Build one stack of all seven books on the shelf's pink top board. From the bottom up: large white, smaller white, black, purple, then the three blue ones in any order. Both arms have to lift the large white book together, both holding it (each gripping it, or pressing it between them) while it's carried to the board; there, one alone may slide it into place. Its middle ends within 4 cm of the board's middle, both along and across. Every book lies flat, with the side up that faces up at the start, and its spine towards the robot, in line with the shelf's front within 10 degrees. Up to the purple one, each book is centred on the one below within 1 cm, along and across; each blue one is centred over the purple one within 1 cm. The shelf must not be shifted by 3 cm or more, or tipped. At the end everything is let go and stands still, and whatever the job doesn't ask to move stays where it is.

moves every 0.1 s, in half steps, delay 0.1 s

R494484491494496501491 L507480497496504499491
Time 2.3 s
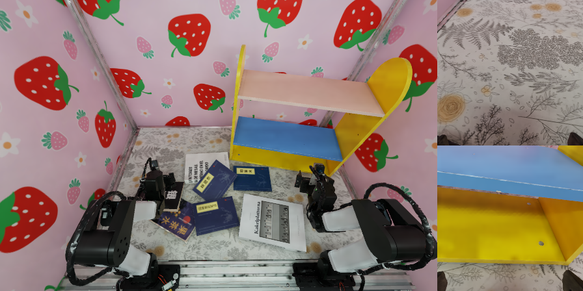C551 R604677356529526592595485474093 L429687360474551582596506526093

R488468482486492503491 L514460497493508500491
R483452476483490503486 L520436499491512499487
R479452474478488504490 L524420504494514498491
R477478470466488503486 L527428499488516499487
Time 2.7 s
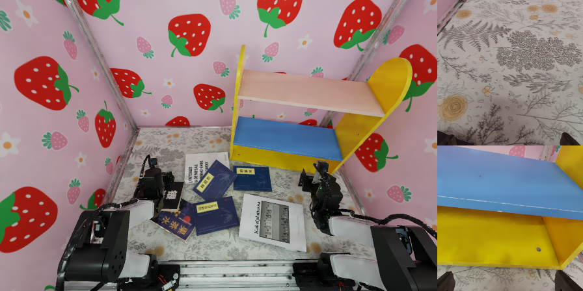C551 R602668354527525593596486476078 L430681359477553581597505524079

R478498465458486505491 L528444490483516500491
R476500461456486504486 L529450486480518501487
R474496460458486505490 L530448484480518501491
R472490459461486504488 L535446485481518499488
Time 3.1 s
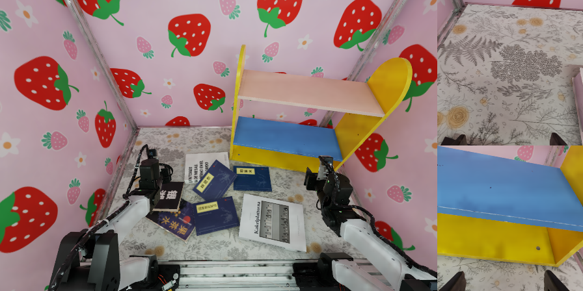C551 R600660350521536591598485484060 L433671360482557580598506519062

R469486457462486506493 L539444486483518500493
R466480455463486504489 L543446483484518499489
R467476453465486505492 L541446482484518499493
R467474453467486506490 L545448480486516500491
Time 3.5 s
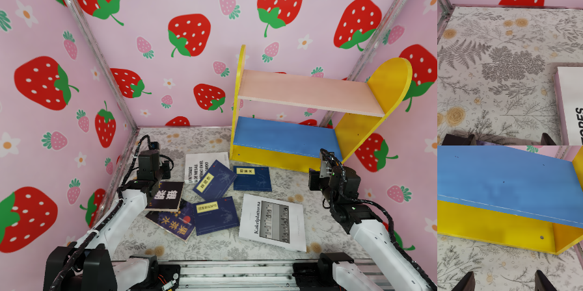C551 R596654346514549586599485492046 L438662359488562577599506511049

R466472450467486506494 L550448481486516500495
R465472449467486506491 L554450479487516501492
R463470448469488506494 L551448479488514499495
R455454435461484507486 L566436475484516499488
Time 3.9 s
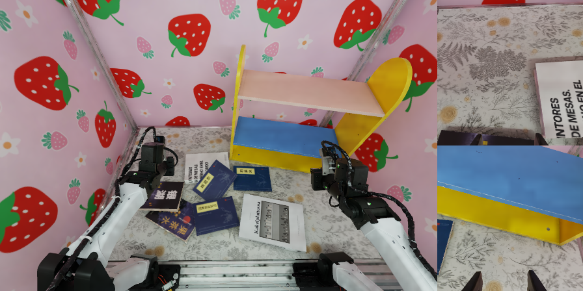C551 R591646341507559580599486501034 L446654358494567574600506502039

R446440424454482507489 L581422473481518496490
R440426415448480508483 L595412471478520497485
R439430405444478508488 L594422465472518498490
R444442394439480507482 L589434459468516500486
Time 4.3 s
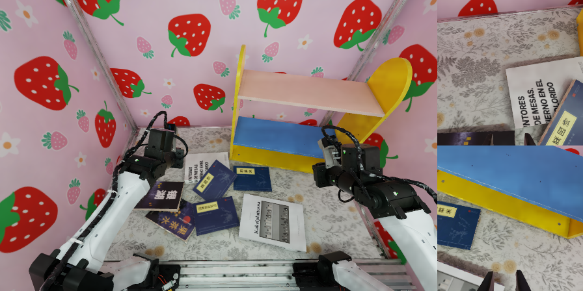C551 R581630334496570572599491514014 L460638356505570571599504489021

R448446389436480505488 L584438456467516502491
R467478410447488503500 L562456460470512501485
R490508430461494500500 L540474462474508502490
R507532447471500497500 L521494466478504504500
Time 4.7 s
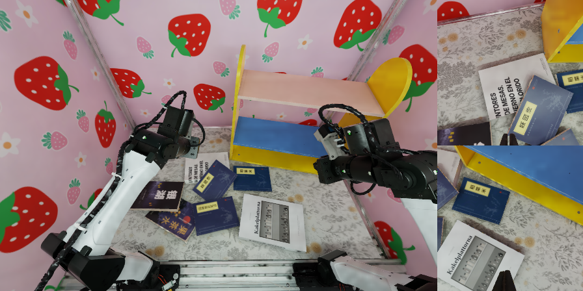C551 R572617325486582556597499526000 L475625354513576564598502479001

R506524463480502498500 L518498471481502504500
R503516478487502498500 L519494479486502503500
R501512484491500499500 L517492482490502500500
R501508488493500500500 L515492486491502499500
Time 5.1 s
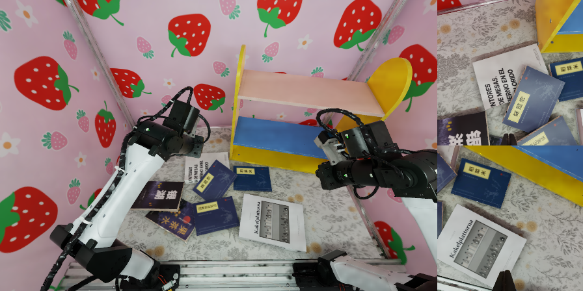C551 R573620321488586549597500525000 L478623351513580558597502476000

R499504494 L513492487491502499500
R499502497 L517490490493502500500
L517492490493502500500
L512498489493502500500
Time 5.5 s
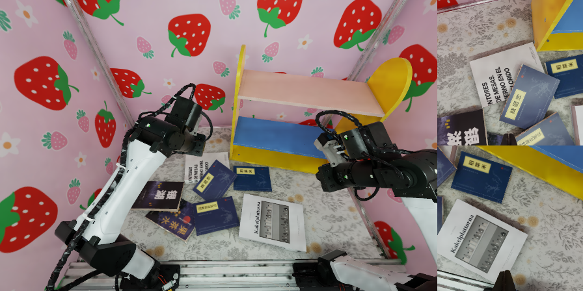C551 R573621319488588546597500525000 L480621351514582556597501475000

L507500490
L503502492
L505502493
L505500496
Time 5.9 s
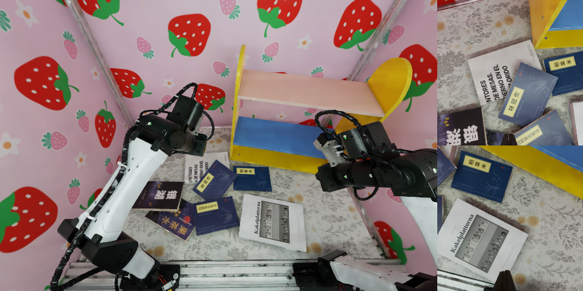C551 R573621319488588546597500525000 L481621350514583555597501474000

L505500496
L505500496
L502502497
hold
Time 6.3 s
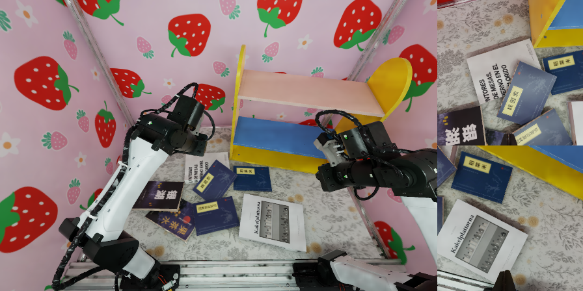C551 R573621319488588546597500525000 L481621349514583554597500474000

hold
hold
R508524496504488501500 L512522486506514502500
R517548492507478500500 L523546470513526502500
R516548491507478500500 L522542471513526502500
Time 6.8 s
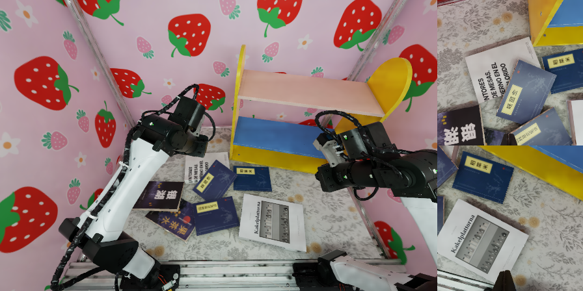C551 R574623319487588546596501527000 L482625348514584552596501473000

R513546495513470499500 L530524474526532498500
R509548501516462501500 L539514486535536495500
R508546503512468501500 L532516485529532496500
R507548500514464500500 L536520486529536496500
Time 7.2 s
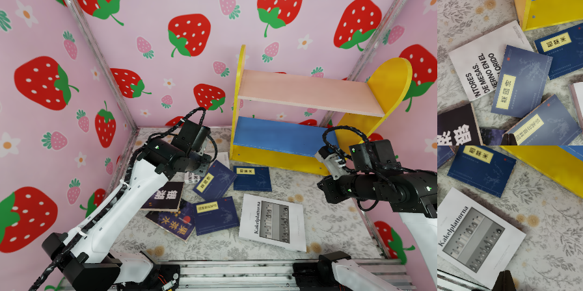C551 R578632316482587546594500535000 L485635340520583552591504459000

R503550502517458500500 L540522488532538495500
R503546499513464502500 L533520487527532496500
R504548498514460500500 L537522482528536498500
R504550498516456501500 L543522483532538495500
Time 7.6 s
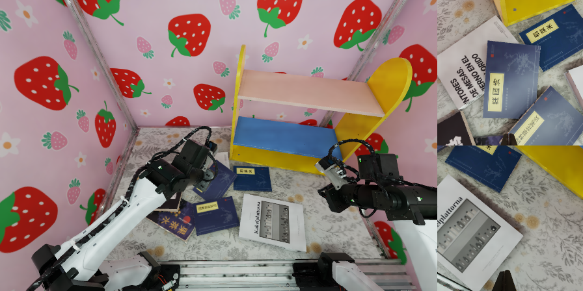C551 R581640315476585548588499547000 L488643335527580554583508445000

R503546495513462502500 L535518485528532495500
R505552493513460502500 L537522482528536495500
R503554495516456501500 L543522483532538493500
R500548493513462502500 L536518483528532495500
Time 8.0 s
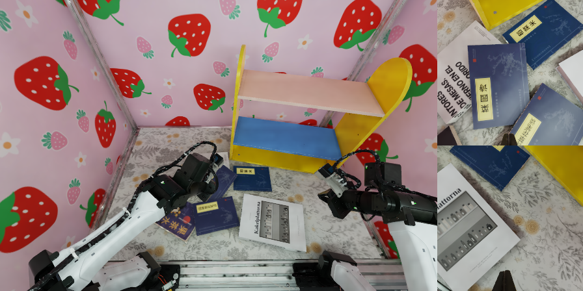C551 R584648314469582548581496559000 L492651331536576555574513434000

R500552490513460502500 L539522478528536495500
R502554489515456503500 L542520481532540493500
R501550488511464505500 L536516483529532493500
R502556487511460505500 L539522478528536495500
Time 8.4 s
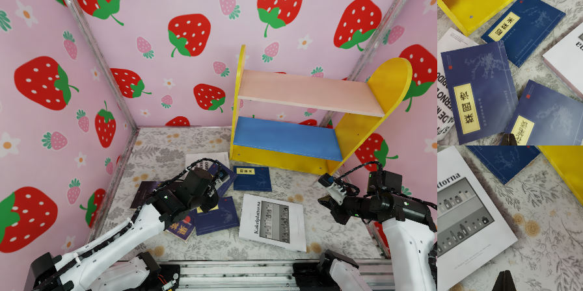C551 R588656313464581547572492569000 L496660325544573553561519423000

R500560486514456505500 L546522478532540493500
R496550485511464505500 L537514482527534492500
R499556484511462505500 L539520476529536493500
R500556483514460505500 L545518477531538490500
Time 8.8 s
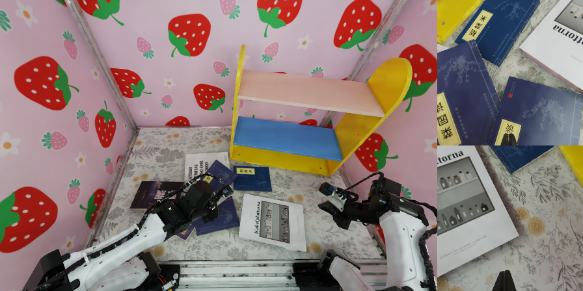C551 R591665313457579543561490579000 L500668320551570549548525416000

R498548482513468506500 L541514479528532490500
R498552479513464506500 L540522477528536490500
R496558481513462506500 L546524476531540490500
R494548481510468507500 L538522480526534491500
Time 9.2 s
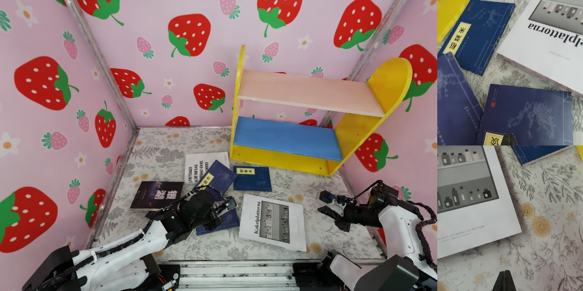C551 R594674312451578539548486587000 L504674315559566546534532411000

R480554479507478507500 L539532483522528493500
R469556478507486507500 L542534492522522489500
R467550477503494509500 L536530493520518489500
R468552480500496510500 L531538497517512490500
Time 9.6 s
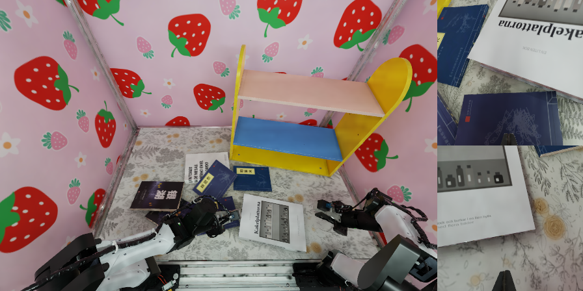C551 R594683310448577536539483591000 L508685311563566541521536409000

R471548485502498508500 L534526507516508484500
R470552484499500512500 L535528509516506484500
R471536485499500512500 L525514510515504486500
R466522489499500512500 L529492508515502486500
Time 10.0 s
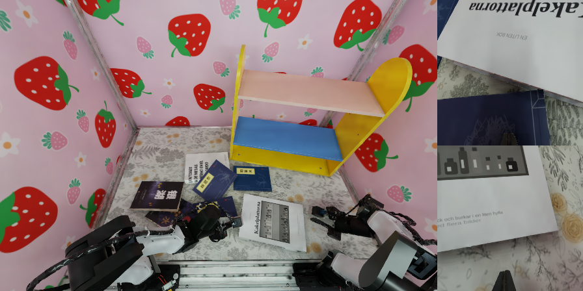C551 R592691308448577537538482591000 L512694311565564540518538409000

R458512491498500511500 L525498503510502492500
R449506487497500512500 L526496501509500494500
R449502487495502514500 L527496504506498495500
R459500486493504514500 L518494505505496496500
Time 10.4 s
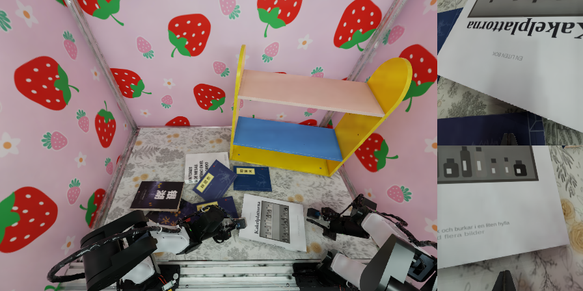C551 R589693309449577538535479591000 L516694310568561540517540410000

R463502484491506516500 L515494506505496496500
R464504482491506516500 L514494507505496496500
R465504481491504516500 L512492508503496495500
R463504477489502516500 L513490506503498495500
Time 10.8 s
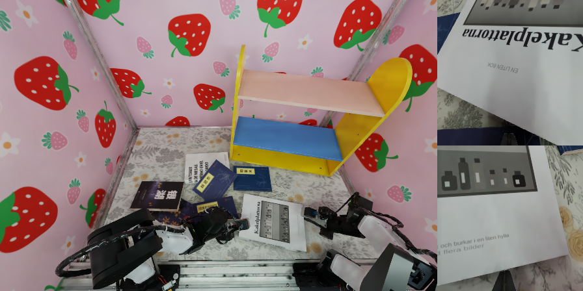C551 R587693310450577540536477590000 L519694310568560541517541410000

R459504474488502518500 L513488506503498495500
R460504470486502520500 L515486506505500493500
R463504470488502521500 L515482506505500493500
R466504472488500521500 L513482506505500493500
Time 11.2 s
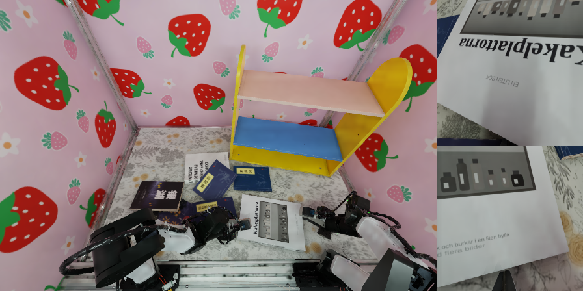C551 R586692310449577540537477590000 L520695310568561540517541410000

R466504472489500519500 L513482506506498492500
R466504472489500519500 L511482505504500491500
R466502472489500519500 L511482505504500491500
R466502472489500519500 L511482505504500491500
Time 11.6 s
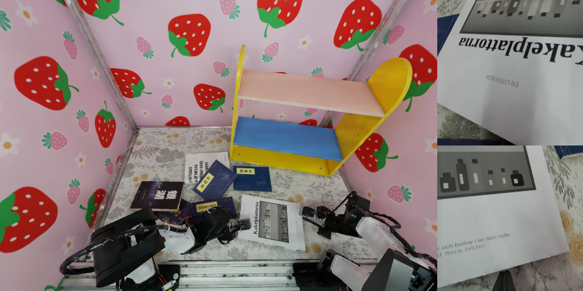C551 R586693310449576540537478590000 L520695310568561541517541410000

R468502473489500519500 L513482506504500491500
R469500474489498516500 L513482506504500491500
R471498475489498516500 L512482503504500491500
R473498476489498516500 L512482503504500491500
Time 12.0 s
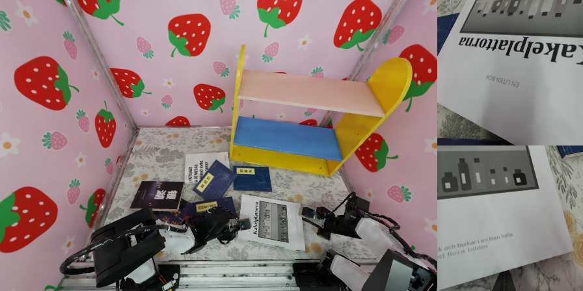C551 R585693310449576540538478590000 L520695310568561541518541410000

R473498476490498518500 L512482503504500491500
R473498476491498516500 L511482505506500492500
R473496476491498516500 L511482505505502493500
R471496478491498516500 L512482503505502493500
R471498478491498516500 L512482503505502493500
R471496478491498516500 L512482503505502493500
R473496479491498516500 L512482503505502493500
R473496479491498516500 L512482503505502493500
R473496479491498516500 L512482503505502493500
R473496479491498516500 L512482503505502493500
R471494478491498516500 L514478505506502492500
R471490478491498516500 L515474506504502491500
R471482478491498516500 L518462505505502489500
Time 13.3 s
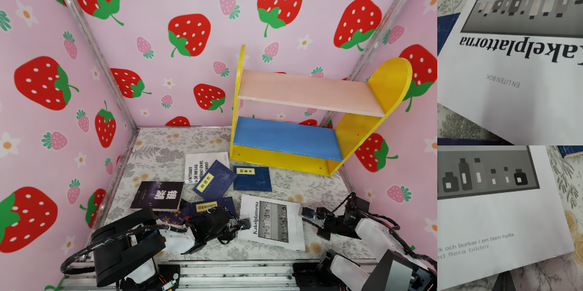C551 R585693310449576540539479590000 L520695310568561541518541410000

R471474478490498518500 L520450506506502487500
R470464480489498516500 L520436506506502487500
R470456480489496516500 L522422508507502486500
R473444486490500518500 L525408513507500486500
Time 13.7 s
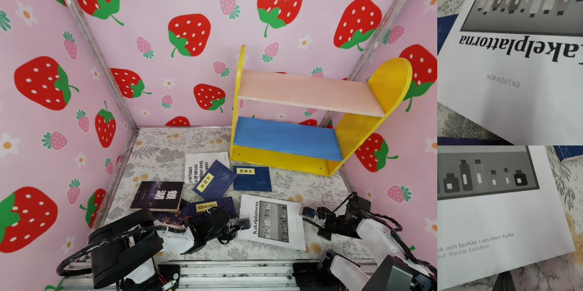C551 R585691309449576540539479590000 L519693310568561542518541411000

R477436491492502519500 L529402518507500483500
R477422501492508522500 L530386528505496479500
R477408509492514526500 L531374533503494475500
R478392519493520532500 L532358542502492470500
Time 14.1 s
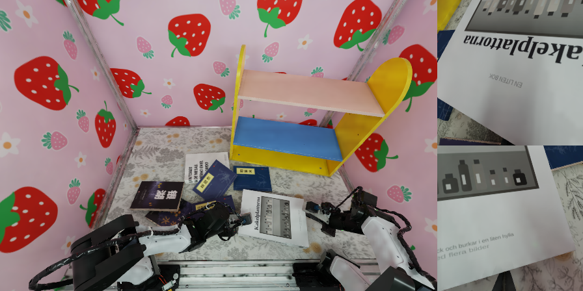C551 R586682311450576541542479589000 L520684313568558545522542412000

R479378527494526537500 L532348546501490467500
R477368533495528543500 L530344545499490466500
R475360536497530547500 L528348541497492466500
R473356540499532548500 L525356534495494468500
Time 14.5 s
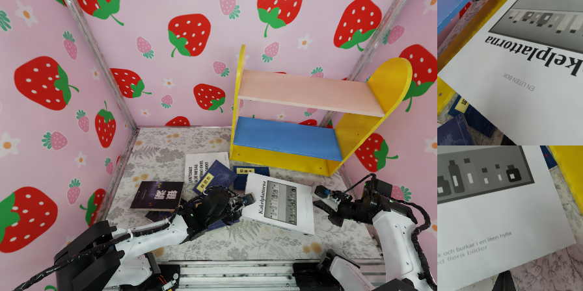C551 R588666317452573549556482581000 L523664324571546554538539416000

R472354541500532549500 L524364529493496471500
R473356540502530547500 L522374518491500474500
R474358538505526545500 L522384510490504476500
R476362535508522542500 L520398502489508480500
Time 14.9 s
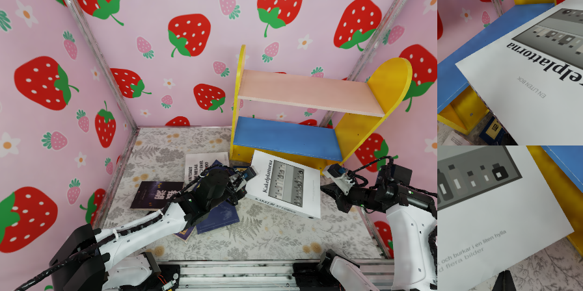C551 R590647324454567558573492568000 L525640334572531562553533422000

R478364531510520538500 L521412495487510484500
R481364531512520535500 L521424490485512490500
R486364531513518531500 L521438490483514493500
R487362533515518527500 L522450493482514495500
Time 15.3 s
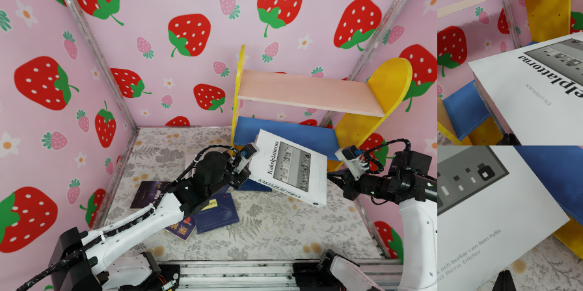C551 R589631328453561564582505557000 L527618339573517567562526426000

R492362533516520526500 L524464497480514498500
R494364530517520524500 L524472497477514501500
R495364528517520521500 L526470498477514501500
R495364528518520520500 L526466494478516500500
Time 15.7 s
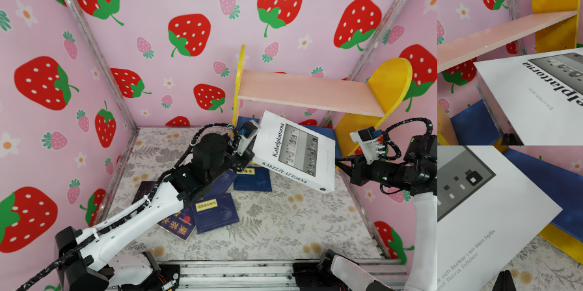C551 R589616332455555570588515545000 L528601344572509568566519427000

R496366527519520518500 L526466494478516500500
R499368523518520517500 L530470492478518500500
R502368521519522515500 L533474491477520501500
R505368521518522512500 L534478489476520503500
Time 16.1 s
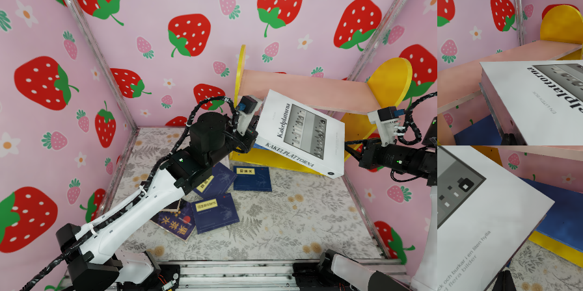C551 R589600335457549575590525535000 L528585348571502570569512429000

R505372518518524512500 L534480489476520503500
R503402514517516507500 L532512485476520510500
R500432507518510502500 L530544482477520516500
R501456503517506497500 L530572482476520520500
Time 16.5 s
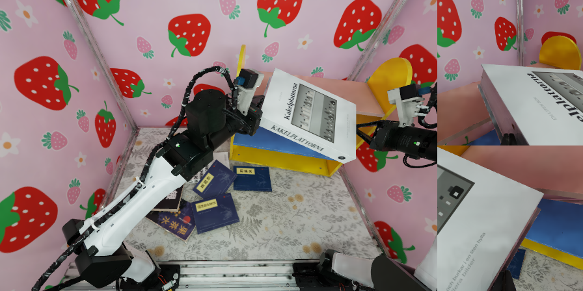C551 R590587338460545580590534526000 L529571349572495569569505428000

R501458506520504492500 L530580484478518521500
R503454507522502489500 L530574484481518521500
R503454507523500487500 L529572483481518521500
R500452507523498487500 L529568483482516519500
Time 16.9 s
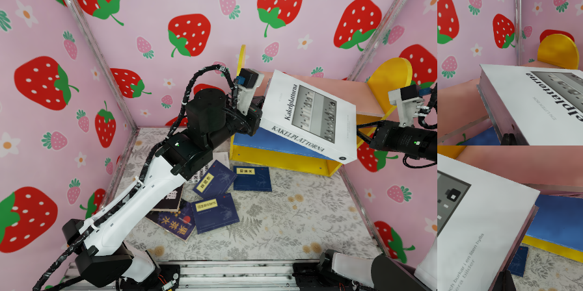C551 R590587337461547580590537522000 L529572349573498568568504427000

R498454506524496490500 L526560484483514518500
R494462505520494492500 L524548483488514514500
R492476504515494496500 L521532483492512509500
R488484499509492497500 L517514482498512503500
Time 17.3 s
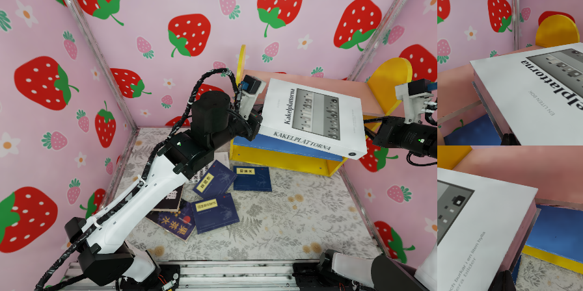C551 R592584338465543583592531522000 L530579349574508567567504426000

R487488498507492500500 L516506484500510500500
R485490494504492501500 L515502486500510500500
R485492494504490501500 L515500486503508499500
R483492493504490501500 L513494485503508499500
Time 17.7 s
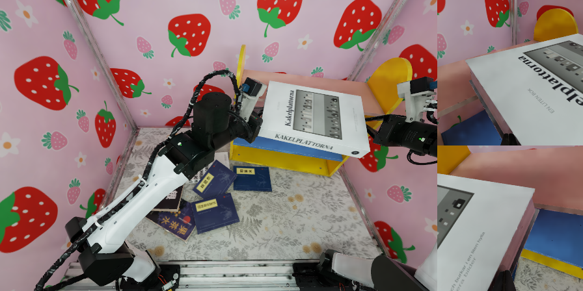C551 R592583339467542584593529522000 L530581349575510566566504425000

R483492493503490502500 L512494486503508499500
R483492493503490502500 L512492486504508498500
R483492493503490502500 L512492486504508498500
R481492492503490502500 L512490486504508498500
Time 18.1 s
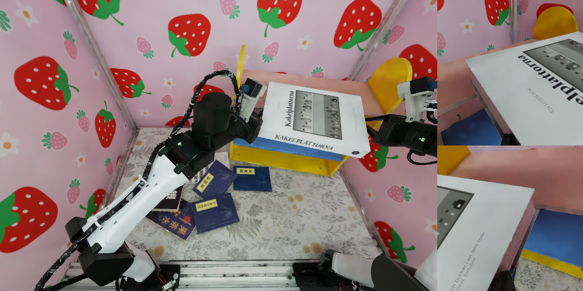C551 R593583339467542585593529522000 L530582349575511566566503425000

R483492493503490502500 L512490486504508498500
R483492493503490502500 L512490486504508498500
R489494524502490504500 L518490512503504495500
R494494552504492505500 L524490539501502491500
R496496558503492507500 L527488543502502489500
R499502572499492509500 L529480549502502487500
R503500577498494511500 L530464545507502483500
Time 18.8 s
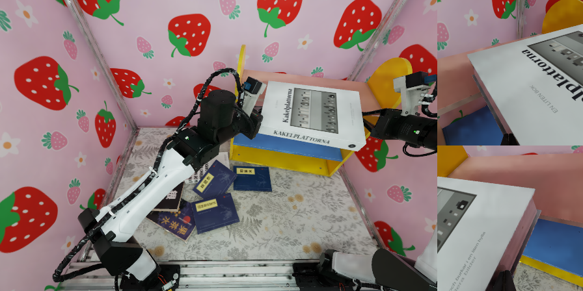C551 R594583346467542585593528523000 L532587357572515567568501427000

R495494560500494510500 L523444530511504481500
R495502564499494512500 L523444533511504481500
R497506568498494511500 L525444541512502479500
R493502553499494509500 L521440529515504481500
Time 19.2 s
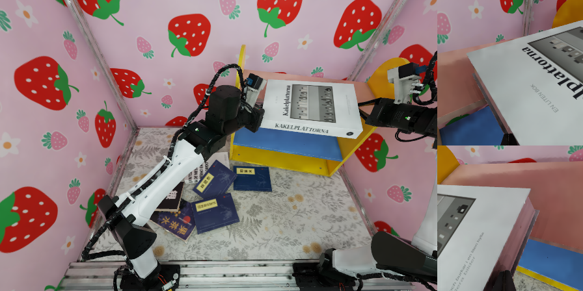C551 R597583356467541585593530522000 L535589366571516569570496428000

R494510561497494512500 L522450535514504483500
R495514564495496511500 L523450540513504485500
R496514580498496511500 L526446554516504484500
R498524591496494509500 L527458560515506486500
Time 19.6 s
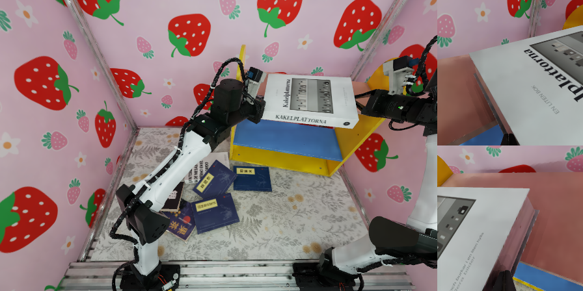C551 R599583366466540585592532521000 L537589376570513570571494430000

R495526567494494508500 L523468533511506491500
R496528558495494507500 L524476521510508492500
R495530553497496505500 L523474516512508494500
R491524545499494504500 L520466509513508492500
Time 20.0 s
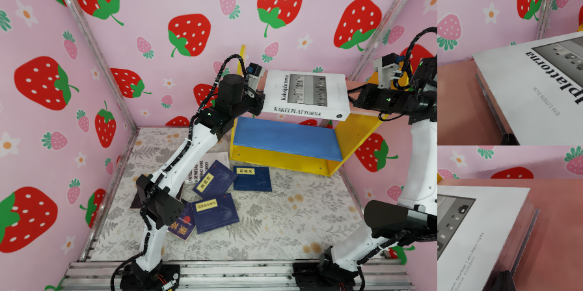C551 R601587377465541584592534521000 L540593387570512570571492430000

R490526539499494504500 L518470502513508492500
R488528531499496504500 L515478493511508495500
R487532525498496503500 L516486491511506495500
R485530519498496503500 L516496494509504497500
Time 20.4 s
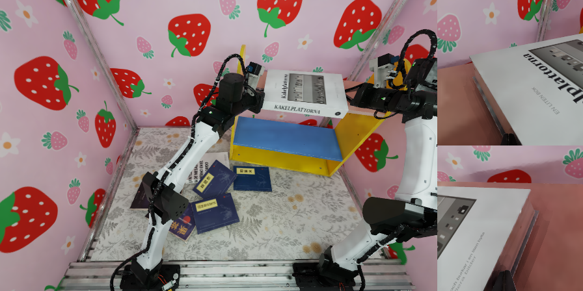C551 R602590381465541584591534521000 L541594390571511569570492429000

R483518510 L517504497507504497500
R495506504 L498508499502502501500
R509498497 L482508502
R522494493501498503500 L465510505499498504500
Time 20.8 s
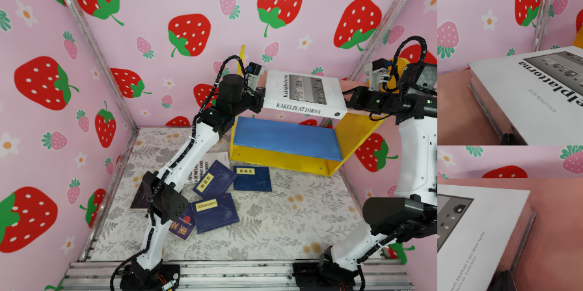C551 R603594384466541584592534521000 L541593391573507568568493427000

R535494492 L452510510498492506500
R534506499 L452508513495488507500
R534522507493504500500 L454506522495484507500
R535532509489508498500 L453504526498480506500
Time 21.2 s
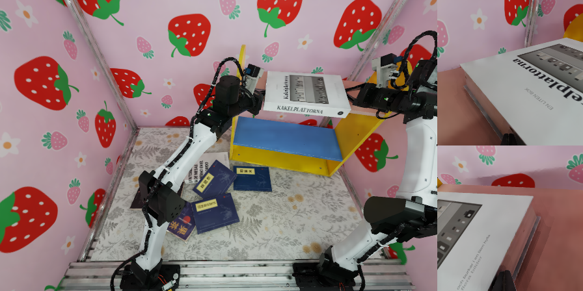C551 R603589382461537584590535526000 L541594389577506563563492423000

R535532509489510498500 L453504526498480506500
R533528508492510497500 L453504526498478506500
R538526497492510497500 L444502518498478506500
R540524491492510497500 L440502510498478506500
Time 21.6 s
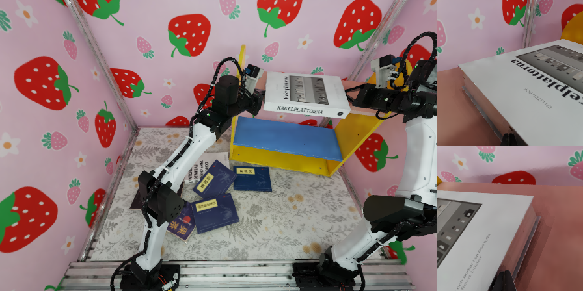C551 R604590382460538584590536527000 L541594388578507562562492422000

R537524484492510497500 L442500506498478506500
R531522483494510498500 L444494510502478504500
R528516480494508498500 L445488513503478502500
R525502474498508496500 L444486515503478502500
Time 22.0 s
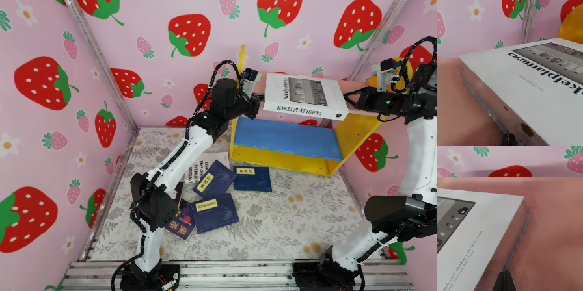C551 R606593381460540583589537525000 L539596385578510562562491422000

R525492471501508496500 L444484515504478501500
R523492470501510496500 L444478515507478500500
R520496475499508494500 L445464516511478498500
R518502481498508496500 L448444515515478496500
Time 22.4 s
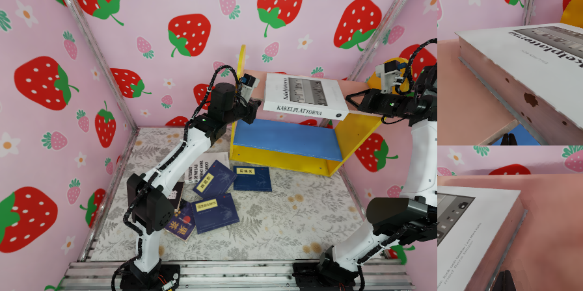C551 R607593378460539583589537526000 L537602384578516560562489423000

R518504488498510496500 L449428514519478494500
R520506489498510496500 L453422512520480492500
R520504489498510496500 L453422512520480492500
R520500492498510496500 L453422512520480492500
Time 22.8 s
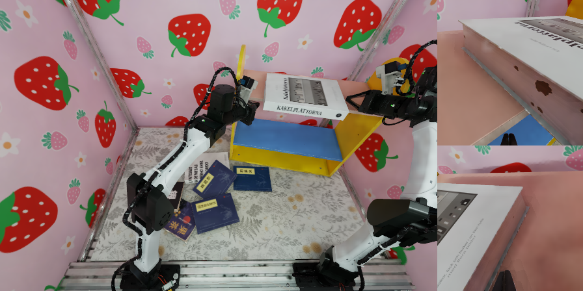C551 R607593378459539582589537526000 L536604384577517561563489423000

R517498492499510494500 L459428511519482494500
R513502495498508496500 L466436511519484494500
R509502497498506496500 L480456511513488495500
R507504500 L497482508507494497500
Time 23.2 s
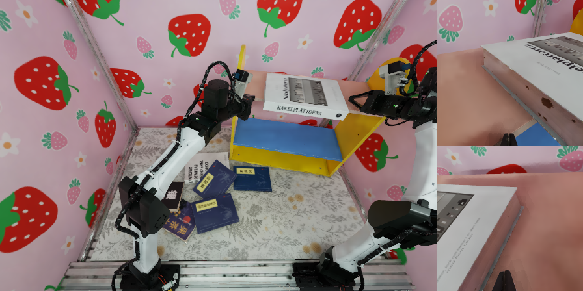C551 R609592377462540584590536524000 L531595385573511567568492427000

R504508501 L505500506
R503506502 L509508504
R501504503 L509510504
L509514504
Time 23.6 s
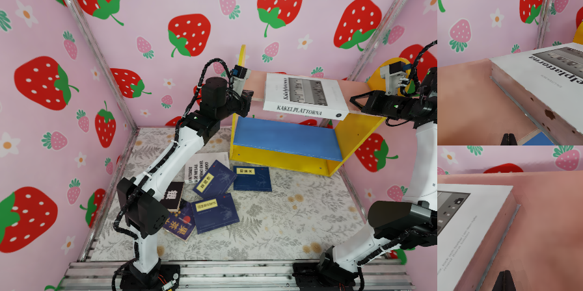C551 R610593376464541584591535522000 L530592386572508569570494429000

L507518505
L508520506
L507520507
L505520506
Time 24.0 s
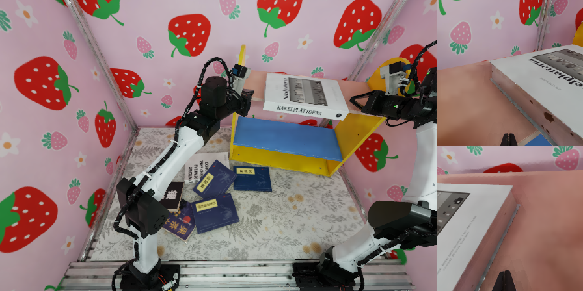C551 R610593376464541584591535522000 L530592386572508569570494429000

L502514504
L500508500
L501504498
L501504498
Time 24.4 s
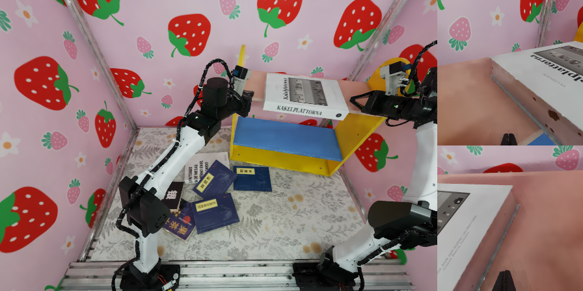C551 R610593376464541584591535522000 L530593387572509569570494429000

L501504498
hold
L498504499
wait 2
L501504498
hold
L500504500
R495498472 L479502481
R488494443 L460500460
R481486414 L441490440
R479466420508498498500 L450466446505500496500
R472454413511496498500 L444442444513500492500
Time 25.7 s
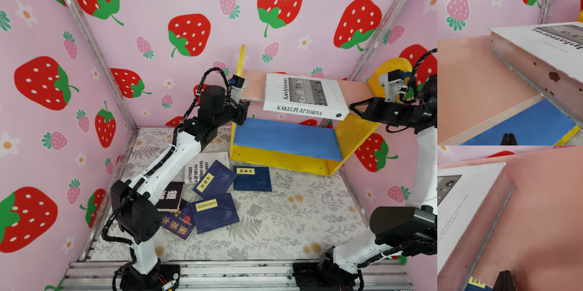C551 R610596371465544583591537519000 L526601382571516569570492429000

R469466411508496498500 L443440439514502490500
R471482405 L436454431512502494500
R476488425 L451450447513502492500
R462484428506502495514 L460454456508500496500
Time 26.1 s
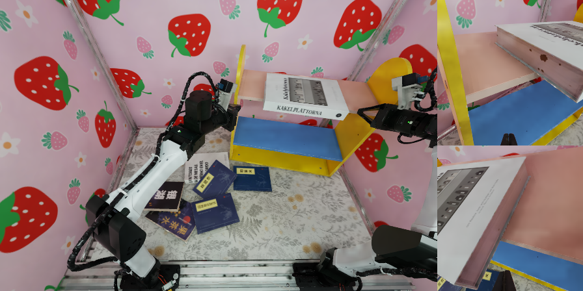C551 R607591358466541584591536520000 L517599374570516569571491430000

R449488429508510491512 L466468462503498499500
R442490422511518488509 L460490460494494505500
R459476440513516487500 L464500468494494505500
R470470460517520485508 L465504473490492508500
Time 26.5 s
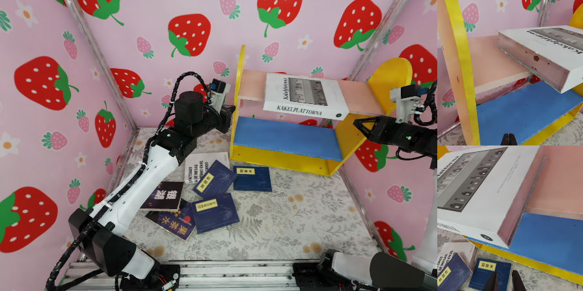C551 R599592347469541586593532519011 L513596369570515570571491430000

R478482480513524487508 L466510479489490509500
R470496484510526490513 L465518481484486513500
R471488478513530487508 L461514478484484513500
R471476485519534486514 L460508477484484513500
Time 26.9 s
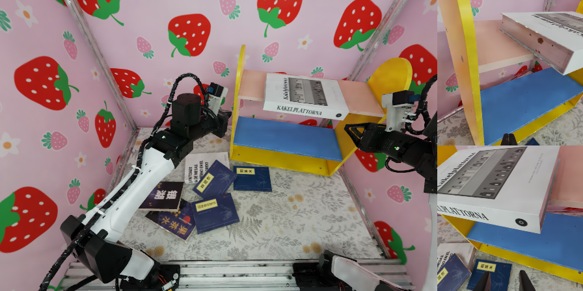C551 R590591342475539589596524516025 L509600367566525570574490434000

R472472495521538488510 L459500474488484511500
R476474510521540488515 L460492473488484511500
R482476519520544489510 L459492472489484509500
R486476520522548489515 L459492474488484511500
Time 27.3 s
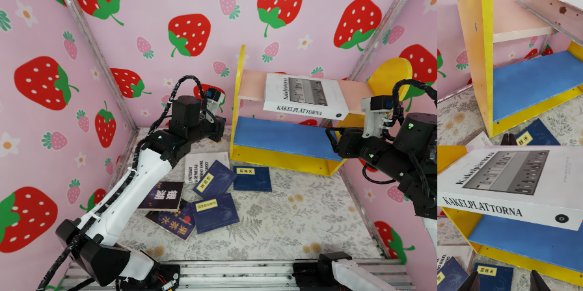C551 R577590339482536592598515513043 L505605365559537572579490440000

R488472518524548490511 L460496473486484510500
R487470515526548491515 L463496472486484510500
R488466514526548494510 L463500472484484509500
R477466513527550492525 L461506468482484512500
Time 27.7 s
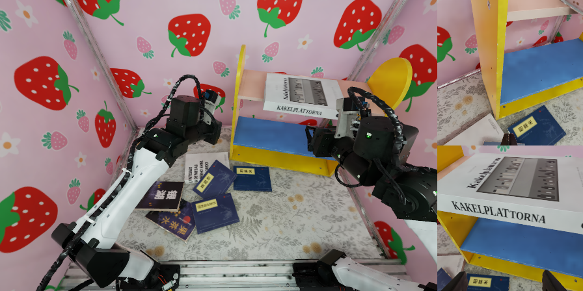C551 R567591342495531595600505504062 L500608362552546572583491446000

R467466513528552490520 L458508466479482512500
R463466511528550490511 L458510466478482514500
R492464504526542498500 L453522463473478518500
R522456496523534506500 L450534460468476522500
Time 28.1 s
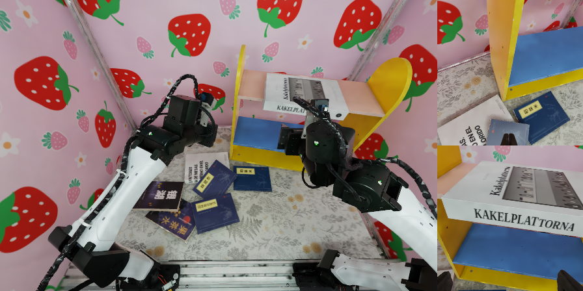C551 R555592345510524597599494491084 L495610359543557570588492453000

R541452489521526512500 L461532468474480516500
R538456487516520511500 L462542474471480517500
R531464487514514512500 L464544475471480517500
R528468488512512511500 L464538475473482518500
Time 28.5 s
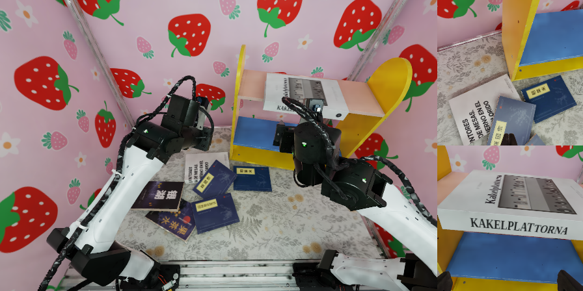C551 R556590345519519596598494482084 L489614355533568566592494461000

R522472489510508510500 L470526480481486514500
R515480493507506507500 L473522479484486513500
R507490497 L475518483485488511500
L479516485485488511500
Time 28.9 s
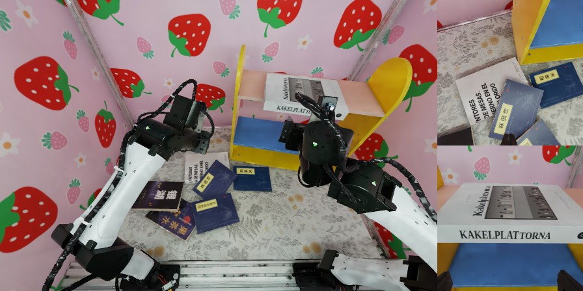C551 R559585344523514596597499477084 L486618352525575561594496467000

R495508504 L480516486486488510500
R493508503 L479518485486488510500
R493508503 L477518484486488510500
R493508503 L479516485488488511500
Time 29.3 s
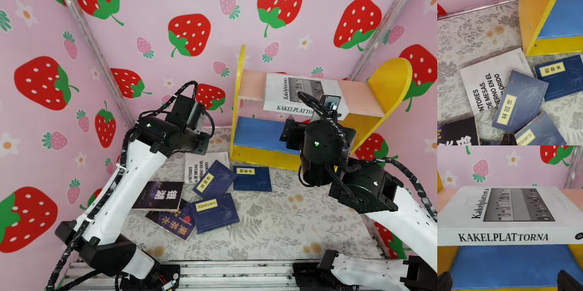C551 R560585343523514596597500477084 L483620351520580557595497470000

R493508503 L482510490492490509500
R493508503 L486508493493492507500
R496506502 L490504493497494505500
R497506501 L492502494498494503500
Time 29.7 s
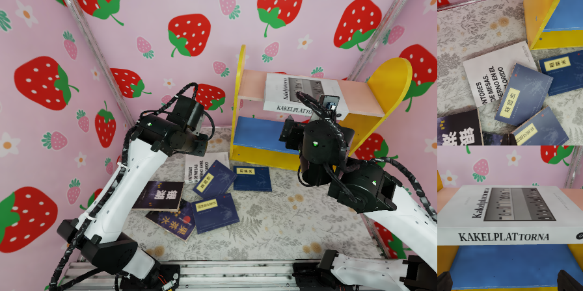C551 R559585344523514596597500477084 L482621350517582555596499472000

R497504501 L492502497498496503500
R497504501 L493502495498496503500
R497504501 L493502495
R497504501 L497500498
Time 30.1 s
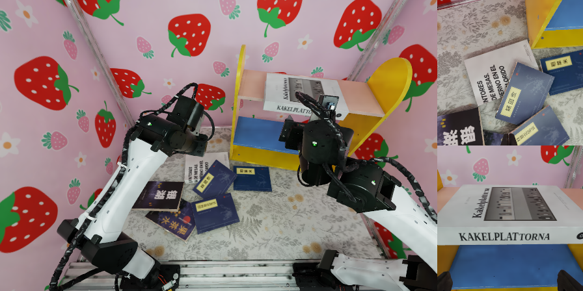C551 R559585344523514596597500477084 L481621349516583554596499473000

hold
hold
hold
hold
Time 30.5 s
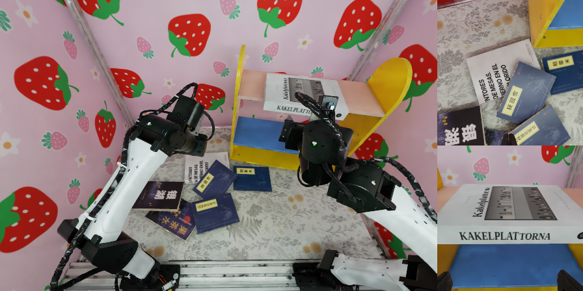C551 R559585344523514596597499477084 L481621349514583554597500474000

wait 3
R511516522498498499500
R522532546
R528538558500496500500
R529528564505494503500
R523516565510490507500
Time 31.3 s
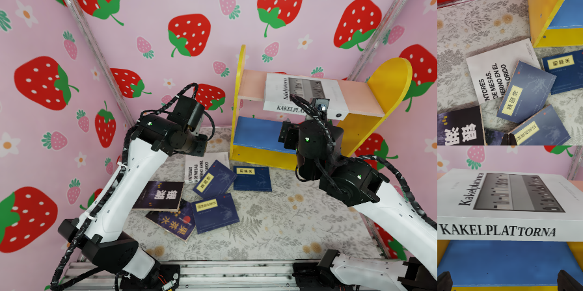C551 R562594351524519595597495476084 L481621349514583554597500474000

R517500553512490508500
R509486543512490508500
R500476539511492505500
R501476542509494504500
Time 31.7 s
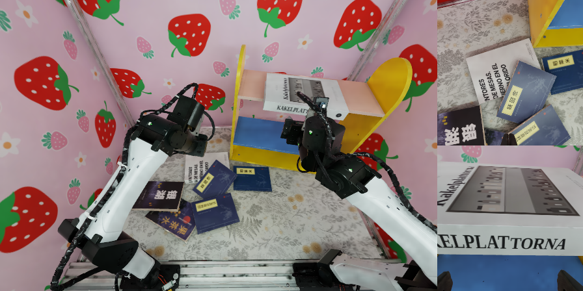C551 R566598359522519596598497478084 L481621349514583554597500474000

R504478547508498503500
R507468543509500504500
R507458539513502506500
R508456537515502506500
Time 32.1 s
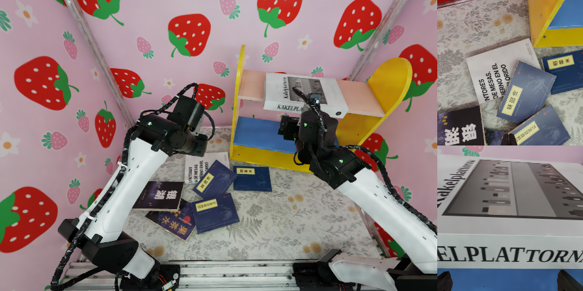C551 R566601365521521595598495479084 L481621349514583554597500474000

R508456535515502506500
R508458527514502505500
R509456523514500505500
R508456520514500505500
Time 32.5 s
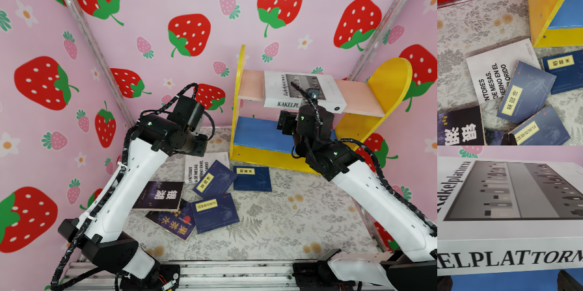C551 R566601370522521595598496478084 L481621349514583554597500474000

R510456521514500505500
R510456521514502505500
R510456521514502505500
R509456518514502505500
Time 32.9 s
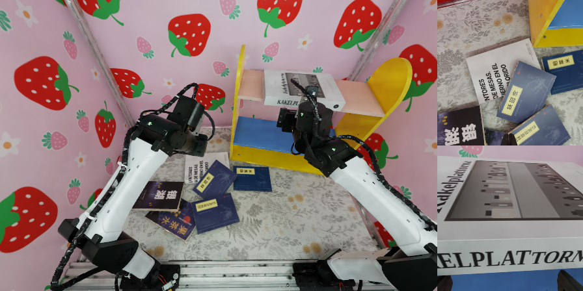C551 R567601373522521595598496479084 L481621349514583554597500474000

R510456514514500505500
R509456508515500506500
R508456506515500506500
R507456505515502506500
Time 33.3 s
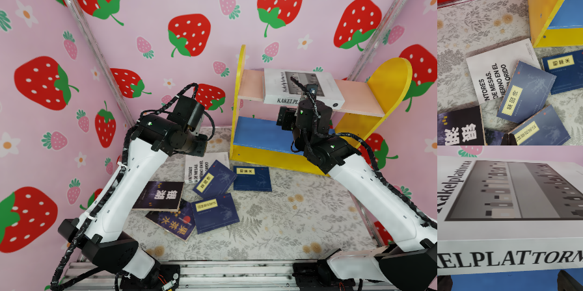C551 R567601375522521595598496479084 L481621349514583554597500474000

R508456503514502505500
R509456504514502505500
R508460503514502505500
R506470502511502505500
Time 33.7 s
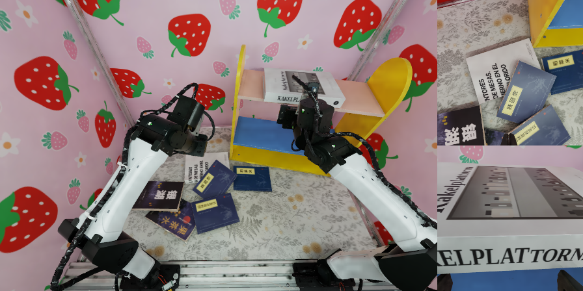C551 R567598375522519596598497479084 L481621349514583554597500474000

R503484499506500502500
R501492498
R501496498
hold
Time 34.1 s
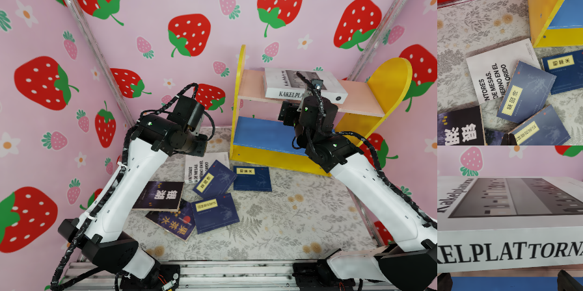C551 R568596376522516596598499478084 L481621349514583554597500474000

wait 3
R496488471
R490476444
R487468423
R492468427
R499480434
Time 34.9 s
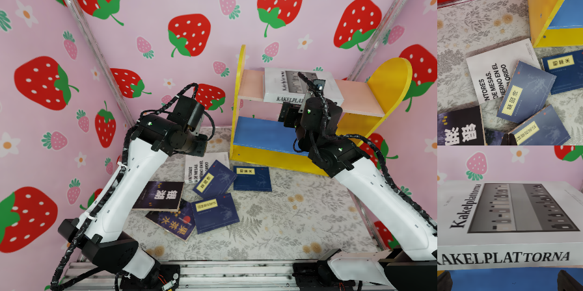C551 R565591369520514597598500480084 L481621349514583554597500474000

R502500448492506497500
R496514456489506495500
R496516461489506495500
R499514466491506496500
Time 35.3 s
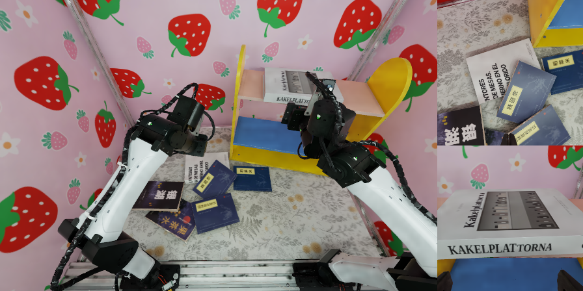C551 R564586362520512597598501480084 L481621349514583554597500474000

R503512468492504497500
R503510471492504497500
R502510472492504497500
R499510473492504497500
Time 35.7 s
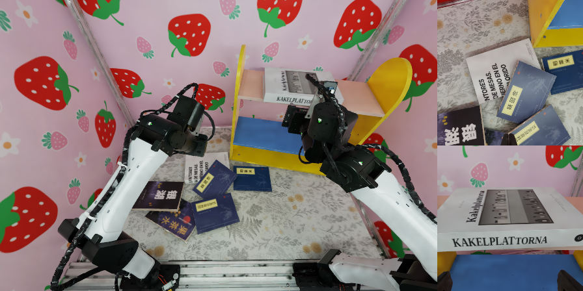C551 R564585358521513597598501479084 L481621349514583554597500474000

R498514474492504497500
R502516480492504497500
R503518485492502497500
R505516489492502497500
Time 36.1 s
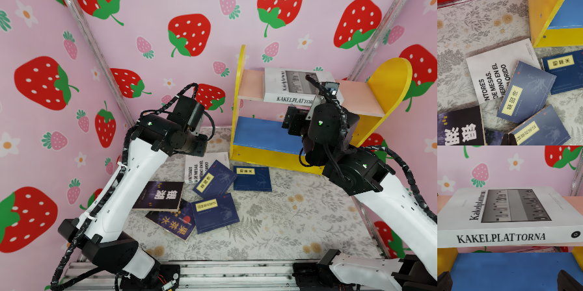C551 R563584355521513597598501479084 L481621349514583554597500474000

R504516491493502495500
R503516492493502495500
R501518491493502495500
R500516493495502497500
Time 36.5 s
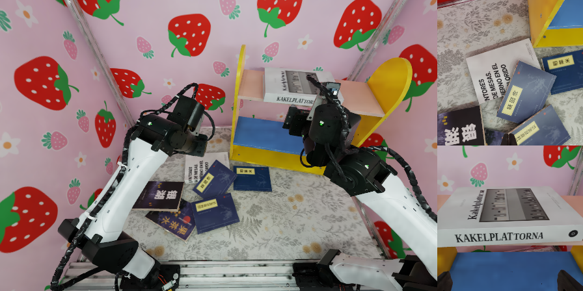C551 R564584355522514597598501478084 L481621349514583554597500474000

R499514497
R500514500
R499514502
R499512502
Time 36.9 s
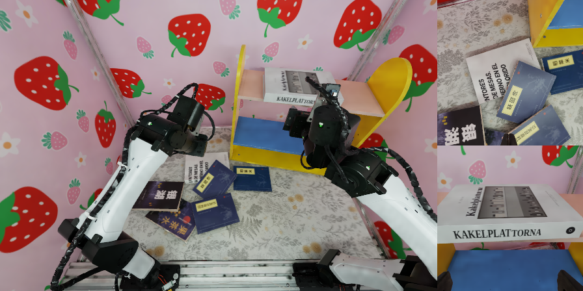C551 R564585354522514596597500477084 L481621349514583554597500474000

R499506502
hold
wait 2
R491516496504488491500
R481532492508476478500
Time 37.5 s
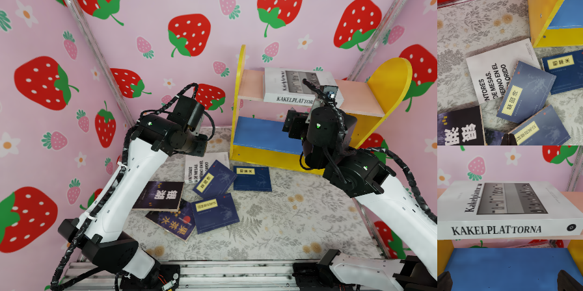C551 R564587354523515596597498477084 L481621349514583554597500474000

R474542489512466469494
R464526492518458466494
R460516494524456465493
R458512498525454464500
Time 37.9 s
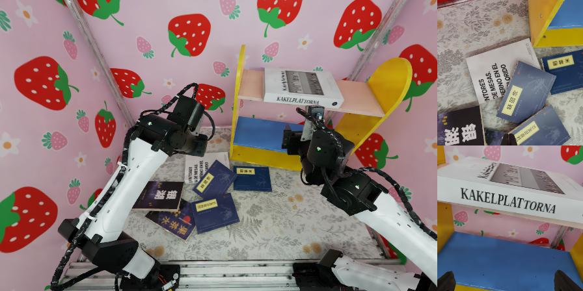C551 R562599351511513599598483491078 L481621349514583554597500474000

R459512496525454464495
R459510496527454465500
R457512492527452465495
R455512491527452465500
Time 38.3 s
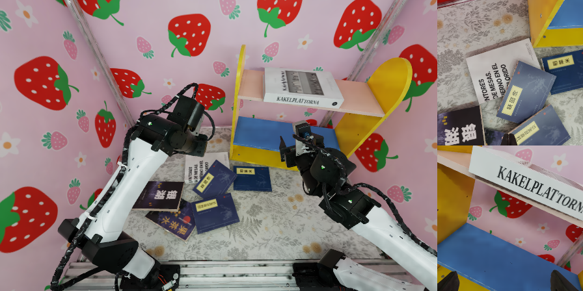C551 R558608350493507599594466509072 L481621349514583554597500474000

R455512488528450463495
R454514485528450463500
R455516484528450463495
R454518483528450463500
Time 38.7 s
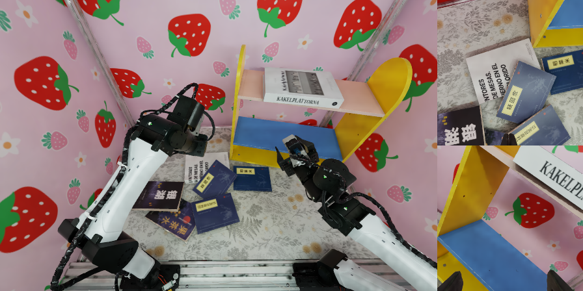C551 R554616348473505596582449525067 L481621349514583554597500474000

R454518483528450463495
R453520480528450463500
R455520481528448463500
R456524482528448463500
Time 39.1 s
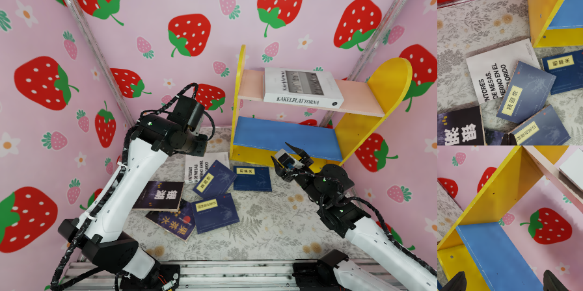C551 R550624346454505589565433537061 L481621349514583554597500474000

R457528488526448462495
R456536489524448461495
R458538491524448461500
R461540490524448461500
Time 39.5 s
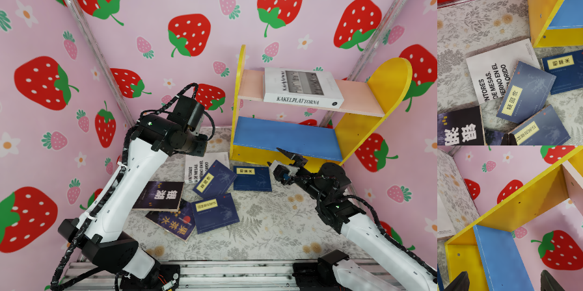C551 R546631346438509578543421544057 L481621349514583554597500474000

R462544488524448461500
R465544488524448461500
R466542489526448462495
R468538490524450461495
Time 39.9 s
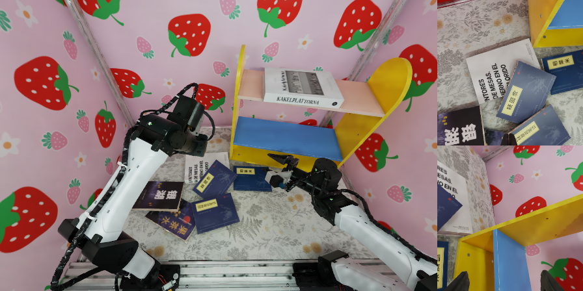C551 R542640345425518563517412545056 L481621349514583554597500474000

R468538493524450461495
R470540491523450463500
R474548492519450462500
R475554490517450461500
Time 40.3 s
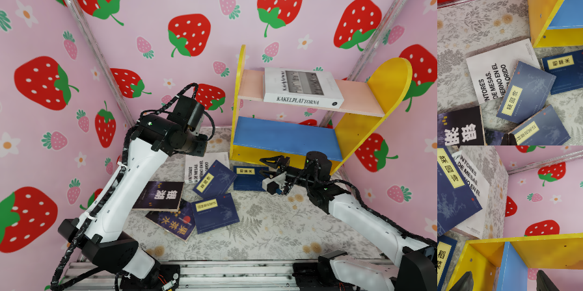C551 R538647345417528549491408537050 L481621349514583554597500474000

R478552490512454465500
R480550486508460471500
R484544484501466477500
R488530482500474486500
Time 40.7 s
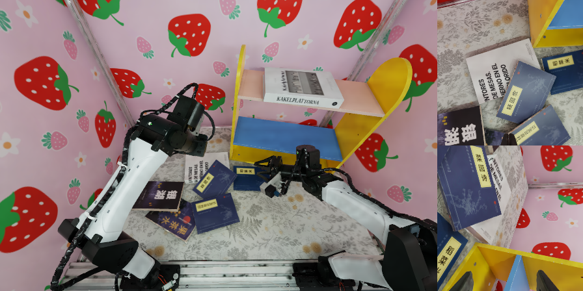C551 R536655346416541537468409528050 L481621349514583554597500474000

R487522484494478491494
R486520485487484494494
R485520490483486496500
R485520490481488496500
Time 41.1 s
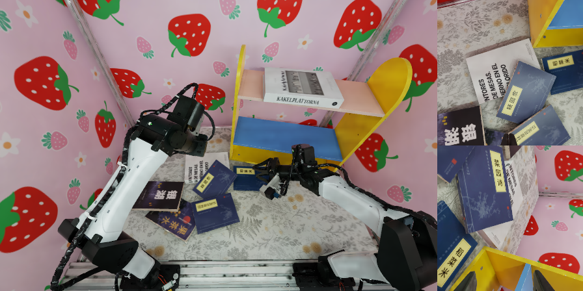C551 R535658345417547531460412527045 L481621349514583554597500474000

R488520489478490497500
R488520489478492497500
R488516489482492498500
R491512489487492501500
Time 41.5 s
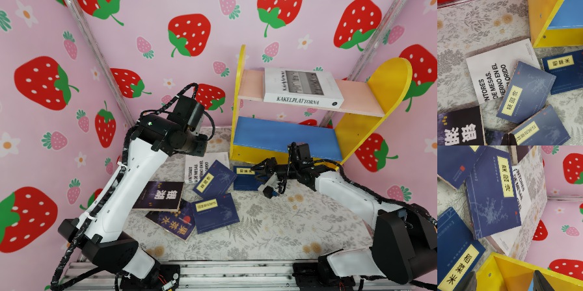C551 R534661345418551526457416532045 L481621349514583554597500474000

R494506491490494500500
R495504494492494502500
R496504495493494503500
R495502497493494503500
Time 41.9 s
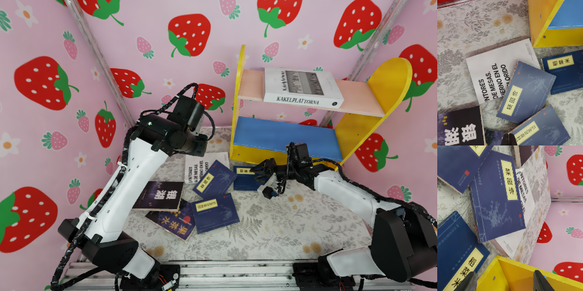C551 R533662345418552524457417534045 L481621349514583554597500474000

R495502494496494502500
R496498495496496502500
R496496495
R498496496
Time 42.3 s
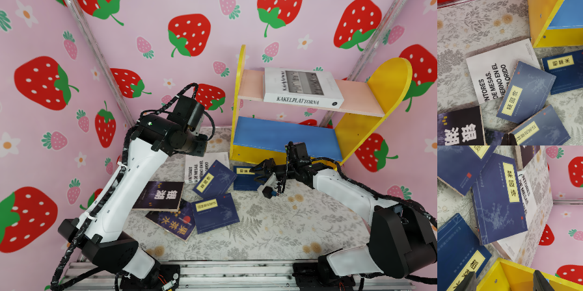C551 R533662344418553522456417535045 L481621349514583554597500474000

hold
hold
hold
hold
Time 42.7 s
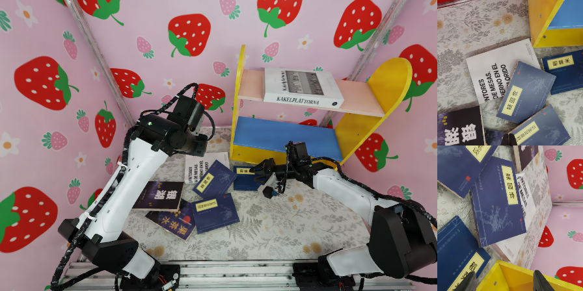C551 R533662344417552521456417535045 L481621349514583554597500474000

R493516500507498505500
R486528500512494508500
R481544499516492511500
R476548500520490514500
R473542504524490514500
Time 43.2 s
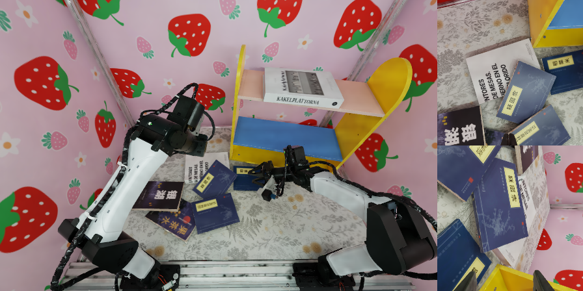C551 R531667343415549520458415532045 L481621349514583554597500474000

R471532507529488515500
R471528507530488516500
R474528506532488517500
R475530505532488517500
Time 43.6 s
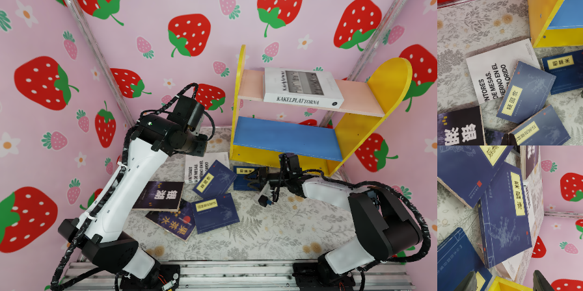C551 R527675343411543519462410522045 L481621349514583554597500474000

R473528504534488518500
R472526505534488518500
R473524504535490517500
R463526516530492513500
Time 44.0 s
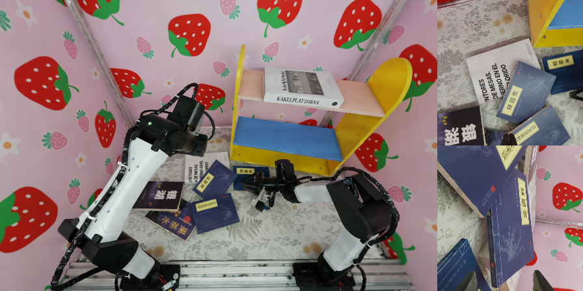C551 R524683343408535517467406511045 L481621349514583554597500474000

R453528526525496510500
R447522531520498506500
R447510539515502506500
R452494538514506505500
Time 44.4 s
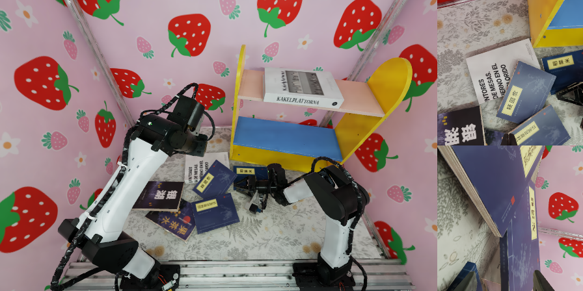C551 R516690344406530514470405502045 L481621349514583554597500474000

R456490535509510504500
R458488529504510501500
R459488528503510499500
R473492525501510498500
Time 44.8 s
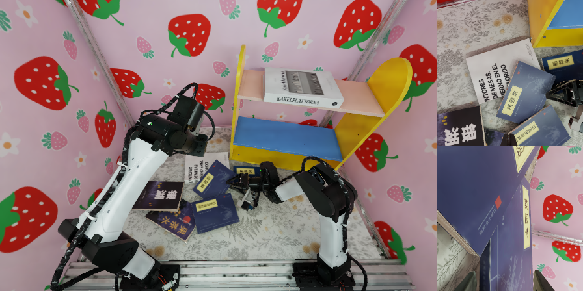C551 R509688348405527514472404497045 L481621349514583554597500474000

R488498518500510500500
R497500515500510500500
R499500512500510500500
R499490512503508499488
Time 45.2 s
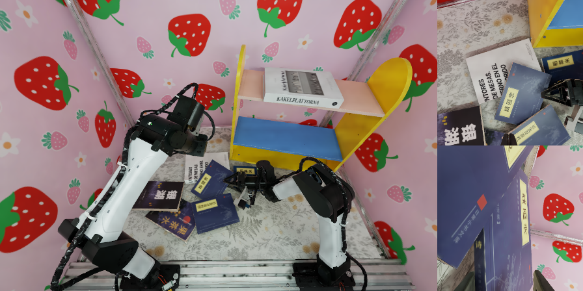C551 R506688349405528515471404498045 L481621349514583554597500474000

R499480512503508499488
R500470510502506501482
R499460509503506502488
R499448509505504503482
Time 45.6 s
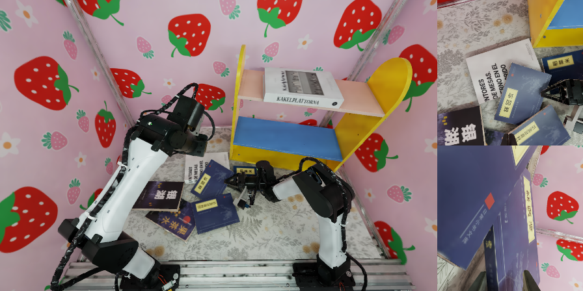C551 R507689349406530516470405500025 L481621349514583554597500474000

R498436511507504505488
R496430509508504506483
R495430511509504504487
R497442512509504504490
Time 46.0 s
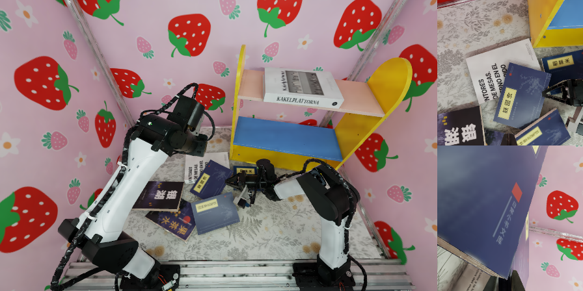C551 R507686349406531516469405501010 L481621349514583554597500474000

R498454513507504505491
R499462512507504505491
R499464512507504505491
R499464512508504506491
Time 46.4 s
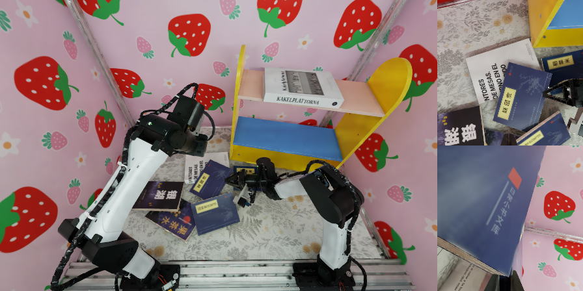C551 R506684349406530516469405501009 L481621349514583554597500474000

R499464512507504505491
R499466512507504505491
R499472512507504505492
R500484510506504502492
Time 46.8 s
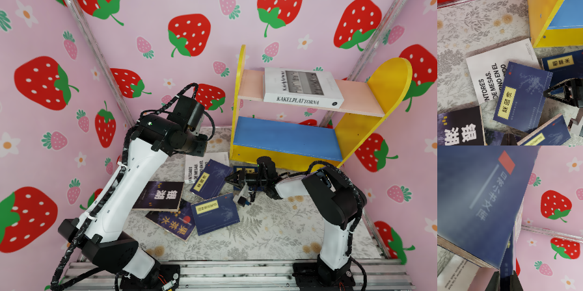C551 R506681349406529516471404500008 L481621349514583554597500474000

R501494506
R501496506
R501496503
R501496503
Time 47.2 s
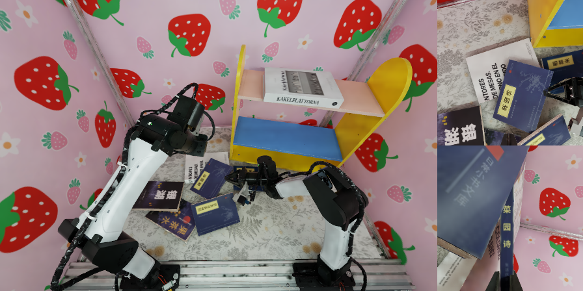C551 R506680350406529518471404499008 L481621349514583554597500474000

R499496502
hold
hold
hold
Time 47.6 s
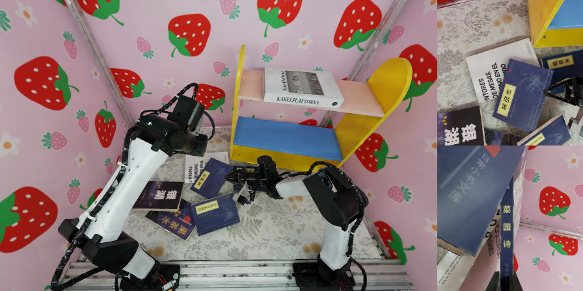C551 R506680350406529519471404499008 L481621349514583554597500474000

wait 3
R498492499496512509493
R499484502493524517493
R496480502487536523493
R493474503486542527493
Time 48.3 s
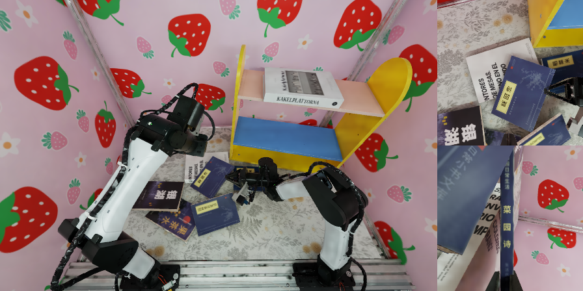C551 R507679351407526525473404502008 L481621349514583554597500474000

R496456502490546529493
R502444501494550530493
R516420487501554527493
R526398477510556524493
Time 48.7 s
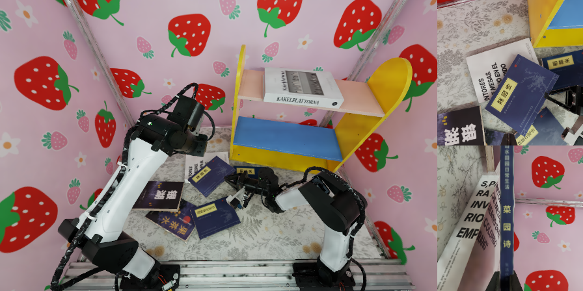C551 R505676348411519542484402511007 L481621349514583554597500474000

R542396478514558519493
R554406489515562517493
R573442514509566511493
R589476530504568505493
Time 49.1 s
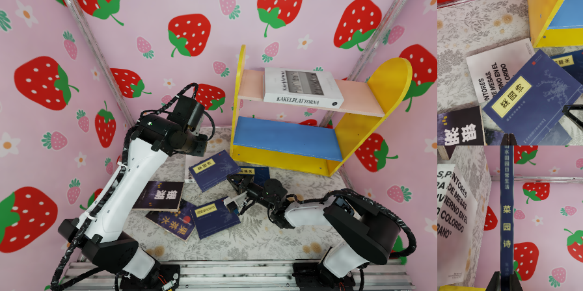C551 R509659342421507561495400505007 L481621349514583554597500474000

R599492536503568502493
R600496535502566501493
R600492527503562502493
R601486523505560503493
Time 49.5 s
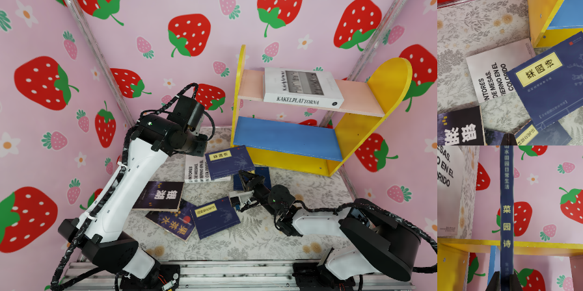C551 R521656345443504582497400503007 L481621349514583554597500474000

R604492511503548502493
R608496502503536499493
R608500494503526499493
R579504498501518498493
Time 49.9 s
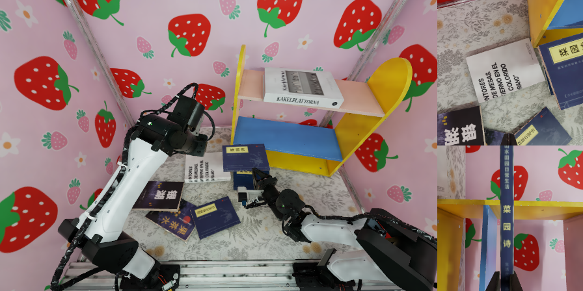C551 R535653346460501592500400501007 L481621349514583554597500474000

R571508495499514497493
R572514491498510496493
R585514486497510493493
R564514491496508495493
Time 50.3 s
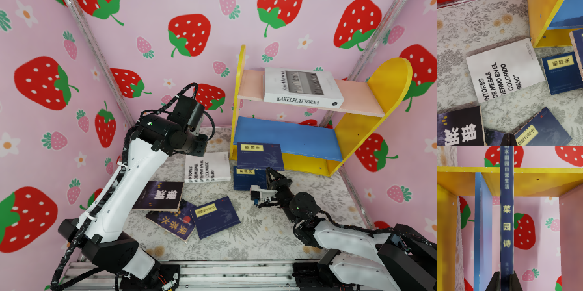C551 R549651345469498595501400499007 L481621349514583554597500474000

R556514490496504495493
R558522489495504494493
R575528486493504493493
R556524490495504494493
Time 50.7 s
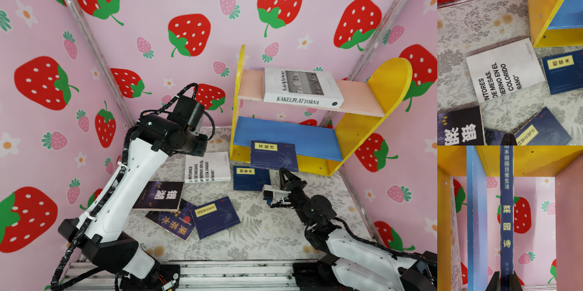C551 R561649343474496597502400496007 L481621349514583554597500474000

R550522491495502494493
R553528490492500494493
R573528489492502494493
R552524492492502494493
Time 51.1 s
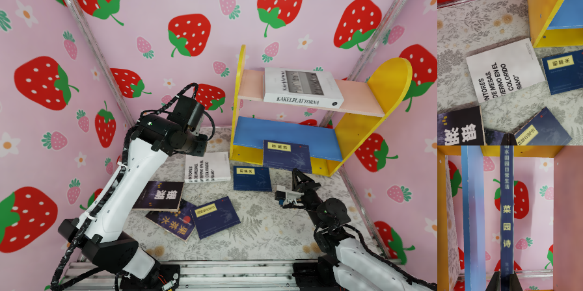C551 R573648342480494598501400495007 L481621349514583554597500474000

R535530512491496496493
R532540534488492497493
R554536549489494498493
R539514539
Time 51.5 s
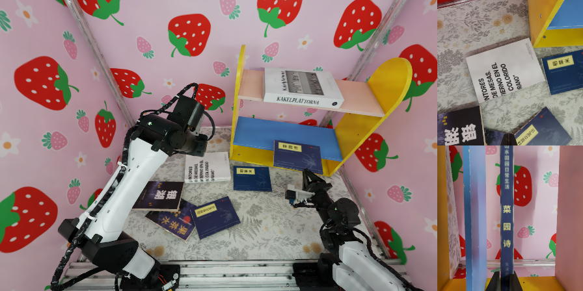C551 R584652344483500599500400500007 L481621349514583554597500474000

R532478539510492500493
R533454544521490498493
R554466556518494498493
R544480542513498499493
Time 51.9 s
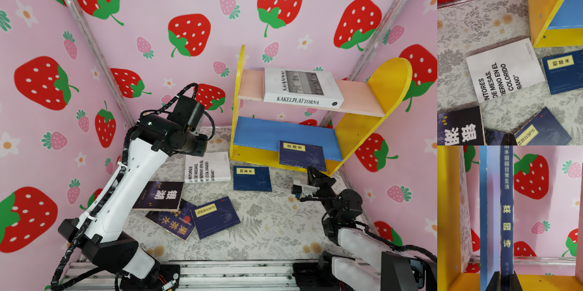C551 R592656351483504599500400504007 L481621349514583554597500474000

R526486537511494498493
R517490536510494500493
R518500541507496500493
R520504531
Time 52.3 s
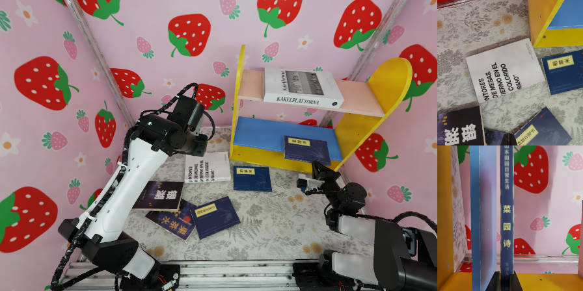C551 R598656357483502598500400502007 L481621349514583554597500474000

R513506523
R509508518504500501493
R506512519
R506514516500500500493
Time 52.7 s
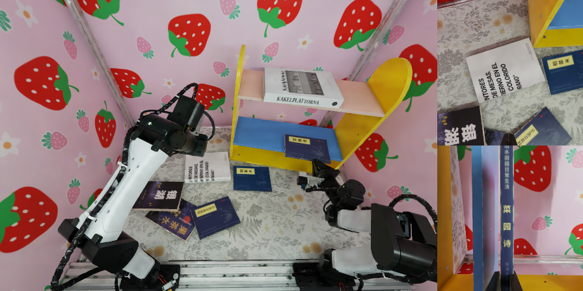C551 R599658360482501598500400501007 L481621349514583554597500474000

R506512512
R504514508
R504518508499500502493
R505522506
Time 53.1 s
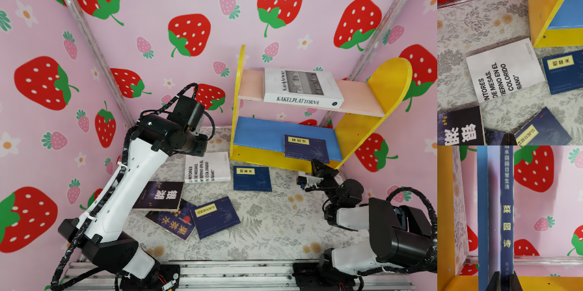C551 R599659361482502598500400502007 L481621349514583554597500474000

R504516505
R505512503
R505510503
R505510503
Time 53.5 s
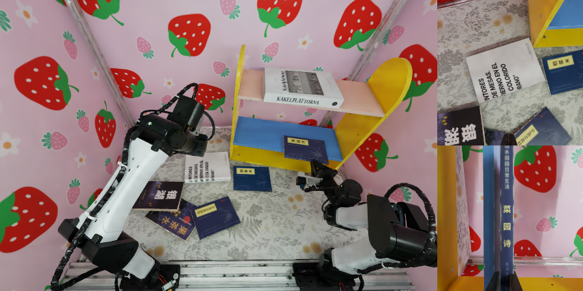C551 R599660361482502598500400502007 L481621349514583554597500474000

R505512503
R505512503
R505510503
R503504502
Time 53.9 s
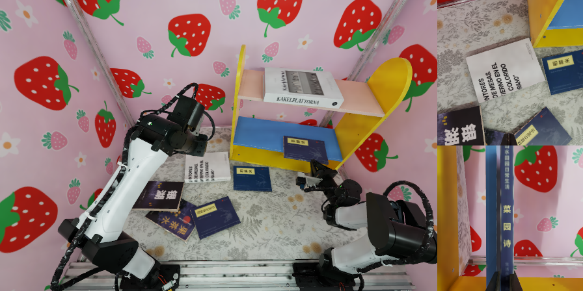C551 R599662361482502598500400502007 L481621349514583554597500474000

hold
hold
hold
hold
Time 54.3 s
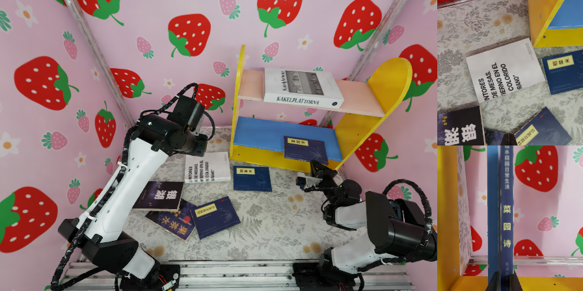C551 R600662361482502598501400502007 L481621349514583554597500474000

hold
hold
R502500501500500500540
R502500501500500500540
R500504500500500500533
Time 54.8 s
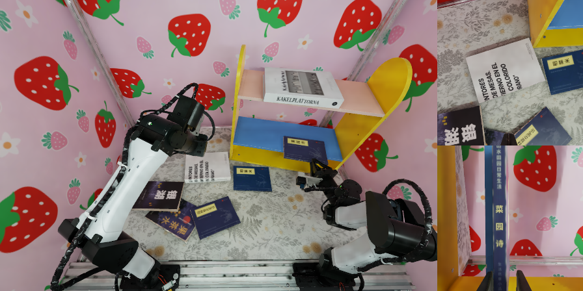C551 R600660362482500598500400500031 L481621349514583554597500474000

R499516497494500501507
R498522496491500503500
R498522496491500503500
R498522496491500503500
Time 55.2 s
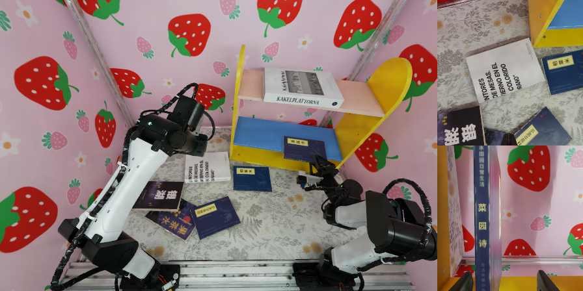C551 R600659362482498598500400498051 L481621349514583554597500474000

R498518496492500502500
R503516468493500503500
R508510442
R512498419
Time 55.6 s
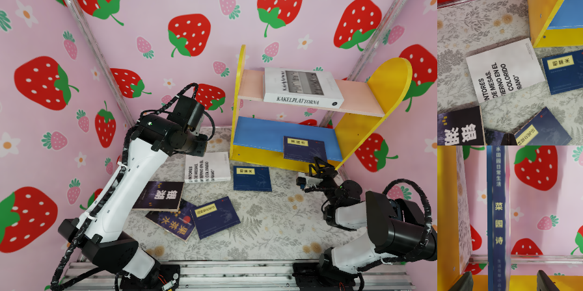C551 R601663360483503598501400503051 L481621349514583554597500474000

R510484415506498499500
R501482438507494497500
R469490467497490498500
R440492488489486498500
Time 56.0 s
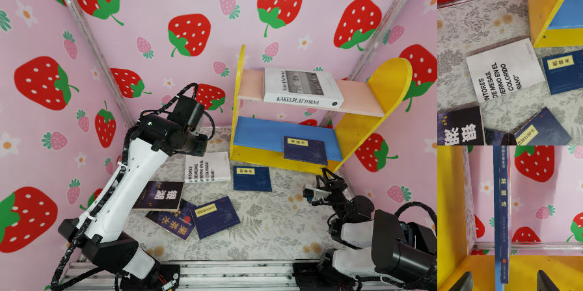C551 R604662347486502599501400502051 L481621349514583554597500474000

R424494491482486498500
R425508492475490497500
R437526496468496497500
R442530499466500496500
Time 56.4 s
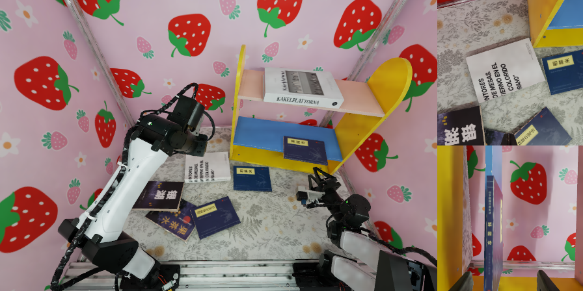C551 R590657345475505597500400505051 L481621349514583554597500474000

R444524500467500495500
R444516500470502494500
R440510495471502492500
R435508489473502494500
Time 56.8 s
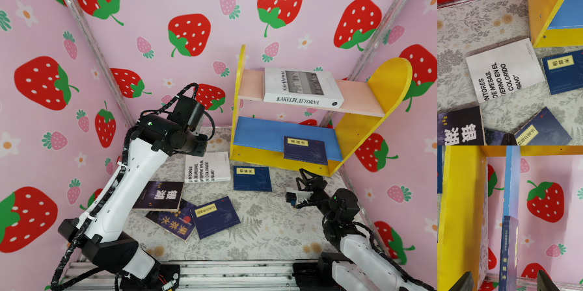C551 R578659344469518593498402519051 L481621349514583554597500474000

R434504484473502494500
R459502489479506495500
R460498487481506496500
R454496483481504496500
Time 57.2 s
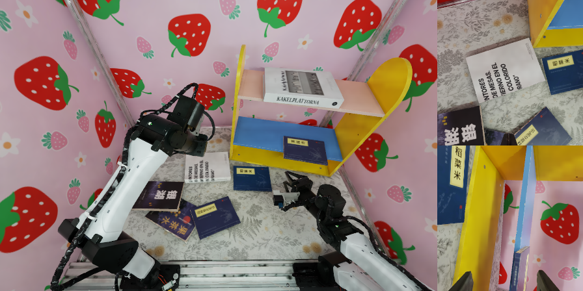C551 R565661341465531588494405531051 L481621349514583554597500474000

R433488474481500496500
R452484482487502498500
R456488482487506498500
R450494480482506498500
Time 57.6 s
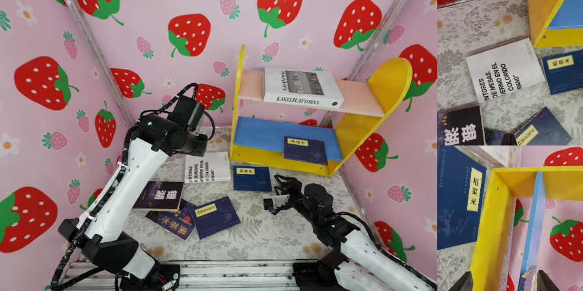C551 R554661336462540583490409539051 L481621349514583554597500474000

R432488475482502498500
R448482484487502501500
R456484479487504501500
R452488472486504500500
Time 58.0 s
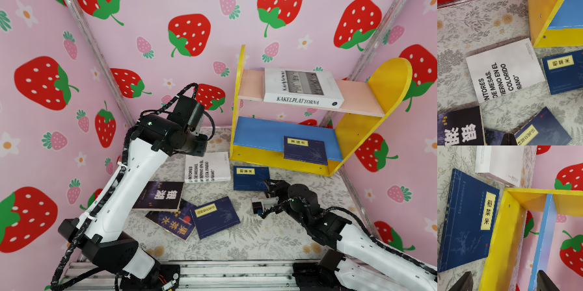C551 R544661332460549578487413548051 L481621349514583554597500474000

R432486461482500498500
R452486472488502499500
R462490467488504499500
R465494456486504500500
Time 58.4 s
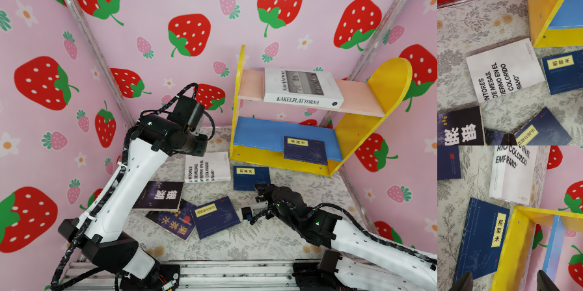C551 R534661326458556572484418555051 L481621349514583554597500474000

R449492443484498499500
R459488457487500501500
R465492456486502500500
R462494452484502499500
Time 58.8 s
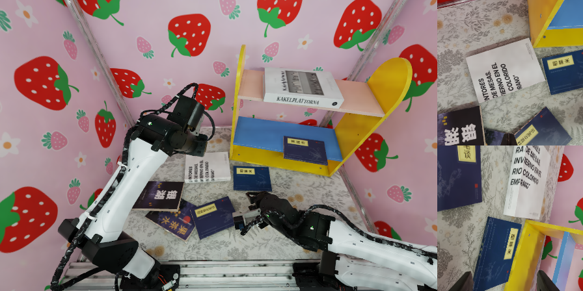C551 R526662317456562565481423561051 L481621349514583554597500474000

R450494439482498498500
R461492454487500498500
R475494449488502499500
R480496440488504499500
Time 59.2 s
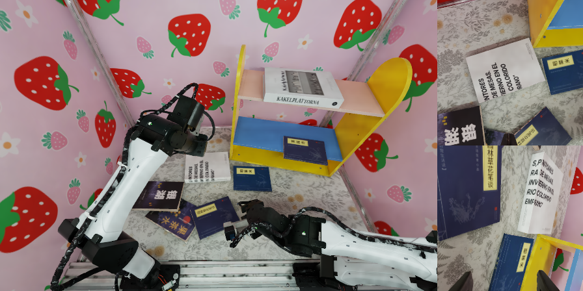C551 R518662308455568558478429567051 L481621349514583554597500474000

R477496428488500499500
R481494443491502499500
R487494455494504498500
R490492462496506499500
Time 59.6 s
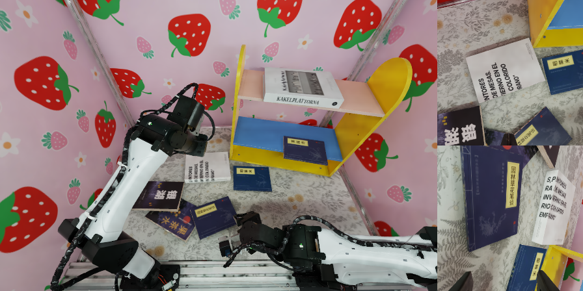C551 R514663297454572551475434571051 L481621349514583554597500474000

R489492463496504499500
R490490469
R491490477498504499500
R492490483
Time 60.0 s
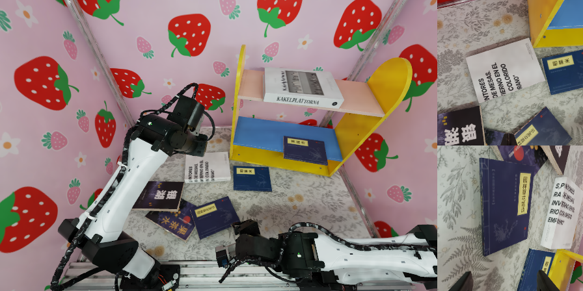C551 R512664290454575548475437573051 L481621349514583554597500474000

R495490487500502500500
R495490487
R495488487500502500500
R491488484
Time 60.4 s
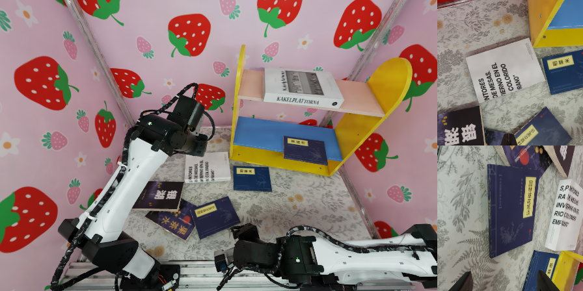C551 R511664287455576547475438575051 L481621349514583554597500474000

R492486490
R496488495
R500488500
R501488503
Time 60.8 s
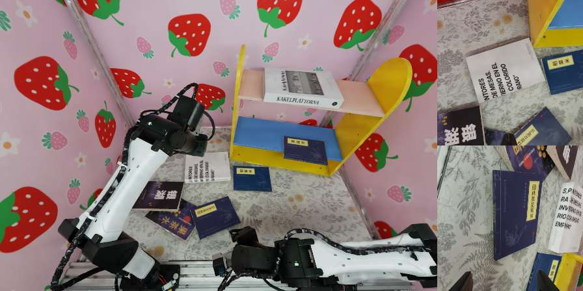C551 R510664285455576546475439575051 L481621349514583554597500474000

R499488502
R499486502
R499488502
R501492503
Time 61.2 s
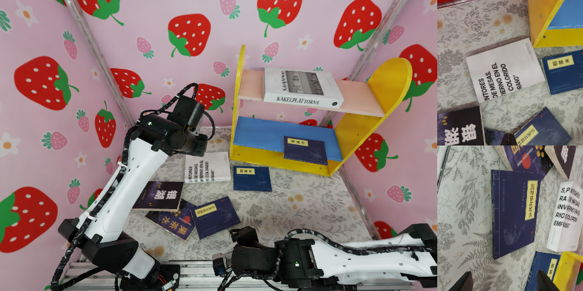C551 R510663286455576547475439575051 L481621349514583554597500474000

hold
hold
hold
hold
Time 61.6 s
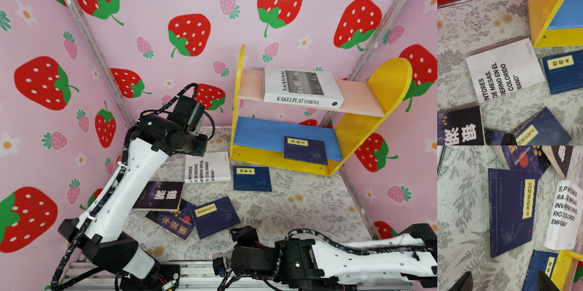C551 R510663286455575548475438574051 L481621349514583554597500474000

hold
R482524502513496502496
R464548507528492502500
R464554507528492502500
R462564513535492502500
R451554518542492509500
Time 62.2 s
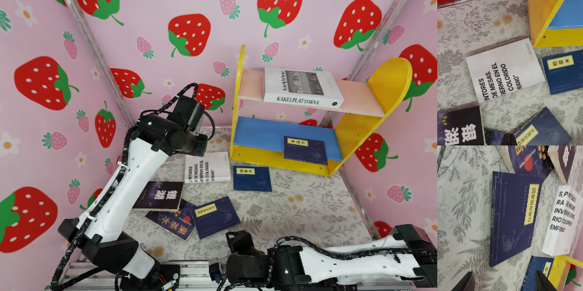C551 R507670286455572554471432567048 L481621349514583554597500474000

R455540515536492510500
R459534513534494511500
R461518514530494513500
R462520513530494513500
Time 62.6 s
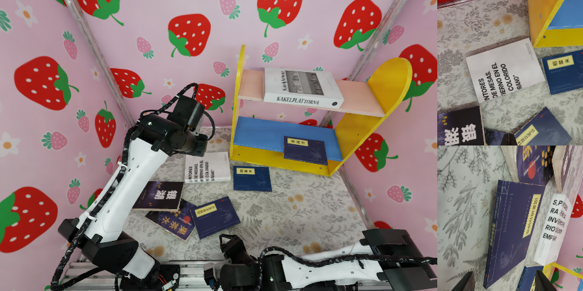C551 R502679287452562562469422554048 L481621349514583554597500474000

R468530512530494509500
R473530515529496510500
R474524516528496512500
R476518520526498515500
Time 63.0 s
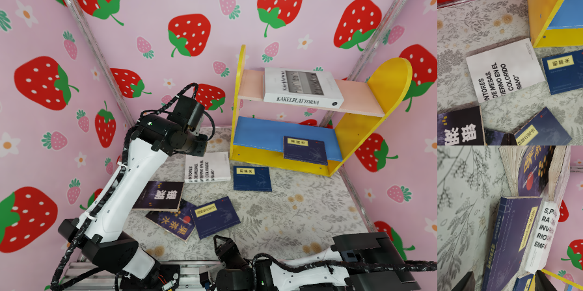C551 R497685288449552568469415542048 L481621349514583554597500474000

R476516520525498517500
R477516530525498520500
R479518541527500524500
R475506546522500520500
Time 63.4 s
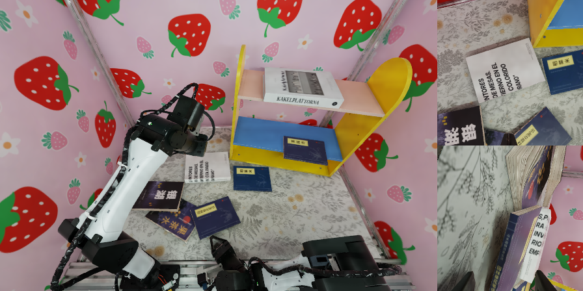C551 R493692290445542572472409532048 L481621349514583554597500474000

R472490551516502519500
R474488548509500511500
R473490540505498506500
R475490526503494507500
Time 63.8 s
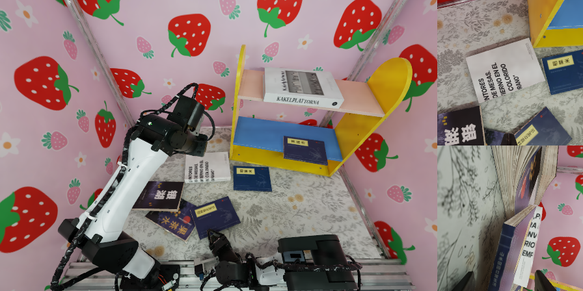C551 R490693298445533577478406525047 L481621349514583554597500474000

R483492515501494506500
R491498506501494503500
R497494505500494507492
R499490504497496512492
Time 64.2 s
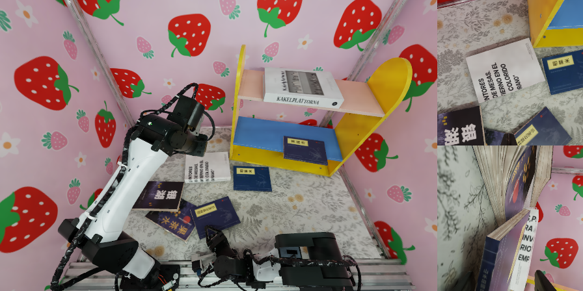C551 R488692300444532576479405524046 L481621349514583554597500474000

R501484506494498520484
R507482505493498524487
R508478506490500529481
R507474507490500532487
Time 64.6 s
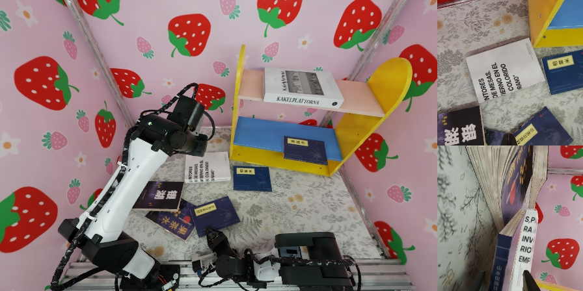C551 R488691300442530575483405526025 L481621349514583554597500474000

R505470506489500534477
R503468507490500532483
R504476505493500524492
R504492501495496511493
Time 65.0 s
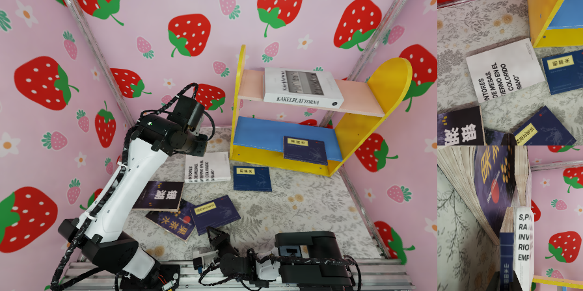C551 R488688301440525576497404529007 L481621349514583554597500474000

R503494499495496507493
R503496499497494505494
R504496498497494505494
R503496499497496505494
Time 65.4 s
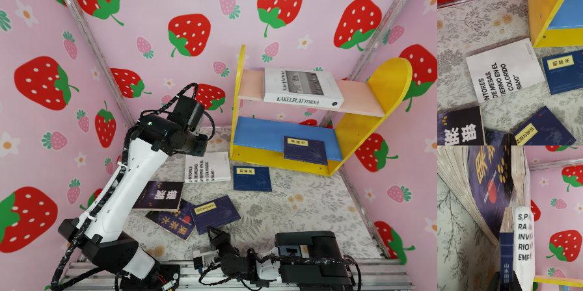C551 R488688301439524576499405530007 L481621349514583554597500474000

R502496501497498505494
R499496502
hold
hold
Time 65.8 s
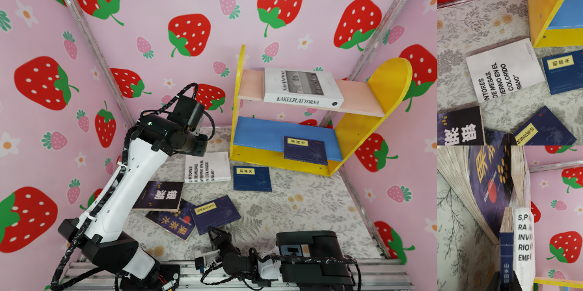C551 R489688301438524575499405530007 L481621349514583554597500474000

hold
hold
hold
R510484507509502497494 L496524519497496501500
R520468514518504491494 L496546538492492502500
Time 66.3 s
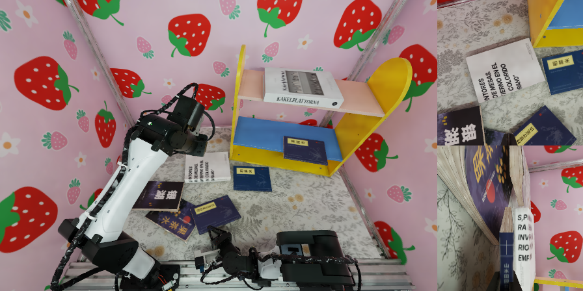C551 R489687301438524575500405530007 L481621349514583554597500474000

R525458517526506487494 L494560552490490500500
R531442533531512487494 L494574561487488501500
R530428548534518489494 L495576564488486499500
R533422554533522491494 L495566560491488499500
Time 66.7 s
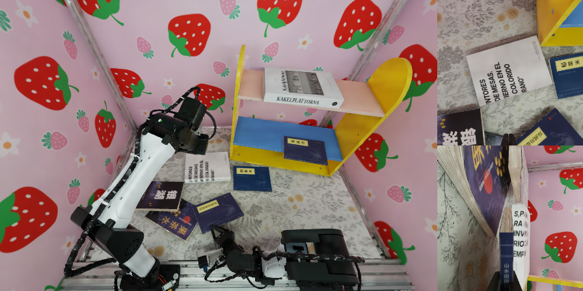C551 R492685303439523576495404526007 L481630356510586550598501478000

R535420565531526494494 L495564560492488497500
R539422570528528495494 L495564560492486497500
R540424576525532495494 L495566560491486496500
R542424577523532494494 L495570560489486498500
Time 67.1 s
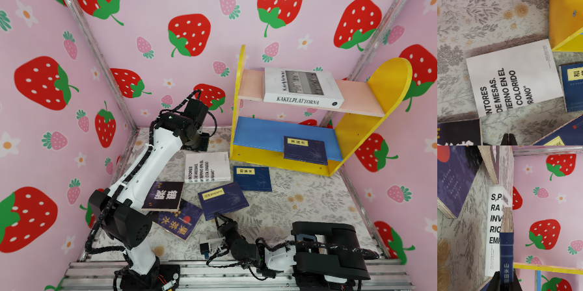C551 R496677312446517583497402518007 L480640364507588546599501483000

R540422576523532494494 L494566561491486496500
R536420575523532494494 L493556563493486495500
R534420574522532493494 L493550563495484497500
R534420574522532493494 L493552563495484497500
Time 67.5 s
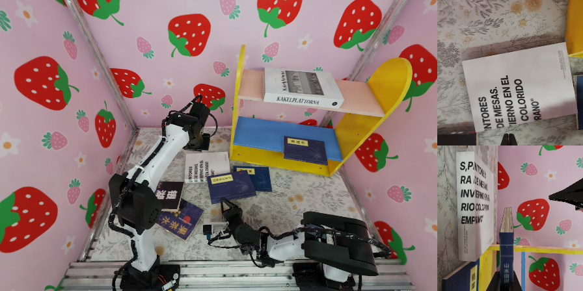C551 R502669324458511590500401512007 L479652373504591540599501489000

R535420573519532494494 L492556560492484497500
R545428572517532492494 L491560559492484497500
R552438570516532491494 L488562560491484499500
R557446566514530490494 L487562554489484498500
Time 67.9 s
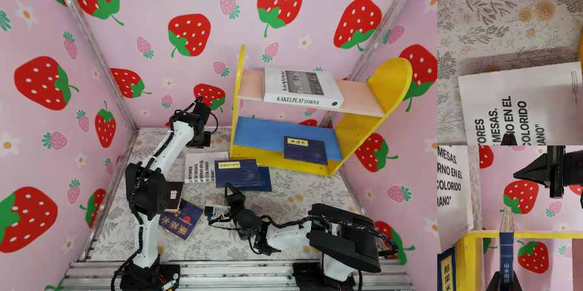C551 R508661336470505595502400506007 L479661383501593538600500495000

R560452565514530490494 L487562551488484499500
R562452565514528490494 L484566545486484500500
R563452563513528492494 L483568539483484500500
R557452568513524495494 L482566529484488501500
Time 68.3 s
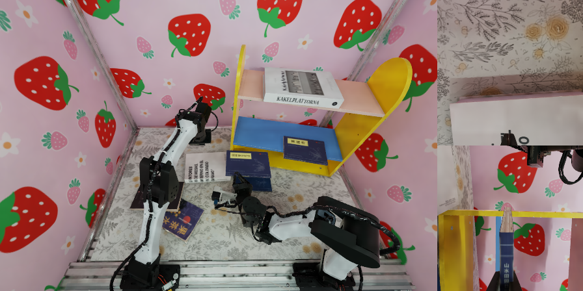C551 R518659346483504599499400504007 L479670394500593536600500501000

R547452573514520497494 L482564519484492501500
R537454574512516496494 L483558508484494501500
R524466577511510495494 L485552511490494500500
R514482582508504491494 L485554511493496500500
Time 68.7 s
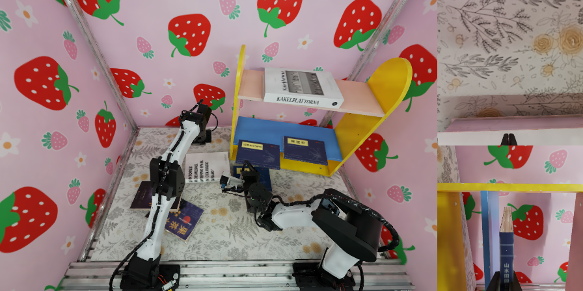C551 R528655358495501600502400501007 L478679400499594534600500504000

R509496586505502489494 L485556511494496498500
R501498559505500489494 L488544511
R497500551505500489494 L490550508493498500500
R496502548504498491494 L491554503492498502500
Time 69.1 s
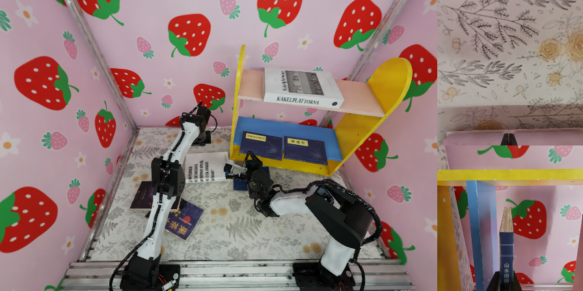C551 R532656370497501600502400501007 L478683402499594534600500505000

R495502553504500491494 L491554499492498502500
R499496540504502491494 L492540497493498500500
R498500528503502492494 L491538496494498501500
R494502520503500492494 L491532499
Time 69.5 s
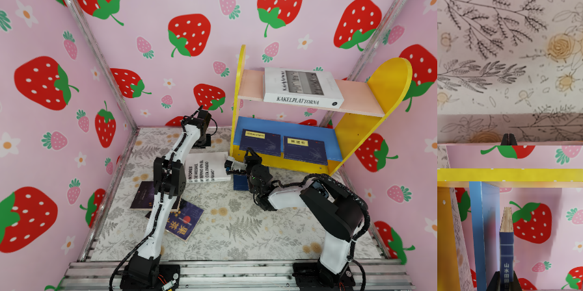C551 R533658376496502600502400502007 L478689403498595531600500505000

R494506520503502492494 L491538496
R495506521505502493494 L491526499
R498498518505504493494 L492510502
R497496512506504495494 L492498502
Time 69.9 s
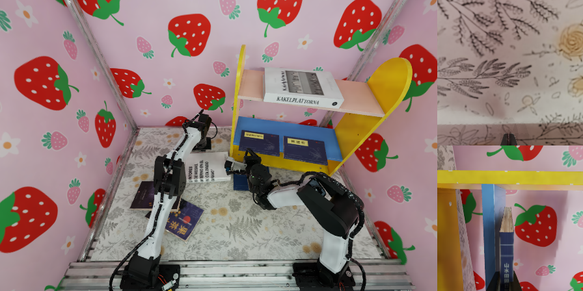C551 R533662377495504600501400504007 L477696402497596529600501505000

R495494511506504495494 L492494502
R496500509506504495494 L491492499
R496502509506504495494 L491490496
R496502509505504493494 L491492496
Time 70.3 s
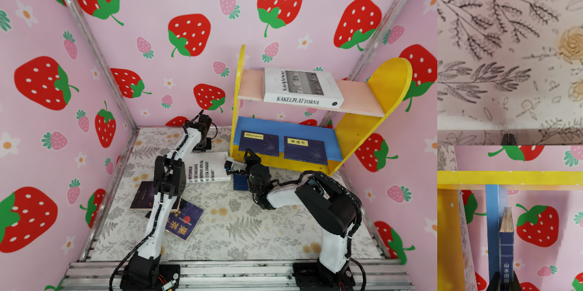C551 R532662378495504600502400504007 L478696402498595530600501505000

R497500508505504493494 L491492496
R497500508503504492494 L493486500
R497500508503504492494 L496482502
R497500508503504492494 L500482500
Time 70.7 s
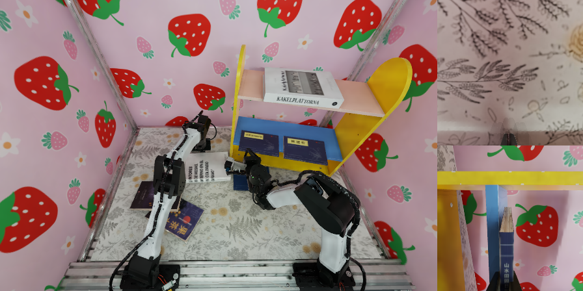C551 R532662378495503600502400503007 L476698402497596529600501506000

R498500506502504494494 L503482499
R499500504502504494494 L503484499
R502500501502502494494 L501488498
L501496498
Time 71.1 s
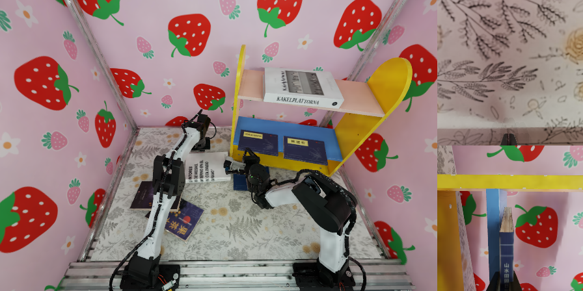C551 R532663379495502600501400502007 L476695402497595530600501506000

hold
hold
hold
hold
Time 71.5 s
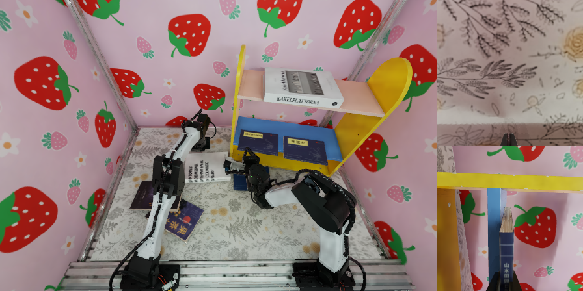C551 R532663379496502600499400502007 L476695402497596530600501506000

L500504500
L500506500
L500506500
L500506500
L500506500
R498498499500500500540 L500506500
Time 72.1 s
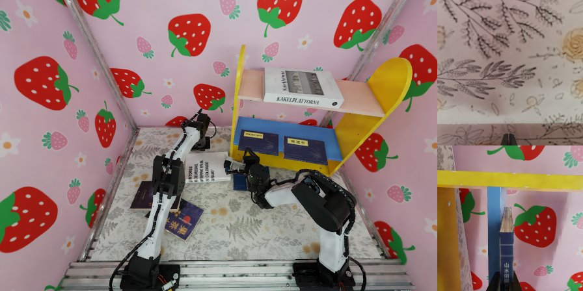C551 R532663379496502600498400502007 L476694402498595530600501506000

R498498499500500500540 L501506498
R500500500500500500533 L500506500
R500502500499500502507 L500506500
L500506500
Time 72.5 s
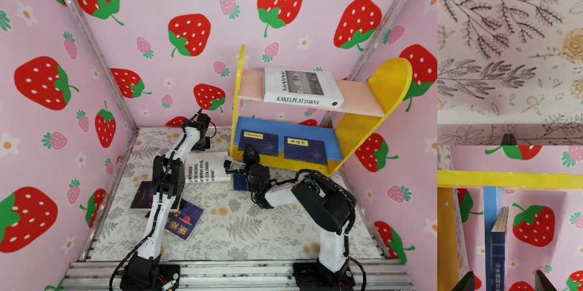C551 R532662379496501600499400501049 L476694402498595530600501506000

R498504499 L500506500
R500504500 L500506500
R500504500 L500506500
R502504470 L500506500
R502504441 L500506500
R505502416 L500506500
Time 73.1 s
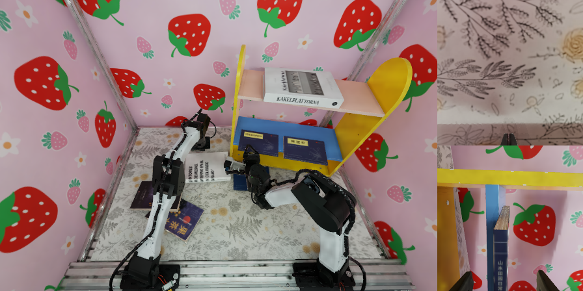C551 R533664378497503600498400502050 L476694402498595530600501506000

R501478406 L500504500
R502462426509502508500 L500504500
R487460445497498512493 L500504500
R469466457481494514493 L500504500
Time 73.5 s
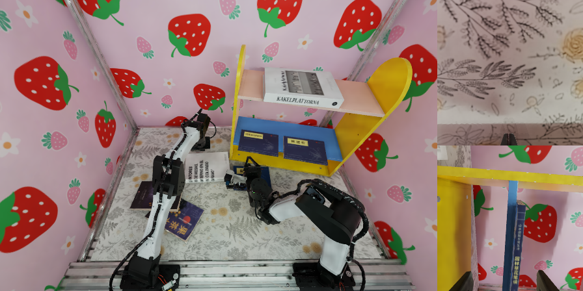C551 R532665364495505600496400505049 L476694402498595530600501506000

R453476456467488513489 L500504500
R442488453458486512492 L500504500
R440506454450484509488 L500504500
R442524450445482506492 L500504500
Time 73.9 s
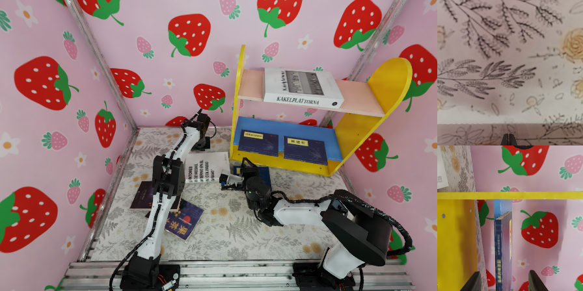C551 R524657358488514598505401515035 L476694402498595530600501506000

R444530447443480502488 L500504500
R445528443443480502492 L500504500
R444520440443480505488 L500504500
R444516437444480508492 L500504500
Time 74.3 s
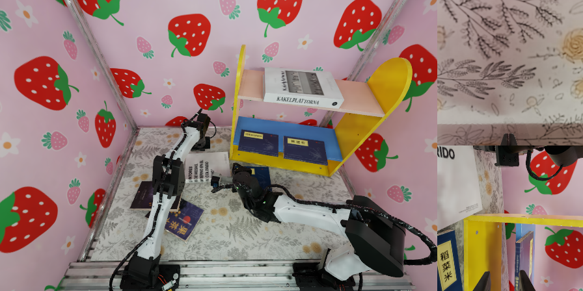C551 R514658352479536591507408538021 L476694402498595530600501506000

R451512437447480507489
R458510442452482506493 L500504500
R466512447459484503500
R478514458468490500500
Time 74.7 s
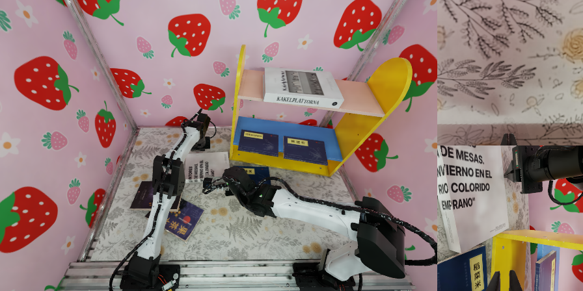C551 R506658346469553579507419558007 L476695402498595530600501506000

R482516463474490499493
R483516469477492499493
R480514472477490499500
R479510474478492500500
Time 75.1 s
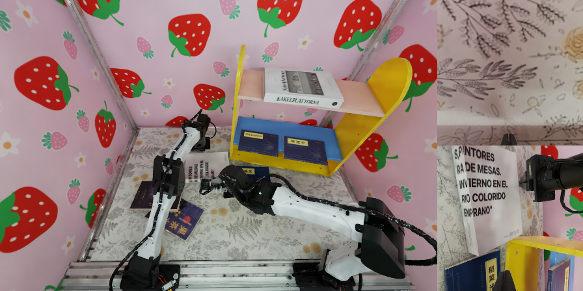C551 R503658342465560572507425566000 L476695402497596529600501506000

R479510474481492499500
R479512474481492499500
R479512474481490499500
R486512478484492499500
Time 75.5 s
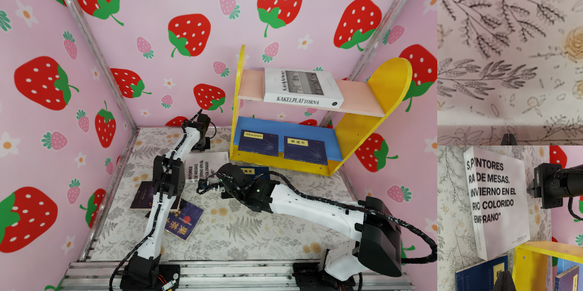C551 R500658340463564567506430571000 L476695402497596529600501506000

R491510482488494499500
R493510485492496497500
R495508487492496497500
R495508489495496497500
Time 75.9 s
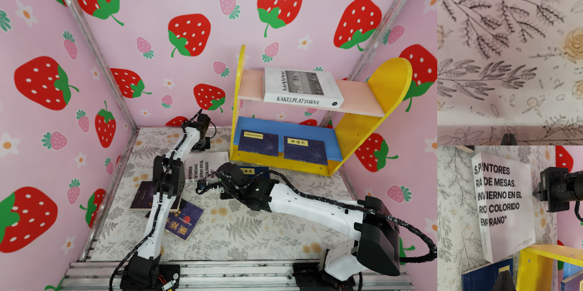C551 R499658339461566564506432574000 L476695402497595530600501506000

R495506489494496498500
R496504492
R497504493
R498502496
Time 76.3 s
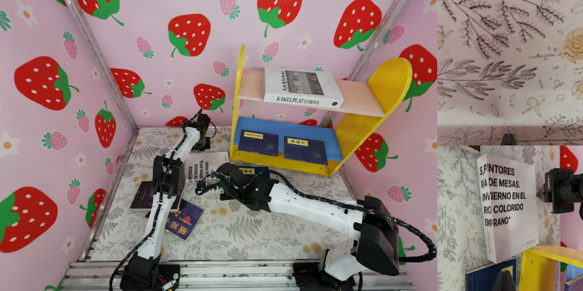C551 R499659338461568562504434575000 L476695402497595530600501506000

hold
hold
hold
hold
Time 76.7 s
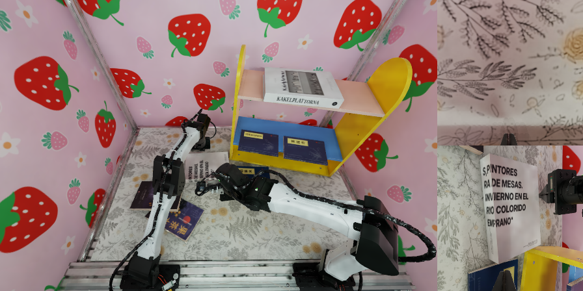C551 R499659337461569561504435576000 L476695402497595530600501506000

hold
R491526506503498499500 L500500490496502499500
R482554512504496498500 L502500480491502499500
R478570514506494499500 L503500475488502499500
R473586515507490497500 L503500475488502499500
R464582517507488500500 L501500481491502499500
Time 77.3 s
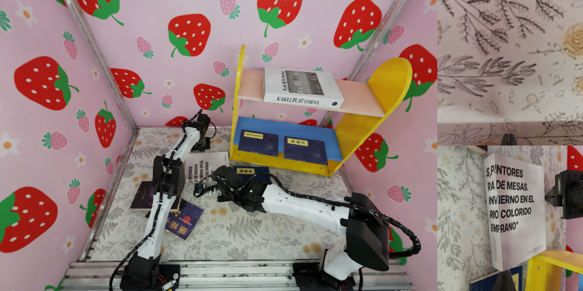C551 R496667339461569561502435576000 L476695401498596528600500506000

R460562519509490501500 L499506484493500500500
R450552524509490504500 L499508484492500502500
R443548526511490502500 L499508484492500502500
R439540526509490504500 L497508486493500500500
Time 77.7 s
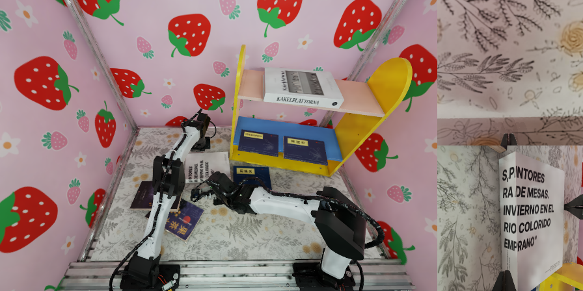C551 R491679341460570560498434575000 L477694401499596527600500506000

R437538532511490505500 L496508488
R445534535510490507500 L498506492
R457524531508492506500 L498506492
R476524532507494505500 L499504494
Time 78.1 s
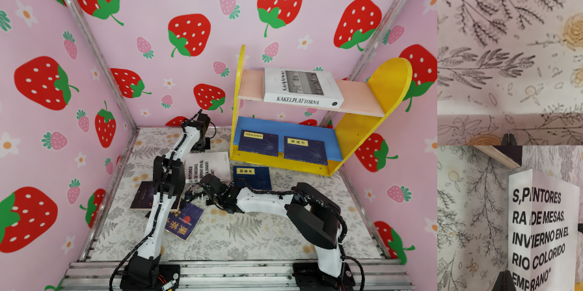C551 R483689345458569559495433574000 L477695400499597525600500506000

R487520533508496503500 L499502497
R492518533507498505500
R497516532506498502500
R499506533506500502500 L500498493497500501500
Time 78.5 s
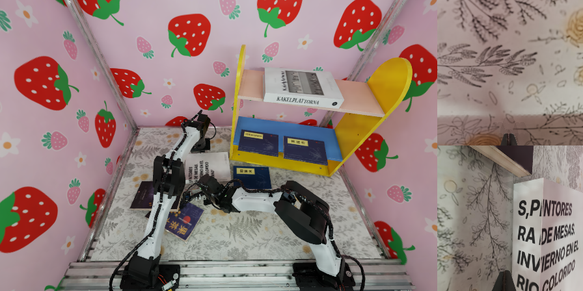C551 R480693347457568559494432574000 L477695399499597524600500506000

R498496530508500503500 L501498488
R497488532507500505500 L500498486494500501500
R500490532507500505500 L499498480493500500500
R503492531506500502500 L499488484
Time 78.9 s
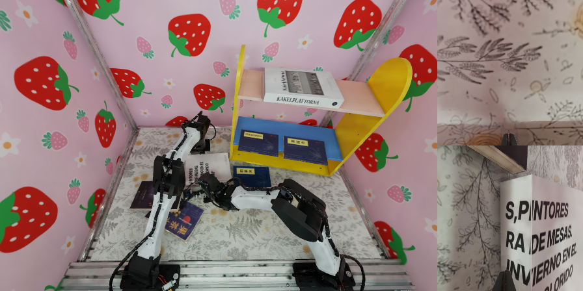C551 R480694350456567560495432573000 L476697398498598522600501506000

R504496529 L501486484496500499500
R504496527 L500484483
R505496525506502502500 L500482483
R509494526507502500500 L500482483
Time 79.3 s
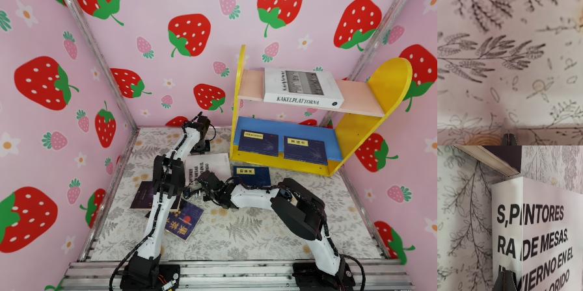C551 R479694351455567559495432573000 L476697398498598522600501506000

R509494526507504500500 L500482483
R509494526507504500500 L500482483
R509494526506504502500 L500482483
R509494526506504502500 L500482486
R507494525506504502500 L502482487
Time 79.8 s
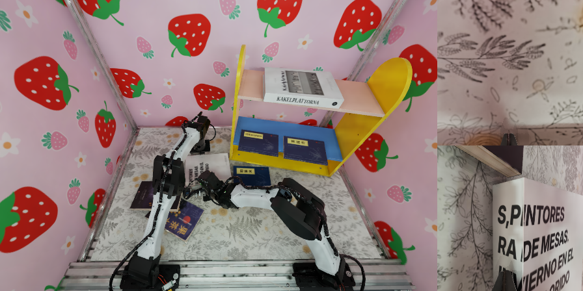C551 R479694352455567559494432573000 L476697398498598522600501506000

R509494523506506502500 L502486487
R508492517506506502500 L501494488
R505490513504504501500 L502502489
R503490509 L501508491
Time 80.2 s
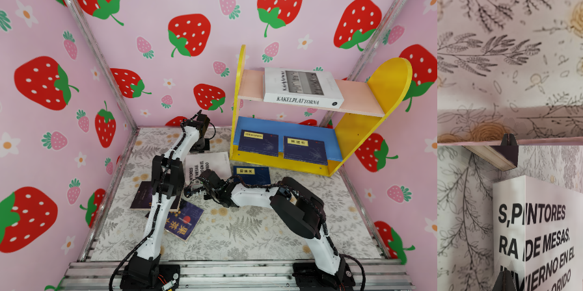C551 R479694353455566560494431572000 L476694397498597523600500507000

R503490507 L501510491
R503490507 L501510491
R503490507 L501510491
R503490507 L501510491
R503492507 L501510491
R501490506 L501510491
R501492506 L501510491
R501492506 L501510491
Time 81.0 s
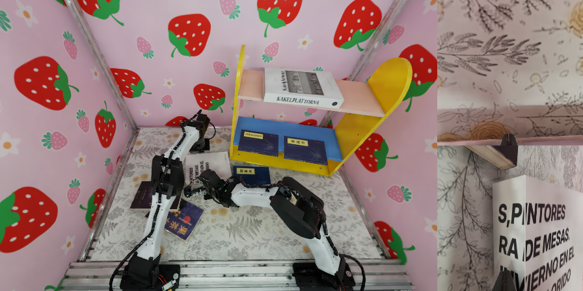C551 R479694353455566560494431572000 L476694397498597523600500507000

R501492506 L500510493
R501492506 L500508493
R501492506 L500508493
R501492506 L500508493
R501492506 L500508493
R502488511505504503500 L501508491494502501500
R505484518508506503500 L501508491493502500500
R506472516506506502500 L501508491493502500500
R504460515505506503500 L501510488493502500500
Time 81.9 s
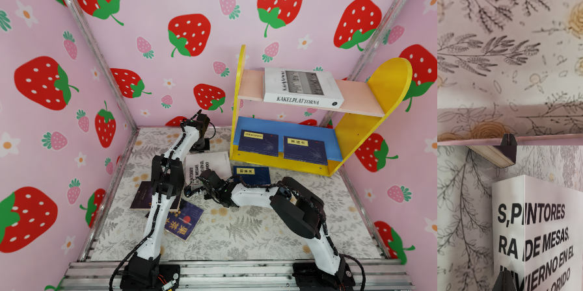C551 R480694354456566561495430571000 L476693397499597523600500507000

R503458507501502503500 L500518490492502502500
R503458502499502502500 L501520488492502502500
R502450501 L501520488492502502500
R500444500 L500522490492502502500
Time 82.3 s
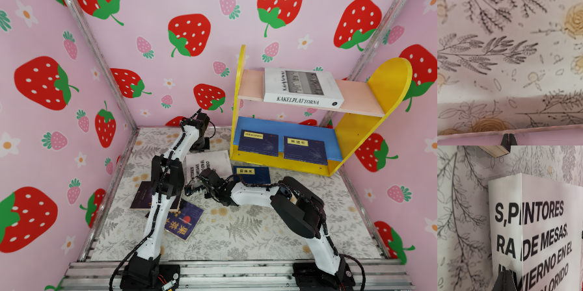C551 R481694355459567562494431572000 L476692397499597523600500507000

R492432502505500511514 L500522490492502502500
R487422501510498514508 L501522491492500502500
R484420501516498516513 L501522491494500501500
R482418502522498518507 L500522490494500501500
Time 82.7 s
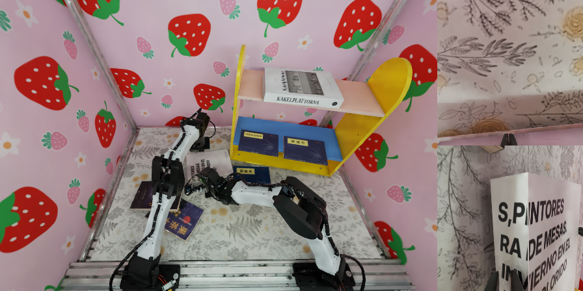C551 R482691355461568562493430572009 L476692398499597524600500507000

R480426498526496518518 L499524487494502501500
R482438495532496517513 L500522483490502500500
R481452489533494515517 L500522478487502501500
R482466483531492512511 L500520476487502501500
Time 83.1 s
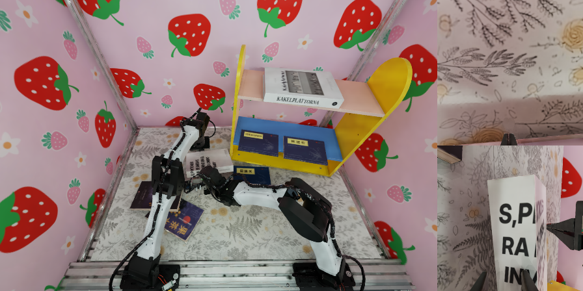C551 R481682358459556572499421561028 L476692400498596527600500507000

R483478479529490508512 L500522478487502501500
R485492473527486504507 L501522481490502500500
R481502468526484501508 L500522486492502502500
R476514464524480497505 L502520494
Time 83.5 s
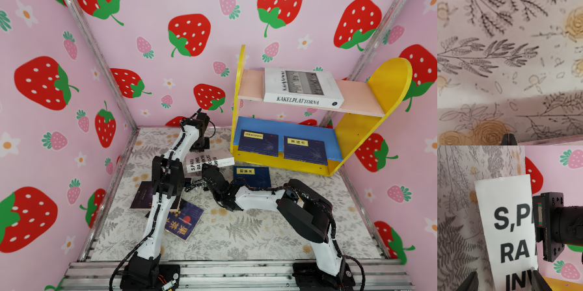C551 R482675362460538584506410543043 L476692397498597523600500507000

R470522462525478495506 L503516502
R467536460526476491500 L504512519508500498500
R468556458522476486500 L501500537517500497500
R467568456515474481500 L503490546522498496500
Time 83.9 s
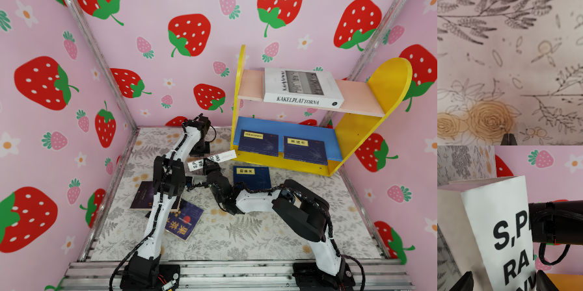C551 R484669365462519590510404525050 L476697390496599511600503505000

R467574456508474478500 L503480548522498496500
R466578455503474478500 L503478548522498496500
R466582455501474477500 L503474548522498496500
R466586455503474475500 L504476547522498496500
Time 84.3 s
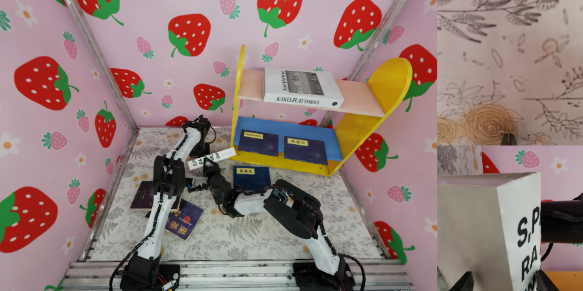C551 R484669366463509593508401513050 L476698390496599511600503505000

R466586455497472476500 L504478544521498495500
R467584453493472475500 L501482537517498497500
R465582452487472477500 L501484527514500497500
R465582452486472478500 L502488518510500500500
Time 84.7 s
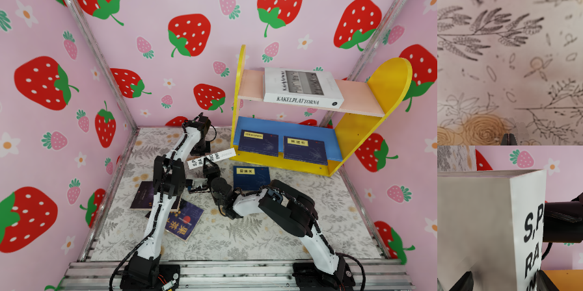C551 R484670366464504593506400506050 L477696394499598517600501505000

R465582452485472480500 L499496509
R465582452485472480500 L496498499
R465580456485474480500 L495498497
R469576464485478480500 L495498497
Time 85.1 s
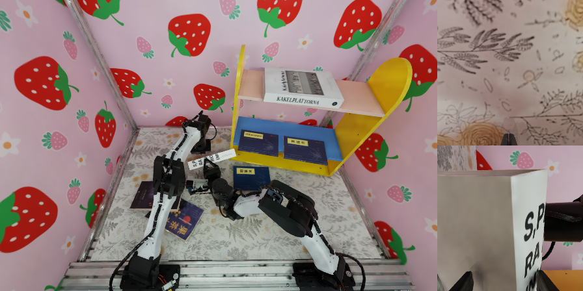C551 R484671365463503593505400506051 L477696396499598521600499505000

R472568471485480483500 L497496498
R478542480489484488500 L498496492
R482530488490486490500 L499498487
R485524490491488492500 L500500486493500500500
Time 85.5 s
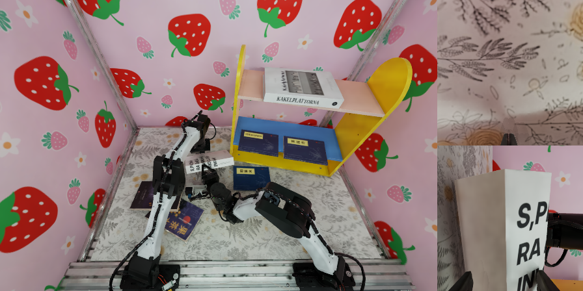C551 R482677361458509590499400510051 L476695398498597523600500506000

R492518494493492495500 L501502484493502500500
R495510497497496498500 L502504482493502500500
L503506485493502500500
R502500504 L503506485493500500500
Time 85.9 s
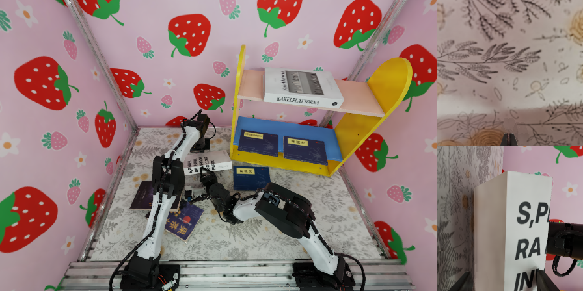C551 R480680360454513588495401513051 L476694399498597524600501507000

R504498505 L503506485493500500500
R504498505 L503506485494500498500
R504496505 L503506485494500498500
R504496505 L503506485493500500500
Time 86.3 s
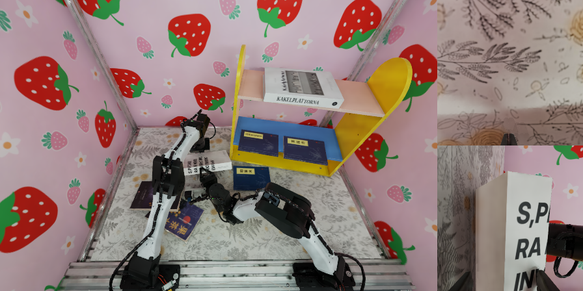C551 R479680359453514587495401513051 L476694399498597524600501507000

R504496505 L502506487493500500500
R504496505 L502506487493500500500
R504496505 L503508488494502498500
R504496505 L502510489
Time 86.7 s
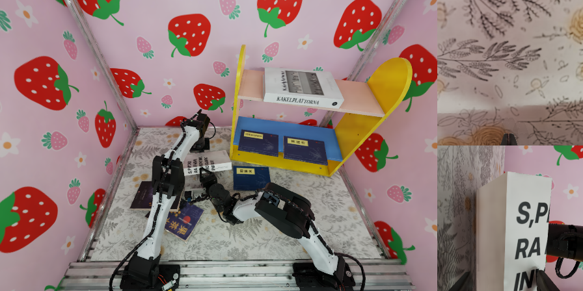C551 R479681359453514587495401513051 L476694398498597524600501507000

R504494505 L502510489
R502486504505502503500 L503510492
R499476504509500504500 L503510492
R498468503514500505504 L502508494
R496458502518500505500 L503508495497500501500
R496458502518500505500 L502508497
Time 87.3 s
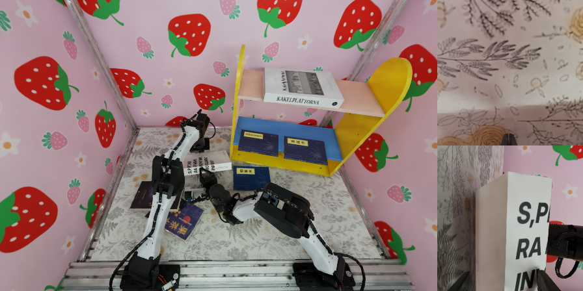C551 R479681359453513587496401512053 L476694398498597524600501506000

R498458503515500506500 L502510497
R498454506510500507513 L501508498
R498448511507500507513 L501510498
R497444512504500508519 L502508501
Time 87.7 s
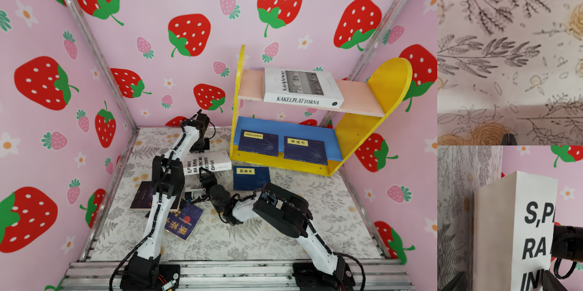C551 R479681359452511587494401510064 L476694398498597523600500506000

R495438514504500508512 L501508503
R496442519499502509507 L501508503
R497448522493502510500 L501508503
R499458523486502510500 L502508504
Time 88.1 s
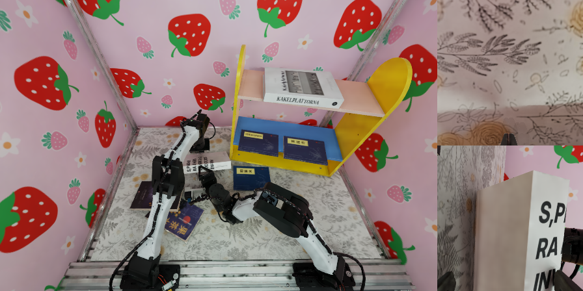C551 R478681360452513587494401512079 L476694397498598522600500506000

R501472523481502506500 L499508504
R504490519478502504491 L501508503
R506510516476502500491 L501508503
R509530511473502496485 L502506501
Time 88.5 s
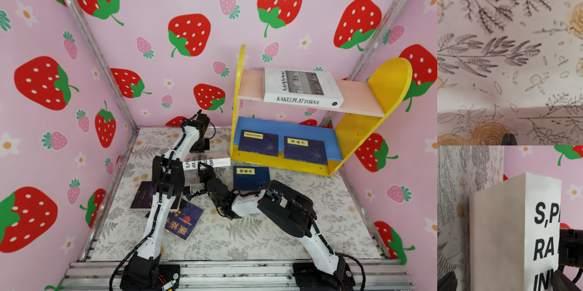C551 R477678363452516586499402518074 L476694398498597523600501506000

R513550506470500491490 L502506501
R515556503472500488494 L500506500
R517562500475500483500 L500504500
R519564496478500480500 L501504498
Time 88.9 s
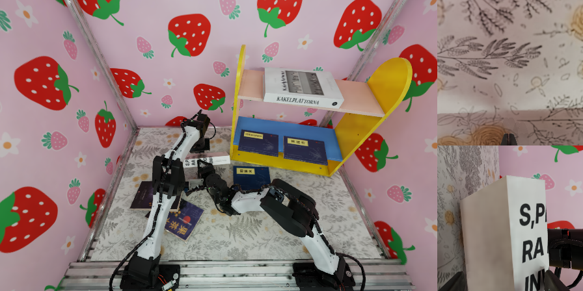C551 R476675365451517586506403523063 L476694398497597523600501506000

R518566495480500479460 L501498506501500498500
R521566495480500479460 L499494512
R520580492478498475460 L500492517504500498500
R521596490476498471474 L500490517
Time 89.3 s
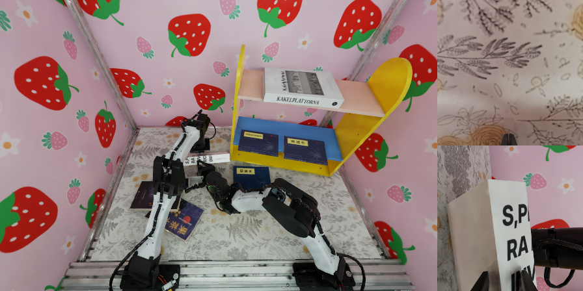C551 R476670365451514586511403521021 L476694398497597522600501506000

R521600490475498469483 L499486519508500496500
R524610490475500466500 L498482520508500496500
R512552489488500482500 L496474538518500495500
R481458492507496507500 L492458558528498495500
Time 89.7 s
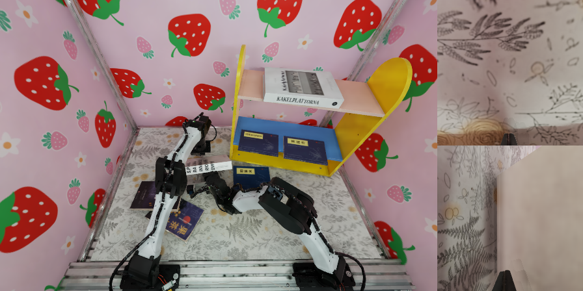C551 R483692364457538582491408538000 L477698394497599514600502505000

R465406505519496522500 L492448565532498493500
R465404505519496525500 L490446564532498495500
R467406506517496524500 L490446564532498495500
R473414508517498521500 L489446565532496495500
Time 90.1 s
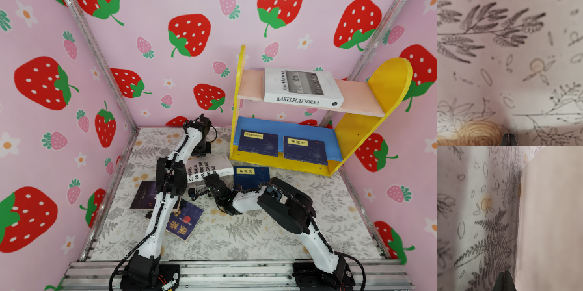C551 R482693363457539581489408539000 L477699394498599513600502505000

R483438508513500516500 L489446565532496495500
R494472505507500507500 L489446565532496495500
L490448564531496494500
R504514501 L496452558531498494500
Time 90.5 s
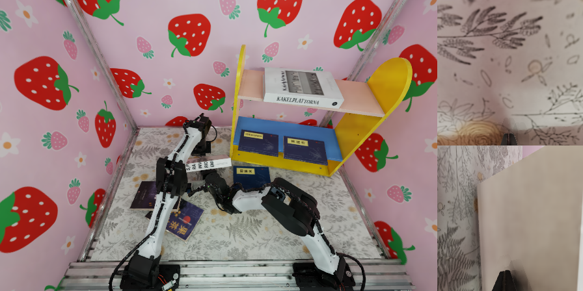C551 R479682364453530583498405532000 L477698394498599515600501504000

R504514501 L495460550527498496500
R504514501 L494470537519498496500
R504514501 L498468528516498499500
R504514501 L502472518511500498500
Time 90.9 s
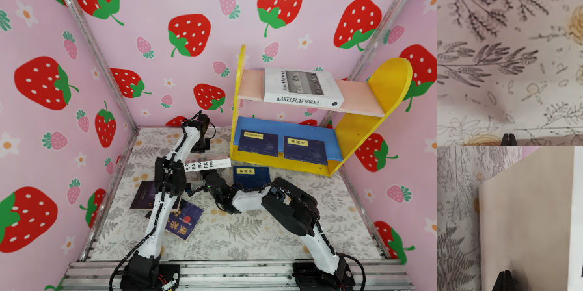C551 R479682364453529583497405532000 L476696399500597522600499505000

R504514501 L503478509507500500500
R504514501 L504484505
R504514501 L503490502
R504514501 L503496499
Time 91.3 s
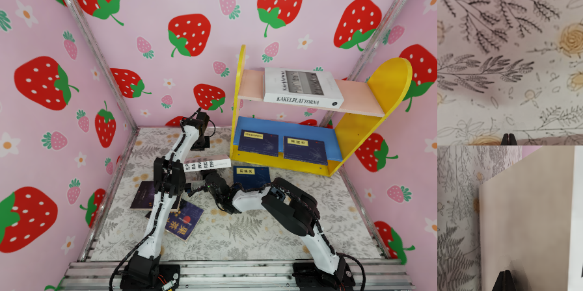C551 R479682364453529583497405532000 L476693402500596527600498506000

R503512499 L501502496
R503512499 L498508492
R503512499 L497508493
R503512499 L497508493
R503512499 L498508492
R503512499 L499508494
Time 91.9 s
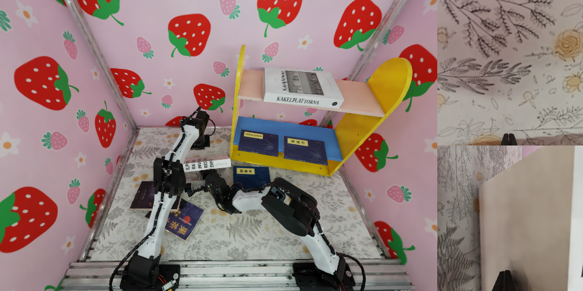C551 R479682364453529583497405532000 L476692402500596528600498506000

R501510498 L499508494
R501508498 L499506497
R501504498 L499506497
L499504497
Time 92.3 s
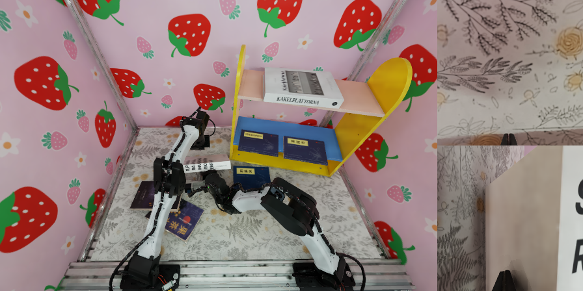C551 R479683364453530583497405532000 L476692402500596527600499506000

L500504500
L500504500
L500504500
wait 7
R501498496507500500514 L499506497
R500496490516500499508 L497510491496498499500
R499492487523500501509 L496512488494496501500
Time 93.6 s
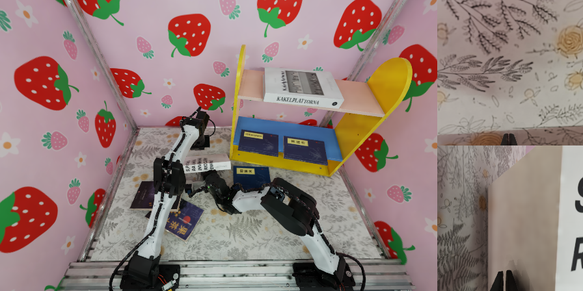C551 R480684364454530584495405532006 L476693401500597526600499506000

R494484484528498505500 L498500489497496501500
R492478483530498506509 L497500486496494499500
R493470485532498507507 L492502483494492501500
R492464487533498508510 L493494485496492499500
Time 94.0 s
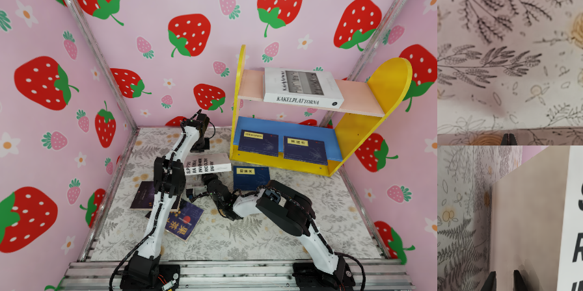C551 R481686362454523586493403523015 L476695399499597523600500507000

R494462488534498511507 L495494482496492499500
R494462488534500511509 L494490481496492499500
R495462487534500511506 L494490481496492499500
R492464490526498511500 L495482489
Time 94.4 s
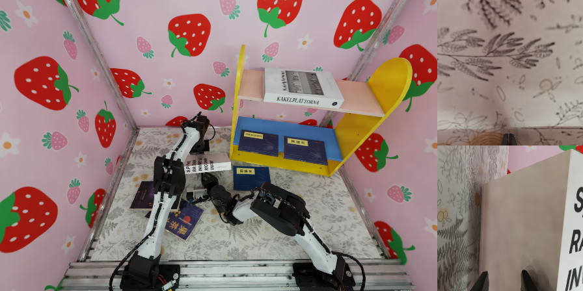C551 R481685360454511588494401510027 L475698397497598519600501509000

R494468491518498510500 L498482492
R493470495513498509500 L497482493
R493474495510498507500 L499482494
R493480495508498506500 L499480494
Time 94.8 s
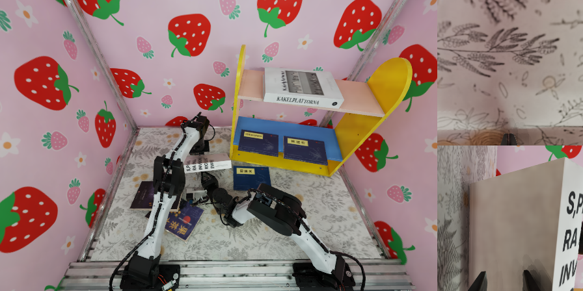C551 R480683360454504589496400502028 L475698396497598518599501510000

R493486495505498506500 L499480494
R493490495504498505500 L499482497
R495494497 L500486500
R497496498 L500494500
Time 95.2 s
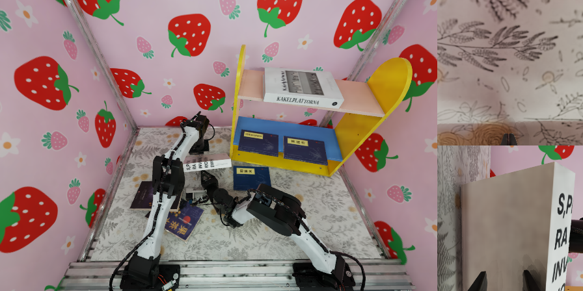C551 R480681359453501588498400500028 L475696396497598519599501511000

hold
hold
L501504498
L501504498
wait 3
R499494494 L501502498
R500490490 L501502496
R501488488
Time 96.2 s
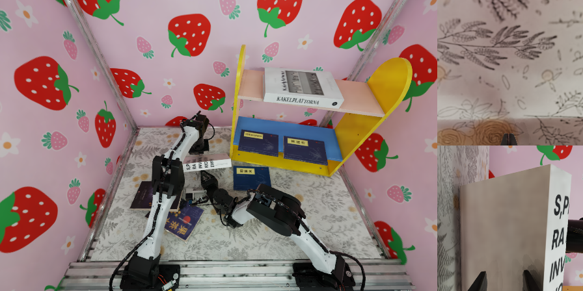C551 R480681359453500588499400499028 L474696395497598518599501511000

R503486488498500499505 L502494501
R507480490500502500505 L503492502501500498500
R506472492 L503492502
R507464493 L502492501
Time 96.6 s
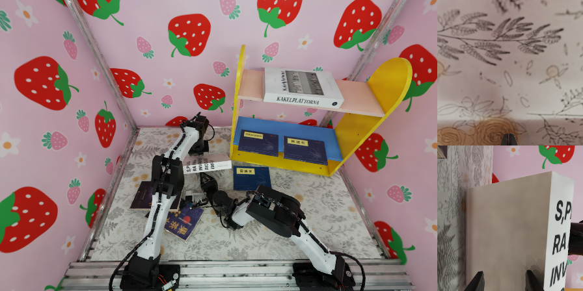C551 R479682357452502588497400500033 L474696395497598517599501511000

R506460495 L503492499498500499500
R508456496 L504492498
R507456500 L504492498
R507462500
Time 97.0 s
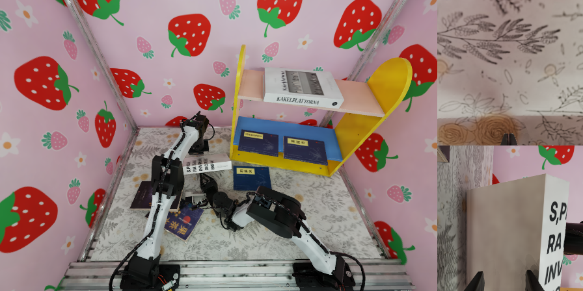C551 R479681356452502588497400500033 L474695395497598518599501512000

R507466500 L501504498
R507468500 L501504498
R507468500
R506470502 L503504499
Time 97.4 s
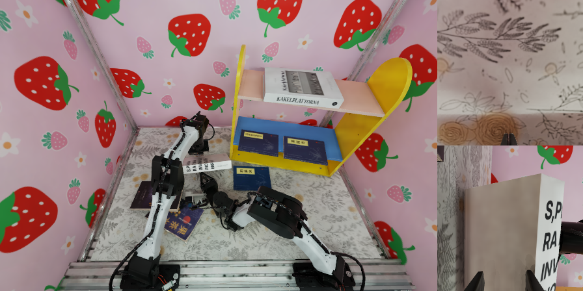C551 R480680356452502588497400500033 L474695394497598517599501512000

R503480502
hold
R502508501
R502508501 L500504500
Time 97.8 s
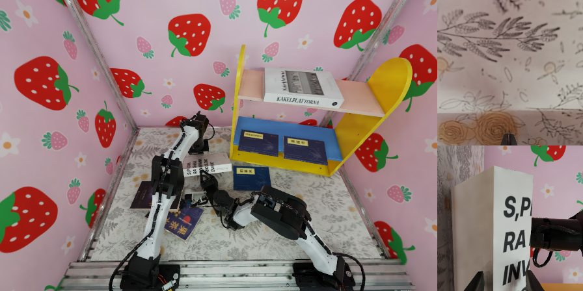C551 R480676356453500588499400499033 L474695394497598517599501512000

R502506501 L500506500
R500504500 L500506500
R500504500 L500506500
L499510497
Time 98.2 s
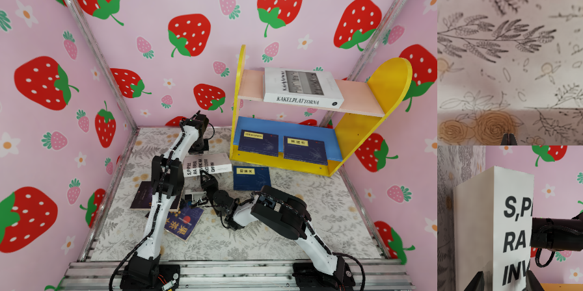C551 R480676356453500588498400499033 L474694395498598518599500512000

L499512497
R502504501 L499510497
L499510497
R502496501498500499514 L495510497497496501500
R501490503496500499514 L492510494496492499500
R501482503491500499524 L493510495496492499500
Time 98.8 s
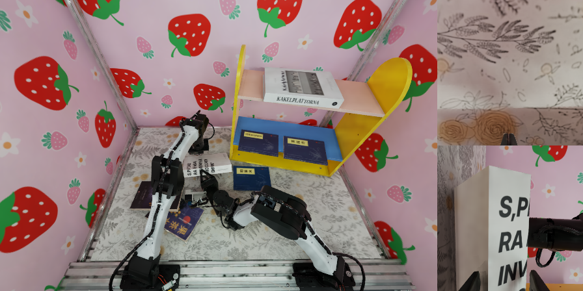C551 R480677356453501588498400500043 L474694395498598518599500512000

R499470504490500500517 L497510493496496499500
R499468509488500504511 L499510494
R498476511485500504500 L499508494
R495494514485498504500 L499508494
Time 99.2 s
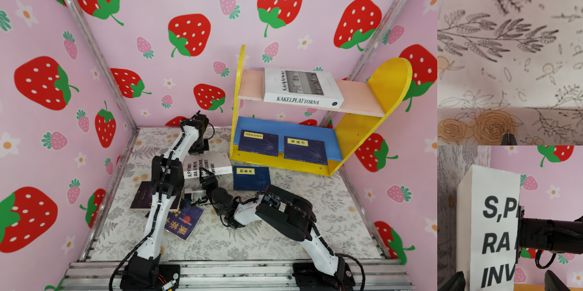C551 R480675356453506588495400504064 L475694394498598517599500514000

R493502517483498503500 L499506494
R491502523485498504500 L499506494
R492500526487500505500 L499506494
R493498524487500505500 L498506492
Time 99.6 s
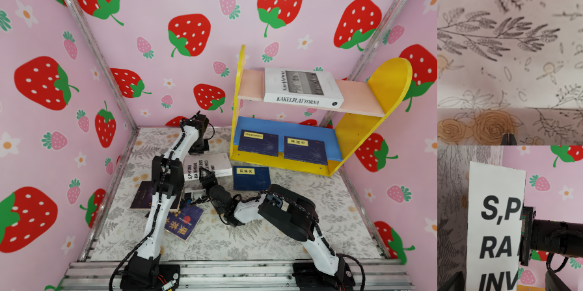C551 R480678357453514587493401512065 L475694394498599517599500514000

R492498522485500507500 L498506492496500502500
R493506517484498506495 L501502488
R494508513481498506495 L501494488497500501500
R494512505481500506490 L501494488496500499500
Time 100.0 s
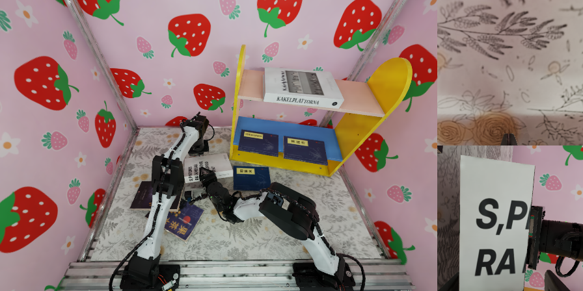C551 R480681359454521586491402519062 L474696394497599516599500515000

R495514504479500505493 L499494487
R493506503481500506490 L501492488496500499500
R492502504483500508493 L502492489
R492498504489500509478 L503490492
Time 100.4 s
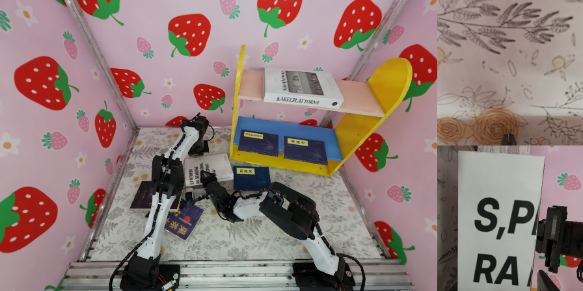C551 R480687358455530584489405529050 L474696392497599514599501515000

R492494504493500510482 L502490494
R491486506496500509460 L501486503
R495496504495498504463 L499482509501500498500
R495496504496498502463 L498480513
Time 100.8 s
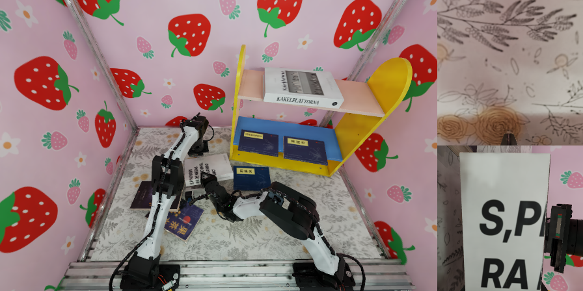C551 R480687358455531584492405531037 L474696392497599513599501515000

R493496503496498502463 L499486509
R495496504 L499488509504502501500
R495496504 L497488512507502500500
R495496504 L496484519511502498500
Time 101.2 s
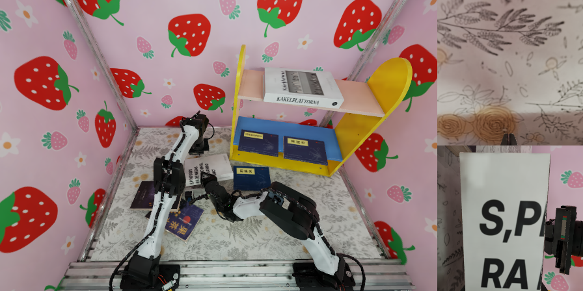C551 R480687358455531583493405532037 L475695393498599513599500515000

R498498503 L496480524513502499500
L497472525514502497500
L499466526514502497500
L502466526514502497500
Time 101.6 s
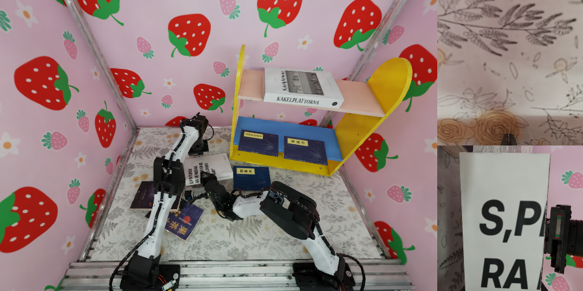C551 R480687359455532583493406533037 L474696393498599512599500516000

L503468524514502497500
L500482514508502498500
L499488512507502500500
L499488512507502500500
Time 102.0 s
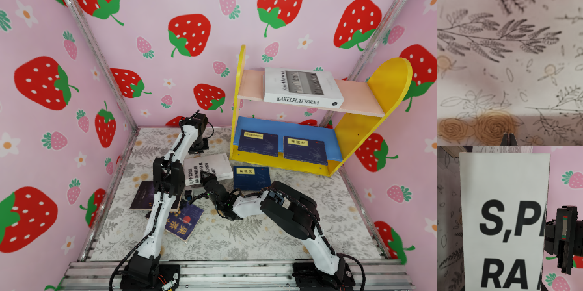C551 R480687359454532583493406533037 L474694395499599515599499516000

L500488510507502500500
L499484509507502500500
L499480509506502499500
L499472509508500498500
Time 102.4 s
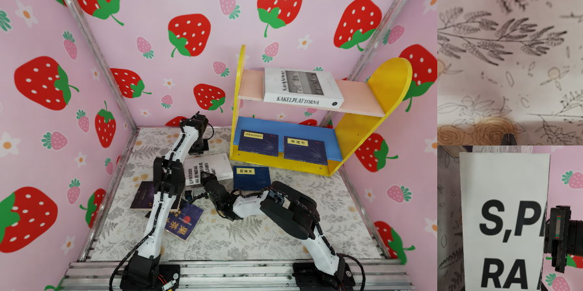C551 R480687359454532583493406533037 L474696395499599515599499515000

L500470510508500498500
L501478503
L502488501
hold
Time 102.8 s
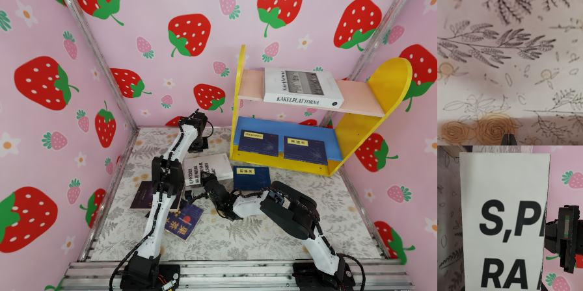C551 R480687359454532583493406533037 L474692396500598519599498515000

L499506497
L499508497
L499508497
L499508497
L499508497
L499508497
L498506499
L500504500
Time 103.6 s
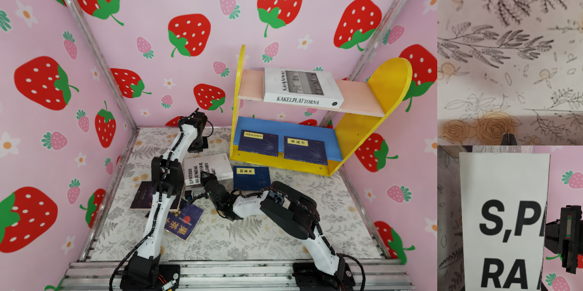C551 R480687359454532583493406533037 L474692396500598519599498515000

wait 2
R504484473506500502490 L477484499
R509470448513502502490 L453466497
R515454428520502502490 L434450494
R510456444519504504490 L444450493
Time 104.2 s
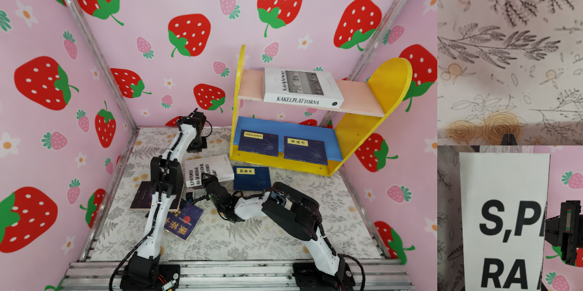C551 R481686355454532582492406532037 L471692396499598518599499515000

R512430440527506506490 L435424492
R521404437535512509490 L426408488507504497500
R533384445536516508490 L428410470504504498514
R528368459532516510490 L437414454502506497510
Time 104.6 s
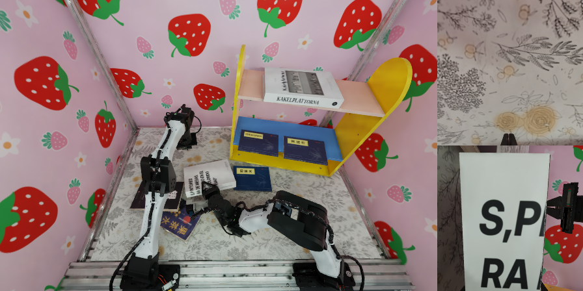C551 R482682342452527583490404526037 L459684396497598518599500517001

R529366479529518510490 L447424447499506497507
R529406496522518508490 L475452466501506496500
R533422494518518502490 L479464464501506496510
R533432487515518496490 L475470451499506494510
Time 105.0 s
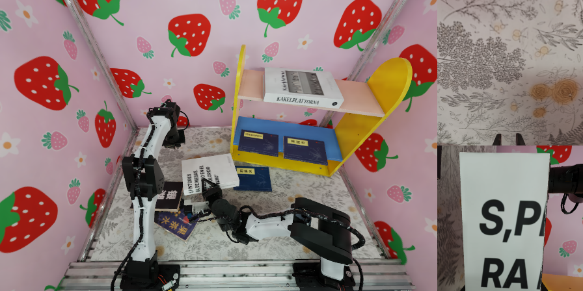C551 R484664338453515587498401515037 L448673389496598518599501517012

R535420478515516496490 L465462437499506494506
R527432482512514496490 L473454465506506495500
R535432488512516496490 L468446468511504495512
R542440492510518492490 L468454461508506496512
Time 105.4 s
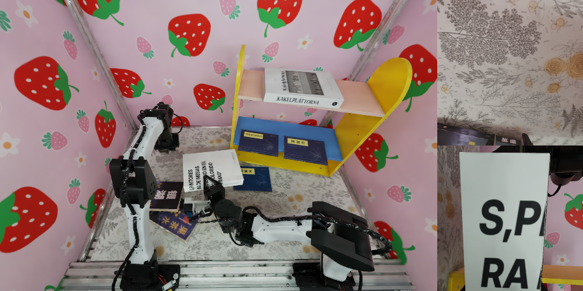C551 R487652335456509589501401511037 L443669380497599515599501515022

R547434491510518490490 L462460442502506497507
R556422492510516492490 L464454439502506497513
R563420497507518493490 L465450437503506495513
R566428499506518492490 L472452432501506496507
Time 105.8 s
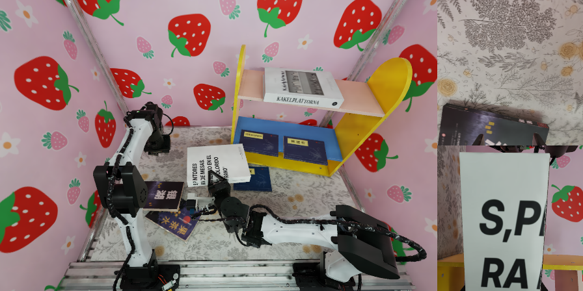C551 R492640334460506592502400507037 L436663372496599516599501514040

R549462502505516489490 L487468448499506494500
R548464504503516488490 L495472441498506496516
R550460505505516486490 L502476431496506495516
R559442506503516488490 L503472415496506495509
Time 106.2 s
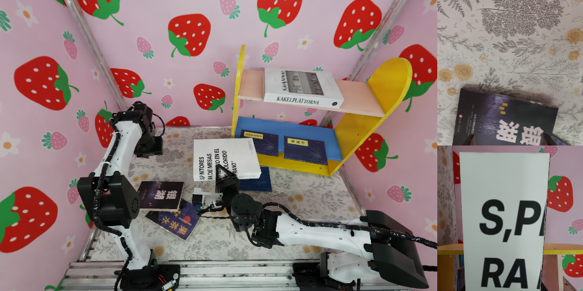C551 R499631333463505593502400506037 L432657364496598518599502512055

R550444508505516493490 L503472436499504494500
R550436508506516495490 L501468435499504494515
R549436510505516493490 L502474431496504495515
R556430510506518492490 L500476415492506494509
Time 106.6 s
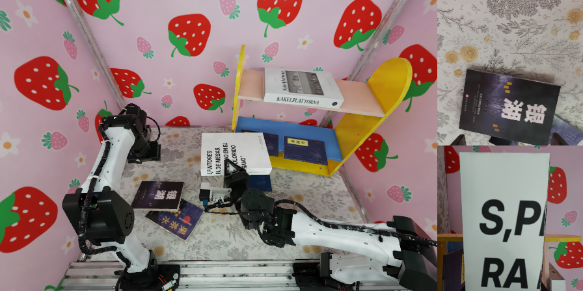C551 R505622333467504594501400505037 L431651354496598519599502511070

R546442507505516493490 L502480433495504494500
R549436507506516495490 L502476433496504495516
R549438507506516492490 L504478427495504494515
R556430510504518491490 L503478415493506493508
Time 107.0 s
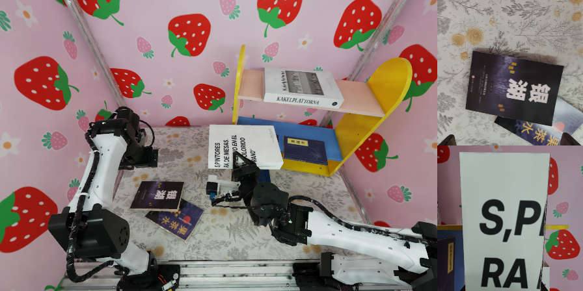C551 R512613333470503595502400503037 L429646344496598518599503510085

R546442507505516493490 L505482433495504494500
R553440507505516493490 L507492458495504494500
R558446508504516491490 L511506481493504493500
R566440509504516491490 L510514492493502493500
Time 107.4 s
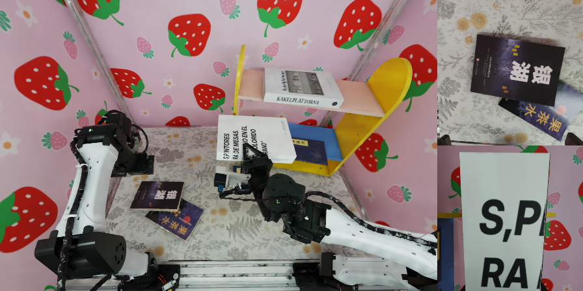C551 R519604334474501597502400502037 L429642335496598519600503509089

R553450507503514492490 L509514494493502493500
R554448506505512493490 L508514496495502494500
R556450507503512492490 L508512496495502494500
R565444508502514489490 L506510499
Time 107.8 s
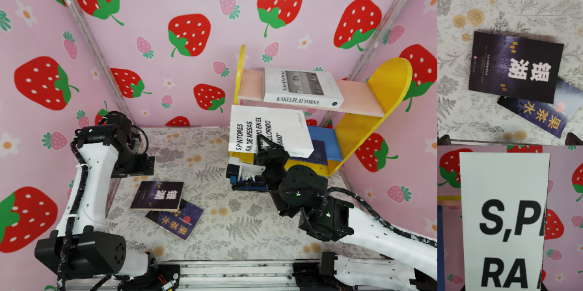C551 R528595334479500598502400501037 L429643334497598517600501508089

R547454506503510492490 L504506501
R548450504503508492490 L502504501
R549454507501508491490
R555450509502510489490
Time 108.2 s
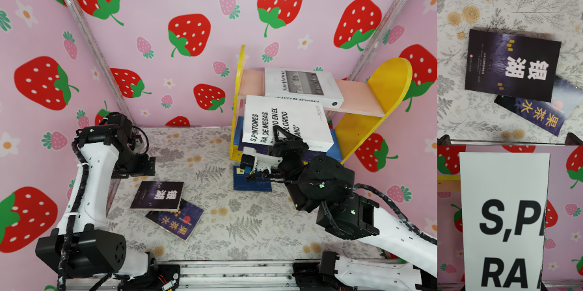C551 R537587335483499599502400500037 L430643334499599516600500508089

R543456505503508492490
R537462503503506492490
R528468505501506491490
R524472507501506491490
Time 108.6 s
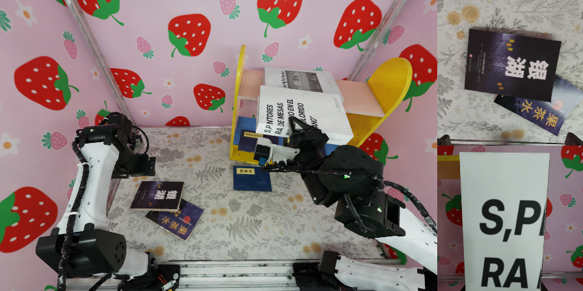C551 R545580335487498599502400499037 L430643334499599516600500508089

R523474506501506491490
R518476505501504491490
R515478506503504492490
R514480505502504494490
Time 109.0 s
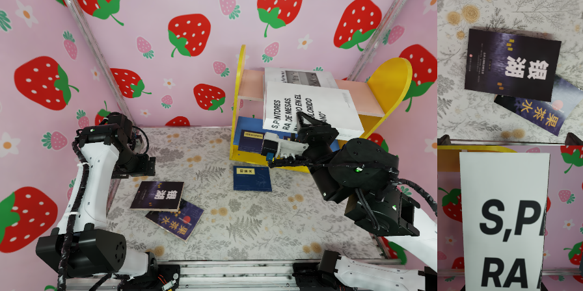C551 R548577336488499599501400499037 L430643334499599516600500508089

R514480505502504494490
R514478505503506495490
R514478505503506495490
R508484506503504495490
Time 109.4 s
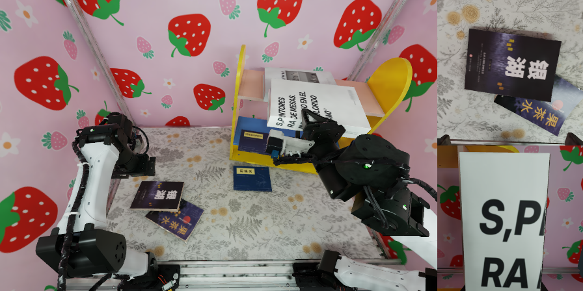C551 R551575336489499599500400499037 L430643334499599516600500508089

R505486506503504495490
R501488506503504495490
R501488506503504495490
R501488506503504495490
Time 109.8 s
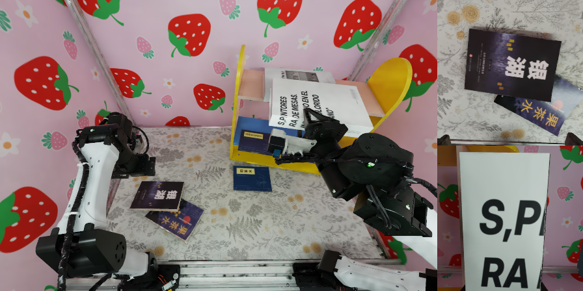C551 R551575336489499599500400499037 L430643334499599516600500508089

R501488506502504497490
R501490506
R498496506
R498502506
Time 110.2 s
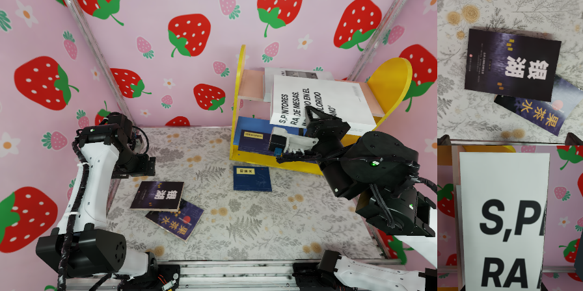C551 R551573336489498599499400498037 L430643334499599516600500508089

R499502504
hold
R503496499
R503496499
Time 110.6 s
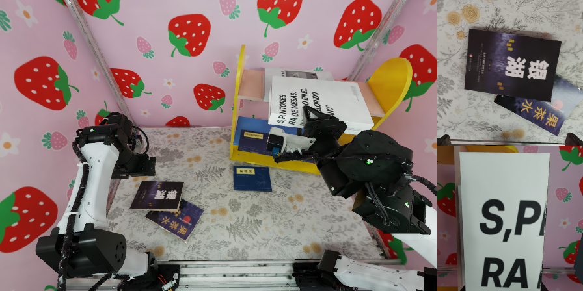C551 R551574337490499599497400499037 L430643334499599516600500508089

hold
hold
hold
R505498528 L490526486497502498500
R511502554 L483550471493506495500
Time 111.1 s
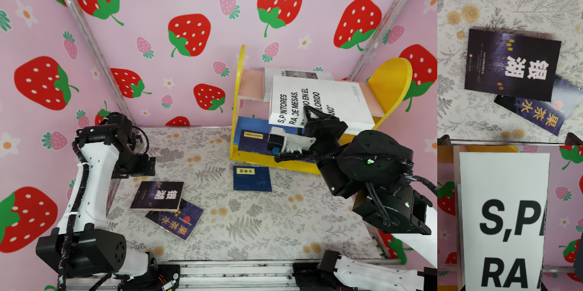C551 R552573337491499600498400498037 L430644334499599516600500508089

R513504577 L478572458491508492500
R495506557500492500490 L489546473500510493500
R486504556502486501490 L492538480506512492500
R489498558502486504490 L491542482507514493500
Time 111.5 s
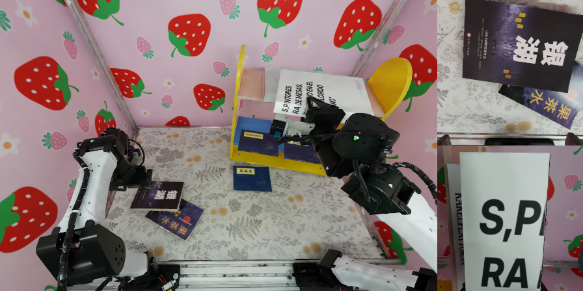C551 R557575348497500600496400500037 L426655327502600506600498507089

R497494571504488505490 L487560469502514489500
R497492554504490505490 L489546478503512492500
R491496555504486505490 L491546482504514491500
R494492559504486505490 L489550480504514491500
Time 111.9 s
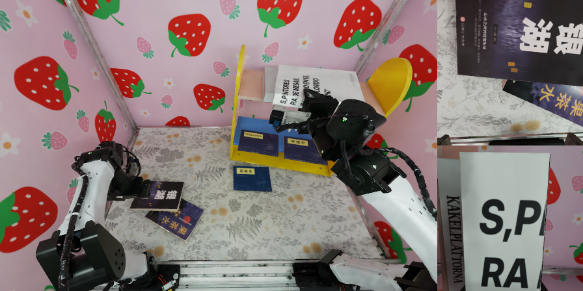C551 R559577359496501600495400501037 L423664321506600502600494504089

R499488572505488506490 L487564469501514488500
R496492555505490506490 L490546479503512492500
R489502541503488507490 L492548483505514493500
R488504531503490507490 L491554484505514493500
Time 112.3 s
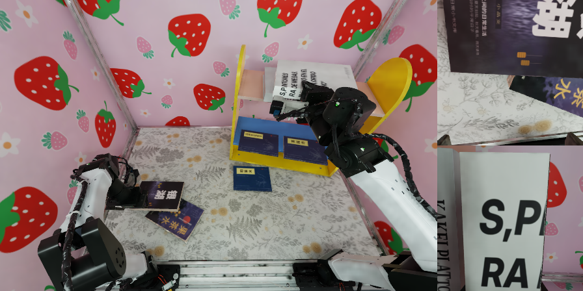C551 R561578370495501600496400501037 L420673316510599498599490500089

R493502532503490507490 L491566477501512491500
R496506524503494507490 L495564489503510492500
R495510514501494506490 L501556506506508495500
R491508503501494506490 L504550515506506495500
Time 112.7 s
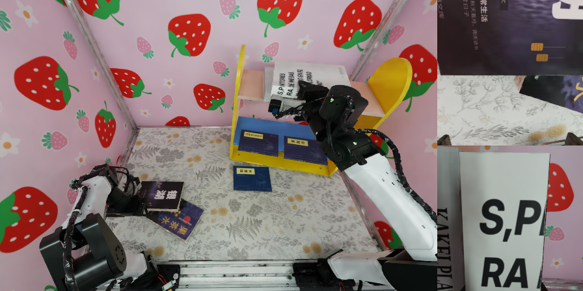C551 R561580375494502600496400502037 L418682312513599495599487496089

R492512502501494506490 L506540516507504497500
R492516502498494506490 L508530513505502496500
R493520503499494504490 L509526508505502496500
R493516500499496504490 L509524508
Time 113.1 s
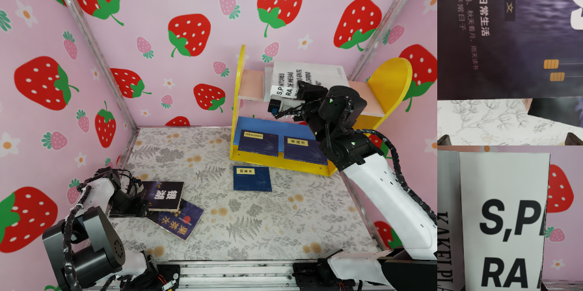C551 R561581375493502600497400502037 L417688313512599497599488495089

R494518498 L510524507
R495514497 L511524505
R495514497499496504490 L513524506
R495510494501496506490 L514522505
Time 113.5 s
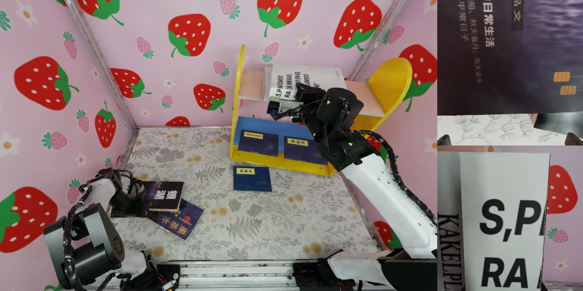C551 R560583376492503600497400503037 L417691314512599497599488495089

R495506494501496506490 L515516503
R496502492502496504490 L514510500
R496498492502496504490 L514508500
R496498492502496504490 L516506499502500494500
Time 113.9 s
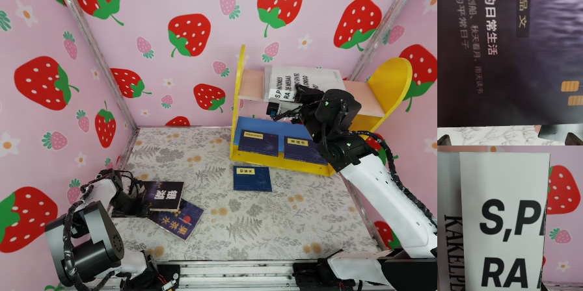C551 R560584376492503600497400503037 L416692315512599498599488495089

R496498492502496504490 L516506499500500493500
R496498492 L514504497
R498496492 L510502500
R499496494 L506502499
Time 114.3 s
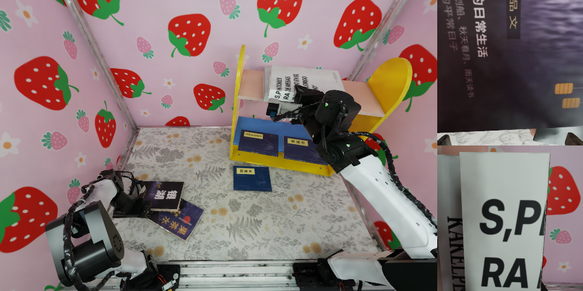C551 R560585376491503600498400503037 L418693315514599498599486494089

R499496497
hold
hold
hold
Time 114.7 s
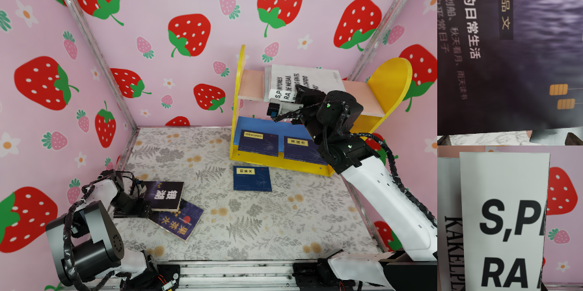C551 R560584375491502600499400502037 L418693315515599498599485494089

R500502500500500500540 L500502510
R500502500500500500540 L501504520
R504502473500508500539 L493504534501512503500
R506508448497514498508 L483500549503522502500
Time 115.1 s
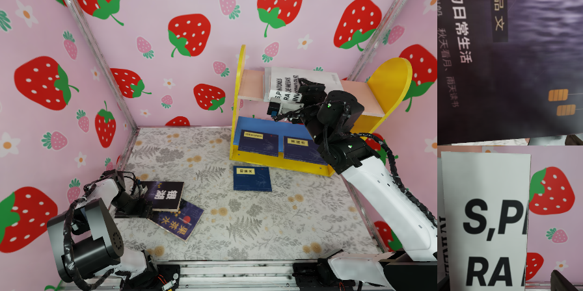C551 R560583375491500600500400500075 L419694315516599496598484494089

R509512424496522499500 L476494563507530505500
R510510412494528498500 L475494565507534505500
R515518440492526497500 L480494550507528505500
R514530444489532495500 L484494545505528503500
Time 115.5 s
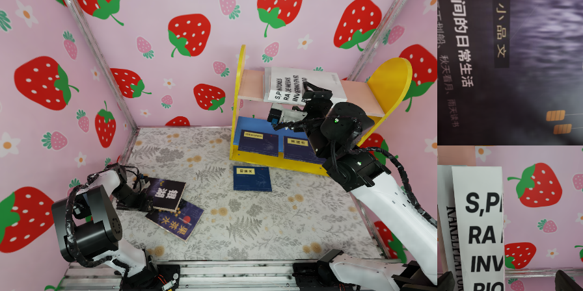C551 R559579362496496600502400496081 L417695323516599494597483482089

R510542444486536493500 L485494543504528505500
R501546438484536491500 L484494547504528505500
R509536458490528536500 L487496554504532505500
R524530483496522580500 L486498559505536506500
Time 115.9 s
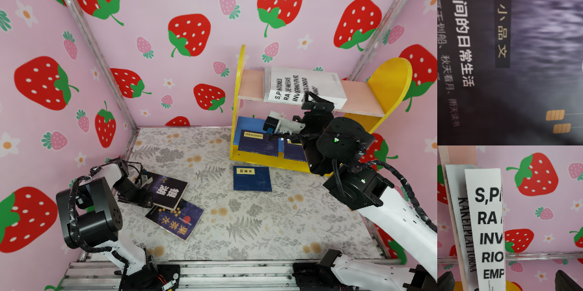C551 R557579351505497600505400496081 L416696328516598493594483471089

R521530498500516595500 L489500555506534512500
R512532503501510590500 L492500548510530517500
R507532505501506580500 L491502542512526521500
R503532507501504576500 L488502543515524525500
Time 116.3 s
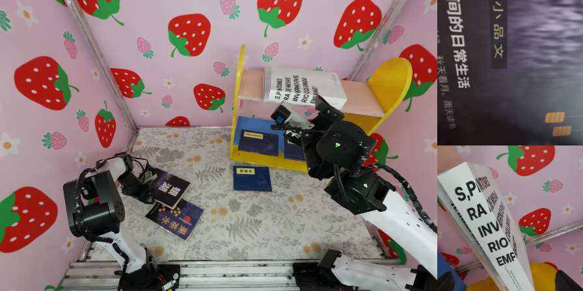C551 R559579349513497599547412491081 L417696334512599492589485457089

R501532506504502597500 L489502555516528523500
R499530504508502619500 L491502566514534519500
R501528506511502636500 L495500574513538513500
R501528506511500646500 L497496583510540510500
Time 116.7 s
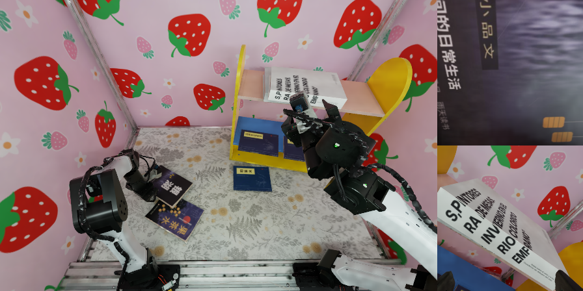C551 R559580349513497599584447487081 L418697339504600494583493445089

R501528506505502605500 L494494561510530507500
R498528506500502563500 L497492554510528507500
R498528506494502527500 L498492545507526505500
R498528506492502509500 L502492550505526506500
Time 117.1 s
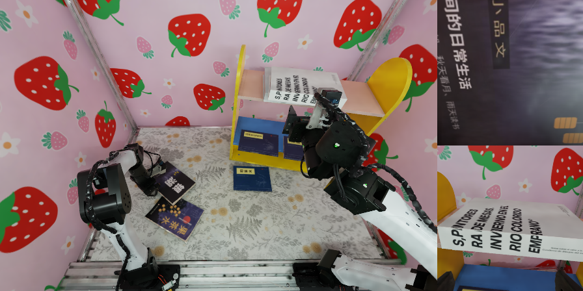C551 R559580349513497599599498486081 L418698347503600496575495434089

R498528506491504499500 L502492540505522506500
R498528506490502493500 L501492530504518505500
R498526506490502490500 L501492527502516504500
R498524506491502492500 L501492530502516504500
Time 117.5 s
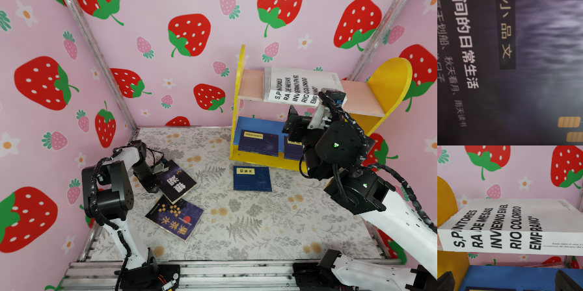C551 R560580349514498599599503486081 L420698352502600497568496427089

R497518505493502493500 L503492531505518503500
R497512505496502495500 L502492528505518503500
R497508505 L502492528503518502500
L502492526503514502500
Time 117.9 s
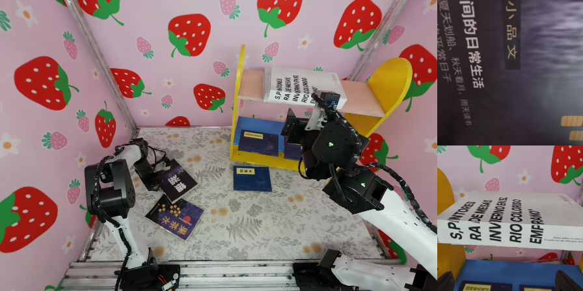C551 R560583350515501599599499485081 L421698354502600497564497423089

L499494519502510504500
L499494512502508504500
L499494512502506504500
L498494513503506502500
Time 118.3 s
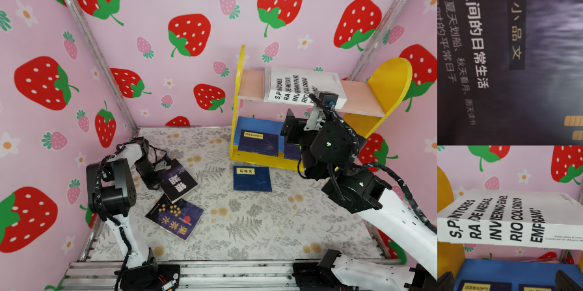C551 R559583350515502599599499485081 L421698356502600497562497421089

L497494512503506502500
L498494511
L497496508
L497496505
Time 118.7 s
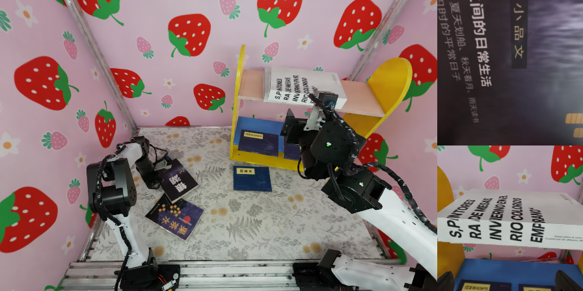C551 R559583350515502599599499485081 L421697357501600498560498420089

L496498502
hold
hold
hold
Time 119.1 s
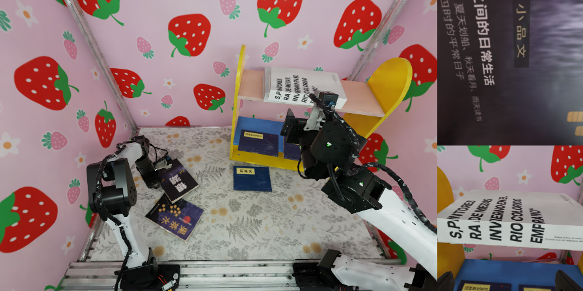C551 R559583350515501599599499485081 L421697357501600499559498419089

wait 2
R515508525489504502500 L501500506499502502500
R529514549479510505500 L505500511499506502500
R532516563475510505500 L512500521499514502500
R525518559475506507500 L519500522498520499500
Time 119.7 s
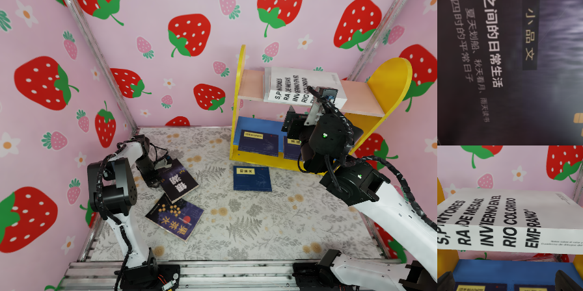C551 R563584355520506598598498480081 L421697359500600499558499418089

R513518541482498505500 L528500534498528499500
R507512529488496504500 L535502541499532497500
R503506524494494505500 L541502543499536497500
R502496528498494506500 L546502539499538497500
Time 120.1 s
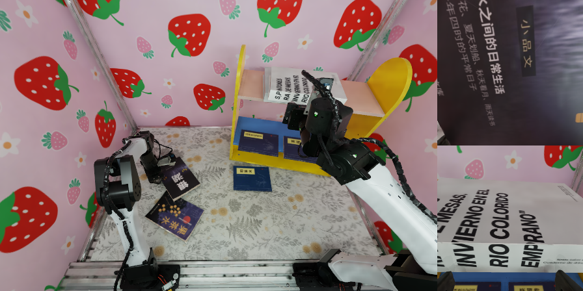C551 R566587363523514596597497477081 L424697365499600499546500411089

R504492529499496504500 L549502534498538496500
R503490531501496506500 L551500532497540498500
R501486530501496506500 L553502532497540498500
R502486528502494504500 L554502527495540497500
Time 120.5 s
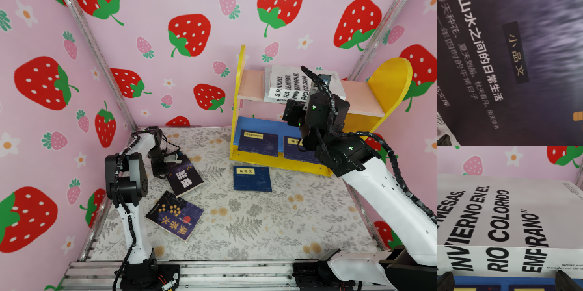C551 R567588368523516596597497477081 L430697372498600500528500404089

R502484528504494505500 L556502521495538497500
R504484529504494505500 L557504520495538497500
R503480531504496505500 L557504515495538497500
R501478530505496503500 L557504512495536494500
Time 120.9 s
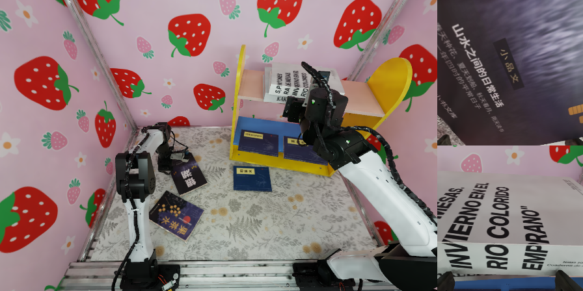C551 R568589373522517596597497478081 L438696378497600500508500400089

R498478520505496503500 L547506506495528494500
R499480516505496503500 L542506502495524494500
R500478514505496503500 L539506500495520494500
R501480516505496503500 L539506500495518494500
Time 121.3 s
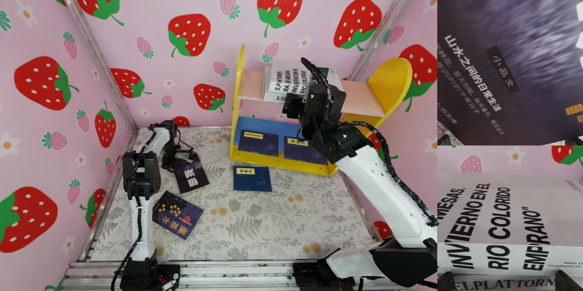C551 R569589376522518596598498478081 L443696380497600500494500400089

R503480514505496503500 L539506500496516495500
R501482513 L537506499497514493500
R500482510 L529506496497510493500
R501482513 L523508494496506492500
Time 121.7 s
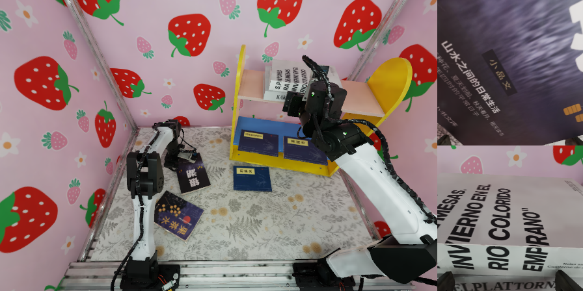C551 R569588378521517596598498479081 L446696382497600500486500401089

R501482516 L519508494496504492500
R501482516 L519508494496502492500
R501484513 L519508494496502492500
R500484507 L518508495496500492500
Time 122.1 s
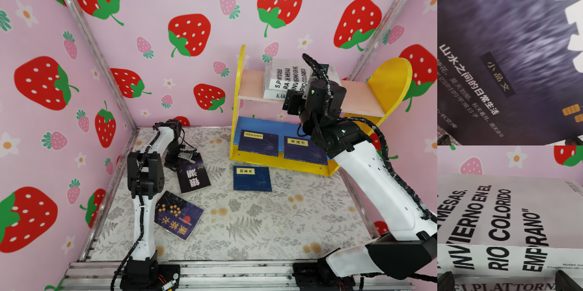C551 R569588379521517596598498479081 L447696382497600500484499401089

R499484504 L518506495497500493500
R499484504 L516506494497500493500
R499484504 L516506494497500493500
R499484502 L512506494
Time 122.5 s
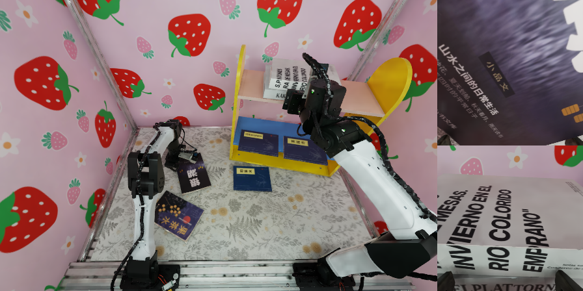C551 R569588380521517596598498479081 L448696381498600499483499401089

R500488500 L505506496
R499492497 L499504497
R499496497 L497504498
R499498497 L495504497
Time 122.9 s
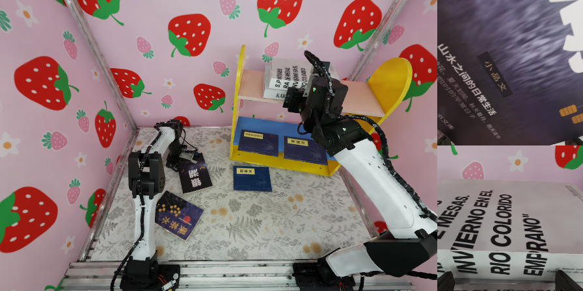C551 R569586380520516597598499480081 L449697381501600499483499401089

R499496497 L495504497
L497502498
hold
L496500499
L496500499
L496500499
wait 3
L497498501
L497498501
R495484475 L480496498501486503500
R491472450 L462494496501472503500
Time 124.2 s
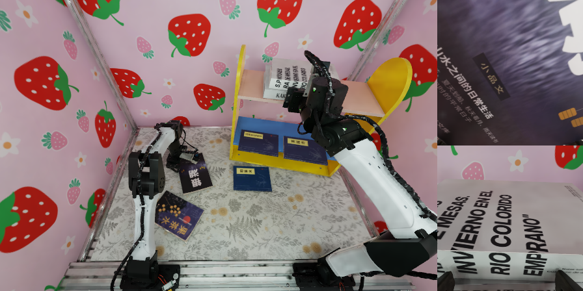C551 R569586380520516597598499480081 L449697381501600498484498401089

R489462427 L447492493501460503500
R490460413 L443482495502456501500
R502474433498506499500 L447478495503464502500
R504488445496508499500 L455480484502468504500
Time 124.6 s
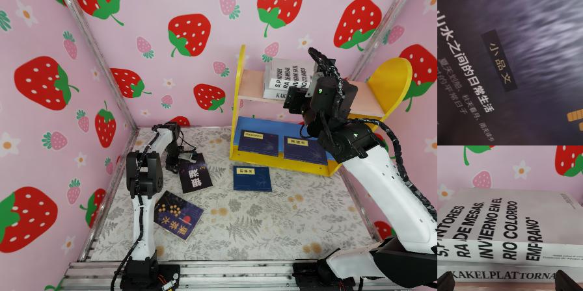C551 R566579371517513598598500482081 L446699380502600497499497400089

R503504456492508497500 L467480475503472507500
R496510461489506498500 L475482469503474507500
R500506461491506496500 L477482470500478507500
R508504471494506498500 L479482471500478507500
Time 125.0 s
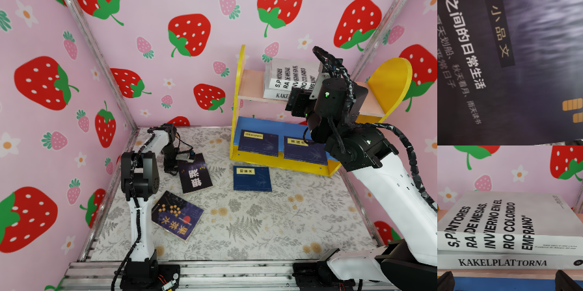C551 R564576365518513597598500482081 L444699377503600499512499401089

R511508481494506498500 L479482471498480506500
R510514490494506498500 L479482466497482508500
R505516493494504498500 L479482466495484507500
R503516495494504498500 L481484465495486507500
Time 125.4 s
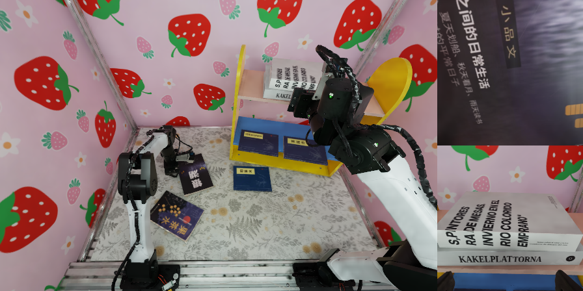C551 R565575362520513597598500480081 L444699375503600501521500402089

R501516496494502498500 L482484466495486507500
R502514497494502498500 L483484469495488507500
R501510498 L483484476495492507500
R501506498 L482484480495496507500
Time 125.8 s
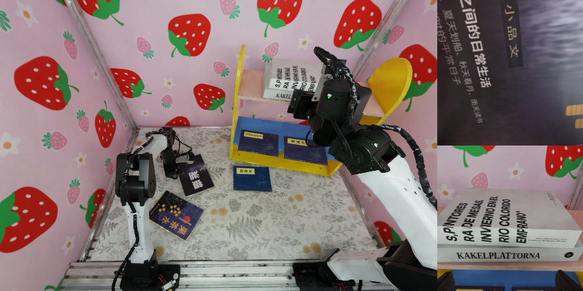C551 R565576362521515597598499479081 L444699372503600501526500404090

L481484482495498507500
L481484482495498507500
L482484480495498507500
L482484483495498507500
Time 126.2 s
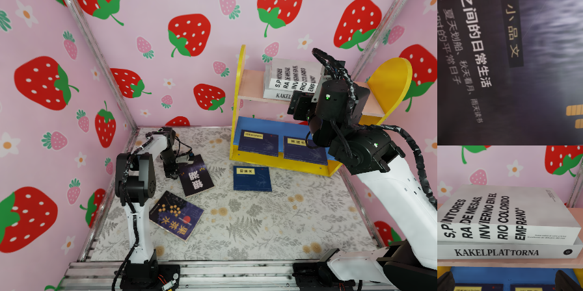C551 R566577361521516596598498479081 L444699372503600500527500404090

L485484487497498505500
L489486495
L496486502
L501488513507502500500
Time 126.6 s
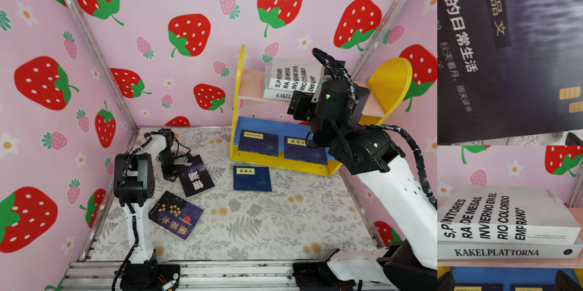C551 R566577361521516596598498479081 L441699368500600495528496404090

L505490518510502500500
L505492518510502500500
L505494518508502498500
L503498514
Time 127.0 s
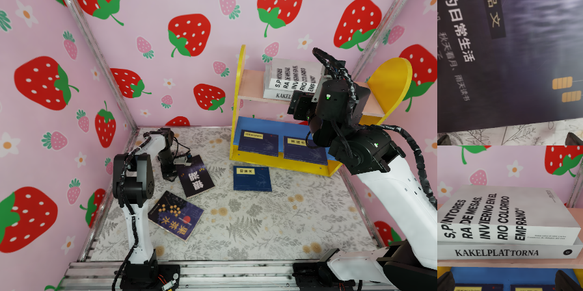C551 R566577361521516596598498479081 L441697368500600496529496404090

L502502511
L502502508
L503500507
hold
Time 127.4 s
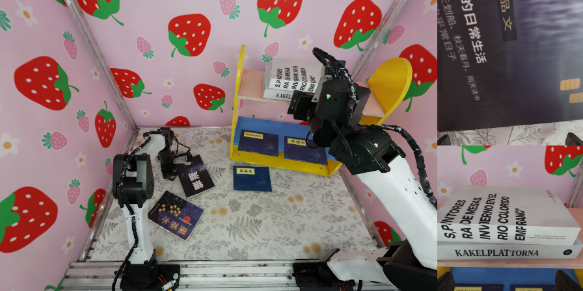C551 R566577361521516596598498479081 L441697369500600498529498404090

hold
hold
R504516527
R508532552502502501500
R508542566
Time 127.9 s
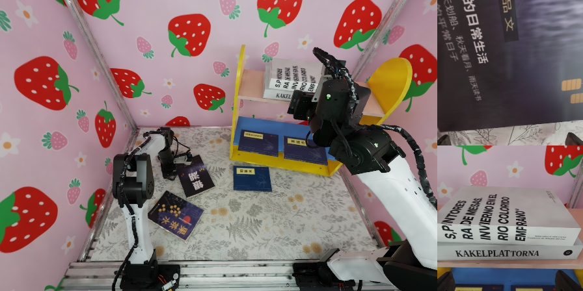C551 R566576362521515597598499479081 L441697369500600498528498404090

R505558581498502499500
R499560589 L501504498
R496548573 L502504497
R498530559 L502504497
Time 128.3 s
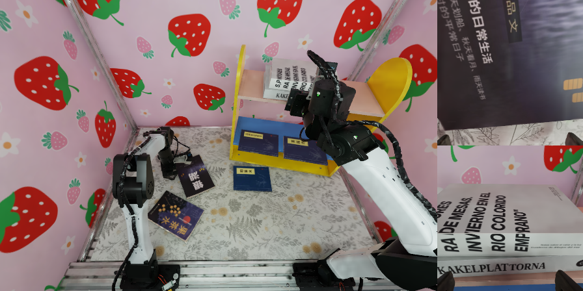C551 R568583372524515596597500476081 L441697370500600499528499404090

R499516548 L502504497
R505508542 L499504497
R508504542500494500500 L499504497
R507500536500492500500 L499504497
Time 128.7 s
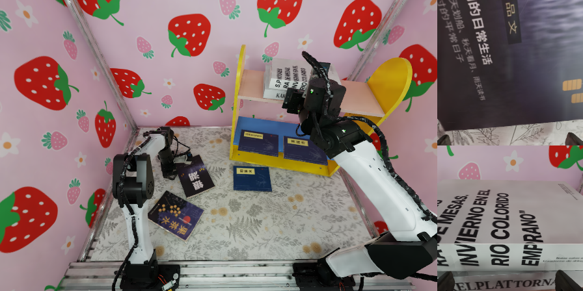C551 R569586379524516596597500476081 L441697370500600499528499404090

R506498533501492498500 L499504497
R504500527499494497500 L499504497
R501504523 L499504497
R499506519 L499504497
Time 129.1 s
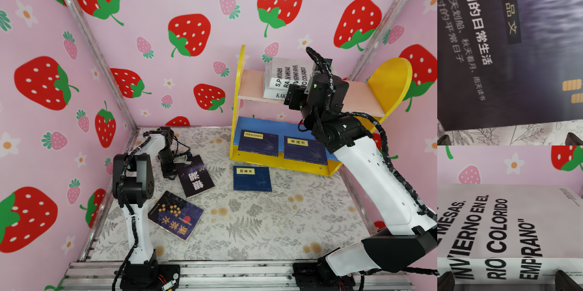C551 R571585382522516596598500478081 L441697370500600499528499404090

R499508516 L499504497
R500508514 L499504497
R500508514 L499504497
R495496487 L499504497
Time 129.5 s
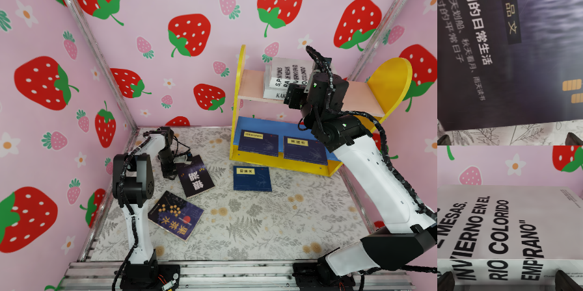C551 R570585383521516596598500478081 L441697370500600499528499404090

R488482460 L501504498
R485472441 L501504498
R490468440 L499504497
R501460435 L499504497
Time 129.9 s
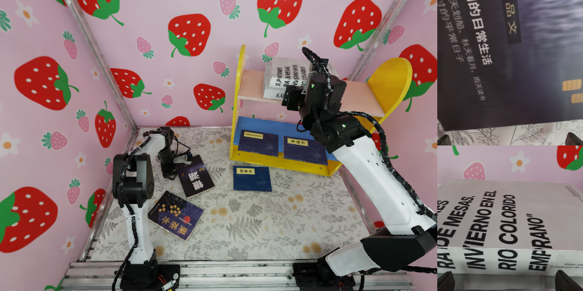C551 R568585380519517597598498481081 L441697370500600499528499404090

R508464440
R505474443 L501504498
R502480451 L499502497
R507484458
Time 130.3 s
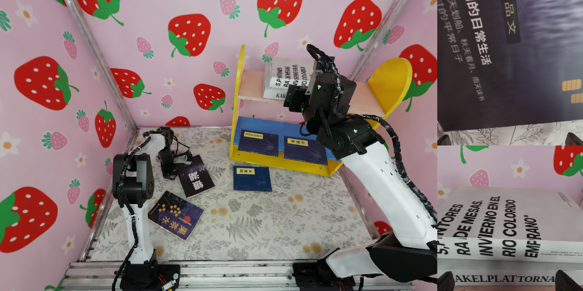C551 R566580373519516597598498481081 L441697370500600499528499404090

R509486462
R509486462
R508486464
R506484463
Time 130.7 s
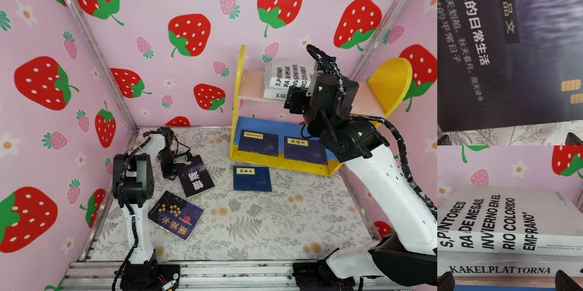C551 R566579370520516597598497481081 L441697370500600499528499404090

R509484465
R510486471
R511488476
R511492481
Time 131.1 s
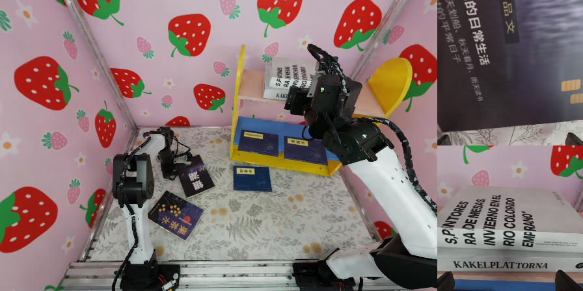C551 R565578368520516597598497480081 L441697370500600499528499404090

R508494481
R508494481
R508494481
R509494484
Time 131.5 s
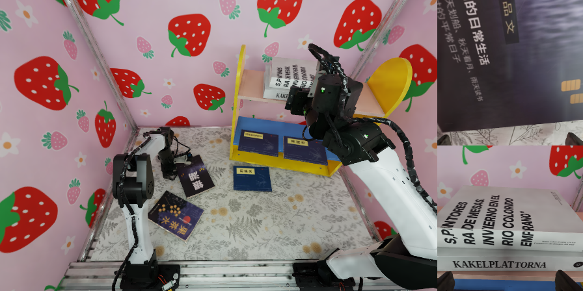C551 R565577367520516597598498480081 L441697370500600499528499404090

R507496490
hold
R498506503
R497506505
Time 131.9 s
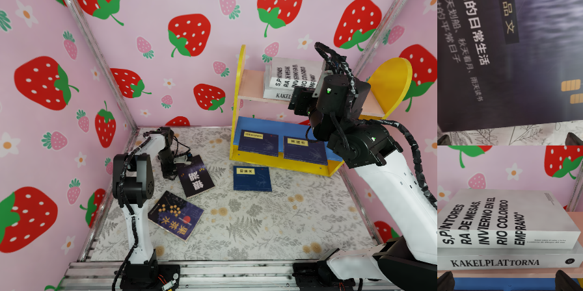C551 R567576365521515597598499479081 L441697370500600499528499404090

R497506505
R497506505
R497504505
R497504505
R497504505
R497504505
R497504505
R478524500500486490500 L502500494500496500500
R461542493499474480500 L503502485500492500500
R445556484498462472493 L502500480500488500500
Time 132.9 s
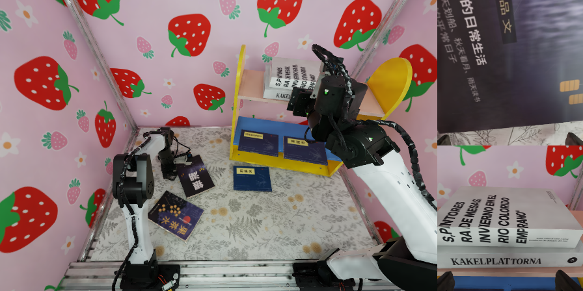C551 R566579366520517597598496480081 L441698368500600497528497404090

R440538478503456471493 L502490482504484501500
R439520475508452474490 L501486481504482501500
R439518475511452474494 L501486474503480502500
R435524477509450472492 L500484471502480501500
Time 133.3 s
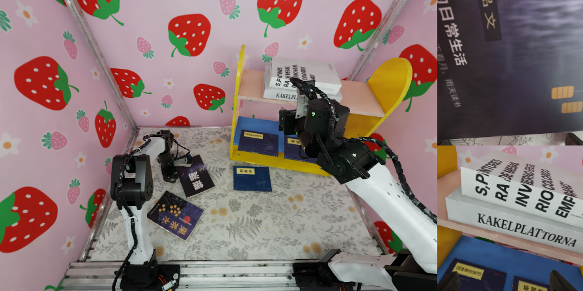C551 R557592363504521598598481500070 L441699366501600499533499406090

R433530478509450472494 L502484470499480502500
R433532478508450471491 L503484478499486502500
R432532475508448471494 L503484485499490502500
R432530475509448472492 L503484488501492503500
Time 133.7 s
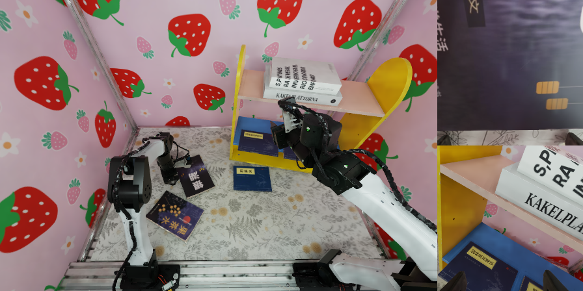C551 R548601361485524596591466523060 L441699364501600499539499408090

R433530474509448472494 L502484487499494502500
R433532474509448472491 L502484487
R432532472509448472494 L501484488
R433534471509448472492 L502484489
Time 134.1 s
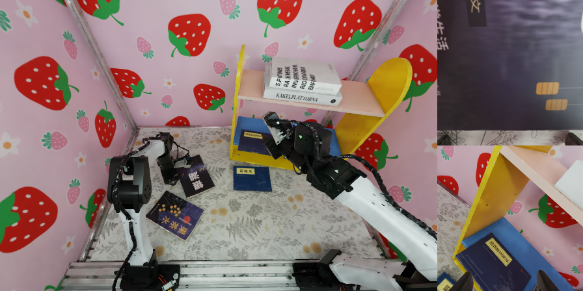C551 R540611358467529590578454543049 L442699363501600499540499408090

R432538472508448471494 L502484494
R433546478506448470491 L502486501
R432554482504448469494 L499488509506500502500
R433564488503448468492 L497492512507500500500
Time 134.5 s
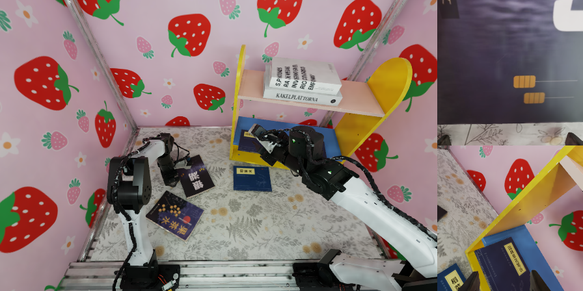C551 R531617355452535581558444559039 L442698361500600496542496409090

R434566491503448468495 L498494511506500502500
R435564492503448468493 L498498511
R438560491503448468495 L497500508
R439552490502448470492 L498502506
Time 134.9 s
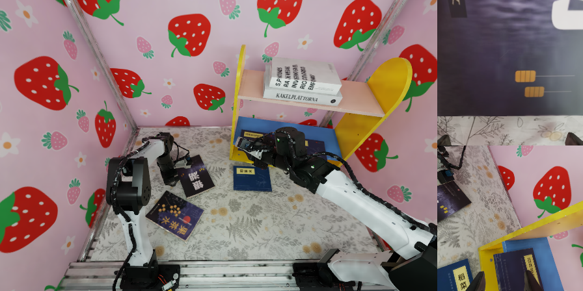C551 R522630355442545568534438571030 L442697361500600497542497409090

R439544490503448471494 L498502506
R440546488503446471492 L499502504
R441552486502446470495
R444558486500446468493
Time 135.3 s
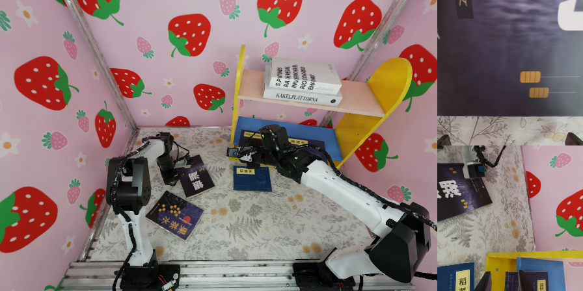C551 R514638356436555554507435575020 L442697362500600498542498409090

R445560484497446469495
R446560483497446469492
R449562482495448468495
R454560478494450469495
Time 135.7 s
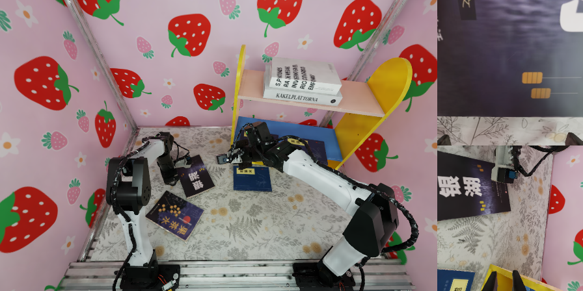C551 R505648357436566539480436574011 L442697362500600498542499409090

R463556477495454472500
R473550476493460475500
R485534475492470483500
R489528478493476485495
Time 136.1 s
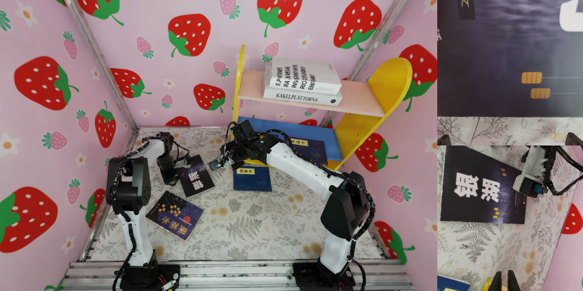C551 R498655358439574527458441569005 L442697362500600498542499409090

R490526476494478488495
R488526479492478490500
R488528479492480490500
R489528480491482489500
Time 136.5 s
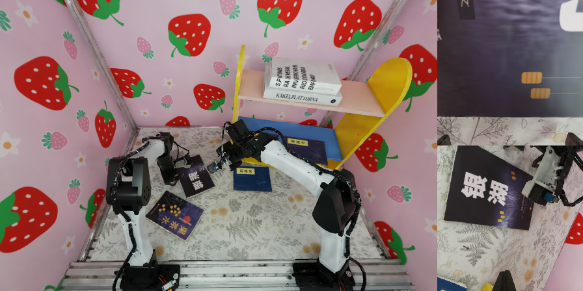C551 R496658357441578523449443565000 L442697362500600498542499409090

R489524480491482489500
R489522480491482492500
R495522479491486492500
R500520478490488493500
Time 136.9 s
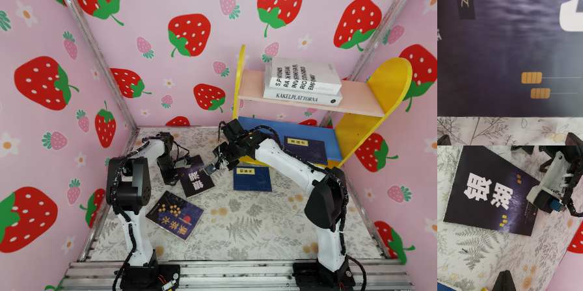C551 R494660358443580519444445562000 L442697362500600498542499409090

R501514481491490496500
R501510481492492497500
R502510482491494499500
R501510484491494499500
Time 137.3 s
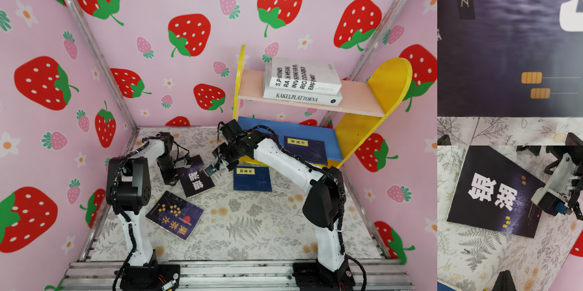C551 R494661357444581517441447561000 L442697362500600498542499409090

R500508486493494500500
R500506490496496499500
R500504493
hold
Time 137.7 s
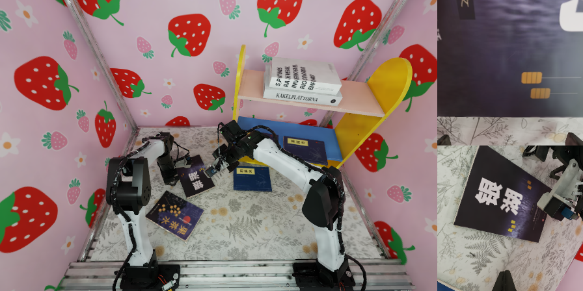C551 R494662355445582514440449561000 L442697362500600498542499409090

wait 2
R505530503498500496500
R510560507495500494500
R515588510494500491500
R519604515492500490500
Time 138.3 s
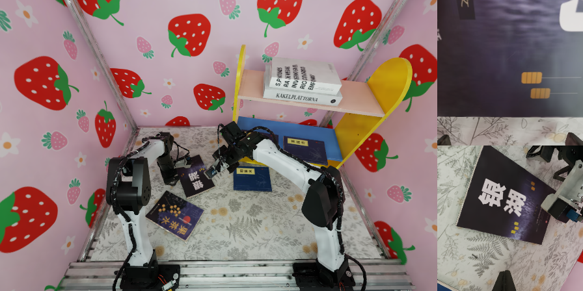C551 R495666355445583512439451562000 L442697362500600498542499409090

R519604518495500489500
R519592525498500492500
R513588523500500493500 L505500503500502500500
R506588519 L510500507500504500500
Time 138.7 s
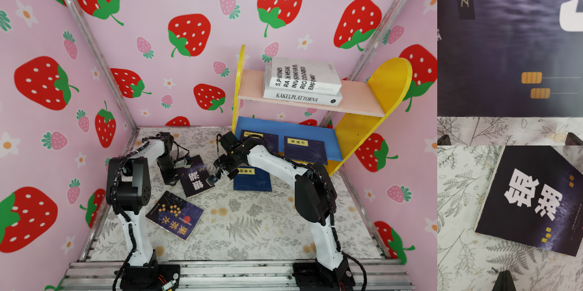C551 R497682355450587507435458563000 L442697362500600498542499409090

R496584509 L516500511
R489580505 L520500514500506500500
R484550506 L520500514501506498500
R479526502506504499500 L516502509
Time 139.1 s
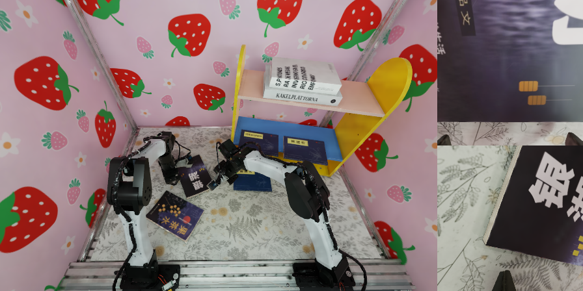C551 R496694355452587505434460563000 L444696363500600499540500408090

R483508496506504499500 L510506510498510499500
R493504493506506499500 L510508514498518499500
R502506487506506499500 L513506526498530499500
R506504480507508500500 L516508530497538501500
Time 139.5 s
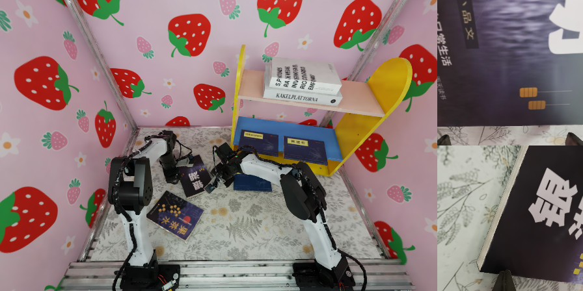C551 R493696354450587506433457561000 L445696364500600500536500407090

R504504469507506500500 L521508534496546499500
R500504461506504499500 L522510532496550499500
R495504455506504499500 L525512531496552499500
R491506450503502499500 L526512530496552499500
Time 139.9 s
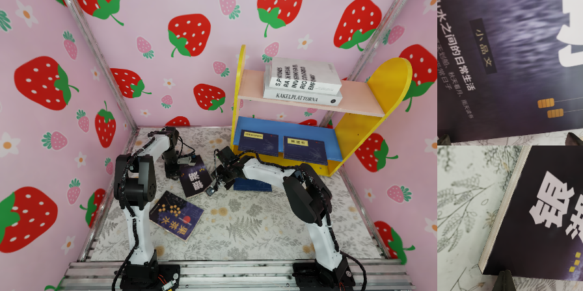C551 R492696352448584512436452560000 L447696370499600501518501402090

R490506447501502498500 L528510526494552498500
R489508449500502500500 L530510528496554499500
R487510452500502500500 L533510530496554499500
R489510456500504500500 L539510532497554498500
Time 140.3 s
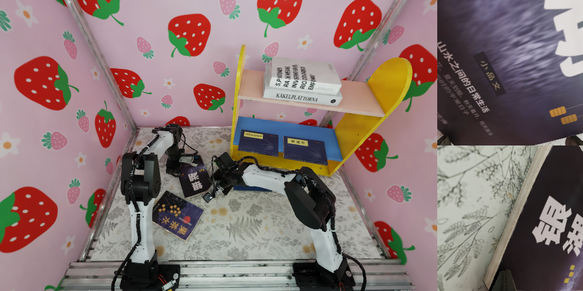C551 R489695346445583515436448557000 L449695374499600499494499400090

R489510463501504498500 L542512534497554498500
R489510463501504498500 L541514528497554498500
R487510467501504498500 L538516519494550498500
R490512469 L534516511493544500500
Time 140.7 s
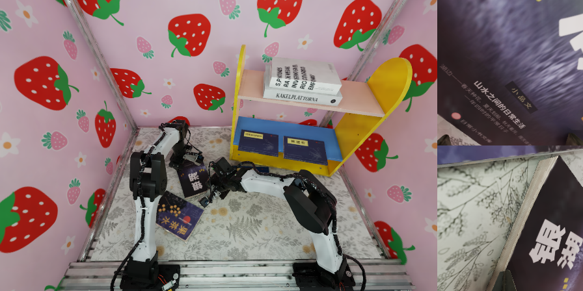C551 R486696342444581516437446555000 L455695381499600502470502405090

R488500489504508501500 L529514508493538500500
R496492509506510502500 L520514502491528499500
R498494513508510503500 L517514500491524499500
R497494512508508503500 L516514499493522500500
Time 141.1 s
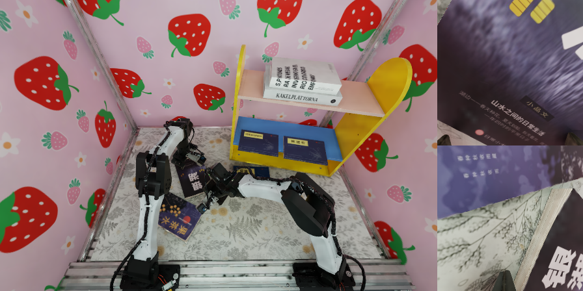C551 R484697337444582514435447555000 L459695383499600502455501411090

R493494510508508503500 L518516498494524498500
R490494508508508503500 L522516500494524498500
R492494509508508503500 L522514503494524498500
R495496511506508502500 L518516502494518498500
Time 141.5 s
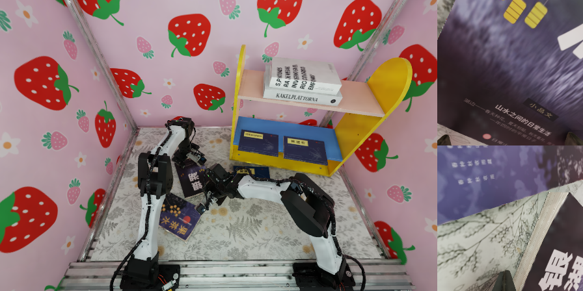C551 R482697337443581515436445554000 L460695384499600502446501416090

R498498513506508502500 L513516495491512499500
R503498514504508501500 L508516491491508499500
R503498514504508501500 L508516491494504498500
R503498514504508501500 L507516493494504498500
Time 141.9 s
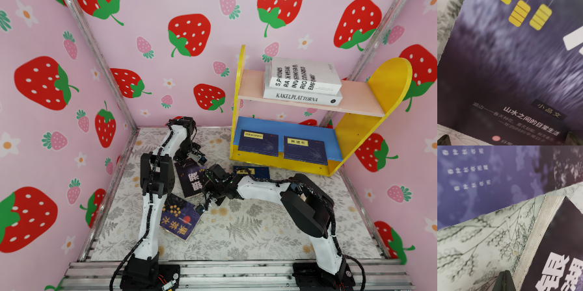C551 R482697337443581516436445554000 L461695385499600502443501418090

R503498514504508501500 L507516493494504498500
R502498511504508501500 L507514493494504498500
R502500508503506499500 L506512495
R502500504 L506510495
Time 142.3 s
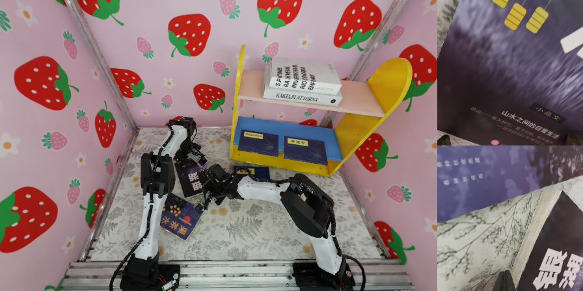C551 R482696338443580518438444555000 L462696385499600500441500419090

L506510495
L505510496
L505510496
L505508496
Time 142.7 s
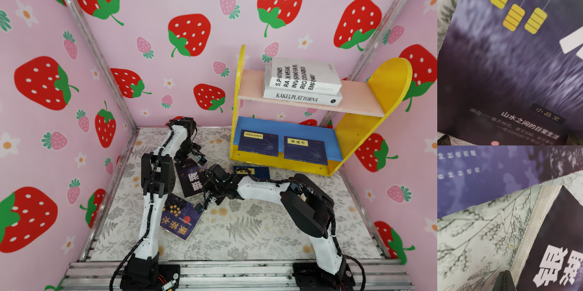C551 R482697338444580520438444555000 L462696385499600500441499419090

L505508496
L503508495
L505508496
L505508496
L505508496
L503508495
L503508495
L503506495
L503506495
R501484496 L502484489498490499500
R502468494 L500462483498480499500
R507458497 L489464470498462499500
R511446502499500502500 L478466458498448499500
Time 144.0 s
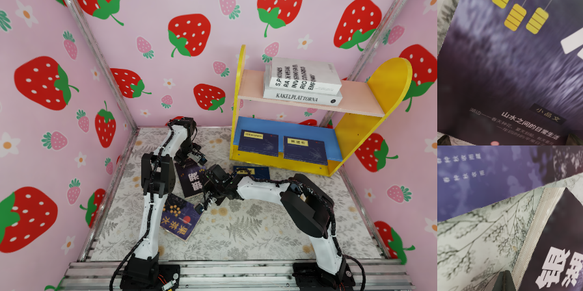C551 R482697338445581519438445555000 L462696384499600500443499418090

R519446522497500501500 L467468449498440499500
R526452540496500499500 L457468453502436501500
R533460551492500497500 L447468461503434502500
R540470554491500496500 L438470463504432505500
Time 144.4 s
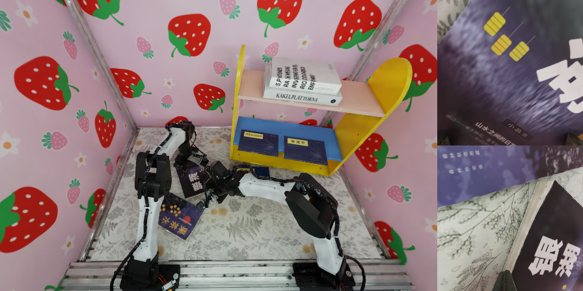C551 R485693340446582518437447557000 L461696376502600497463498407090

R542484546487498494500 L432470465504432508500
R540496537486496493500 L428470463505432511500
R541508536482494490500 L426470463504432512500
R542516534482494488500 L424472462504430512500
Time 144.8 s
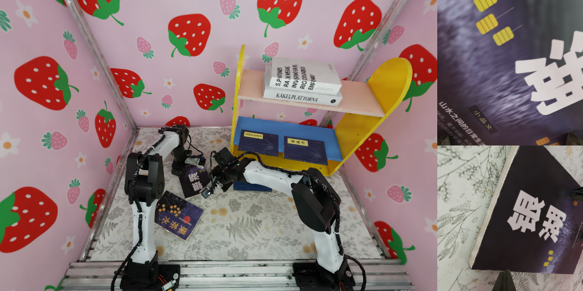C551 R490687349447583517438449560000 L457695370506600497491497400090

R542518531482494488500 L422472461503430514500
R537518523482494490500 L421472460501432516500
R525516510486494493500 L428472470502446518500
R511526498489494495500 L435482477502456518500
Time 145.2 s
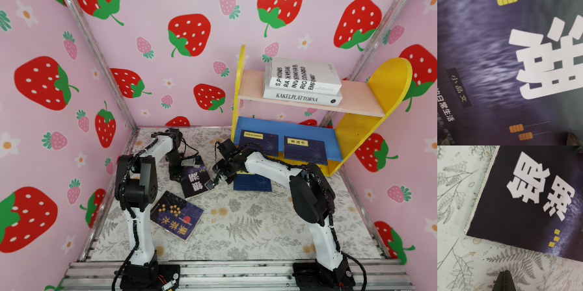C551 R495688356451586512436455563000 L453695365508600498518496402090

R502532489491496496500 L442490482502466518500
R498534492492496497500 L442492482502470518500
R497532493493496500500 L444498483499476519500
R496532492494496501500 L445504484496482519500
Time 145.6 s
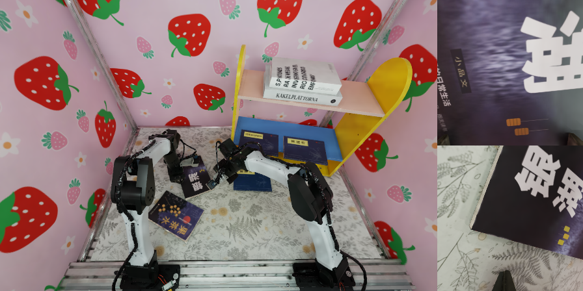C551 R497690356452587511436457563000 L452695364509600500530498405090

R494530491494496501500 L450510485496488519500
R494532491496496499500 L450516485496488519500
R492532490496496499500 L451520486496488519500
R495530489494496498500 L451522486496488519500
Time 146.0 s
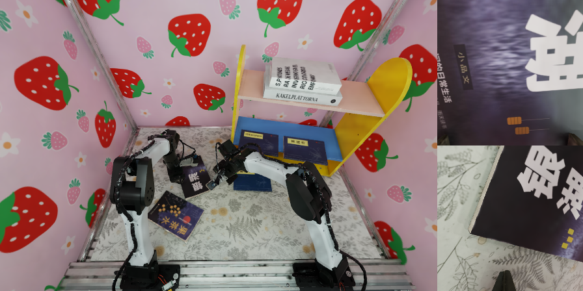C551 R496692356452587511436457563000 L451695364509600501532498405090

R497528491494498498500 L451522486495490521500
R500524493494498498500 L453522484495490521500
R500520493494498498500 L451522483495490521500
R500520493494498498500 L453522484495492521500
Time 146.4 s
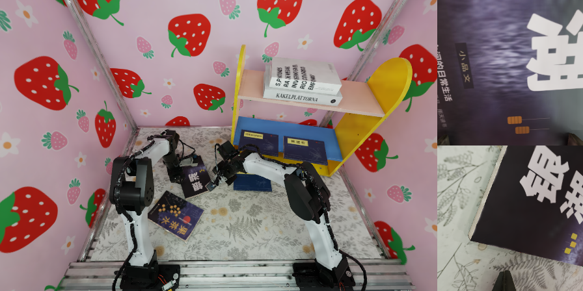C551 R495693356452587510435457563000 L451695364509600501533498406090

R501520491494498498500 L453522484494492520500
R500516493494498498500 L453522484494492520500
R500510493 L453522484494492520500
R501502496 L453522484494492520500
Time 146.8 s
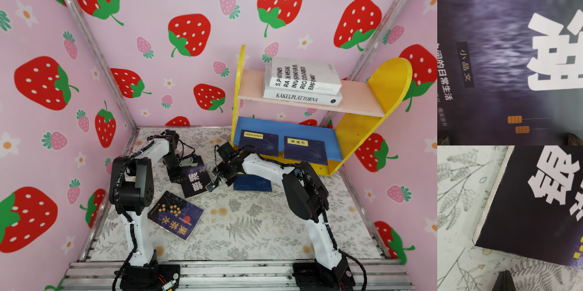C551 R496696355453588509435458563000 L451695364509600501534498406090

L453522484492492522500
L453522484492494522500
L453522484494494520500
L453522487495494521500
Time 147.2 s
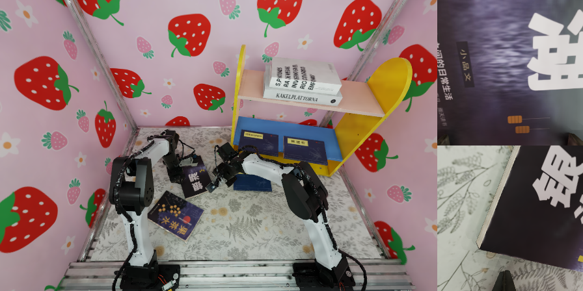C551 R496696354453588507434459564000 L451695364509600501534498406090

R499496502 L454522485495494521500
R498496503 L453522484495494521500
R498496503 L453522484492494522500
R498496503 L453522484492494522500
R498496503 L453522484492494522500
L453522487495494521500
R500500500 L500500500500500500500
R500500500
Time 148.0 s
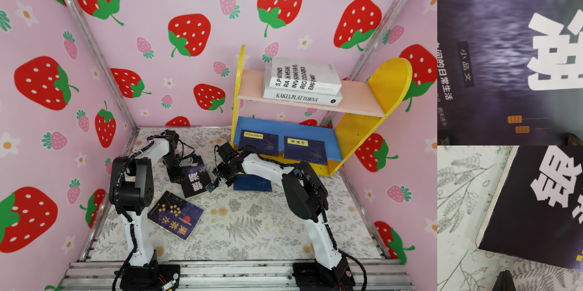C551 R495696355452588507435459564000 L451695364509600501534498406090

L496500499
L494500501
L494500501
L494482501499498504500
L493464500500496507500
L488454499500494510500
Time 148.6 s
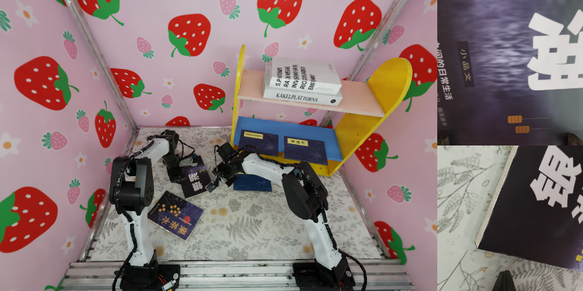C551 R495696355452588507435459564000 L451695364510600501534497406090

L482444498501494513500
L467446499503494514500
L452450506508492517500
L446458509510492517500
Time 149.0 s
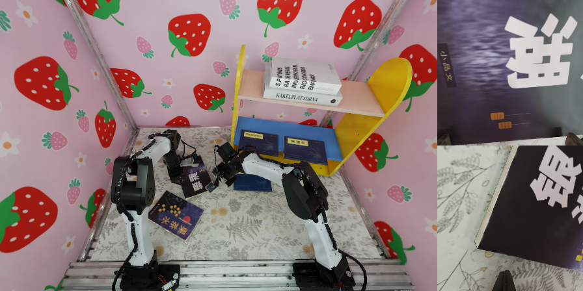C551 R495696355452588507435459564000 L453694361509599494534492406090

L449458514512492518500
L447458514514492519500
L443458512514494519500
L442460511514494519500
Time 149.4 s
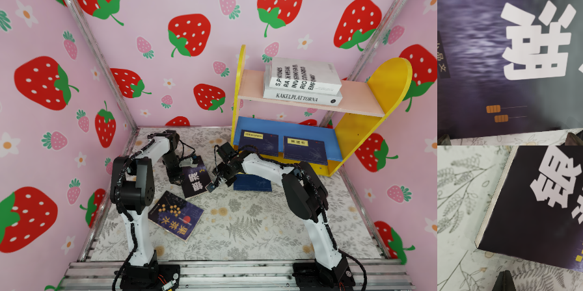C551 R495696355452588507434459564000 L451694360508599493535491407090

L440460510514494519500
L440458510515494520500
L447454514516496519500
L453452516516496519500
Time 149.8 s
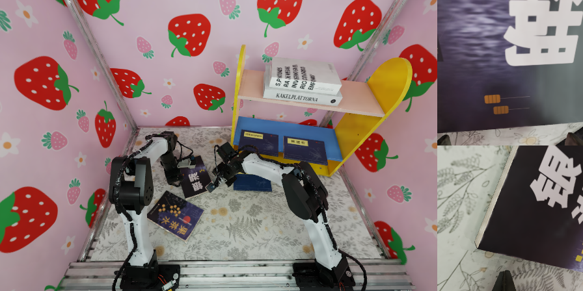C551 R495696355452588507434459564000 L448695358507599491537489408090

L456448521519498518500
L458448522519498518500
L459448521520498516500
L459448521519498515500
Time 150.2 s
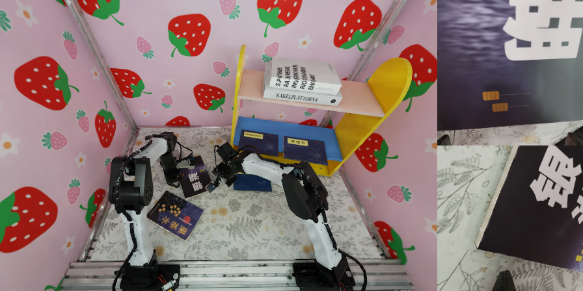C551 R495696355452588507434459564000 L447695358505599491537490408090

L464450521517498514500
L473458518516498511500
L485472514512500508500
L493486510507500505500
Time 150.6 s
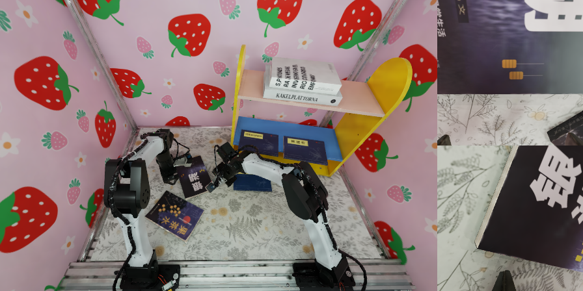C551 R495696355452588507434459564000 L443690360500600497539497408090

L498496506
L502500504
L502500504
L503502502
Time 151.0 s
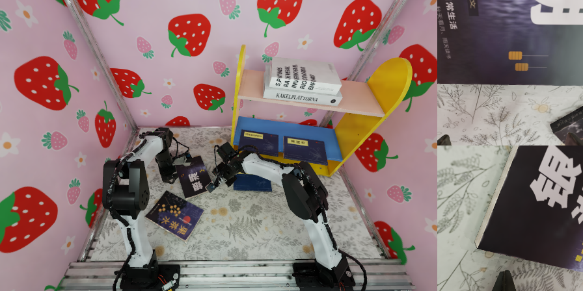C551 R495696355452588507434459564000 L442688360498600499538500408090

L503504499
L503504499
L503504499
L503504499
L503504499
L501504498
L504504498
L506504499498502496500
L508504498
L506504499
L506504499
L506504499
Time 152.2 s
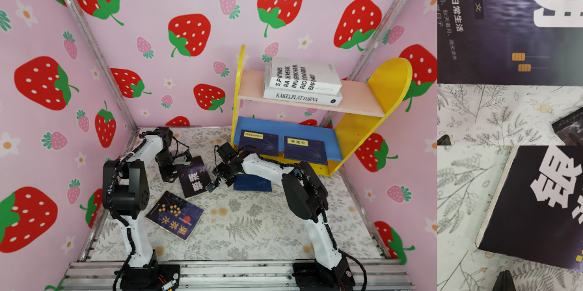C551 R495696355452588507434459564000 L442688361499600500538500408090

L506506499
L504506498
L502506497
L502506497
L501506498
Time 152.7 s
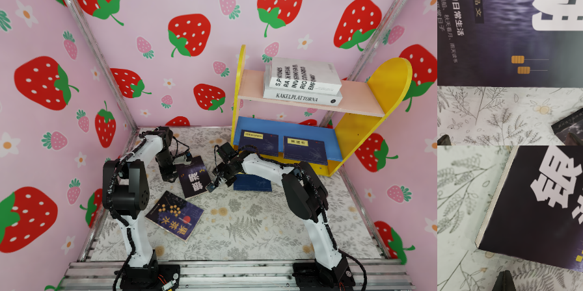C551 R495696355452588507434459564000 L443688361500600500538500407090

L501504498
hold
hold
hold
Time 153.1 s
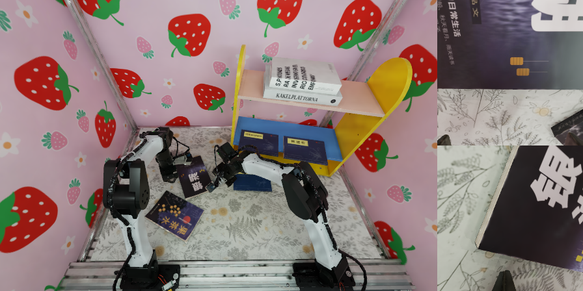C551 R495696355452588507434459564000 L443688361500600499538499407090

hold
L500516500
L502528501
L501534498
L502540497
L503538499
L503534502
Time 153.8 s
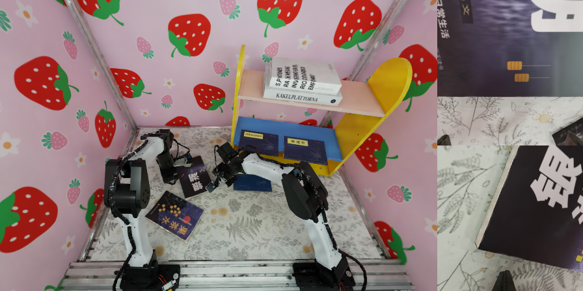C551 R495696355452588507434459564000 L443692360500600498538498407090

L503530502
L506528502
L509528501
L510528500
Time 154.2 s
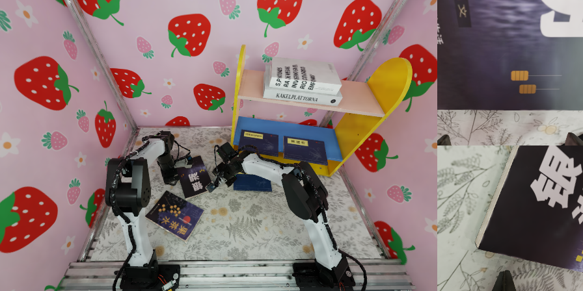C551 R495696355452588507434459564000 L443695361500600498538498407090

L511524498
L508518498
L507514497
L505512496
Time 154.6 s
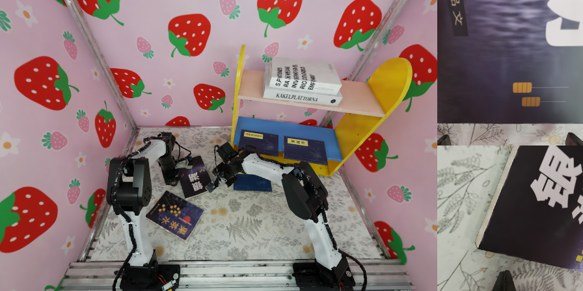C551 R495696355452588507434459564000 L444697361500600498537498407090

L505512496
L506512495
L505510496
L504506498
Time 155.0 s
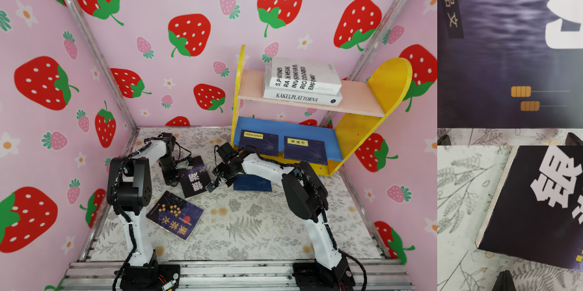C551 R495696355452588507434459564000 L444698361500600498537498407090

hold
hold
hold
hold
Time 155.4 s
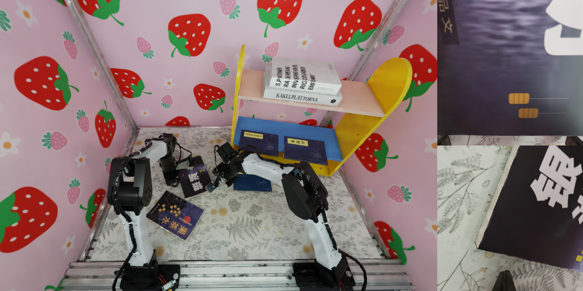C551 R495696355452588507434459564000 L444698361500600498538499407090

R494500498 L508500503500504500500
R489500498 L515500506500510500500
R492500494 L519498511500514500500
R497500493502500501500 L519496518500518500500
R502500494502500504500 L517494524502522501500
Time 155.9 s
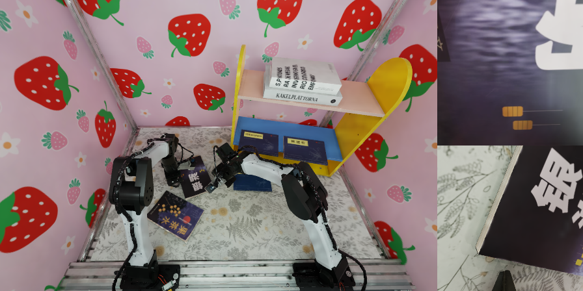C551 R495696354453588507434459563000 L446699361500600498536498407090

R506498492 L515494525500526500500
R500486490505502506500 L515494527500532500500
R497480486507502507500 L517494531500538500500
R495480479508500506500 L519494532501542498500
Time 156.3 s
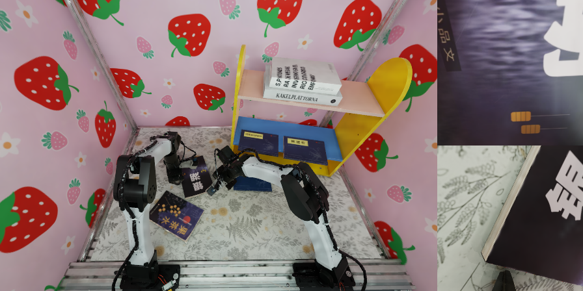C551 R496699352452587508434458562000 L448699365499600498527498404090

R489480478507500507500 L519494532501544498500
R489480488505502506500 L514494522501534498500
R488480489505502506500 L514494519501532498500
R487480491505502506500 L516494516500532500500
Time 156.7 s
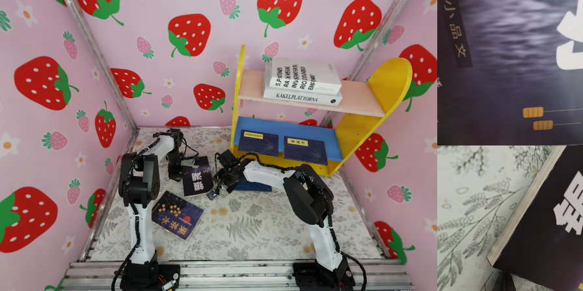C551 R495699349451587510434456561000 L450699369499600499512499401090

R485480487505502506500 L518494520501532498500
R485480490503502507500 L516494516501528498500
R485480490503502507500 L514494515499528497500
R482480490503502507500 L516494516498528499500
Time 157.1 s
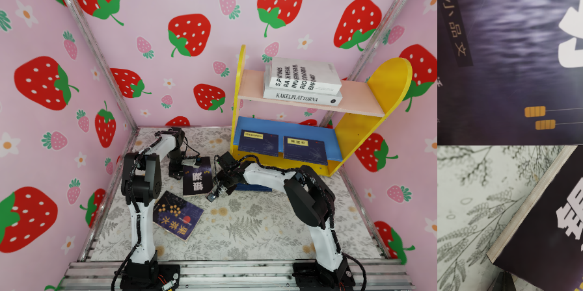C551 R495699347451586511434454560000 L451699372499600499502499400090

R482480488504502508500 L519494518498530499500
R482480490503502507500 L516494511498524499500
R487480494503502507500 L512494503498518499500
R489480498501502506500 L509494497497514498500
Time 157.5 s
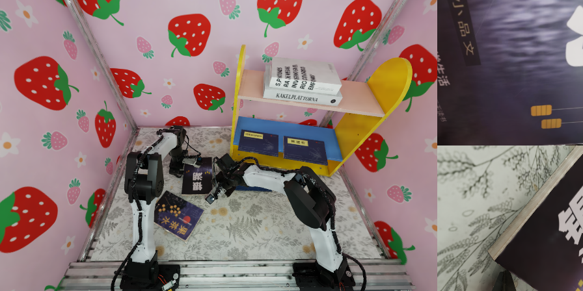C551 R493699346450586512434453559000 L452699375499600500493500400090

R491480499501502506500 L508494496497510498500
R491480499501502506500 L509494497497510498500
R491480499501502506500 L508496496497510498500
R491480499501502506500 L508496496497508498500
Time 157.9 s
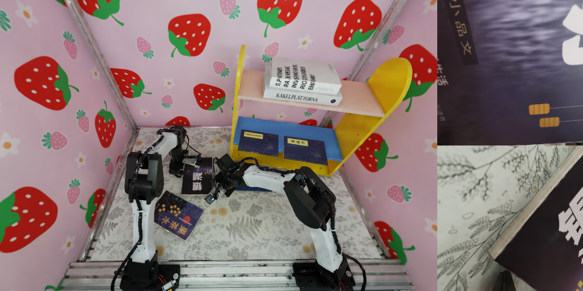C551 R493699345450586512435453560000 L452699375499600500491500400090

R492480502 L507496497
R492484504 L506498499
R494488505
R497492505
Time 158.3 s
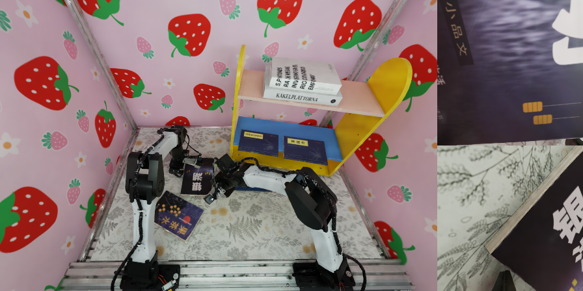C551 R493697345449585513436453560000 L453698374499600499487499401090

R497492505
R497494505
R497494505
R498496503
R498496503
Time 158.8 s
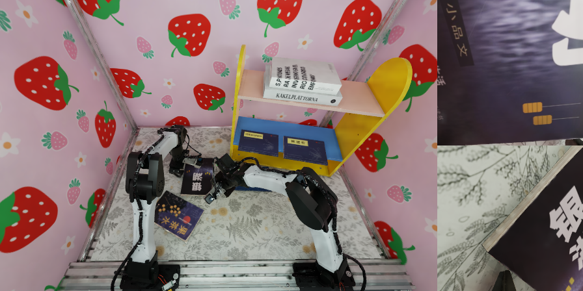C551 R492697345448585513436452560000 L453698374500600499487498401090

R498496503
R498498503
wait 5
R498498496 L502500501500504500500
R497498493503498502500 L505500503500508500500
R495498489 L510500507502516501500
R491502484504500501500 L514500512502524501500
R494512474 L520500516502532501500
R493522468501500496500 L521500519502536501500
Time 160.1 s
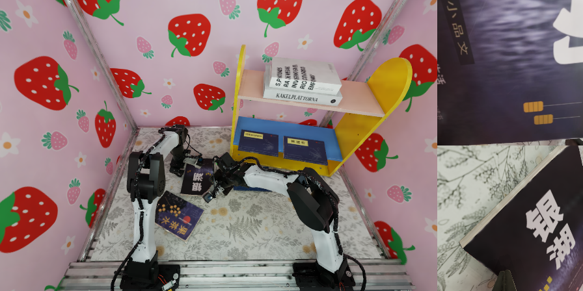C551 R489693346444581516438446557000 L455699375500600498481498402090

R494524469 L518498517502538501500
R495524475502504494500 L516496516502538501500
R495522482502506494500 L515494513501540503500
R496524485503506495500 L517494514501540503500
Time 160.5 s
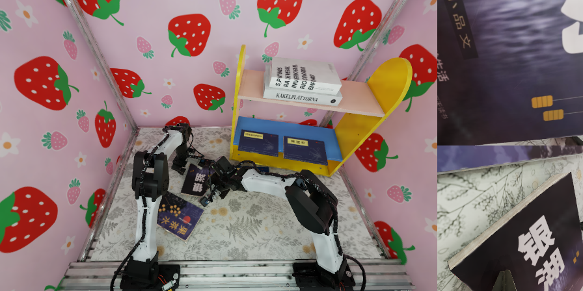C551 R485693342442580515438444555000 L458699378501600499465499406090

R503524488501506491500 L512496508501530503500
R507528490501506491500 L507498507501526503500
R508528491501506491500 L505498506501524503500
R506530492501506491500 L506496509501524503500
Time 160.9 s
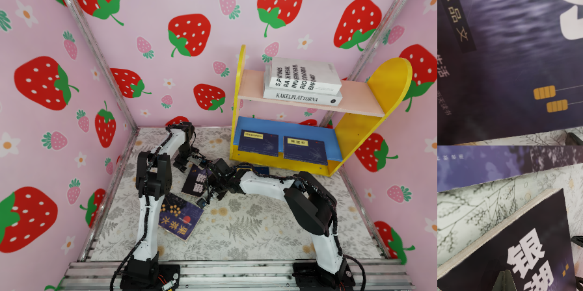C551 R482692341440578517439442554000 L461699380501600499452499412090

R504532491500506490500 L510496510501524503500
R504534491500506490500 L513496509501524503500
R506534492500506490500 L510496507501520503500
R511534495501506488500 L503496502499514504500
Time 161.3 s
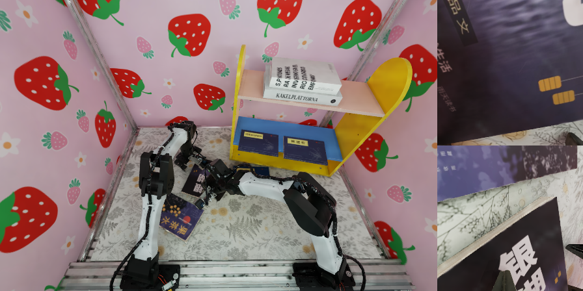C551 R480692341439577518440440553000 L463699382502600499444500417090

R512536496499506487500 L497496498499510504500
R517538497499506487500 L494498498499506504500
R517538497498506489500 L494498498499504504500
R515538496498506489500 L494498498
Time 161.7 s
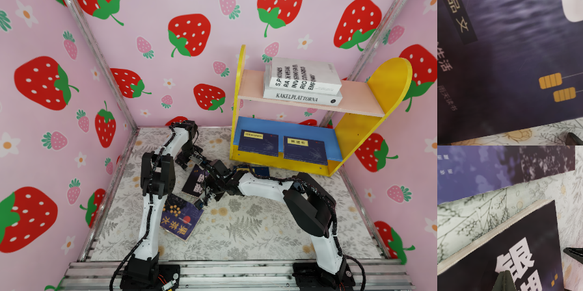C551 R480692341439577519440440552000 L464699382502600499440500420090

R515536496498506489500 L494498498
R515536493495504489500 L494498498
R512532494496502492500 L494498498
R511526495495502494500 L494498498
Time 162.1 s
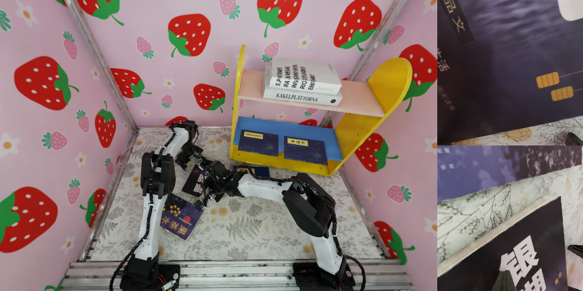C551 R481693341441578520440441553000 L464699382501600498440499420090

R508516496 L496498499
R504508498 L496498502
R505508496 L496498502
R504508498 L498498503
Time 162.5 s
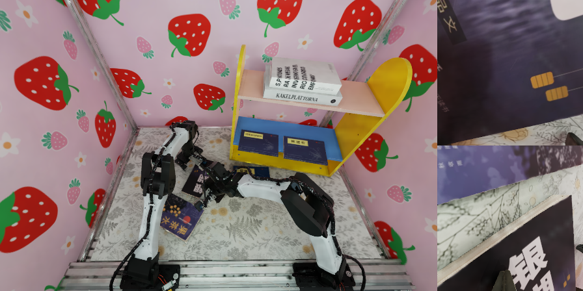C551 R481695340442579520439442554000 L464699382500600498439498421090

R504508498 L498498503
R504508498 L498498503
R504506498 L498498503
R504506498 L498498503
R504506498 L498498503
R504506498 L499498504
R504506498 L498498503
R504488498 L488488504
R502468497 L478476504
R520464489495504494500 L469458496503498499500
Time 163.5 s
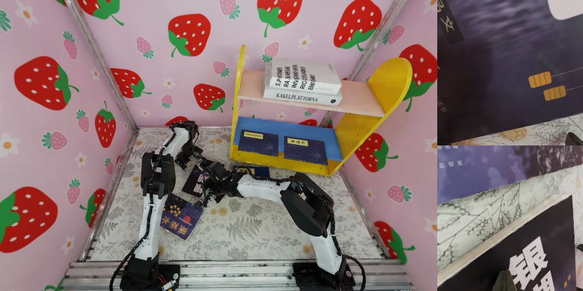C551 R481695340443580520439443555000 L464699382500600498439498421090

R535460485494508491500 L464440485503496499500
R555458477492514487500 L459424474503494499500
R571458471490518486500 L460408470503494499500
R576456470490520486500 L469422474500480493494
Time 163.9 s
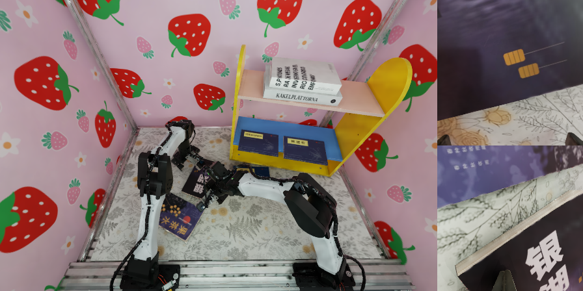C551 R487695337450585516437451560000 L459695380499600497441497420090

R574452473492520487500 L478450475495468487494
R543472491499514494500 L485476475488458482490
R513494506505510503500 L491484477486450478493
R489502519509506508500 L498486479484446474490
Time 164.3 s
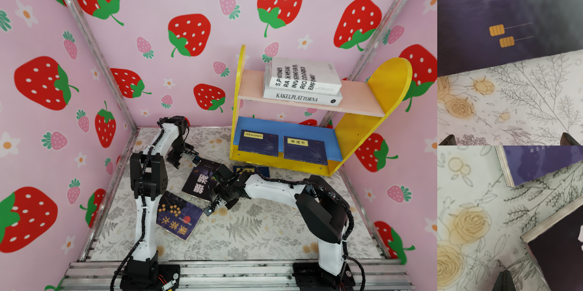C551 R498696331461591512437464569000 L455689378503600496451498413080

R474502523512504511500 L501488481484444474493
R461494529511502512500 L502488482482444473490
R454488532512502511500 L504492483479444474493
R449488528510502510500 L506494485478444473490
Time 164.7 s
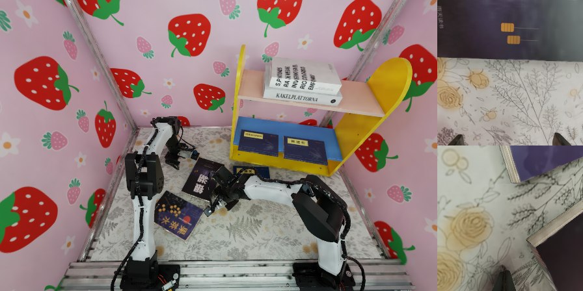C551 R497699332461591513438464570000 L453688376513599491473495404067

R500500500500500500500 L500500500500500500494
R500500500 L500500500500500500500
R511500491
R508500491
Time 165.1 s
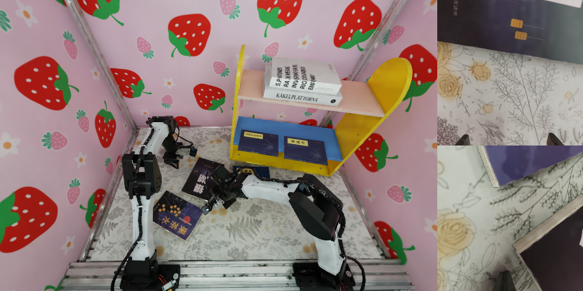C551 R495699333460591514439463570000 L452687376517598491483494402060

R510500492
R510500492
R510500492
R510500492 L500500500
R510500492
R508500491
R508500491
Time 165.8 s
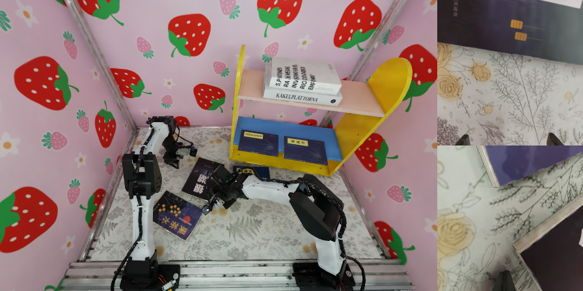C551 R495699333460590514439462570000 L452687376517598491483494402060

R507500493
R506500495
R506500495
R505500496
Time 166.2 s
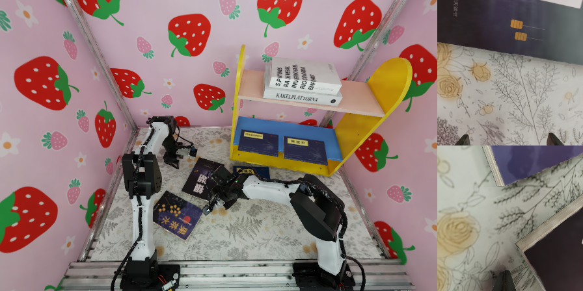C551 R496699333460591514439463570000 L452687376517598491483494402060

R504500498
hold
hold
hold
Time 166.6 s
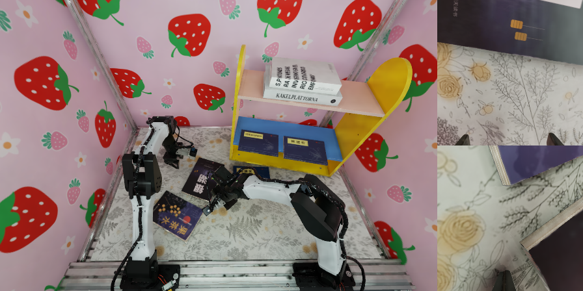C551 R496699332461591513439464570000 L452687376518598491483494402060

R483496508502500504500
R453490519507500507500
R439486526510500510500
R440486527512500511500
R450488524511502512500
R460488523511502512500
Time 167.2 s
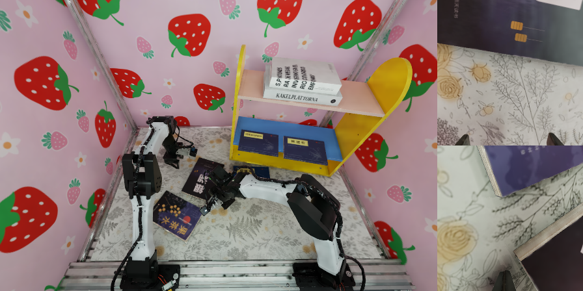C551 R494699332463592512437465570000 L452687376518598491483494402060

R461488524511502512500
R461488524511502512500
R461488524511502512500
R464488524509502511500
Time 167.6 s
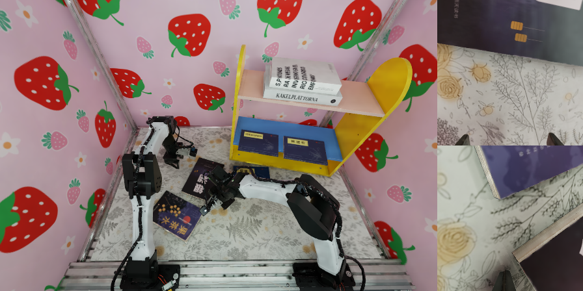C551 R493699332462592513437465570000 L452687376518598491483494402060

R471488521509502511500
R479488517506502509500
R481490516506502509500
R481490516506502509500
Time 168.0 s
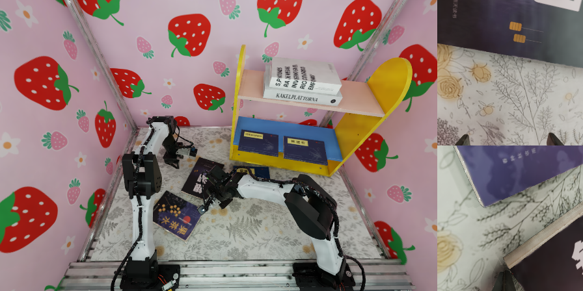C551 R491699333461591514438463570000 L452687376518598491483494402060

R483490515506500509500
R487490513505500506500
R492490509504500505500
R494490505
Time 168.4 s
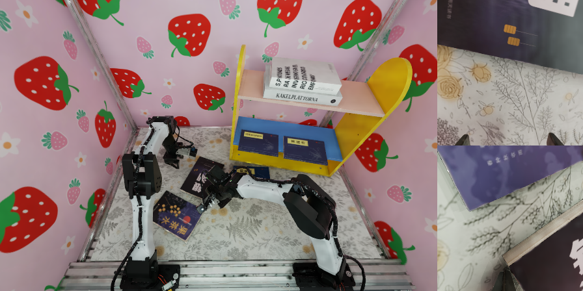C551 R490699334459590516440460569000 L452687376518598491483494402060

R497490505
R498490503
R498490503
R498490503
R498490503
R498492503
R499492502
R499492502
R499494502
R499494502
R499494502
R499494502
R500494500
R500494500
R498494499
R498494499
R500494500
R500494500
R491494503 L499500497495488497460
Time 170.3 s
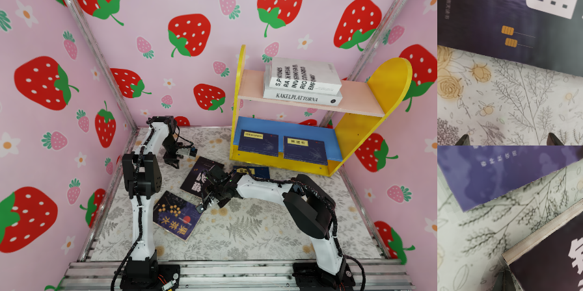C551 R489699335458590516440460569000 L452687376518598491483494402060

R481494504 L499500494490474490460
R471496507 L498500492484462484460
R471504504 L497500491481454482479
R475524497496500492500 L495502489476450481492
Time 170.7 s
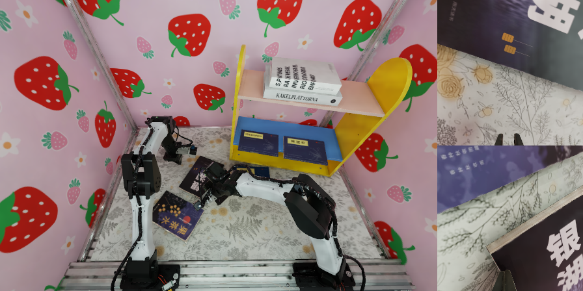C551 R485693338454587519442454567000 L452687376523597490492492401004

R484546491492502487500 L500500490475450480500
R491558492489502485500 L504498491475450480500
R494556491489502485500 L506496492474450477500
R492550494489502485500 L506494492473450479500
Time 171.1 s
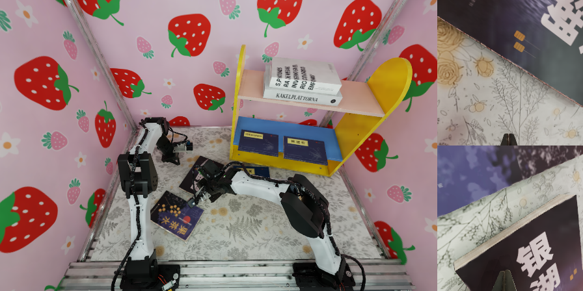C551 R479692340452586520442452566000 L451687375534593487514482403000

R490546493490502486500 L505494493471450478500
R498548489490502486500 L503496495471450478500
R509552484489502485500 L503496495471450478500
R515554481489502485500 L503494495471452478500
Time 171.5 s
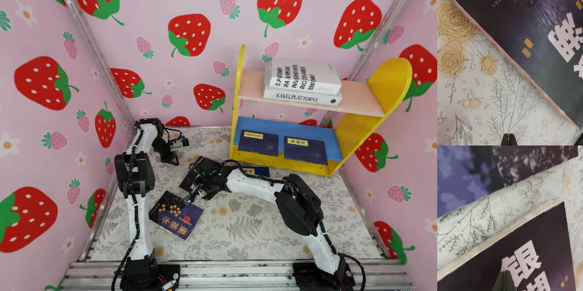C551 R475691341452585520443452566000 L450687374545588487534469411000

R516552484490502486500 L505496493469452478500
R527540482498494496500 L504502491465454476500
R538528480507488505500 L504506491463454477500
R546514483514482515500 L503506492463454477500
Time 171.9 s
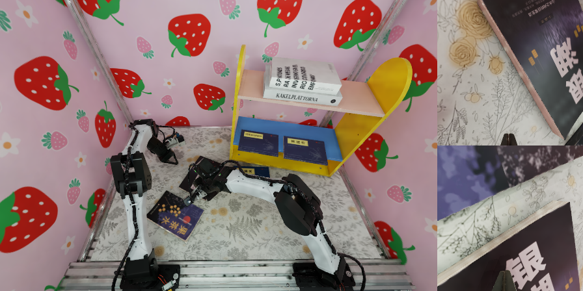C551 R477694340453586520442452566000 L449686375555583489549457424000

R539480493519478525500 L502504494464454475500
R535476509523476530500 L502500494464454475500
R525468524527474535500 L501502496462454474500
R518464527528474536500 L501504498464458475500
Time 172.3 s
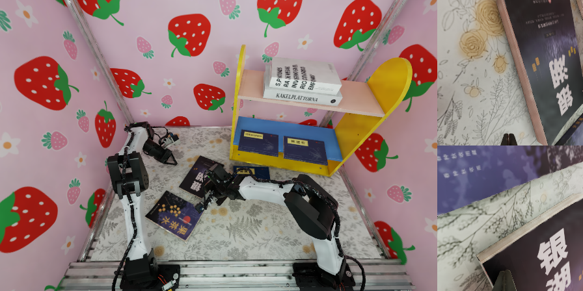C551 R485695338444580522441444558000 L448686374565575491559442443000

R509460523528474536500 L501504498467462477500
R503458517525476534500 L504504498470468480500
R495462507519480525500 L504502498477478484500
R497464505516482523500 L504502501481482485500
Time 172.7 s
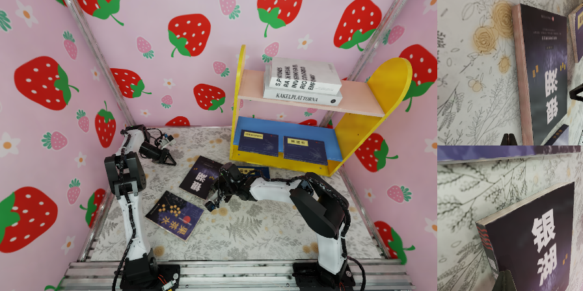C551 R489694342433570524445431547000 L447687374572569493562431462000

R499468504515484520500 L503502499481482485500
R508472503515484520500 L500500500481482485500
R511474505515486520500 L500498500480480486500
R509474504514486519500 L498500499480482486500
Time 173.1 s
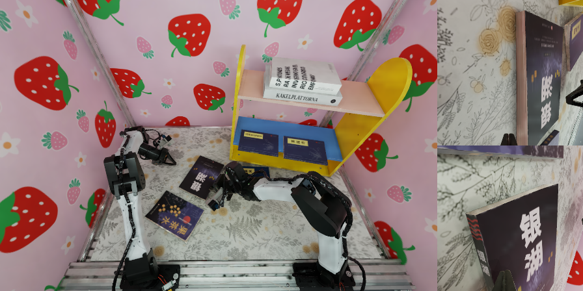C551 R489692344426563524448424540000 L447687375576565495561426471000

R503474502511488515500 L502500497484486489500
R498474499509490511500 L503502495487490491500
R499478494506492509500 L505502496490494493500
R500484493504494508500 L505502496493496493500
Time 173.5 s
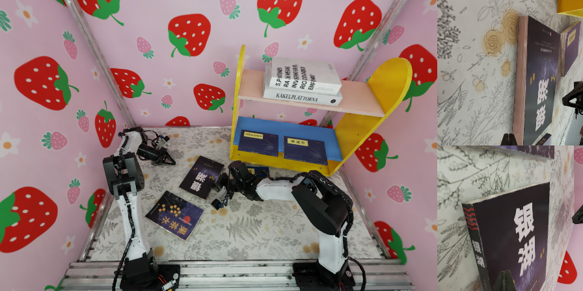C551 R490690345422558524451420536000 L447687375578563496561424478000

R502486494504494505500 L504502498495496494500
R503488492504496505500 L502502497495498494500
R503488495 L501502496495498497500
R502492497 L501502496
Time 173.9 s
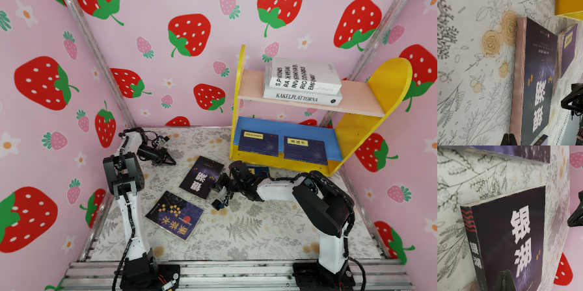C551 R490689344421557523452419534000 L447687375579561496559422480000

hold
hold
hold
R502504501
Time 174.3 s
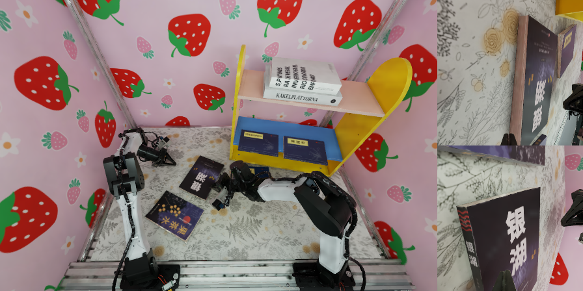C551 R490688344420555523453418533000 L447688375580560496559421482000

hold
R522510500496490488500 L514508476500508500500
R544518499491480477500 L527518450502516501500
R540516498493482478500 L524512458504516501500
R528516498494482481500 L523496470518520505500
R516522487494482484500 L522486481527522506500
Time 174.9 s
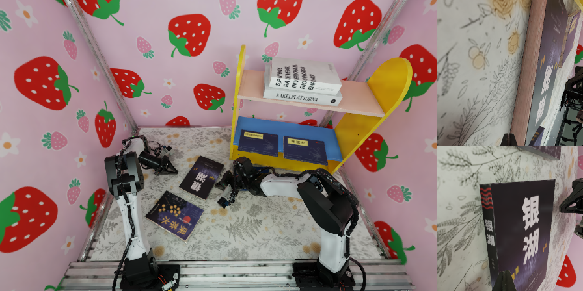C551 R496690346423561519446422531000 L450694366582556488555417489000

R507524486492484487500 L522486479524522507500
R500534490492488490500 L517494490522518508500
R495544494491492492500 L512502501520512509500
R492552497491496492500 L507502505519510508500
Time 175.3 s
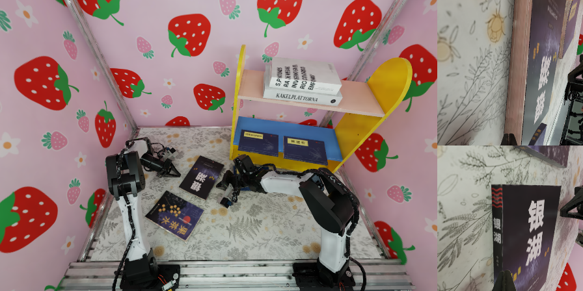C551 R496690346424564514441424527000 L453695362582556485554417483000

R493554495490498493500 L507500507519508508500
R493546495492498494500 L506498509519508508500
R494538498495498497500 L508498506518508510500
R494532498 L507494507516508509500
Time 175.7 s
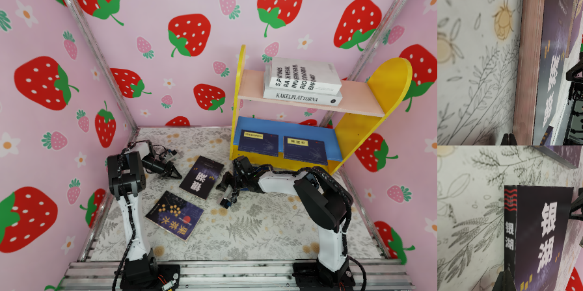C551 R496694346425565512440425528000 L455698361581556484554418482000

R492534497495498497500 L506492509516506509500
R493536495493498495500 L505494511516506509500
R493538495493500495500 L505496511516506509500
R495534497493500495500 L505496511514506507500
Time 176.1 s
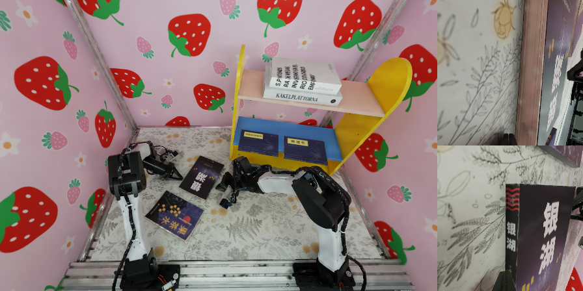C551 R496695346425565513440425528000 L455699361581557485554418480000

R495530497495500497500 L505496511512506508500
R497528498493500495500 L505496511512506508500
R498528496493500495500 L503496509512506508500
R498530496492500494500 L503496509512506508500
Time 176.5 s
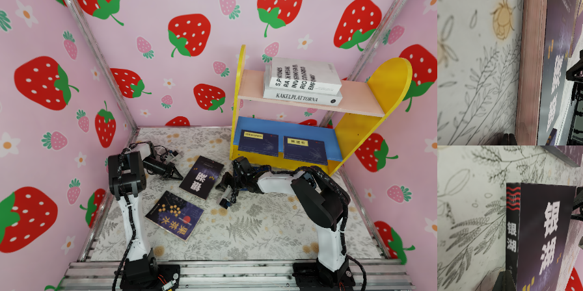C551 R496696346425565513440425527000 L456699361581557485554418480000

R498530496493500495500 L503496509512506508500
R499526494493500495500 L502496508512504508500
R499516494495500497500 L498496506510504507500
R498504496 L495496504505502506500
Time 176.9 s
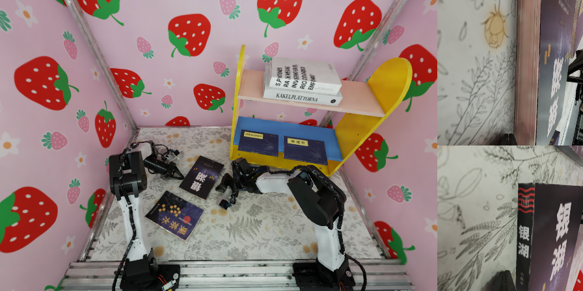C551 R496699346426566512439426528000 L457699362580559486555420476000

R499504497 L494496501
R501506496 L496496499
R501504496 L496496499
R501504496 L498496499
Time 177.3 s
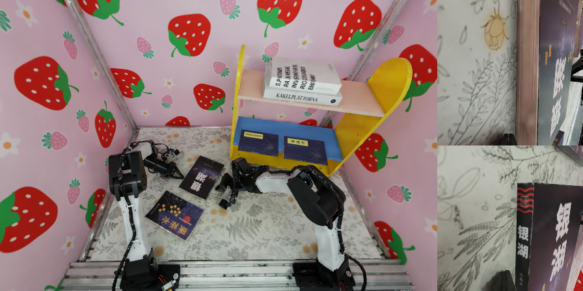C551 R495699346426566511439426529000 L456699362578561486556422474000

R501504496 L498496499
R502504497
R502504497
R502504497
R502504497
R502504497
R496502499 L509496494
R492502502 L516496491
R488500504 L520498489
R491500506 L518500495
R492500509 L520504499
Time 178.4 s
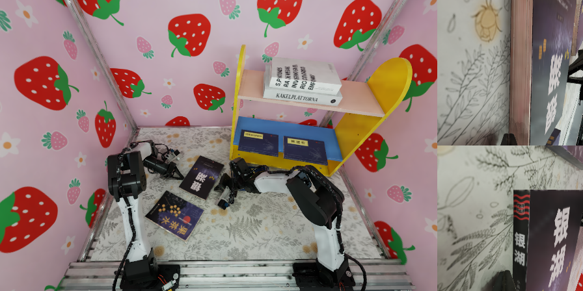C551 R494699346426566510439427529000 L457697360578561486557422475000

R490500510 L521504498
R489498512 L522504496
R489498512 L524502497
R493498510 L521502498
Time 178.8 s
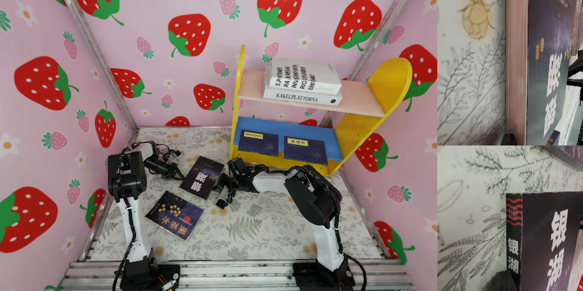C551 R492699346426567509438427530000 L458697359578562486557422475000

R495498511 L520502499
R495498511 L520504499
R495498511 L520502499
R495498511 L520504499
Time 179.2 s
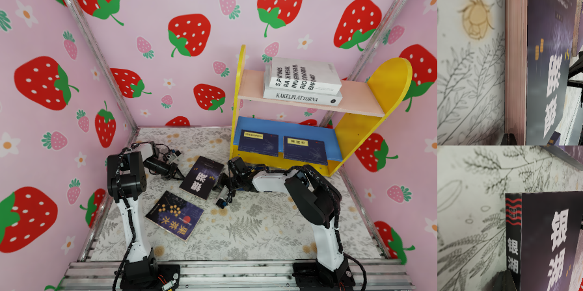C551 R492699346426567509438428531000 L458697359577562487558422475000

R495498511 L520504499
R495498511 L520502499
R495498511 L518502498
R495498511 L518502498
R495498511 L517504497
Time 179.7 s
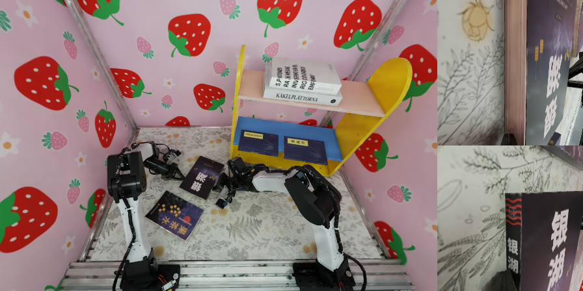C551 R492699346426567509438428531000 L458697360577562487558423475000

R495498511 L517504497
R495498511 L517502497
R495498511 L517502497
R495498511 L517502497
R495498511 L517502497
R495498511 L517502497
R495498511 L517502497
R497494512509500504500 L513502499
R497488515513500506500 L510502500
R496484517514500507500 L510502500
R495478518513500509500 L510502500
R495474518515500510500 L510502500
R495470518515500510500 L510502500
R493462517515500510500 L510502500
R493454517515500510500 L508504498496502495500
R493448517515500513500 L506504495496500495500
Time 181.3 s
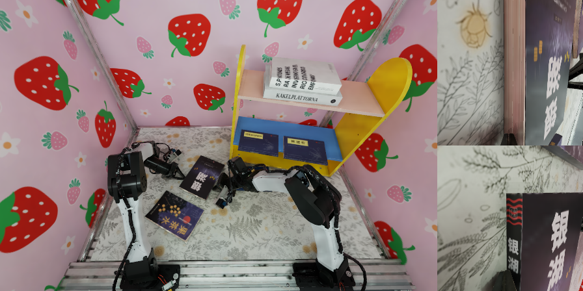C551 R492699346426567509438428531000 L459697361577563488558423473000

R490440518517500514500 L506504492493500495500
R490434518518500517500 L503504488492498494500
R488426518518500520500 L502504489492498494500
R486420520519500522500 L502504489493498495500
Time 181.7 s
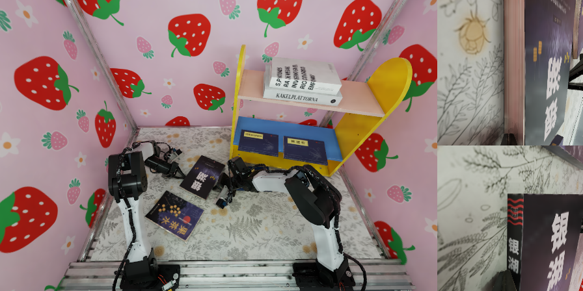C551 R493699346426567509438428531000 L459697361577562488558423472000

R484412520521500526500 L500502493495498497500
R480406522524498529500 L497504493
R477398523525498531500 L496504495
R474392523525496534500 L493502495
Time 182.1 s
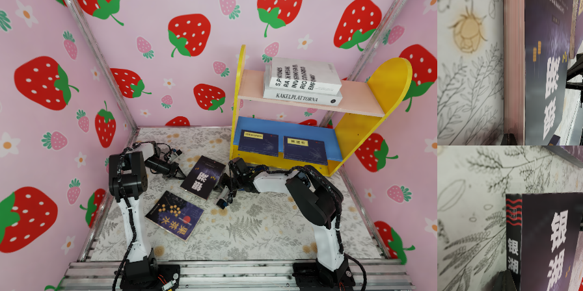C551 R493699346426566510439427532000 L460697361578561488556422473000

R471386524528496536500 L493502495
R469382525529496539514 L492502497
R469376525529494542506 L492502497
R466374525533494544507 L492502497
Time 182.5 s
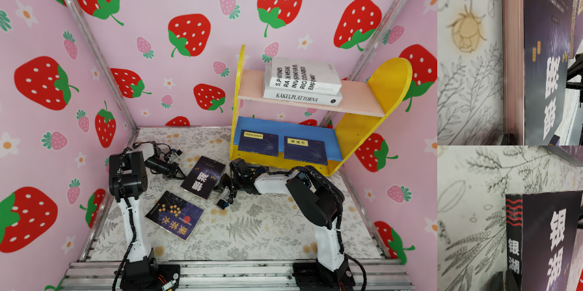C551 R494698346424564512442426532004 L460697361579560488556421473000

R465382522532492546500 L495502497
R466382521533492547512 L495502497
R463378523534492550509 L495502497
R458376522535490551514 L495502497
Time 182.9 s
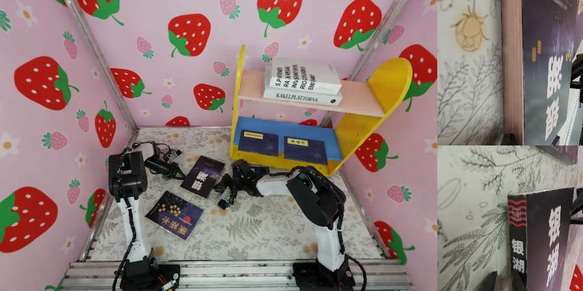C551 R494697346421560514446422532013 L459697361579560488556421474000

R456378521535490551510 L499502497
R455380523537490552514
R455386520539490553509 L505502496
R452388520540490554513 L505502496
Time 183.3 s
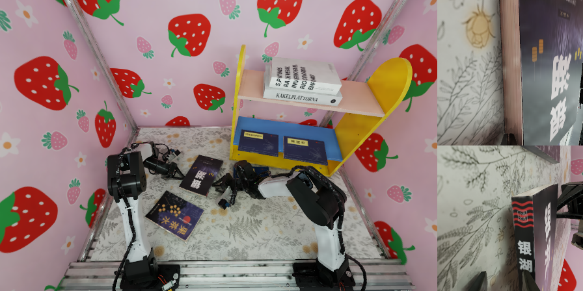C551 R493695347416552517454416530030 L458697361579560489556421474000

R449394518541490553509 L508502496
R455398513540488552512 L508502496
R462404503536488549507 L511500495
R468410493535488548510 L513500495497506501500
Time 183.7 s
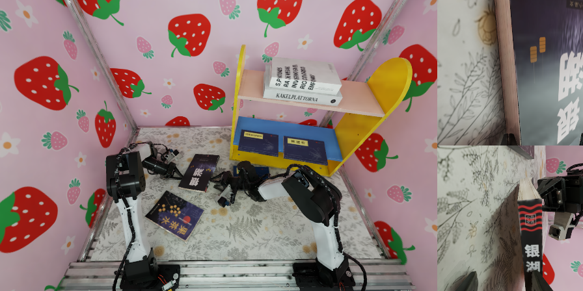C551 R491690351410537522468408522045 L457698361579561490557422475000

R479422488530490545507 L515500496497506501500
R488436482524490539508 L511498498
R492444480521490534505 L508498503
R495452479517490524500 L502496508
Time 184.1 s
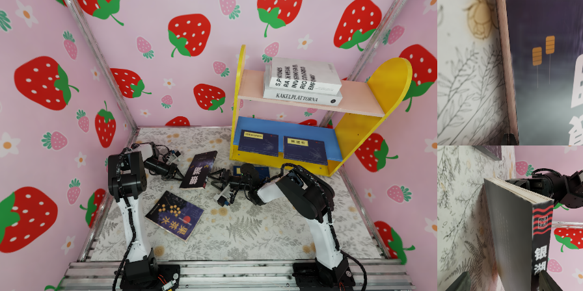C551 R488684352405519525484402512056 L459698359579559486556420477000

R495458482515492517500 L497494512506500502500
R497464483511492512500 L491494513508500503500
R499470484508492510500 L487494515508498503500
R501468491510494510500 L487498515508498503500
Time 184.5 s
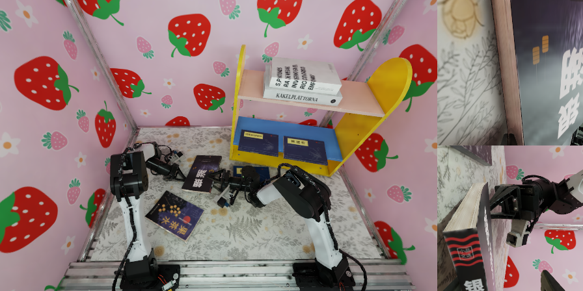C551 R488683350404514524488401510057 L460698359579559484555420477000

R501462491512494511500 L487500513508498503500
R502462494510496510500 L488502511506498502500
R501466496509496508500 L490502508505498503500
R500470500507498507500 L493502507
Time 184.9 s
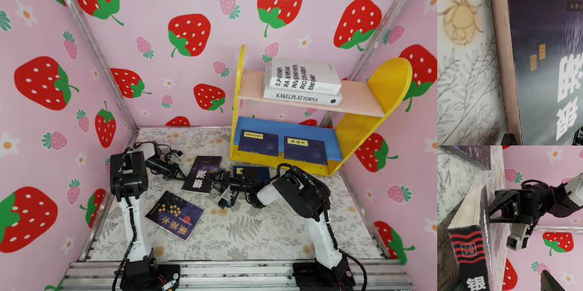C551 R488682349403512522490401508057 L460697359579559484555420476000

R501474503505500506500 L493502507
R502480504 L493502503
R502484504 L494500501
R502486504
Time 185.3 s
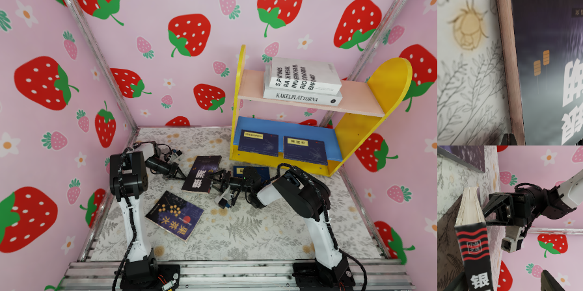C551 R487681348403509521492401506057 L460698360579560486555421474000

R501488506
R501494506
R502502504
R501504503
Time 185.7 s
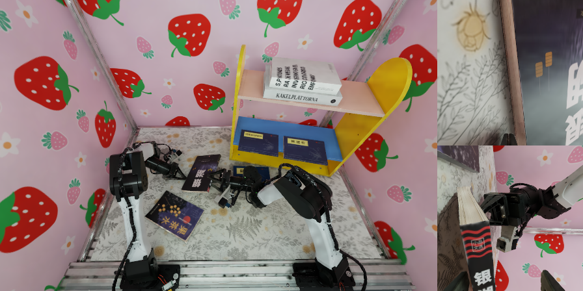C551 R487679348402508521493400505057 L460698361579560486555421474000

R499504502
R499504502
R501504503
R501504503
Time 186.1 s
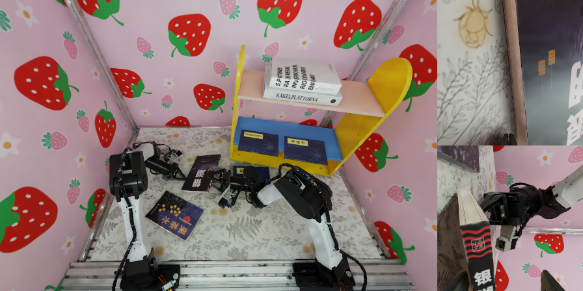C551 R487679348402508521493400505057 L459698360579560486556421475000

R501504503
R501504503
R501504503
R500504500
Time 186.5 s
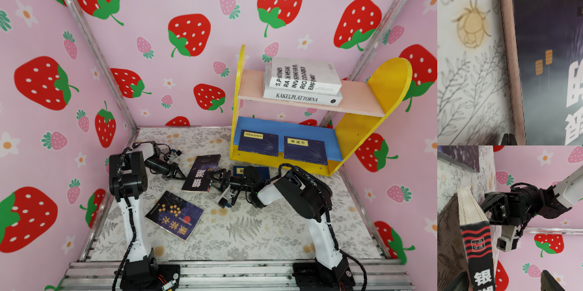C551 R487679348402508521493400505057 L459698360578561486556421474000

hold
R487508508497500493494 L503500499
R474512513495500487494 L506500499
R471518517492500483486 L507500497
R471524514494500481490 L507500497
R478536507493500478480 L504500501
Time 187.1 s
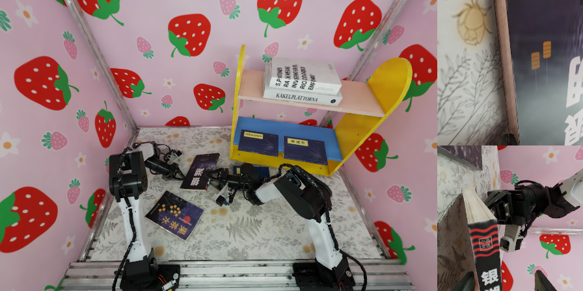C551 R485680351403513521489401508045 L459698360578561486556421475000

R482544505491500477485 L504498501
R486534500495500482492 L504498501
R489524498498500489500 L506496499
R492518497500498493492 L491492506
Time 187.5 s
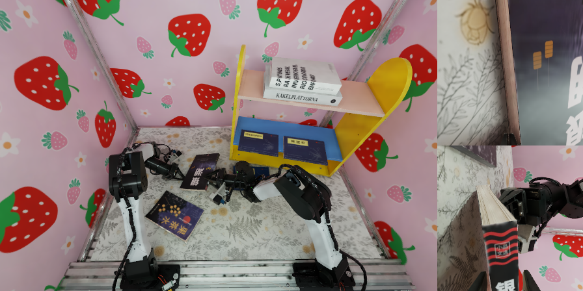C551 R483684352405521521481403512028 L459698360578561487557422475000

R492510497501498496492 L479488512
R492506497502498497495 L471484517
R491504496 L478492511
R492502497503498499479 L479504502
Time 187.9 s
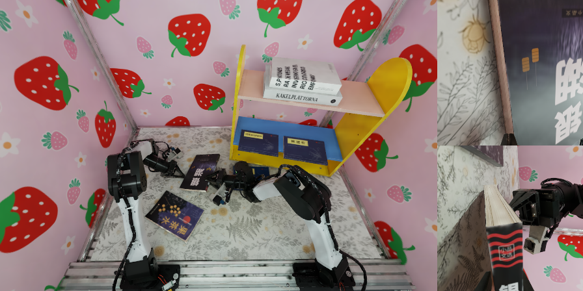C551 R483685352405524521479403513021 L457695362578562488557423473000

R494502498502498501479 L482514498493504495500
R497498501502498501487 L482516502495504497500
R496496502503498502487 L479520502494504498500
R496496502503498502487 L480522498492502497500
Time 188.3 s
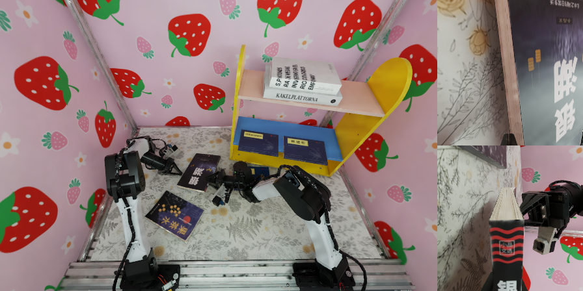C551 R483686351406525521477404513013 L455692364578561489557423472000

R496496502 L480522498492504497500
R498498499 L482524498492504497500
L488526497491504499500
R500494500 L493528493491504499500
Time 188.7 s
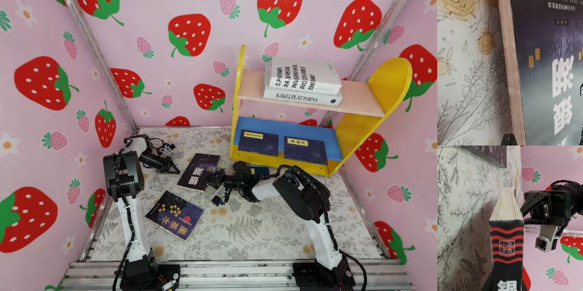C551 R482686352406525521477404513013 L452691365579561489556422472000

R500494500 L496528492493504500500
R500494500 L497530493494502498500
R500496500 L496530495494502498500
L496526495494502498500
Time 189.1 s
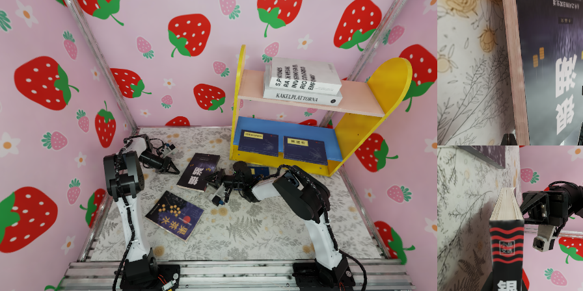C551 R482686352405524520478403512013 L452692365579561488556422473000

L495516497
L497504498
L499496502
L500496500
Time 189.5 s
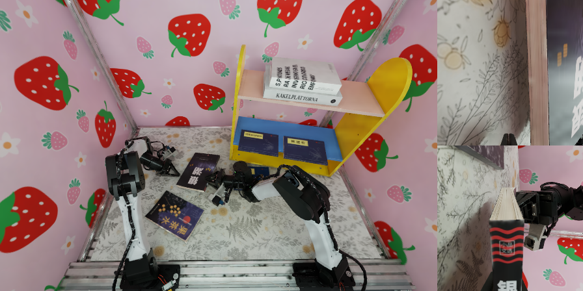C551 R482685351405524520478403512013 L452695364579560486556421474000

L502496501
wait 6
R498470467504508508490 L480466501
R498440436510516514490 L460436499502500501500
R515404428511526515490 L443412502517500507500
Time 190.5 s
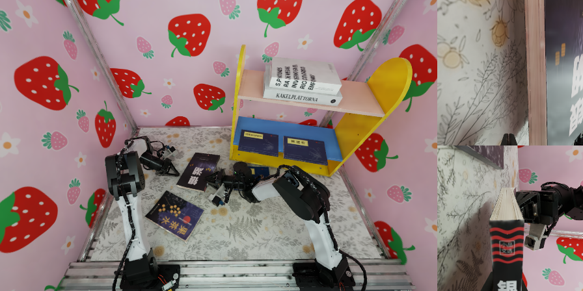C551 R482686350405524522478403511013 L451693364579560486556421474000

R528356442515532520490 L435404496529500510500
R525350488519530522490 L455426491525502510514
R542342509520536524490 L498422472512506521512
R558362511512542518490 L532428449495508533510
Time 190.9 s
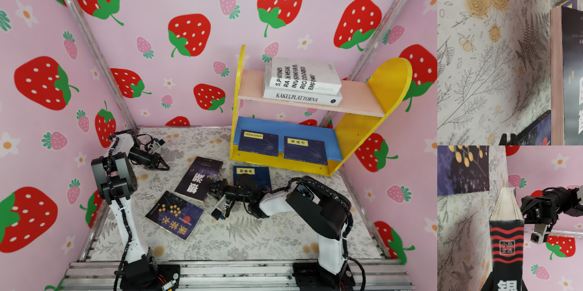C551 R484673337406519529483402508013 L441682365576564494559426468007

R575374493505544511490 L551426429485508543513
R578368488505546511490 L555420424485504550513
R570378487505542511490 L538430427488496550520
R566400489502538508490 L519446433490488546514
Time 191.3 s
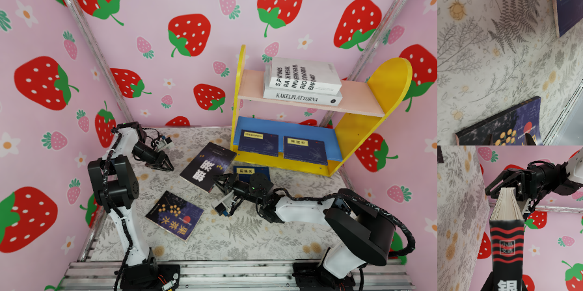C551 R493652336412509546491400503013 L449670355563577487570437465027

R564430495495538504490 L509462441491486545507
R564444495493536500490 L505470443492484543514
R563444493493536500490 L504468445498484542514
R564438491496534502490 L502466443501482542507
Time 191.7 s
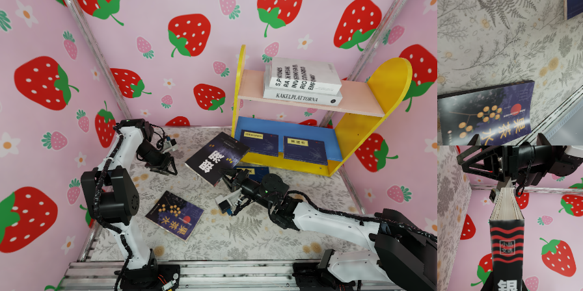C551 R500637334419504558496400501013 L453662345546588485582452470047

R566430492498536503490 L499464446506480541513
R564424495499536504490 L495466448509478540513
R563418497499536504490 L493472449510478538508
R566410506501540506490 L488474450514476536514
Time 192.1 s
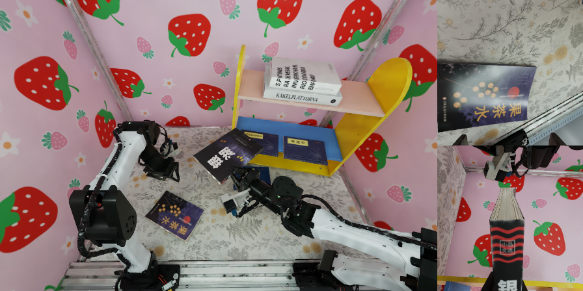C551 R508627331427504568496400501013 L455656335530595489591468474063

R570406514501544506490 L484474453517476536514
R571412520501544506490 L483476457518474534507
R575416522502546504490 L480476462522474532513
R576418520501546503490 L478480461523472530513
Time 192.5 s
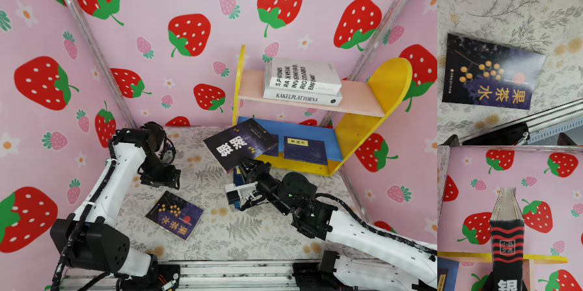C551 R514614333439501579498400500013 L454651325516599497597484479080

R575422518501546503490 L474484463524472529507
R577416514503544502490 L481488482520476521500
R581414512503546502490 L484496501514482515500
R580418511502544501490 L490502515509486508500
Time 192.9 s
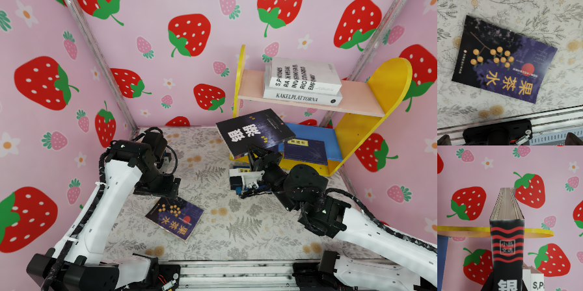C551 R522603336454499589499400499013 L452647317505600506599496487089

R581416509502544501490 L493506517505490506500
R580420511503544499490 L496506517507494505500
R574432512499544497490 L499506516507494505500
R571438513499544494490 L499506516505496503500
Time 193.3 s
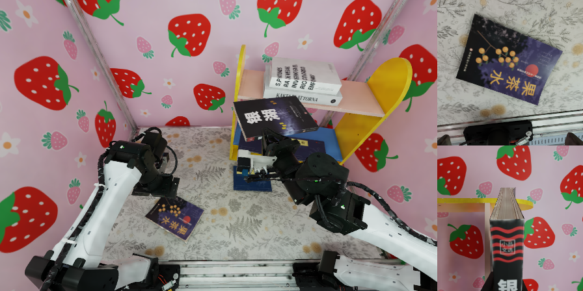C551 R531588338471495596502400495013 L451648317502600506600499490089

R569446516497544493490 L501502516506498502500
R567452512496542492490 L501500513
R555468509496532492490 L500500507
R549476507496530492490 L501500503
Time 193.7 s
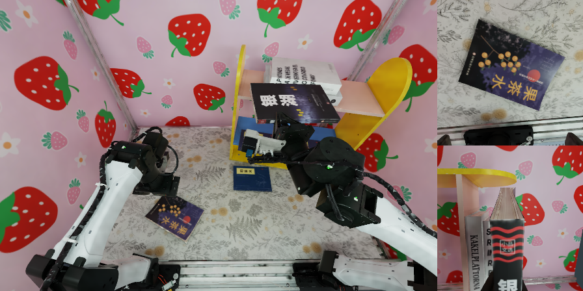C551 R538576340488493599502400493013 L451648319501600509600500492089

R546482507496526492490
R542482507494524491490
R538484504495522494490
R535488502495520494490
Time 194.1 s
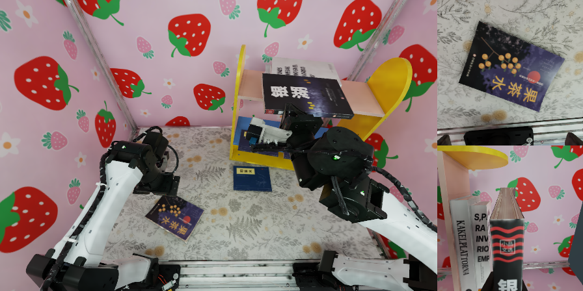C551 R542571341498492600501400492013 L451648319501600509600500492089

R532494503495518494490
R528498505494516491490
R527498504494514491490
R525496503494514491490
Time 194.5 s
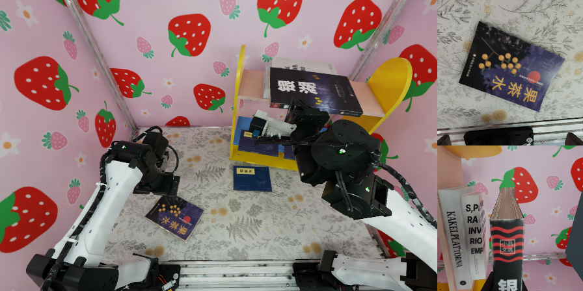C551 R545568342503492600501400492013 L451648319501600509600500492089

R523498501495514494490
R522502500495512494490
R517508500493510493490
R514510500494508491490
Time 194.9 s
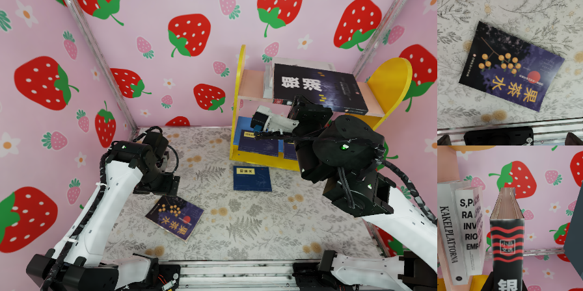C551 R547566342507492599501400492013 L451648319501600509600500492089

R513510499494506491490
R513512499495506494490
R512512501495506494490
R512510501495504494490
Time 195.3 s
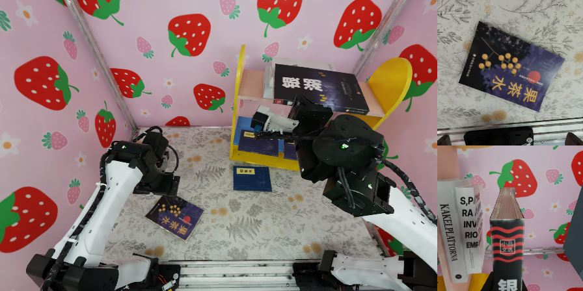C551 R547566342508492599500400492013 L451648319501600509600500492089

R508506498496504495490
R507502497
R505498496
R502496497
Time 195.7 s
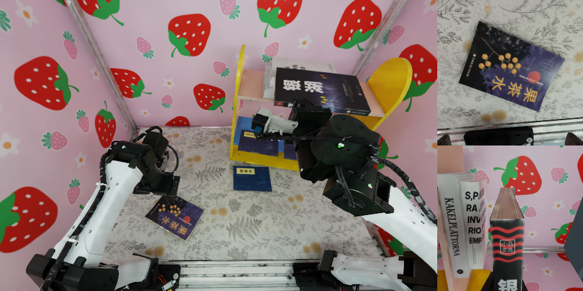C551 R548568343510495599497400495013 L451648319501600509600500492089

R502494497
R502494497
R501496498
hold
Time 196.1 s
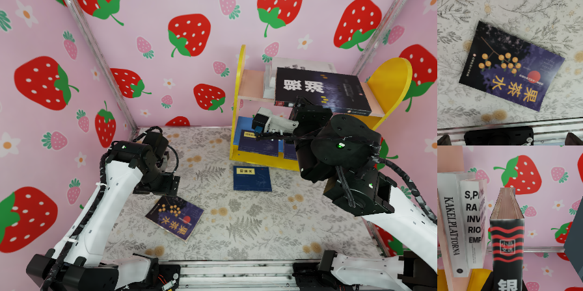C551 R548568342510494599497400495013 L451648319501600509600500492089

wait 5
R506500526 L489524485497506501500
R511502554 L476546471497514501500
R513502577 L465566459494520501500
R496508565 L470544472503516499500
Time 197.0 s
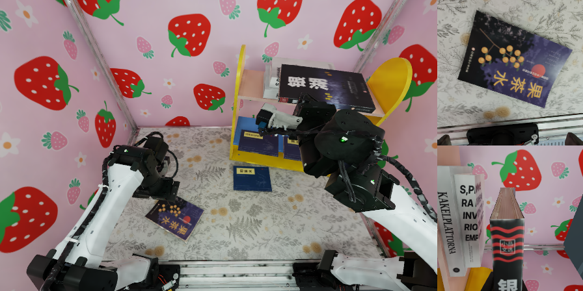C551 R553567346513494599497400494013 L449653315499600504599501488089

R482516568497488501490 L474540482507520497500
R482516572497488501490 L474548482507522497500
R487512583499488502490 L466562472504524498500
R491510566499492502490 L476546481504522498500
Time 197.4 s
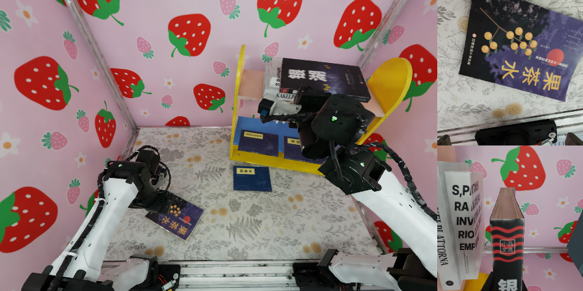C551 R555568356513494599496400495013 L443662309499600501598501479089

R489510563501490503490 L477544484506524499500
R490506564501490506490 L475550483507524497500
R495502574503492507490 L467564470503526499500
R499502562503494507490 L475548480504522498500
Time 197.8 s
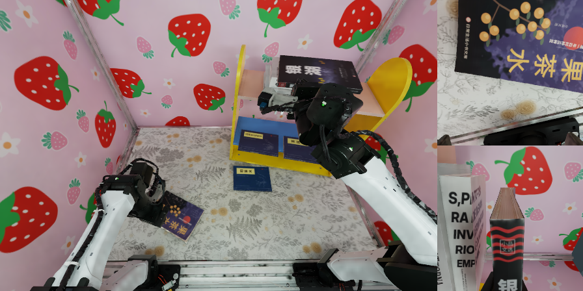C551 R556569366512495599495400496013 L438671303499600499595500470089

R493506556501494506490 L475546483504524498500
R492504550503492507490 L471552482506526499500
R497500554503494507490 L464566471503526499500
R499500543503496507490 L475550480503524499500
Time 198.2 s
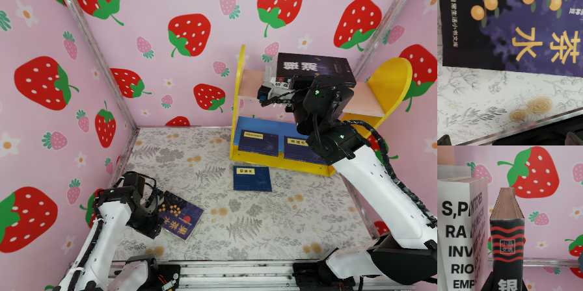C551 R557571375511497599495400497013 L434680297500600497592499461089

R499508543503496507490 L485526497507518500500
R497514544501496506490 L492506512509512501500
R496516538501496506490 L497524512507506500500
R496516531502496508490 L500542510
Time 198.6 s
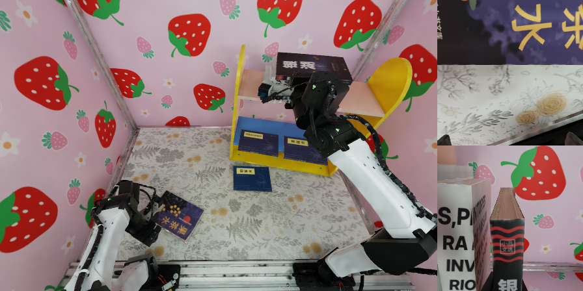C551 R558573380511498599495400499013 L431684295500600497589499454089

R494512520502496508490 L502550508
R494508513504498508490 L502544511
R497510512503498507490 L499536516507498500500
R497514512503500507490 L500532517507498500500
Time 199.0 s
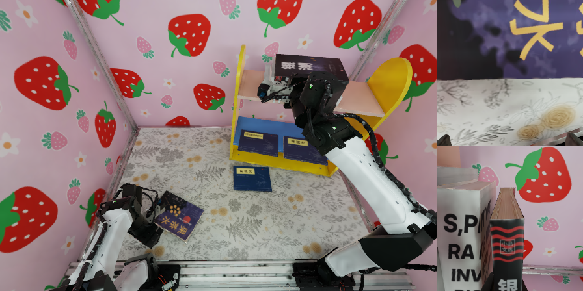C551 R558575382510499600496400500013 L431691295500600496588498453089

R497512512503500507490 L503528514506498502500
R498510511504500508490 L501522513
R499508509505500506490 L502520511
R499510509505500506490 L500520510
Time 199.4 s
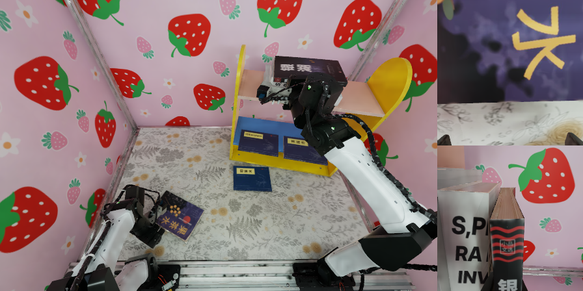C551 R558577383510501600496400501013 L432694296500600497588499452089

R500506507505500506490 L502522508
R501506506505500506490 L502520508
R501506506504500505490 L502514508
R501504503504500505490 L500510507
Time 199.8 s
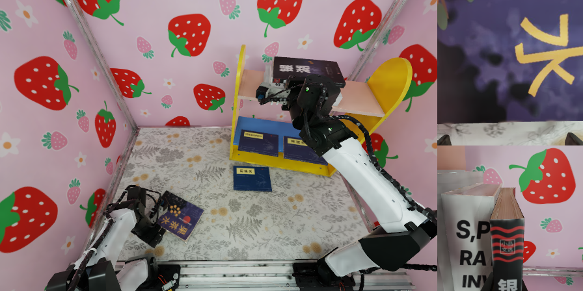C551 R557578383510500600496400500013 L432697297500600497588499452089

R502504501 L499506504
R502504501 L500506500
R502504501 L501506498
L501506498
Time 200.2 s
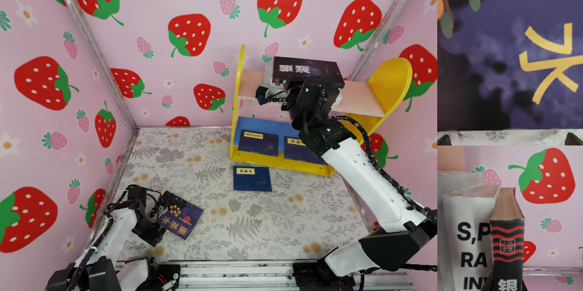C551 R557578384510499600497400499013 L432697298500600498588499452089

hold
hold
hold
hold
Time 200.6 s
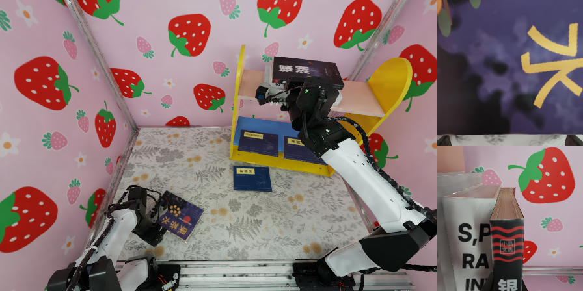C551 R557578384510498600498400498013 L432698298500600499589500454089

hold
R502500501500500500540 L503500509
R503500499500500500540 L509500518
R499500473498502499535 L509500523
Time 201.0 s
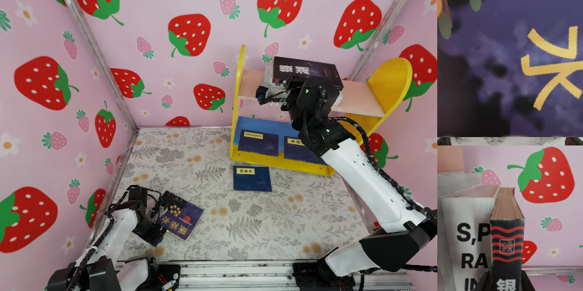C551 R558577384510497599499400497036 L432698298500600498589499454089

R492510448494504498508 L506496526
R487520428492508497500 L501492530506502499500
R481522419492510497500 L497492532506506499500
R487528445492510494500 L498492528506506499500
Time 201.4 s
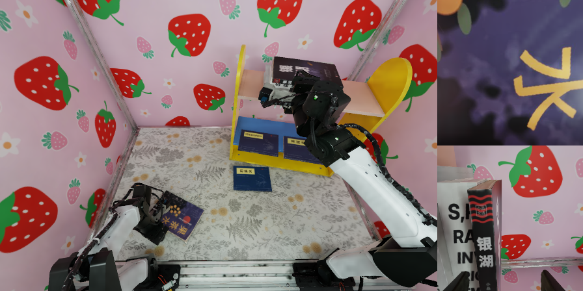C551 R557574374510494599501400494057 L434699299499600497588499453089

R489530449490514493500 L497492537504514498500
R487534445488516492500 L498492545504522498500
R480538438488516492500 L498492552504526498500
R488532458497510537509 L500492560506532499500
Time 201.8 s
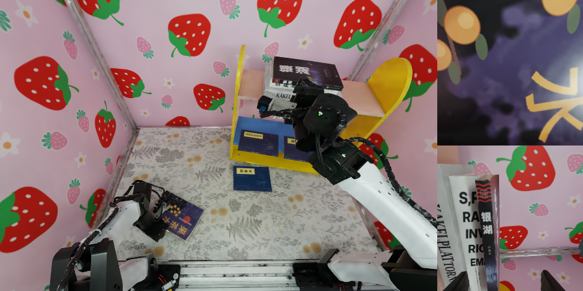C551 R555574363514494599502400494057 L433699303499600496586499450089

R500528486505508581509 L504492568507538497500
R499528504511502619514 L507492578507544497500
R492534512515498637510 L511494580508544496500
R489534512518496646514 L516494579508546496500
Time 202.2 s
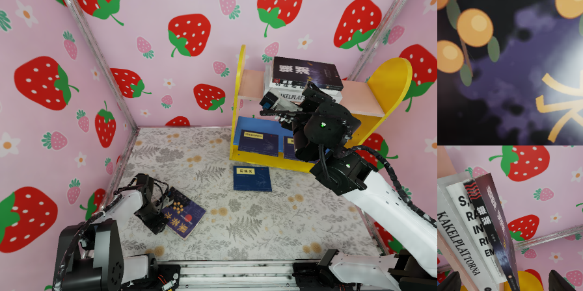C551 R556573357517494598538408487073 L433699310499600495578498437089

R488532514520494652509 L518494576508546496500
R488532514520492655505 L524494575508546496500
R485532514522492656500 L525494573506546495500
R485532514512494613500 L520496555506534495500
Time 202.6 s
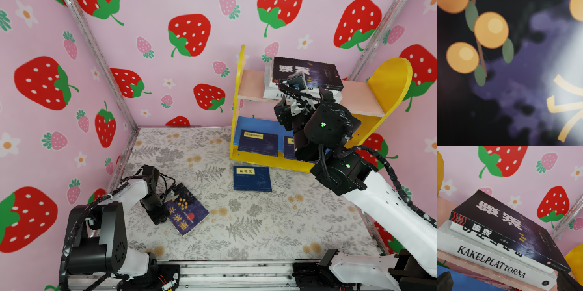C551 R556573357518494598590460481084 L435699320497600496564499424089

R484532513504496568500 L520496548505532493500
R485534514496498531500 L522496542502530494500
R484534513492500512500 L525496544502530494500
R485534514491500503500 L521496534502524494500
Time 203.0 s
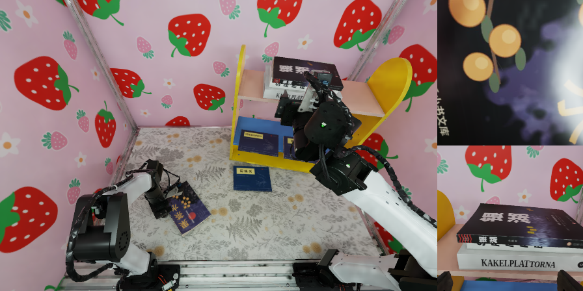C551 R556573357518494598598499482084 L437698326497600497553499415089

R484534513489500498500 L517496531503520492500
R485534514489500495500 L517496531505516493500
R487530513491500492500 L521496534505518493500
R492522509493500493500 L522496535505516493500
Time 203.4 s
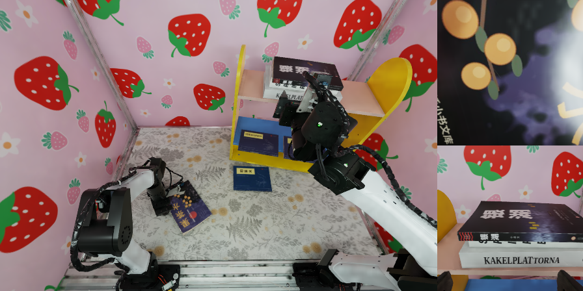C551 R555575358518496598598502482084 L438699328497600497546498411089

R496510502496500495500 L522496535505516493500
R498504499 L519496535505516493500
L517496531505514493500
L515498525505510493500
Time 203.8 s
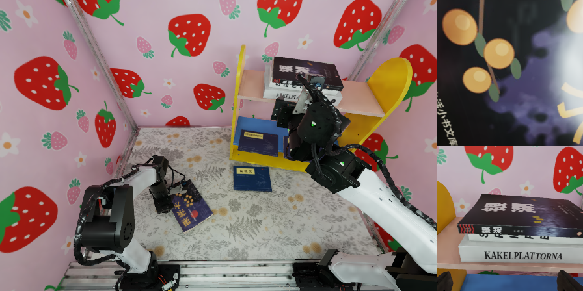C551 R555577359518498598598499481084 L440698331497600497541498409089

L511498522505506493500
L512498521505506493500
L512498521505506493500
L512498521505506493500
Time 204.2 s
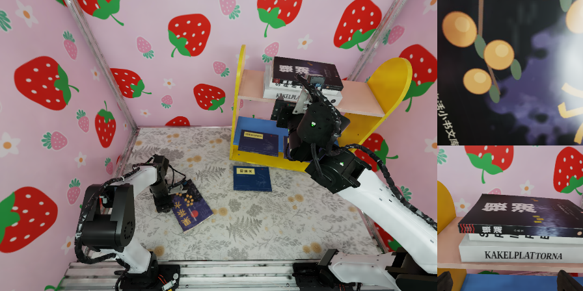C551 R554577359518498598598499482084 L440698331497600497539498408089

L511498520503504495500
L508498513503502495500
L506498509
hold
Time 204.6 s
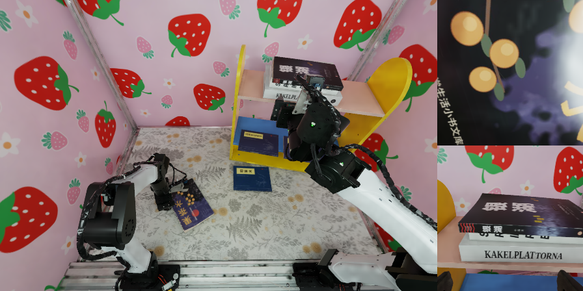C551 R554577359518498598598499482084 L441698333499600498537498407089

hold
hold
hold
hold
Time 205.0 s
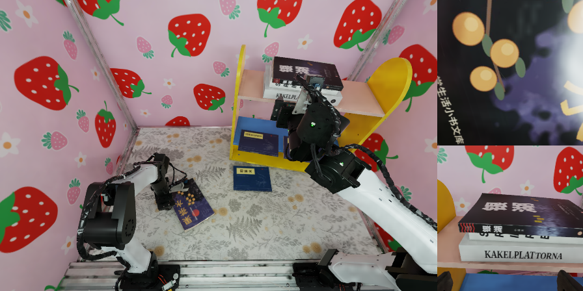C551 R554577359518498598598498482084 L441698334500600498537499407089

R522500520491502503500 L487498494500494500500
R545502541482504505500 L477498487500490500500
R552500548479504505500 L474498485500486500500
R555506555475504507500 L471496475499480502500
R549516556471500507500 L470496462498472503500
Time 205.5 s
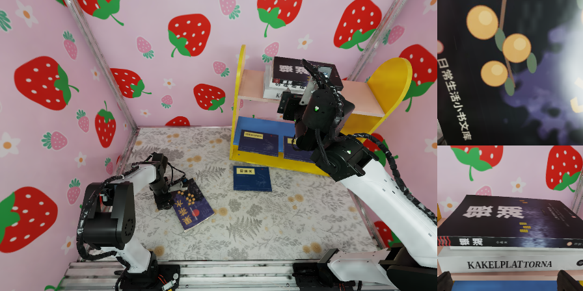C551 R561576364523504597597498477084 L440698334501600500540499408089

R531518553477496506500 L489494446496472502500
R518524544482496505500 L504494437496474502500
R503522534488492504500 L515496447495482504500
R502508533494492505500 L516500463495488504500
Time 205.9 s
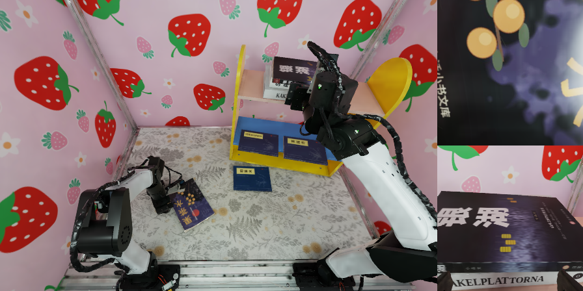C551 R567578373525514596597497475084 L439698329502600500549499413089

R507496532498494506500 L516502480495492504500
R515492532501496506500 L513502485495492504500
R513492533501496506500 L511502491495498504500
R512494535 L511502495495504504500
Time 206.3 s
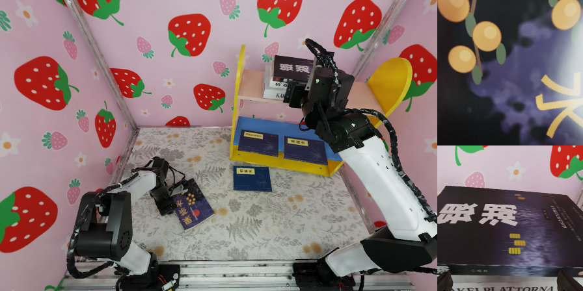C551 R568579377522516596598498478084 L443698329502600501551500414089

R511492537 L515502510495514504500
R512494535 L523502523495524504500
R511494530 L530502530495532504500
R510496524 L533502530497536505500
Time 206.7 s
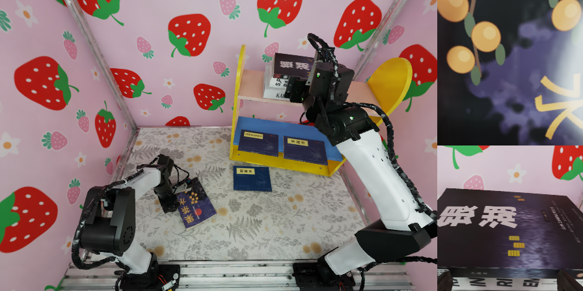C551 R569578382521515596598499479084 L447698332501600500545500411089

R509496516 L533500525497536505500
R508498510 L534502521495538504500
R505500506 L536502518494538505500
R505500506 L536502515492538504500
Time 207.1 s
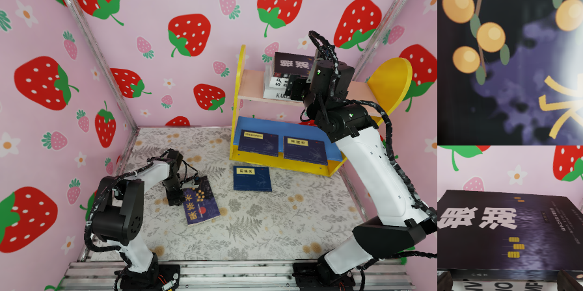C551 R570578384521515597598499479084 L453698340501600502529501404089

R505500506 L538502509492540504500
R505498506 L539502507492540504500
R499490477 L536504501491538506500
R491482450 L534506497491536506500
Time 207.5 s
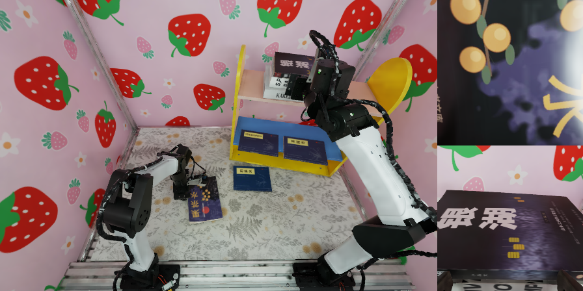C551 R570578384520516597598499480084 L461697345502600503511503401089

R488478433 L526506491491530506500
R488470414 L521506488489526505500
R496468410505504503500 L517506485488524506500
R502474416505506503500 L515506486488522506500
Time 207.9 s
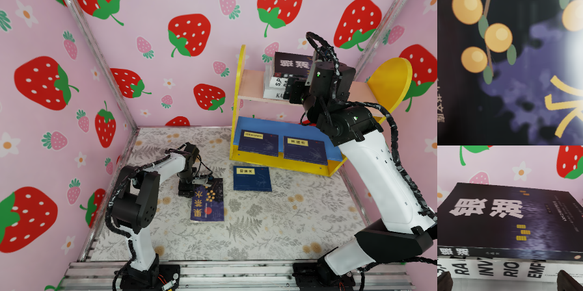C551 R567577378519517597598498482084 L467697348502600503497503400089

R503482432503506502500 L512506482489520505500
R503492446502506501500 L506506480489516505500
R506498463502506501500 L500506478491512506500
R508498474501506503500 L505508479490514508500
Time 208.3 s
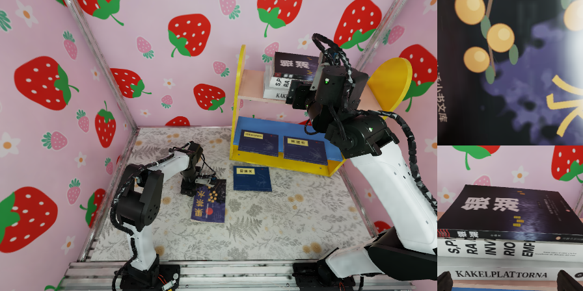C551 R565574369519516597598498482084 L470697349502600503489503401089

R509494480502506504500 L508508478490514508500
R508492481502504504500 L511508481490516508500
R507490483 L508508481490516508500
R505488482 L506508480488516506500
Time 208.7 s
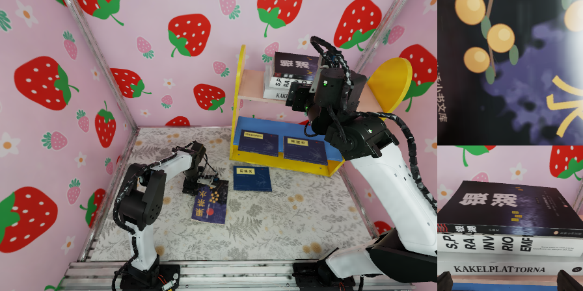C551 R566575368520517597598497480084 L473697350502600503484504401089

R507488483 L506508480488516506500
R506490487 L500508478489512505500
R506494492 L497508476489510505500
L493508475489506505500
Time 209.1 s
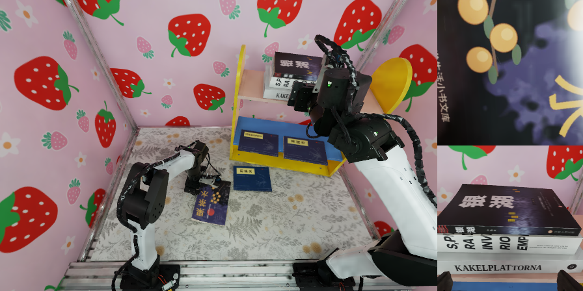C551 R566573366521516597598499479084 L475697350502600503479503402089

R497506505 L493508475490506508500
R495508507 L493508475490504508500
R495508507 L493508475490504508500
R495508507 L492508480491504506500
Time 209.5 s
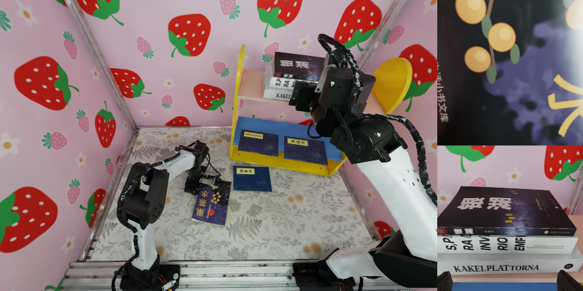C551 R567573365521515597598500479084 L475697350502600503478503402089

R497506505 L491506482492502504500
R497504505 L492504487495502504500
R497504505 L494502491
R495504504 L495502497
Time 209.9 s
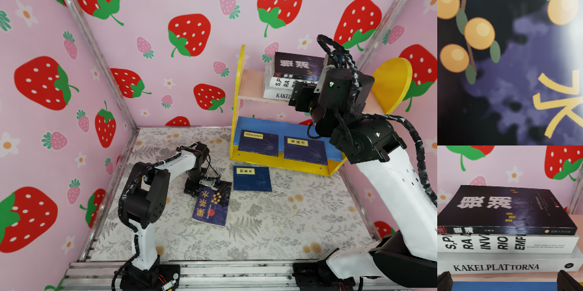C551 R567573365521515597598500479084 L474698348500600500476500403089

R497504505 L495500497
R498502503 L497502498
R498502503 L497502498
hold
hold
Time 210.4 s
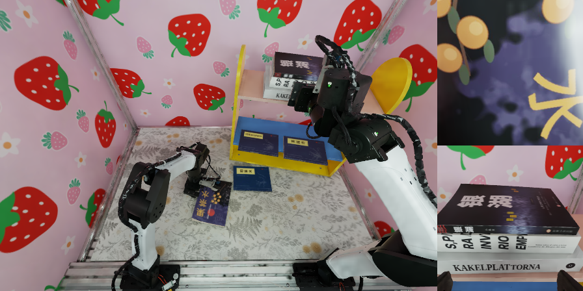C551 R567574366521516596598499479084 L474698348500600499476499403089

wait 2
R491514492503490492495 L480474501500494500500
R484528484503480485495 L460452502498490499500
R481530478504474483500 L450436502499486497500
R478512465512466482494 L460438502497476491492
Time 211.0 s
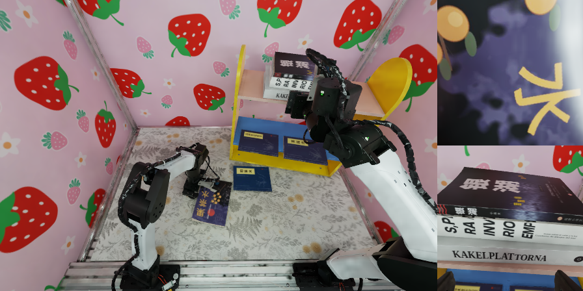C551 R565582366517519597598493484080 L472698346498600495477495403089

R475502459518460481494 L480444501495466482492
R472510456519454476492 L496460495489460478488
R467512460520452475494 L502470489484454474492
R462516464518450474491 L504472491482450473488
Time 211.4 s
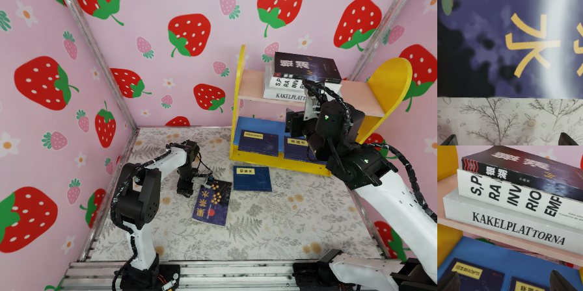C551 R561590360500518598598481504071 L467694344504599489490490401077

R462520467518450474494 L505474489482448473492
R462520464518450474492 L506476487479448474488
R461520461519450472494 L506478487479448474492
R460520460519448472491 L506482485478448473488
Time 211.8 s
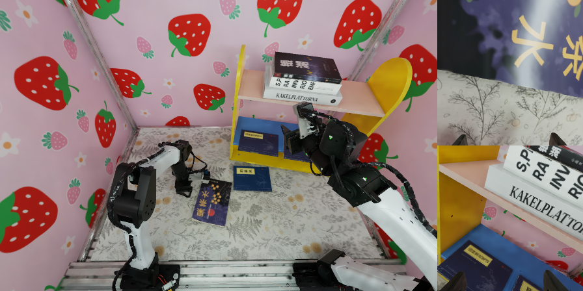C551 R556600355479518596591468526060 L466692342517597482511480403062

R461522461519448472494 L505484482475446473492
R461526461519448472492 L506486477475446473488
R459528457518448471494 L508484478475448473492
R457530456518446471491 L508484478475448473488
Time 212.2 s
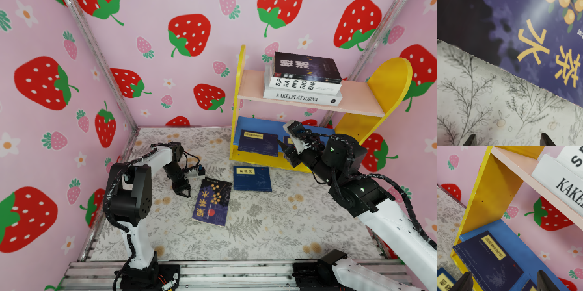C551 R551610350459521589576454546050 L465692339531592477530467411047

R458530454518446471494 L509480484476448471492
R462534457516448472492 L507478486476446471488
R461538458516448472495 L508476488478446473492
R464540461515448471492 L508474491480448472488
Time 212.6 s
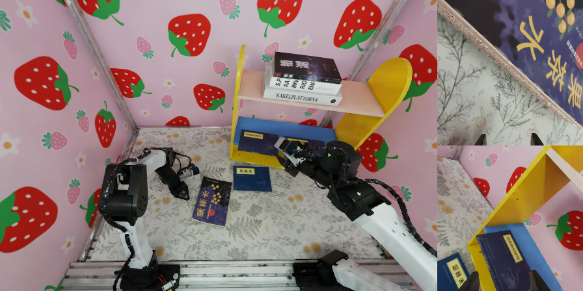C551 R546618345442526577556443561039 L465693334546585473546451426032

R464544463515446471494 L508470496483448471492
R466550465512446469492 L507470500483448471488
R466564465508446467495 L506470502485446473492
R466572462507448466493 L506472502483446471489
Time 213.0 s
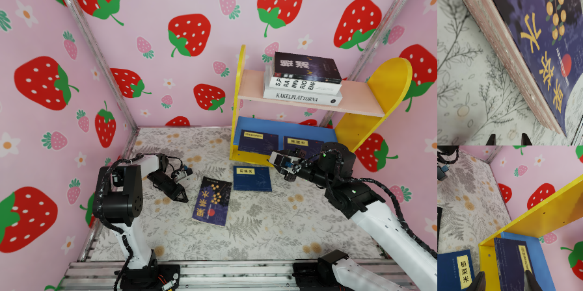C551 R541625341429531563531433568029 L464693330560576475556438445017

R468570461505448467495 L506472502485448473493
R470570460505448467492 L505470506485448473489
R470570460505448467494 L504472505485448473493
R470564460505446467492 L504472512491460477500
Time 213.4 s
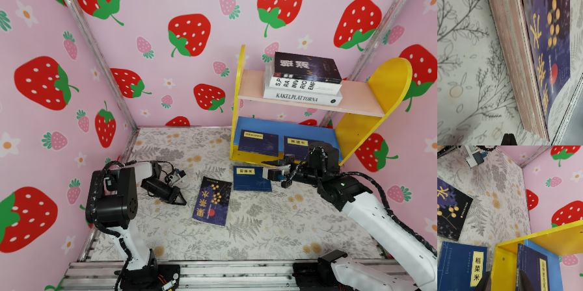C551 R537637338422543546503430571020 L464693326572567482560427468000

R470556460507446468495 L505472518499474484500
R468552458509446470493 L505474525505484489500
R470554455506446470495 L504476522507488490500
R475554456505448472495 L504476519507490493500
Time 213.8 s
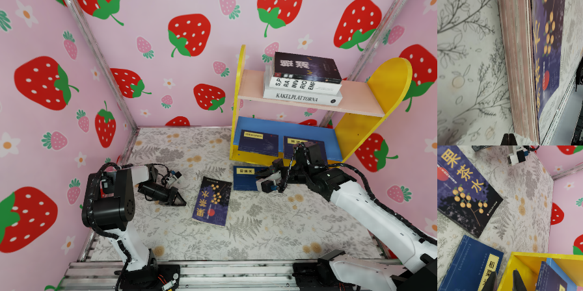C551 R532648334422556529474430566011 L464692326577563487559423478000

R478546461503454475500 L503478517507492493500
R484538463502460480500 L501482513506494495500
R490520469502472487500 L500488507503496495500
R494516474500478490494 L499496504
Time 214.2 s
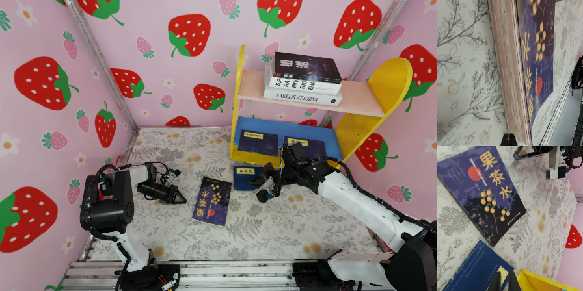C551 R528656331425565514453433557006 L465690328579561491558422477000

R494514477500480490494
R495516479498482489500
R495518479496484488500
R496516481496486488500
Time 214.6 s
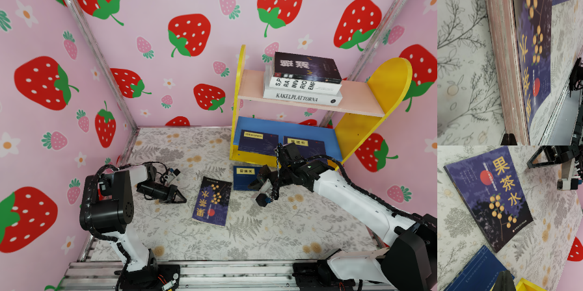C551 R527658329427568509445434551000 L465689328580560492557421478000

R498516482496486488500
R500516483496486488500
R501512484497490491500
R503508485496494492500
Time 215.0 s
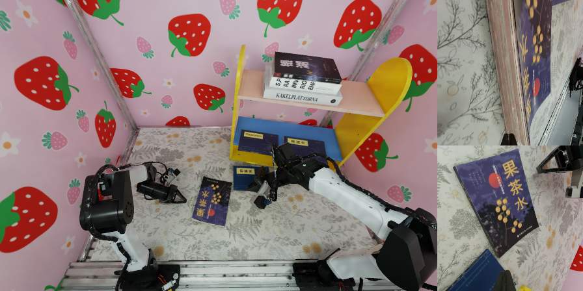C551 R526661328429570505439436547000 L465689328580560492557421478000

R505502486495496494500
R506502487493496495500
R505502489493498495500
R505502489493498495500
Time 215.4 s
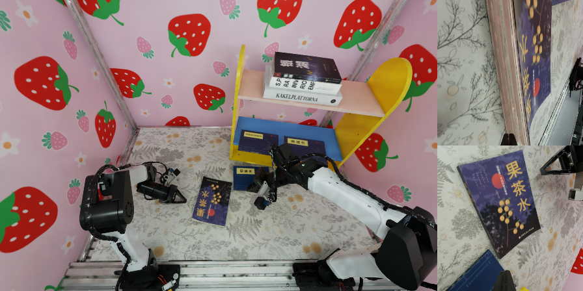C551 R526661327430571504438437546000 L465689328580560492557421478000

R504500491494498498500
R503500492
R501502496
hold
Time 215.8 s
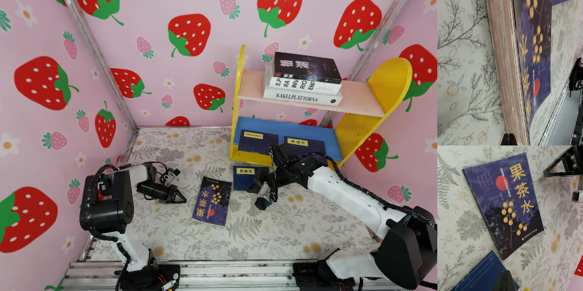C551 R526661326431573502436439547000 L465689328580560492557421478000

hold
hold
R498496499
R498496499
R498496499
R498496499
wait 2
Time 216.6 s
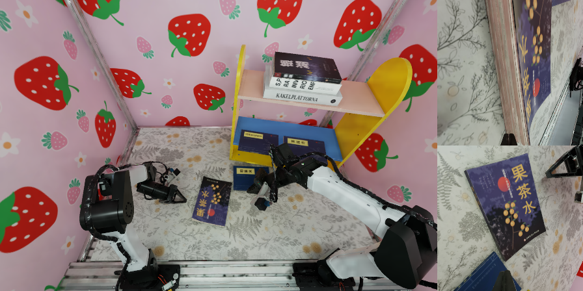C551 R526662326431573501436439547000 L465689328580560492557421478000

hold
R490524493509494504500 L505508496
R480552486517488507500 L509514494
R476568479520486509500 L510516492
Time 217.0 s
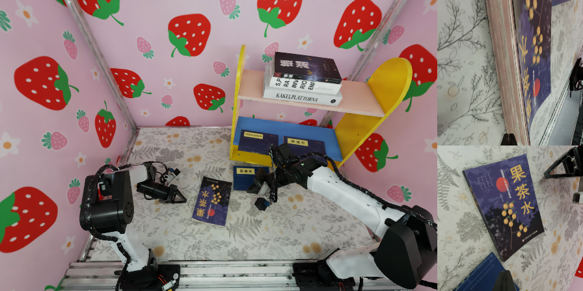C551 R526663326431572501436438546000 L464689329579560492557421477000

R471570478525484510500 L512520489
R465562488531484514500 L513520487
R465552495532484517500 L515520489
R463558494530486516500 L514518490494498501500
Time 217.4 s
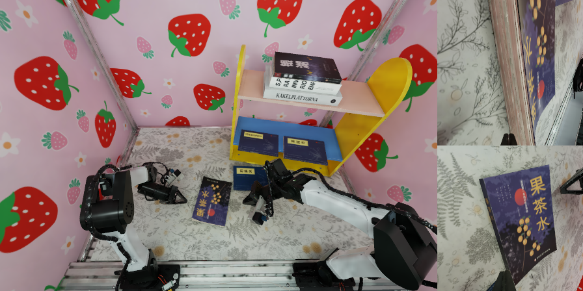C551 R523676320428570500435433536000 L465691329579561493558422476000

R462566496528486516500 L514516490493498500500
R464566492524488514500 L512516489493498500500
R465560498523490513500 L512516489494498498500
R467544506521494512500 L513518487494498498500
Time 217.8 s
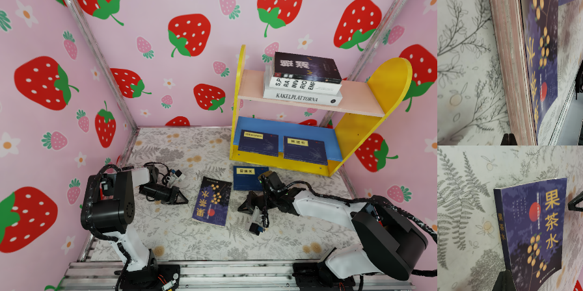C551 R518688317425566500436427525000 L466692329579561494558422475000

R470530511519496511500 L513516487494498498500
R478528511515498506500 L514516490494498498500
R482526509512498503500 L514514490494498498500
R485528507510500500500 L512514489492498497500
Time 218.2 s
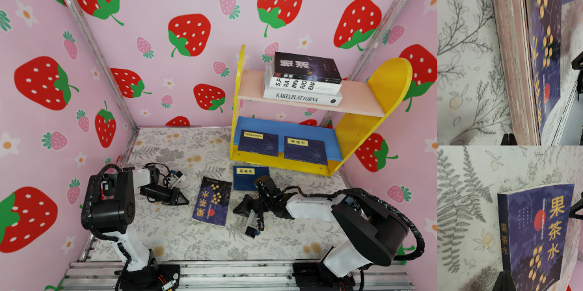C551 R514693317422562502439423518000 L467693328579561494558423475000

R489530505508500498500 L512512489492498497500
R494522505508502498500 L511510488492498497500
R498522506508502498500 L512512489492498497500
R500524507507502497500 L513514487492498497500
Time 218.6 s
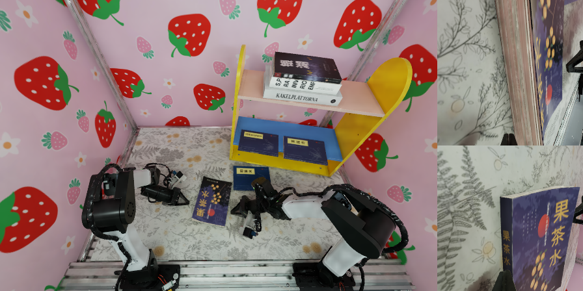C551 R512695318421561501440422516000 L467694328579562494559423476000

R502526504505504496500 L515514489492500497500
R503526502505504496500 L516516487492500497500
R503522502505504496500 L516518487492498497500
R504520501503504495500 L513514487494498498500
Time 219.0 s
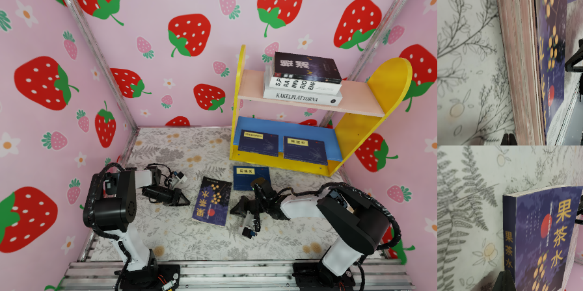C551 R511697318420561502440421515000 L468696328578562493559423476000

R507518500503504495500 L512510489494498498500
R507516500503504495500 L510508492495498497500
R507516500503504495500 L508506491495498497500
R507516500503504495500 L510506490493498495500
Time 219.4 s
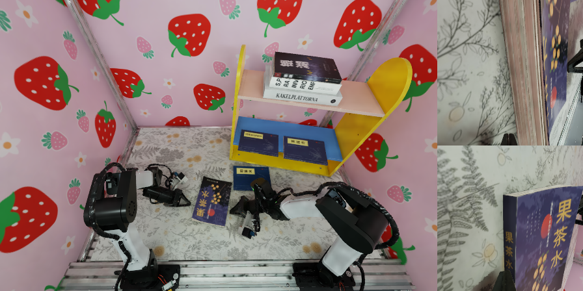C551 R511697318420560502440421515000 L468696328578562494559423476000

R506516499 L510506490492498497500
R504510501 L508504491493498495500
R502504501 L506502495
L504500498
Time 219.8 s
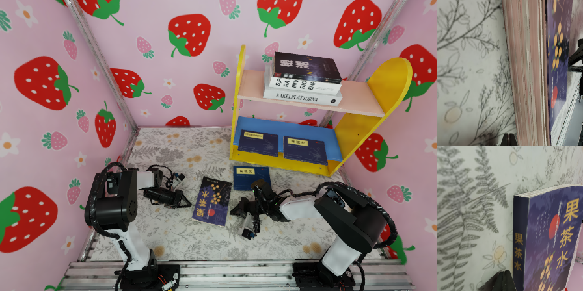C551 R512699318421562504439422514000 L469697327579561493558422478000

hold
hold
hold
hold
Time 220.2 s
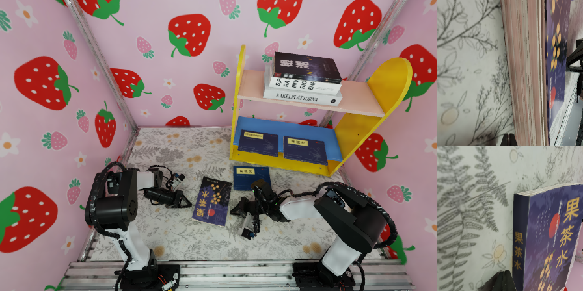C551 R512699318421562505439422514000 L469697327580560493558421479000

R496502499 L508500498
R490500500 L515500496
R486500503 L521500495
R488500504 L513496499
R487500505498500499500 L511494505
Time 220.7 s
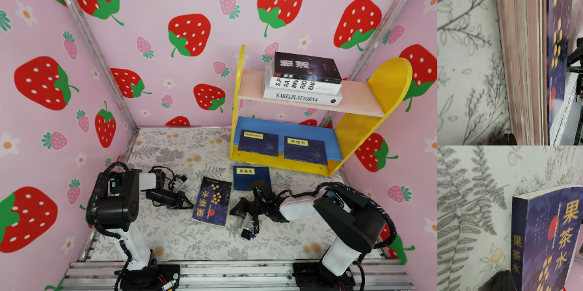C551 R511699318421562505439422513000 L472698325580560491557421480000

R487498505 L512492508
R485498504 L517490504
R485498504 L517490504506500502500
R489498505 L508490506508500503500
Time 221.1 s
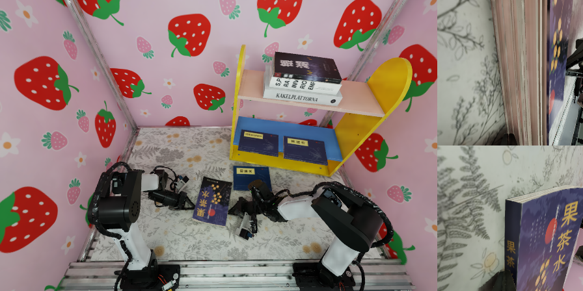C551 R509699318422562505439422512000 L474699325580559491557420481000

R489498505 L507490507508502503500
R489498505 L508488506508502503500
R489498505 L508488506508504503500
R489498505 L507488505507504500500
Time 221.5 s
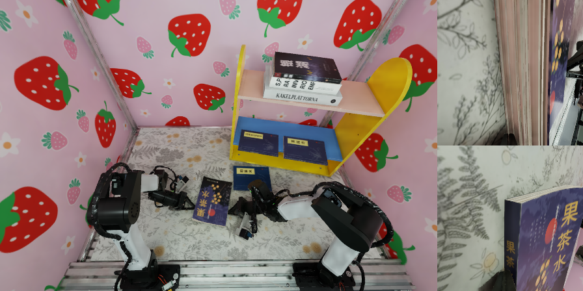C551 R509699318422562505439422513000 L474699325579560491558421482000

R489498505 L507490505506502499500
R489498505 L507490505505502496500
R489498505 L507490505
R489498505 L508490503
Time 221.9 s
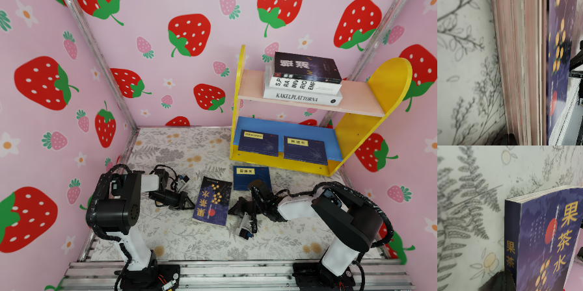C551 R509699318422562505439422513000 L474698325578562492560422480000

R489498505 L506492502
R489498505 L506492499
R489498505 L506492499
R489498505 L506492499
R489498505 L506492499
R489498505 L506492499
R489498505 L506492499
R489498505 L506492499
R489498505 L506492499
R489498505 L506492499
R492492509503500502500 L507492497
R494486513507500507500 L509492497
R493480514509500508500 L508492498
R491476516509498508500 L508494496
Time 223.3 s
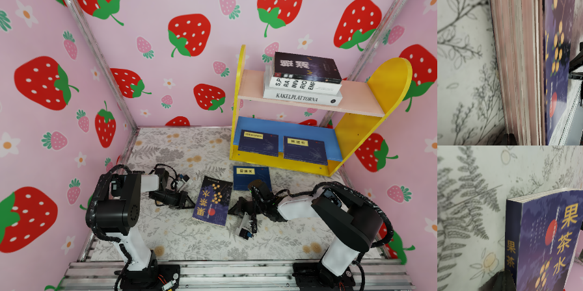C551 R509699318422562505439422513000 L474698326578562493560423478000

R490470515509498508500 L506494495
R488466514509498508500 L506494495
R488458514509498508500 L505494496
R485452514509498511500 L505494496
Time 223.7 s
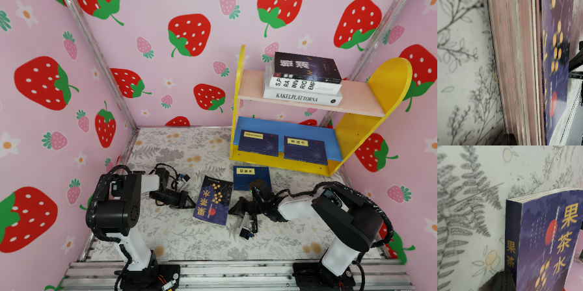C551 R510699319422562505439422513000 L474698326578562493560423477000

R484444513510498514500 L503494495
R480438515510496517500 L499496497
R477430516511496520500
R474426513511496522500 L497498501
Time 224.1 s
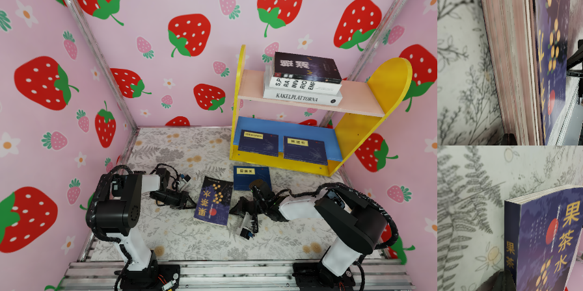C551 R511698319423563505438423514000 L475697325579561492558422477000

R471420514513496523500 L494500501
R468416515513496526500 L492502502
R465414515514494529500 L492504502
R465414515515494532500 L492504502
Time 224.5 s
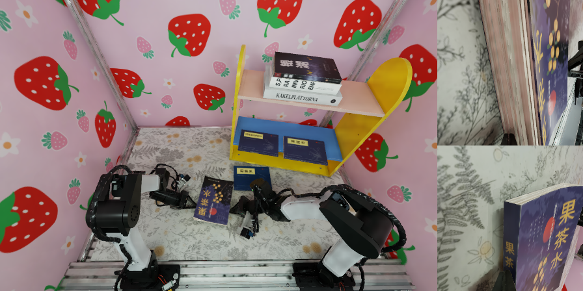C551 R511696319422562506439422515000 L475697326580559492557421478000

R465416512513494533500 L493506500
R463412511515492535500 L493506500
R463410511516492537514 L493506500
R462408510516490537506 L493506500
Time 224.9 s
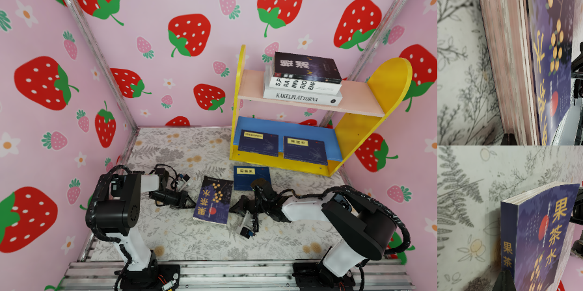C551 R510694319420560507441420515001 L475697326580559493557420479000

R463410511516490540507 L496506499
R462410510516490540500 L498506499
R462412510517490543512 L498506499
R462414510517490543509 L498506499
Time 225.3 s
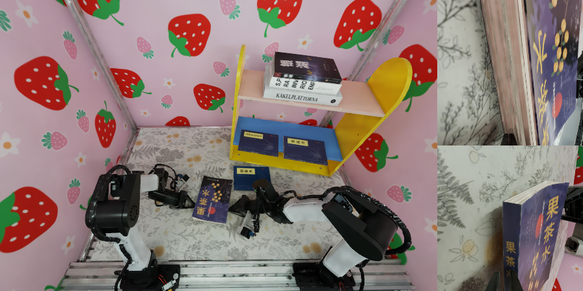C551 R510692319417556508446417516010 L474697326580560493557421479000

R459416511518490544513
R460420512518490544509
R460428512518490541513
R462434513516492540509 L505498496
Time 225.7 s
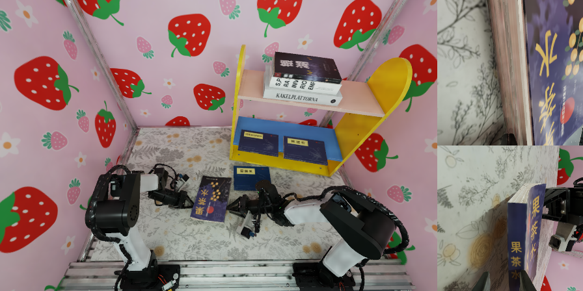C551 R508689319412547508455412514026 L473697326578562493559423478000

R459436513518492541514 L505498496
R460438512517494539510 L508498496
R469446510516494537511 L509496494
R478452507512496535506 L509494494497500493500
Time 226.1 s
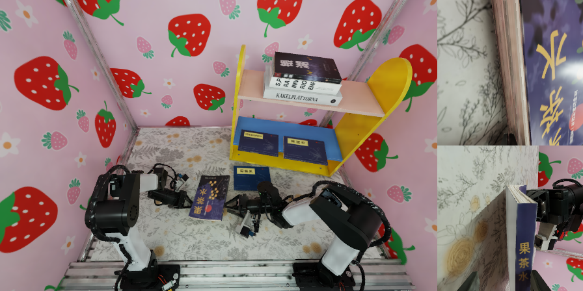C551 R505686319406534508467406510042 L473698326578562493560423478000

R488454504511496537509
R492440502515496542507 L494504501
R492432504517494543508 L493506503
R495430504518494541505 L493506503
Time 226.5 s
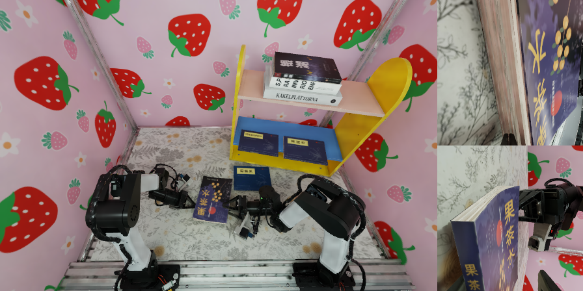C551 R505687319404525509476404511054 L475696326580560492557421478000

R492432504518494534500 L493506503
R494436505517496529500 L493506503
R493444507514496522500 L494506501
R495454507513496516500 L494506501
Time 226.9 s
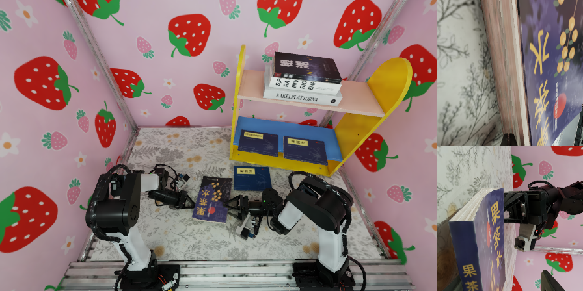C551 R504684319402515509486401508057 L474697326580559492557421479000

R497462505511496512500 L497504501
R497466505509498511500 L497504501
R497468505508498510500 L497504501
R497474505506498509500 L497504501
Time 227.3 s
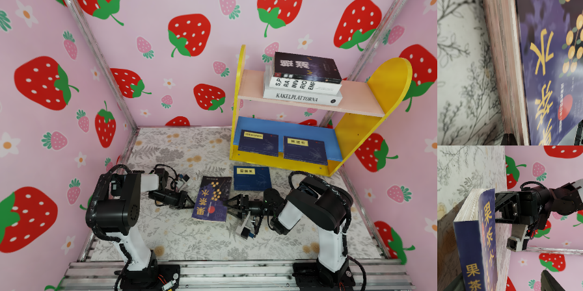C551 R504681319401512508489401506057 L474697325580559492557421479000

R497480505505498506500 L497504501
R499488504
R499494504
hold
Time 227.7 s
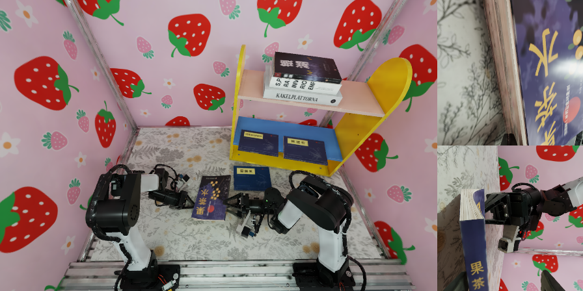C551 R504679319401508507492400503057 L474697326580559492557421478000

hold
hold
R487504505500502493494 L500502500
R473508508499502487494
R468518507498502482487
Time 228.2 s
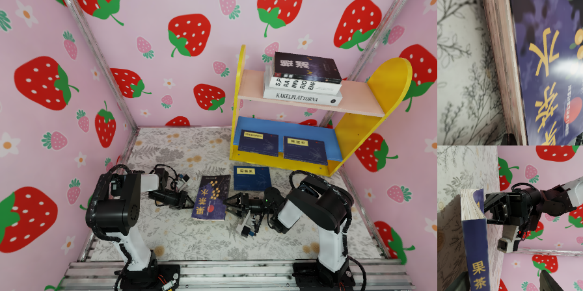C551 R503678320401508507492400503054 L474697326580560492557421478000

R472532505496502478490 L503500499
R480550501492504473480
R487560498490504472485 L503496499
R491548496494502477492 L503496499
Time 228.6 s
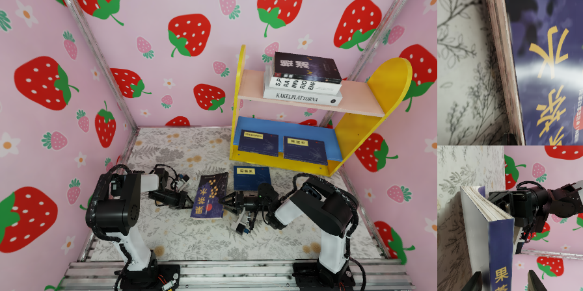C551 R499680321401515508485401504033 L474698326579561493558422478000

R493532495497500483500 L503496499
R496520495500500490491 L486492503
R496510495500500493491 L472488505
R496506495502500497495 L464484507
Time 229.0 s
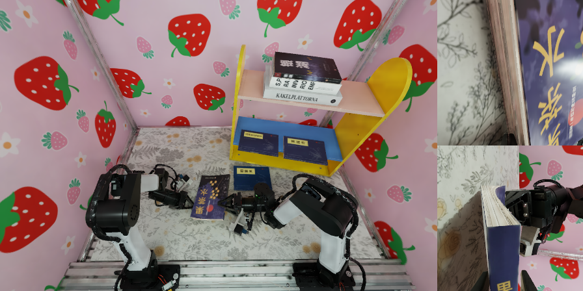C551 R499685322403522508478403507023 L473697326579561492558422479000

R496504495 L473488508
R496500495501500498479 L478490504
R498500496501500498479 L481494499
R498496499502498501485 L477494501
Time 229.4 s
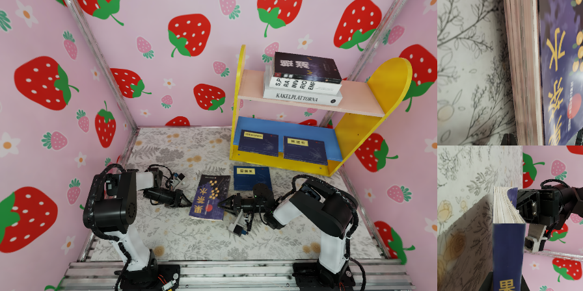C551 R498686321404525508476403507016 L469696327580560494558421480000

R499488502505498503485 L476494503
R497488501504498505485 L477494501
R499488502 L477494501
R499488502 L480496501
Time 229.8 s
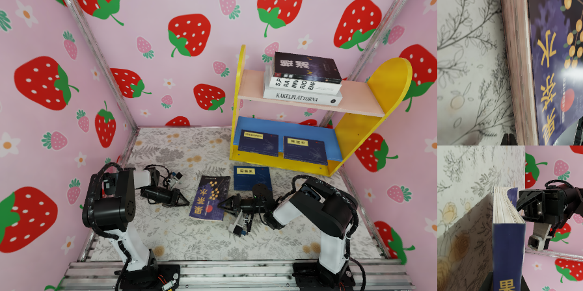C551 R498687321404526508475404508016 L467695328580559494557421479000

R497488501 L483498500499504504500
R497490501 L489500498499506504500
R498490499 L492502497499504504500
R500492500 L493502500
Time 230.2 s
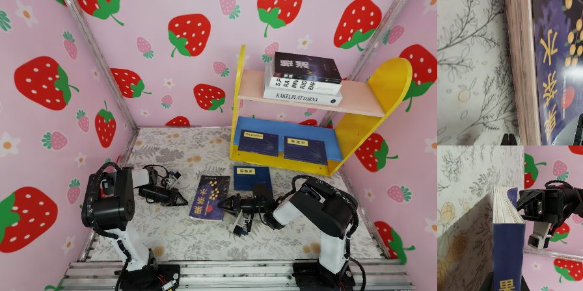C551 R498686321403525508476403507016 L465694328580559493557421479000

R500496500 L493502500
L493500500
L496500499
hold
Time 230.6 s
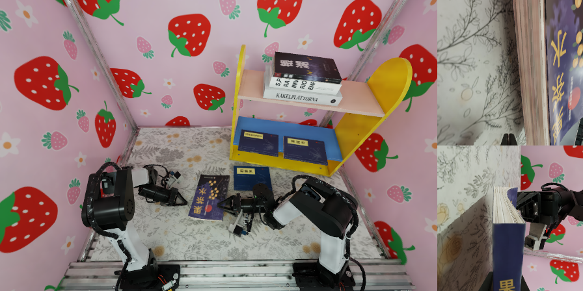C551 R498685321403523507477403506016 L465694328579561493558421478000

hold
hold
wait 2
R530470489500510507490 L474462509
R561436479503520517490 L450426516
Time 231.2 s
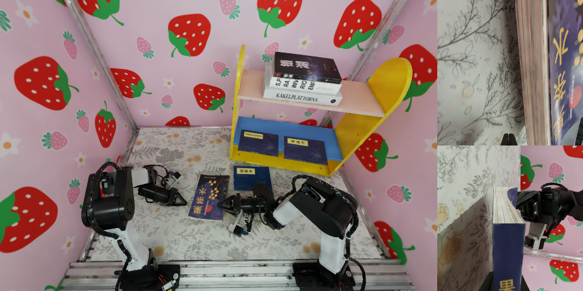C551 R498685320403523507477403506016 L464694328579561492558422478000

R572398484505536518490 L429394522
R562368509511546520490 L427380511
R542370531511550515490 L463406508503506502500
R538400536503550507490 L494434515511508505500
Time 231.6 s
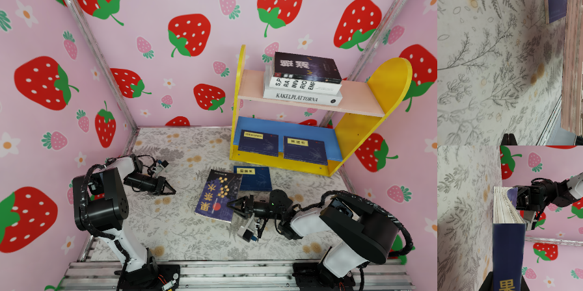C551 R508667317403512521489401502016 L452680336578562498560423477000

R535448531491548496490 L516460526516508509500
R536474529484546491490 L522460542525506513500
R536474532484548491490 L521452558533502513500
R534464535487548494490 L517448567537498513500
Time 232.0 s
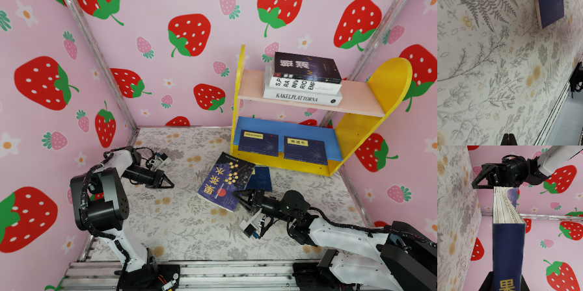C551 R512650319408504539496400499016 L453675340576565498561427470000

R539434539492554497490 L523434584546496515500
R543406544496558499490 L528424594550494515500
R550390544498564503490 L536404603557494512500
R556386546498568503490 L541388606562492509500
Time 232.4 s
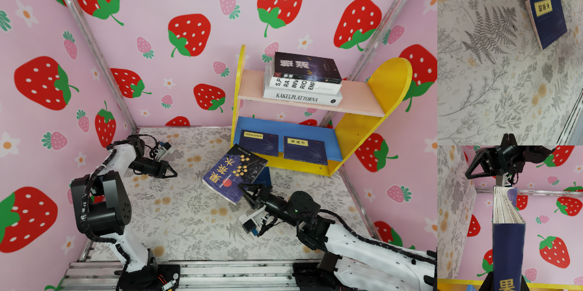C551 R516636321417502556497400500016 L456668351572569510565437457000

R561396549497570501490 L545372601563492504500
R566404553497570498490 L550362593563492500500
R572404554498570496490 L552350584563494497500
R576398552501570496490 L554342576564494495500
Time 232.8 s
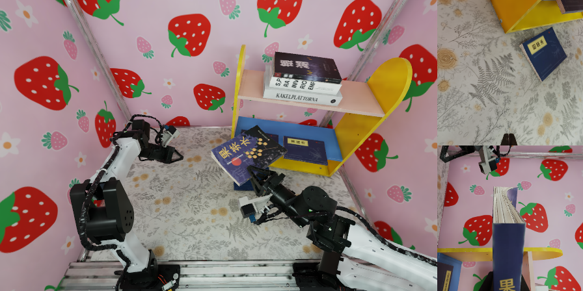C551 R522615325435497576502400498016 L463654363570566527567451444000

R560432539502554494490 L539374556549494495500
R559434538503552492490 L542366546552496492500
R556436539501554488490 L545354541553496490500
R559414541502560489490 L554328537560498488500
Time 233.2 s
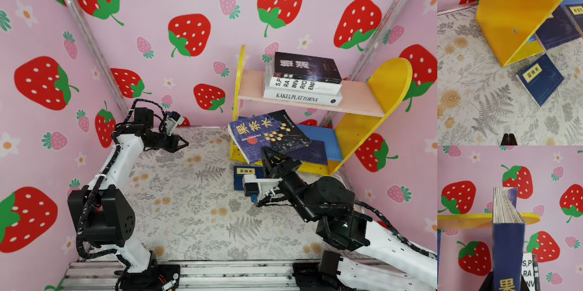C551 R531599330456493590504400494016 L469641370571559538567460437000

R547430530503546492490 L544348528554498489500
R554428527505548493490 L544338518555498487500
R554428530502550489490 L544332511555500484500
R540448527498542489490 L536354510546500486500
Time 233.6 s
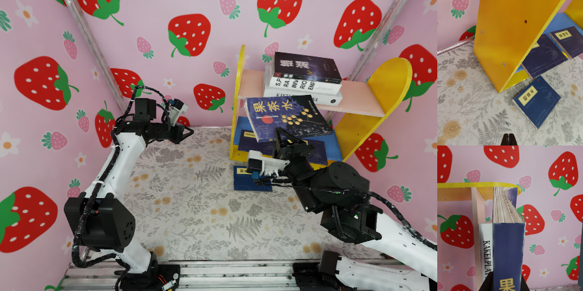C551 R538584334477488597504401489015 L476626373573550547565468431000

R544434528500544490490 L543336505553502483500
R551430528500550490490 L544324489555502480500
R538450526498540489490 L538346487549502482500
R544442528498544489490 L540328477552504480500
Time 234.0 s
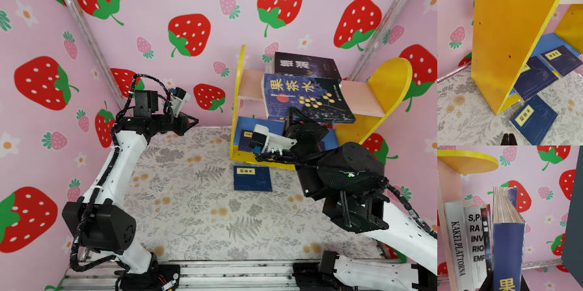C551 R543569337496484599504401484015 L482614375576539551563474427000

R531472522496532488490 L525356481546502483500
R518486517495524487490 L527354478546502483500
R505510511494514488490 L530352470547504481500
R498518511492508487490 L535338466550504481500
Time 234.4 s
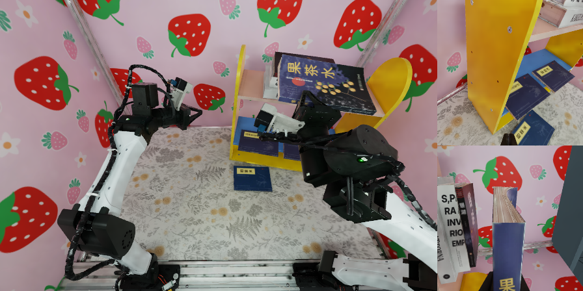C551 R549562339509482598502402482015 L486603373579530554561478423000

R492516512494506488490 L526354469546502483500
R490516510494504488490 L514374473540500484500
R490514510495504489490 L512374465540502484500
R494510508496502492490 L517362454542504481500
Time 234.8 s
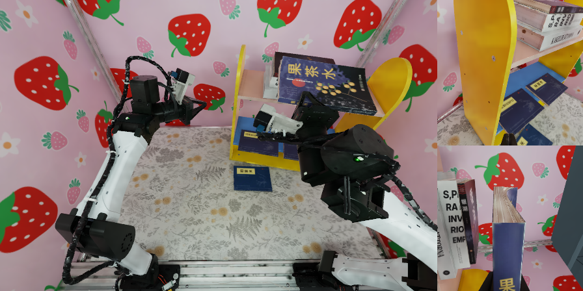C551 R548563340511484598499401484015 L490593372581522554558483421000

R498506503 L523348445545506480500
R502502501 L516360448542504481500
L510372454541502482500
L507380454539502483500
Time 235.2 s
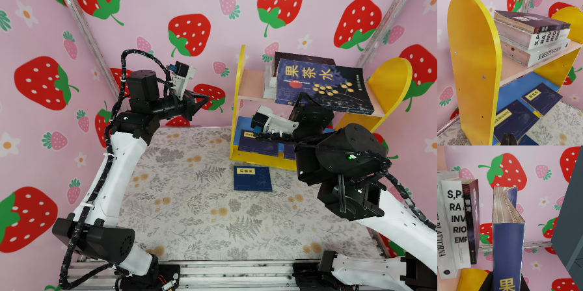C551 R548564341511485598496401485015 L492585369583515554556486418000

L512384455536504483500
L513384453536504483500
L510384454536504483500
L509388455536504483500
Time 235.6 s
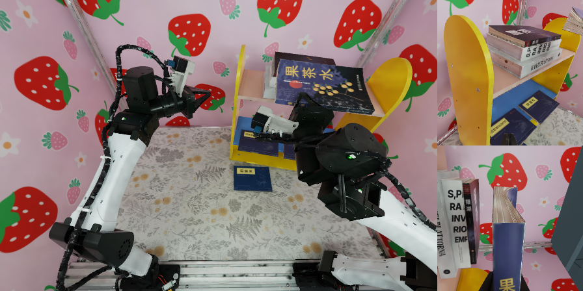C551 R548564341511485598495401485015 L494579367584510554554488417000

L506394456535502485500
L505396455535502485500
L505398455533502487500
L503396453533502487500
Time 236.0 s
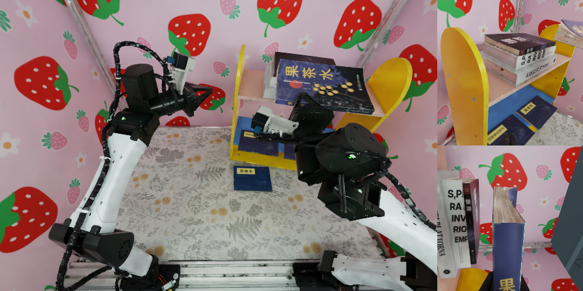C551 R548564341511485598495401485015 L495576366585506553553489416000

L503396453535502485500
L501406457532502485500
L500414461529500486500
L499420463528500488500
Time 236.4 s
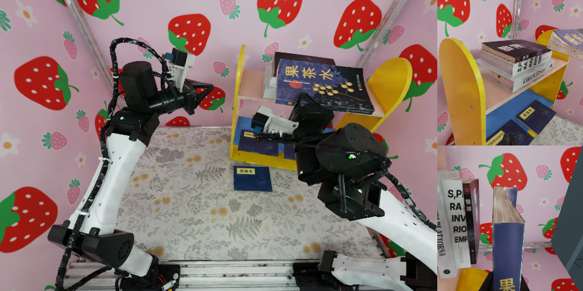C551 R548564341511485598495401485015 L496573364585503552553491415000

L499422463527500489500
L497422462527500489500
L497422462527500489500
L498426464527500489500
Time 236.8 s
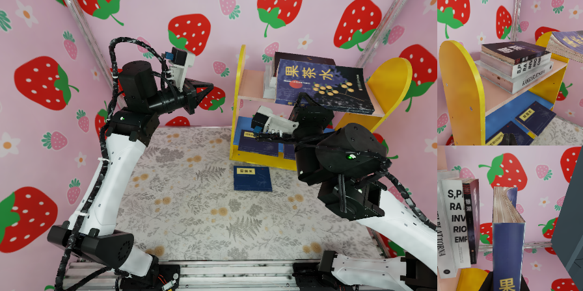C551 R548564341511485598495401485015 L496571364585502553553491415000

L498440474523500491500
L498462489516500494500
L499484504508500498500
L500502510
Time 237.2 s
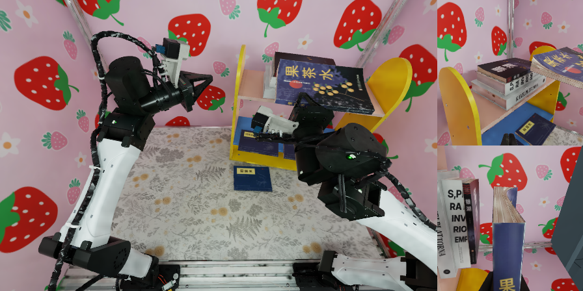C551 R548564341511485598495401485015 L496562358585493552552498414000

L502508511
L503514514
L503514514
L502514511
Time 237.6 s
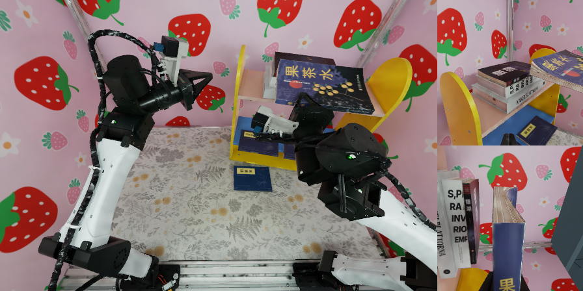C551 R548564341511485598495401485015 L496561358585492551552499414000

L502510508
L499506502
hold
hold
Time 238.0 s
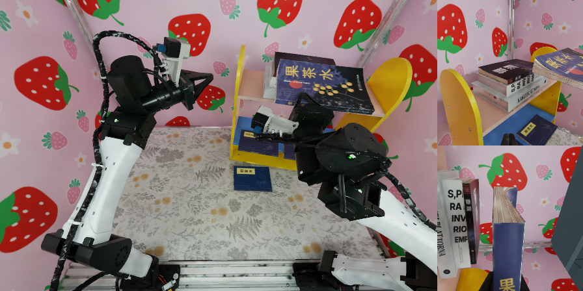C551 R548564341511485598495401485015 L496562360585493552552498414000

R507500529
R514502558
R514504582
R495512564
R481520567497490498490
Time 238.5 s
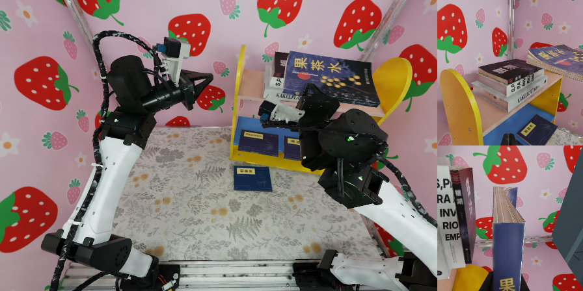C551 R554563349517484597496401484015 L496562360585493552552499414000

R485518572497488498490
R493510585499490502490
R503508592499492502490
R499508589501492503490
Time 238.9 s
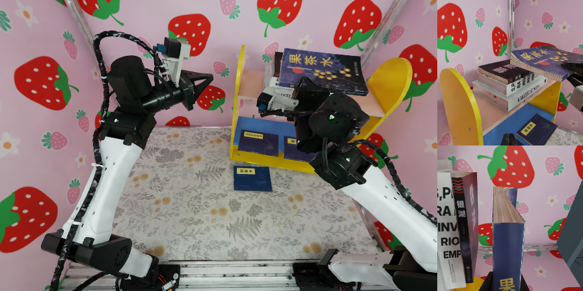C551 R555565361515485598494401486015 L496562360585493552552498414000

R497508583501490503490
R498510577499492504490
R498510567501492506490
R499506555501494506490
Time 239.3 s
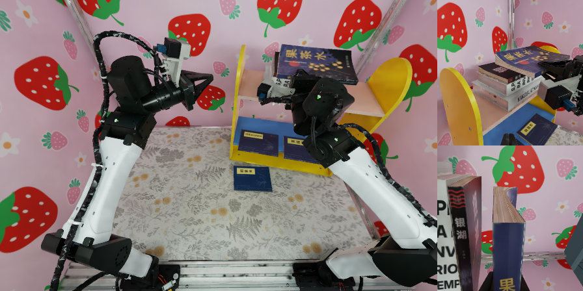C551 R557567375514487598493401488015 L496562360585493552552498414000

R498510542501494506490
R498508530501496506490
R499508523503498507490
R500508517503498507490
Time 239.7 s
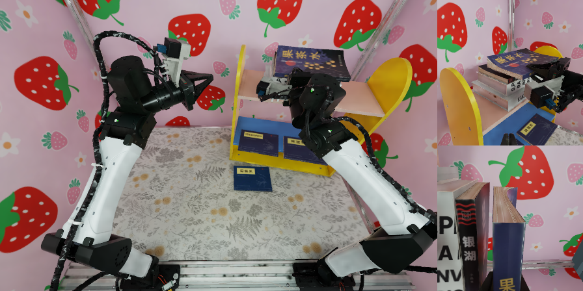C551 R557571381512490599493401490015 L496562360585493552552498414000

R499508512503500507490
R502510508503500507490
R500510507503502507490
R500516507504502505490
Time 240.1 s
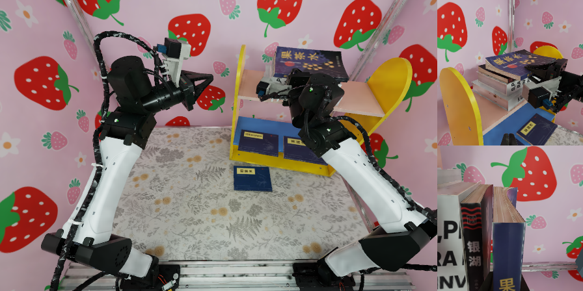C551 R557572383511490599494401491015 L496563360585493552552498414000

R501520506
R501520506504502505490
R503512502
R503510499
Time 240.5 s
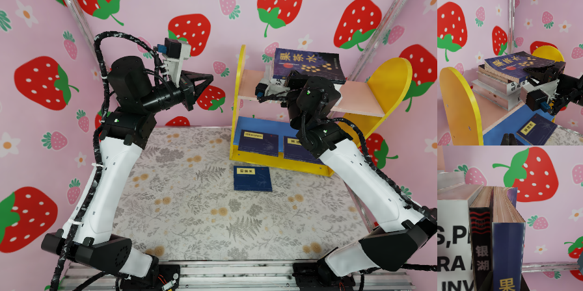C551 R557574384511490599495401490015 L496563360585493552552498414000

R503508499
R503508499
R503508499
R503508499
R503508499
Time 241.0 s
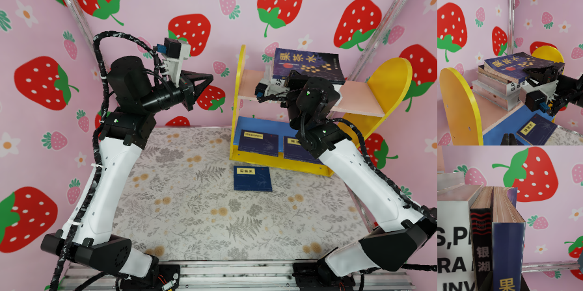C551 R557574384511489599496401489015 L496562359585493552552498414000

R504506498
R504506498
R504504498
R504504498
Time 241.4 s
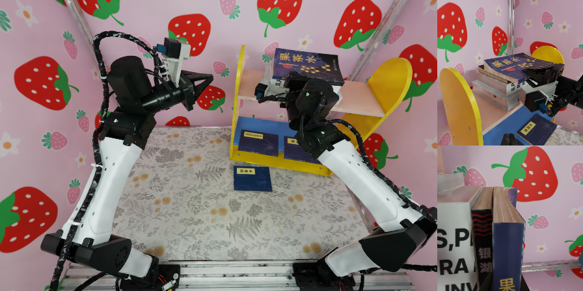C551 R557574384511488599497401488015 L496562359585493552552498414000

R504502498
R503504499
R503502499
hold
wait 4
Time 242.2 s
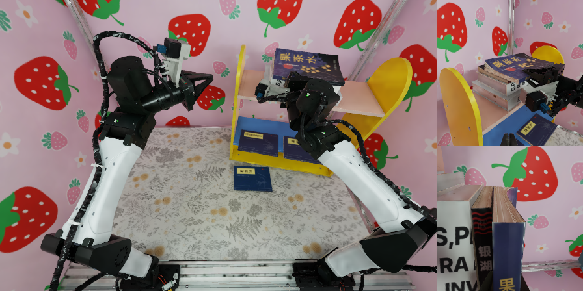C551 R557574384511488599497401489015 L496562359585493552552498414000

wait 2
R500502500498500499540
R500502500498500499540
R500500500500500500534
R499496502502500501506
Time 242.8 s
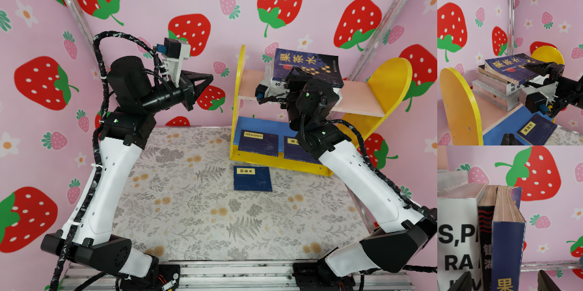C551 R557575384511490599496401490054 L496562359585493552552498414000

R497494501
R497494501
R497494501
R497494501
R494494474
R491494446502502501500
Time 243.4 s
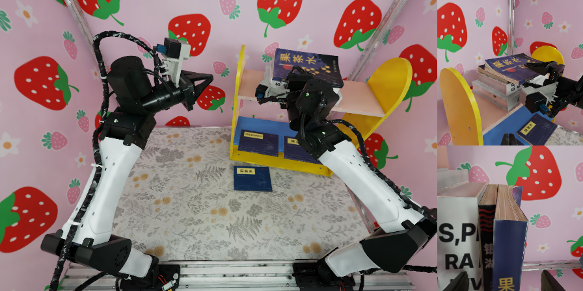C551 R557575383512490599496401491058 L496562359585493552552498414000

R491498421502506501500
R487500413502506501500
R492506434500508500500
R494514452498510499500
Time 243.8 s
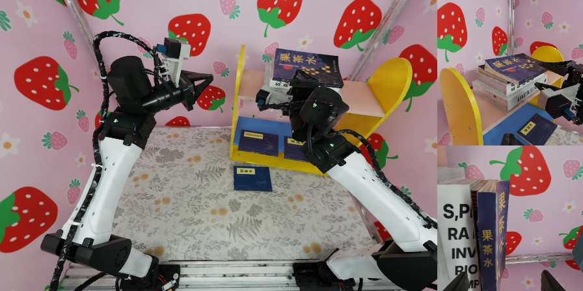C551 R556572371513488598497401488058 L496562359585493552552498414000

R492522465495510497500
R488528472495508497500
R488524475495506497500
R493520478497504498500
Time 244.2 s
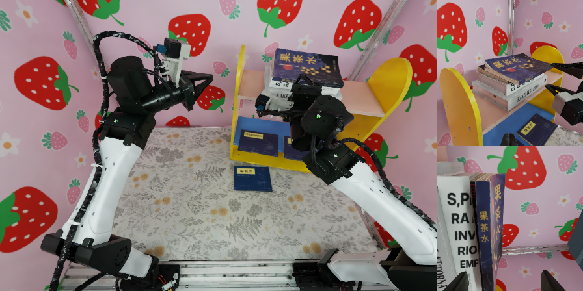C551 R555572364516488598497401488058 L496562359585493552552498414000

R494518481
R492518483497502498500
R489520485
R486520485496502495500
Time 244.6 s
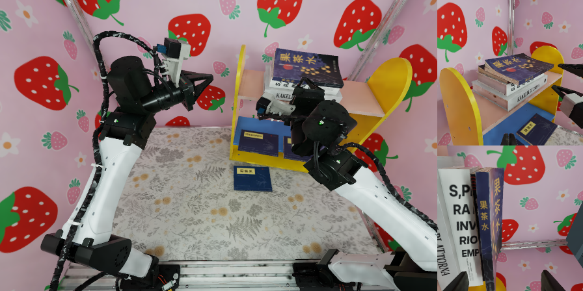C551 R556571361519487597498401488058 L496562359585493552552498414000

R488522489496502495500
R489522495504496539509
R490522500513488584509
R489522502521482621514
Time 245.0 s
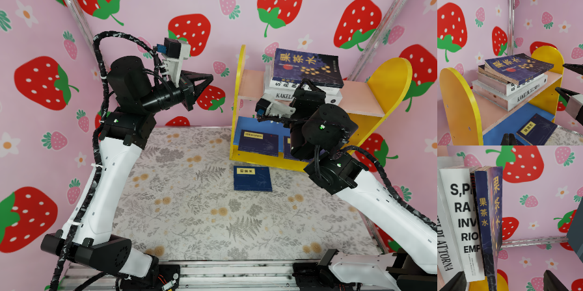C551 R555571358520487597505401486064 L496562359585493552552498414000

R488520504525480641509
R488520504527478652514
R488520504529476656509
R488520504529476659505
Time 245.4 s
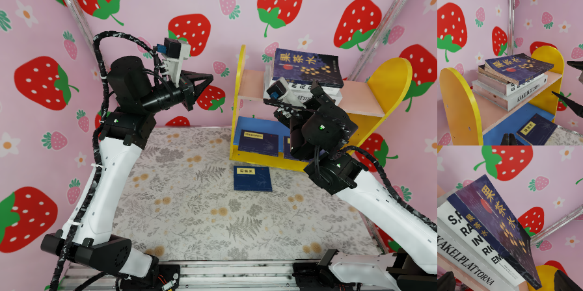C551 R556571358520488597564427477081 L496562359585493552552498414000

R486520503529476659500
R485520504520482616500
R486520503511486573500
R487522505504492537500
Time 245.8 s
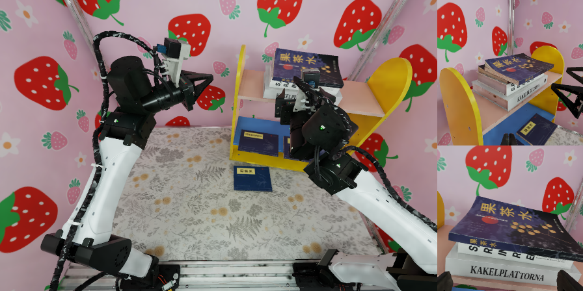C551 R556571358521487597596486478084 L496562359585493552552498414000

R487522505500494517500
R487522505499496509500
R485522504498496503500
R488520504
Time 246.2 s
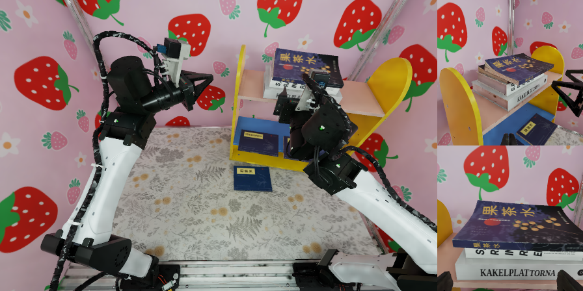C551 R555572358521487597598498479084 L496562359585493552552498414000

R491514503
R495506504
R496502502
R496502502
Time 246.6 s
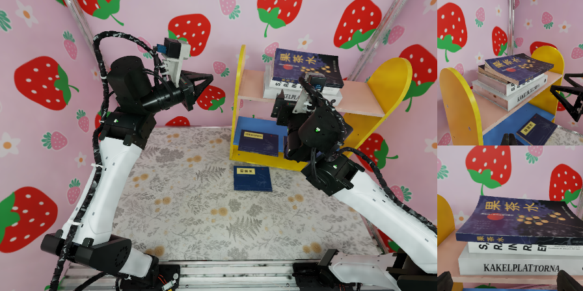C551 R554574359520488597598498480084 L496562359585493552552498414000

hold
hold
R496502502
R497502501
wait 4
R511502512492500502500
R523504523483502503500
R533504530477502506500
R541506536474504506500
R549518546463504508500
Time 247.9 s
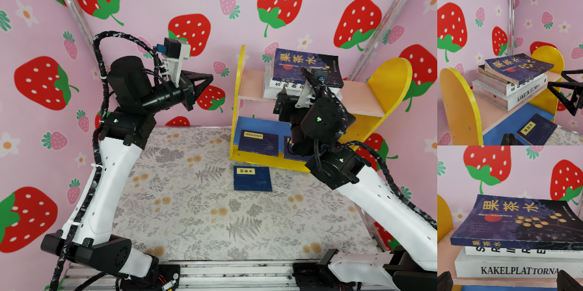C551 R557572361520494598598499480084 L496562359585493552552498414000

R556528556454504510500
R541532543461502507500
R523542533471500504500
R511544527478498500500
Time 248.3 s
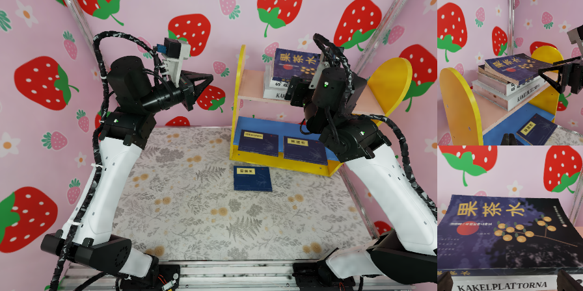C551 R565571369523508597597500477084 L496562359585493552552498414000

R512526535487498501500
R522508539
R525496534
R522490532
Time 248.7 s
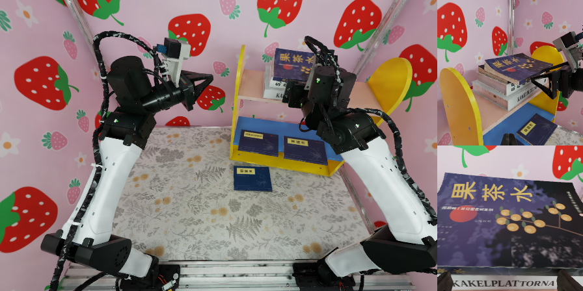C551 R565576375520516597598497480084 L496562359585493552552498414000

R523492533
R527492535
R527492535
R527494535
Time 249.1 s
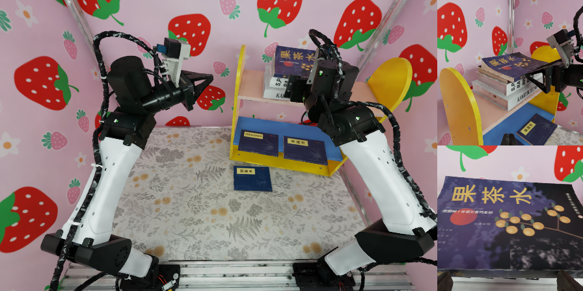C551 R567575379519516597598499481084 L496562359585493552552498414000

R523494530
R522496525
R519500515
R515502510
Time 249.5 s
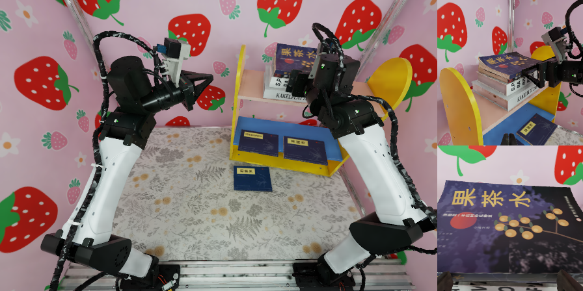C551 R569574383519515597598500481084 L496562359585493552552498414000

R514502507
R514504507
R514502507
R514504507
R506496477
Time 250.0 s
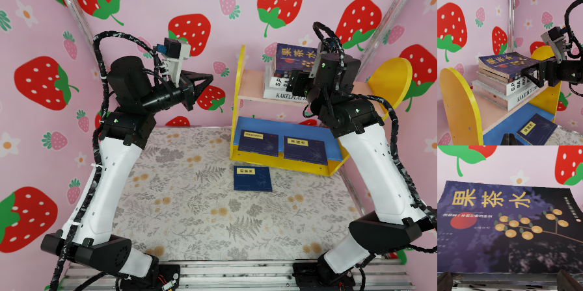C551 R569574384519515597598500481084 L496562359585493552552498414000

R497488447
R491480426
R493474425
R498468421506502502500
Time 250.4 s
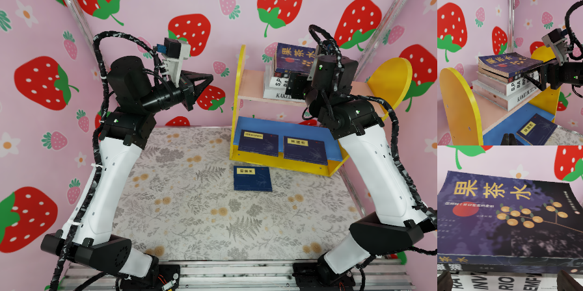C551 R568575380519518596598497481084 L496562359585493552552498414000

R504472427505504503500
R501482435503504502500
R497484444505504503500
R500490454502504504500
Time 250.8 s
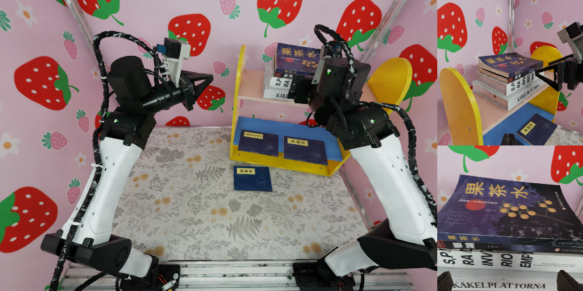C551 R566572372519517597598497481084 L496562359585493552552498414000

R502490458502506504500
R504488462504506505500
R506486460504504505500
R507484458505504506500
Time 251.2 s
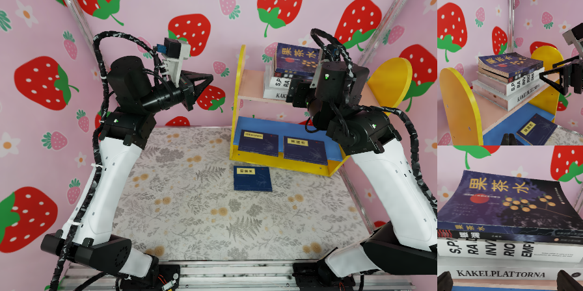C551 R565572368519517597598496481084 L496562359585493552552498414000

R507482458505504506500
R505486465504504505500
R506490473504504505500
R508492478504504505500
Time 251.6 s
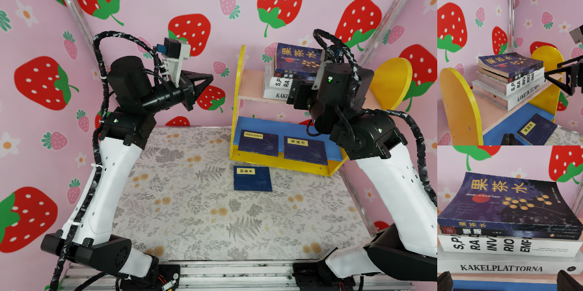C551 R564571365519517597598497481084 L496562359585493552552498414000

R508490481504504505500
R508488481504502505500
R506488480504502505500
R508488481504502505500
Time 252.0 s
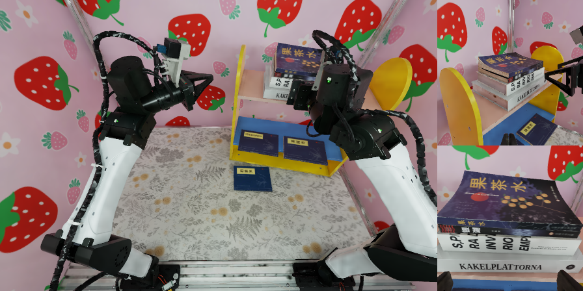C551 R565571365520517597598497480084 L496562359585493552552498414000

R505492486
R503498495
R499506502
R495508507
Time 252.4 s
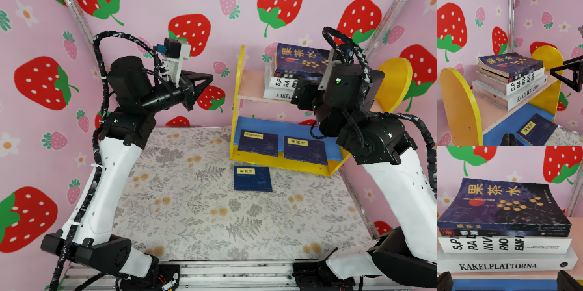C551 R566569362521515597598500479084 L496562359585493552552498414000

R497508505
R497504505
R497504505
R497504505
R497502505
R497502505
R497502505
hold
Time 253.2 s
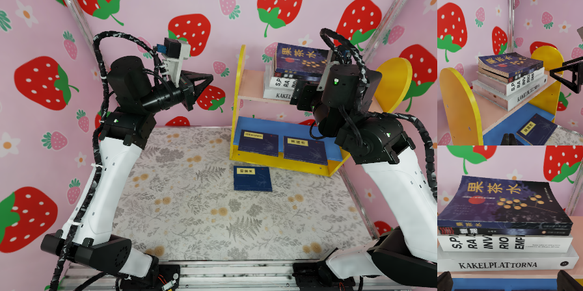C551 R566570362521516597598499479084 L496562359585493552552498414000

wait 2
R501496498
R501496498
R501496498
R501496498
R491524489497494486496
R482552480494486474500
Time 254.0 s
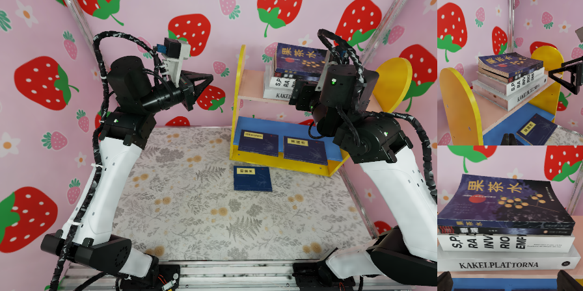C551 R565570363521516596598499479083 L496562359585493552552498414000

R481552478494486474500
R480542472498484472494
R479534471503482471494
R482530473503484475500
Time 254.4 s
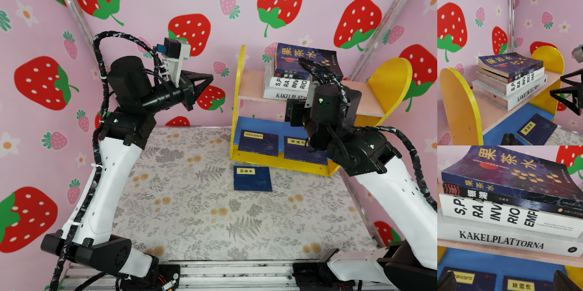C551 R562582360517521596598482487076 L496562359585493552552498414000

R481536475500484471494
R477540477500482468495
R480538479499486473500
R478544475499484470494
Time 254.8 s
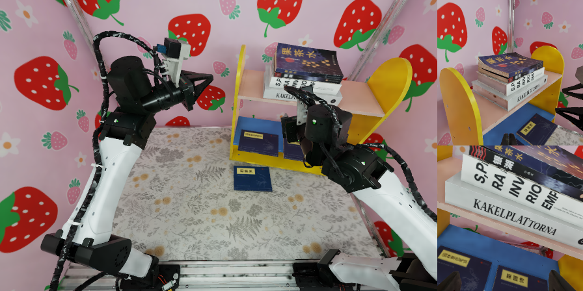C551 R559591356512522597594466496070 L496562359585493552552498414000

R477546474500482468494
R483540476501486474500
R483544476500484471495
R481546475499484470495
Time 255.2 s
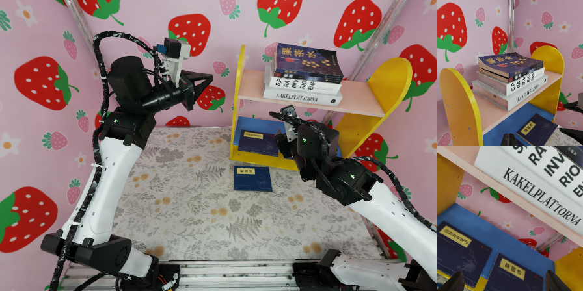C551 R555601352507525597587451506064 L496562359585493552552498414000

R484542477499486473500
R482548483499484470495
R484556489497484466495
R487544491498486474500
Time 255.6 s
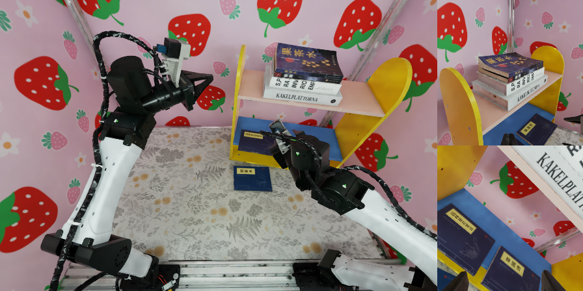C551 R553610349503528596577438515057 L496562359585493552552498414000

R481550492498484472500
R478556492497482469500
R483546493498484474500
R481552492496482471492
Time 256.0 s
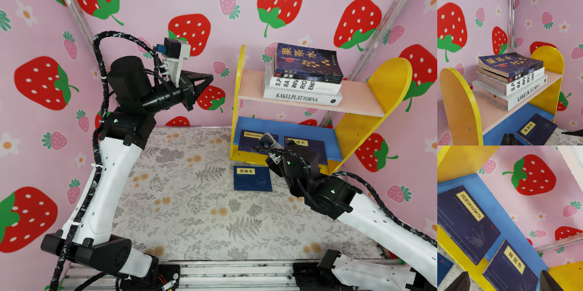C551 R550621348501532595564427524056 L496562359585493552552498414000

R478556492498482467492
R481548492498484474495
R481554492496484471495
R482548495496484473495
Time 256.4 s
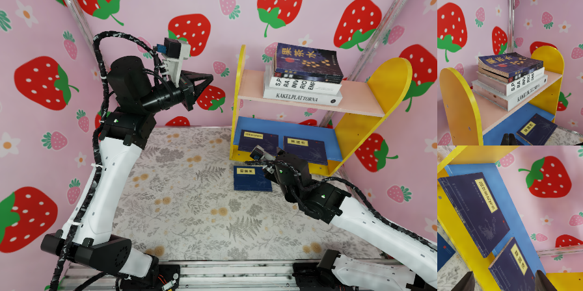C551 R548629347499536593550420532047 L496562359585493552552498414000

R481554496496484473500
R485546497498488479500
R487538498498490482500
R487530498499492484500
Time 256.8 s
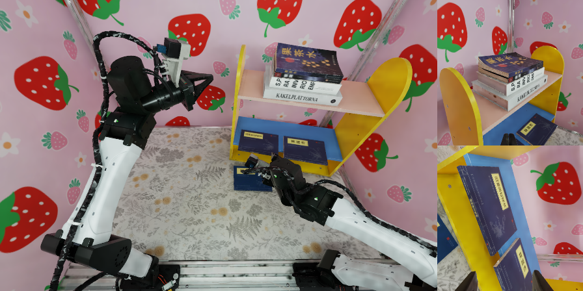C551 R546636346497539592537415537044 L496562359585493552552498414000

R488530497497492486500
R491534496497492486500
R492532497498494489500
R492530497498494489500
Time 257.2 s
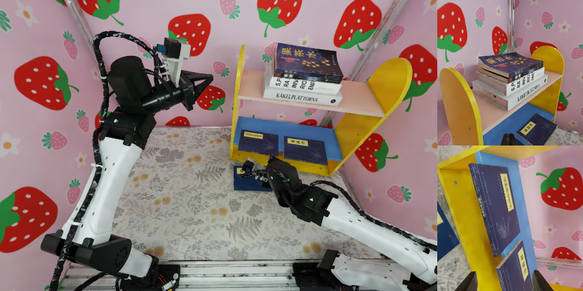C551 R545639346497541591530413540044 L496562359585493552552498414000

R491528496498494489500
R491528496498494489500
R493524495498494492500
R497518498501496496500
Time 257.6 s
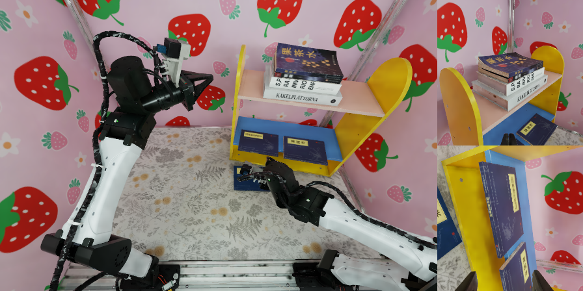C551 R544642346497542591525413541044 L496562359585493552552498414000

R499514497
R499510497
R499508497
R499508497
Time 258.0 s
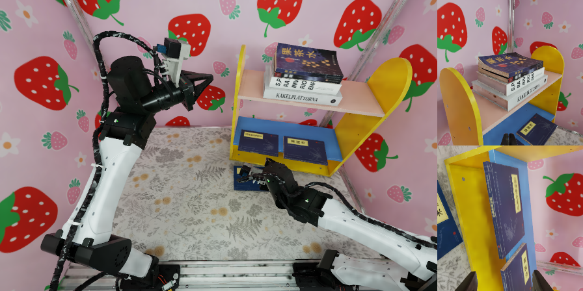C551 R543643346496542591524412542044 L496562359585493552552498414000

R499506497
hold
hold
hold
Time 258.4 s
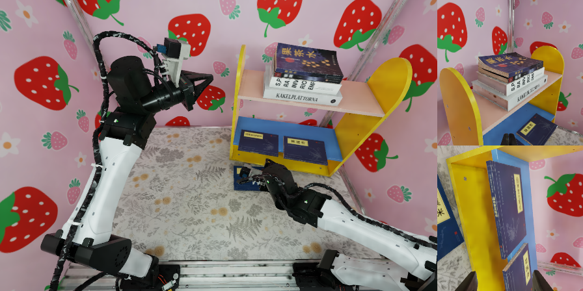C551 R543645346496542591523412542044 L496562359585493552552498414000

hold
hold
R497512515505498496495
R493526532511498491495
R491538545516496487500
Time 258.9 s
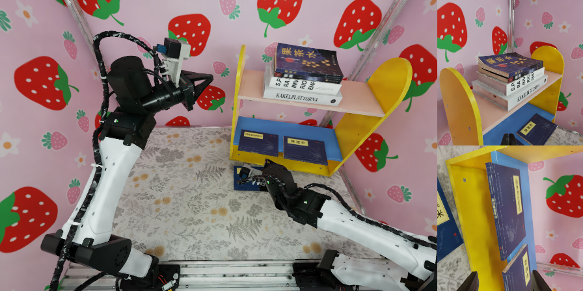C551 R543645346495541591522411541040 L496562359585493552552498414000

R489542555520496485500
R490534561523496487500
R486520563527494489500
R483514564528494490500
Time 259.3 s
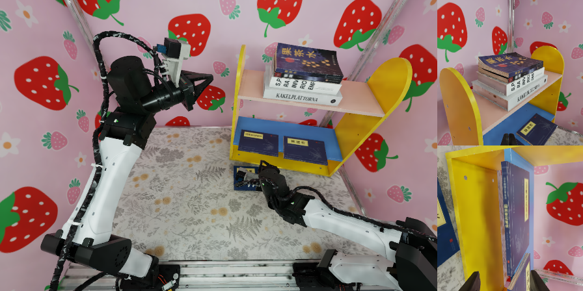C551 R542655352496536593512407536039 L496562359585493552552498414000

R484514562530494492500
R483518571530494492500
R486518577533494491500
R489504563528496495500
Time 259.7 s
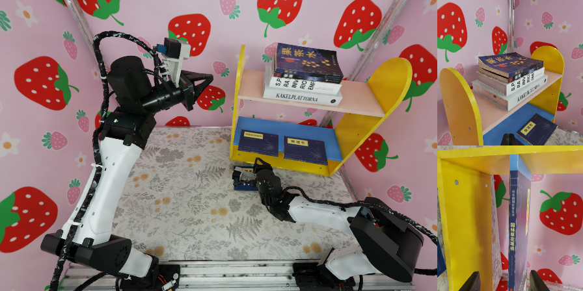C551 R539662361496526596504404526039 L496562359585493552552498414000

R491488559526496498500
R489470558524496504500
R493470553520498506500
R494478552514500505500
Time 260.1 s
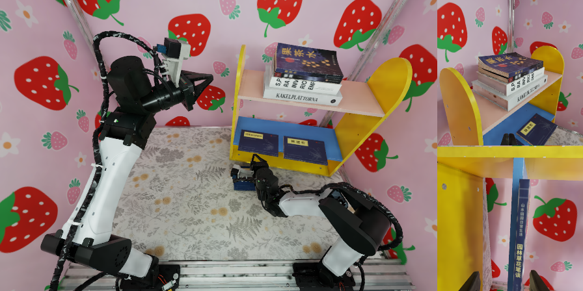C551 R539665369495518598501402518039 L496562359585493552552498414000

R494484544511500502500
R495486543508500503500
R497492539506500502500
R499496533
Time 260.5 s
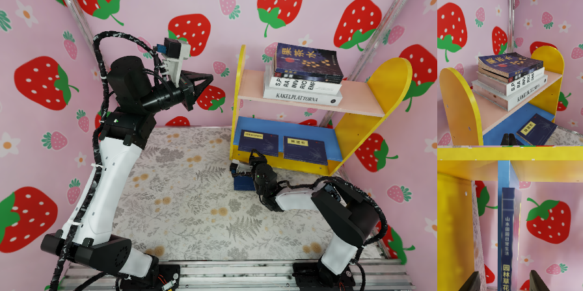C551 R538663374494514599501401514039 L496562359585493552552498414000

R497496532
R497496532
R498496530
R499498526
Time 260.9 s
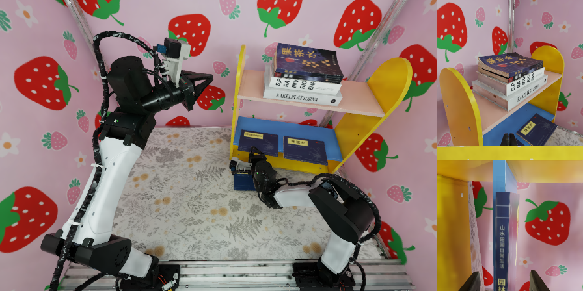C551 R537663377494512599502401513039 L496562359585493552552498414000

R501502520
R501504516
R501502516
R501500516502502501478
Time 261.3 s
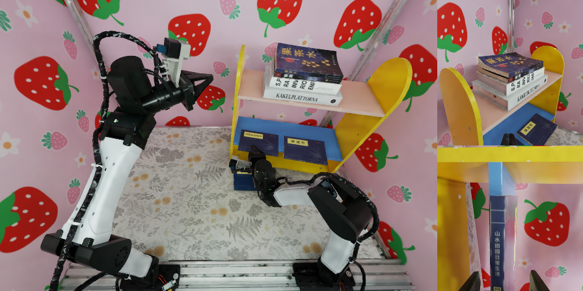C551 R537662378494512599502401512039 L496562359585493552552498414000

R504500515502502501478
R504498512502502501471
R503494507502500501482
R499494504500500500492
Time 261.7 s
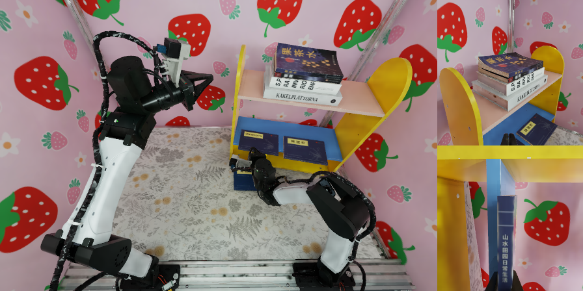C551 R538662380495511599502401511008 L496562359585493552552498414000

R502506501497500498493
R502508501497500498493
R502508501497500498493
R502508501
R502508501
R502508501
R502508501
R500508500
R500508500
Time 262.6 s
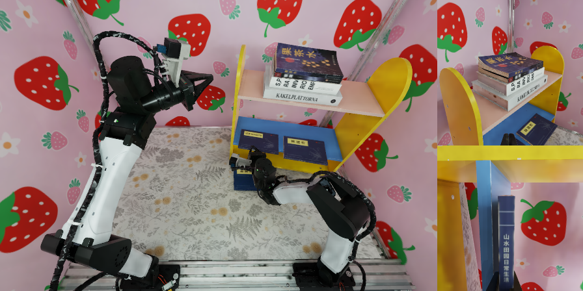C551 R537661380495510599503401510007 L496562359585493552552498414000

R501508498
R501508498
R501508498
R501508498
R501508498
R501508498
R501508498
R498484479505500496493
R493462461512500494493
R500430430513500495494
R509398406515502496493
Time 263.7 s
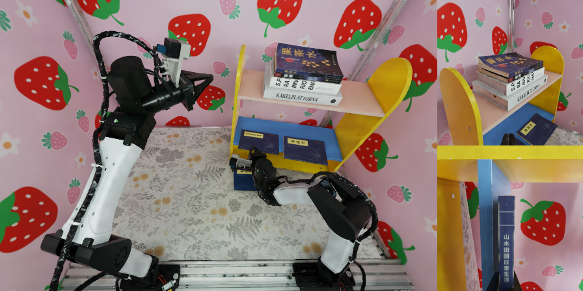C551 R538661378495510599501401510007 L496562359585493552552498414000

R515368396517502500493
R516376431520504506493
R521368434522506510493
R522370433519508511493
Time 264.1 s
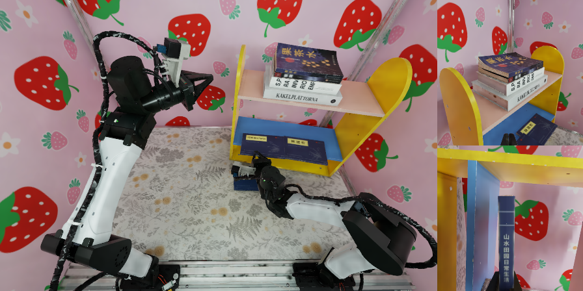C551 R538649365493510599495401509007 L496562359585493552552498414000

R522358418516506509493
R524330427518506512494
R525364454516508511493
R521360466514508512494
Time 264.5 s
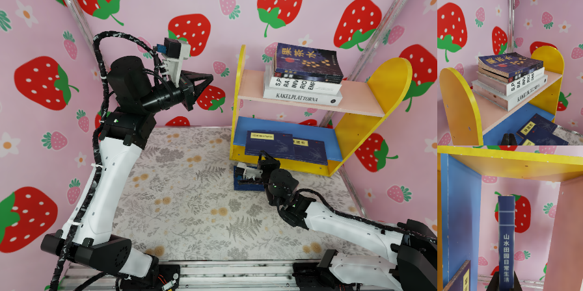C551 R540633354493507599494400507007 L496562359585493552552498414000

R519360465512506508494
R519336455513504509494
R519352462517504514494
R530346470520504514494
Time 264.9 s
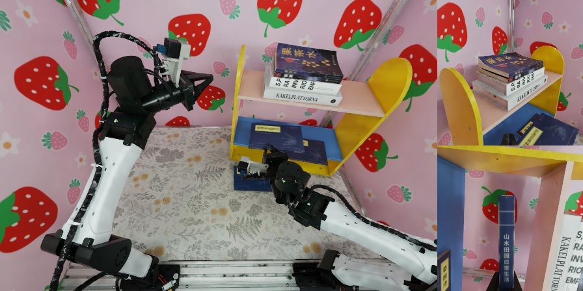C551 R541618349494507600493400507007 L496562359585493552552498414000

R537352477519504511494
R542332478522504508494
R536354479523502513494
R541344475524502514494
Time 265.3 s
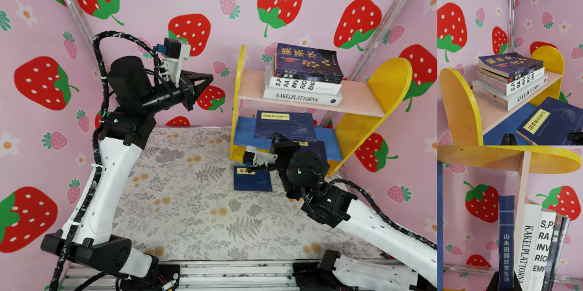C551 R544601347495504600492400504007 L496562359585493552552498414000

R541344475524500511494
R544322475525500510494
R534354479525498513494
R531360480522498510494
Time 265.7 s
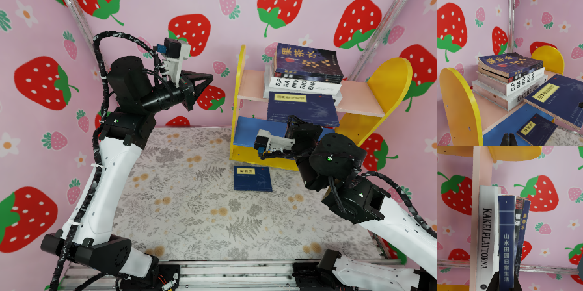C551 R550581345496498600493400498007 L496562359585493552552498414000

R528364480520498506494
R521380483520496506494
R520406482519496511494
R514444483516498511494
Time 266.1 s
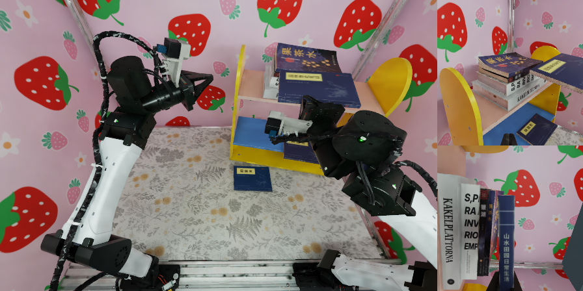C551 R553567344496494600492401494007 L496562359585493552552498414000

R509458487515498510494
R509450487517498514494
R509448487517498514494
R510448485518498517494
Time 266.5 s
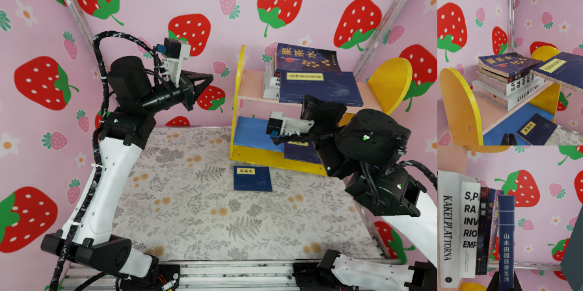C551 R553568344496496600489401495007 L496562359585493552552498414000

R510450485518498517494
R511454488516500516494
R511460488513500513494
R508472491510500510494
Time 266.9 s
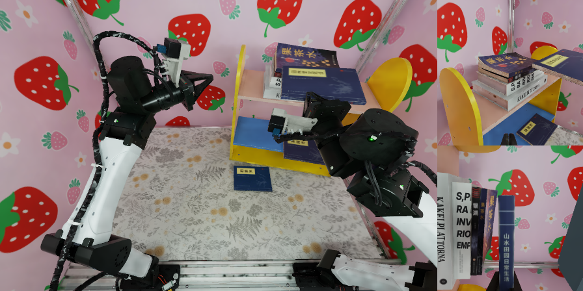C551 R553564343495491600493401491007 L496562359585493552552498414000

R505484496505500506494
hold
R495508504
R494510505
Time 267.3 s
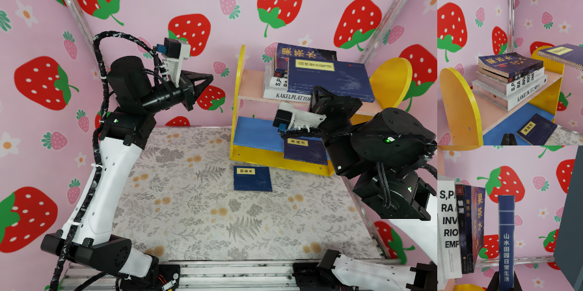C551 R555560342496486599497401486007 L496562359585493552552498414000

R494510505
R495510507
R494510505
R495510504
R495510504
R498508503
R499508502
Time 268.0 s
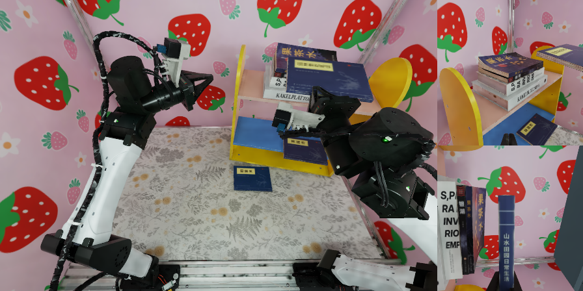C551 R555560342496487599497401487007 L496562359585493552552498414000

R497506501
R497506501
R499506502
R501504503
hold
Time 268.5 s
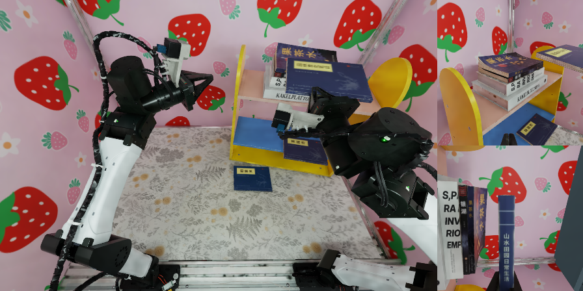C551 R554561342496488599496401487007 L496562359585493552552498414000

hold
R504504529
R511506558
R515506581
R510498584
R507482578507492505494
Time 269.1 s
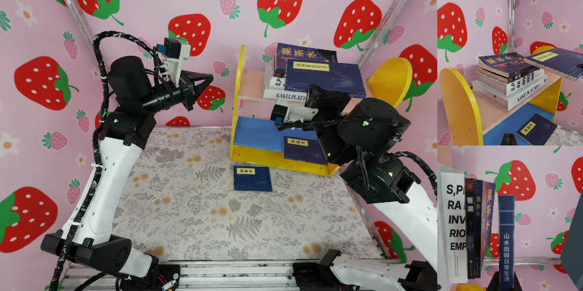C551 R557565353499492600493401492007 L496562359585493552552498414000

R510468567510490507494
R514462565512490508494
R514458568513492509494
R513458562516492509494
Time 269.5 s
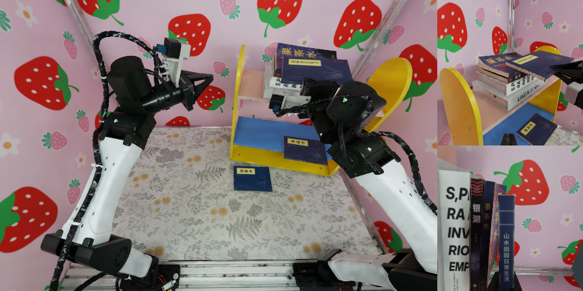C551 R560569367498495600492400495007 L496562359585493552552498414000

R509464557514494507494
R507466546514494507494
R508460535514494507494
R509468523514496507494
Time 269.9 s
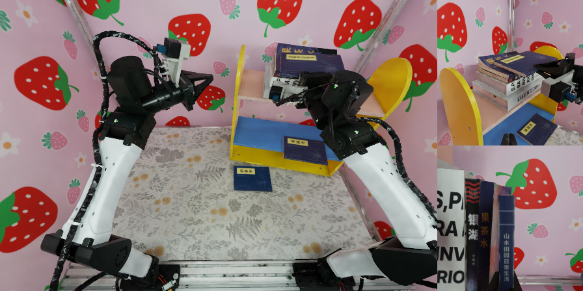C551 R561570379496496600494400495007 L496562359585493552552498414000

R509476516512498508494
R506480512510500507494
R506486509508500506494
R505492506507500505494
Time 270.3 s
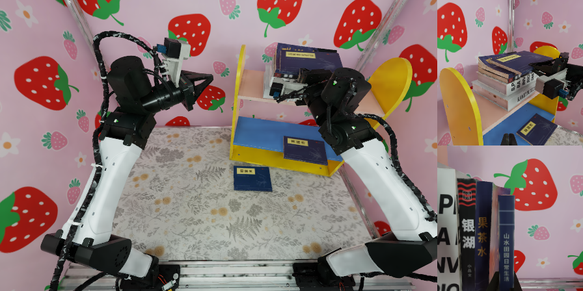C551 R562570382495494600496400494007 L496562359585493552552498414000

R507498505505500503494
R507496505506500502494
R506502502
R507506500
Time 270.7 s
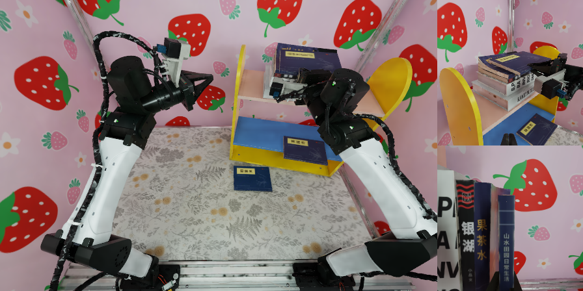C551 R562571383494493600497400493007 L496562359585493552552498414000

R506506499
R508504496
R508502496
R509502494
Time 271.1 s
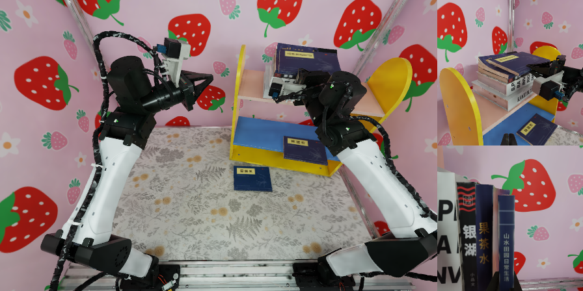C551 R562571383494491599498400491007 L496562359585493552552498414000

R507502493
R507502493
R507502493
R506500495
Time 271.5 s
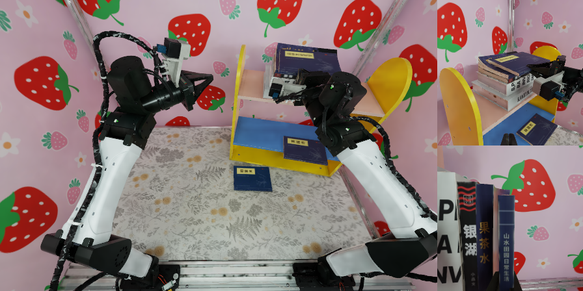C551 R562571383494491599498400491007 L496562359585493552552498414000

R505500496
R504500498
hold
hold
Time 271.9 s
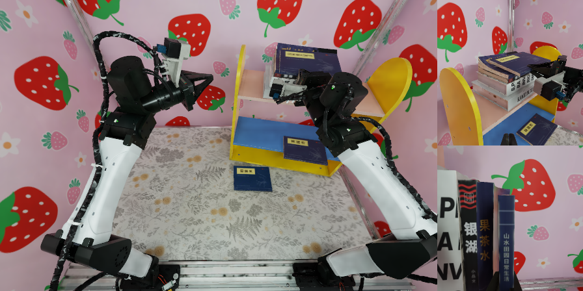C551 R562571383494491599498400491007 L496562359585493552552498414000

hold
hold
hold
R502500501499502502540
R502500501499502502540
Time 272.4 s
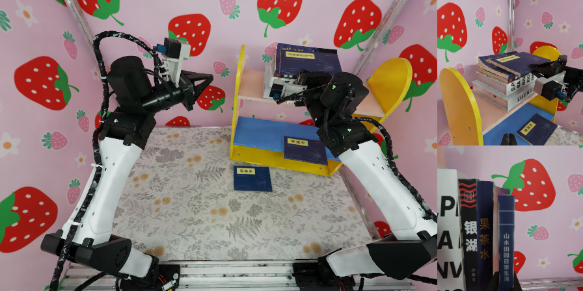C551 R562572383494491599497400491012 L496562359585493552552498414000

R502498501499502502533
R500490500503500502507
R498488499
R498488499
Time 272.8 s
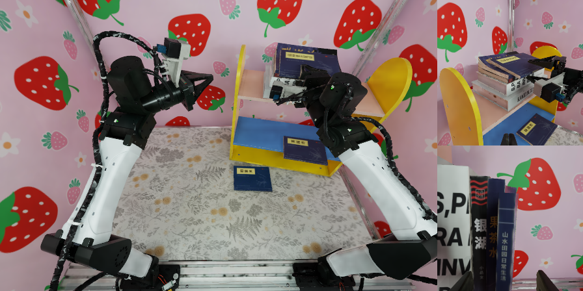C551 R563573383495494600496400494050 L496562359585493552552498414000

R498488499
R498488499
R500488471505506503500
R501490445503510502500
R504496420502518501500
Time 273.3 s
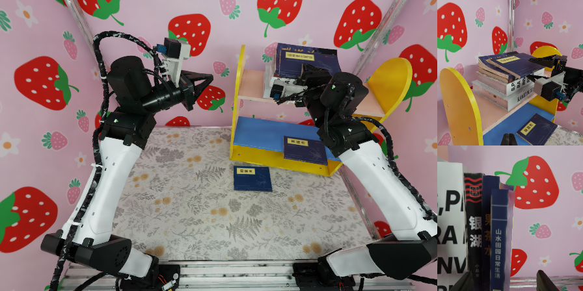C551 R563572382497493600497400493050 L496562359585493552552498414000

R501498411502518501500
R504506430498518499500
R505518450497520498500
R501528467493518495500
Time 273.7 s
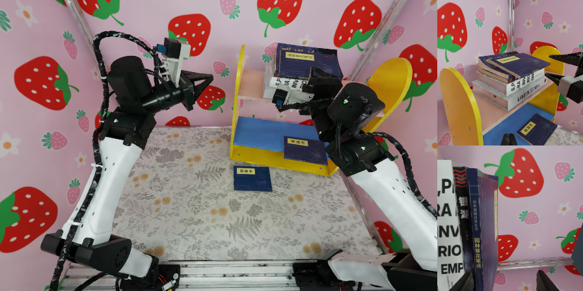C551 R563567367503488599499401488050 L496562359585493552552498414000

R494536474492516494500
R494530477492514494500
R498524479493512495500
R499520480495510497500
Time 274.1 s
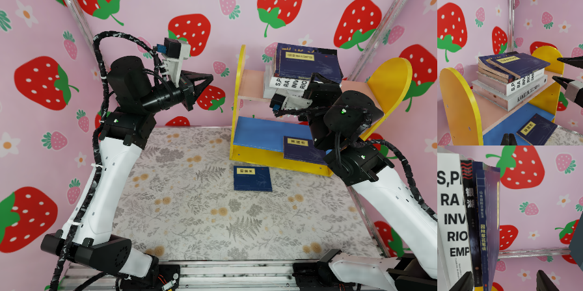C551 R562568362510489599498401489050 L496562359585493552552498414000

R498522482493508495500
R494524484493506495500
R493524485495506494500
R492528490495506494500
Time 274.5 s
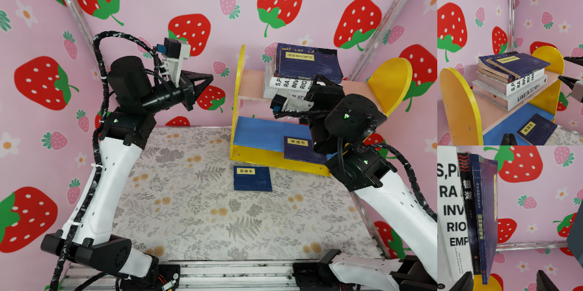C551 R563568359514489598498401489050 L496562359585493552552498414000

R492526494500498539512
R493524500508492583512
R492522502514486621517
R491522503517482641512
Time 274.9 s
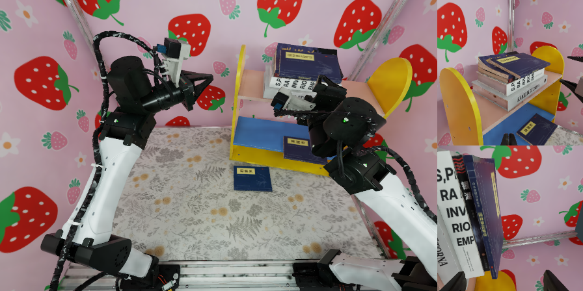C551 R563568357517489598518403486064 L496562359585493552552498414000

R489522502521480650518
R489522502522480656512
R489522502522478658506
R489522502522478658500
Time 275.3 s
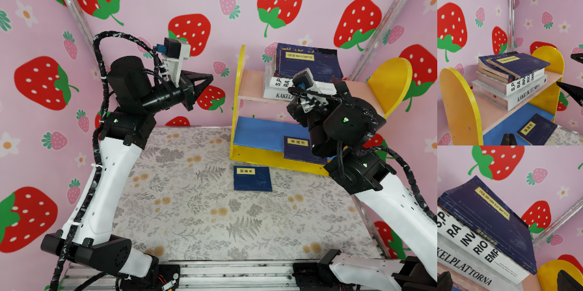C551 R563568357517489598578440480084 L496562359585493552552498414000

R488522504516484615500
R488522504506488572500
R488524504499492536500
R487526505496494517500
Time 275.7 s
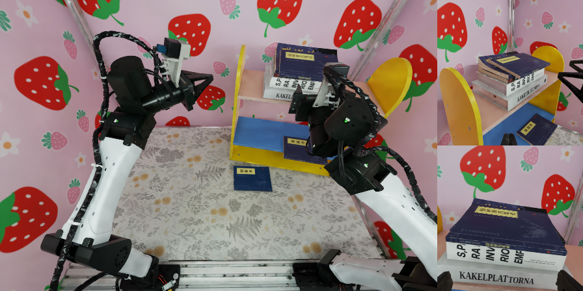C551 R564568357517489598598492482084 L496562359585493552552498414000

R488526504495496507500
R489526505494498501500
R489524505494498498500
R492518504495498497500
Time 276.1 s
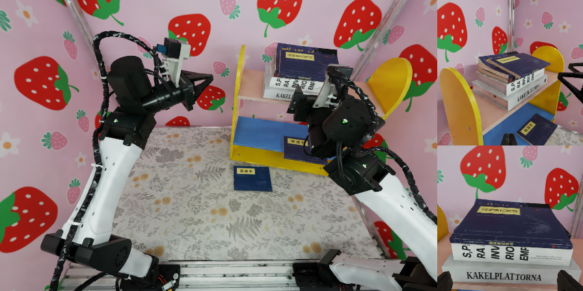C551 R563569357517490598599498483084 L496562359585493552552498414000

R495512504
R496510502
R497506501
hold
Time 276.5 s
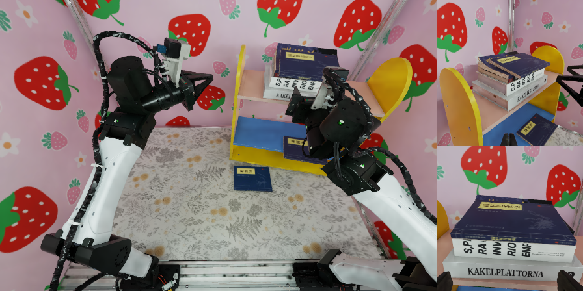C551 R562571358516491598599498483084 L496562359585493552552498414000

hold
hold
hold
R510506528488502504500
R520514555474506509500
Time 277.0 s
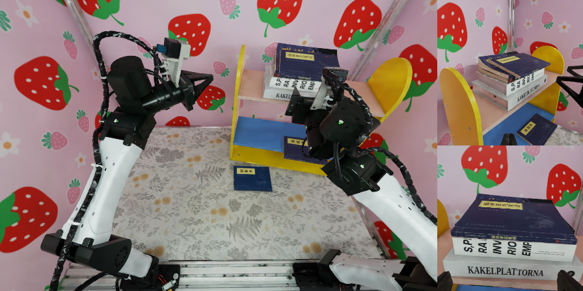C551 R562571358516492598599497484084 L496562359585493552552498414000

R518512556476504510500
R521524565469506513500
R520538567464504514500
R516526555469504513500
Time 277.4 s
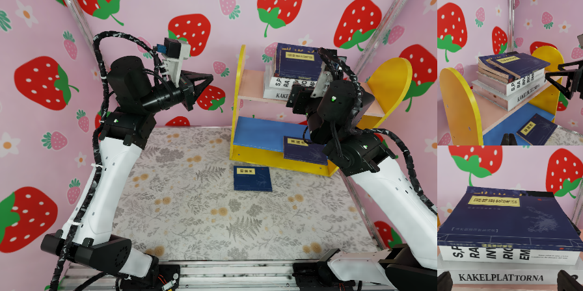C551 R565571366519504598598499481084 L496562359585493552552498414000

R514528543477502509500
R509530533485500504500
R509512536493500503500
R513498541
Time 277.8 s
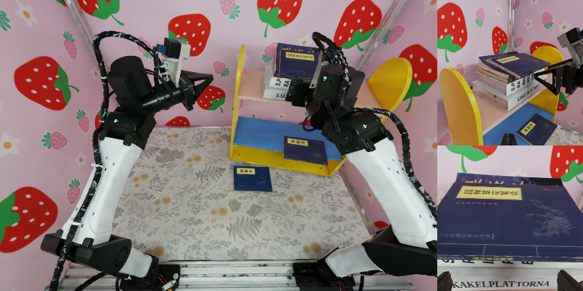C551 R567574373520515597598500480084 L496562359585493552552498414000

R515490542
R511486537
R511488530
R510492528
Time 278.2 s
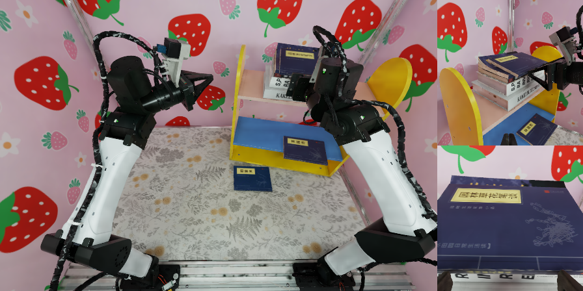C551 R568574378520516597598500480084 L496562359585493552552498414000

R511494527
R510494528
R509496526
R509500526
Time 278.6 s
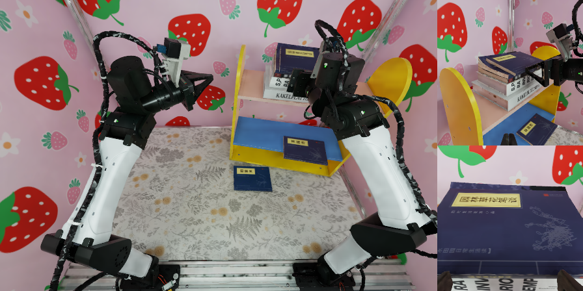C551 R569572380519516597598501480084 L496562359585493552552498414000

R510500524
R511502522
R508504520
R509506516
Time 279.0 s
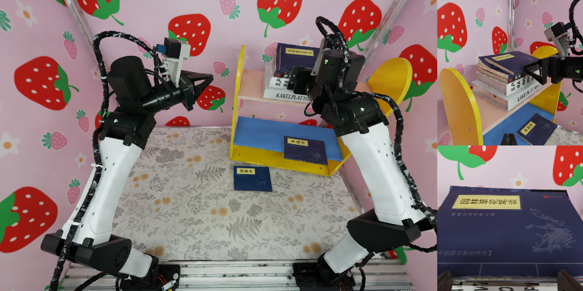C551 R569571382519515597598502481084 L496562359585493552552498414000

R509506516
R509506516
R509506516
R507506515
R505504511
R501502506
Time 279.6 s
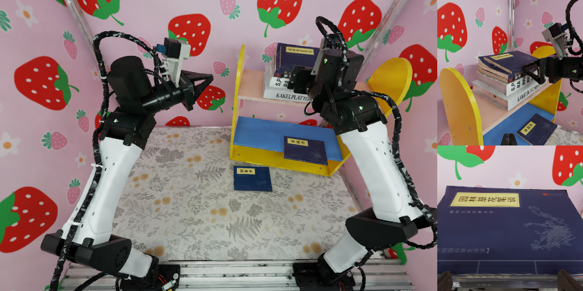C551 R570572384520516597598502480084 L496562359585493552552498414000

hold
hold
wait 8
R501492496
R501486496
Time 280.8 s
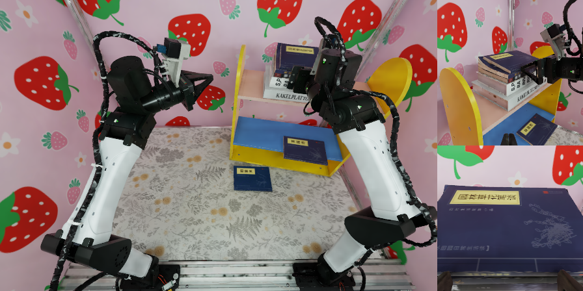C551 R570572384520516597598501480084 L496562359585493552552498414000

R501488496
R501494496
R502502501
R503502507
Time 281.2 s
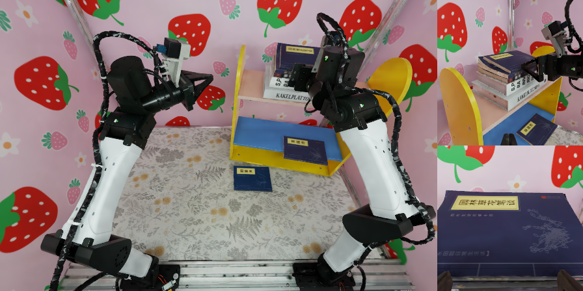C551 R570570384520515597598502479084 L496562359585493552552498414000

R502500511
R504502512
R504504508
R503506507
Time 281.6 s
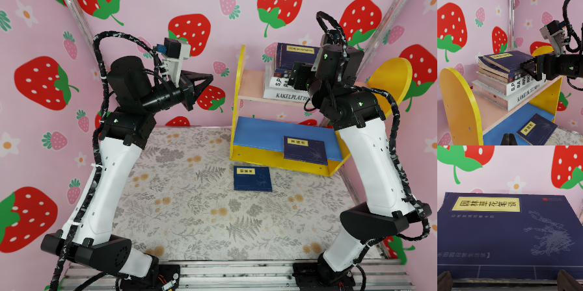C551 R570570385521515597598502479084 L496562359585493552552498414000

R501506506
R499506504
R499506504
R499506504
R493500475
R484496445
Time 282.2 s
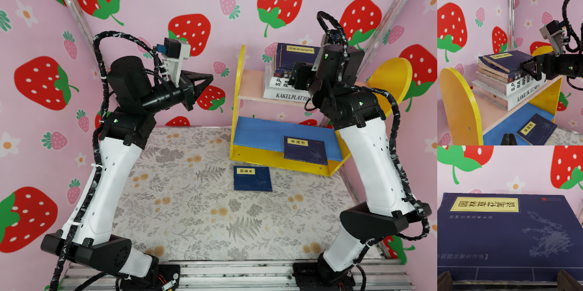C551 R571570385521515597598502479084 L496562359585493552552498414000

R480492423
R486488425
R493474425
R502474431506504502500
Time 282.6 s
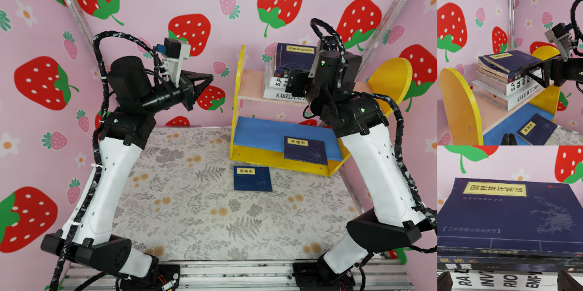C551 R567572379519518597598499481084 L496562359585493552552498414000

R499480434
R498484440
R502486448
R505488455
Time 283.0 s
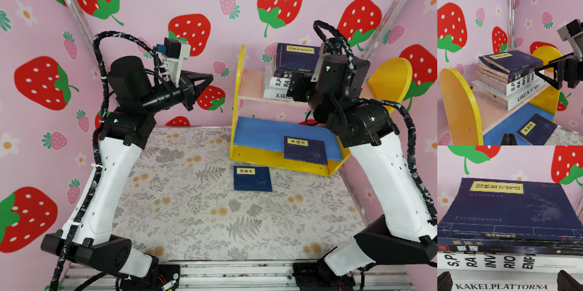C551 R566570372519517597598498481084 L496562359585493552552498414000

R504488459
R503486461
R503488461
R504488459
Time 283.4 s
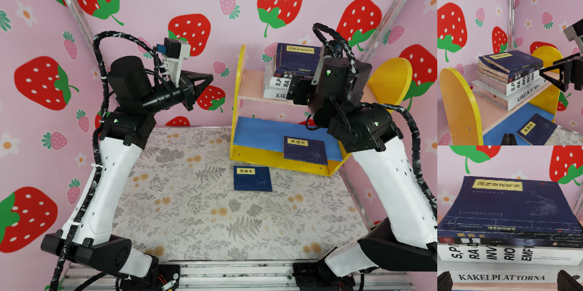C551 R565570368520517597598497480084 L496562359585493552552498414000

R506488463
R509486470
R509488477
R508490478
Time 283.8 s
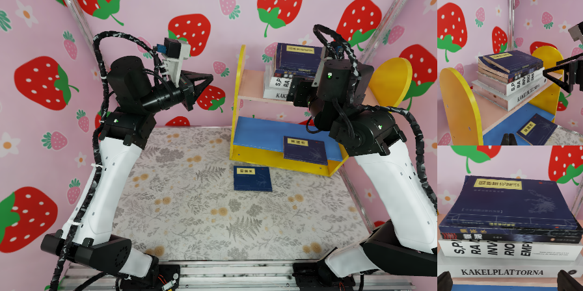C551 R564569366520516597598497480084 L496562359585493552552498414000

R508492478
R506490480
R506490480
R505490486
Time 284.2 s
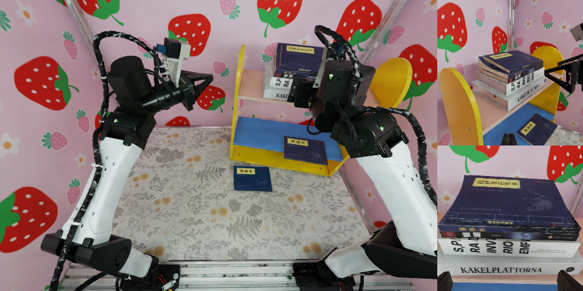C551 R565569365520516597598498480084 L496562359585493552552498414000

R502496494
hold
R497506505
R497506505
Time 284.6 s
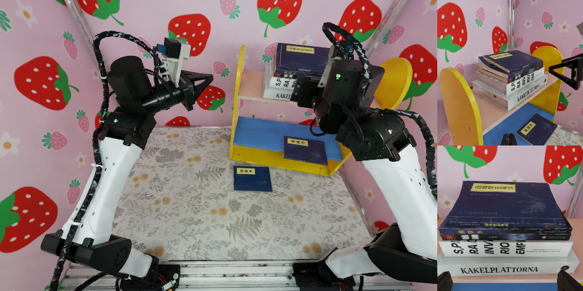C551 R566568363521515597598501479084 L496562359585493552552498414000

R497506505
R497506505
R497504505
R497504505
R498502503
R498502503
R498502503
R504528491496492485495
R513554477492486473495
R516550472495484472500
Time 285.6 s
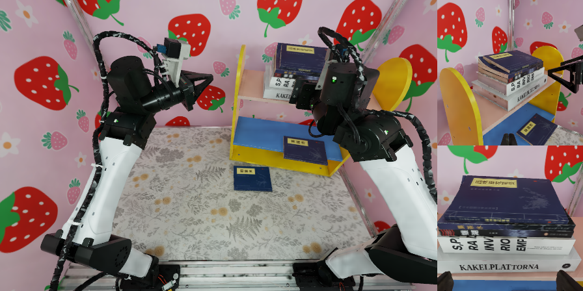C551 R565573363520518596598495480081 L496562359585493552552498414000

R523524460504482473495
R528510456509480472495
R523510463509482477500
R521520466506480473494
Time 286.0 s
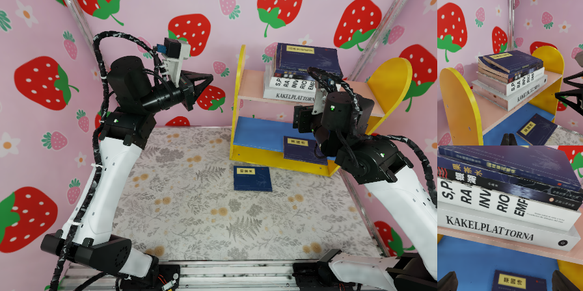C551 R568585357515522596597478490075 L496562359585493552552498414000

R517528468506478470494
R515530471503480471500
R515528467504478469494
R515526467504476469495
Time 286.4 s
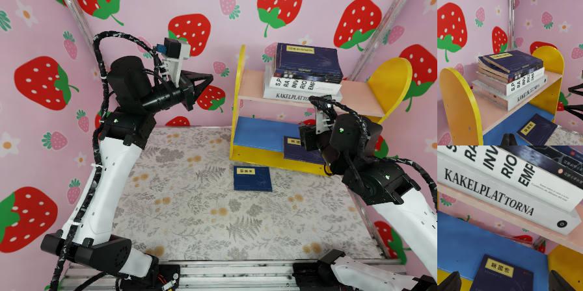C551 R572595352510524597593463499069 L496562359585493552552498414000

R513526470505478472500
R513530467503478471495
R513534467503476468495
R512532472503478471500
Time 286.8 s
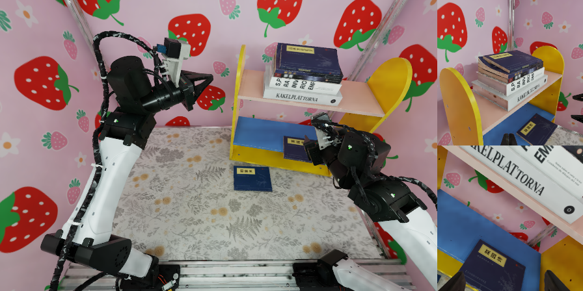C551 R575603347504526596586450510062 L496562359585493552552498414000

R514536476503476468495
R514542480502474465495
R511534488503478471500
R509538487501476467495
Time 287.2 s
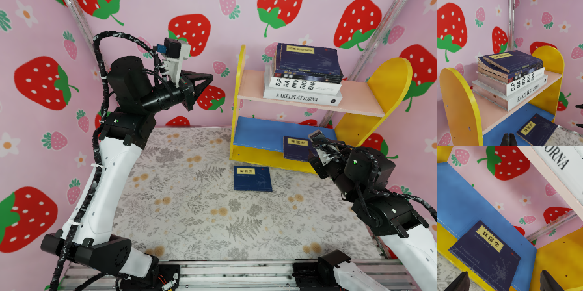C551 R580614342501530595575437519056 L496562359585493552552498414000

R510538485503472463495
R509532487504476469500
R509538484503474468500
R507540486502470465500
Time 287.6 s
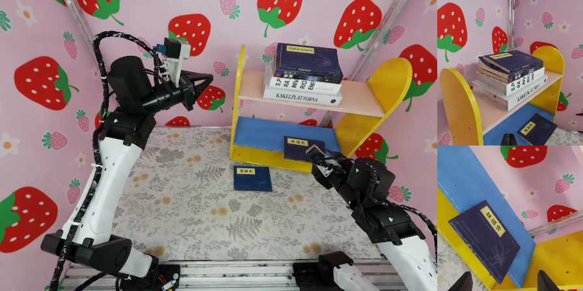C551 R584624340498534594563427528052 L496562359585493552552498414000

R506532487503474471500
R509538487503474468492
R503532488503472468492
R503538488503472468495
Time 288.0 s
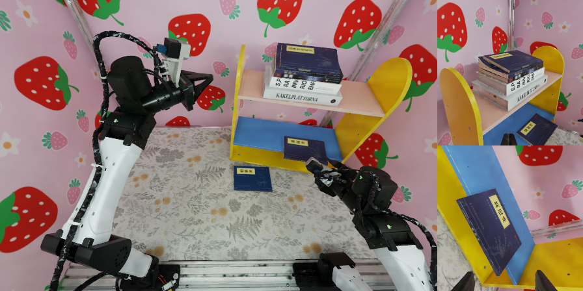C551 R587632337494537593549420535046 L496562359585493552552498414000

R500520493504478476500
R496512492505480479500
R496508495505482482500
R502512494505484482500
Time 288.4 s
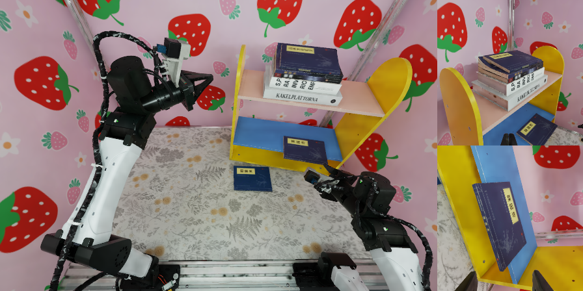C551 R589638335492540591536416541044 L496562359585493552552498414000

R503512495506486485500
R501506496506488487500
R498502496505488489500
R499502497507488490500
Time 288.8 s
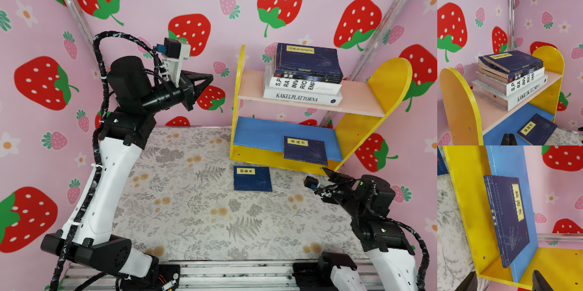C551 R590642334491543590528414543044 L496562359585493552552498414000

R499504497505490489500
R499504497506490492500
R496496499507492493500
R496490499508494496500
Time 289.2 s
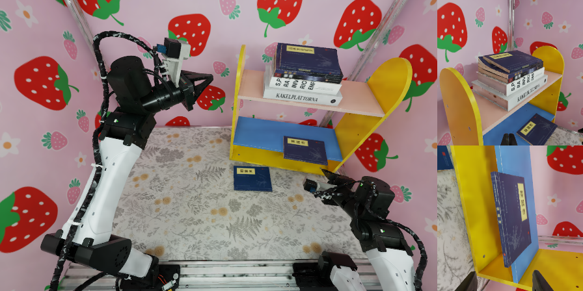C551 R591644334490544589523414545044 L496562359585493552552498414000

R494488501507494497500
R497488501507496497500
R496488502506496499500
R497488501506496499500
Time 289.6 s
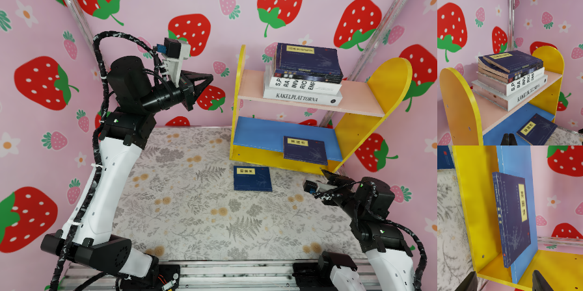C551 R591644334489543590521413544044 L496562359585493552552498414000

R499492502
R500494500
hold
hold
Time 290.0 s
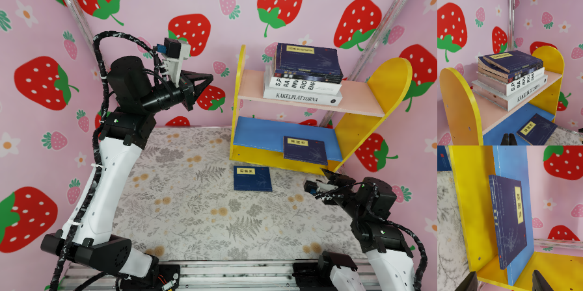C551 R591643334488541590520412543044 L496562359585493552552498414000

hold
hold
R501514516507500497495
R501530530515498493495
R501542544518496491500
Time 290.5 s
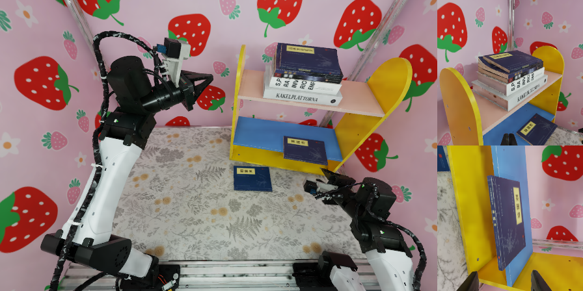C551 R591644335488540591520411541040 L496562359585493552552498414000

R504540551522494489500
R502526557527494485500
R501516559533492484500
R501510559536492483500
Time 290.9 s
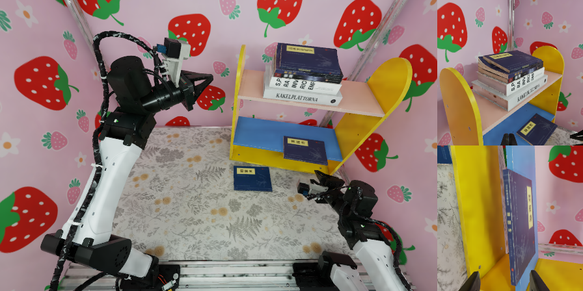C551 R591656341488536592515409538039 L496562359585493552552498414000

R499504558537492484500
R497494554538494487500
R495482553537494489500
R493472549537496489500
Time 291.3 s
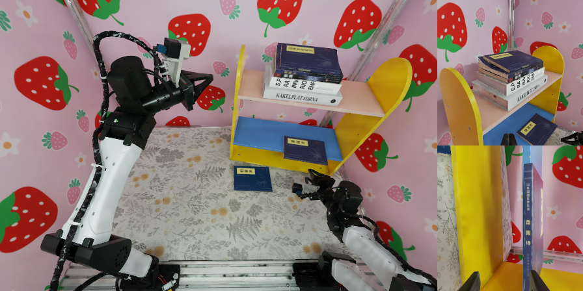C551 R592665349487531594509406532039 L496562359585493552552498414000

R492470548536496491500
R488476553530496492500
R490480556527498492500
R493474546523500494500
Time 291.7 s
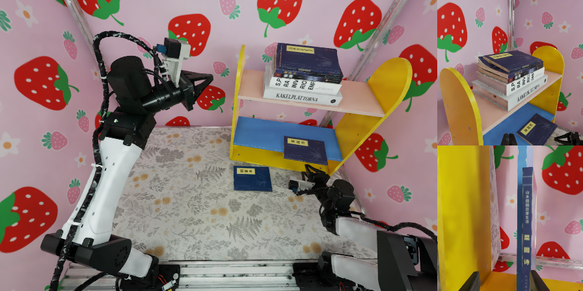C551 R591667356484522596505403523039 L496562359585493552552498414000

R497460547523502494500
R498454545522504496500
R498466542517504497500
R498480535510504500500
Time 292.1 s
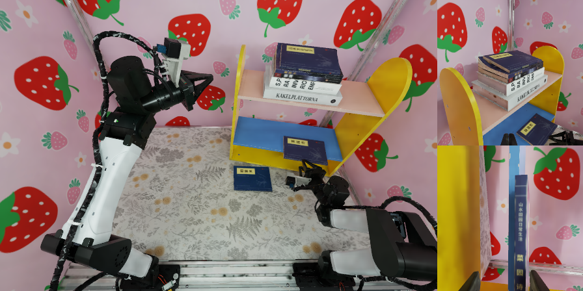C551 R589665362483515597503401516039 L496562359585493552552498414000

R500486529507504500500
R500486529506504499500
R498488528506504499500
R498490528506504499500
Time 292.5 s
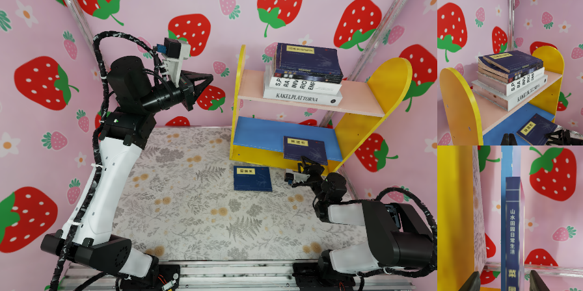C551 R589664365483513598503401514039 L496562359585493552552498414000

R498492520
R501492516
R500490510
R500490510
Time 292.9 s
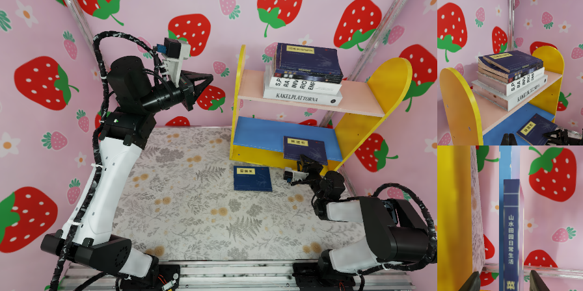C551 R589664367484512598503401513039 L496562359585493552552498414000

R500490510503504499478
R500490510503504499478
R502490508502502501470
R501492506500502500481
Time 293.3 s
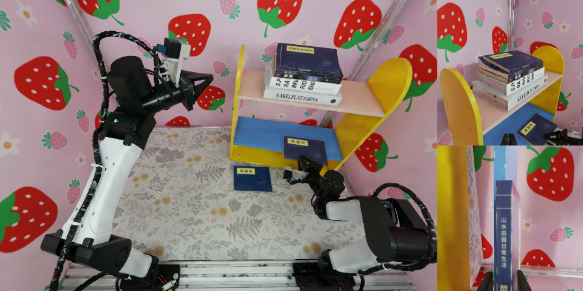C551 R589663368484511598502401511014 L496562359585493552552498414000

R502500501497502501491
R501512498493502503492
R501512498493502503492
R501512498493502503492
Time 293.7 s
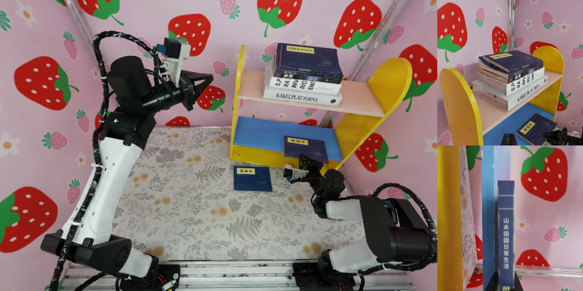C551 R589661368485508598502400509008 L496562359585493552552498414000

R501512498493502503492
R502512497493502503492
R502512497493502503492
R502512497493500503492
R502512497494500501492
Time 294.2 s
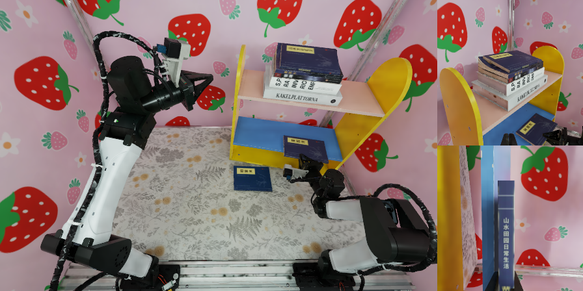C551 R589661368485509598502400509008 L496562359585493552552498414000

R502512497
R502512497
R501512498
R499512497
R499512497
R499512497
R498512499
R497512498
R493488478503500499492
R491464460511500498492
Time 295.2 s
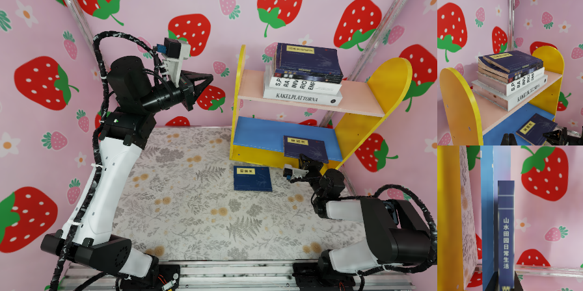C551 R589661368485509598502400510008 L496562359585493552552498414000

R475432437511502498492
R459398428515502496492
R447366425518502495492
R451348427525504495492
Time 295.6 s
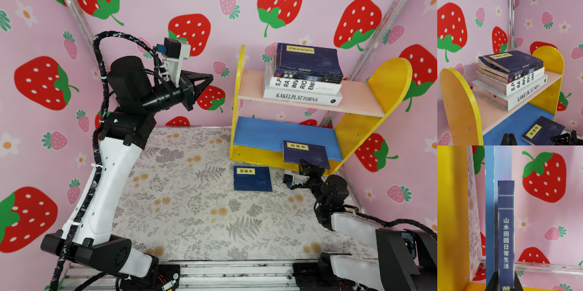C551 R584656358484512598502401512008 L496562359585493552552498414000

R461344437521508498492
R467342449517510497492
R474326463517512497492
R492358480518512498492
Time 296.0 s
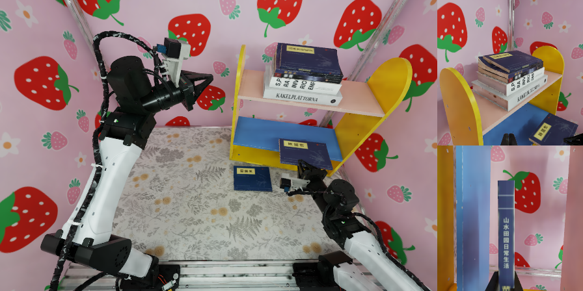C551 R574639347482510598500401510008 L496562359585493552552498414000

R495356479519512501492
R490348479519512501492
R491354482523508501492
R485322480533506505492
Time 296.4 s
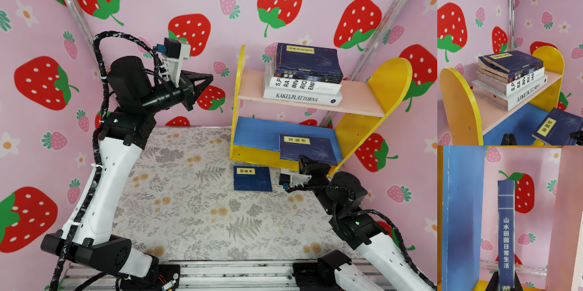C551 R569626343484514598497401514008 L496562359585493552552498414000

R488316489535508505492
R490342493533508505492
R486318495540506506492
R488316497541508504492
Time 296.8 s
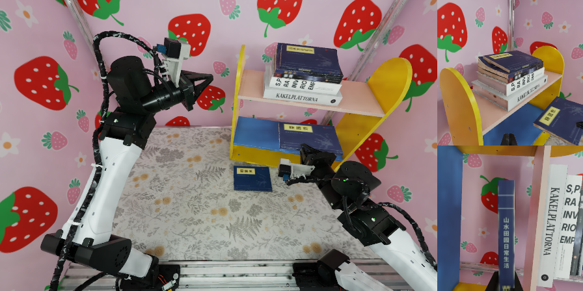C551 R565611342484511598496401511008 L496562359585493552552498414000

R492332494540506506492
R490310493546504507492
R502350489540506508492
R490326490542504507492
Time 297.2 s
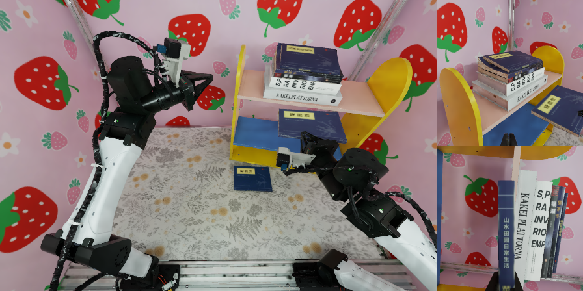C551 R561598344485507599493400506008 L496562359585493552552498414000

R496354488538504509492
R491322489542504509492
R503352485539504510492
R493324485542504509492
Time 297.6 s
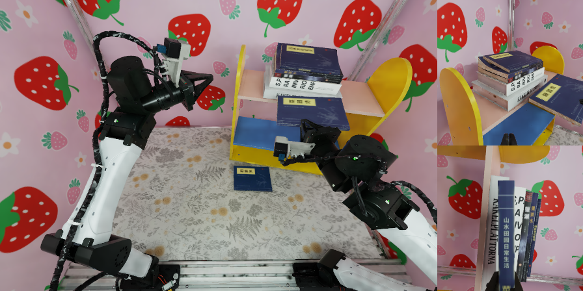C551 R557586345485502599491400501008 L496562359585493552552498414000

R502354482538504512492
R492326483541502511492
R504356481537502513492
R508376481534502514492
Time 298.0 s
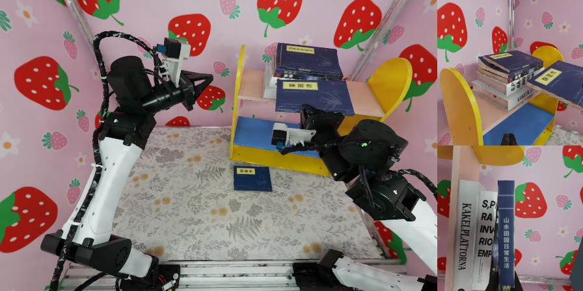C551 R554574346485497599489401495008 L496562359585493552552498414000

R518406478530504513492
R518416478528504512492
R518416478530502513492
R515414479529502515492
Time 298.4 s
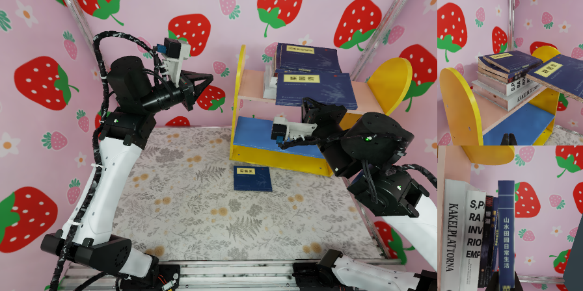C551 R554571346485495599488401493008 L496562359585493552552498414000

R515416479528500516492
R514420480526500518492
R512438486523500516492
R507458490518500512492
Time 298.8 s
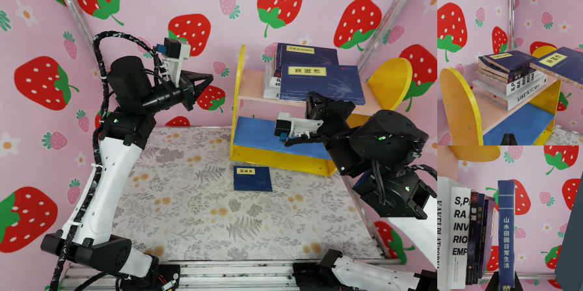C551 R555565344486489598490401487008 L496562359585493552552498414000

R505470493513500509492
R503480495509500508492
R501492498504500505492
hold
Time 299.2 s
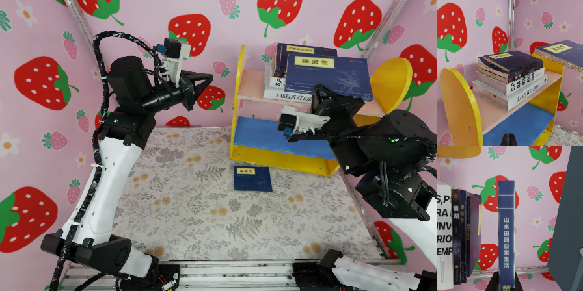C551 R556560343487482597494402481008 L496562359585493552552498414000

R496506502
R495508504
R495510504
R497510505
R498510503
R498508503
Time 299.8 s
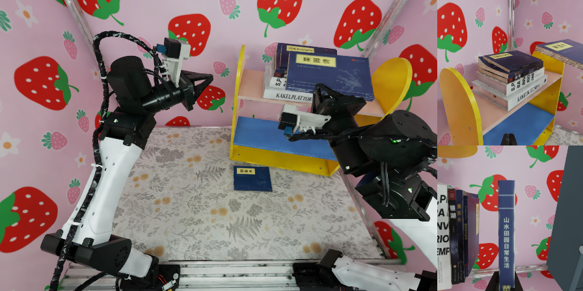C551 R556559343487481597495402480008 L496562359585493552552498414000

R499506502
R499504502
R499504502
R506506531
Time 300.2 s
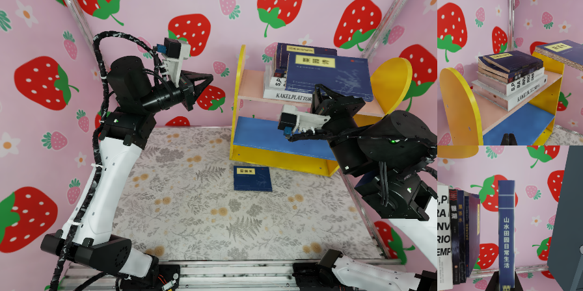C551 R556559343487481597495402480008 L496562359585493552552498414000

R511508561498498499492
R513508584
R508502591501492498492
R502486582504488501492
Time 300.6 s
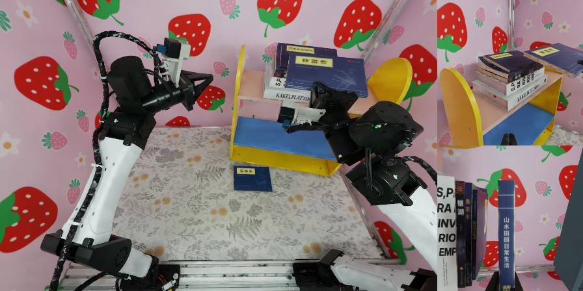C551 R559564353490486598493401485008 L496562359585493552552498414000

R506470569509486504492
R509460564513488506492
R510458567515488506492
R509460564514490505492
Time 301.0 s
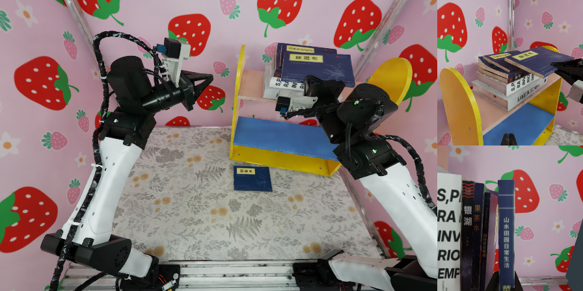C551 R561567368488489599492401488008 L496562359585493552552498414000

R508468559514490505492
R508472549511492505492
R507470536511492505492
R507470525511494505492
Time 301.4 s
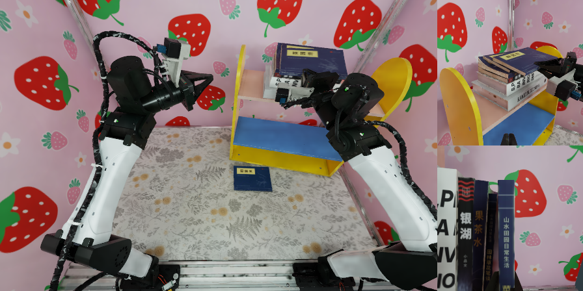C551 R563569379486490598493401489008 L496562359585493552552498414000

R508474517512496503492
R506478512512498503492
R506484509509498504492
R505490506508498503492
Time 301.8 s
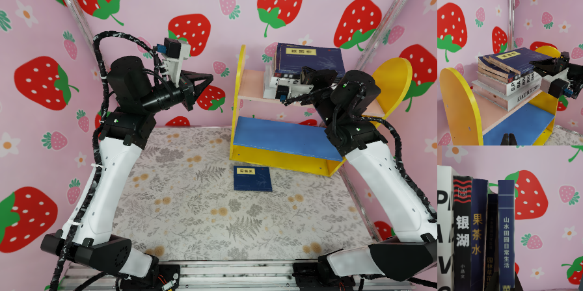C551 R563569382484489598495401488008 L496562359585493552552498414000

R505498506506500502492
R505498506506500502492
R505500503
R506504502
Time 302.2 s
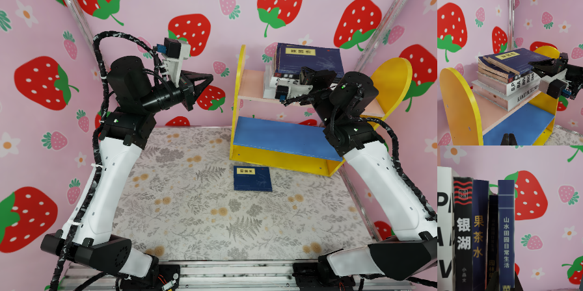C551 R563570383484487598496401487008 L496562359585493552552498414000

R506504502
R507502500
R507502497
R507502497
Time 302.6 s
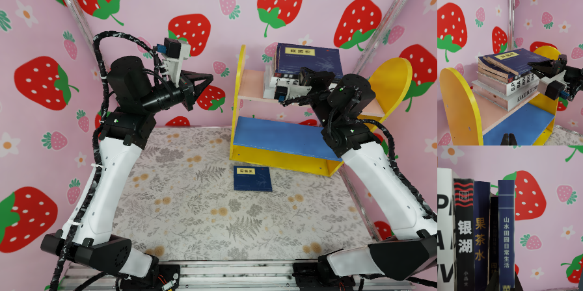C551 R563570383484485598496401485008 L496562359585493552552498414000

R507500497
R507500497
R507500497
R505500496
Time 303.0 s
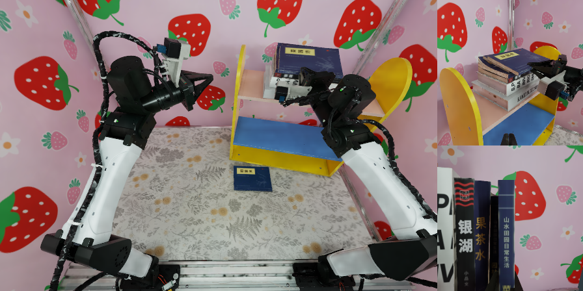C551 R563570383483485597496401484008 L496562359585493552552498414000

R504500498
hold
hold
hold
R503500499497502501540
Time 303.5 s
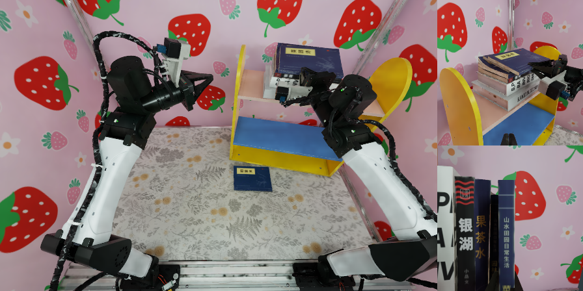C551 R563570383483485597496401484008 L496562359585493552552498414000

R503500499498502499540
R501500498500500500532
R500498500500500500506
hold
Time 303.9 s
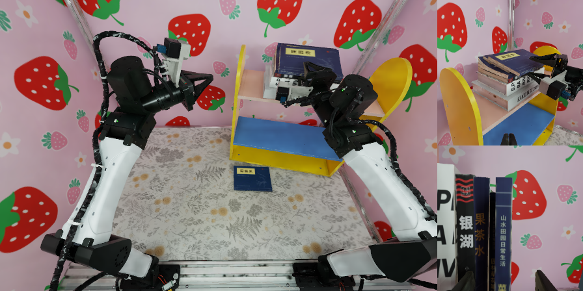C551 R564570383483486598496401485049 L496562359585493552552498414000

hold
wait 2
R503500475500508500500
R509500448500516500500
R513500421500524500500
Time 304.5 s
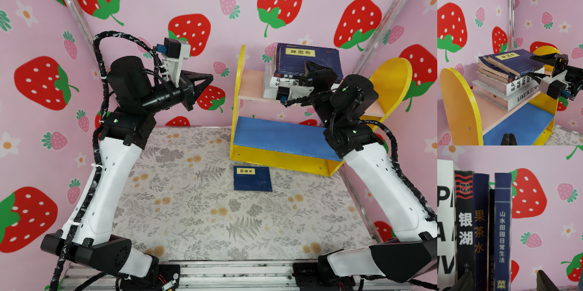C551 R565570382486486598496401485051 L496562359585493552552498414000

R508500414500526500500
R509504434499524497500
R509518455495526497500
R504530473492524494500
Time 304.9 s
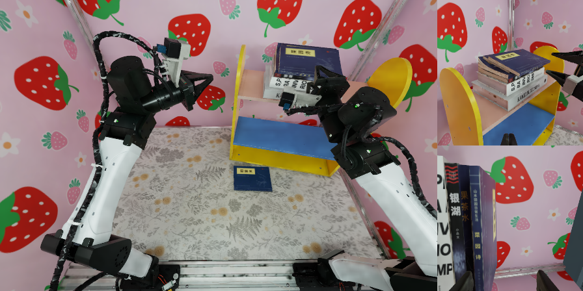C551 R566566367495482598497402482051 L496562359585493552552498414000

R498536479492520494500
R498532482492518494500
R502524482493516495500
R500516483496514495500
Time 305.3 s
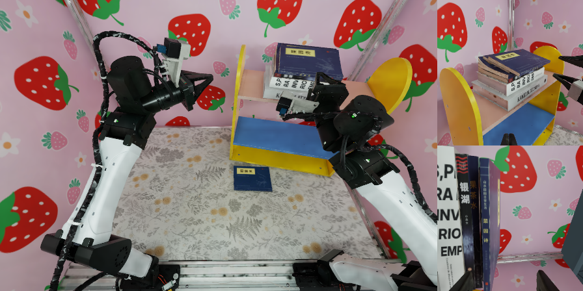C551 R565568362504484599494401484051 L496562359585493552552498414000

R499518484496510495500
R496520488496510495500
R494518488496508495500
R492516490498506496500
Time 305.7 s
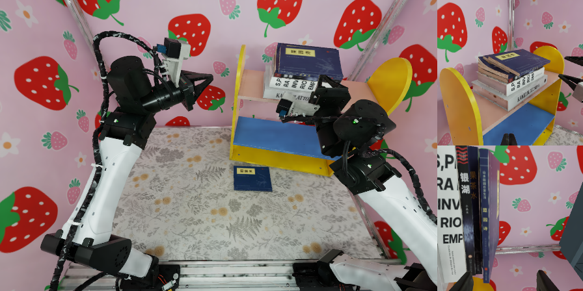C551 R566568359509484598493401485051 L496562359585493552552498414000

R493516495502496540512
R494514501507488585512
R492512504513480623517
R489512505516474642511
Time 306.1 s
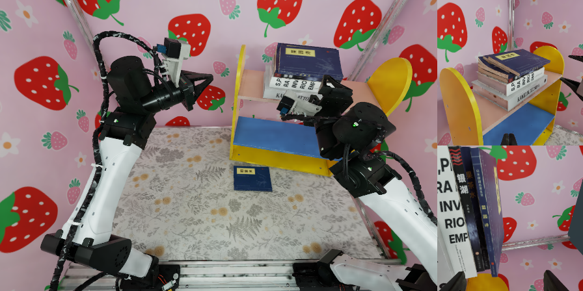C551 R566568358512484598513402483064 L496562359585493552552498414000

R487512505517472652517
R487512505518470658512
R487512505518470661507
R487512505518470661500
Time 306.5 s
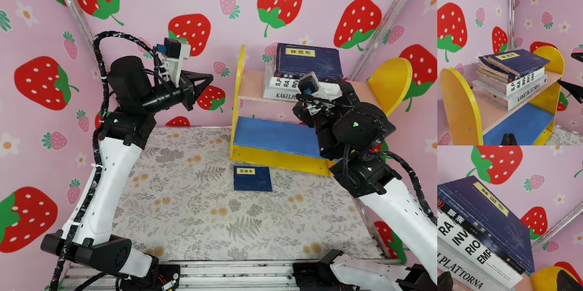C551 R566568357513485598575437480084 L496562359585493552552498414000

R487512505513478618500
R487512505508484573500
R487512505504490537500
R487512505502494518500
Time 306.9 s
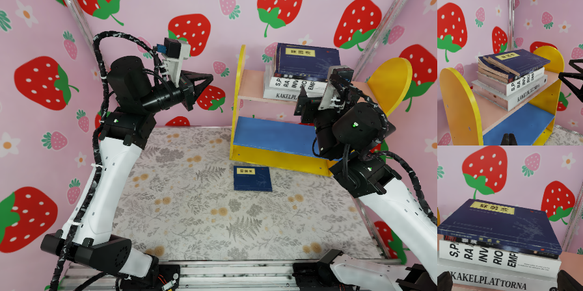C551 R567568357513485598598487485084 L496562359585493552552498414000

R487512505500496510500
R487512505499496504500
R488512506
R491512506
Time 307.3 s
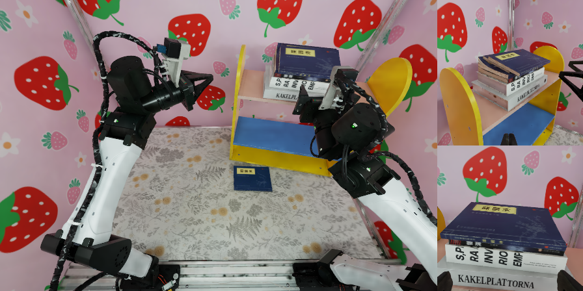C551 R566568357513485598599494486084 L496562359585493552552498414000

R494508505
R495506504
R495502504
R495502504
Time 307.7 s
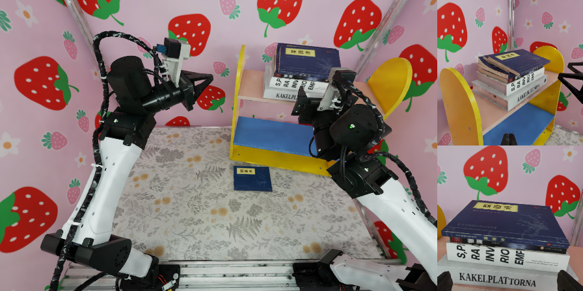C551 R566569358513485598599494486084 L496562359585493552552498414000

R496502502
R498502503
hold
hold
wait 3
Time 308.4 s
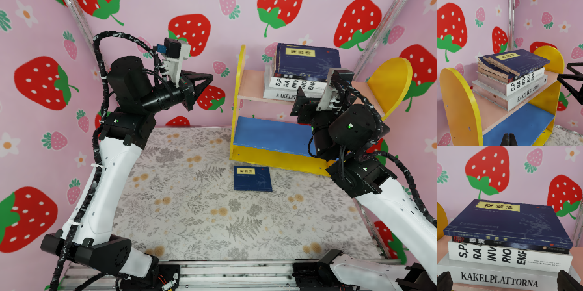C551 R565570358512485598599493487084 L496562359585493552552498414000

hold
R504502519488504506500
R506506541476508510500
R509508557467510516500
R517518560460514519500
R520530555458514519500
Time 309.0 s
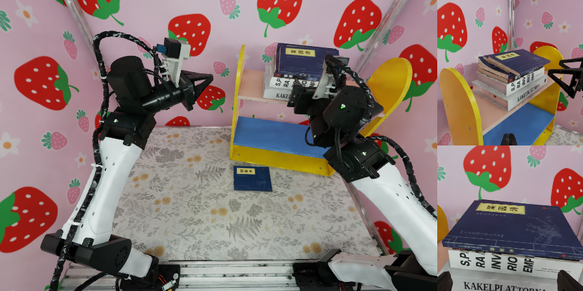C551 R564568365514494599599496486084 L496562359585493552552498414000

R519536550457514517500
R519538540466510511500
R517538531475506507500
R522532525483504503500
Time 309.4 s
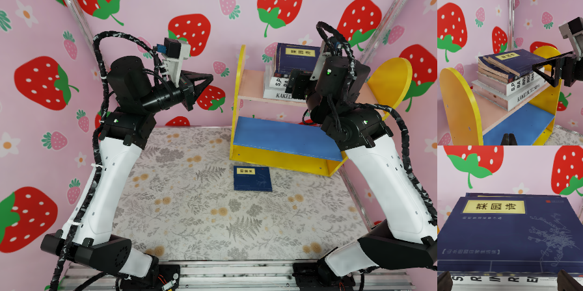C551 R565569375519510598598501481084 L496562359585493552552498414000

R522512525491502503500
R522498527
R522498532
R516504523
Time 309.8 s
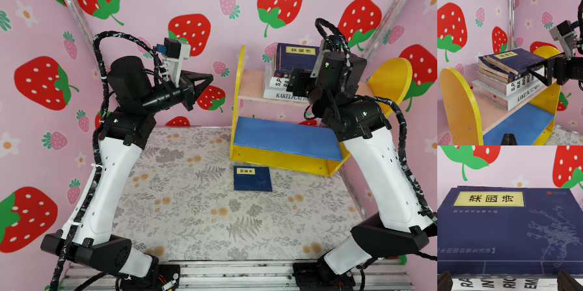C551 R568570379519514597598501481084 L496562359585493552552498414000

R514506522
R514508519
R515506520
R512510521
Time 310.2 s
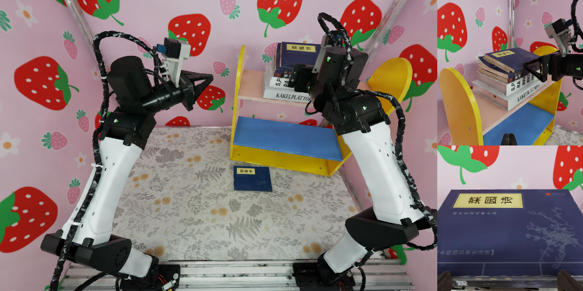C551 R569569382518514597598501481084 L496562359585493552552498414000

R512510521
R510510517
R511512515
R511514515
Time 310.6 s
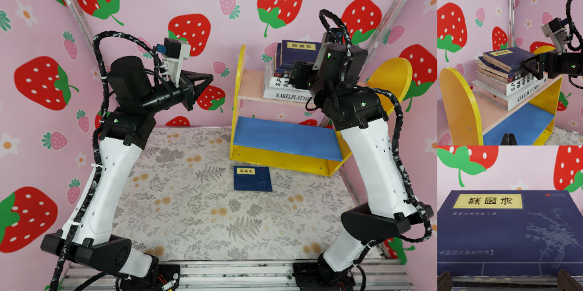C551 R570568385518514597598502481084 L496562359585493552552498414000

R511514512
R509514511496504499500
R507516507496504499500
R507514507496504499500
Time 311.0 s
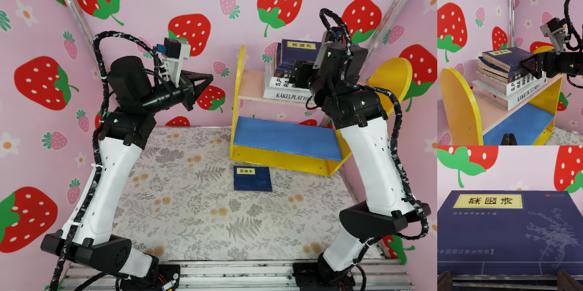C551 R570568386518514597598502481084 L496562359585493552552498414000

R507516507496504499500
R508514506496504499500
R508514506496504499500
R508514506496504499500
R507514505
R503510502
R502506501
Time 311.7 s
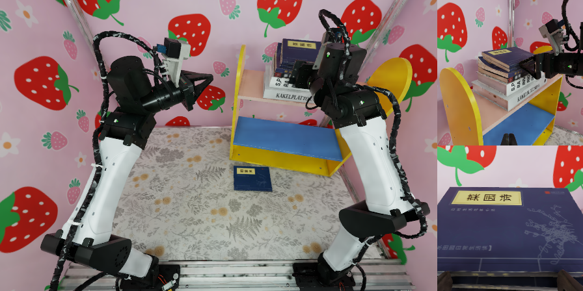C551 R571569386519514597598502481084 L496562359585493552552498414000

R502506501
R502506501
hold
hold
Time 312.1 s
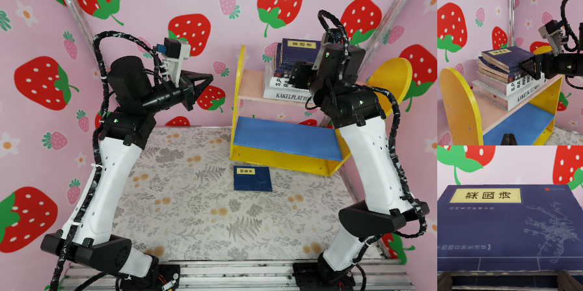C551 R571570386519515597598502480084 L496562359585493552552498414000

hold
R493494471
R488488443
R489486439
R487482420498498499500
R487466416
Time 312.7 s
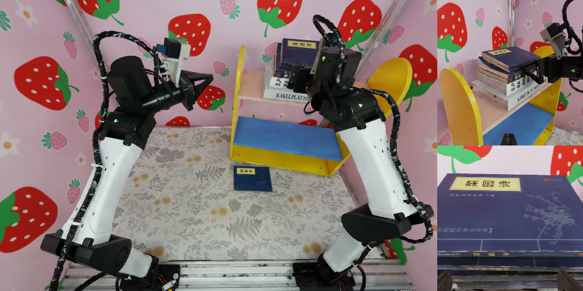C551 R570573383522519596598499478084 L496562359585493552552498414000

R489454410511498502500
R497444423514498505500
R500442432515498506500
R501450442513500506500
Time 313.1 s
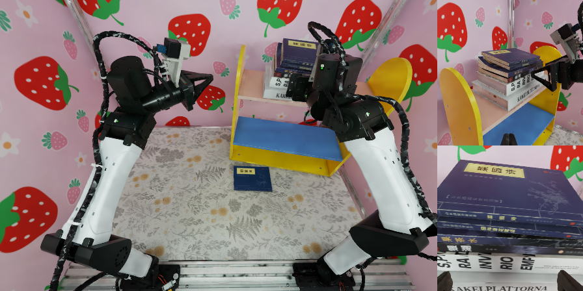C551 R567572374522520595598496479084 L496562359585493552552498414000

R496460446511498505500
R495462448511496505500
R501458450513496506500
R502454451514498507500
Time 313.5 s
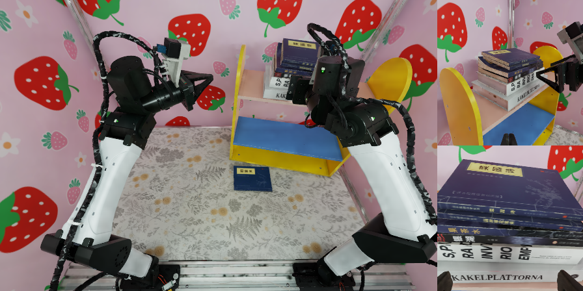C551 R566572370522520595597494478084 L496562359585493552552498414000

R501454452513498509500
R500458454512496508500
R499460458512496508500
R502460462512496508500
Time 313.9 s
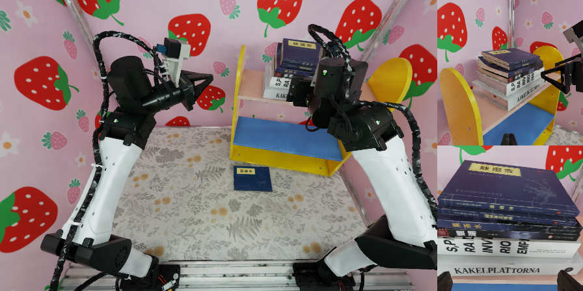C551 R565571367523520595597494478084 L496562359585493552552498414000

R505458465513496509500
R505458467513496509500
R506458470513496509500
R505460472513496509500
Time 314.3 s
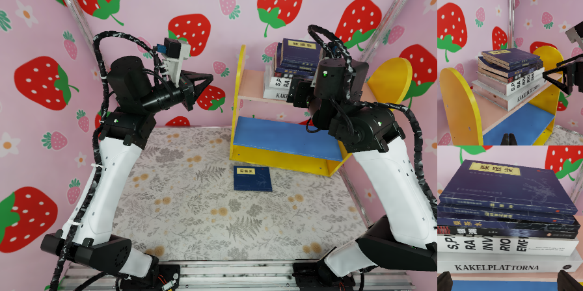C551 R565571366523520595597494478084 L496562359585493552552498414000

R502460472513496509500
R503464475512496508500
R501472484510496507500
R499484497507498505500
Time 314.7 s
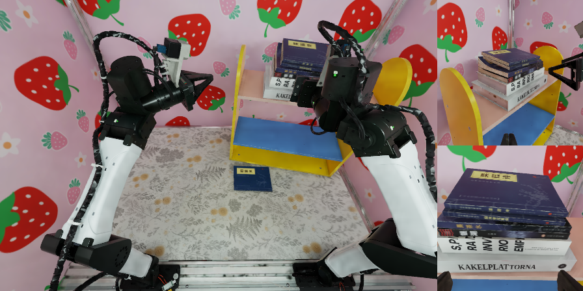C551 R566567363522517596598498479084 L496562359585493552552498414000

R494496505
R492506509
R492508509
R493508507
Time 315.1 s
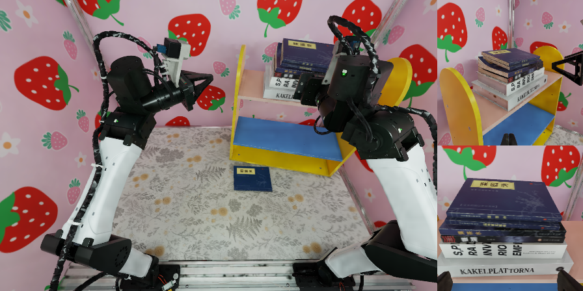C551 R566565362521515597598500479084 L496562359585493552552498414000

R494506505
R494506505
R495506507
R497506505
R498504503
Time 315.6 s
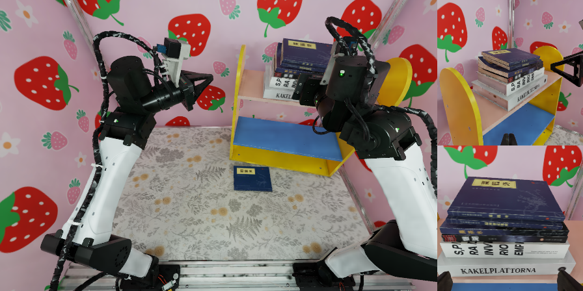C551 R566566362521515597598500479084 L496562359585493552552498414000

hold
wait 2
R492528490494490488493
R485556480488480479493
R487550477488480479495
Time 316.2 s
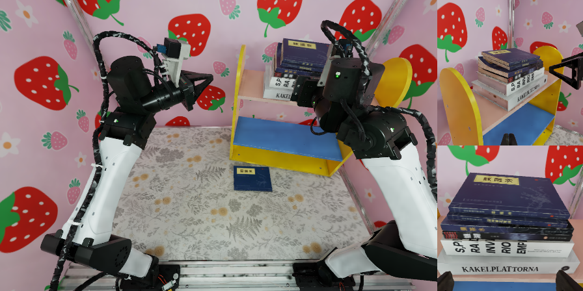C551 R565570363519518597598497481080 L496562359585493552552498414000

R486534464492476480491
R485526458495472479492
R490526462495476482500
R486532464492472480492
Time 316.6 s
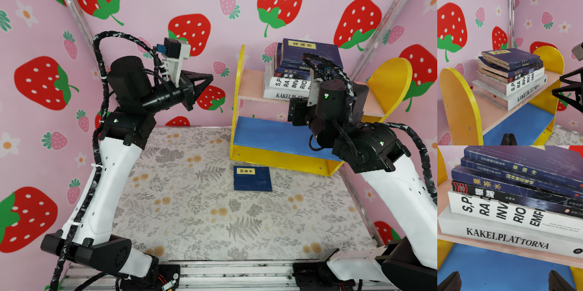C551 R562582359510526596599484494070 L496562359585493552552498414000

R482540466490470476492
R483536471490474479495
R481544468490472476492
R481550465488470475492
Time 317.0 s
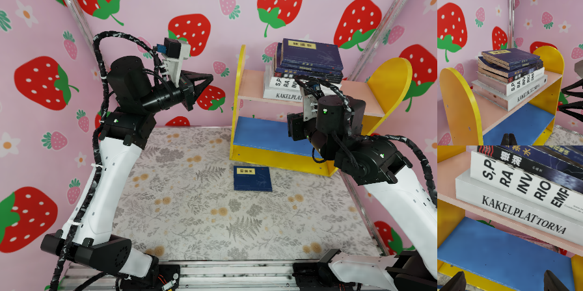C551 R559590356501532595596474508061 L496562359585493552552498414000

R487542467491474477500
R485542465491472477492
R482550463488470475492
R485542468490474479500
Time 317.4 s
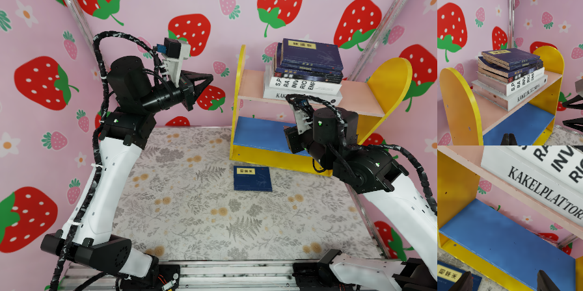C551 R556600352493539592591465522050 L496562359585493552552498414000

R482548466488472475492
R482556463487470474492
R488548465487474477500
R488556468487472474493
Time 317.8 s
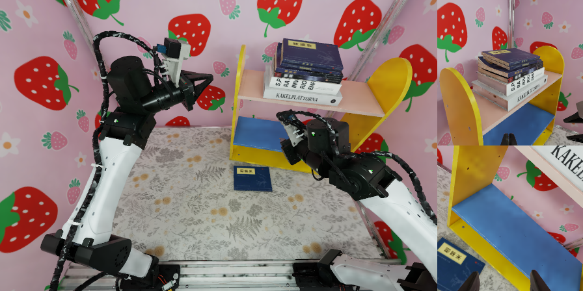C551 R553609348486547587583457536040 L496562359585493552552498414000

R487564469484470470493
R492552473487474477500
R489558473487472474492
R488562472485468473493
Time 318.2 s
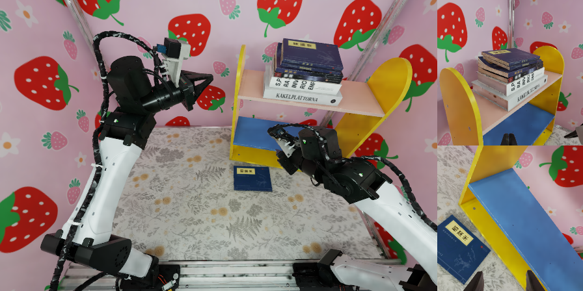C551 R551619345481556581572451550032 L496562359585493552552498414000

R493552475487474477500
R489558473484472474493
R487566474483468471493
R490558476485474475500
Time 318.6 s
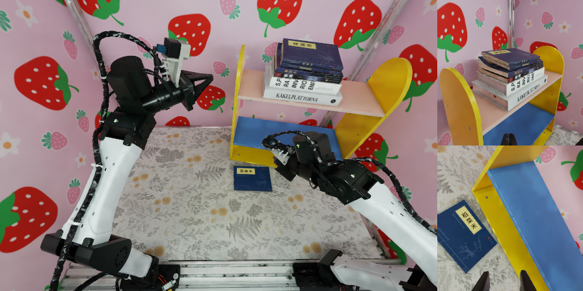C551 R549627343478563575560448561022 L496562359585493552552498414000

R488574475482470470493
R487578474480468469493
R490562476484474474500
R491566474482474473494
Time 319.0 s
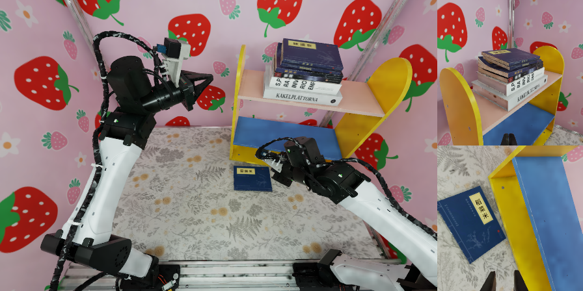C551 R546637341477571567545447572014 L496562359585493552552498414000

R491560474484474474494
R493562475484474474500
R498550479486480478500
R500544478486482481493
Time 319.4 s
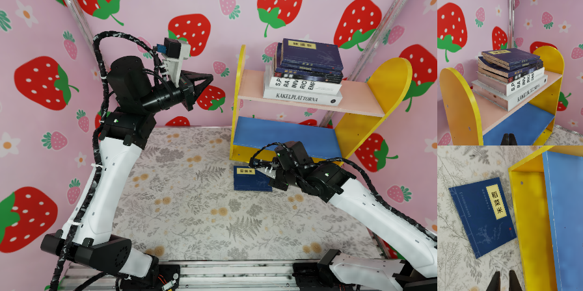C551 R544645339478577560531448579007 L496562359585493552552498414000

R500536478487484484493
R500538478487484484500
R502538480487486484500
R505536479489486485500
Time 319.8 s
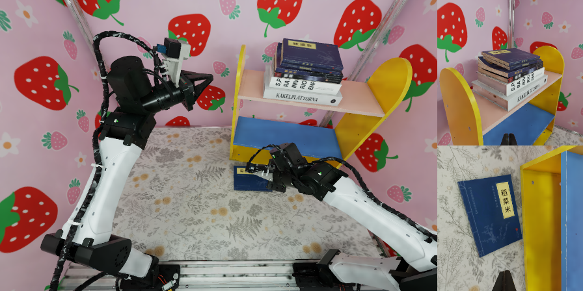C551 R543649338478580556524449583000 L496562359585493552552498414000

R505532479489488485500
R505530479489488485500
R502530480489488485500
R505526482489490488500
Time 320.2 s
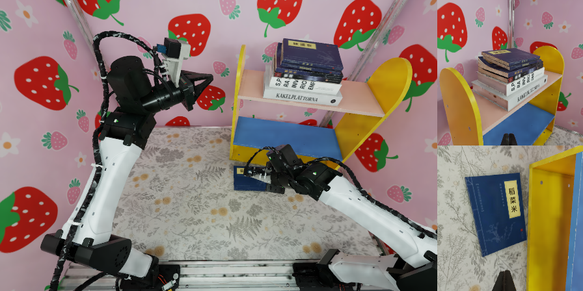C551 R542653338479582553518450585000 L496562359585493552552498414000

R508520481491492492500
R510516482491494492500
R511514484493496493500
R510510485493496493500
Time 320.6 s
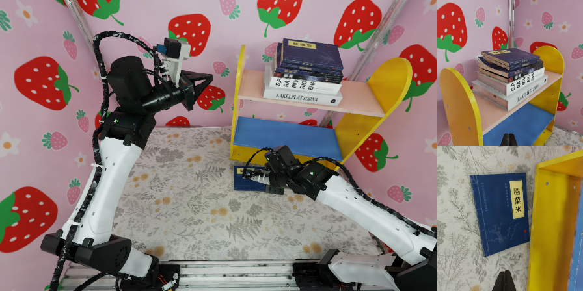C551 R542654337480583551515451586000 L496562359585493552552498414000

R510510485493496493500
R509510487495498494500
R507506490495498497500
R505504493
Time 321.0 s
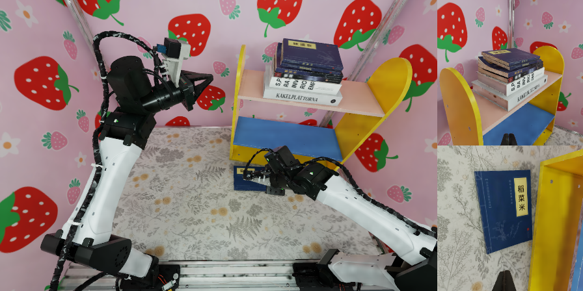C551 R542655336481585549513453587000 L496562359585493552552498414000

R502502497
hold
hold
hold
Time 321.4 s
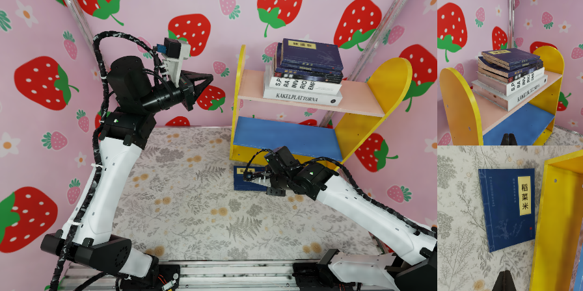C551 R543656335481586548512454588000 L496562359585493552552498414000

R492528504493498500500
R484556506486496500500
R475576507480494501500
R472586510477494501500
R469582513478492504500
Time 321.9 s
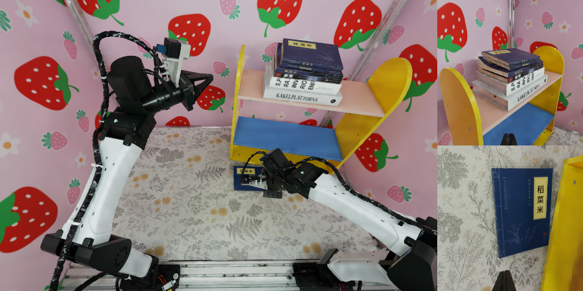C551 R541664334482590539509462592000 L496562359585493552552498414000

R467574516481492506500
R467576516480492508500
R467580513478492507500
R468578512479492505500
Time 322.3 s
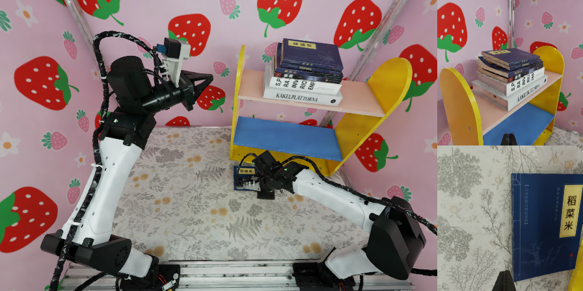C551 R537678335481594527506473596000 L496562359585493552552498414000

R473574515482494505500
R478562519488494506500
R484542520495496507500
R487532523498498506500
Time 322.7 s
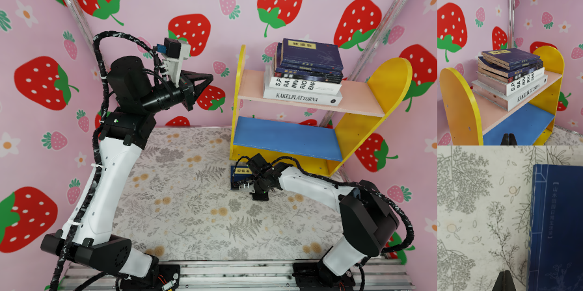C551 R535690336480597517504484599000 L496562359585493552552498414000

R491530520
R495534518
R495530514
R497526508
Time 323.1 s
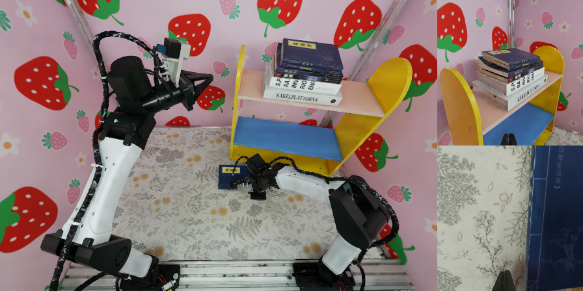C551 R534694339479596517503484599000 L496562359585493552552498414000

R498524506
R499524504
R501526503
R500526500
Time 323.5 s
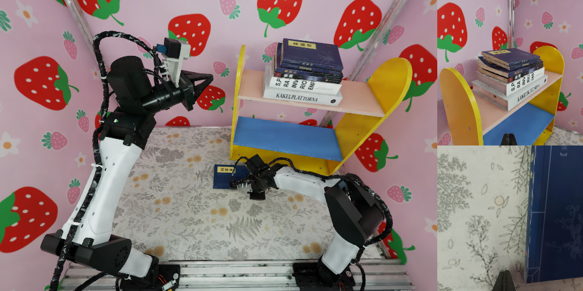C551 R533696340478596517503483598000 L496562359585493552552498414000

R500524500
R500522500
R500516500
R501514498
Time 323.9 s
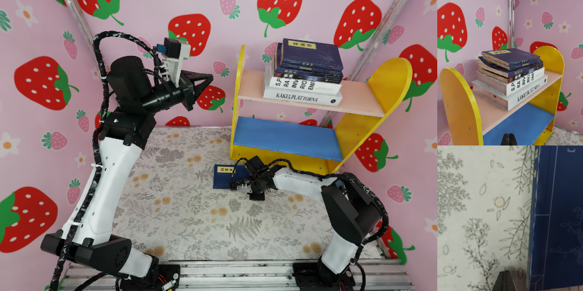C551 R533699340478596517503483598000 L496562359585493552552498414000

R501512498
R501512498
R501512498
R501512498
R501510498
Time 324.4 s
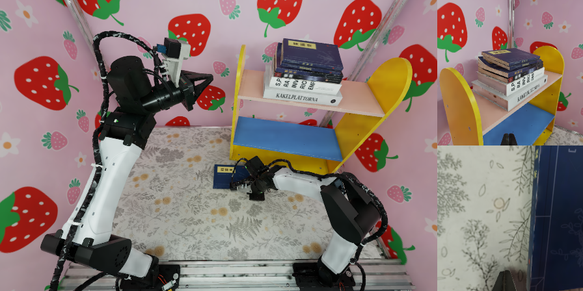C551 R533699341477596517503483598000 L496562359585493552552498414000

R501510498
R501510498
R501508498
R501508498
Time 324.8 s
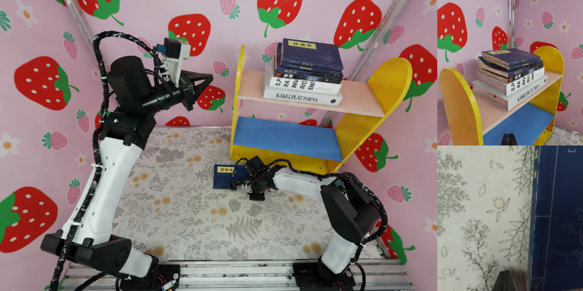C551 R533699341477596517503483599000 L496562359585493552552498414000

R501508498
R501508498
R501508498
R501508498
R501508498
R492486497
R482464495
R461460497500500500500
R444456503502502504500
R429466507503504507500
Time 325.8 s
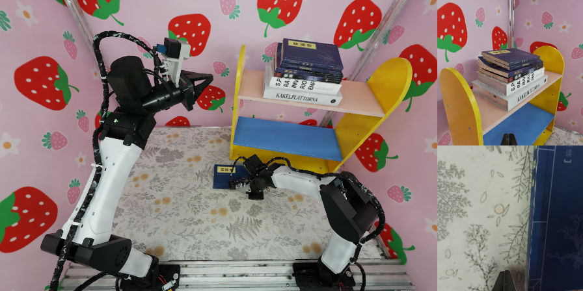C551 R530697341477596516502484599000 L496562359585493552552498414000

R428476509501506506500
R449480507501508503500
R454478507502508504500
R456476508502508504500
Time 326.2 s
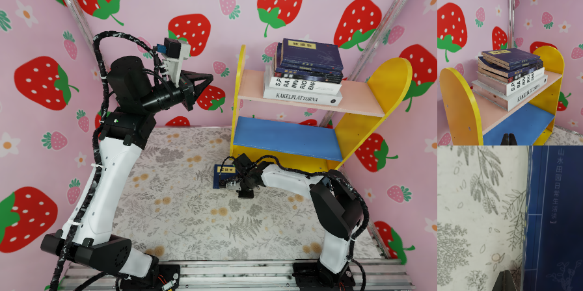C551 R521696342475596515502485599000 L496562359585493552552498414000

R456476511504508505500
R466488511504506505500
R483496508503506502500
R490498510505504503500
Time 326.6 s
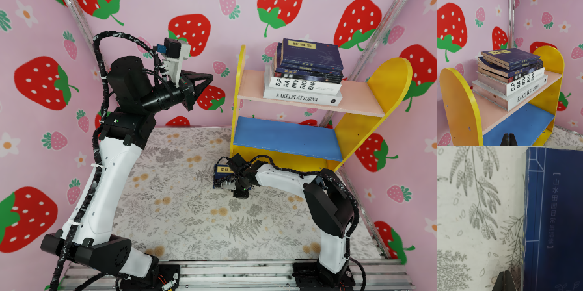C551 R516697342474596515504486599000 L496562359585493552552498414000

R489494512505504503500
R490494510507504505500
R493498510505504503500
R494498508505504503500
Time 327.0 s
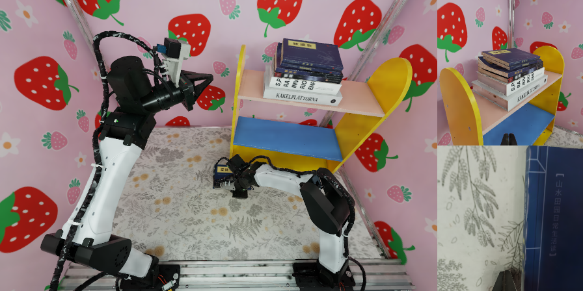C551 R515699343474595515504486599000 L496562359585493552552498414000

R497502505
R498508503
R499508502
R500508500
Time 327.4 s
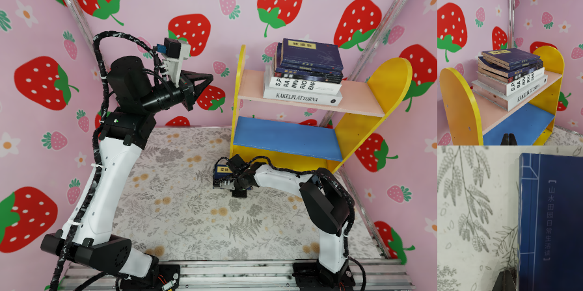C551 R514699344472595517505484599000 L496562359585493552552498414000

R502508497
R502508497
R503508495
R505508496
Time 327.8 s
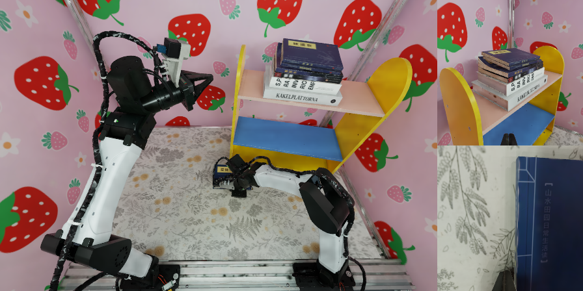C551 R514699344472594517505483598000 L496562359585493552552498414000

R505508496
R505508496
R505508496
R505508496
R505508496
R505508496
R505508496
R506506502
R508504506
R508502510499500497500
R504498512
R506498523499502497500
R506498533499508497500
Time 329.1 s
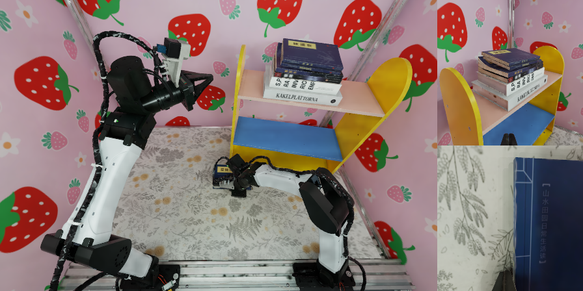C551 R514699345471594517506484599000 L496562359585493552552498414000

R507498536501512496500
R507498539501514496500
R509498540501518496500
R512498540501518496500
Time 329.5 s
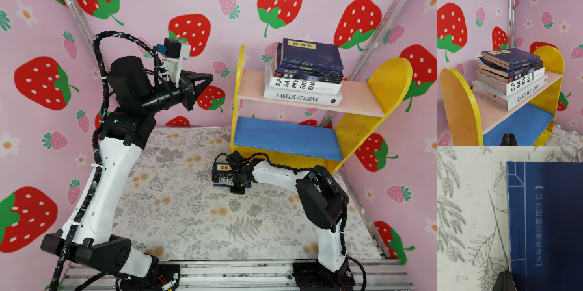C551 R513699349472594517509485598000 L496562359585493552552498414000

R513498531503516495500
R514498529503516495500
R514500529503516495500
R513498533505516493500
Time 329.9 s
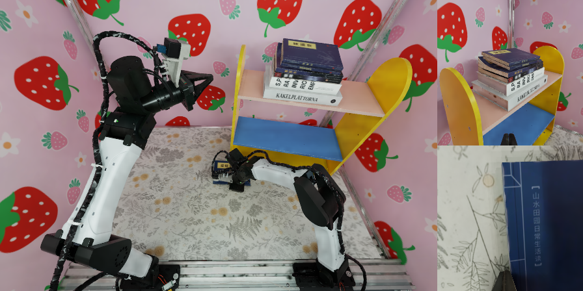C551 R513699351472594517514486598000 L496562359585493552552498414000

R515498532505514493500
R516498530505512493500
R519498532505510493500
R517498531505508493500
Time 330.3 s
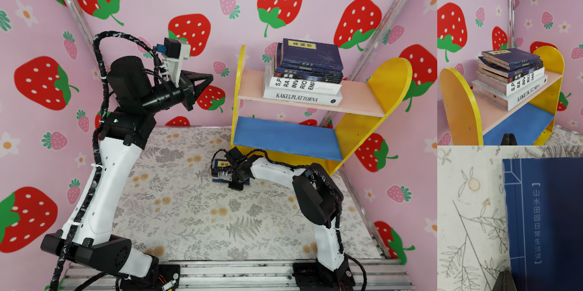C551 R512699353472594518517486598000 L496562359585493552552498414000

R520498528505508493500
R517500524505506493500
R519498522505506493500
R519498522505506493500
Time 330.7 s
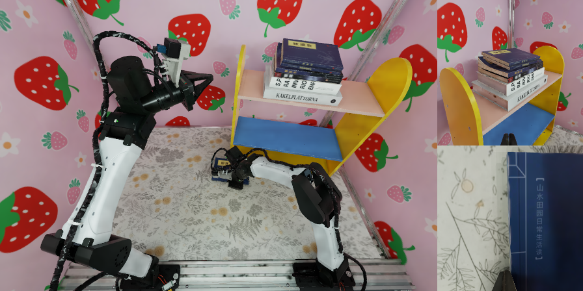C551 R512699354472594518518487598000 L496562359585493552552498414000

R519498522505506493500
R517498521506506495500
R516498519506506495500
R514500512506504495500
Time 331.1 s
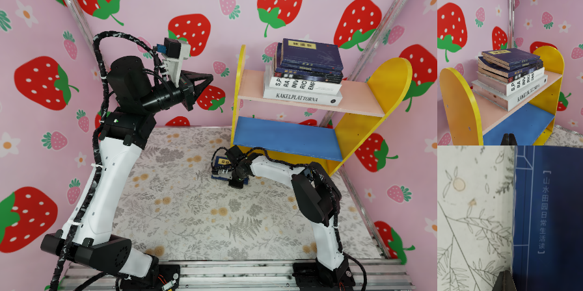C551 R513699355473595518519487597000 L496562359585493552552498414000

R514500512506504495500
R512500511506504495500
R512500511503504495500
R512500511505504496500
R512500511505504496500
R512498511505504496500
R512500511503504495500
R512500511503504495500
R512500511505504496500
R512500511505504496500
R508498520511506495500
R505496528515508496500
R506494531515508496500
R505492535518508495500
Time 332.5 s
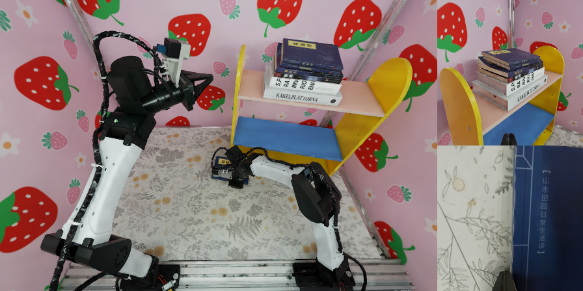C551 R513699355473595518519487597000 L496562359585493552552498414000

R502484540524508497500
R497478544529508500500
R495474545534508499500
R495472545539508500500
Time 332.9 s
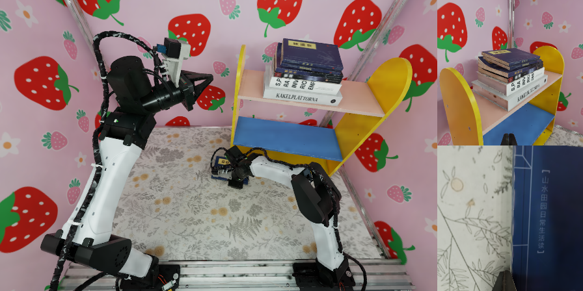C551 R513699355474595520520485597000 L496562359585493552552498414000

R495468545544508499500
R494464544547508498500
R495460543550508498500
R496456541550508498500
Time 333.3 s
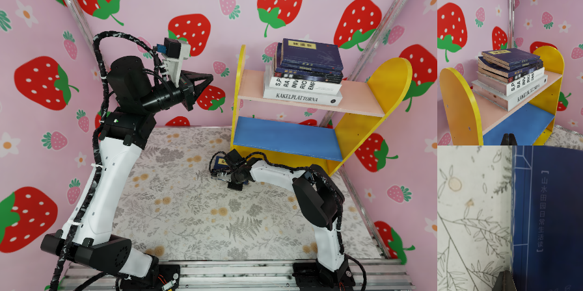C551 R513699355477593530519475595000 L496562359585493552552498414000

R497454539549508500500
R498448538549508500500
R497444537549508500500
R498440535549508500500
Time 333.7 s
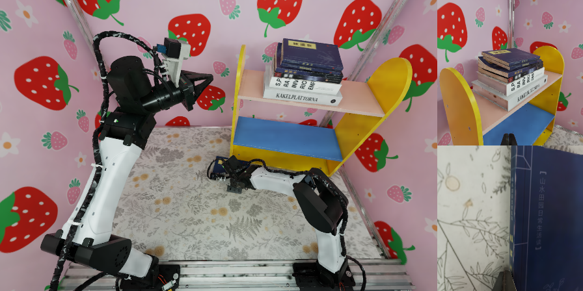C551 R513699355481588543518461590000 L496562359585493552552498414000

R499436533549506500500
R499430533548506501500
R500426532548506501500
R500422532548506501500
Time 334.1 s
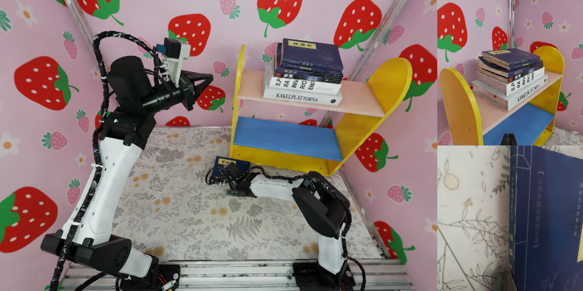C551 R513699355484582554517448584000 L496562359585493552552498414000

R500416532549506502500
R500412532549506502500
R498408530551506503514
R496404531550506505507
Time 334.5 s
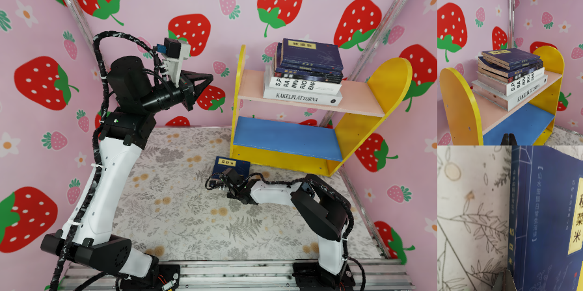C551 R514699355487576564513437577001 L496562359585493552552498414000

R493402532552506506507
R490406532550506508500
R487404530551504511510
R488402531551504511508
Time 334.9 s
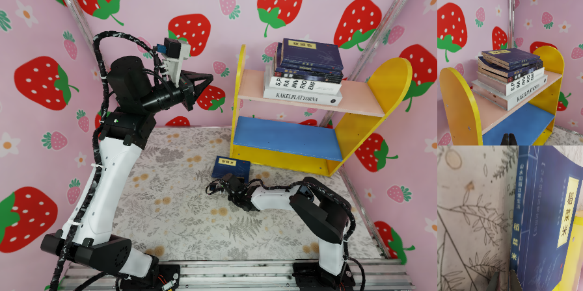C551 R515697355490568573508427568009 L496562359585493552552498414000

R487402533551506513510
R488400535551506513507
R487402537551506513510
R487404540550506515507
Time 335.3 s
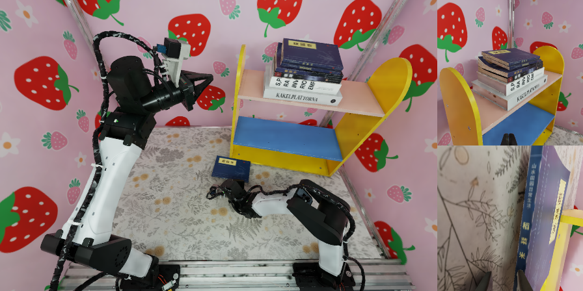C551 R516696354490559580503419559021 L496562359585493552552498414000

R488408543550508515511
R489412541549508517508
R491422538546506515510
R495432533541504511507
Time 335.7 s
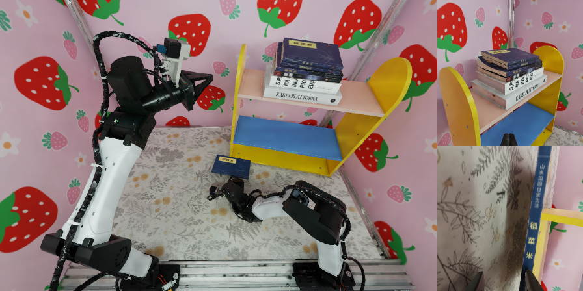C551 R516693357491546588501411546034 L496562359585493552552498414000

R497444529535502505506
R501456527530500502500
R494452520532498503508
R485446514534496507507
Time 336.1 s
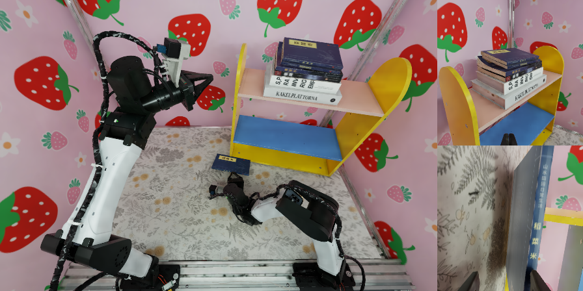C551 R516689360493533594500406533042 L496562359585493552552498414000

R485444514536494508510
R487446513536494508506
R485448511533492505507
R483448510532490507505
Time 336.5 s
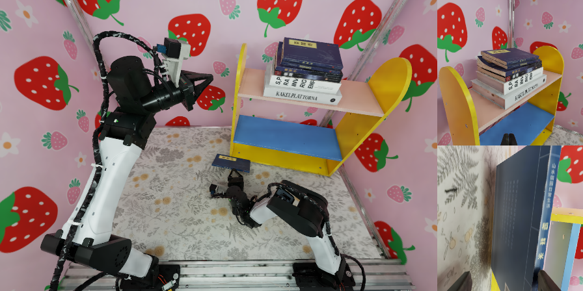C551 R517687362495520598497402520053 L496562359585493552552498414000

R481450506523490509500
R479454502518490510500
R477458499512488511500
R476462496510488510500
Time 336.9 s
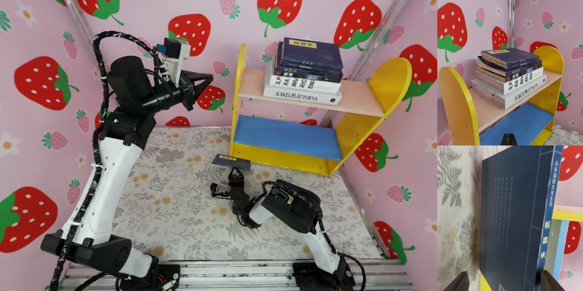C551 R518685364496512599496401512057 L496562359585493552552498414000

R473466494508486510500
R470468491508486510500
R465468491508484510500
R467470492508484510500
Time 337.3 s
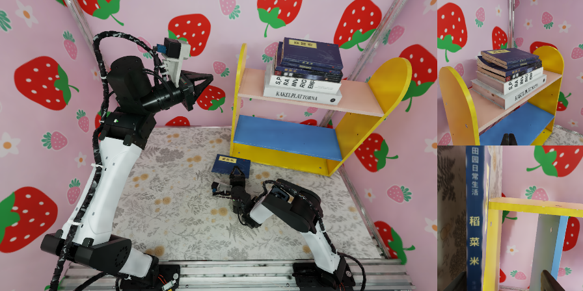C551 R519685364498511599496401511057 L496562359585493552552498414000

R473474494506488509500
R477478494503490507500
R485482494502494504500
R492484497
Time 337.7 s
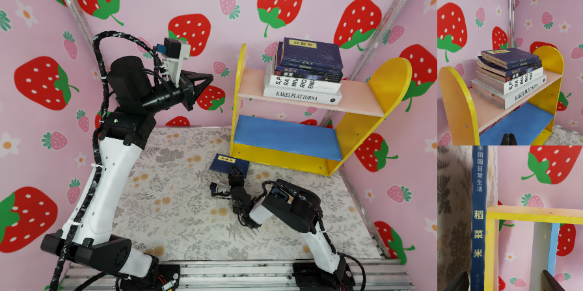C551 R516683364492509599498400509057 L496562359585493552552498414000

R497486501
R502490501
R502496501
hold
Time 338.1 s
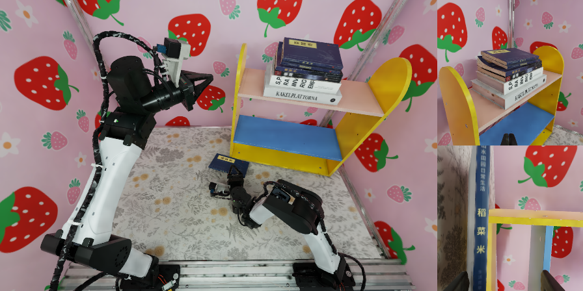C551 R515681364491508599500400508057 L496562359585493552552498414000

hold
hold
R503506502494502501494
R503512502488502504494
R504524508482502505479
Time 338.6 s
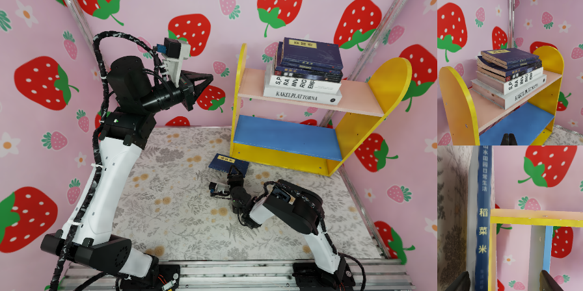C551 R515681364491509599500400509054 L496562359585493552552498414000

R504532512481502504482
R503536514483500503490
R503536514483500503485
R504532515485500504486
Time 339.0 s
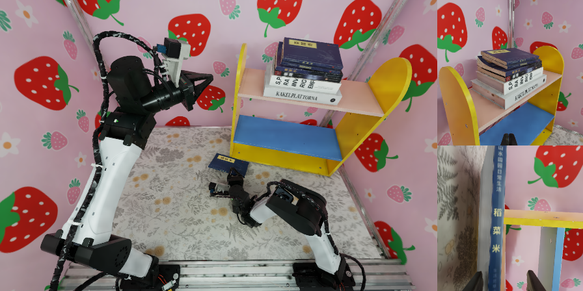C551 R515684363490516598501401516032 L496562359585493552552498414000

R505530518486502503492
R503524517488502504500
R503516514492502502500
R504512512494502501500
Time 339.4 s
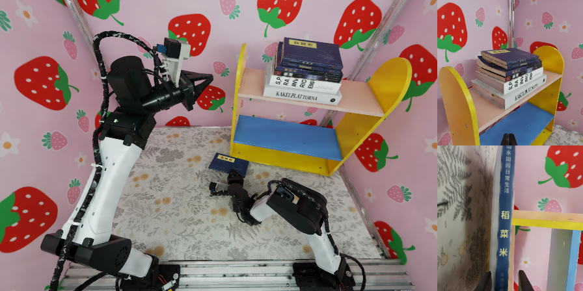C551 R515687364490521597502402521021 L496562359585493552552498414000

R505508511496502502494
R505506511498502503493
R505504511
R505502511
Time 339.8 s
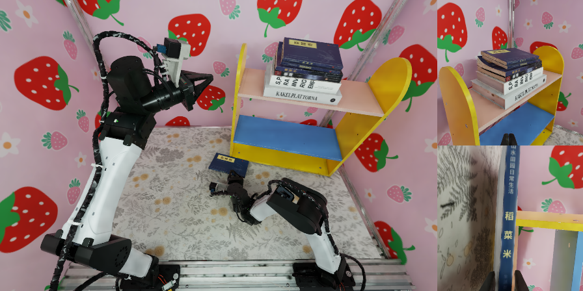C551 R515688365490523597502403523015 L496562359585493552552498414000

R503502507
R502504504
R499506494498500499485
R499506487499500497485
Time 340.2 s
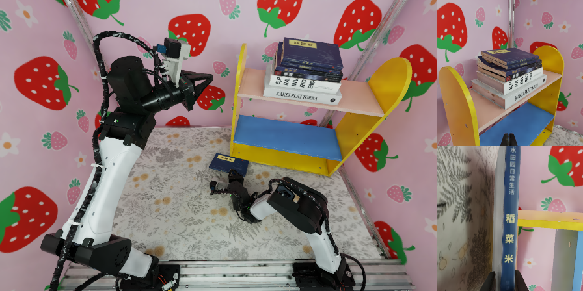C551 R515688366490523597504403524011 L496562359585493552552498414000

R500502486501502498492
R501498488503502499492
R504498491503504499492
R504498491
R504498491
R504498491
R504498491
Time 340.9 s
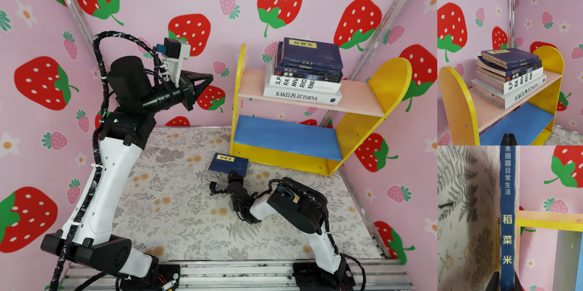C551 R515689365490524597503403524008 L496562359585493552552498414000

R503498492
R502498494
R499496497
R500496500
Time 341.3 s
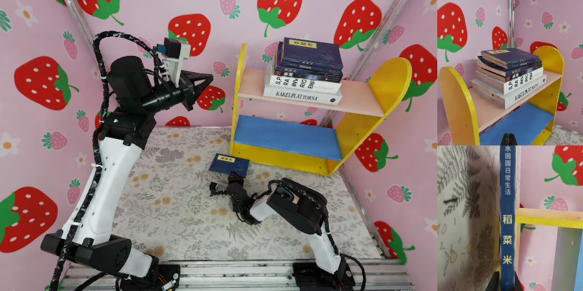C551 R516689364492524597502403524008 L496562359585493552552498414000

R500496500
hold
hold
hold
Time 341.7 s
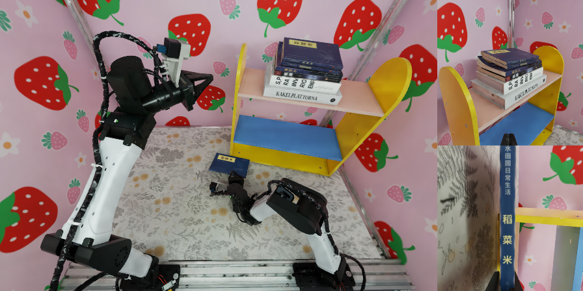C551 R516689364492523597503403523008 L496562359585493552552498414000

hold
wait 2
R496480471503498499493
R495460441508498498493
R493436418514500497493
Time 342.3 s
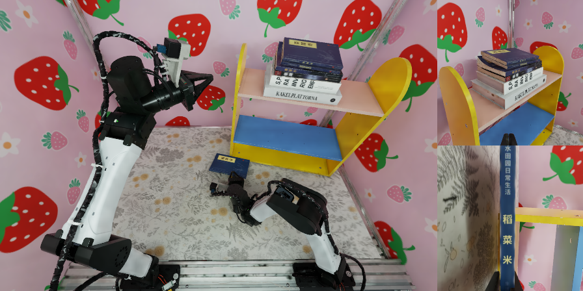C551 R516689362491523597502403523008 L496562359585493552552498414000

R490412416520500502493
R516378445521504505493
R545362470518506502493
R562350487516506499493
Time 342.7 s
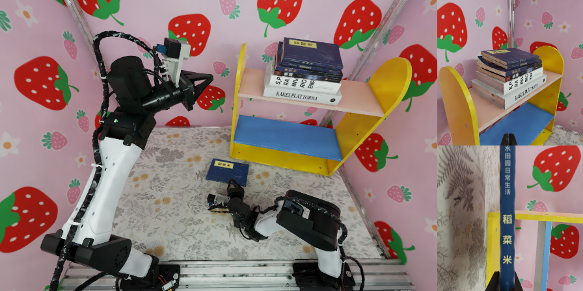C551 R514677348487516598501401516008 L496562359585493552552498414000

R568352493513506495493
R564370491508504488493
R562388487502502482493
R559398485500500478493
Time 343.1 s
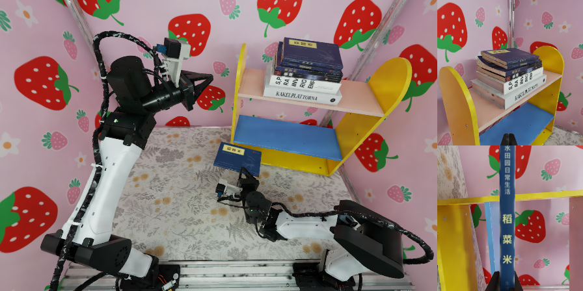C551 R523649346489504599510401505008 L496562359585493552552498414000

R558400486500498476492
R554400489498496474493
R548392490500494476493
R543382491500494478493
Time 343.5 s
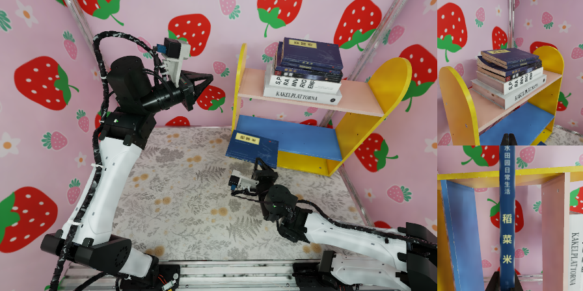C551 R535629343492500600507400501008 L496562359585493552552498414000

R542380492502492480493
R543382498502494480493
R543386501502492480493
R543384501502492480493
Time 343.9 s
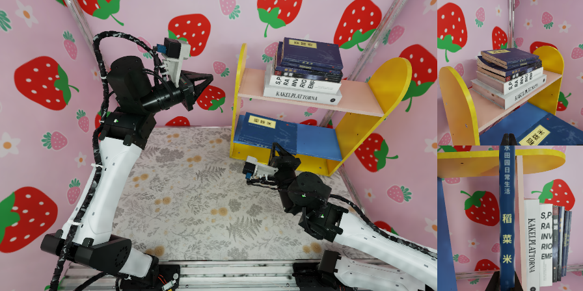C551 R544607342493495600506400495008 L496562359585493552552498414000

R542382499504490481493
R543380498504490481493
R541380497505490482493
R541380497505490482493
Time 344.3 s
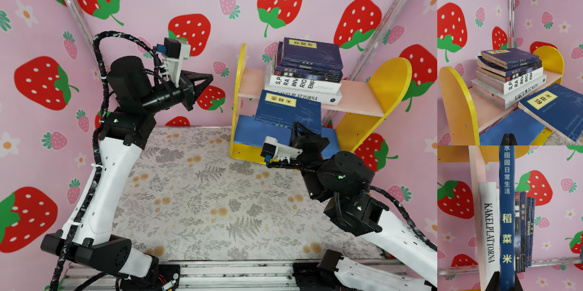C551 R554585342494490599503401490008 L496562359585493552552498414000

R539380496504488483493
R537380499504488483493
R530386502502488482493
R508436506498486482493
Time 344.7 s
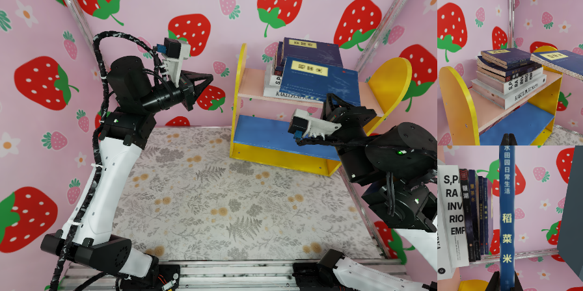C551 R565561341496482598501402482008 L496562359585493552552498414000

R488484506492486483493
R474520509489486485493
R473522511490488486492
R480510508494490491493
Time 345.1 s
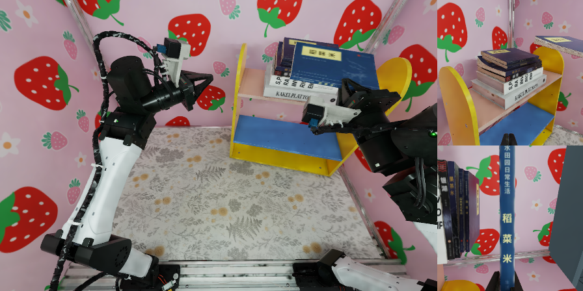C551 R567555341493483598498401483008 L496562359585493552552498414000

R485504504497492493493
R489498502499494494493
R494492498
R501490496
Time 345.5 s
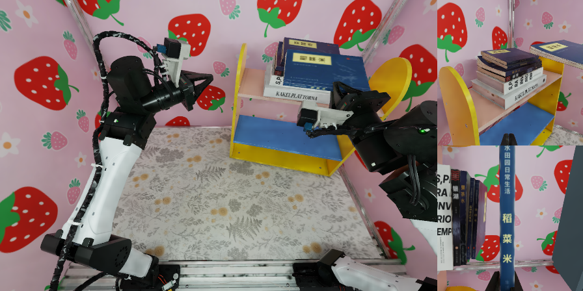C551 R565557342489486598495401486008 L496562359585493552552498414000

R502492497
R504496498
R503498499
R503498499
R503496499
R503498499
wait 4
R503498499
hold
R510500528502500504493
R516500557
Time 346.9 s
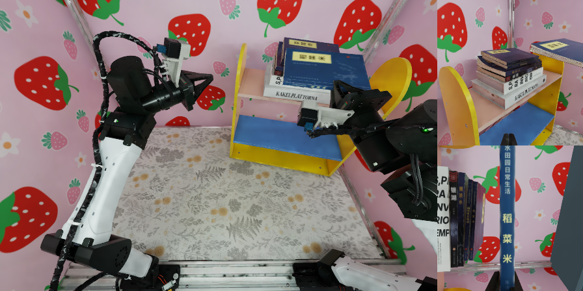C551 R565557342488486598494401485008 L496562359585493552552498414000

R518504583504498505493
R498506567502492504493
R490504564504486505493
R496494563507486507493
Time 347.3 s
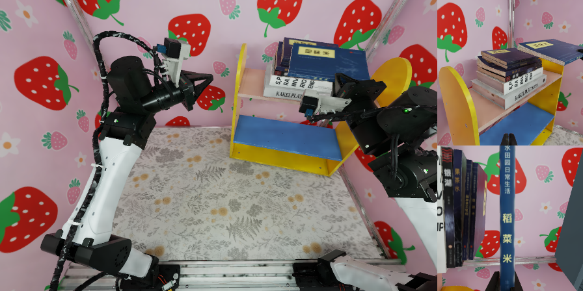C551 R570559354493486599494401486008 L496562359585493552552498414000

R502490572510488510493
R508492583510490510493
R504494585509488508493
R504488578510488510493
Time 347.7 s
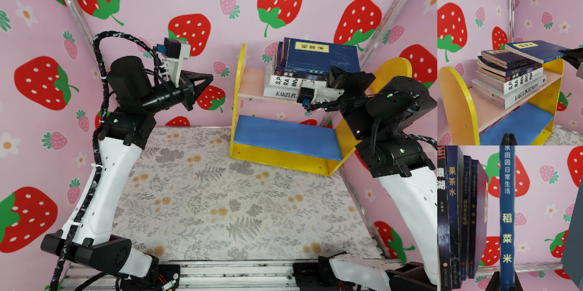C551 R573560366491485598496401484008 L496562359585493552552498414000

R504486568510490510493
R501488554510490510493
R499490540509492508493
R500496529506492509493
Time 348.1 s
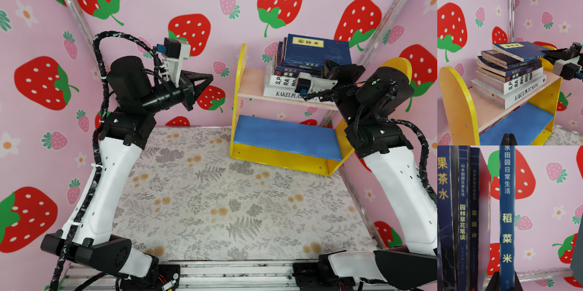C551 R575562378489483598499401483008 L496562359585493552552498414000

R500500522504494508493
R500502517503494507493
R498508513503496507493
R497516512501496506493
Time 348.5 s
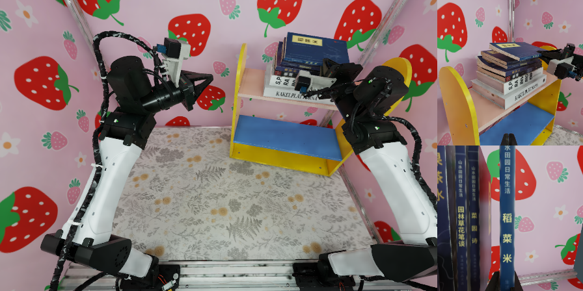C551 R576563381488482598501402482008 L496562359585493552552498414000

R495524511
R495526511
R497524508
R498518503
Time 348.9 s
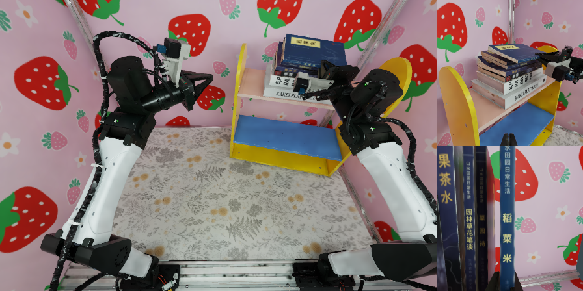C551 R576565382488482597502402482008 L496562359585493552552498414000

R499516502
R498512499
R499502497
R499498494
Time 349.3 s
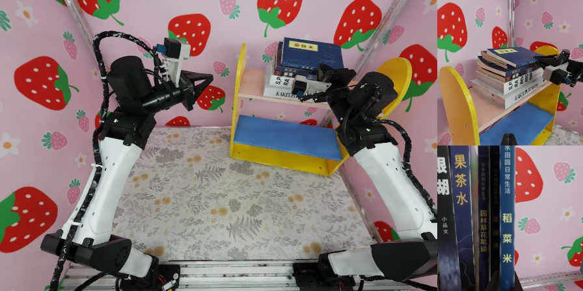C551 R575568383487482598502402483008 L496562359585493552552498414000

R499498494
R499500494
R499500494
R500498493
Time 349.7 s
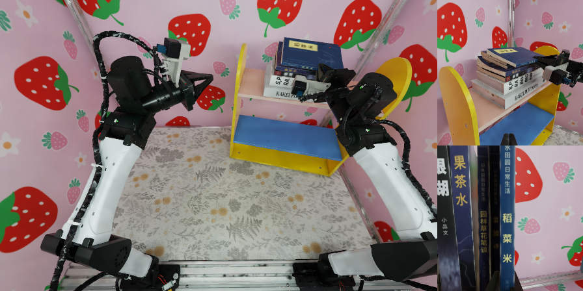C551 R575568383487482598503402482008 L496562359585493552552498414000

R500496493
R501496496
hold
hold
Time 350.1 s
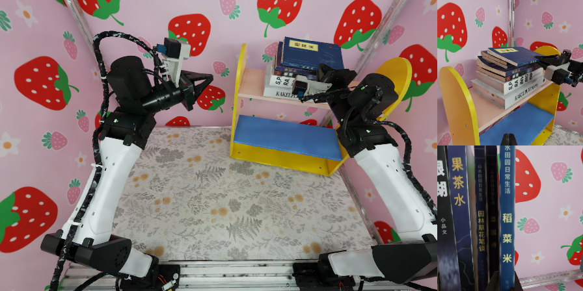C551 R575567383487481597504402482008 L496562359585493552552498414000

hold
hold
R500500500500500500540
R500500500498500499540
R500502500498500499535
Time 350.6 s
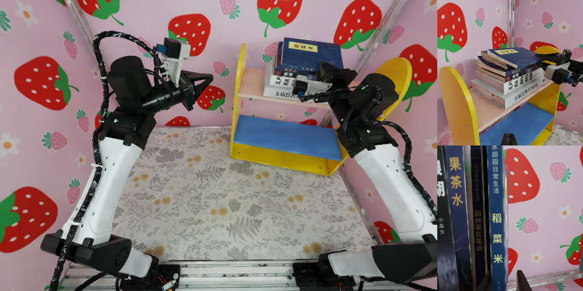C551 R575566382487480597504402480032 L496562359585493552552498414000

R499512504496500499508
R499516509494500498500
R499516509494500498500
R499516509494500498500
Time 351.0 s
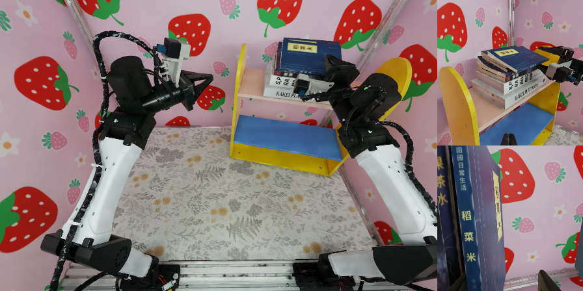C551 R575565381487479597504402479053 L496562359585493552552498414000

R499516509494500498500
R504516481494508498500
R507512454496516499500
R509510426496524499500
R508502414498528499500
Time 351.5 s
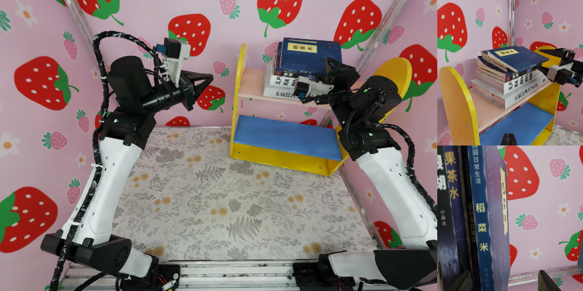C551 R576567379490481598503402481053 L496562359585493552552498414000

R509498426501526498500
R513508446498528499500
R509522465494528498500
R504530476491524496500
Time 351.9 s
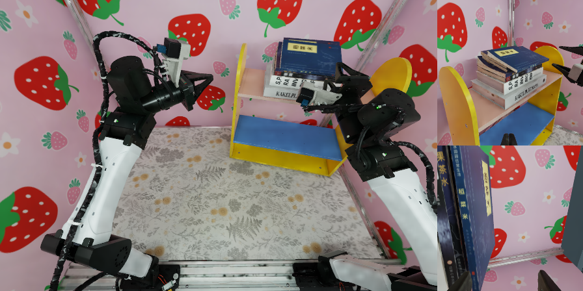C551 R576563365499477597503403477053 L496562359585493552552498414000

R505526479491522496500
R508520478493520495500
R508516478495516497500
R505518479495514497500
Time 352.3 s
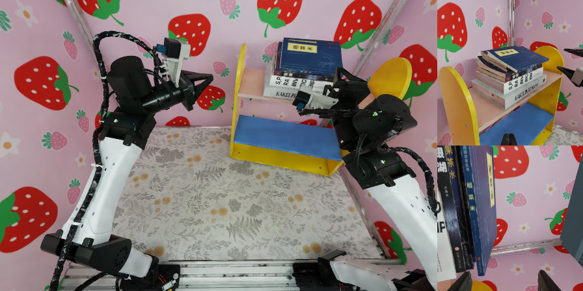C551 R575564362507479598500402479053 L496562359585493552552498414000

R502516482495514497500
R500516483495512497500
R501518488495510497500
R502518494502498540511
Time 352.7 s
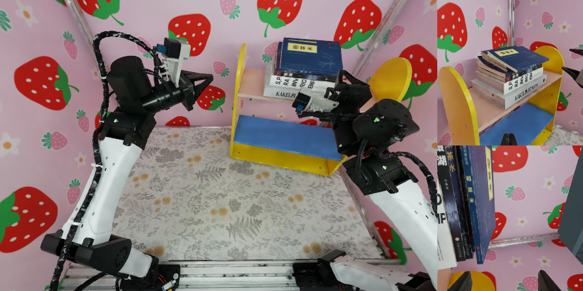C551 R575564358512479597499402479053 L496562359585493552552498414000

R501516498507488582511
R497514501513476618517
R497514501517472638511
R496514502520468647516
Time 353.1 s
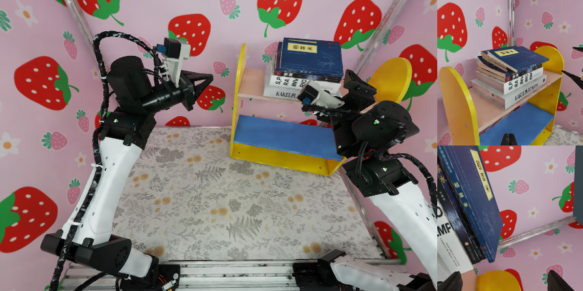C551 R576565358514480597534409476071 L496562359585493552552498414000

R494514501520468652511
R494514501520466655506
R496512499521466657500
R497512501516476615500
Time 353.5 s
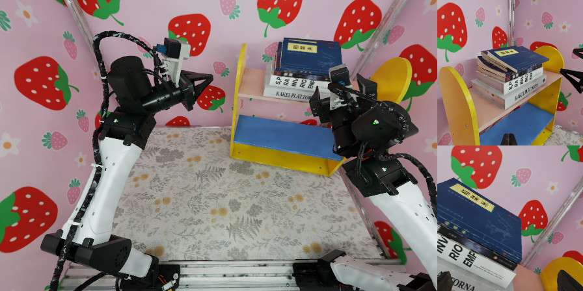C551 R576565358514480597588457478084 L496562359585493552552498414000

R494512501509484572500
R494512501504492537500
R494512501501496520500
R494512501500498510500
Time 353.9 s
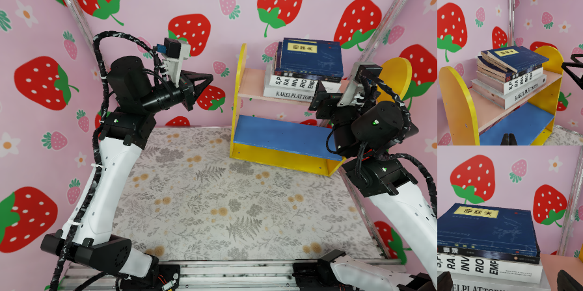C551 R576565358514480597599493484084 L496562359585493552552498414000

R494512501
R497508501
hold
hold
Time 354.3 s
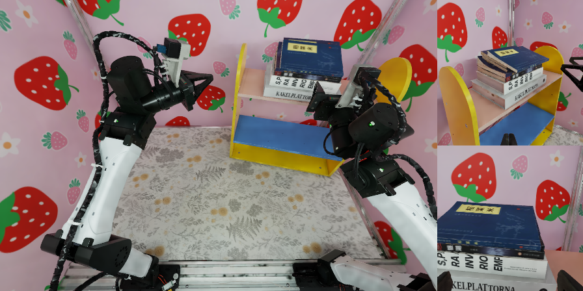C551 R576567358514481597599497485084 L496562359585493552552498414000

hold
hold
hold
hold
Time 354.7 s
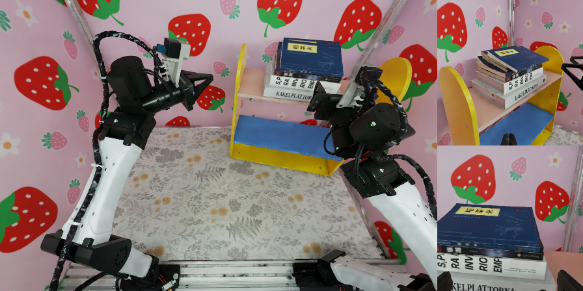C551 R576566358514480597599497485084 L496562359585493552552498414000

hold
R487508525486504503500
R477512547471506507500
R467516569460510512500
R466532578452512513500
R471550574448512513500
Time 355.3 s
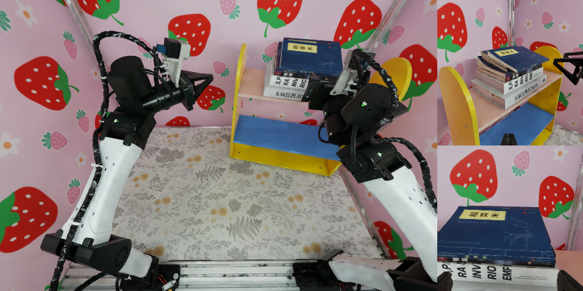C551 R571563364517489598599501483084 L496562359585493552552498414000

R477556569446512511500
R493554553457510507500
R505550542467508502500
R516548533477506499500
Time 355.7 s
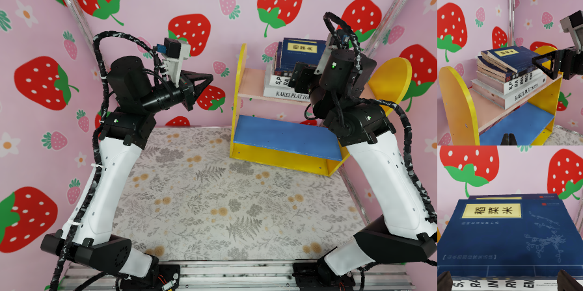C551 R566565376521508598598504479084 L496562359585493552552498414000

R521528534484504499500
R520514538491502499500
R516508540493500500500
R508514530493498500500
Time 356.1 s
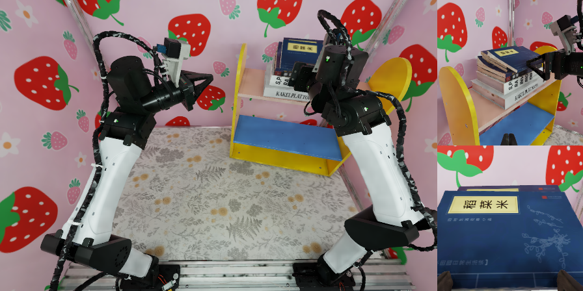C551 R569567380523512597597503476084 L496562359585493552552498414000

R507516529494498498500
R506516526494498498500
R508512527494498498500
R506514526494500498500
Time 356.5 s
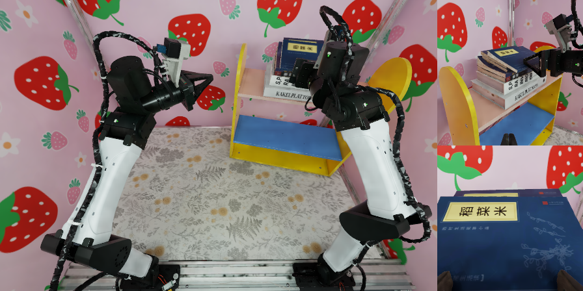C551 R570566383523512597597503477084 L496562359585493552552498414000

R505518525493498495500
R506518523495498497500
R507518522495500497500
R506516523
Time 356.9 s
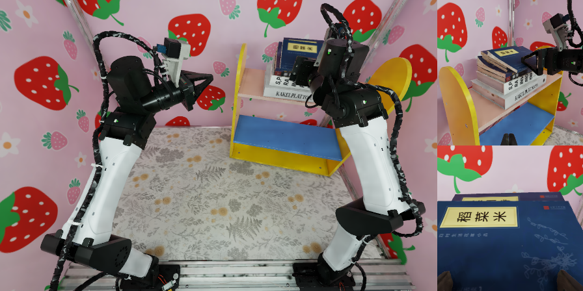C551 R571566384522512597597503477084 L496562359585493552552498414000

R504516527
R504518527
R504520519493500495500
R504522515493498495500
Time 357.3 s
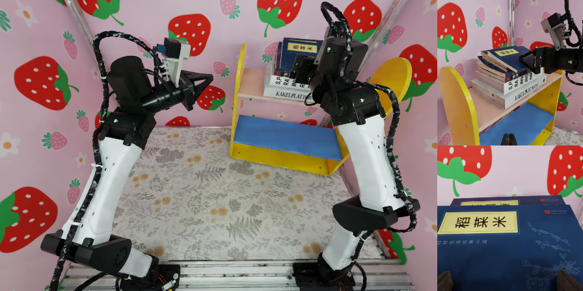C551 R571565386523511597597504477084 L496562359585493552552498414000

R504520515493500495500
R505520513493500495500
R505520511492500497500
R505520511494500498500
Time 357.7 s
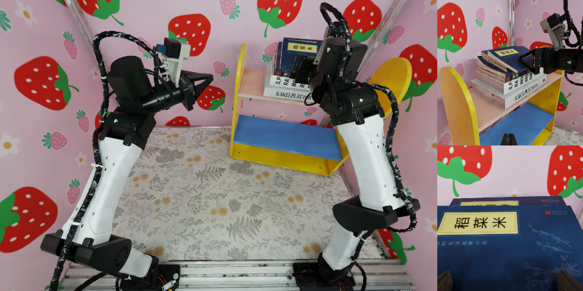C551 R571565387523511597597503477084 L496562359585493552552498414000

R503520509494500498500
R502520508494500498500
R500518507494500498500
R501518506494500498500
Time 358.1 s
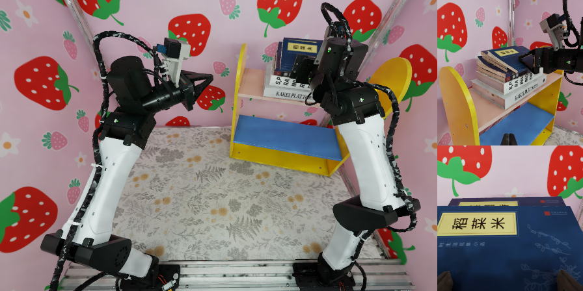C551 R572565387522511597597503477084 L496562359585493552552498414000

R501518506494500498500
R501518506494500498500
R499516504494500498500
R499516504494500498500
R499516504494500498500
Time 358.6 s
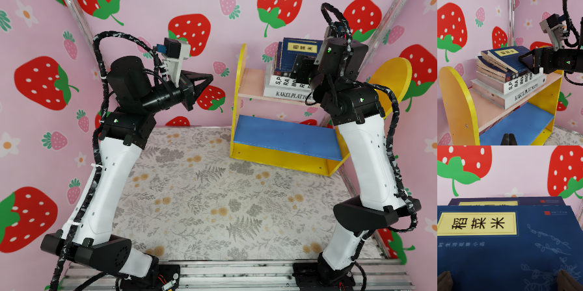C551 R572566387522511597597503477084 L496562359585493552552498414000

R499516504494500498500
R499516504
R499514504
R499514504
R499514504
R497514505
R497514505
R498512506
R499512504
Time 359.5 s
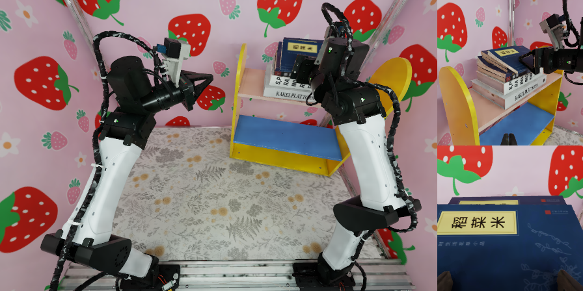C551 R572566387522511597598503478084 L496562359585493552552498414000

R499512504
R497512505
R497512505
R499512504
R498510503
R498510503
R499510504
R498510503
R498510503
R497500501500502500500
R497492498502502501500
R497482498504502501500
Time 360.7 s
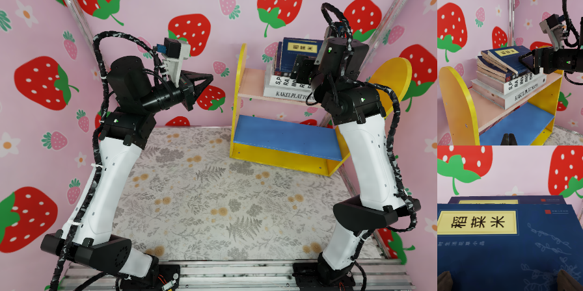C551 R572566387522511597597502478084 L496562359585493552552498414000

R496478495506502502500
R489482473502502501500
R482484451498500499500
R480490433
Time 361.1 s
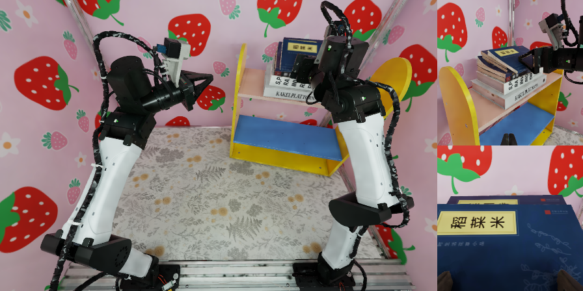C551 R572566387523512597597502477084 L496562359585493552552498414000

R476490418497500501500
R482482424
R490458437512500503500
R501426435528502512500
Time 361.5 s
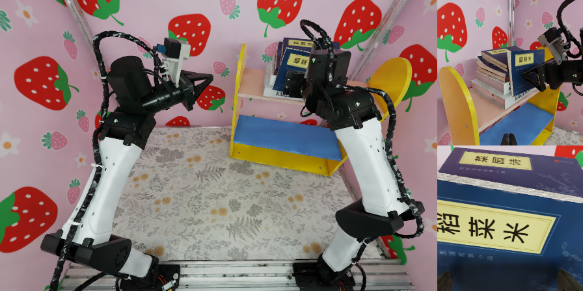C551 R567578381523527593597492478084 L496562359585493552552498414000

R504402427536502518500
R511382435546504522500
R514366444549504524500
R514364451549502524500
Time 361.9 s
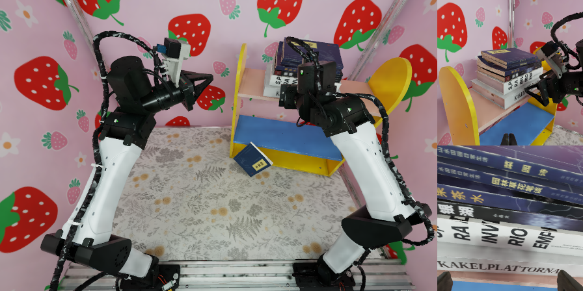C551 R566585378525534591597486479084 L496562359585493552552498414000

R511362459551502525500
R510370461549500524500
R510376461550500522500
R511378459550500522500
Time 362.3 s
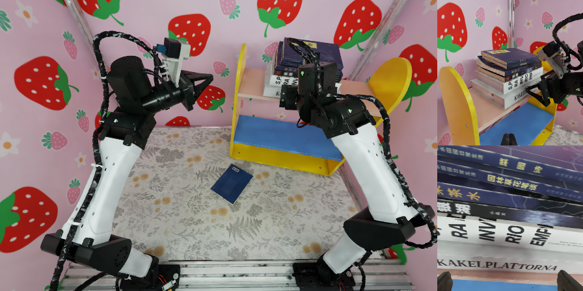C551 R566586377525534591597486478084 L496562359585493552552498414000

R512372465550500522500
R512360465552500523500
R510358464552500523500
R510360464550500522500
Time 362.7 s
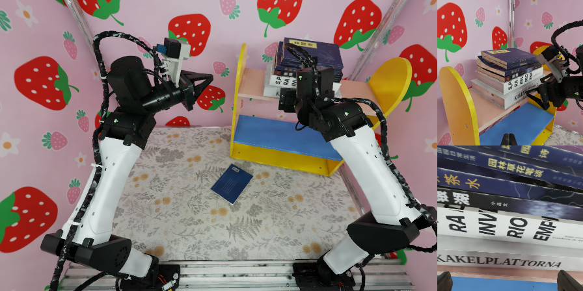C551 R566588378525534591597486478084 L496562359585493552552498414000

R512362462550500522500
R513366467547500523500
R513368470547500523500
R515374471546500522500
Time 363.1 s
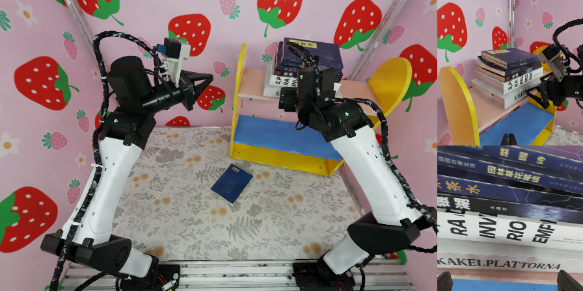C551 R566587378525532591597488478084 L496562359585493552552498414000

R511380474544500521500
R508382474542500519500
R509386472542500519500
R509386472541500518500
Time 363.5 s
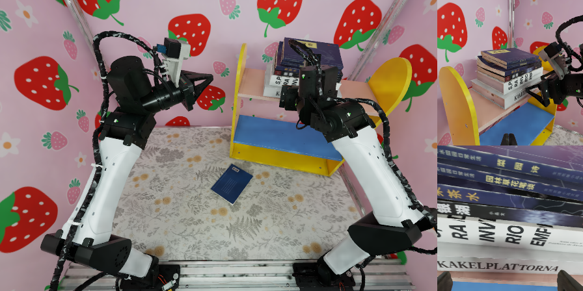C551 R566585378524531592597489478084 L496562359585493552552498414000

R509386472541500518500
R510396475539500517500
R507414483533500515500
R501442496524500511500
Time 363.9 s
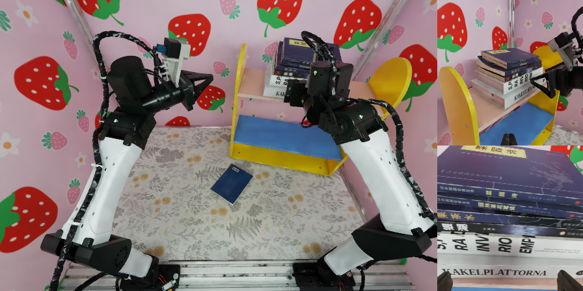C551 R568576374523523595597496477084 L496562359585493552552498414000

R494472508513500506500
R490494515
R490506515
R490514515
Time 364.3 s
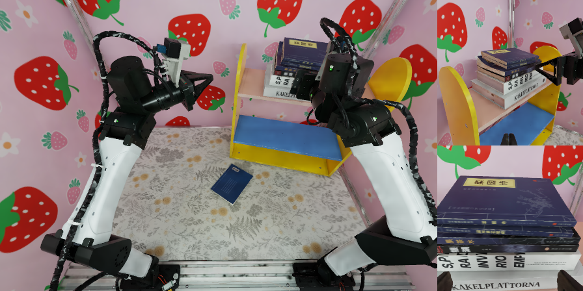C551 R569569373523515596597503476084 L496562359585493552552498414000

R492514512
R494508505
hold
hold
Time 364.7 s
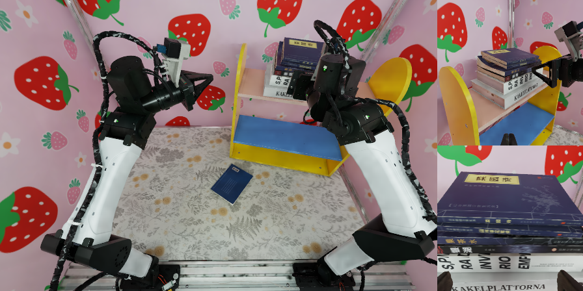C551 R568571375523516596597502476084 L496562359585493552552498414000

hold
hold
hold
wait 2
R493506471499498497485 L494520498494494505514
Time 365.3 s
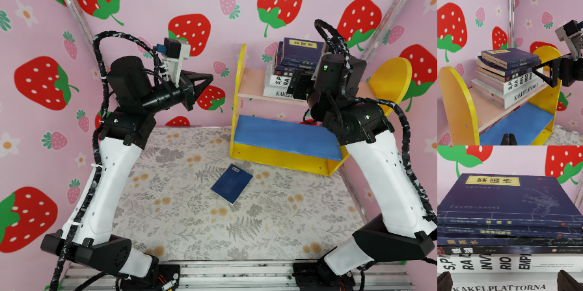C551 R568570374523515596597502476084 L496562359585493552552498414000

R485508441499496497485 L487540498488486511507
R483508423499498497491 L482554498481482516500
R494506431504488491494 L476570493475476522500
R505518447504480483495 L471580490473472525505
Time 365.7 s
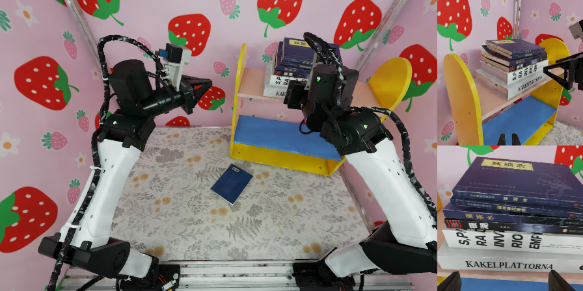C551 R562574368518518597598498482068 L494567360583500556556496417005

R501540467503470475493 L469594488470468530508
R486542478504462473495 L469602488468468532507
R477540484505458472492 L468604490466466532507
R472538484505454472494 L465608491465466534505
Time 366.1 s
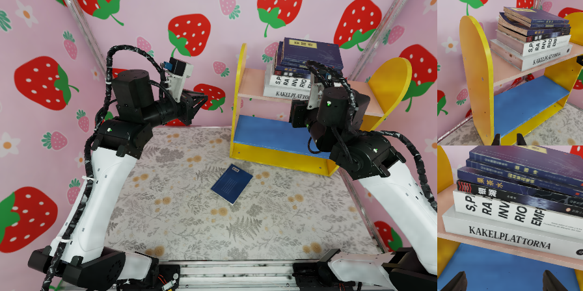C551 R562583361507519598599485496059 L490579359573518566568493427013

R471534482506452470492 L462608491465466534507
R473534479508452471495 L459606489466466535505
R470536477508452471493 L459606486467466533507
R468540476505450472495 L458602483467466533505
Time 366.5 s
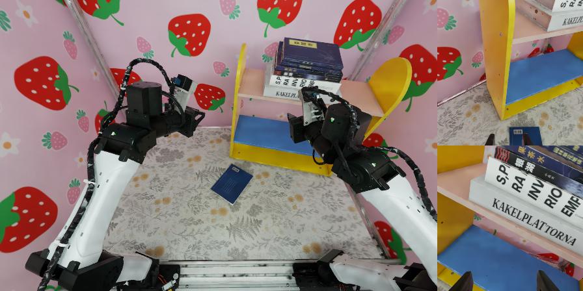C551 R559592358489522597594470517050 L486594358558539572580492440022

R467540477505450472492 L456600482467466533507
R470542477505450472494 L455596484467464533505
R468546476506450470492 L471592500463466518505
R468548473504450469495 L487590515458466505500
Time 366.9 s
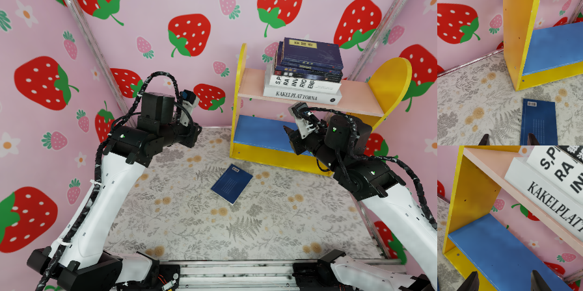C551 R556601355472528592582457538040 L482606356540557572588497453030

R466548472504450469493 L501594530456466494500
R469550471503450471495 L511592534455466488500
R472556471502450470493 L515582527457464485506
R474562470500450468495 L517570524458464483506
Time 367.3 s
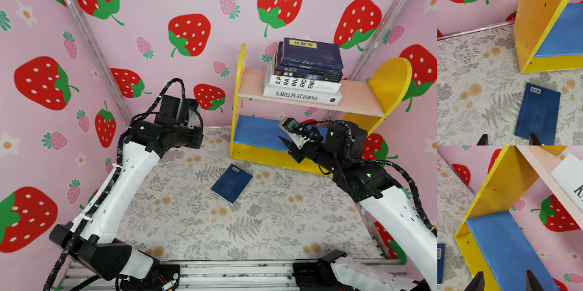C551 R551610353457534584564446555032 L482621361531572563594488468033

R473566472497448469494 L519568522460462484506
R474572475495448468500 L516576519459462486500
R474580477494450467494 L515584513459460489500
R474586477492450465495 L513586509458460491500
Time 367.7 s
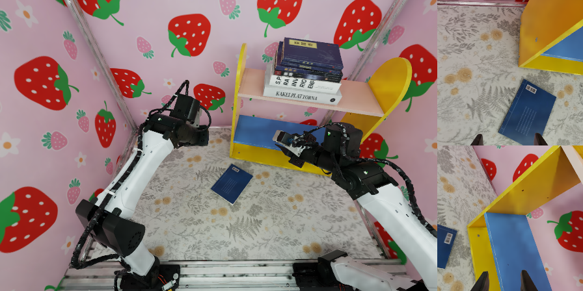C551 R548617350445541572541437567024 L485632366527580553596476487039

R477584474492450465494 L513584509460458492505
R479582474493450468500 L512584508458458493505
R482578473493450468494 L509586504459456496506
R482570473494450469500 L507590500458456498500
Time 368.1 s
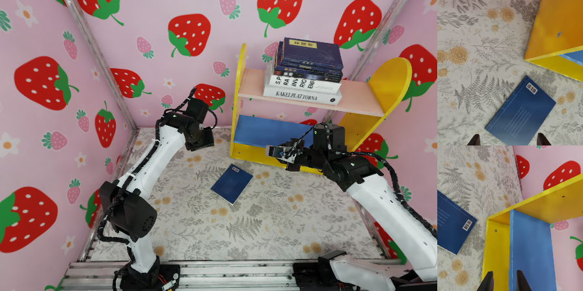C551 R545629348438554557513435575017 L488644370522588543595471510044

R482564473494450469494 L506592495458454501500
R482564473494450469500 L504594491458454501500
R482566470493452468500 L505594486459454503505
R484570467492452470500 L503594485459454506505
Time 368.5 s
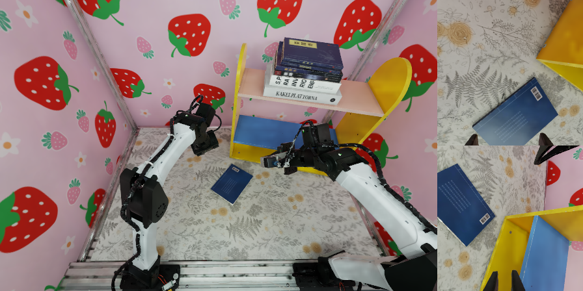C551 R543639348438565543485436576010 L490657372517594531590472534048

R482570463490450469500 L501596481460452509506
R483570464490450469500 L498596474459452511500
R485566465490454469489 L494592469462454513500
R491560467490460472489 L492580470465458512500
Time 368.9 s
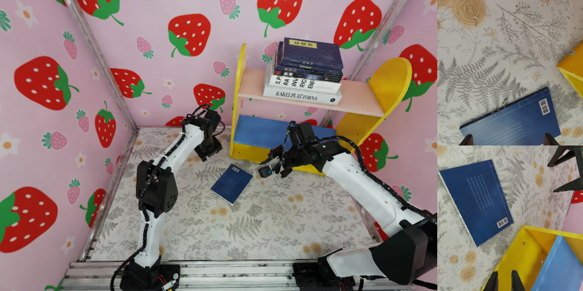C551 R539648346441576527458442570006 L492670373511598519580480556054

R498554467491468474500 L490568469469464513500
R505536475491478482500 L490546472475474512500
R509524477491488489500 L490540469478478511505
R509514480490494493500 L490538469479482512505
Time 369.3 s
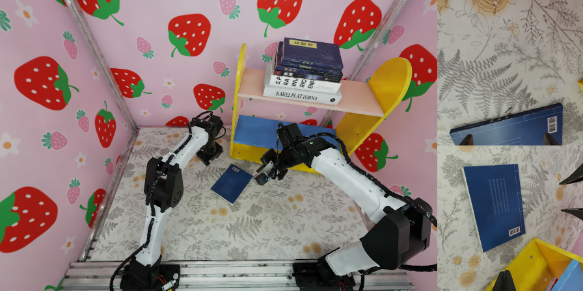C551 R537655344445582518442447563000 L492679372508599511571487569055

R509512480491496496500 L489540466478484514500
R508512481491498496500 L488542468478486514500
R508512481491500496500 L488542468478486514500
R506510485491500496500 L487538467478486514500
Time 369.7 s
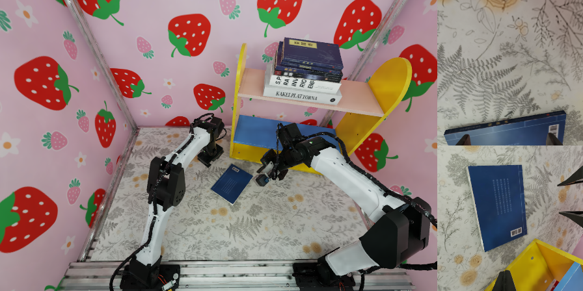C551 R538655343446583517440449562000 L492682372506599508566490574059

R503508488494500498500 L487536467478486514500
R503506492 L487534467479488512500
R502504497 L487528467481492514500
R501504498 L487524467482494512500
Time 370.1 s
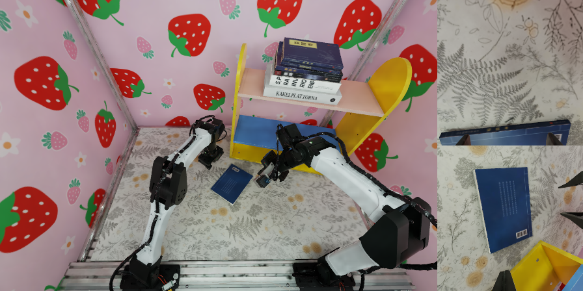C551 R538656342447584515440451563000 L492685372505600505562493578059

R499504497 L487520467482496512500
R501504498 L487520469485498511500
R501504498 L488520468485498511500
L488520468485498511500
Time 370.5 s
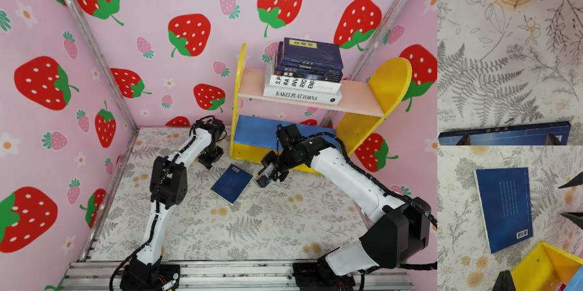C551 R538656342447584514440451563000 L492685372504600505561493579059

L487518469483498510500
L488516475487500508500
L490508483491500506500
L493498493
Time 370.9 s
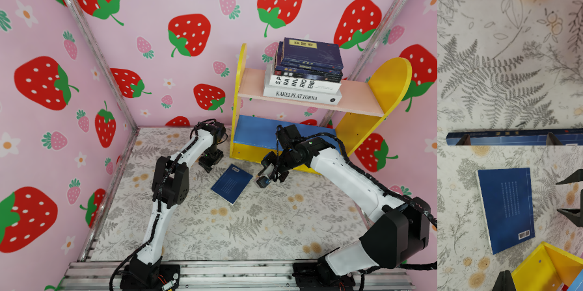C551 R538657341448584514440452563000 L491688369501600499561500579059

L497496498
L500496500
L501496503
L502496504
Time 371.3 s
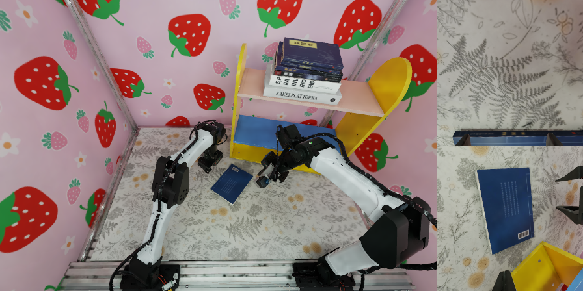C551 R538657342447584514440451563000 L491688368499600498561502579059

L502496504
L502496504
hold
hold
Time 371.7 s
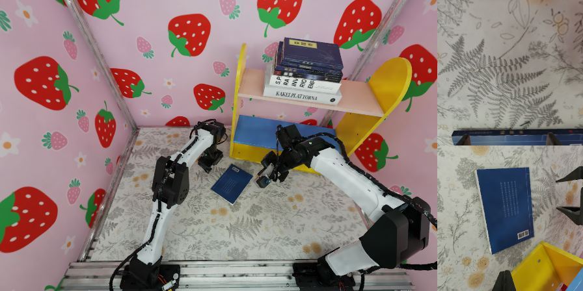C551 R538657342447584514440451563000 L491687368500600498561502579059

hold
R493528495501496498500 L506510495
R487556491501494496500 L515518489500498500500
R485572490501492496500 L520524485
R480576494505490496500 L524526483
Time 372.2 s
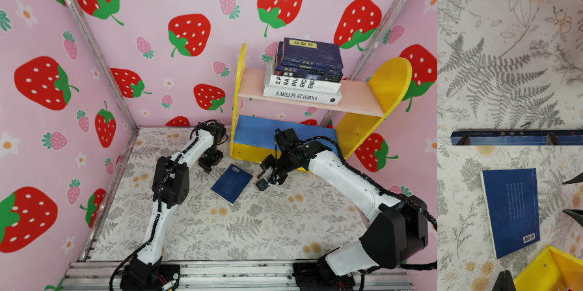C551 R538662340448585512438453563000 L492689367499600498561502579059

R480578501508490496500 L527522485
R481578504509490494500 L524520490504496498500
R479584505507490493500 L522514493505496496500
R481588506508490491500 L518510495505496496500
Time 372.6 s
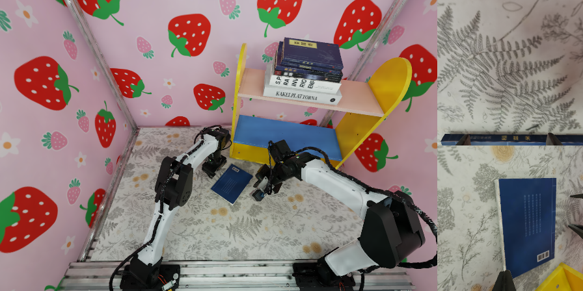C551 R535674337448585509434454559000 L495693364498600496561504579059

R482586505508492491500 L515508496505496496500
R483578510507494493500 L514504497505496496500
R481566516509496494500 L511502498505498496500
R484552520508498496500 L510500500505498496500
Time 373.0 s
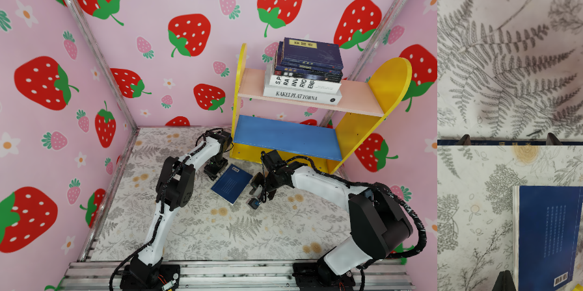C551 R533686335450586507430455556000 L497696363498600496560504580059

R486544520508500496500 L508500498
R488538518505500496500 L508498498
R490536515 L508498498
R492534512 L508496496
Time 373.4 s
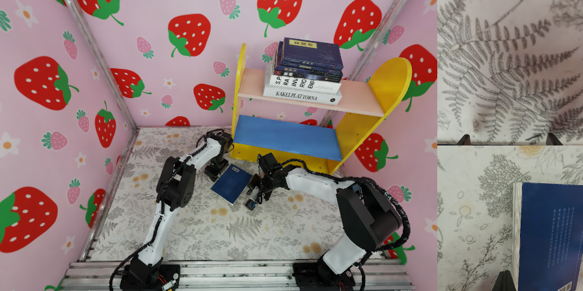C551 R530692338450586509430453553000 L497698363499600497559503581059

R494530508 L507496497
R498528506 L505498496
R499532504 L507500497
R501530503499502494500 L508500496
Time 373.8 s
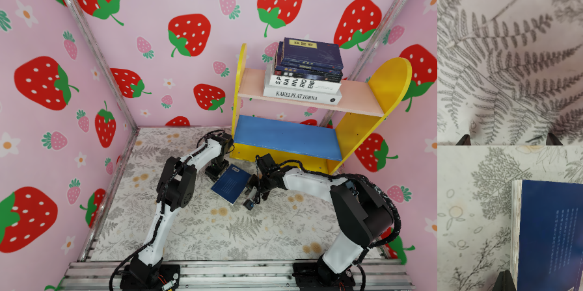C551 R529694339449586510430452553000 L498699362499600497559503581059

R502528501499502494500 L507500497
R503524499499502494500 L505504496
R503522499499502494500 L506504495
R503520499497502493500 L505504493
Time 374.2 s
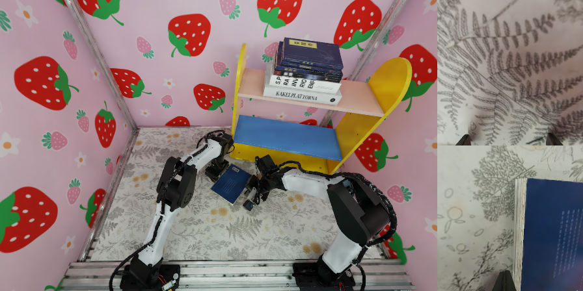C551 R529696339449586510430452553000 L498699362498600497559503581059

R503520499497502493500 L505504493
R503518499497502493500 L505504493
R503516499497502493500 L505504493
R502512501 L505502493
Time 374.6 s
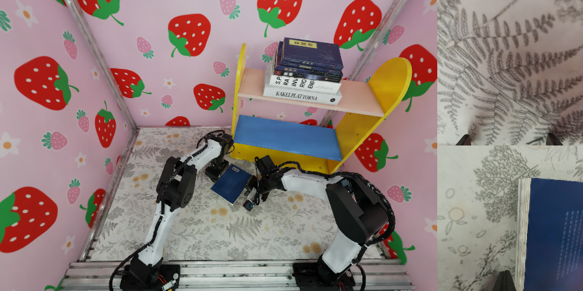C551 R529697339450586510429453553000 L498699362499600498559503581059

R502506501 L506502495
L505502496
L505502496
L503502495
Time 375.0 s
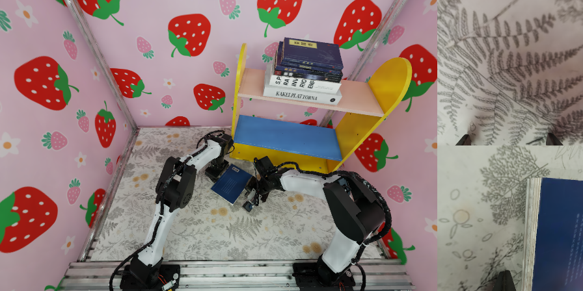C551 R530699339452587509429455553000 L498699362499600499559502581059

L503502495
L503502495
L503502495
L502502497
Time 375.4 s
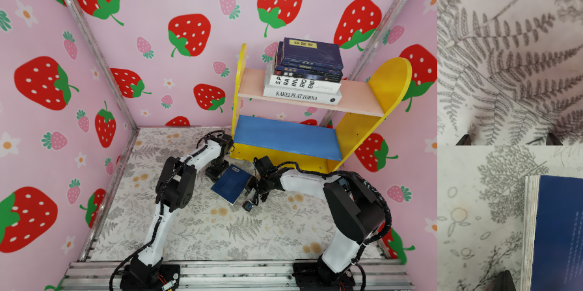C551 R530699339452587510429455554000 L498699362499600499559501581059

L502502497
hold
hold
hold
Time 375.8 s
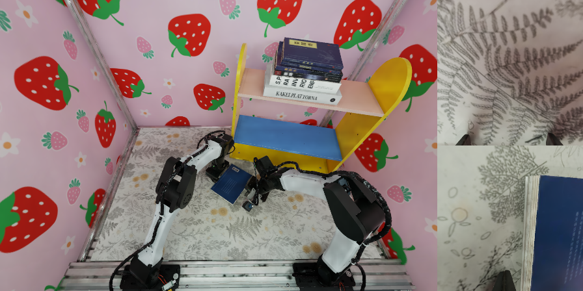C551 R530699339452587510429455554000 L499699362499600499559501581059

hold
R492500504
R487500508 L501500498
R486500510 L502500497
R486502510 L504500498
R487504508 L505500496
R487504508 L505500496
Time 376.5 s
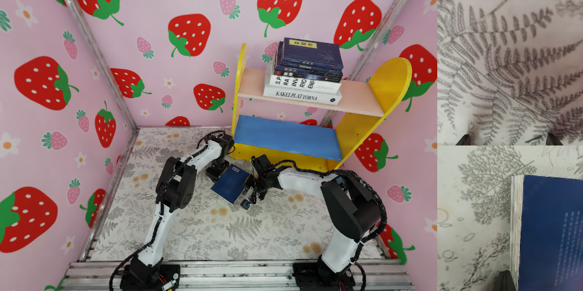C551 R527698341452587510429454553000 L499699362499600499559501581059

R492504504 L506500495
R493500507 L505498496
R493498507 L505498496
R495498507 L505500496
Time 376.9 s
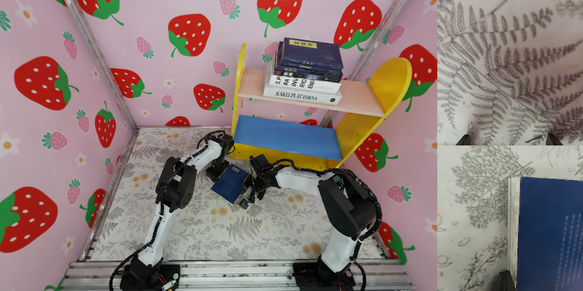C551 R527699341453588508428456554000 L499699362499600499559501581059

R495498507 L505498496
R495498507 L505498496
R495498507 L505498496
R495498507 L505500496
R495498507 L505500496
R495498507 L505498496
R495498507 L505500496
R495498507 L505500496
R495498507 L505500496
R495498504 L505500496
R497498505 L505500496
R495498504 L505500496
R495498504 L505500496
R496498502 L504498498
R496498502 L504500498
R496498502 L504500498
R496498502 L504500498
R496498502 L504500498
R496498502 L502500497
L504500498
R496498502 L504498498
L504498498
L504500498
R495498504 L508498496
R491498506 L513498492
R491498506 L513498492
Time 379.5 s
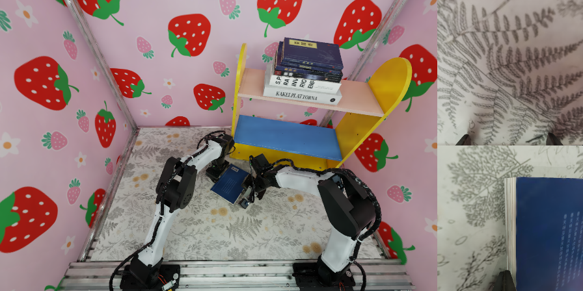C551 R527699341453588509429456554000 L498699362498600499558501581059

R491498506 L512498494
R491498506 L512498494
R491498506 L512498494
R491498506 L512498494
R491498506 L512498494
R491498506 L512498494
R491498506 L512498494
R491498506 L512498494
R491498506 L512498494
R491498506 L512498494
R491498506 L512498494
R491498506 L512498494
R490494510508494506500 L513498492
R487490515512488511500 L513498492
R486486517514488512500 L513498492
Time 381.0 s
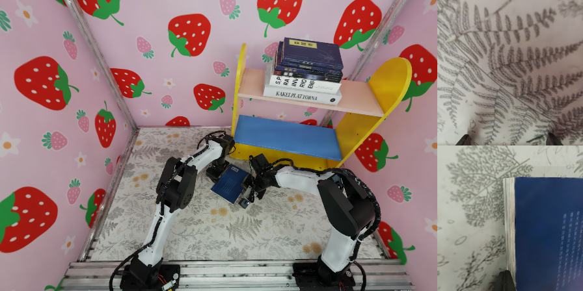C551 R526699341453588509429456555000 L498699362498600500558502581059

R482484519514490512500 L513498492
R483478518513492513500 L513498492
R483474518511492512500 L513498492
R483470518513494513500 L513498492
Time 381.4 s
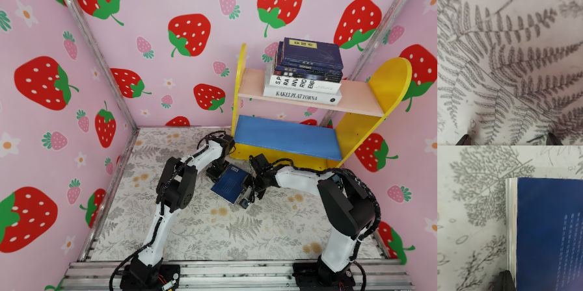C551 R527699341453588509427456553000 L498699362497600500558502582059

R482464519513494513500 L513498492
R482458519513494516500 L513498492
R481452521516494519500 L513498492
R480444522518494520500 L513498492
R479436524520494524500 L513498492
R477430526523494526500 L513498492
R477424526526494530500 L512498494
R475418526526494533500 L512498494
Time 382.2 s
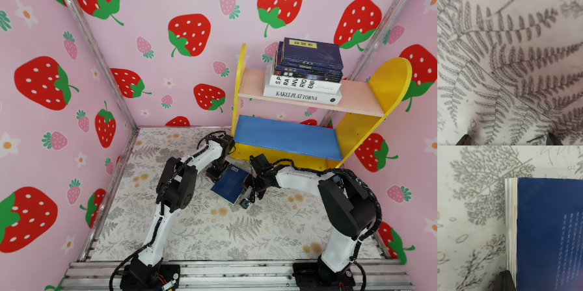C551 R527698341452587510428455552000 L498699362497600500557502582059

R472414527528492534500 L512498494
R472414527529492535500 L511498495498504496500
R471414528531492536500 L511498495498504496500
R471414528533492540514 L511498495498504496500
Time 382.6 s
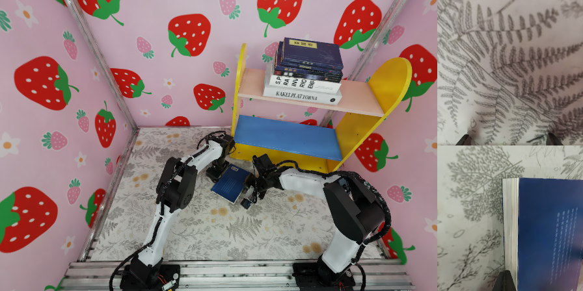C551 R527696342448584513430449551000 L498699362497600500557502582059

R472414530535492541508 L511500495498506496500
R472416530537494542509 L511500495498506496500
R468412532538492543500 L511500495498506496500
R471414531538494543510 L511500495498506496500
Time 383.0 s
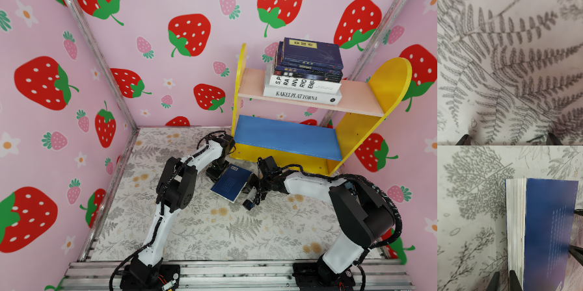C551 R527694341441579518435440547008 L498699362497600500557502582059

R471414531540494544507 L512500494498506496500
R471414531540494544510 L512502494497506493500
R471414531540494544507 L513502492497506493500
R470414530540494544509 L515502493497506493500
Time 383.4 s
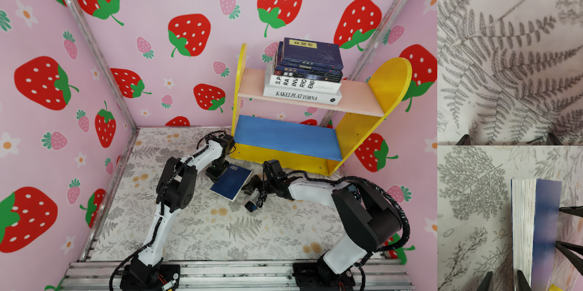C551 R526692341433570523442430542019 L498699362496600501557502582059

R468414532542494546506 L516502491496506492500
R471416531543494544509 L517502490496506492500
R472420530541496543506 L520502489495506489500
R477432526537498538508 L521502488495506489500
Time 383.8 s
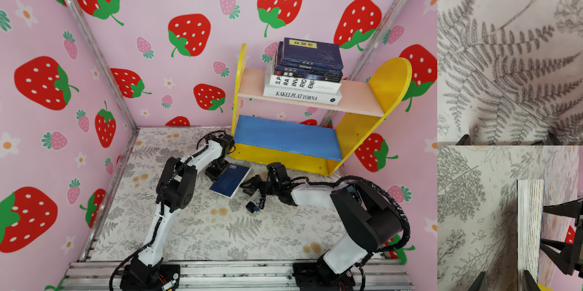C551 R524688343422555530454417532030 L497699363494600502557502582059

R489456516526500533506 L522502489495506489500
R501496503511502522508 L517502490496506492500
R508524491499504516505 L504502498498504496500
R513540487491504513500 L495502504
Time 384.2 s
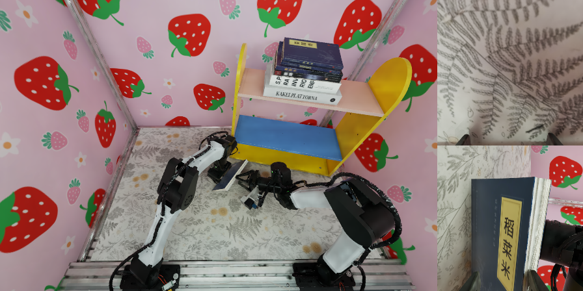C551 R519678347412532536471405512040 L501699361498600499558502581059

R515550486485504511500 L491502506
R516542484486504510506 L489502509
R520534482486504510506 L486502510
R521528483487504508500 L485500511
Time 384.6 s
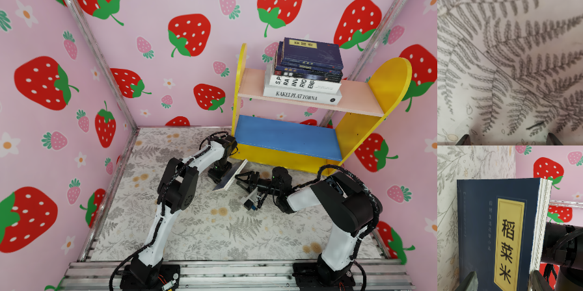C551 R518678347409520537481402507045 L501699360499600498559502580059

R522520486492502512507 L482502512
R523516487495502514507 L479502517
R525512488498502513508 L475502519504496505500
R524506490498504513500 L474502521505496506500
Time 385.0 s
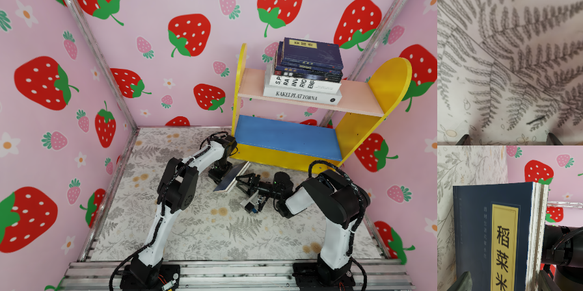C551 R518679345408512536489401505054 L502699359502600496560502580059

R522504496496504509500 L471502521506496509500
R520498502497506505500 L469502525508496510500
R519498504496506502500 L467502523508496510500
R519502504493506500500 L466502525509496511500
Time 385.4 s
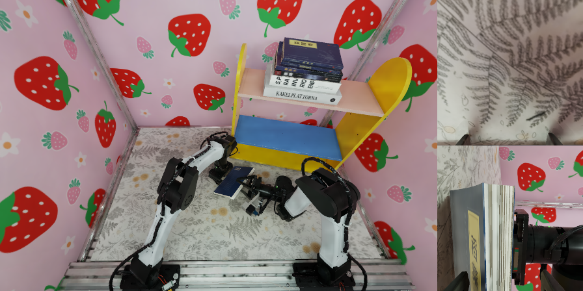C551 R518679344407507535494400503057 L503699359504600495560501580059

R519508504491506499500 L471502521509498511500
R517508504492506497500 L472502520508498510500
R511504505496506499500 L476500517506498509500
R505502503 L485500511505498506500
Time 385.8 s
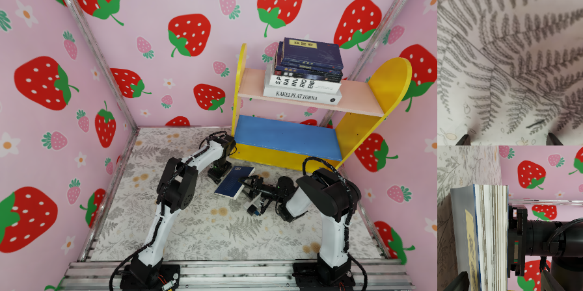C551 R520679344407507536494400505057 L501699360502600497560501580059

R502498504 L493500507
R502498504
R501498503
R501498503 L504498498
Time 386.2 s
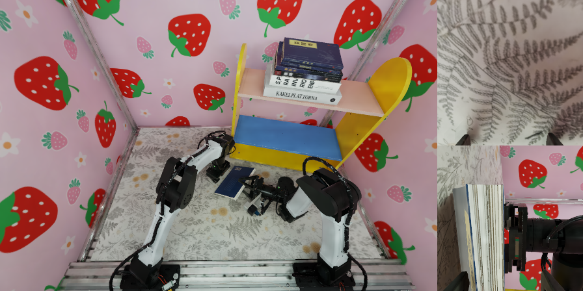C551 R521680344407508537494400506057 L499699362500600499559501581059

R501496503 L502498497
hold
hold
hold
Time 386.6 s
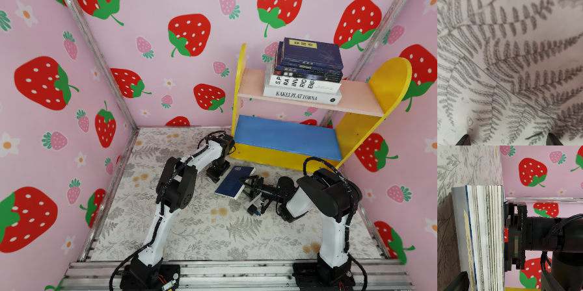C551 R521679344408508538494400506057 L499699362500600499559501581059

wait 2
R497504501494498488494
R496508502488498479494
R493512503482498470487
R492522504479498466490
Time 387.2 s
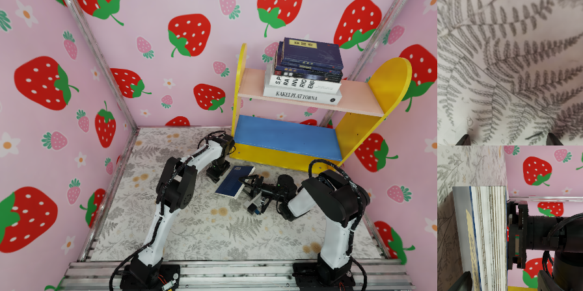C551 R521678345408513538490401509050 L499699362500600499559501581059

R496540502476500464485
R498554496475498466490
R500554490479498474487 L495488504
R498544489485496483492 L489478509
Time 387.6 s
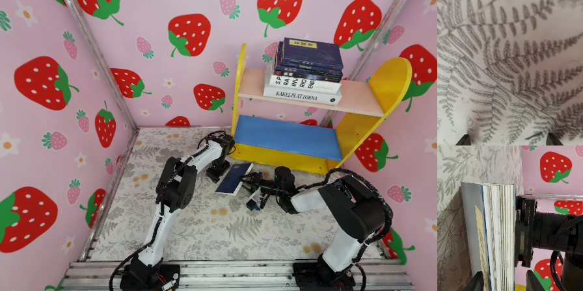C551 R521679346412528538477404517032 L499699362500600499559501581059

R498530489492496490490 L485468511
R496518492499496494494 L484462513
R493512495501494496500 L486460517
R492510494 L492468512
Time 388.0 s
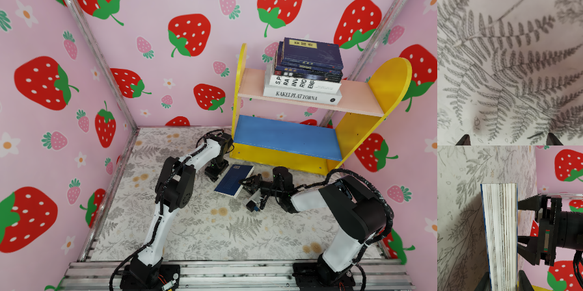C551 R522683346413534536473406522021 L497697362499600498558502581059

R492510494501494498479 L495470511
R492508494501496498479 L495470511
R491506496503496499487 L495466514
R492506497503496499487 L493466514
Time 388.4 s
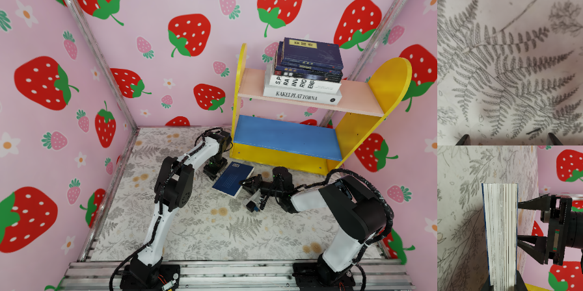C551 R522684345414535536472407522013 L496695363499600498559502581059

R494506498500496500487 L494470513
R497502501 L496474509
R496496502 L499480509
R496494502 L501482506
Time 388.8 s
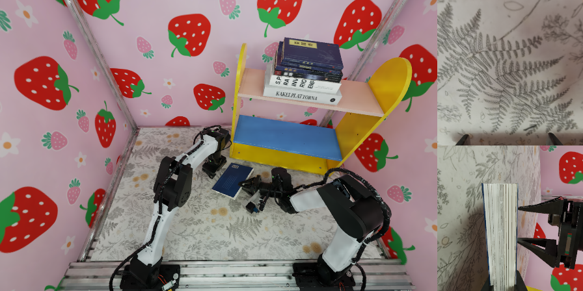C551 R522685345414536535471407523013 L495693364499600498559502581059

R497494501 L502482508
R498496499 L502482508
L502486508
L501494503
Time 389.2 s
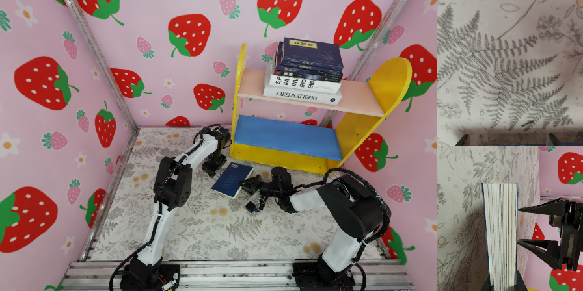C551 R521685345413535535471407522013 L495692365500600499559501581059

hold
hold
hold
hold
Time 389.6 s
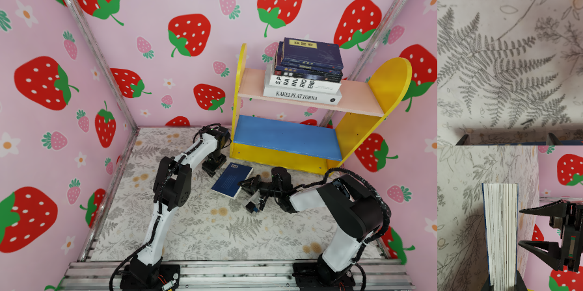C551 R521684345413535534471407522013 L495691365500600498559501581059

L491472496515502493500
L481444492528504488500
L483440493529504486500
L489414509542502478500
L491412516550504474500
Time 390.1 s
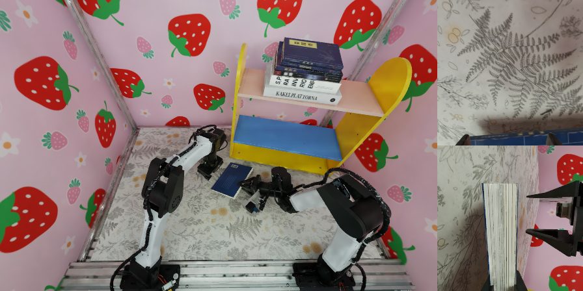C551 R521684345413535534471407522013 L491686360503600504560495580059

L491442506538504480500
L494434505539504478500
L497426508544504475500
L497444501536504479500
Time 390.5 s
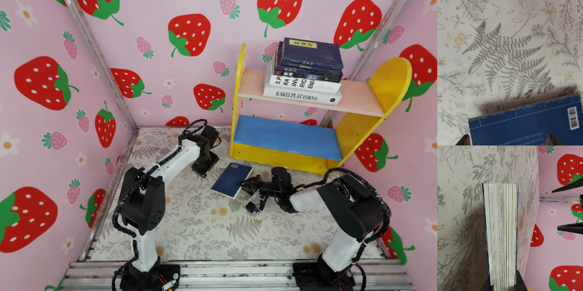C551 R521684345413535534471407522013 L488675358512597520560476577059

R499482497505502503490 L497428498543504473500
R500466493509504508490 L499418497549506471500
R502452489511506512490 L500414483551506467500
R505440486511508515490 L504402481557506464500
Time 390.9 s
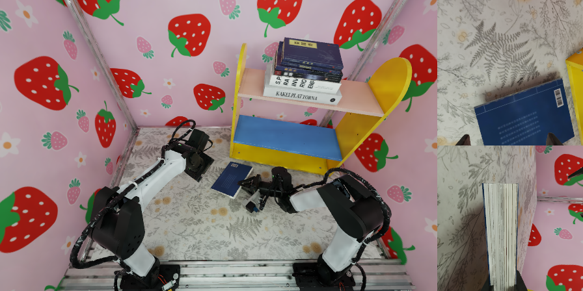C551 R521683345412533535473406520013 L485667353522591535557459571059

R502422487511510515490 L514400483559506460495
R502412487511510515490 L520408482557506459495
R503406488510510514490 L526412479556506458500
R506412487508512513490 L533412477555506455500
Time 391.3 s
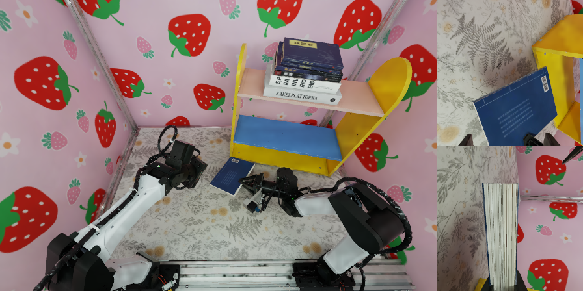C551 R521671343411523539480403513013 L483655345537576554550435557055

R507422486504512512490 L538414473554506453500
R507434483500512510490 L548412470556506451500
R510438482499512509490 L551416467554506450500
R510436485499514509490 L553418466555506448500
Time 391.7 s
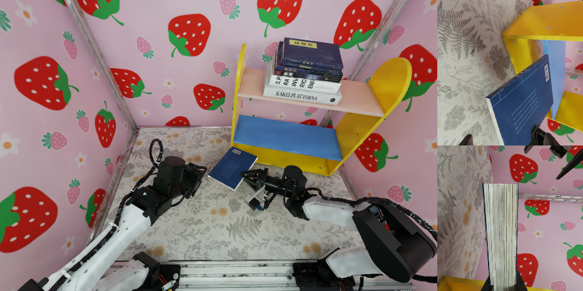C551 R520655341410512542489401505013 L486648336550556565539418541055

R511440488499514509490 L548422470552504449500
R508448491497512508490 L540424477548500451500
R508456496497512508490 L532422485543498455500
R506472502495510504490 L520428499536494462500
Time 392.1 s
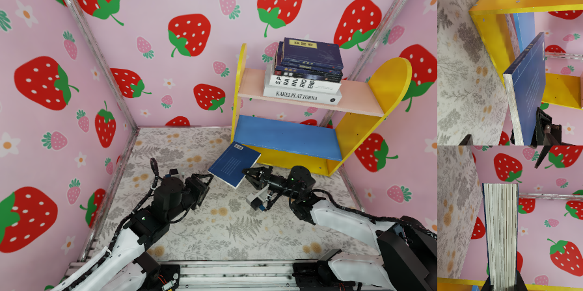C551 R521645338411507544494400503013 L493645328562536570526407524055

R505470503497510505490 L514432500533494467495
R504468505499510504490 L514438497530494467495
R505464503501510506490 L515446493529498469500
R505462503503510507490 L510448492526498469500
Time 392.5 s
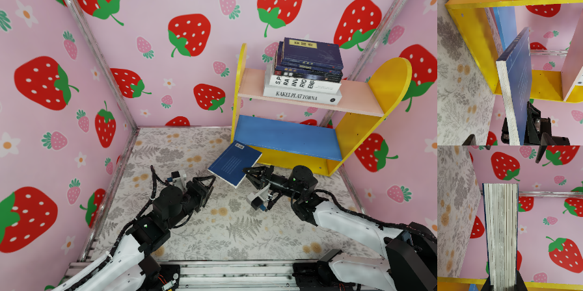C551 R521642337411506545495400504013 L495642326565524572518403516050

R505462503503510507490 L509446494525496471500
R505464503501508506490 L508444491525498471500
R505464503501508506490 L510446490525498471500
R505466503501508506490 L505450493524496473500
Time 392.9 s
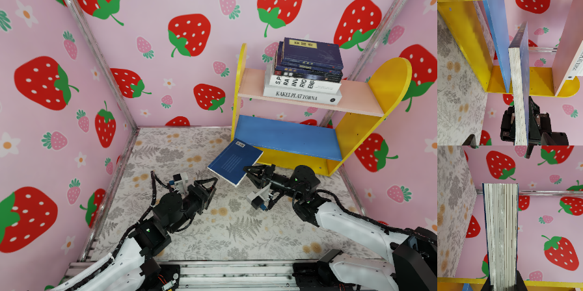C551 R521639337411504546497400503013 L497641324567516573513401511050

R504474505502508504490 L503452495520496475500
R504480505502508504490 L500450500518496478500
R504484505501508503490 L499452502516496480500
R505482506501508503490 L500456500514498480500
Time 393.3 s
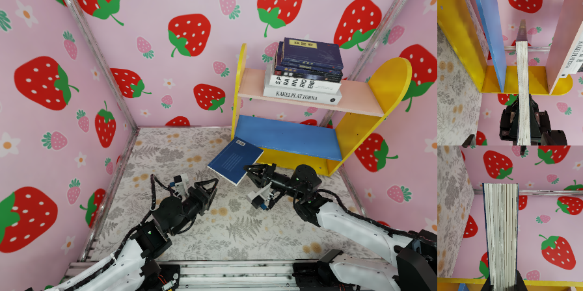C551 R521637337412503547498400502013 L498641324567512573509401508050

R505484506501508503490 L500458500512498482500
R504484505502506504490 L500462500511498484500
R502488504 L500464500512500486500
R501494503 L500470500510500490500
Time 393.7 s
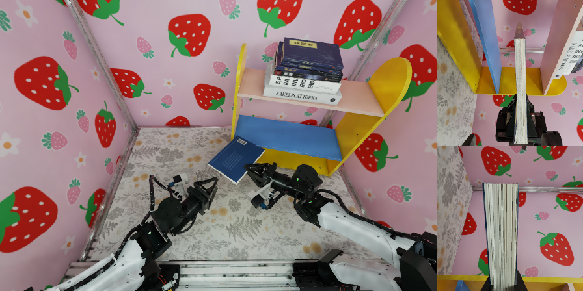C551 R522636337413503549498400502013 L498639324567508574506400506050

R502494501 L500476500508500491500
R500494500 L500484500506500495500
R500494500 L500492500
R500494500
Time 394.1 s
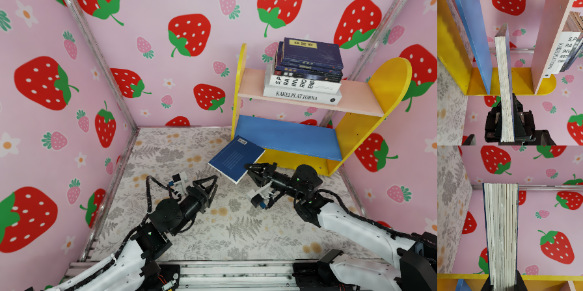C551 R522636338413502550499400503013 L498635324567502575501400502050

R500496500
R498496499
L500504500
L500504500
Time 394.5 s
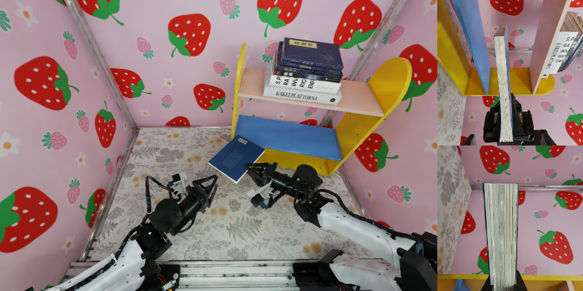C551 R522635338413502550499400502013 L498635324567501575501400501050

hold
L500504500
L500504500
L500504500
hold
L514506522499502502494
L526508540497502501494
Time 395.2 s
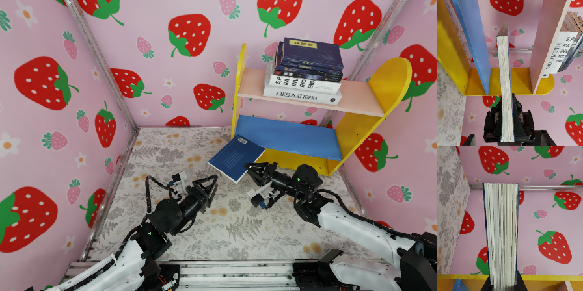C551 R522635338413501550499400502013 L498635324567501575501400501049

L529502542
L532484539503504495495
L528456529510504490495
L528438529513504485500
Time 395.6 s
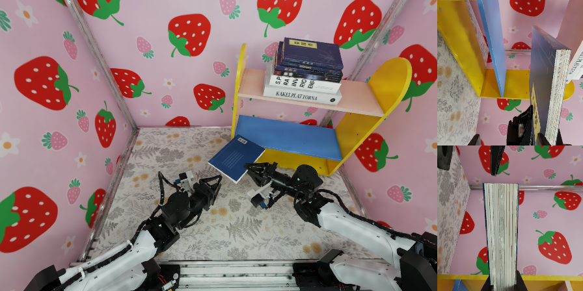C551 R522635338413501550499400502013 L501643330566511574507401508042

L521448522511502488500
R499502497 L519454518510502490495
R496504492 L520456516510504490495
R494504491 L522458520510504490500
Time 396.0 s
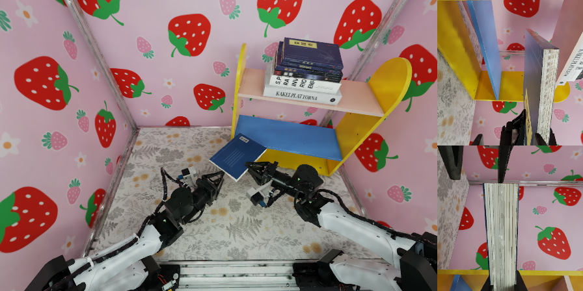C551 R523635339415501553500400501013 L504641333566508575505400506037

R494504488498494499490 L522460520508504491500
R490504486498492499490 L525460517508504491500
R488504482498488499490 L525460517508504491500
R485504480498488499490 L521460515508504491500
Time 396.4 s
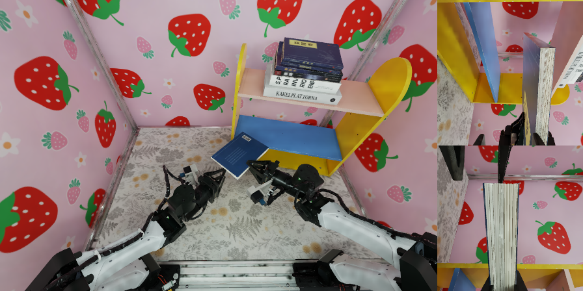C551 R524635341417501556500400501013 L505641335565507575505400506036

R484504477498486499490 L519460511508504491500
R481504475498484499490 L517460507507506493464
R481504475498484499490 L515460506507506493464
R481498475500484500490 L514472505503506495485
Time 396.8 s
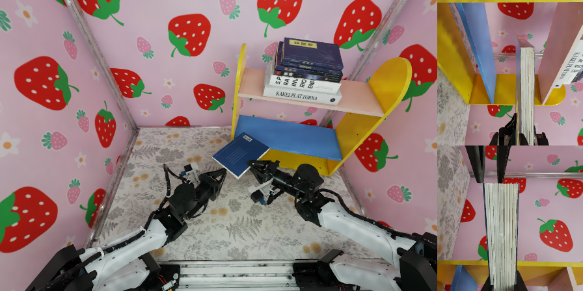C551 R525636341418503557499400503013 L506639336565504576503400503007

R479496474502484501490 L514486505
R479494474502484501490 L515486503
R481496475502484501490 L515484503501506498500
R479496474502484501490 L513486502
R479496474502484501490 L513486502
R481496475502484501490 L513486502
R479496474502484501490 L513486502
R479496474502484501490 L513486502
R481496475502484501490 L513486502
R479496474502484501490 L513486502
R479494474502484501490 L513486502
R479496474502484501490 L513486502
R479496474502484501490 L513486502
R481496475502484501490 L513486502
R481496475502484501490 L513486502
R479496474502484501490 L513486502
R479494474502484501490 L513486502
R479496474502484501490 L513486502
R479496474502484501490 L504486491501504498530
R481496475502484501490 L495486482501506498530
R480498472502484501490 L488482475502506497521
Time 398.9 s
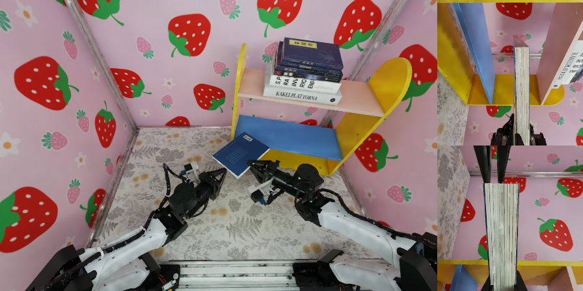C551 R525635342418501557500400501013 L505639336565505576503400504019

R482510473497484498490 L491476477505506493500
R488516479495488497490 L492482480503504495531
R494518488493492495490 L493486485503502495531
R495522489493494495490 L490478483506502495516
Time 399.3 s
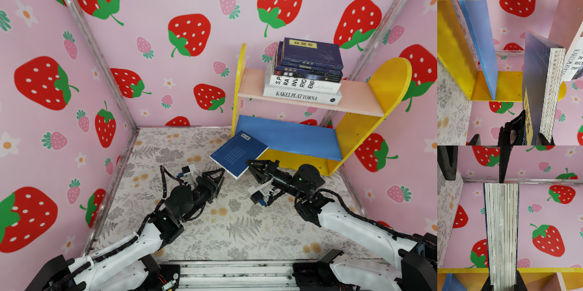C551 R523632339415498553502400499013 L504640333566507574505400506051

R496526492492494494490 L487466484508500491500
R498524496492498494490 L486466485508500491500
R502524501493500495490 L486466488510498490500
R504522505493504495490 L488464492510498490500
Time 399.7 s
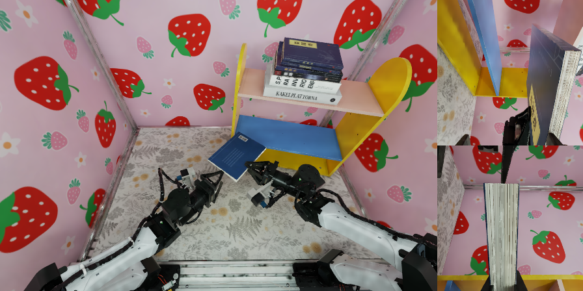C551 R522632337413499549501400499013 L502641330568509573506400507059

R506518509495506497490 L492462497511498488500
R508516510497506498490 L493460500511496488500
R509514511497508498490 L494458501511496488500
R509510511497508498490 L493456503511496488500
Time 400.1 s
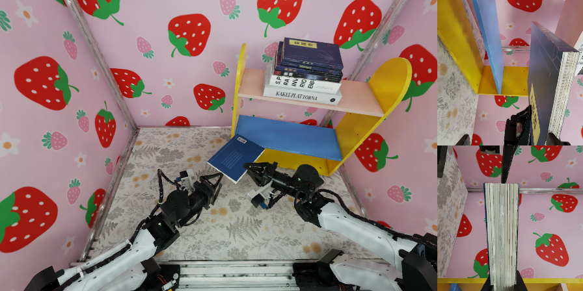C551 R521634337412500548500400501013 L502642329568510572507401508059

R506508512498506499490 L495452504513496487500
R506506512498506499490 L495452504513496487500
R506506512498506499490 L495452504513496487500
R506506512498506499490 L495454504512496486500
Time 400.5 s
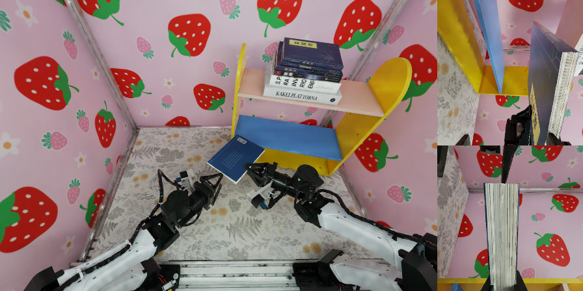C551 R521634336412500548500400501013 L502642329568511572507401508059

R506508512498506499490 L495456504511496488500
R506506512499508497490 L498466503508498491500
R511472520509512504490 L503514502495502504500
R512466521511512505490 L506524502493502507500
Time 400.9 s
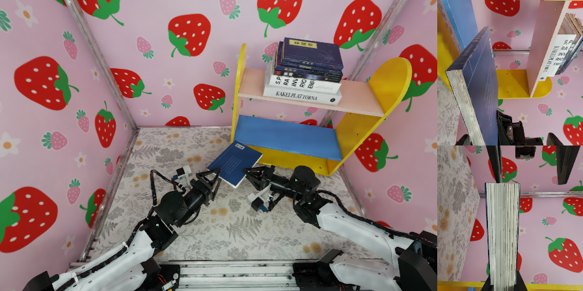C551 R520639335411506545497400507013 L501633329567499574499400499060

R511466520511512505490 L506524502493502507500
R509466518511512505490 L507524500494504505500
R509466516510510507490 L504522501494502505500
R506468512508506506490 L503522499494502505500
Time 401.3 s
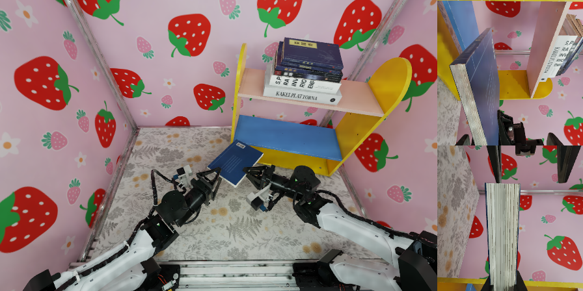C551 R521639336412506548496400506013 L501633330566499575499400500060

R504470505508502506490 L504522498494504505500
R498474499508500506490 L504520498494502505500
R499482497507498505490 L504520498494502505500
R499488497 L502518497494502505500
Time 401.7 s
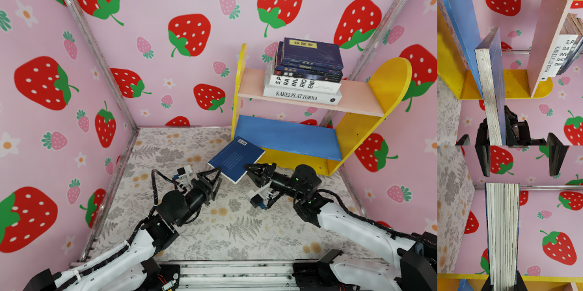C551 R521636337413504550498400503013 L501634330567499574499400500060

R499492497 L500516500497500505500
R499496497 L501512498
L500506500
L498506499
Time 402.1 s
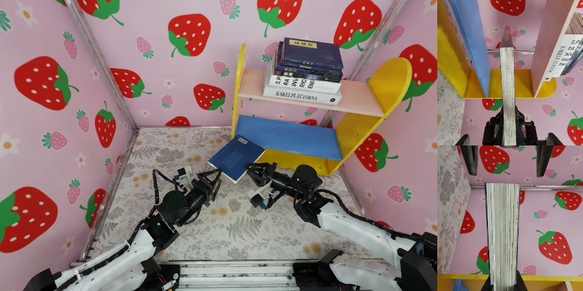C551 R521635338413502550499400501013 L501635330567502574500400502060

L498504499
L498504499
hold
hold
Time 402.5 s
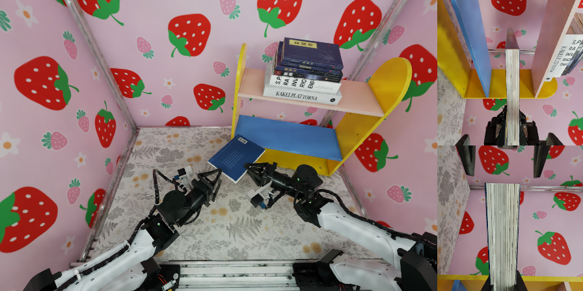C551 R521635337413501549499400501013 L501636330567502574501400502060

hold
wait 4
L508502510
L516498519
L523496526500500500494
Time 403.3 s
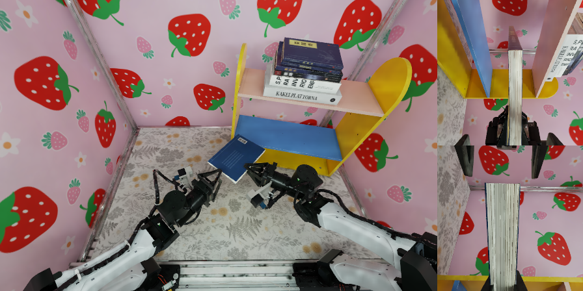C551 R521635337413501549499400501013 L502637330567503574502400503060

L524480529502500497494
L522460525508500491500
L515462517508500491500
L514462515508500491500
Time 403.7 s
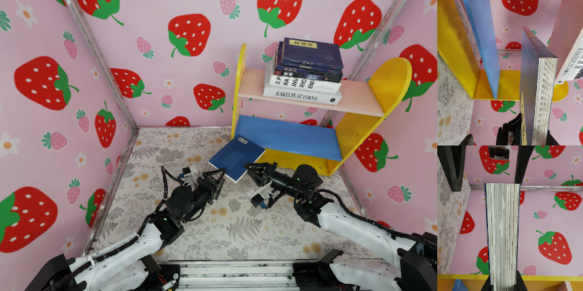C551 R522635338413502550499400501013 L504640333567508574505400506054

L515460517508500491500
L517460521508500491500
L517460521508500491500
L515462517508500491500
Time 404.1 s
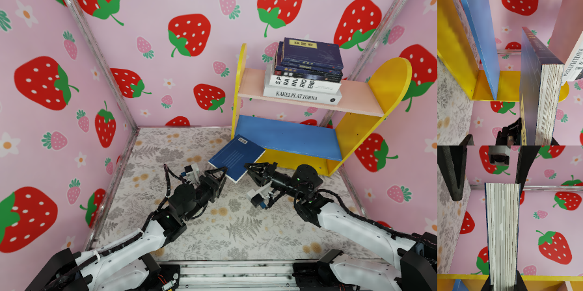C551 R522635338413502550499400502013 L506640335567508574505400506054

L513460513508502491500
L509462508508502491500
L507462507508502491500
L508464506508502491500
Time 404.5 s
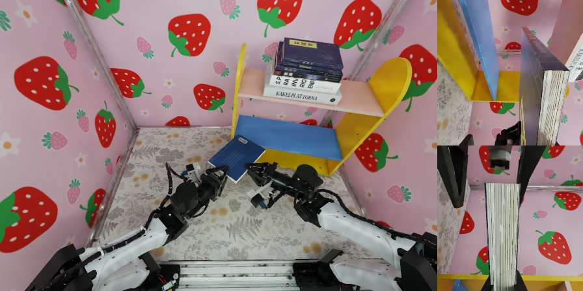C551 R522635338413502550499400501013 L507640336567507574505400506054

L508464506507502493500
L507470505507502493500
L503480502503500495500
L501494503
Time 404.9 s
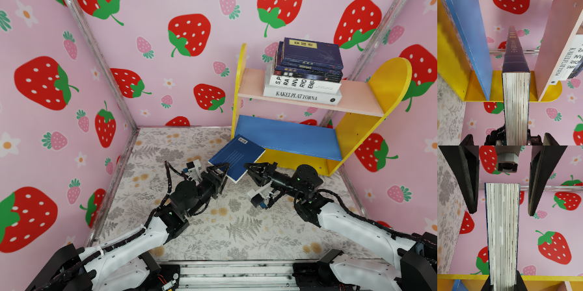C551 R522635338413501550499400501013 L508636336568503574502400503054

hold
hold
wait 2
L499502502500500500460
L499502502500500500460
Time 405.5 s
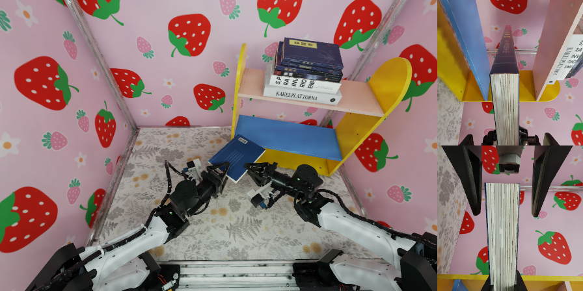C551 R522635338413501550499400501013 L508635336568502574501400502045

L500502500500500500465
L501500498500500500485
L501502498500500500489
L501502498500500500489
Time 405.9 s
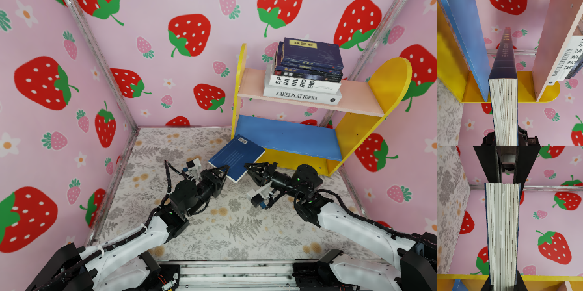C551 R522635338413502550499400501013 L508635337567502574501400502011

L501502498500500500489
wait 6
R500502500497500501529
R500502500498500499529
R500502500498500499523
R500510500 L497496498
R499514502494500498500 L497496498
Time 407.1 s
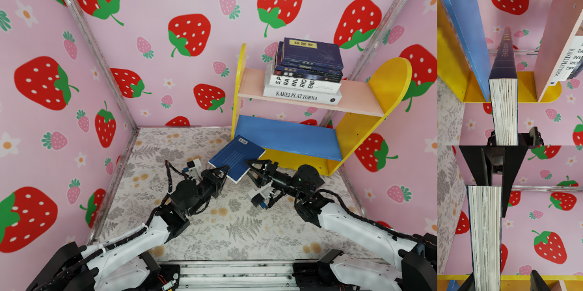C551 R522633337413499550500400499041 L508636337567503574502400503011

R499514502494500498500 L497496498
R499514502495500497500 L498496499
R521514490495500497500 L499494497
R543514476 L499494497
R562510463 L498494499
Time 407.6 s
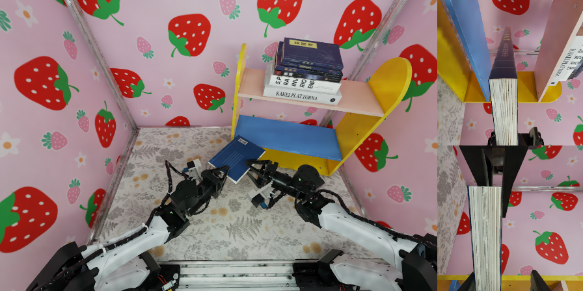C551 R523634337413500550500400500041 L508636337567503574502400503011

R564508459 L498494499
R540510470 L498494499
R531522490492494497500 L498494499
R527526506491492496500 L498496499
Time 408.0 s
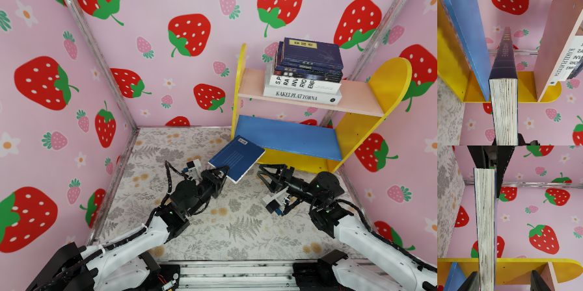C551 R533631332414498550501400498041 L508636337567503574501400503011

R531528514491494496500
R525524513492492497500
R515518506494490498500
R513512506496492499500
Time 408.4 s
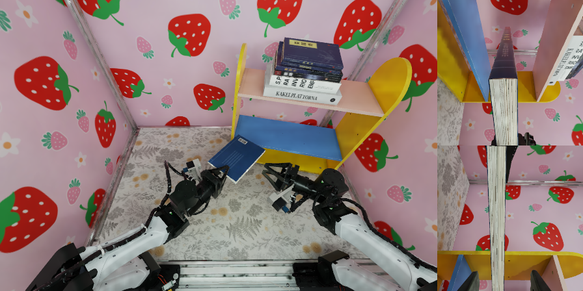C551 R538634334413500550500400501041 L508635337567502574501400502011

R510504507498492499500
R510500510500494500500
R511498512
R509494511
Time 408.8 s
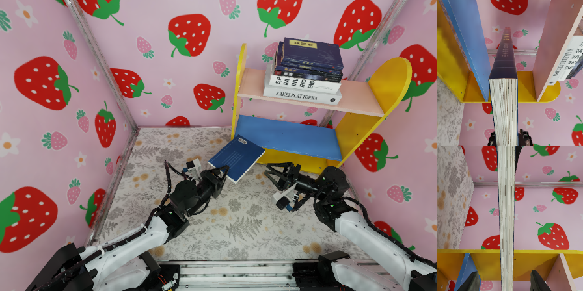C551 R540636335412502548500400503041 L508635337567502574501400502011

R506490509 L500500500531500533490
R501490506 L502500501560500568490
R499490504 L500500500585500595490
R501492506 L502498501599500610490
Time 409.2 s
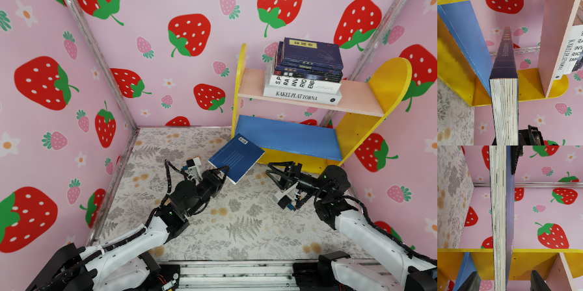C551 R541636336412501547500400503041 L508636337567503574517402488011

R501494506 L499498502607500617490
R500494507 L499498502610500622490
R501496506 L500498500612500623490
R499498504 L502498501612500623490
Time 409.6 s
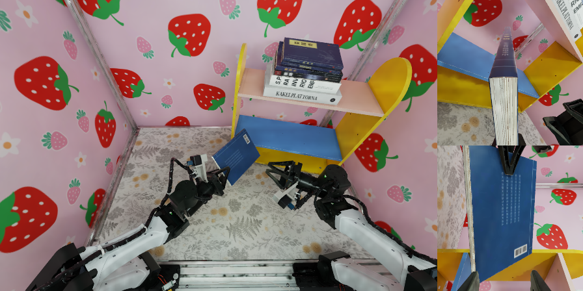C551 R541635336411501546500400502041 L508636337567502574560440447011

L502498501614500624490
L502498501614500624490
L502498501614500624490
L502500501614500624490
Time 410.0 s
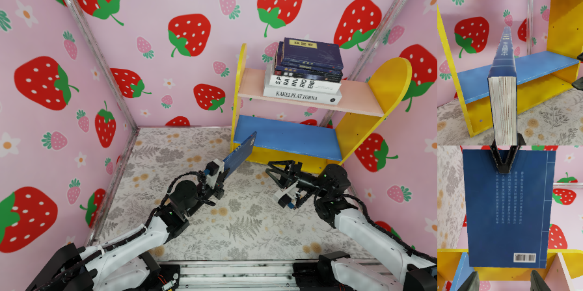C551 R541635337411501546500400502041 L508635337567502574573515433011

L499498502612500623490
L500500500612500623490
L502500501612500623490
L502498501612500623490
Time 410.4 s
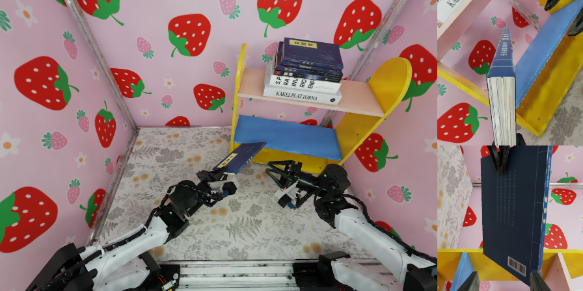C551 R541635337411501546500400502041 L508635337567502574542581459011

L500498500581500590490
L502500501549500556490
L502500501524500529490
L500498500513500513490
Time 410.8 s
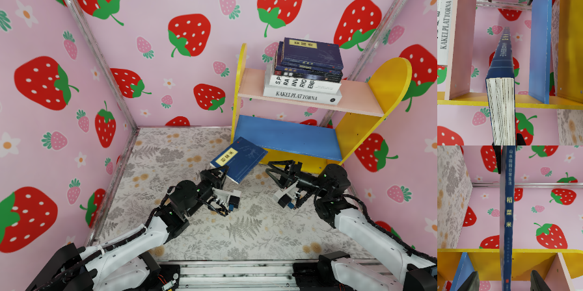C551 R541635337411501546500400502041 L508635337567502574503600494011

L499498502505500506490
L502498501
L502500501
hold
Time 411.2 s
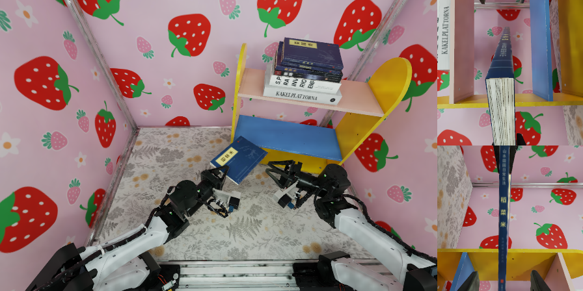C551 R541635337411501546500400502041 L508635337568502574499600498011

hold
R480500511498498499500
R465502519
R464504521
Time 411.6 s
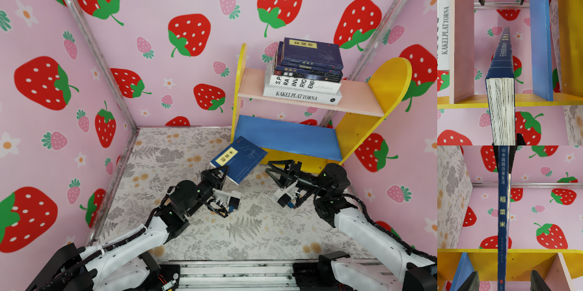C551 R540635338411501546500400502041 L508635337568502574498600498011

R468504519
R473500518
R473496518
R481496514
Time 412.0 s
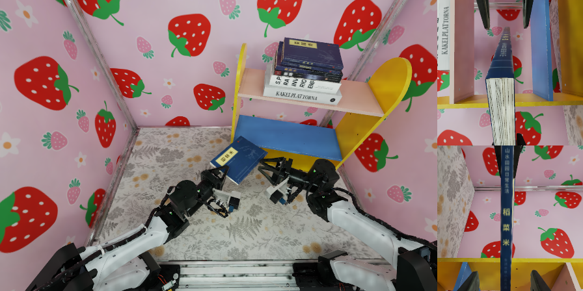C551 R534636340410502544499400504041 L508635337568502574498600498011

R487496513
R488496511
R483496510
R483498510
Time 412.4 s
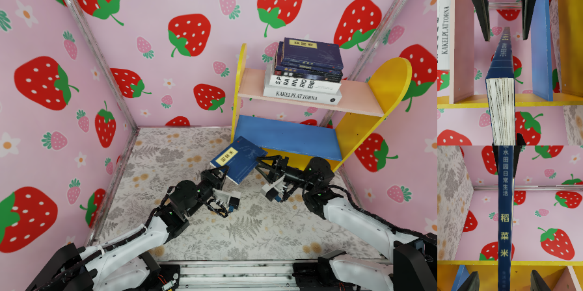C551 R532636342411502545499400504041 L508635337568502574499600498011

R483498510
R487496508
R492496504
R496496502
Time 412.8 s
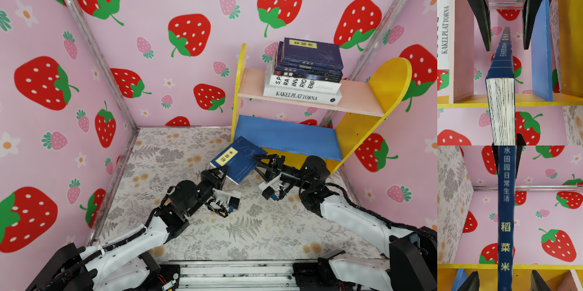C551 R530636343411503545499400504041 L508635337568502574499600498011

hold
hold
hold
hold
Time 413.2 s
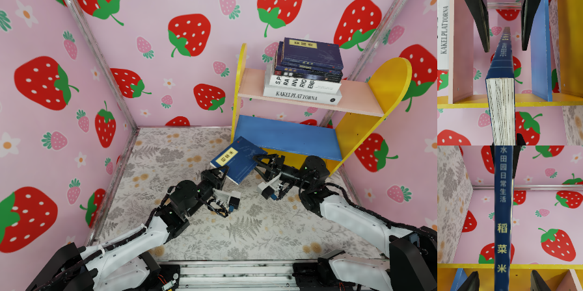C551 R529636343411502545499400503041 L508636337567503574499600498011

hold
hold
hold
hold
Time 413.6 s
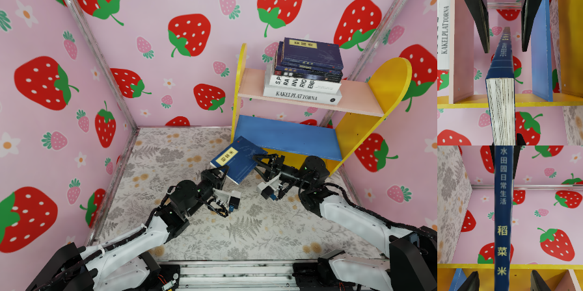C551 R529635344411502546499400503041 L508635337568502574499600498011

hold
R500500500501500498460
R500500500501500498460
R500500500500500500480
R501500498500500500492
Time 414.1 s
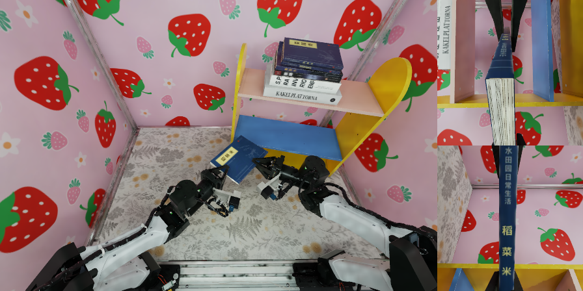C551 R529636344411502546499400503008 L508635337567502574499600498011

R501500498501500498492
R501500498501500498492
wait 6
L498502499501500503535
L498502499501500503535
L498502499501500503526
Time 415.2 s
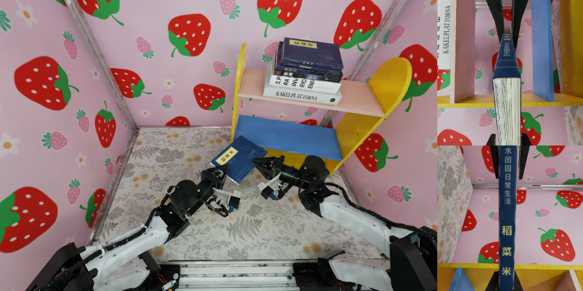C551 R529636344411503546498400503008 L508635337567502574500600498032

R500492500 L498506499
R500488500 L498506499
R500488500 L498506499
R500488500 L480506476
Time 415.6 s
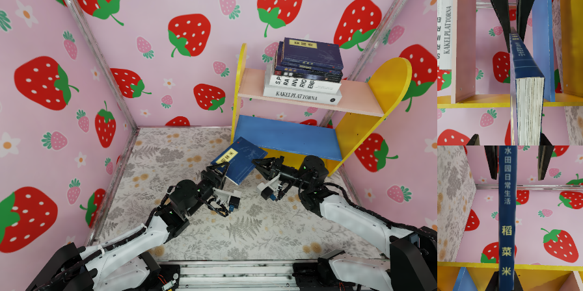C551 R529637344411505546497400504008 L508634337567501574499600499045

R500488500 L458506454
R500490500 L462510457
R500494500 L457524453495500504500
L456532451493500507500
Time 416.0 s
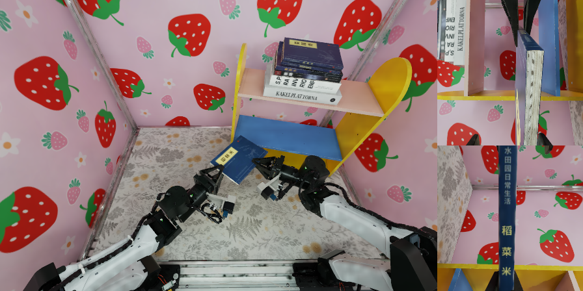C551 R529635343411502545499400502008 L503631331568498574502600502045

R501506503 L462538460491500506500
R502506501 L481510489481502496500
R500506500 L502494521469506488500
R500506500 L510498524468508490500
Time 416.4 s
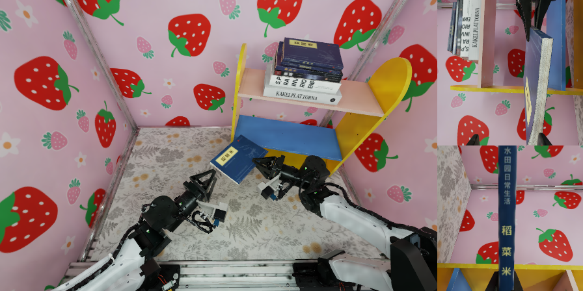C551 R529635343411502546499400502008 L497627326567494574505600503045

R527476499497516501492 L511470527466510479493
R553448500499532502492 L511458522463514472493
R573414497502546501492 L512440532459514464492
R579400498503552502492 L512436535456516462500
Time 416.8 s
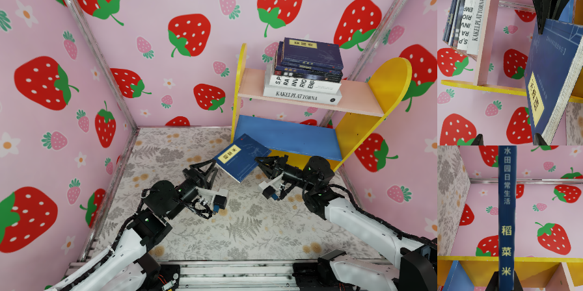C551 R533630342415501552499400501008 L497619332568496573515598491038

R573400504499556502492 L512444532453518463494
R568404508494558501492 L512450532450520463500
R566406506492560502492 L513452531450522463494
R565406501492560502492 L513454531448522462500
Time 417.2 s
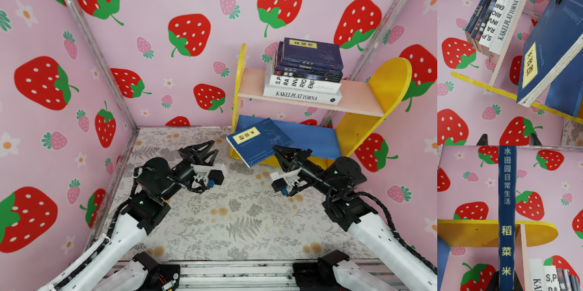C551 R543610341431495572501400495008 L497604338571493570533591475031

R567402502494562501492 L512454532447522464493
R569400502497562501492 L510454531447522464495
R568390508503562499492 L510456531446522465494
R567382512508560498492 L510460531446522465500
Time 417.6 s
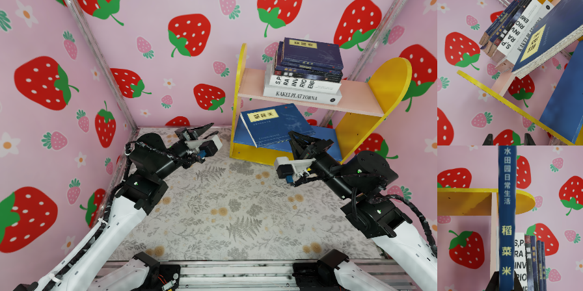C551 R550592339452494588502400494008 L497591344574491566547577458023

R559392516511554495492 L510472528447520471494
R552406516509548494492 L509482526450518473495
R547418513509542494492 L509490523453516477500
R533442508506532495492 L508504517463514484500
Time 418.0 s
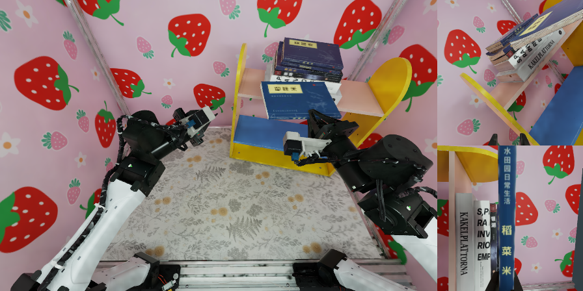C551 R557574340474489596501401488008 L497580349577490563554561442016

R531436504508530496492 L506502519464512485500
R529428503511530495492 L505500521463512484500
R531410504512532496492 L505488525461514483500
R525430503512524496492 L505498521466512486500
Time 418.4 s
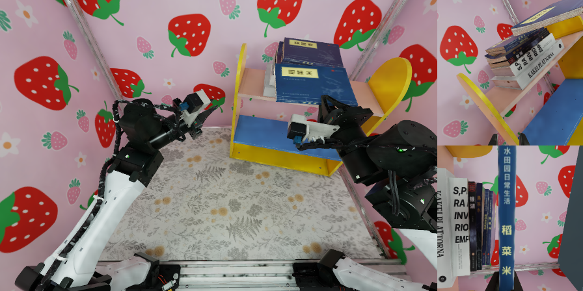C551 R561563341488485598497401485008 L497575351579490560557549433016

R518460502507516497492 L504494522461514483493
R509486501503508495492 L505492525456514479493
R501492503 L503496524461512483500
R496490502 L503498524460512484500
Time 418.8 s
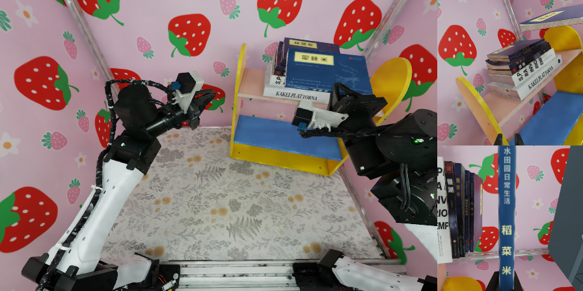C551 R565557341497482598496402482008 L497569354581489558557535426009

R494490501 L502502521459514486500
R494490501 L503500524460514484500
R494490501 L502512521465510488500
R496490499 L505518518465510491491
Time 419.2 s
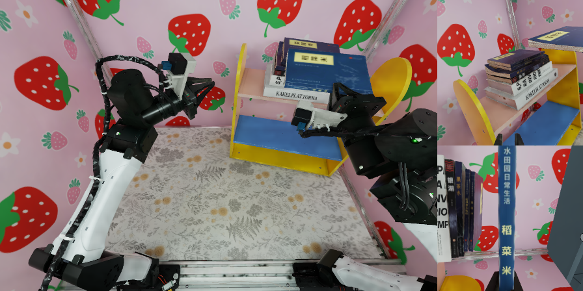C551 R565558341498483598494402483008 L496563356583488555556522420009

R498490499 L505518518468510493491
R499492497 L504512519470508491500
R499492497 L502514521471508492500
R498494499 L502514521471508492500
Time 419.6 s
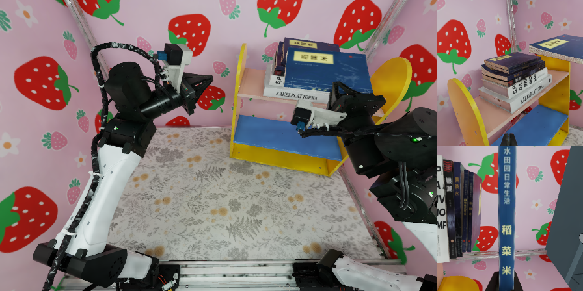C551 R564557341498482598493402482008 L496561356584489553554512417000

L502514521471508492500
L504522519475506495500
L503526517480504498500
L504530515483504500500
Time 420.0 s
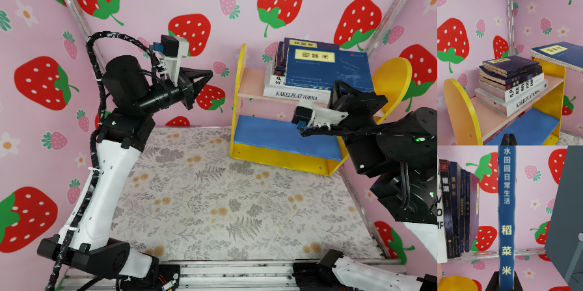C551 R565556341498481598494402481008 L496559357585489552553505415000

L504528515484504501500
L503528517486502503500
L503528517487502501500
L503526514487502501500
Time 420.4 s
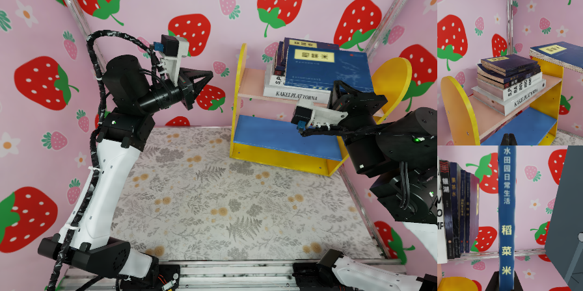C551 R564556341497481598494402481008 L496559358585490552552502415000

L503518509492502502500
L503514507
L501508503
hold
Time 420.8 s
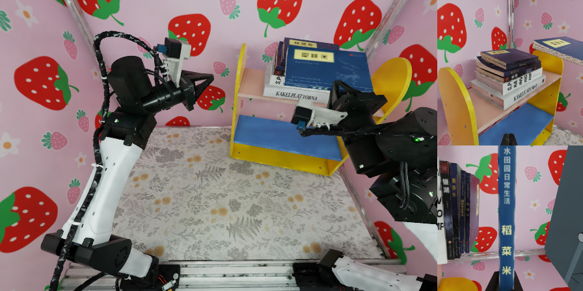C551 R564556341497481598494402481008 L496562359586493551551498414000

hold
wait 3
R507504529
R515506559501500503493
R516508572
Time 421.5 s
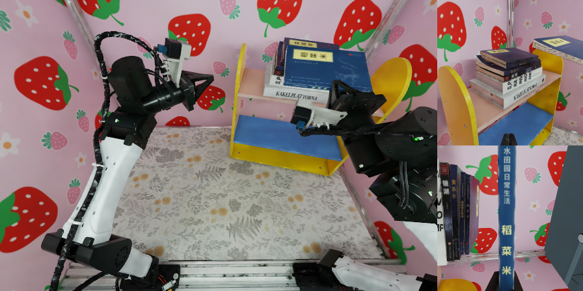C551 R564556343497481598494402481008 L496563359586493551551498414000

R516510579
R512502578503492507492
R512492567506492509492
R517486567508492510492
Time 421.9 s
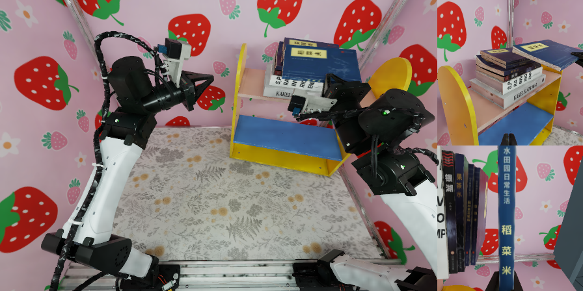C551 R568560357499484599493402484008 L496563359586493551551498414000

R516486569509492508492 L499496497
R517484563509494508493 L499496497
R520488570507496507493 L499496497
R518490566507496507493 L499496497
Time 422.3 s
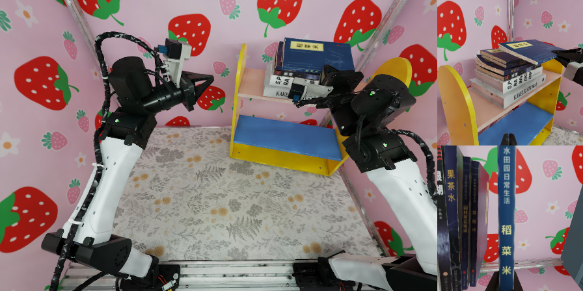C551 R571561370497484599495401484008 L496563360586493551551498414000

R519488561507496507493 L499494497
R516486537507498507493 L499494497
R513490526507498507493 L499494497
R515490520507498507493 L499494497
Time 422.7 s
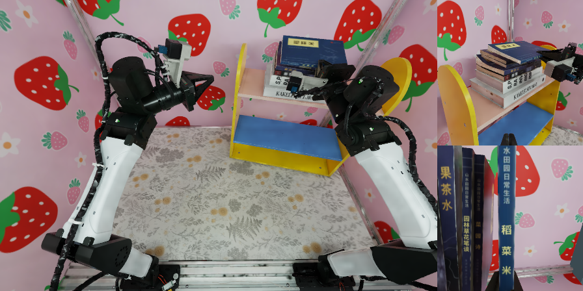C551 R572563380496485599497401485008 L496563360586494551551498414000

R518490520506500509493 L499494497
R518492517506502509493 L499494497
R514498512504502508493 L499494497
R513500506504502505492 L499496497
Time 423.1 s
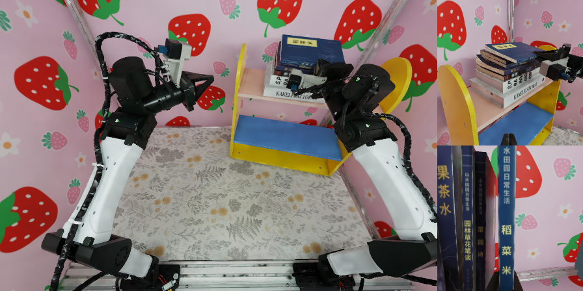C551 R573564383495485599499401485008 L496563360586494551551498414000

R515504506504504505492 L499496497
R515508506502504504492 L499496497
R515518506501504506493
R515524506499504504492
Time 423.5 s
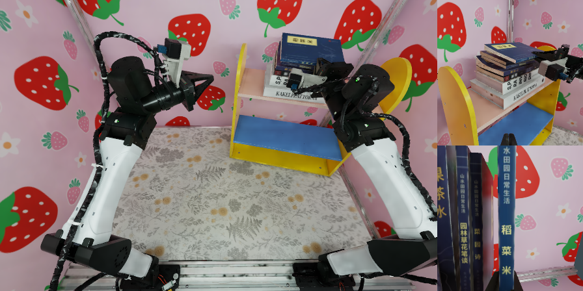C551 R573564383494483598500401483008 L496563359586493551551498414000

R514522505
R516510499
R516498494502504504492
R516498494502504504493
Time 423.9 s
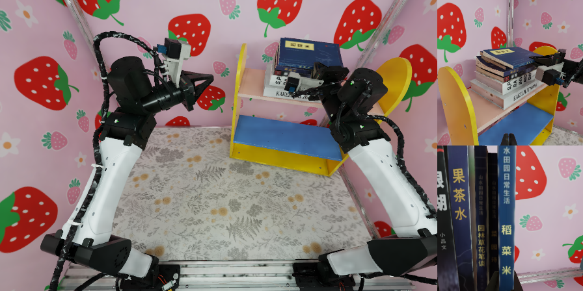C551 R573567385494485599501401485008 L496562359586493551551498414000

R516498494
R516496494
R515496493
R510496492
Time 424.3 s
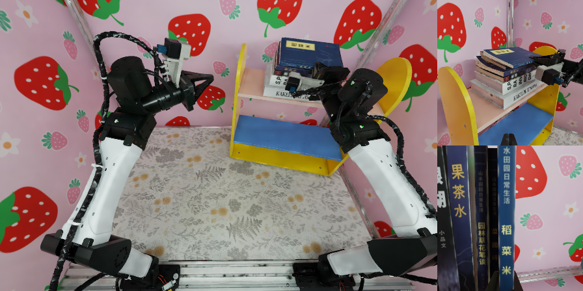C551 R574567385495485599501401485008 L496562359586493551551498414000

R506496492
R502494494
R502494497
R501496498
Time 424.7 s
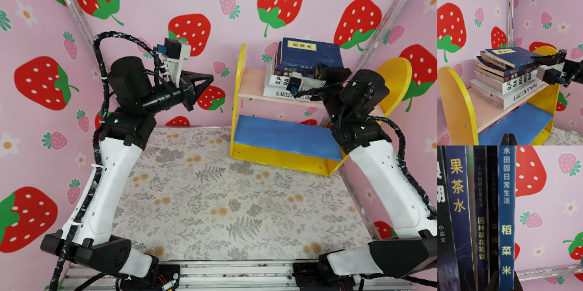C551 R574567384495484599502401484008 L496562359586493551551498414000

hold
R501496498
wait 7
R502496497
R507498497
R507498497
R504500498
R497502501500498500537
R496504502500498500537
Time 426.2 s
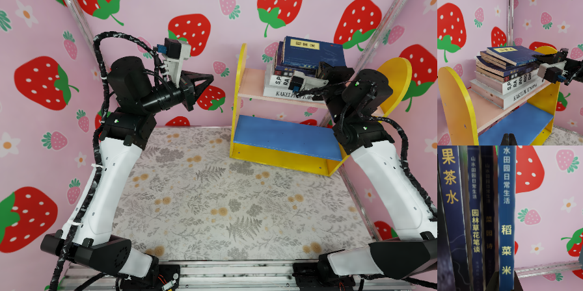C551 R576566384497483599502401483012 L496562359586493551551498414000

R495506504498498499526
R494516508494498498500
R495520511494498498500
R495520511494498498500
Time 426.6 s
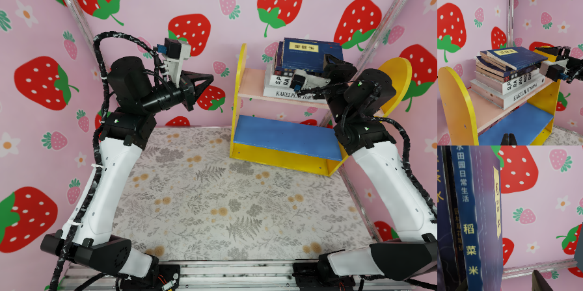C551 R576564383497481598502402481043 L496562359586493551551498414000

R496520509494498498500
R499518484494504498500
R499518458494510498500
R500518432494516498500
R502508419496520499500
R505506436497520498500
R510510451495522497500
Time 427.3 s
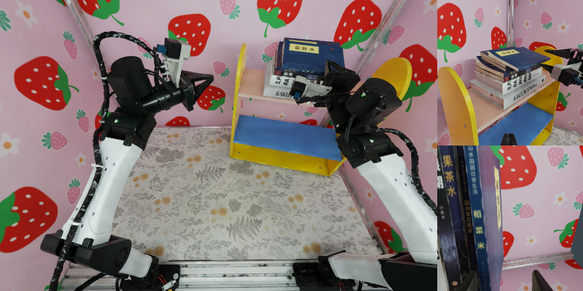C551 R575564373501481598503402481043 L496562359586493551551498414000

R507520466493522495500
R503526471492520494500
R505522472493518495500
R508514474495516497500
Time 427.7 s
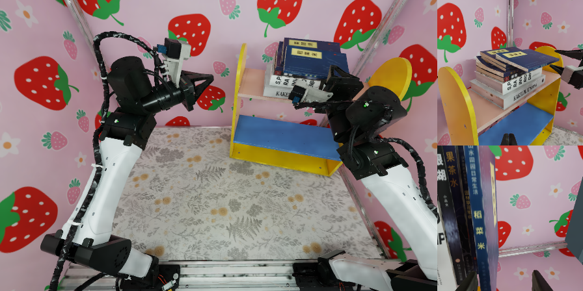C551 R574565366508481598502402481043 L496562359586493551551498414000

R507510476496514495500
R505512479496512495500
R502514480495512494500
R501514481496512495500
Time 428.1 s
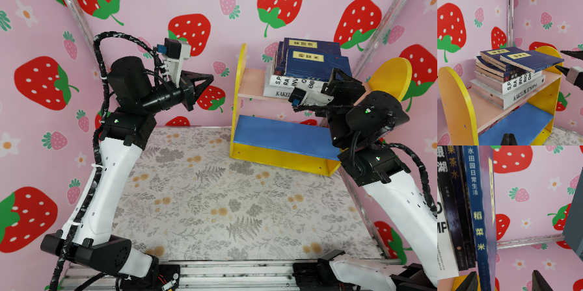C551 R574564362513481597501402481043 L496562359586493551551498414000

R501512484496510495500
R502512489503500538514
R503510495511490580514
R501510498517480616521
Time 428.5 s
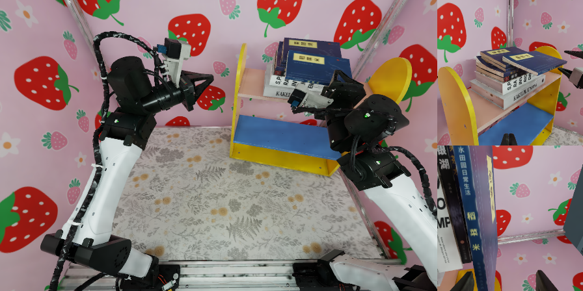C551 R574565360516482597507402481053 L496562359586493551551498414000

R500510500521474636514
R497510501522472644521
R497510501523472650515
R499512502522470651508
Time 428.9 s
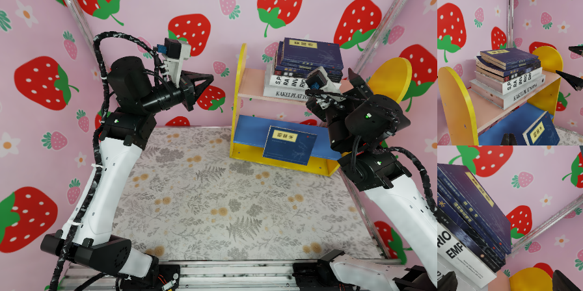C551 R575565360517482597565428475080 L496562359586493551551498414000

R496512502524470652500
R496512502516478611500
R496512502508486569500
R498512503503494534500
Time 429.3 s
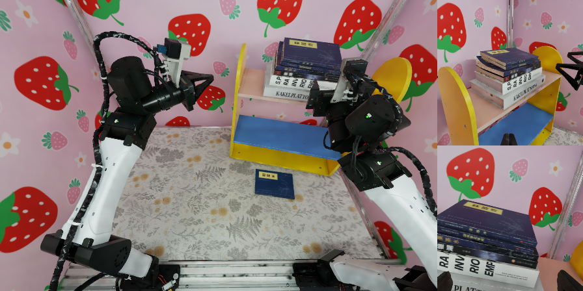C551 R575564360517482597597485480084 L496562359586493551551498414000

R499512502499498516500
R496512502498500506500
R498512503
R496512502
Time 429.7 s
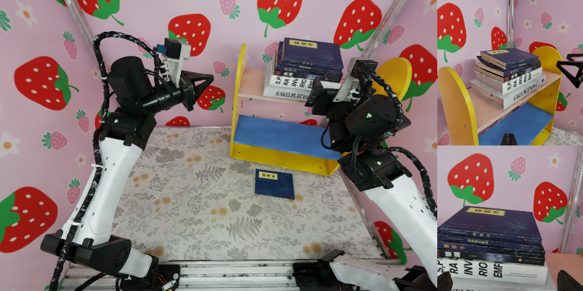C551 R575564360517482597598496482084 L496562359586493551551498414000

R498512503
R498510503
R499506502
hold
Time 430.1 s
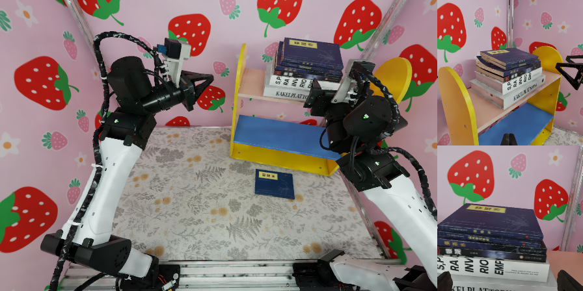C551 R574566360517483597598496482084 L496562359586493551551498414000

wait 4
R501518496491498489500 L497530508486496500514
R502534494481496478500 L494560515473494501508
R503538492480496476500 L494564515470494501505
R502546494476494471500 L489572512464492499500
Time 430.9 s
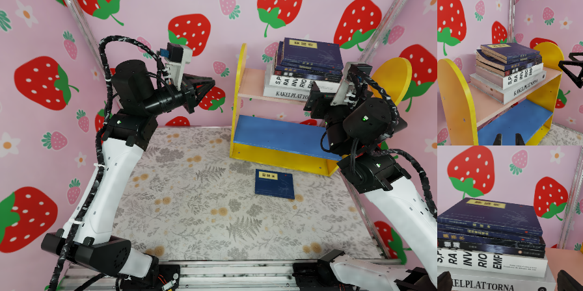C551 R574568359516485598598491482084 L496567361585497552552494414008

R501558496471494468500 L485574507460490499500
R500556500473494469500 L485568504462490498500
R500560500471494468500 L483572503461488500510
R501562498468492466500 L480578501458488501510
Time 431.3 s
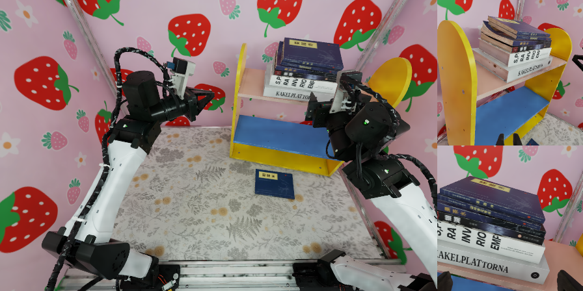C551 R575573357513494599596477486084 L496579363584506554554482418008

R502556497472492471500 L481568499461488500506
R503560495470490470500 L479574495458488501506
R503560492468490468500 L478582492458486501506
R502556494470490472500 L481576489461488500500
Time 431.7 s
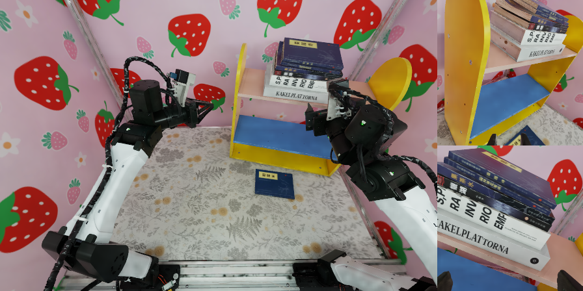C551 R575580356509505599592462493084 L494590364581517556559469425019

R502560494469490471500 L480580486460488502506
R503562492469490471500 L479580485460486502506
R505552493471490475500 L478572482463488501500
R506554492471488475500 L476576479460486502506
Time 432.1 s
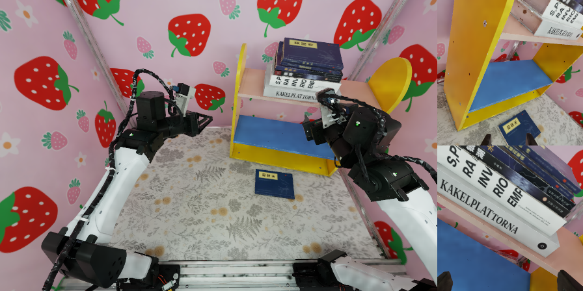C551 R575589356507517598586449503084 L492603363578528556563457435026

R507556490468486476500 L475580476459486503506
R504548491471488478500 L477574474462486503500
R502550489471486478500 L477580470459486503506
R502550489470486477500 L474582467459486503506
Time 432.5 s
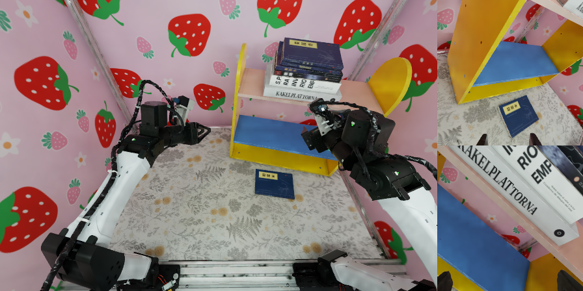C551 R576597354504530595579441516084 L490614361574539554567448446033

R506546492472486481500 L475576469462486503500
R505550493469484481500 L474578463461486504506
R505554493466482482500 L475580459461484504506
R502552494468484483500 L475574459462486506500
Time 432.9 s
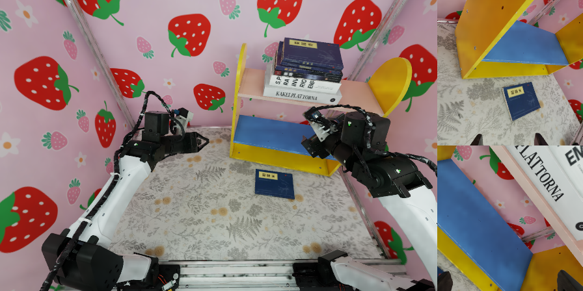C551 R577604353502542591572436528084 L487626357570550551570442459041

R500556493467482485500 L473576455461484504506
R501560491465480483500 L471578451458484505506
R503552492469482486500 L474576450461484504500
R503556492467480487500 L472578445459484506506
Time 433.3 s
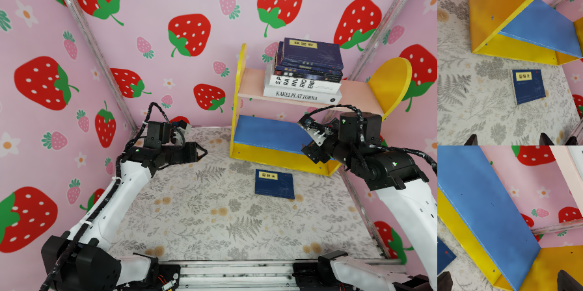C551 R578612352500555583564436543084 L484637352566559546574438473048

R502558489465478488500 L472578442458484508506
R504556491467480492500 L472572445459486506500
R502558489465478491500 L471574439458484508506
R501562488464476492500 L469576435457484509506
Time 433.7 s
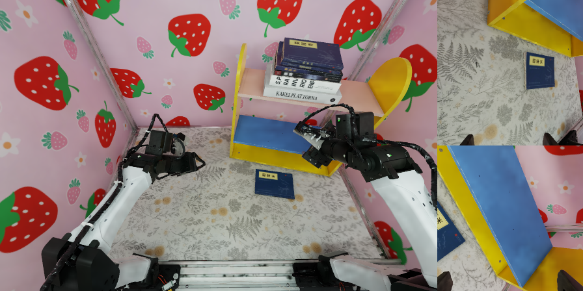C551 R579620351497567574555439557084 L481648346562568539577438487055

R501556488466478493500 L470572434458484508500
R501568488461474497500 L477548448469488506500
R502576487457472499500 L483528464478492504500
R505586486453468502500 L490514476484494501500
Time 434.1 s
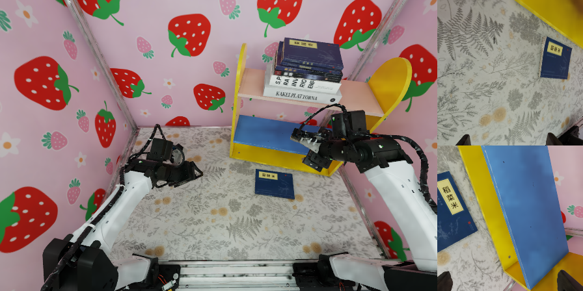C551 R580629351493578562547447571084 L478656340558575532580439499059

R501592484449466504500 L492510480487494501500
R499594480450464509500 L492508480487494501500
R498592479449462514500 L492508480489496502500
R499588477453464519496 L492508483490496500500
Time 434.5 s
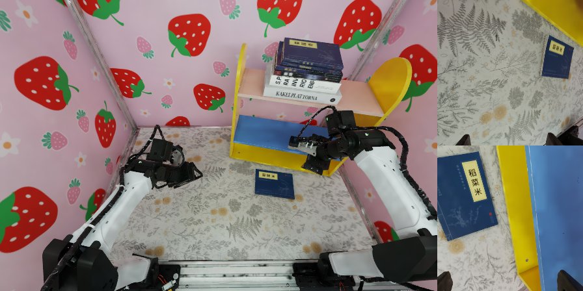C551 R582643351486589543536465586084 L478657339557576531580440502059

R496578478456468521500 L495506487492498502500
R491564477464474521500 L498506492
R489538478473480518500 L499504494
R489528478476484517500
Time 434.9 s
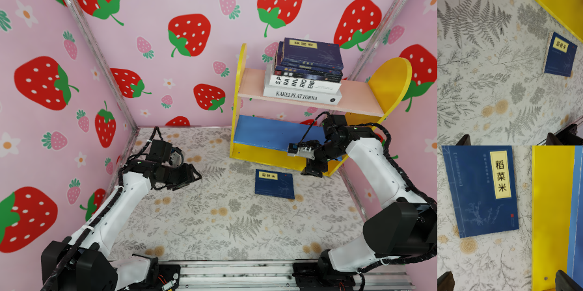C551 R584655351477594524526482595081 L477657337556578529580440505059

R491526477476488517500
R494528477476490517500
R494530477476492517500
R493526475477492516500
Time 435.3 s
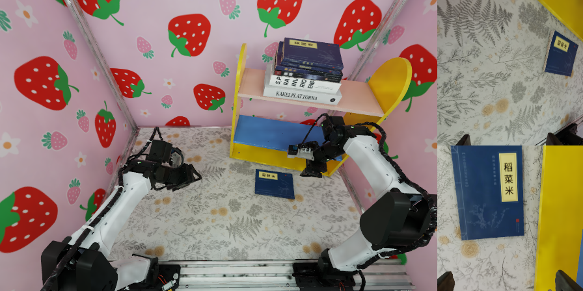C551 R584659352472594519521487597081 L477658336556578528580440506059

R493524475477492516500
R491524474475492515500
R494524474475494515500
R494518474478496514500
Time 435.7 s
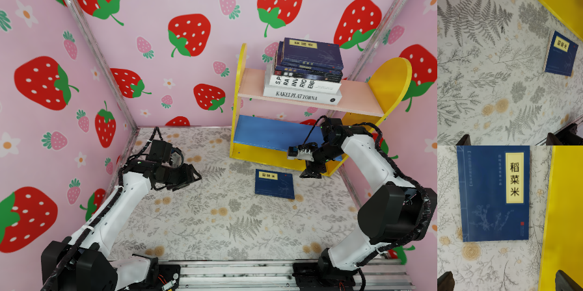C551 R584662352469594514517491598081 L477658336556578528580440506059

R494510474479498512500
R492506473482498512500
R491504474482500512500
R491506474482500512500
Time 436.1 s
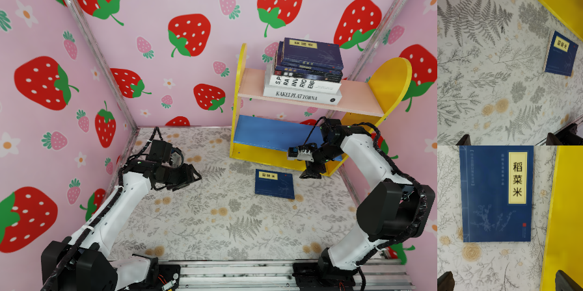C551 R584663352468594512516493598081 L477658336556578528580440506059

R491506474482500509500
R493506475483500508500
R495502479487500505500
R497500483492500504500
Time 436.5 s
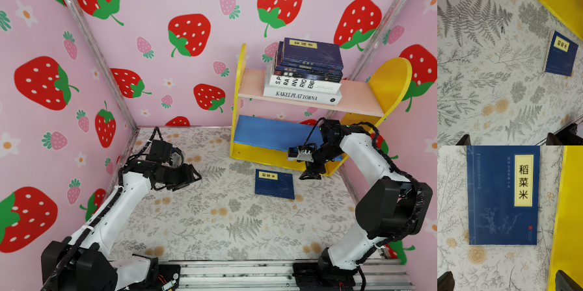C551 R583664350465593508516498599081 L477658336556578528580440506059

R498498489
R499500494
hold
hold
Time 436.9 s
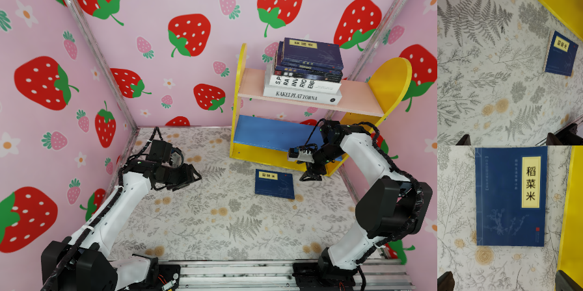C551 R583664349463593505516501599081 L477658336556578528580440506059

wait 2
R513528502497500486500
R525558503496500473500
R529568503494500469500
R537582506494502462500
R541586514496502456500
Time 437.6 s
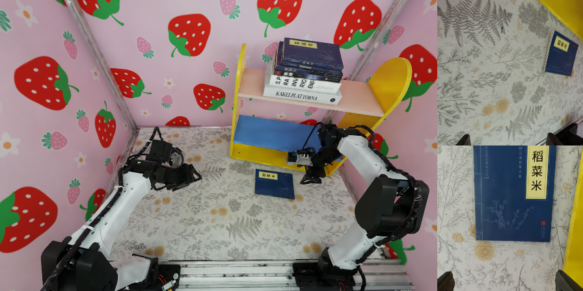C551 R585670348470595502515502599081 L477658336556578528580440505059

R540578513497502459500
R543582515498502457500
R542580517499504458500
R539574514499504463500
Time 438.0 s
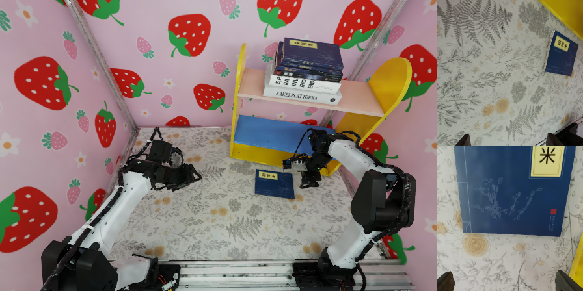C551 R589682348486599499515503599081 L477658336556578528580440505059

R530568513502504472500
R523558513504504481500
R515550510505502486500
R510544510503502488500
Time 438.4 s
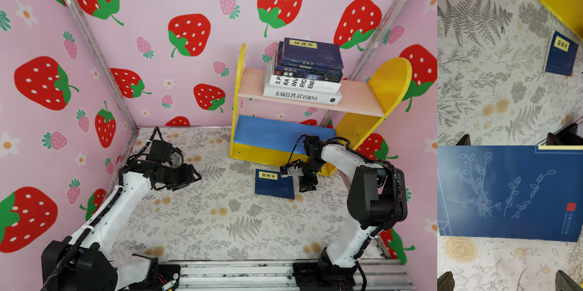C551 R592691349496600498515503599081 L477658336556578528580440505059

R509532508502502489500
R505528506501502491500
R505526506501502491500
R504530501500502493500
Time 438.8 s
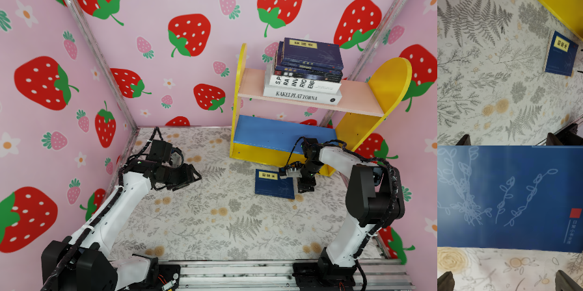C551 R592695350497600499515501599081 L477658336556578528580440505059

R506532499500502493500
R506526499500502493500
R504524501500502493500
R506524502500502493500
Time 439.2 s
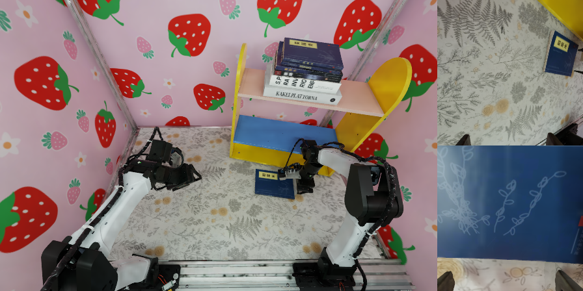C551 R592697350497600500515501599081 L477658336556578528580440505059

R506522499498502492500
R504518498498502492500
R504514498498502492500
R507512497498502492500
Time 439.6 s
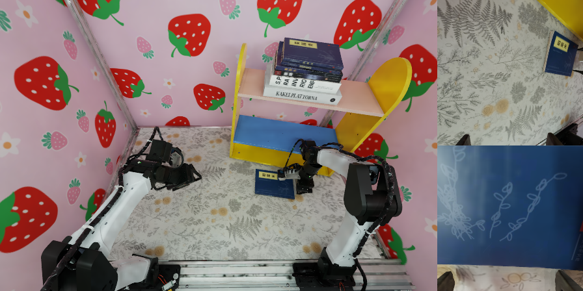C551 R592699350497600500515501599081 L477658337556578528580440505059

R507512497497502493500
R507512497497502493500
R505512496499502494500
R504508498
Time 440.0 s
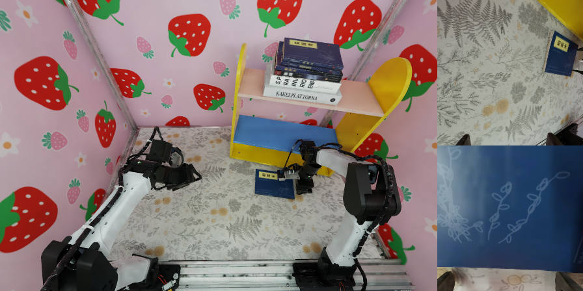C551 R592699350498600499516501599081 L477658337556578528580440505059

R504506498
R504506498
R502506497
R504506498
R504506498
R502506497
R504506498
R502506497
R504506498
R499502497
R497496498
R488496499
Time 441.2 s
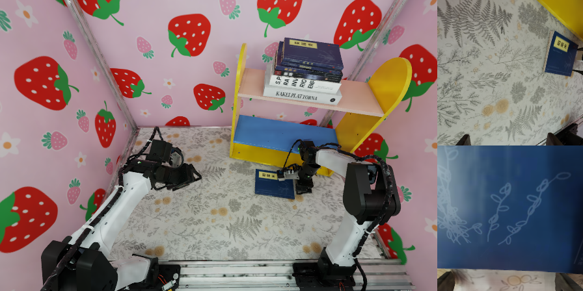C551 R592699350500600500516500599081 L477658337556578528580440505059

R480498501
R473498504
R475496505499498502500
R463496511499494502500
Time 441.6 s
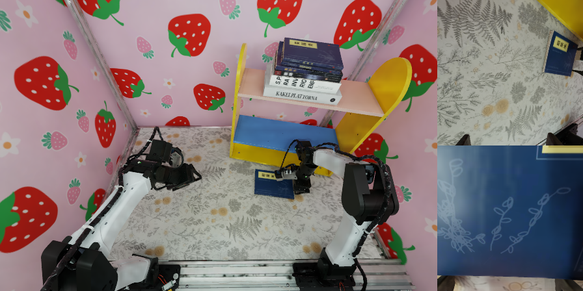C551 R590699350501600500516500599081 L477658337556578528580440505059

R447496517499492502500
R433496520499490504500
R430496517499490504500
R431496516499492504500
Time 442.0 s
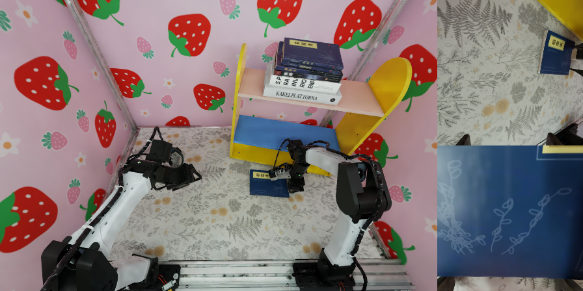C551 R583699352503600500511500599081 L477658337556578528580440505059

R431496516498492506500
R428496516498492506500
R428496513498492506500
R428496513498492506500
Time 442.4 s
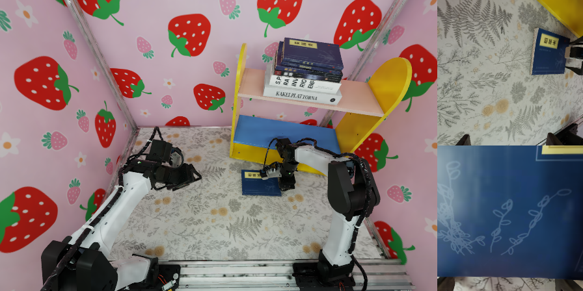C551 R574699354504600500505500600081 L477658337556578528580440505059

R427496511497492508500
R430496513497488508500
R432496514497484508500
R434496518497478508500
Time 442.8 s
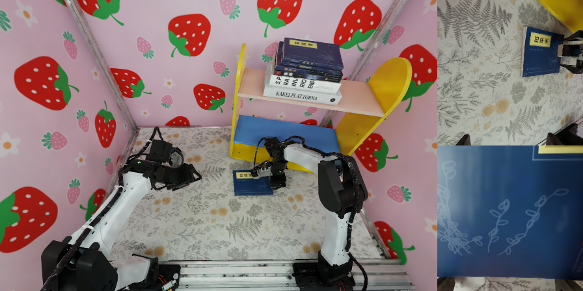C551 R564699357504600500499500600081 L477658337556578528580440505059

R434496518497472508500
R434496518497468508500
R434496515497466508500
R433496512497464508500
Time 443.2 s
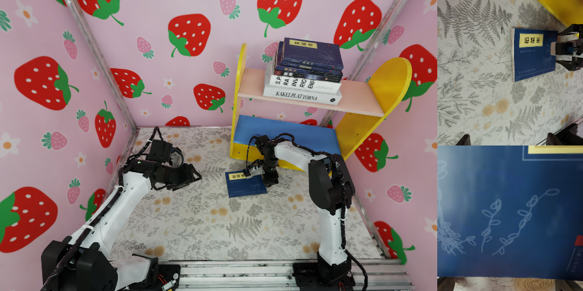C551 R555699360504600500488500599081 L477658337556578528580440505059

R434496511495462507500
R435496506495462507500
R434496504495462507500
R435496496494462505500
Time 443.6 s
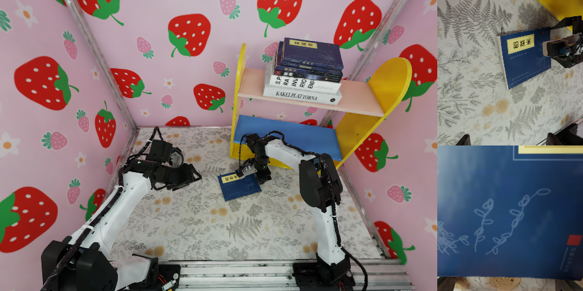C551 R546699363503600502472499596081 L477658337556578528580440505059

R433496495494462505500
R435498492494462505500
R436496487495462504500
R437498486493462503500
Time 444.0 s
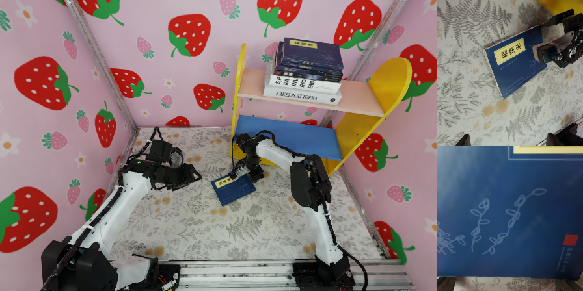C551 R537699364503600502457499590081 L477658337556578528580440505059

R435498485493462503500
R456498487493470503500
R477498487492480504500
R498464492492488504500
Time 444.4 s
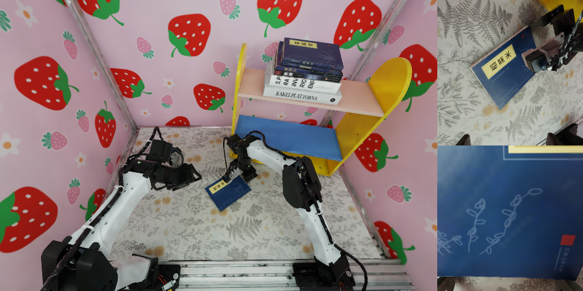C551 R528699363502600503444499583081 L477658337556578528580440505059

R508432498492492504500
R508406481498496513487
R508396457505498521487
R509394424508500530476
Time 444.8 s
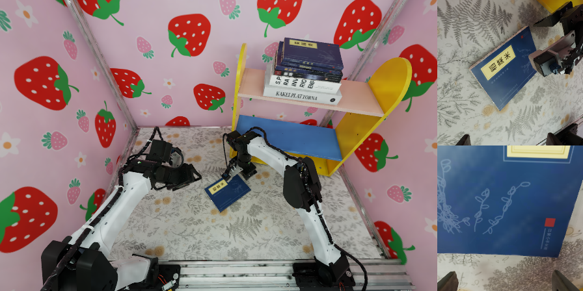C551 R528694362501600501441500581072 L477658337556578528580440505059

R496372422521500544482
R478362429531502553473
R470368431534504557482
R464380429532504556474
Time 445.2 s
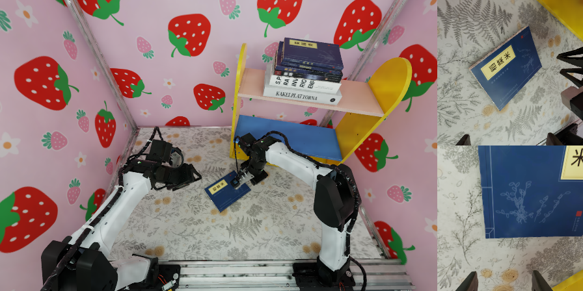C551 R533679346488599507443488581038 L477658337556578528580440505059

R462388428529504556483
R465388427528504555474
R468384427529504556482
R470408455521502544494
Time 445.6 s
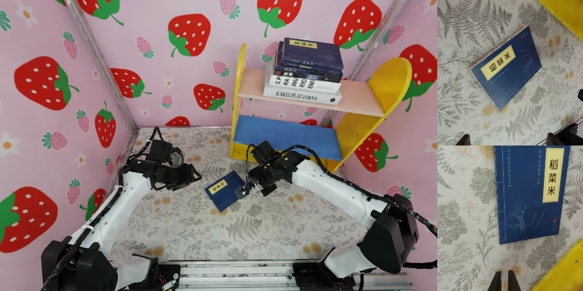C551 R531666332468593519449466579002 L477658337556578528580440505059

R472436484515502532500
R475462507508502520500
R482480509504500515500
R484482506504500512500
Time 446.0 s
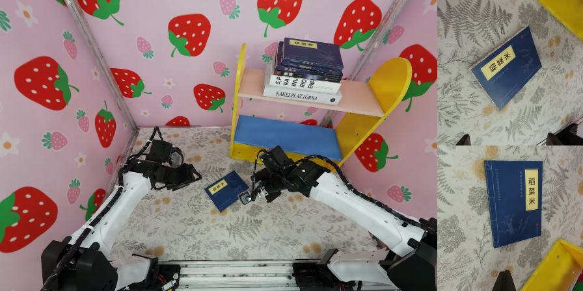C551 R530658327458587526455455577000 L477658337556578528580440505059

R484482506504498512500
R487480505503498509500
R491484503503498507500
R495486504
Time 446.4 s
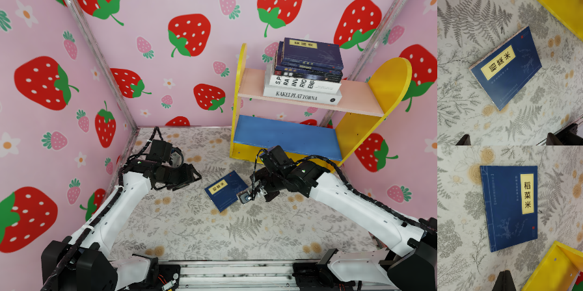C551 R528658327455586526456454577000 L477658337556578528580440505059

R497488505
R498488503
R498490503
R499490504
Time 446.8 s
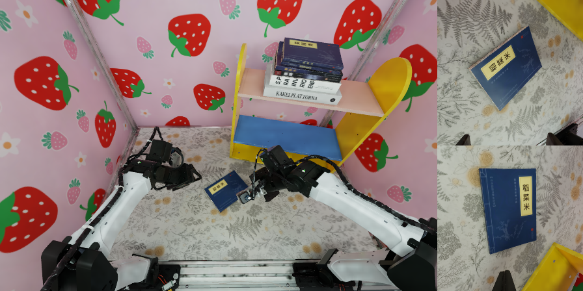C551 R528657327454585525456453577000 L477658337556578528580440505059

R501494503
hold
hold
hold
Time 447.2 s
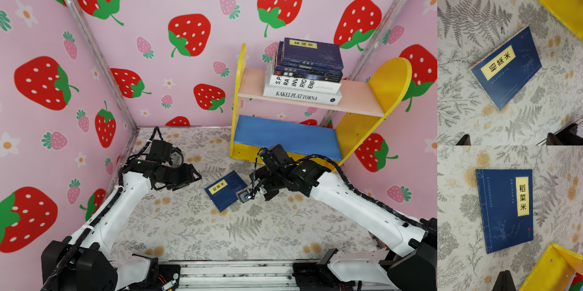C551 R527656328454585526456452576000 L477658337556578528580440505059

R496530495 L508514513495494507500
R490558493501498498500 L517526524488486514500
R487580491501496496500 L521534534485482519500
R484592489501496496500 L521538536481478524500
R479592495503496495500 L516538537480474525500
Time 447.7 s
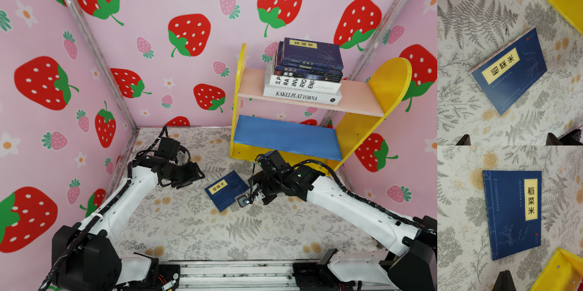C551 R526663326453585525455453576000 L480661340551582526583445510059

R481592499503498495500 L511538534480472525500
R483596500502498494500 L510542528477472526500
R482596502503498495500 L509546523474470528500
R483592500503498495500 L508544520475472529500
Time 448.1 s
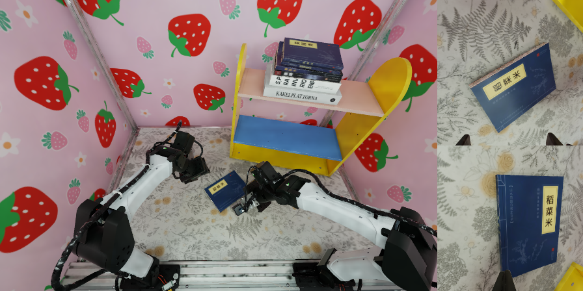C551 R523676324454586523452454575000 L484666347540589524587455522059

R482594502503498495500 L510552521471470531500
R480592508505498496500 L510556521469468535500
R486570510505500496500 L502546511472474530500
R488558514 L498548506472474530500
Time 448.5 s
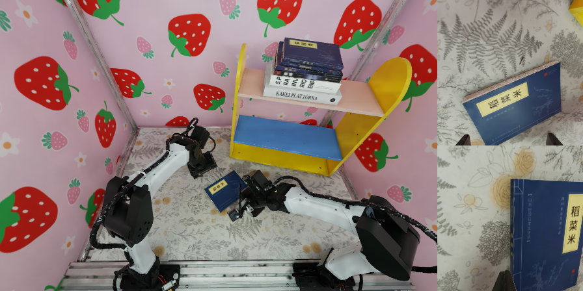C551 R520689324455587522449455573000 L490672355527595518588468535059

R491546516 L494542498472474530500
R491546516 L498540503474474531500
R499540509 L492536490477480526500
R502532504 L488534482476482525500
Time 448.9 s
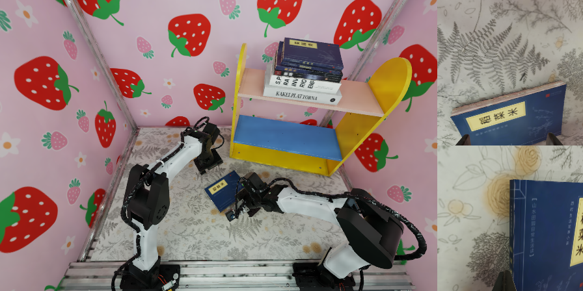C551 R518695327455586523449454573000 L493677360517598513586479546059

R506524502 L484528481477484523500
R507524500 L488526489480486522500
R509528497499502494500 L488530482480488522500
R512530496497502493500 L487530477480488522500
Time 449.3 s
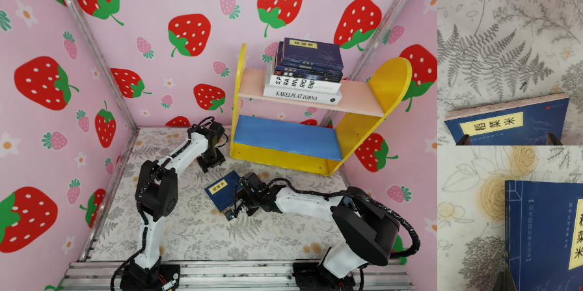C551 R517695328454585524450452572000 L494679363511599508585486552059

R513530495498502492500 L489526478481488521500
R513530495498502492500 L486524481481488521500
R513530495497502493500 L485522480482490519500
R515528493497502493500 L481520475483492518500
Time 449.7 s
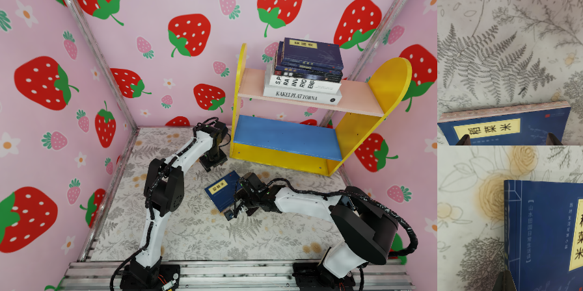C551 R516696328454585524450452572000 L496681364507600505583491555059

R515528493497502493500 L480518469484494516500
R516528491497500493500 L480514469485496514500
R516528491497502493500 L483514471488496514500
R513526492497502493500 L484514474488496514500
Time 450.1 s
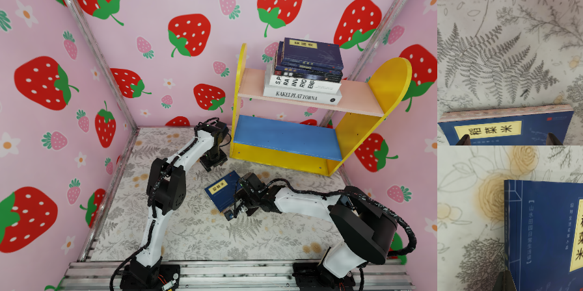C551 R517697328454585524450452572000 L495682364505600503582494557059

R508516496 L484516474488496514500
R503504499 L487514477489498512500
R503502499 L488510482493498507500
L492504490
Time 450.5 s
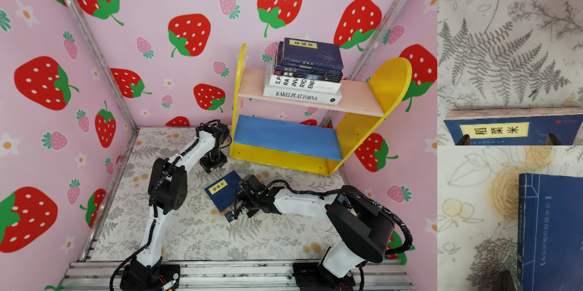C551 R518699327456586524449454573000 L494683362501600500582499558059

R501502498 L495502497
L496500495
R501502498 L498502496
hold
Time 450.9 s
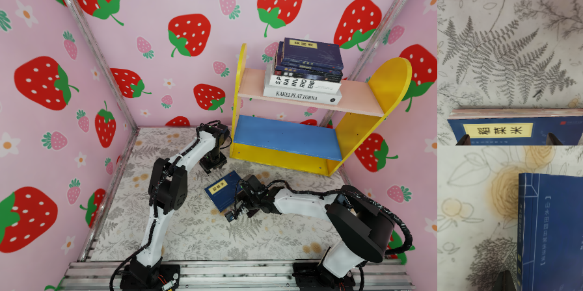C551 R518699327456586524449454573000 L494684361500600499581501558059

hold
L501494503
L501494503
L501494503
L501494503
L501494503
L504520501
L508540498
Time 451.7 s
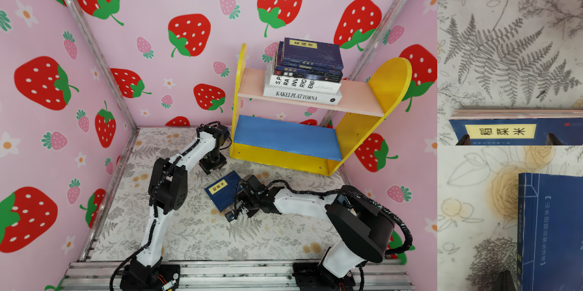C551 R518699327456586524450454573000 L493684361499600498581502558059

L511552498
L517542504
L520534509507498497500
L519530508507500497500
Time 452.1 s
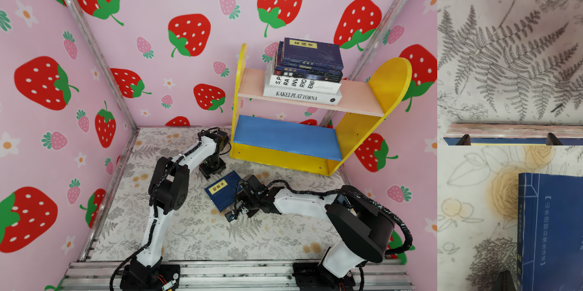C551 R518699327456586524450454573000 L493692359498600496581504558059

L517528504
L512528501
L512526501
L511524502
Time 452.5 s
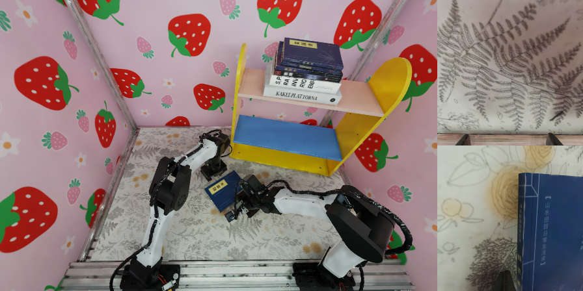C551 R518699327456586524450454573000 L494695359499600497581503558059

L509524501
L508524498
L507520500
L507516500
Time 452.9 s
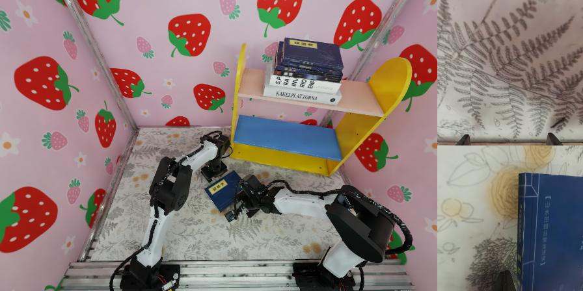C551 R518699327456586524449454573000 L495697359499600498581502558059

L506512502
L506512499
L506512499
L506512499
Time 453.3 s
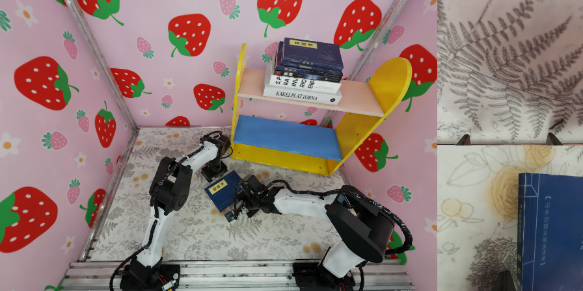C551 R518699327456586524449454573000 L495698359500600499581501558059

L504512498
L501512498
L498512499
L498510499
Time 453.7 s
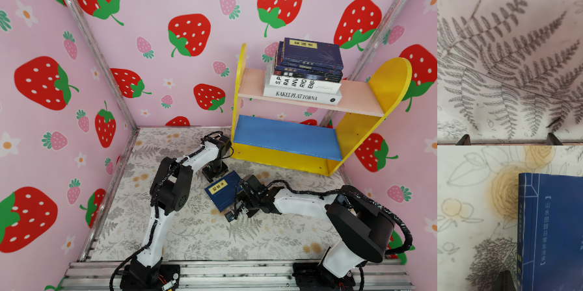C551 R518699327456586524449454573000 L496698359500600499581501558059

L498508499
hold
hold
hold
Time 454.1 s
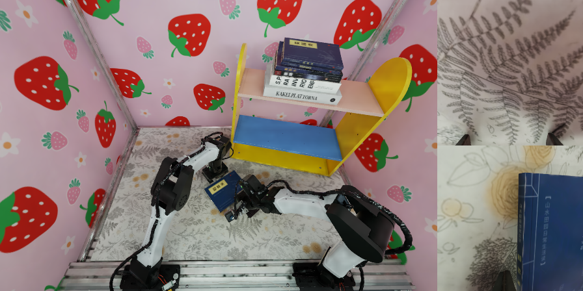C551 R518699327456586524449454573000 L496699359499600498581502558059

R498502503 L505500493
R494500508 L508500488
R492500512 L510500485
R490500515 L514500480
R490498515 L516500477
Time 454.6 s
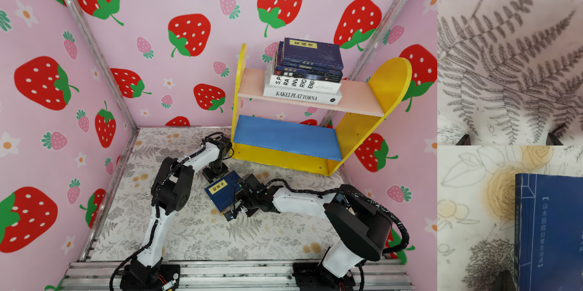C551 R517699328456587523449455573000 L496699359498600499581502559059

R490498518 L519500472
R493498514 L519500472495502497500
R495498511 L518500474495502494500
R495498511 L520500475493502493500
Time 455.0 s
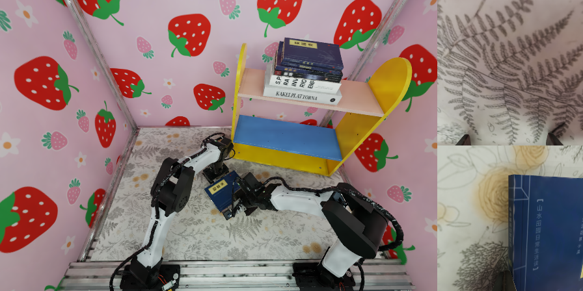C551 R516699329457588523449456574000 L496699359496600502580502559059

R495498511 L518500474493502493500
R495498511 L519500476493502493500
R495498511 L519500476493502493500
R493498510 L519500476492502494500
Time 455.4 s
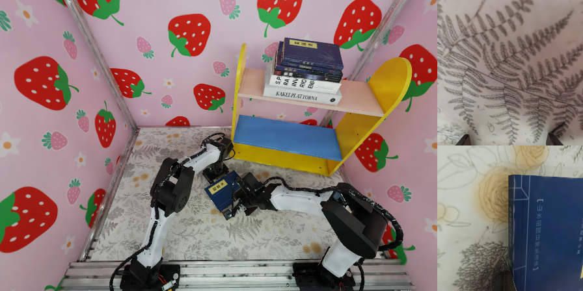C551 R516699329457588523449456574000 L496699359496600503580501560059

R493498510 L519500476492502494500
R493498510 L519500476492502494500
R493498510 L519500476492502494500
R493498510 L516500477492502494500
R493498510 L518500478492504494500
R493498510 L518500478492504494500
R493498510 L516500477492504494500
R493498510 L516500477492504494500
R493498510 L518500478492504494500
R493498510 L516498480492504494500
R493498510 L514494480492504494500
R493498510 L515494481492504494500
R493498510 L515494481492504494500
R493498510 L515494481492504494500
R493498510 L515496481492504494500
R493498510 L515496481492504494500
R495498511 L515496481492502494500
R493498510 L514496480492502494500
R493498510 L514496480492502494500
R493498510 L515496481492502494500
R493498510 L514496480492502494500
R493498510 L512494482492502494500
R493498510 L512496482492502494500
R493498510 L512496482492502494500
R493498510 L512496482492502494500
R493498510 L514496480492502494500
R490492515508500506500 L511498484492502494500
R488486518515500510500 L509498487492502494500
R487482523515500510500 L509498487492502494500
R486480524515500513500 L510498485492502494500
R486476524515500510500 L511498488493502495500
R487470523515500510500 L511498488493502495500
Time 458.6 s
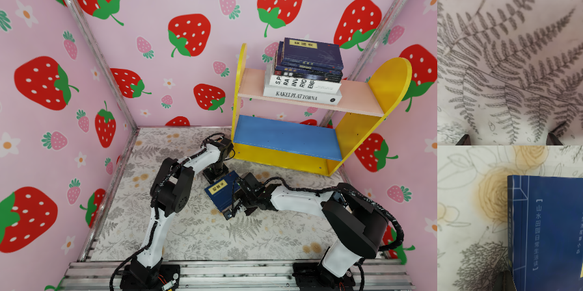C551 R516699329457587523449456573000 L496699358496600502580502559059

R486466524515500510500 L510498490495502494500
R486462524516500511500 L511498491495502494500
R485454526517500514500 L511498491495502494500
R482446529520500516500 L510498492496502495500
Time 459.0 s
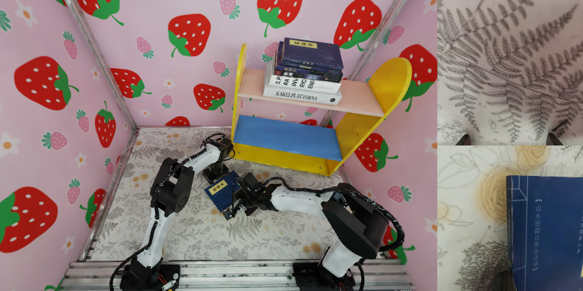C551 R517699329457588523449456574000 L496699358497600501580502559059

R478438531525500520500 L507500493
R473430535529500522500 L504500498
R470424540532500524500
R467416545536500529500 L495500507
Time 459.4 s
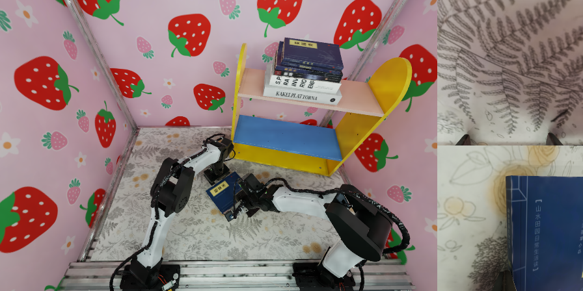C551 R519699327459588522448457574000 L498699356500600498581501559059

R462410549539500532500 L492500509
R458404551542500534500 L488500511504500505500
R454398556546500536500 L484500516505498506500
R451392556549500538500 L483500515505498506500
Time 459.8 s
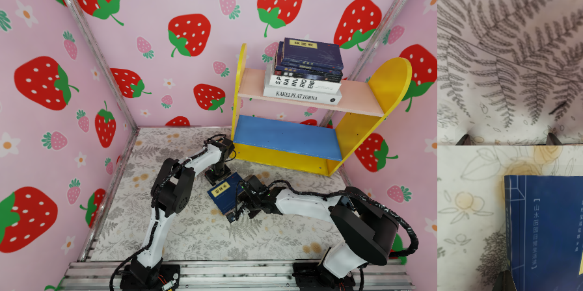C551 R520698326458587525449455573000 L499699355502600497581500558059

R453392555549500541514 L483500515505498506500
R453390555551500542508 L483500515504498505500
R453390555554500545509 L484500516504498505500
R450386558556500546500 L487500513
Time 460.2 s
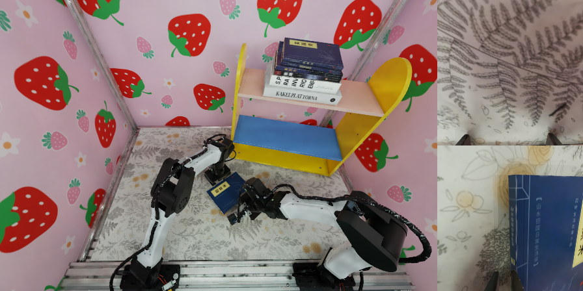C551 R520696326454583530452447570008 L499699356501600498581500559059

R453388555556500546509 L489502512
R455390552556500546506 L493504507
R456392550557500544509 L495504504
R457390548557500544507 L497504501
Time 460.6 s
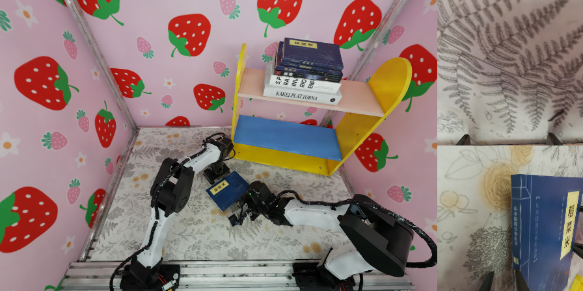C551 R519695327447575539456436563017 L497698357500600499581501559059

R456388550558500547509 L499504502
R456384550558500547506 L500504500
R455384552559500548508 L500504500
R456386550558500547506 L501504498
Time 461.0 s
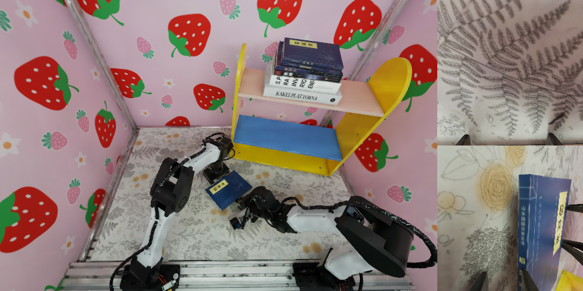C551 R519694328441566547461427555027 L497698357499600500581501559059

R459390549558500547508 L505504496
R467408538551500542505 L504500501
R477432526545498533507 L503498502
R481442521540498530505 L503498502
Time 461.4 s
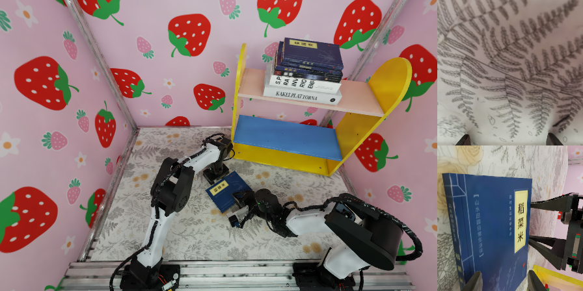C551 R516690332435550557471414542037 L497699357499600498581502559059

R481446521538498526500
R481446521536498525500 L503498502
R480432518538498529507 L502498504
R484424513537498530507 L501498506
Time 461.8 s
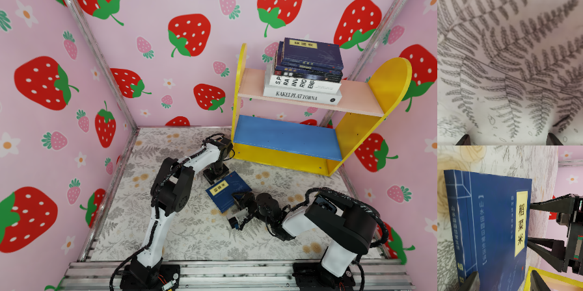C551 R515692333432542560475409534042 L497699357499600498581502559059

R485420507536498529500 L500498507
R485422507532498527500 L500498507
R487420505536498529506 L499498509
R491420506539498532506 L497498512
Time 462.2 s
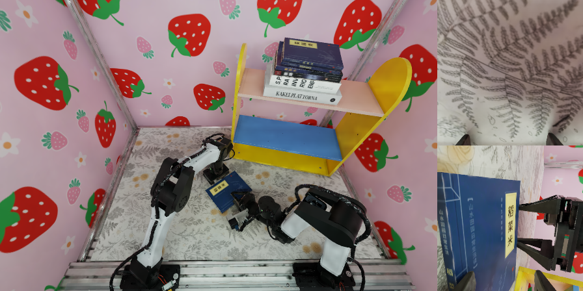C551 R514690333429533562480406527048 L497699357499600498581502559059

R495422504535498527508 L497498512
R493416503532498524505 L498498511
R493418503527500521500 L498498511
R493424503524500519500 L498498511
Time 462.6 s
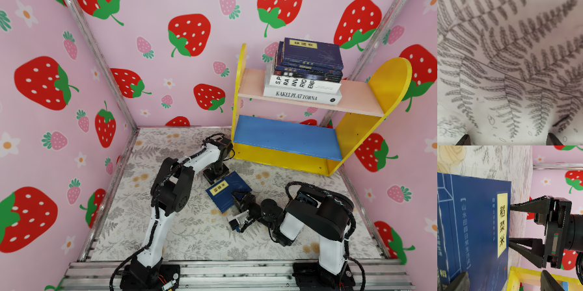C551 R514689333428526564484404520057 L497699357499600498581502559059

R492428504522500518500 L496498509
R494430505522500518500 L497498508
R494430505521500519500 L495498507
R494430505521500519500 L498498506
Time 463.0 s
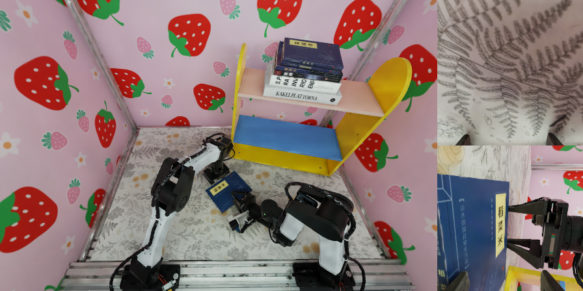C551 R514688333428525564484403519057 L497699357500600498581501558059

R494434505519500518500 L499498504
R494444505516500516500
R495462504510500510500
R497482501507500505500
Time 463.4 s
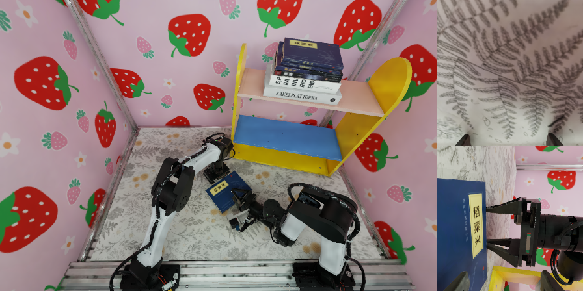C551 R513681334426516566490401512057 L497699357500600498581501558059

R500494500
hold
R502504501
R502506501
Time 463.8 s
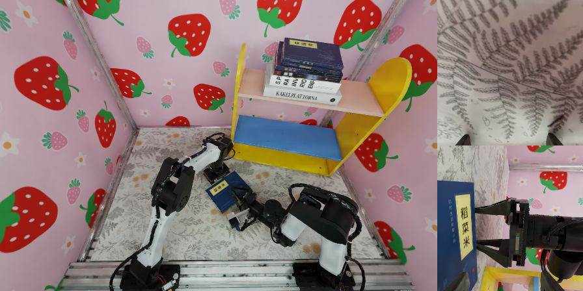C551 R513679334426512566492401509057 L497699358500600498581501558059

R500506500
R502506501
R502506501
R500506500
R500506500
R500506500
R508514491485500490493
R516522484472498481493
R521526476462498474488
R524534473456498472492
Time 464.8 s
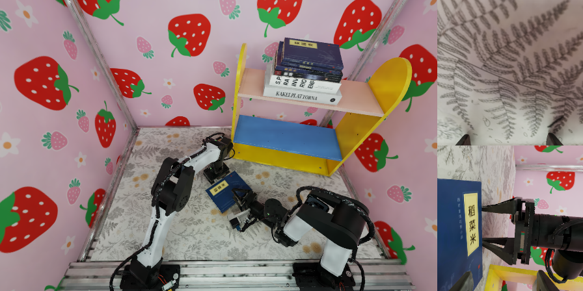C551 R514678333427518565488402514049 L497699358500600498581501558059

R525560467446498465488
R526576462441498462492
R528572463441498462488
R529564462443500463491
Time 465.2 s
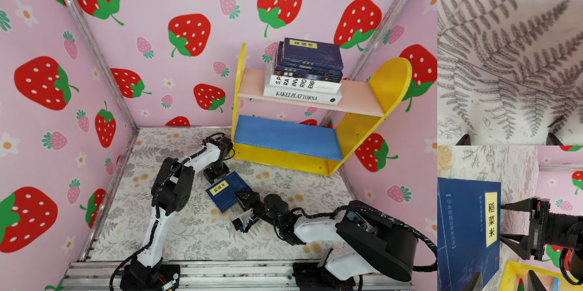C551 R517680329430539560475408531034 L497699358500600498581501558059

R533560459443500463487
R534558458443500463492
R527550465442500465491
R518544474442500465494
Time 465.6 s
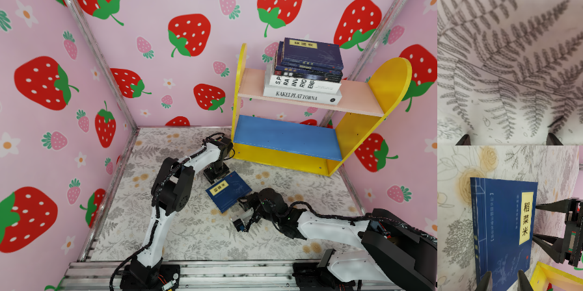C551 R520686326438561549462422549019 L497699358500600498581501558059

R511538481442500465491
R512544479441500462494
R518550474440500461495
R520548470440500461500
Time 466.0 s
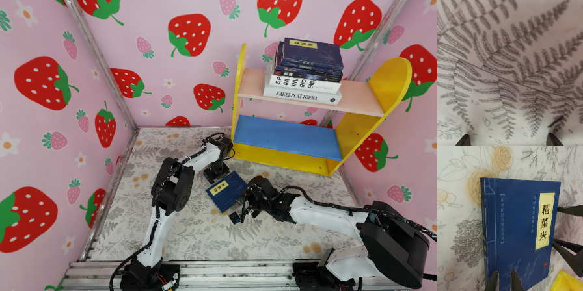C551 R519687327449578536452439563008 L497699358500600498581501558059

R520544470441500462492
R520542470440500464495
R520546470448502469500
R522546469457502475500
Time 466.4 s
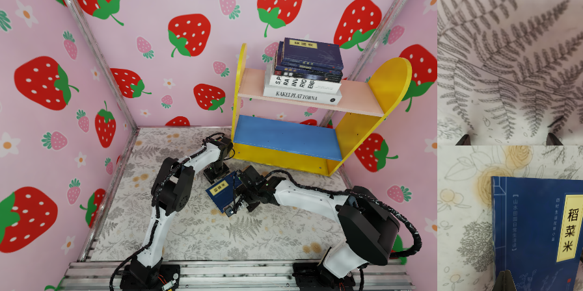C551 R518691329461590518445461574000 L497699358500600498581501558059

R521542466463500480500
R516536470468500483500
R511528476473502486500
R512528479477502491500
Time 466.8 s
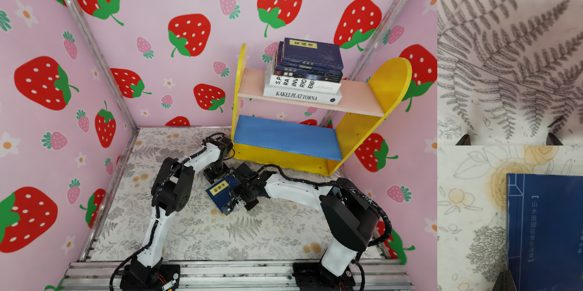C551 R519696328469595508442474577000 L497699358500600498581501558059

R513528477480502494500
R513526477482502495500
R510522478482500495500
R510520478483500496500
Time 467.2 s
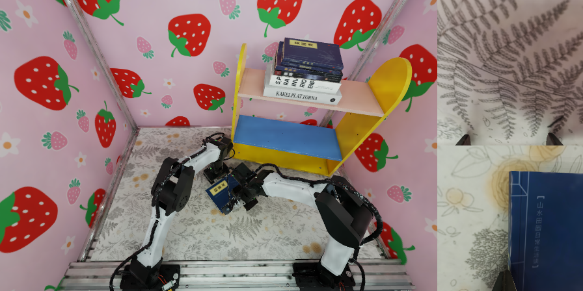C551 R519697328471595506442477578000 L497699358500600498581501558059

R510516478485500494500
R511514481486502495500
R511512481486500495500
R511512481486500495500
R510512482486502495500
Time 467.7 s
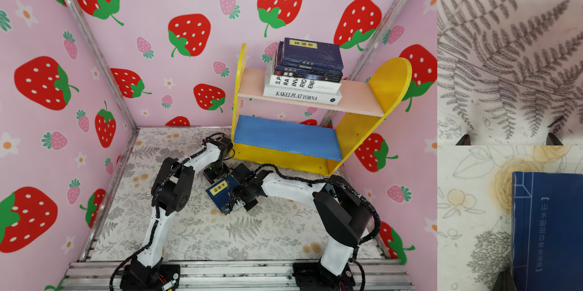C551 R519698328471596505442479578000 L497699358500600498581501558059

R507508486489502498500
R506506487492500497500
R505506489494500498500
R506506492
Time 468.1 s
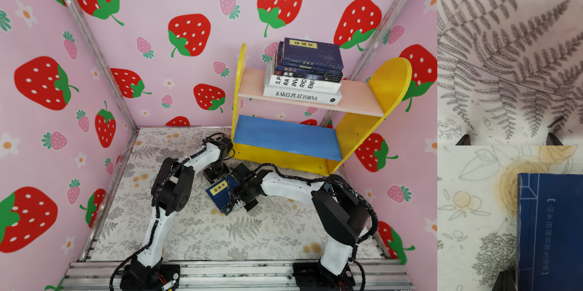C551 R519699327471596502442481579000 L497699358500600498581501558059

R505506493
R505506493
R505506493
R503506495
R503504495
R503504495
R505504496
R505504496
R505504496
R503504495
R500504500 L503500495
R497502505 L508500491
R494502508 L511500488
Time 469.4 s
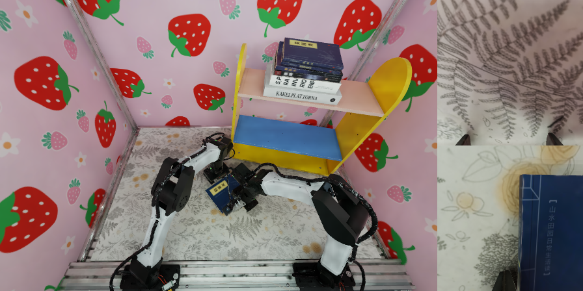C551 R519699327472596500442482579000 L497699358500600498581501558059

R491500513 L510500485
R489500516 L512500482
R486498520 L515500479
R486498520 L512500479
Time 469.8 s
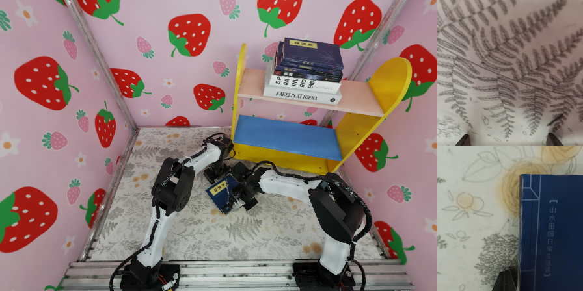C551 R519699327474596497442486580000 L498699357500600499581501559059

R486498520507500505500 L508500481
R486498520509500504500 L505500482
R486498520509500504500 L505500482
R486498520508500506500 L505500482
R487498523508500506500 L505500482
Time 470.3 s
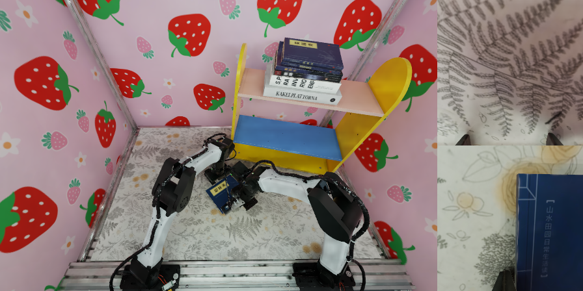C551 R519699327474597496442488580000 L498699357499600499581501559059

R486500520509500504500 L506500485
R488500518508500503500 L506498487
R488500518508500503500 L504500491
R489500519508500503500 L503500492
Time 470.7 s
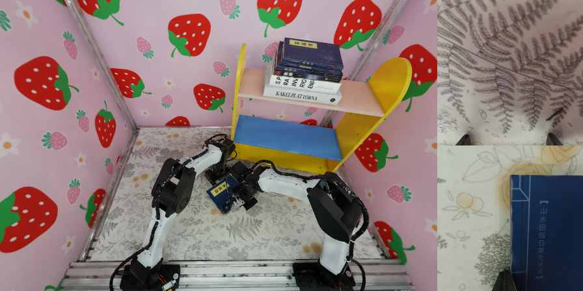C551 R519699327475597496442488580000 L499699356499600500581501559059

R488500518508500506500 L503500492
R488498518508500506500 L502500494
R488500518508500506500 L502500494
R488500518508500506500 L502500494
R488500518509500504500 L502500494
R488500518509500504500 L502500494
R488500518508500506500 L502500494
R489500519508500506500 L502500494
R488500518508500506500 L502500494
R488500518508500506500 L502500494
R488498518509500504500 L501500496
R485496521515500510500 L504500491
R483494525520500514500 L507500486
R482492526521500515500 L507500486
R480490530520500514500 L507500486
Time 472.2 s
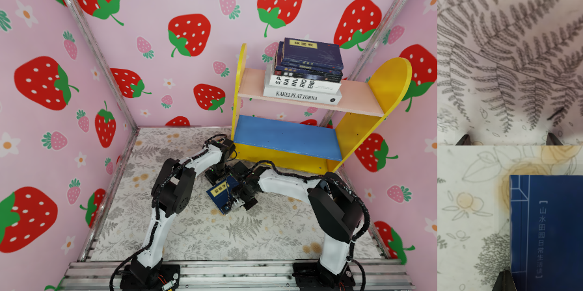C551 R519699327474596497442486580000 L499699356499600500580501560059

R473482535523500516500 L508500488
R469476542528502519500 L508500488
R466472542532502524500 L508500488
R466470547537502528500 L508500488
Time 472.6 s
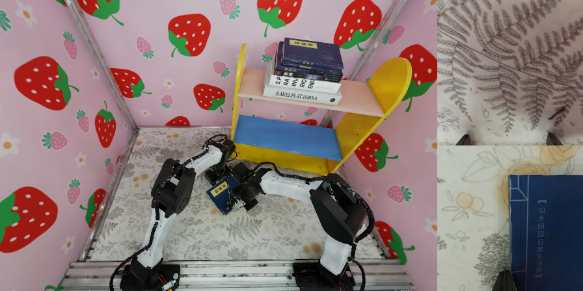C551 R519699327472596499442483580000 L499699356498600501580501560059

R466464547541502528500 L508500488
R466458547545502531500 L508500488
R467452548546502532500 L507500490
R468448546549502531500 L507500490
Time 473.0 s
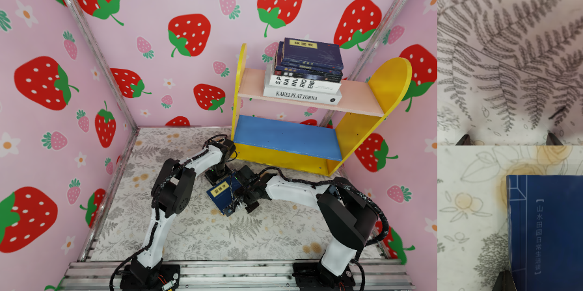C551 R519699327465593507444473579000 L499699356498600501580501560059

R468442546549502531500 L506500492
R468436546551502532500 L505500493
R469432549551504532500 L503500495
R468426551552504533500
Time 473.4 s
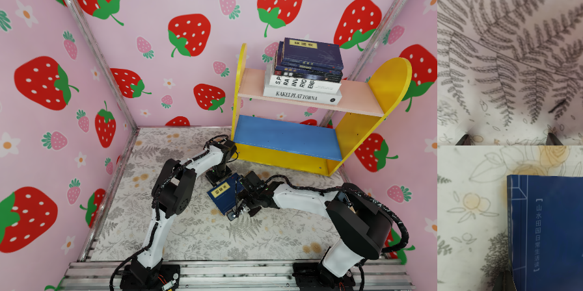C551 R520699325458589516446462575000 L500699355498600500581501559059

R467420552552504533500 L499500502
R465414554554504535500 L497500505
R464408556556504536500 L495500507
R464402556557504537500 L493502510
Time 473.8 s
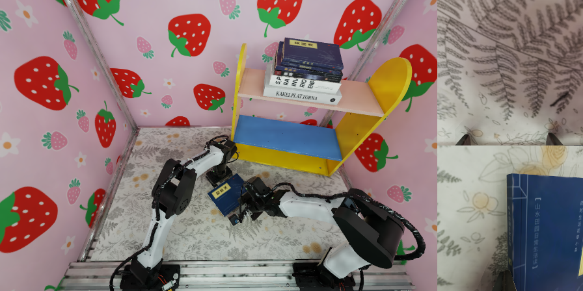C551 R521699324453585524449452571000 L500699353500600498581501559059

R463396557558504540500 L492500512
R460390558558504540500 L491502513
R459386557558504542514 L490502515505498503500
R459384557558504542507 L489502516505498503500
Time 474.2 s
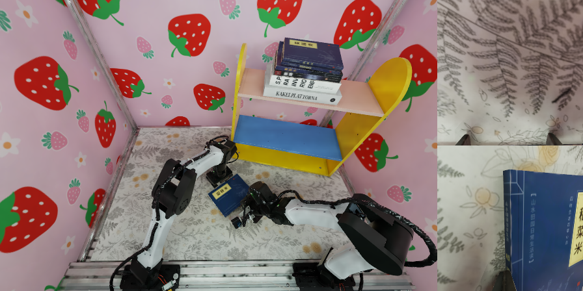C551 R522698324448579532453442566001 L501699353501600497581501559059

R458384554560502544507 L490502518505498503500
R459382557560504544500 L493502514
R461382553560504544509 L493502514
R460378555560504544506 L493502514
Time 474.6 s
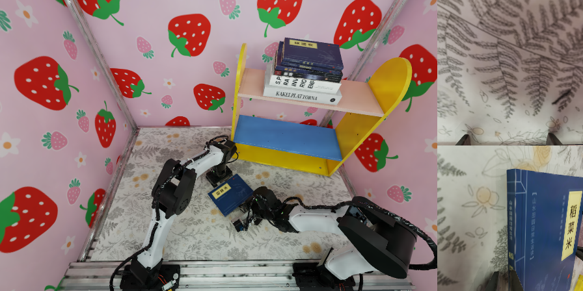C551 R522698324443572540457433560010 L500699353500600497581501559059

R457376555560504544510 L493502514
R465390544555502540507 L491502516505498503500
R472406534548502536510 L493502517506498502500
R474416531545502533507 L494502515
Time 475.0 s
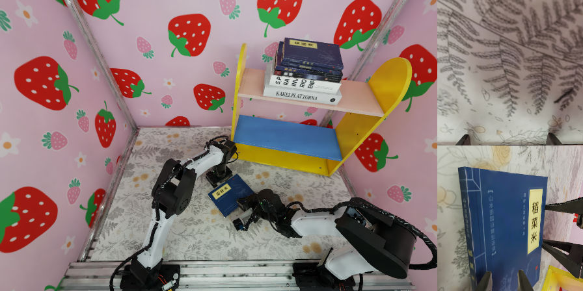C551 R520692328436557551466419548022 L500699353500600496581502559059

R474420531543502532510 L496502517
R474418531545502533507 L497502515
R477424530543502529510 L499502512
R478428529541502528506 L499502512
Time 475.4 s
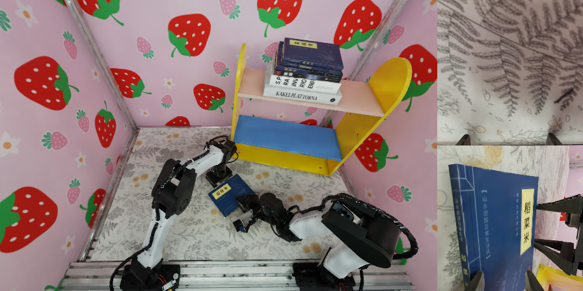C551 R519692329433549555471414541034 L500699353500600497581502559059

R478430529538502526505 L499502509
R480440525535502524500 L499502504
R482434522536502525508 L498502503
R486430517536500525507 L496502502
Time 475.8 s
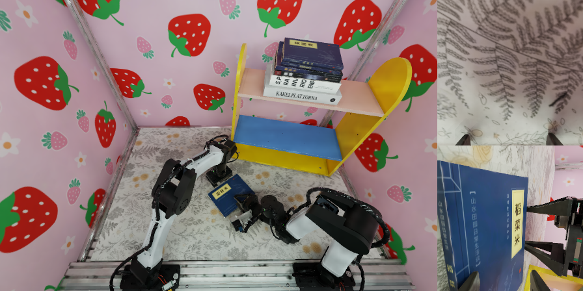C551 R517692331430540559476409533042 L500699354500600499581501559059

R488424511535500527500 L495502504
R489426509532500524500 L495502504
R490424510533502525507 L495502504
R490420508535502527507 L497502505
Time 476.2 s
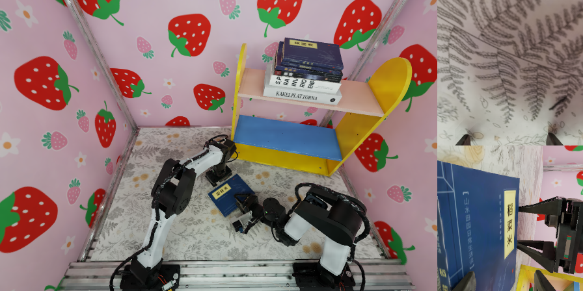C551 R517691331427533561480406527048 L500699355500600499580501559059

R491420506535502524508 L498502503
R494420505531502522504
R493424507528502519500
R493426510525502517500
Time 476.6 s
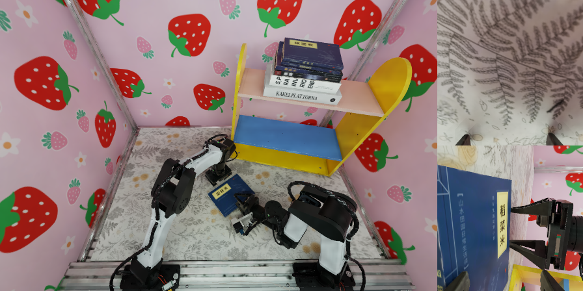C551 R517689330426527562483404521057 L500699355500600499580500559059

R490428510524502519500
R490430510522502518500
R492430512522504518500
R492430512522504518500
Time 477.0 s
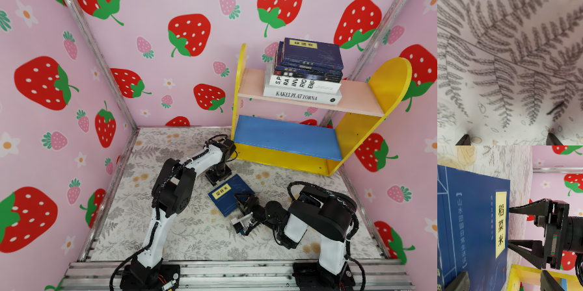C551 R517689330426526562483404520057 L500699355500600499581501559059

R492434512522502518500
R493440510518502517500
R494452508513502513500
R497468505509502508500
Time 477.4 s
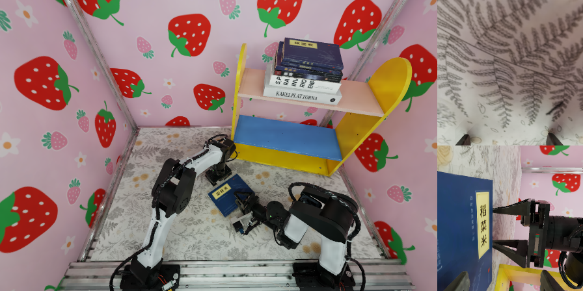C551 R516683331425519564488402514057 L500699355500600499581501559059

R498484503504500505500
R499496502
hold
hold
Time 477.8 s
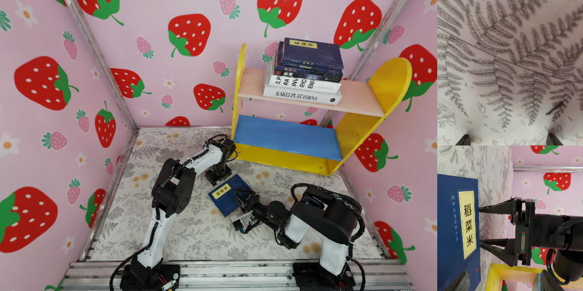C551 R516680332425515565490401512057 L500699355500600499581501559059

R508508488488500492492
R518518478475500483492
R527532465464500475486
R532556457451500466491
R537590450442500458486
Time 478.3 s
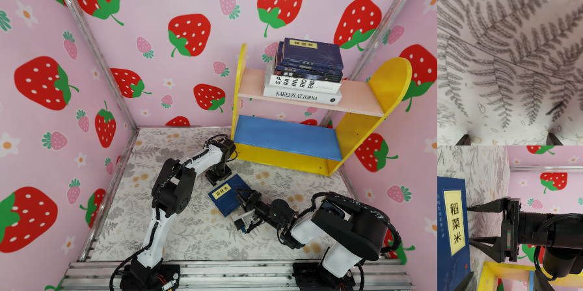C551 R517674330425517564490401514043 L500699355500600499581501559059

R543610445435500450491
R545612441433500449486
R545604441435502450490
R540592450435502453489
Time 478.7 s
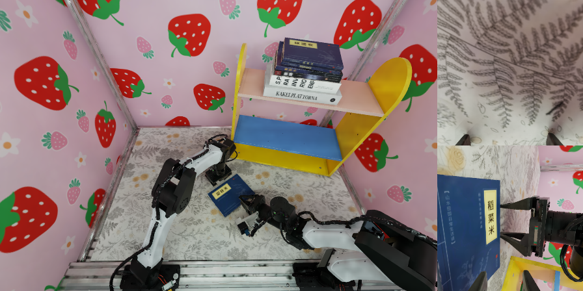C551 R521679325430540559476409533025 L500699355500600499581501559059

R533584455435500453494
R529576464435500453492
R526568469437500454495
R526566469435500453493 L500504500
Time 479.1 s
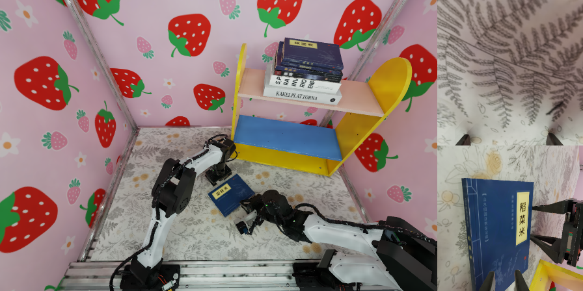C551 R522683323438561548463422551014 L500699355500600499581501559059

R531570465434500452500 L500508500
R533568462434500452500 L500512500
R536564459432500454500 L500518500
R536562459434502455492 L498522499
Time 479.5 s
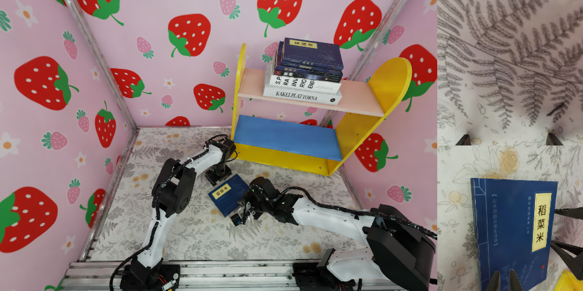C551 R520686325449579534452441565007 L500699355500600499581501559059

R537560457434502455492 L497528498
R538560456442502460500 L497528498
R538558456449500468500 L497528498
R539556454456500472500 L497528498
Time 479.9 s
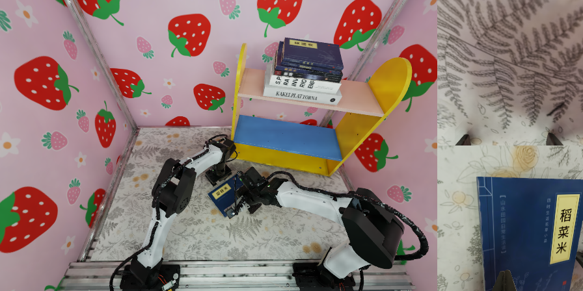C551 R519691327461590518445462574000 L500699355500600499581501559059

R534550458461500476500 L497528498
R528542463466500479500 L497528498
R528538463471500482500 L500528493
R529538464472500484500 L502528489
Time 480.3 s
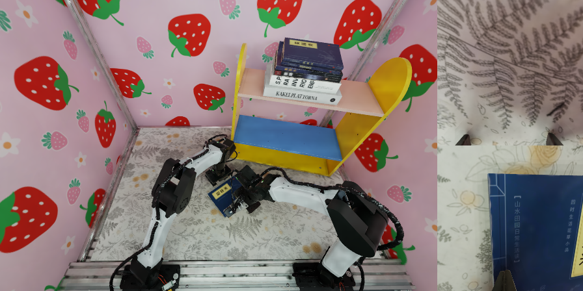C551 R520695326466594510443471577000 L500699355500600499581501559059

R530536463474500485500 L502528489
R530532463476500486500 L502528489
R529526464477500487500 L501528491
R528524463477500487500 L501528491
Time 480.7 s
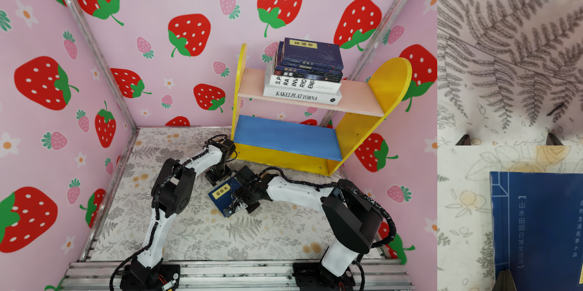C551 R520697326468594509443473578000 L500699355500600499581500559059

R528524463477500487500 L501528491
R528524463477500487500 L500528493
R529524464479500488500 L498528492
R527522465482500488500 L500528493
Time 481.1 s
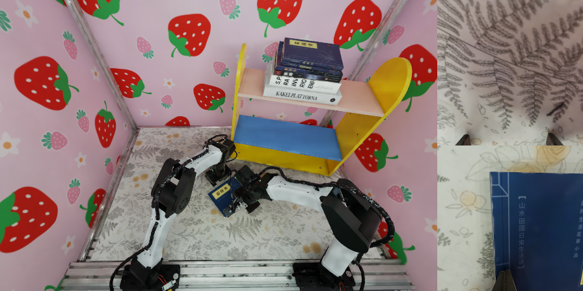C551 R520697326468594507443475578000 L500699355500600499581500559059

R525522467484500489500 L500528493
R525520467485500487500 L500528493
R527520468485500487500 L500528493
R526520469486500488500 L501528491
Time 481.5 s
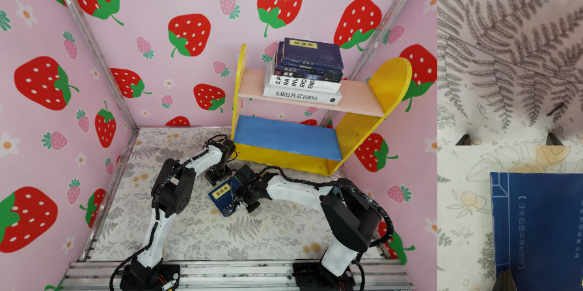C551 R520697326467594506444475579000 L500699355500600499581500559059

R526520472487500487500 L501528491
R525520474489500488500 L500528493
R526520477491500489500 L498528492
R525520478491500489500 L498528492
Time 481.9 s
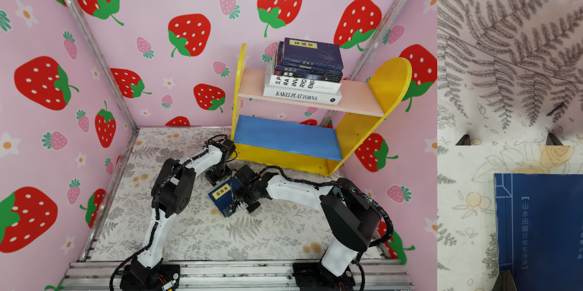C551 R520697325468594504443477579000 L500699355500600499581500559059

R525520478491500489500 L500528493
R524518480491500489500 L501528491
R524518480491500489500 L501528491
R524518480492500490500 L500528493
R524518480492500490500 L498528492
R522518481492500490500 L500528493
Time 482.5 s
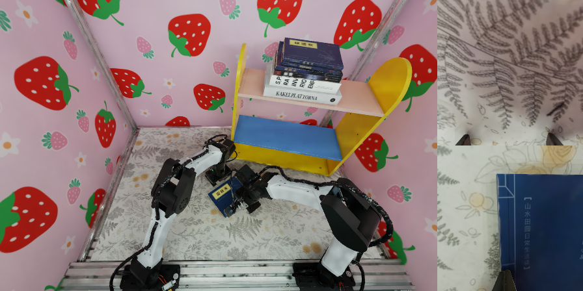C551 R520697325468595503443478579000 L500699355500600499581500559059

R522518481494500488500 L500528493
R521518483494500488500 L501528491
R521518483495500489500 L500528493
R520518485495500489500 L500528493
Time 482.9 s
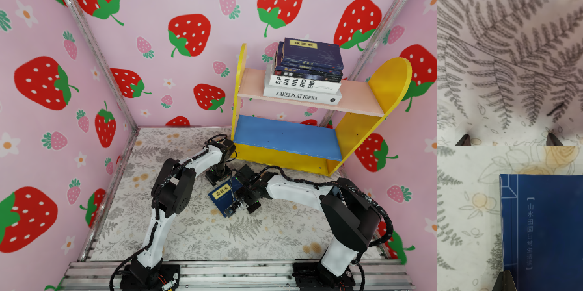C551 R521697325468595503443479580000 L500699355500600499581500559059

R520518485495500489500 L500528493
R520518485495500489500 L501528491
R520518485495500489500 L500528493
R520516485495500489500 L498528492
R520516485495500489500 L498528492
R520516485495500489500 L501528491
R519516486495500489500 L501528491
R520518485495500489500 L500528493
R520518485495500489500 L498528492
R516504491495500489500 L498528492
R511490498495500489500 L500528493
R517490490497500491500 L500528493
R518488488 L501528491
R502480504509500504500 L501528491
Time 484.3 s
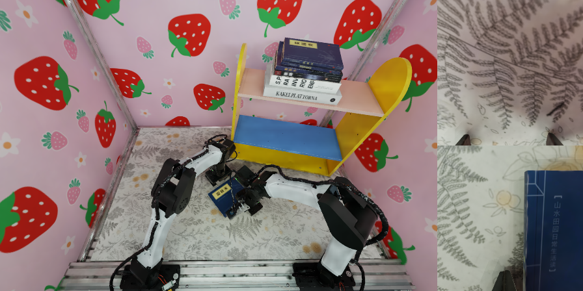C551 R524699321475597495442489581000 L500699355500600499581500559059

R493474514513500506500 L500528493
R490476518514500507500 L498528492
R489482519514500507500 L500528493
R489488519514500507500 L500528493
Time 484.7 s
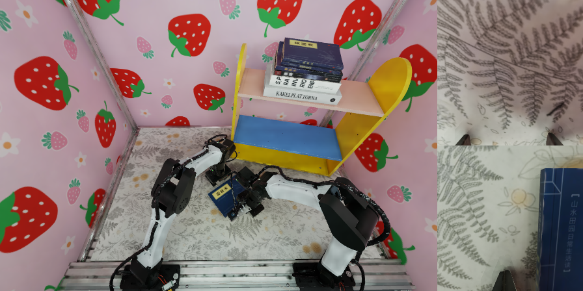C551 R525699320476597494442490581000 L500699355500600499581500559059

R489492519514500507500 L500528493
R489492519514500507500 L500528493
R489498519514500507500 L501528491
R488504521513500506500 L501528491
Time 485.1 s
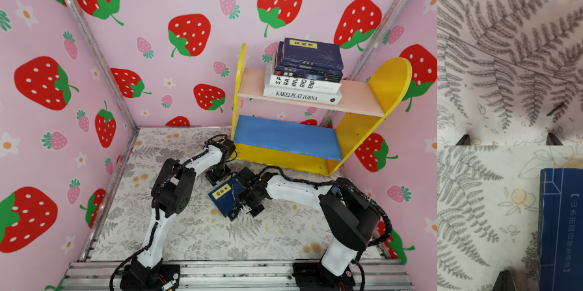C551 R525699320475597495442489581000 L500699355500600499581500559059

R488504521513500506500 L500528493
R488504521513500506500 L500528493
R488504521513500506500 L498528492
R488504521513500506500 L500528493
R488504521513500506500 L500528493
R488504521513500506500 L501528491
R488504521511500505500 L501528491
R488504521513500506500 L500528493
R488504521511500505500 L498528492
R488504521511500505500 L498528492
R488504521513500506500 L500528493
R488504521511500505500 L501528491
R488504521511500505500 L501528491
R488504521511500505500 L501528491
R494500513513500506500 L498528492
R498496506513500506500 L498528492
R493496514512500503500 L498528492
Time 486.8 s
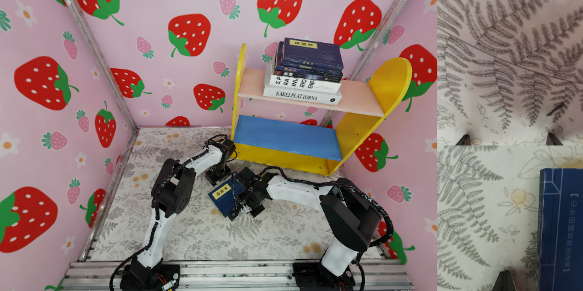C551 R525699320474596496442488581000 L500699355500600499581500559059

R487496523511500502500 L500528493
R481496528509500501500 L500528493
R476496535509500501500 L501528491
R473496540512500503500 L501528491
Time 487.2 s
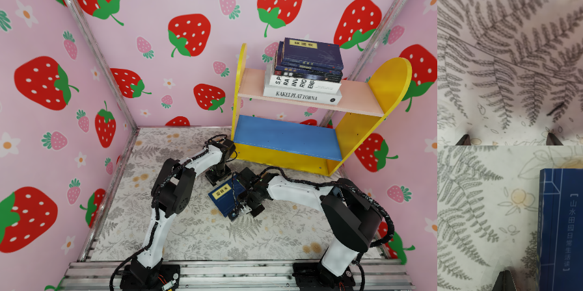C551 R525699320474597495442489581000 L500699355500600499581500559059

R468496546513500506500 L498528492
R466496549516500509500 L498528492
R464496553518500510500 L498528492
R459496557521500512500 L500528493
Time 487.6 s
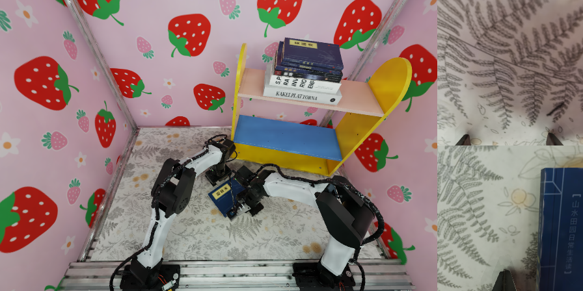C551 R525699320478597491442494581000 L500699355500600499581500559059

R455496562521500512500 L500528493
R453496565523500516500 L501528491
R451496568525500517500 L501528491
R453496565525500517500 L500528493
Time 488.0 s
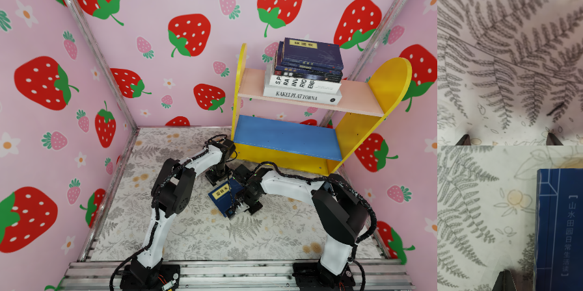C551 R525699320480597489442497581000 L500699355500600499581500559059

R454496563528500516500 L500528493
R455496562528500516500 L498528492
R456496560528500516500 L500528493
R457496563528500516500 L498528492
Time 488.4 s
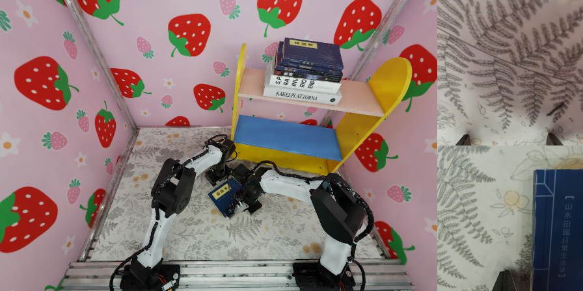C551 R524699321480597488442498581000 L500699355500600499581500559059

R457496563528500516500 L501528491
R457496563528500516500 L501528491
R456496560528500516500 L501528491
R456496560528500516500 L498528492
R458496561529500518500 L498528492
R457496563529500518500 L498528492
R457496563529500518500 L501528491
R458496561529498518500 L500528493
R458496561529498518500 L500528493
R456496560528500516500 L498528492
R500500500500500500500 L501528491
L501528491
R498500503 L501528491
R497500505 L498528492
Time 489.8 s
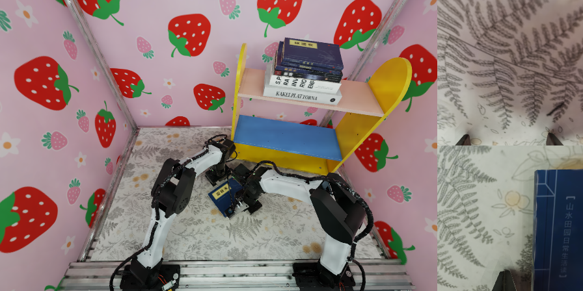C551 R524699320480597487442499581000 L500699355500600499581500559059

R495500507 L498528492
R497500508 L498528492
R497492508 L500528493
R495484507 L501528491
R494482508511500505500 L501528491
R493480514519500511500 L500528493
R490476522529500518500 L498528492
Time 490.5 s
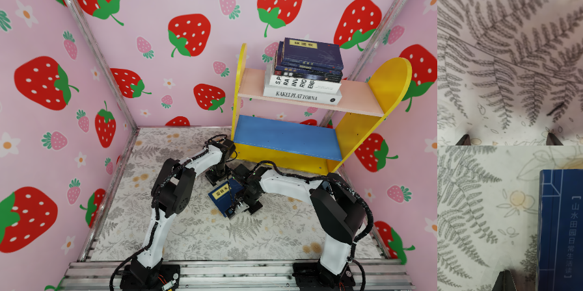C551 R525699320481597487442499581000 L500699355500600499581500559059

R489474526535500519500 L498528492
R485474529530500516500 L500528493
R483474532525500513500 L501528491
R480474532522500510500 L501528491
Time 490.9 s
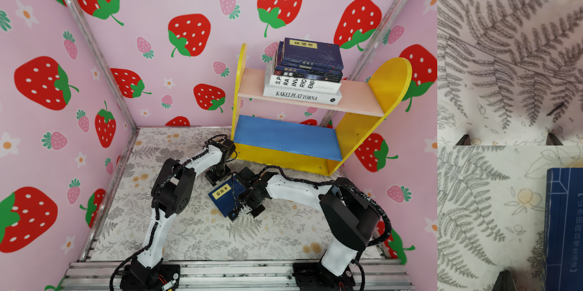C551 R526699319476597493442492581000 L500699355500600499581500559059

R480474532520500509500 L500528493
R480474532520500509500 L498528492
R480474532520500509500 L498528492
R481474531520500509500 L501528491
R482476526516500509500 L501528491
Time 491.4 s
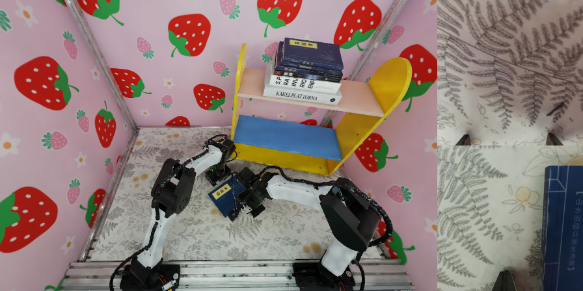C551 R526699320476597496442489581000 L500699355500600499581500559059

R483478518512500508500 L500528493
R489486509505500506500 L498528492
R492492504 L500528493
R496496502 L500528493
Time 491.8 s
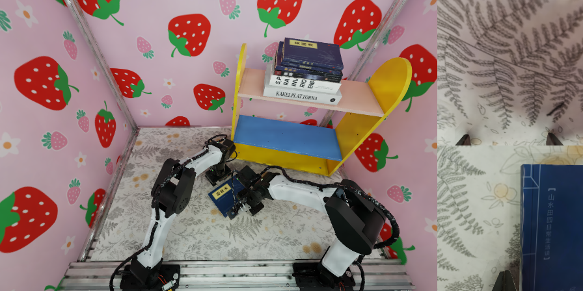C551 R524696323473596502443483580000 L500699355500600499581500559059

R497496501 L500528493
R498496499 L500528493
R498496499 L501528491
R498496499 L500528493
L500528493
L498528492
L501528491
L501528491
L498528492
L498528492
L498528492
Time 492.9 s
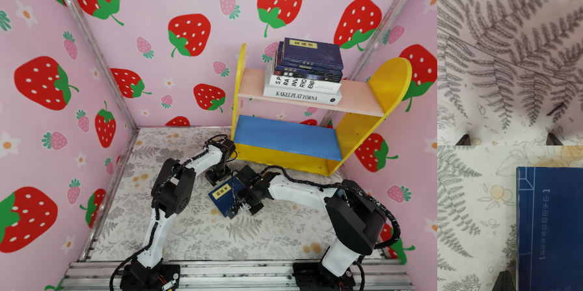C551 R524696323472596502443482580000 L500699355500600499581500559059

R501500498 L501528491
R503500495497500498500 L501528491
R505502493 L500528493
R503502495 L498528492
R503504495 L498528492
R502502497 L501528491
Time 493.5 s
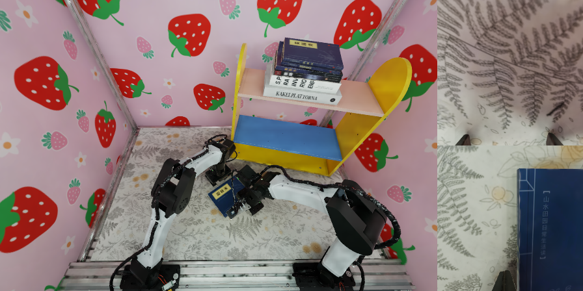C551 R524696322472596501443483580000 L500699355500600499581500559059

R502502497 L501528491
R502502497 L500528493
L498528492
L498528492
L500528493
L501528491
L501528491
L500528493
L498528492
L498528492
L500528493
R499508502 L500510493
R497512505 L499496494
R497512505 L499494494
R497516505 L499496494
R495522507 L502496497
R495526507 L506496492
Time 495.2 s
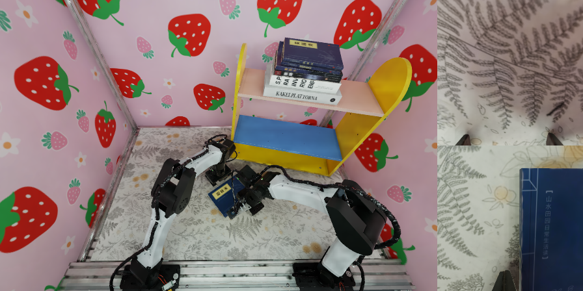C551 R524696322473596501443483580000 L500699355500600499581500559059

R495528507 L509496487
R498524506 L512496482
R499520504 L512496479
R501518503 L514496476
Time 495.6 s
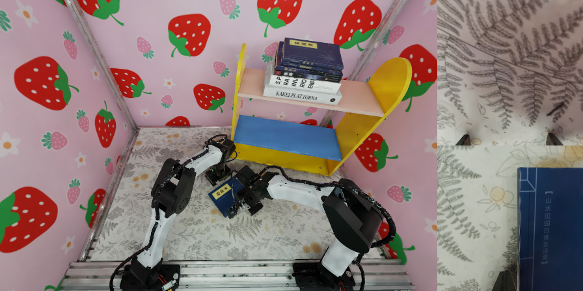C551 R523697323472596501443483580000 L500699355500600500581500559059

R501518503 L516496472
R502518501 L517496468
R502516501 L519496465
R502510501 L520496463
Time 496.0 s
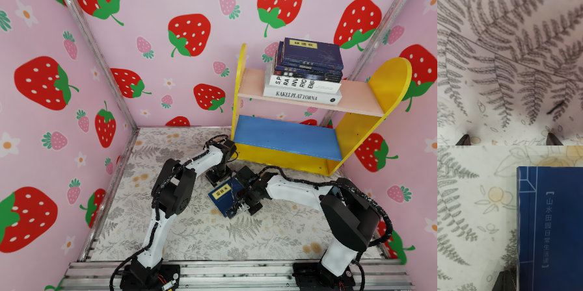C551 R523698323473596500443483580000 L500699355499600501580500560059

R502504501 L519496465
L517498468
L516496470494502498500
L515496471494502498500
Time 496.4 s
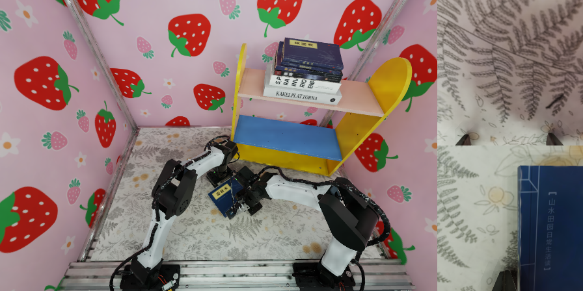C551 R523699323473596500443484580000 L501699354498600502580500560059

L515496471494502498500
L515496471494502498500
L512496472494500498500
L508498478494500498500
R501504498 L502498487
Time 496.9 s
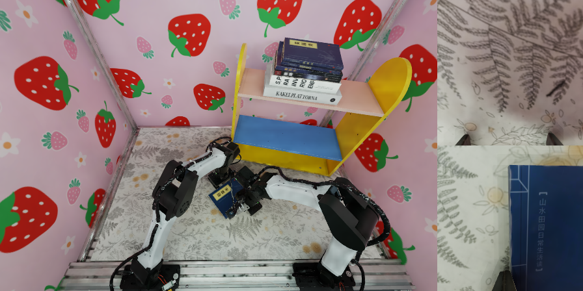C551 R523699323473596500443484580000 L502699352499600501581500559059

R501504498 L501496488
L501496488
L501498488
L501498488
L501498488
L501498488
L501498488
L501498488
L501498491
L501498491
L501498491
L503498492
L502498494
L502498494
L502498494
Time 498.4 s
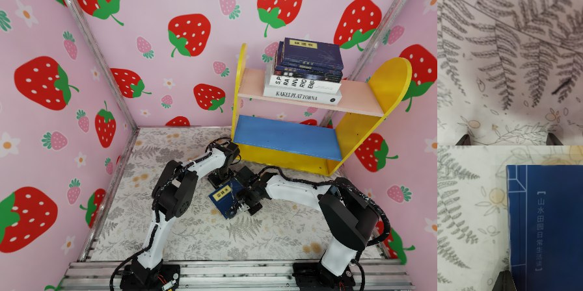C551 R523699323473596499443484580000 L502699352499600500580501560059

R501502503 L502498497
R502502504
R502502504
R502502504
R502502504
R501502506
R501502506
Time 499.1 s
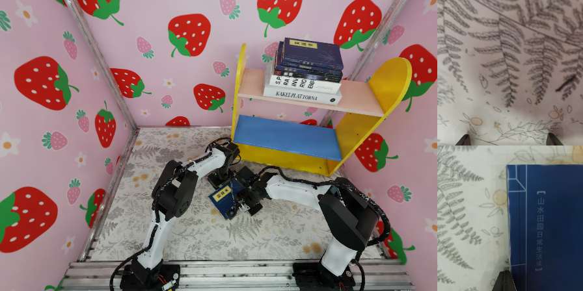C551 R523699322473596498443485580000 L502699351499600499580501560059

R501502506
R498500511504502501500 L502506501
R495498514508502503500 L503514499
R491494520509502504500 L504522498
R486492527513502506500 L505530496
R480488532516502509500 L507530493
R473484540519502511500 L512528489
R472480541521502515500 L510528490
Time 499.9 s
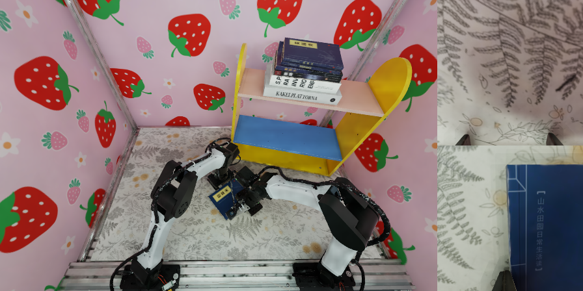C551 R523699322473596498443485580000 L502699351500600500580500560059

R471474543525502517500 L510528490
R469472545530502520500 L510528490
R467468545533502523500 L510528490
R468462546538502526500 L510528490
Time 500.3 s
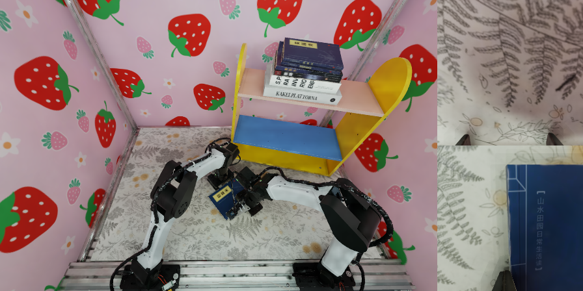C551 R523699322471596500443482580000 L502699351500600500580500560059

R468458546541504528500 L510528490
R470452547544504528500 L510528490
R471448546542504527500 L510528490
R471444546542504527500 L510528490
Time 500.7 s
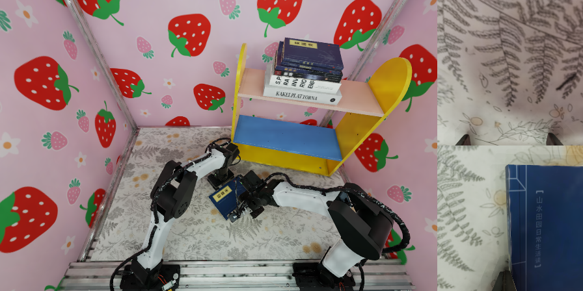C551 R523699322464593508444472578000 L502699351500600500580500560059

R471438546544504528500 L510528492
R470432547546504529500 L509528494
R469428549546506529500 L508528496
R468422551547506530500 L506528499
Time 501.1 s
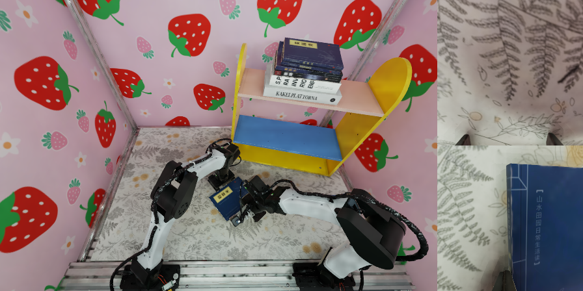C551 R524699321459590515446463575000 L503699349500600499581500559059

R465416554548506533500 L503528502
R464412556549506534500 L501528503
R463408557548506536500 L498528506
R463408554548506536500 L498528506
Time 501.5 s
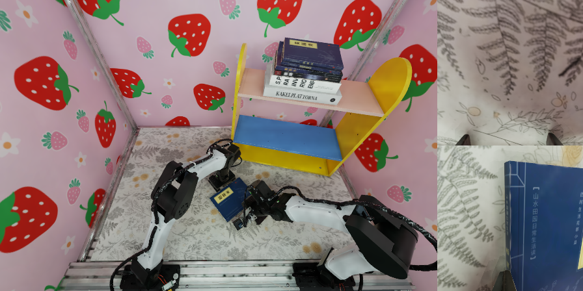C551 R525698320455586523448453572000 L504699349501600499581500559059

R463406554548506536500 L498528506
R463404554550506537500 L498528506
R463402554550506537500 L498528506
R464400553550506537514 L498528506
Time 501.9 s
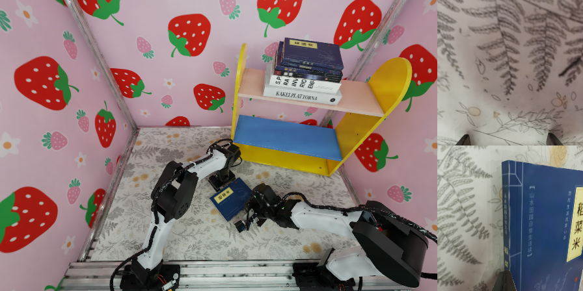C551 R525696320449581531452444567000 L504699349501600499581500559059

R465400551552506538507 L498528506
R465400551552506538507 L498528506
R461394553552506541500 L498528506
R468406543548506536508 L496528509
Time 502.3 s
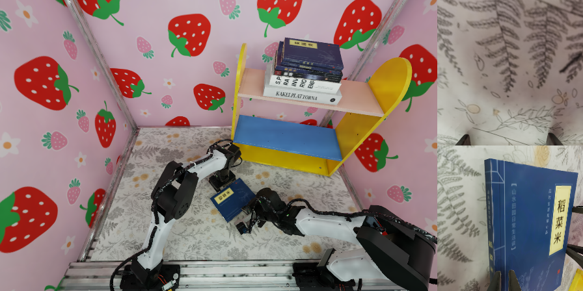C551 R524693322443571541457432559007 L505699347502600497581500558059

R481426528540504530506 L489528519505496506500
R484436523537504528509 L487528523507496507500
R484436523535504527506 L487528523507496507500
R483438525535504527508 L486528524507496507500
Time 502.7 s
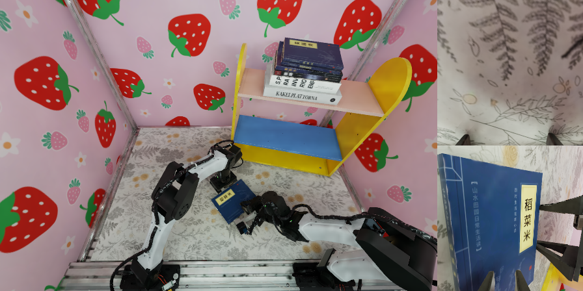C551 R523690324437560550465421550018 L505699346502600496582500558059

R484442523535504527506 L487528523507496507500
R484448523533504525509 L486528524507496507500
R484444523533502525506 L487528523507496507500
R481438524534502528508 L487528523507496507500
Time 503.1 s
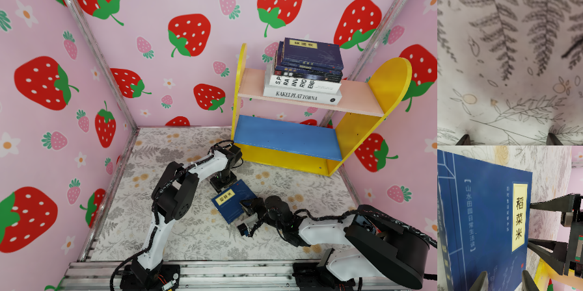C551 R523690324434551555469415543028 L505699346502600496582500558059

R481436524534504528505 L486528524507496507500
R484444523532504524508 L486528524507496507500
R485450521529504522506 L487528523507496507500
R486452520525504520500 L487528523507496507500
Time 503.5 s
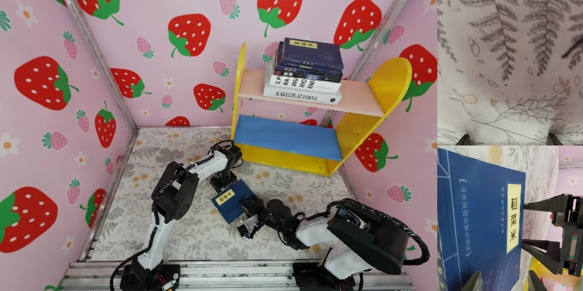C551 R523690325431544558473411536038 L505699346502600496582500558059

R486456520524504519500 L487528523507496507500
R486458520522504518500 L487528523507496507500
R488460518520504516500 L486528524507496507500
R489456516519502515500 L486528524507496507500
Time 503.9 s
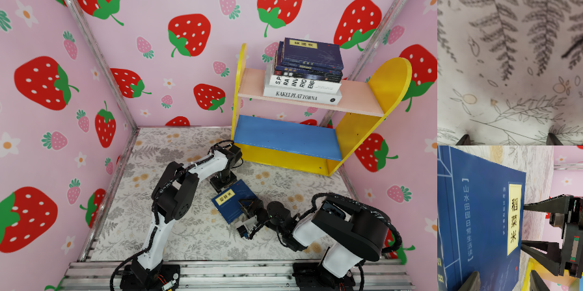C551 R522691326430540559475409532040 L505699346502600496582500558059

R489452516517504514500 L487528523507496507500
R490452515515504513500 L487528523507496507500
R493456514514504512500 L487528523507496507500
R491458513514504512500 L486528524507496507500
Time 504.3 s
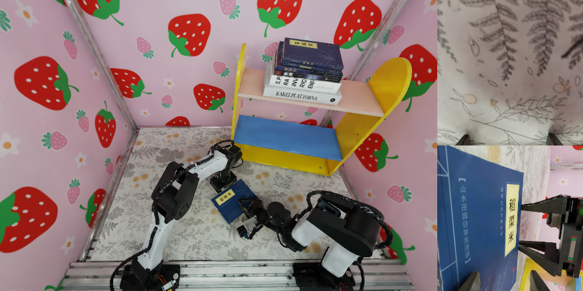C551 R522691326430538560476408530040 L505699346502600496582500558059

R491458513514504512500 L486528524507496507500
R492462512512504511500 L486528524507496507500
R494470508509502508500 L487528523507496507500
R497478508505502506500 L487528523507496507500
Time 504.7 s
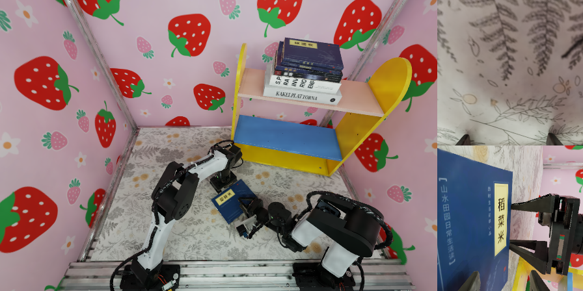C551 R521688327429533562479406527040 L505699346502600496582500558059

R497484505 L487528523507496507500
R498490503 L486528524507496507500
R499496502 L486528524507496507500
L486528524507496507500
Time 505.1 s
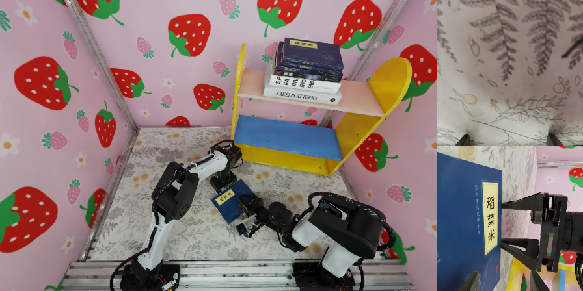C551 R521686328429531563481405525040 L505699346502600496582500558059

L487528523507496507500
R505502489492500497500 L487528523507496507500
R512506479484498491500 L488528521507496507500
R520514468477498487492 L488528521507496507500
R527534458470500480492 L489528519507496507500
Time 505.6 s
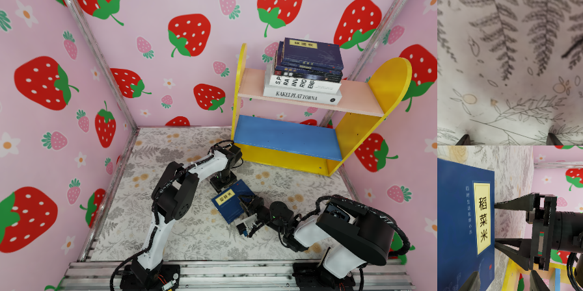C551 R521682327429529564482405524038 L505699346502600496582500558059

R534558451463500472490 L490528518507496507500
R537572446460500470494 L490528518507496507500
R542572449458500469492 L490528515507496507500
R543574447458500469495 L490528515507496507500
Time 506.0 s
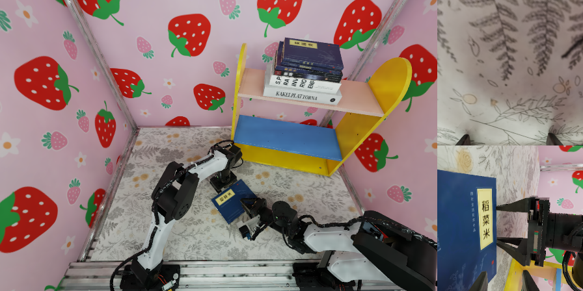C551 R523680323429538560478408532026 L505699346502600496582500558059

R546574440453500463489 L493528514507496507500
R545570438448500462491 L493528514507496507500
R539562447455500467495 L491528516507496507500
R530558463452500464500 L493528514507496507500
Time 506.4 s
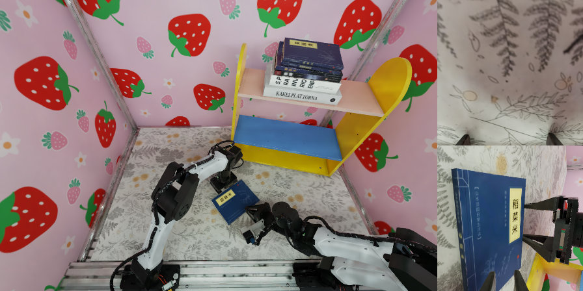C551 R527684317434553553468416545014 L506699346502600496582500558059

R523560470445500460500 L494528513507496507500
R516552477440500456494 L495528511507496507500
R516552477438500455494 L495528511507496507500
R526558472435500453495 L495528511507496507500
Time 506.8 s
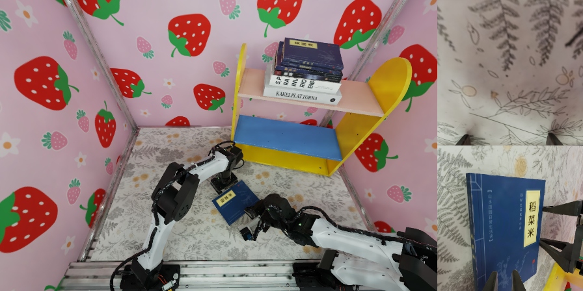C551 R526685317443570543458430558009 L506699345502600496582500558059

R533562467432500454500 L495528511507496507500
R533558462432500454494 L493528514507496507500
R533552459432500454500 L491528516507496507500
R532550457443498463500 L490528518507496507500
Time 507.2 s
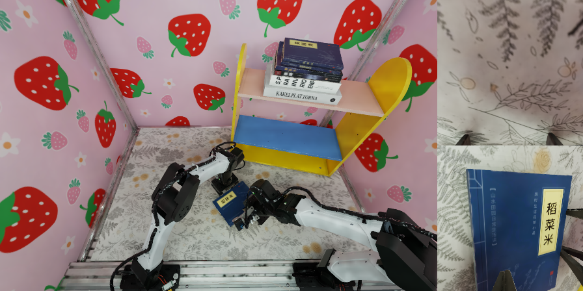C551 R525688319456586525448453572000 L507699344503600496581500558059

R534548458453500470500 L490528518507496507500
R537548457461500476500 L489528519507496507500
R529544464464500478500 L489528519507496507500
R521540473468500480500 L490528518507498507500
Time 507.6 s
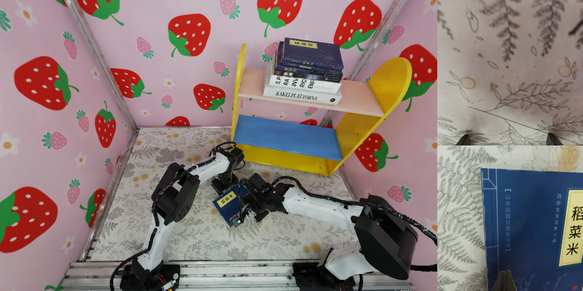C551 R526692318466593512444470577000 L507699344503600496581500558059

R521532473472500484500 L490528518507498507500
R523528470476498486500 L490528518507498507500
R527524468479498488500 L489528519507498507500
R526522469478498490500 L489528519507498507500
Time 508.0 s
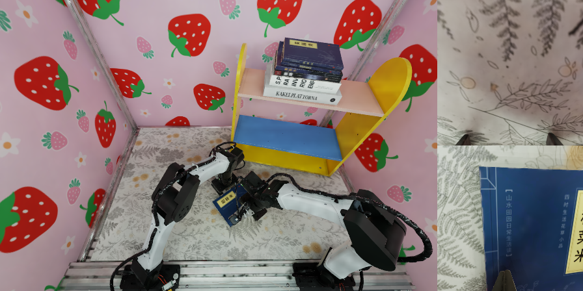C551 R525694318469595508444475579000 L507699344503600496581500558059

R523522470480500491500 L490528518507498507500
R523522470481500489500 L490528518507498507500
R519520472482498490500 L490528518507498507500
R518514478487498494500 L489528519507498507500
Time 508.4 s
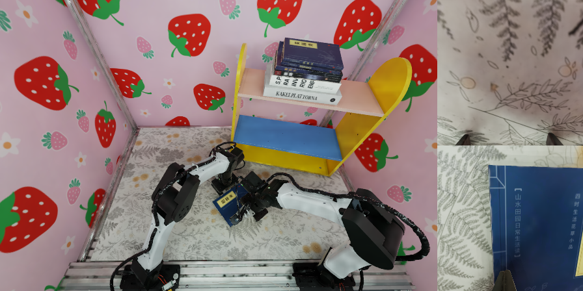C551 R526695317471595504443479580000 L507699344503600496581500558059

R512508486492498494500 L489528519507498507500
R507502493 L490528518507498507500
R502502497 L490528518507498507500
L490528518507498507500
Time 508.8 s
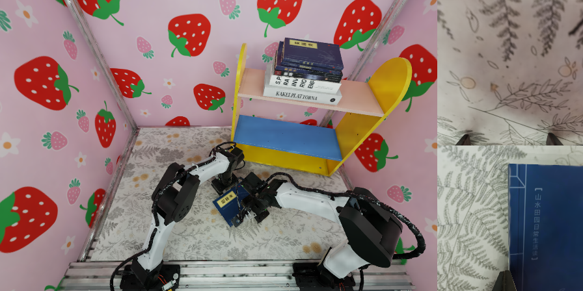C551 R528696315473596500443484580000 L507699344503600496581500558059

L489528519507498507500
L490528518507498507500
L490528518507498507500
R506492509 L487512523507498507500
R512484518 L485496526507498507500
R506482523 L467490548507498507500
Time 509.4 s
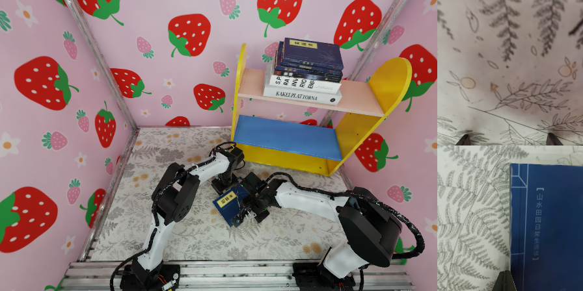C551 R528696315473596500442484580000 L507699344503600496581500558059

R496484527 L451484575509496508500
R489490519 L445484598516496509500
R486500520 L435480623522496508500
R488504521 L424478632524496507500
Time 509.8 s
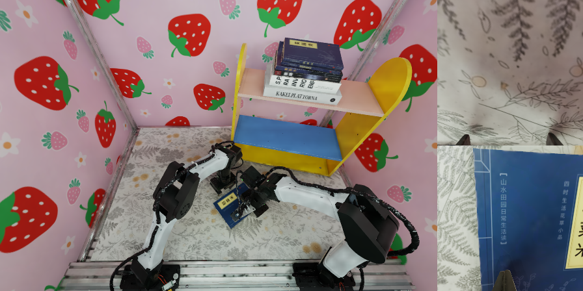C551 R527693320473596501442483580000 L505698344503599488582505557059

R488506521 L430480627524498507500
R490508518 L427480624523498509500
R494512513 L424480625522498510500
R496512509 L428482618522498510500
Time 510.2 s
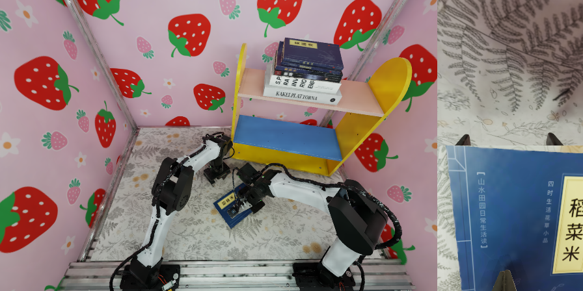C551 R525694323473596500442484580000 L498695355504599489581503558059

R496514509 L436486597524498511500
R495512511 L449492571521498512500
R495512511 L458494561521498512500
R495510511 L465494561524498511500
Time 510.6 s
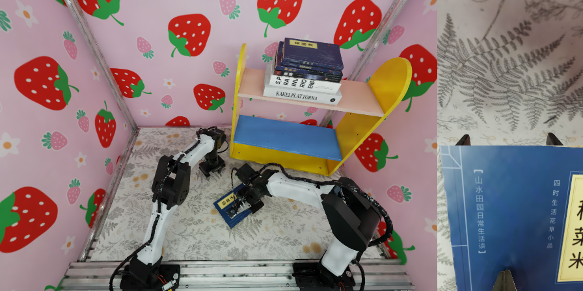C551 R525696323475597498442486580000 L493694361504599488581503558059

R493510514 L467494565525498510500
R489508519 L469494566526496511500
R485508526 L473496561525496510500
R484510530 L472498551519496511500
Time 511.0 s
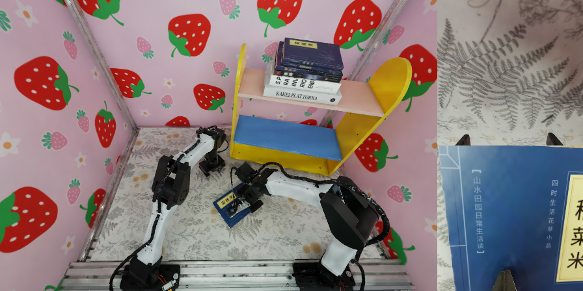C551 R523696324474597498442486580000 L493693363504600491582502558059

R481510535 L475500536515498510500
R478510539 L482502522509498508500
R479510541 L490502508505500506500
R480512540 L497500501
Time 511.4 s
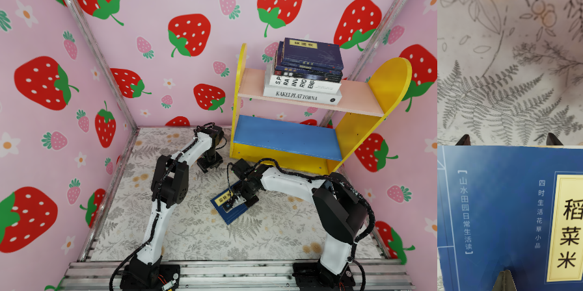C551 R519696330473596499442484580000 L490693368501600498581501559059

R483512539
R484514537 L500500493
R486514534 L500500493
R488516531 L500500493
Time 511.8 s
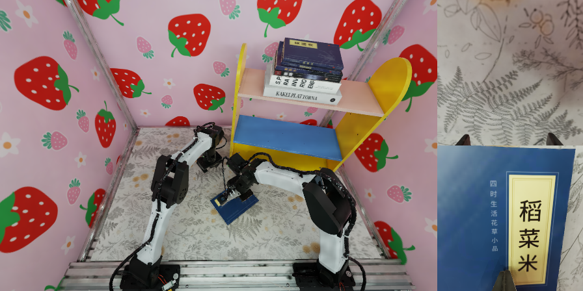C551 R514696336472596500442483580000 L489694369499600499581501559059

R493516524 L501498496
R496516519 L501496498
R505518511 L501496498
R508518506 L501496498
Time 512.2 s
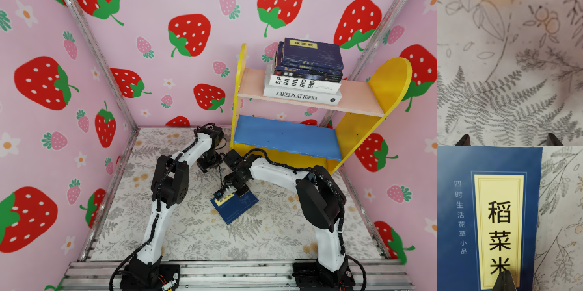C551 R511696340472596500442483580000 L489694369499600498581502559059

R512506501 L501496498
R514494497 L501496498
R518484491 L501496498
R524476483 L503496499
R532474464 L503492502
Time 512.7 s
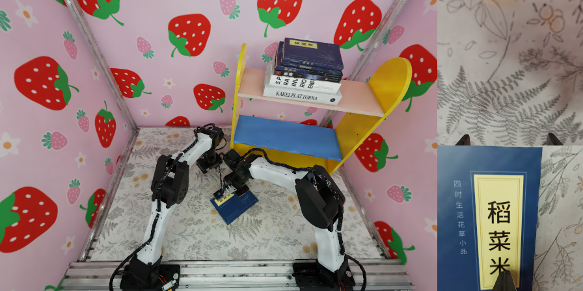C551 R511696340472596499442484580000 L489695368499600498581502559059

R537476450 L502492504
R528476459 L502492504
R520478468 L502492504
R512482472506504502500 L503492502
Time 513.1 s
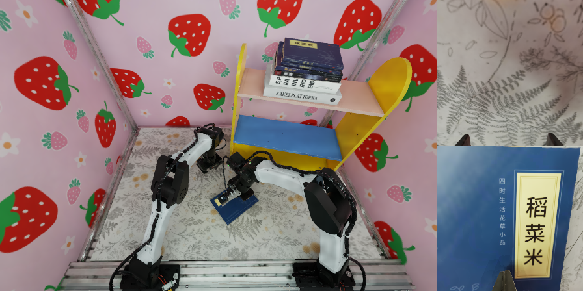C551 R516694334474596497441486580000 L489695368499600497581503559059

R513486470504504501500 L503492502
R510484475506504502500 L503492502
R506482485506504502500 L502492504
R505490489506504502500 L502494504
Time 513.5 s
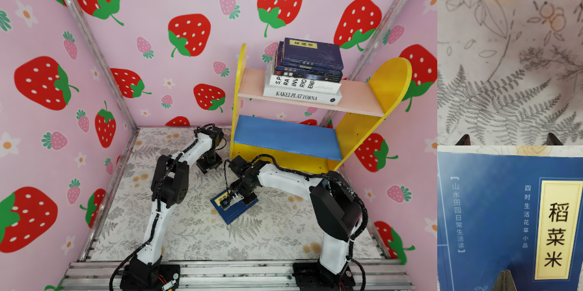C551 R518694330474596497441487580000 L489695368499600497581502559059

R506496492506504502500 L502494504
R508502491506504502500 L501494503
R507502493506504502500 L501496503
R504494498506504502500 L501496503
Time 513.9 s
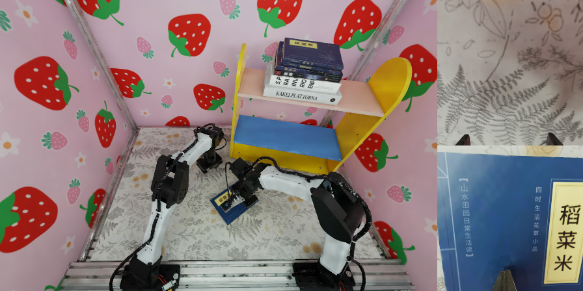C551 R519696328474596497441487580000 L489694368499600498581502559059

R500488500508504503500 L502496501
R500486500506504502500
R500486500506504502500
R501486498506504502500
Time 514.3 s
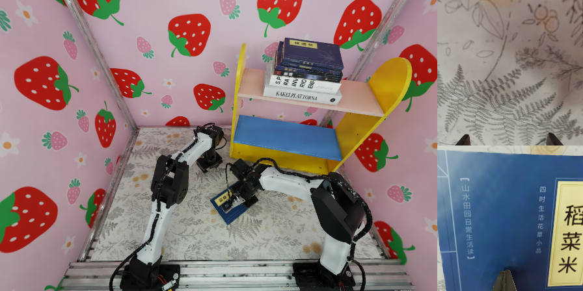C551 R519696328473596497442486580000 L489694368500600498581501559059

R501486498506502502500
R503488499
R502492501
hold
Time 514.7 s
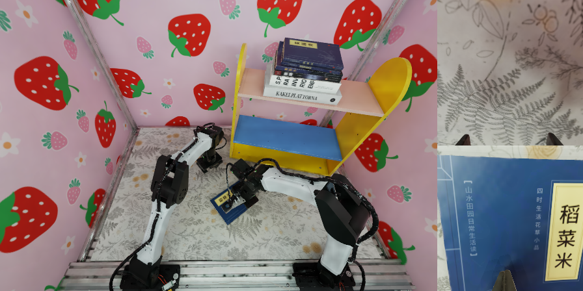C551 R519694328472596499442484580000 L489694368500600498581501559059

R503504499
hold
hold
hold
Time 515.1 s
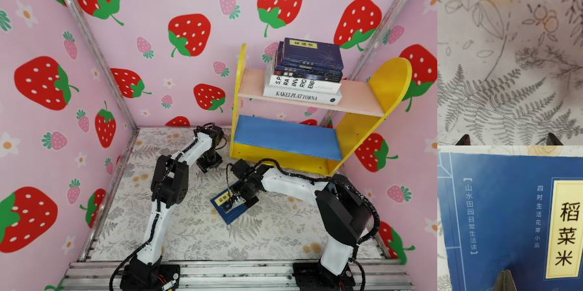C551 R519694328473596500443484580000 L489694368500600498581501559059

hold
R506508499
R510514500
R508520498
R505518503
R501516506
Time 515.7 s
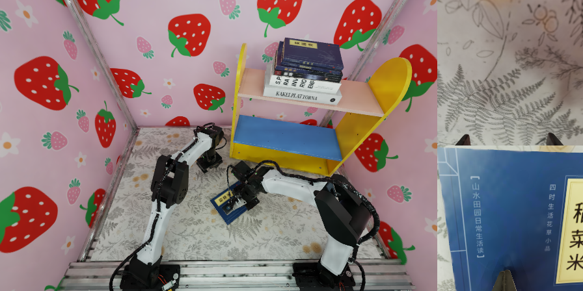C551 R520696327474596499443485581000 L489694368500600498581501559059

R501518506
R498518511
R495518514
R492518519
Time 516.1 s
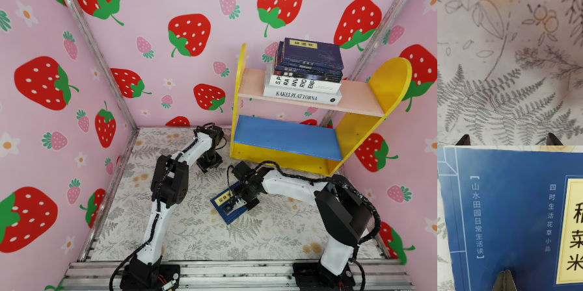C551 R520697327473596500443484580000 L489694368500600498581501559059

R486518524
R481518528
R480518532
R481518531
R484520530
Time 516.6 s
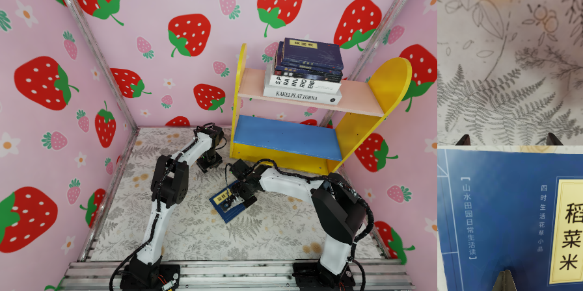C551 R518696330472596501443483580000 L489694368500600498581501559059

R488520528
R489520526495500497500
R491522528495500497500
R491522528495500497500
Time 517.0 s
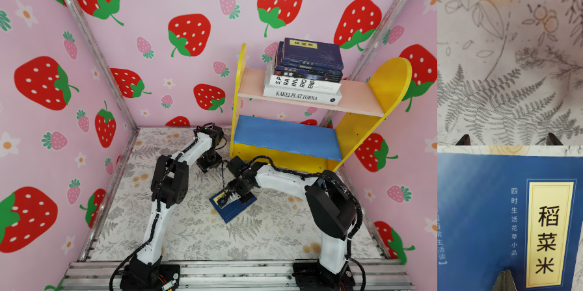C551 R514696334471596502443481580000 L489694368500600498581501559059

R492522526493500495500
R492522526495498494500
R493524524495498494500
R495524521493498495500
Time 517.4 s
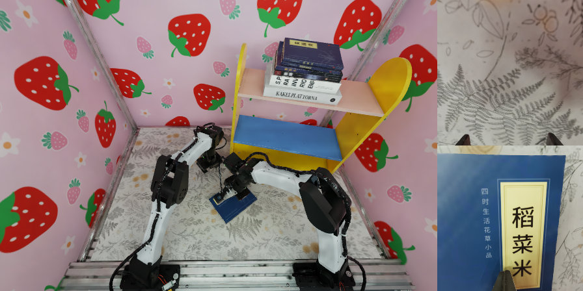C551 R511696338471596502443481580000 L489694368500600498581501559059

R500524517493498495500
R501524516495498497500
R505524511495500497500
R504524508495500497500
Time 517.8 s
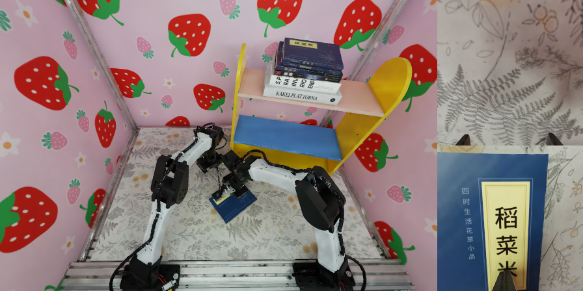C551 R510696340471596502443482580000 L489694368500600498581501559059

R508514503495500497500
R511504498495498497500
R513492495495498497500
R515480493
R513480495
R512482496
R506484502
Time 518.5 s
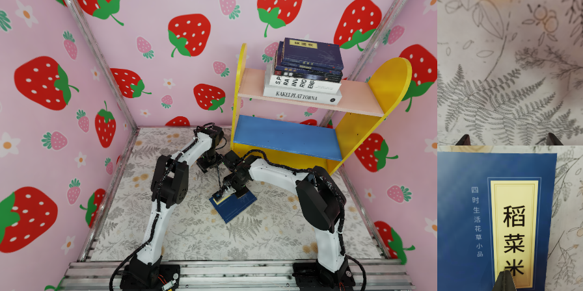C551 R511696338473596500443484581000 L489694368500600498581501559059

R503482507
R502482508
R502482508
R499484509
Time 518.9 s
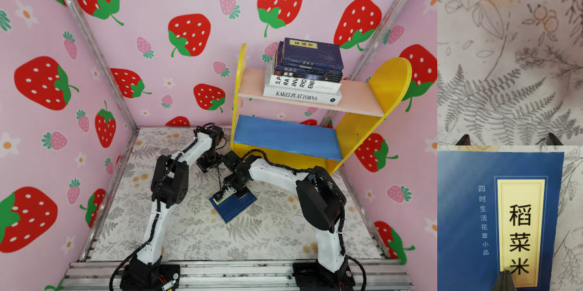C551 R512695338474597499443485581000 L489694368500600498581501559059

R498488506
R499494502
hold
hold
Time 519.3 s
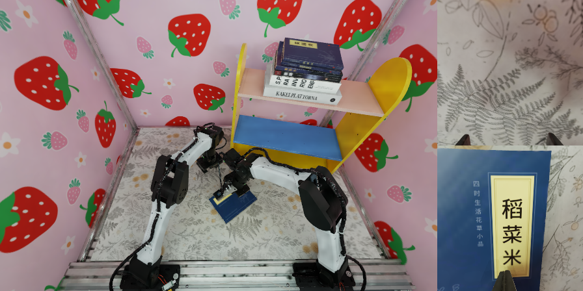C551 R512693339473596500442484580000 L489694368500600498581501559059

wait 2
R515502474
R532502449
R532502449
R530500446
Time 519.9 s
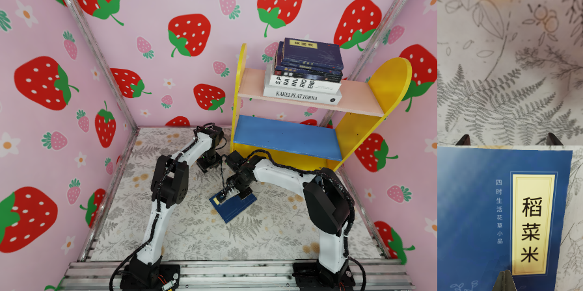C551 R516693335474596499442485580000 L489694368500600498581501559059

R530506446
R528514449
R528512442 L512502482
R527510439 L526504462
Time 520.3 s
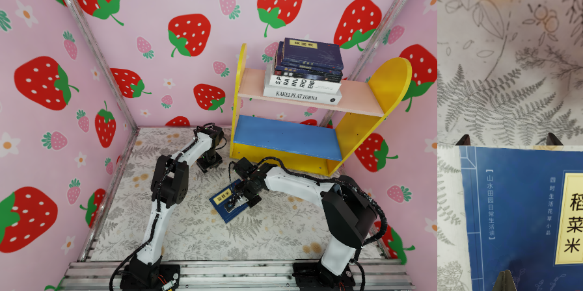C551 R522692327473596500442484580000 L489694368500600498581501559059

R526512445 L527502465
R518518459 L542494463
R510528475 L547492464507498497500
R508534481 L547496457505496496500
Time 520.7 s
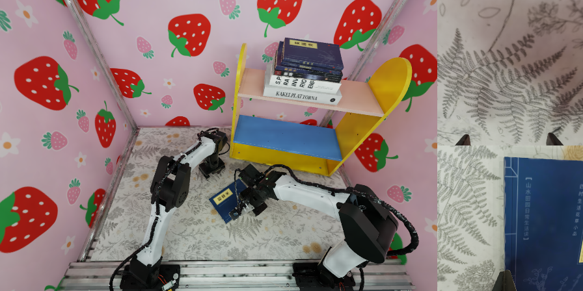C551 R526691320472596500442483579000 L492696361498600496581503558059

R506528485 L545498456504496498500
R497514493 L539498468504496498500
R496518495 L531500475505494496500
R497522493 L525502481505494496500
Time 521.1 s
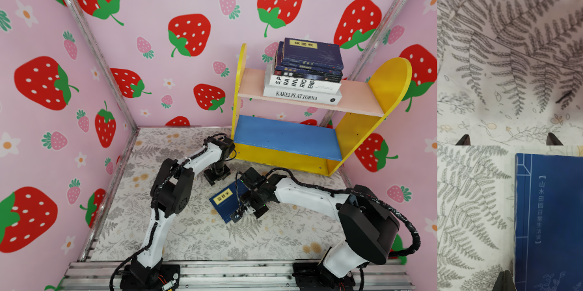C551 R527693318472596500442483580000 L498696353498600496582504557059

R500524493 L523502484504494498500
R500526493 L523500487504496498500
R501526491 L520498492
R501526491 L515502493
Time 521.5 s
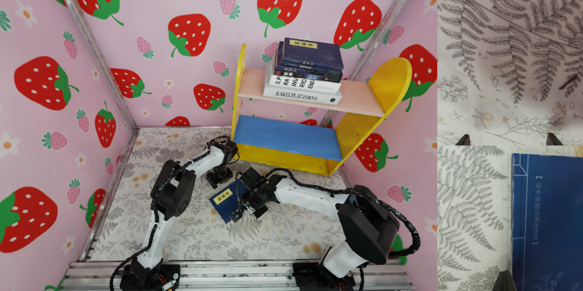C551 R527694319471596501442482580000 L501697351498600497581503559059

R502524489496500495500 L512504494
R502524489496500495500 L513508492
R502524489496500495500 L514508490
R502524489496500495500 L515502496
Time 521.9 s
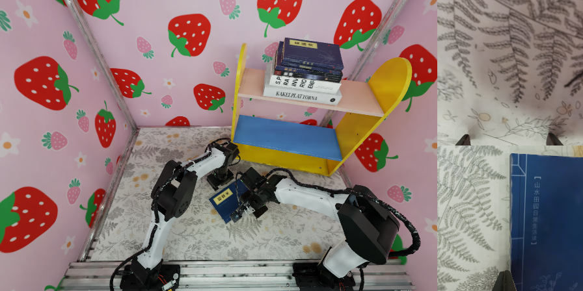C551 R526694319471596501442481579000 L501699349498600497581503559059

R504524491496500495500 L513498499
R503520492496502495500 L510498500
R502512497 L507498500
R502504501 L507498500
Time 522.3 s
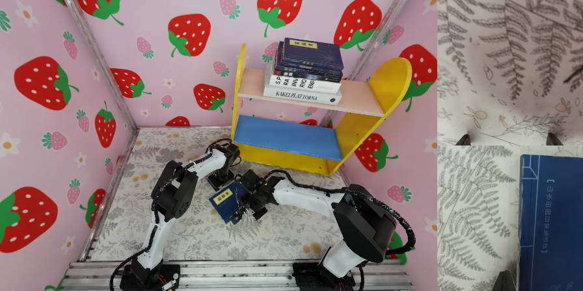C551 R527696317472596499442484580000 L502699349499600498581502559059

L506498499
L506498499
hold
hold
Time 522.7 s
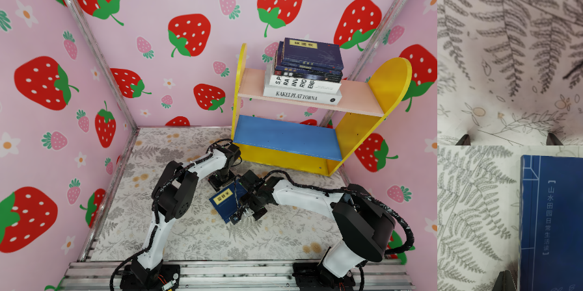C551 R526697317473596500442484580000 L503699349499600498580502559059

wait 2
R498504503
R494508508
R493510510
R492506512
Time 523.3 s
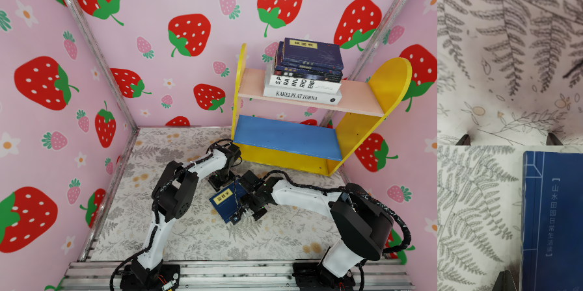C551 R527698317474597499442485580000 L503699349499600498580502560059

R491502513 L501500498
R489502512 L503500495
R490502510 L506500492
R490502510 L508502488
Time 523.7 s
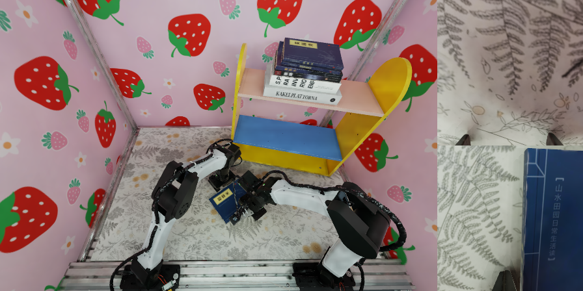C551 R527699318474597499442486580000 L503699349499600498580502560059

R493502510 L507504486
R493502510 L506506485
R493502510 L503506485
R492502509 L503506485
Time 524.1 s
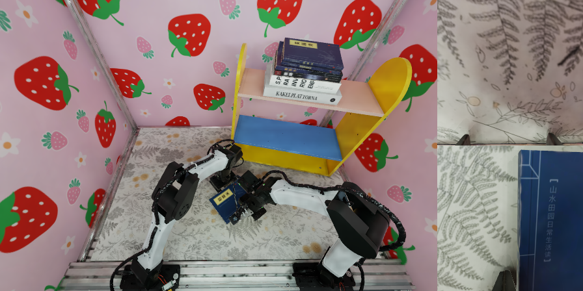C551 R526699318474597499442485580000 L505698347499600499580501559059

R490502510503500502500 L504506483
R492500512505500503500 L504506483
R489498516507500505500 L505506482
R485496521508500506500 L508506481
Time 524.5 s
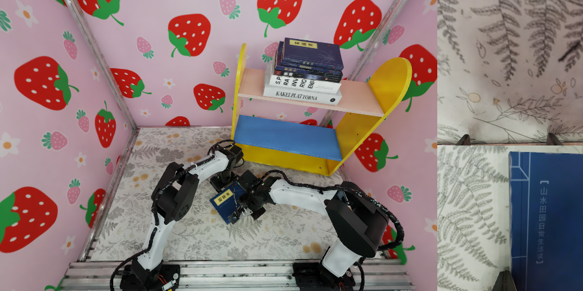C551 R526699318474596499442485580000 L505698347499600500580501560059

R481494524509500508500 L509506480
R479492527512500511500 L509506480
R477492526512500511500 L509506480
R477492526512500511500 L511506481
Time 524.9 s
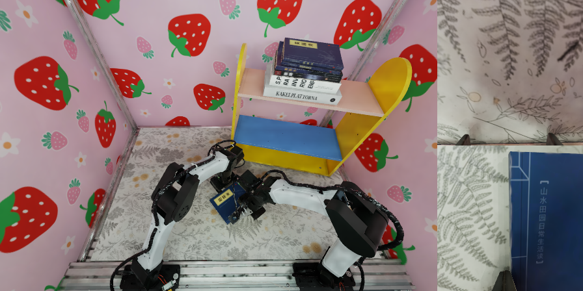C551 R526699318474596499442485580000 L505698347498600501580501560059

R477492526512500511500 L509506480494502498500
R477492526512500511500 L509506480494502498500
R477492526510500510500 L509506480494502498500
R477492526512500511500 L508506481494502498500
R477492526512500511500 L508506481492502497500
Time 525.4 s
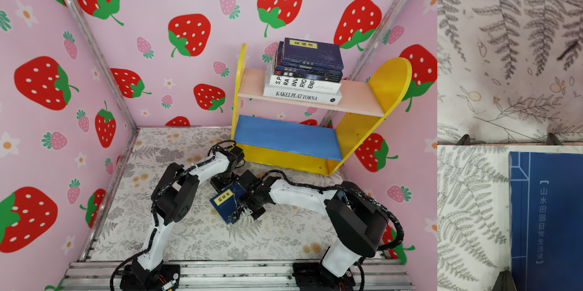C551 R526699318474596499442485580000 L505698347498600502580500560059

R477492526512500511500 L508506481492500497500
R477492526512500511500 L507506483492500497500
R477492526512500511500 L507506483492500497500
R477492526512500511500 L509506484492500497500
R477492526512500511500 L509506484492502497500
R477492526512500511500 L509506484492502497500
R477492526512500511500 L509506484492502497500
R477492526512500511500 L509506484492502497500
R477492526510500510500 L509506484492502497500
R477492526512500511500 L509506484492502497500
R476490527512500511500 L510508482492502497500
R474488531514500512500 L511508481492500497500
R473484532515500513500 L512510479492502497500
R473482532517500514500 L513510477492502497500
R470476537520500516500 L513510477492502497500
R466472539524500519500 L513510477492502497500
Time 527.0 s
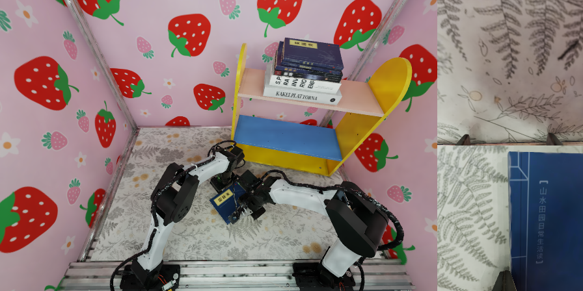C551 R526699318474596499442485580000 L505698347498600503580500560059

R466468539527500521500 L513510477492502497500
R466464539530500523500 L513510477492502497500
R467458541533500525500 L513510477492502497500
R469454542533500525500 L513512477492502497500
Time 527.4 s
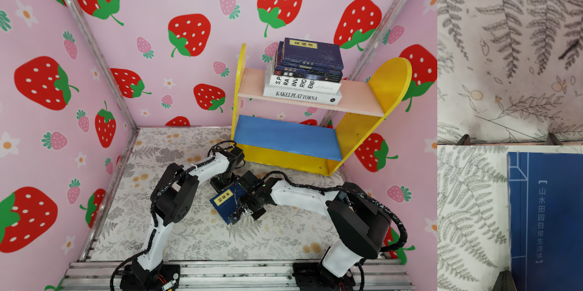C551 R526699318472596501442482580000 L505698347498600503580500560059

R469450542535500527500 L514512480491502496500
R466446542535502527500 L512512482491502496500
R467442541535500527500 L511512484491504496500
R468440539533500525500 L509512484491504496500
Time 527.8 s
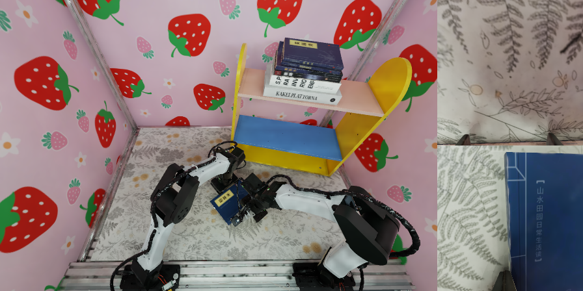C551 R527699318469595505443477579000 L506698346498600503579500561059

R468442539530500523500 L507512486491504499500
R464442541529500522500 L502510489493504500500
R459442545529500522500 L499510494
R459442545529500522500 L497510493
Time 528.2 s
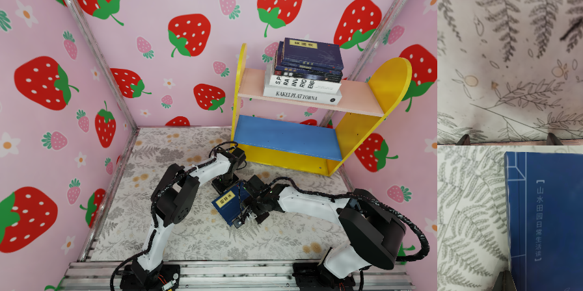C551 R528699317469595507443476579000 L507698345500600502580499561059

R459442545527500524500 L497510493
R459442545527500524500 L498510496
R459444545527500524500 L498510496
R459452545524500521500 L498510496
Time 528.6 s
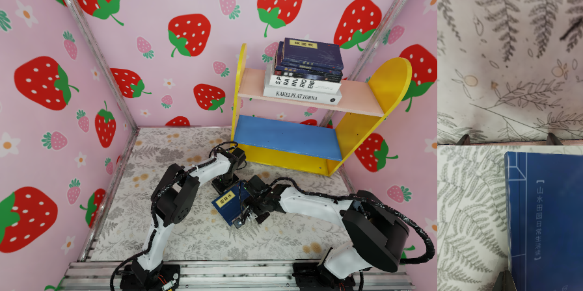C551 R528697317468594508443474578000 L507698345500600501580499561059

R461464543522500520500 L497510493
R461470543521500519500 L497510493
R461470543521500519500 L497510493
R461470543521500519500 L497510493
R461470543521500519500 L497510493
R461470543521500519500 L497510493
R461470543521500519500 L497510493
R461470543521500519500 L497508493
R461470543521500519500 L497510493
R461470543521500519500 L497510493
R461470543521500519500 L497510493
R500500500500500500500 L500500500500500500500
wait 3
R492494504509500508500 L502502497
R487490508516500516500 L505504493
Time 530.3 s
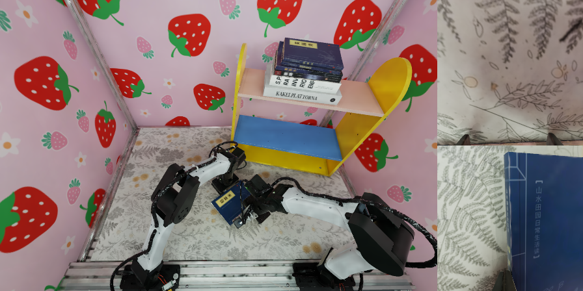C551 R528695317467594510444472578000 L507698345500600501580499560059

R484486513519500518500 L507506490
R480484518518500517500 L508506488
R475480522519500518500 L507506490
R472474527526500523500 L505506489
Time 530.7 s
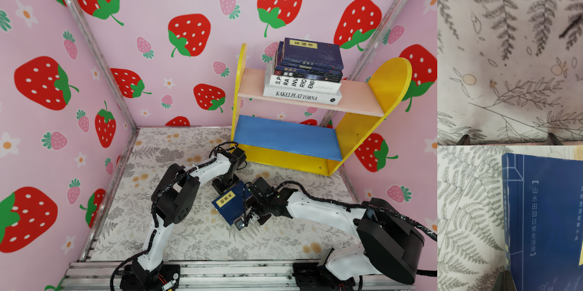C551 R528694317463592515445465576000 L507698345500600501580499560059

R472468527529502525500 L506506492
R472464527531502526500 L504506491
R472464527529502525500 L506506492
R472464527528502526500 L504506491
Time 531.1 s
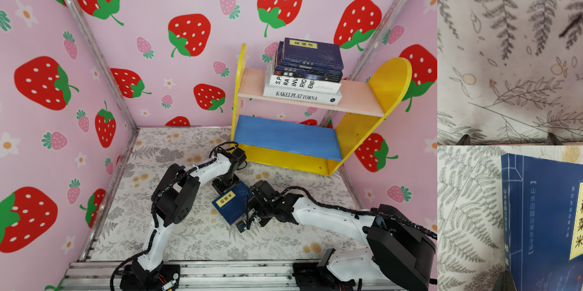C551 R528693317458588522447456572000 L507698345500600501580499560059

R474464528528500526500 L504506491
R474462528528500526500 L504506491
R475462526529500525514 L506506492
R475462526529502525506 L506506492
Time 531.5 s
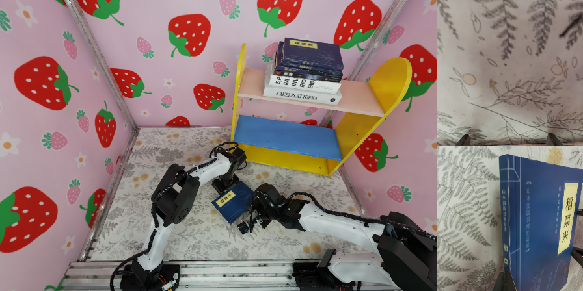C551 R528691317452583529450447569001 L507698345500600501580499560059

R477466523530500523505 L506506492
R477466523530500523500 L504506491
R483476518525500520507 L506506492
R487482513524500519506 L506506492
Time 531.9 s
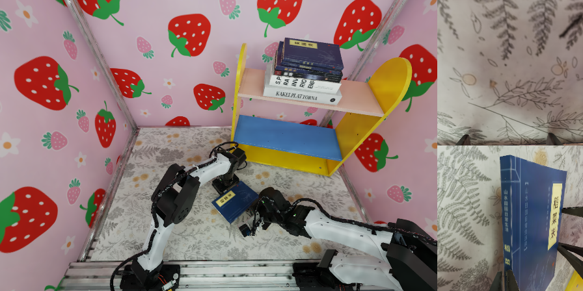C551 R528689317446576536454438563005 L507698345500600501580499560059

R487484513519500515500 L506506492
R487484515516500511500 L506506492
R487486515512500508500 L506506492
R496504502 L495504504505498503500
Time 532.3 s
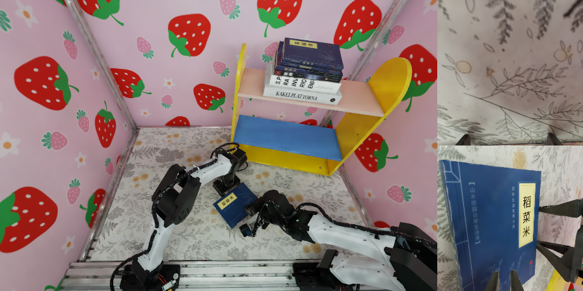C551 R526685320441567545461427556009 L510699341503600497581500558059

R508524488493498493500 L476500532512492508500
R512532482488498489500 L469500542514490507500
R512534482488496489500 L471498538514492507500
R512532482488498489500 L472500537515494510500
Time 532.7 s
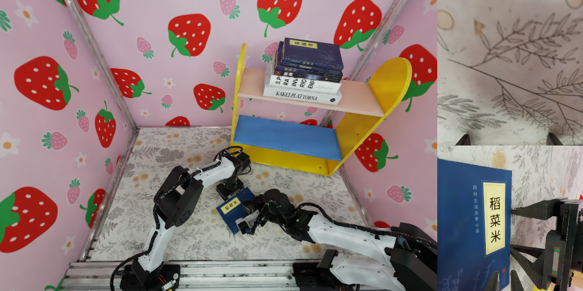C551 R524683321439564547463424554009 L513699337504600494582500557059

R509528484490498490500 L472500537515494510500
R507522486492498494500 L473498532513496509500
R504514491495498497500 L481498524512498508500
R502506494 L488498518510500507500
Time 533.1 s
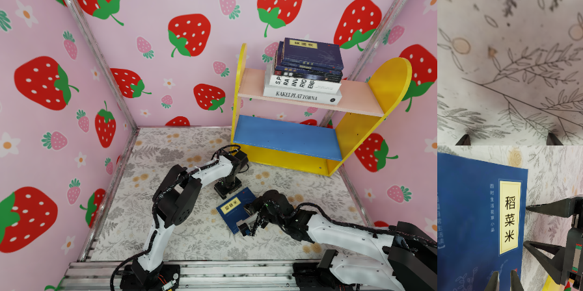C551 R526686320442568545460428556009 L510699340503600495580500560059

R501506496 L491498516510502507500
R502504497 L491498516510502507500
R501504498 L491498516510502507500
L494498513508502506500
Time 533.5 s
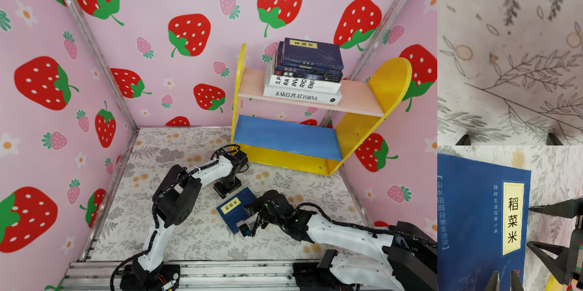C551 R526686319442568544459429557009 L509699341502600497580500560059

L497498508
hold
hold
hold
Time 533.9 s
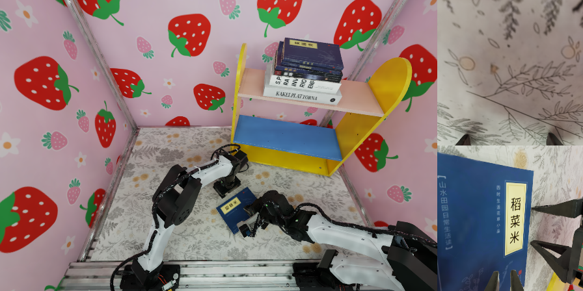C551 R526687319442569543459429557009 L509699342500600500580500560059

L492474504
L485448507
L479424510
L478402511
L479384512507506483500
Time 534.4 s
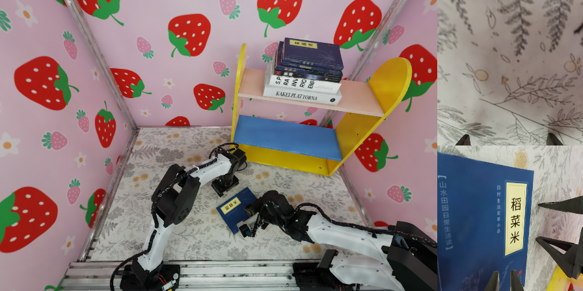C551 R526687319442569543459429557009 L505697344497600500580503560059

L478374511514514473500
L481386506514516469500
L482394505514520466492
L488402504513524463492
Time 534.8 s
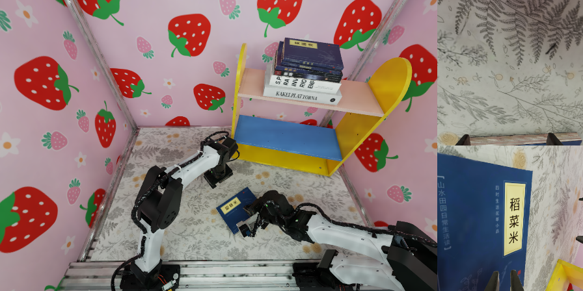C551 R526686319441568544459429557009 L499682347504600507581493558058

L496416502512524465500
R486500493491502489514 L500408507519526462500
R471498485483504479514 L503398509526528459500
R469496486481506478508 L507408507523528463500
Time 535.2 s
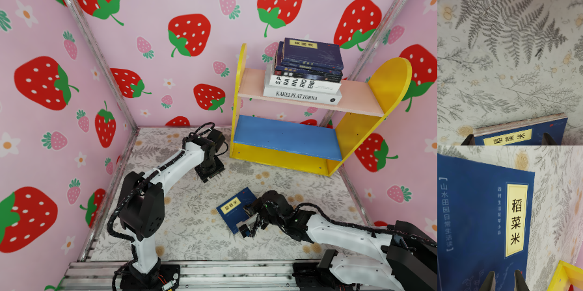C551 R525687318443570542457431558019 L493672349515598513584481552052

R472494488478510473515 L508400510528528463492
R482504483472514466514 L508394513532530461492
R490510483474514467508 L510408510527528465500
R489508478473514465515 L509398511532530464500
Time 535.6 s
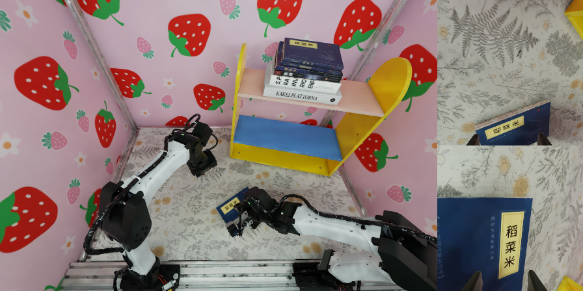C551 R516685316450579535450441563036 L489662351527594521584466542045

R491510474471514458514 L511390512537532464500
R493508478476512464507 L518404510533530467500
R493506475474512463514 L516392509537530467492
R499508470471514458514 L516386511541532465492
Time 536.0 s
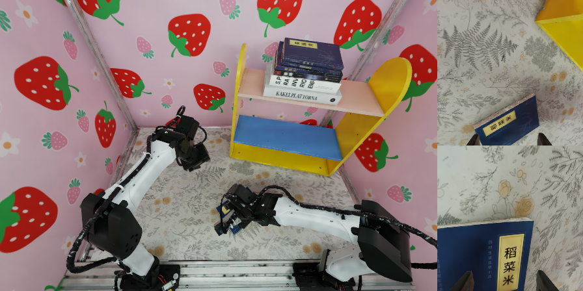C551 R510685314462589526445456570053 L486652353538588528584454530043

R501506474474512463508 L519398508536530469495
R496504471474512460515 L519384511543530469500
R502504465470512455515 L522372510550534469500
R487500462465512449522 L523354513559536468493
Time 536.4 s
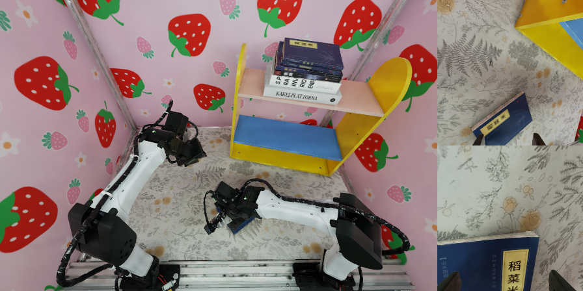C551 R504685312476596517442472576074 L483645355547582534582446519037

R486502457461512447514 L519340515564538467493
R513504456470510455508 L524332511570538468492
R537502460478508465500 L529330510572538469500
R555498465485506473500 L533332505574538473494
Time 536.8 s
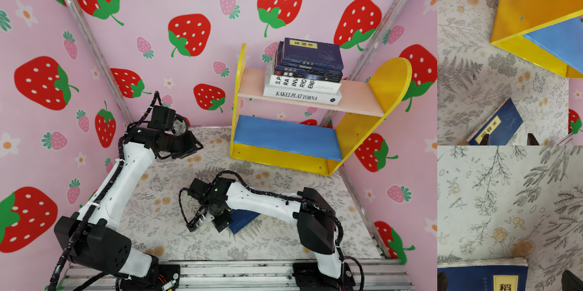C551 R495686310491599506442490581091 L482632357557570543578437499027

R543494476489504480500 L532358503560532476500
R530492482492504487500 L529356500562532477500
R525492485494502488500 L531350497565532479500
R521492488494502491500 L532334495574534481500
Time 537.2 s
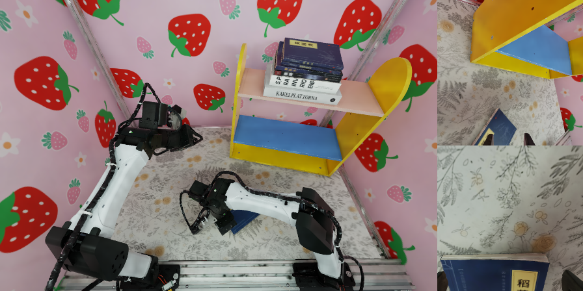C551 R499686308497600502442497582092 L483622359565558549573434481023

R516492491496502492500 L531348490565530484493
R511496495 L529344486569530484493
R505498496 L529342483571530485500
L531334483577530487500
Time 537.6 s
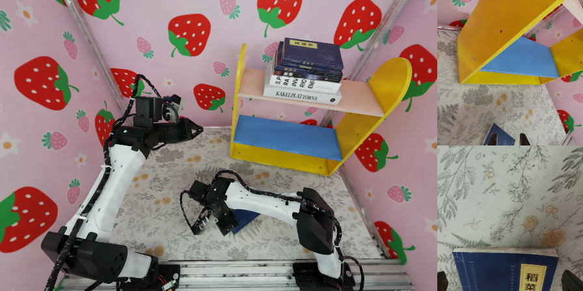C551 R501685307501600500443500582092 L485612361570546554569437464017

L528350480567526488500
L530344477571526488500
L534342472574528491493
L529356472566526492493
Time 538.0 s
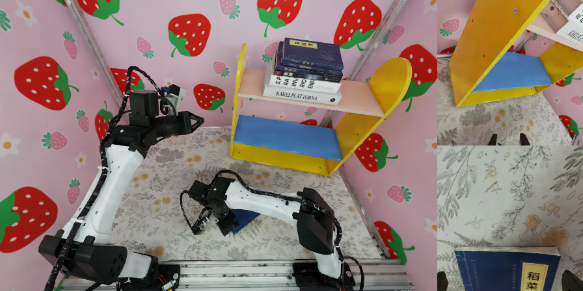C551 R501685307501600500443501582092 L486602363574535558566445449015

L530348467571526493500
L535346466572528494500
L534364465563526493500
L537358464569526494500
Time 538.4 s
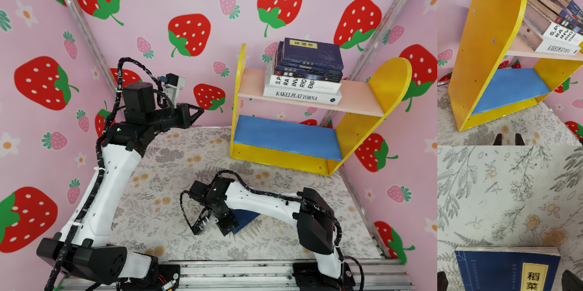C551 R501685307501600500443501582092 L487591364576523560564456437010

L533388467554524496500
L534384465558524496500
L535382466560522498500
L535384466559522499500
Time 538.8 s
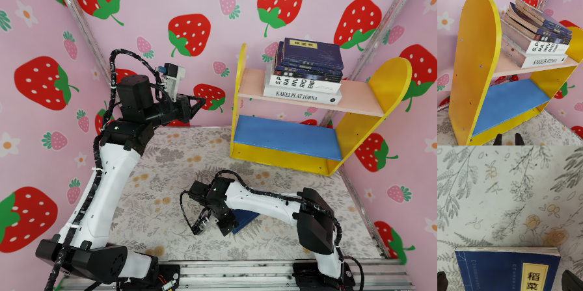C551 R501685307501600500443501582092 L489583364578514561561467428010

L532398468552520499500
L527404468549520500490
L527412465546520497490
L527412465544520499500
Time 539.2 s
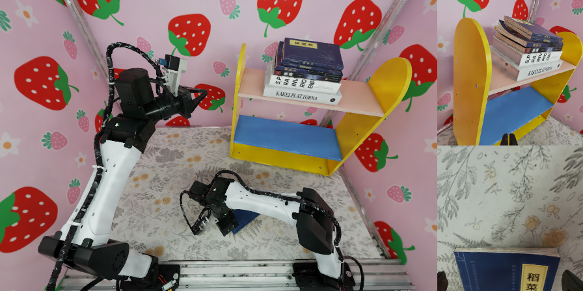C551 R501685307501600500443501582092 L491576364580507560560477423000

L526414462543520498500
L524414461543518498500
L524416458541518497500
L526416459541518497500
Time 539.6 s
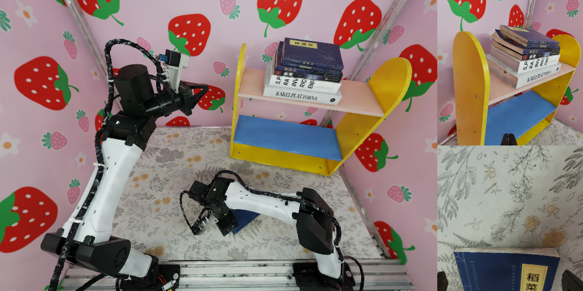C551 R501685307501600500443501582092 L492573364580504559559484421000

L524418461538518497500
L522426461536518498500
L519434462531518497500
L517438461529518496500
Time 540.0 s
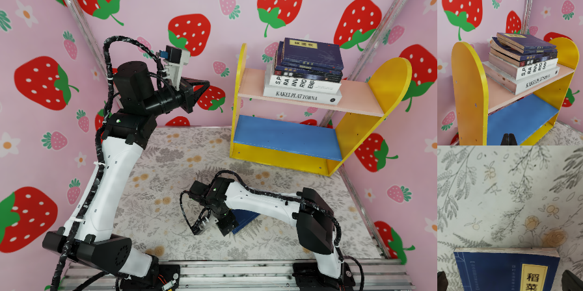C551 R501685307501600500443501582092 L493570364581501559558488420000

L517438461529516496500
L517440461528516498500
L515446464526514498500
L510458471519510496500
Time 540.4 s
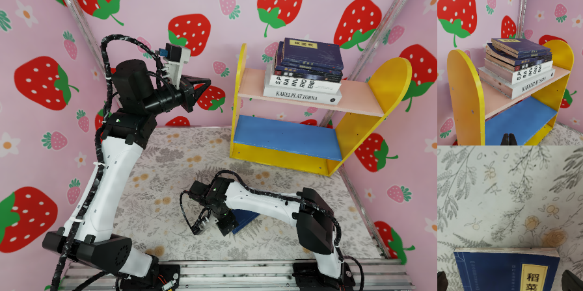C551 R501685307501600500443501582092 L494567362583497555555493417000

L506478485511506498500
L500492493
L498498496
hold
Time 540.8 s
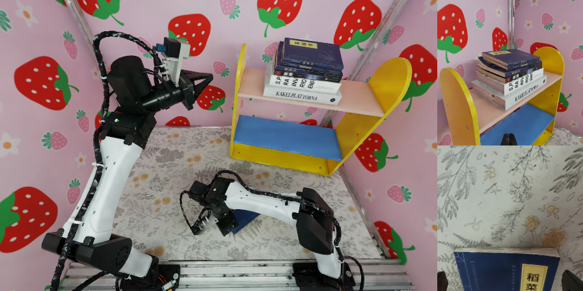C551 R501685307501600500443501582092 L496562360585492551551499414000

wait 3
R503502499
hold
hold
R504502498
R504502498
hold
L499504502
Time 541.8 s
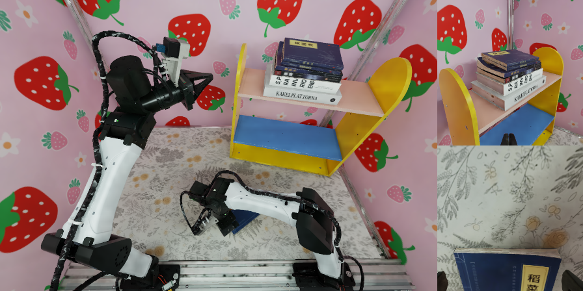C551 R501686307501600500443501582092 L496562359586492551551499414000

L501504503
L501504503
L501504503
hold
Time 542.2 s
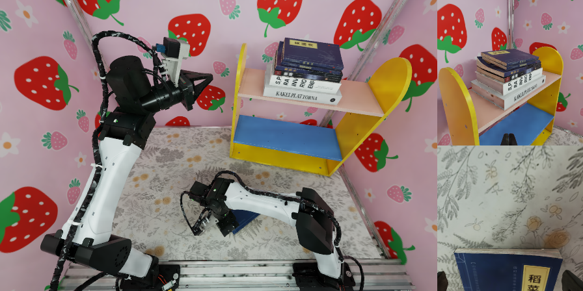C551 R501686306502600500443501582092 L496562359586493551551498414000

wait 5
R500520500
R500544500
R501558498
R496562502
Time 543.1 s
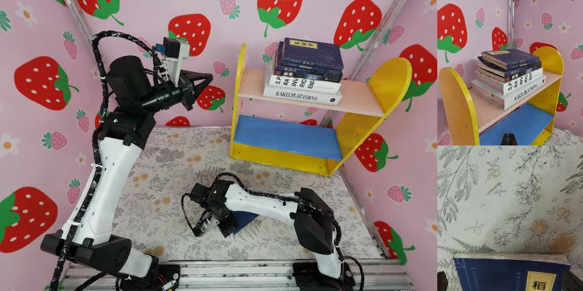C551 R502690306502600499443502582092 L496562359585493551551498414000

R491552506
R490544508
R496536509
R505530511
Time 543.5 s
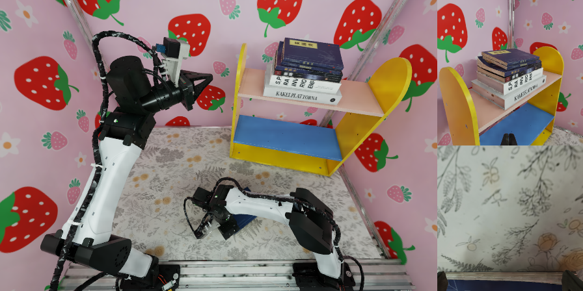C551 R502695306501600500443500582092 L496562359585493552552498414000

R513524513
R518518517
R523512516498492499500
R527508514498486499500
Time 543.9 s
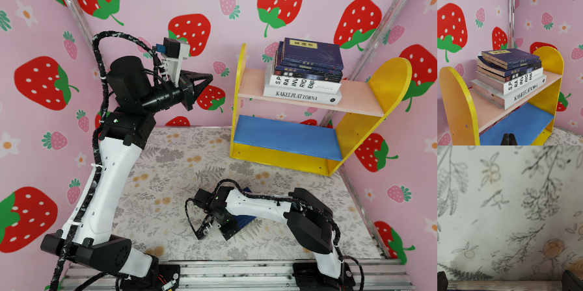C551 R503698306501600500443501582092 L496562359585493552552498414000

R537502513500476500500
R549498514500470500500
R560498519501466498500
R562498523501464498500
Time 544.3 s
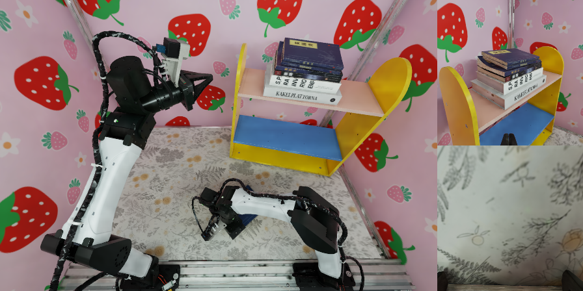C551 R508699307500600499435501576092 L496562359585493552552498414000

R557498527501462498500
R554498530501460498500
R546498536503468499500
R541498543503476499500
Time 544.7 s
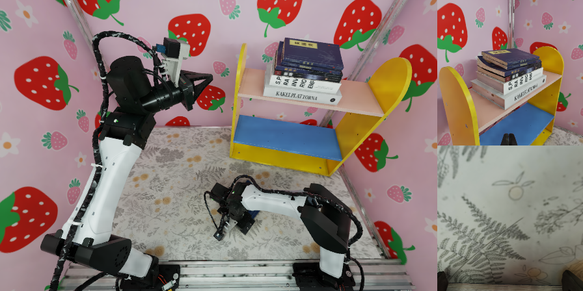C551 R517699310500600498424501565092 L496562359585493552552498414000

R527496553504496498500
R519496561504512498500
R512496567504522498500
R511500568502530497500
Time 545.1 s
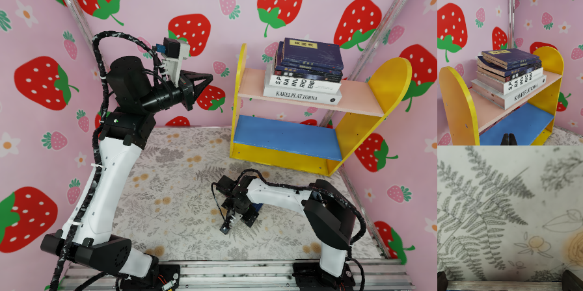C551 R520698316499600499423499563092 L496562359585493552552498414000

R519508564500534493500
R527512560498536492500
R531510558497538491500
R535510558496538492500
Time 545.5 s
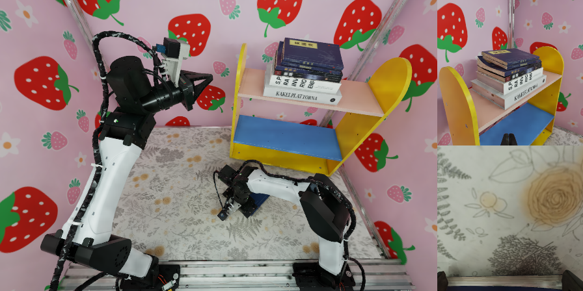C551 R521697326497600501433498574092 L496562359585493552552498414000

R538508555497538493500
R541510553497538493500
R541510550496538492500
R541510550496540492500
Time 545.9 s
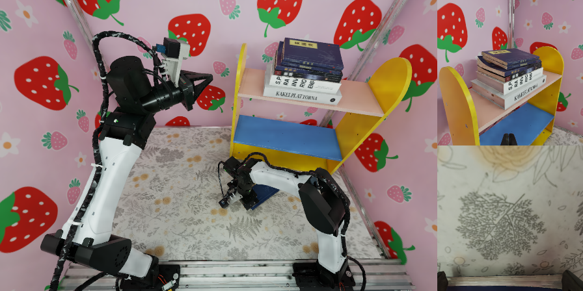C551 R525697334497600501446498584092 L496562359585493552552498414000

R544510549496540492500
R548510547496540492500
R550510544496540492500
R552512545496540492500
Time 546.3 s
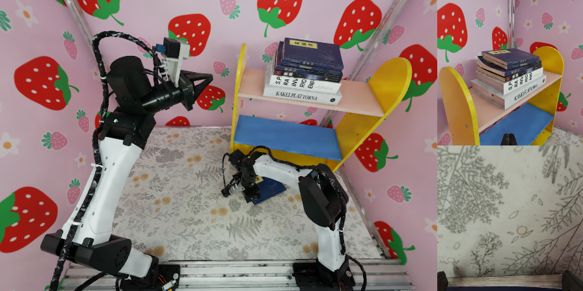C551 R529697342497600501463498593092 L496562359585493552552498414000

R554512542496540492500
R555512540496538492500
R557512537496538492500
R558512535496538492500
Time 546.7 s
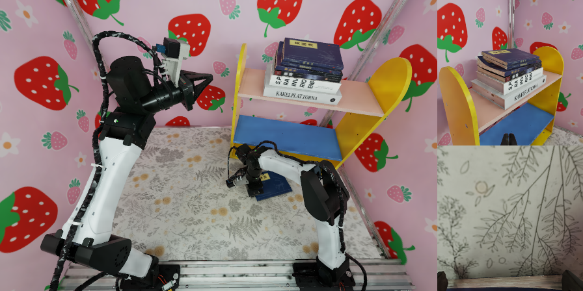C551 R535697348497600501480499598092 L496562359585493552552498414000

R559512534496540492500
R561512532496540492500
R546512522496530492500
R545512519495528494500
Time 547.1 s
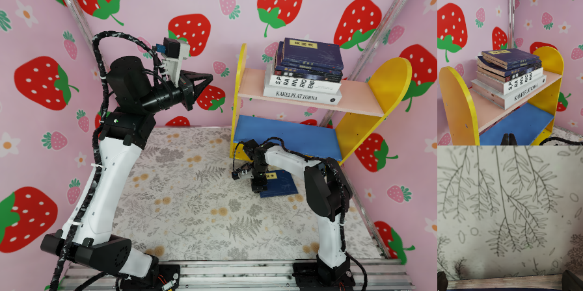C551 R542697353498600501497499600092 L496562359585493552552498414000

R542512517496524495500
R544512518496524495500
R537512513496520495500
R532512510496518495500
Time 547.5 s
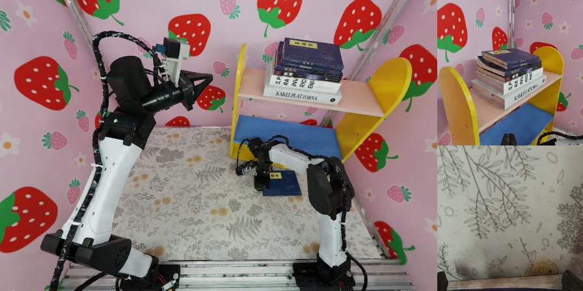C551 R547697355498600501507499600092 L496562359585493552552498414000

R529512508496516495500
R530512509496518495500
R535512509496518495500
R535512509495518494500
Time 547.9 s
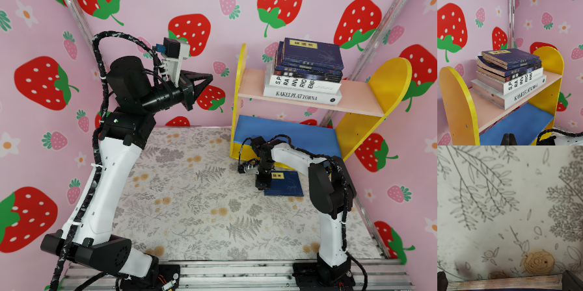C551 R549697356498600501513499599092 L496562359585493552552498414000

R533512508495516494500
R525512505496512495500
R521512505496510495500
R518512502496508495500
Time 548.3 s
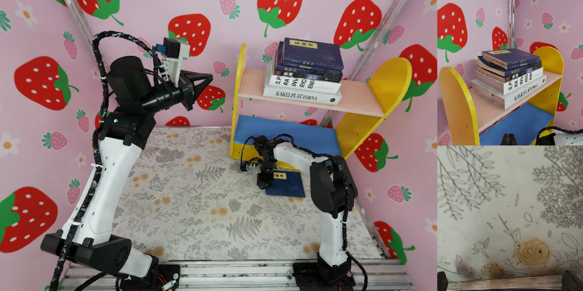C551 R551697357498600501518500598092 L496562359585493552552498414000

R518512502496506495500
R518512502496506495500
R518512502496506495500
R516512501496504495500
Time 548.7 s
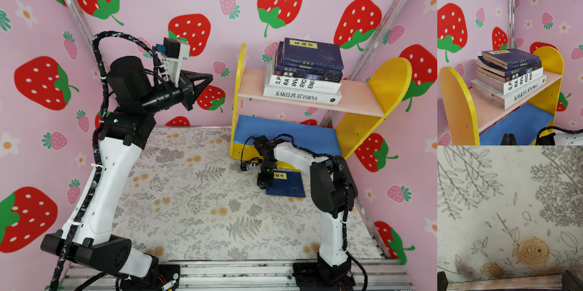C551 R552697357498600501519500598092 L496562359585493552552498414000

R512508501496504495500
R504502501
hold
hold
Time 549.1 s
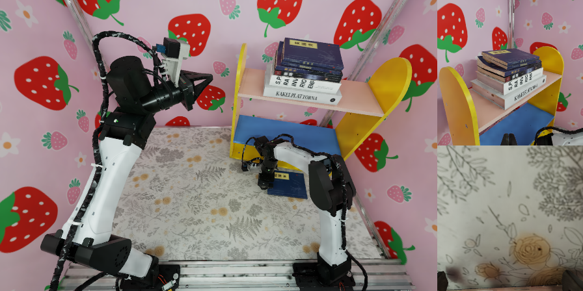C551 R554699357501600499522501598092 L496562359585493552552498414000

hold
hold
R489466495502498501483
R481434489502498501483
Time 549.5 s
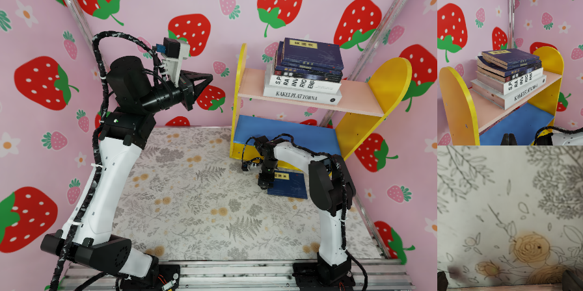C551 R554699357501600498522501598088 L496562359585493552552498414000

R488426465507496507464
R498426440514494515473
R506432421520492521486
R516448431525490527480
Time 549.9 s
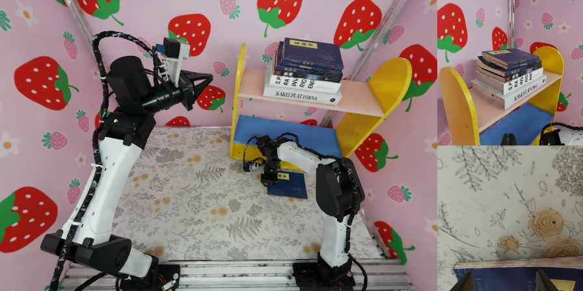C551 R556692351501600498522501597049 L496562359585493552552498414000

R522468447527488531480
R519486465524488529489
R531498475523488526484
R530502484523486526485
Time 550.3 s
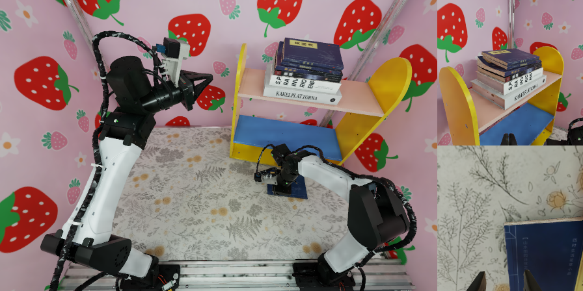C551 R563688338492600506521496598026 L496562359585493552552498414000

R532504485525484524492
R515496496521486519500
R506494502521484519484
R503494502520486516484
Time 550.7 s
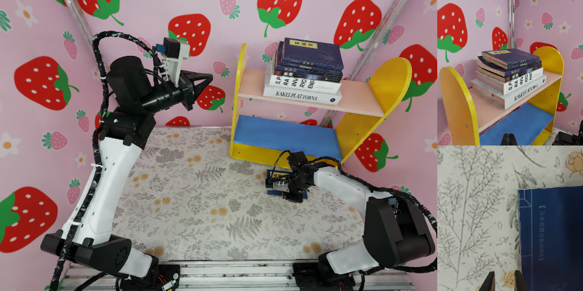C551 R571690334485598510521493598009 L496562359585493552552498414000

R506498495518486517500
R508494496517488514500
R500492500517488514500
R497494501515488513500
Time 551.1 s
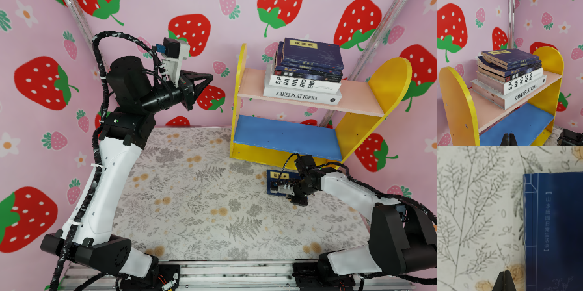C551 R574691332481597513519490598000 L496562359585493552552498414000

R497494501514490512500
R498494499514490512500
R500494500514490512500
R494492501514490512500
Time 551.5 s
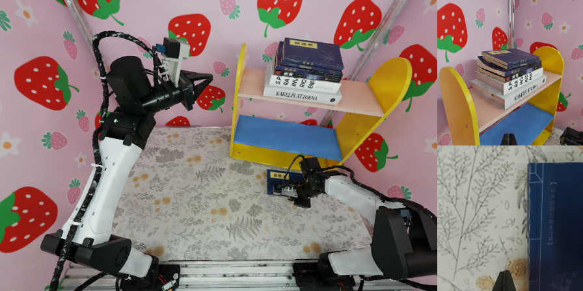C551 R576692330479597515518489598000 L496562359585493552552498414000

R489492505513490509500
R485490507512490508500
R485490507512492508500
R485490507510494507500
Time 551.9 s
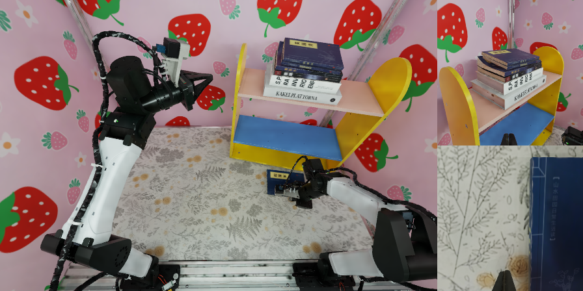C551 R577692330478596516517488598000 L496562359585493552552498414000

R485490507510494507500
R488492506508494506500
R492496504505496506500
R494500501
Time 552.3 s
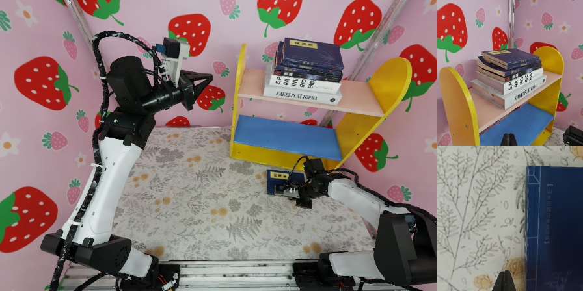C551 R576691331475595519515485598000 L496562359585493552552498414000

hold
hold
hold
hold
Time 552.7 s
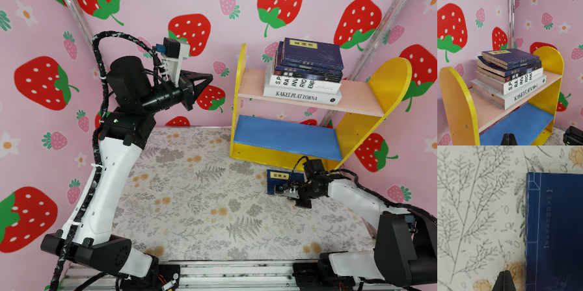C551 R575691331473594519514484598000 L496562359585493552552498414000

hold
R504510505
R505522511498498499500
R509532516
R509542516498496499500
R507538515
R504530512
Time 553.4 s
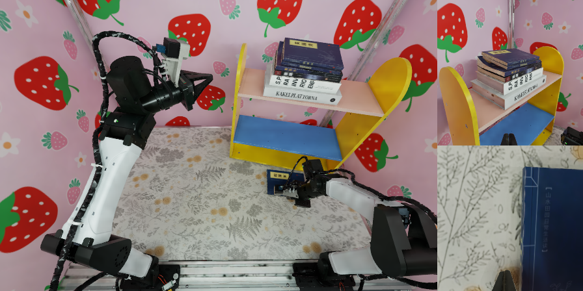C551 R576695333474595519513484598000 L496562359585493552552498414000

R504522512
R504518512
R504516512
R504514512
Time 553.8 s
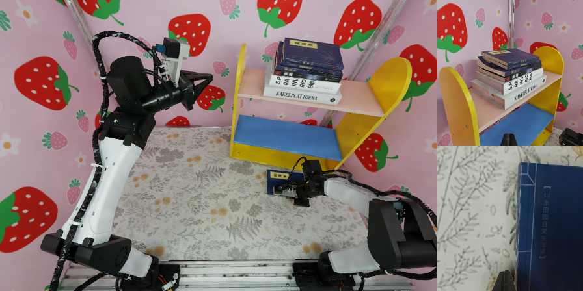C551 R576697334473594520512483598000 L496562359585493552552498414000

R504508519497504501500
R502504528498506499500
R502500533500508500500
R501500530500510500500
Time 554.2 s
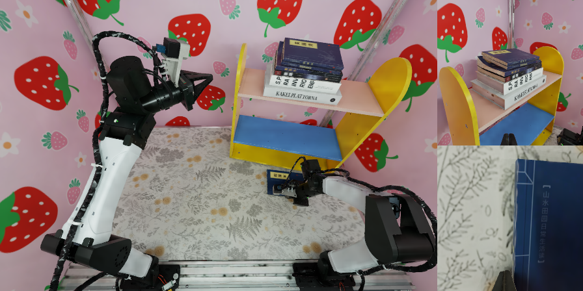C551 R576698336473594519512484598000 L496562359585493552552498414000

R502502526498512499500
R501500527498514499500
R503500531500514500500
R504502529501514498500
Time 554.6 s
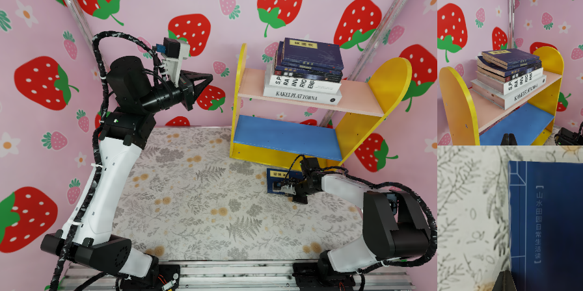C551 R576698338473594520516484597000 L496562359585493552552498414000

R504502529499514497500
R503502531499514497500
R505500532501512496500
R507502529501508496500
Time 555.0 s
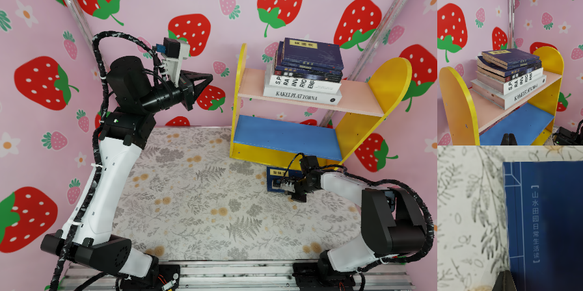C551 R576698340473594520521485597000 L496562359585493552552498414000

R506502523501506496500
R506504519501506496500
R506504516501506496500
R506504516501504496500
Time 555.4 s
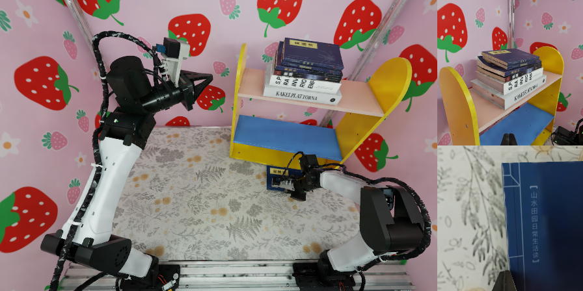C551 R576698342474594521522485596000 L496562359585493552552498414000

R506502516501504496500
R506502516501504496500
R505502513501504496500
R505500511
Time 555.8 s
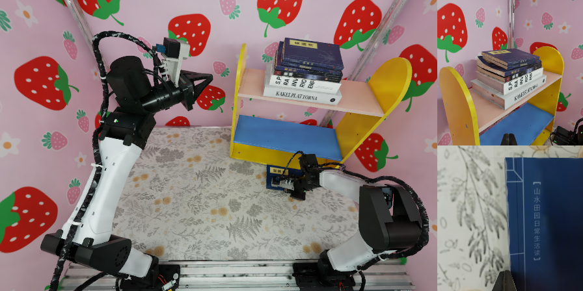C551 R576698342474594520523486596000 L496562359585493552552498414000

R504500508
R503498507
R502498504
R502498504
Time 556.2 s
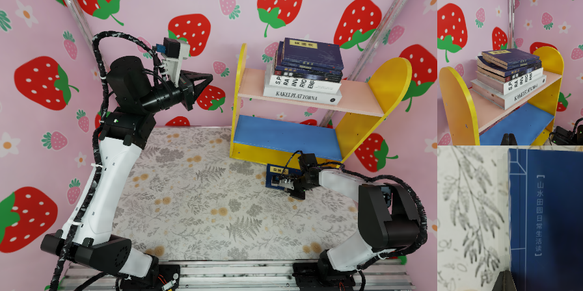C551 R577698343476595520524485596000 L496562359585493552552498414000

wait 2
R503500507
R503502509
R501502513
R501502516
R501502516
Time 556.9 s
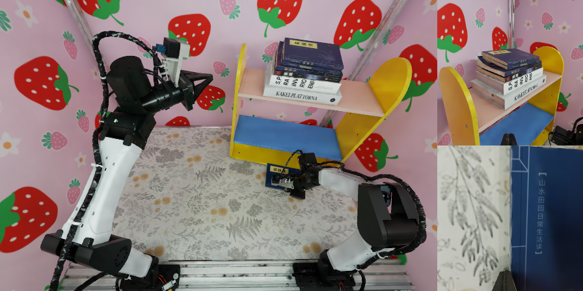C551 R577698343476595519524486596000 L496562359585493552552498414000

R501502516507498500500
R500498517507498500500
R500496517507500500500
R500496517507498500500
R501496516507498500500
R500496514507498500500
R500496514507500500500
R500496514507500500500
R500498514507500500500
R500496514507500500500
R500496514507500500500
R500498514507500500500
R500498514507500500500
R500498514507500500500
R500498514507500500500
R501494523513500499500
R506492531520500499500
R505490535521500498500
R506488538523500499500
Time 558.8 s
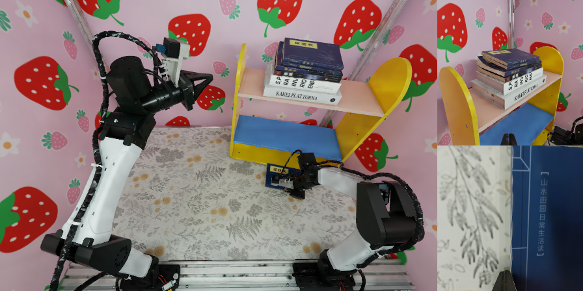C551 R577699343476595518524487596000 L496562359585493552552498414000

R505482545528502498500
R505476549533502498500
R505474552538502497500
R504470554541502494500
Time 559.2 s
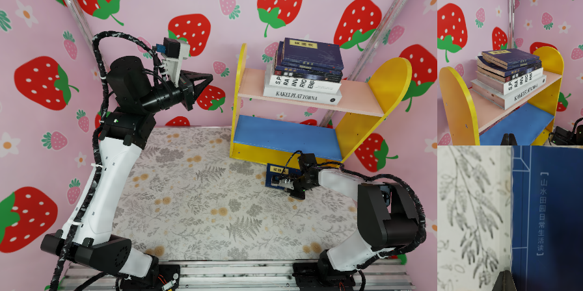C551 R577699343476595521524485596000 L496562359585493552552498414000

R504466554545502495500
R504462554549502492500
R505458552550504491500
R507454551550504491500
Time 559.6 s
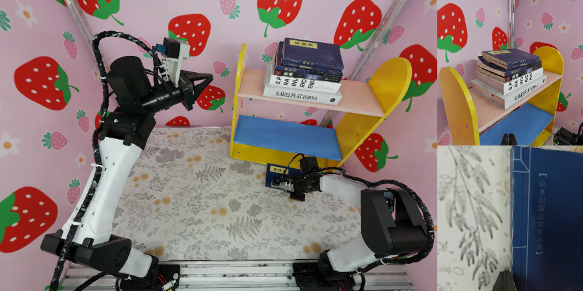C551 R577699343476593529523476594000 L496562359585493552552498414000

R507450551550506491500
R506446548549506492500
R504442547549504492500
R505438545549506492500
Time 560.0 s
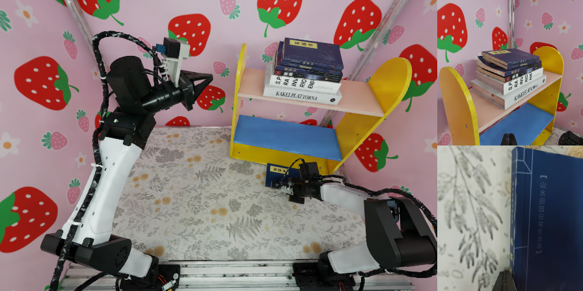C551 R577698343480589540521464591000 L496562359585493552552498414000

R505438542549506492500
R505436542549506492500
R506436541548506494500
R507436539547506496500
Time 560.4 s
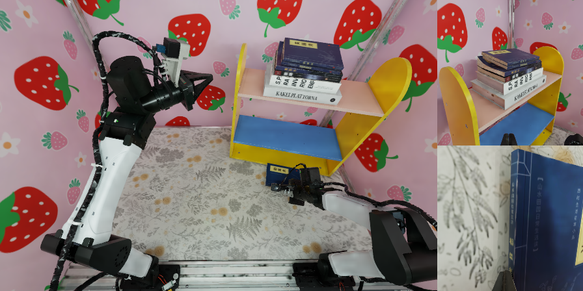C551 R577696344482584551519452586000 L496562359585493552552498414000

R507436539547506496500
R507438536546508493500
R508438535546508493500
R511436534546508493500
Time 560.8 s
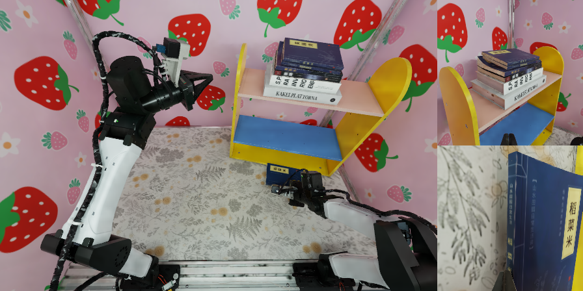C551 R576694344484578561518442579000 L496562359585493552552498414000

R512438532543508493514
R510440531543506493505
R510442528543508493505
R510438531546508493500
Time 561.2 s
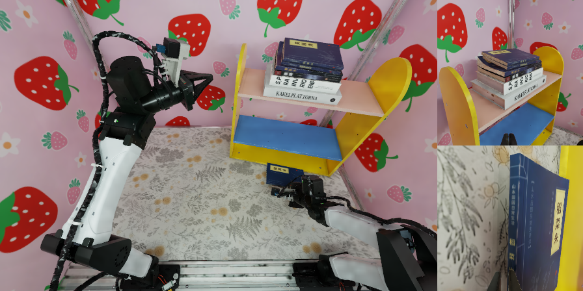C551 R576692344485571569516433572004 L496562359585493552552498414000

R511442527543508493509
R512444525541508494507
R512444525541508494509
R512442528542510495506
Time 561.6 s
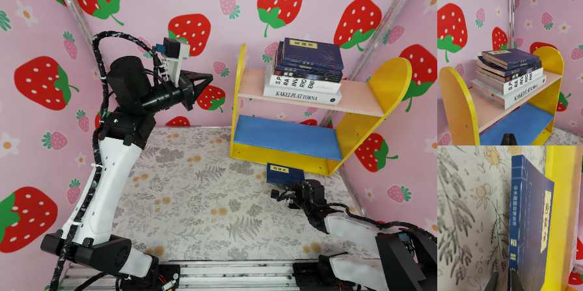C551 R576690344486563576514425565010 L496562359585493552552498414000

R512442528542510495509
R514444529542510495506
R515448527539510496509
R516452526537510496506
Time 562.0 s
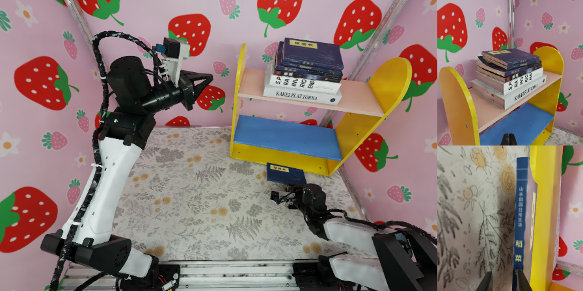C551 R576688345487553584511417555020 L496562359585493552552498414000

R516452526535512495509
R519460522532512495506
R518484510523512494508
R515506496513508495506
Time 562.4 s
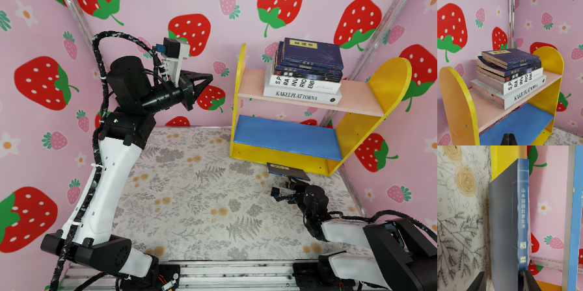C551 R577680350490535593511407536031 L496562359585493552552498414000

R513522487505506493508
R510526485500504493506
R509524487499502494500
R507528486497502493500
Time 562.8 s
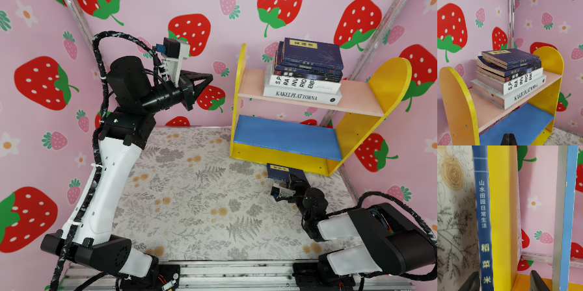C551 R578680351493529596509405529040 L496562359585493552552498414000

R507534486495500494500
R506534485492500494500
R506528485492500497500
R504522483492500497500
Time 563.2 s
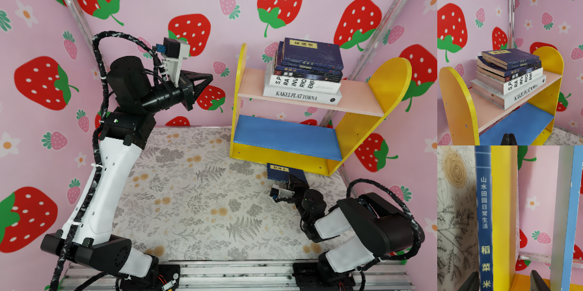C551 R578682352494527596507404527040 L496562359585493552552498414000

R505524482491500499500
R504526481488502499500
R504530481486502500500
R502528482487500498500
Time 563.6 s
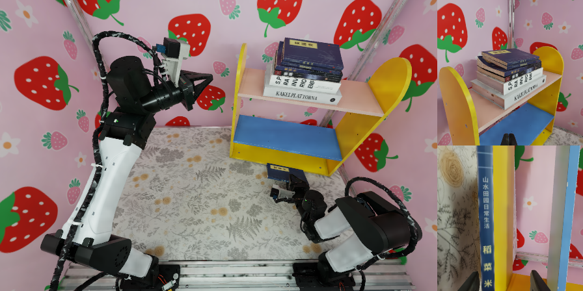C551 R579682351494526596506404526040 L496562359585493552552498414000

R503522488490500500500
R501514491493500500500
R498504496
hold
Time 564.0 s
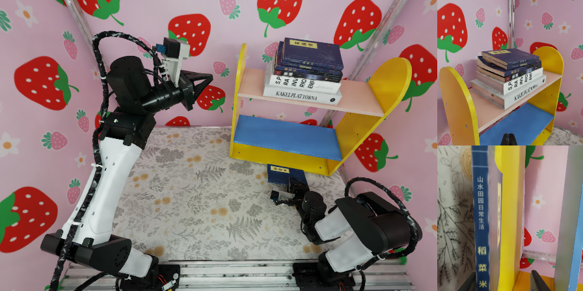C551 R579685349494531595505405531040 L496562359585493552552498414000

hold
hold
hold
hold
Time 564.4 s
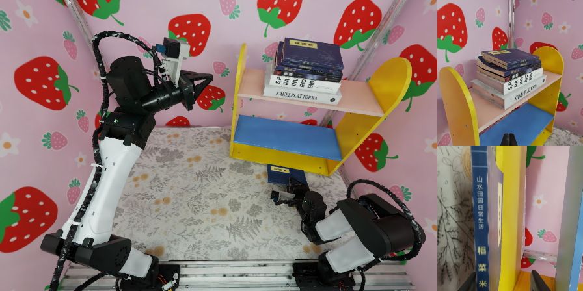C551 R579685349494531595506405531040 L496562359585493552552498414000

hold
R501500506501500503500
R503500509499498504500
R503504514497498505493
R500506517494496505493
R498508518492496504489
R499510516491496503492
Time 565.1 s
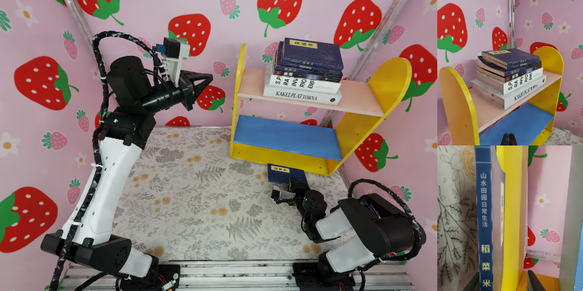C551 R580686350494533594507406533033 L496562359585493552552498414000

R498510511493498503489
R496506509496498502493
R495502507
R495500507
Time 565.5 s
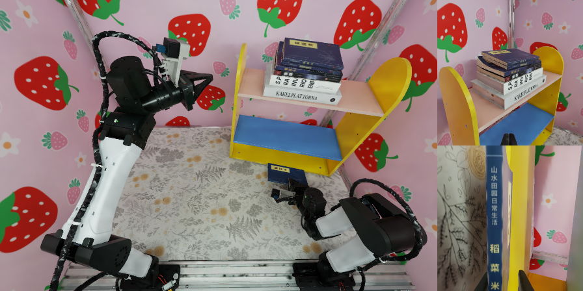C551 R580687351494536593508407537021 L496562359585493552552498414000

R495500507
R495500507
R495500507
R495500507
R497500505
R498500503
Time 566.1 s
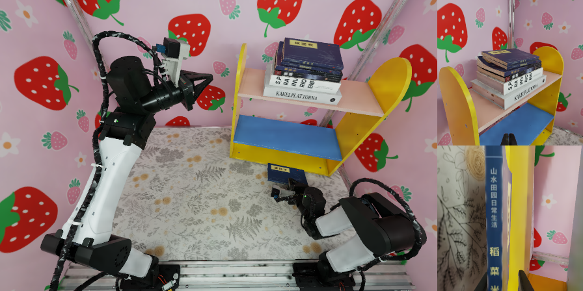C551 R580687352494536593509407537021 L496562359585493552552498414000

hold
hold
hold
R498502499500500500493
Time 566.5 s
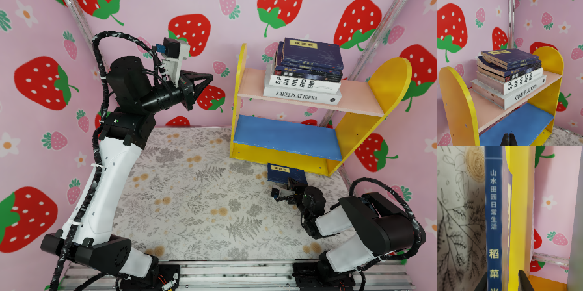C551 R580687352493537593509408537021 L496562359585493552552498414000

R499506497500500500493
R499508494500500500491
R499506494502500501494
R501498496503500499488
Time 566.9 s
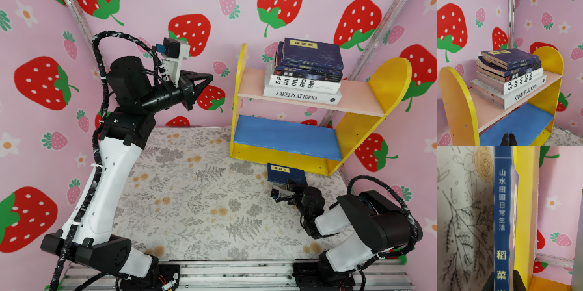C551 R580689352493538592508408539011 L496562359585493552552498414000

R501494496504500501490
R501496496503500499492
R499500494501500498492
R499500494501500498492
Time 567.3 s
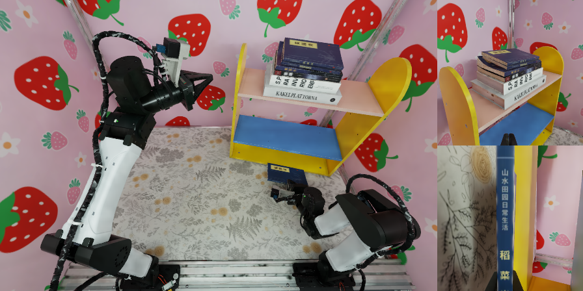C551 R580689352492537593509408538008 L496562359585493552552498414000

R499500494
R503500495
R502500497
hold
hold
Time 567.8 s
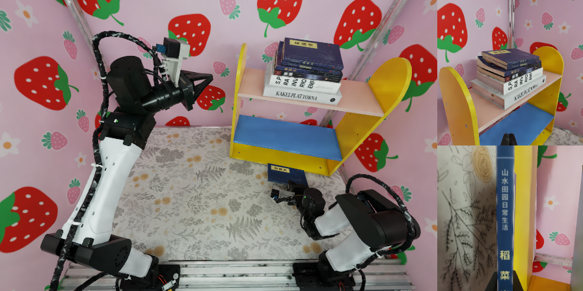C551 R580689351492537593509408537008 L496562359585493552552498414000

hold
R499490494494502501492
R498480489489502502492
R499472484484502501492
R497472483481504504492
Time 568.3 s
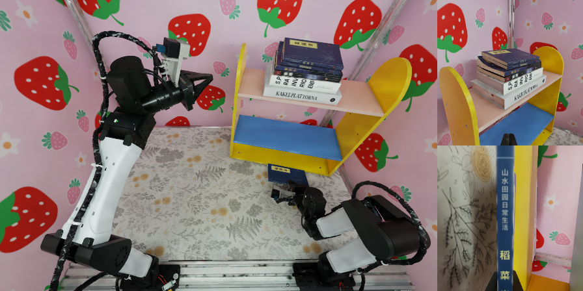C551 R580686350493538592509408538008 L496562359585493552552498414000

R494478484476504503492
R492480483473504504492
R492474480475502505492
R493470478477504506492
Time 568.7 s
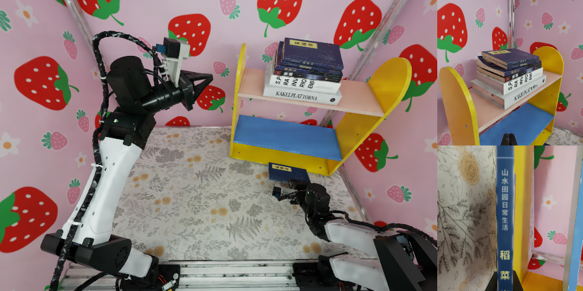C551 R579680348493543590510410543008 L496562359585493552552498414000

R488444472482502505492
R481420468488502504492
R476392464497504501492
R476380464506506499492
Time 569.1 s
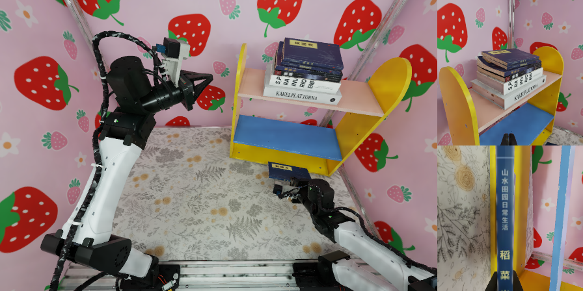C551 R576669345491546588510412547008 L496562359585493552552498414000

R482380463511508495492
R488382465512510494492
R495374472517510492492
R498360482523512494492
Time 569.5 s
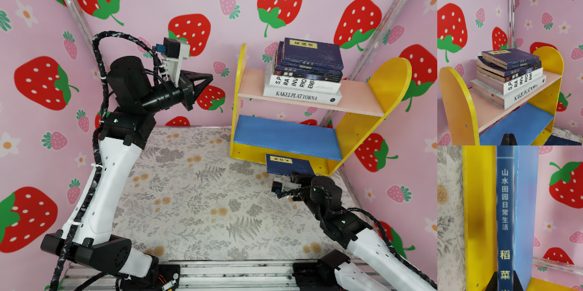C551 R569650341490539592507408540008 L496562359585493552552498414000

R502352487529512493492
R502346487532510493492
R502344487533510491492
R500340486535510492492
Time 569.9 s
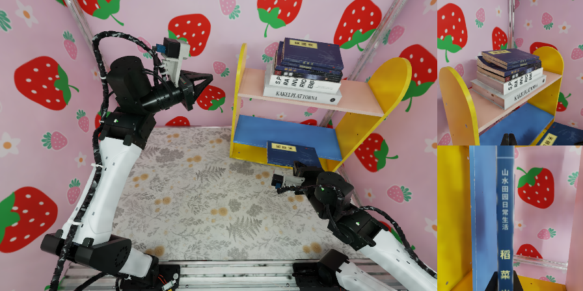C551 R565629339492526596505404527008 L496562359585493552552498414000

R501340491533508491492
R504340498532508493492
R508340503531508494492
R506336502531506494492
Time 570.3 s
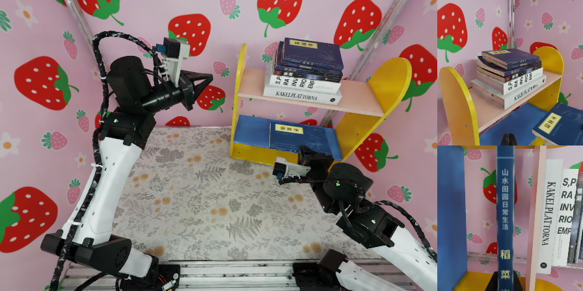C551 R563608339494512599500401512008 L496562359585493552552498414000

R502334501529504496492
R500332500531502497492
R499332497531502497492
R499336497531502497492
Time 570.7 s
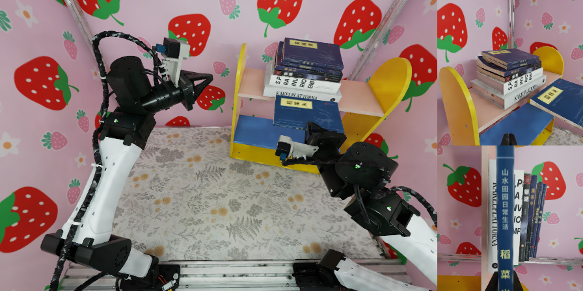C551 R561585342495499600497400499008 L496562359585493552552498414000

R501334496531500497492
R501334496531500497492
R504378491523500499492
R507426486516498499492
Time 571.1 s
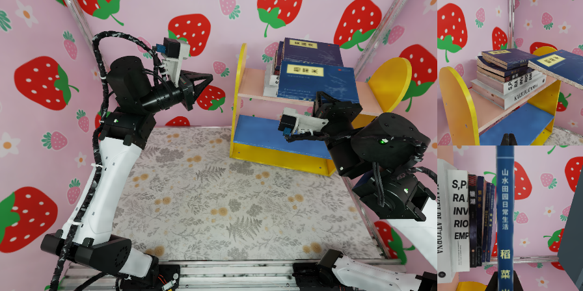C551 R560563345496486599495401486008 L496562359585493552552498414000

R509468484508498498492
R507478486506498499492
R506478485506496502492
R507478486505496503492
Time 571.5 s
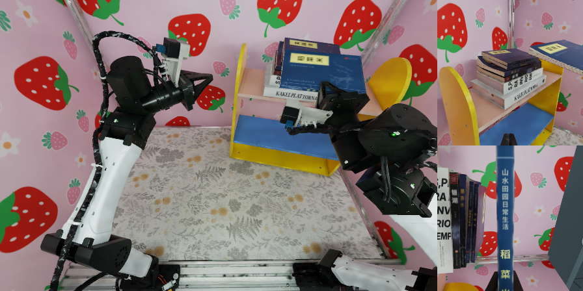C551 R560559345497484599492402484008 L496562359585493552552498414000

R507478486505496503492
R507478486505498503492
R506484487
R506492492
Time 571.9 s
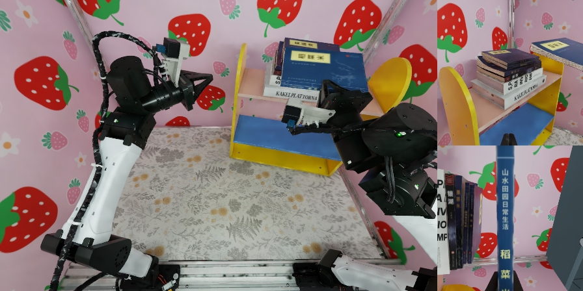C551 R560557344495482598493402482008 L496562359585493552552498414000

R504498498
hold
R498502503
R498504503
R498504503
R498504503
R498504503
R498504503
R499504504
R499504504
hold
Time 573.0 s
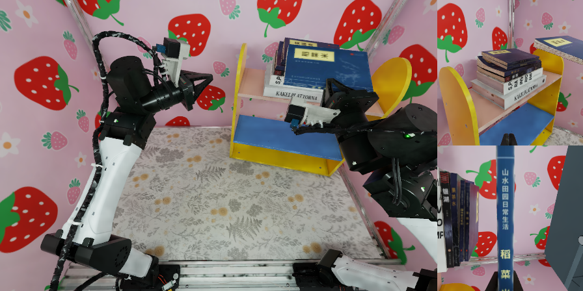C551 R561556343495481598494402481008 L496562359585493552552498414000

hold
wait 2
R508502527
R518506556501498503492
R521508580
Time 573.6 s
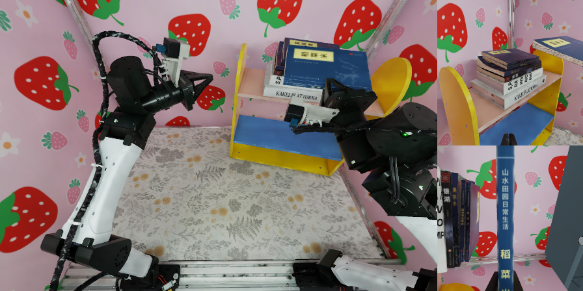C551 R562556345497482598493402482008 L496562359585493552552498414000

R512508586501492506492
R504500583503486509492
R504490576508486513492
R509482572510486514492
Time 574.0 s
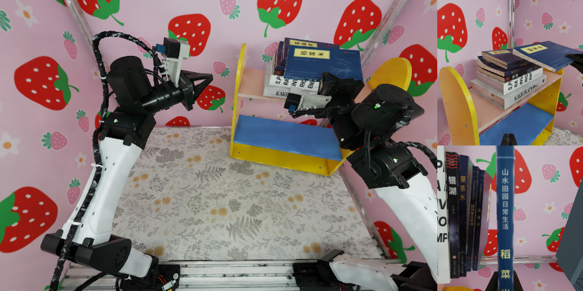C551 R567561360499487599491401487008 L496562359585493552552498414000

R512478571513488513492
R512476571513488513492
R505474545514490512492
R501478537512490511492
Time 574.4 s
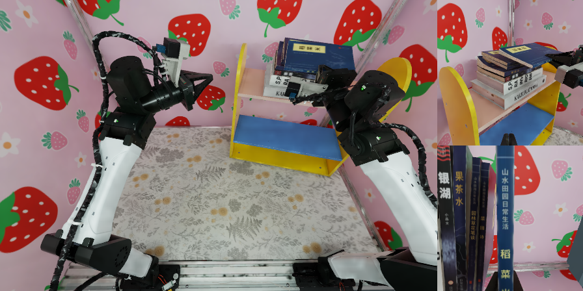C551 R570564374498488599494401488008 L496562359585493552552498414000

R502478528512490511492
R504474529514492512492
R509478526512494511492
R504484519509496511492
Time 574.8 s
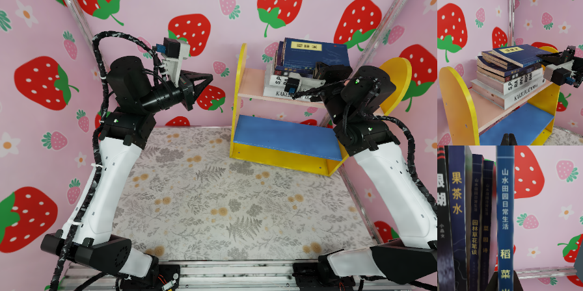C551 R571565380496488599497401487008 L496562359585493552552498414000

R502486511509496511492
R503484507509496511492
R504488508508496510492
R504488505509498508492
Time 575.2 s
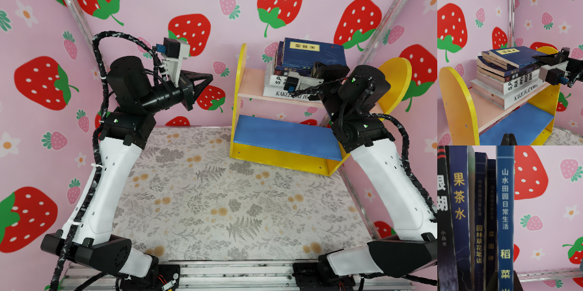C551 R572566383495488599499401488008 L496562359585493552552498414000

R502494504507498507492
R500498500504498508492
R500504500504498508492
R500506500503498507492
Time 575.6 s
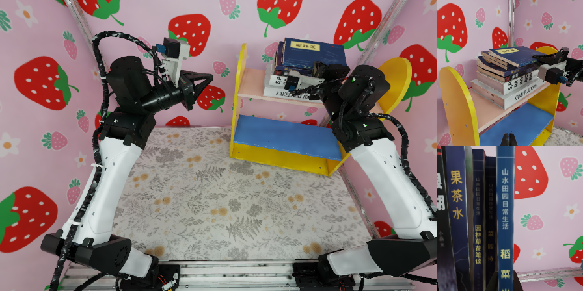C551 R572566384495487599500401487008 L496562359585493552552498414000

R500504500503498507492
R501498498504498505492
R501498498504498505492
hold
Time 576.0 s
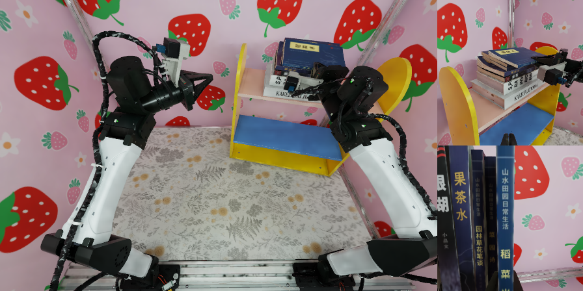C551 R572567384495488599501401488008 L496562359585493552552498414000

R501498498504498505540
R501498496502498504540
R501498496501500503540
R502506497497500501526
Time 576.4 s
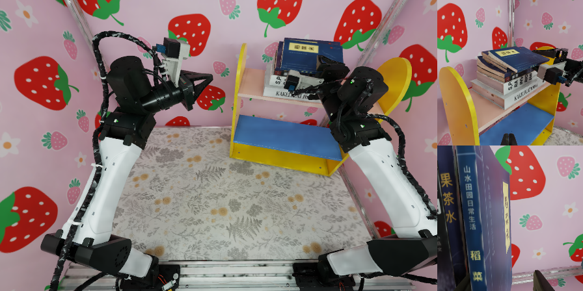C551 R572566384495485599503401485049 L496562359585493552552498414000

R501508498497500501519
R501508498496500499507
R500506500
R500506500
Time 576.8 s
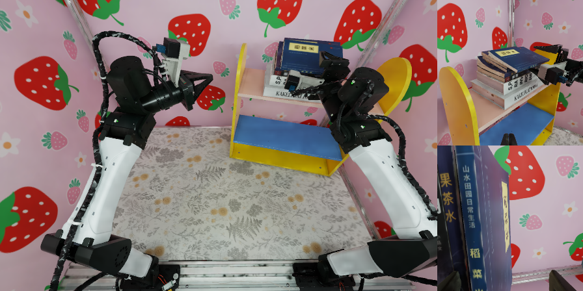C551 R572566384495485599504401485071 L496562359585493552552498414000

R500504500
R500504500
hold
hold
hold
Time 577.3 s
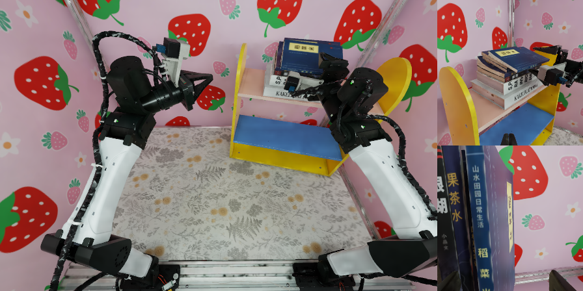C551 R572567384495487599503401487071 L496562359585493552552498414000

R501494498
R501494498
R501494498
R501494498
R501494498
R501494498
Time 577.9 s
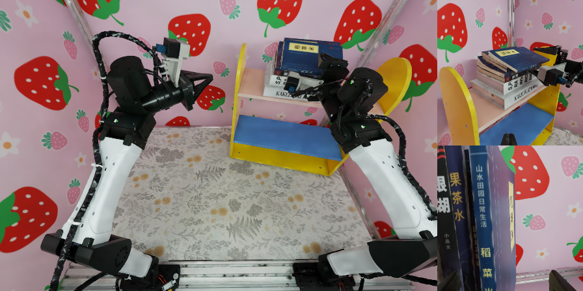C551 R572567384495487599503401487071 L496562359585493552552498414000

R501496498
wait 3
R496500492
R496502485
R492504473
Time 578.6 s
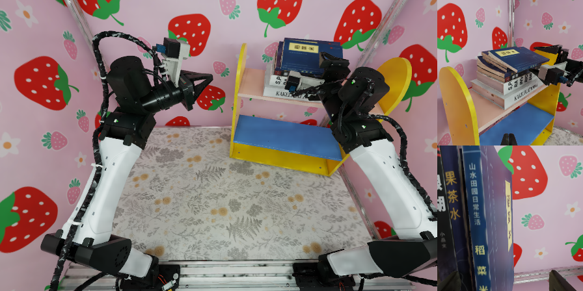C551 R572566383495486599504401486071 L496562359585493552552498414000

R489514466
R486522461
R481528460
R483530464490514500500
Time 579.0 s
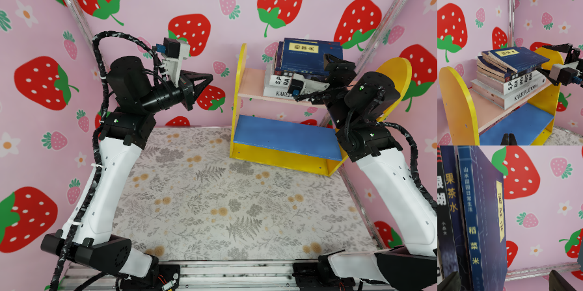C551 R572565376494485599504401485071 L496562359585493552552498414000

R483530469484526501500
R485534473479536502500
R493540475473542501500
R504538473473546501500
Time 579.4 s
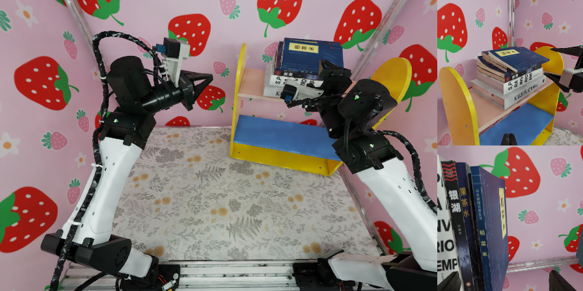C551 R566566369501488599506401488071 L496562359585493552552498414000

R505538475470548501500
R507546490474538499500
R505552506478528497500
R507554515490518536500
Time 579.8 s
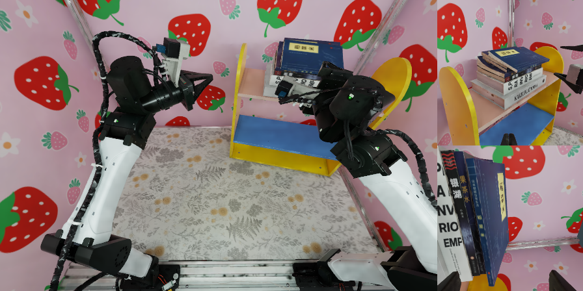C551 R566564362517495598507400493071 L496562359585493552552498414000

R500546517503510580500
R492540519516504615500
R488536518522500634500
R486532517525500643500
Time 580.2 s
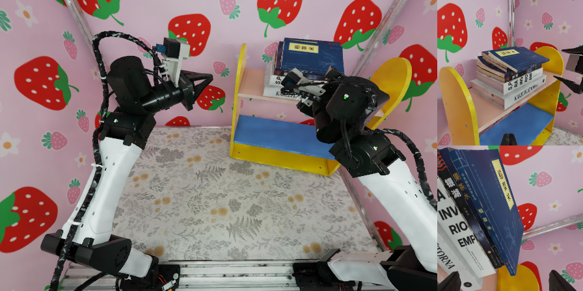C551 R568566362523498597542410488071 L496562359585493552552498414000

R486532517527498647500
R486532517528498650500
R485532519528498650500
R485532519517500609500
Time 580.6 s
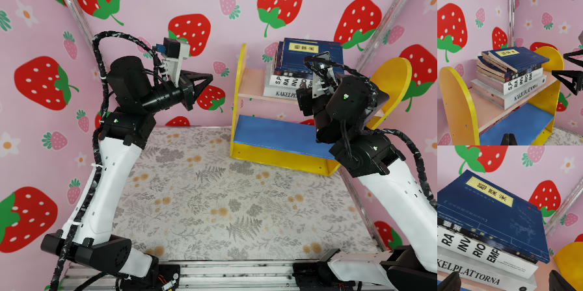C551 R568566362523498597590463478071 L496562359585493552552498414000

R486532517508500566500
R488532531500500532500
R491532542495502514500
R492530550492502504500
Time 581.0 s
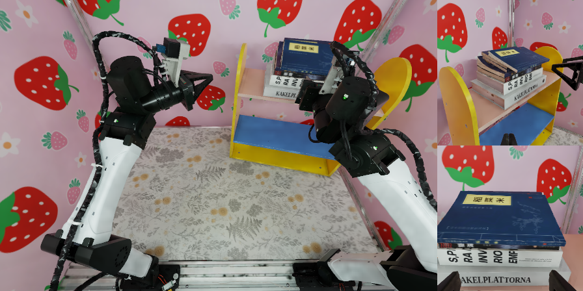C551 R568566363523498597597500477071 L496562359585493552552498414000

R493528553493500500500
R493528546492498497500
R489528534492498497500
R488524531494498498500
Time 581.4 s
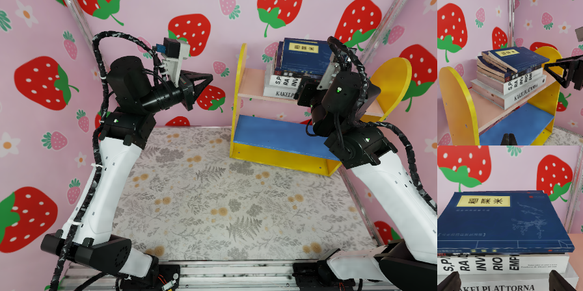C551 R569567368524499597597502476071 L496562359585493552552498414000

R487524533494498498500
R491524538492498497500
R490526539492498497500
R488526535492498497500
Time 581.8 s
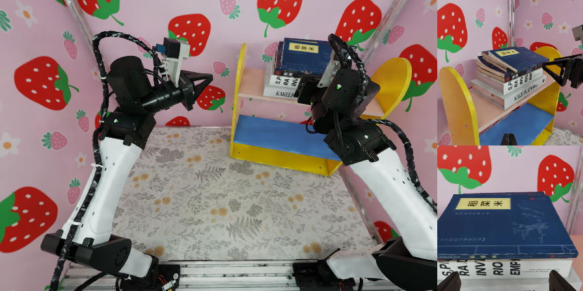C551 R570567370524499597597503476071 L496562359585493552552498414000

R487530530491498496500
R486530524492498494500
R488530521492500494500
R488530521492500494500
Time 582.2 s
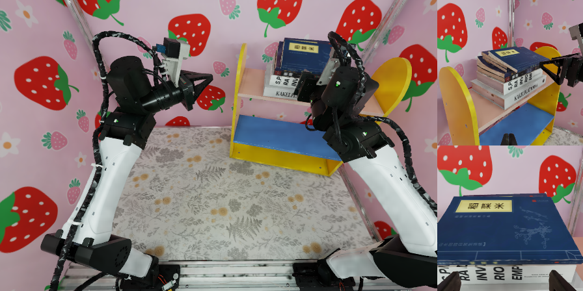C551 R570567371523499597597504477071 L496562359585493552552498414000

R488530521492500494500
R489528519492500494500
R493524514493500495500
R495514507
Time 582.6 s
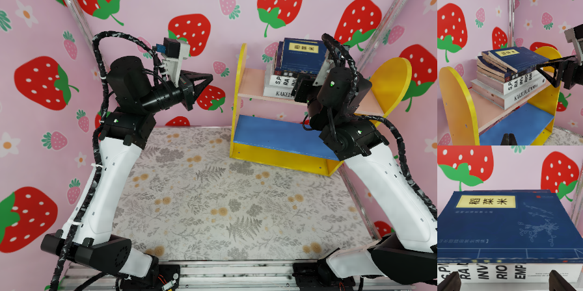C551 R568569373523500597597502477071 L496562359585493552552498414000

R499508502
R500506500
R500506500
R500506500
hold
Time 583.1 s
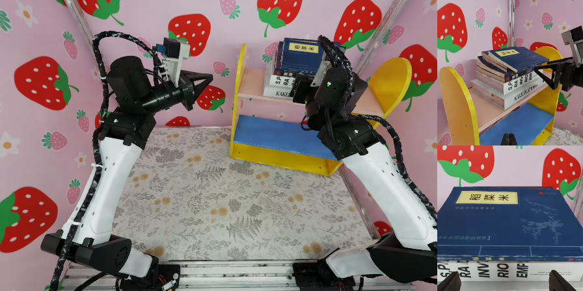C551 R568570374523501597597501477071 L496562359585493552552498414000

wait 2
R501496498
hold
R501496498
R501496498
R501496503
R503496507
R504494512
R504494515
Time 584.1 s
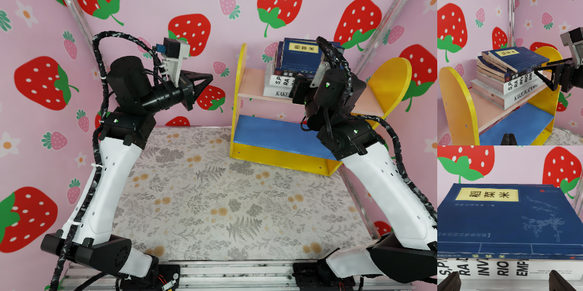C551 R568571374523502597597500477071 L496562359585493552552498414000

R504494519
R502494518
R503492517
R503490517
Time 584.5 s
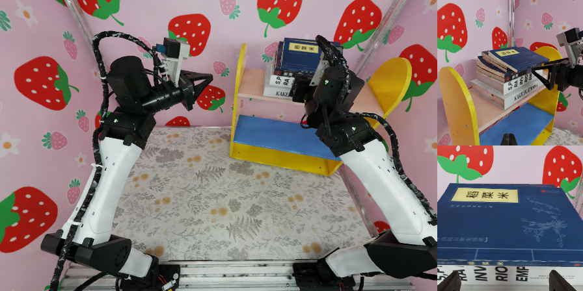C551 R569571377524502597597500476071 L496562359585493552552498414000

R503490517
R503490517
R502490518
R504490519502498504500
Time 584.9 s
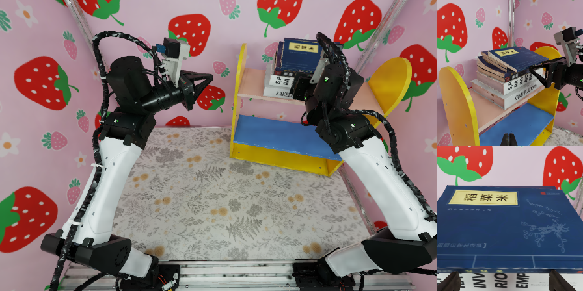C551 R570571378524502597597500476071 L496562359585493552552498414000

R504490522
R502492521
R502494521
R502496521
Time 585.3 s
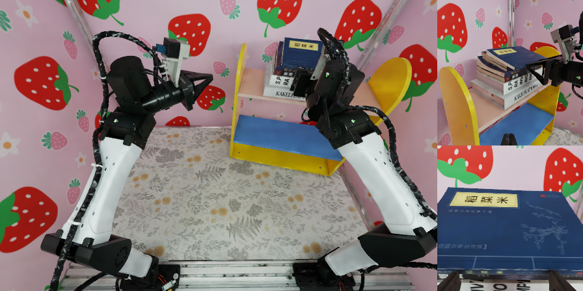C551 R570570381523502597597501477071 L496562359585493552552498414000

R501496516
R501498513
R500500510
R500500507
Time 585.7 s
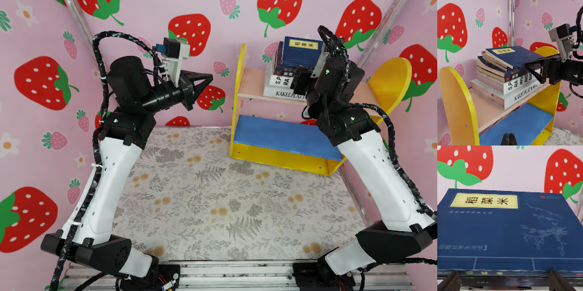C551 R570569382523502597597501477071 L496562359585493552552498414000

R500500507
R500500507
R500500507
R499502504
R501502503
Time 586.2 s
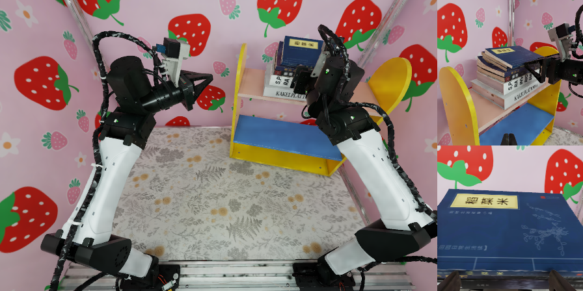C551 R571569383523502597597501477071 L496562359585493552552498414000

hold
hold
R501500506
R500498510
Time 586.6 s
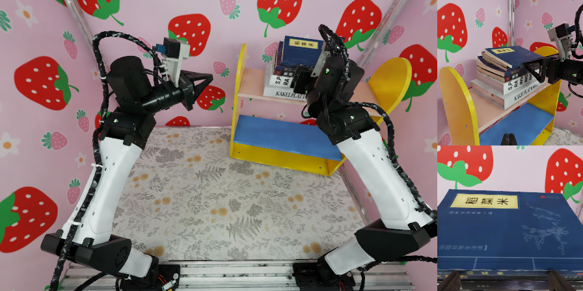C551 R571569383523502597597502477071 L496562359585493552552498414000

R501496513501502503500
R503498514
R504498512
R505498511
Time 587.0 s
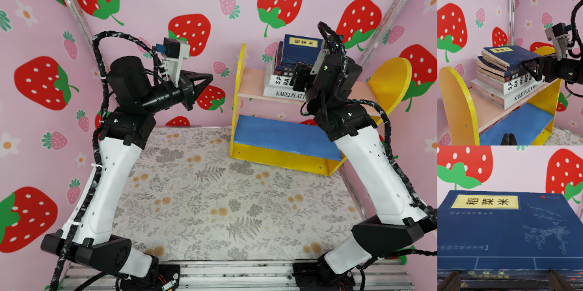C551 R571568385523501597597503477071 L496562359585493552552498414000

R506496509
R506496509
R505498511
R505498511
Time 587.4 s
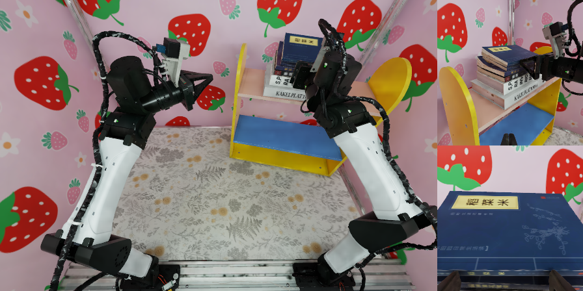C551 R571568387523501597597504477071 L496562359585493552552498414000

R503500507
hold
hold
hold
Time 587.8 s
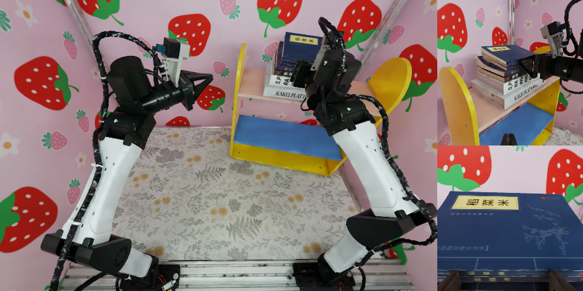C551 R572568388524502597597504476071 L496562359585493552552498414000

hold
hold
hold
R500498493 L500500500500500500515
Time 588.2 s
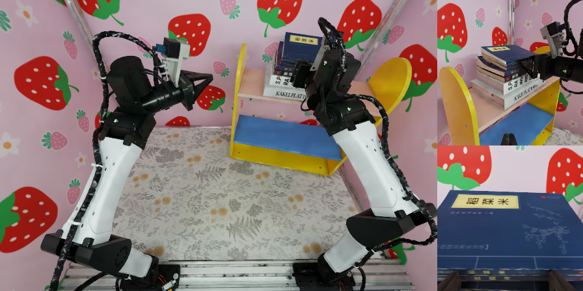C551 R572568388523502597597503476071 L496562359585493552552498414000

R498498489 L500500500500500500515
R494498477 L500500500500500500527
R492498465 L500500500500500500516
R491496446 L500500500500500500523
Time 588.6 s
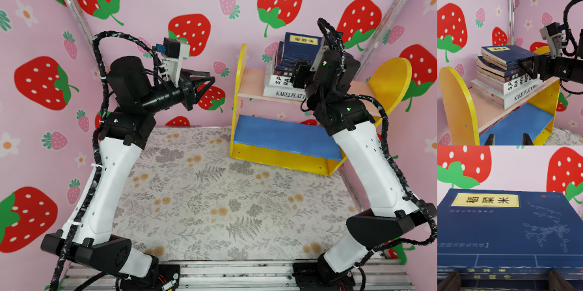C551 R571569388523503597597503477071 L496562359585493552552498414025

R489486424 L500500500500500500516
R487482406505502503509 L500500500500500500524
R489474396507502505509 L500500500500500500516
R499472417508504506505 L500500500500500500508
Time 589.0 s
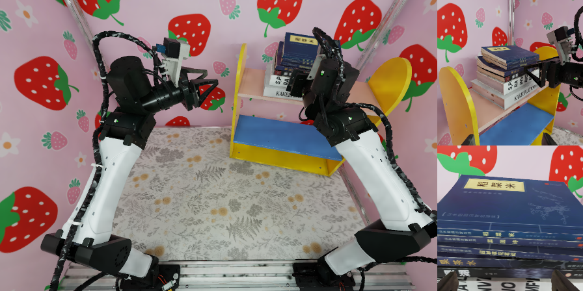C551 R568571380522505598598501478077 L496562359585493552552498414055

R502476423507506505505 L500500500500500500515
R504488435505506503505 L500500500500500500515
R496500439 L500500500500500500509
R500498447
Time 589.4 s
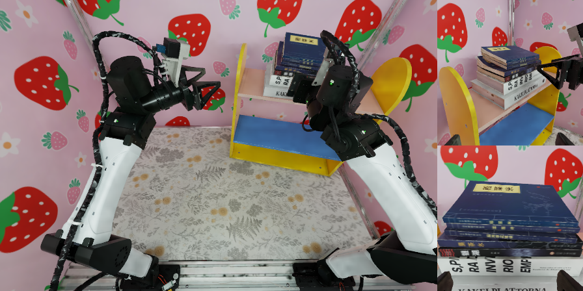C551 R566568370521503598598503479083 L496562359585493552552498414074

R505488450503506502506 L500500500500500500516
R507488454503506502506 L500500500500500500515
R505492457503504502500 L500500500500500500508
R506496460
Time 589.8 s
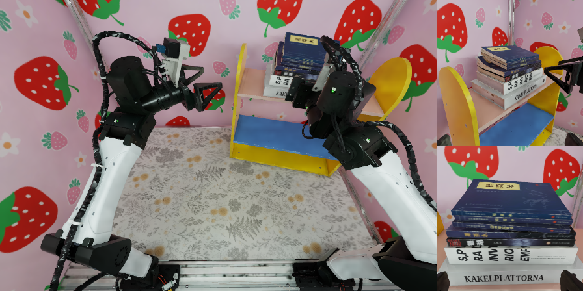C551 R564568365522502598598503478089 L496562359585493552552498414089

R506496463
R505494465
R505496465
R505498467
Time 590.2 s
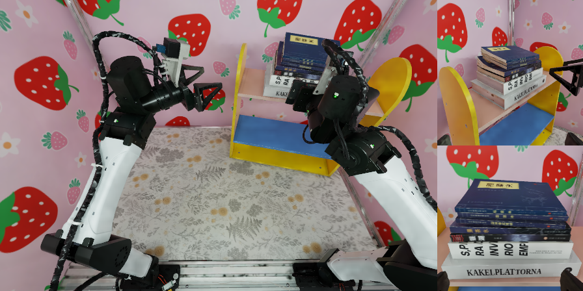C551 R564567362522502598598503478089 L496562359585493552552498414089

R508498474
R508496478
R507496483
R507498483
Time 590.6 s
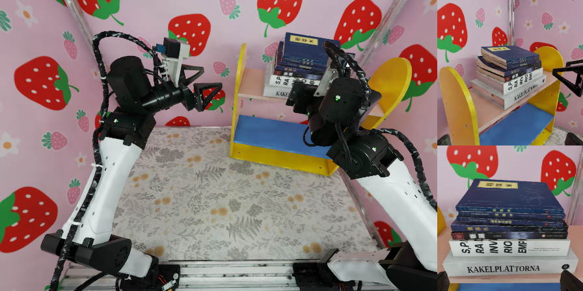C551 R564567360522502597597503478089 L496562359585493552552498414089

R506498485
R506498485
R506496485
R505496489
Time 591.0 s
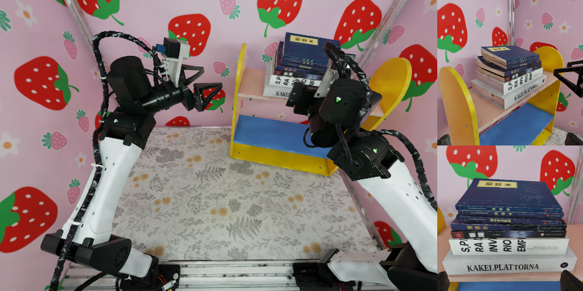C551 R564567359523502597597503477089 L496562359585493552552498414089

R503498495
hold
R498504503
R498504503
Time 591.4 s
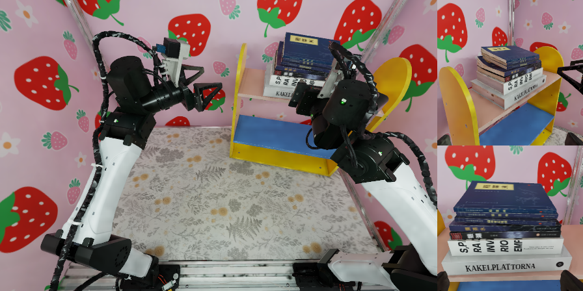C551 R565567357523501597597504477089 L496562359585493552552498414089

R498502503
R498502503
hold
hold
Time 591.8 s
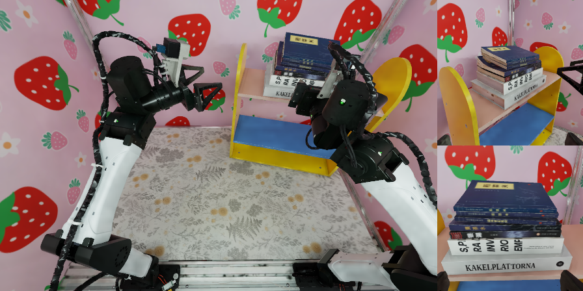C551 R565567357523501597597504477089 L496562359585493552552498414089

hold
hold
hold
hold
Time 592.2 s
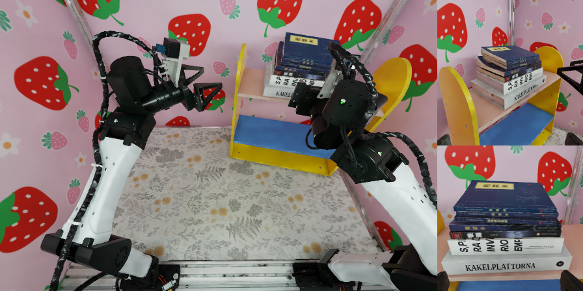C551 R565567357523501597597504477089 L496562359585493552552498414089

hold
hold
hold
hold
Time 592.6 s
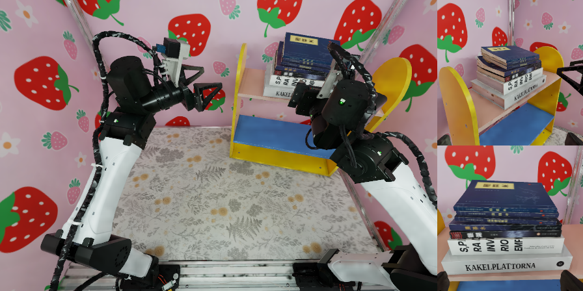C551 R565567358523501597597504477089 L496562359585493552552498414089

done
